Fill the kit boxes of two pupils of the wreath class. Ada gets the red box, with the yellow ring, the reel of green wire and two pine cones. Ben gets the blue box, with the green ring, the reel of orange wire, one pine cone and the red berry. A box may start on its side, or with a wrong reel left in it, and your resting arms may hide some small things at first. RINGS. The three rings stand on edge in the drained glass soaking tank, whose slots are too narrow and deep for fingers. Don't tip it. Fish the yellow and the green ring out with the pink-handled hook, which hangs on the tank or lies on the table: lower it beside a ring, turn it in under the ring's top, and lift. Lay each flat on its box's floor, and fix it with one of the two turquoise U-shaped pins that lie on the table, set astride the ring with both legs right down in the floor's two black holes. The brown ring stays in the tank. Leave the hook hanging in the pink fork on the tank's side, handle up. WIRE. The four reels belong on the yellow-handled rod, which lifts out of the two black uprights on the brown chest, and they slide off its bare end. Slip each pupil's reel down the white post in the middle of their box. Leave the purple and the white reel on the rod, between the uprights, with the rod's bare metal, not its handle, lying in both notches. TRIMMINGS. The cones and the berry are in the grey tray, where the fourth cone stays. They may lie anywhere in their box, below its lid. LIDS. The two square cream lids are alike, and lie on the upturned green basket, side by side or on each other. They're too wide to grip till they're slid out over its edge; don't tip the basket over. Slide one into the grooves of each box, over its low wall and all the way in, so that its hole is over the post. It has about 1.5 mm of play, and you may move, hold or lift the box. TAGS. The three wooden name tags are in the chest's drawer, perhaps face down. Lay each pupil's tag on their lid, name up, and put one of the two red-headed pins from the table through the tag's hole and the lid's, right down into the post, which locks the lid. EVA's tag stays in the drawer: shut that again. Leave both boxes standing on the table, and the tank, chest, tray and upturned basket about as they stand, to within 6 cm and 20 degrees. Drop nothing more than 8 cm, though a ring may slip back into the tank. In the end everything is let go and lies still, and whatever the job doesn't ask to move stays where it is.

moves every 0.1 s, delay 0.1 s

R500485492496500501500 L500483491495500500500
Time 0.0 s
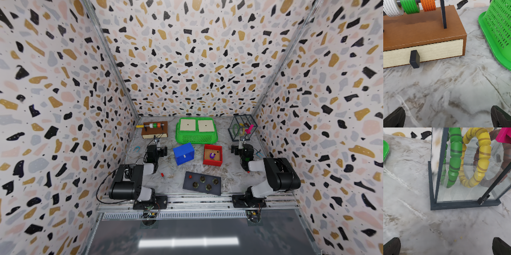C549 R601703382512542590598484494094 L444702376499545589600507498095

R499470484491500502500 L500467482489499499500
R499461481486499504500 L500457478483498498500
R499463482480499505500 L501462477477498498500
R498488478471499507500 L501491471467497498500
R499507471465500507500 L501510464461497498500
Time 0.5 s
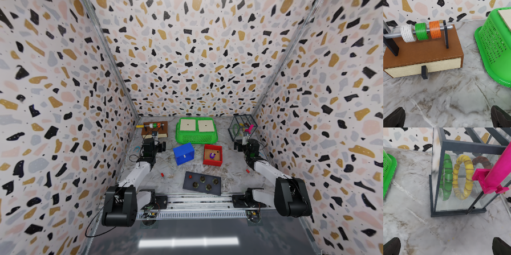C549 R601684380511549587599485496094 L445682374499554584600505498095

R499511468464500508500 L500510461460497498500
R499505468467501508500 L500504463462497498500
R499499470469501508500 L500499464464497498500
R499499470469501508500 L500497463465497497500
R499498469469501508500 L500493468468497498500
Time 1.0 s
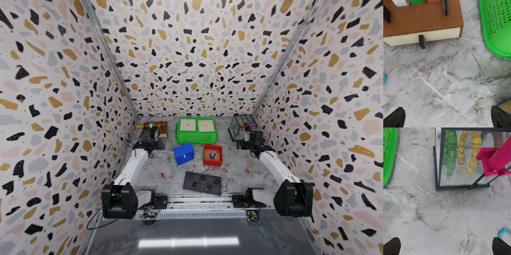C549 R601681373506576564600491501094 L445680367499583556600501500095

R499495469469501508500 L499488474472497498500
R498495474475501506500 L499492478480498498500
R499496479481501505500 L500498480486499499500
R499497483486501504500 L501502481490499499500
R500495488489501503500 L501501488494499499500
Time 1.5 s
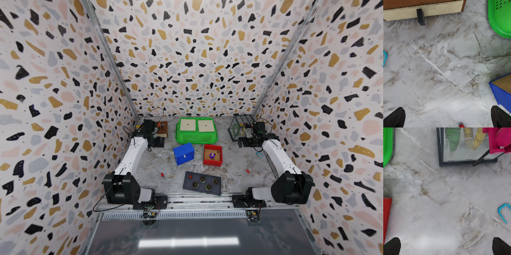C549 R601678367502590543600497502094 L445677362499593537600501502095

R501492493491501503500 L501498493497499499500
R501492495493501503500 L501497496
R501495495495501502500 L501496497
R500497494496500502500 L501497499
R500498495497500502500
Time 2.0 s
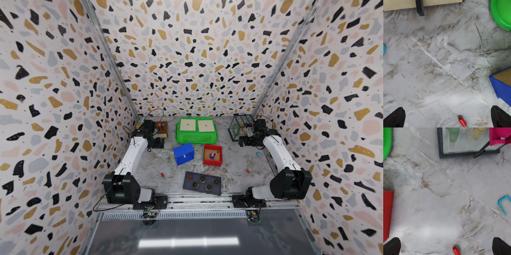C549 R602677367501593537600498502094 L445676360499594534600500503095

R500497497
R500497498
R500497499
hold
hold
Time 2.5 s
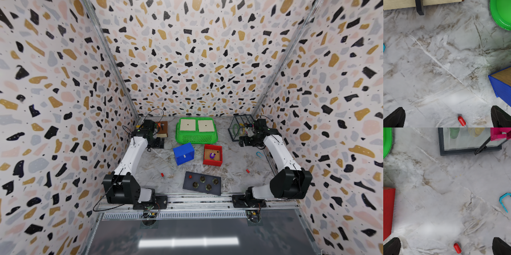C549 R602676366500594535600500501094 L445676360499594534600500503095

hold
hold
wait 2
R502499504506501503500 L506501487498496503500
R504498507511501506500 L513503474497491507500
R506497510514502507500 L516504464495488509500
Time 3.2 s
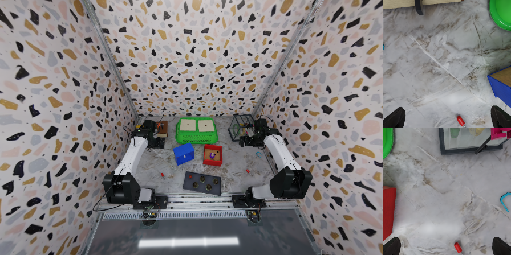C549 R603676366498593537600502500094 L448676359498594533600501504095

R505494511518501509500 L514507456497483513500
R503491516522500510500 L509510455499478516500
R501492514520499508500 L502510463500480515500
R501490517522497509500 L502511469506478516500
R502488519525497509500 L504511473511477518500
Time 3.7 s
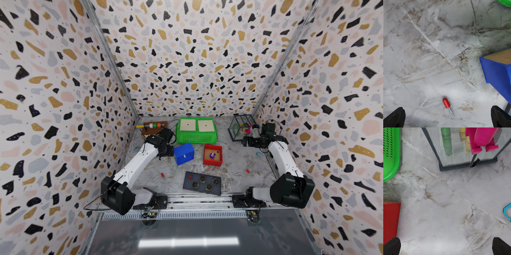C549 R606676369490584554599513498094 L458679346482593531598513518095

R505488519529496510500 L512514475517479518483
R505485520531495509500 L512514481522479516483
R504480522533493507500 L509518489525480513460
R504477523535492506500 L511518494528483511460
R504475522535491504472 L512518500530487507465
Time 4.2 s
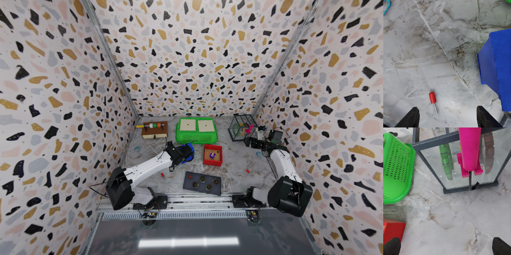C549 R611676374480563575597526505094 L471687336463582544591522535044

R504474520536491503472 L515517504532490504485
R505473519535490500463 L516517508533493501494
R505475517534490499477 L518516511533496499500
R507478516533490497488 L516517512530499499500
R506481513531490496500 L513516513527502499500
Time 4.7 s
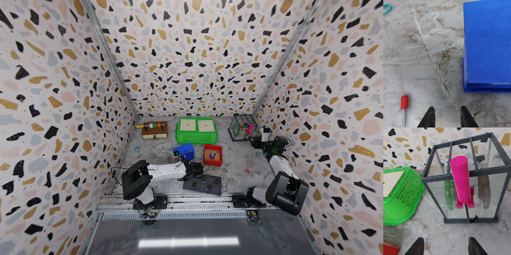C549 R615673380472533590595524521044 L481697336460565565589510545030

R502481509525492496500 L507510511521502500500
R502480507523492494500 L504508510518503501500
R502480505521493492500 L502507509516504503500
R503487504519494493500 L499509507514504505500
R501491502515496495500 L497507505512504506500
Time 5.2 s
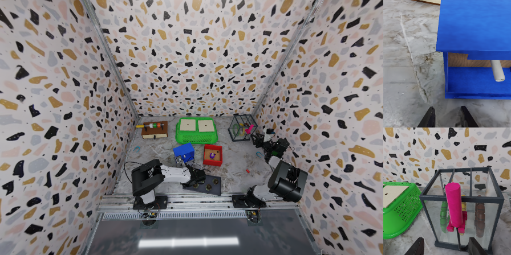C549 R619670385466512593594512533044 L485704339464553576590499544030

R500494501512496495500 L496502504509503505500
R501495500510497496500 L495497503507502505500
R502498500509497496500 L493496502506502506500
R502500501508497497500 L492496501505502507500
R502499502508497497500 L491496500504502507500
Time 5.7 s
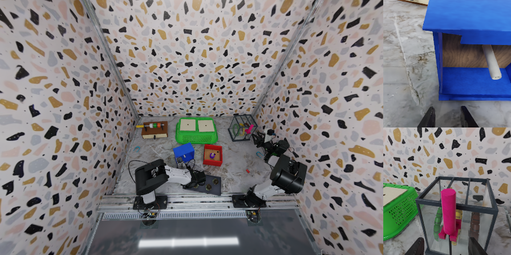C549 R621671386463504593593504537044 L486705340465550579590495543030

R502497501507498498500 L490497500504501508500
R500494500506499498500 L491497500503501507500
R499492499505499498500 L494498500502501505500
R499492499504499499500 L495498499501501504500
R499494499 L497499499
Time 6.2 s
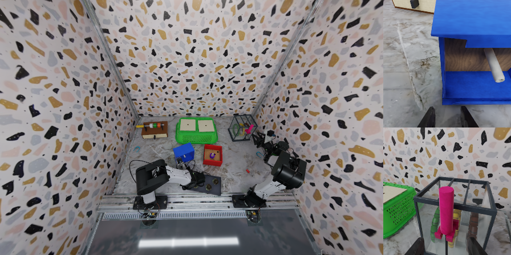C549 R622671387461501592592501539044 L484705340464545581591498541030

R500495500
R500497500
hold
hold
hold
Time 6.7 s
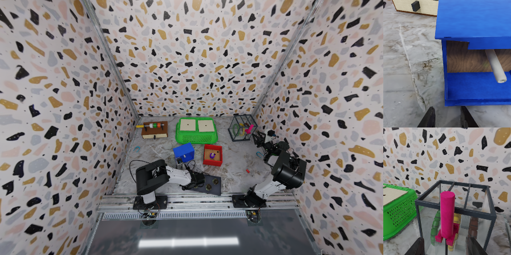C549 R622670387460499592592500540044 L484704340463545582591500541030

hold
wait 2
R495502511 L497500511
R492502520499501500500 L495499520
R490501526 L495498526500501499500
R490499526 L499494526501502497500
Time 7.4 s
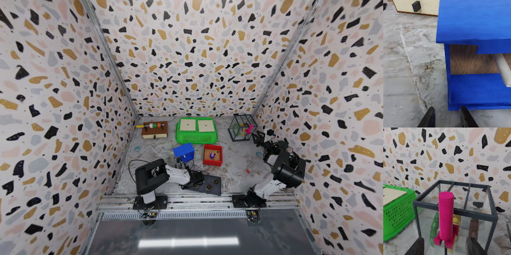C549 R620670391460499591591500540044 L481705343461545580591503542030

R494500520499503500500 L504494521502504496500
R497502516499503500500 L504494518502503496500
R497502513 L503495516502501496500
R496502512 L501495515501500496500
R495501510 L500495513501500495500
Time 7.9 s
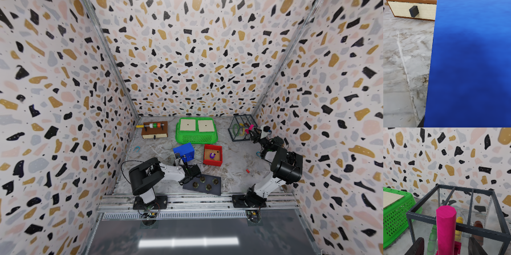C549 R618670396461499592592500539044 L479705348462545581591504541030

R495500510 L499496512501500495500
R495500510 L500496511501500495500
R496501510 L501497511501500495500
R496502507 L503497508501500495500
R498502505 L504497507501500494500
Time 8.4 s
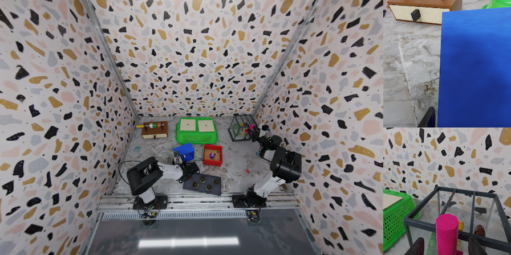C549 R617670399461499592592500539044 L476705351461544581591505541030

R498501504 L506497505501500494500
R498501504 L505497505501500494500
R498501504 L505497505501500494500
R498501503 L505497505501500494500
R499501502 L504497504501500495500
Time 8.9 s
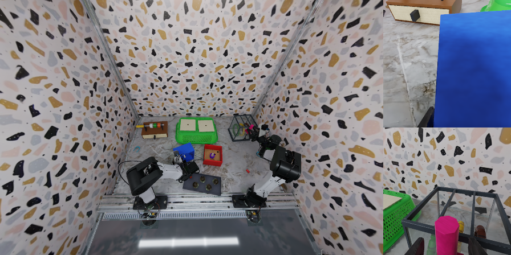C549 R616670399461499592592501539044 L477704352462544581591503541030

L503498502500500496500
L502500501
hold
R499500500501499500460 L501500500500500500471
R499499500500499500460 L500499500500500500471
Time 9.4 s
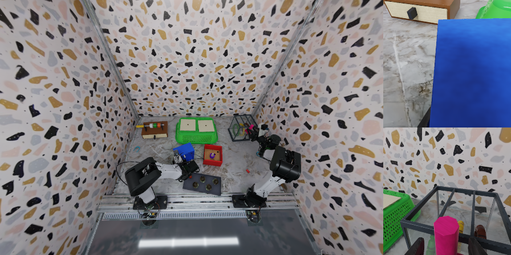C549 R616671400462500592592501538023 L478704352464546581591499541011

R499499499501499500477 L500499500500500500490
R499499499500499500481
R499499499501499500481
R499499499501499500481
hold
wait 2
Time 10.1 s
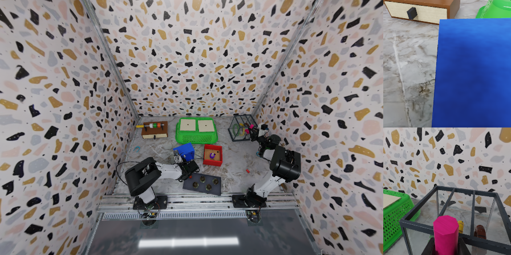C549 R616671400462499592592501538019 L478704352464546581591500541003

hold
R500496499499500500490 L497490499496503506498
R500494499 L495481498492505513498
R501490499 L495472501488509518498
R500485499 L496466504487511520498
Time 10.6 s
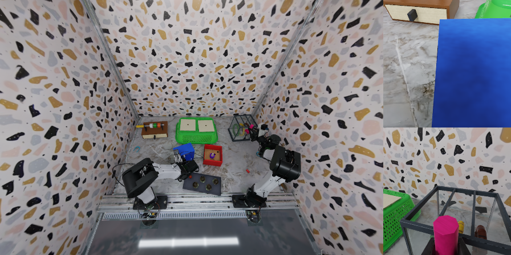C549 R616671400461500592592501539019 L477700351463549579592510537003

R500484499 L496464507486513520498
R499484498502500499490 L497464508486514521498
R500488490 L499465509486515521498
R502490481501499499490 L500467509486516521498
R502491474 L501468510486516521498
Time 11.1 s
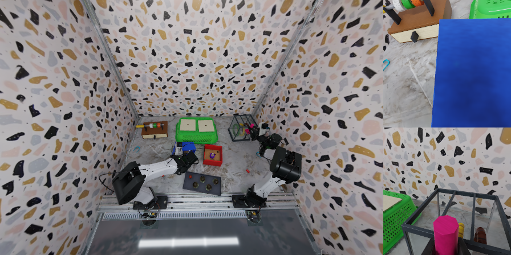C549 R616668399461500592592501539019 L476687355464555576592536518003

R502493470 L502468511487516520498
R505501472497502502490 L504472512488516519498
R509508474495505503490 L505476513488517518498
R506494476495510503490 L506482512489516517498
R502478477497514502490 L506486512490515516498
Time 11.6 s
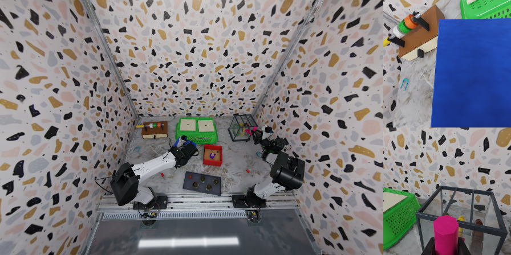C549 R618667389463501593593503537019 L476677359466560572582556493003

R500465479499516500490 L507490511491513514498
R503462483499521500490 L508493513490513514498
R503470486495525503490 L510494514490514515498
R505488491493521505490 L509495513492511511498
R510487494492524505490 L510495513492513512498
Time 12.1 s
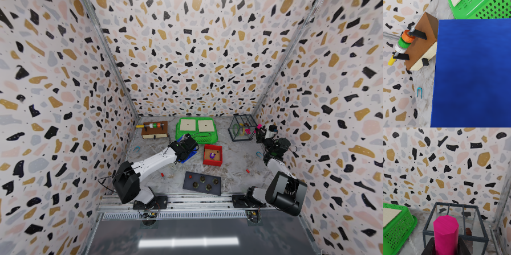C549 R615648382481496598598498518019 L478674362466564569569567472003

R513483497493527504490 L510496514491514513498
R510472500495530503490 L512496516490516514498
R511463499498533501490 L513497517489517515498
R515465502499535501490 L514500516488519515498
R518472505498537501490 L514502515488519516498
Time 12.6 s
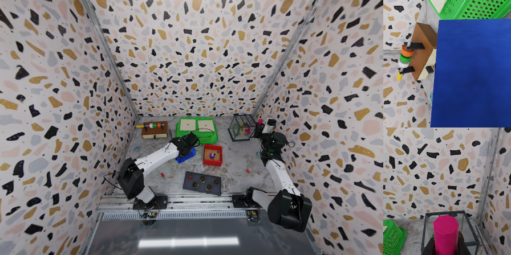C549 R612636384508498600600500492019 L480673366467568566549572451003

R519477509498537501490 L515504514488520515498
R520480512498538501490 L515505514488520515498
R520483516498538501490 L516507514488520515498
R518483517499538501490 L516508513488520515498
R517484521500537501490 L517510512488521514498
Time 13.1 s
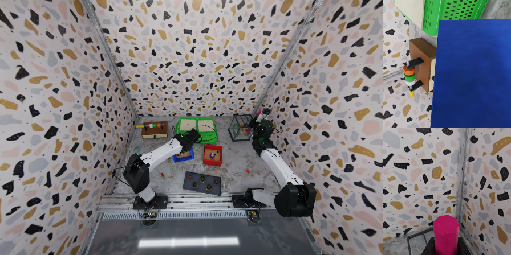C549 R612628395543500590590500457019 L484675370469572562521569430003

R515486523500537501490 L516511511488521514498
R515490522500535500490 L516512511488521514498
R514494520500534500490 L517513510488521514498
R511497520499529500490 L518515509488522513498
R506498522499524500490 L518516507488522513498
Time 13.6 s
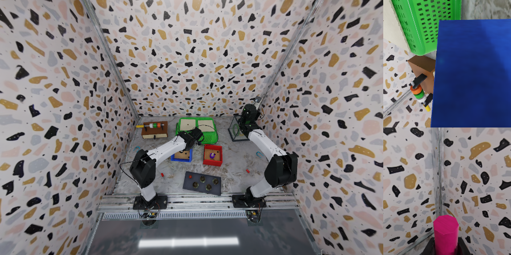C549 R613626410573500569569499427019 L489679372471577557491557419003

R503499520500519500490 L520517505488523513498
R501500518500515500490 L521518505488524513498
R502500512499512500490 L521520503488524512498
R502499508499509500490 L520522502488524512498
R502498501499507500490 L522522500488525511498
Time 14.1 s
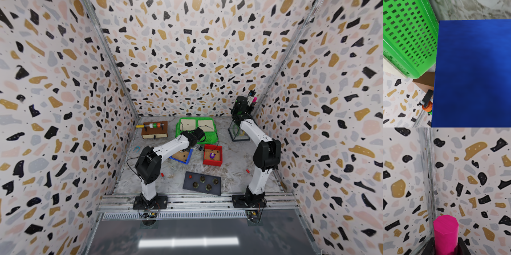C549 R613626421583499556556500417019 L493686373472581552462540417003

R501499497499505500490 L523523500488525511498
R501499496498504500490 L524523499489526510498
R500500496498503500490 L523524498489526510498
R500500497 L522525496489526510498
R500501497 L521528494488526510498
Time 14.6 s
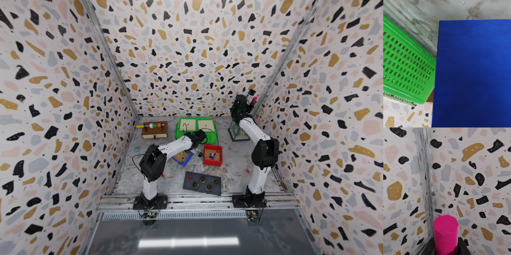C549 R613625421584499554554500416019 L498693372476585547436523427003

R500501498 L518529492489525510498
L515528491490522509498
L512526491491518508498
L509521493493513506498
L508520494494511505498
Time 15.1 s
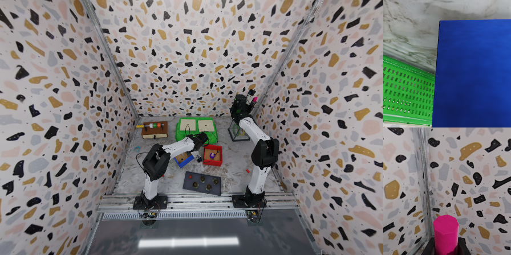C549 R613626420585500552552499415019 L502698370479587544420510441003

L507520493494510505498
L507521492494510505498
L507522492494510505498
L506522491494510505498
L506520492494508505498
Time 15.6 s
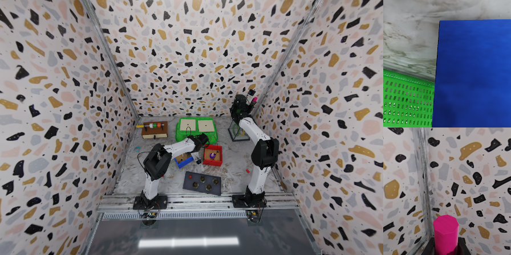C549 R613626420585500552552499415019 L503701369480588543415505448003

L505518493495506504498
L505515495496505503498
L504513495497504503498
L504512496497503502498
L503512496497503502498
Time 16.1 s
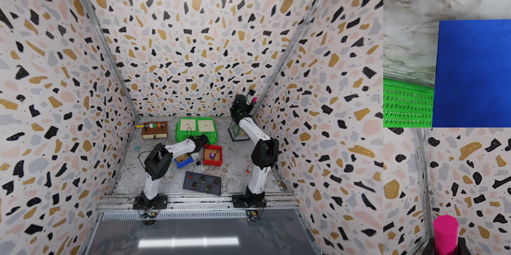C549 R613626420585500552552499415019 L504703368480588542413503451003

L503511496497502502498
L501507497
L501503498
hold
hold
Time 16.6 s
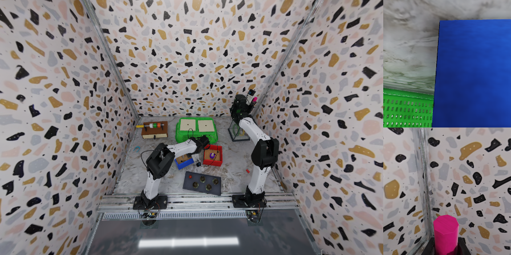C549 R613626420585500552552499415019 L505706367479589540412500453003

hold
R501491488500494500490 L500503501
R503482477500488500490 L501505501501500499498
R504475466501483500490 L502508502
R505473460503479501490 L501511501
R505481460504475501490 L501512501
R506501466503473501490 L500509501500500500498
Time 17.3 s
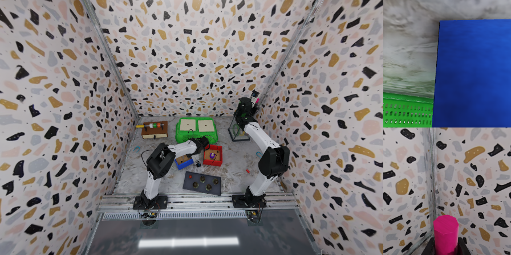C549 R613621409573500568568499427019 L504709367479589540412501453003

R503514473502471500490 L500505500
R498521478502469500490
R495520478503468500490
R494518477504467500490 L500501501
R493516476506467499490 L500501501
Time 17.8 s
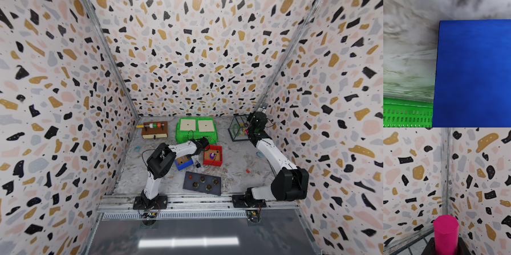C549 R617632398548504588588499452019 L504710367479589540412500453003

R492518476507467499490 L500501501501500500514
R490520476507467498490 L500501501500500500514
R488524478506467497490 L500501501500500500511
R486525479506468497490
R485515484507474497490
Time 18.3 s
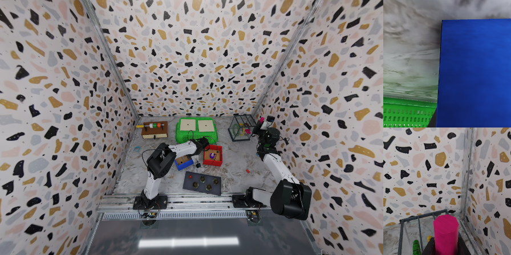C549 R620646389517503599599502483019 L505710367479589540412501453015

R485517490507478496490 L498502499
R487520494508481496490 L497502497499500502500
R493533496506483496490 L495502496498500502500
R495525495504488496490 L496501497
R494518503504491497490 L494491495498500503500
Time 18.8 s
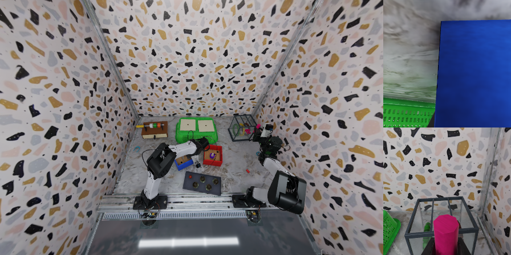C549 R619661388496503600600503504019 L504710367479589540412500453015

R493511510505492497490 L493483494497499504500
R496518515502494498490 L493476494497499503500
R498518513501496499490 L495472496
R499502507503497497490 L497471498
R498489502506498496490 L499470500501499499500
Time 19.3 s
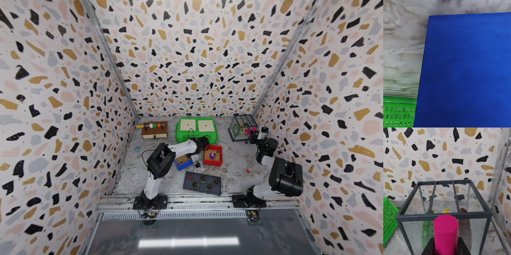C549 R619671393491506599599505509019 L503707365476590537412495454015

R497485500506498496490 L501469502502499498500
R497487499505498497490 L501471501503499497500
R497490499504498497490 L501473501503499497500
R497491498504499497490 L501473501503499497500
R498492498503499497490 L502472503504499496500
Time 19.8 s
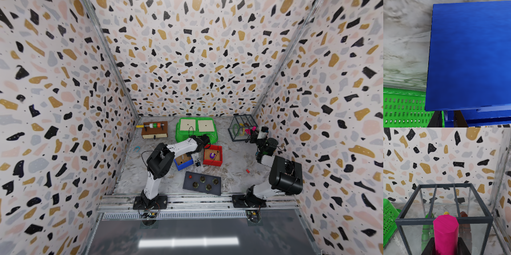C549 R618668393490503599599503510019 L504702366476590537412495454015

R499494498502499498490 L502471503504499496500
R499496499 L502472502504499496500
R500496499 L501475501504499497500
R500497499 L500478501503499497500
R501498499 L500480500503500497500
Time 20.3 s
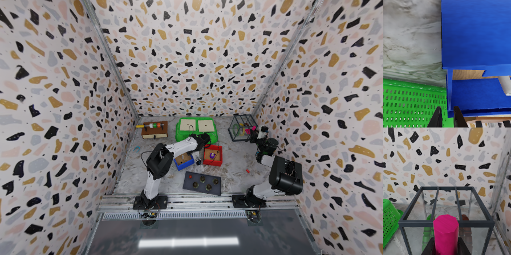C549 R618667393488501599599501512019 L504700367477590538412497453015

L500480501503500497500
L501480501503499497500
L501482501503499497500
L500489501
L499497499
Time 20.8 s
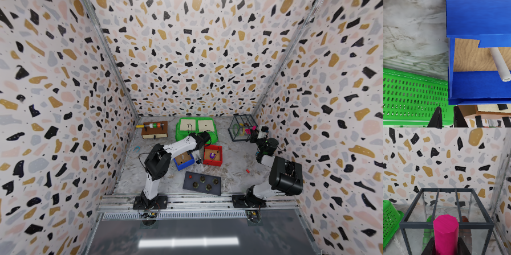C549 R618667393488501599599501512019 L505694367479589540411501453015

L499502499
L499503499
L500503500
L500503500
R500501500500501500490 L500503500
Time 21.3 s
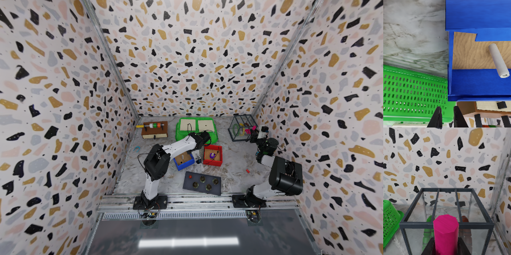C549 R618667393488501599599501512019 L504694367479589540412501453015

R501501501 L500503500
R501501504 L500503500
R501501506500502501490 L500503500
R501501507 L500503500
R501501510 L500503500
R501503512 L500503500
R501504511 L500503500
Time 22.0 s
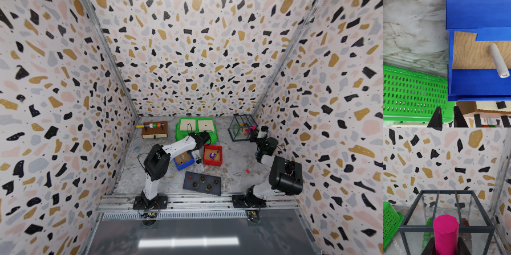C549 R617666395489500599599501511019 L504694367479589540412501453015

R500504511 L500502500
R501503511
R501503510
R501504511
R500505511
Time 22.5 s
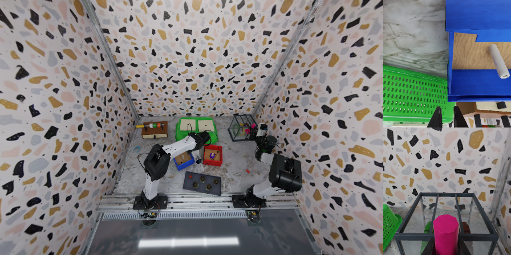C549 R617666397489500599599500511019 L504694367479589541412501453015

R500505511
R500505508
R501505505
R501505504
R501505504
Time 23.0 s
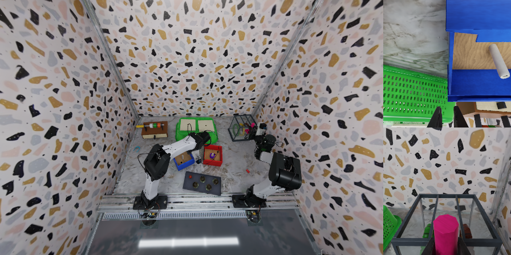C549 R617666399489500599599501511019 L504694367479589541412501453015

R501505504
R501504503
R501501502
hold
R500502501500499500490
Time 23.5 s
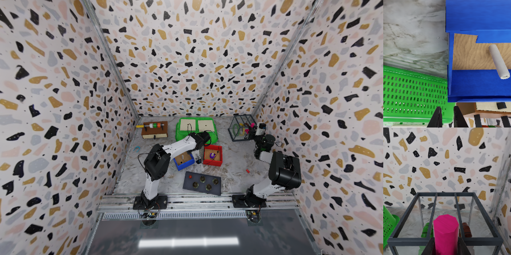C549 R617667400490501600600501510019 L504694367479589540412501453015

R500506500501499500490
R500509500
R499510499
R499511498499499500490
R499510497
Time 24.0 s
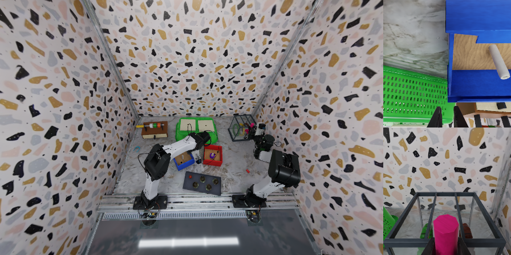C549 R617668401489499599599501511019 L504694367479589540412501453015

R500510496
R500509496
R500509496
R500509496
R500509496
R499509496
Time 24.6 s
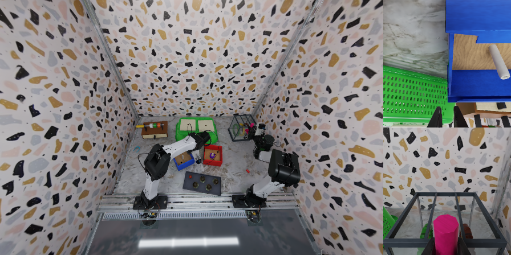C549 R617669401489499599599501511019 L504694367479589540412501453015

R498507497
R499504498
hold
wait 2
R499500500500500500515
R499500500500500500515
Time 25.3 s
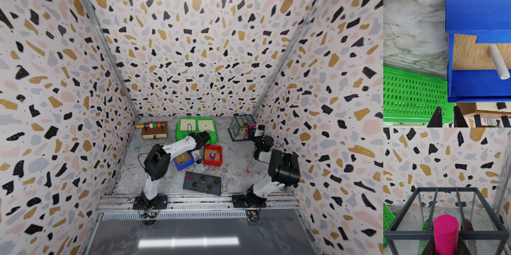C549 R617671400489501599599502511020 L504694367479589540412501453015

R500500500500500500513
hold
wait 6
R496501498500493500500
R492500497500486500500
R493500498500486500500
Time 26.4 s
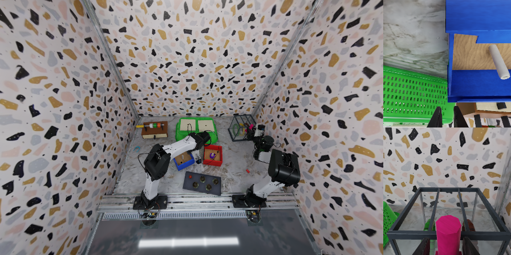C549 R615671400484501599599502516033 L504694367479589540412501453015

R495497499501486499500
R496493500502485499500
R498490501503483499500
R498491501503482499500
R500491501502485499505
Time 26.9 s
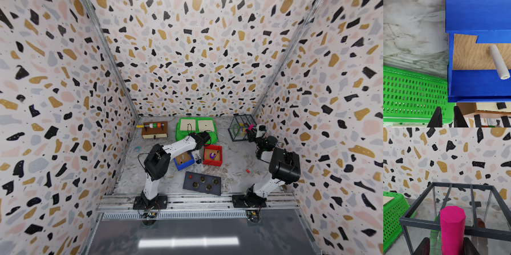C549 R615672399467501594594503533033 L504694367479589540412501453015

R502491502502489499505
R504491503502492499500
R504494503501490499500
R503496502501487500500
R502497501501490500500
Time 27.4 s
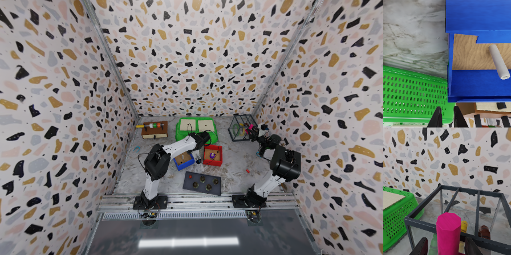C549 R616671400455499589589501545037 L504694367479589540412501453015

R501497500500493500500
R499495500500496500500
R502494501
R503494502
R504494503
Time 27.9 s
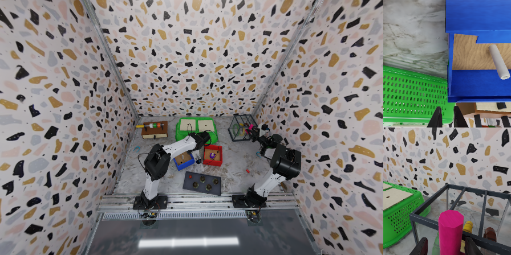C549 R615671399449500586586501551037 L504694367479589540412501453015

R504495502
R503498501
hold
hold
hold
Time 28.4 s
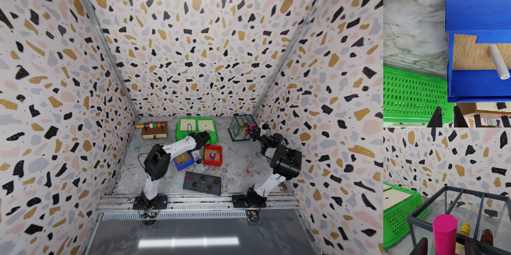C549 R616671400450500586586501550037 L504694367479589540412501453015

hold
hold
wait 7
R500499500501500500462
R500499500501500500462
R500498500501500500482
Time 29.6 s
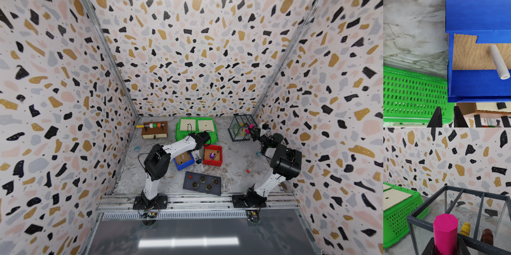C549 R616671400450500586586501550019 L504694367479589540412501453015

R500499500501500499482
R500499500501500499482
hold
hold
hold
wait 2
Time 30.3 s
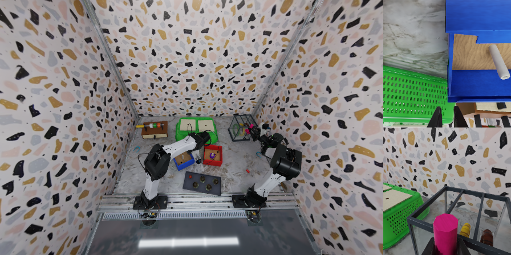C549 R616670400450499586586501550019 L504694367479589540412501453015

hold
R500497500499500500490 L502490500501495494500
R500495500498500501490 L504480501502489488500
R500490500 L507478503504486482500
R500486500500500500490 L510477504507484478500
R499487499 L510477505508482475500
R498492499 L510478506508481473500
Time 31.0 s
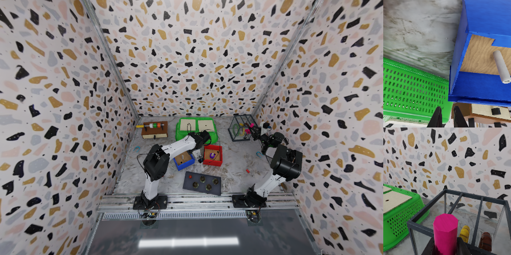C549 R616667400450499586586500550019 L506692367485590541419513442015

R499497490499499500490 L511481506508481472500
R499498483 L512482506507481471500
R500499475 L513482506507481470500
R499503472 L514479508507481469500
R502510474495501503490 L515478508507482469500
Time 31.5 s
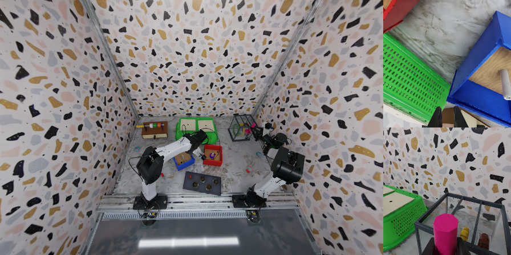C549 R617664394449498586586499551019 L507691367498590544440534428015

R505514476493504505490 L515477509507482468500
R503498483494508504490 L515478508506484471500
R499481489495511503490 L515478509505486473500
R497466494497514502490 L515477509505488474500
R499475497496513503490 L512478508505491478500
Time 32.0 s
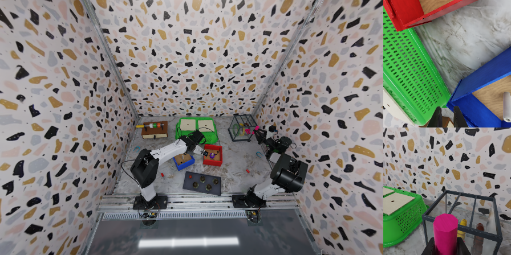C549 R619657387458498591591499542019 L509690367512587547464548420015

R500480502494517504490 L512477507505490477500
R502481507492520505490 L513475508505488474500
R503483507493518504490 L512476508505490477500
R504478509496522502490 L513475509504489474500
R506481512495525502490 L514473509504488472500
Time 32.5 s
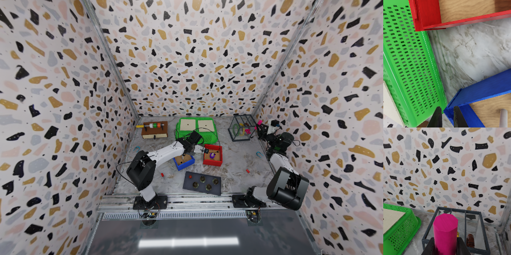C549 R617644388475498597597500525019 L511690368521584550482554417015

R505482515495528502490 L514473508504487469500
R508477515497531501490 L515471509504486467500
R511478515497533501490 L517469510504487465500
R513480514497534501490 L518467511504487464500
R514481514497535501490 L518466511503488464507
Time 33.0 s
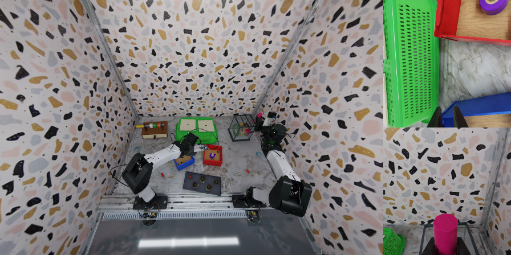C549 R614633395505499600600501496019 L512689368535577553511553416015

R515484514497535501490 L518464511503488464507
R514490516496535501490 L518463511503489463514
R514493515495535501490 L517463510503490463511
R512493514496535500490 L516462509502491463517
R511492512496535500490 L516460509502492463512
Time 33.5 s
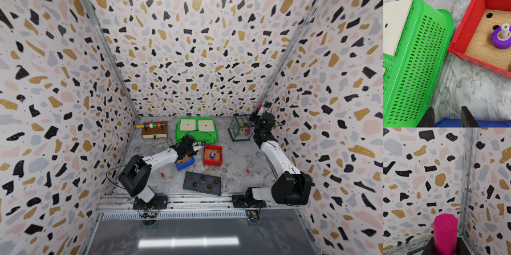C549 R614623403539499592592501461019 L515689368549566557539541418037

R510493512497534500490 L517458509502493462511
R509493512497534500490 L516458509502494462505
R508500512497532500490 L516457508502495462500
R506506512497531500490 L515456508501495463500
R503515513497526500490 L515456507501497463500
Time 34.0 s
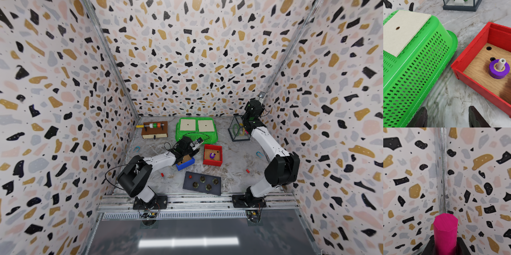C549 R615618411570498572572502430019 L518687369562551559559519421047

R499519516497522500490 L514458507500498463500
R498517510497514500490 L511463506502499471500
R496515510497511500490 L511467506501500472500
R496513509498509500490 L511468505501501473500
R494511510499507500490 L508471504501501476500
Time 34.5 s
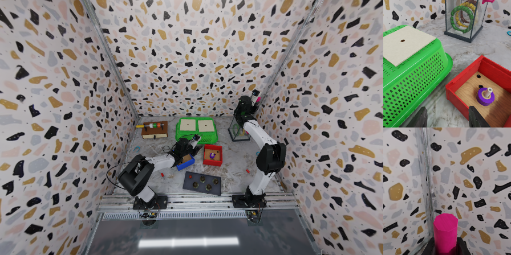C549 R615622417582499557557501418019 L521682370573534560565496424047

R493515510497505500490 L508471504500502475500
R493516510497504500490 L509469503500502472500
R493511507498503500490 L507471503501502477500
R494510505 L506470502501503476500
R494509503 L506464503502504474500
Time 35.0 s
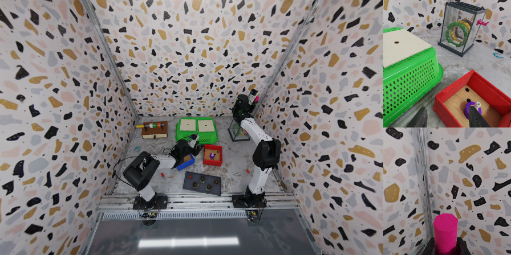C549 R615624420584499553554500416019 L524681370578522558562477425047

R494508503 L505466503502504475500
R494508503 L505473501501504478500
R493509503 L504476500501504480500
R494508503 L503479501501504482500
R496506502 L501480500502503486500
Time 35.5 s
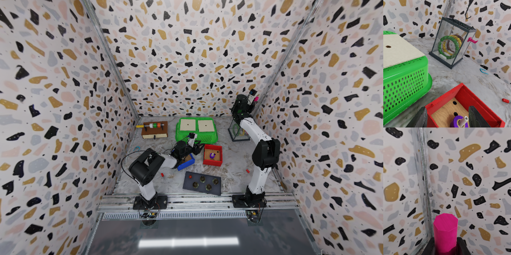C549 R614626420585499553553500415019 L526680371583510556554460426047

R499503500 L500478500504502489500
L499477499506502491500
L499479500506502493500
L499482500506502494500
L499483500506501495500
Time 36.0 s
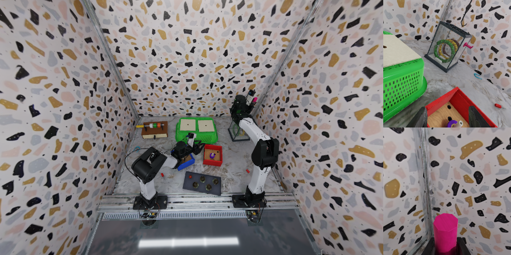C549 R613627420585500553553499415019 L526679371584505555551456426047

L499485500505501496500
L500489499504501497500
L499493500
L499496500
hold
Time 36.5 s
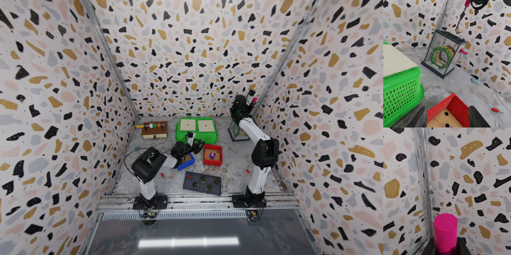C549 R613627420585500553553499415019 L526675371584499554548458423047

hold
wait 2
R501507498500509500490
R501515495501517500490
R498523498500520500490
R495532501499519500490
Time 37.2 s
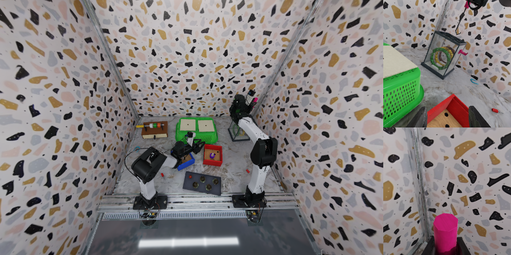C549 R613629420590500543543500410019 L526675371584499554548458423047

R494531500499516500490
R495527497500514500490
R497524495500510500490
R498524496501507499490
R499528498500505499490
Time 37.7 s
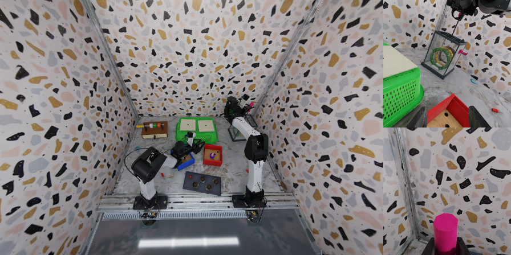C549 R612638420596500530530500404019 L526675371584499554548458423047

R499533500499503499490
R498539501
R498539502
R498535502
R499530502
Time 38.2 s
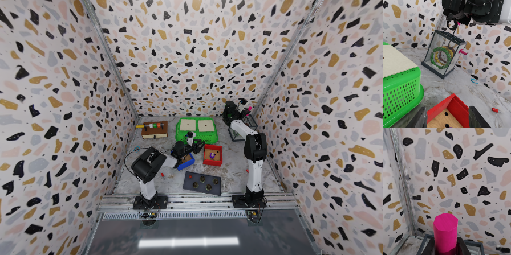C549 R612648420596499528528500404019 L526675371584499554548457423047

R499526501
R499523501
R499522501
R499522501
R499522501497501499490
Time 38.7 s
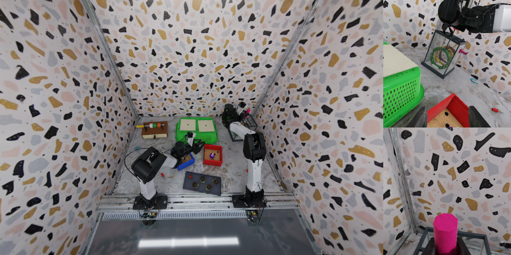C549 R612653420596499528528502404019 L526675371584499554548457424047

R499522501496501499490
R499520500496501499490
R499518500496500499490
R500516500496500499490
R500514500497500499490
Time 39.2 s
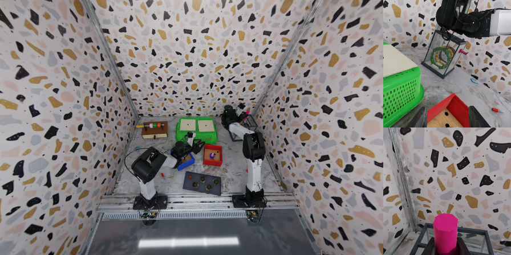C549 R612655420596499527527502404019 L526675371584499554548457424047

R499513500497500499490
R499513501497500499490
R500512501496500499490
R499511501496500499490
R500508500497500499490
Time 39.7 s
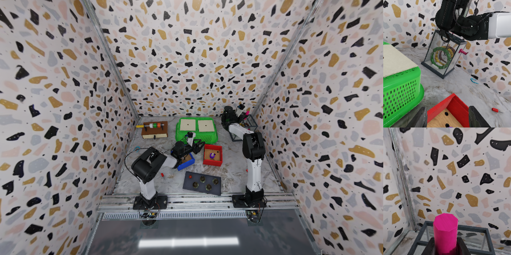C549 R612658420596499527527501404019 L526675371584499554548457424047

R500504500
hold
hold
hold
hold
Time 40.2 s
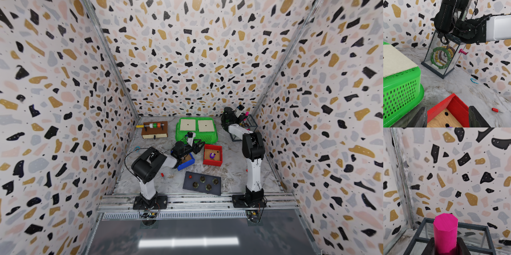C549 R612659420596499527527499404019 L526675371584499554548457424047

R501500501500492500490 L500499501
R502500501500484500490 L501500501500501500500
R502496502501477501490
R501491505500473500490
R499491508500471500490
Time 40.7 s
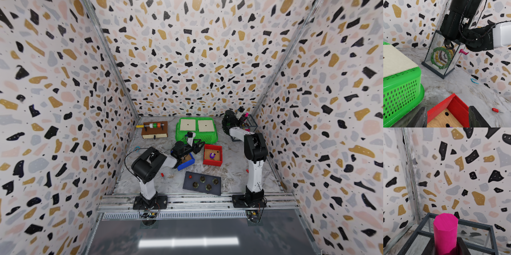C549 R611661419590500543543499410019 L526675371584499554549457424047

R499491509501470500490
R498490509501469500490
R497490509501469500490
R496490508501468500490
R495489508501468500490
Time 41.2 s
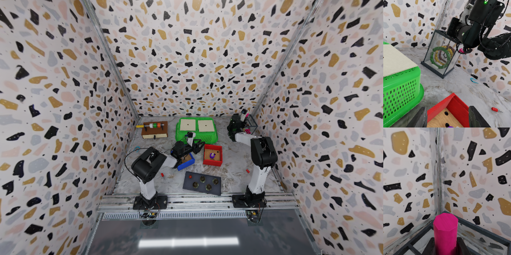C549 R611661420571500571571499429019 L526675371585499553548457423047

R494489507501467500490
R492489506501467500490
R491489505501466500490
R490489503501466501490
R489488502502467501490
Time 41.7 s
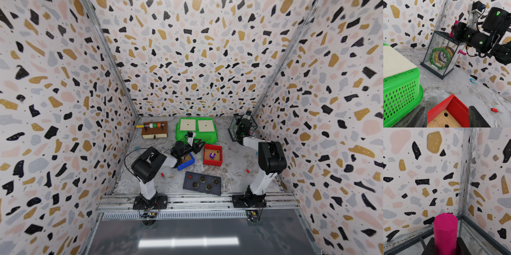C549 R612661421544502590590499456019 L526675371585499553548458423047

R489489500502467501490
R489489498502468501490
R489488497502468501490
R488488495501468501490
R487485495501467501490
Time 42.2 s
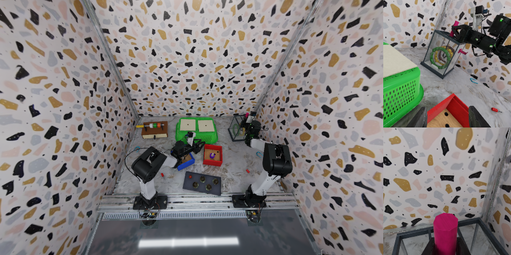C549 R612663422508505600600501492019 L526675371585499553548457423047

R491476495500477501490
R496466497500487501490
R496448498502494500490
R498434497504497500490
R499440495505498500490
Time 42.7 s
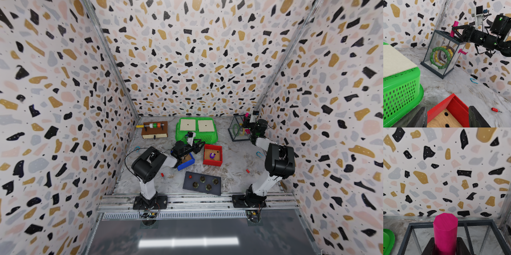C549 R612659422492510599600504507019 L526675371585499553548457423047

R499439495505498500490
R499443495503498500490
R499443495503498500490
R499432493505498500490
R498426491506498500490
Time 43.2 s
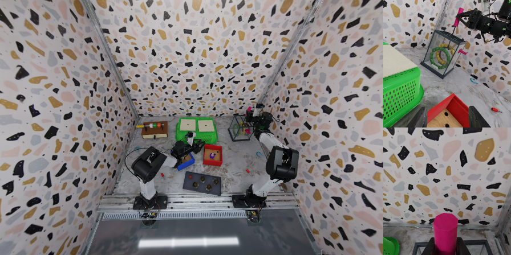C549 R612646423492511599600504508019 L526675371585499553548457423047

R498429491506498500490
R498429490506499500490
R498431489505499500490
R498435489504499500490
R498434488505498500490
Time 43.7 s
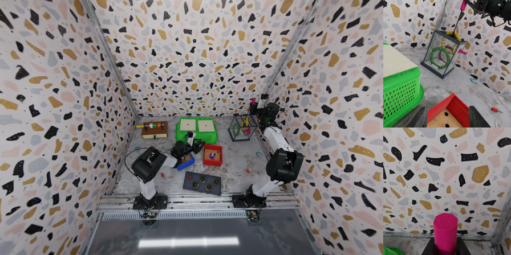C549 R612627423492509599600503508019 L526675371585499553548457423047

R497436488505498500490
R496440489504498500490
R489451480504496500490
R480466471504494500490
R474476462503493500490
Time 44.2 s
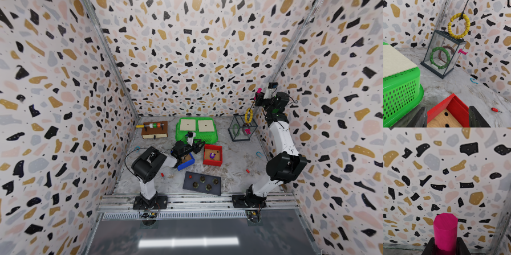C549 R611610421491505599600502509019 L526675371585499553548457423047

R477473463505494500490
R474467458508493499490
R473469455508493499490
R471475451507492500490
R476474461507493500490
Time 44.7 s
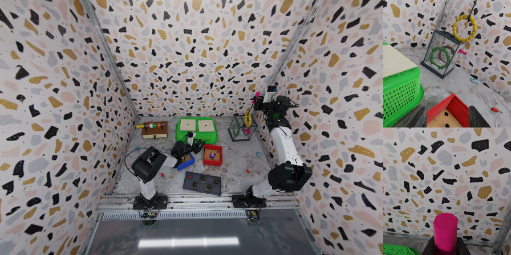C549 R603609408485506599599503515019 L526675371585499553548457423047

R476475461507493500490
R474479460506493500490
R469484455505492500490
R475481462505493500490
R473480464506493500490
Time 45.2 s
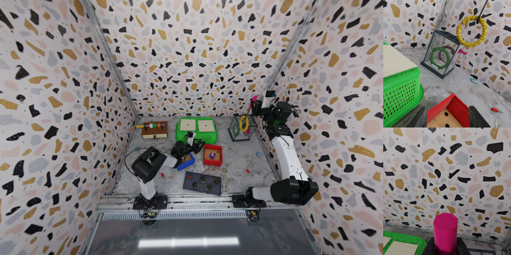C549 R594608396477504597597502523019 L526675371585499553548457423047

R470485466506492500490
R463492464505490500490
R461493465506489501490
R460492468507489501490
R460492472507488501490
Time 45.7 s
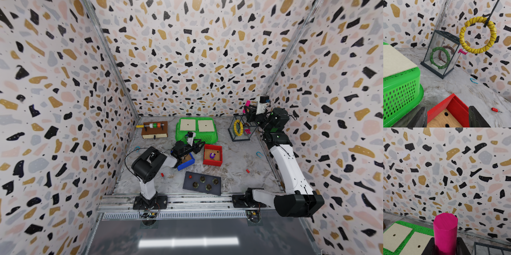C549 R580611386465504593593502535019 L526675371585499553548457423047

R474486480508492501490
R475486481509493502490
R471487480509492502490
R462489476509489502490
R474483480509492502490
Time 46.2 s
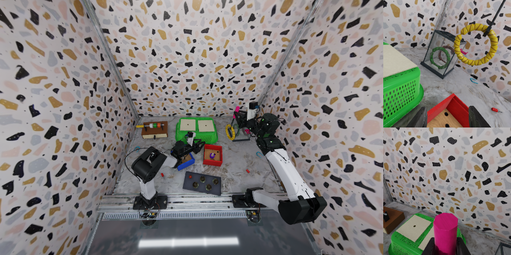C549 R565617381452506587588502548019 L526675371585499553548457423047

R477484481509493503490
R474486480508492503490
R467490477508490503490
R474487480507492503490
R480485483507494504490
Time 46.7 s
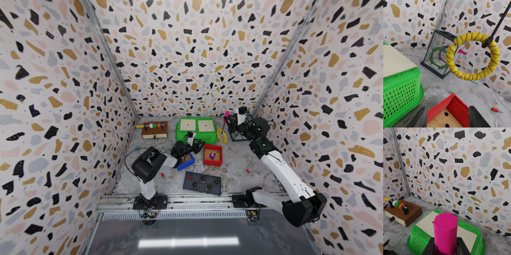C549 R552622376441506580580502559019 L526675371585499553548457423047

R484483485507495504490
R484485485507495504490
R487486487507495504490
R490485489506496504490
R493483490506497504490
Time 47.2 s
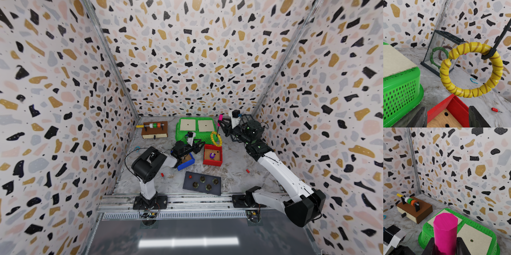C549 R545624373435506576576502565019 L526675371585499553548457423047

R493482491506497504490
R494484492506497504490
R494486492505498503490
R493487492505497503490
R495486493505498503490
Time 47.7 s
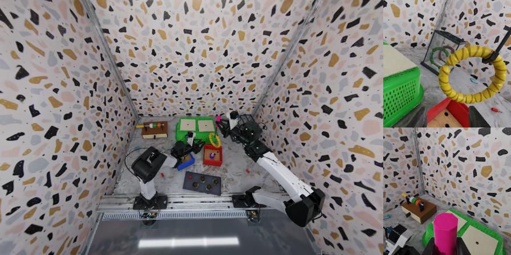C549 R541624371433505574574501568019 L526675371585499553548457423047

R498486495505499503490
R500485496505499504490
R501484496505500504490
R501484496505500504490
R501483495505500503490
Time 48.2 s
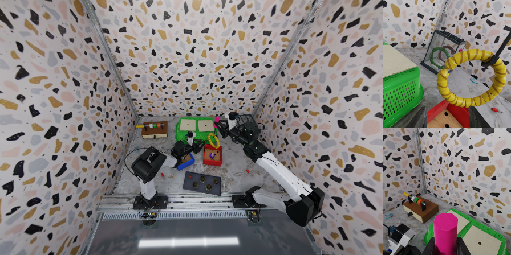C549 R541625371432505573573501568019 L526675371585499553548457423047

R501484495504500503490
R502487496503500503490
R502488496503500502490
R502490497
R501494498
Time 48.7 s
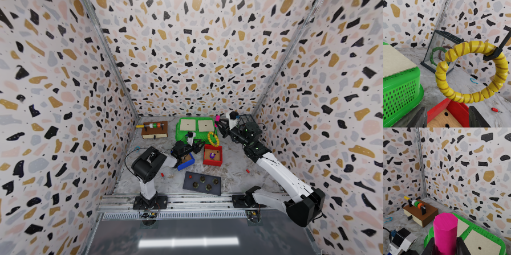C549 R541622370432501573573500568019 L526675371585499553548457423047

R501497500
hold
hold
L510500509500499501500
L518501517499498501500
L523501520
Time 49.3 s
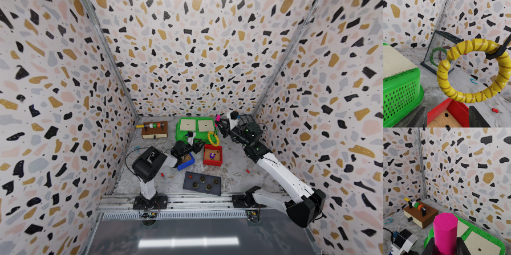C549 R541621370432500573573500568019 L528675375584499554548458423047

L521504517498497502500
L517506510498498502500
L515505507
R499502500 L513504506
R499502500 L513503504
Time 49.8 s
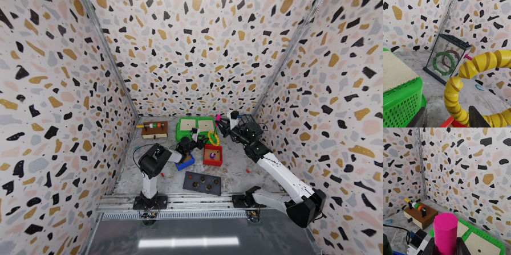C549 R541621370432500573573500568019 L534675381583500556550457425047

R499502500 L512502503
R500502500 L511503502
R499502500 L511503502500501501500
R500502500 L512502502
L510502500
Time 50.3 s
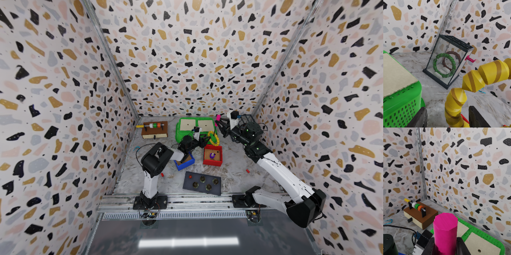C549 R541621370432500573573500568019 L537675383583500556550457425047

L508502498
L506502497
L505503497
L505502497
L505502497
L504502498
L502501499
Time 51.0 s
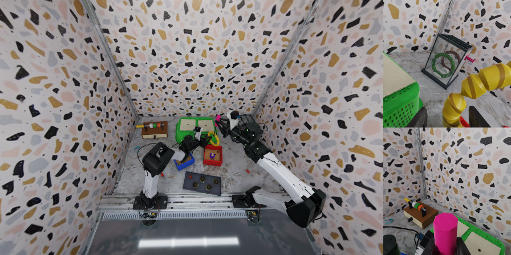C549 R541621370432500573573500568019 L539675383584500555550457425047

hold
hold
L500500500501500500460
L500500500501500500460
L500499500500500500474
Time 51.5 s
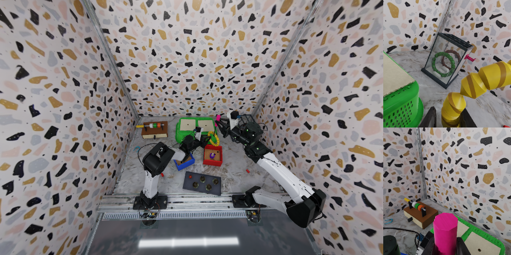C549 R541622370432501573573501568019 L539674383584499555550458424018

R500498500 L499503500499500501483
R500498500 L499503500499500501483
R500498500 L499503500499500500483
R500498500 L499503500
R500498500 L499503500
R500498500 L499503500
R500498500 L499503500
L500503499
R500498500 L500502499
R500498500 L500503499
R500498500 L499502499
L500502499
L500502499
R500505500 L500502499
R500510500 L499503500
R500514500 L499502500
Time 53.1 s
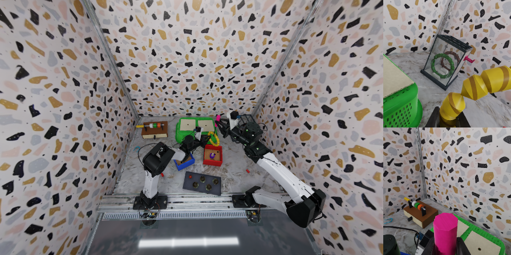C549 R541622370432500573573500568019 L539675383583500556550457425018

R500515499 L500500499
R500514499 L501496499
R500515499 L501494500
R501518499497500499490 L500494500
R501521499496500498490 L501493500
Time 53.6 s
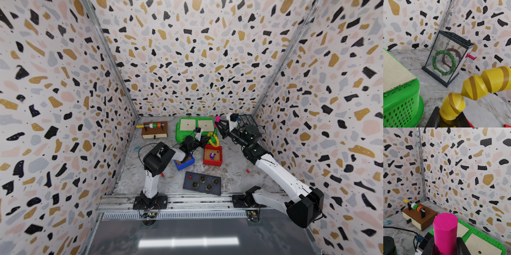C549 R541624370432496573573499568019 L539677383583502555551457425018

R500520499495500498490 L501493500
R500518500495500498490 L501494500
R500516500495500498490 L500494500
R500516500495500498490 L501494500
R500517500494500497490 L500494500
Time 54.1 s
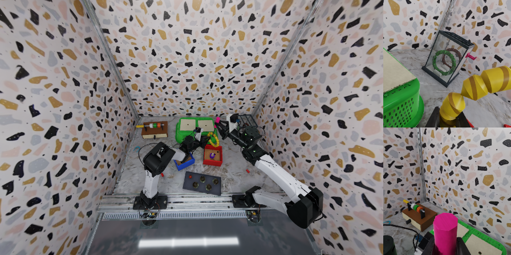C549 R541625370432495573573499568019 L539677383583502555551457425018

R500517500494500497490 L501494500
R500516500494500497490 L500494500
R500514500495500498490 L500494500
R500510500496500498490 L500494500
R500505500 L501494500
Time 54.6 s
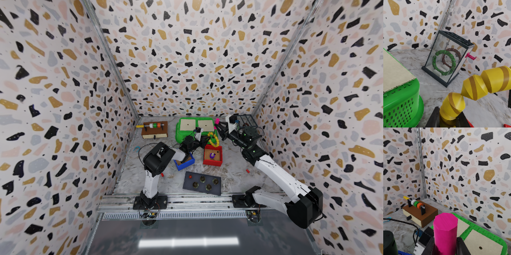C549 R541629370432500573573500568019 L539677382583501555550457425018

L501495500
L500495501
R501497500 L500496501
R500496500 L500497500
R500496500 L500498500
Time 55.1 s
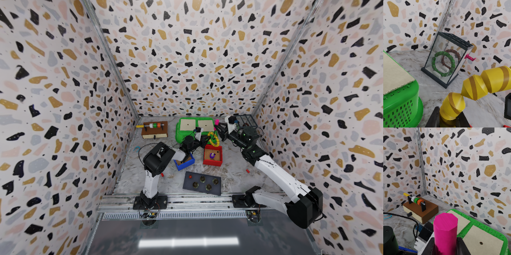C549 R541630370432502573573501568019 L539676383583500555550457425018

R500497500
R500497500
R500497500
R500497500
R500497500
R500497500
R500497500
R500497500
R500497500
R500497500
R500497500
R493497496501502501490
R487497493501505501490
R478497487501503501490
R475498484
R484499490500502501490
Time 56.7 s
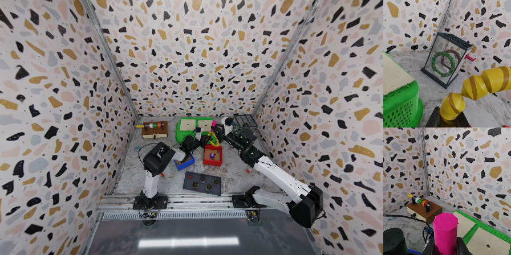C549 R533629365431501572572500569019 L539676383583500555550457425018

R493500496500501500490
R501502502498502499490
R502504503497502498490
R502488503496502498490
R502474503495502497490
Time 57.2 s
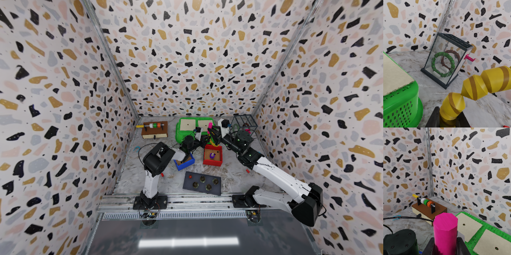C549 R530628362430501571571500570019 L539676383583500555550457425018

R503454504497502498490
R503448505497502498490
R501477506495502497490
R500506507493502495490
R499529509491502493490
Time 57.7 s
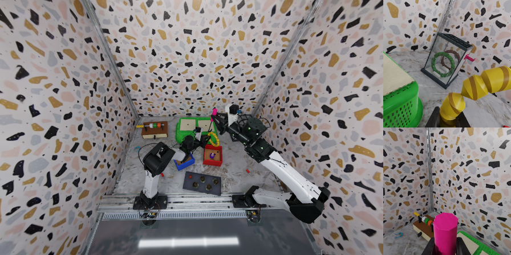C549 R532602361430493571571500570019 L539676383583500555550457425018

R498530510491502493490
R498525509493502495490
R499522509494502496490
R500517507495501497490
R501513505497501498490
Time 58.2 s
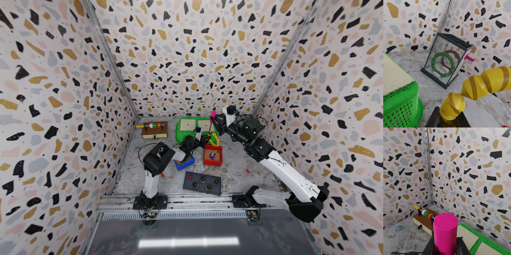C549 R531608363431500572572501569019 L539676383583500555550457425018

R500508503
R499504501
hold
hold
hold
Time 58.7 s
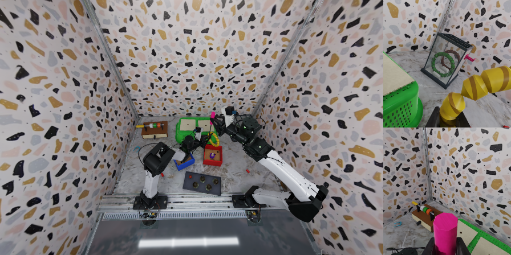C549 R531610364431503573573501569019 L539676383583500555550457425018

R512500509501508501490 L499501494503500508490
R524501519502516501490 L498502488507500515490
R523499518502515501490 L497503489506500515490
R529496521503519502490 L497511487506500519490
R532494523504521502490 L497524486504500524490
R527495519504518502490 L497529489501499521490
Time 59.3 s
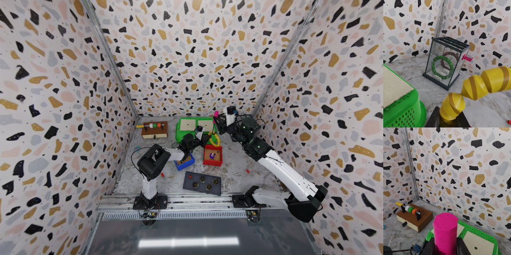C549 R539613370446504584584501554019 L539670379584505554553474420018

R531497522504520501490 L497528488503500522490
R533499524504522501490 L497528489505500525490
R527498520503518501490 L497527492503500521490
R529499521503520501490 L498524491504501522490
R533497522504522501490 L499521492506502524490
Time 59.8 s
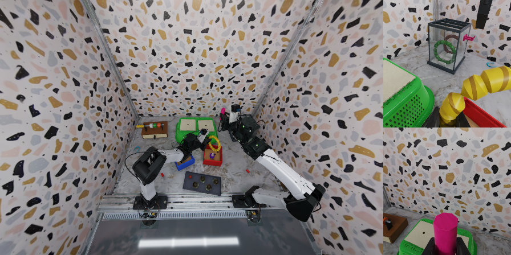C549 R549615378467504594594500533019 L539674375583520553555492417018

R527496518504518501490 L499517495504501519490
R531498520503520501490 L500514494506502520490
R533498521504522501490 L499515494506503522490
R527496517504518501490 L499515495505502518490
R530496518504520501490 L500514493505504519490
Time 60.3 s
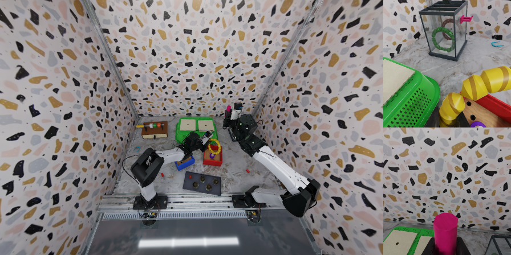C549 R560618387492503600600499508019 L540675373580533551550512414018

R534495519504522501490 L500516493506505522490
R528493515504518501490 L500514495504504518490
R531492517505520501490 L500513494505505519490
R534487517506522502490 L499517492506506521490
R539486521507526502490 L501517491507508524490
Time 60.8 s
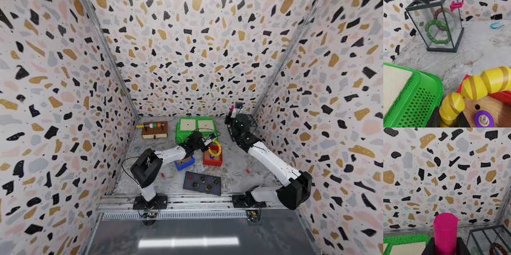C549 R570622395516504599599498484019 L542676371576544549540529413018

R541488523506527502490 L503516491507510525490
R541490522505528501490 L502519493507511526490
R541491522505528501490 L501524494506511527490
R540492521505527501490 L501533493505512529490
R540494521505527501490 L502539493504512530490
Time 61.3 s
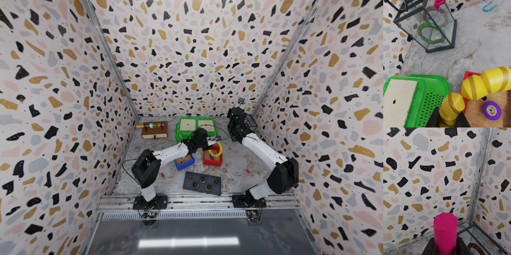C549 R585625406548502587588497452019 L545671369571553546518549415018

R537494519504525500490 L502541492503513530490
R533494518504523500490 L501539493503513530490
R527493516504520500490 L501537494503514529490
R524493515503517500490 L501536494503515529490
R520493512503514500490 L501538493503516529490
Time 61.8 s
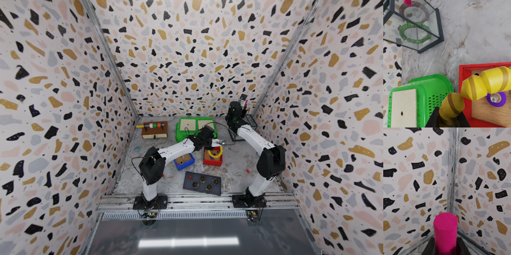C549 R596627415571501571571498429019 L550673368563567540489559420018

R517493510502512500490 L501539493502516529490
R513494508502509500490 L501539493502517529490
R510494507501507500490 L501539494501517529490
R506495503500504500490 L500540494501517529490
R503495502 L500541494500518529490
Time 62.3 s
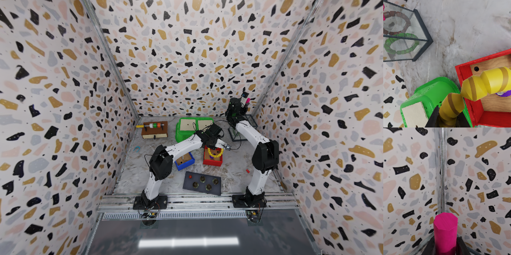C549 R601627419578500562562499422019 L555675369553577535459560432018

R501496501 L495540493498513524490
R501495501 L494537494497509520490
R501495501 L493535494496506517490
R501496501 L498531497497505514490
R501497501 L500530497497505513490
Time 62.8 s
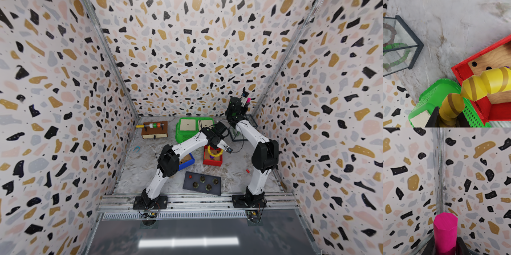C549 R602626419578500562562499422019 L558677369546583532442556441018

L500532497497504513490
L500531498497504513490
L498532497496502512490
L495532495495501511490
L493532494495500510490
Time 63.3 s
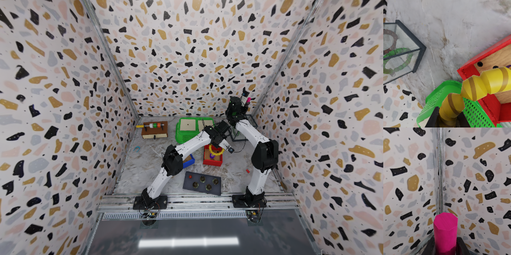C549 R602626419579500562562499421019 L560677370545584532437555445018

L493531494495500510490
L494531495495500509490
L494530495495500509490
L495527496495499508490
L496518497497499505490
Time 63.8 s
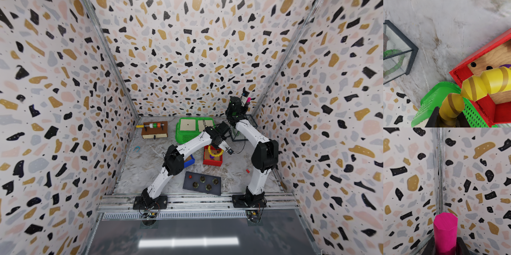C549 R602626419579500562562499421019 L559684369539588529433548444018

L498506498
L499497500
L499497500
L499497500
L499497500
L497508501501502503490
L495518503502503506490
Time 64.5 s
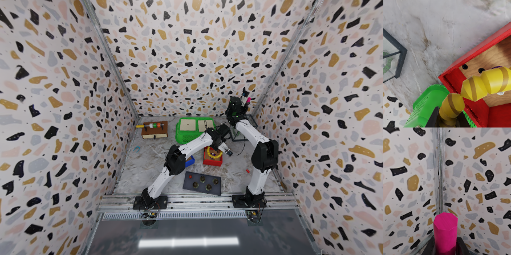C549 R602626419579500562562499421019 L558687369536589527432545443018

L497526503500503507490
L499532503499502506490
L501536503497502506490
L501537503497501506490
L501533502497501505490
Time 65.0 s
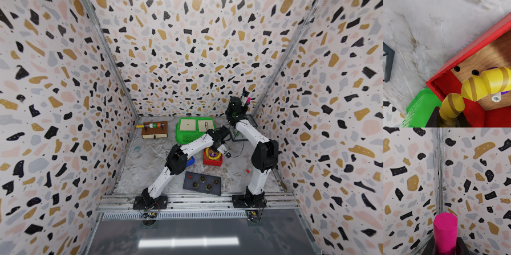C549 R602626419579500562562499421019 L557695369530592525428539443018

L501522502499501503490
L502516502499501502490
L501517502
L501519502499501503490
L501521502498501503490
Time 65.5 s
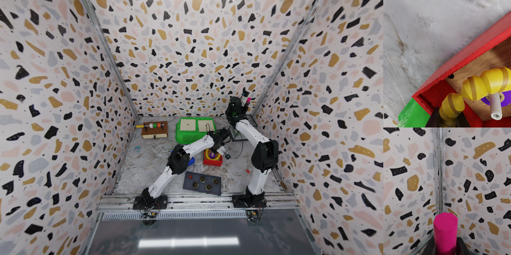C549 R602626419579500562562499421019 L557699369529593524427537442018

L501522502498501504490
L501520502498501503490
L501514502
L501509501
L501507501
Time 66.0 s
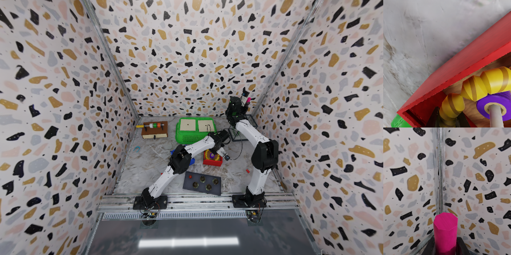C549 R602626419579500562562499421019 L557704369526594523426534442018

L501507501
L501507501
L501507501
L501507501
L501505502
L501501502
L501499501
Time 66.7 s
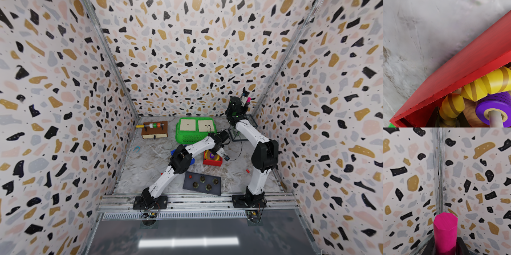C549 R602626419579500562562499421019 L557706369525594522425533442018

hold
L501499500500500500515
L500500500500500500515
L500500500500500500513
hold
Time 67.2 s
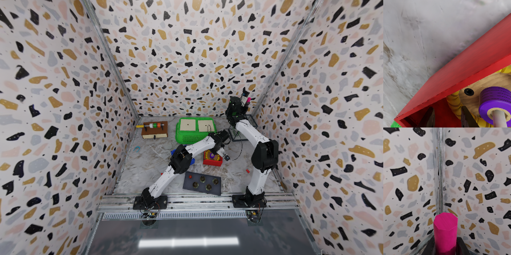C549 R602626419579500562562499421019 L558706370526594522425534443031

hold
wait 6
R498507497501508500490 L492488494498500503500
R497514495501516500490 L485476489496500505500
R496516495501516500490 L486474489496500504500
R496516497499511500490 L490478492498500503500
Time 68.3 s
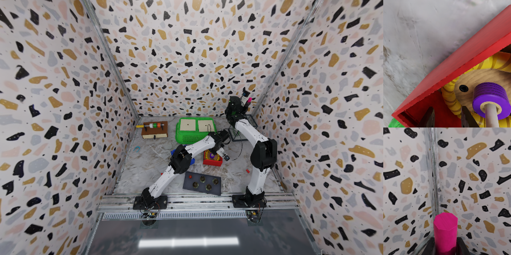C549 R603627419585499552552501415019 L556703368523595520425531442031

R495511496499505499490 L493487493
R495503496 L495489495
R495503498 L498488498
R494506499 L499487499
R494507500496500499490 L499487499
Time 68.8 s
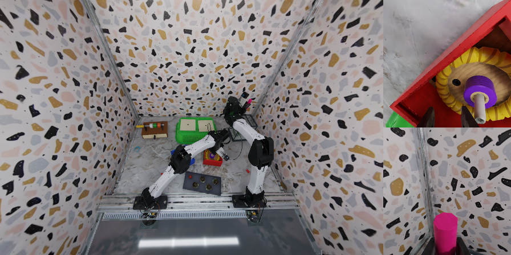C549 R604628418588498548548504412019 L554702367520596518424527441031

R494508500496500499490 L500487500
R496507501496500499490 L501487500
R498507501497500499490 L501488501
R499506502 L501491501
R500505502 L500493500
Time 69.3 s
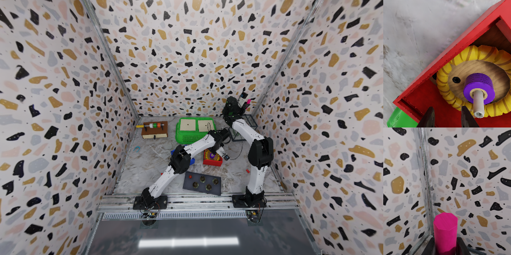C549 R602629417588498548548502412019 L554700367521596519424528441031

R500505502 L500495500
R500503501 L500498500
hold
L500502500
L500503500
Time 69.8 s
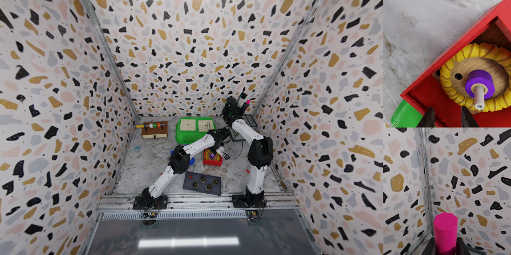C549 R602630418588499548548500412019 L554699367522596520424529442031

L500503500
L488497493501499498500
L477491486502498496500
L474486485503498495500
L487473494505492486500
L496472499506487480500
L499479499505484478500
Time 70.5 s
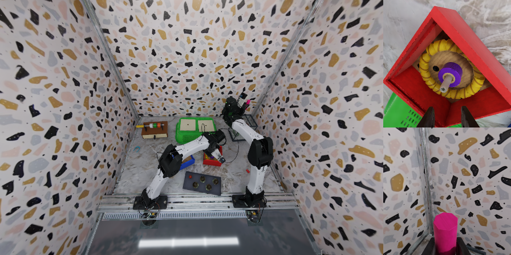C549 R602630418588499548548500412019 L544693359526594522428534440031

L503480502504483476500
R498508502499503500490 L509478506504483473500
R495517504498507501490 L510478506504483472500
R493523503499509501490 L510478506503484471500
R492522501501509501490 L510477506502484470500
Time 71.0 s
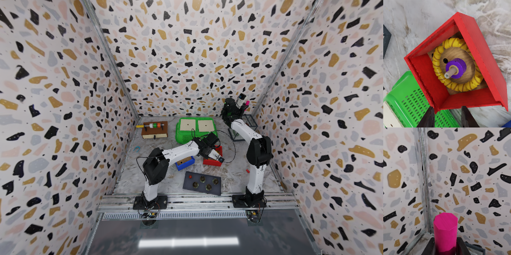C549 R601636420590500544544497410019 L541686356543584534451553431031

R494518496503508501490 L511477506501485469500
R497513494505507501490 L510477506501486468500
R500514494505505501490 L509477506501487468500
R500518495504503501490 L509477506501488467500
R500523497504502501490 L509476506500489467511
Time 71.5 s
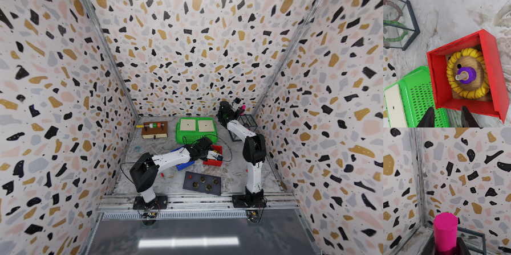C549 R600645419592500539539495408019 L540682354560567544481565426031

R500524499505502502490 L508475506500489466511
R500523500505502502490 L507475506500490466512
R500522499505501502490 L506475505500491465507
R500519498505501502490 L505474505499493465500
R501517498505501501490 L505474504499494464500
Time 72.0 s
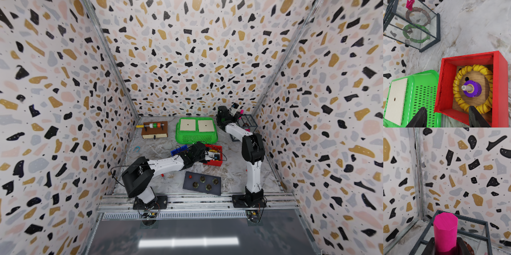C549 R600655419592500538538494408019 L540680353572547551511565425047

R500512500505501501490 L504473504499495464500
R501509500505501501490 L503473503500496463500
R501502500504501501490 L501473502501497463500
R501498499504501501490 L500474502501498463500
R501496499503501501490 L501483503500499470500
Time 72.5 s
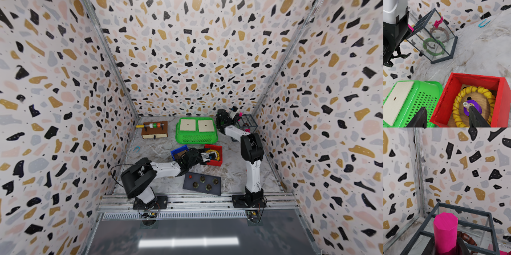C549 R599660419592500539539497408019 L539675352581519555537555425047

R501497499 L500490503500499477500
R501497499 L499493502500500482500
R501497499 L498498501500500485500
R501497499 L498503501499500488500
R501497499 L498504501499501491500
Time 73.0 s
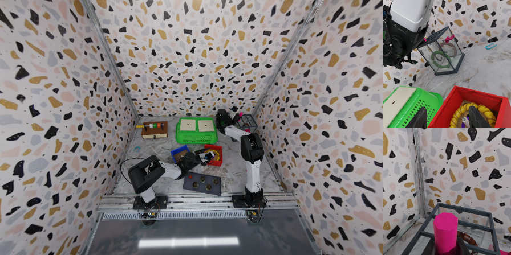C549 R600660419592500538538498408019 L539675351583504556548546425047

R501497499 L498502501499501493500
R500497500 L499500501500501495500
R500497500 L498502502500500496500
R500497500 L498505502
R500497500 L498507502
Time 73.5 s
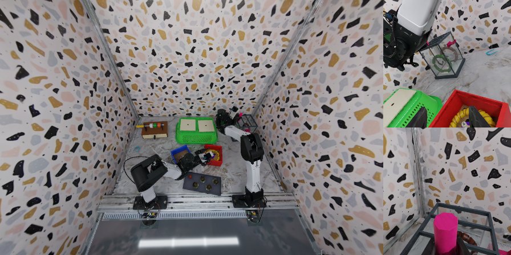C549 R600660418593500538538498407019 L539673351583500555550544425047

R500497500 L499507502
R500497500 L499503501
R500497500
R500498500
hold
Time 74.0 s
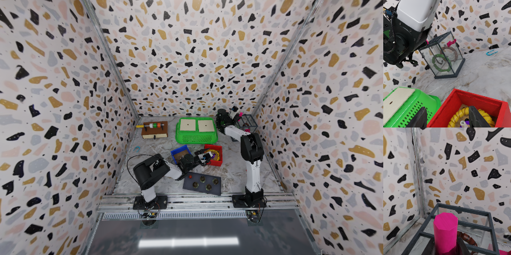C549 R600659419593500538538499407019 L539675351583498555551542425047

hold
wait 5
R501499501500492500490
R503499501500484500490
R502498502500476500490
R499493504501472500490
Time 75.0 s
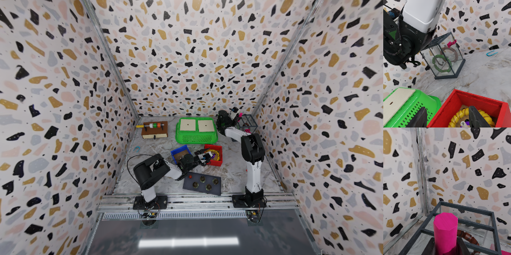C549 R600661418588501547547498412019 L539675351583498555551542425047

R498492507501470500490
R497492509502468500490
R496492508503468500490
R494492508503467500490
R492491507503466500490
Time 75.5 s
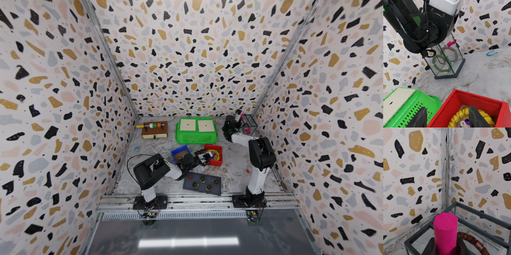C549 R601661418568502573573498432019 L539675351583499555551542425047

R490491507503466500490
R490490505503466500490
R489491504503466500490
R488492502503466500490
R488492501504466500490
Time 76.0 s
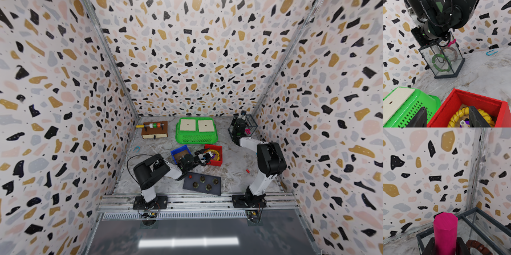C549 R601660419537504593593499463019 L539675351583499555550542425047

R487492500504466499490
R487492499504466499490
R487492497503467499490
R487492495503467499490
R490486494501476499490
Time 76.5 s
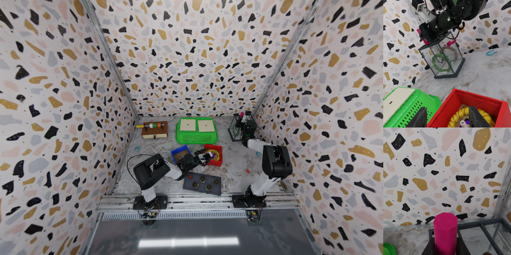C549 R601660421503505600600502497019 L539675352583499555550542425047

R493481494499484499490
R494466494499491499490
R495451496501494498490
R497459496502496498490
R498461496501497498490
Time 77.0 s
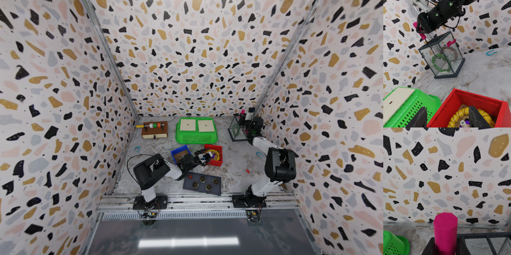C549 R601649420492506600600503508019 L539675352583499555550542425047

R498464497
R499462497
R499451495502498499490
R498447494503498499490
R498450495503498499490
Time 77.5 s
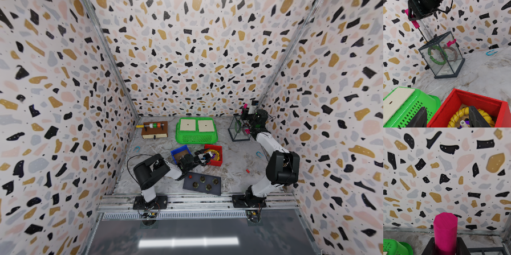C549 R601636420492508599600503508019 L539675352583499555550542425047

R498451495502498499490
R498453494
R498456494
R497456494502497499490
R496458495501497499490
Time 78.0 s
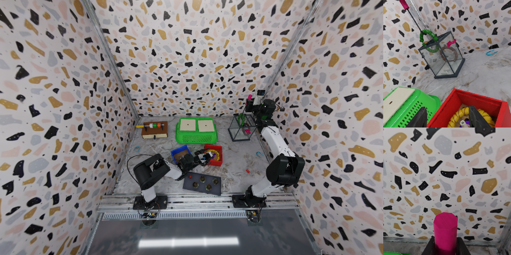C549 R601618420492506600600503508019 L539675352583499555550542425047

R495459496501497499490
R488470486502495499490
R481487477501493499490
R476498469500491499490
R477495470502492499490
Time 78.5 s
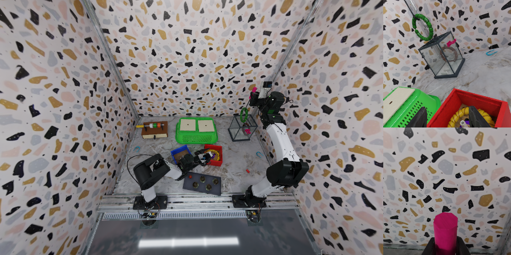C549 R599607414490505599600503510019 L539675352583499555550542425047

R475489465504491499490
R474490462504491499490
R473495459503491499490
R478496468503492499490
R476498470503491499490
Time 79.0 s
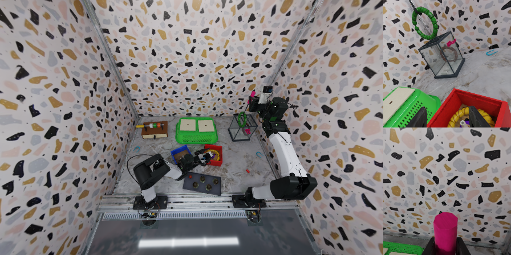C549 R591603399483502598598502517019 L539675352583499555550542425047

R473501470503491499490
R468505466502489499490
R474501472503491499490
R472500475504490499490
R467505477504488499490
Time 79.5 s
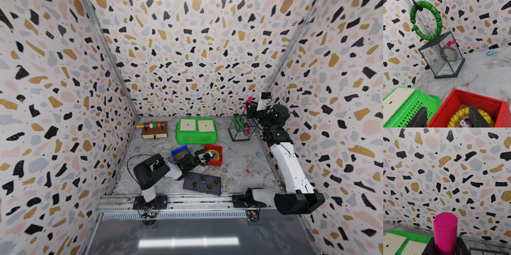C549 R583603388474500597597502526019 L539675352583499555550542425047

R459510476503486499490
R469505482504488499490
R468502484506488500490
R466504485506487500490
R457509483506484500490
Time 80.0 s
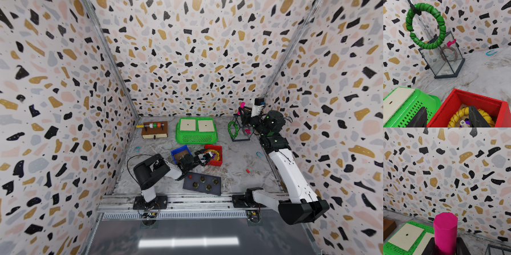C549 R570609381461502592592502539019 L539675352583499555550542425047

R467504486506487500490
R468503486506488500490
R466503485506487500490
R460507482506485500490
R467506486505488501490
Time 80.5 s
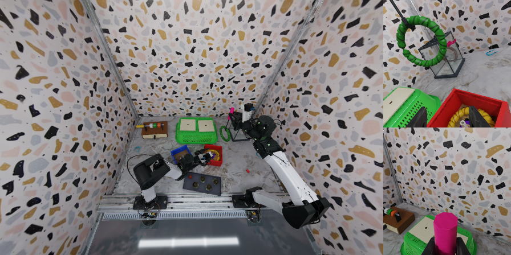C549 R556615376447503585585502553019 L539675352583499555550542425047

R472505488505489501490
R476502489505490501490
R477502489505491501490
R479503490505491501490
R482503492504492501490
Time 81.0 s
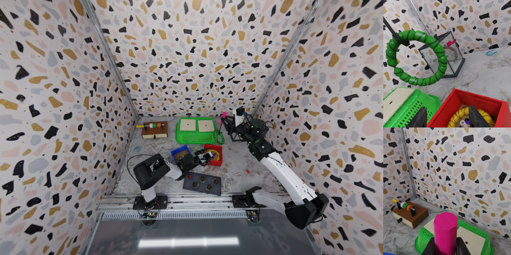C549 R548619372438504579579502562019 L539675352583499555550542425047

R485502493504493501490
R486500494504494501490
R486501494504494501490
R486502495504494500490
R487503495504494500490
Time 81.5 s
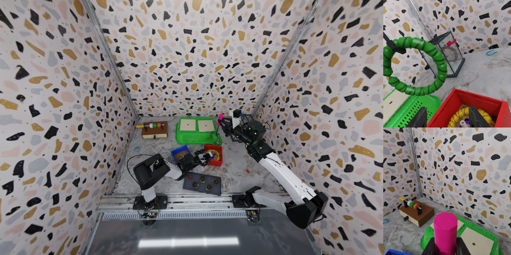C549 R544620371435503576576502565019 L539675352583499555550542425047

R488503496503495500490
R490503497503496501490
R492502498503496501490
R494501499503497500490
R495500499504497500490
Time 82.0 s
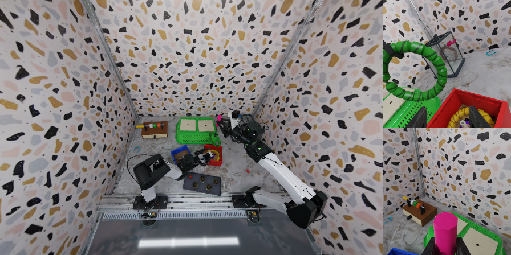C549 R543621370434503575575502566019 L539675352583499555550542425047

R494500499503497500490
R495500499503497501490
R495500499503497500490
R496500499503498500490
R497498499
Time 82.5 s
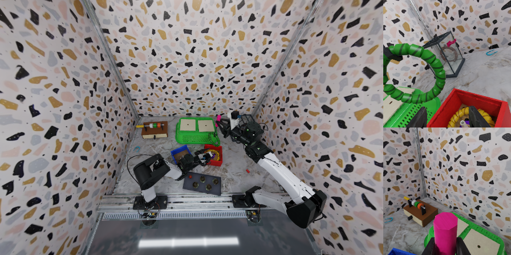C549 R542622370432502573573501568019 L539675352583499555550542425047

R499498500
hold
hold
hold
hold
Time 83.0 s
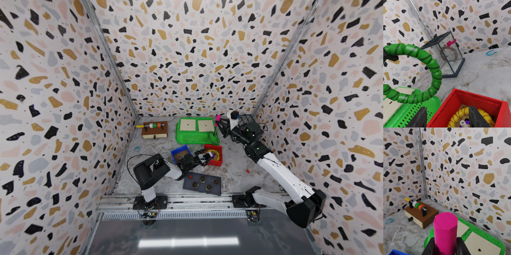C549 R541621370431500573573500569019 L539675352583499555550542425047

L509499512
L516499521500499500500
L521496527
L520494524501499499500
L515494517
L513496513
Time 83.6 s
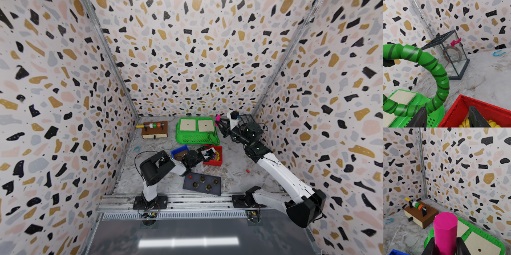C549 R541621370431500573573500569019 L544676359582499557552542426047

L512496510
L512496509
L512496508
L511497507500501499500
L511496507
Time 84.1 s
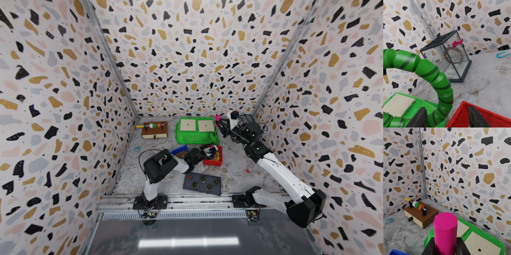C549 R541621370431500573573500569019 L548675363582499557552542426047

L510496506
L509495505
L507495503
L505496502
L505496501
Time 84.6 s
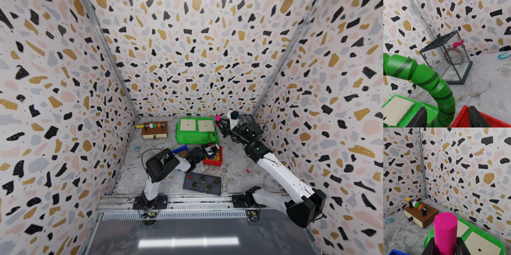C549 R541621370431500573573500569019 L550675364582498557553542426047

L505496501
L504496501
L502498500
hold
L501500499500500500460
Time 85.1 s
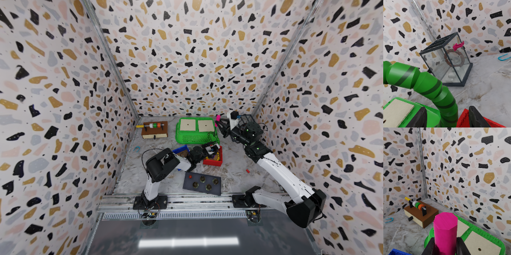C549 R541621370431501573573500569019 L551674365582498557552542426047

L500500500500500500460
L500500500500500500473
L500501500500499500483
L499501501500499500483
L499501501500499500483
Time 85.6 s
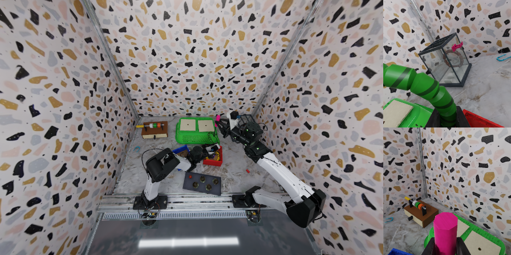C549 R541622370431501573573500569019 L552674365583498556552542426018

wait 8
R500505499
R500510499
R500514499
R500515499
R501512499 L500497499
R501511499 L501496498
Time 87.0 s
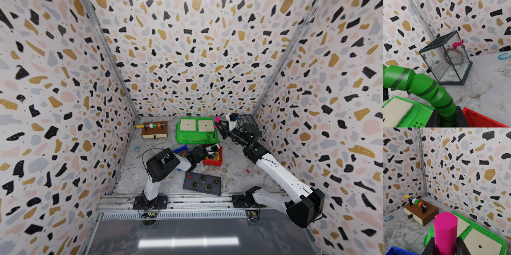C549 R541626370431502573573500569019 L551675365582499557552542426018

R501510499 L501496498
R500510499 L500496499
R500508499 L500496499
R500506499 L500497499
R501504499 L501497498
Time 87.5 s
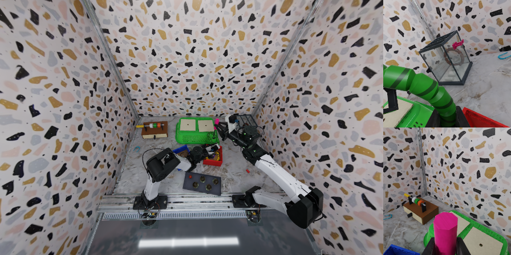C549 R541628370431501573573500569019 L551675365582499557552542426018

R501504499 L500497499
R501504499 L500497499
R500505499 L500497500
R500504499 L500497499
R500502499 L500497500
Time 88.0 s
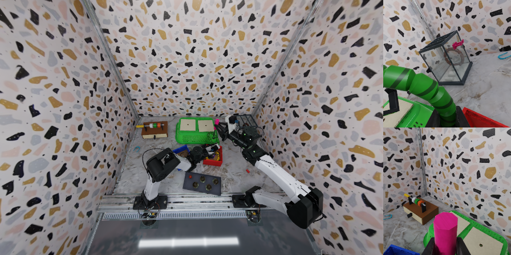C549 R541629370431501573573500569019 L551675365582499557552542426018

L500497499
L500497500
L500497499
L500497500
L500497499
L500497500
L500497500
L500497500
L500497499
L500498499
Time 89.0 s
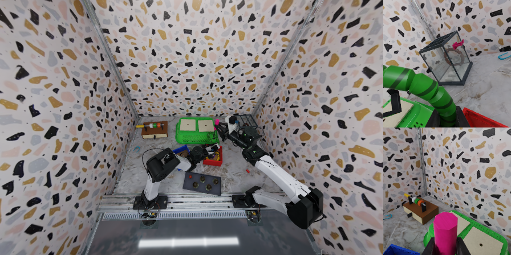C549 R541629369431500573573500569019 L551675365582498557552542426018

hold
hold
R494501497499503500490
R488501494499505500490
R479501487499504501490
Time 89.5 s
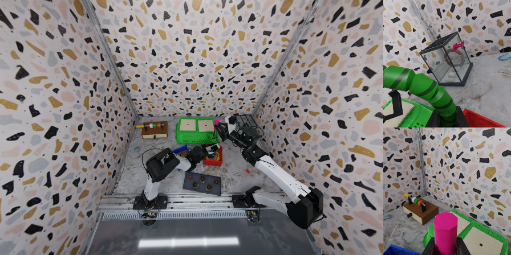C549 R538629368431500573573500569019 L551674365582498557553542426018

R476501484499503501490
R485501489499502500490
R494501495499501500490
R501502500497502499490
R502504501496502498490
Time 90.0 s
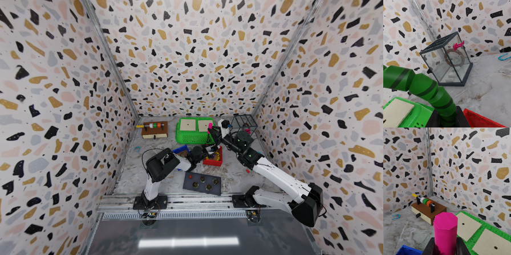C549 R531630362430501572572500570019 L551674365582498557553542426018

R502488501495501498490
R503469501496501498490
R503442501499501500490
R502431502500501501490
R501459503
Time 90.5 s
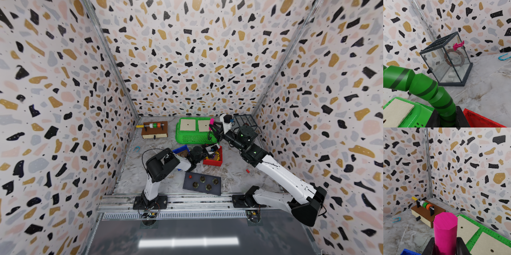C549 R532613362431499572572500569019 L551674365582498557553542426018

R500490503496500497490
R499514504493500496490
R499516505494500496490
R499510505496500497490
R500507504497501498490
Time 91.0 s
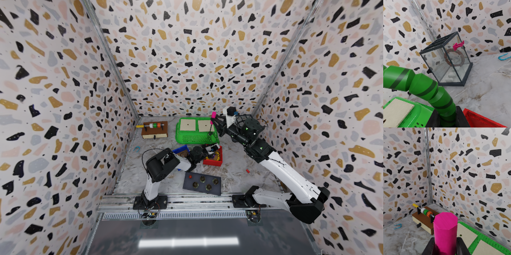C549 R532609362431501572572500569019 L551675365582498557553542426018

R500505504
hold
R500497500
R501495500
R500495500
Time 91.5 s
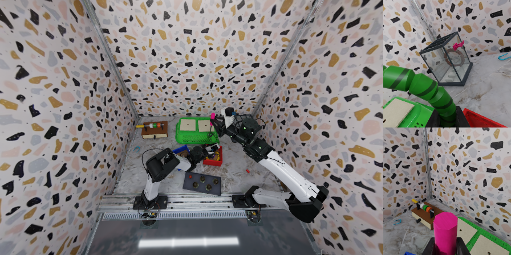C549 R532611363431504572572500569019 L551675365582498557552542426018

R500495500
R500495500
R500497500
hold
hold
hold
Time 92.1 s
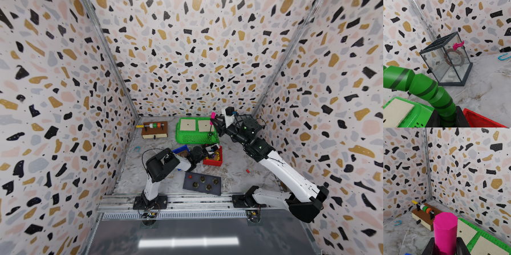C549 R532610363431503572573500569019 L551675365582498557552542426018

R513506503501502501490 L494503500494499502490
R527512506502504502490 L488506498488499505490
R532516507503505503490 L486506497486499507490
R532519504503504502490 L484507498484498507490
R530518502503503502490 L483513500481498509490
R530520503503504501490 L482522500479497510490
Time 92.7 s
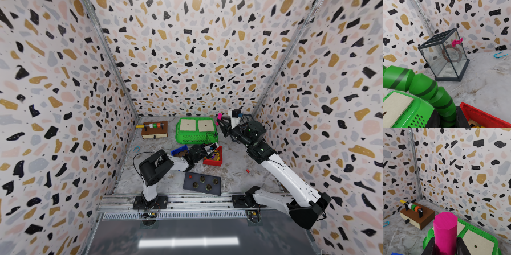C549 R544617368439502579579501561019 L547673363582508557551535422018

R531523503503504501490 L482523499478497511490
R531523504503504501490 L481522497478497511490
R531522504503504501490 L481521497479497510490
R531521504503504501490 L481517497479496509490
R530521503503504501490 L482515497479496509490
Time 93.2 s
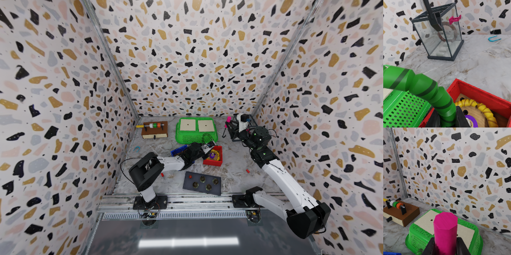C549 R560627372448501586586501552019 L540679362578529556551522417018

R530521503503504500490 L482512497479495508490
R530521504504504500490 L482509497480495508490
R531521504504504500490 L481508497480495508490
R530521504504504500490 L481509496480495508490
R529521504504504499490 L481508495480494507490
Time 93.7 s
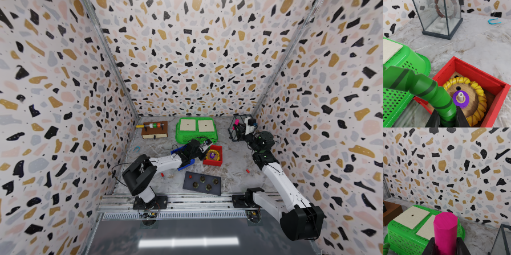C549 R575636376459500591591501541019 L534682360572548551554508416018

R529522504504504499490 L481508494480494507490
R530524506503504499490 L481507494480494507490
R530527506502504499490 L480505494480493507490
R530527506502504499490 L480505494481493507490
R530526505503505499490 L480504493481493507490
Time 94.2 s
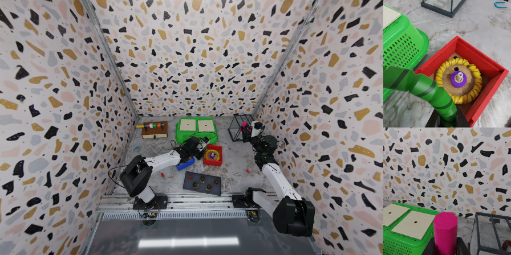C549 R590645379469498595595500531019 L528685358564564543560494420018

R518517502503502499490 L485502494486495505490
R518517502503502499490 L485502494486495505490
R521517503503503498490 L484502494485494505490
R530525505502506499490 L482501495484493506490
R520521503501504499490 L485500497488494505490
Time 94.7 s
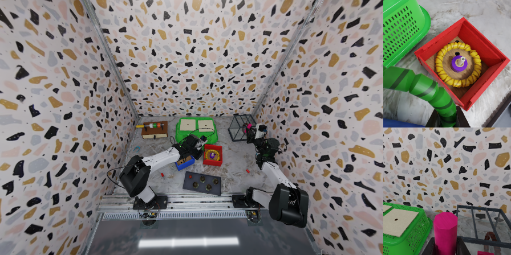C549 R603652383477497597597500523019 L523686357558573536565485426018

R520520502501504499490 L484503495486494506490
R522518502502504498490 L482506493483493507490
R525521503501505499490 L482505494483493506490
R522527507499505500490 L479508493480491507490
R517525511498504500490 L476514490476490509490
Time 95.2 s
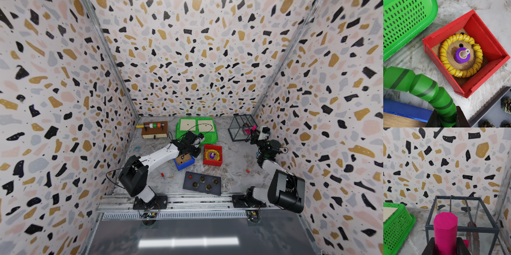C549 R613660386486498599599500514019 L519684356553579530571478433018

R510517508 L481514491479492509490
R508512509 L479513489478492509490
R507505511501502498490 L477513487477491510490
R507504513 L474512487474489510490
R506504511 L473512487474488511490
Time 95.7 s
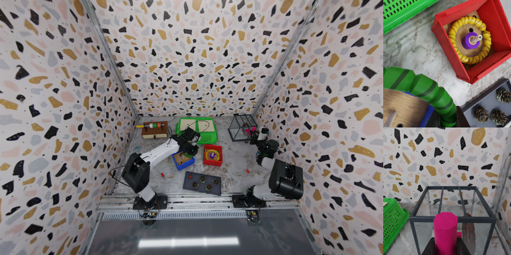C549 R617667391487501599599503513019 L512686355545588517579470447018

R503501506 L478511486478491509490
R501499503 L480510486480492509490
R500498501 L482509488481492508490
L483508492482492507490
L483508493483492507490
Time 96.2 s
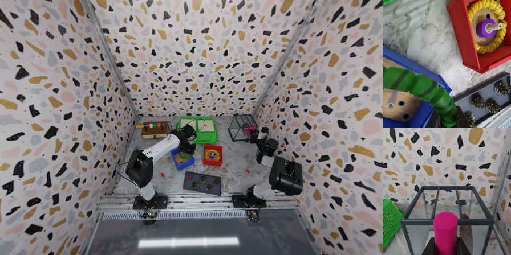C549 R618668392488501599599502512019 L507688354538592505586467462018

L483508492483492507490
L484507492484493507490
L485506493485493506490
L488506492487495506490
L490505491489497505490
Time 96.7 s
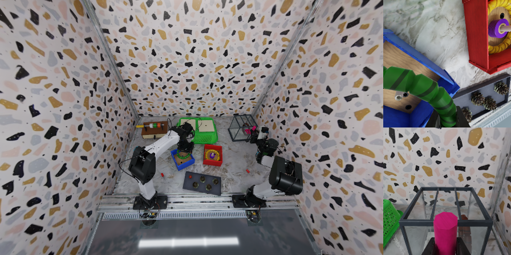C549 R618667392489500599599501511019 L504689355535594499590466472018

L493505491491498504490
L493504491492499504490
L493504492493499504490
L493504493493499504490
L494504494494499503490
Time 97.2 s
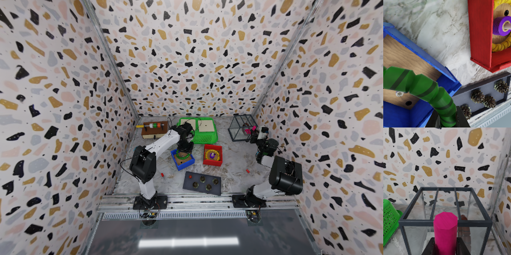C549 R618667392489500599599500511019 L503689354533594496590467473018

L495503494495499502490
L497502495497499501490
L499500497
hold
hold
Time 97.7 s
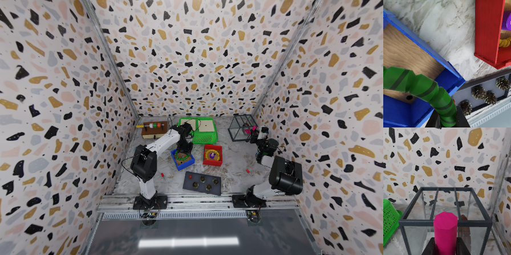C549 R618667392489500599599500511019 L502690352532594492591467476018

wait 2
L501509503502503499490
L502518505504507499490
L501527505503506499490
L501532504502504499490
L500531503502503500490
L501526503
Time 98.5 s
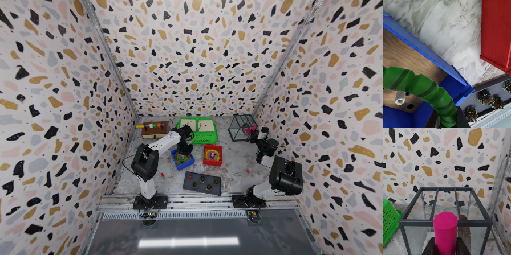C549 R618667392489500599599500511019 L502698352532594491591467474018

L501521503502502499490
L501515503
L501514501
L500513500
L499514499500502501490
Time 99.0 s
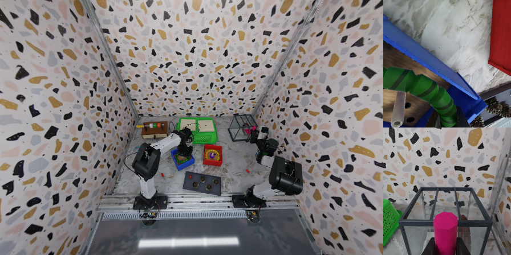C549 R618667392489500599599500511019 L502702353532594492590467473018

L499514498
L499515498
L498515497
L498512498
L499509499
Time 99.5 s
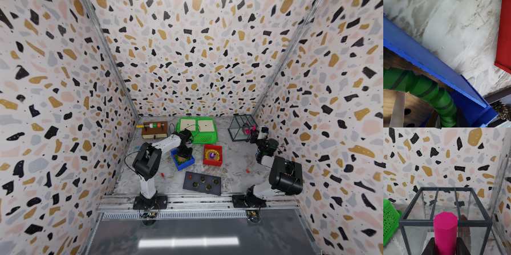C549 R618667392489500599599500511019 L501706352532594491591467474018

L500507500
L499506499
L499506499
L499505498
L499504499
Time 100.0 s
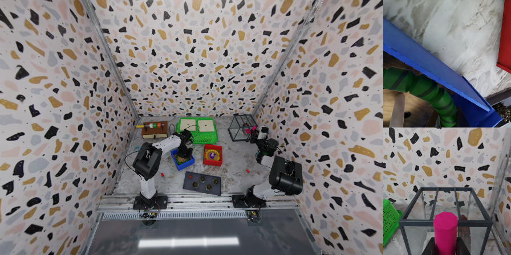C549 R618667392489500599599500511019 L502707352532594491590467473018

L499502500
hold
L499502499
L499502499
L499502499
L499502499499500501515
L499502499499500501515
L499502499499500501513
hold
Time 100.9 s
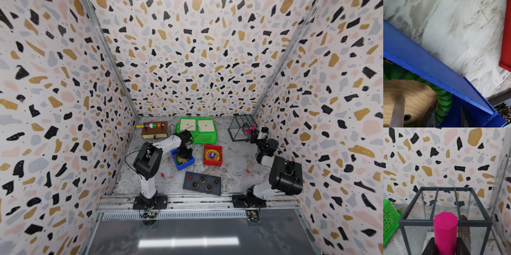C549 R618668392489500599599500511019 L501708352531595491590467472031

L500498500
L500498500
L500498501
L500498500
L500498500
L500498500
L500498501
L500498501
L501498501
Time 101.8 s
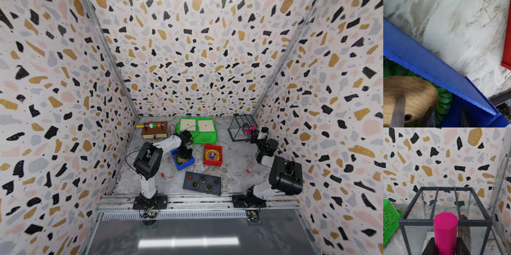C549 R618668392489500599599500511019 L501708352531595490590468472031

L501498501
L501498502
L501498502
L501498502
hold
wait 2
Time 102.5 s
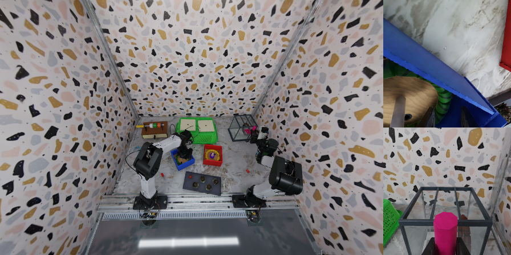C549 R618668392489500599599500511019 L501707352531595491590468472031

hold
R499500500499501501490
R497501501498501501490
R498500503
R498498506
R499495507
R499494509
R499494512
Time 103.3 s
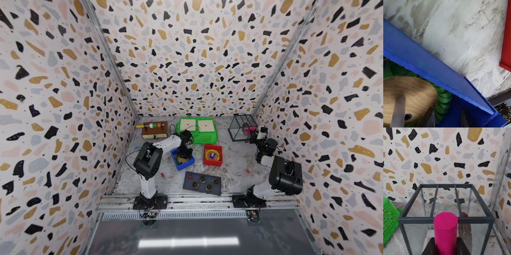C549 R618669393490503599599502510019 L501707352531595491590468472031

R499494512
R500494512
R500494512
R500494511
R499494512502500500490
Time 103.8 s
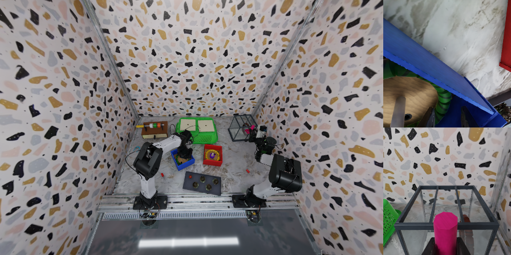C549 R617669396489503599599502510019 L501707352531595491590468472031

R499494512
R499494511
R499494508
R500493506
R500491505
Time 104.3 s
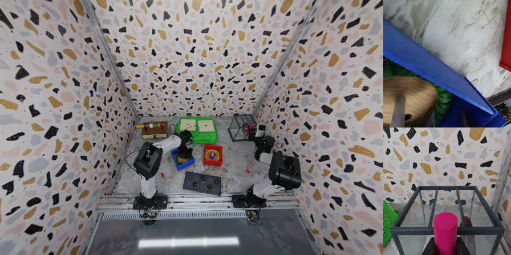C549 R617670398489503599599502511019 L501707352531595491590468472031

R500491505
R500492505
R500495503
R500498501
hold
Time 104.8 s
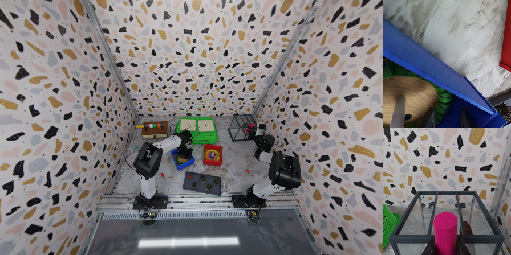C549 R617668399490501599599501510019 L501707352531595491590468472031

R500502500 L495486495498501501500
R500504500501499499490 L489473491496501502500
R500504500 L489471491496501502500
R500506500 L489464495499502501500
R499506499501499499490 L490458499502503500500
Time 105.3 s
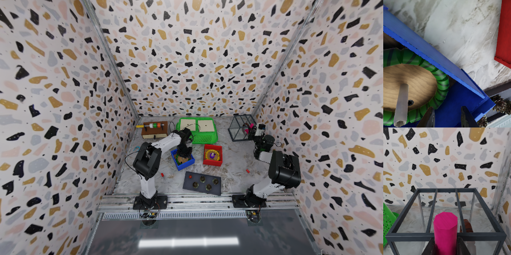C549 R617670400490502599599502510019 L500701351529595488591469473031

R499506498 L492463501503504499500
R499504497 L479477504505503499500
R499502496 L465492505506502500500
R498502496 L457500506506501501500
R498502496 L467502504506502501500
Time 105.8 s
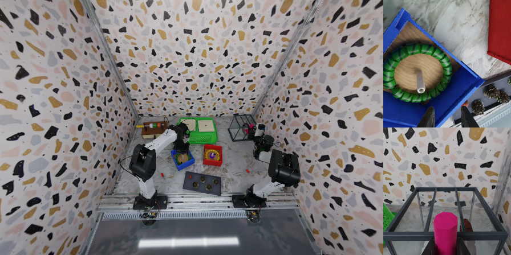C549 R617670401489502599599502510019 L492693355530595492591469473031

R498503496 L476501503506503501500
R498503496 L480501503505503500500
R499503496 L479501503505502500500
R499503497 L479501503504501500500
R500501498 L484500501504501500500
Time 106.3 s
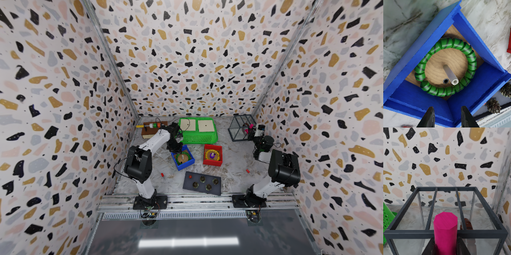C549 R617671400489501599599501511019 L483694356529596495592471473031

R499501499 L488499501504502500500
L489499500504502500500
L489499500504501500500
L488500500504501500500
L489500500504501500500
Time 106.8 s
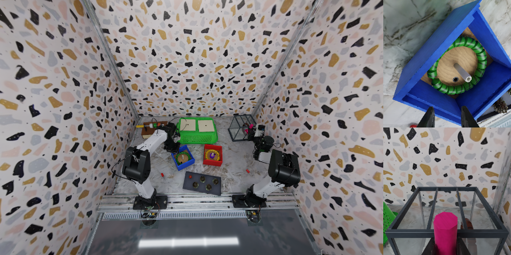C549 R617671400489501599599501511019 L479694357528596496592472473031

L492499500503501500500
L495499500503502500500
L497499499503502500500
L497498499503502500500
L497498499
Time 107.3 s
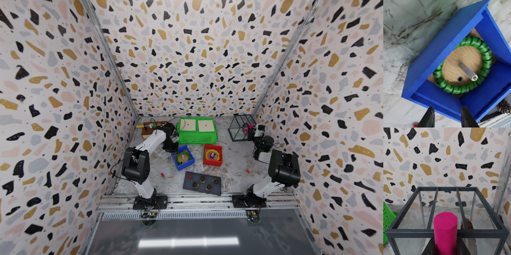C549 R617671400489501599599501511019 L477695357528596497592472473031

L498498499
L498499499
hold
hold
hold
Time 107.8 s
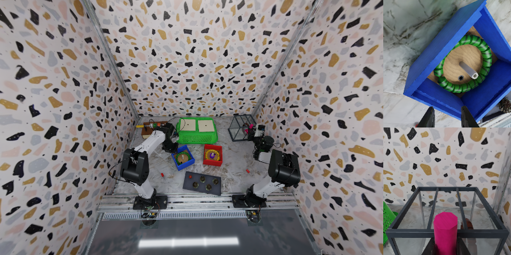C549 R617671400489501599599501511019 L477694357528596499592473471031

hold
R500501500499500500527
R500501500499500500527
R500501500499500500522
R501497501
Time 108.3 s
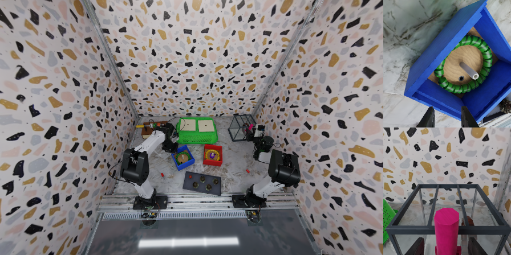C549 R616672399488503599599502511044 L477694357528596499592473471031

R501495501
R501494501
R501494501
R501494501
R501494501
R501495501
R501495501
R501496501
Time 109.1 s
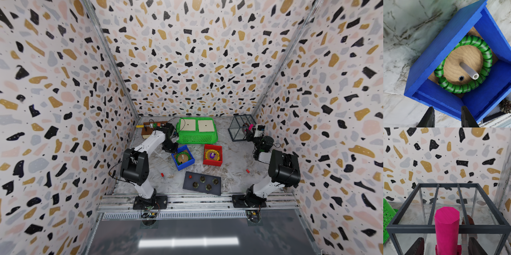C549 R616672399488503599599502512044 L477694357528596499592473471031

R501496501
R501497501
R501497501
R500497501
R500498501
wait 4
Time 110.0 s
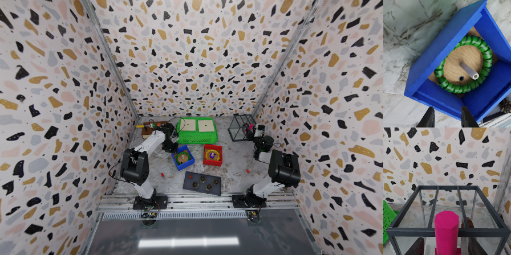C549 R616671400488502599599501512044 L477694357528596499592473471031

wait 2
R502501485 L486502504502501501500
R504501471 L471504507504503502500
R506502458 L459505511507504503500
R504504465 L469503510507505503500
R500507480 L470503510507506503500
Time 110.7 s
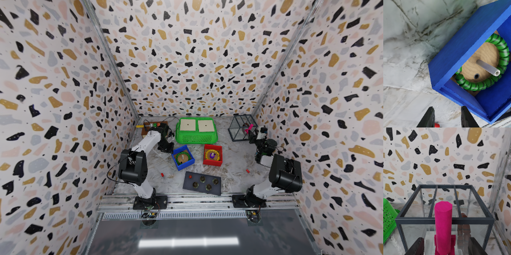C549 R618669392490500600600500510044 L467696358526596501593475472031

R496510492498498501500 L468504511507506504500
R497513495497499501500 L460506512507504504500
R498513495497500502500 L470504510506503504500
R498513496496500502500 L471503510506504504500
R498514496496500502500 L469504511505504504500
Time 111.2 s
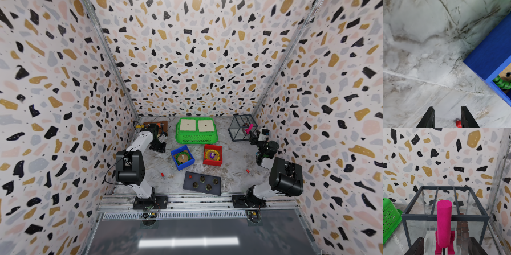C549 R618668389489499599599500511044 L453698361522597507593481470031

R499511497497500502500 L461505512505503505500
R499508498 L469505510504502504500
R500505499 L470507511504503505495
R500503500 L467509512503503505495
R500503500 L459511513503502506500
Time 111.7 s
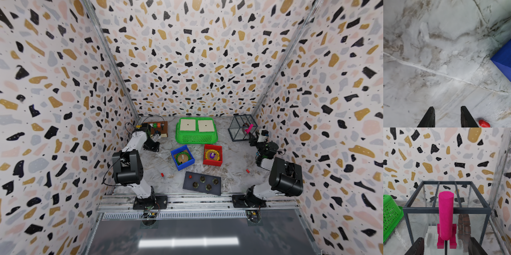C549 R618670388489501599599501511044 L440698363517598513594487470027

R501503500 L468511512502502504500
R500502500 L469509514502503505500
L466507517503503506500
L458508519503502506500
R501502500 L467507515502502505500
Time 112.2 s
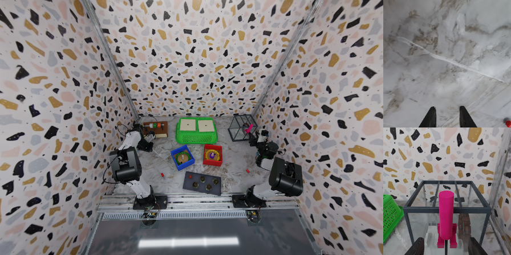C549 R618671388489501599599501511044 L425701365511598514596493472027

L467507515502502505500
L466508515501502506500
L461509517501500506500
L468509514501500505500
L474508513501501504500
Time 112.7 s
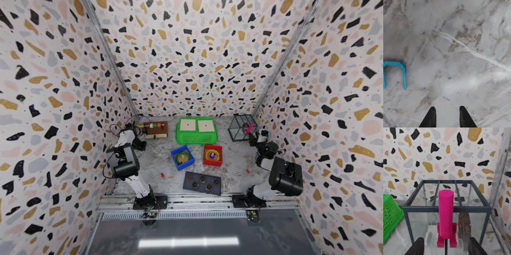C549 R618671388489501599599501511044 L412703369505599515597499474027

L478507513501502504500
L478507514501501503500
L479507512500501503500
L482507511
L485506510500501503500
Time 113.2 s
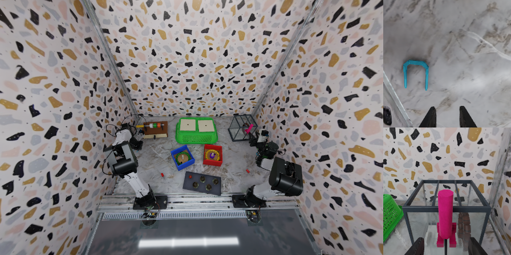C549 R618671388489501599599501511044 L405704370502599515597502475027

L487506510
L488506509
L487507510500500502500
L487507509
L490506508
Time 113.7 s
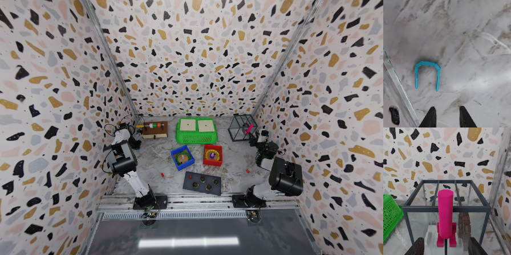C549 R618671388489501599599501511044 L402705371500599515597504476027

L493506508
L495505507
L496505507
L496505507
L496505507
L497505506
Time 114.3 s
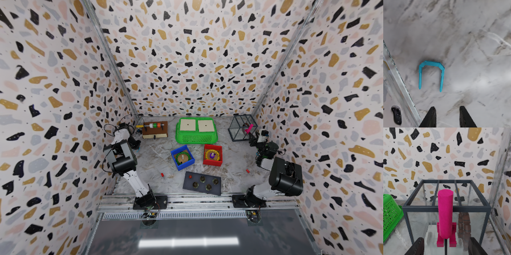C549 R618671388489501599599501511044 L401706372500599515597504476027

L498503504
L499501502
hold
hold
hold
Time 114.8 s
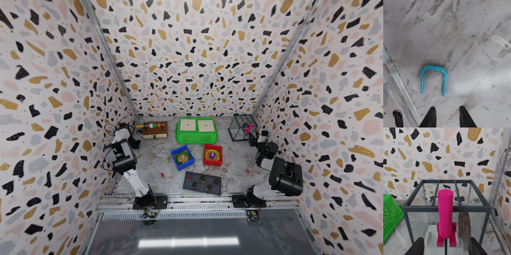C549 R618671388489501599599501511044 L400706373499599515597504475027

hold
L497509501
L494517502501500500500
L493523502
L494524500501501500500
L498519498
L501516497
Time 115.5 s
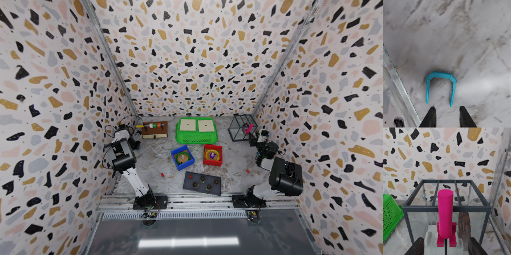C549 R618671388489501599599501511044 L397712374498599516597506475027

L502514497
L503515495498500499500
L503515494
L504516494498499498500
L504516492497499498500
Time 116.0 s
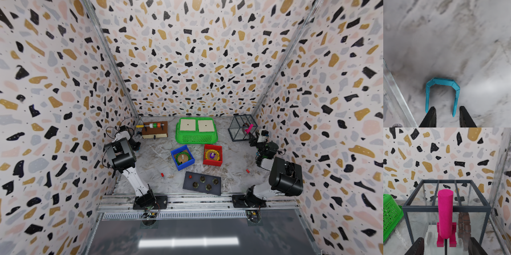C549 R618671388489501599599501511044 L397715375498599517596507474027

L504515492497499498500
L504512493498499498500
L504509493
L504507493
L504506494
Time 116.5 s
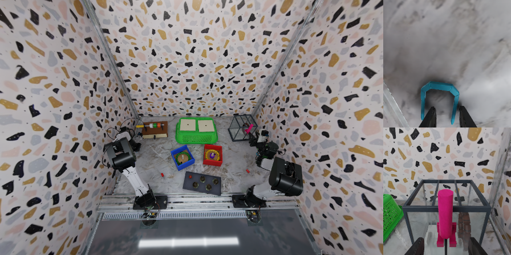C549 R618671388489501599599501511044 L397717375498599516596506474027

L504506494
L503505494
L504505494
L504505494
L504505494498500498473
L504505494498500498473
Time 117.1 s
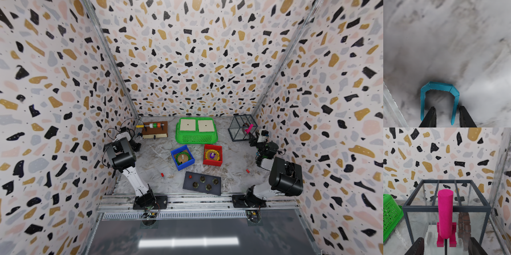C549 R618671388489501599599501511044 L398718374499599517596505474010

L502504495498500499491
L501504496
L501504496
L501504496
L501504496
L501504496
L501504496
L501504496
L501504496
L501504496
L501504496
L501504496
R491500499496498503500 L507490494498500499498
R482500497493495506500 L512476493497501497498
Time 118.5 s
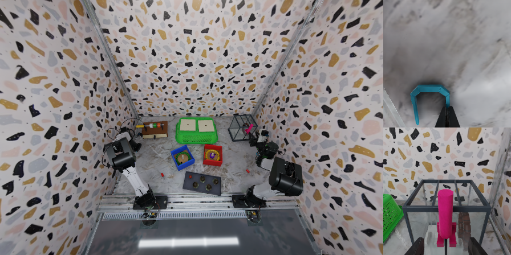C549 R618672388489502599599502511044 L398718374499599517597505474003

R474497495491493509500 L518463491496502496498
R477493496494494508500 L517461493497502497498
R471494495490493510500 L522459501505508495498
R467496494486492513500 L530461507512513493498
R460494492484490515500 L541465505514518488498
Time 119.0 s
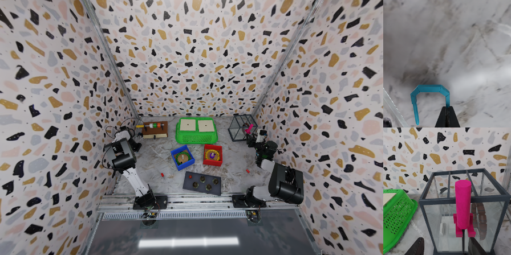C549 R610673386482514597598515516044 L402711371505599513596499471003

R458493491482490516500 L550468501514522485498
R470498493485493512500 L541475502511518488498
R470501492484494512500 L543475501511518487498
R469501491483494512500 L546474500511518486498
R471496492486495510500 L542475500510516487498
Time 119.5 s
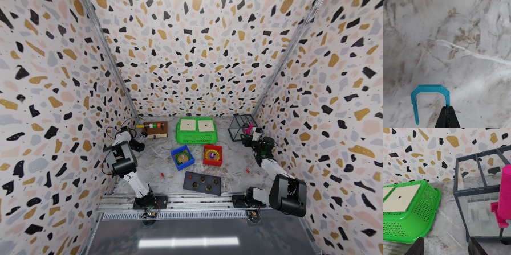C549 R598672383470527592592532521044 L414707370521596519589490455003

R470492492486495509500 L545472500511517486498
R469492491485495510500 L548472499512518485498
R472493492487496508500 L544474498511516487498
R471493490485496508500 L548472497511517486498
R468493489483496508500 L550471496511517485498
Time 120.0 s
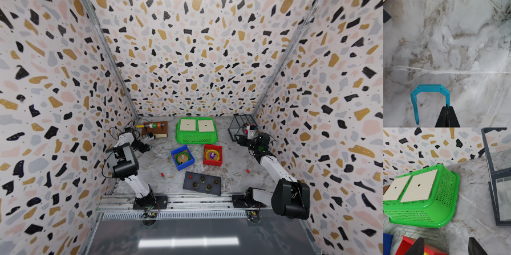C549 R586672380458541581585548519044 L429703368539590521576481438003

R473492491486497506500 L543473497510515486498
R472493490485497506500 L546473496509515485498
R471498489482498506500 L548472495510516484498
R473498491484498505500 L544473495509514486498
R471497491483498504496 L547471494509515485498
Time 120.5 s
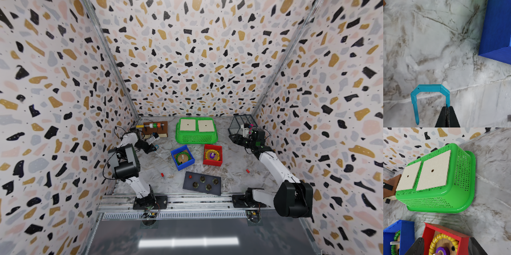C549 R573670377450552569580559514044 L443700366555581518561476425003

R470498489481498504500 L549470494510515484498
R473497490483498503500 L545472494509514485498
R472497489482498502493 L547471493509514483498
R471498488481498502493 L548470494509514482498
R473497489483498501500 L545472493508513484498
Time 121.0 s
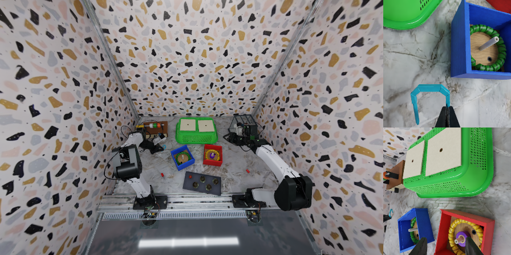C549 R562670374444564554577564503035 L458696365569572513545473415003

R472497488482499500500 L547471492508514483498
R471498486481499499500 L549470492508514482498
R472497488483499499500 L545471493507513483498
R472498486482499498500 L547472493506513482498
R472499485480499497500 L548472493506513481498
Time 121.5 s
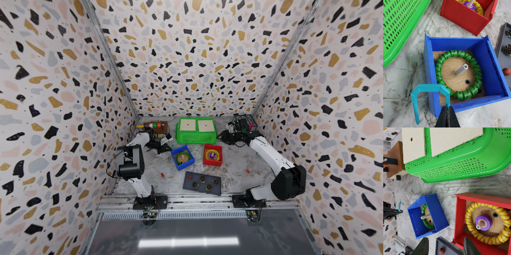C549 R550669370442573536576564492035 L473692362580560504526472408003

R473498486482499497500 L545474494505512481498
R473498485482499496500 L547475496505512481498
R473499483481500495500 L548476497505512480498
R473498484482499494500 L546475498505512481498
R473499483482499493500 L548474498504512481498
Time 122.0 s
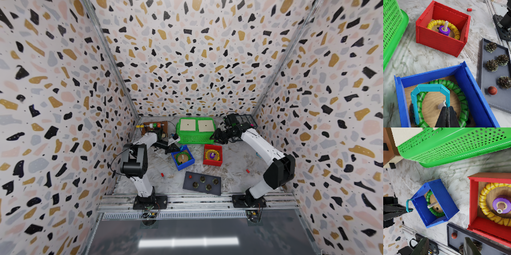C549 R538668368444581518579559481035 L490688359588547492506472404003

R475499482481500492500 L547473499504511482498
R476499482482500492500 L546473499504511482498
R485500484486500493500 L534475500503508485498
R490501484488500493500 L529477501502506487498
R492500485489500493500 L526478500501506488498
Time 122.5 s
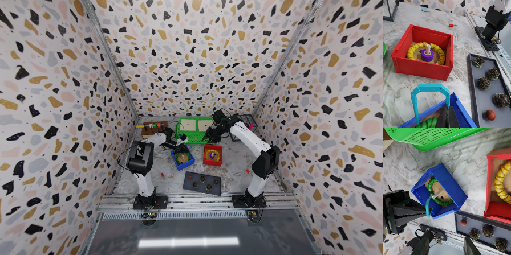C549 R528668365449586502582549472035 L503686357592536482491474404003

R489498487491499494500 L527478499501506489498
R489499487492499494500 L526480498501506489498
R492500488493499494500 L522480499501505490498
R495500489494499495500 L518480500501504491498
R496500490494499495500 L517482499501504491498
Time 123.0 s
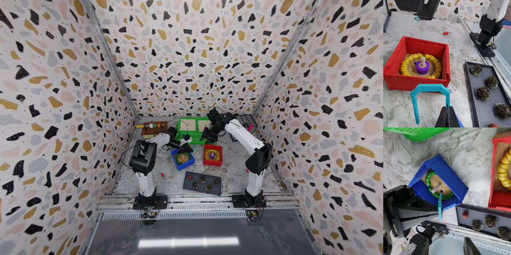C549 R524668363453588495584543468035 L510685356592531477485475404003

R496500490495499495500 L516481499501504491498
R494500491495499496500 L517481499501505491498
R495500490495499496500 L516483498500505492498
R497500491496499497500 L513483499500504493498
R499500492497499497500 L510482500501503493498
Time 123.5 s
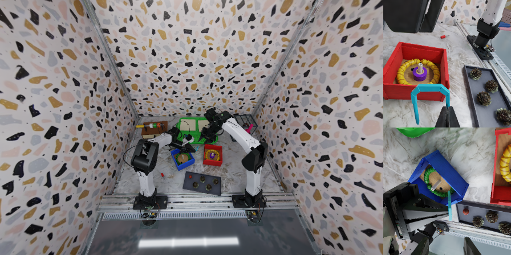C549 R522668362455589491585540466035 L514685355592529474481475405003

R499499492498499498500 L508482501501502493498
R499499493 L507482501501502493498
R498499494 L507482500501502494498
R499499495 L507483499501502494498
R500500497 L506485499501502495498
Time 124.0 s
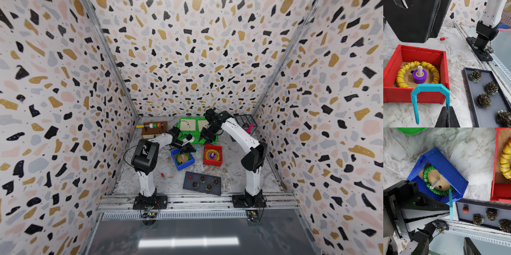C549 R521667361456589489586539467035 L515683356593526474480476405003

L504489499501502496498
L502492500
L500496499
hold
L499501498
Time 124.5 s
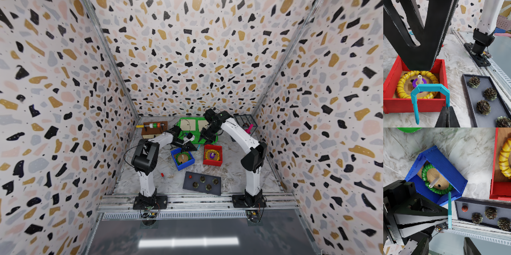C549 R522667360457589489586538466035 L516680356594523473478477405003

hold
hold
hold
hold
hold
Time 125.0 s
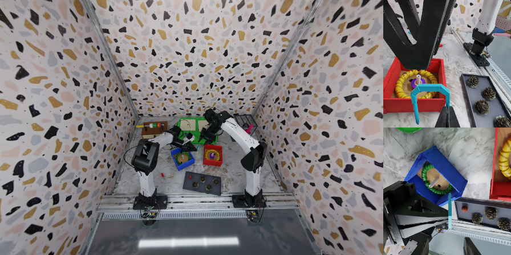C549 R522667360457589489586538466035 L516680356593523472478477405003

R497507501501500500500
R495512502
R494513502502500500500
R494510501
R495508501502500501500
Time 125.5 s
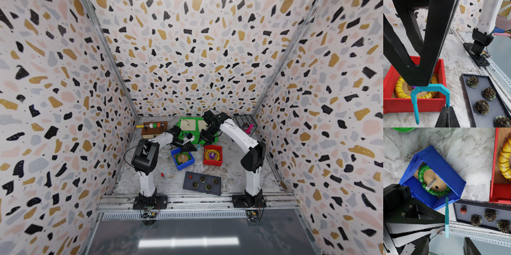C549 R521672360458590488587536467035 L516680356593523472478478405003

R497505500
R497500500
R498501499
R497501498502500501500
R497501497
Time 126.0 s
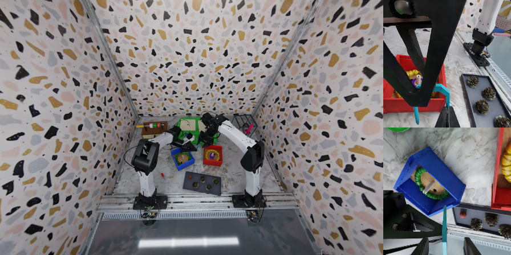C549 R520676360459590487588535466035 L516680356593523472478478405003

R498497498
R499495499
R500492500
R501491500
R501491500
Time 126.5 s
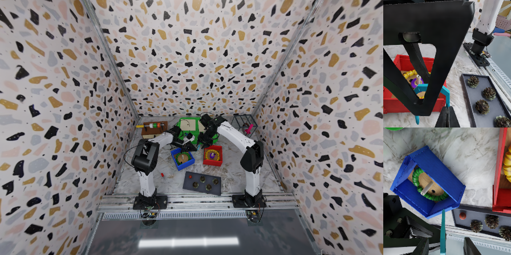C549 R519678359459590487588535467035 L516680356593523472478478405003

R501491500
R501492499
R501493499
R501496500
hold
hold
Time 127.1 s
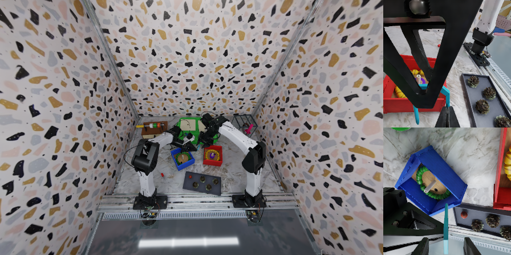C549 R519675359458590489587537467035 L516680356593523473478478405003

hold
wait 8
R499501500499500499465
R499501500499500499465
R500501500499500499487
hold
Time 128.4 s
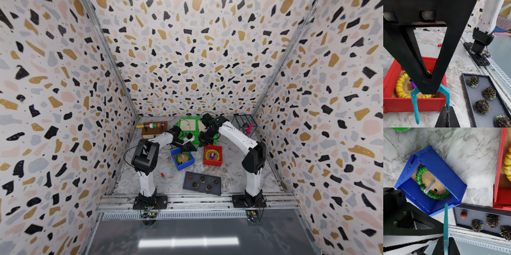C549 R519675359458590489587537467003 L516680356593523473478478405003

hold
hold
hold
hold
hold
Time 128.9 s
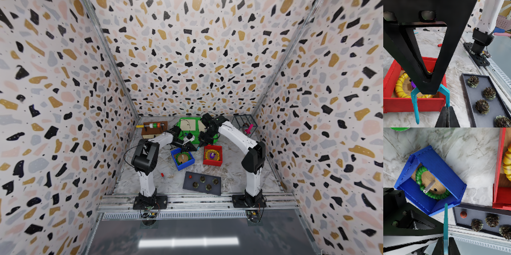C549 R519675359458590489587536467003 L516680356593523473478477405003

hold
L500500500500500500518
L500500500500500500518
L500500500500500500514
hold
R500497500
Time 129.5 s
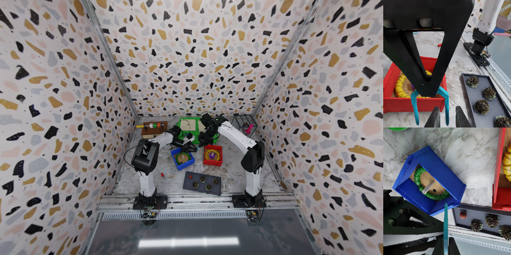C549 R519676359459590488587535467003 L516680356593523473478477405019

R500498500
R500498500
R500498500
R500498500
R499498500
R500498500
R500498500
R500498500
R500498499
R500498499
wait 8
R514504504499506495497 L487497501
R527509509499513490497 L473494503
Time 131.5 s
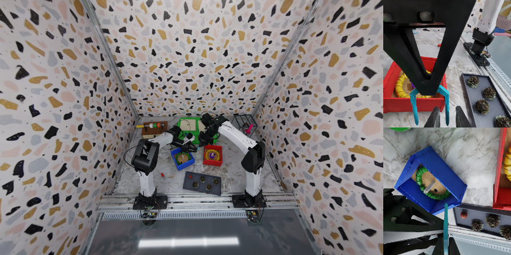C549 R519675359459590489587536467003 L516680355593523472477478405019

R539513511498518485497 L465492509
R546514514498522483497 L461496513497498501500
R549514515499523481497 L473503504494500501500
R549515513498523481497 L485505494493501502500
R549514511498522481497 L494504492494502501500
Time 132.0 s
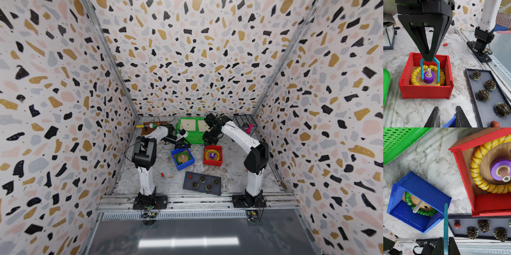C549 R532679364472596497582522447003 L504676361594523475479482404019

R548514509498521481497 L497504494495501501500
R537511506498516486497 L498505497495501501500
R534510504498514487497 L498505498495500501500
R531508503498513488497 L499505499496500501500
R531508503498512488497 L499503499497500501500
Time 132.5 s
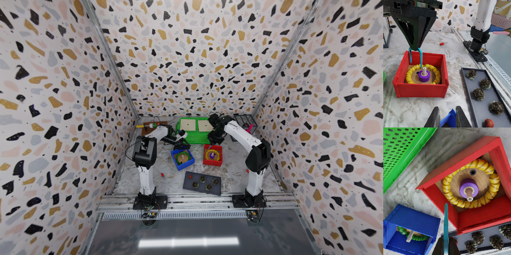C549 R543682368486599501572510431003 L504677359594523473478479405019

R526507502498509490497 L500502500
R524507501498508491497
R522507500498507492497
R522507499497507493497
R521506500498507493497
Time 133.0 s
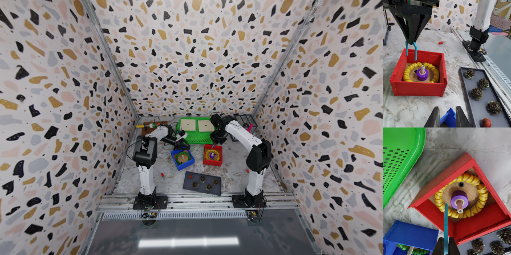C549 R549684369493600502566506425003 L504677359593523473478477405019

R520505500498506493497
R519505499498506493497
R519505499498506493497
R517505498497505494497
R514504498497503495497
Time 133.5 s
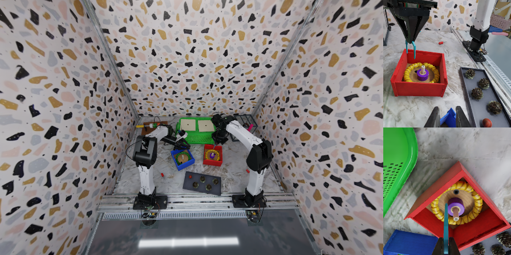C549 R552685370497600502562504422003 L504677359593523473478477405019

R512504497497502495497
R511503497497502496497
R511504497497502496497
R511504497497502496497
R509503497498501496497
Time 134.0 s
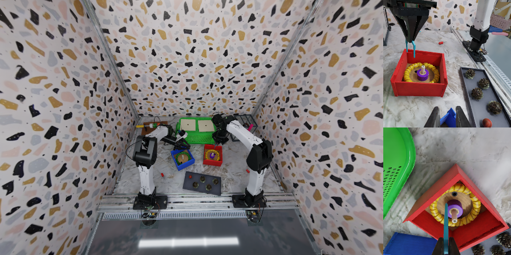C549 R553685370498600502561503421003 L504677359593523473478477405019

R506503498498501497497
R503503498
R501503499
R500503500
R500503500
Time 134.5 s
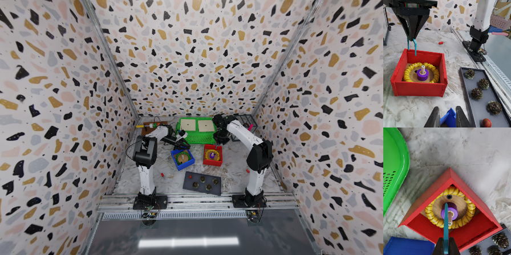C549 R555685369501600500561500420003 L504677359593523473478477405020

R500503500
R500503500
R499502501
R499502501
R499502501
R499502501
R499501501
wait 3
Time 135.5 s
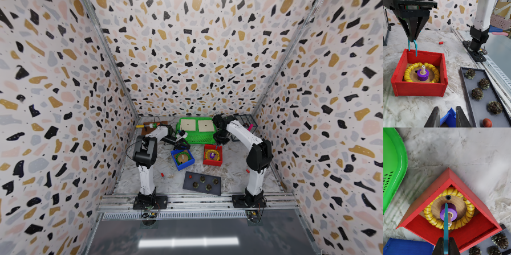C549 R555686369501600500560499420003 L504677359593523473478477405020

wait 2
R498510505503500501497
R496521509505500502497
R497520508504500502497
R498518506504500502497
R499515505504501502497
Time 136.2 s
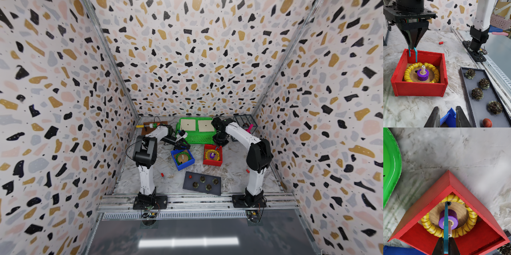C549 R555692370501600500560500420003 L504677359593523473478477405020

R501517501
R500509502
R500505503503500502497
R500503502
R501505500501500501497
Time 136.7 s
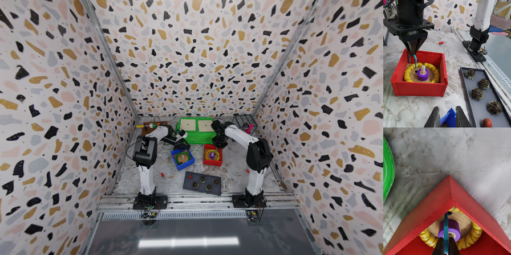C549 R556699370501600500560499420003 L504677359593523473478477405020

R501504499
R500504499
R501506498
R501505498501500500497
hold
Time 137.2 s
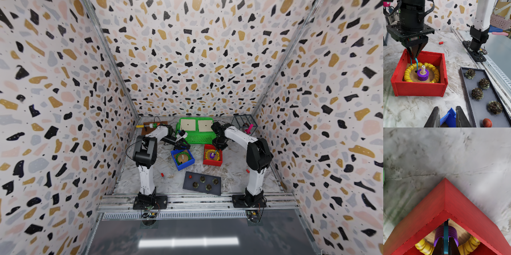C549 R556703368502600499560498420003 L504677359593523473478477405020

R500498501
hold
R500498500
R500498500
R500497501
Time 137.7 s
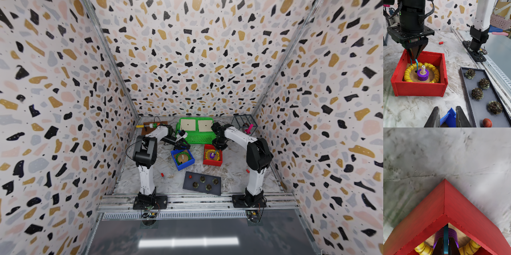C549 R556703368501600499560498420003 L504677359593523473478477405020

R500496501
R500496500
R500496500
R500497500
R500498500
hold
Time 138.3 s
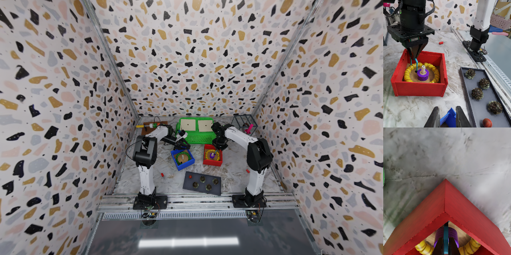C549 R556702369501600500560500420003 L504677359593523473478477405020

hold
R500502500
R499505501500500501497
R499507501
R499508501
R499509501
R499510501
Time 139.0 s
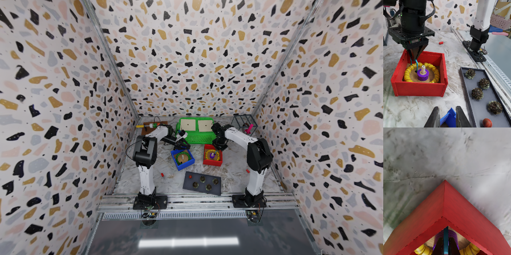C549 R556704369501600501560500420003 L504677359593523473478477405020

R500509500
R500506500
R499504500
R500503500
R500503500
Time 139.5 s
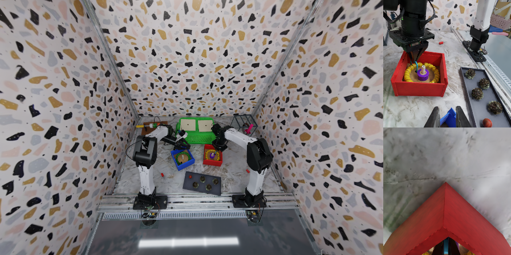C549 R556706369500600501559501420003 L504677359593523473478477405020

R500502500
R500502500
R499502500
R499502500
R499502500
R499502500
R499502500
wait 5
R500501500499500499514
R500501500499500499510
R500501500499500499507
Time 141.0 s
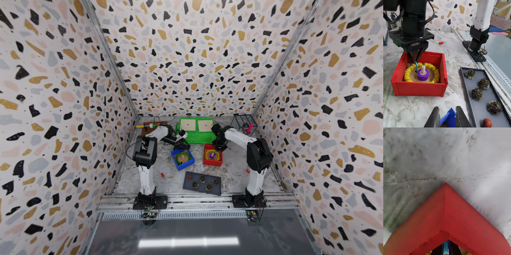C549 R556707368501600500559500420014 L504677359593523473478477405020

R500498500
R499496501
R500496501
R500498500
hold
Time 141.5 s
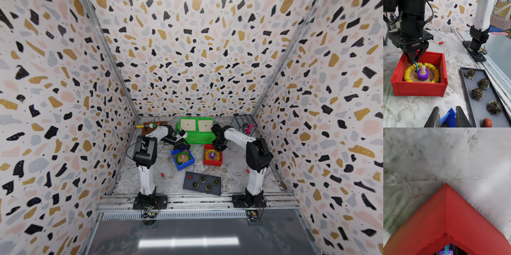C549 R556707369501600500559500420013 L504677359593523473478477405020

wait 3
R502487495498500499500
R505474490496500498500
R502464495499497499500
R500459500501494500500
R515472497504487502500
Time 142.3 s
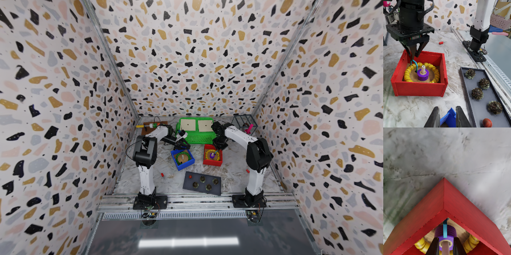C549 R556699369501600498560498420013 L504677359593523473478477405020

R530484492506481503500
R531494489505483502500
R533498492505482502500
R531501495506479503500
R530503494505481502500
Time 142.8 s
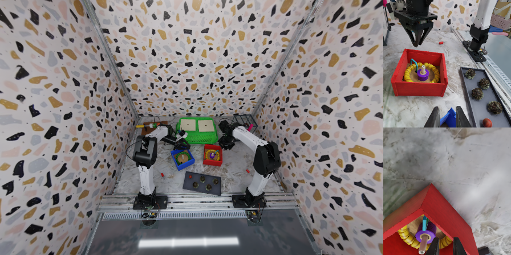C549 R568696365500600501574500433013 L504677359593523473478477405020

R534502495506480502500
R534501497507477502500
R529501497506479502500
R531501498506478502500
R533502499507477502500
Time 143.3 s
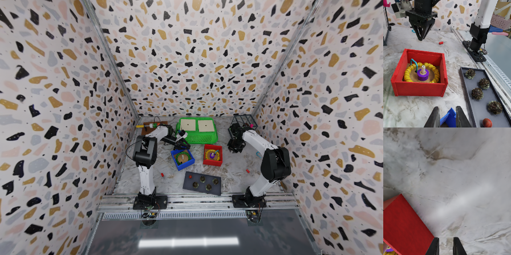C549 R583698362500600503586502449013 L504677359593523473478477405020

R529503498506479501500
R531502499506478501500
R532502501507476500500
R528502501507479500500
R531502501507478500508
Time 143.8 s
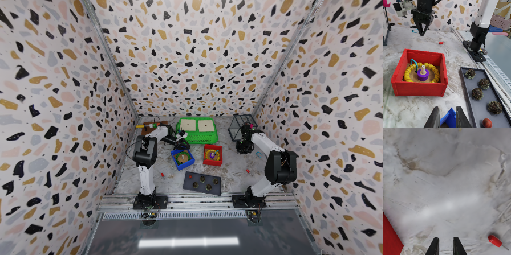C549 R598700360499600505595502468013 L504677359593523473478477405020

R533502502507476499508
R529502502507479499505
R532503502507478499500
R533503503507476498500
R529502504507479498500
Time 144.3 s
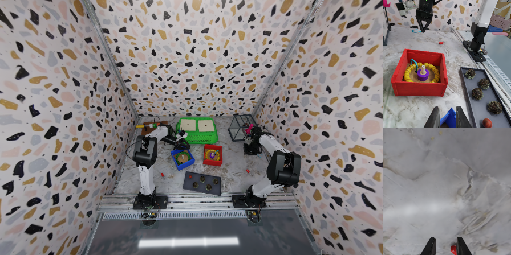C549 R613701359500600508599501490020 L504677359593523473478477405020

R531504505506478498500
R532506505506476497500
R528507505505480498500
R530507507505479497500
R528507509504479497500
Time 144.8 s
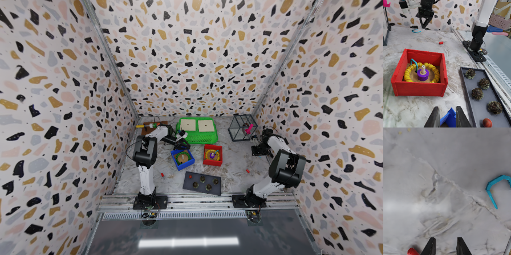C549 R626703359502599511599497511020 L504677359593523473478477405020

R529505511505480497500
R521502512505485498500
R517500513505487498500
R514500512505490499500
R515501511505492499500
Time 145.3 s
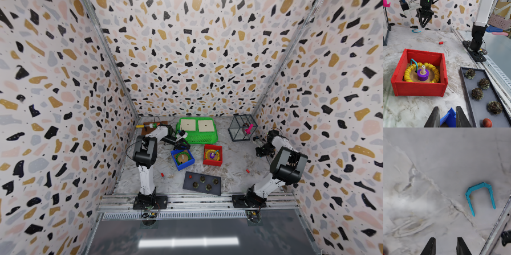C549 R635705360503599512596494527020 L504677359593523473478477405020

R514501510505493500500
R512500511504494500500
R510500511505495500500
R509500510504495500500
R509501509504496500500
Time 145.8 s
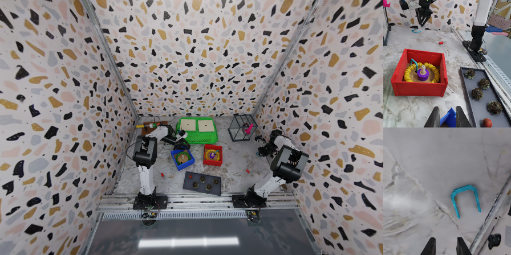C549 R640705361504599513594492532020 L504677359593523473478477405020

R508501509504496501500
R506501508504497501500
R503500507504498501500
R501499508504498501500
R501499508504499501500
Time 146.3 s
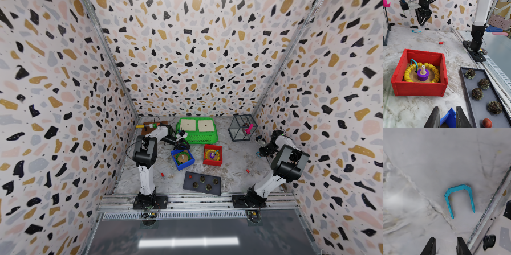C549 R642706361504599513593491535020 L504677359593523473478477405020

R501499508504499501500
R500499507504499501500
R500500506504499501500
R500500505503499501500
R500500502
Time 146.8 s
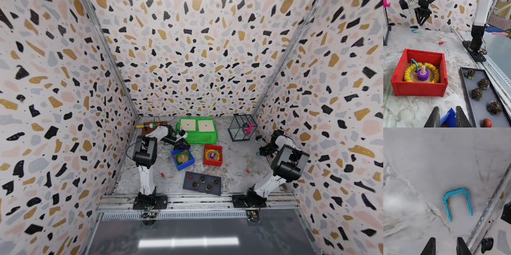C549 R642705363504599516593491535020 L504677359593523473478477405020

hold
hold
hold
hold
hold
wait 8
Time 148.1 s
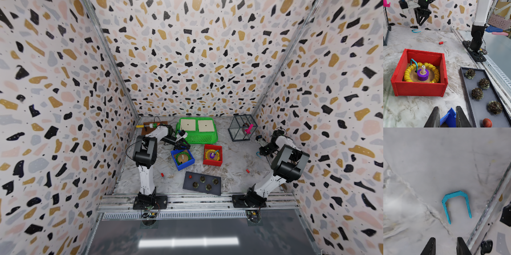C549 R642705364503599517593491536020 L504677359593523473478477405020

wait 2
R504509502500504499500
R507517505501508498500
R509520506501509497500
R508521504500508498500
R507518503500507498500
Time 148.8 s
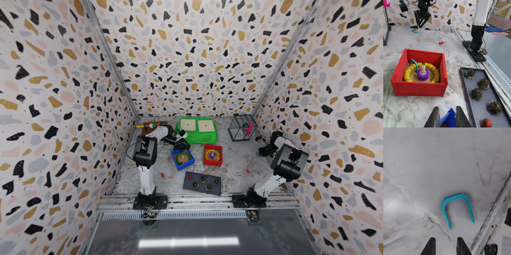C549 R643710364504599517595491531020 L504677359593523473478477405020

R505516502499505498500
R505514501499505499500
R504511501499504499500
R503510501499503499500
R502511500
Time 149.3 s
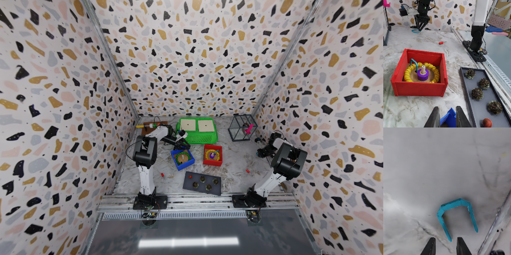C549 R643714364505599516595490528020 L504677359593523473478477405020

R502513499
R501513499
R502509500
R503506501
R503504501
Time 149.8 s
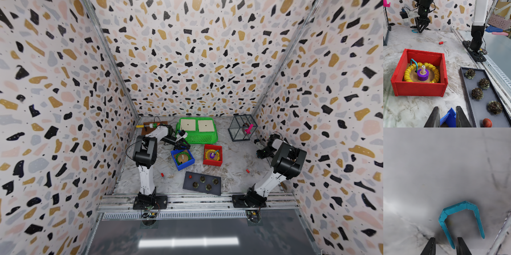C549 R643717363505599516595490528021 L504677359593523473478477405020

R502504501
R502504500
R502504500
R501503500
R501502500
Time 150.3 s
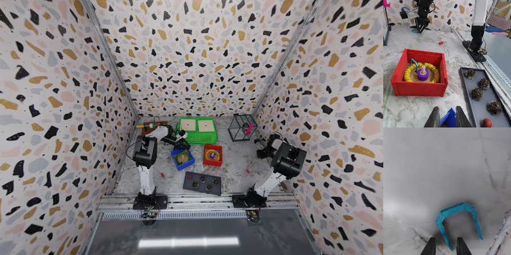C549 R643717363506599516596490527021 L504677359593523473478477405020

R501502500499500500479
R501502500499500500479
R501501501499500500493
hold
hold
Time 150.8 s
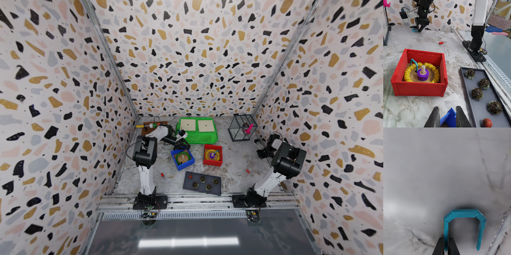C549 R644718364507599516596489527003 L504677359593523473478477405020

hold
hold
hold
hold
hold
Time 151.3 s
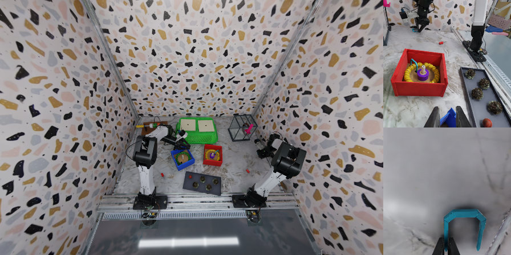C549 R644718364506599515596490527003 L504677359593523473478477405020

R495486498 L502499499497501504500
R491472497499501501498 L504498499495502509500
R489458496498501501498 L505498499492503513500
R492458499 L505500497493502511500
R479461503507499497498 L504503495490502514500
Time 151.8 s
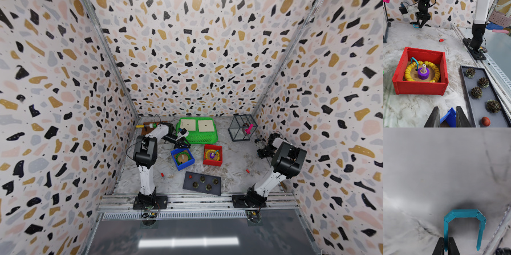C549 R643713363505599511596492525003 L505675360591529471478474406020

R467468503511497494498 L503505495488501517500
R461473503513496494498 L504503496488501517500
R460475503514496494498 L504504496488500518500
R463477504514498494498 L503507496487499519500
R461478502514498494498 L502507497487498520500
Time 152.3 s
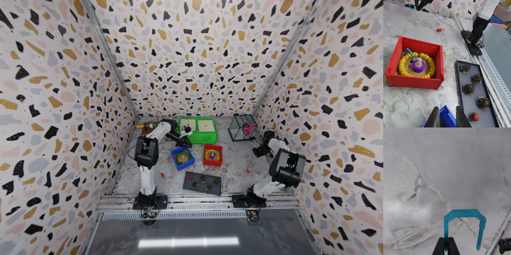C549 R629706362508598519594486530003 L507674360586540467482463409020

R473481503512499496498 L501508498490498516500
R474481503513499496498 L501509498490497516500
R471481504514498497498 L501509498490496517500
R462480502515497496498 L503506499491496519500
R471481504513497497498 L502506500493497515500
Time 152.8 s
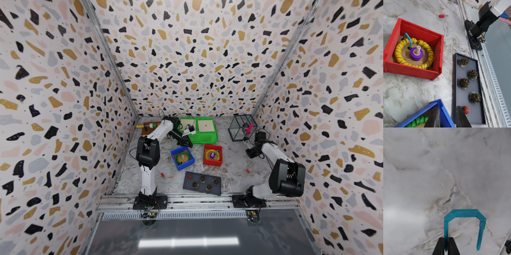C549 R613702360511595530591479535003 L508673359577554466494452412020

R473481505514498498498 L502507500493496515500
R471482504515498498498 L501509500492494516500
R462481502517497498498 L502508501493493518500
R471481504515498499498 L502507501494495514500
R473480507516499500498 L502507501495494515509
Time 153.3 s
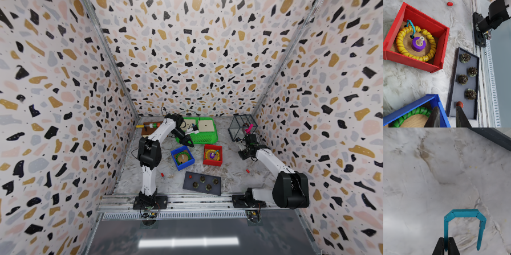C549 R598699359510590541587472540003 L510672359570564467507448415020

R471480507517498501498 L501508502495492516509
R462479505519496501498 L502507502495491518505
R470480505517497502498 L502506503496493514500
R471478507518498503498 L501506504497492514500
R468478508519497504498 L501508504497490515500
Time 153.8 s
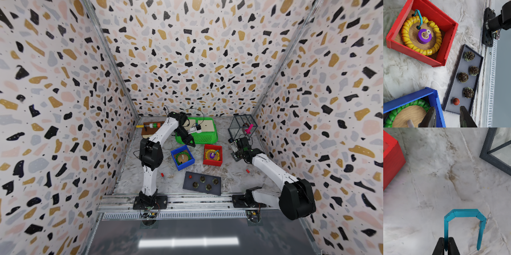C549 R587696359507585553585467541003 L511672360562573470522448418028

R460477507520495505498 L502508504498489516500
R468478507518496505498 L502507504499491513500
R469476508518497507498 L503505506500490512500
R466476507519496508498 L503503507501488512500
R457475505520493509498 L505500507502487513500
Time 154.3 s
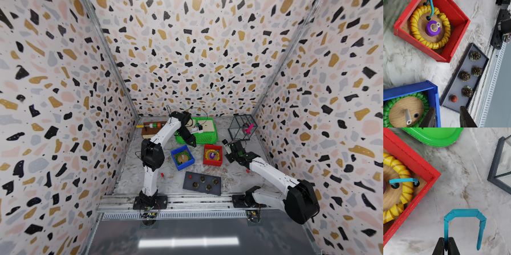C549 R572693358499577564582464545003 L512672360553581475539450423028

R467476505518495508498 L504501507503490510500
R468475506518496510498 L504499508504490509500
R465474506519495511498 L504499508504488508500
R459473503519492512498 L505497508505488508500
R455472503519491514498 L507495507506489507500
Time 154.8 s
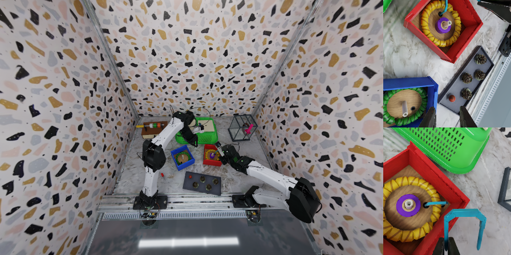C549 R558692357486568572578462550003 L513673359546587480554455429028

R454471504519491516498 L506492507507490506500
R458474504517492515498 L505491507507492504500
R457474503517491517498 L504491507507493503500
R455472503518489519498 L504490507507493502500
R461472503516491518498 L504489507507494502500
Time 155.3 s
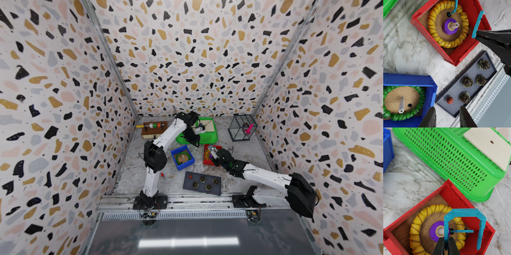C549 R542690356468555577575465556003 L515673359541590484563460434028

R459469502516489519498 L504488506508495501500
R458467501516488520498 L504488506508496500500
R461468499515487520498 L502490505507497500500
R464470499514487520498 L502491505506498500500
R469468500514488520498 L501492505506499499500
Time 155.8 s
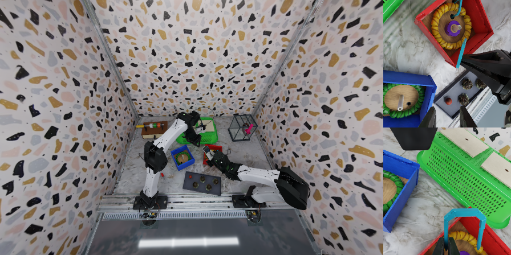C549 R530689356453542577573470561003 L516672359539591487567463436028

R471468499513489519498 L502491505506499499500
R477468498512490517498 L502492506506500499500
R481471498511491516498 L501492504505500499500
R484475498510492514498 L501494504504500499500
R487480499509493512498 L501496502
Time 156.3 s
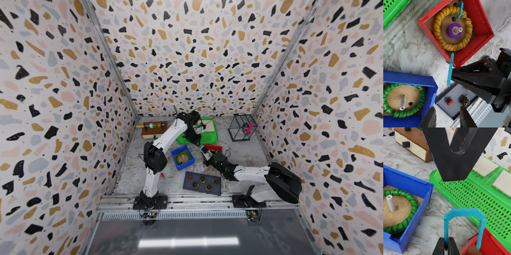C549 R523688356441531575571475566003 L516670360539592491567465435028

R488481499508493512498 L501498501
R489480499508493512498
R491479500508495511498
R495477501508496509498
R497475500507497508498
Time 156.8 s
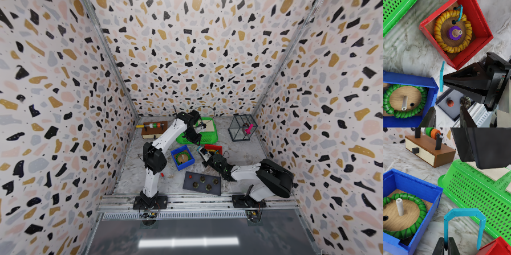C549 R520690356436528571568478570003 L516670360539592492567466434028

R498476500507498507498
R499477500507499507498
R499477500507499507498
R499480500506499506498
R500483500504499505498
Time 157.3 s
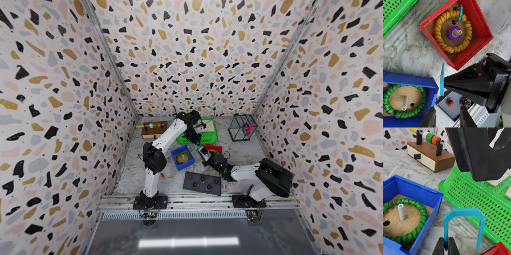C549 R519687356434523571568479570003 L516670360540592492567466434028

R500487500503499503498
R500493500
hold
R500503500
R500503500
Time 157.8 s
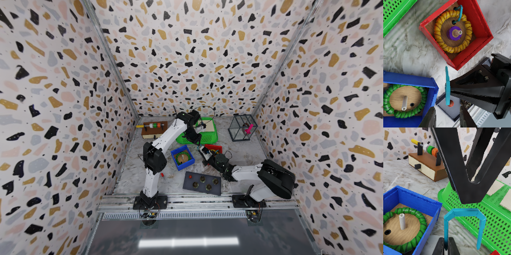C549 R519683356432518571568479570003 L516670360540592492567466434028

R500503500
R501503500
R501503500
R501503500
R500503500
R500503500
R500502500
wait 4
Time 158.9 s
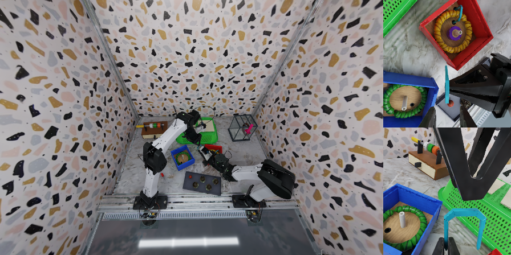C549 R519684356433519571568479570003 L516670360540592492567466434028

hold
L502506501502501501500
L504510502503502502500
L505513502504502502500
L504514502505502503500
L502513502503501503500
L501509501503501502500
L500508500
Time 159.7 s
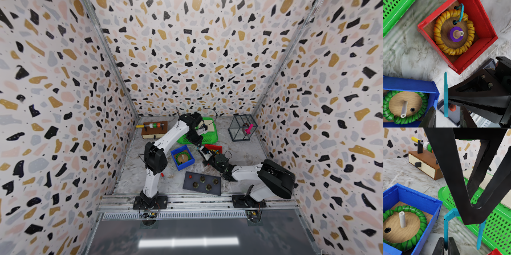C549 R519684356433519571568479570003 L519674360538592494566469432028

L499510498
L499506499
hold
L498498501
L498498500
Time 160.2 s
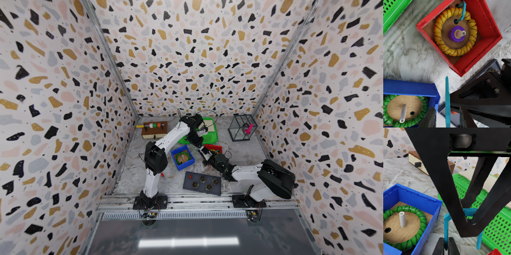C549 R519684356433519571568479570003 L519677360537593493566469431028

L497498499
L498498499
L498498499
hold
hold
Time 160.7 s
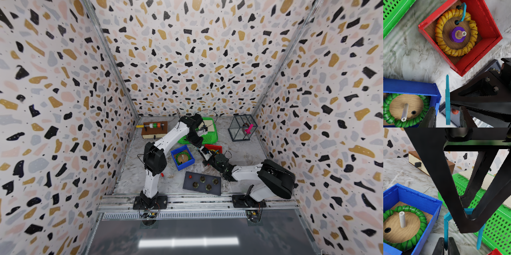C549 R519684356433519571568479570003 L518676360537593495566470431028

L500501500499500500472
L500501500499500500472
L500501500499500500490
hold
hold
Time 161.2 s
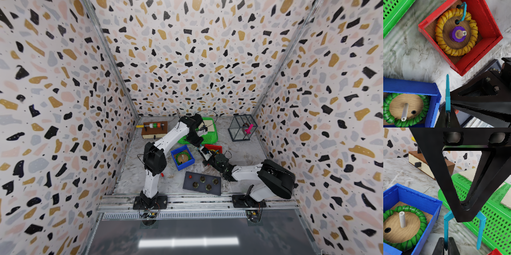C549 R519684356433519571568479570003 L518676360537593495566470431004

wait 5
R500500500500500500518
R500500500500500500518
R500500500500500500513
hold
hold
hold
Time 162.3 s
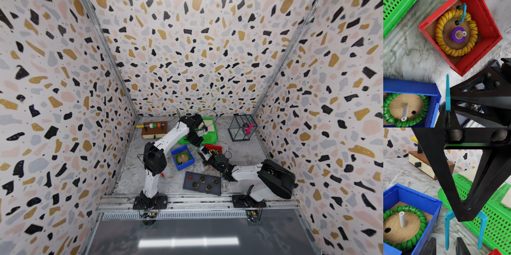C549 R519684356433519571568479570019 L519676360537593495566470431004

hold
hold
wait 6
R509501491499501499500 L487505495499493505497
R517502481498501498500 L473510491499487510497
R518503482498501497500 L473510491499487510497
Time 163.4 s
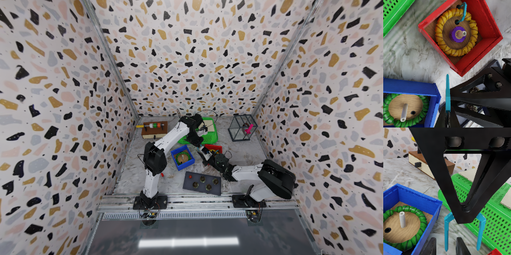C549 R521683355433519571568479570019 L517679359534594493569470434004

R522508478496501497500 L467504490501484511498
R524514476494501496500 L462500491504481511497
R521518479494501495500 L466499492504484510497
R518517490487504495500 L463501492504483511497
R516520501480508495500 L461504491503482512497
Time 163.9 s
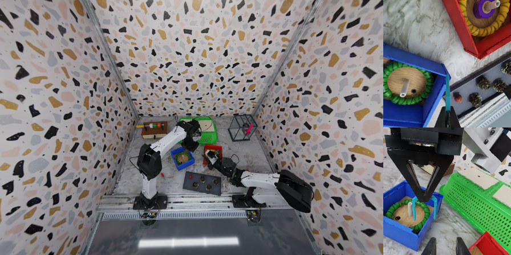C549 R527681348432520571568479571019 L507682354523597496581478445004

R513520503481507495500 L465505491502485511497
R513516504480508496500 L465503491503485511497
R516519505478510494500 L465503491504485511497
R517518505475511494500 L462505487504485511497
R518517504474512494500 L464505488504486511497
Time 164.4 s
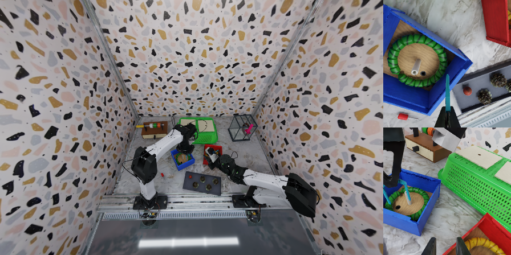C549 R530684350440539570573491568019 L496686347511599496590488458004

R519519503473513494500 L469503491504488509497
R520522501473514493500 L472503493504489508497
R520524501473514492500 L476502495504491507497
R521525500472515492500 L479500496504492506497
R521524499473516492506 L484498499504494505497
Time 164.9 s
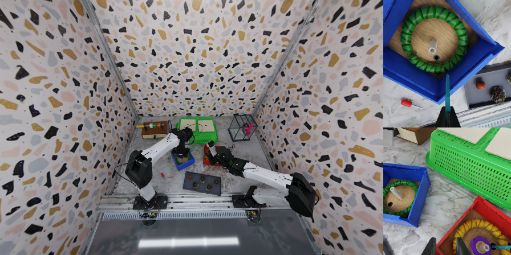C549 R534685354453560565583504556019 L489688343505600497594495466004

R521522498473517492506 L486498500504495504497
R521521498474517492522 L488497501504496503497
R522521498474518492519 L488497500504496503497
R523520497475518492518 L488497500504496503497
R522519495475518492508 L488497500503496503497
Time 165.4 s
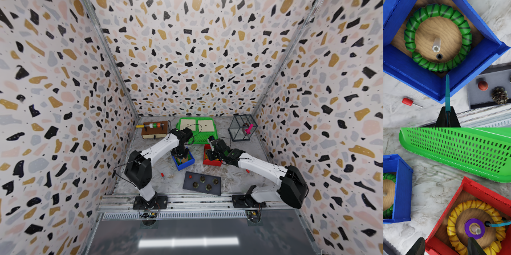C549 R538688357469579554592511537047 L488689343503600498595496468004

R522518495476519492500 L491497501503497503497
R522517494476519492500 L494499501502498502497
R523516494477520491500 L497500499
R523515494477520490500 L499501499
R521514495479519490500
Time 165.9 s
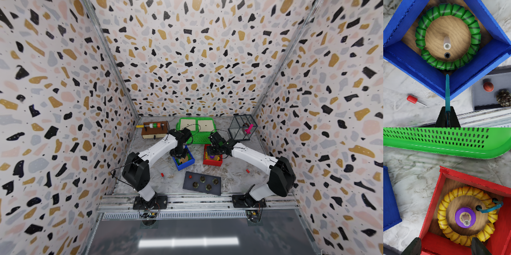C549 R542691360485591539598510514051 L486688344501600501596499471004

R519513495481517491500
R518512493484514492500
R516510493486512493500
R515509494487511494500
R513508497488511494500
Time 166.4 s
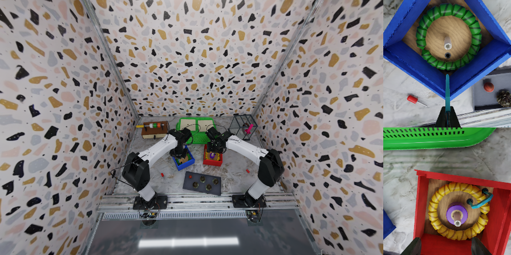C549 R544692362495596527600506498051 L486688344501600501596499471004

R513508497489510494500
R512508494491508494500
R512508491492505495500
R511507490493504495500
R510506491494503496500
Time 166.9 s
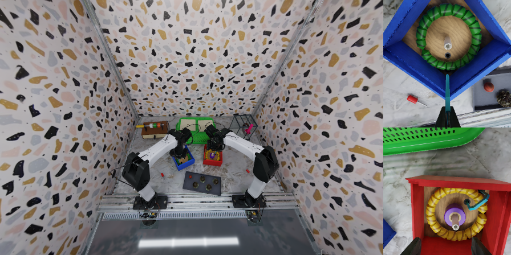C549 R544693363499597522600503491051 L486688344501600501596499471004

R509506492495503496500
R509506492495503496500
R508506494496502497500
R507504496497501497500
R504502498
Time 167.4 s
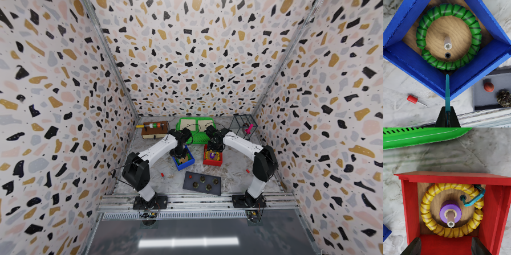C549 R546694362502598519599501489051 L486688344501600501596499471004

R502501498
hold
hold
hold
L503511504501500499497
L506521508503500498497
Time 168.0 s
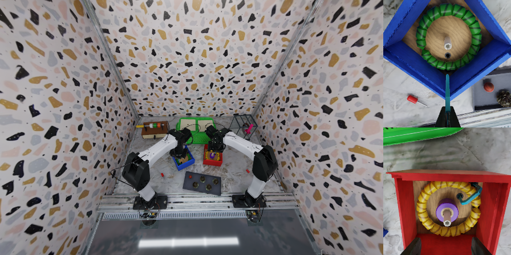C549 R547694362502598518599500489051 L486688344501600501596499471004

L506520507503500498497
L505520506
L504519505502500499497
L502521502
L502515502
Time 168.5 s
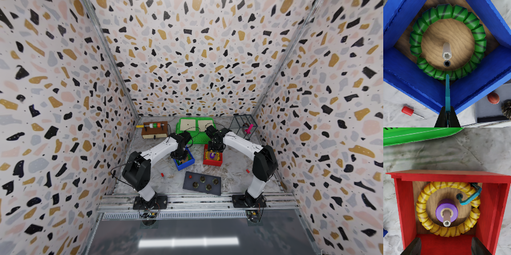C549 R547694362503598518599499488051 L486696344502600502596499471004

L502513503500501500497
L502512502
L501514500499500501497
L500515499
L500514499498500502497
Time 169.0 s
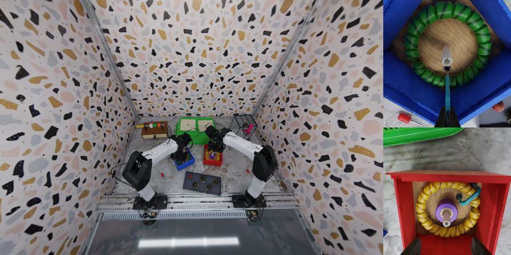C549 R547694362503598518599499488051 L486700344502600503596499471004

L500515499497501502497
L500515499497501502497
L500513499498501502497
L500509499
L500507499
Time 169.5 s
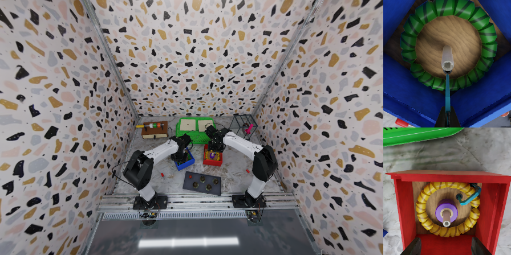C549 R547694362503598518599499488051 L486702344502600502596499471004

L500506499
L500506499
L500506499
L500506499
L500505499
L500502500
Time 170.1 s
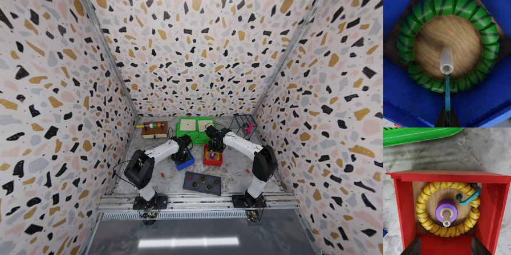C549 R547694362503598518599499488051 L486704344501600501595499470004

hold
L500502501
L500505501
L500507501
L500508501
L499509500
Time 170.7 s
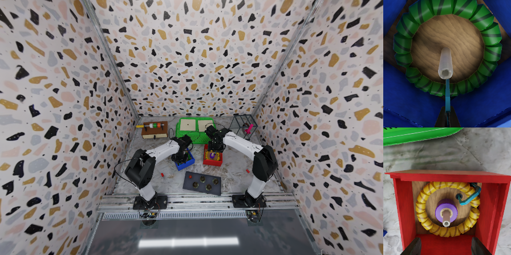C549 R547694362503598518599499488051 L486706344501600501595500470004

L499509499
L499507499
L500504499
L499503499
L499503499
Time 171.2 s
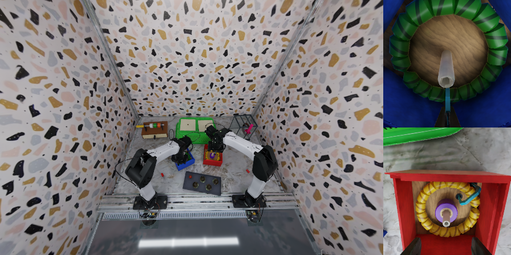C549 R547694362503598518599499488051 L486707344501600502595500470004

L500503499
L500503499
L499503499
L499503499
L499503499
L500503499499500500514
L499503499499500500510
L499503499499500500507
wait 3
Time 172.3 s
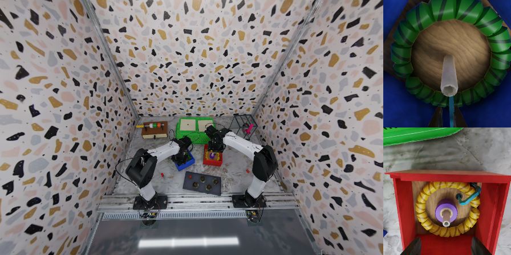C549 R547694362503598518599499488051 L486708344500600502595501470014

hold
L501499498
L501500498
L501500498
hold
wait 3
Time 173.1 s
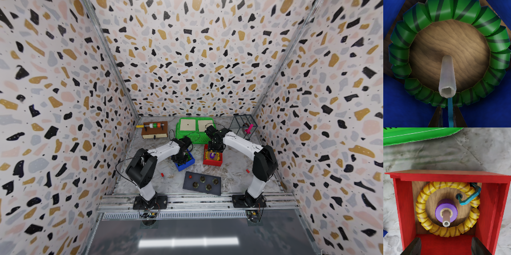C549 R547694362503598518599499488051 L486708344501600501595500470014

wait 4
R497514503501500502500 L496487497499499501500
R494529505503500503500 L493476493497499503500
R492534506503500503500 L492471492496499503500
R492531506503500503500 L498464499500502500500
R492527507502500502500 L502460505504506497500
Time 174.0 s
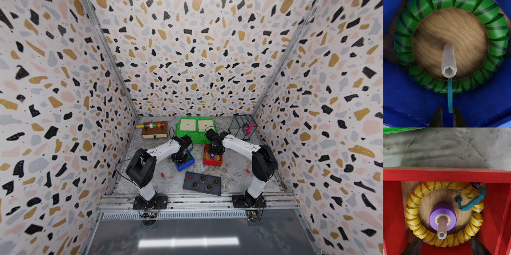C549 R548702361503598518599500489051 L485703341498600495595501470014

R495525505 L493466517509509494500
R497523503 L481474527512511492500
R498521502 L470481533514512491500
R498516501 L478488527512510494500
R498515501498501499500 L480490526513513494500
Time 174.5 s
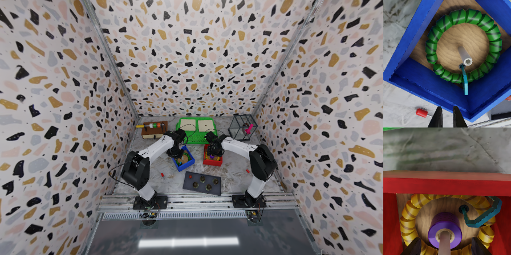C549 R547708361501598520599501489051 L477695349505600502593496463014

R498515501 L478490528514516494500
R499516500 L471488533516517494500
R499515500 L467486537518517495500
R499514500 L469486537519519496500
R499514500 L471486536519519497500
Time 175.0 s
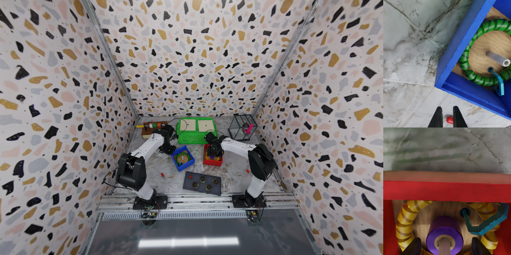C549 R547710361502598519599500489051 L465694358511599510586496449014

R499513500 L470485536520519499500
R499512499 L469484537521520500500
R499511499 L470484538522519501500
R499510499 L469483539522519503504
R499510499 L469482541523518504500
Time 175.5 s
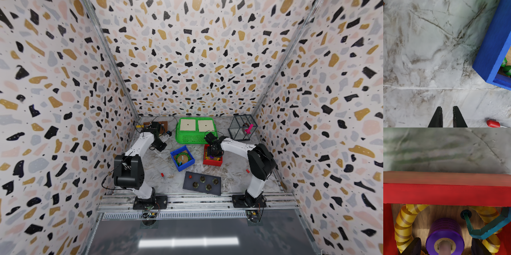C549 R547711361502598520599501489051 L452692367514597521575503434014

R499510499 L470482540522517505500
R499509499 L469481543522517506527
R499505500 L467482544522517508527
L469482542521516508514
L467482541521515510515
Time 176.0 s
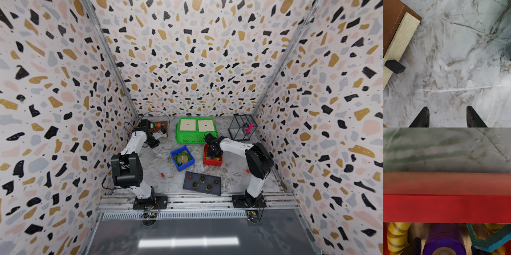C549 R547713361503598518599499488051 L439690377514593534562519424042

L466481542522515511515
L469481540521514511508
L466480541521514512500
L465478543521514514500
L467478540520512513500
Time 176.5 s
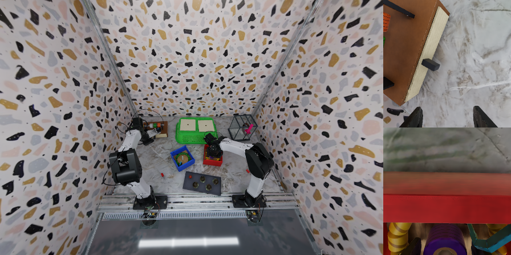C549 R547713361503598518599499488051 L427689386510588546547536420056

L466478540520512515500
L464478540520512517500
L468478537518511515500
L467478536517510516500
L468477534517509516500
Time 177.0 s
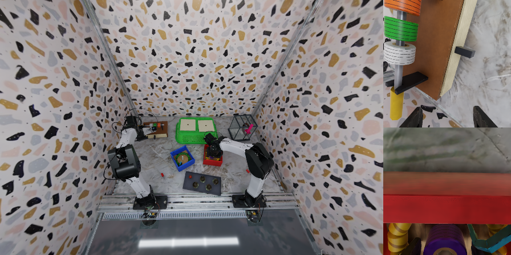C549 R547713361503598518599499488051 L415687395504583555531552420056

L469477533516508516500
L475478528514507513500
L477479526513505512500
L479480523512504511500
L480481521512503510500
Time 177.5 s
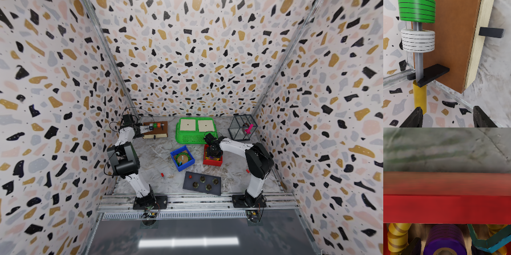C549 R547713361503598518599499488051 L408686401499579562517561422056

L480482520511502509500
L481482519511501508500
L482481519510501507500
L482481518510501507500
L482481518510501508500
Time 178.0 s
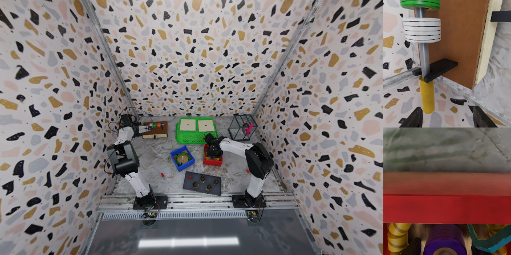C549 R547713361503598518599499488051 L405686404497577564511564424056

L485482516509500506500
L488483514509500505500
L489482513509499505500
L490483512508499504500
L490483511508499504500
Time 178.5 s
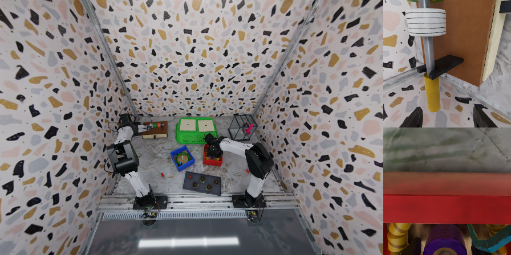C549 R547713361503598518599499488051 L403685405496576565509565425056

L490483511508499504500
L491485510507499504500
L493488508506499503500
L496492505504499502500
L498495502
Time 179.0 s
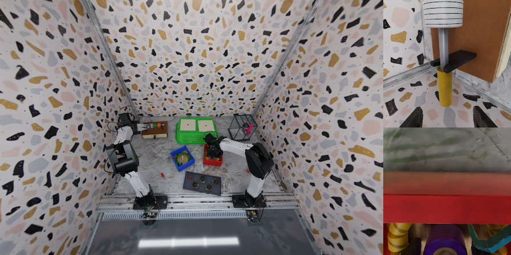C549 R547713361503598518599499488051 L401682408493571570507570429056

L499498500
hold
hold
R500499500500500500460
R500500500500500500460
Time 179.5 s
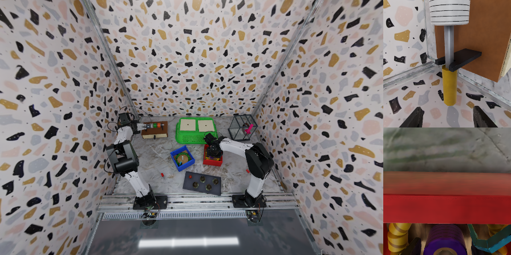C549 R547713361503598518599500488037 L401682408493571570507571430056

R500500500500500500464
R500499501500500500464
R500499500500500500464
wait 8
R503488496498500499490 L500505509
R506476492496500497490 L500511520501501500500
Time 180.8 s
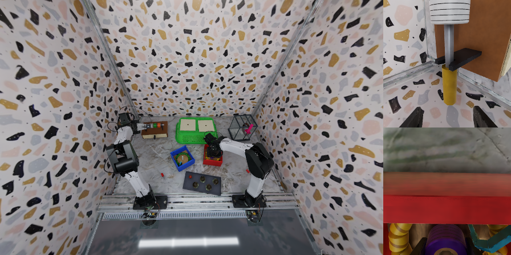C549 R547713361503598518599499488037 L401682408492571570508571430056

R506465492496500497490 L499516525
R507460492497500498490 L498523527
R506456493499500499490 L500525523
R504454495500500500490 L502521522
R519463498501505501490 L502515519
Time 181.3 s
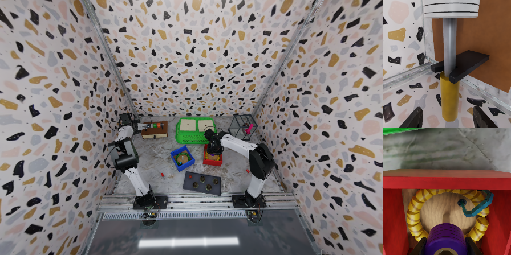C549 R547700362504599516599498488037 L399688414492571570509570429056

R534474500502510501490 L502512517501501501500
R543483499501513500490 L502511514
R550494500501515500490 L502511513
R550502500500516500490 L503512512
R546507500501515500490 L503513511
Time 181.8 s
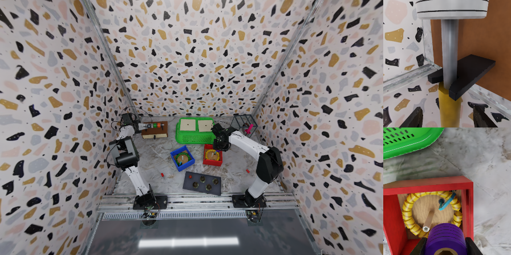C549 R560693363504598517597500474037 L399689416492571570508571430056

R544510503502514501490 L503512511
R541513505504514501490 L503512510
R539515506505513501490 L503513509
R536520505504512501490 L504512509
R533524504504511501490 L504512509
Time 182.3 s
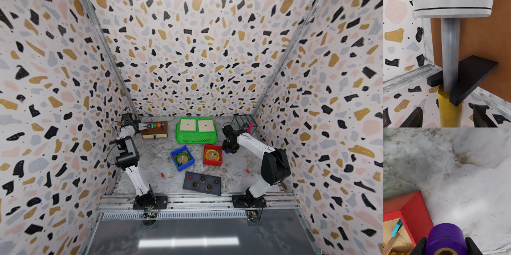C549 R576700364508598516590500457037 L399690416492570571508571430056

R529525503503509500490 L504512508
R521518502503507500490 L504512508
R512517502502504500490 L504512508
R507518500 L503510507
R506521496 L501503505
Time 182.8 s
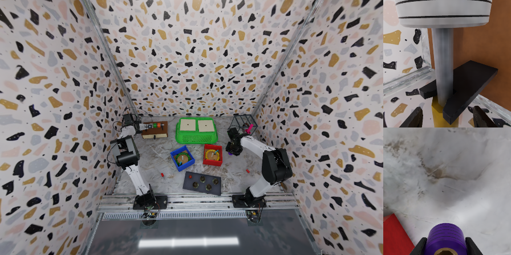C549 R582707365508598517586502450037 L400694418493571570508570429056

R506522495 L499497503
R506519495498501499490 L499495502
R506514497 L499498500
R506512497
R506513495
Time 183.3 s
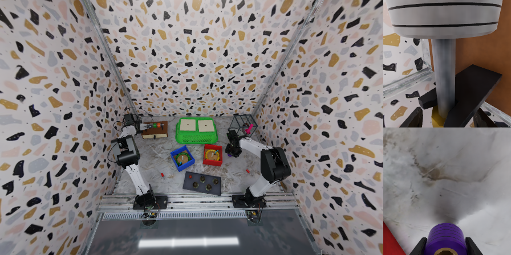C549 R583712365508598517586501450037 L400693419492571570507571430056

R506515493
R507516492497501499490
R506514493497501499490
R506511494
R506509494
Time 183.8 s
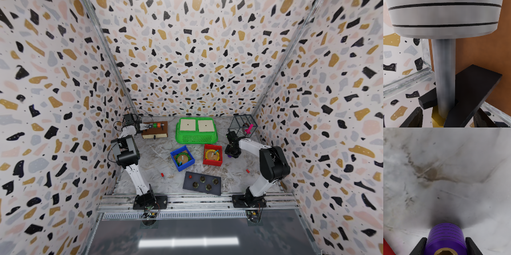C549 R583715364509598516586501450037 L400693419492571570507571430056

R506508494
R506507494
R506507494
R506507493
R505506494
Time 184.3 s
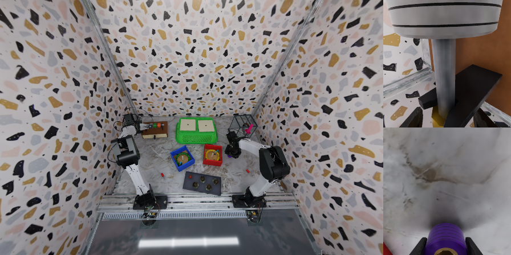C549 R583716364509598515586500449037 L400693419492571570507571430056

R503504496
hold
hold
R501500500500500499517 L501500499499501500460
R501500500500500499517 L501500499499500500460
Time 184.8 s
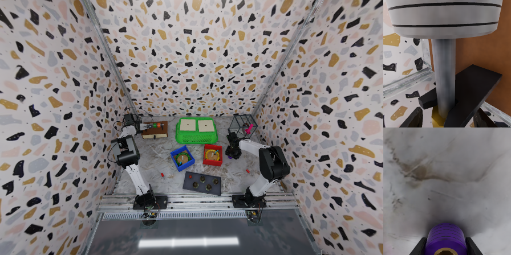C549 R584716363509599514586499449037 L400693419492571570507571430039

R501500500500500500516 L501500499499500500462
L501500499499500500482
L500500499499500500483
L500500499499501500483
L500500499499501500483
hold
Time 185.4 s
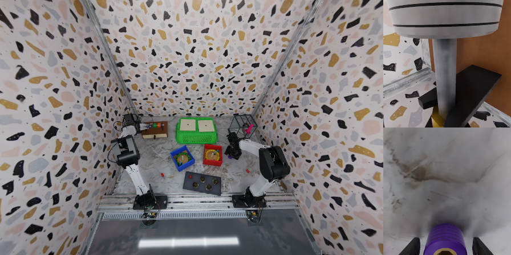C549 R584716363509599514586499449053 L400693419493571570508571430018

hold
hold
hold
hold
hold
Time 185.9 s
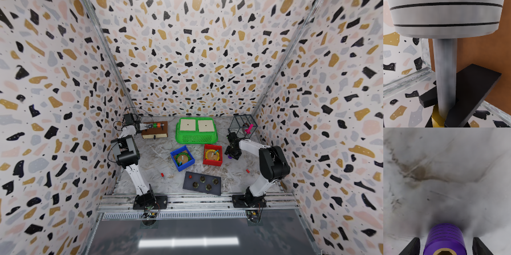C549 R584717363509599514586499449053 L399693419492571570508570429018

hold
R499485498 L502499499
R499470496498499500500 L503498498498501499490
R499456496 L503496497
R489453500506494505500 L504487496
R480459499512490510500 L504479496498501498490
R475470496514487512500 L503467490501501499490
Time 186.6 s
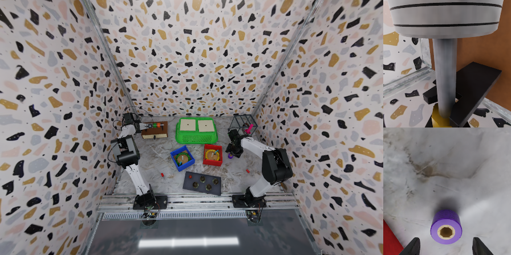C549 R583706363506598518587503451053 L399691418492573568507568427018

R474478497515487512500 L501457484505500499490
R475483502514488511500 L501456483507500499490
R475482506515488511500 L515461485511502498490
R475481508515488511500 L528471489514503497490
R474480507516487511500 L540481492516505495490
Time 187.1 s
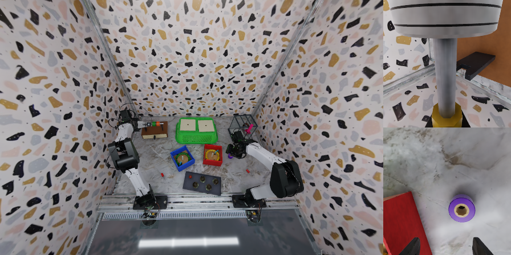C549 R578701360493595531591519464053 L403681411495571570505570429018

R478482507513490509500 L531481501515503496490
R478481506514489509500 L533475505517504496490
R476480506515488509500 L534471503519503496490
R474479504516487509500 L540472496519504495490
R473476505517486510500 L544471495520505494490
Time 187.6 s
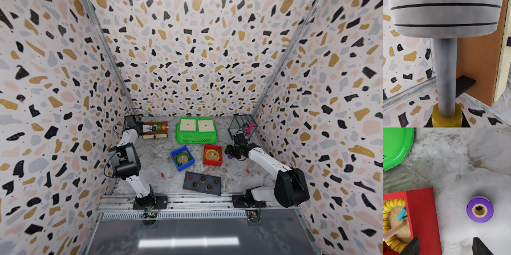C549 R573698360482589542593530477053 L417681406503566575501575434018

R473476506518486510500 L544470496520505494490
R474476506518486510500 L542471496520504493490
R473475505518485510500 L543471496520504493490
R472473506519485510500 L543471495520504493490
R472473505519485510500 L542471495520504493490
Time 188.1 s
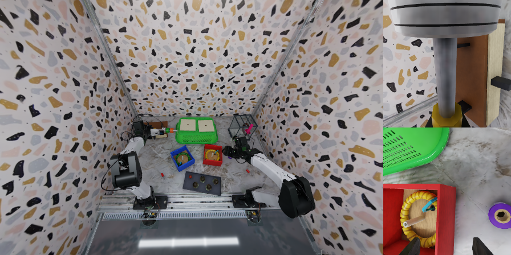C549 R568694360468580552592540495053 L435679400513555582498583444018

R472472505520485509500 L542470494520503492490
R473472504520485509500 L541470494520503492490
R473471504520485509500 L540470493519503492490
R473470504521485509500 L538470493520502492490
R472469504521484509500 L537470492520501492490
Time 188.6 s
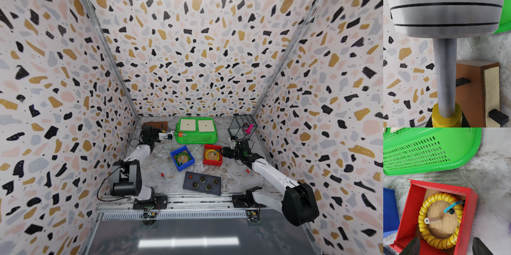C549 R562691360456568558588545514053 L454676395525544587497590456018

R473469503521484509500 L536471492519501492490
R472467502523484509500 L536470492519501491490
R471466501524483509500 L535469492519501491490
R473467501522485509500 L528470493518500491490
R472464501524484509500 L527473492516500491490
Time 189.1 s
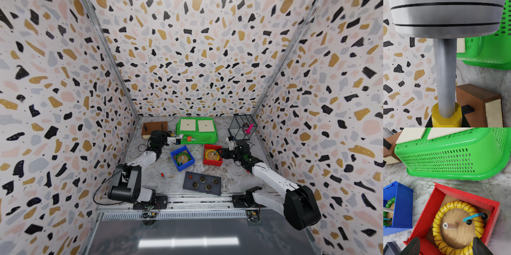C549 R555687360443554562581546535053 L471675389535533588495594467018

R470462500527482509500 L527475491515500491490
R468460498529481509500 L528477490514501491490
R467459498531480509500 L525478491513500490490
R467459497531480509500 L517477495512499490490
R468459496532480509500 L511479497510498491490
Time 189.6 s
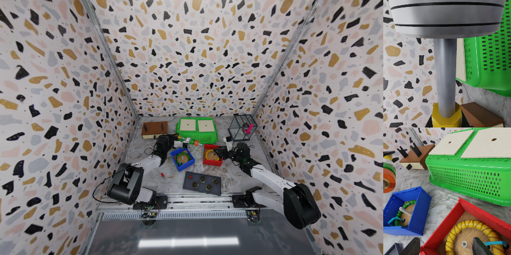C549 R548681360429534561570540559053 L484674384542525587495597475018

R469458494533481509500 L504481500509497491490
R469457493533481509500 L500484501507496492490
R476462493527485507500 L497486502506496492490
R478462492526486507500 L497487502505496492490
R480464491525487506500 L497487502505496492490
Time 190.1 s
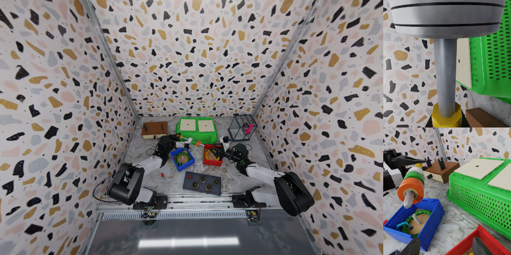C549 R540675361418514555557525578053 L486672384544522587496597478018

R480469491523487506500 L497488502505496493490
R485474491518490505500 L498488502505497494490
R486475491517491505500 L499488502504498495490
R487474491516491504500 L500490501504499496490
R486477491516491504500 L500493501503499498490
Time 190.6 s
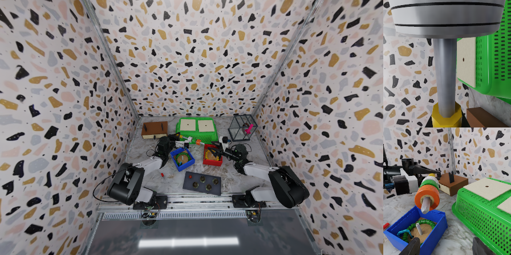C549 R536671360413503549549514586053 L485670384542517589502598481018

R486478491516491504500 L500497500
R485476492516491504500
R487476492515492504500
R490476493512494504500 L500502500
R492477494510495504500 L500502500
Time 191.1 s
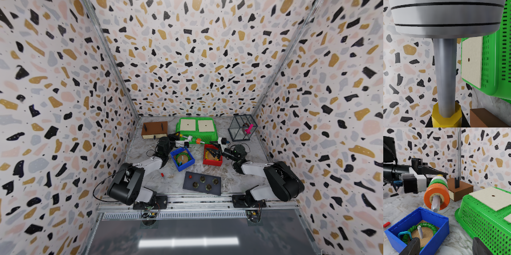C549 R533670359411498545545506589053 L485669384541514590504598483018

R493479495509495504500
R493481495508496503500
R493482496507496503500
R494484497506497502500
R497489498504498502500
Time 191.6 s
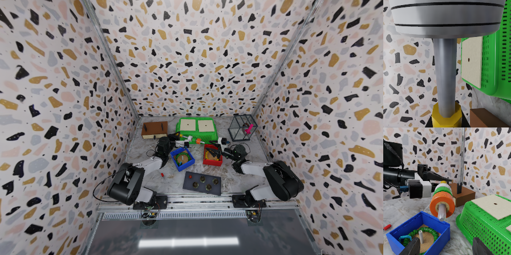C549 R532666358409494542542502591053 L485669384541514590504598483018

R499494498
R500498499
hold
hold
hold
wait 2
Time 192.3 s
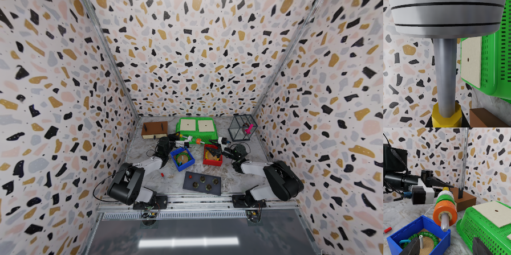C549 R532664358409492541541500591053 L485669384541515590503598482018

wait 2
R489501506500501500500
R480501511500502500500
R478502514499503500500
R482506516499504500500
R486507515499504500500
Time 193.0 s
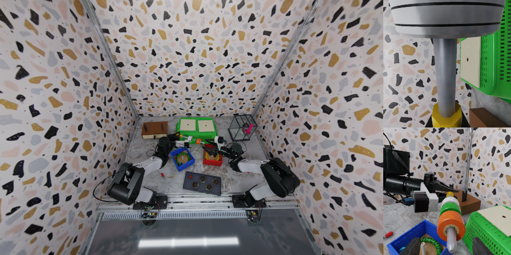C549 R524664359408491539539500592053 L485670384541515590503598482018

R487507513499504499500
R491505510500503499500
R493503509
R493506509
R492508509
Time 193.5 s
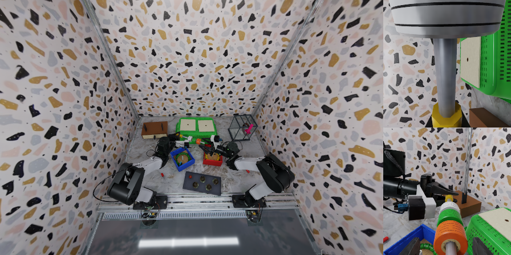C549 R520664361408491539539500592053 L485670384541515590503598482018

R492509509
R493508509499502499500
R495507508
R498506507
R499505506
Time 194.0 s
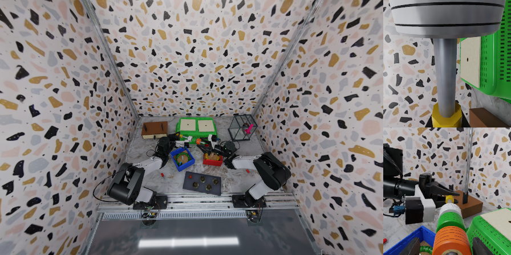C549 R517665362408492539539501592053 L485670384541515590503598482018

R500505506
R500505506
R500506505
R500505504
R500502503
hold
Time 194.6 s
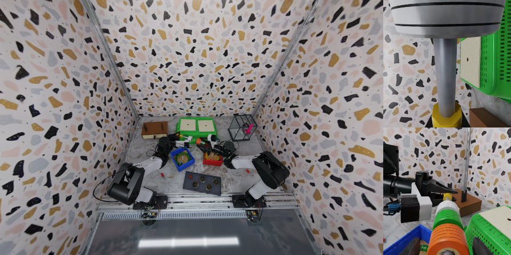C549 R517666363409493540540501591053 L485670384541515590503598482018

hold
R500499500500500500460
R500500500500500500460
R500500500500500500463
R500500499500500500463
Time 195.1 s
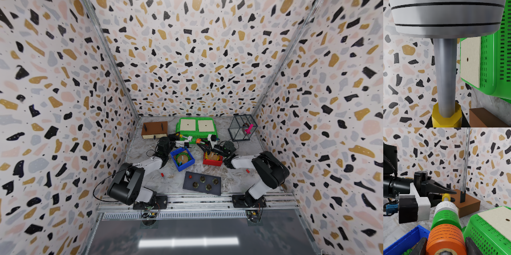C549 R517666364409492541541501591037 L485670384541515590503598482018

R500500499500500500463
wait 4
R509500495499499500490 L492501504500503500490
R519499490499498500490 L484502507500506500490
R526503488497498499490 L472502512500506501490
R529504488495499498490 L466499515500505501490
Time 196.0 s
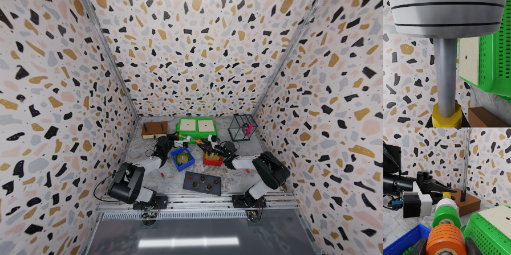C549 R520666362409493541541501591037 L479671386542517589503598480018

R522506490494500498490 L475495512501506501490
R513510492489500497490 L476494512501506500490
R505514494484501497490 L474495512500507500490
R502516496480502496490 L467495514499506501490
R502515497483501497490 L478496510499505501490
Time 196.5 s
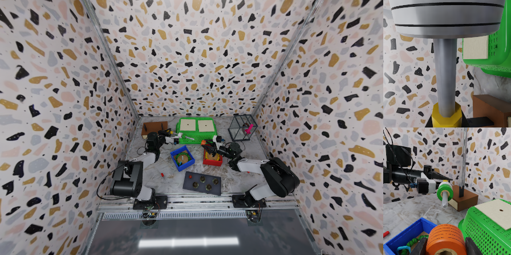C549 R525666360410498543543506590037 L464669393542515590503598482018

R501516498482503496490 L480496509499505501490
R499516499480503495490 L477498510498505500490
R498513499480503495490 L472499511498504500490
R497511499479504495490 L465497513499501500490
R496514499476505493490 L468496513499501500490
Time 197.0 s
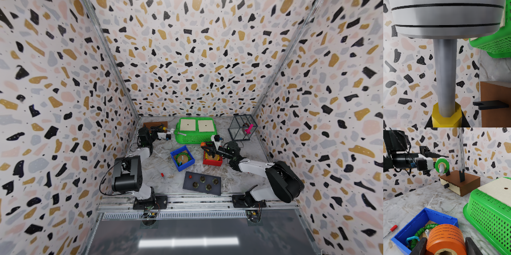C549 R524671360411511545546521586037 L452666399541515590503598483018

R497513498480505494490 L478498509
R496514498479505493490 L480498508
R496516497477506491490 L481499507498502500490
R493516496475507489490 L481500507
R492516496475508488490 L482500506
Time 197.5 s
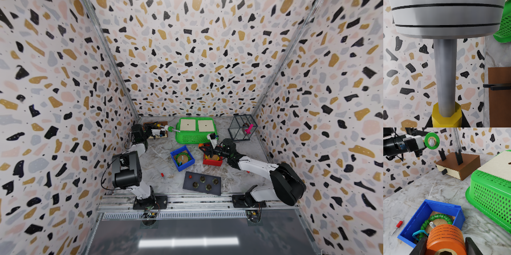C549 R520674359415530544553535577037 L442664404539514591503599484018

R493520495474509486490 L491502502
R494525495473510485490 L497504500498503500490
R494530495473510483490 L500504498498503500490
R495531494473510481490 L500504499
R495529493475511480490 L499504499
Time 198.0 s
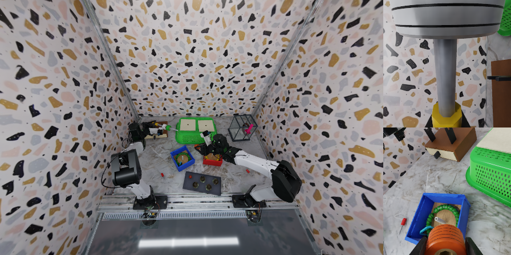C549 R514677359426553540565544562037 L439663405540514591502599483018

R495527493477511479490 L499504499
R495527492478512478490 L499503499
R496527492479512477490 L499502499
R496527491481512476490
R497526490482512475490
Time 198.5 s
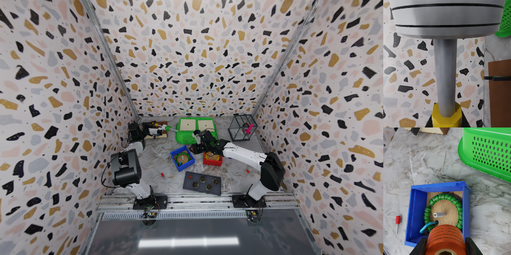C549 R505683358444576533580538546037 L439664405542516590502598482018

R496525490484512473490
R497525491485512472490
R496524489486511471490
R498524487487509471490
R506520487489508476490
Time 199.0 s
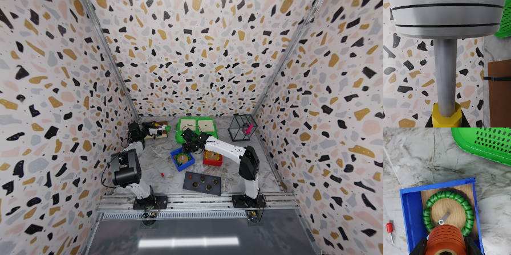C549 R493687358469591527591521535037 L439665405542516589502598482018

R511520488492506481490
R515518490493506485490
R509515495495505488490
R505514496496504490490
R504514495497503491490
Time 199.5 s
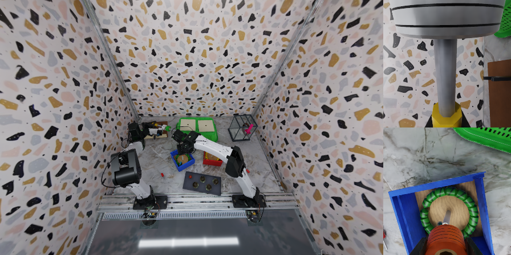C549 R491692357482595524594511531037 L439665405542516589502598482018

R505513495497503492490
R505512496497503493490
R504511497497503493490
R505512497497502493490
R507510496497502493490
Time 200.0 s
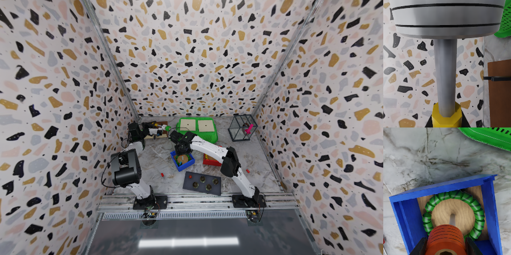C549 R488694357484596524595508531037 L439665405542516589502598482018

R510510495497502493490
R511507495497502494490
R511507496497502495490
R510507496497502495490
R510507496497502495490
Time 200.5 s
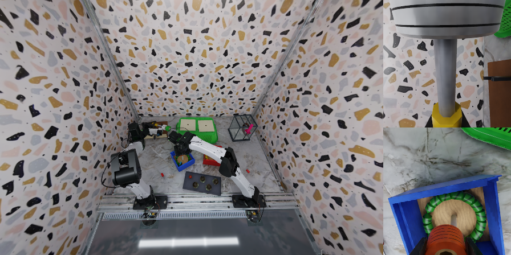C549 R488694356486596523595507531037 L439665405542516589502598482018

R509506497498502496490
R506505498498502497490
R504503499
R503503500
hold
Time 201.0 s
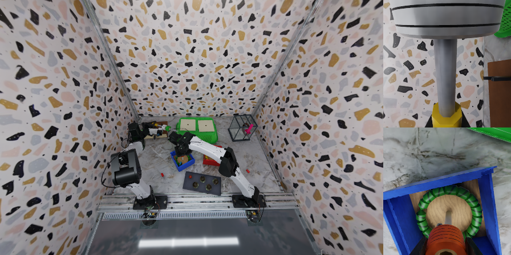C549 R490696355490597521596504529037 L439665405542516589502598482018

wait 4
R498501500501500501490
R498503499
R499506499
R501507498
R501505498
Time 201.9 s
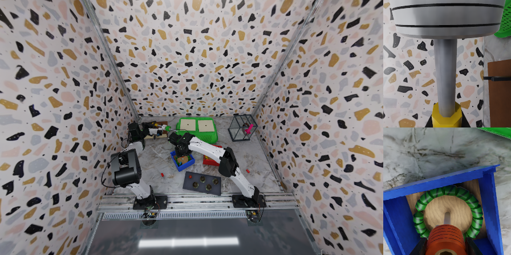C549 R491699355492598520596502529037 L439665405542516589502598482018

hold
R499493500502500502490
R500490501502500502490
R500489501502500502490
R500489501502500502490
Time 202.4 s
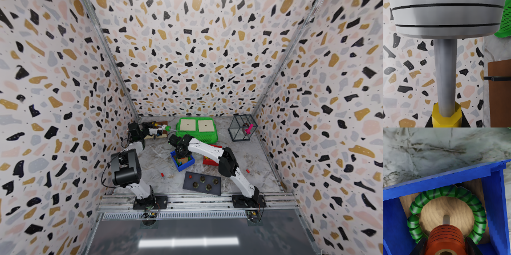C549 R491702355492598520596502529037 L439665405542516590502598482018

R500489501502500502490
R500489500
R500489501
R500491500
R499494500
hold
R499503499
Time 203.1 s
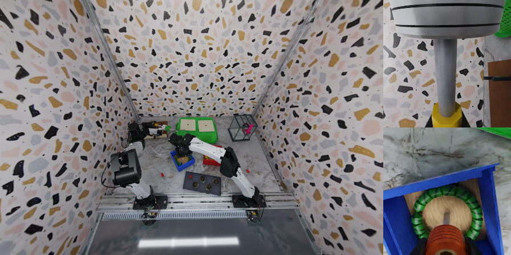C549 R491698355490597522596503529037 L439665405542516590502598482018

R499503499
R500503499
R499503499
R500503499
R500503499
R499503499
R500503499
R500503499
R500503499
R500503499
R500503499
R500503499
R500503499
R500503499
R499505500
R498506500500500501490
R498508500
R499509500
R497505502
R497503503502500502490
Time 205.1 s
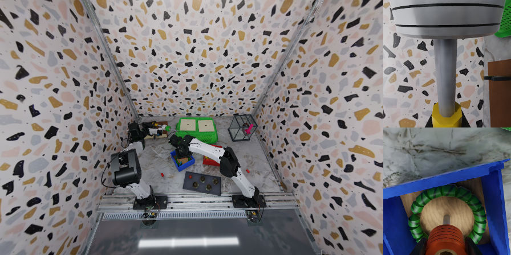C549 R491702355490597521596503529037 L439665405542516590502598482018

R497507503
R498511502
R497509502
R497503503
R498500502
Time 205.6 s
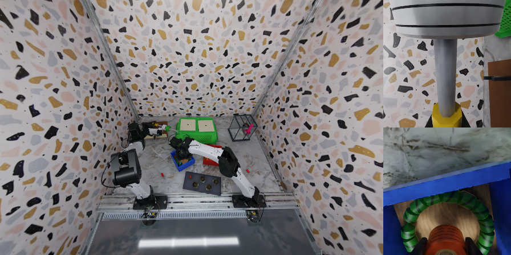C549 R491708355490597521596503529037 L439665405542516590502598482018

R499501502501500501490
R499503502
R499503502
R500505501
R500505501500500500490
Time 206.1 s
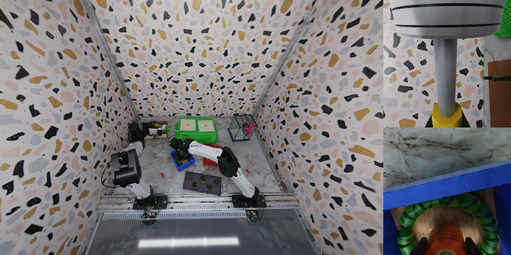C549 R491710355490597521596504529037 L439665405542516590502598482018

hold
hold
hold
hold
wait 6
R500500501500500500514
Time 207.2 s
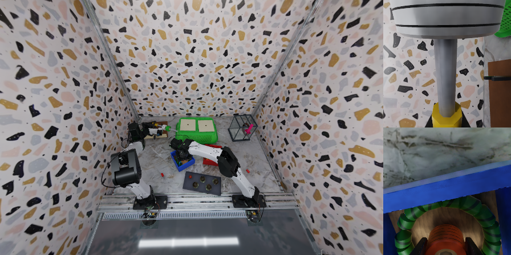C549 R491710354490597521596504529037 L439665405542516590502598482018

R500500501500500500510
R500500501500500500509
hold
hold
hold
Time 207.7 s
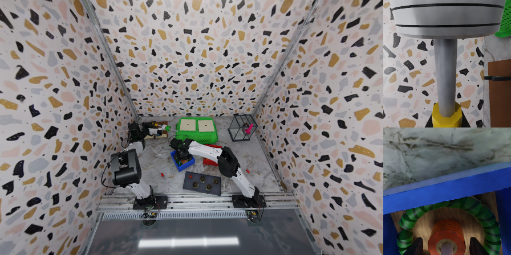C549 R490710355490597521596504529047 L439665405542516590502598482018

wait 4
R505487496499500497500
R511473493498500495500
R510472494498500496500
R504469498499500499500
R496466501501499503500
R490463504502499505500
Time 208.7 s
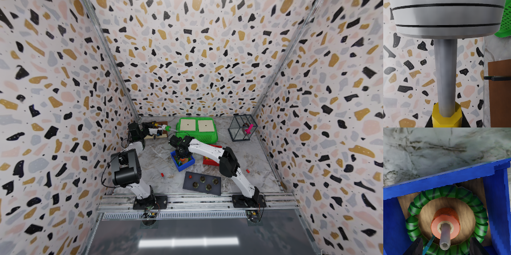C549 R490700354490597521596504529047 L439665405542516590502598482018

R500471504503497511500
R514481503503496515500
R521483499504493520500
R512463509509493530500
R500450517515492536500
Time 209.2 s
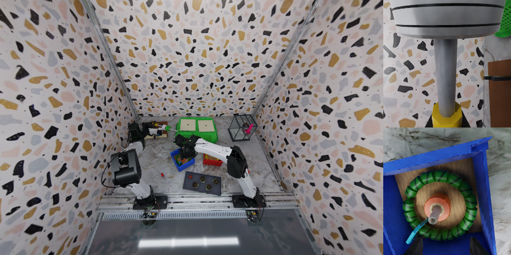C549 R498698352479596518594514532047 L439665405542516590502598482018

R496450516517491537500
R498456512518490534500 L498499501501499500490
R502460511519489531500 L497498502501497500490
R503460510520490528500 L511500496501497500490
R502459510520490527500 L525502490501496499490
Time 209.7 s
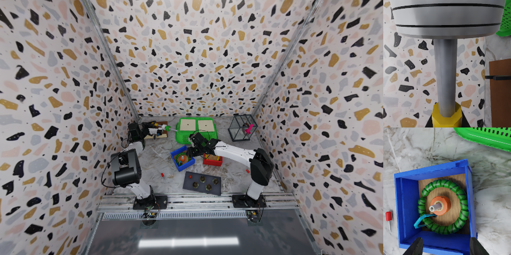C549 R505689354448581528582538543047 L438664405540515591502598483018

R499460509519491524500 L532503486500497499490
R501462508519492522500 L540498482
R504463506520492521500 L537491481503497500490
R506465505519493519500 L532493482503496500490
R507463505520493518505 L534495481503497499490
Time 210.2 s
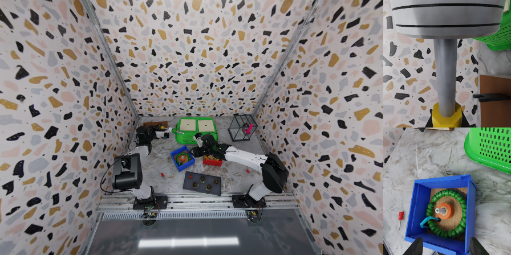C549 R509685355431564534570546554047 L454668399539517590503598480018

R507461505522493518505 L534497482503496499490
R508464503521493517500 L532497482502497499490
R510464502523493517500 L533495481503497499490
R512462502525492518500 L533494481503497499490
R509464501522493515500 L525495484503497499490
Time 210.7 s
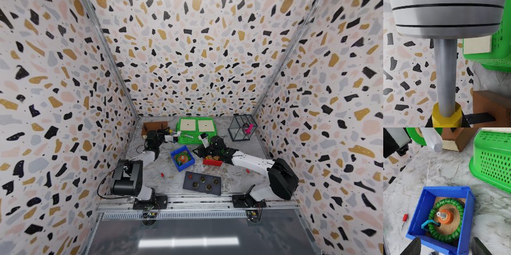C549 R514680356421548539560545566051 L469670393539517590503598480018

R510462501525493516500 L525495484503499499490
R512460499528492516500 L525495484503499499490
R517462497530492516500 L527495483
R518459497532492516500 L529494482503501499490
R517456496535492515500 L519493486503500499490
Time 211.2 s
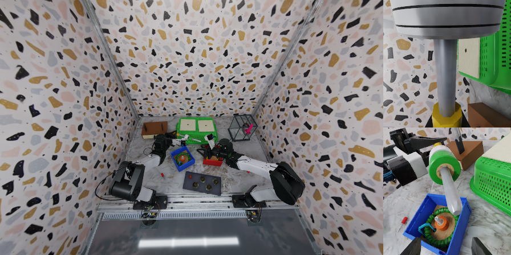C549 R520676357414529542551537578051 L482671387542518589502598479018

R517456494536492514500 L512493489503499498490
R512461493529493512500 L506492493503499498490
R511463493527495510500 L503492494503499498490
R511467493525496509500 L501491495503499499490
R514473494523497508500 L501491495503500499490
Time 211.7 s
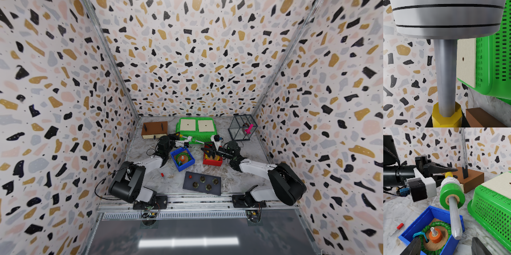C549 R525669358410508542543520588051 L484672386541518589502598479018

R511478495519498506500 L502491494503500499490
R510483495516498505500 L503492494503500499490
R510487495514498504500 L502493495503500499490
R512491496513499503500 L501496498
R512492496513499503500
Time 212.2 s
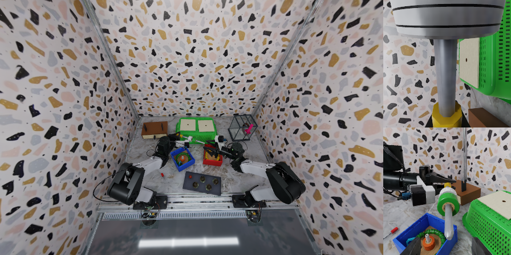C549 R529666359409499541541510591051 L485670384541516590503598481018

R510492495512499503500
R508492495510499502500
R505491494509499502500
R504491494507500502500
R504492495506500502500
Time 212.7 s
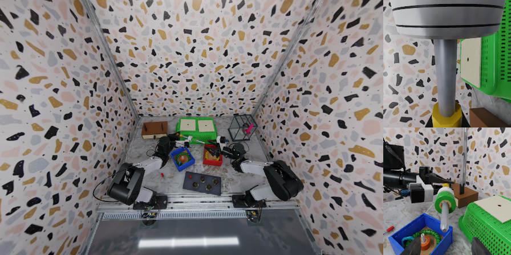C549 R530666359409495541540504591051 L485669384541515590503598482018

R504494495505500502500
R504494496505500501500
R503494497504500501500
R502495498
R501496498
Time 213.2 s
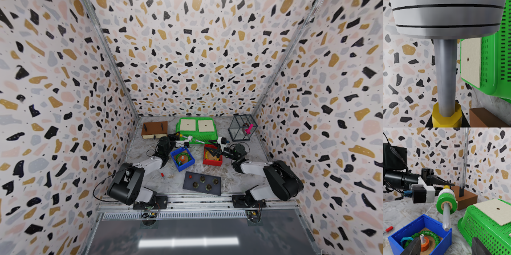C549 R531665358409493540540501592051 L485669384541515590503598482018

R501497499
hold
hold
hold
hold
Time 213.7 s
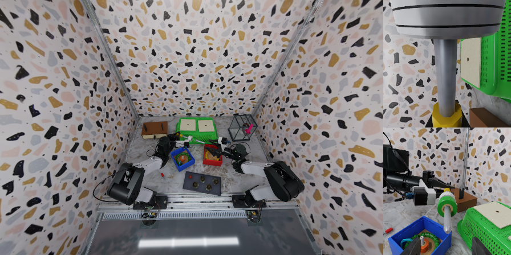C549 R531664358409492540540500592051 L485669384541515590503598482018

R486502508499502500500
R474503515500503501500
R467504521500503501500
R466502521
R471498519502503501500
R475497515502502501500
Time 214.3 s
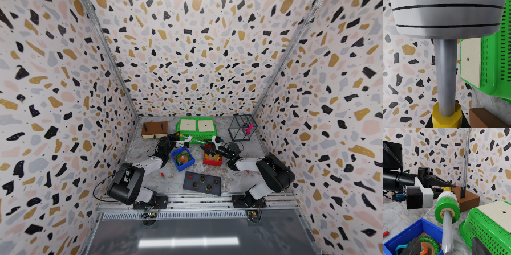C549 R521667362409493540540502592051 L485669384541515590503598482018

R478498512
R484500509
R486499508
R486499508
R485498508501500501500
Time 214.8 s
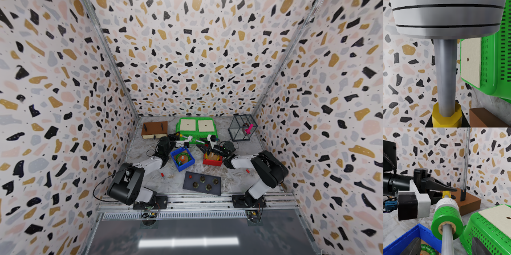C549 R516667364409493541541501591051 L485669384541515590503598482018

R485500508
R486500507
R485499506
R487499505
R490498505
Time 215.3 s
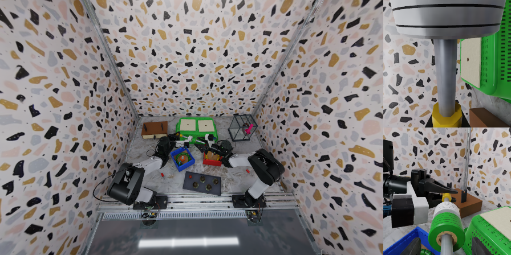C549 R513667365409493540540501592051 L485669384541515590503598482018

R493499505
R493499504
R493499504
R493499504
R495500503
R497500501
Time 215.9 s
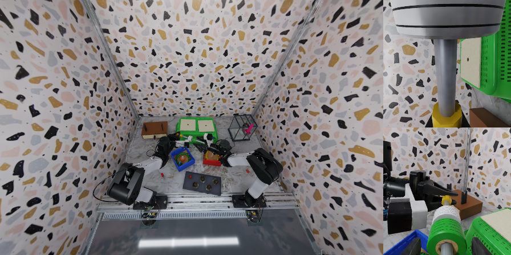C549 R511667366409492540540501591051 L485669384541515590503598482018

hold
hold
R500499500500500500460
R500500500500500500460
R500500500500499500463
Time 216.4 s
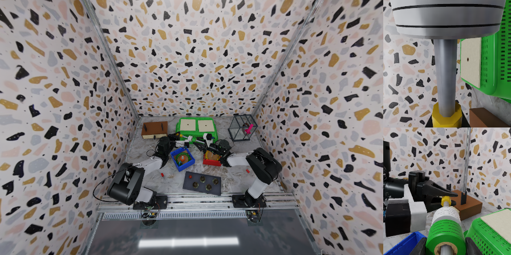C549 R511667367409492541541501591037 L485669384541515590503598482018

R500500500500499500463
R500500500500499500463
hold
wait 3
R509499495 L491501504500502500490
R517498491500499500490 L481502508501504500490
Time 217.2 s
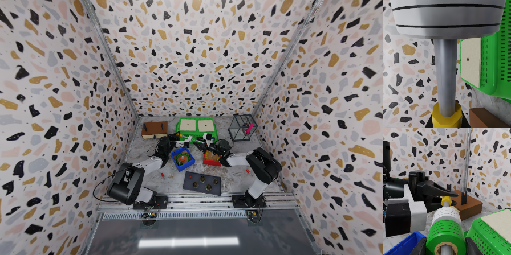C549 R511667367409492540540501592037 L485669384541515590503598482018

R524498487 L474503511500504500490
R530498485 L471504513500503501490
R531504486497500498490 L473502513501504501490
R530509488496501496490 L474499515501504501490
R526513493496504489490 L474495516502503501490
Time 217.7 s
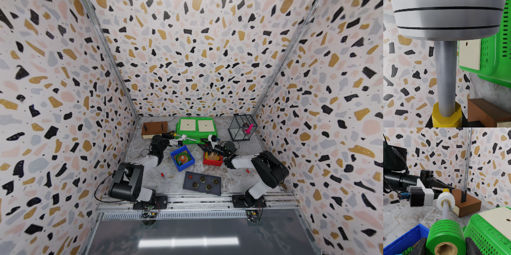C549 R520667363409492540540500592037 L471672389540517590504598480018

R522517496496507482490 L477490516503503502490
R519522496494508476490 L482491513503503502490
R520531497492508471490 L486494511502503502490
R520536500490508469490 L493499507500503502490
R521537501489507468490 L497500505500503502490
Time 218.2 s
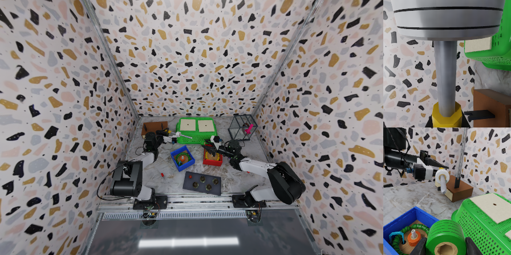C549 R526668362412513546545491589037 L463669393540515591505598482018

R522537499489505468490 L500500504
R523535497489503468490 L499500504
R524533494489501469490 L499501505
R525530492489500469490 L498501505
R526529491489498470490 L498501504
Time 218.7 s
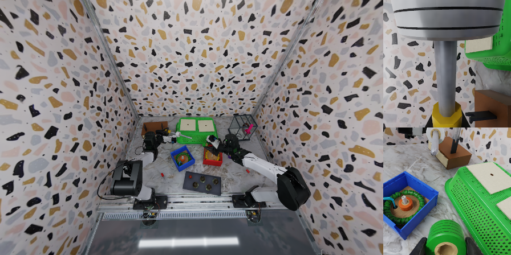C549 R531676363424546546543483589037 L464669393541514590503598483018

R526529491489497470490 L499502501
R526531490488495470490
R526532488487494469490
R526528487487492470490
R526526486487491471490
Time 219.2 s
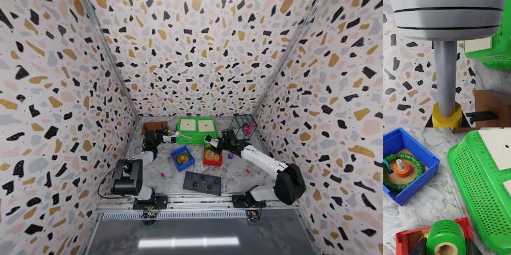C549 R537681364441572536531479593037 L463669394542515589502598482018

R526525484486489472490
R526524483485488473490
R526522483484487474490
R527520482484487474490
R526518483484486476490
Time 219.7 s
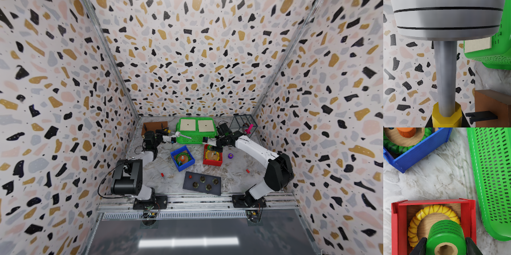C549 R541687364460590520512483598037 L463669394542515589502598482018

R525516483484486477490
R521516484486489482490
R518516484488492486490
R515514483490495490490
R513512486491496492490
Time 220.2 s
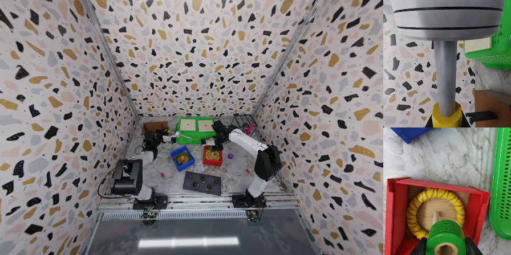C549 R545692364475597507497492600037 L463669394542515589502598482018

R510511489492497493490
R509511490493497493490
R509509490493498494490
R509506488494498495490
R508503488494499496490
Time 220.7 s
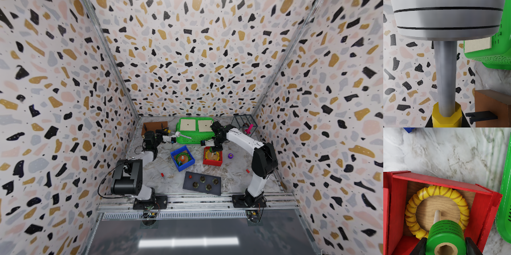C549 R545695365479598504494495600037 L463669394542515589502598482018

R508502488495499496490
R508502488495500496490
R508502488495500496490
R507502489495500497490
R506501491496500498490
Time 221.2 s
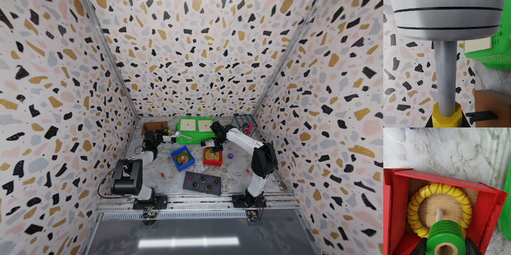C549 R546695363481598502494497600037 L463669394542515589502598482018

R504501494497500499490
R502500497
hold
hold
hold
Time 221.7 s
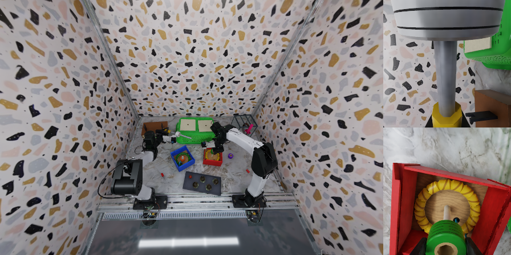C549 R547695362482598499494500600037 L463669394542515589502598482018

hold
R500502502501500500490
R502505504
R502505504
R502508503
R501511501
R502513499
R502511499
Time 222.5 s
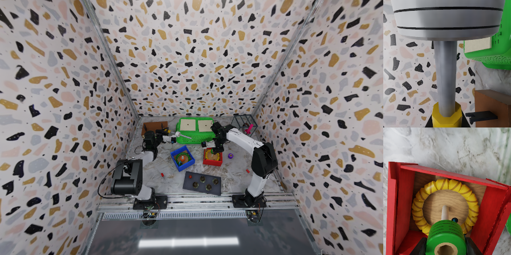C549 R548696362482598499494499600037 L463669394542515589502598482018

R501507500
R500505501
R501505501
R501505501
R501505500
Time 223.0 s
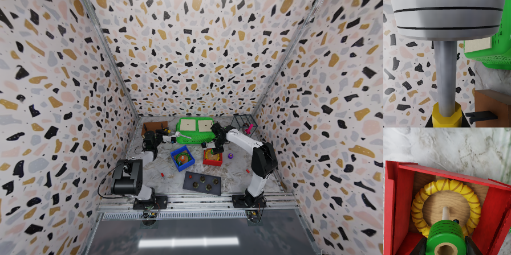C549 R548697362482598500493499600037 L463669394542515590502598482018

R501504500
R501503500
hold
R500503501
R500505502
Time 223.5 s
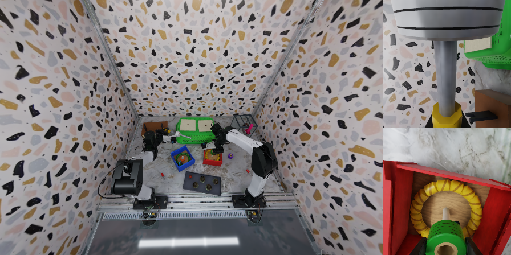C549 R548698362482598500493499600037 L463669394542515590502598482018

R501507501
R501508501
R501509501501500500490
R499508502
R499512502
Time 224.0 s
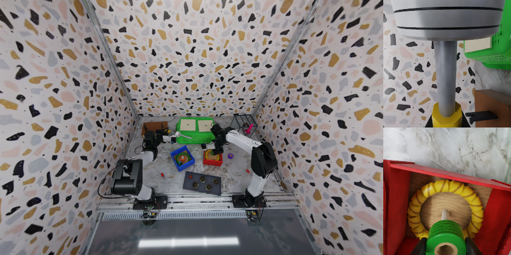C549 R548701362482598500494499600037 L463669394542515590502598482018

R499514503
R499516503
R499512503
R499509502
R499508501
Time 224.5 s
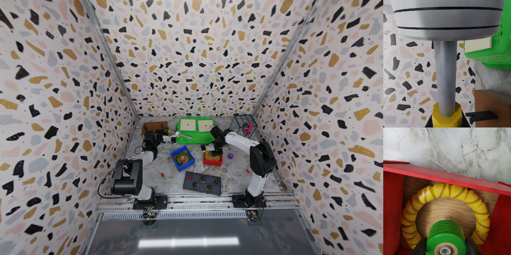C549 R548706362482598500494499600037 L463669394542515590502598482018

R500509501500500500490
R500509500
R500510500
R500509499
R500506500
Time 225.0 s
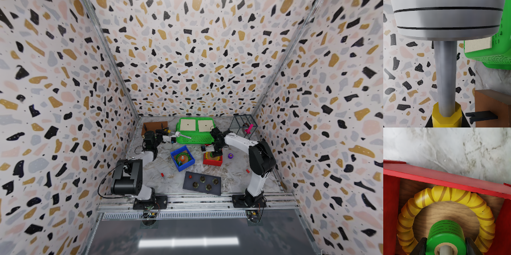C549 R548709362482598501493498600037 L463669394542515590502598482018

R500503500
hold
hold
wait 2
R500501499499500500514
R500501500499500500510
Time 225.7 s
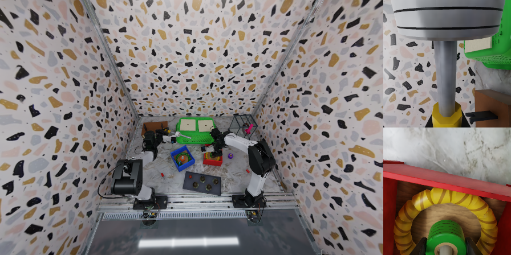C549 R548710362482598500493498600037 L463669394542515590502598482018

R500500500499500500509
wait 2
R499498500
R499498500
R499498500
R499498500
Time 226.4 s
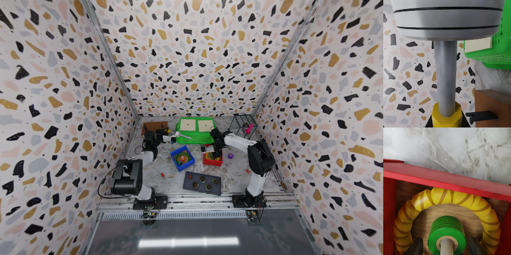C549 R548710362483598499494499600047 L463669394542515590502598482018

R499498501
R499498501
R499498501
hold
hold
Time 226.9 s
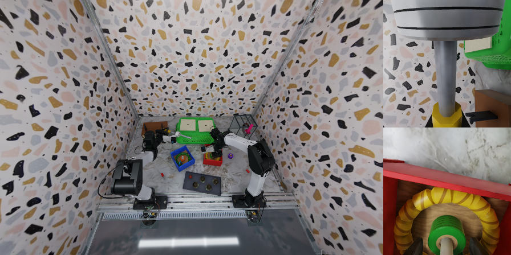C549 R548710362483598499493499600047 L463669394542515590502598482018

hold
R502484495498500499500
R506468489495500497500
R504454492497501498500
R503447495499502499500
R509458497501511500500
R516470499502519500500
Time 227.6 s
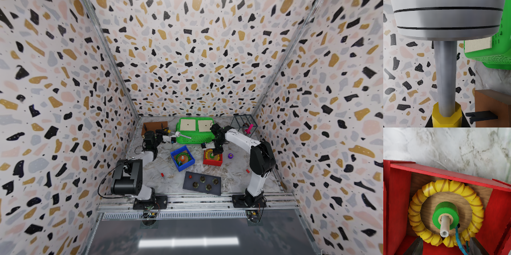C549 R548696363483599499495500600047 L463669394542515590502598482018

R523484498500525499500
R526491499500528499500
R527496497499528498500
R527498497500528498500
R526497500501528498500
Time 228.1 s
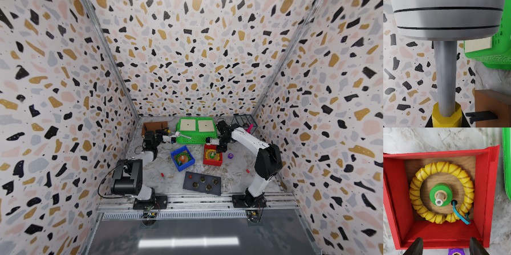C549 R557692363483599503525502597047 L463669394542515590502598482018

R525498501502528498500
R525500503503528499500
R525502503504528499500
R525504504504528499507
R525504505504528499507
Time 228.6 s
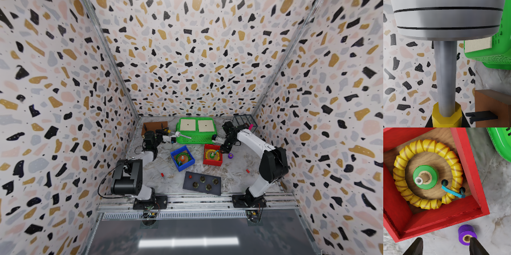C549 R566693362486599506555503584049 L463669394542515590502598482018

R524506506505528499506
R525507506505528499500
R525508506505527499500
R525509507506528499500
R524510506505526499500
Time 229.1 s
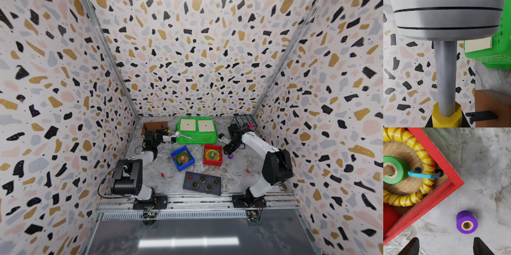C549 R575698363489599510579503562055 L463669394542515590502598482018

R521510505505523499500
R518508505505519499500
R515506504505515498500
R512504504505512498500
R511503503505510498500
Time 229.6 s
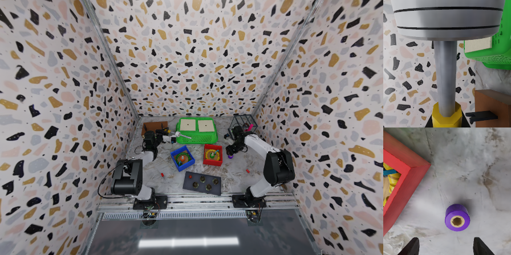C549 R581702363491599512590503544055 L463669394542515590502598482018

R511504502504510498500
R511504501504509498500
R511504502504509498500
R509503501504508498500
R507501502504506498500
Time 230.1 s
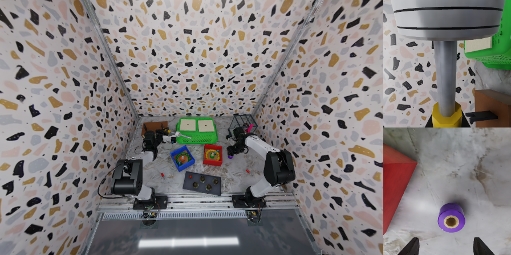C549 R584705362492599512593503536055 L463669394542515590502598482018

R505499502504504498500
R505498502504503498500
R505498502504503498500
R505498502504503498500
R504498502504502498500
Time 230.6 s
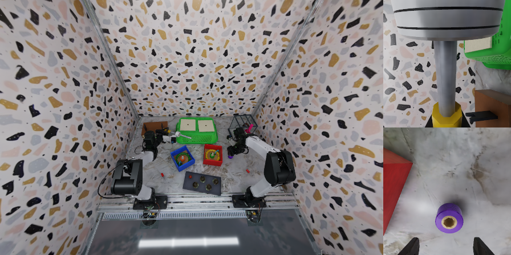C549 R584705362493599514594502534055 L463669394542515590502598482018

R502499502503501499500
hold
hold
hold
hold
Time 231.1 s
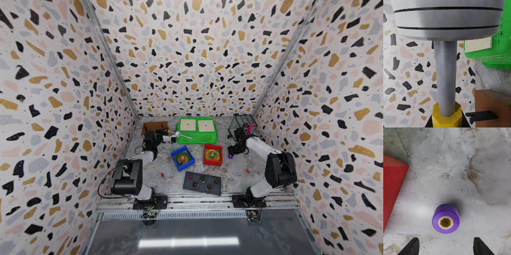C549 R585704363494598517594500533055 L463669394542515590502598482018

R500510502
R500517504501500500500
R500522505
R500522506
R500520505
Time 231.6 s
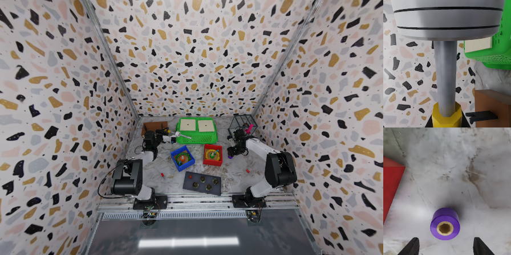C549 R585709364494598518594500533055 L463669394542515590502598482018

R500518503
R500516500
R500516499498500500500
R500515499
R500516499497500499500
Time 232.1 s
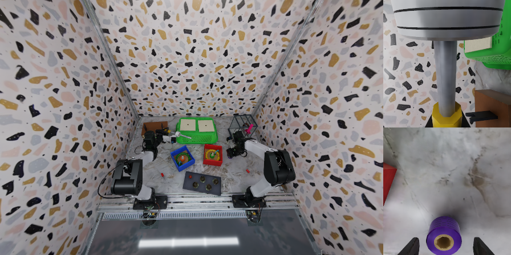C549 R585713364494598519594500533055 L463669394542515590502598482018

R500515498497500499500
R500512498497500500500
R499509498
R499507499
R500507499
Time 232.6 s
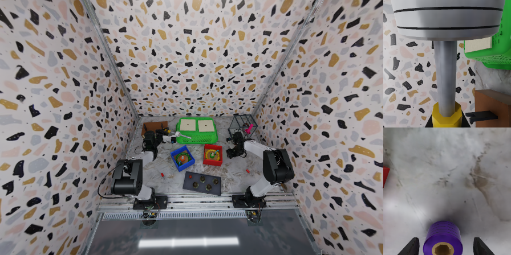C549 R585715364494598519594499533055 L463669394542515590502598482018

R500507498
R500507498
R499506498
R500503499
hold
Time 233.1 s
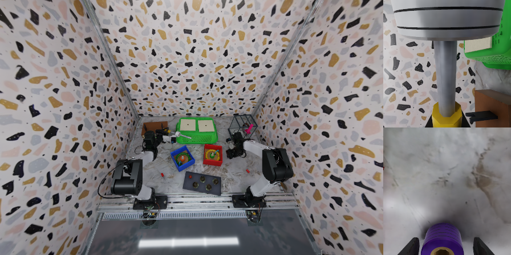C549 R585716363495598517595500533055 L463669394542515590502598482018

hold
R500500500500499500460
R499500500500499500460
R499500500500500500463
R500500500500500500463
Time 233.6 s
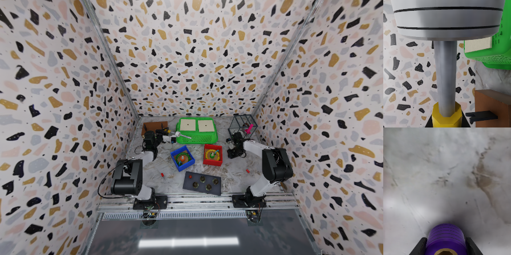C549 R585716363495598516595500533037 L463669394542515590502598482018

R499500500500500500463
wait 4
R500494498499500500490 L513500495500498500490
R500488494497500499490 L527500489500496499490
R500484493496500499490 L535500484500495499490
R499478498499499500490 L537497480500496499490
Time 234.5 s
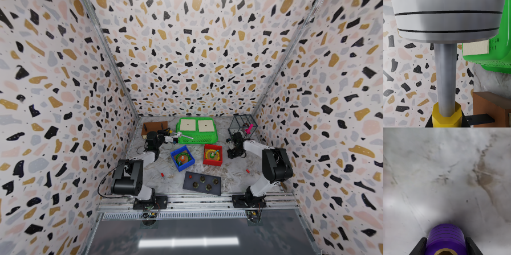C549 R585716362495599514595500533037 L471672391542517589502598480018

R498475504502499501490 L532492482502495499490
R497472507504499502490 L531492482502495498490
R496474507505499502490 L522496486501495499490
R493472505511498507490 L508496492501495499490
R490470503517497511490 L497494497502495499490
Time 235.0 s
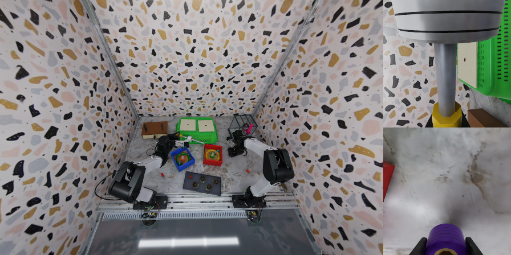C549 R585710364494599516595500533037 L486671385542517589502598480018

R485468501521496515490 L494494498502496498490
R482468502523495517490 L496494497502497498490
R478468506524494519490 L498493497
R475467507525493520490 L498492497
R474465507525492520490 L498493498
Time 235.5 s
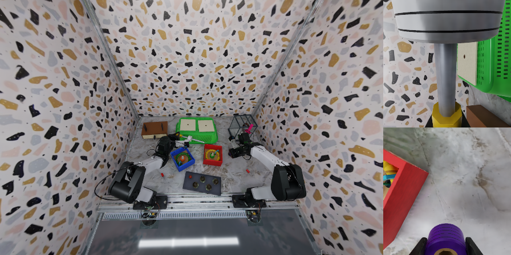C549 R580701361475589538592510537037 L484671385538517591503598481018

R472464507525491520490 L499495498
R471463506525490520490
R471462505525490520490
R470461503525489520490
R469459503525489520490
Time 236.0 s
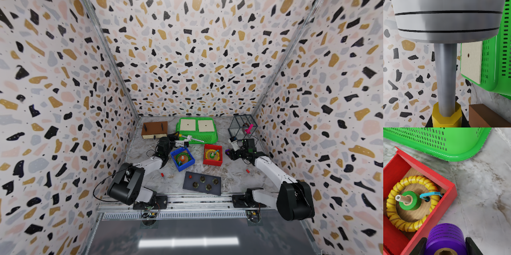C549 R571693360453570554585518550037 L483670385538515591504598482018

R467458502525488520490
R466456502526487520490
R465454500526486520490
R464452499527484519490
R464450497527484519490
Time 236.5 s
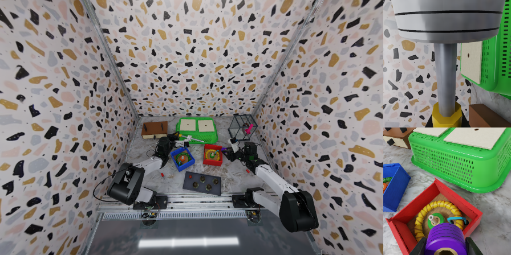C549 R561685359434544561574522564037 L483670385538515591504598482018

R465451496527484518490
R464452494527484517490
R465454494527484516490
R466455493526485515490
R471457493525487513490
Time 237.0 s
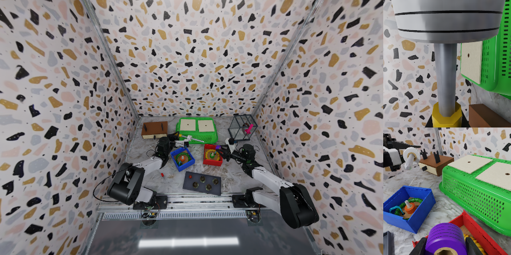C549 R549676358418518554557516580037 L483670385538515591504598482018

R475459493523488512490
R484465494518492509490
R486472493515493507490
R486476493512494506490
R486482494510494505490
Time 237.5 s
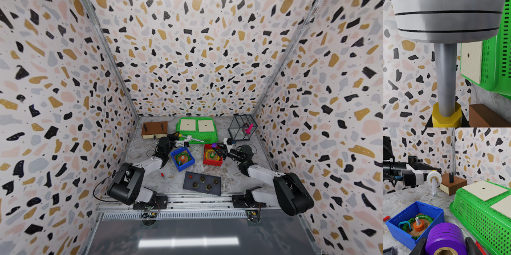C549 R542669358412503548548508587037 L483670385538515591504598482018

R487484495508494505490
R488483496509495505490
R488482495509495505490
R488481496509495505490
R491480497508496505490
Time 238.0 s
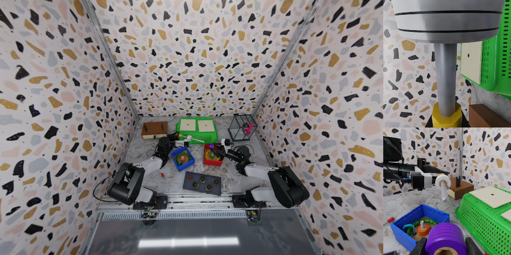C549 R537670356410499543543505590037 L483670385538515591504598482018

R494481498507497504490
R496480498507498504490
R496481498507498503490
R496482498506498503490
R496482499506498503490
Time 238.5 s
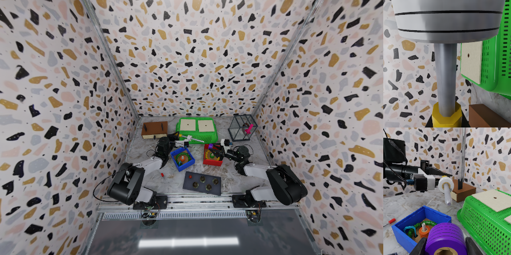C549 R537669356409497541541504591037 L483670385538515591504598482018

R497484499505499503490
R499489499504499502490
R500494499
R500497499
R501498500
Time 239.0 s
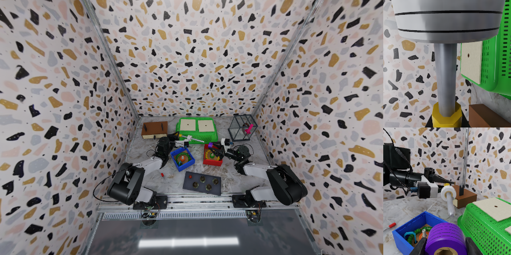C549 R536665356408493540540501592037 L483670385538515591504598482018

hold
hold
hold
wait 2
R495500504
R491500507
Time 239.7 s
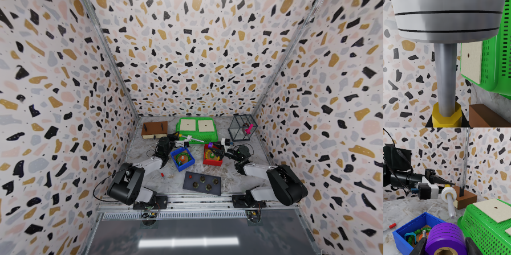C549 R536664356408492539539500592037 L483670385538515591504598482018

R489501510
R491506509
R493508508498502499490
R493507507498502499490
R492506508
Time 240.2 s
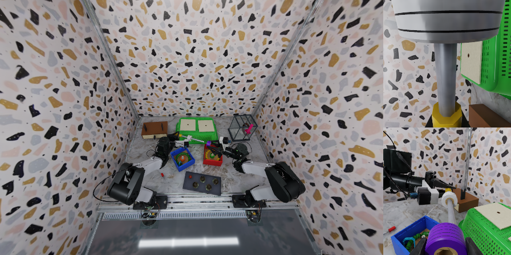C549 R532663357408492537538500593037 L483670385538515591504598482018

R492506509
R492507509
R494508508
R496508506
R498508505
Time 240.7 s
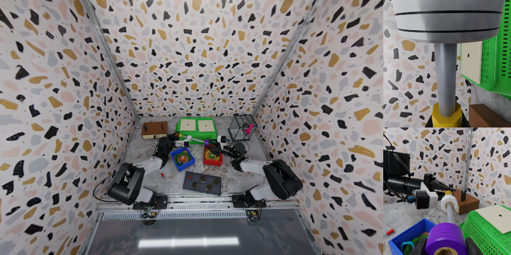C549 R530663359408491538538500593037 L483670385538515591504598482018

R499508504
R499508504
R499508504
R499507503
R499504502
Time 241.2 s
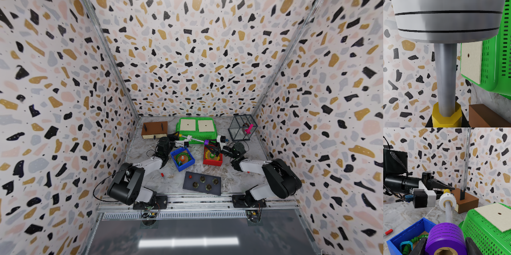C549 R529664360408492539539501592037 L483670385538515591504598482018

R500502501
hold
hold
hold
hold
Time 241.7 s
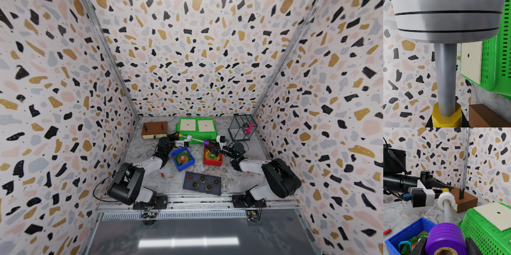C549 R529664360408493539539501592037 L483670385538515591504598482018

L503500499500502501490
L506500498500503501490
L508500497500504501490
L511500496500505500490
L509500496500505500490
L510500496500505500490
L510500496500505500490
R500500501 L511500495500505501490
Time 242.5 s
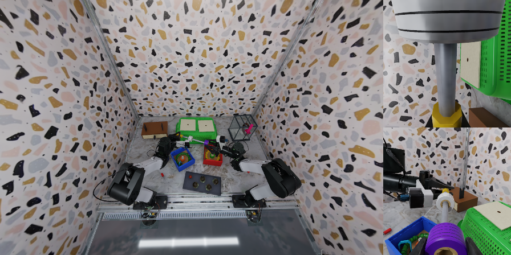C549 R529665360408493539539501592037 L485670384540515590504598482018

R501499502 L512500495500505500490
R498499503501501501490 L512500495500505500490
R495498503 L511500495500505500490
R492498504 L511500495500505500490
R492498505 L511500496500506500490
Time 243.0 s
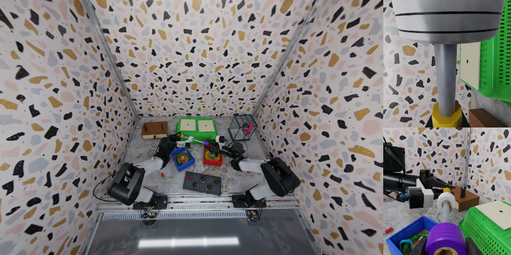C549 R528666360408494538538502593037 L487670383541515590503598482018

R493497506501503501490 L509500496500505500490
R496497506501504501490 L508500497500505500490
R496497506501504501490 L508500497500504500490
R495499506501504501490 L508500497500504500490
R493499507501503501490 L508500497500504500490
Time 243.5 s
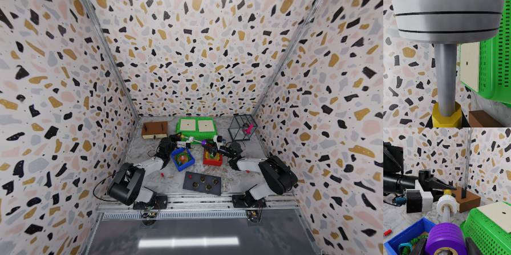C549 R525666361408494538538502592037 L488670383542515589503598482018

R493499507501503501490 L507500497500504500490
R494498507502504501490 L505500498500503500490
R497498507502504501490 L505500498
R497498507502504501490 L504500499
R496498507501504501490 L503500499
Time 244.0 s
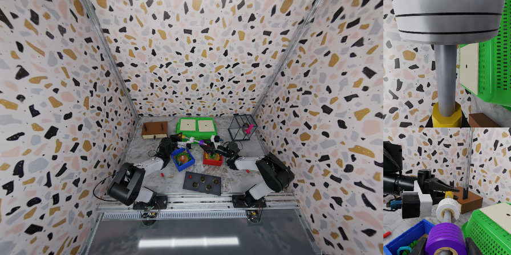C549 R521666361408494538538502593037 L489670382544515588503598482018

R494498507501504501490
R494499508501504501490
R494500508501504501490
R496499507501504501490
R499499506501504501490
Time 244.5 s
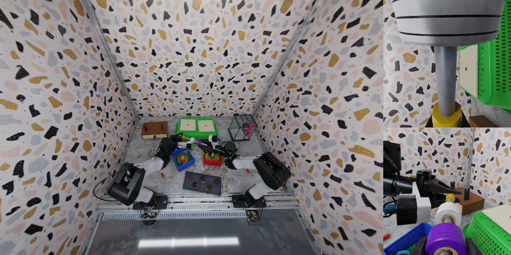C549 R518667362408494538538502593037 L490670382546515588502598482018

R501498506501504501490 L498500501
R502498505501504501490 L498500501
R502498505501504501490 L498500501
R502498505501504501490 L498500501
R502498505501503500490 L498500501
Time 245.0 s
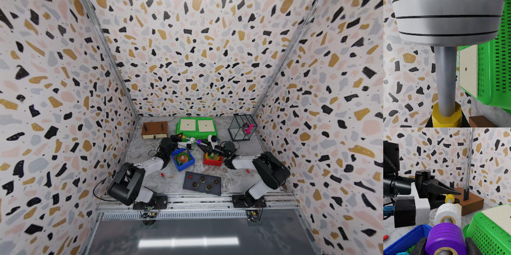C549 R518667362408493539539502592037 L490670382546515588502598482018

R502499504 L498500501
R501499502 L498500501
R501499502
R501499502
R501499502
R501499502
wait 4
R501500501500501500517
R501500501500501500517
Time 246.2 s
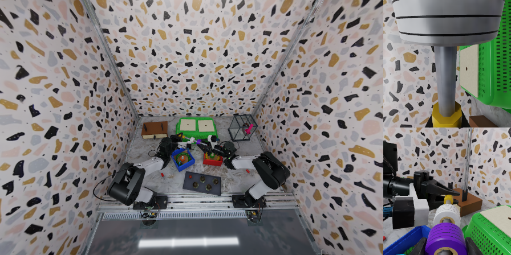C549 R517667362408493540540501592038 L490669382545515588503598482018

R501500501500501500516
R499501496
R498501494499496500500
R498501494499496500500
R498501494500496500500
R498501495
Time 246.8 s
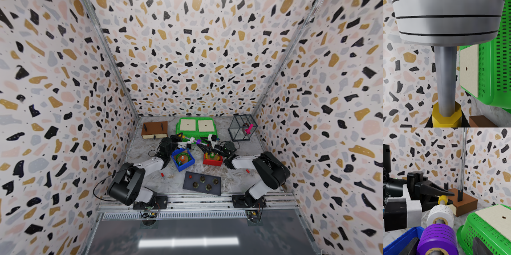C549 R518666364410493543543501590053 L490669382545515588503598482018

R498501496
R499501497
R499501498
hold
hold
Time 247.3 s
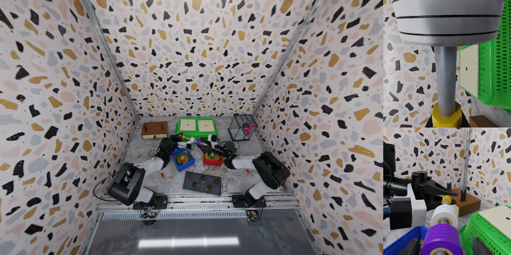C549 R518666363409493540540501591053 L490669382545515588503598482018

hold
hold
hold
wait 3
R513501491498499499500
R525501483498497499500
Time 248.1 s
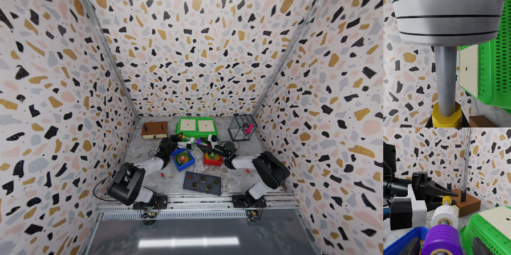C549 R518667363409493540540501592053 L490669382545515588503598482018

R532499478498496499500
R535495478497497500500 L501503499498501501490
R536498478495498499500 L502506498497502502490
R533504481493499498500 L503507498497502502490
R519508485488500498500 L489507504495500502490
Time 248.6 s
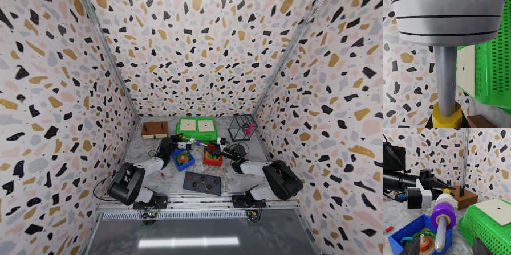C549 R534666356409494541541502591053 L490671382546518587501598480018

R505512487483500497500 L474507509493498503490
R499516489479501496500 L463507514491497504490
R499518490478502495500 L460502517491496503490
R497519489477502495500 L463495516493496503490
R498519490477502495500 L464495516493497503490
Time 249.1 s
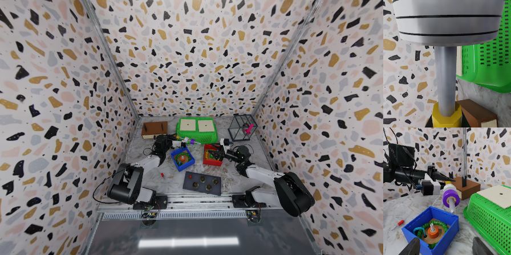C549 R535668352409504542542516589053 L476676387538530587499595468018

R498517490478502494500 L463498515492496503490
R498514491479503494500 L462500515492496503490
R497510490480503494500 L463503515491496503490
R498507493486502495500 L476505510493498502490
R499507493486502495500 L476504510492498502490
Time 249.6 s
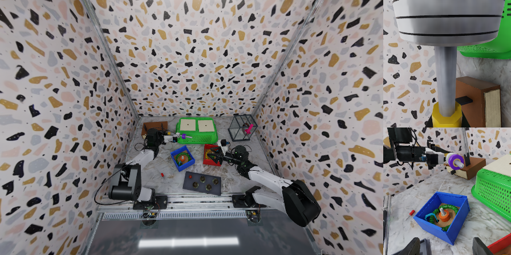C549 R534673348410520540544534583053 L459676393528539588499591459018

R499508492485503494500 L473503512492498502490
R498506490484503494500 L463502517492496503490
R499502492489502495500 L473501512494497502490
R500504492488502494500 L474503510493498502490
R499506491486503493500 L472504511492497502490
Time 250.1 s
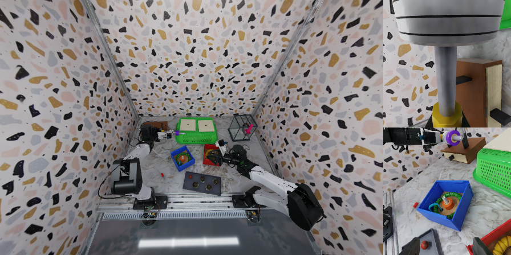C549 R534677345413532538549543576053 L448678397521548585499587452018

R498505488485503492500 L462503515491495502490
R499504487485503491500 L458503516491494502490
R500506487485504490500 L459505515490495503490
R501508487484504490500 L460506514490495503490
R501509486484504489500 L460507513489495503490
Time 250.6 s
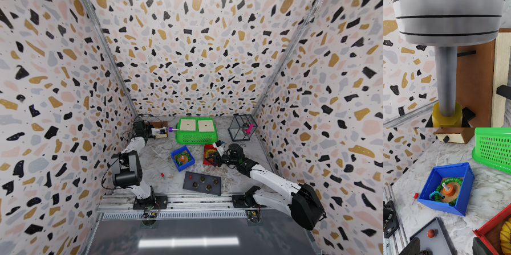C549 R532680341418547533555550566053 L431679405512556582501582443018

R502510487484504488500 L458507512489494503490
R502511486485504487500 L458508512489493503490
R502512485484505485500 L457507513489493503490
R503513484484505484500 L457507513489493503490
R504511486486505486500 L464505510491494502490
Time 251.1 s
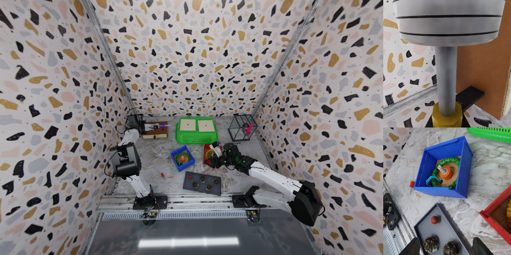C549 R531684336427564525565552555053 L414680412503565576504576435018

R505512485486505483500 L467507509492495502490
R505514482485506481500 L469509509493495502490
R504513480485506478500 L471510510494496502490
R506514479486506476500 L474511508495496502490
R508515479487507474500 L480509505495497501490
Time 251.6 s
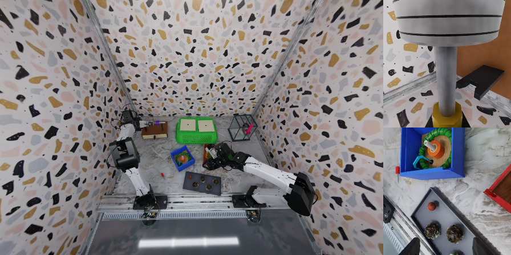C549 R529688330444581515577546544053 L402682417497569572506572431018

R510515479488507473500 L484506504496497501490
R511515480490507472500 L489503502497498501490
R512514480492506471500 L492502500
R510512481494505473500 L494502499
R509509483496504475500 L494501500
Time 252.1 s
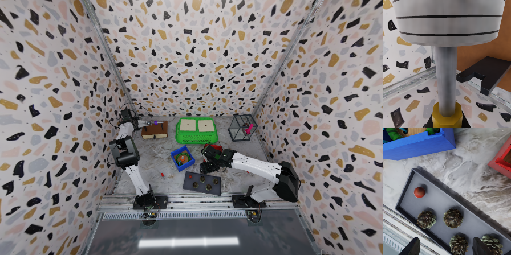C549 R527694323471596506590525537053 L400684418495571571507571430018

R510506486498503479500 L495501500
R510503489499502483500 L495501500
R510502491500502485500 L495501500
R508501492500501487500 L497502499
R507501492500501487500
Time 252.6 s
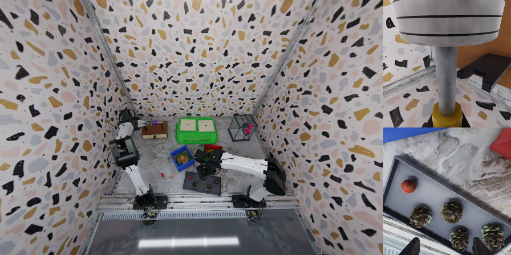C549 R525697320487599504593510535053 L398684418494571570507570429018

R506501492500500488500
R507500493500500489500
R509499495500500491500
R510497496500500493500
R510496497500500494500
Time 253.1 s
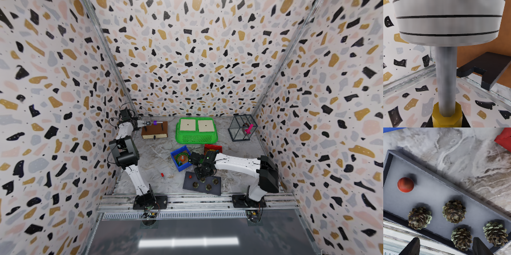C549 R524699318494600503593504535053 L398684418494572570507570429018

R510496497500500494500
R509496497500500495500
R509496497501500495500
R508497497500500495500
R506497498500500497500
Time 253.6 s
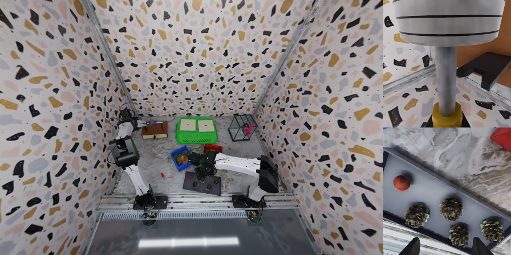C549 R526698318497600504593501536053 L398684418494572570507570429018

R504498499
R503500500
hold
hold
hold
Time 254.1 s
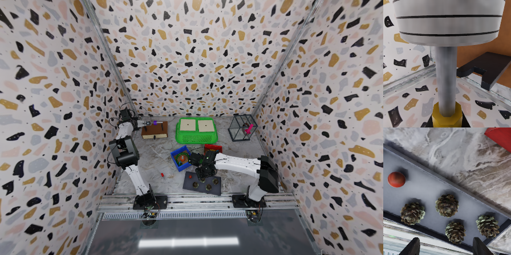C549 R527698318499600504594500535053 L398684418494572570507570429018

L500505501
L500508502501500500490
L500510502
L500512502
L500512501
L500512501
L501514500
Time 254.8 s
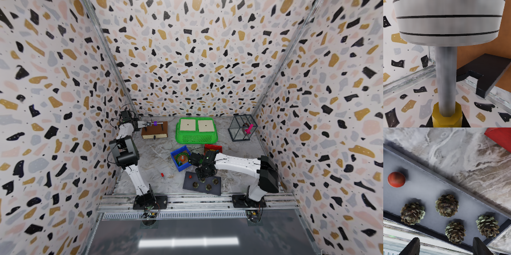C549 R527698318499600504594500535053 L398687418494571570507570429018

L500512501
L500509501
L500505502
L500504501
L500504501
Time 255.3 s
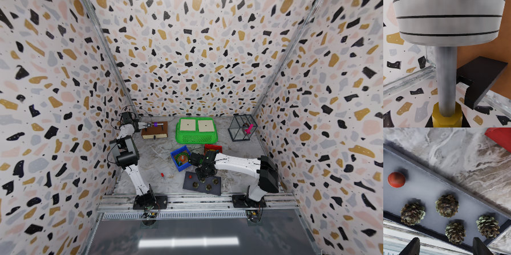C549 R527698318499600504594500535053 L398689418494571570507570429018

L500504500
L500504500
L500504500
L500502500
hold
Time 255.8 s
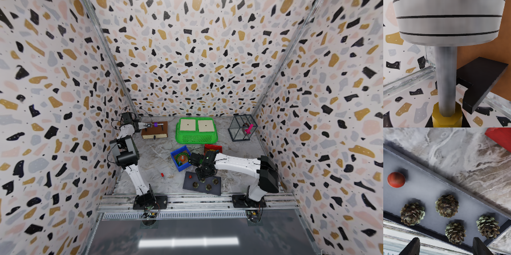C549 R527698318499600504594500535053 L398690418494571570507570429018

hold
L500503500
L500506500
L500508500
L500509500
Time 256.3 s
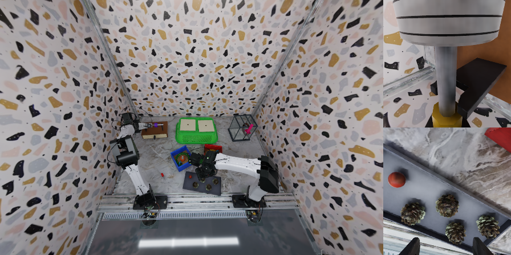C549 R527698318499600504594500535053 L398691418494571570507570429018

L500507500
L500504500
hold
L500502500
L500502500
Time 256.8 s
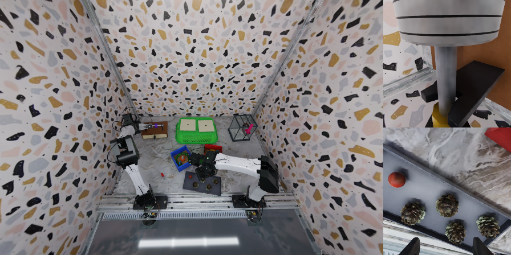C549 R527698318499600504594500535053 L399693418494571571507571430018

L500502500
hold
L500502500
L500502500
L500502500499500500537
L500502500499500500537
L500501500499500500529
L500498500
L500496500
L500496500
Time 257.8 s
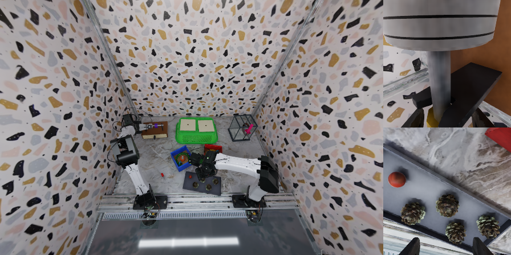C549 R527698318499600504594500535053 L399694418494571570507570429054

L500496500
L500496500
L500496500
L499496500
L500497500
L500498500
L500498500
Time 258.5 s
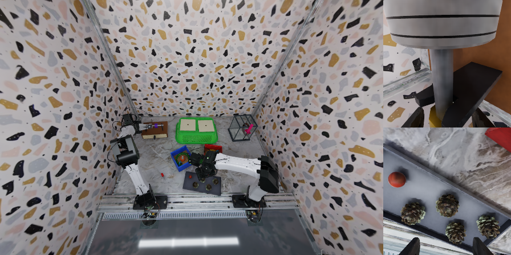C549 R527698318499600504594500535053 L399694418494572570507570429054

L499498500
L500498500
R496515501501500502500 L501493495499500500500
R492529501502500504500 L502489491498501499500
R492526502502500504500 L502488491
R491521503502500503500 L502476484500499499500
R491518503502500503500 L502464476502498498500
R495519501 L502462474502498498500
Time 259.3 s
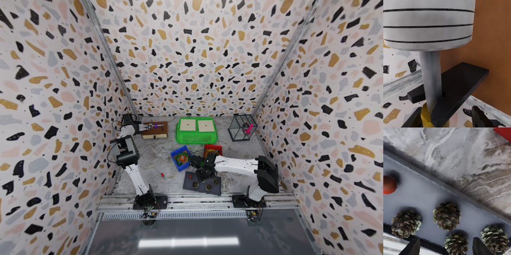C549 R526705318496600505593502536053 L399691415495574567508568427054

R499522499500500498500 L509471468500493492500
R499522499 L519487465497488485500
R500523499499500497500 L527499458494485479500
R501522499499500497500 L529500457493483477500
R500518500 L528497457494481476500
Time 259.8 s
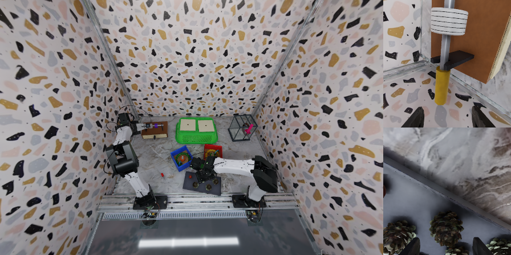C549 R527711317497600504593501536053 L403682402495575566525565428054

R500515500 L530495457494480476500
R499512500 L531497456493480477500
R499510500 L532498456492480477500
R499509500 L531499456492479477500
R500509500 L530500455491478478500
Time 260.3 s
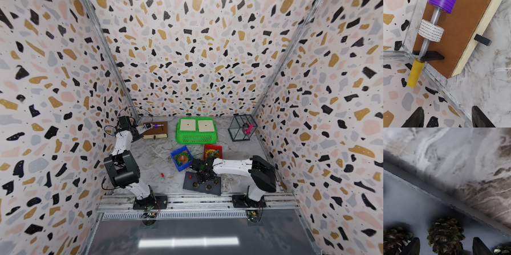C549 R527713317496600505593502536053 L412678387499579561556551434054

R501509499499500497500 L530501454490478478500
R501507499 L530501454490478479500
R500503499 L529502453489477480500
L529503452489476480500
L528503452488476481500
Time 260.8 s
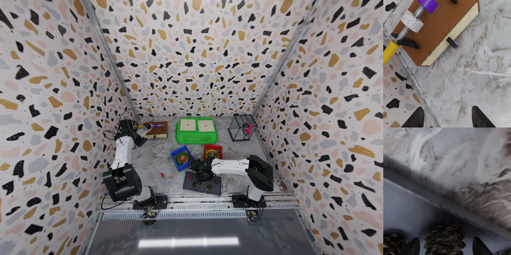C549 R527715317499600504593500536053 L422675371503584554580531448054

L527503452488476482500
L519505464490482486500
L517506467490483487500
L516507469490483489500
L517506469491484489500
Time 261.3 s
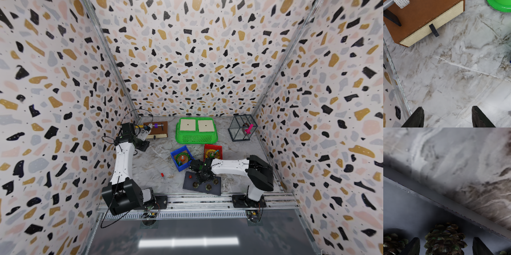C549 R527715317499600503593500536053 L429673359506587548593513466054

L514505475493487492500
L511505479494489493500
L510507482494491494500
L509507483495493495500
L509506484495494496500
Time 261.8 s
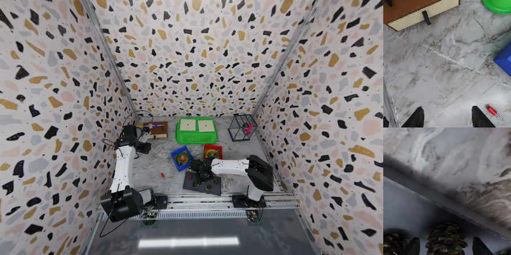C549 R527715317499600504593500536053 L433672353507589545597504477054

L508505485496494497500
L508505486496494497500
L507505486496494497500
L506505487496495497500
L505506489496496498500
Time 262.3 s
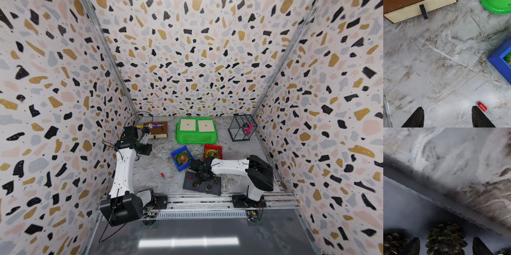C549 R527715317499600503593500536053 L435671350507589544598501482054

L503507492497498498500
L503507494497498499500
L502506494
L502506494
L502505495
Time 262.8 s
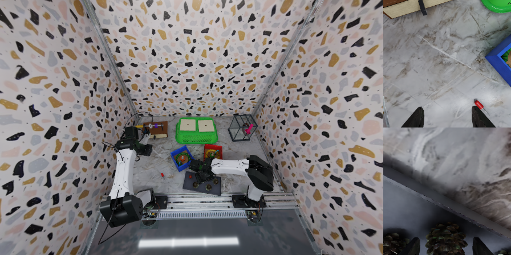C549 R527715317499600504593500536053 L436671348508590543599499484054

L501504497
L500502499
hold
hold
R500500501501500500460
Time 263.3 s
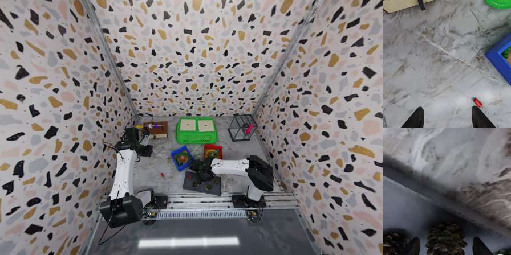C549 R527715317499600504593500536053 L436672347508591542599499484054

R500500500501500500460
R500500500500500500465
R500500500500500500469
R500500500500500500469
R500500500500500500470
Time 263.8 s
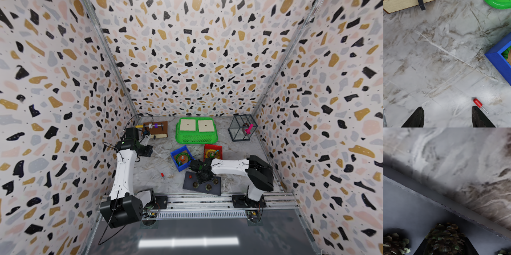C549 R527715317499600504593499536031 L436672347508591542599499484054

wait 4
R506483498499500498490
R513466495498501495490
R511450496498499496490
R508440497
R510451511499500499490
R514467524498503499490
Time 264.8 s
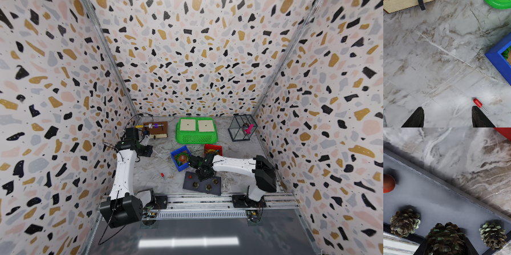C549 R526699317500600504593499536031 L436672347508591542599499484054

R518481534498504498490
R515488529498503498490
R511490529498503499490
R511492531497504498490
R512491538497507499490
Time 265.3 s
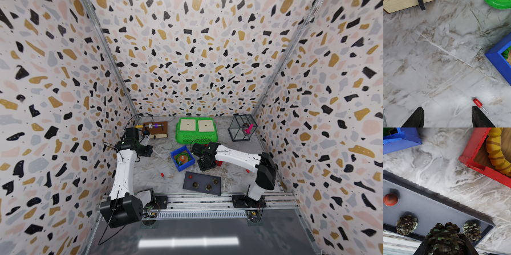C549 R530693331501600504596498528031 L436672347508591542599499484054

R511493529497506499490
R511494527497506499490
R512494528497506499490
R512493536497508500490
R512495528497507500490
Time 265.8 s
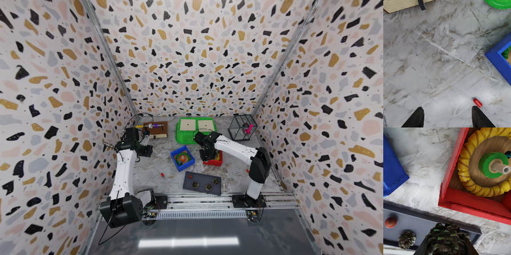C549 R533690347502600503599498515031 L436672347508591542599499484054

R511496527497507500490
R512498528497508500490
R511498534497509501490
R513499531497509501490
R511501524497508501490
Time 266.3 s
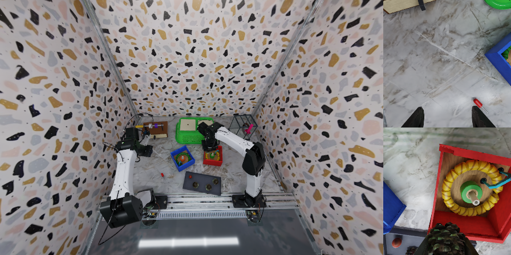C549 R537689361502600503600498501031 L436672347507591542599499484054

R509503516497507501490
R508504514497507501490
R508504512498507501490
R506504511498506502490
R505503509498506502490
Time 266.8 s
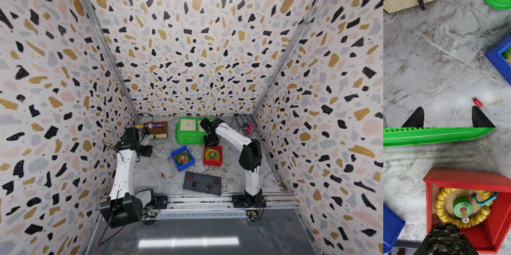C549 R540690367502600502600498493031 L436672347507591542599499484054

R504502509498505502490
R504503509498505502490
R504503508498505502490
R504503507498505502490
R503502504498504502490
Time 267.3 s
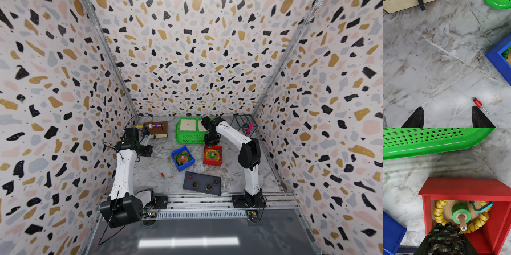C549 R541690371502600502599499489031 L436672347507591542599499484054

R502501502498503501490
hold
hold
R501502500
R501502500
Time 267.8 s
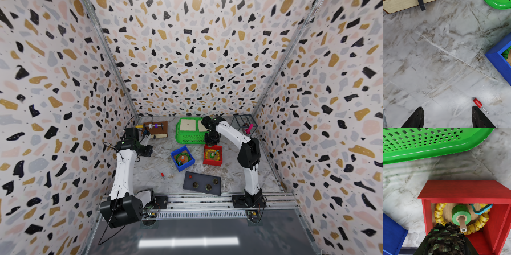C549 R541690372502600502599499487031 L436672347507591542599499484054

R501502500
hold
hold
hold
hold
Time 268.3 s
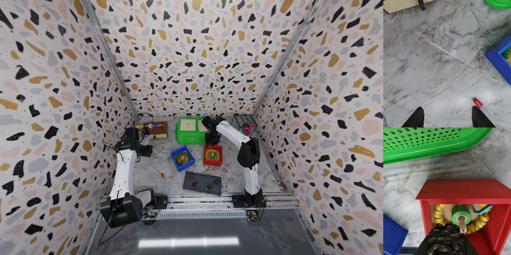C549 R541691372501600500599499486031 L436672347507591542599499484054

hold
R498512503502499501490
R497522506503499502490
R496529508503499502490
R497526506503500502490
R497521505503500502490
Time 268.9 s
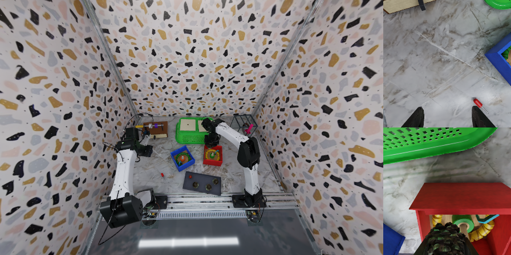C549 R541697372500600501599500486031 L436672347507591542599499484054

R499520502
R500514501
R500512501501500501490
R500510501
R501511500500499500490
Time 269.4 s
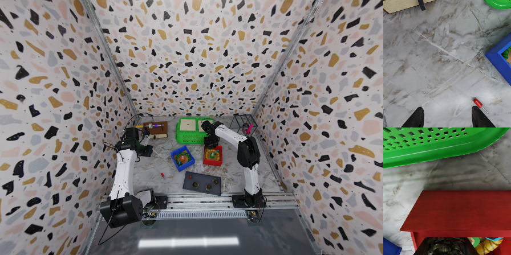C549 R541703372500600501599501486031 L436672347507591542599499484054

R502513498
R502514498
R502513498
R501510499
R501507500
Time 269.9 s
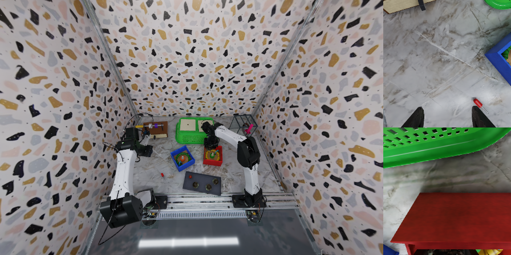C549 R541705372500600501599500486031 L436672347507591542599499484054

R501507499
R502506499
R502506498
R502505499
R501503500
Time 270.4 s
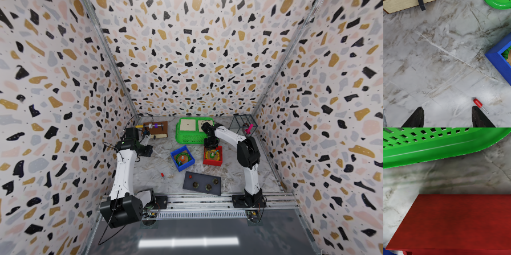C549 R541706372500600500599500486031 L436672347507591542599499484054

hold
hold
R500500500500500499514
R500500499499500499510
R501500499499500499508
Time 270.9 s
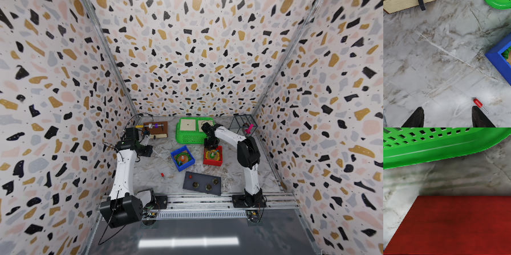C549 R541707372500600501599500486042 L436672347507591542599499484054

R501499499
R500498500
hold
R500498501
R499497501
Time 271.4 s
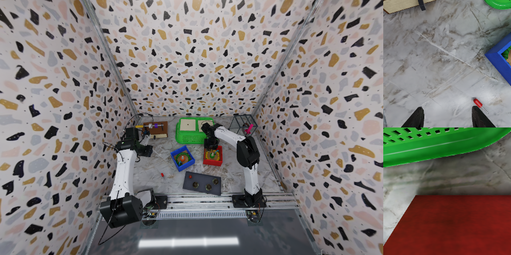C549 R542707371501600500599499486040 L436672347507591542599499484054

R499498501
R499498501
hold
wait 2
R503486495498500499500
R507472490496500497500
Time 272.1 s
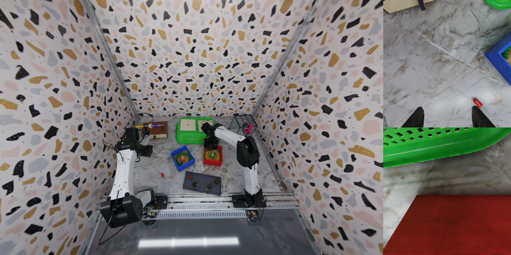C549 R542706371501600499599499486040 L436672347507591542599499484054

R503461495499501499500
R501456500501502500500
R496470485503501501500
R493484468503501501500
R494495460503501501500
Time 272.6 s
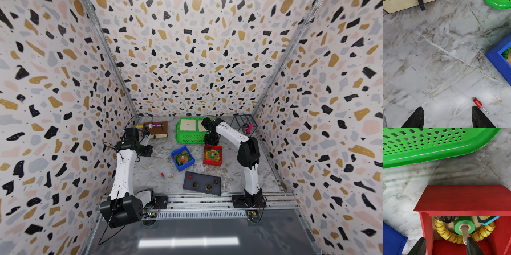C549 R542695369501600500599499485040 L436672347507591542599499484054

R490495458504501502500
R490494463505502503500
R493495461505503502500
R495495474504503502500
R495496473504503502500
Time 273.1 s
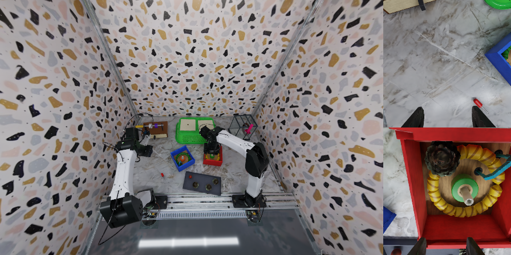C549 R539696351503600500599497488040 L436672347507591542599499484054

R494498470504503502500
R496500459503502502500
R495497469503502502500
R495496471503503503517
R495498469503503503517
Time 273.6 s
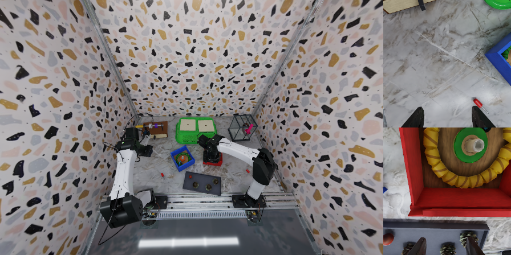C549 R537696339502600501599498488047 L436672347507591542599499484054

R497501459502503502509
R495500454502501502500
R495499456503501502500
R497500460503502502500
R499500472502503502500
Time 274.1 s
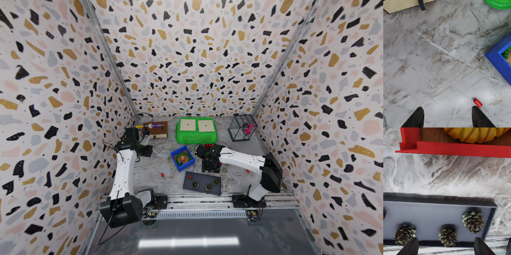C549 R536697322503600502600497492056 L436672347507591542599499484054

R499500477502502502500
R499500480502502502500
R500501480502501502500
R500500481
R501500485502501502500
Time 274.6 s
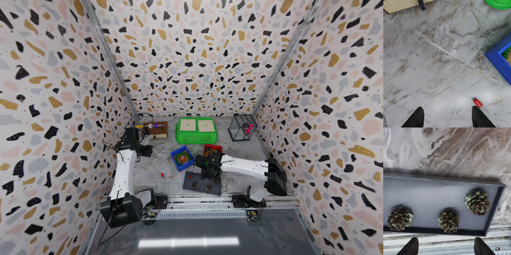C549 R535697313503600502600497493056 L436672347507591542599499484054

R501500488
R501500489
R502500490502501502500
R502500490
R502499490502500502500
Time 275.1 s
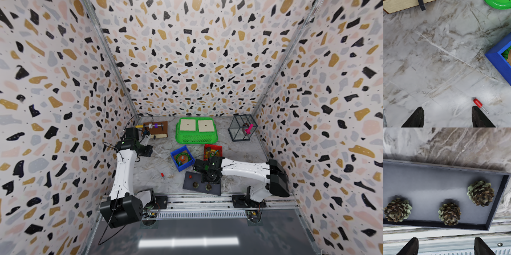C549 R534698309503600503600498493056 L436672347507591542599499484054

R502499493
R502499496
R503500499
R503500499
R503500499
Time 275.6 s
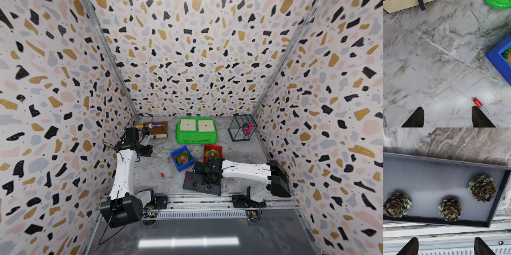C549 R534698307502600503600498494056 L436672347507591542599499484054

R503499499
R502499499
hold
hold
hold
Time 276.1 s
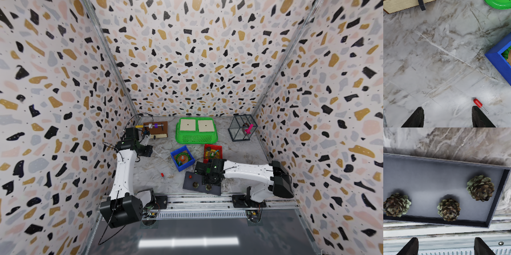C549 R535697307501600504600499493056 L436672347507591542599499484054

hold
hold
R497514500500500502500
R494525500501499504500
R493526501501499504500
R492523501501500504500
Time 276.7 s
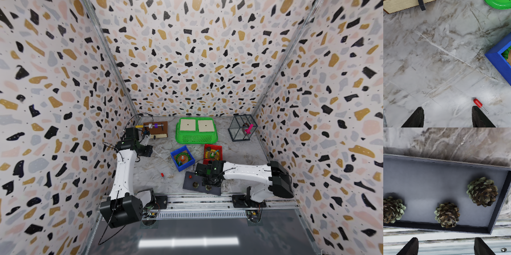C549 R536703307501600504600500494056 L436672347507591542599499484054

R492520502500500503500
R497521500
R498517500
R499515500499500499500
R498513500
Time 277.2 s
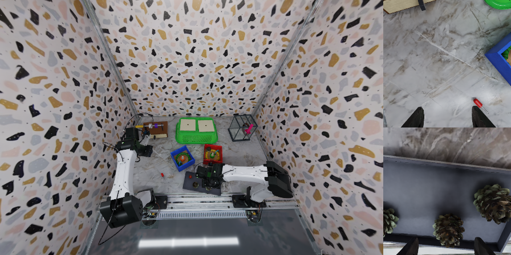C549 R535709307498600505600503494056 L436672347507591542599499484054

R500514499499500497500
R502514499499500497500
R502514499499500497500
R503514499
R502512499
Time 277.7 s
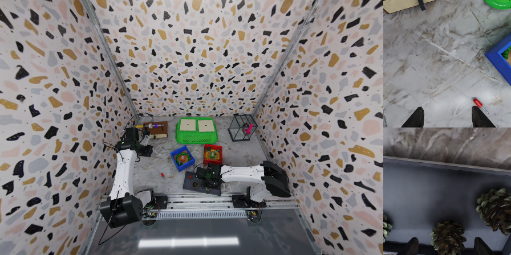C549 R535712306499600505600501494056 L436672347507591542599499484054

R501510499
R500507500
R500506500
R501506500
R502506500499500497500
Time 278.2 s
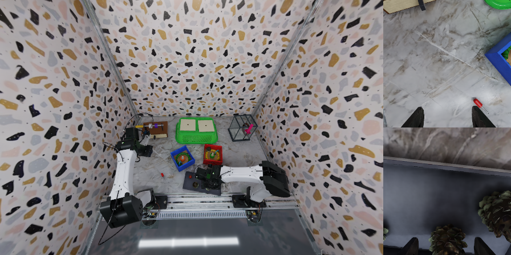C549 R535714306499600505600502494056 L436672347507591542599499484054

R501504500
R501502500
hold
hold
hold
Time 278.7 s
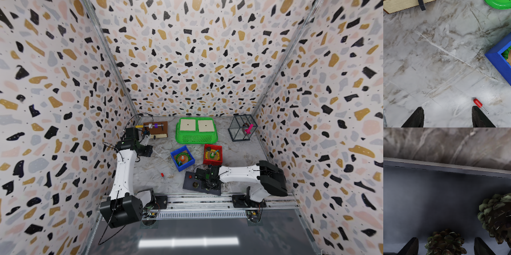C549 R536715306501600504600499494056 L436672347507591542599499484054

hold
hold
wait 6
R499499500500500501460
R499500500500500500460
R500500500500500500462
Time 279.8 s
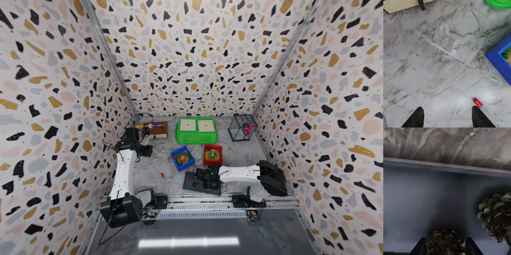C549 R536715306501600504600499493031 L436672347507591542599499484054

R499500500500500500470
R500500500500500500470
R500500500500500500470
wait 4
R506483498499500497490
R512465496498500495490
R510450497498498496490
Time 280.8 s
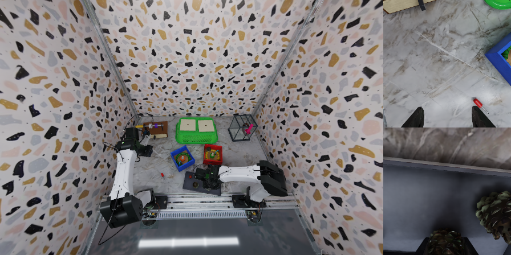C549 R536712306503600504600497493031 L436672347507591542599499484054

R509443497498496498490
R510457510498496499490
R512473523497498498490
R514486535497499498490
R510492528497498499490
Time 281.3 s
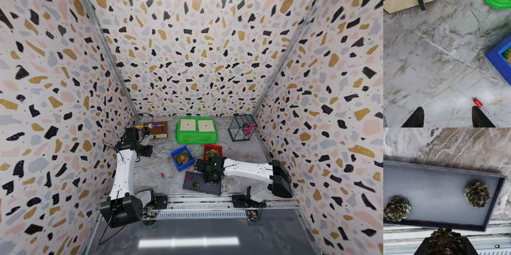C549 R537695314502600504600498493031 L436672347507591542599499484054

R505495528496497500490
R504496530496497500490
R503494538496498500490
R502496527497498501490
R502496526497498501490
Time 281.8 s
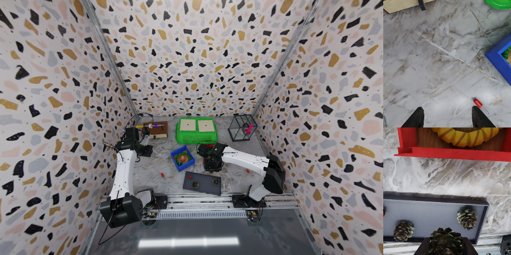C549 R538693329503600503600498490031 L436672347507591542599499484054

R502496528497499501490
R502495536497501502490
R501497529
R501498522498499501490
R500498518498499501490
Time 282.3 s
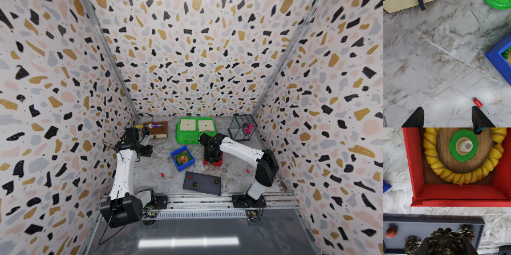C549 R539692341502600502599498488031 L436672347507591542599499484054

R499498519
R500499517498500502490
R500500513
R500500510498500501490
R500500509
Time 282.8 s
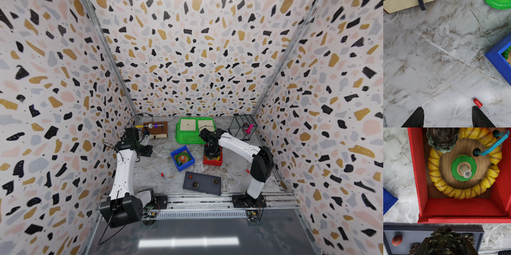C549 R539691349502600502599498487031 L436672347507591542599499484054

R499500508
R500500508498500502490
R500500508
R500500506
R499501503
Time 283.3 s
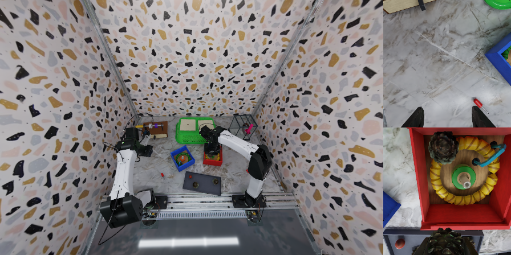C549 R539690352501600502599499486031 L436672347507591542599499484054

hold
hold
hold
hold
hold
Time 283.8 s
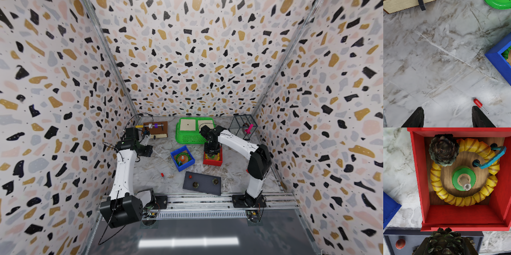C549 R539691352501600501599499487031 L436672347507591542599499484054

hold
hold
hold
hold
hold
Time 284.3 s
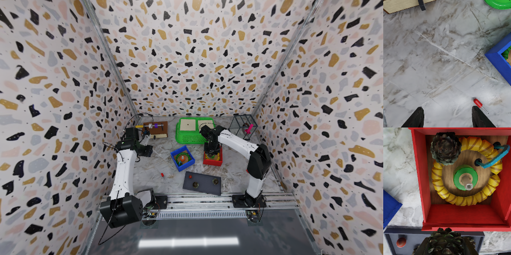C549 R539691352500600500599500487031 L436672347507591542599499484054

R498513504501501501490
R495523506502501502490
R494530507503500502490
R496531504
R498526502501500501490
R499521501
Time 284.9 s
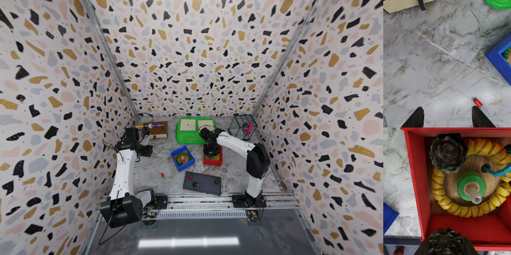C549 R538699353499600501599501487031 L436672347507591542599499484054

R499516500
R500515499500500500490
R501514499
R502515498499501499490
R503515496
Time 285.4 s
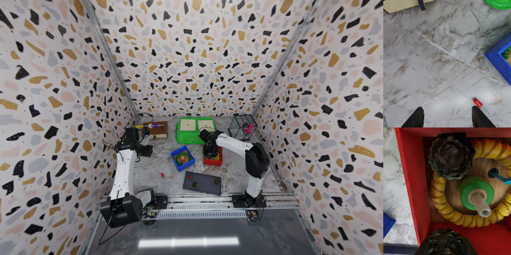C549 R538703354499600501599502487031 L436672347507591542599499484054

R503515496
R503514496
R502511498
R501508498
R501506498
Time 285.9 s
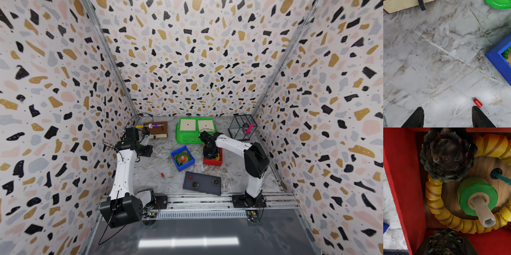C549 R538705353499600501599501487031 L436672347507591542599499484054

R502506498
R502506497
R502506497
R502505498
R501503499
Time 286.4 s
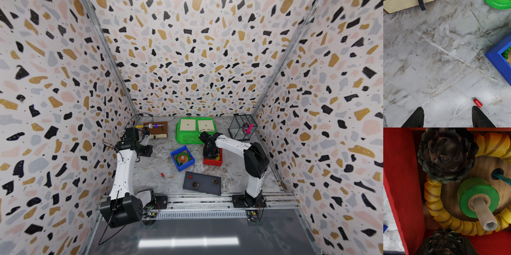C549 R539706353499600500599501487031 L436672347507591542599499484054

hold
R500501500500500499514
R500500500500500499510
R500500500499500499509
hold
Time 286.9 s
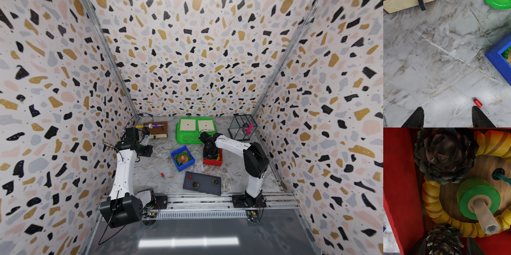C549 R539707353500600500599500487041 L436672347507591542599499484054

hold
R500497500
R500496501
R499497501
R499498501
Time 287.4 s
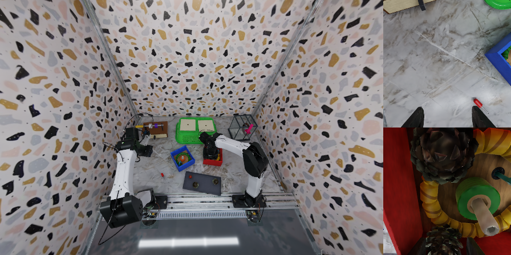C549 R539707352500600499599500487041 L436672347507591542599499484054

hold
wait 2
R503491497499500499500 L513505494497502499500
R505481494498500498500 L526511488494504498500
R507474492497500497500 L536516483491505497500
R504469495499498499500 L538519479490505498500
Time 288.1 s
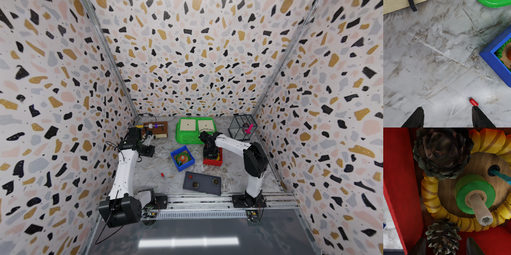C549 R539703352501600498599498487041 L443674346512592538597497478054

R502467497500497500500 L536518478490504499500
R499466499502496502500 L534517480491504500500
R513469500505494505500 L534517480492504501500
R527473500507491508500 L534517481492504502500
R538476500508490509500 L534518482492504503500
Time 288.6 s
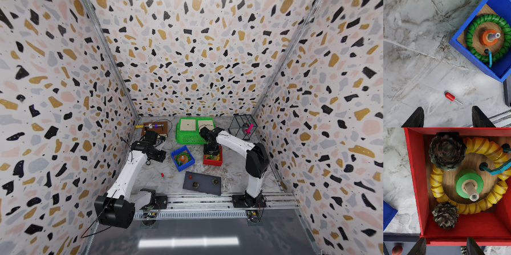C549 R541694353499600500599501489041 L461680340518595527593493465054

R541479501509490509500 L532518484492504504492
R538483500510489508500 L531519485492504504492
R537486497509488507500 L531519486493504505495
R525489498508489506500 L521515490495501504500
R525488499509489505500 L522515491496502505493
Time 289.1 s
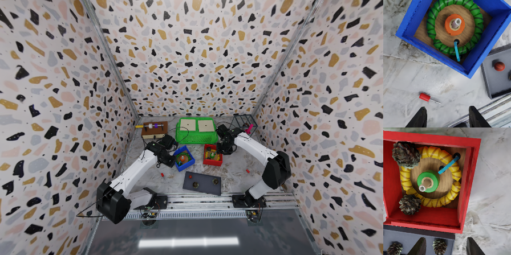C549 R560687352492599508600508496041 L476686333518597515588491454047

R528488499509489504500 L524516489496503505493
R536487498510489504500 L532518486495506506500
R526489499509491504500 L522513491497503505500
R525489498510489502500 L522512492498504505500
R527489498511488502500 L526510492499505506500
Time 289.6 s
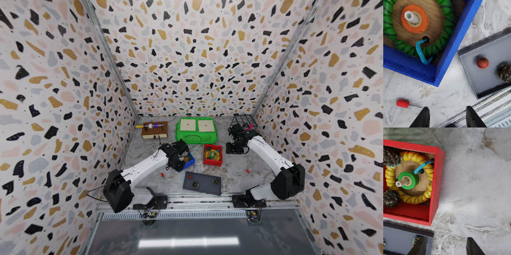C549 R572682352489598516599510503041 L487692329514599508584493447041

R536488498512489501500 L533512489498508507500
R525489499511491501500 L524508493499505505500
R523489500511489500500 L522508494500505505500
R526491500511488499500 L524508492500506506500
R533490500512489498500 L531511490500508507500
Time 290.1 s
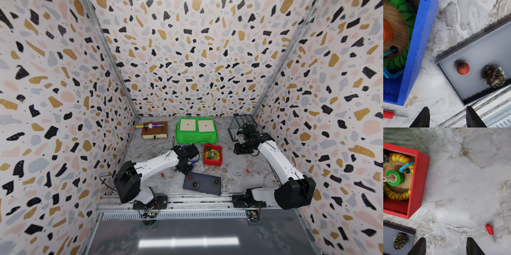C549 R586678351489596525599509510041 L499696324509600503577495436041

R525490500512490498500 L524510492500506506500
R518491501511490498500 L510505498501502504500
R515493501509492498500 L500500502502499503500
R516494502509494498500 L498499503502498502500
R514494502508495498500 L497499503502498502500
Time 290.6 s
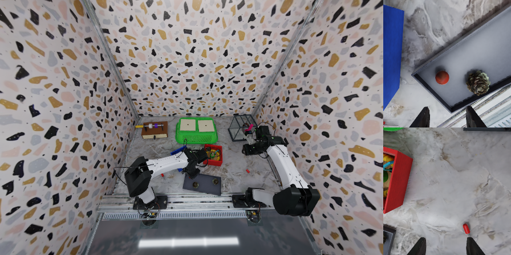C549 R598675350492594533599504514041 L506699321506600501573497431041

R510494502508495499500 L497499503501498502500
R507495503507495499500 L497499503501499502500
R506496503507495500500 L498499502
R505495503507496500500 L497500501
R505495503508496500500 L497501499
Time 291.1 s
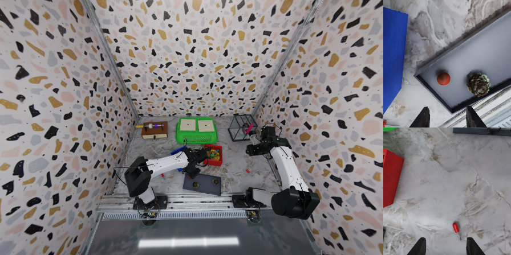C549 R603674350493593536599501516041 L506698322506600503573498432041

R504495504508496500500 L497501499
R502496504507496500500 L498501499
R500497504506496500500
R498498504505497500500
R497498504505497501500
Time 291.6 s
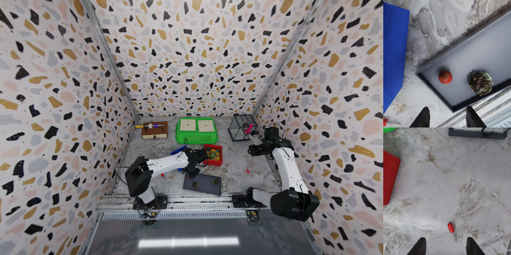C549 R605673350494592538599500517041 L505698322504600502573499432041

R497498504505497501500
R497498504505497501500
R498498504504498501500
R499499503503499500500
R499500502
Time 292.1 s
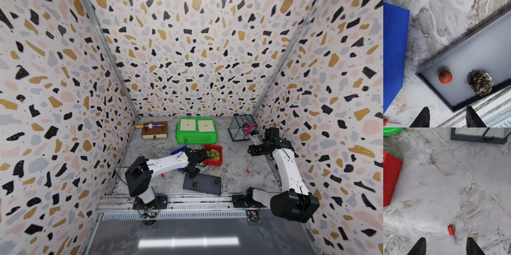C549 R604673351493591541598500519040 L505698322504600502573499432041

hold
hold
hold
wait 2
L504514504502499498500
L506525508503498497500
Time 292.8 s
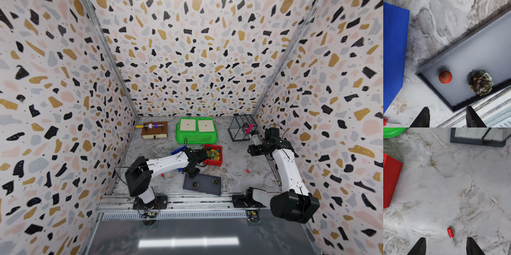C549 R604673351493591542598499519040 L506698322504600503573499432041

L506529509503498497500
L502530506501498499500
L501525505
L498523502
L498517501501499500500
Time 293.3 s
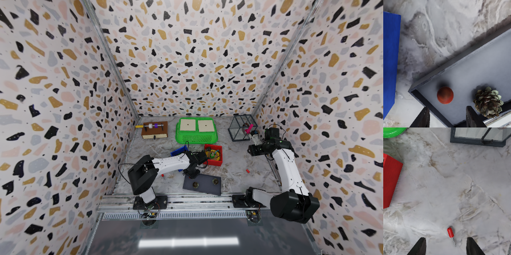C549 R604673351493591542598499519040 L506708323505600503574498433041

L498515501
L498513501500499501500
L496515500
L494515499
L494515498
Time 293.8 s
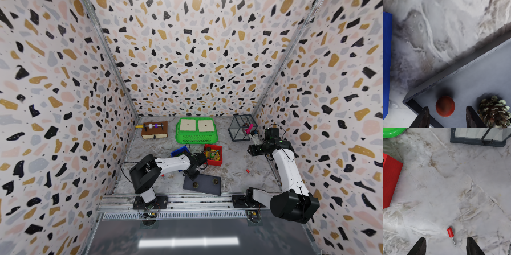C549 R604673351493591542598499519040 L506712323505600503574499433041

L494514498500499502500
L495512499
L496510499
L495508499
L495506499
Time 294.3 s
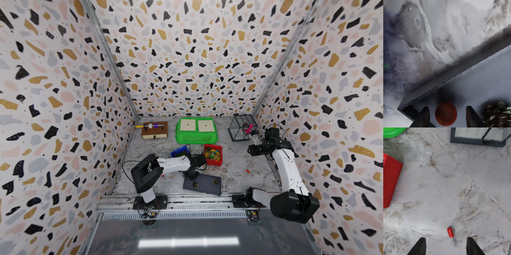C549 R604673351493591542598499519040 L506714323504600503574499433041

L495506499
L495506499
L495506499
L496505499
L498503500
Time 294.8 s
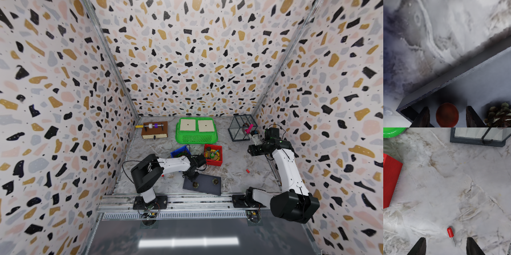C549 R604673351493591542598499519040 L505715323503600503574500433041

hold
hold
L499500500499500500460
L499500500499500500460
L499500500499500500479
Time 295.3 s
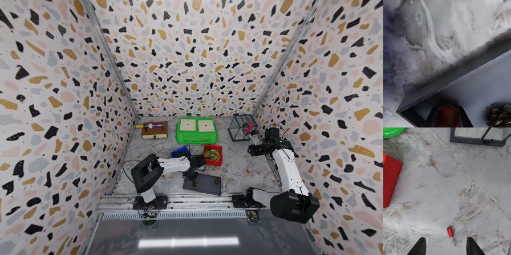C549 R604673351493591542598499519040 L505716323503600503575500433022

L500500499499500500479
L500500499499500500479
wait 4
L494482495498500502490
L488465492497500505490
L492448494498499503490
L499437498500497499490
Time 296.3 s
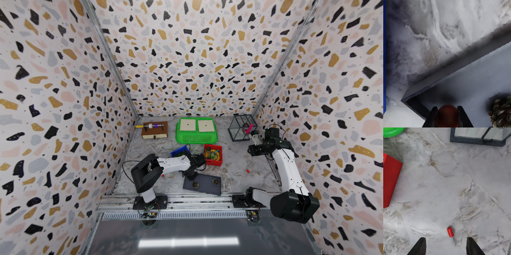C549 R604673351493591542598499519040 L503710322499600500575501434022

L502450501502489497490
L501469501501481497490
L497485501500476499490
L497488504500473499490
L499486509500471498490
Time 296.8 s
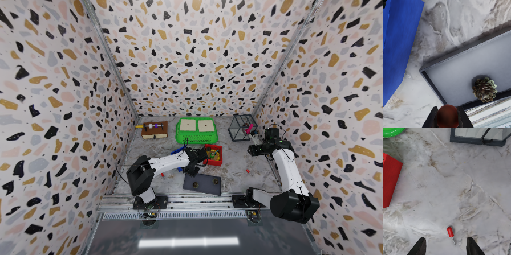C549 R604673351493591542598499519040 L503700323500600501586501449022

L501486512501470498490
L500488514500469498490
L500490514499469499490
L499491516499470500490
L500490517499471500490
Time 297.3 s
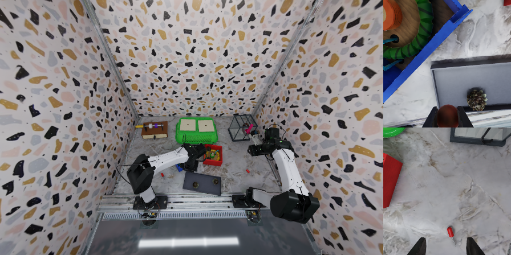C549 R604673351493591542598499519040 L503697329501600501599499484022

L500490518499471499490
L499491518499472499490
L499491519499472500490
L499491521499472500490
L500491523499473500490
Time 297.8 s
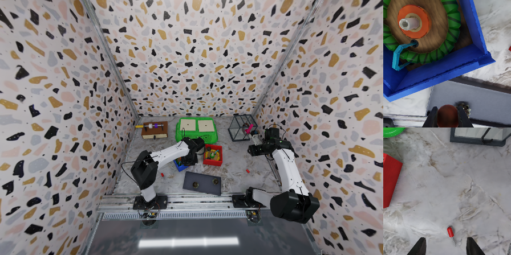C549 R604673351493591542598499519040 L502695337501600501598499518022

L499491522500476500490
L499492516500481500490
L499493513500486500490
L499494511500489500490
L500494512500491500490
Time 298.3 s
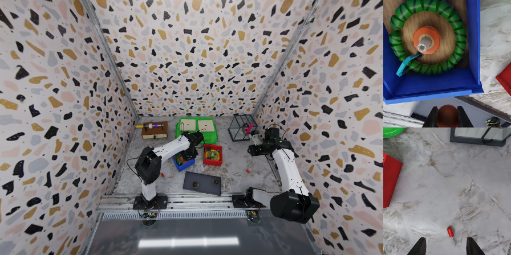C549 R604673351493591542598499519040 L502693345501600500591499541022

L500494510500492500490
L501494509500494500490
L500494508500494500490
L500495508500494500490
L500495507500495500490
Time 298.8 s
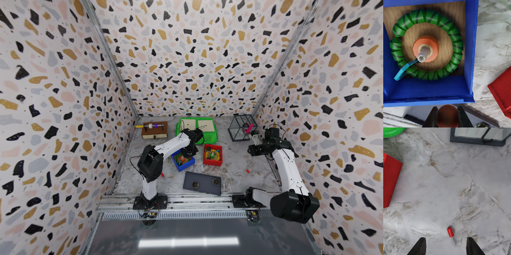C549 R604673351493591542598499519040 L502693349501600501588499548022

L500495504500496500490
L501495502
L501496500
L501496500
L501496500
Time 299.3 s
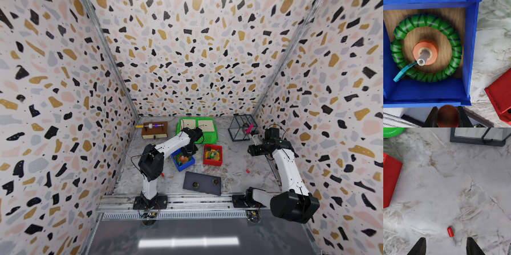C549 R604673351493591542598499519040 L502693350501600500586499550022

L501496500
L501497500
L500498499
hold
hold
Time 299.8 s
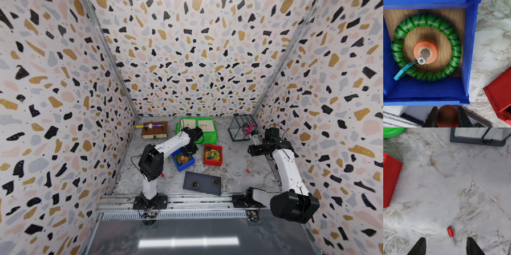C549 R604673351493591542598499519040 L502692350501600500586499551022

hold
hold
L503512502502500499490
L505522504503500498490
L506529505503500497490
L504528505502500497490
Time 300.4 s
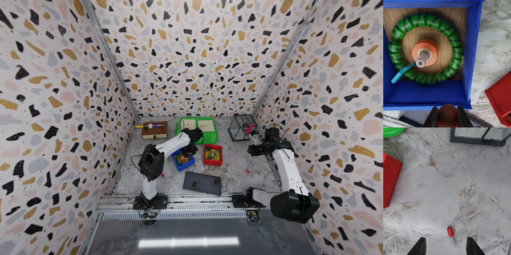C549 R604673351493591542598499519040 L502697349500600500586499551022

L504523504502500498490
L503520502
L502516502
L501515501
L501514500500500500490
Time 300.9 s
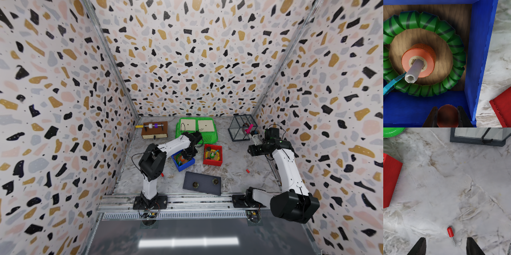C549 R604673351493591542598499519040 L503702350502600502586498551022

L500515499
L499515499
L499515498
L499514499499501501490
L500510500
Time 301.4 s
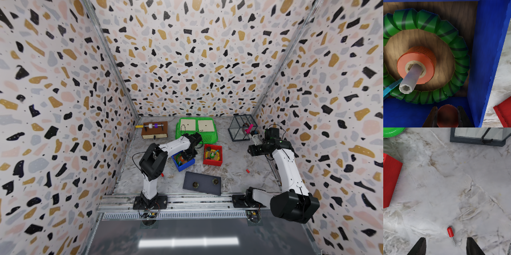C549 R604673351493591542598499519040 L502706349501600501586499552022

L500508500
L500505500
L501504500
L501504500
L501504500
L500504500
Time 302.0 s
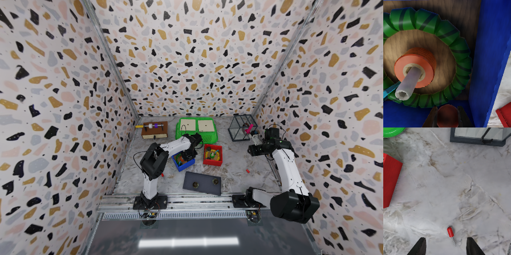C549 R604673351493591542598499519040 L502707350501600500586499552022

L499504499
L499503499
hold
hold
L499500500500500500514
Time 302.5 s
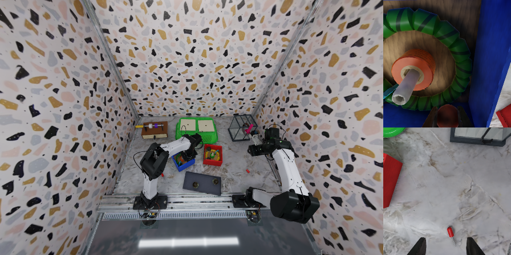C549 R604673351493591542598499519040 L502708349501600501586499552022

L500500499500500500510
L500500499500500500508
hold
hold
hold
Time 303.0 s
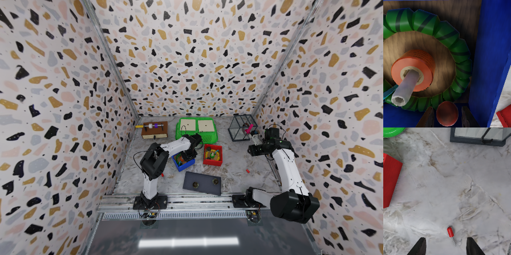C549 R604673351493591542598499519040 L502708350501600501586499551032

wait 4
L495486495498500502500
L491472490496500503500
L494459494497500502500
L500449501501500499500
L509459489504505497500
L513474473505509498500
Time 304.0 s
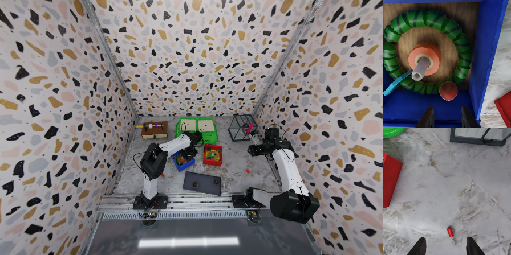C549 R604673351493591542598499519040 L502698349500600499586501551032

L513486465504511499500
L513493461503512499500
L511495465504511499500
L511494468505509499500
L514492467505510498526
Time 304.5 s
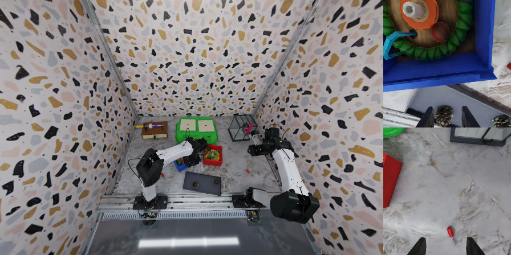C549 R604673351493591542598499519040 L507698332498600498594502534032

L513492468505509498526
L511493470505509498514
L508493481505505498500
L507493486505504497500
L507493489505503497500
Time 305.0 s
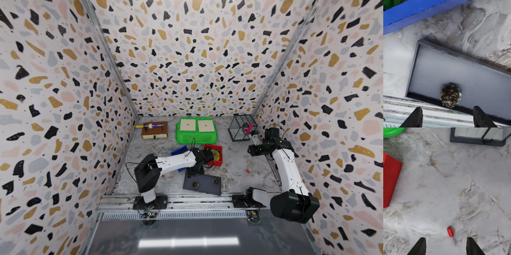C549 R604673351493591542598499519040 L511699319498600499598502521056

L506493489505503497500
L507492489505504497500
L506492493505503497500
L505492495505502497500
L505492496504501497500
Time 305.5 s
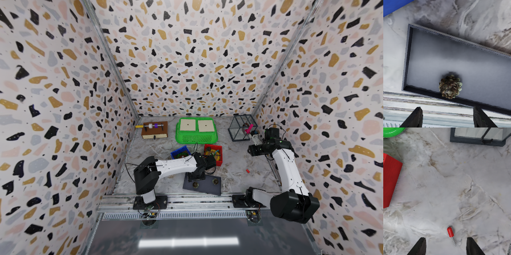C549 R604673351493591542598499519040 L512699313498600500599502514056

L504492496504501497500
L505491496504501497500
L504491496504501497500
L504491499504500497500
L502491502504499497500
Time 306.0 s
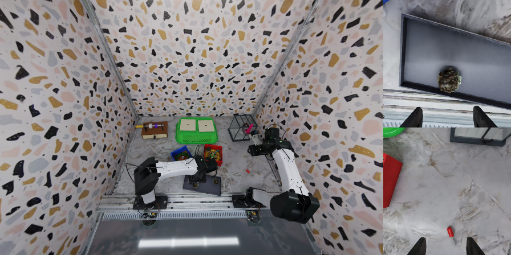C549 R604673351493591542598499519040 L513699310498600500599502511056

L502492504504499497500
L502492504504499497500
L502491504504499497500
L502491504504499497500
L502492503503499498500
L502495502
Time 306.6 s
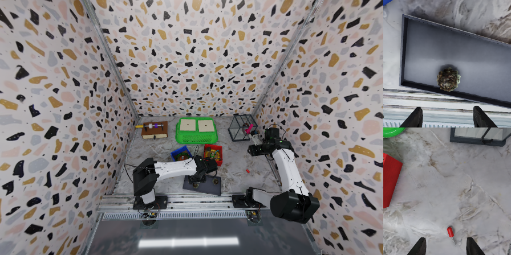C549 R604673351493591542598499519040 L513698310500600503599500512056

L502498502
L502498501
L502498501
L502498501
L502499500
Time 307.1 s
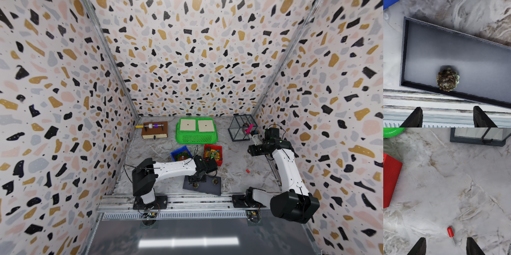C549 R604673351493591542598499519040 L514697311500600504599499512056

hold
hold
hold
L504515500501500498500
L507526501501501497500
L508530501501501496500
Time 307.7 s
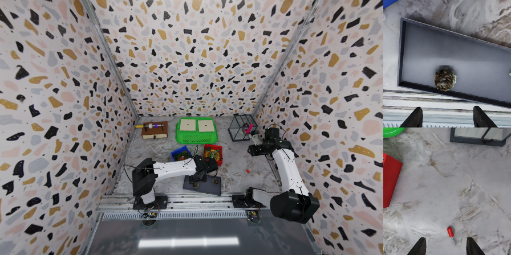C549 R604673351493591542598499519040 L514699311502600505599498512056

L504530501501501498500
L503528500500500499500
L500528499500500501500
L499522499
L498520499499500502500
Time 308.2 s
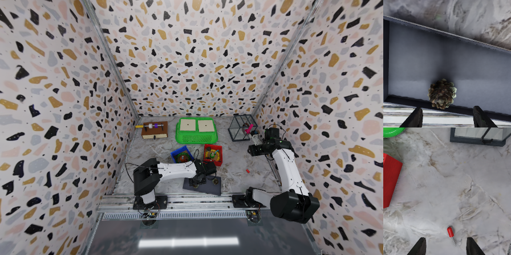C549 R604673351493591542598499519040 L515707311503600505599496512056

L497518499
L496519499
L495519498
L495518499499500503500
L495518499499500503500
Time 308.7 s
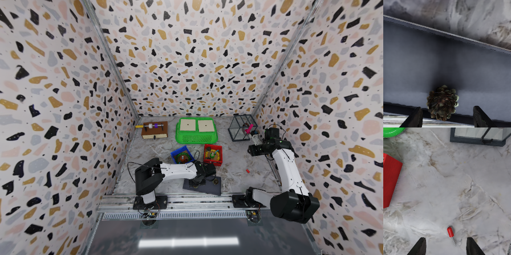C549 R604673351493591542598499519040 L515710311503600505599497512056

L495517498
L495514498
L495511499
L496510499
L495510499
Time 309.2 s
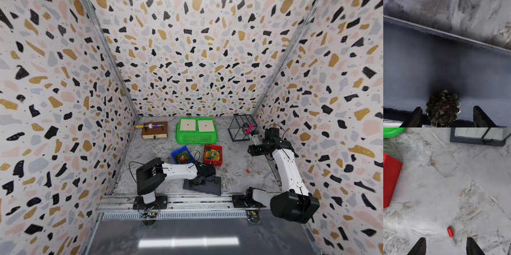C549 R604673351493591542598499519040 L515712310502600505599497512056

L495510499
L496508499
L498505499
hold
hold
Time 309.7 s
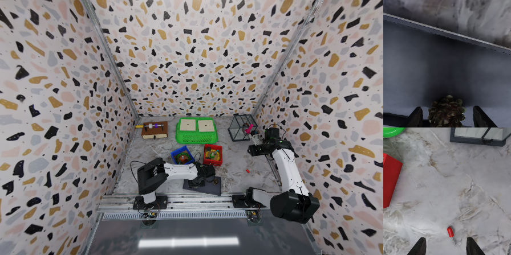C549 R604673351493591542598499519040 L514715310500600504599499512056

L499500500500500500460
L499500500500500500460
L499500500500500500462
L500500500500500500470
L500499500500500500470
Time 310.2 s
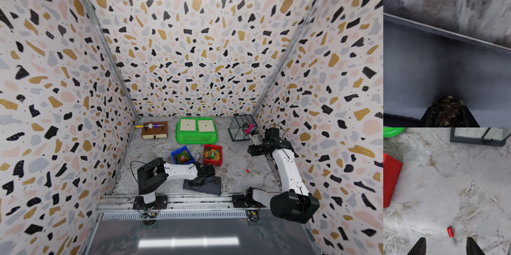C549 R604673351493591542598499519040 L514715310500600504599499512032

L500499500500500500470
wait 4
L493482498499500503490
L487465495498500506490
L490448496498501504490
L495437498499503501490
L493449512500501499490
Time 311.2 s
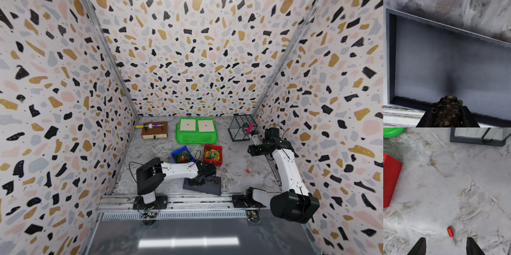C549 R604673351493591542598499519040 L513704310498600503599502512032

L488465525499499500490
L484479534499498501490
L484482539499497501490
L487483539499497500490
L489486536499498500490
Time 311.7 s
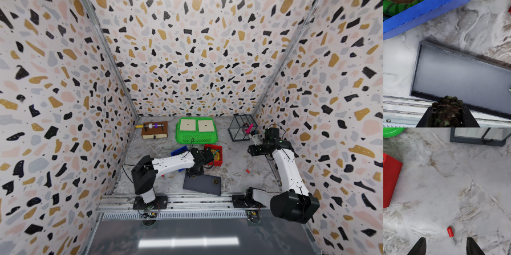C549 R604673351493591542598499519040 L509694323499600504598500518032

L487489537498497501490
L487489537498496501490
L488489536498496500490
L487490537498495500490
L485491537498494500490
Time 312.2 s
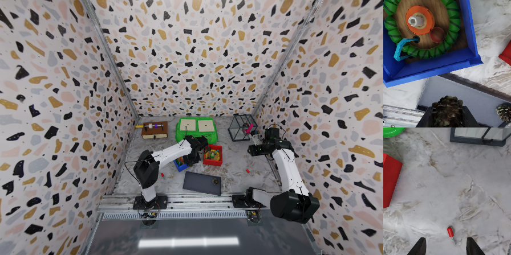C549 R604673351493591542598499519040 L504690339498600503596501528032

L486492536498494499490
L486494536498493499490
L486495535498493498490
L488496534498493498490
L491496523498495498490
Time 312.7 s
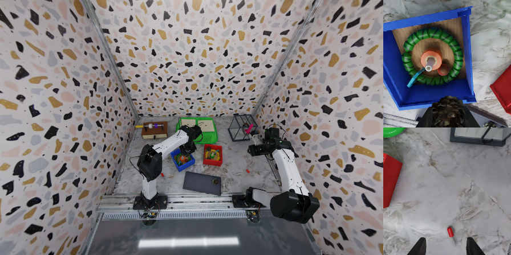C549 R604673351493591542598499519040 L497689355498600503592501540032

L493498518498496498490
L493500514498496498490
L493501515498496498490
L493502514498496497490
L495500512499497497490
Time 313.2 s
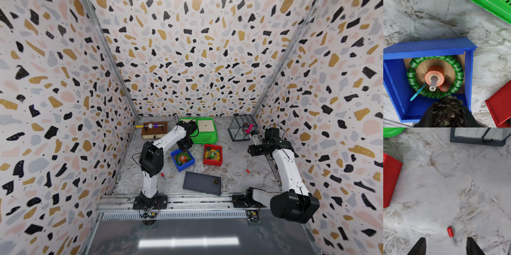C549 R604673351493591542598499519040 L493690361498600502588501547032

L497500510499497497490
L499499510499498497490
L499500511499498497490
L498500511499497497490
L498499509499498497490
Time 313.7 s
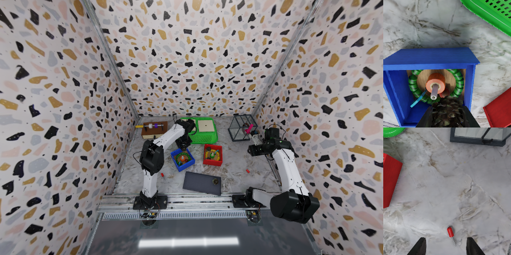C549 R604673351493591542598499519040 L492690364498600501587501550032

L500498506500499497490
L502498504
L503498503
L503498503
L503498503
L503498503
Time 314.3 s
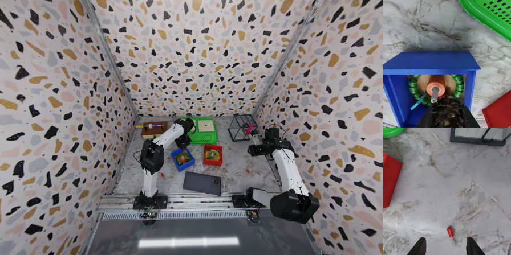C549 R604673351493591542598499519040 L491691365499600501586500551032

L502498503
L501500502
hold
hold
hold
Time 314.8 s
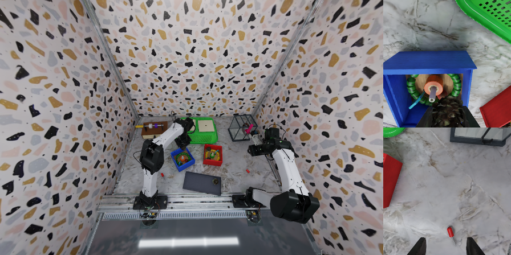C549 R604673351493591542598499519040 L491690366501600501586499551032

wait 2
L503513504501500499490
L505523506502501499490
L506530507502501498490
L503530503500501499490
L502525501
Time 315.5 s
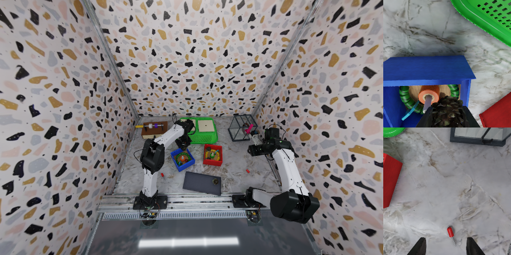C549 R604673351493591542598499519040 L492697367502600502586497550032

L500520499500501500490
L500514498
L499512498
L498512497499500501490
L497513495
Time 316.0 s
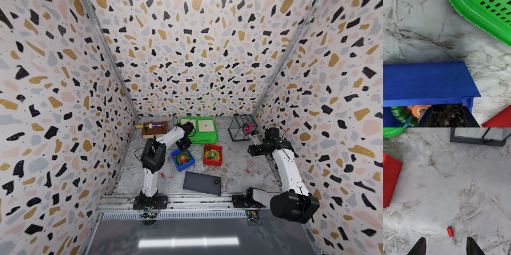C549 R604673351493591542598499519040 L493702368503600503587496550032

L497513495
L497514495498500502490
L497512495
L498509496
L498507496
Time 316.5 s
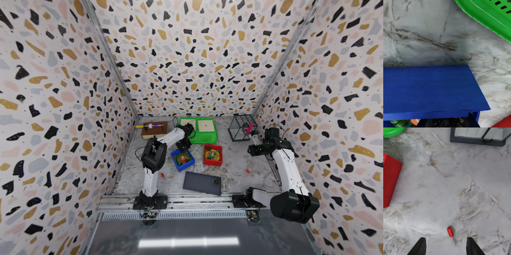C549 R604673351493591542598499519040 L493705367502600502587497550032

L498505496
L497505496
L497505495
L497504496
L498503497
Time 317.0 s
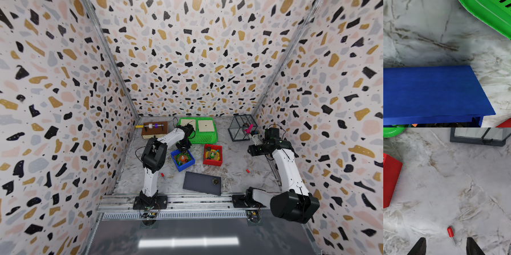C549 R604673351493591542598499519040 L492706366501600501587498550032

hold
hold
L500500500500500500514
L500499500500500500510
L500499500500500500509
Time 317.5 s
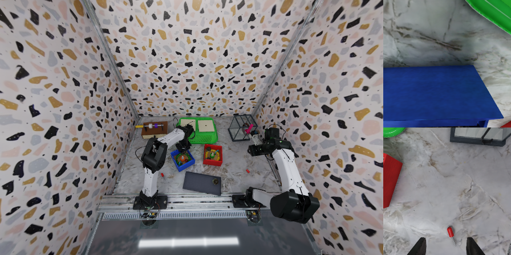C549 R604673351493591542598499519040 L492707366501600501587499550037

hold
hold
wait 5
R486502502501501499500 L498489496498500501500
R471504504502503497500 L495479493497500502500
R464506505503504496500 L494472491496500503500
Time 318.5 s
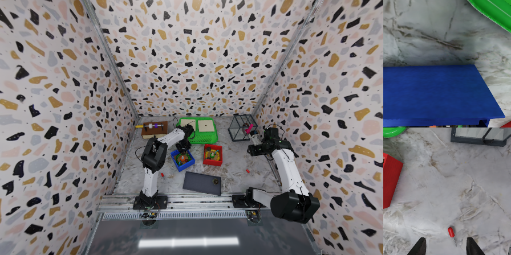C549 R599673351493591541598498521040 L492705365500600499587500550042

R465506505504505497500 L497469495498501501500
R468505506504507498500 L498469497500503500500
R466505507505506498500 L501468500501504499500
R474504507504506499500 L501473500502504498500
R474506506504505499500 L490475497504507496500
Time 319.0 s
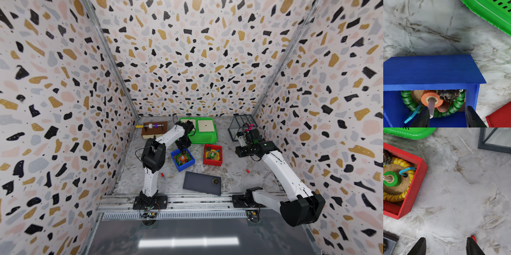C549 R582676350493590544597496525040 L492696366500600499588500548042

R471507506503504498500 L478480493505510494500
R464510505503501498500 L469477491507512492500
R471508505502502498500 L476477497508510491500
R473507506503503499500 L479478497509511492500
R469507505504502499500 L478482494509513493500
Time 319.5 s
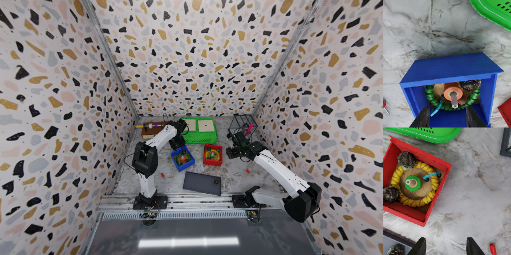C549 R569679350493590544596495527040 L481691363504600503592495540042

R461507505504500499500 L471483489508514493500
R469505506504501499500 L476482493508512493500
R469503508505501500500 L477481494510512494500
R465500509507501501500 L477482493510514494500
R457499508507499502500 L471483489510514495500
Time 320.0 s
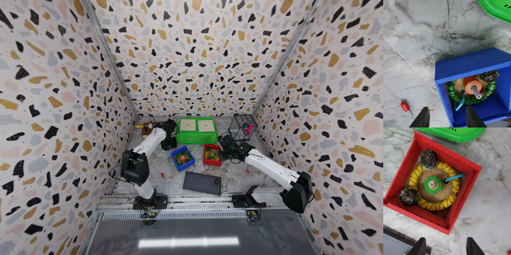C549 R555683348492590543594493533040 L468687359509599508595489528042

R464498509507500502500 L477483493510512495500
R464497511507501503495 L478483493511513496500
R461496512509502503495 L477483492511514497500
R454497512509501504500 L472483490512515498500
R462497512508502504500 L478484493511513498500
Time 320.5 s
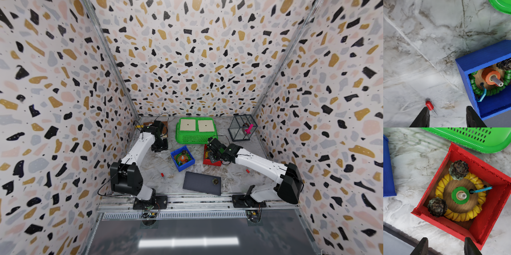C549 R539686348488588546592493537036 L455682354512598516597486517042

R463497512509502504493 L479484493512514499500
R460496512509502504493 L477485492512515500500
R453497511509501504500 L472484490513515501500
R461497511508501504500 L479485492511514501500
R462498510508501504500 L483485493511514502500
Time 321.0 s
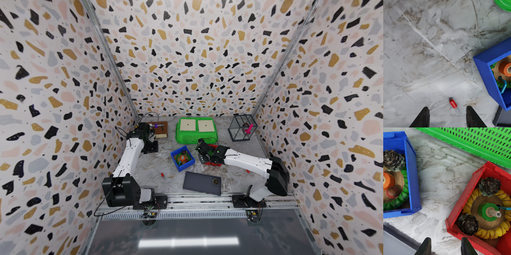C549 R524688348484585550592494540030 L442678350511596525599487505042

R460498509508500504500 L484487493510514502500
R452499508508499505500 L479487492511513503500
R462500507507500504500 L486488494510511502500
R463500507507500504500 L489488495509511502500
R460499508507500505500 L490489497509511502500
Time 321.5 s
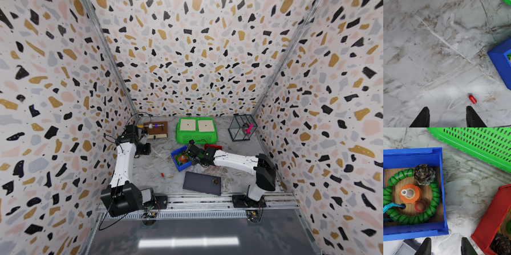C549 R510690348480583552590495543030 L434675347509595531600493494042

R452500508507499505500 L486488496509509502500
R462500506507499505500 L491489498509508502500
R462502505506499504500 L493489498508507502500
R461502505506499505500 L494489499508507501500
R454502506506499505500 L492489498508505501500
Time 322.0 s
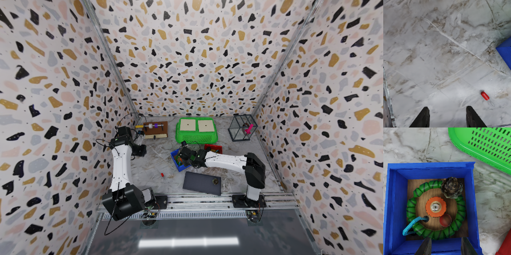C549 R495692348474580554588497547030 L427673345507593535599497489042

R463503505506499504500 L495490500508504500500
R469502505505500504500 L499489501508504500500
R473500505505500504500 L501490502507504500500
R473500506505500504500 L502491502506504500500
R475501505505500503500 L502491503506503499500
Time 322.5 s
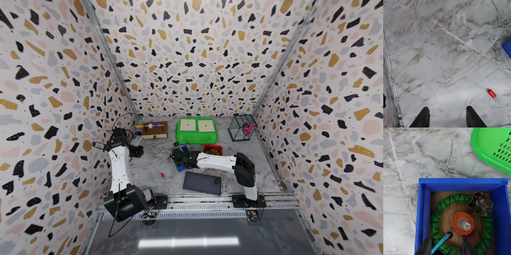C549 R484694348469578555587499550030 L424672344506593537599499487042

R479501504505500502500 L502491503506503499500
R482501505504501502500 L502491503507502499500
R484500505504501502500 L502491503507502499500
R485500505504501502500 L503491503507502499500
R485501504504501502500 L503491504506502499500
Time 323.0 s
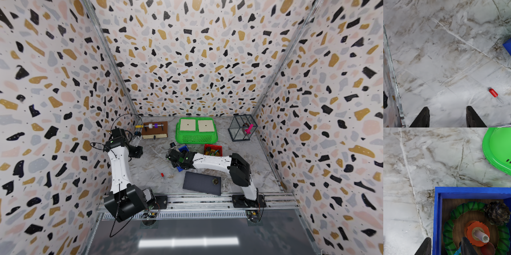C549 R479695348467577555586500551030 L423672344505593537599500486042

R485501504504501502500 L503491504506502499500
R488500504504501502500 L503491504506502499500
R491500504504501501500 L503491504506502499500
R493499504504501501500 L503491504506502499500
R493499504504501501500 L503491504506502499500
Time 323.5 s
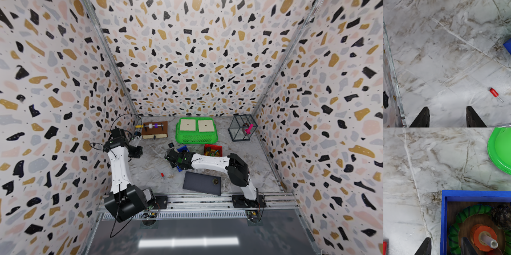C549 R477696348466576555586501552030 L423672344505593537599500486041

R493499504504501501500 L503491504506502499500
R493499504504501501500 L503492504506502499500
R495500504503501501500 L502494504505501500500
R497500503 L501496504503501500500
R499499502 L500498503
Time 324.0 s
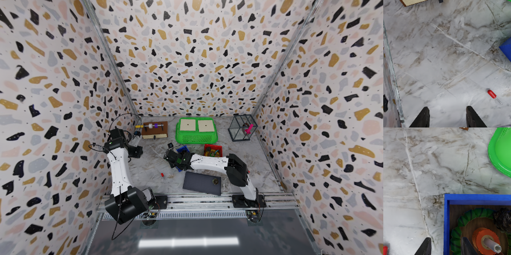C549 R475696349466574557586500551030 L424670344507591542599500484041

L499500502
hold
hold
hold
hold
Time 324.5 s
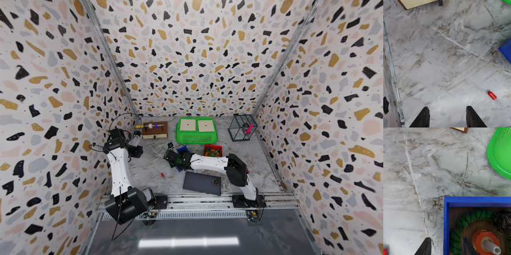C549 R475695349466574558586500551030 L424670345507590542599500484041

R499511500
R498519500500500501500
R498524499
R501525498
R503523498
R503520498
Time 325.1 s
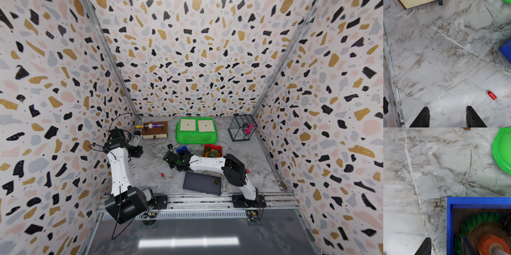C549 R473701349464573559586501551030 L424670345507591542599499484041

R504518498
R505518497
R506519497
R506519497499500497500
R506518497499500497500
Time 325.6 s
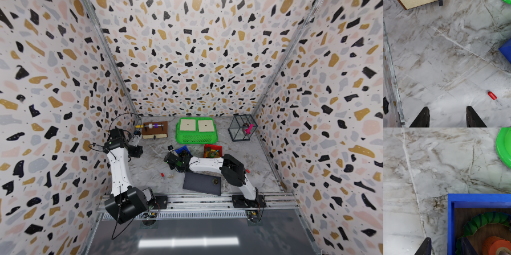C549 R473704349464572559586502551030 L424670345507590542599500484041

R506515497499500497500
R507512497
R507510497
R507510497
R507510497
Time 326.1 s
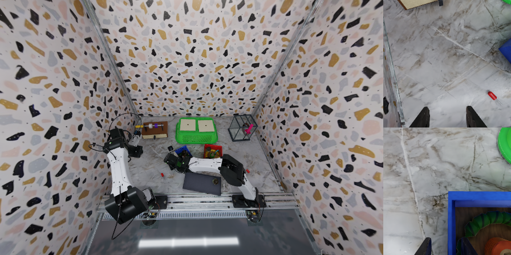C549 R473706349464573559586502551030 L424670345507590542599499484041

R507510497
R506508498
R503503499
hold
R500500500500501500470
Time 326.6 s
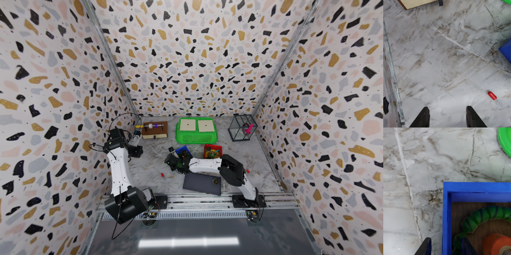C549 R475708349466574558586500551030 L424670345507590542599499484041

R500500500500501500470
R500500499499500500489
R501503499499500499493
R501503499499500499494
R501503500499500499494
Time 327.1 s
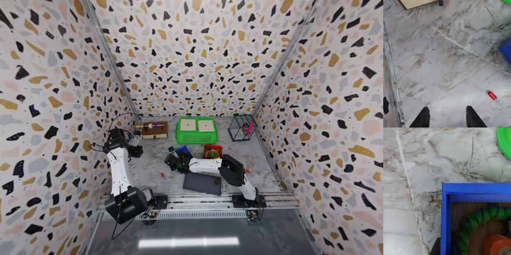C549 R475707349466573559586500550007 L424670345507590542599499484041

R501502500
R501502499
R501502499
R501502499
R501502499
R501502500
R501502499
R501502500
R501502500
R500502499
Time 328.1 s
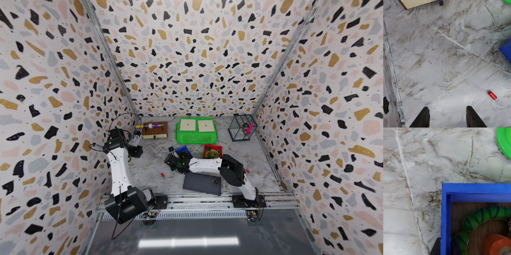C549 R475707349466573559587500550007 L424670345507591542599500484041

hold
hold
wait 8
R502498499 L508501513502504503500
R503495499499500499494 L516501526505509505500
R504493499 L521501535507512507500
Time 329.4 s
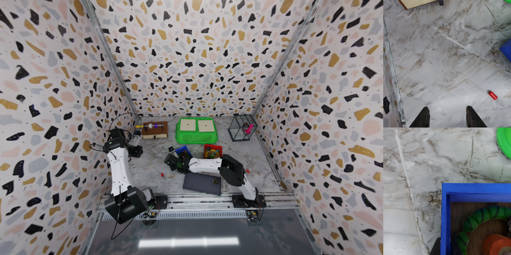C549 R475707349466574558587500550007 L426670347507590542598502480041

R501488498499498499494 L522502540508513508500
R499483499500497500494 L522503541508513508500
R496479499501496500494 L521504539508512508500
R499473502501491501494 L522503540508513508500
R501468504502485503494 L523501541509513508500
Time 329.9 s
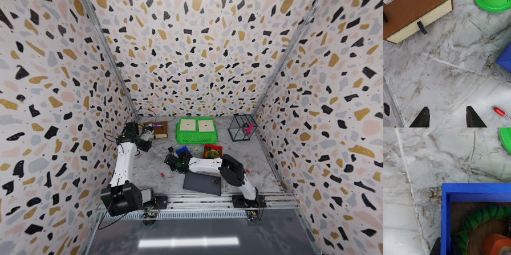C549 R475707348467576556585498552007 L436672360508588546591512461041

R502463506503482505494 L524501540509514508500
R503462504503479506494 L525498541510515508500
R503461504504478507494 L526497541511516508500
R501460505505479508494 L525497539511515508500
R501459506506479508493 L527498540510515508500
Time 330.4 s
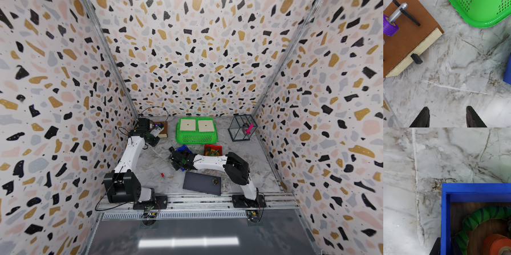C549 R479707347457580543571500570007 L446674374511586550580522444041

R501459506506479509493 L528498541510516508500
R501459507507481510494 L527497539510515507500
R501459508507481510494 L528498538510516507500
R501459509507481511494 L530498539510516507500
R500459511507482512494 L530498538510516507500
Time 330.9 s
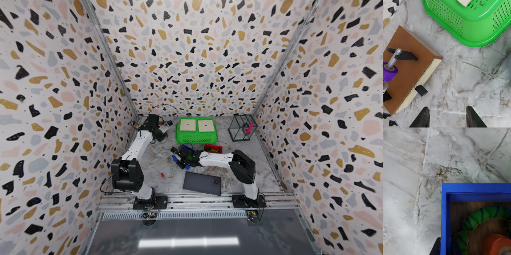C549 R485706347451582530553501585007 L456676387514584553565533432041

R500460510507481512494 L531499538510516507476
R500460509507481512494 L531500538510517507476
R499461508507481512494 L529499537510516506487
R500462508507481512494 L531500537510516506487
R502462507507480512494 L532500537510517506488
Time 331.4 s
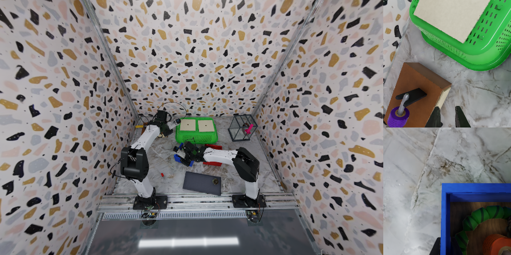C549 R489705349445581518535503593007 L466678400518581556548543423010

R502463506507481512494 L533499535510516506500
R503464506507482511494 L534500535510517506496
R502466506508483511494 L535502535510518506500
R501467506507484511494 L534502534509517505500
R500469508507487511494 L535503534509517505500
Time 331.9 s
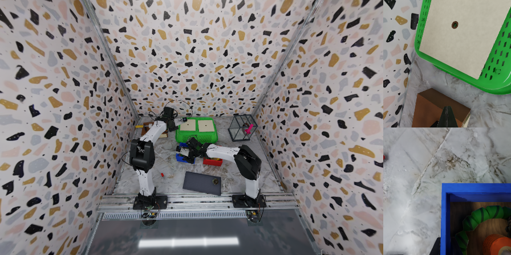C549 R493705351440580507517505598007 L477679414522577559528553420000

R499470510507488510494 L537503533509518505500
R497472512507490510494 L537503531509518504500
R496473513507492510494 L538505531508518504500
R494474515507494510494 L538506531507517503500
R493476517507495509494 L537506529507516503500
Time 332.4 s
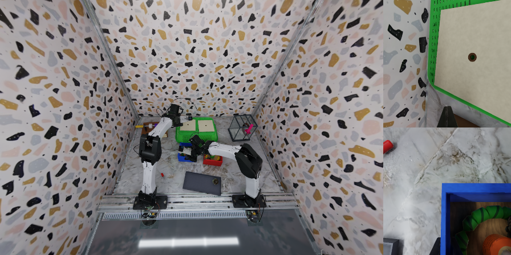C549 R496705352439579500508506600007 L487681428527573563509563423000

R491476516507496509494 L528507515503512502500
R491476515507497509494 L525508510502511501500
R491476513507497508494 L523506510502509500500
R491476513506498508494 L524505513503509500500
R491476513506498508494 L523507510502508500500
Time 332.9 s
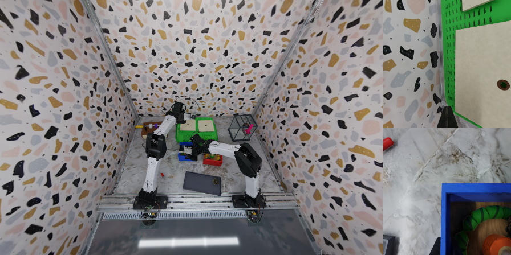C549 R496705353438579499505505600007 L493680437531570564499568427000

R491476513506498508494 L522509507501508500500
R492476513506499508494 L520508504500507499500
R491476513506499508494 L518508504500506499500
R491476512506499508494 L518508503500506499500
R491476513506499508493 L518508503500506499500
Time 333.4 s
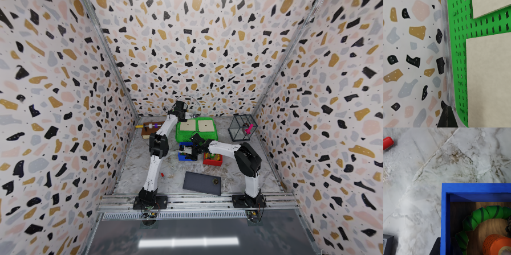C549 R496705353438579499504505600007 L496681441533568565495570429000

R492477513506499508494 L519508503500506499500
R492477512506499508494 L517508500499505499500
R492479510506499507493 L515509498499504499500
R491480508506499507494 L513509496498504499500
R490480508506499507494 L513509496498503498500
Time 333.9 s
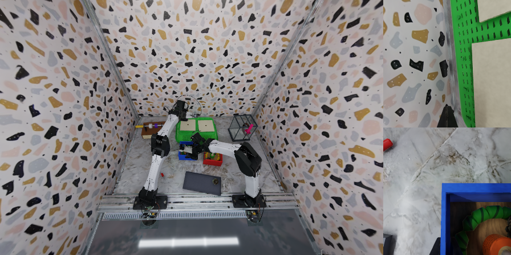C549 R497705355437578498504505600007 L498681442534568565493571430000

R491481508506499506494 L513509496498503498500
R492482507506499505494 L513508497498503498500
R495486505504499504494 L511508497499503498500
R498490502503500503494 L507507499
R500492501 L503504500
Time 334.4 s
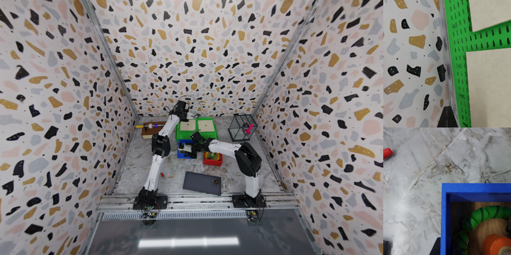C549 R494702356434575501503501600007 L501683441537569563491570429000

R501493500 L500498502
R501497499 L499498502
R502501499
R503505499
R503506498
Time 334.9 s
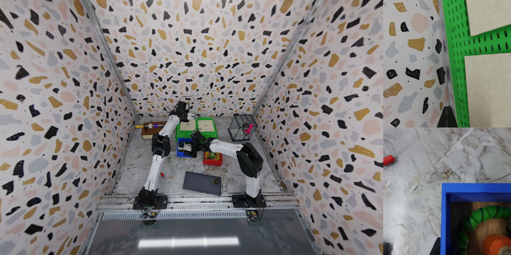C549 R494699357432573502503499600007 L501683441538568563491571430000

R503506498
R502506498
R502505499
R501503499
R501503500
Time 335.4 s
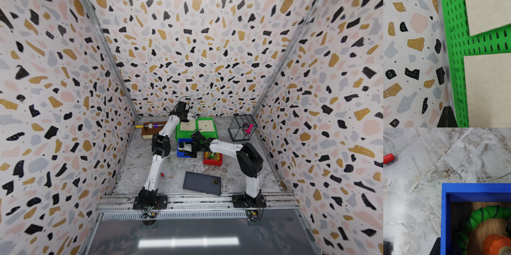C549 R494700357432574502503500600007 L501683441538568563492570429000

R501502500
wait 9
R500502502499500499493 L498506503
R499503503499499498493 L496511507500499500500
R499503504 L495515509
R496502506 L495516510501499500500
R496503506501499499493 L494519510
R496504504 L494521509
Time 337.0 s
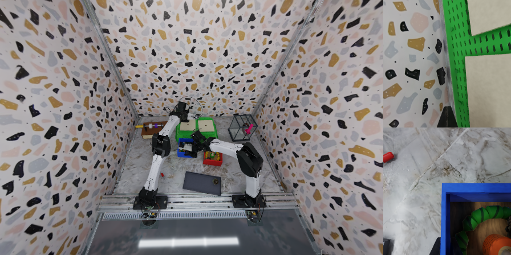C549 R495699357433574502503501600007 L501684442538567564492571430000

R496504503 L494522507
R496504503 L495522505
R496504503 L496523504
R496503503 L496519503499499501500
R497503503 L496512504
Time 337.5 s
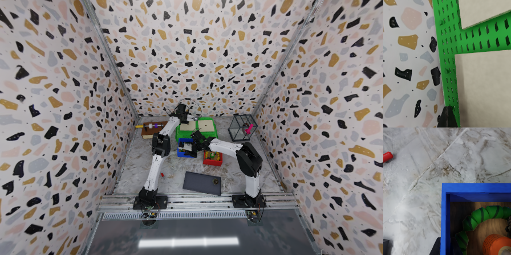C549 R494700358434575501503501600007 L501690443537568563492570429000

R498502501 L496508504
L496505504
L496502505
L496503504
L496503504
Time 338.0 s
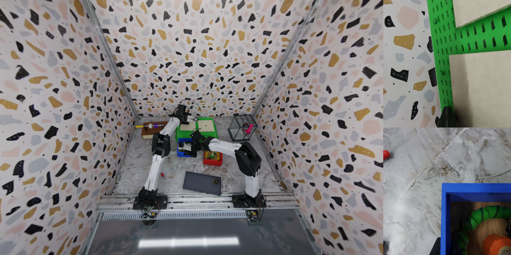C549 R494700358434575502502500600007 L501691443537568564492570429000

L496503504
L496503503
L497503503
L499503502
L500503501
hold
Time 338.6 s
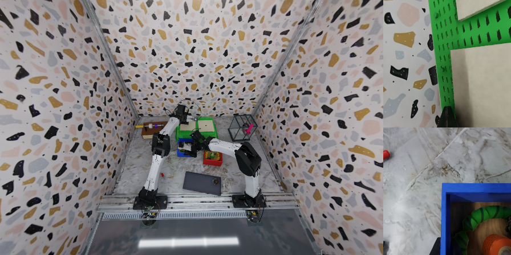C549 R494700358434575502502500600007 L500692444537568564493571430000

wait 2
R501499509 L503504496498500500500
R501499518 L506506491
R501499516 L506506485496499500500
R504500510 L505507479494499501500
R505501501 L502508473491498502500
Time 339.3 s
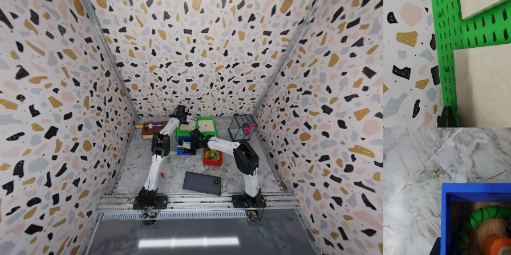C549 R493700363434575503503498600007 L500692444536566566494572431000

R503501497 L503508469490499502500
R502501498 L503508467489499502500
R502500498 L503508467489499502500
R502500499 L504508466488500502500
L504508465488500502500
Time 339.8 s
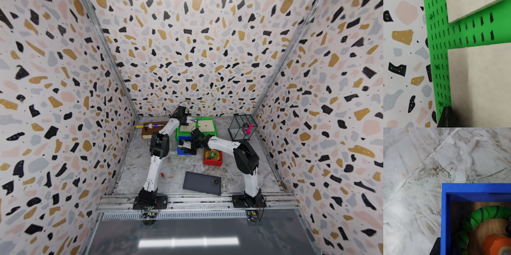C549 R494700363434575502502499600007 L499692439534568565495570429000

L504508468489500502500
L504507469490501502500
L504507470490501502500
L504508469490501502500
L504508471490501502500
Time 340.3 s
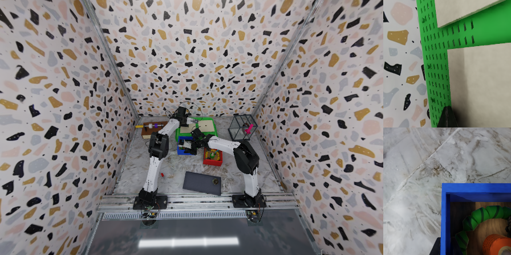C549 R494700363434575501502500600007 L499692435533570563495568427000

L504507474491501502500
L504507477491502502500
L502507479492502502500
L500506481492501502500
L500506482492501502500
L500506482492501502500
L500506482492501502500
L500506482493501502500
L500506482493501502500
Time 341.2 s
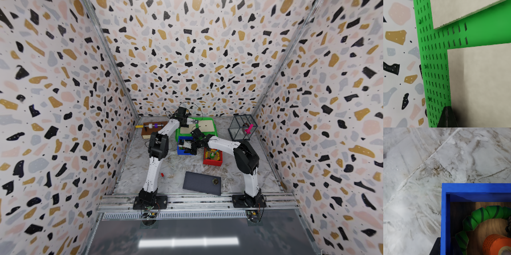C549 R494700363434575501502500600007 L499692435533571563495567426000

L500506482493501502500
L500506484493501501500
L501505489495501501500
L501505493497501500500
L501505496
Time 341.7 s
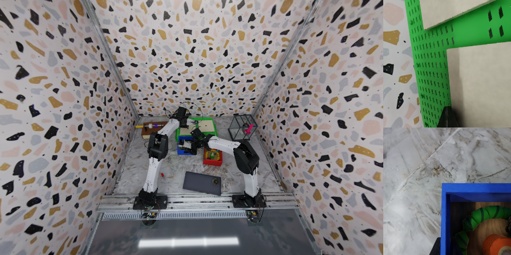C549 R494700363434575501502500600007 L499692431532574559494564423000

L501505497
L501505499
L501505499
L501505499
R503500499500499499493 L501504499
R506500500500498499493 L501504499
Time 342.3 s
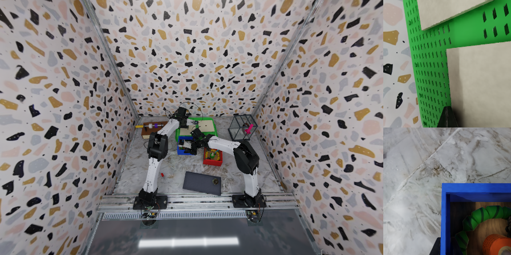C549 R494700363434575501502500600007 L499692430532574559494564423000

R508499500500497499494 L501504499
R506499500 L501504499
R504498500 L501504499
R502498499 L501504499
R501497500 L501504499
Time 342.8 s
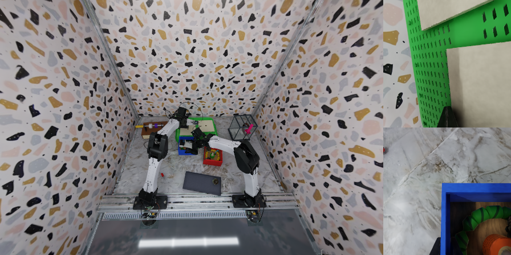C549 R496701363435576499500500600007 L499692430532574559494564423000

R501497500 L501504499
R501497500 L501504499
R501497500 L501504499
R500497500 L501504499
R500497500 L501504499
R500497500 L501504499
R500497500 L501504499
R500497500 L501504499
R500497500 L501504499
R500497500 L501504499
R500497500 L501504499
R500497500 L501504499
R500497500 L501504499
R500497500 L501504499
L501504499
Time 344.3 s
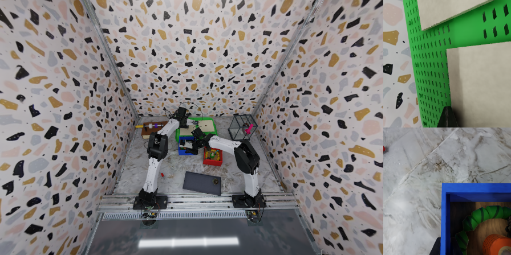C549 R496700363435576500499500600007 L499692430532574559494564423000

L501504499
L501504499
L501504499
L501504499
L504504495497501498500
L505505491496500497500
L505505487495500497500
L505505484495500499500
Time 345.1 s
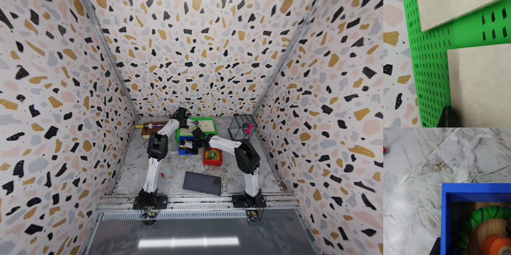C549 R496700363435576500499500600007 L499692429534574558495563423000

L504506484495500500500
L503506484495500501500
L502506486496500501500
L502506489496500501500
L501506492497500501500
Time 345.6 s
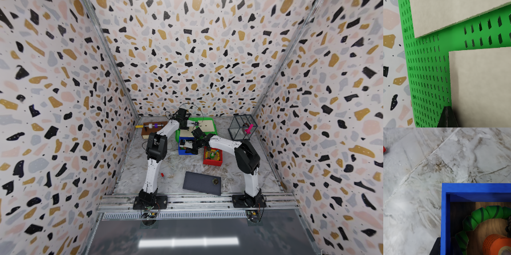C549 R496700363435576500499500600007 L500692425535575557496562421000

L499505497497500501500
L497505499
L496504501
L496504501
L496504502
L496505503
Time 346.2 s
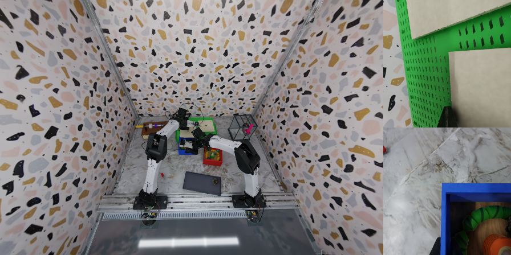C549 R496700362435576500499500600007 L500692425535576555495560420000

L496504504
L496504504
L496504504
L498504503
L499504503
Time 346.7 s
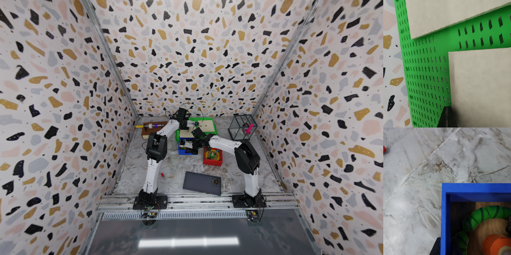C549 R496700362435576500499500600007 L500692425535577554495559420000

L499504503
L499504503
L499504502
L499504502
R500498500 L499504502
R500496500 L499504502
R500496500 L499504502
R500496500 L499504502
R500496500 L499504502
R500496500 L498504503501499501500
R500496500 L501504496
R500496501 L503505490499498501500
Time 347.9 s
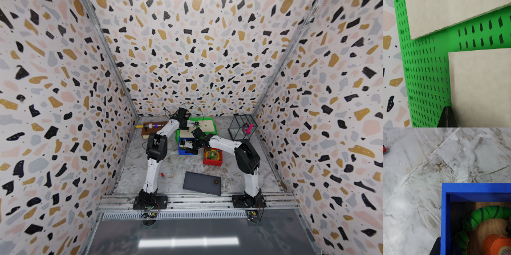C549 R496700362435576499499500600007 L500692425535576554495559420000

R499496501 L502505484498498502500
R499496501 L500506479496497502500
R498496502 L500506473495497503500
R498496503 L499506469493497504500
R497497504 L499506465491497504500
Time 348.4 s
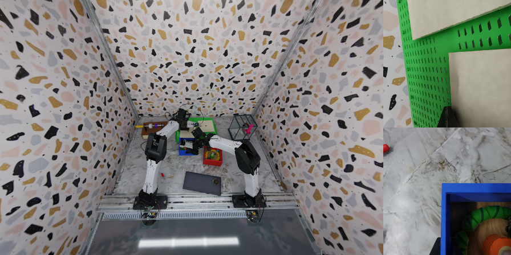C549 R497699361435576497498502600007 L500692423535574557496562422000

R497498506 L500507462490497504500
R498499508502502501494 L500507459489498503500
R499500508502502501494 L501508457489498503500
R501501505 L499506462490498503500
R500502505 L498507464491498504500
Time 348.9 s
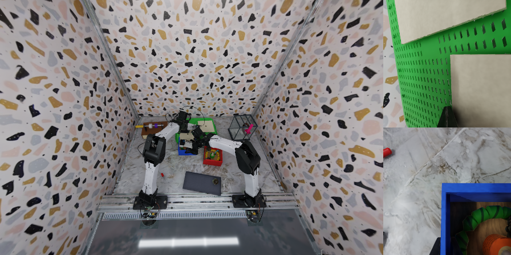C549 R496698361435576498499502600007 L501692415534577554496558419000

R500502505 L498507469492498504500
R500502505 L497508474492499504500
R500502504 L493504482493498504500
R500501504 L488500487493498504500
R500501504 L487496489493499504500
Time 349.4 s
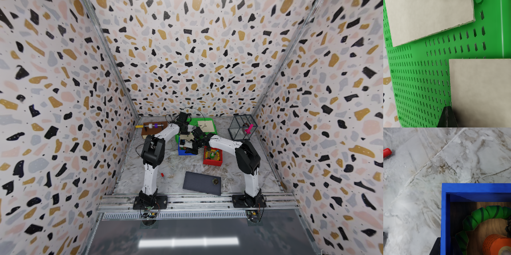C549 R496698361434575498499502600007 L501692411533579551495556417000

R500502503 L487492493494500504500
R500502502 L478485498496501503500
R500502500 L467478503
R500502499 L459472505502500501500
R500503498 L469472506504500500500
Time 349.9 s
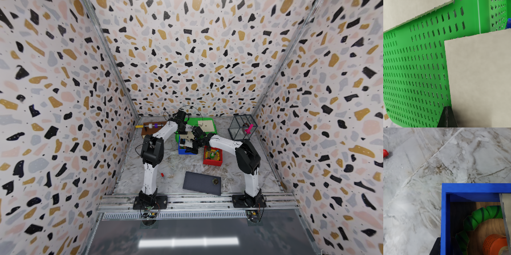C549 R496698363434575500500500600007 L493692409531585542493546412000

R500503497 L474468506507500500500
R500503495 L477465505508500500500
R501504495 L476463506509499500500
R500503495 L476461507510498500500
R500503495 L480459508511498499500
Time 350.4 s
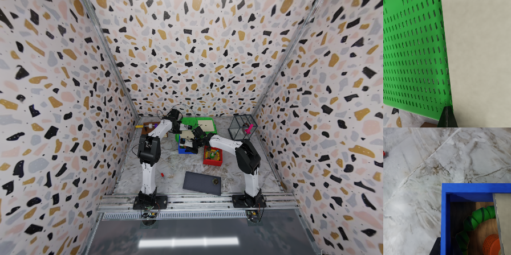C549 R496698364434575501500499600007 L484692409530587539493543410000

R500503495 L485458509511499499500
R500503495 L487458509512499499500
R500503495 L489455510513499499500
R500502496 L490454511514499498500
R500503496 L490452513515499498500
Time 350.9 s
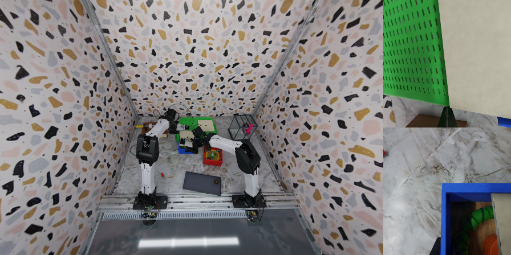C549 R496698364434575501500499600007 L479693408529589536494539408000

R500503496 L492451514516499498500
R500502496 L495450514516499498500
R500502496 L497450514516500498500
R500502496 L498451514516500498500
R500501497 L499450515517500497500
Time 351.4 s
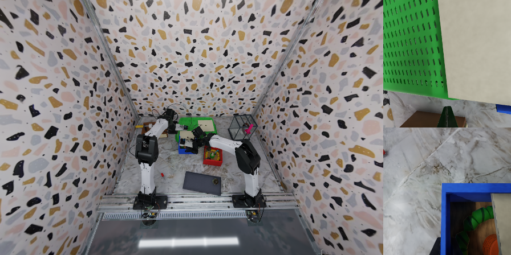C549 R496699363434575500500499600007 L478693407528589535494538408000

R500500498 L499450515517499497500
L499450516517499497500
L499454515516499498500
L499465512512500498500
L500480508507500499500
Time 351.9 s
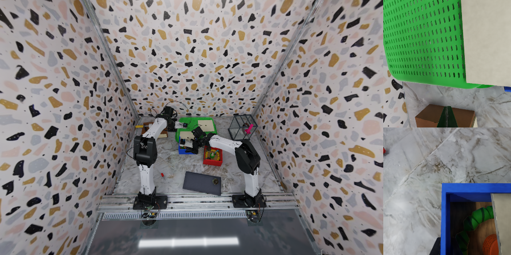C549 R496699363435576500500500600007 L477682410530584546495550413000

L500495504
L500503501
L500505500
L500505500
R498499493 L493503488496492498500
R497499487 L485502477494485495500
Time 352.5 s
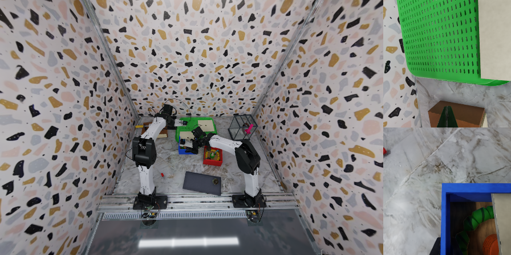C549 R496699363434575500500500600007 L477680411531582549496552415000

R498498484501502501494 L478500466491478493500
R498496481501502502494 L474494463492474491500
R499497469 L473492464492472491500
R500498460 L473497463491471491500
R500502460 L473500463490471491500
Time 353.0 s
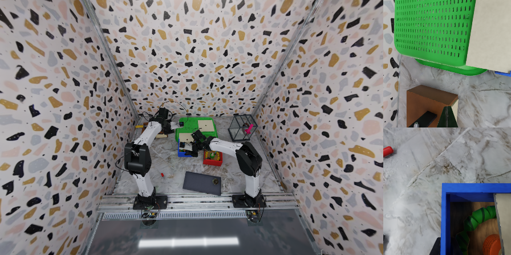C549 R496702354434575498498501600007 L469677398527583549524543413000

R499500470501503501494 L473503462489470491500
R497494487505503503494 L472503460488470491500
R496491496506503504494 L473504458488470491500
R498493499505504503494 L473505457488470491500
R498493499505503502494 L473506456487470492500
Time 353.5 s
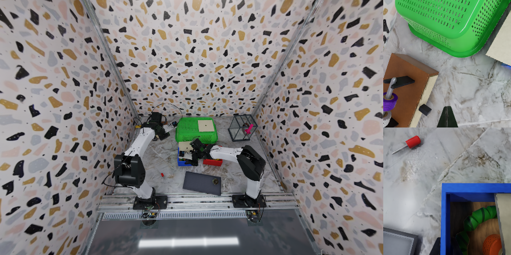C549 R496706343435576495497504600007 L459675384521585549556531423000

R499492499504503502494 L473506456488471492500
R500492500504503501493 L474506456488472492500
R501491501503503501494 L474507455488472492500
R501491501503503501493 L475506455488473492500
R501491501503502501494 L475507455488473492500
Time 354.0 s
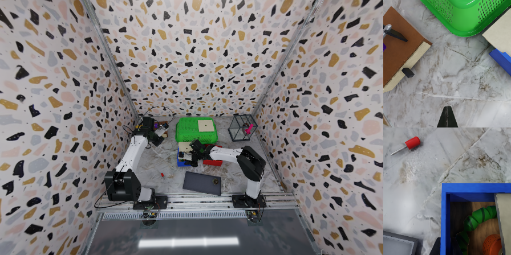C549 R495707343435576496498503600007 L450673369516586548580517443000

R501491501503502501494 L476508455488473492500
R501491502503502501493 L484509466489480494500
R500492503503502501493 L486509469490483495500
R499494503 L487510472491484496500
R499498502 L486509471492484496500
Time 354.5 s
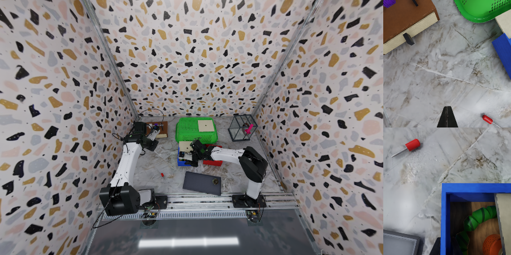C549 R496704343435576499500501600007 L443672358511588546593507464000

L490508477493488497500
L491508480493490497500
L492509482493491498500
L492509482494491498500
L494508483495492498500
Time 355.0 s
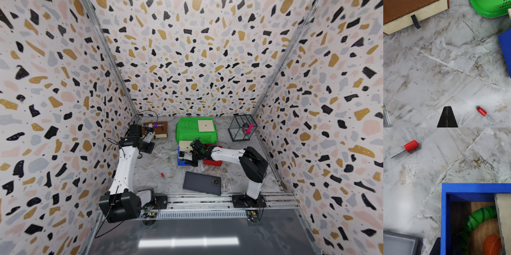C549 R496704343435576500501501600007 L439671353509589546597503475000

L494508484495493498500
L494509485494493498500
L495509485494493497500
L497509486494494497500
L499509488495496498500
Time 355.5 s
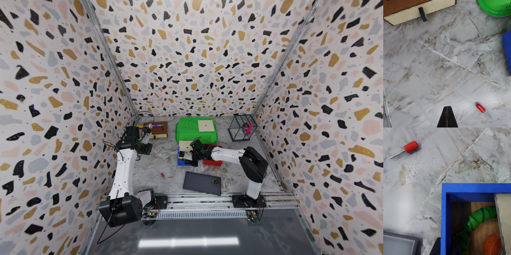C549 R496704343434575500501500600007 L436670350507589546598502482000

L501510490495497498500
L501510491495498498500
L501510492495498499500
L501509492495498499500
L501508494496498499500
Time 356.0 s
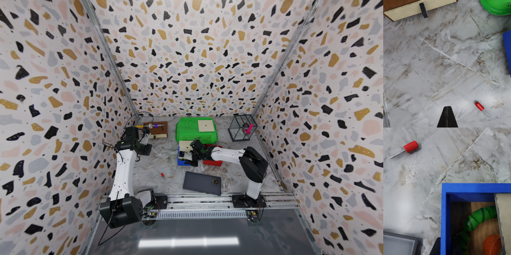C549 R496704343434575500501500600007 L436671348507590544599500484000

L500505496
L500503498
hold
hold
R499504500
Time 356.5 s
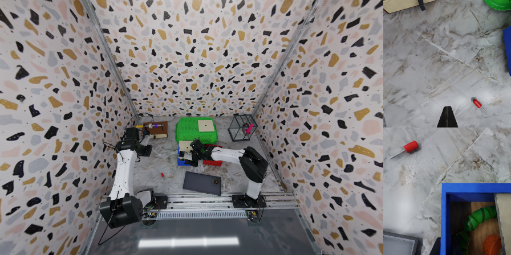C549 R496704343434575500501500600007 L436672347507590542599499485000

R499507501500499501494
R499508501
R499510500
R500512500
R500514500
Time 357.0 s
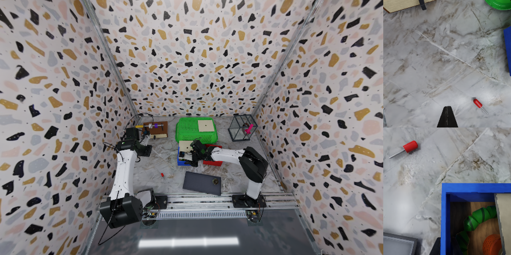C549 R496705343433575501501499600007 L436672347507591542599499485000

R500514500499500499494
R500512500
R500510500
R500509500
R500509500
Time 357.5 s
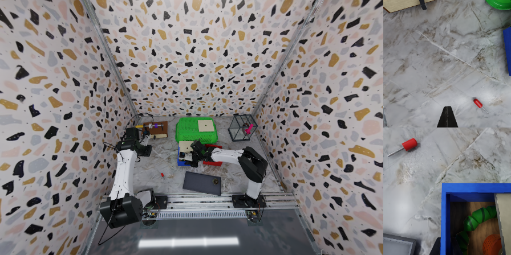C549 R496706343433574501500499600007 L436672347507591542599500485000

R500509500
R500508500
R500505500
R500503500
R500502500
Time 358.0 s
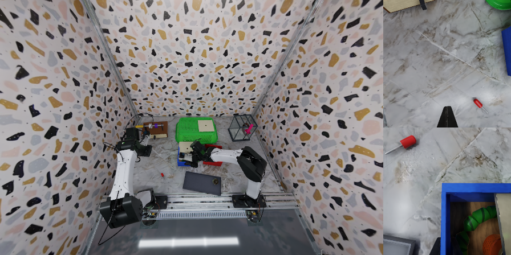C549 R496708343434575500500500600007 L436672347507591542599500485000

R500503500
R500502500
R500502500
R500502500
R500502500
R500502500
R500502500
R500502500
R500502500499500499514
R500502500499500499513
R501502500499500499510
R503500498
R504500497
R504500497
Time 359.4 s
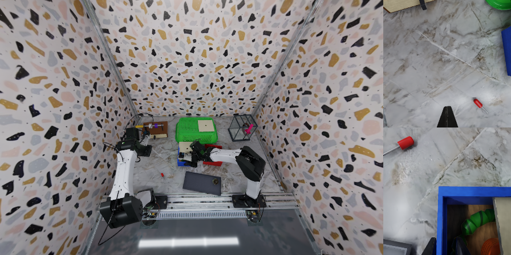C549 R495708344433574501500499600019 L436672347507591542599500485000

R504500497
R504500497
R503500498
R503500498
R503499498
R502499498
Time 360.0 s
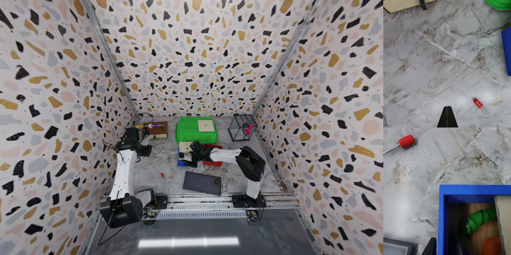C549 R495709343434575500500500600019 L436672347507591542599500485000

R502499498
R502499499
hold
hold
hold
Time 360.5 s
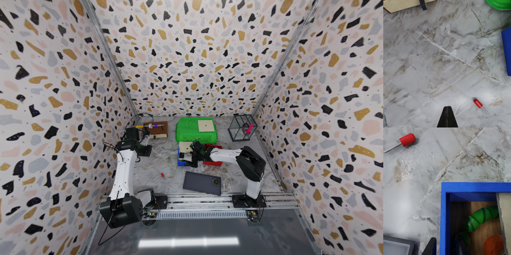C549 R496709343435576500500501600019 L436672347507591542599500485000

hold
hold
R503489497499500499500 L511504509500508501500
R507478494497499497500 L523508517499515503500
R506476495497500497500 L524509518499516503500
R500464501500501499500 L525511521498518503500
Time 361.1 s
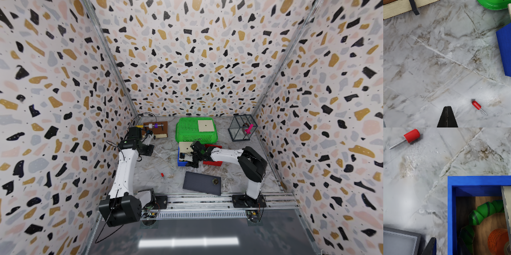C549 R498705341437578497500504600019 L442674350511591540597500474000

R497459504501502501500 L525510523499519504500
R497465505 L522508521499516504500
R512473508502508501500 L522505521500516504500
R528483509501513499500 L520502521501516503500
R538489511501517498500 L523503522501517503500
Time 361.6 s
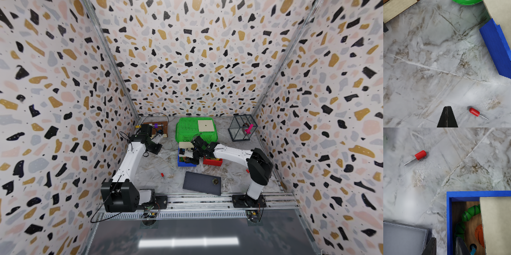C549 R499693341436577500503503600019 L451679356516593534589501455000

R545493514501520496500 L525505522500518503500
R546496513500521495500 L526506521500518503500
R547498511499521494500 L526505521500518502500
R533501509499516495500 L518503516501513501500
R534501509499517495500 L519503516500513501500
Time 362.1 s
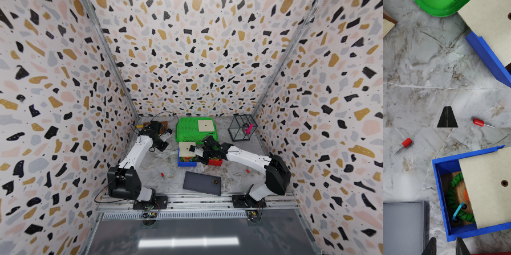C549 R516688343440579512524503597019 L460683363519594529578503438000

R538502508499517494500 L522504516500515501500
R547502508498520494500 L528506519499518501500
R535500508499516495500 L521506513499514500500
R535500507499516495500 L521506513499514500500
R538501507498516495500 L523505514498515500500
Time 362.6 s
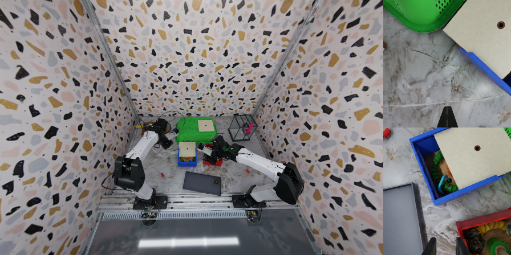C549 R529686343446582520540504592019 L467685368521595524567504426000

R547501507498518494500 L529507517498518500500
R550498507498519494500 L531510516497519500500
R549497505498519494500 L530511512496520500500
R548499504498519494500 L529510512496519500500
R548500504497519494500 L529510511495519501500
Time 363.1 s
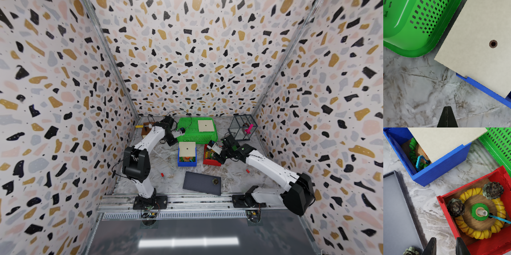C549 R546683345454584529559504581019 L477688376524595519551505414000

R549500504497519494500 L529512510495520501500
R548500504496518494500 L528512509494520501500
R548500504496518494500 L527513508494520501500
R548499504497517494500 L527513507493520501500
R546496505498516495500 L527514505493519500500
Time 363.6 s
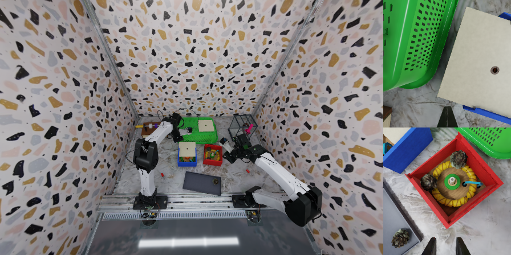C549 R564681346465587535576505565019 L487692384525596513530505405000

R546493506499516495500 L528515508494519500500
R546491507499516495500 L529516510495518500500
R544488508500515495500 L530516513496518499500
R545487509500515495500 L523522509497512499500
R546487509500515495500 L517529505497508498500
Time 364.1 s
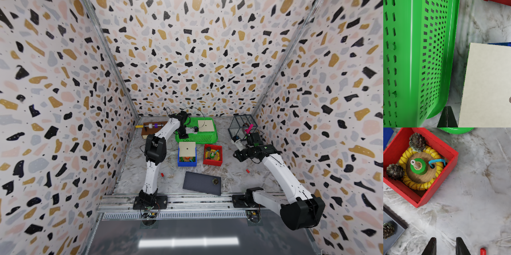C549 R581678347476589538589505545019 L498696393526596509511506401000

R538490509500512495500 L510527501497504499500
R536491509500512495500 L508524489497502498500
R535493509499511496500 L506521477496501499500
R530495509499509496500 L506514475496501499500
R524495508500507496500 L507495478
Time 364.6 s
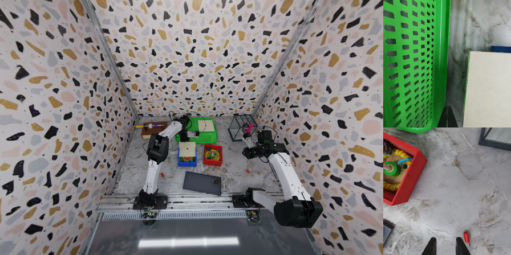C549 R595674348485590541596504528019 L498708387524597503509501400000

R519496507500505496500 L507487481501500497500
R519496507500505496500 L505488480
R518496508500505496500 L504492481498500498500
R516497508500504496500 L504495483
R514497507500504496500 L503496485497500499500
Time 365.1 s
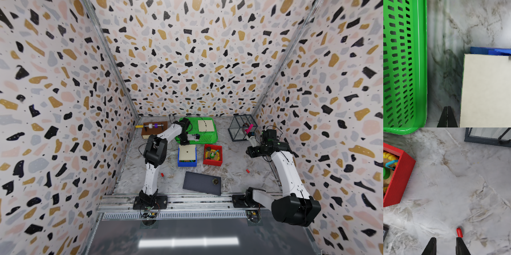C549 R599674349487590541597503523019 L499705382525597505508503400000

R514497507500503496500 L503496485497500499500
R514497507500503497500 L503495484
R514498507500503497500 L503495484
R513498507500503497500 L503495484
R510498507501502497500 L503495488
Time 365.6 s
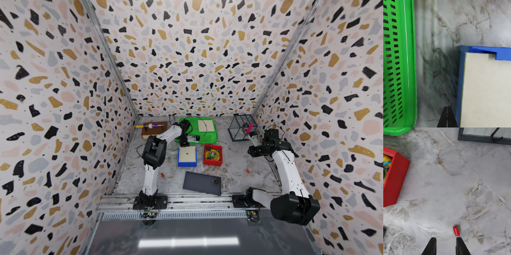C549 R602673349489591541598503520019 L499705378525597504508502400000

R509498507501502497500 L503496491
R508498507501501497500 L503496492
R508498507501501497500 L503496492
R508498507501501497500 L503496492
R508498507501501497500 L503496492
R507498506501501497500 L502497492
R505498505 L501498493
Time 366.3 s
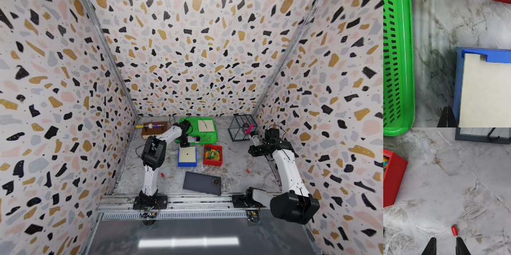C549 R603673350490591541598502519019 L500704378526597505508503400000

R504498504 L501499494
R502499503 L500500495
R501500502 L500501495
L500501495
L500501496
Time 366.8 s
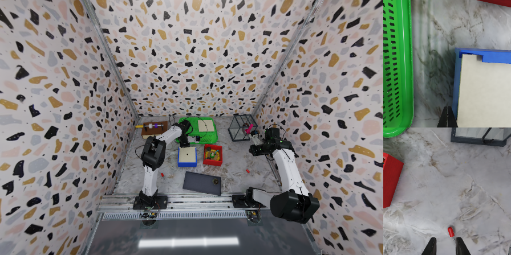C549 R604672351492590542598500519019 L500704377526596504509502400000

L500501497
L500501497
L500501498
L500501498
hold
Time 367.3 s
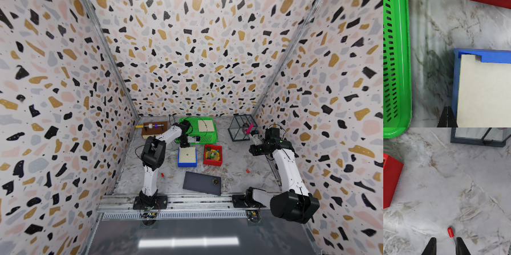C549 R604672351492590542598500519019 L500704376527596503508501400000

hold
L496491501497501501500
L492480502495500503500
L495464511498500501500
L499459520503500499500
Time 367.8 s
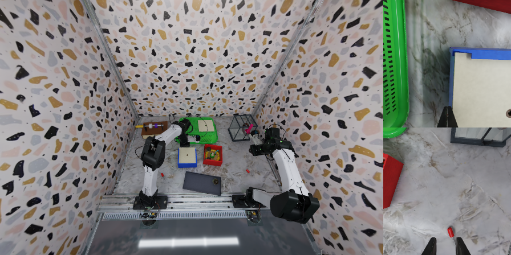C549 R604672351492590542598500519019 L500696375526597500508497400000

L499476517503500500500
L496494512
L495508509
L496511511
L497509515503500501500
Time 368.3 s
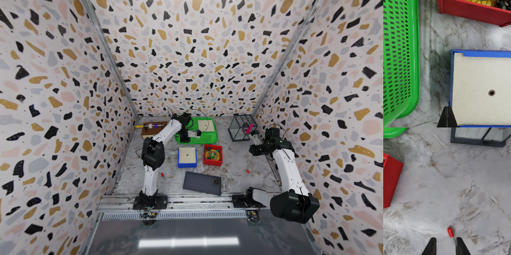C549 R604672351492590542598500519019 L500688376527596499508497400000

L498509516504500500500
L498507516504500500500
L498503514504500500500
L498500510504500500500
L499498507503500500500
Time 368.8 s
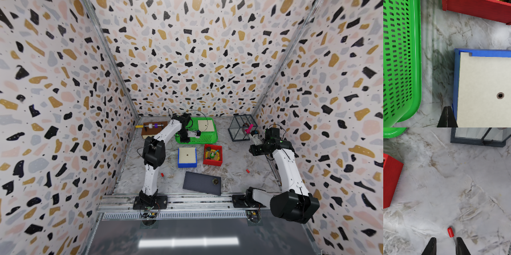C549 R604672351492590542598500519019 L500691379527596500508498400000

L499498504
L499498502
hold
hold
hold
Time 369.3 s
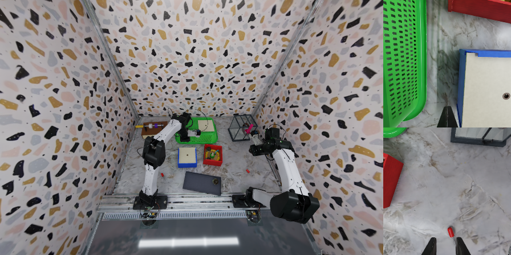C549 R604673351492591542598500519019 L500690380527596502508500400000

hold
R511497497500498500500 L508501495501492503500
R522495494499496500500 L516502492503485506500
R533493493500498500500 L523503490504478507500
R536488494501499500500 L530501486506474507500
R522487497502498500500 L530497488508471505500
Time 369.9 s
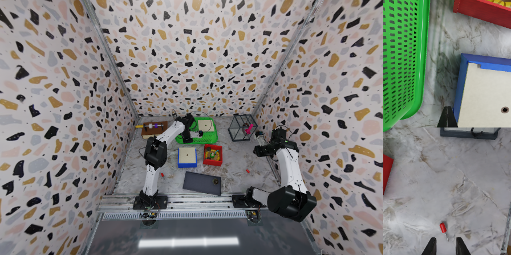C549 R614673349493591541599501515019 L506694377518598507521503402000

R508489499502496500500 L528494492510469504500
R498493500501495500500 L529491494512468501500
R497494500501496500500 L530491494513468499500
R498494501 L532492493514468497514
R498494501 L532494494514468496506
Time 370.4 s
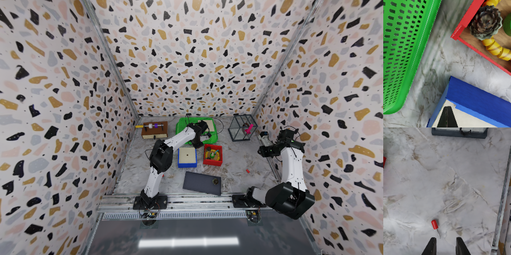C549 R617672348493591541599500517019 L519694373510597522550515415002

R499494501 L532495494514468494515
R499496501 L533497495514469492509
L535500496514469491519
L537502497514470490512
L538502498514471488506
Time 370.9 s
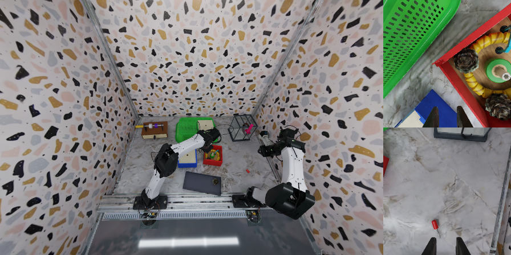C549 R617670348492591542598500518019 L533693368506592539575521437027

L538499499515471486500
L539497499515472484500
L540497499515473483500
L539498498514474483500
L535498498513477484500
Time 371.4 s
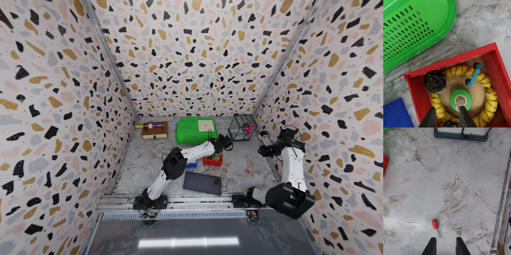C549 R617670348492591542598500518019 L549695365507584553592515464027

L528498499511480486500
L522497499509484489500
L518497500508488491500
L515498499507491493500
L512500498506493495500
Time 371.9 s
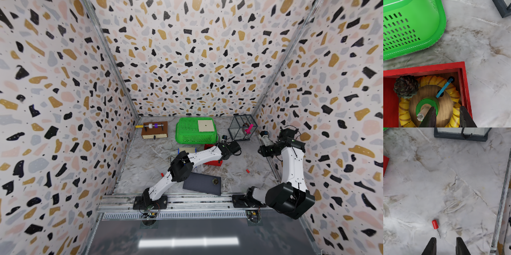C549 R617670348492591542598500518019 L558695364509578561598505480027

L512500498505494496500
L512500498505495496500
L511500498505495497500
L509500497504495497500
L508501497504496498500
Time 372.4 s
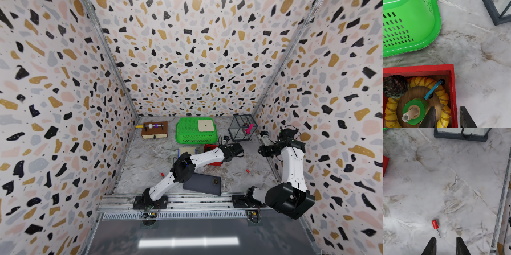C549 R617670348492591542598500518019 L562695364511576564599500484027

L504501497503497499500
L502502497503497500500
L501501498503498501500
L501501498503498501500
L500501498503498501500
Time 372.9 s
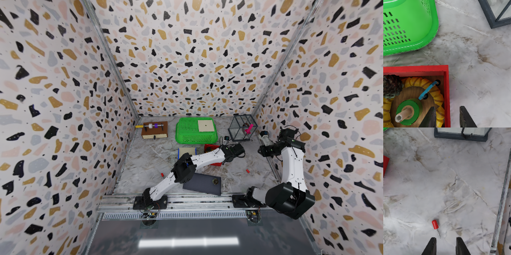C549 R617670348492591542598500518019 L563695363511576565599498485027

L500502498503498501500
L500502498
L500502499
L499502500
hold
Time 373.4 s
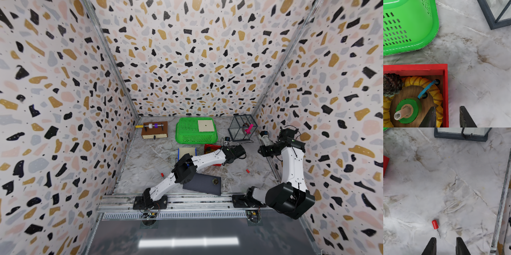C549 R617670348492591542598500518019 L564695363509574567599500487027

hold
hold
hold
L500511502
L500519504500500499500
L500524506
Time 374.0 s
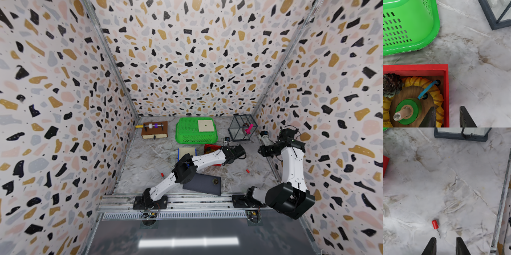C549 R617670348492591542598500518019 L563697363509574567599500487027

L502519506
L504513505
L503511505
L500512504
L500511503
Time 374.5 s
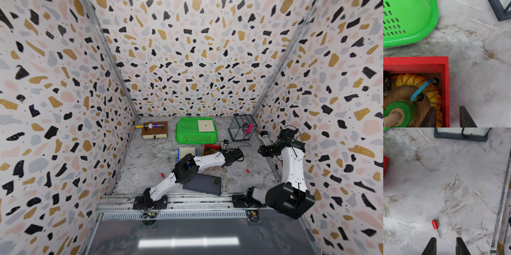C549 R617670348492591542598500518019 L564704363509574567599499487027

L499511503499500500500
L499510503
L499510503
L498509503
L498507503
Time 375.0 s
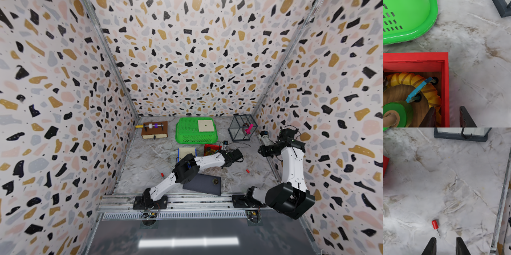C549 R617670348492590542598500518019 L564706363509574567599499487027

L498505503
L499505503
L498505503
L498505503
L498504503
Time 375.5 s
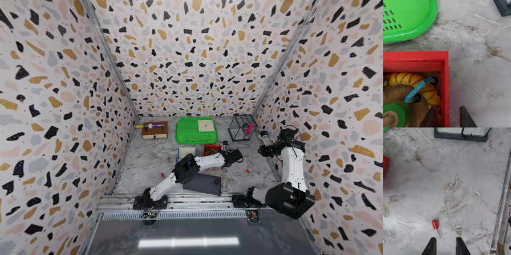C549 R617670348492590542598500518019 L564707363509573567599499487028

L499503502
L500502501
hold
L501501498
L501501498
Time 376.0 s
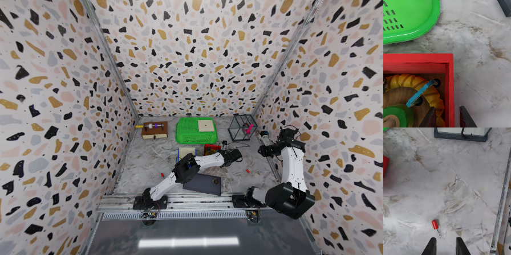C549 R617670348492590542598500518019 L563707364509574567599499488028

L501500499499501501472
L500500499500501501472
L498501499500501502489
L497505498499499502494
L497505498499499501494
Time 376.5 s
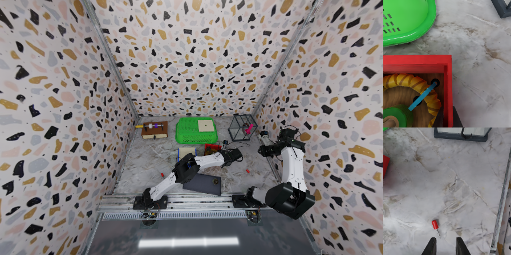C549 R617670348492590542598500518019 L564706364511573567599499486007

L497504498499499501494
L497504499
L497504499
L498504499
L498504499
L498503499
L498503499
L498504499
L498503499
L497499498499499501494
L495494498499499502494
R502499501501501499500 L498488498499500502494
R504499503 L501482498499502501494
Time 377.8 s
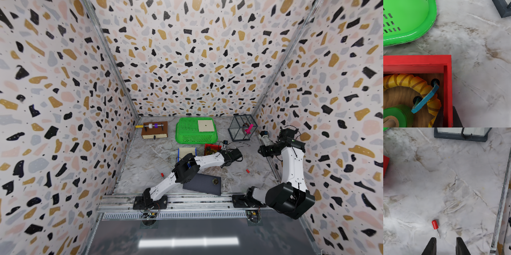C549 R617670349492590542598500518019 L563707364509574566599500487007

R495499515504496496500 L511477496500509500494
R485500527505491494500 L520472495502515498494
R479502534506488493500 L527468493503519497494
R478504535506488493500 L528466492502523496494
R478504535506488492500 L527464492502525494494
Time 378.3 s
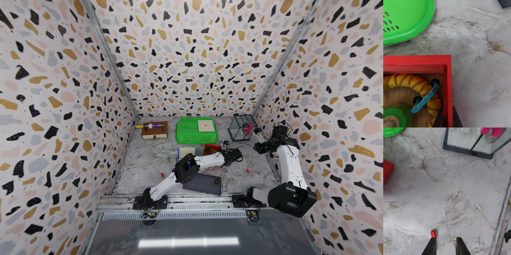C549 R610670357491589545594492533019 L564707363511576564597505478007

R479504532506489493500 L525462492502525493494
R479505533506488493500 L523460491502526493494
R479504534507488493500 L522459491502527492494
R479503533507488493500 L520459492503526492494
R477501535507486493500 L519458492503527492494
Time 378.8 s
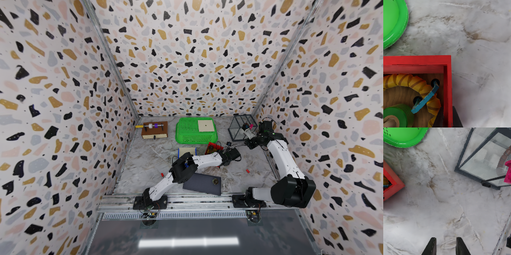C549 R598673369489587548585484549019 L566706360524578558590505456007

R476499536508485492500 L518457492504528491494
R477500535508486492500 L517457491504527491494
R477501534508486492500 L515456491504527491494
R476501535508485492500 L514456492505527491494
R477500534508486493500 L513456492505526491494
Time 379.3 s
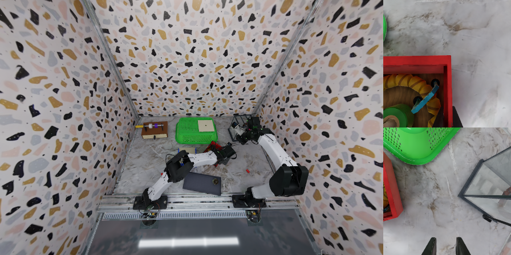C549 R587675381486585551572474564019 L565706358538580548577502436007

R476501535508485493500 L510456493506527491494
R475502535508485493500 L508456493506527491494
R476501534508486493500 L507457494507526490494
R475502534508485493490 L505457494507526490494
R474502535509484493490 L503458495507527490494
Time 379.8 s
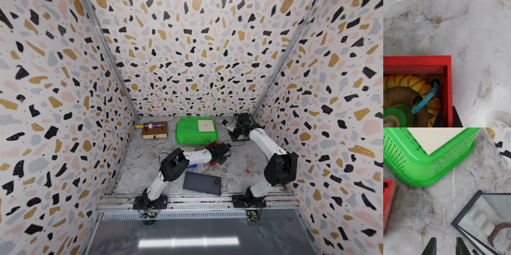C549 R576677393481582553556464575014 L562706356548580535559500420007

R476502533509485493495 L503458495507526490494
R474503533508485493491 L501459495506526489494
R473504534508484493491 L500460495506527488494
R475503533508485493500 L500461495506526488494
R474505533508485493500 L499463494506527488494
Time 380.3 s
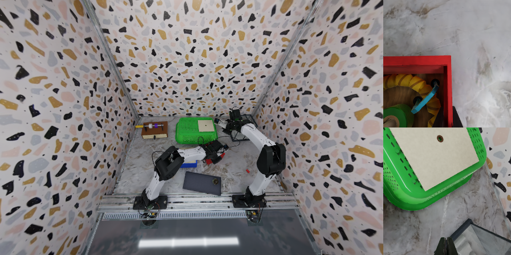C549 R565678406476579556537454581000 L555705356554581522539499408007

R473506533508484493500 L498465492506528488494
R473505531508485494500 L498466490506527488494
R472506531507484494500 L497467493505523488494
R471507531507484494500 L496468495504520489494
R472507530507484495500 L497469496504517489494
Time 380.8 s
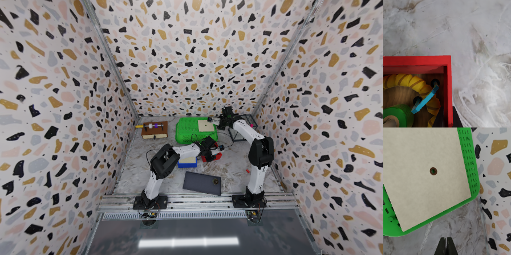C549 R554680419472576559518444581000 L549706356560580510520498402007

R471510528506484495500 L498470498504515490494
R471511528505485495500 L498471500504512491494
R472510527505486496500 L498471501504510492494
R476511521503488496500 L500472501504509492494
R482511515502490497500 L501472501504507493494
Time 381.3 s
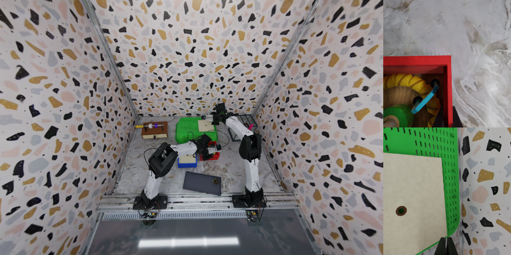C549 R543681432466572561501436577000 L546705357562578504510497401007

R486510512501491497500 L502472501504506493494
R488510510500493498500 L503472501504505493494
R490511508500494498500 L504472501504505493494
R491512505499495499500 L504472501504504493494
R492513503498495499500 L504473501504504493494
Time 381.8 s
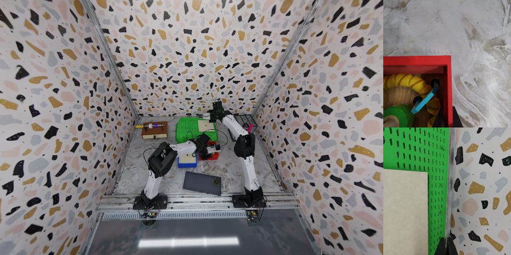C549 R538681437463569562494432573000 L545706357563578502508497400007

R492512504498496499500 L504473501504504493494
R492512504499496499500 L504473502504504493494
R492513503498496499500 L504473502504504493494
R494513500497497499500 L504473502504504493494
R496512499497497500500 L505473501504503493494
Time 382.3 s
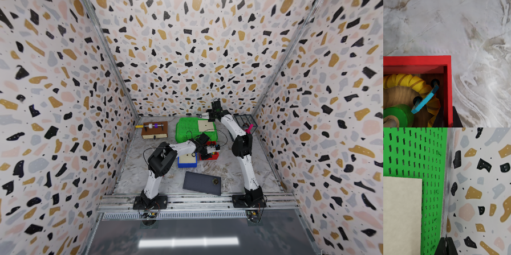C549 R536681440462568562492430571000 L544705357563578502507496400007

R499513497497498500500 L505473501504503494494
R499512497497498500500 L505474501505503494494
R499512497497499500500 L506475502505503494494
R499512498497499500500 L508477505506502493494
R500511498 L509481506506502494494
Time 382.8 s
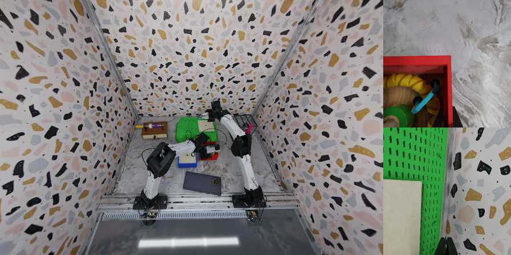C549 R535681440461569561491431572000 L543703356564577500506495400007

R500510498 L508486507505501495494
R500510499 L507491507505501496494
R501508500 L506493507504500497494
R501503501 L505494505503500498494
L503495504
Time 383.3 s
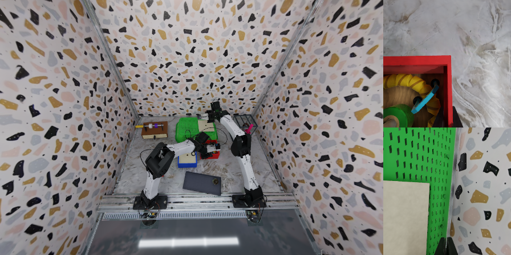C549 R535684439461570559490433573000 L545700357566575502504499400007

R501498500 L502496503
R500498500 L501498502
hold
R500498500
hold
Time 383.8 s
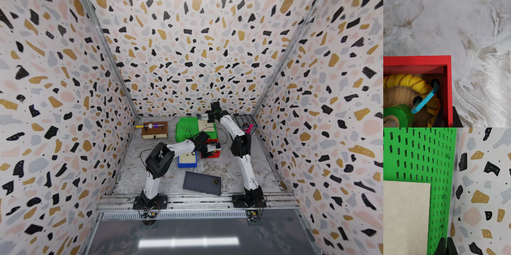C549 R535684439461570559490433573000 L545699358567574503504500400007

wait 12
R501506503 L499501502
R501511506 L499501503500500502494
R501516508501500500500 L499501504
R500519508 L499501505
R499520507 L499504504499500503494
R499520506 L498507502498500503494
R500519505 L498509500498500503494
R500517504 L498511499497500503494
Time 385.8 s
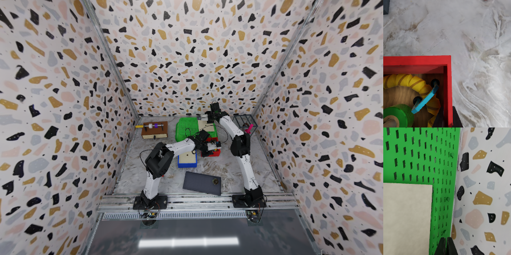C549 R535688440461570560490432573000 L546696359567574504504502400007

R501517503 L498511499497500503494
R501514503 L498511499497500503494
R501512502 L499511500498500502494
R501505503 L499510500
R502503501 L499508500
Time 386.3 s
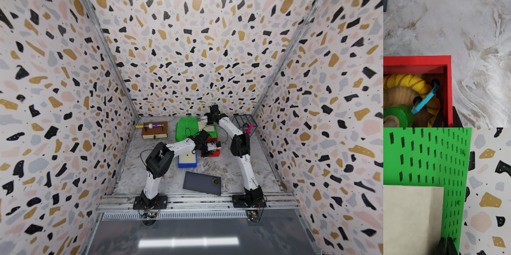C549 R534692441460570560490432572000 L545698359566575503504500400007

R502503499 L500505500
R502504499
R502503499
R503503498
R503503497
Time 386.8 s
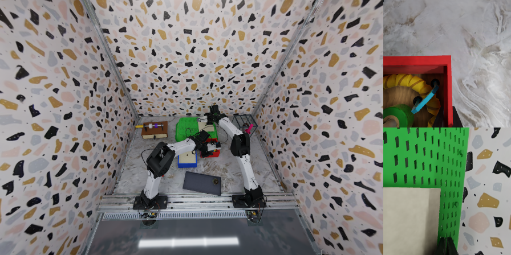C549 R534692442460569561490431572000 L545699359565576502504500400007

R503503497
R503504497
R503503497
R503503497
R502503497
R502503498
R502503498
R502502499
R502502499
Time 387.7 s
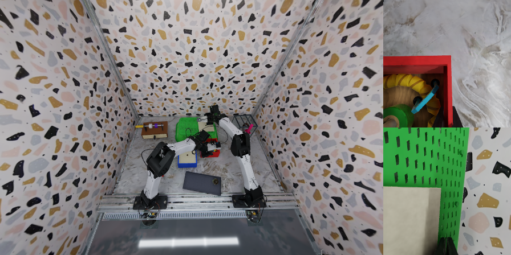C549 R534692441460569561490431572000 L545699359565576502504500400007

R501502499
R501502500
R501502500
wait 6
R499502495498501500500 L499500507
R497503489497502499500 L499500516
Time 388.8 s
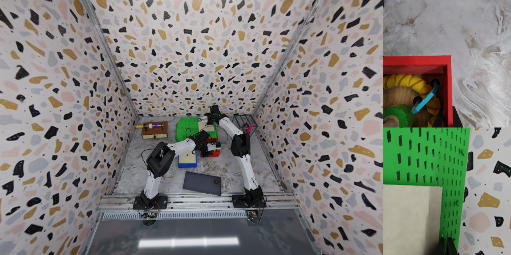C549 R535692441460569560490431572000 L545699359566576503504500400007

R498503484495502499500 L499499515
R497503480495502499500 L500495511
R496503479495502499500 L500492502
R495503479495502499500 L502491499
R494503485496501499500 L502491500
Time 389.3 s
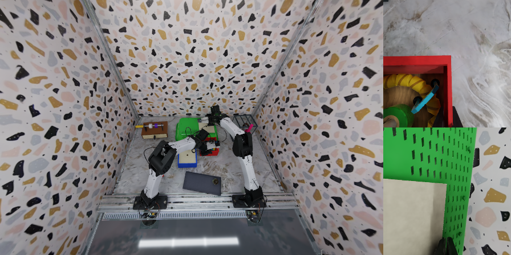C549 R537692436463573558491435576000 L545701363565576503505500400007

R492503486497501500500 L502491500
R491503485 L502492500
R491504483497500500500 L502495499
R490504485497499500500 L501497500
R489504489 L501497500
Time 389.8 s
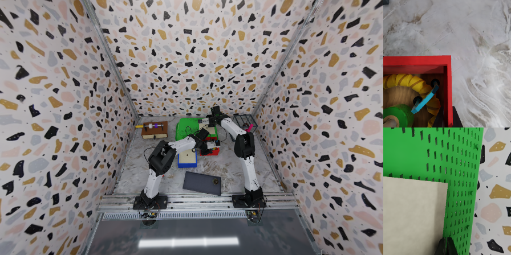C549 R538692433465574557492437577000 L545700363565576502505499400007

R488504491 L501497500
R490503493 L501498500
R492503496
R493502497
R493502497
R493503497
R492502498
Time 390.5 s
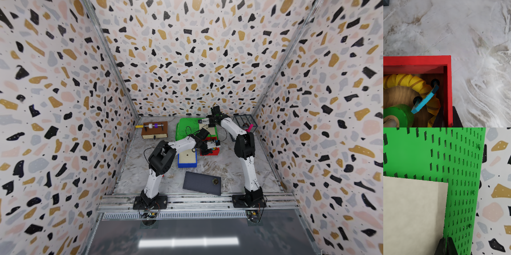C549 R539692432465575556492438578000 L545699363565576502504499400007

R492502499
R492502499
R493502499
R493502500
R493502501
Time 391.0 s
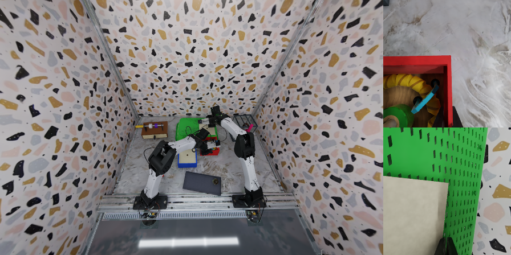C549 R538692432465576555491439579000 L545699363565576502504499400007

R494502501
R495503501
R496503500
R498502500
R499502500
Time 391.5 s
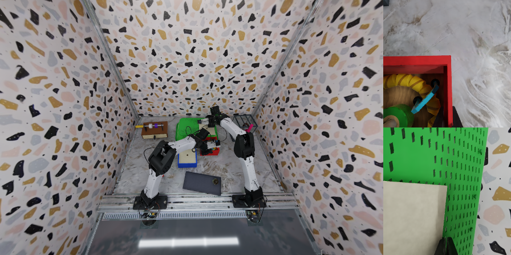C549 R537692431464575555491439578000 L545699363565576502504499400007

R501502501
R502502501
R503502501
R502502501
R502502501
R502502501
R502502501
R502502501
R502502501
R502502501
R502502501
R502502501
R502502501 L497499501500502500494
R502502500 L494498502500503501494
R503502500 L493498502500504501494
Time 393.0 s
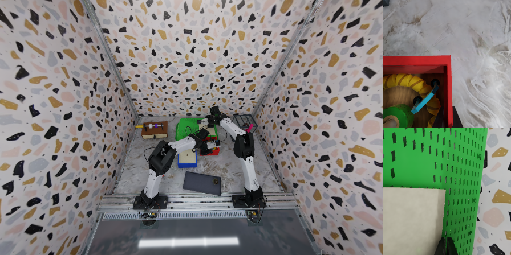C549 R536692431463575555491438578000 L545699363565576502503500400007

R503502500 L493499502
R503502500 L493501502
R502502500 L494502502
R502502499 L495502502
R501502499 L495502503
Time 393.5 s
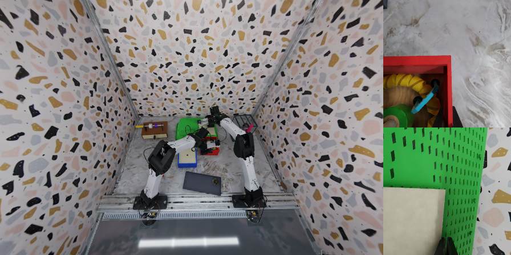C549 R536692432463575555491438578000 L545698363566576500501500400007

R501502499 L495502503
R502502499 L496502503
R502502499 L497503503
R502502499 L498503502
R501502499 L498503502
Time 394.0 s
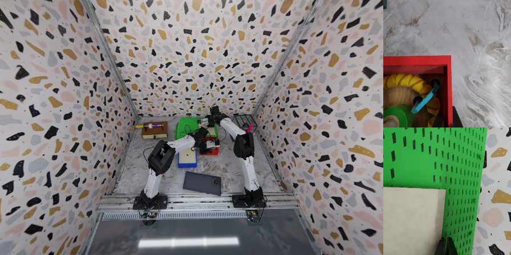C549 R536692432463575555491438578000 L544698363566576499500499400007

R501502499 L499503502
R501501499 L499503502
L499503502
L499503501
L499503501
L499503501
L499503501
L499503501
L499503501
L499503501
L499503501
L499502501
L500502501
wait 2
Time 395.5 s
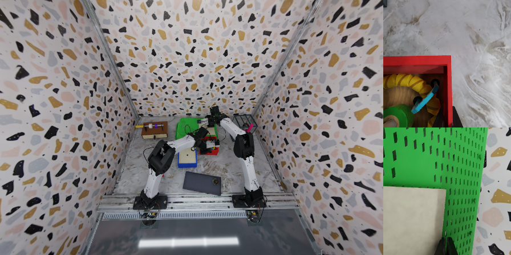C549 R536692432463575556491438578000 L544698364565576500500500400007

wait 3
L499499499
L497499499
L497499499
L497500499
L498500499
L498500498
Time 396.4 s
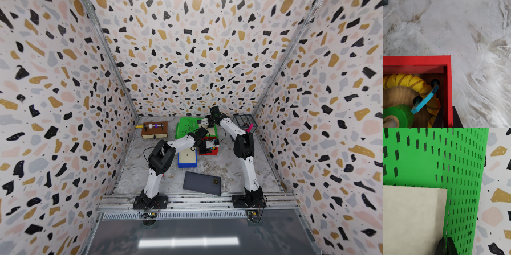C549 R536692432464575556491438578000 L543699364565576500501499400007

L498500498
L498500498
L498500498
L498499498
L499499498
L500498498
L501497499
L501496499
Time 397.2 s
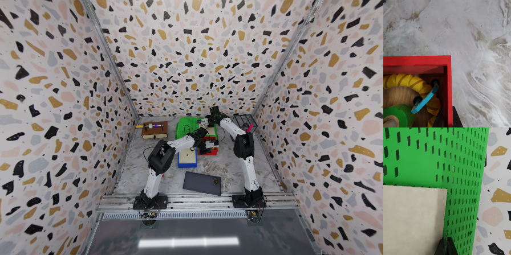C549 R536692432464575556491438578000 L542700364565576500501499400007

L501496499
L501496499
L501496499
L501496499
L501496499
L501496499
L501494499
L501491499
L501491499
L501491499
L501491499
L501491499
L501491499
L502493499
L502496499
L501500498
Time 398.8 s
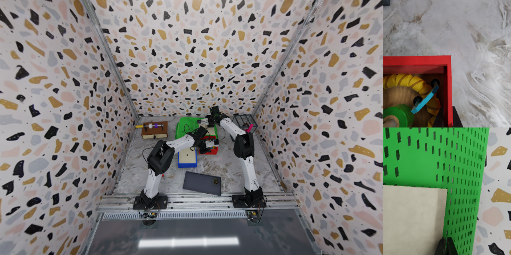C549 R536692432464575556491438578000 L542697364565576501501500400007

L501502498
L501502498
L501502498
L501501498
L501502498
L501501499
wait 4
L501504499
L501506499
L501506499
L500506500
L500506500
L500506500
L501506499
L501506499
L500506499
L499507499
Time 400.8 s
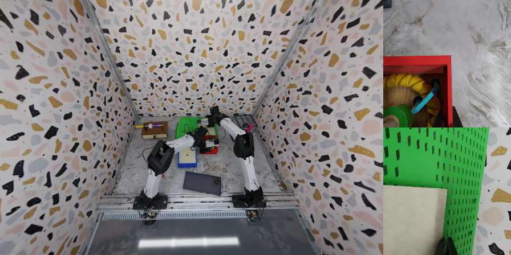C549 R536692432464575556491438578000 L543697364565576501501501400007

L499506499
L500505499
L500504499
L500504499
L500504499
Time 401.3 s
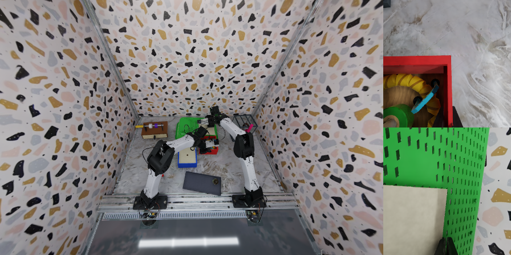C549 R536692432464575556491438578000 L543698364565576501501500400007

L500503500
L500503500
L499503500
L500502500
hold
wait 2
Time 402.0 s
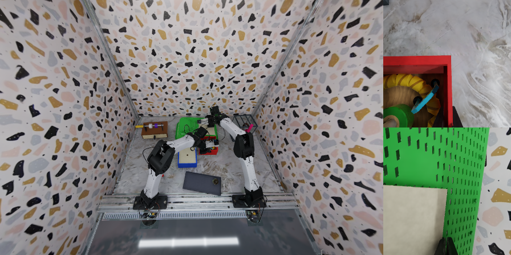C549 R536692432464575556491438578000 L543698364565576500501500400007

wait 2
L500500500
L500501500
L500502500
L500504500
R497501495499501502500 L500503500
R495501491497502503500 L500503500
R496502487497502503500 L500502500
R497502483496501502500 L500502500
R497502480495501500500 L500502500
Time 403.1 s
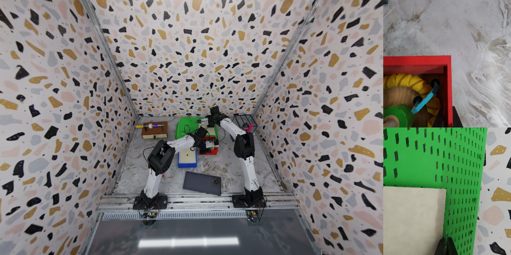C549 R536692431463574556494438578000 L543699364565576500501499400007

R496502479495500499500 L500502500
R496502479495500499500 L500502501
R496502481496499499500 L500501502
R496502484496499499500 L500501502
R497502488497499499500
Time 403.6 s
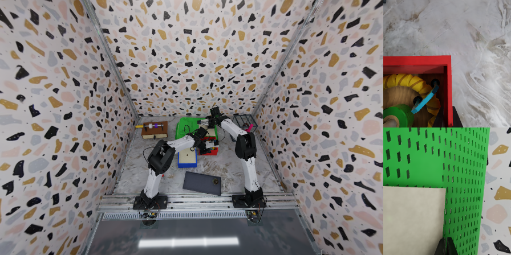C549 R537692429463575555495439579000 L543699364565576499501499400007

R499501491497499499500 L500501502
R501501493497499499500 L500500502
R500501493497499499500
R500501493498499499500
R500501494
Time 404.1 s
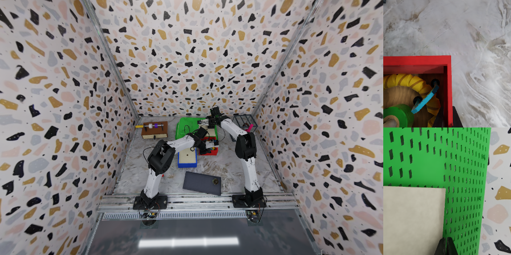C549 R537692429464575555495440580000 L543699363565576499501499400007

R500501494
R500501494
R500501494
R500501494
R499501494
R500501494
R500501494
R500501494
R500501494
R500501494
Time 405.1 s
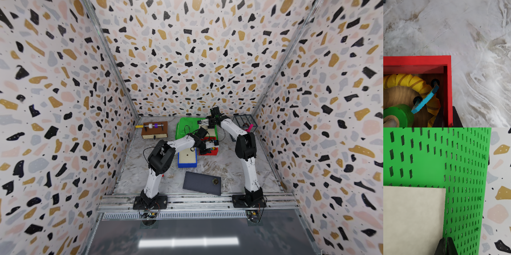C549 R537692429464575555495440580000 L543700363565576500501499400007

R498501490498499499500
R495502487 L500498501
R495502487
R496502484497499499500 L500498501
R496502481496499498500 L500497502
R496502481496499498500 L500497502
R495502482496499498500 L500496502
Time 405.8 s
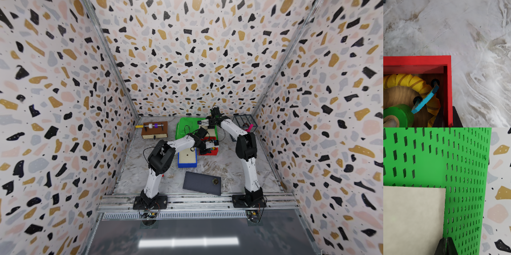C549 R537692427464575555495440580000 L543700363565576500501499400007

R495502484496499498500 L500497502
R497502487496499499500 L500496502
R499501490497499499500 L500496502
R500501491497499499500 L500497501
R500501491497499499500 L500497502
R500501491497499499500 L500497502
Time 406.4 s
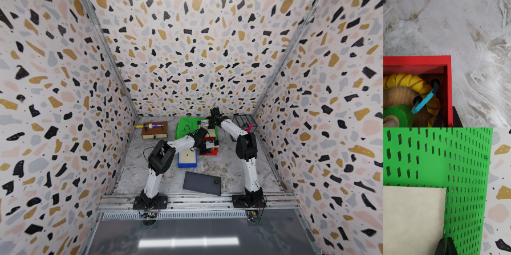C549 R537692427464575555495440580000 L543699363565576499501499400007

R500501491497499499500 L500497501
R500501491497499499500 L500497501
R500501491497499499500 L500498501
R500501491497499499500 L500498501
R500501491497499499500 L500498501
R500501491497499499500 L500498501
R500501491497499499500 L500498501
R500501491497499499500
R500501491497499499500 L499496501
R500501491497499499500 L499495500
R500501491497499499500 L499493501
R500501491497499499500 L499490501
R500501491497499499500 L499491501
R500501491497499499500 L499492501
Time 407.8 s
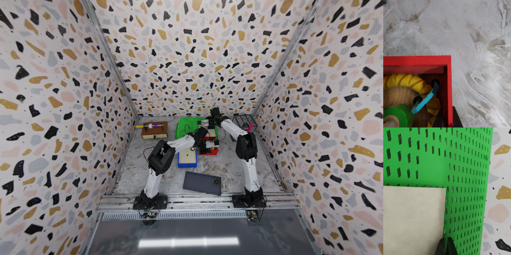C549 R537692427464575555495440580000 L543698364564577499500499400007

R500501491497499499500 L499494501
R500501491497499499500 L499495500
R500501491497499499500 L499495500
R500501491497499499500 L499495500
R500501491497499499500 L499495500
R500501491497499499500 L499496500
R500501491497499499500 L499496500
R500501491497499499500 L499496500
R500501491497499499500 L498495500
R500501491497499499500 L497493501
R500501491497499499500 L497494501
R500501491497499499500 L497494500
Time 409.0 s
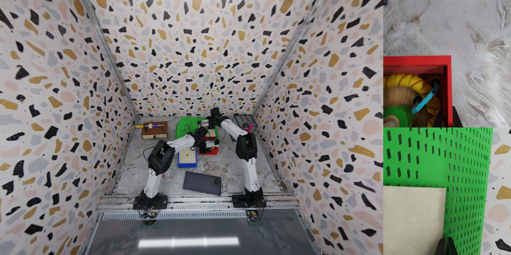C549 R537692427464575555495440580000 L543698364565576499500498400007

R500501491497499499500 L498495500
R500501491497499499500 L498495500
R500501491497499499500 L499496500
R500501491497499499500 L499496500
R500501491497499499500 L499496500
R500501491497499499500 L500497500
R500501491497499499500
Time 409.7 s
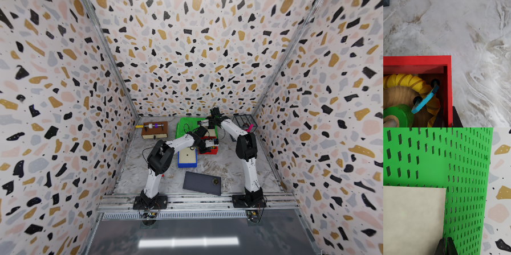C549 R537692427464575555495440580000 L542696364565576500500499400007

R500501491497499499500
R500501491497499499500
R500501491497499499500
R498502484496499499500
R495502478495500498500
R496503472494500498500
R496503468493500498500
R496503466493500498500
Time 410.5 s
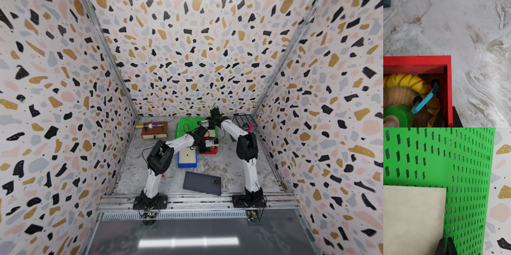C549 R537692424465576554496441581000 L542696364565576499500499400007

R497503466493500497500 L501502500
R497503465493500497500 L501503501
R497503463492500497500 L500503503
R497504462492500498500 L500504503
R498504463492500498500 L499504503
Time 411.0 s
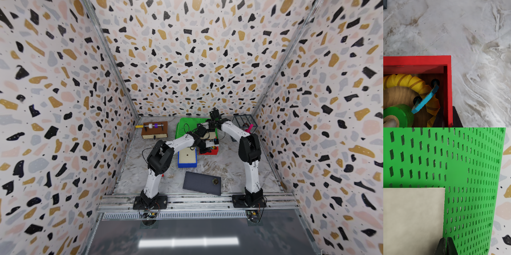C549 R536692417467578553495443582000 L543696363566575497499497400007

R498504462491500498500 L499505504
R498505462491500498500 L499505504
R498505467492500498500 L499505504
R498506471492499498500 L499505505
R502502480493499498500 L500505505
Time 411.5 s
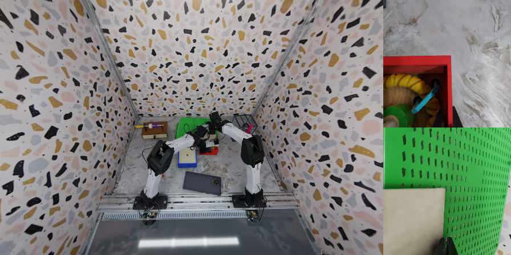C549 R536692411468580551496445584000 L542696363566575497500496400007

R506498484492499498500 L499505505
R507494486492498498500 L499505505
R507490490493497498500 L499504505
R517484496496496500500 L500503504
R528477501499497501500 L500503504
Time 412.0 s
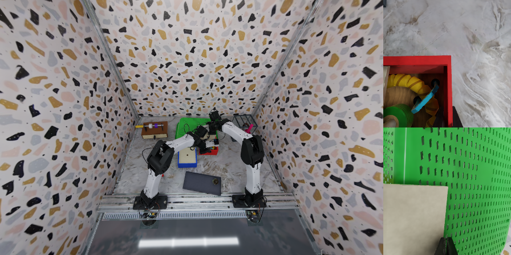C549 R537691408469584544493452587000 L542696363565576498500498400007

R537472504 L500502503
R531471505503498501500 L500501503
R525467505506498501500 L501501501
R519463505508498502500
R519461505509499502500
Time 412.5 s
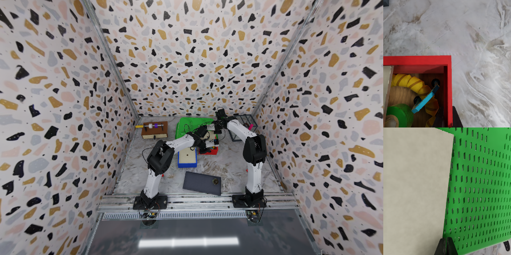C549 R549692409469587538493458590000 L542697364564576500500500400007

R521459506509500502500
R519458507510500502500
R515458508511499502500
R512457508512499502500
R511457509512499502500
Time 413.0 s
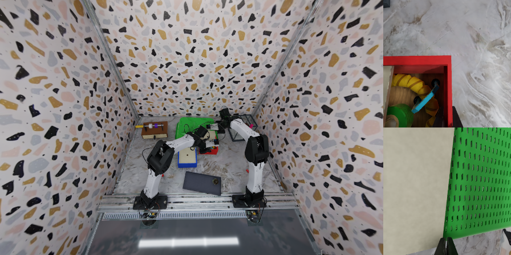C549 R555691409470588536493460591000 L542697364565576500500500400007

R511456509513500502500
R511455510513500502500
R509455511513500502500
R504452516516499503500 L499502495497501501494
R501450520519499504500 L500503490496501501494
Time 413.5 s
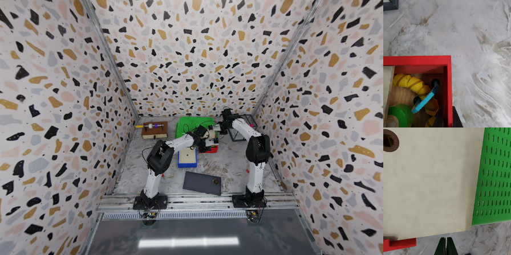C549 R559693405472591530493467594000 L542696367566575504502503400007

R499449522520499504500 L500504489496502501494
R498449523521499504500 L500503490496502501494
R498449523521499504500 L500503490496502501494
R498451523520499504500 L500503491496501501494
R498460520517500504500 L501502493497501500494
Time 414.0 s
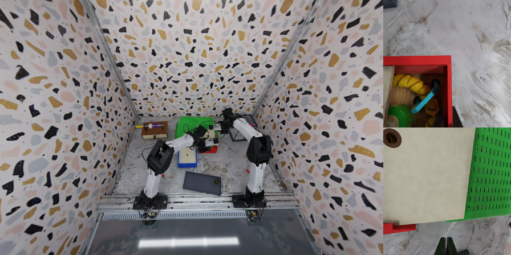C549 R560687407471589536493460591000 L541697366565576502502501400007

R497474517512500503500 L501501495
R497488513507500502500 L501500496
R497496508504500501500 L501501497
R498501504 L501501498
R498503502 L500501498
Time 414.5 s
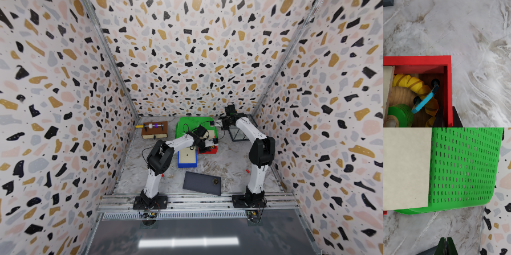C549 R559679411469583546494450586000 L542697365565576501502500400007

R499504500
R499505498
R499505498
R499505498
R500505498
R500505498
R500505498
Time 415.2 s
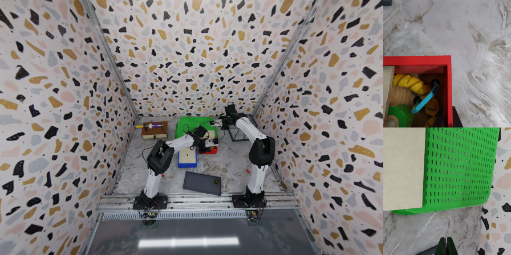C549 R559679411469583547494449586000 L542697365565576500502499400007

R499505498
R500505498
R500504499
R501503499
R500502500
R500502500
R500502499
hold
R508501489496507503500 L502499495
R517499478494515505500 L504499488
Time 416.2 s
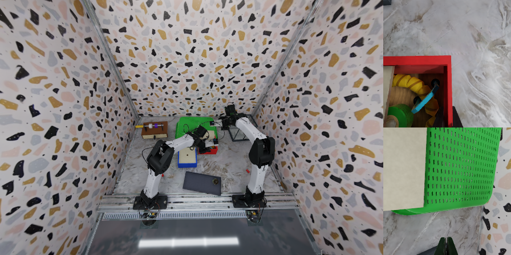C549 R559681411469583545495451587000 L542697364565576500502499400007

R523495469493521507500 L504497484501499499494
R529479469496525508500 L502494482
R531470472499527509500 L509497478
R531474472499528509500 L517501476501497500494
R531481469497528508500 L522504476501497500494
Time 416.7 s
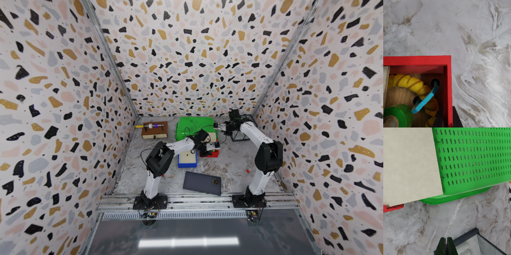C549 R568681396473586542523463590000 L545699357566575499500499400007

R530485469496527508500 L522504477501497500494
R530485469496528508500 L519500486503496499494
R530486467495528508500 L517498494504496499494
R530487465495528508500 L514499497504496499494
R530488465494528507500 L512500499504497499494
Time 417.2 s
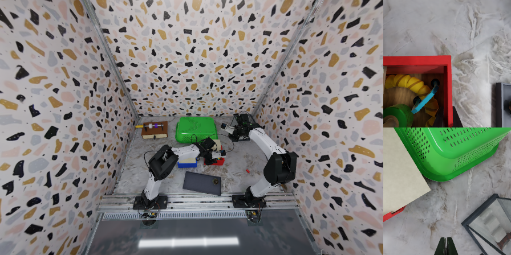C549 R578679383478587543555475580000 L553703345565576496498495400007

R530489464494527507500 L510501500504497500494
R530489464494527507500 L507503502504497500494
R529491462495526507500 L504503505504497501494
R529491462495526507500 L502503508504497501494
R528491462495525507500 L500502509504497501494
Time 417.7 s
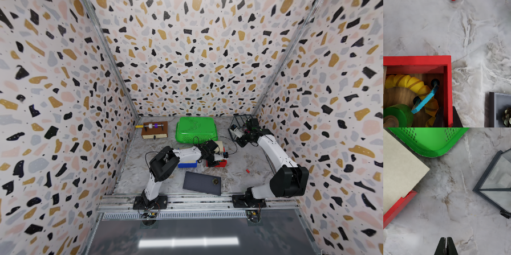C549 R589677370483589542580487559000 L556703342565575496498496400007

R527491463495524506500 L500502509503497501494
R518493473496517505500 L500502509503497501494
R515494475497515504500 L501502509503497501494
R515494478498514504500 L501502508503498500494
R516494477498514504500 L501501507
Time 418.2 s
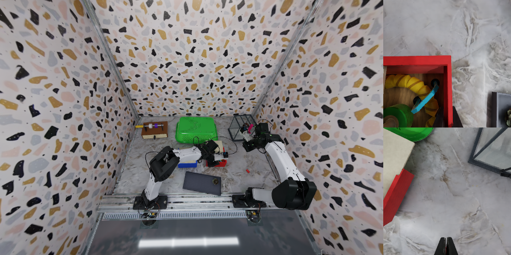C549 R597676360488591541592495538000 L556703343565576498500498400007

R511493483500510503500 L501501505
R508494486500508502500 L501501502
R507495487500507502500
R508495487500507502500
R508494488501506502500
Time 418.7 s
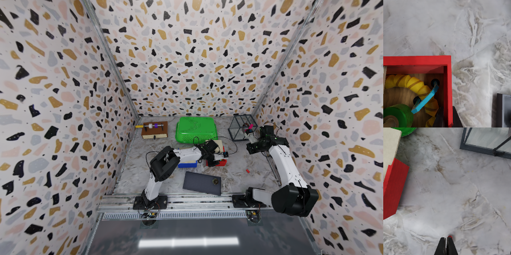C549 R601675355490591540596499527000 L556703344565576499500499400007

R507494489501505501500
R506494489501505501500
R506494489501505501500
R505495491501504501500
R503495493501503501500
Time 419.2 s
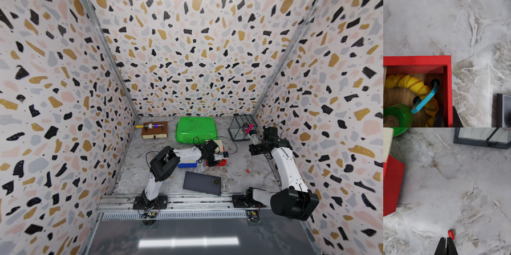C549 R604674352491591541598500520000 L556703344565576500500499400007

R501496495
R501496496
R501496496
R501496496
R500496497
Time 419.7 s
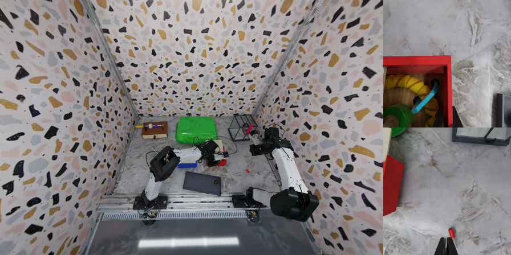C549 R604673351491591541598501519000 L556703344565576500500499400007

R500498498
hold
hold
L501503501
L501506501
L501507501
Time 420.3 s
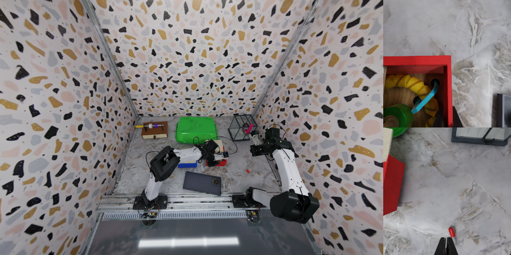C549 R604673351491591542598501519000 L556704344565576500500499400007

L500509500
L499510499
L498512498
L497513497
L497512496
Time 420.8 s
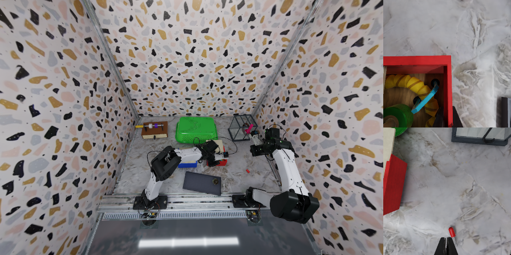C549 R604673351491591542598501519000 L557705345566575500500500400007

L497509496
L497507497
L497506497
L496507497
L497506497
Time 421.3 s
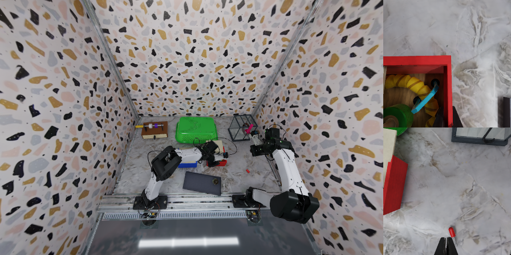C549 R604673351491591542598501519000 L557706344566575500500500400007

L498504498
L499503498
L498503498
L498502498
L498502498
L499502498
L498502498
L498502498
L498502498
L499502498
L499502498499500501514
L498502498499500501513
L498502499499500501510
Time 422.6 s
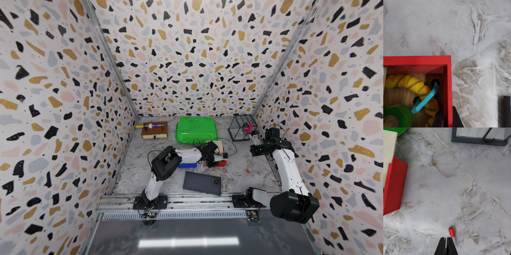C549 R604673351491591542598501519000 L557707344566575500500500400018

L498502499
L498502498
L498502498
L497502499
L498502499
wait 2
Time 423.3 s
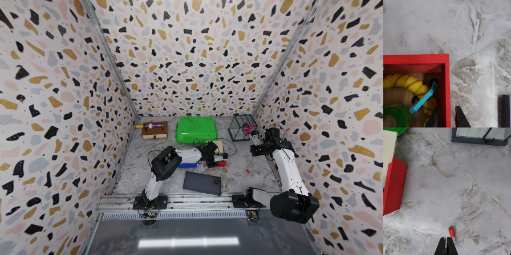C549 R604673351491591542598501519000 L556707344565576499500499400018

hold
L500499502
L501499502
L501499502
L501499501
L501499501
L501499501
L501499501
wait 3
R489505509500492499500 L497488498499499502500
R477509518499484499500 L493477495497499504500
R479510517499484499500 L492477495497499504500
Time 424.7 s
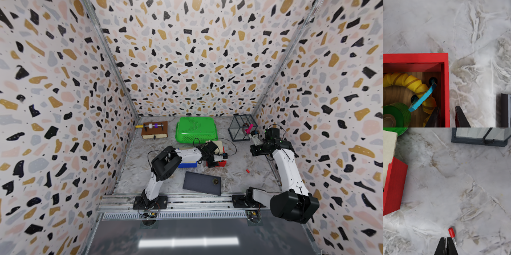C549 R602673352490590541597500523000 L556706344564577498500498400018

R476511520499482500500 L494467498499499502500
R476508522502481499500 L497457500501498499500
R476507522502481499500 L500455502503498498500
R475506523502481500500 L486462509504493497500
R476504523503481500500 L470474515504487497500
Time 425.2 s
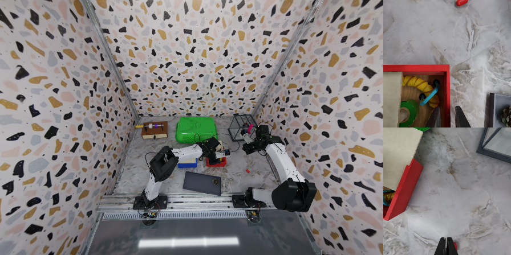C549 R594679358482592535590501543000 L557695344565576499501498400018

R474502525503480500500 L457484519503483498500
R480499520504485500500 L465490519503486499500
R479500520503485501500 L467489521504485498500
R478501520503483501500 L467490519504484497500
R473504523502480501500 L457491520504481498500
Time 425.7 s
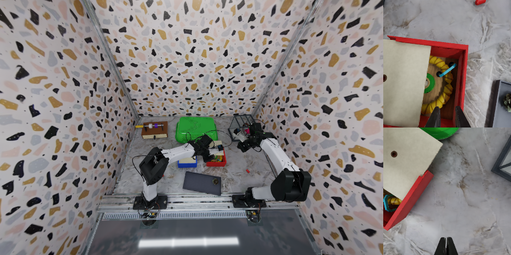C549 R587682364475591532581501559000 L543693349564576510518499402018

R479502518502485501500 L468489518504485498500
R478502517503484501500 L469488519505485497500
R476502518503483501500 L466491518504485497500
R472504521503480501500 L455494520504482498500
R477503517502485501500 L467492517504486498500
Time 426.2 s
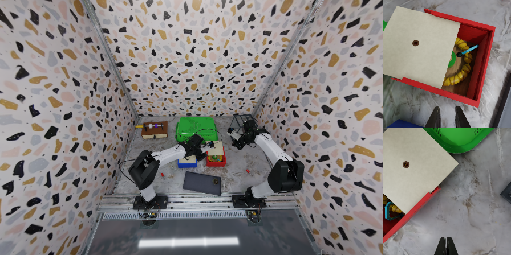C549 R579685371469591527568501574000 L529692355561575523536499407018

R478504515502485501500 L468491516505486498500
R476504516502484502500 L466493516505485498500
R472506520501481502500 L455496518504482498500
R470509520501480502500 L452495521504481498500
R470509519501480502500 L453494521505481498500
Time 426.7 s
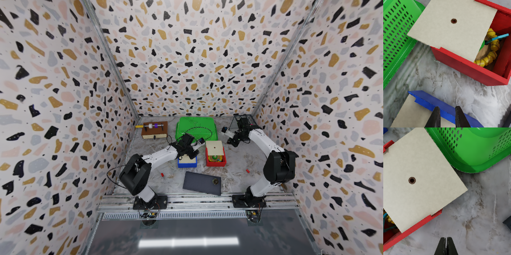C549 R572688377464591522553500585000 L514691361557574536553500415018

R470508516501479502500 L455495520505481498500
R470508517500479503500 L454496519505481498500
R470509515499479503500 L454497519505481498500
R471511512498480503500 L453497519505481498500
R470512511498480503500 L454497519506482498518
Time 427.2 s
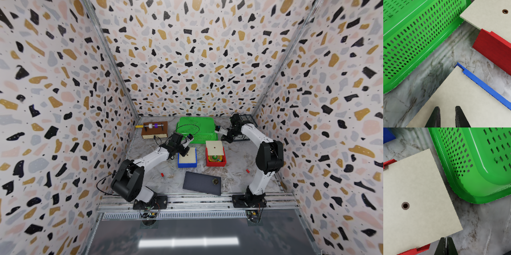C549 R563692386458589516533498595000 L497691368548572550571501430018

R470511511498480503500 L454497519506482498518
R470511512499480503500 L454498519506482499510
R472515512499482503500 L454498519506481499510
R475519511499485502500 L454498519507481499509
R476522511499487502500 L453498518507481499505
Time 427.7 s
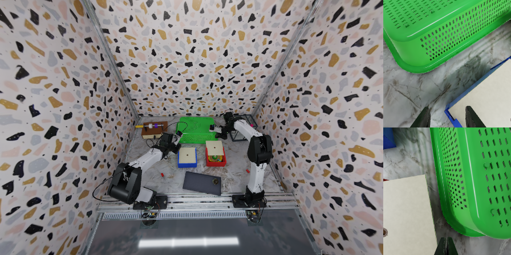C549 R554696394454588510513496599000 L480693375537570561585501448044

R482516505498490502500 L467496513506486499500
R487515498498494502500 L467496513506486499500
R491514493498497502500 L464497514507485499500
R492518491498499501500 L454501516506482499500
R492514491 L464501512505486500500
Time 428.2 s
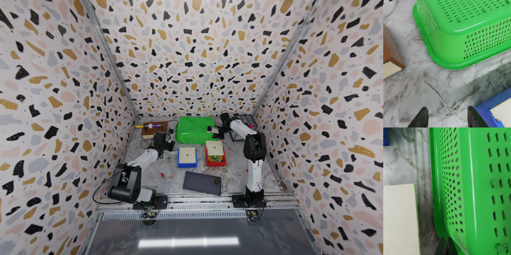C549 R551703395453588506507497600000 L466693380526567570593501464044

R492505486 L466502513505486500500
R493499480 L463506513504485500500
R494496472 L454510515504482499500
R494492479 L464508511503486500500
R493493478498499501500 L465508510503486500500
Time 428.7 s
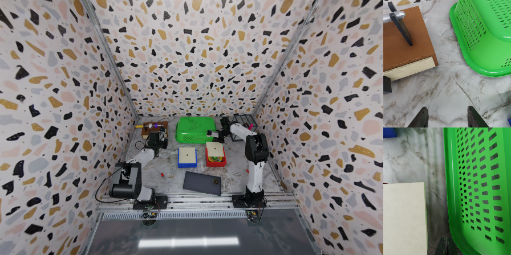C549 R551706389453588506507497600000 L452694385513564576598501482044

R494497476497500501500 L464509510503486500500
R495499471496500500500 L458511511503484500500
R495498473496499500500 L465509508503486501500
R494498479496499500500 L471507507503488501500
R495499484497500500500 L475506506503490501500
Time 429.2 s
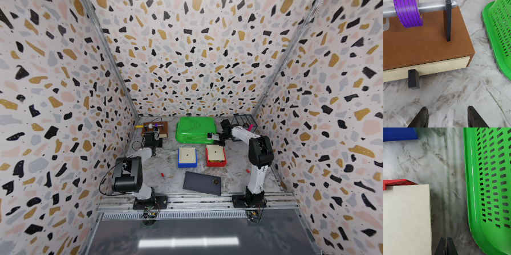C549 R551705382453588506506497600000 L441698389504563578600500496044

R496499485497500500500 L474507505502490501500
R496499485496500500500 L476506504502491501500
R496498487497499500500 L480503504502492501500
R496499487497499500500 L482502504503493501500
R496499487497499500500 L483501504502493501500
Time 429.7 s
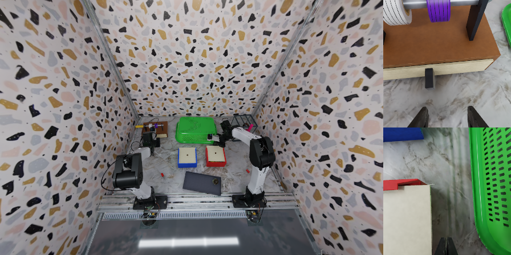C549 R551705380452588506506497600000 L435701390498563578600499503044

R495498488497499500500 L483500504502493501500
R495498488497499500500 L484500504502493502500
R495499488497499500500 L484498505503494502500
R496498489497500500500 L486497505503495502500
R496499489496500500500 L488495504503496502500
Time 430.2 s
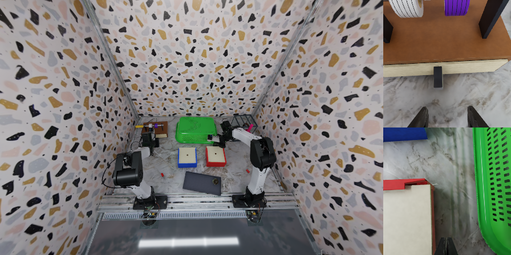C549 R551705379452588506506497600000 L432703390495564577600499507044

R496499490496500500500 L491494504503496502500
R496499490497499500500 L492494503503496502500
R495499490497499500500 L492495503503497502500
R496499490497499500500 L492495503503497502500
R496499491497500500500 L493496503503497501500
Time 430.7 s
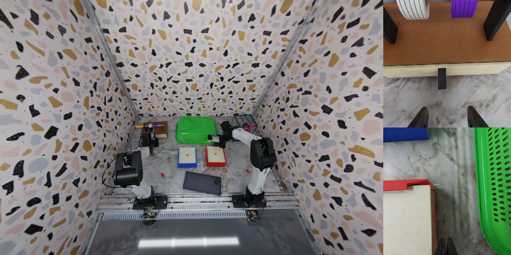C549 R550705378452588505506497600000 L430702391494563578600499509044

R498499493497500500500 L495498501
R500500495 L497499500
R500500496
R500500496 L500502498
R500500497 L501502498
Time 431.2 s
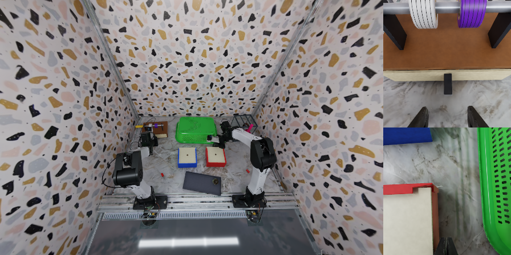C549 R550705378452588504506498600000 L429701392491561579599500511044

R499500498 L501503498
L501502498
L501503498
L501502498
L501503498
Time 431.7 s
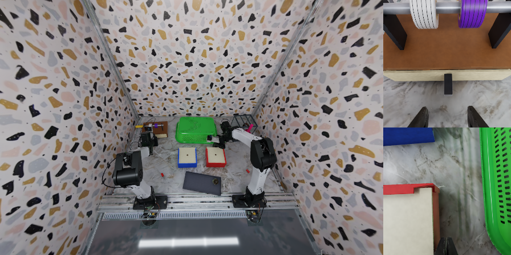C549 R550705377452588503506499600000 L429701392491561579599500511044

L501502498
L501502499
hold
R500501502
R500501502
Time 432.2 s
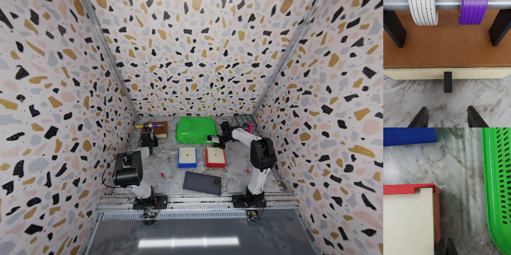C549 R550705376452588503506500600000 L429702391491561579599500511044

R500501502
R500501502
R500501502
R502490504498500499500
R505480505495500499500
R503465512499500500500
R502458514502500501500
R502472507
R504486503
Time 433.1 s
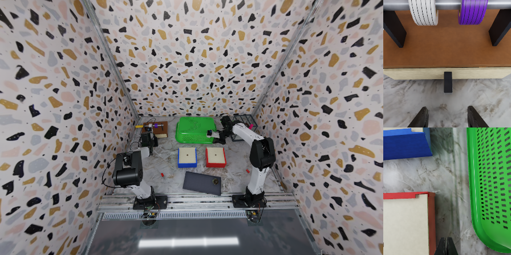C549 R548691381451587504506499600000 L429702391491561579599500511044

R505499499
R505501500
R504501504
R504500505
R503500505
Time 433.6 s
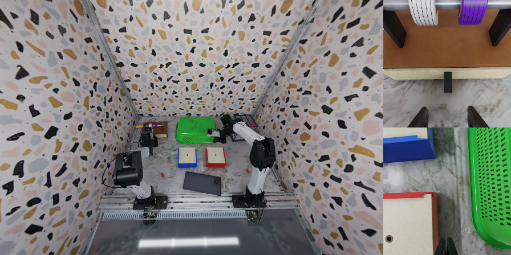C549 R549691379452588501505502600000 L429702391491561579599500511044

R503500505
R502500504
R501500504
R500500503
R500501503
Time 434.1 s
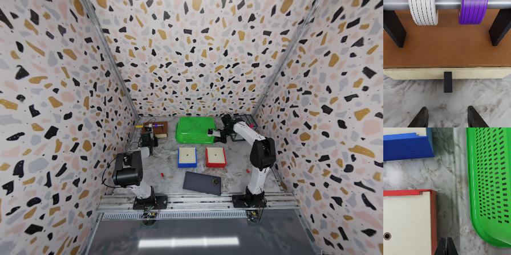C549 R550691380452588502505501600000 L429702391491561579599500511044

hold
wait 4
L500506509
L499512516500501500500
L499513521
L498504523503501501500
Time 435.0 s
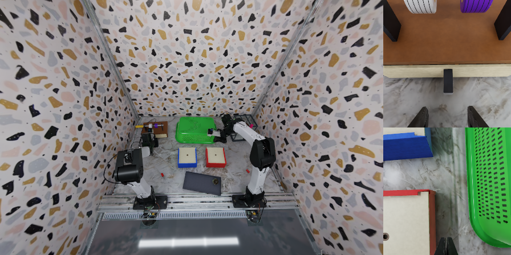C549 R550691380452588502505501600000 L429709393492565576599500511044

L498494522506501501500
L498492519506501501500
L499494517504501501500
L500496516503501501500
L500497515503501501500
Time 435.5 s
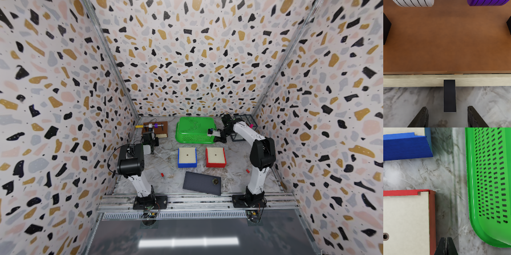C549 R550691380452588502505501600000 L428711398491563577599500511044

L500497514
L500498513
L500495512
L501493511
L501492509
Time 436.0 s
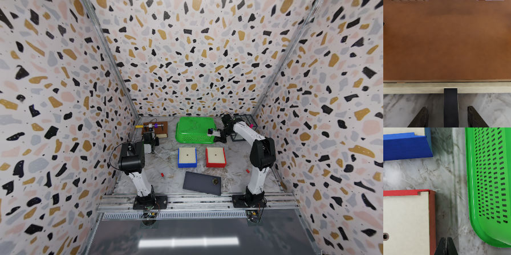C549 R550691380452588502505501600000 L428713400491563577599500511044

L501491509
L501492508
L501493507
L501494506
L502497503
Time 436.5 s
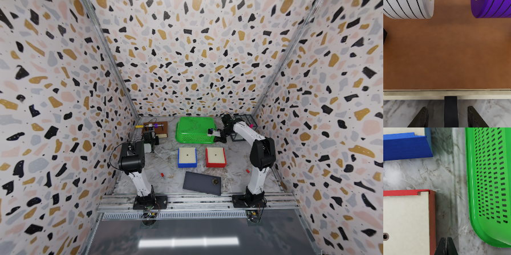C549 R550691380452588502505501600000 L428711401491561579599500511044

L501499501
hold
hold
L500501500499501500460
L500501500499501500460
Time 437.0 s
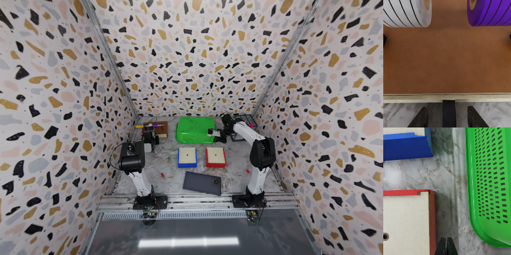C549 R550691380452588502505501600000 L428710402491561579599500511024

L500501499499500500477
L500501499499500500489
L500501499499500500489
L499501499499500500489
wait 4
L500500492
L501499485500500500490
L502499471
L503500457
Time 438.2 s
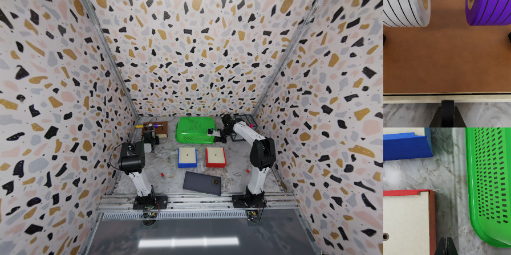C549 R550691380452588502505501600000 L428710400492561579599500511012

L504501453
L503501458
L503501466
L502501476
L502501479
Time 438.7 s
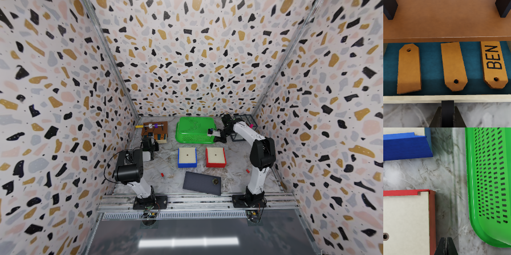C549 R550691380452588502505501600000 L430710386491561579599500511012

L502501480499501500490
L502501479
L502501481
L502501482
L502501483
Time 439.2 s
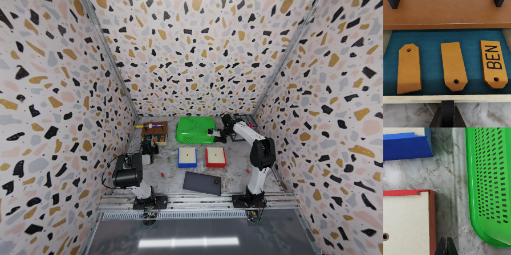C549 R550691380452588502505501600000 L430710381491561579599500511012

L502502483
L502502483
L502502485
L501501488
L501501491
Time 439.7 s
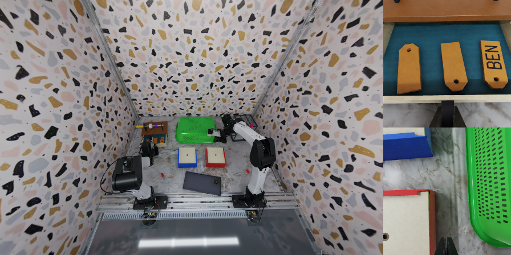C549 R550691380452588502505501600000 L431710378491561579599500511012

L501501491
L501501491
L501501491
L501501493
L500501496
L501501498
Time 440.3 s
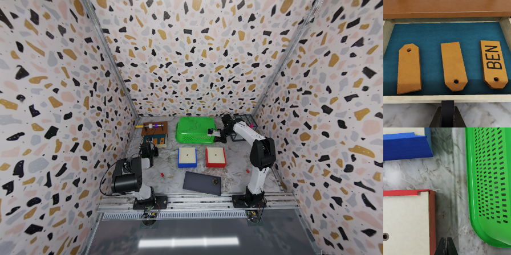C549 R550691380452588502505501600000 L431710376492561579599500511012

L501501499
L501501499
hold
hold
hold
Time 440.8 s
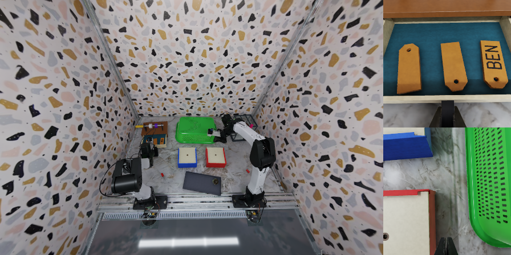C549 R550691380452588502505501600000 L431710376492561579599500511012

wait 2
L501501500499500500534
L500501500499500500534
L499500500500500500526
L497497503
L498495504503498500500
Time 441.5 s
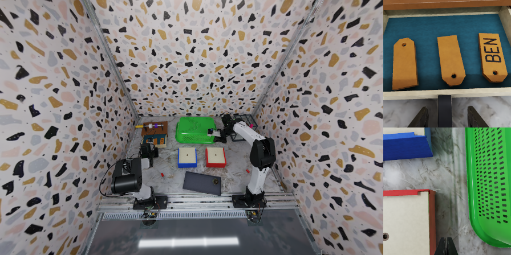C549 R550691380452588502505501600000 L432712375493563577600500508045

L498495504503498500500
L498496504503498500500
L497496503502498500500
L497498502
L498499501
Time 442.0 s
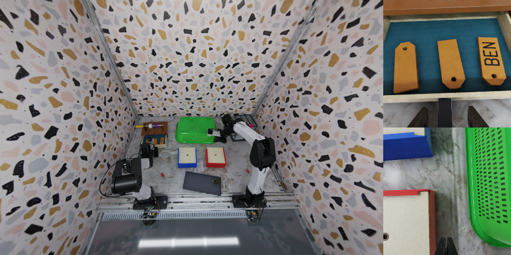C549 R550691380452588502505501600000 L431711376493562578600500509045

hold
hold
hold
L500494497497499500500
L500488492494500499500
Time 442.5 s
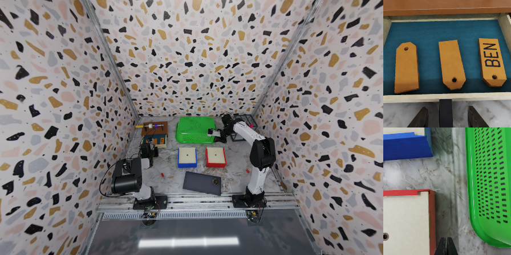C549 R550691380452588502505501600000 L431711376493562578600500510045

L500477493495500499500
L500471494495500499500
L509485498487501498500
L517499501477502497500
L522510503470503496500
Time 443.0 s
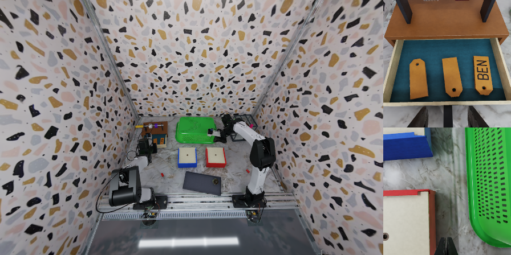C549 R550691380452588502505501600000 L432697379493564577600499510045

L525519500466504496500
L523524494463503497500
L521523490464503498500
L515520486471502499500
L511517485477502500500
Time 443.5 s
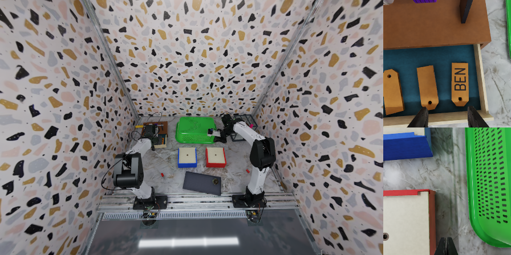C549 R550691380452588502505501600000 L441698387499584554600498504045

L508515486481501501500
L508512492484502501500
L507509495487502501500
L506508495489501501500
L507508495489501500500
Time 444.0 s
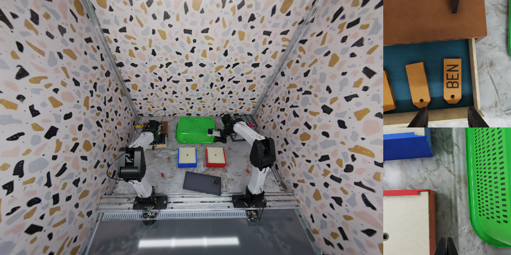C549 R550691380452588502505501600000 L443699387500590543600499503045

L507508496489502500500
L506508496490502500500
L505509494491501500500
L504509491492501501500
L503509491493501501500
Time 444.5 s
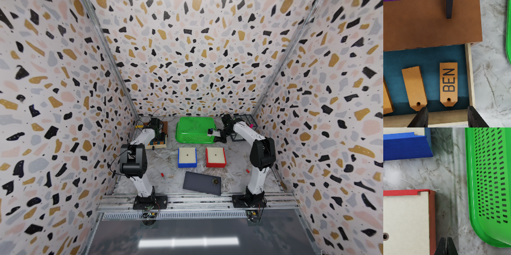C549 R550691380452588502505501600000 L444698389500592539600499503045

L502509491494501501500
L502508492494501500500
L502508493494501500500
L502507494495501500500
L501505496497501500500
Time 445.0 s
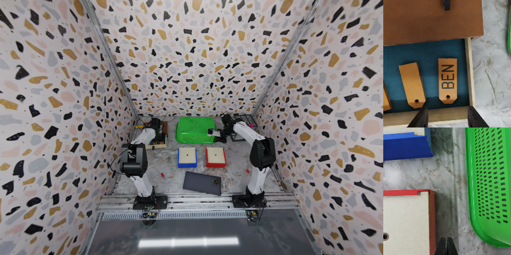C549 R550691380452588502505501600000 L445700387500594535600499502045

L501502497
hold
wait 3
L500509503
L500516506
L500521507501501500500
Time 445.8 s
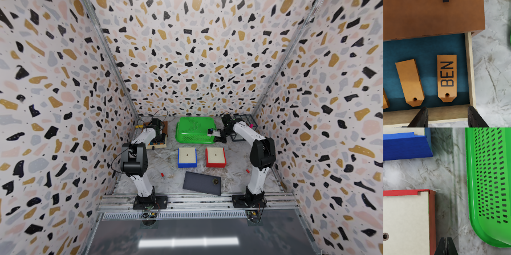C549 R550691380452588502505501600000 L445701387500594534600499502045

L500522507
L500518506
L500514506
L500513504
L500513502
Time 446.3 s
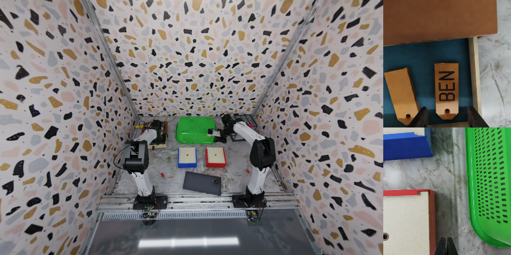C549 R550691380452588502505501600000 L445707389500594534600499502045

L500514502
L500514502
L500512501
L499509500
L500506500
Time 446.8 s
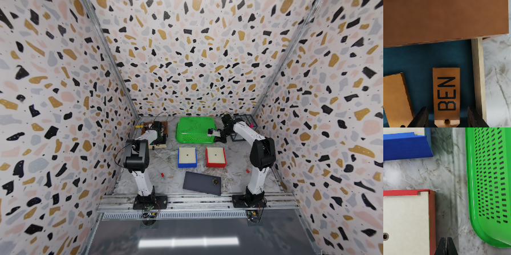C549 R550691380452588502505501600000 L445711390500594534600499502045

L500505500
L499505499
L499505499
L499505499
L499504499
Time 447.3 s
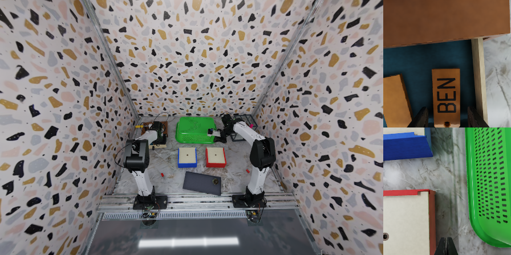C549 R550691380452588502505501600000 L445711390500594535600500501045

hold
L500501499499500500460
L500501499499500500460
L500501498498500500474
L500501498498500500474
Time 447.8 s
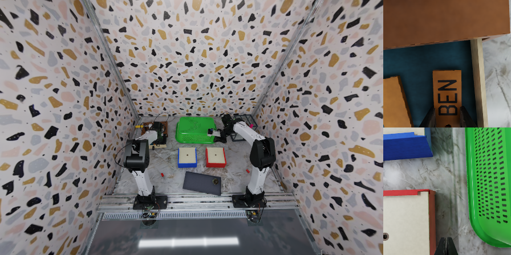C549 R550691380452588502505501600000 L445711390500594535600499501027

L500501498499500500474
L500501498
L500501498
L500501498
L500501498
R511496494500509498500 L500496497498500500490
R522493489499517497500 L500490496497500500490
R533488483499524497500 L499486495496500500490
R536479484500527497500 L499482495496500500490
R532478488502526498500 L500469497
R527483489501524498500 L500457499501500500490
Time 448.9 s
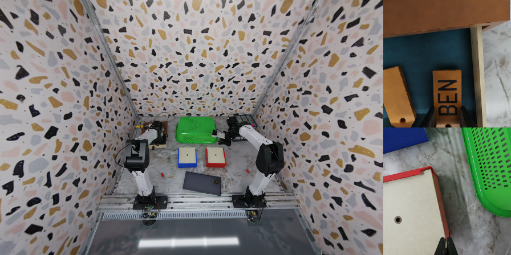C549 R561688374457590511529502596000 L445709388500596529600499501027

R525489488499522498500 L501449500
R525490487499521498500 L515456495505505500490
R525489487499521498500 L529463491508510499490
R523488487500519498500 L537471489509513499490
R523488487501519499500 L540479485508515499490
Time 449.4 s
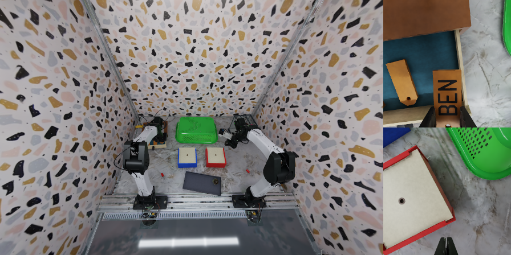C549 R570685370464591520552502585000 L451699385502596528600500493027

R524490485500519499500 L539482485507514499490
R524491484500518499500 L538482485507513498490
R524490485500518499500 L540480486507514497490
R524491484499518499500 L541480485507514497490
R523491483499518499500 L539481485507513497490
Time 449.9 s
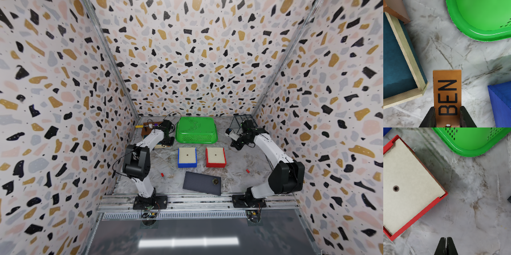C549 R579682365470591527570501572000 L466698377507596527597500474027

R523492482499518499500 L540483483506513497490
R523492482499518499500 L540483482506514497490
R523492483499518499500 L539483483506513496490
R523492483500518500500 L540483481506514496490
R523493482500519500500 L541482481506514496490
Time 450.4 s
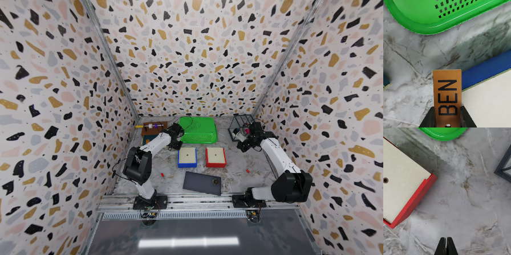C549 R588678361477592533583501555000 L482697369512596526590500457027

R522493482500518500500 L540482482506513496490
R521493484500517500500 L539482483505513496490
R519494485500515500500 L535483485505511496490
R517495486500513499500 L531482488505510495490
R514496488500511499500 L527481491505508495490
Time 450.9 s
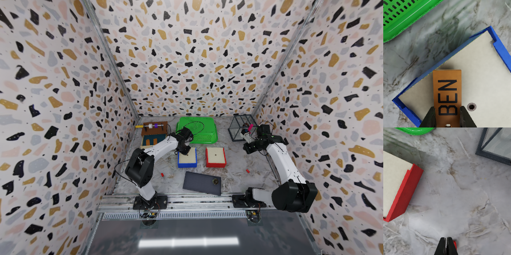C549 R596676356484591538593501537000 L496697361516596523581501441027

R510497490500509499500 L521481496505506495490
R510497490501509500500 L515481500505504495490
R510497490501508500500 L511481503505502495490
R511496491501508500500 L508483504505501495490
R510496492501507500500 L508483505505501495490
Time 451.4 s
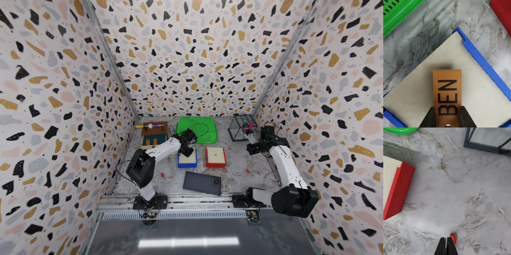C549 R600674354488591540596500528000 L499697359517596523578500438027

R509497492501507499500 L508483505505501495490
R508496492502507499500 L508483505505501495490
R508495492502507499500 L508484504505501495490
R506497493501506500500 L506486503504500496490
R504499495500504500500 L504490503503500497490
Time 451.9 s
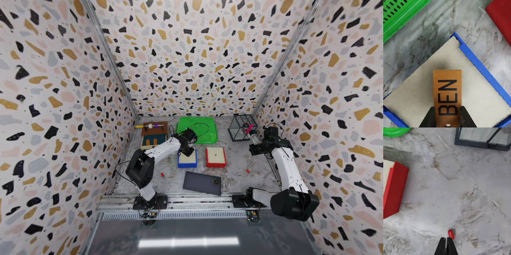C549 R603673352491591541598500521000 L501694359520595525578500437027

R502500496 L503495503
R501500497 L501499502
R501499497
R501499497
R501499497
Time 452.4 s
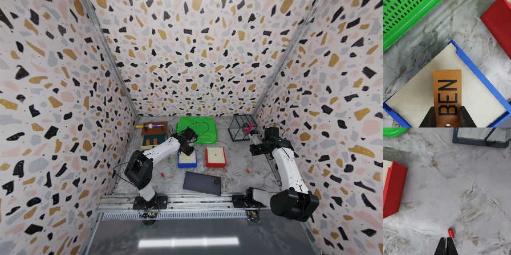C549 R604673352491591541598500520000 L501692360522594526578500437027

R501500498
hold
hold
hold
hold
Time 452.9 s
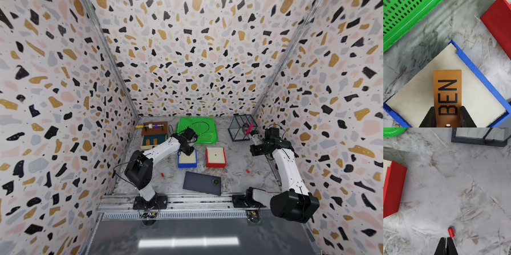C549 R604673351492591541598500519000 L501692360522594526578500437027

hold
L500508501
L500513502500499500490
L500517502
L498521500
L497523498
L497520498498499502490
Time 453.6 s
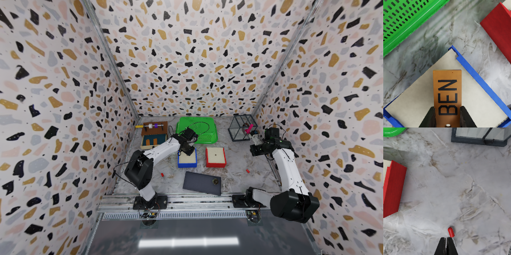C549 R604673351492591541598500519000 L503693362524593529578500437027

L497521496497499502490
L496522496497499502490
L495524495496499503490
L496522495496499503490
L496519495496499503490
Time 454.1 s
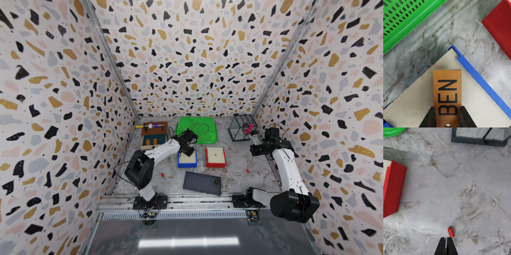C549 R604673351492591541598500519000 L503696362524593529578500437027

L496517495496499503490
L495516495496499503490
L495516495496499503490
L495516495496499503490
L496514495497499502490
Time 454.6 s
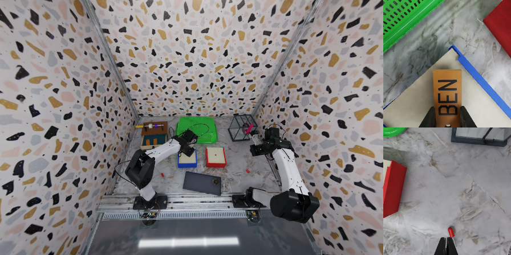C549 R604673351492591541598500519000 L502698361523593528578500437027

L497509497
L499503499
hold
L499500500500500501514
L499500500500500501513
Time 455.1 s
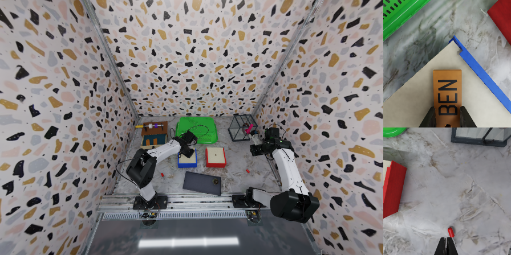C549 R604673351492591542598500519000 L502700360522594527578499438027

L499500500500500501512
hold
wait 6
L497491496498500501500
L494483493496500503500
L498471498499500501500
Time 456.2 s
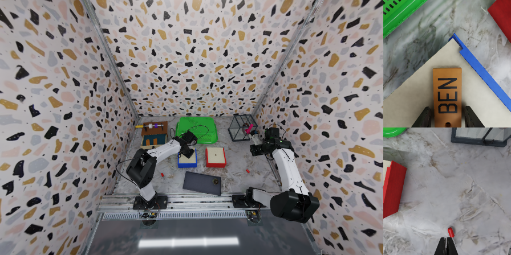C549 R604673351492591542598500519000 L501699359520595524578499438038

L503463504502500498500
L490473512505495497500
L475485517507490496500
L462493521508485496500
L470493517508488496500
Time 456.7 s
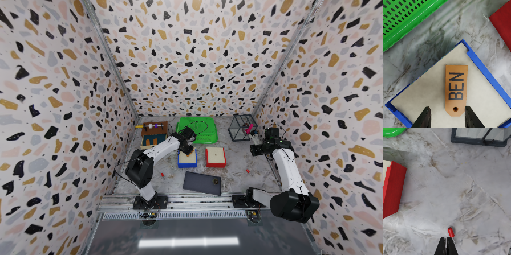C549 R604673351492591542598500519000 L495694363519594527583500444038

L474491520510488495500
L473491523511488495500
L465492526512485495500
L460492528512484495500
L461492527512484495500
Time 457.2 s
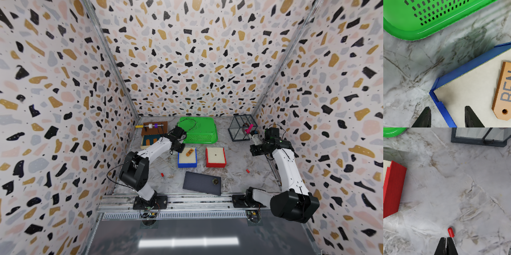C549 R604673351492591542598500519000 L481696369515592536591501459038

L462492526512484496500
L462492526513484496500
L461492526513484497500
L459491526513484497500
L459490527513484498506
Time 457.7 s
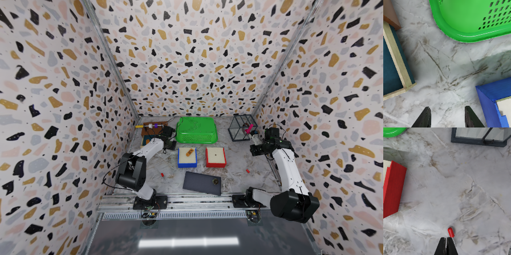C549 R604673351492591542598500519000 L465699376509589544598501480038

L459491527513484498506
L459493526513484499500
L458497524511484499500
L458500522510484499500
L461503520508486500500
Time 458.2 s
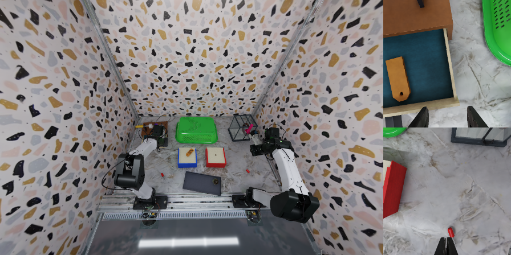C549 R604673351492591542598500519000 L448699383499584554600500501043

L471502516507489500500
L476500514507491500500
L479499513506492500500
L479500512506492500500
L480501511505493501500
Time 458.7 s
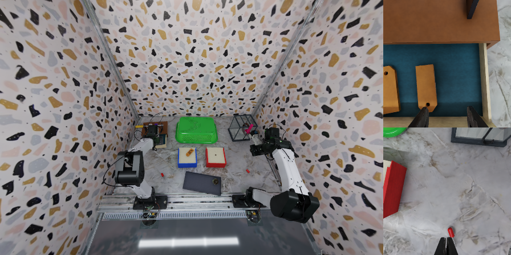C549 R604673351492591542598500519000 L438701387493583556599500513043

L483499510505494501500
L485497509505495501500
L487497509505495501500
L487496509505495501500
L487497509505495500500
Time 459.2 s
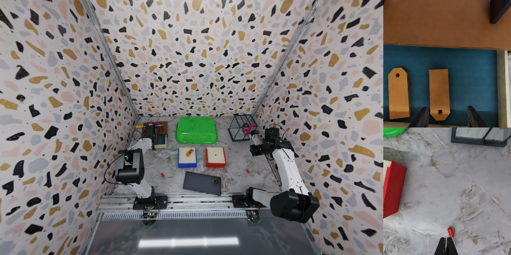C549 R604673351492591542598500519000 L434703388490582556598500518043

L487496509505496500500
L490495508505497501500
L494494508505498501500
L496493507504499501500
L496494507504499501500
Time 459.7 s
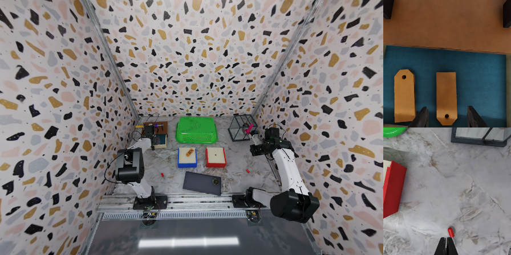C549 R604673351492591542598500519000 L432703389488582556598500520043

L496494506504499501500
L496494507504499501500
L496494506503499500500
L497496504
L498497503
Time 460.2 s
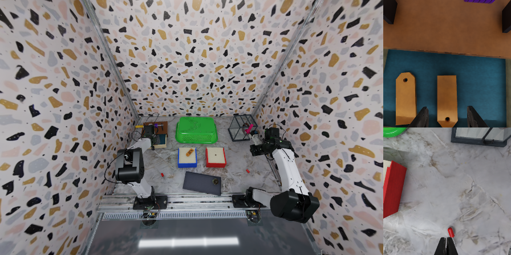C549 R604673351492591542598500519000 L431703389488581558598500521043

L499497503
L500498502
L500498502
hold
hold
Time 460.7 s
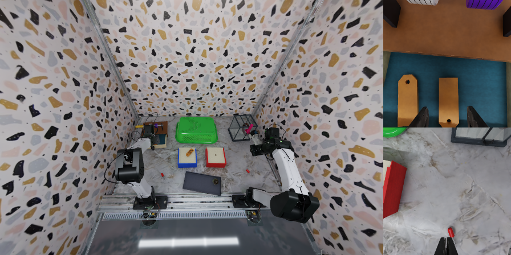C549 R604673351492591542598500519000 L431702390487580559598500521043

hold
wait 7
L500508505501500500500
L500514510
L499517513501501500500
L499513514
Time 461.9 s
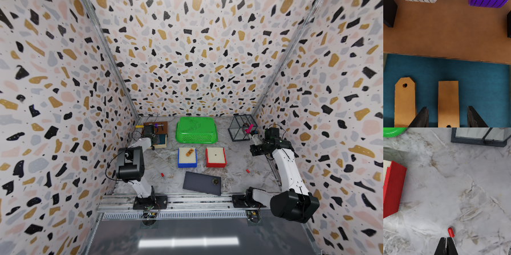C549 R604673351492591542598500519000 L431706392488581557598500522043

L499506514504502501500
L499502513505502501500
L500502511504502501500
L500504509
L500506508
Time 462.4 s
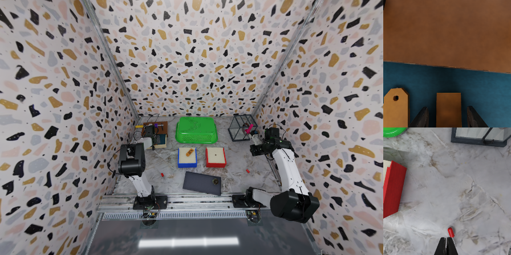C549 R604673351492591542598500519000 L430710395487580558598499522043

L500506508501502500500
L500503507
L500501505
L501501501
hold
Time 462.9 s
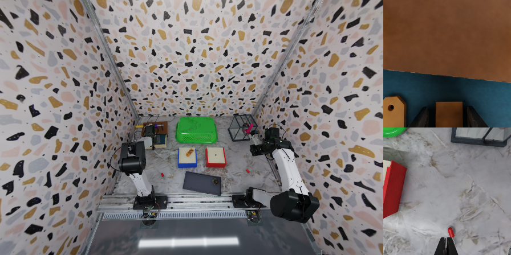C549 R604673351492591542598500519000 L430711397488580559598499522043

hold
hold
L501501500500501501460
L500501499500500501460
L500502499499500501474
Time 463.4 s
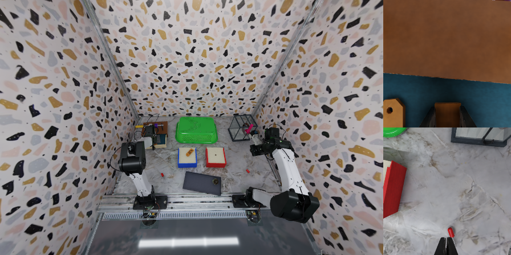C549 R604673351492591542598500519000 L430711397488579560598499520027

L500502499499500500474
L500502498499500500474
L501502498
L500502498
L500502498
L501502498
L501501499
L501502499
L501502499
L501502499
L501501499
L501501499
L500501499
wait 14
R485498502506502505500 L501497498499500500490
R470496504512505511500 L501493496497500500490
R471495504511505510500 L500493496
R465489507514506514500 L500489495497499500490
R463487512516507518500 L500485495498499500490
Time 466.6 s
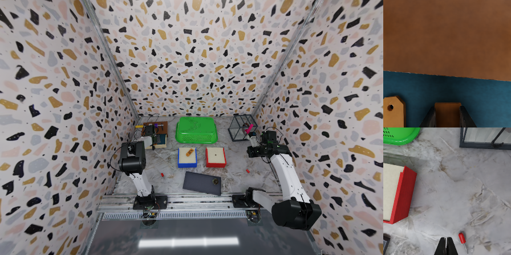C549 R597673351487586550599506516000 L430711396489582556598500520027

R461490510515507520500 L500471498500499499490
R464487510514506520500 L500456501504498499490
R467485512513506519500 L500442504507498499490
R476487511510505515500 L500443507509498499490
R470487510510504518500 L513447505516497495490
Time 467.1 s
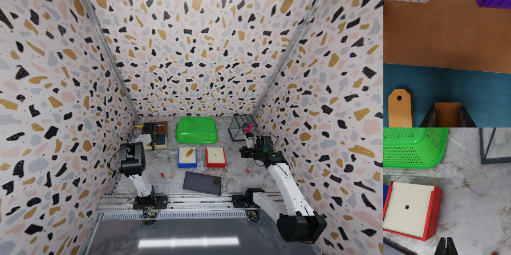C549 R583672352473574562596524513000 L430703395489584553598500521027

R464485510511503521500 L526455501522497491490
R469487508509502518500 L524465500520498492490
R468484508510501520500 L528462502523498488490
R465482509510501523500 L529457506527496485490
R456483506510498526514 L536454501529496481490
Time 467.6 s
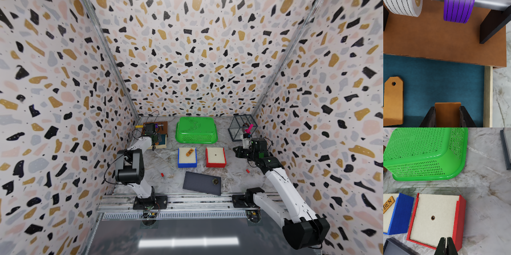C549 R572671353460562568589543514000 L438698390495578563597488523027

R453481506509497528507 L541449500531497478490
R454478508508496530520 L540446502531497476490
R454475508508495530514 L539446502530498475490
R454474507507494530528 L539445501529499473490
R453474506506492530519 L539445499528500472490
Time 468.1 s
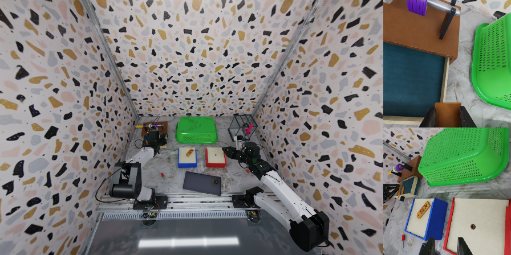C549 R555671353439544566571568520031 L453691385510561578590460520027

R454474505505490530513 L539445496527501472490
R455473504504489530500 L539445494526502472490
R455471502503488529500 L538445493525503472490
R455469500503486529500 L537445492524504471490
R456468499503485529500 L537445490523505471490
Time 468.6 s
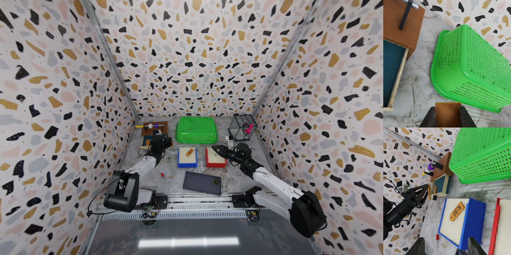C549 R539670354421525556544587524043 L468684380526542587574434509027

R458468498502484529500 L536445488522506471490
R461467496503484527500 L536445487521507470490
R464465494503484525500 L535444486520508470490
R469468495504486521500 L534445485519509470490
R472470496504487518500 L533445483519510470490
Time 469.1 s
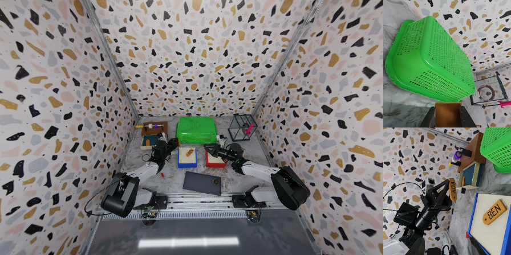C549 R525669355409507540516596522043 L482677375543522588552415496027

R476472499504490515500 L533446482517511470490
R479474499504491513500 L532449481516512470490
R485477498504494510500 L522456486514509477490
R489480498504495508500 L519458486513508479490
R491482499504496507500 L517460485512508481490
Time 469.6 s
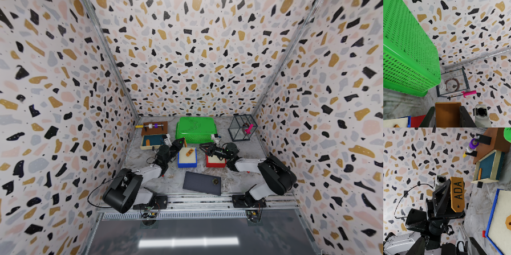C549 R519667355405497532504598520043 L493670371555503584528405486027

R490484500504497506500 L518463484512509482490
R491486500504498505500 L512468486511507485490
R493486499504498504500 L510470488510506487490
R495486500504499504500 L509471488509505488490
R495487500504499503500 L510472488509505488490
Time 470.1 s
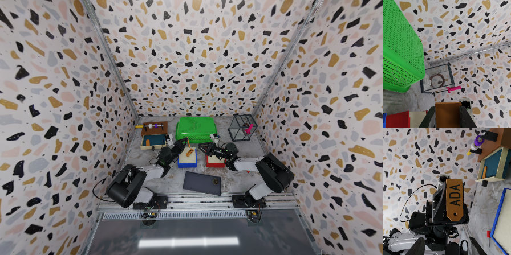C549 R518666355405495530501598520043 L499667369560494580515403482027

R495487500504499503500 L509474488508505489490
R495488500504499503500 L508475489508505489490
R496489500503499503500 L507475489508505490490
R497494500 L506476489508505490490
R499498500 L504476489508504491490
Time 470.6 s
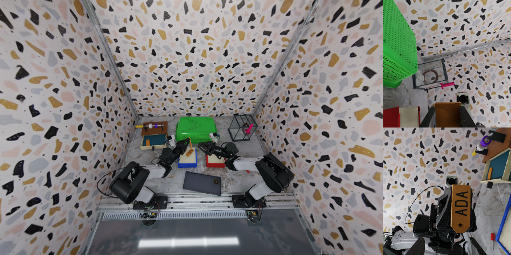C549 R516663355405492528498597524043 L503667367563491577509402482027

L502475490508503492490
L500476491508502493490
L500477492508502494490
L500477492508502494490
L500478492508502494490
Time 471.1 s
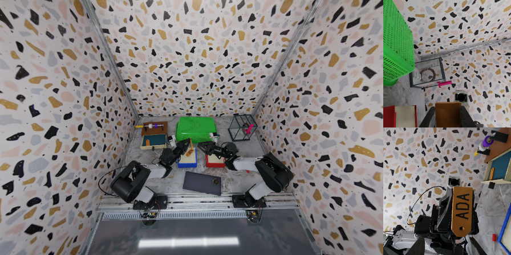C549 R516663355405491528498597524043 L503666367564489576506402481027

L499480492508502495490
L499483494506501496490
L499486496505501497490
L499489497503500498490
L499494498
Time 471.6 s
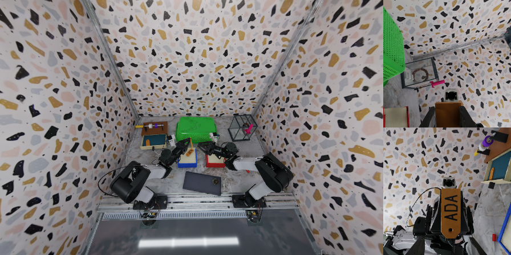C549 R516663355405491528498597524043 L503661365564482574502403475027

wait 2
L500503501
L500503501
L500503501
L500503502
L499503502
L500503501
L500503501
L500502501
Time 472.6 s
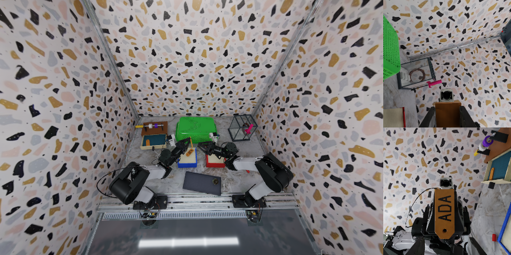C549 R516663355405491528498597524043 L503660365565481574501403474027

hold
hold
hold
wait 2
R492500504500501499500
R485499506
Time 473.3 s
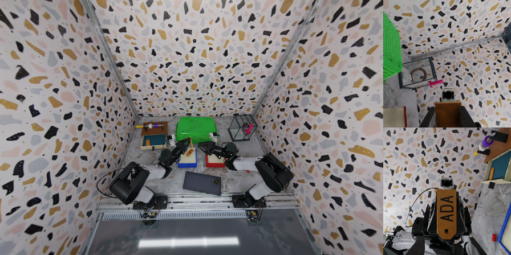C549 R516663354404491528498597524043 L503661365565482574502403475027

R484498507
R486497508
R489498509
R489498508502502499500
R491498507
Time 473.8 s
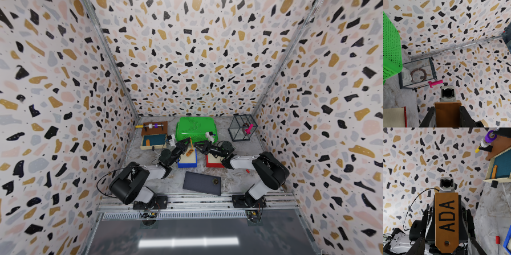C549 R509662355404492526498597523043 L503661365565482574502403475027

R492497507
R492497506
R492497506
R493498506
R496499506
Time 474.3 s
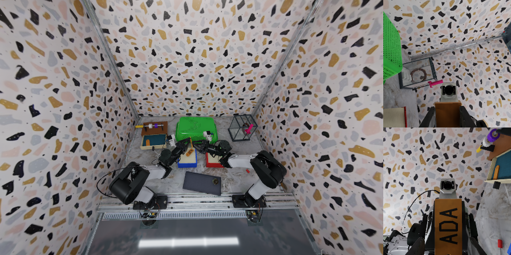C549 R506662356404492526498597523043 L503661365565482574502403475027

R498499506
R500499506
R500498505
R500498505
R500498505
R500498504
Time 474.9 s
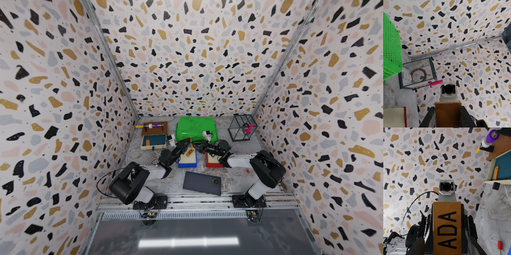C549 R506662357404492527498597524043 L503661365565482574502403475027

R500500503
hold
hold
hold
R500499500500499501460
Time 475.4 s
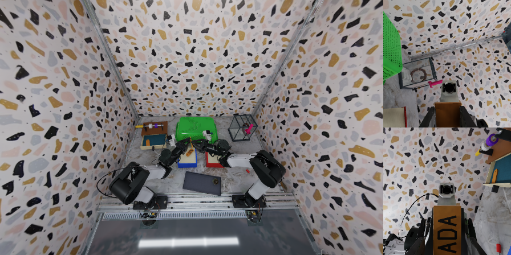C549 R506662357404492528499597524043 L503661365565482574502403475027

R500499500500499501460
R501498499500499501474
R500498499500499501474
R500499499500499501474
R500498499
R500498499
hold
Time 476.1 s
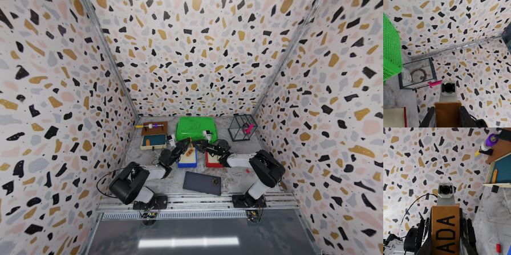C549 R506662357404492528499597524027 L503661365564482574502403475027

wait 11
L500500500500500500520
L500500500500500500520
L500500500500500500518
hold
R501503501
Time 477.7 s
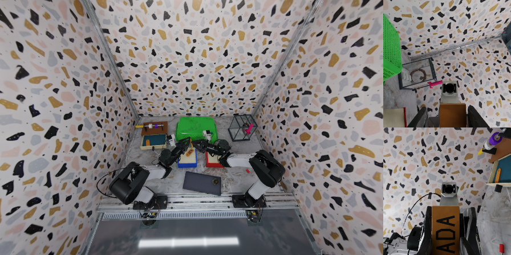C549 R505661357404490527497597524027 L503660365564482574502403475045

R500504501
R500504501
R500504501
R501504501
R501503501
R500503500
R500503500
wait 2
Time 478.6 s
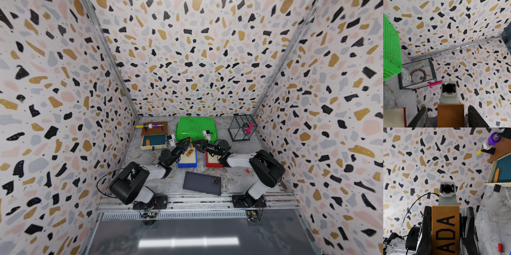C549 R505661357404491527498597524027 L503660365564482574502403475045

hold
hold
R506505502501503496490 L490507490500500501500
R512509504502507491490 L481512480499500503500
R517512504503509488490 L472517471498500504500
R516509503503508490490 L478512478499500503500
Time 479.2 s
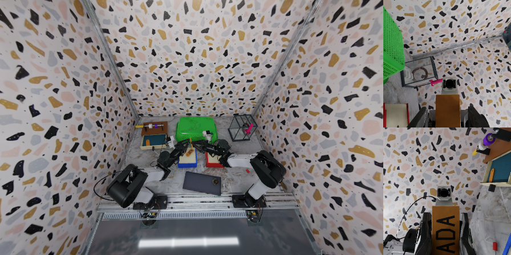C549 R507663357404497529505596526027 L499662360564483575503403475045

R519515506504510486490 L478514492501495509500
R523523507504512481490 L476520504501490516500
R528528506504513477490 L470525508500487522500
R531529506505513475490 L467528508500486525500
R531532507505512472490 L467533509498486527500
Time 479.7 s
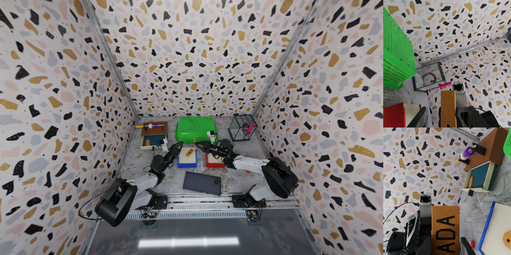C549 R514666358409511541526591532027 L489663359558487580518406472045

R532536506504510470490 L467539509496486529500
R532537505503509469490 L466540510494486529500
R532533504503507469490 L465539509494487529500
R531528504503505469490 L464538509494488530500
R531523504504504469490 L464536509494489531500
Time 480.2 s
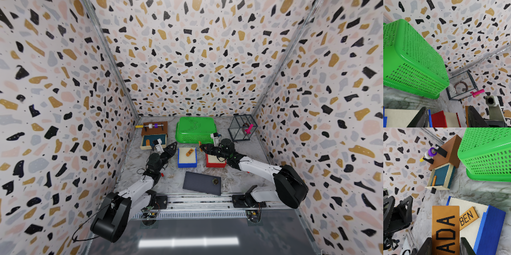C549 R524678359423540550559574532027 L476672362545506589550416480045

R531520504504502470490 L465532509494490530500
R531519503503501471490 L465526510494490530500
R531518503502500471490 L464522510494491529500
R530515502502498472490 L462521510494492529500
R530514502502497472490 L461523510493493529500
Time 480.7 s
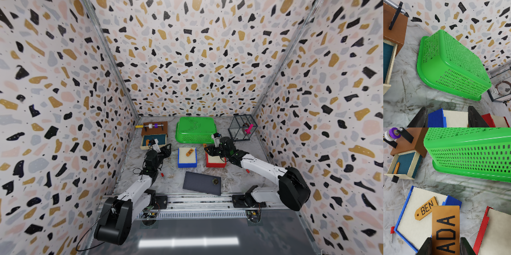C549 R534684360441562552580548536027 L463681365528525593577436493045

R530515501501496472490 L462525510491494529500
R529517501500496473490 L462526510489495529500
R528518502498495473490 L461524509489496529500
R526517502497495475490 L460524509488497529500
R524514503497495477490 L460525508486498528500
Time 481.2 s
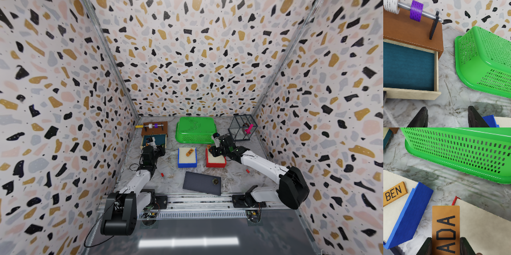C549 R542689361459577549588520542027 L448689369511542590593464505045

R520511503498496481490 L459524509486499528500
R518510503498496484490 L458522510486500528500
R515508503498498487490 L463526510489500524500
R512506503498499489490 L469529509491500519500
R509504503498500492490 L477527507494500513500
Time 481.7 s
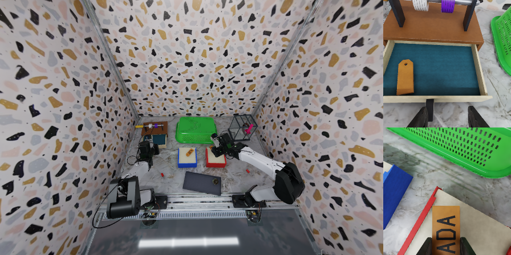C549 R547692362471584546588504548027 L435699373496558581599493509045

R507503503499500495490 L484520506497500509500
R506502502499500496490 L490514504500499506500
R505501502499501497490 L493513503501499503500
R505501502499501498490 L494514500
R504501503 L495516497
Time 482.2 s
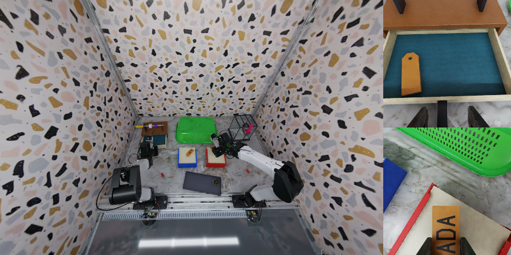C549 R548692362474585546587500549027 L433705375493560580600499509045

R504501503 L495515496
R503501502499502499490 L495514497499499501500
R502501501 L495514497
L496514497
L496512496
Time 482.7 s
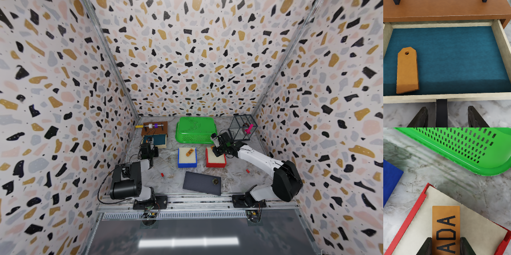C549 R549692363475586545587499548027 L432708375493560580600499509045

L496510496
L496507496
L496508496
L496509496
L496509495
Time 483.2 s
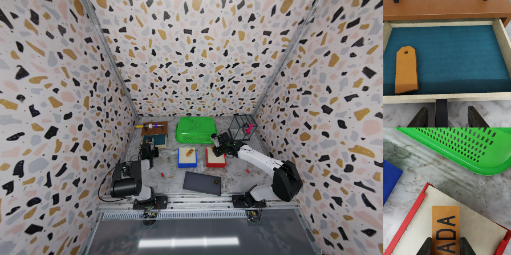C549 R549693363476586545588499548027 L432709375493560580600499509045

L496507496
L497503498
hold
hold
hold
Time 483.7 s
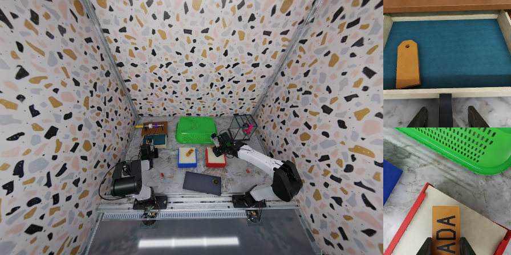C549 R549693363476586545588500548027 L432711374492561579600500510045

R499506501
R499511501
R498514501500500499490
R499515500
R499516498
R500516497
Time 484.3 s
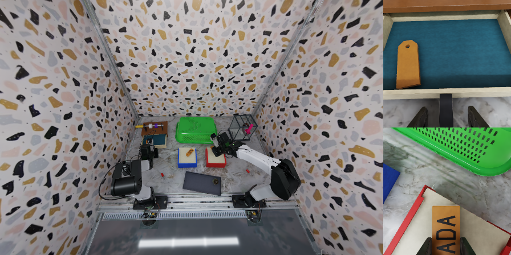C549 R549695364477586545588499547027 L431711374492561579600500510045

R500516496
R500516496499499499490
R500514496
R499511496
R499508496
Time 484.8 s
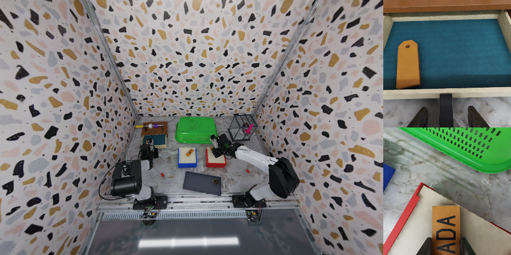C549 R549698364477586545588499547027 L431711374492561579600500510045

R500507495
R500507495
R500507495
R500505496
R499502498
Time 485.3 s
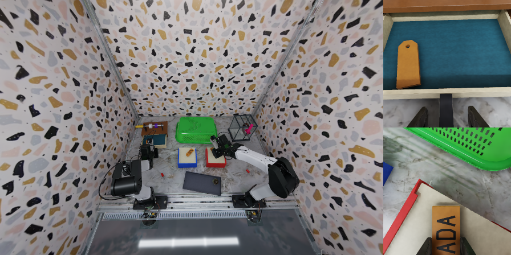C549 R550700363478587544588499547027 L431711374492561579600500510045

hold
hold
R500500499500500500514
R500500499500500500513
R500500499500500500511
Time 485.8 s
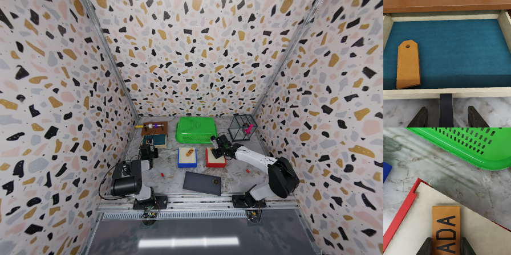C549 R550700363478587544588499547039 L431711374492561579600500510045

hold
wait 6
R502492496498500499500 L500500509
R504484493496500498500 L499500517499500499500
R504475493496499498500 L498499532
R502466497498498498500 L499495543
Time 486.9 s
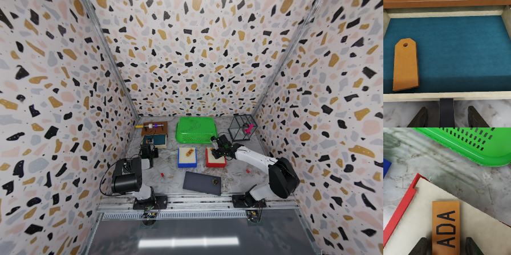C549 R551699361479588542588498547039 L431712377492563577600500510045

R501471499 L500494533
R514484491498497496500 L500493530
R529497483496497493500 L501492529
R539503478495496491500 L501492536
R534505482496497492500 L502492529
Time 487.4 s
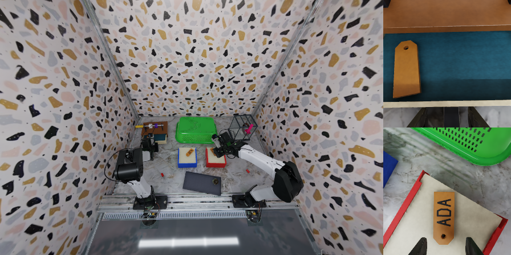C549 R555693358481589541587496549039 L429713389492564577599500510045

R534507481494496492500 L502492525
R535507479493496493500 L502492524
R542509476492496493500 L502491529
R530506480494496495500 L503492523
R529506479493495496500 L503492519
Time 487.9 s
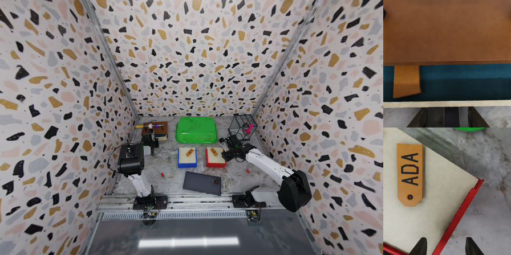C549 R570695352490593536587491549039 L428713397492564577599500510045

R530507478492495497500 L503492516503500500500
R539509474491496498500 L503491518503500500500
R540509472491496499505 L503491517503500500500
R538509471491495500505 L503491516503500500500
R535509471491494501500 L504491515504500500500
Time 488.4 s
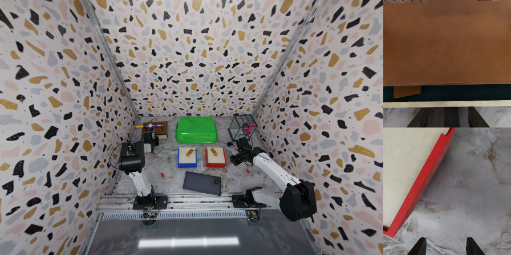C549 R585698345493595530587491548043 L427713400492564576599501510045

R535508472492493501500 L504491513504500500500
R535508474493493502500 L504491512504500500500
R533507475493492502500 L504491512504500499500
R521506480494492502500 L504491512504501499500
R516505482495492503500 L504491511504501499500
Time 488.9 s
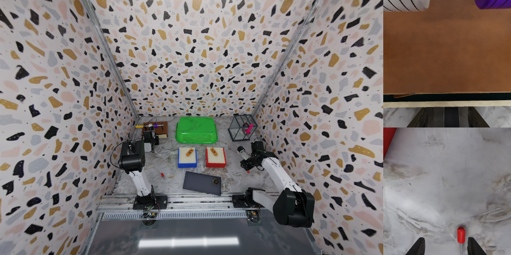C549 R602701338495597524588493547043 L427713402491564577599501510045

R513504484496494504500 L504491510504501499500
R515504484496497505500 L504491509504501499500
R511504486496497505500 L504491509504500499500
R506504487497496505500 L504491508503500499500
R503504488497496505500 L504493507503500500500
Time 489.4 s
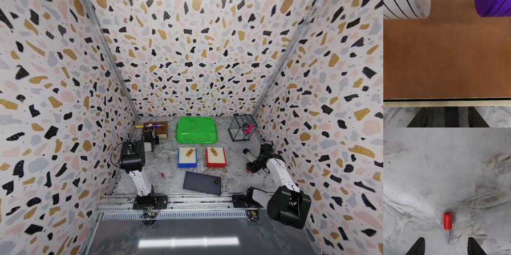C549 R609702335495597523588493548043 L427712403492563577599500511045

R502504489496497505500 L503494505
R501502490497498505500 L502494505
R501503491496498505500 L502494505
R501502491497498505500 L501495505
R500502492497498505500 L501495504
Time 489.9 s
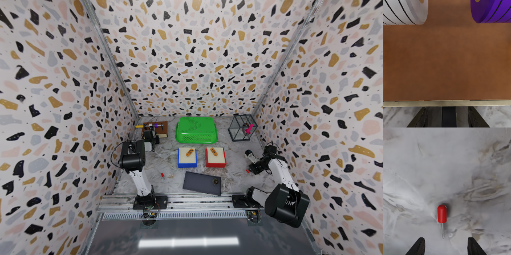C549 R613703333495597522588494548043 L428712403491563577599500511045

R497501493497498505500 L501495504
R495501494497498505500 L500495503
R494501494498498505500 L500495503
R494500495498499505500 L500495503
R494500495498499505500 L500495503
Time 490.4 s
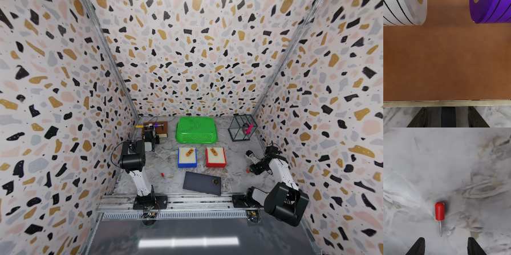C549 R614703333494598521587494548043 L428712403491563577599500511045

R493500495498499505500 L500495503
R494500495498499504500 L500495503
R496499497499499503500 L500496503
R498499499 L500496503
L500496503
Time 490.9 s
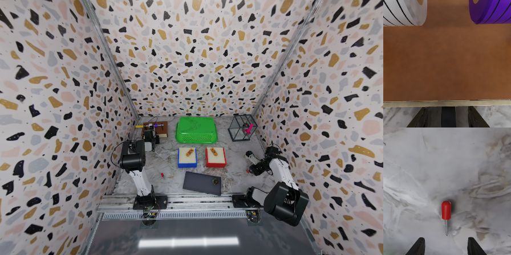C549 R612704331490598519587499549043 L428712403491563577599500511045

L500496503
R501499501 L500497502
R501499501 L500497502
R501499501 L500497502
R501499501 L500498501
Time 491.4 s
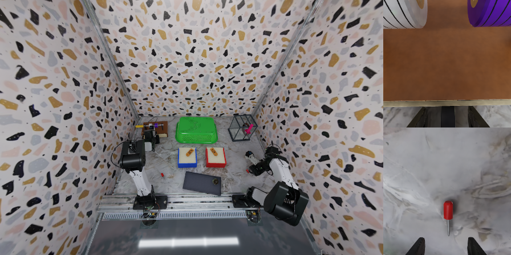C549 R612704331489598519587500550043 L428711404491562578599500511045

R501499501
R501499501
R501499501
R501499501
R501499501
R501499501
R501499501
R501499501
R501499501
R501499501
R503512504501500499500 L500494491
R504523506502499499500 L501490483499501500500
R504530506502499499500 L501488478
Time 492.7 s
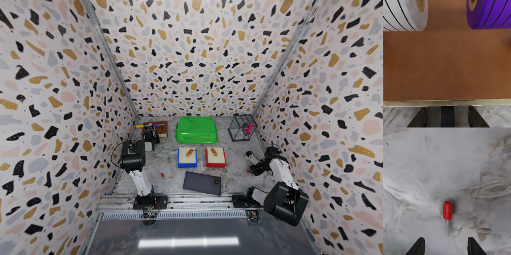C549 R612705332491597521587498549043 L428710404491561579599500511045

R501529501 L501487473
R500522500 L501498469494500500500
R500516499500499500500 L501513465490499499500
R499515497 L501524464487499499500
R497514496 L500528465485499499500
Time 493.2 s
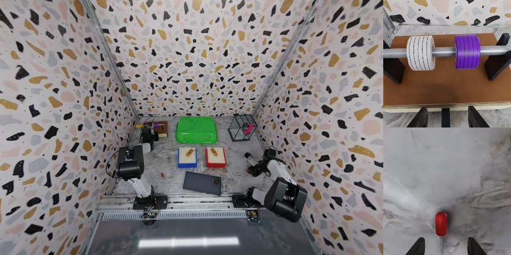C549 R613711333491597522587496550043 L429696403492551586600500509045

R496513494497500501500 L500529468485499499500
R496514493497500502500 L500531470485499499500
R496516492496500502500 L500534471485499498500
R495517491496500502500 L500536471484499498500
R495516492496500502500 L500536471484499498500
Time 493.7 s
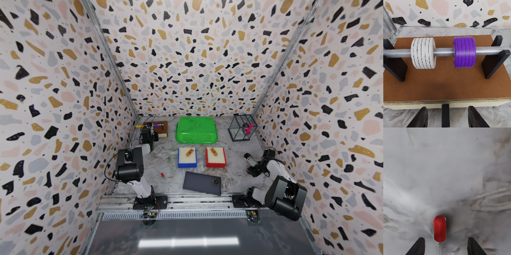C549 R613714333491597521587497550043 L429695402492550586600500509045

R496513493497500502500 L500535472484499499500
R496511494497500501500 L500531475486499499500
R496509493497500501500 L499523482489499499500
R496509493497500502500 L498515488492499500500
R496509492497500502500 L498509493495499500500
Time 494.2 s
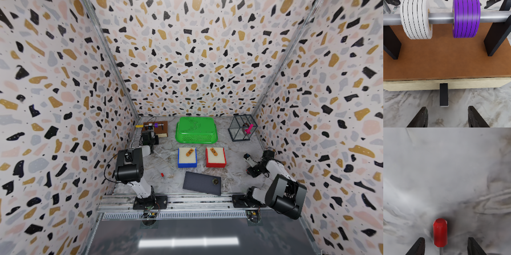C549 R613715333491597521587497550043 L430702396493559580600499509045

R496509493497500502500 L498506495497499500500
R496507494497500501500 L499503498
R498504496
R499501498
hold
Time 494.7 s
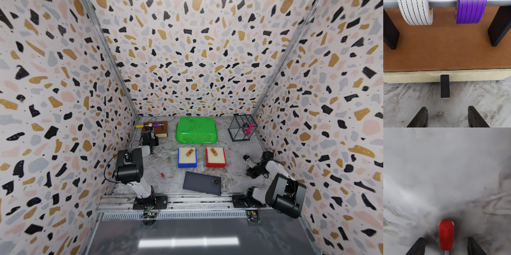C549 R612717331490598519587500550043 L430703394493562579600499509045

hold
hold
R500500500500500500460
R500500500500500500460
R500500500500500500478
R500500500500500500488
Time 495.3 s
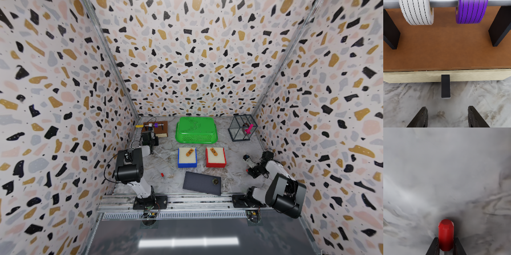C549 R612717331490598519587499550013 L430703394492562578600500510045

R500500500500500500488
R500500500500500500488
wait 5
R499486496498502501490 L513496494497505499500
R497471492496504502490 L525491488493509498500
R496457489494505502490 L535487482490513497500
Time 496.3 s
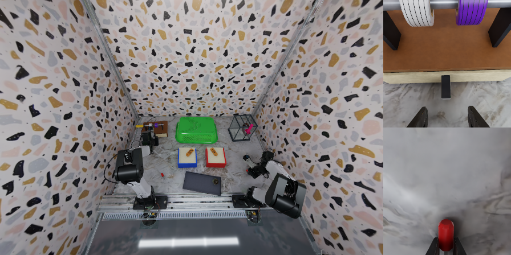C549 R612715330489598517587501549013 L430702393493562578600500509045

R498464492496505502490 L531489487492512497500
R485475496500502499490 L533490486490513497500
R472485499504500496490 L535492482488514497500
R466484506509498493490 L541489479487516496500
R465484507511501494490 L544485477487517496500
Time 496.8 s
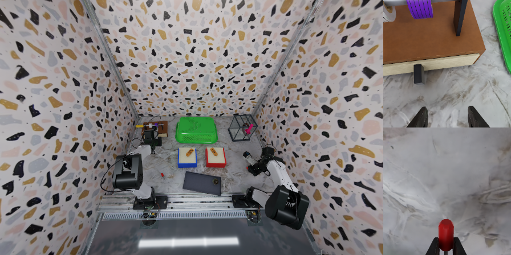C549 R605704332492597523585494552013 L443698388506570571600497495045

R466486507510504495490 L544485475486517496500
R467487508510505495490 L544488473485517496500
R467486510512505497490 L542489472484516496500
R468485513515506498490 L540490471484516496500
R467483516517506500490 L539489471484515497500
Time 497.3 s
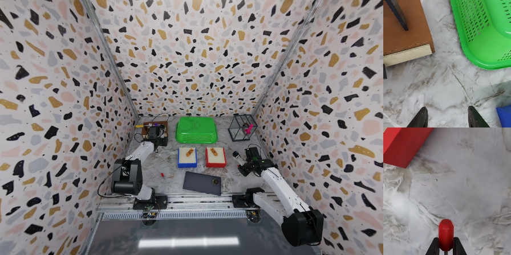C549 R588699333494594535580483558013 L458692382520578559597492478045

R476485516515507501490 L531490475487513497500
R475485516515506502490 L531489474487513497495
R470483516515503503490 L532489473486513497495
R461482515516500504490 L537487471485514497500
R468483515514501505490 L531490475487512498500
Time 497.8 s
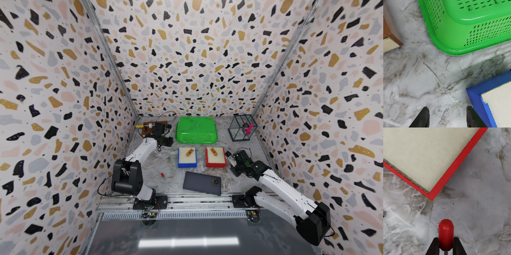C549 R574696334492588547577476560013 L470686376529584546593486466042

R468478518517502507490 L531493473485512498489
R464475521519501508490 L533496470482513499489
R456471522521498509490 L538493468481514499494
R467475520517500508490 L528496473484511499500
R468473521517500510490 L527496471483510499500
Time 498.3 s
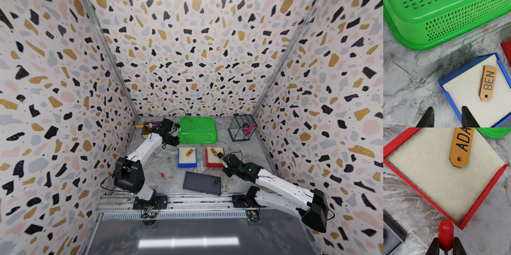C549 R561695336485581556573470562013 L483680369536588531587481454032

R464470521519499512490 L528495469481511500500
R456470520520496512490 L535491468480512500500
R452470519520494514490 L539488465480514500500
R451471519520493516490 L537488464479513500500
R459473517517494515490 L528492467481510501500
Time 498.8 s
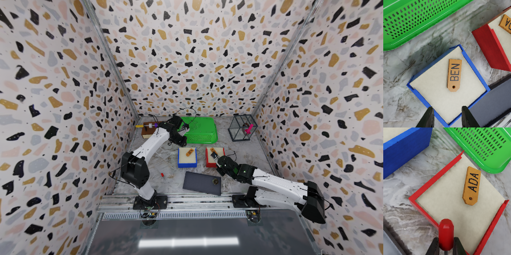C549 R548690340472569567571468563013 L496674363539591514579475444032

R458474516517492516490 L527493470482509501500
R454472516518491519490 L528492471482509502500
R451471516518489522490 L530491476484509501500
R449469516518487525490 L528492477485509501500
R450465516517486527490 L519496478486506502500
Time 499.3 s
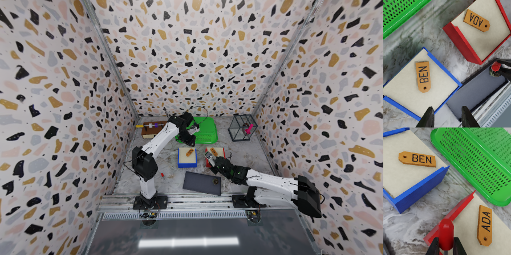C549 R534688343455554571568470567013 L509669359540592501571469437032

R454463514516486528490 L513498480488505502500
R464463512514489525490 L508501482489503502500
R471463513513490525490 L504502485490502502500
R476465513512490524490 L502504488491501501500
R480468513511491522490 L501504489492501501500
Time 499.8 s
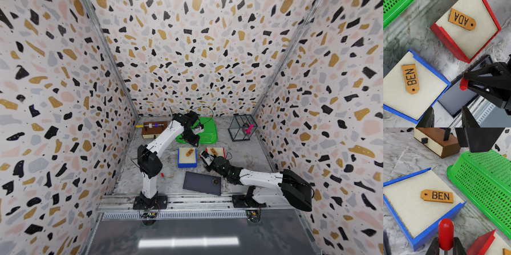C549 R522685347436535568565478573013 L513667357539592496569468436032

R484473510510493518490 L501504489492501501500
R487475508509494516490 L501504489492501501500
R491478508508495514490 L502504491493501501500
R494482509507496512490 L502502493495500500500
R494484509506496511490 L501500496
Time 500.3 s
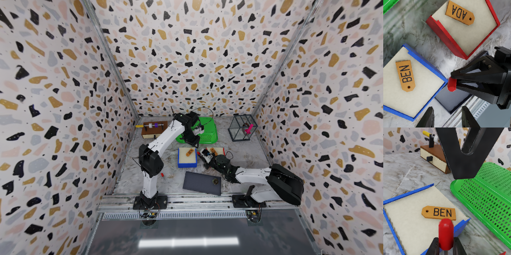C549 R519685351428525565563483576013 L513669355538592489569464437032

R494484507506496510490 L500499498
R495483505506497509490
R496482503506498508490
R497482502505499507490
R498484503505500506490
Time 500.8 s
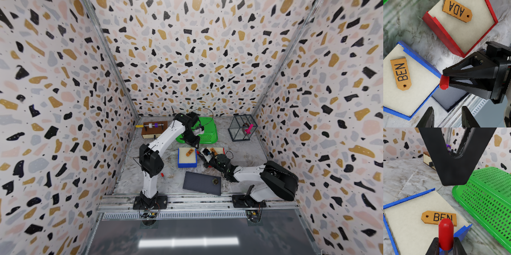C549 R518685352425521563561485578013 L513669354539592488569463438032

R499486503504500505490
R500488503503500504490
R500492502502500503490
R500495501
R499497500
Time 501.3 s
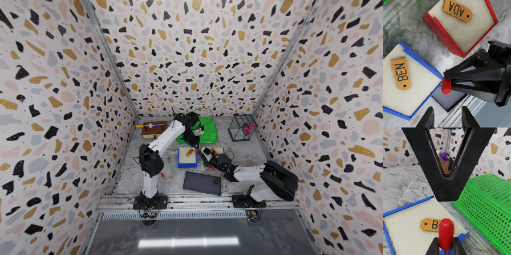C549 R518681352424515563561485578013 L513669354539592488569463438032

hold
hold
hold
L504506502503499500500
L507511504505499500500
L507512504505498500500
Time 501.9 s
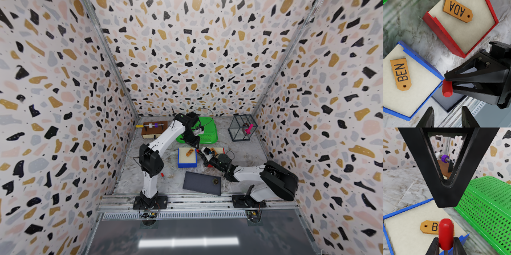C549 R518681352424515563561485577013 L514671354538592488570463439032

L506508502506499500500
L504503501505499500500
L502502499504500500500
L501501499504500500500
L500503498
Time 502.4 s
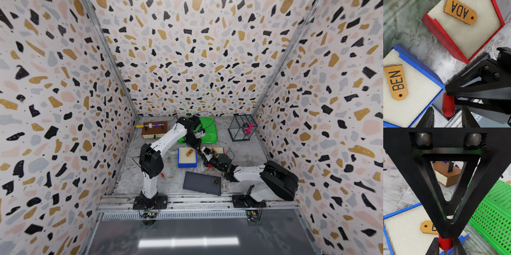C549 R518681352424515563561485577013 L516675354538592489570464439032

L500503498503500501500
L500503498
hold
hold
L499497500
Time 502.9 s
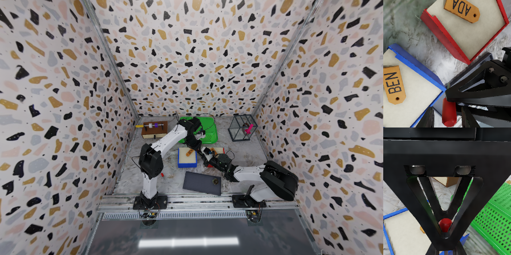C549 R518681352424515563561485577013 L516678353538592489570464439032

L499496499
L499497499
L499498499
hold
hold
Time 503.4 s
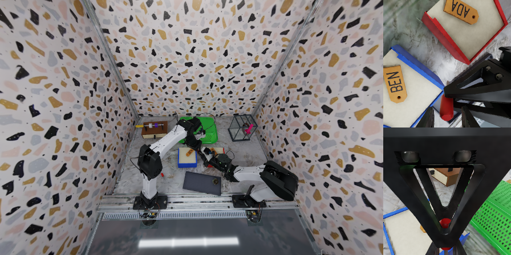C549 R518681352424515563561485578013 L516676353538592492570466437032

hold
L500501500499500500469
L500501500499500500469
L500500500499500500488
L500500500499500500488
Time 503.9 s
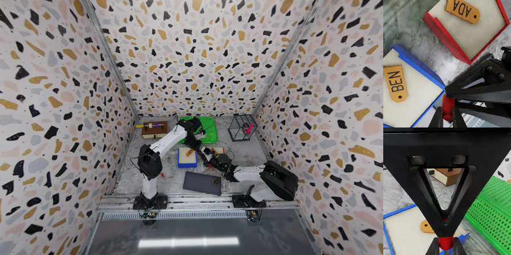C549 R518681352424515563561485578013 L516677353537593492571466438013

L500500500499500500488
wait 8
R500500500500500500528
R500500500500500500528
R500500500500500500521
L500503499
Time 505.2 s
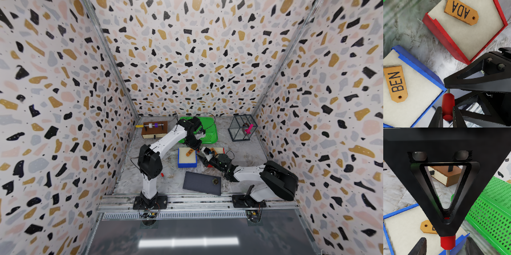C549 R518681352424515563561485578039 L516676353538592492570466437013

L500503499
L499503499
L499504499
L499503499
L499503499
L499503499
L499503499
L499503499
L499502499
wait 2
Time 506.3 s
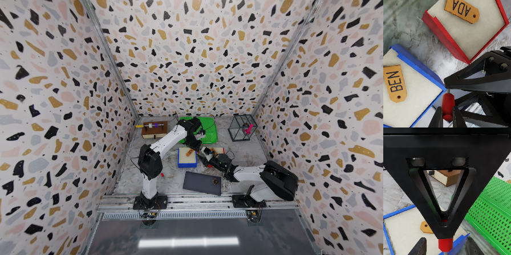C549 R518681352424515563561485578039 L516677353537592491570466438013

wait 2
R510502492499500498500 L487503503502498508490
R520504484498500497500 L473507507503497516490
R530504476497501496500 L463509510505496523490
R534504474497502496500 L459509511506495526490
R539506484495507492500 L463505512506496523490
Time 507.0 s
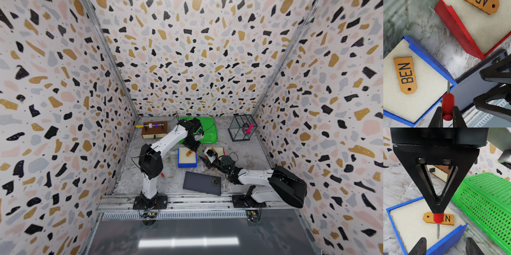C549 R525679347424516563561485578039 L509680354523597494576478439013

R544510495491512487500 L468501512506496519490
R536514501491511487500 L477499510505497513490
R540518503488513484500 L480498509505498511490
R542516504486514483500 L482498508504498510490
R548508503485515483500 L483498508504498509490
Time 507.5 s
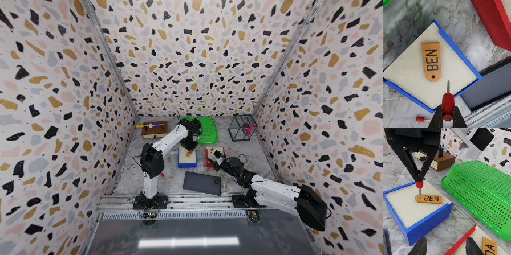C549 R538680345435530569568484571039 L503681355508600497579492439013

R551504502484516484500 L485498508503498508490
R552509499481515484500 L488497507503498506490
R553514496479514484500 L490497506502498505490
R553514494478514485500 L492496505502498504490
R551511492478512487500 L493496505502498503490
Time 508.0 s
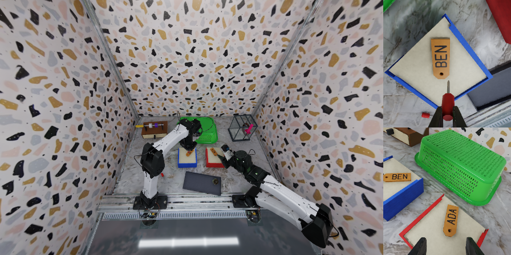C549 R557677348457551574580483558039 L501682356503600498580496440013

R548508491478511490500 L493495505502498503490
R547507490478510491500 L493495505503498503490
R545506490478509493500 L494496505502499502490
R543506489477509494500 L496498503
R542504489478509496500 L498498501
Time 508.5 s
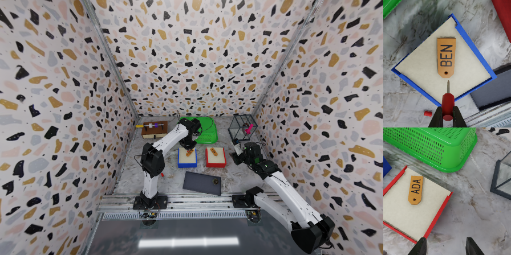C549 R578675350478571567590488542039 L499681357501600500581499441013

R541502489478509498500 L499500500
R526502489484504499500 L500501499
R523500491487504500500
R522498493489504501500
R525496497489506501500
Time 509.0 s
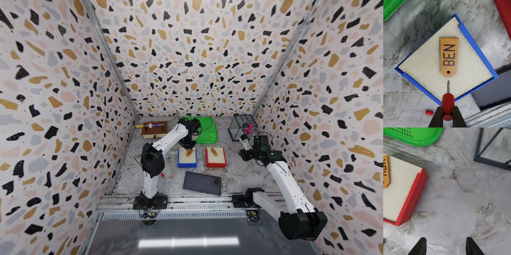C549 R592675350488584553595494531039 L499681357501600500581500441013

R516497496492503501500
R511498495494501501500
R510498495494501502500
R512496497495502502500
R510496498496502502500
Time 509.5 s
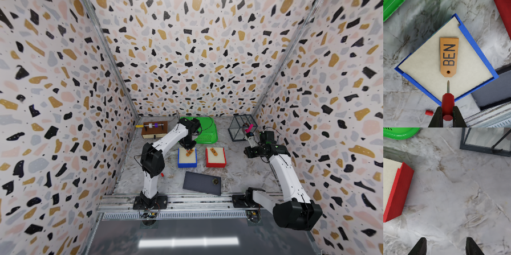C549 R600674351492588547597497523039 L499681357500600500581500441013

R507497497496501502500
R506497497496500501500
R506498497496500501500
R506498497497501501500
R505498496497501502500
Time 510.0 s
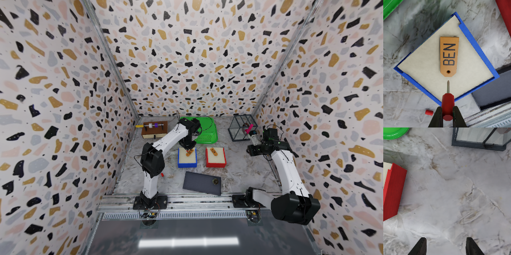C549 R603673352494590544598498519039 L499681357500600500581500441013

R502498496
R500498496
R498499496
R498499496
R498498496
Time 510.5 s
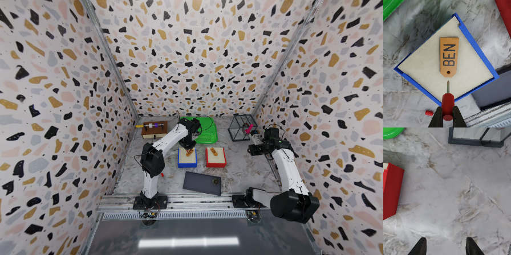C549 R604673352494590543598499517039 L499681357500600500581500441013

R498498496
R498498497
R499499498
hold
hold
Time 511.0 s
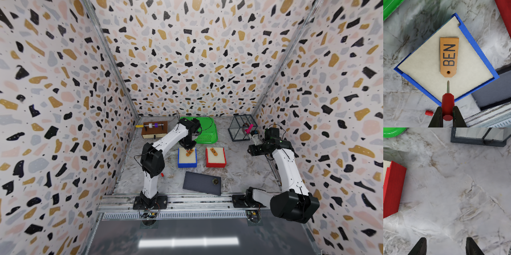C549 R604673351492591542598500519039 L499681357500600500581500441013

hold
hold
L502502501502500500490
L503505501503500499490
L504506501503500499490
L502503501503499499490
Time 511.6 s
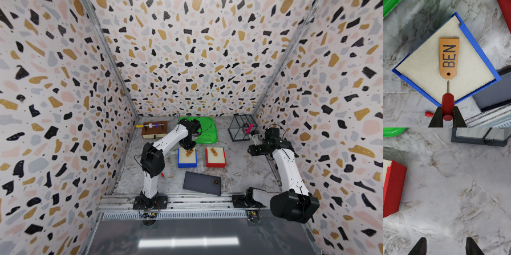C549 R604673351492591541598500519039 L498684357500600499581500441013

L502500501503499499490
L501500500503499499490
L501501499
hold
L502496501
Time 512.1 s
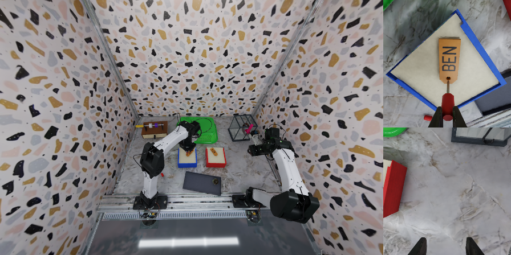C549 R604673351492591541598500519039 L498687357500600499581500441013

L502495501
L501495501
L501495500
L501495500
L501495500
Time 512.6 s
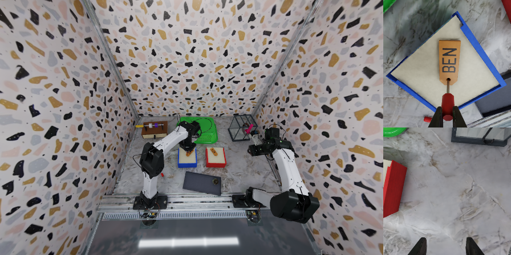C549 R604673351492591541598500519039 L499686357501600500581500441013

L500496500
L500498500
hold
hold
hold
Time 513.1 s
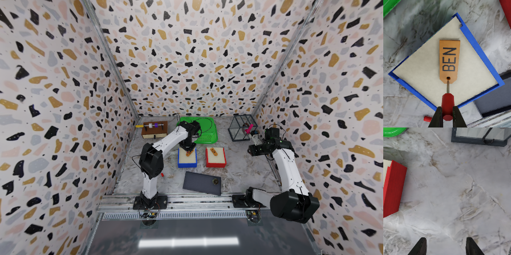C549 R604673351492591541598500519039 L499685357501600502581501441013

L500502501
L501503501
L500505501
L499507501
L499506500
L499503501
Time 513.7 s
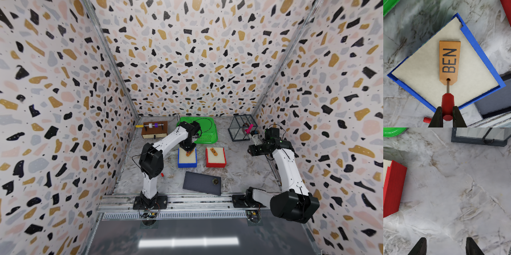C549 R604673351492591541598500519039 L499687357501600502581501441013

hold
hold
hold
L499503501
L499505501
L499507500
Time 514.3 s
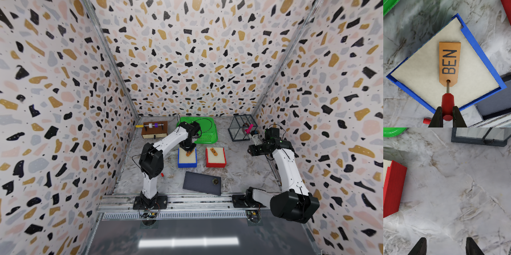C549 R604673351492591542598500519039 L499687357501600502581501441013

L499507500499501500490
L499505500
L500502501
hold
hold
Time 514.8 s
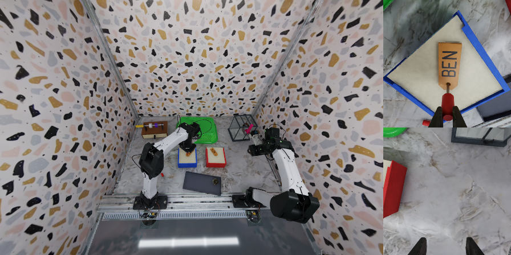C549 R604673351492591542598500519039 L499689357500600502581501441013

hold
L501505502500501499490
L502509504501501498490
L502509503
L502508503
L501506502
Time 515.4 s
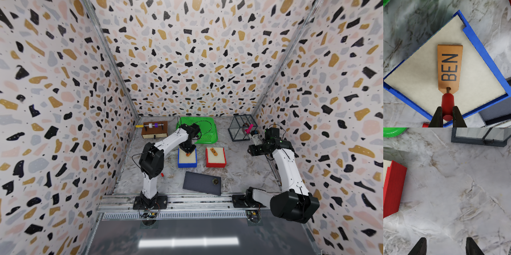C549 R604673351492591542598500519039 L499692357500600502581501441013

L501507502500501499490
L500508501
L500508501
L500508500
L500504501
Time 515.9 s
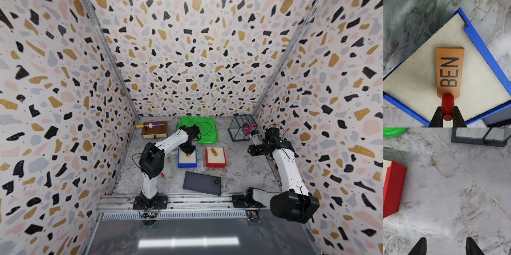C549 R604673351492591542598500519039 L499695357500600502580501440013

hold
hold
hold
L500501501499500499518
L500501501499499500518
L500501501499499500515
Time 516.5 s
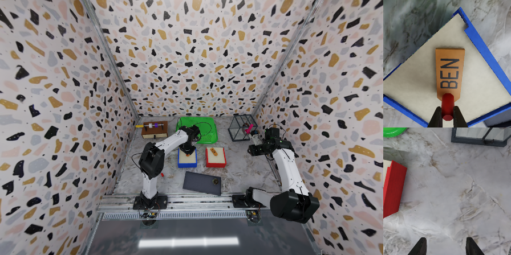C549 R604673351492591542598500519039 L498695357501600502580501440029

hold
hold
hold
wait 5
L500502499
L499502499
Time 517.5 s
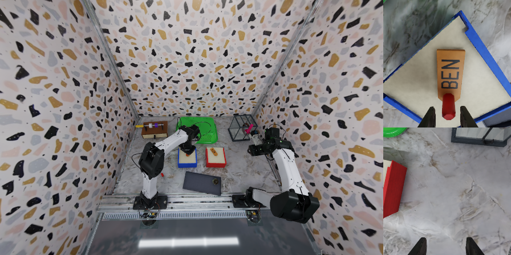C549 R604673351492591542598500519039 L499695357501600502580500440029

hold
hold
hold
L498490496499500501500
L495480493497500502500
L497472497499499501500
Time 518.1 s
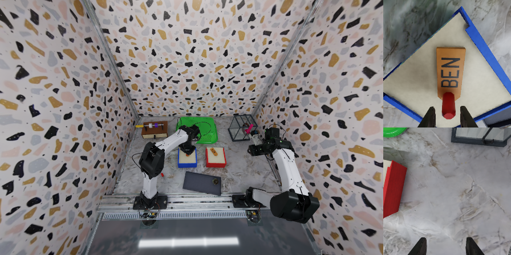C549 R604673351492591542598500519039 L498693357500600501580500440029

L500469501501498500500
L485485495502490500500
L470500488503483501500
L469506487502484502500
L470501489506481500500
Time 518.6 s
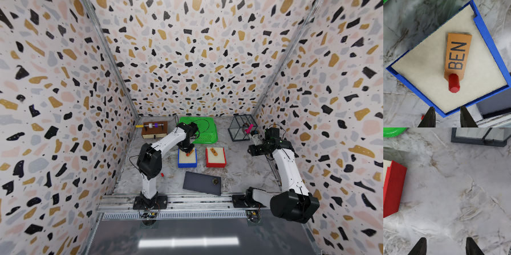C549 R604673351492591542598500519039 L492690353499600498587500450029

L473500492510479499500
L466505486510475500500
L465505486510473500500
L468506489511472500500
L469507489511471500500
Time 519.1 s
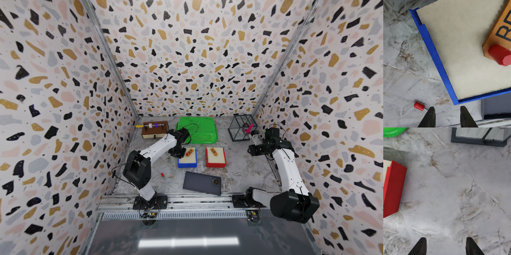C549 R604673351492591542598500519039 L480692346498600503597503477029

L470508488511471500507
L470508488511472500507
L471508488511472500512
L472509487510472501509
L474510486510472501505
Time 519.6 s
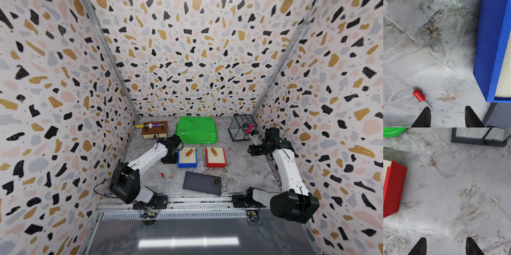C549 R604673351492591542598500519039 L469697337496600509599503512043

L475510486509473501500
L481506492508480501500
L484505494508482501500
L486506494508484502500
L485507491507485502500
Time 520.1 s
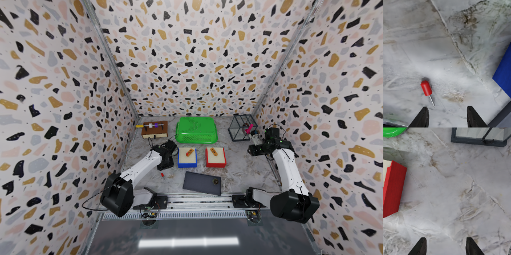C549 R604673351492591542598500519039 L463700332494599512593501537043

L487505494506488502500
L490504496506490502500
L492504496506492502500
L492505495505492502500
L492505494505493502500
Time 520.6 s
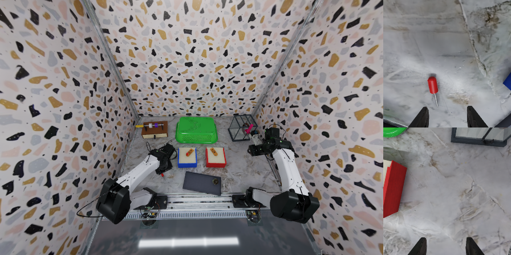C549 R604673351492591542598500519039 L460702328492599514587500549043

L493505495505493502500
L493504495505494502500
L495503497505497502500
L496502500505498503500
L496501501504500503500
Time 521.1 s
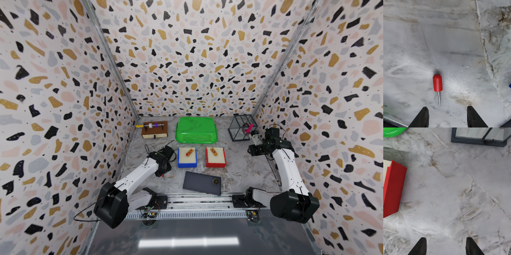C549 R604673351492591542598500519039 L460703326492599515584499555043

L496501501504500503500
L495501501504500503500
L495501501504500503500
L496501501503501502500
L498500501
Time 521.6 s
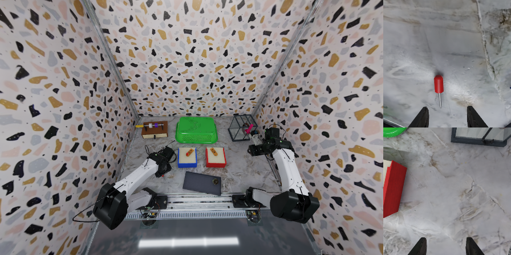C549 R604673351492591542598500519039 L459703326490598517583499555043

hold
hold
hold
hold
L499512497501499500500
L498520495
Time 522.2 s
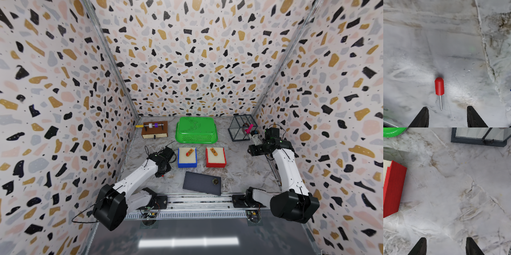C549 R604673351492591542598500519039 L458704326489598518584499555043

L498525494501498499500
L500517499503498498500
L502513503503498498500
L503510504503498498500
L502510502
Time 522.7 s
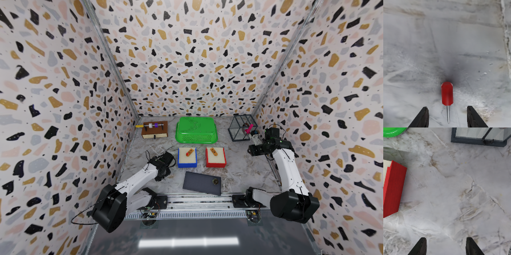C549 R604673351492591542598500519039 L457712324489598519583499555043

L501510501
L500509500499499500500
L500509500
L500510499
L499509498
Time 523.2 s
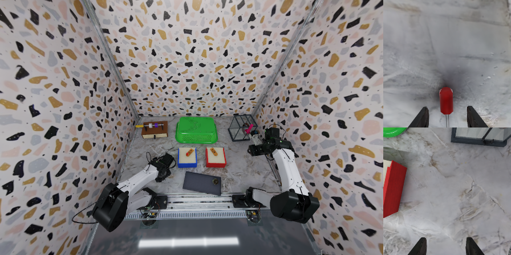C549 R604673351492591542598500519039 L457716323489598519583498555043

L500506499
L500503500
L500502501
L500502500
L500502499
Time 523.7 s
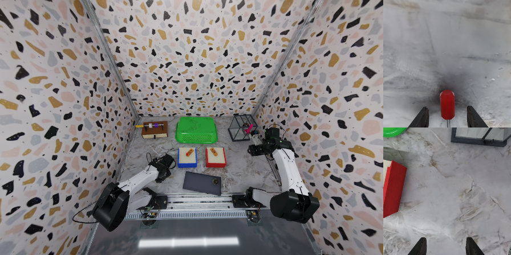C549 R604673351492591542598500519039 L457717323490597520583498555043

L500502499
hold
hold
hold
L500500500499499500460
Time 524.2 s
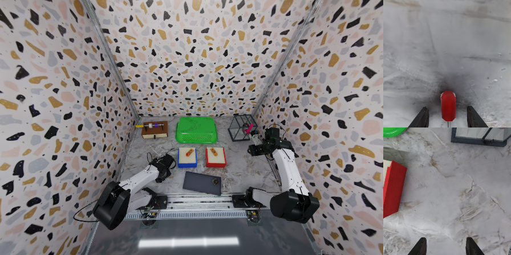C549 R604673351492591542598500519039 L457717323489598518583499556043

L500500500499500500460
L500499500500500500478
L501499500500500500488
L501499500500500500488
L500499500500500500488
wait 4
R484500499498496502500 L499486501498500501490
R469500498496493504500 L498473501497499502490
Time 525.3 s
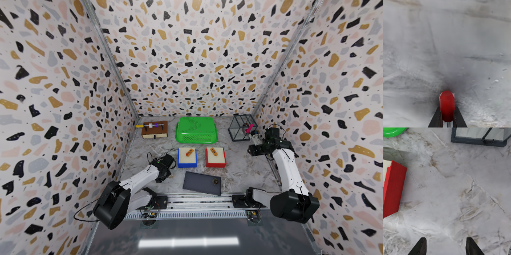C549 R604673351492591542598500519039 L457717323488598517583500556013

R457499496495490507500 L497462502496498502490
R463500495494493507500 L495468498496499503490
R462502494492493507500 L498481485498503502490
R458502494491492508500 L503491474501508501490
R451502494490490509500 L509494470504511500490
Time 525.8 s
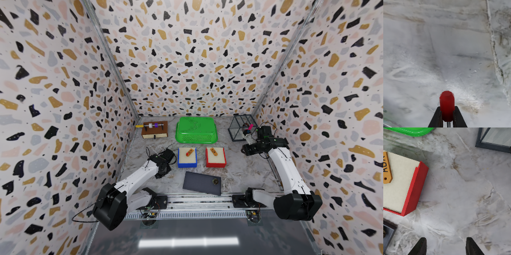C549 R589672351482591536594506533039 L459705323489598519585499553013

R463502494492494507500 L506498476503508500490
R463501493491493507500 L505500480504507501490
R460501493491492506500 L506499482506507501490
R452500493490489506500 L510497481508510500490
R463501493491492505500 L505498487507505500490
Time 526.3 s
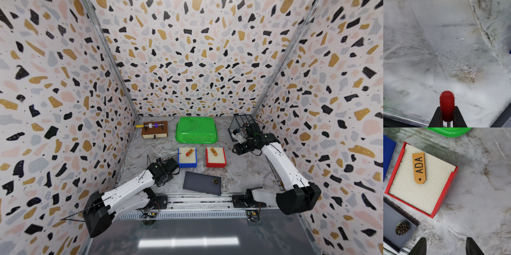C549 R573671350472592527588514545039 L466703314497596528593492536013

R465501492490492505495 L504499490507504500490
R462501491489491505495 L505499491508506500490
R454501491488488505500 L510497489510509499490
R463503490490491504500 L505498494508505500490
R465503490489492503495 L505498497509504500490
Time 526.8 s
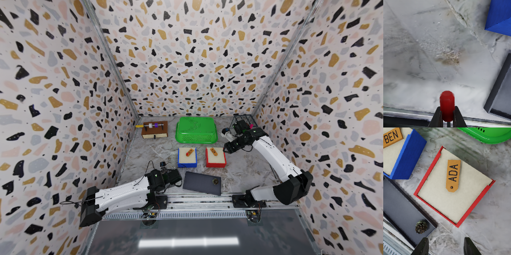C549 R558670350465592515580522555035 L472700309505593536597486520013

R463501489489491502495 L506497498510505500490
R454500490488488502500 L512496496512509499490
R466503489489491502500 L507497499509505500490
R468503488488492501500 L509496502511506499490
R466502487488491500500 L514494503513508498490
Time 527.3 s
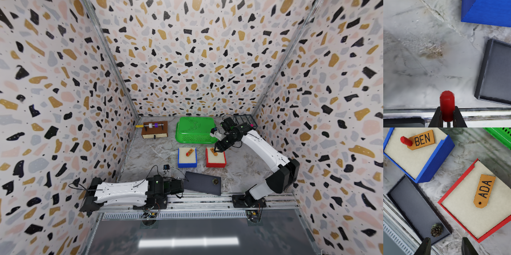C549 R545670349462592503573528563031 L476699307511589544598484509013

R465501489489491500500 L516494502513510498490
R462504488489489500500 L520492505516511497490
R464504488488490499500 L524490508518513496490
R464503490489490499500 L528488511521516496490
R466504490489491499500 L530487514523517497490
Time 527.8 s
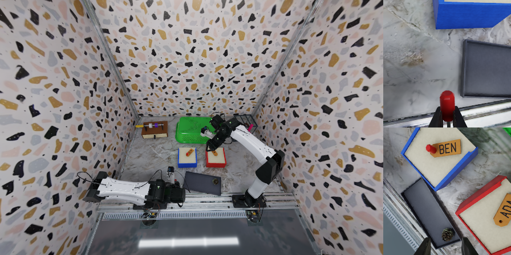C549 R530668350461592493564532570031 L484696306523580555597480488013

R475505489490493499500 L532485518524518497490
R482505489491494499500 L534483520525519498490
R490505488492496498500 L536482523526519497490
R495505488493496498500 L537481526526520498490
R497506488494497498500 L538479530527519497490
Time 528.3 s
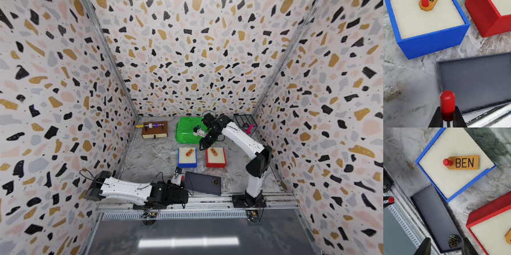C549 R523668350461591488560535572031 L494693313537565567592487462013

R498507489494497499500 L540475532527520496490
R497507490495497499500 L540473534527519495490
R497507490495497499500 L540471536527519494490
R498507491495498499500 L535474525521517494490
R499506494496499499500 L535472525521517494490
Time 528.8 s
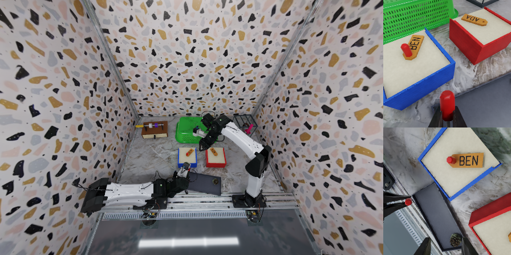C549 R522668348462591485559537572031 L503690327547547575584501446013

R500504497 L535471527521517493490
R501503498 L531472531521515492490
R501502499 L528474527519514492490
R501502499 L526471520517513491490
L522471517515511491490
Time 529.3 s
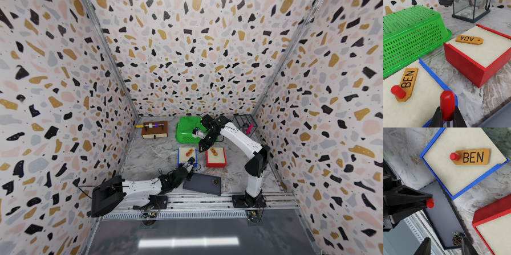C549 R522669348462591482559538571031 L511688338556535575577511437013

L518474514514509492490
L515475512512507492490
L514476510511506493490
L512476509510506493490
L511477510509505493490
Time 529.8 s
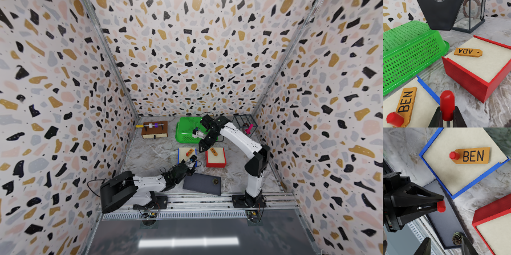C549 R522669347463591482559538571031 L514687343561529574574515434013

L511476510509505493490
L512476510509505493490
L510476507509504493490
L509477505508504493490
L507478503507503493490
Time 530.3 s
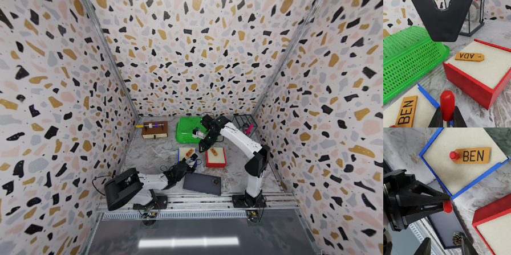C549 R522669347463591482559538571031 L515686345562526574572517433013

L506480503506503493490
L506481503506502494490
L505482502505502494490
L505484502505502495490
L504487501504502496490
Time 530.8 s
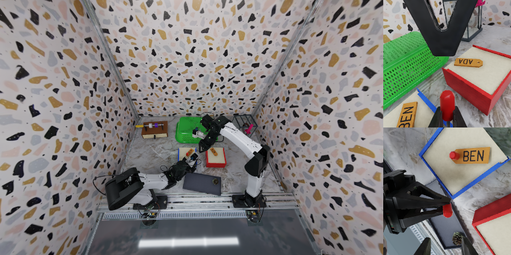C549 R522669347463591482559538571031 L516684346564522573572516432013

L502491501502501497490
L501496500
hold
hold
hold
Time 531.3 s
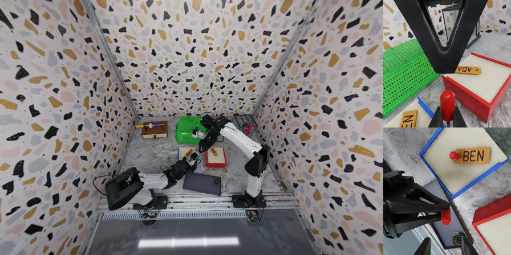C549 R522669347463591482559538571031 L517681346566518573571516432013

R495506500500500501500
R492511500500500503500
R490512501500500503500
R491509501500501504500
R491504501501501504500
R493505499500501503500
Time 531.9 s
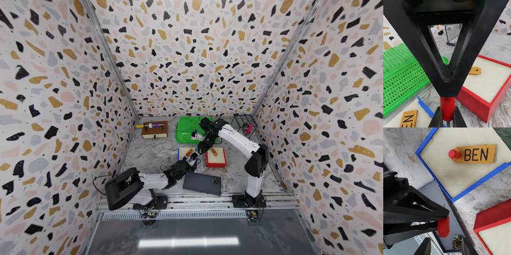C549 R521676346463591480559539571031 L517681346566518573571516432013

R494501498
R495500498
R495500498
R495499498501501502500
R495496498
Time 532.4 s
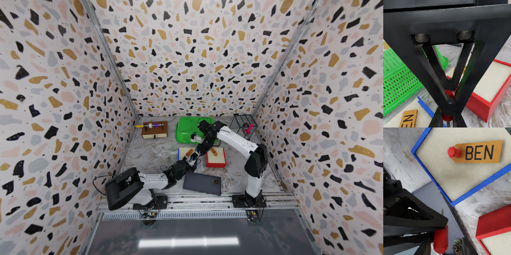C549 R520679345464591479559540570031 L517682346566519573571516432013

R496494499501501503500
R498494500 L500498500
R498494500 L500497500
R498493500 L500497501
R498493500 L500497501
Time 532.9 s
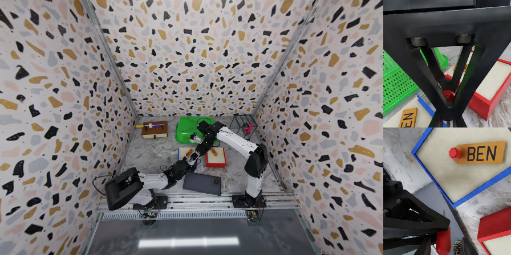C549 R519680345463591479559540570031 L517682346566520573571516432013

R499494500 L501498501
R499495500 L501498500
R500497500
hold
hold
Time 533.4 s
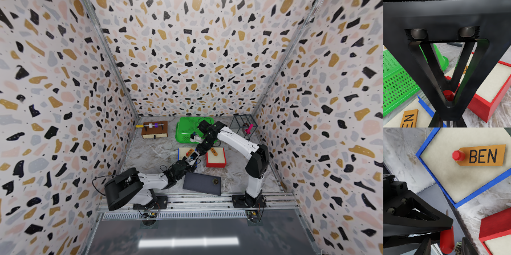C549 R519678345461590480558541570031 L517681346566519573572516432013

R500500501500500500469
R500500501500500500469
R500500500500500500488
R500500500500500500488
R500500500500500500488
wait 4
L500501500500500501528
L500501500500500501528
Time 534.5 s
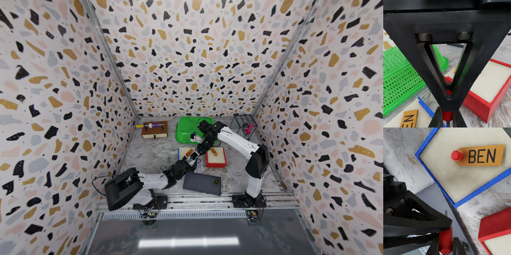C549 R519678345462590480559540570013 L517681346566518573572515432018

L500501500500500501522
hold
L499502500
L499502500
L500502499
L500502499
L500502500
L499502500
hold
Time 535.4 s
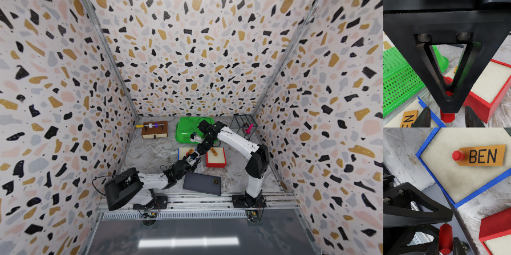C549 R519678345461590480559541570013 L517681346566519573572515432039

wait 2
R514502506503500495490 L492503493499499502500
R529504512507500490490 L485506486498499503500
R538506514509500487490 L480509482497498505500
R547506517510500484490 L477513479497498505500
R551506517510500482490 L476514479496498506500
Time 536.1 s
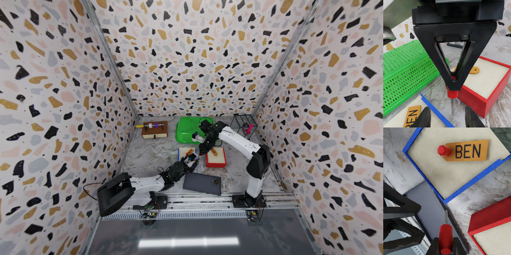C549 R526679348469594487562531572013 L513679342566518573571516432039

R546506515509499483490 L478514482496498505500
R544506513507498483490 L470512491494493510500
R543505512507498484490 L461515500490489515500
R535504509505498487490 L464517503490489515500
R534503508504499487490 L461514505487488516500
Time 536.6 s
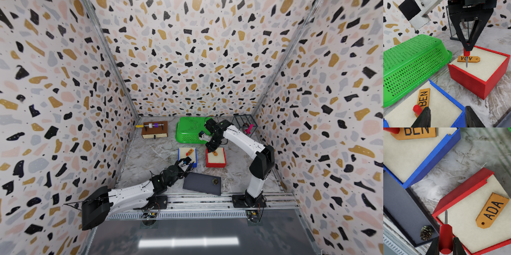C549 R540681354485599496567513574013 L503676338560524576574519435039

R533502509504499488490 L456517505484487518500
R527502506502499490490 L464516503486490515500
R526502505502499491490 L461514501485490514500
R524502504501499491490 L458517500482490516500
R520501502501499493490 L467514499485491512500
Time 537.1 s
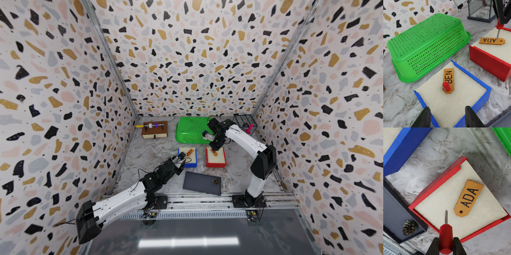C549 R547681357493600500567504574013 L489677340543543579579524444039

R518501502500500493490 L466511497483492511500
R517501501500499494490 L463512496480492511500
R514501501500499495490 L469509497484493508500
R512501500500499496490 L469507496483493507500
R510501499500499496490 L467512494479494507500
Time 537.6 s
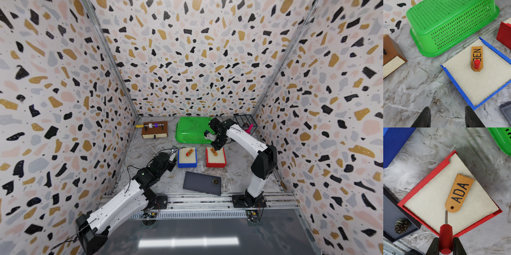C549 R550681358497600501568501574013 L476675341529558576584523450039

R509500499499499497490 L472510496482495506500
R508500499499499497490 L471506496482494504500
R508500499499499497490 L470507495480495502500
R507500499 L474506497483495502500
R505500499 L474504497483494500500
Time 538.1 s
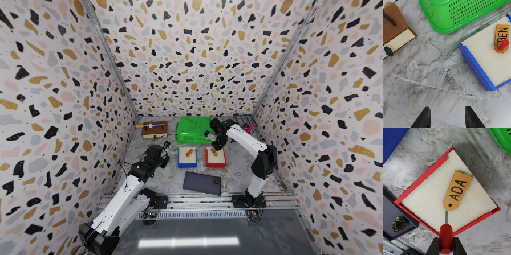C549 R551681358499600501567500574013 L460674344513574566591518462039

R503500500 L474504496481494498500
L476502497485494498500
L475499499487493496500
L478504499486494496500
L474500501487491495500
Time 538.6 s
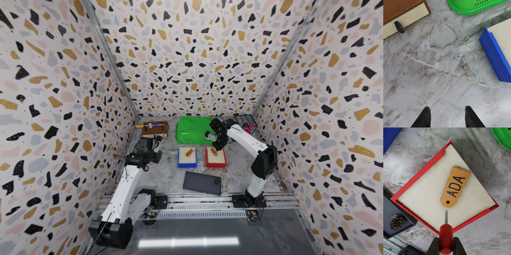C549 R552681357500600500567500574013 L448674345508584554595510471039

L485501500490496496500
L490502498492497496500
L491502498492497496500
L489501500493496496500
L490502501494496496500
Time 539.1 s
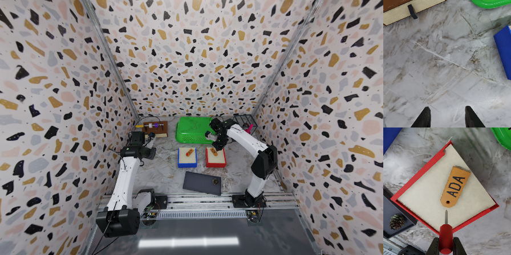C549 R552681357500600500567500574013 L441672347505588548598506479039

L493503499494497496500
L494503499495498496500
L494502499495498496500
L494502500495498496500
L495502500495498496500
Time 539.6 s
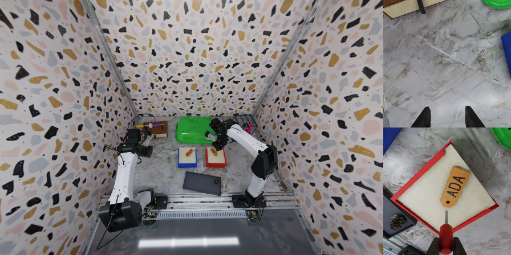C549 R552681357500600500567500574013 L437672348505589545599503483039

L498502499496499497500
L501503498496500497500
L502503497497500497500
L502503498497500497500
L502504498497500497500
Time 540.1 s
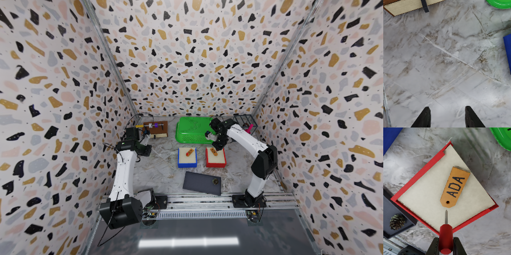C549 R552681358500600501567499574013 L436671348505590544599502484039

L502503498497500498500
L502503498
L501502499
hold
hold
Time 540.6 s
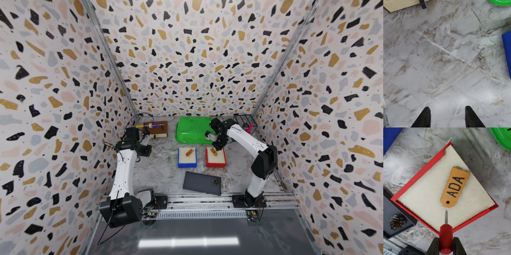C549 R552681358500600501567499574013 L436672347507591541599500484039

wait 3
R500504501
R501507501500501499490
R502509502
R502511501
R502513499
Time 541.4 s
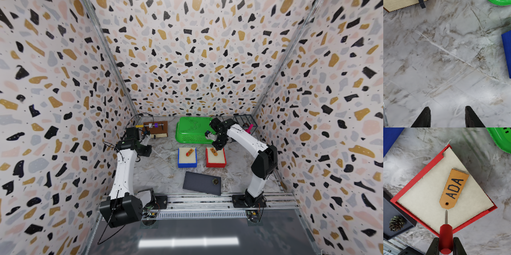C549 R552681358499600502567499574013 L436672347507591541599500484039

R502514497
R502514497
R502512497
R502508498
R501506498
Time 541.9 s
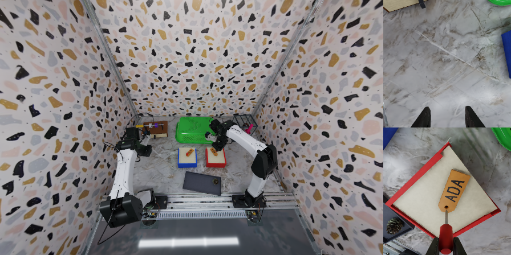C549 R552684358500600501567499574013 L436672347507591541599500484039

R502505498
R502505497
R502505497
R502503497
hold
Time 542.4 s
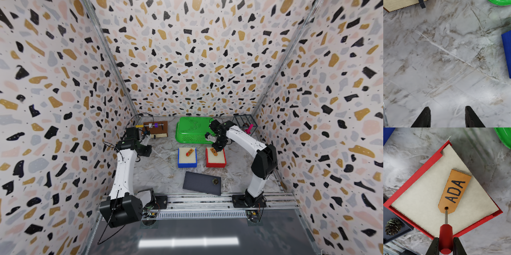C549 R553686358501600500567499574013 L436672347507591541599500484039

hold
hold
hold
hold
hold
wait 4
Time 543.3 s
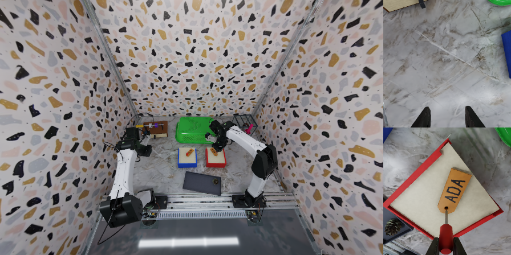C549 R553686358501600501568499574013 L436672347507591541599500484039

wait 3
R499502500
R499504500
R499505500
R500506500
R499504501
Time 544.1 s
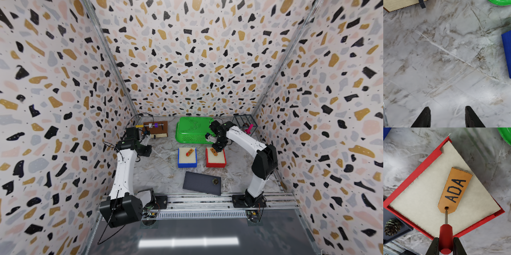C549 R553687357501600500568499574013 L436672347507591541599500484039

R499502501
hold
hold
R499502502
R498503502
R499505502
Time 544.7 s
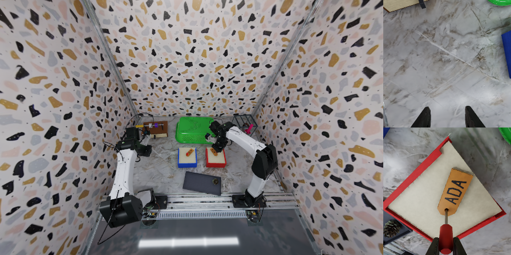C549 R553688358501600501568499574013 L436672347507591541599500484039

R499506501
R498506499
R496505497499499500490
R497504498
R498504499
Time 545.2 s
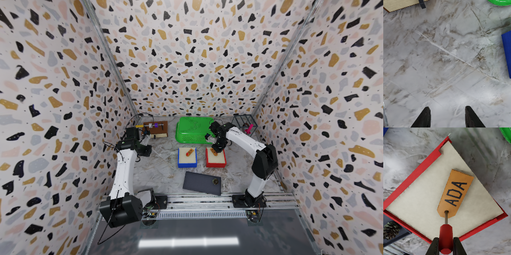C549 R553689358501600501568499573013 L436672347507591541599500484039

R498504499
R498504499
R498504499
R498503499
R498504499
R498503499
R498503499
R499503499
R499503499
R499503499
R499503499
R499503499
R499503499
R499503499
R498507501500500501490
R497511503
R497512502
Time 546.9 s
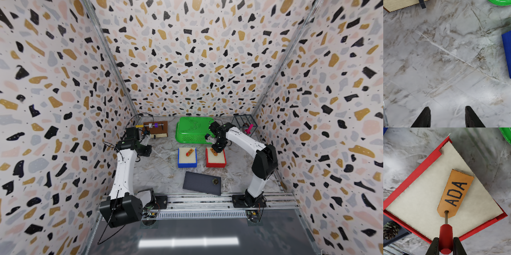C549 R553689357501600501567498574013 L436672347507591541599500484039

R498515501
R498518500
R499520500
R499523500
R499526499496500498490
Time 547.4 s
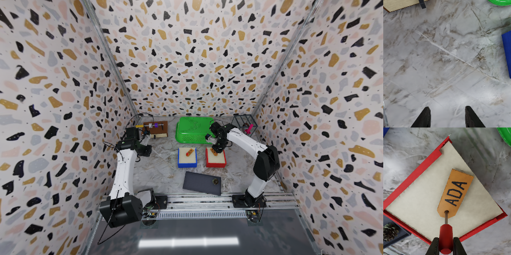C549 R553689357500600504567497574013 L436672347507591541599500484039

R499526499496500498490
R499526500495500498490
R499526499495500498490
R499526500495500498490
R499526500495500498490
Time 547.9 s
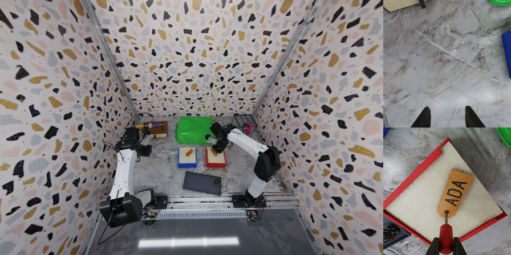C549 R553689357499600504567497574013 L436672347507591541599500484039

R499526500495500498490
R499526500495500498490
R499526500495500498490
R499526500495500498490
R501519497494500497490
R503512494493500496490
R503505495493500496490
R503498495493500496490
R503491495494500497490
R503484495495500498490
R503477499497500499490
R501470504501500501490
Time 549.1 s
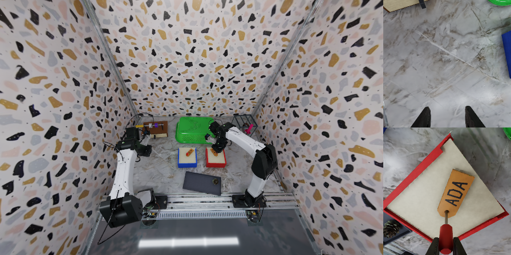C549 R553687357502600499567499574013 L436672347507591541599500484039

R501475505
R503483502
R505489499
R504490500
R503490501
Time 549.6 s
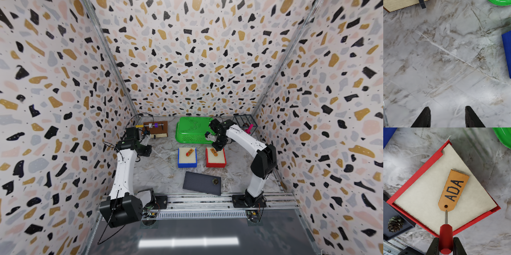C549 R552683358502600500568499574013 L436672347507591541599500484039

R502491501
R501494501
R501496500
R501497501
R501498501
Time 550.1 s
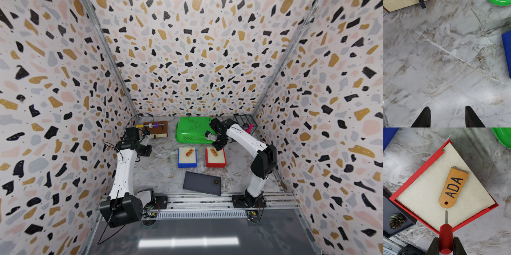C549 R552681358502600500567499574013 L436672347507591541599500484039

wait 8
R499503501
R499506501
R499508501501501500490
R500510499
R500510498
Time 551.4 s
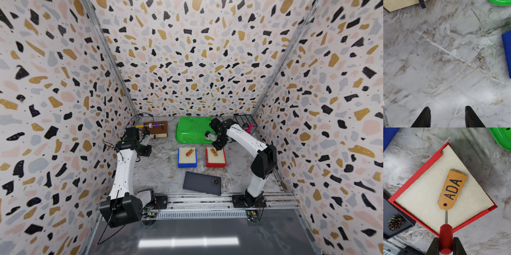C549 R552682358501600501567499574013 L436672347507591541599500484039

R501510498
R501510498
R501508498
R500506499
R500504500
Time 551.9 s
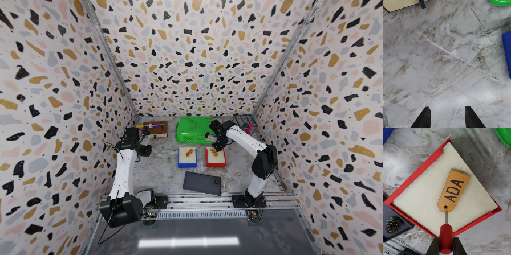C549 R553685358501600501567499574013 L436672347507591541599500484039

R500504499
R501504498
R501504498
R501503498
hold
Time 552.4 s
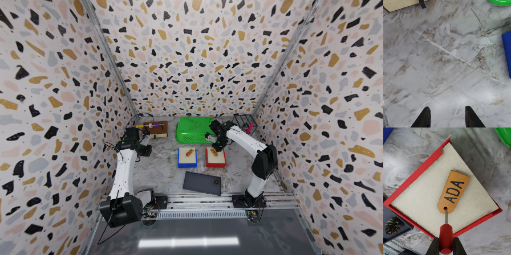C549 R553685358501600501567499574013 L436672347507591541599500484039

hold
hold
hold
R499502500
R499503500
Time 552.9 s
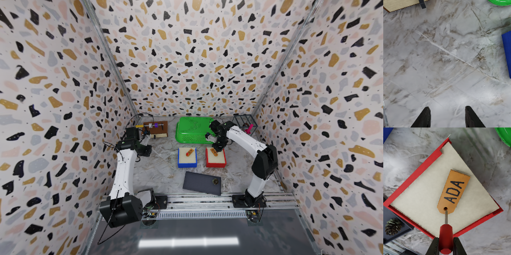C549 R553686358501600501568499574013 L436672347507591541599500484039

R499505500
R499506499
R499506499
R500505499499500500490
R500503500
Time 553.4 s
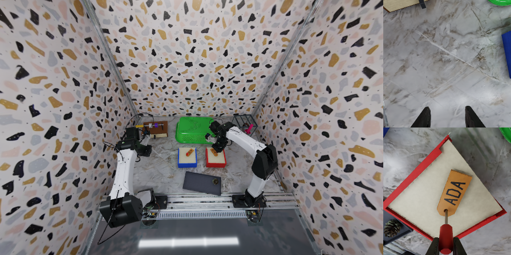C549 R553688357501600500568499573013 L436672347507591541599500484039

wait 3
R499502500
R498504500
R497505500
R498506500500499499490
R497506499
R497507499
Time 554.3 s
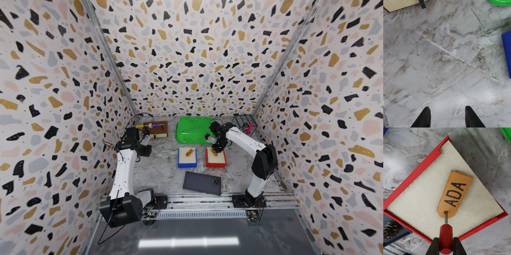C549 R553689357501600500568499573013 L436672347507591541599500484039

R497505499
R498504500
R498503500
R498503500
R498502499
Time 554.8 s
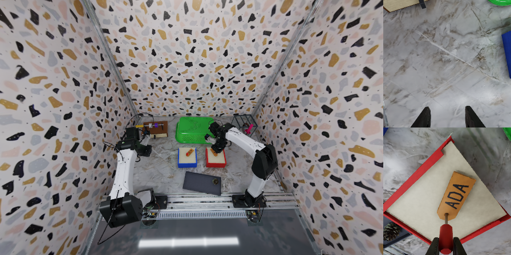C549 R552690357501600501568499573013 L436672347507591541599500484039

R498502499
R499502500
R500502500
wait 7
R499504502
R498507503500500501490
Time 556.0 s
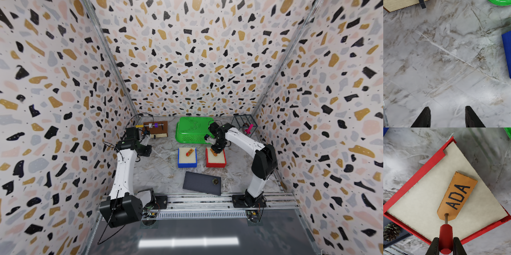C549 R552690357502600500568499574013 L436672347507591541599500484039

R498510503
R499511502
R499509502
R499508501
R500508501
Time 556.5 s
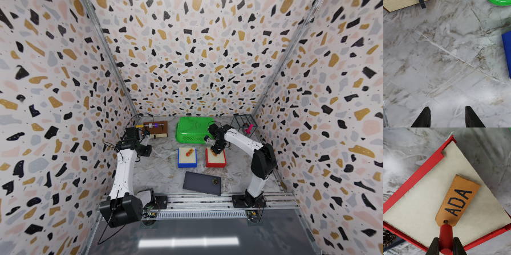C549 R552694357502600500568498574013 L436672347507591541599500484039

R500509500500500501490
R500507500
R500504500
R500502500
R500502500
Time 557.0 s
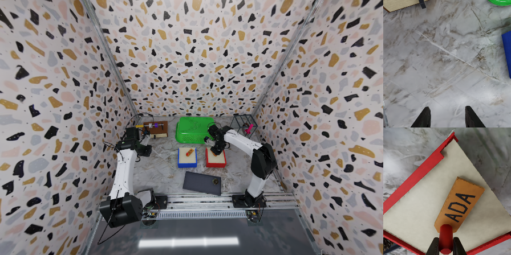C549 R552696357502600500567498574013 L436672347507591541599500484039

R500502500
R500502500
R500502500
R500502499
R500502499
R500502499499499500518
R499502498499499500518
R499502498499499500515
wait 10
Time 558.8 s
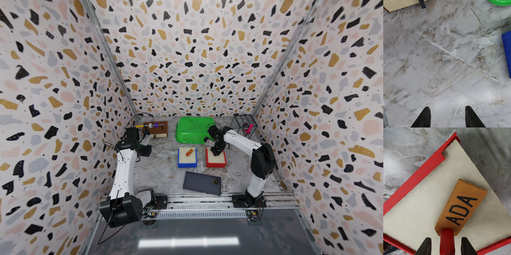C549 R552697357502600500567499574029 L436672347507591541599500484039

hold
hold
hold
hold
hold
hold
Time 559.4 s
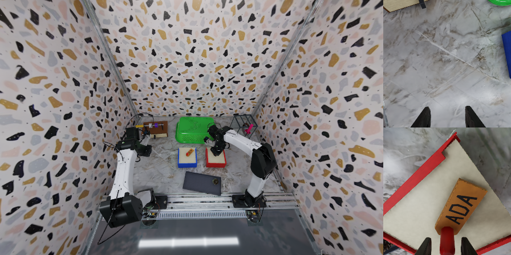C549 R552696357502600500567499574029 L436672347507591541599500484039

hold
R503490497498500499500
R505480493497500498500
R506472492496500498500
R507470489496500498500
R503462495498500499500
R499454500501500501500
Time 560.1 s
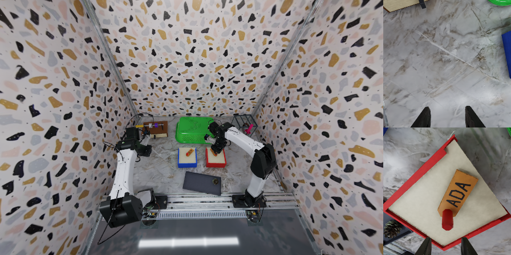C549 R552686356503600498567499574029 L436672347507591541599500484039

R499465501
R502484496
R506501491496500497500
R504504493497500498500
R503503496
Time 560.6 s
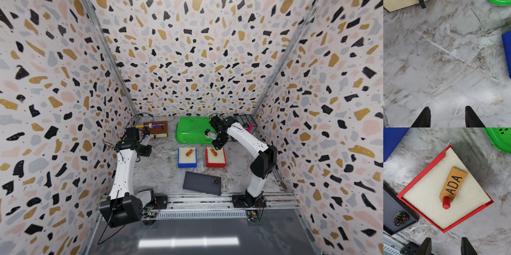C549 R551677358501600501567499574029 L436672347507591541599500484039

R502503497
R502503497
R502503498
R501502499
hold
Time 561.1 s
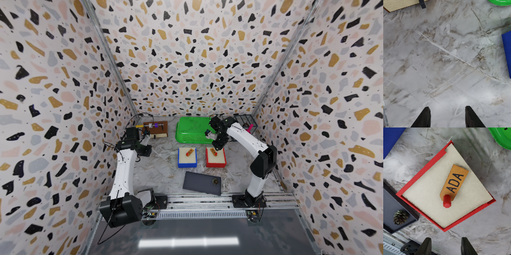C549 R552678357502600500567499574029 L436672347507591541599500484039

hold
hold
hold
hold
hold
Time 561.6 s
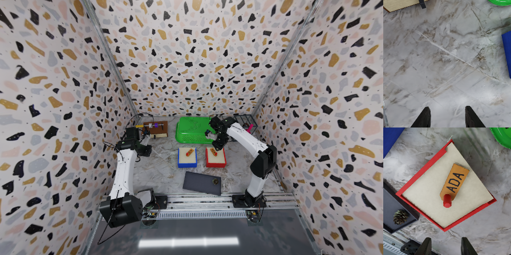C549 R552678357502600500567499574029 L436672347507591541599500484039

hold
hold
hold
hold
hold
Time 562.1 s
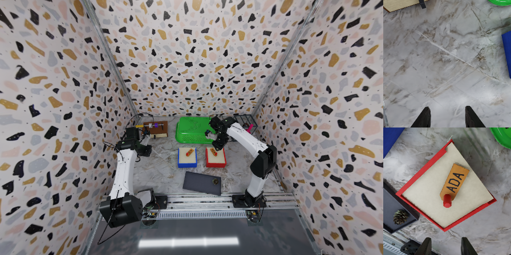C549 R552678357502600500567499574029 L436672347507591541599500484039

hold
hold
hold
hold
hold
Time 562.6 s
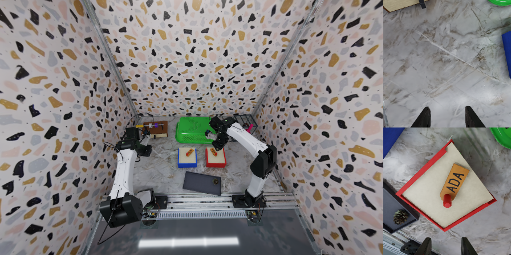C549 R552678357502600500567499574029 L436672347507591541599500484039

done
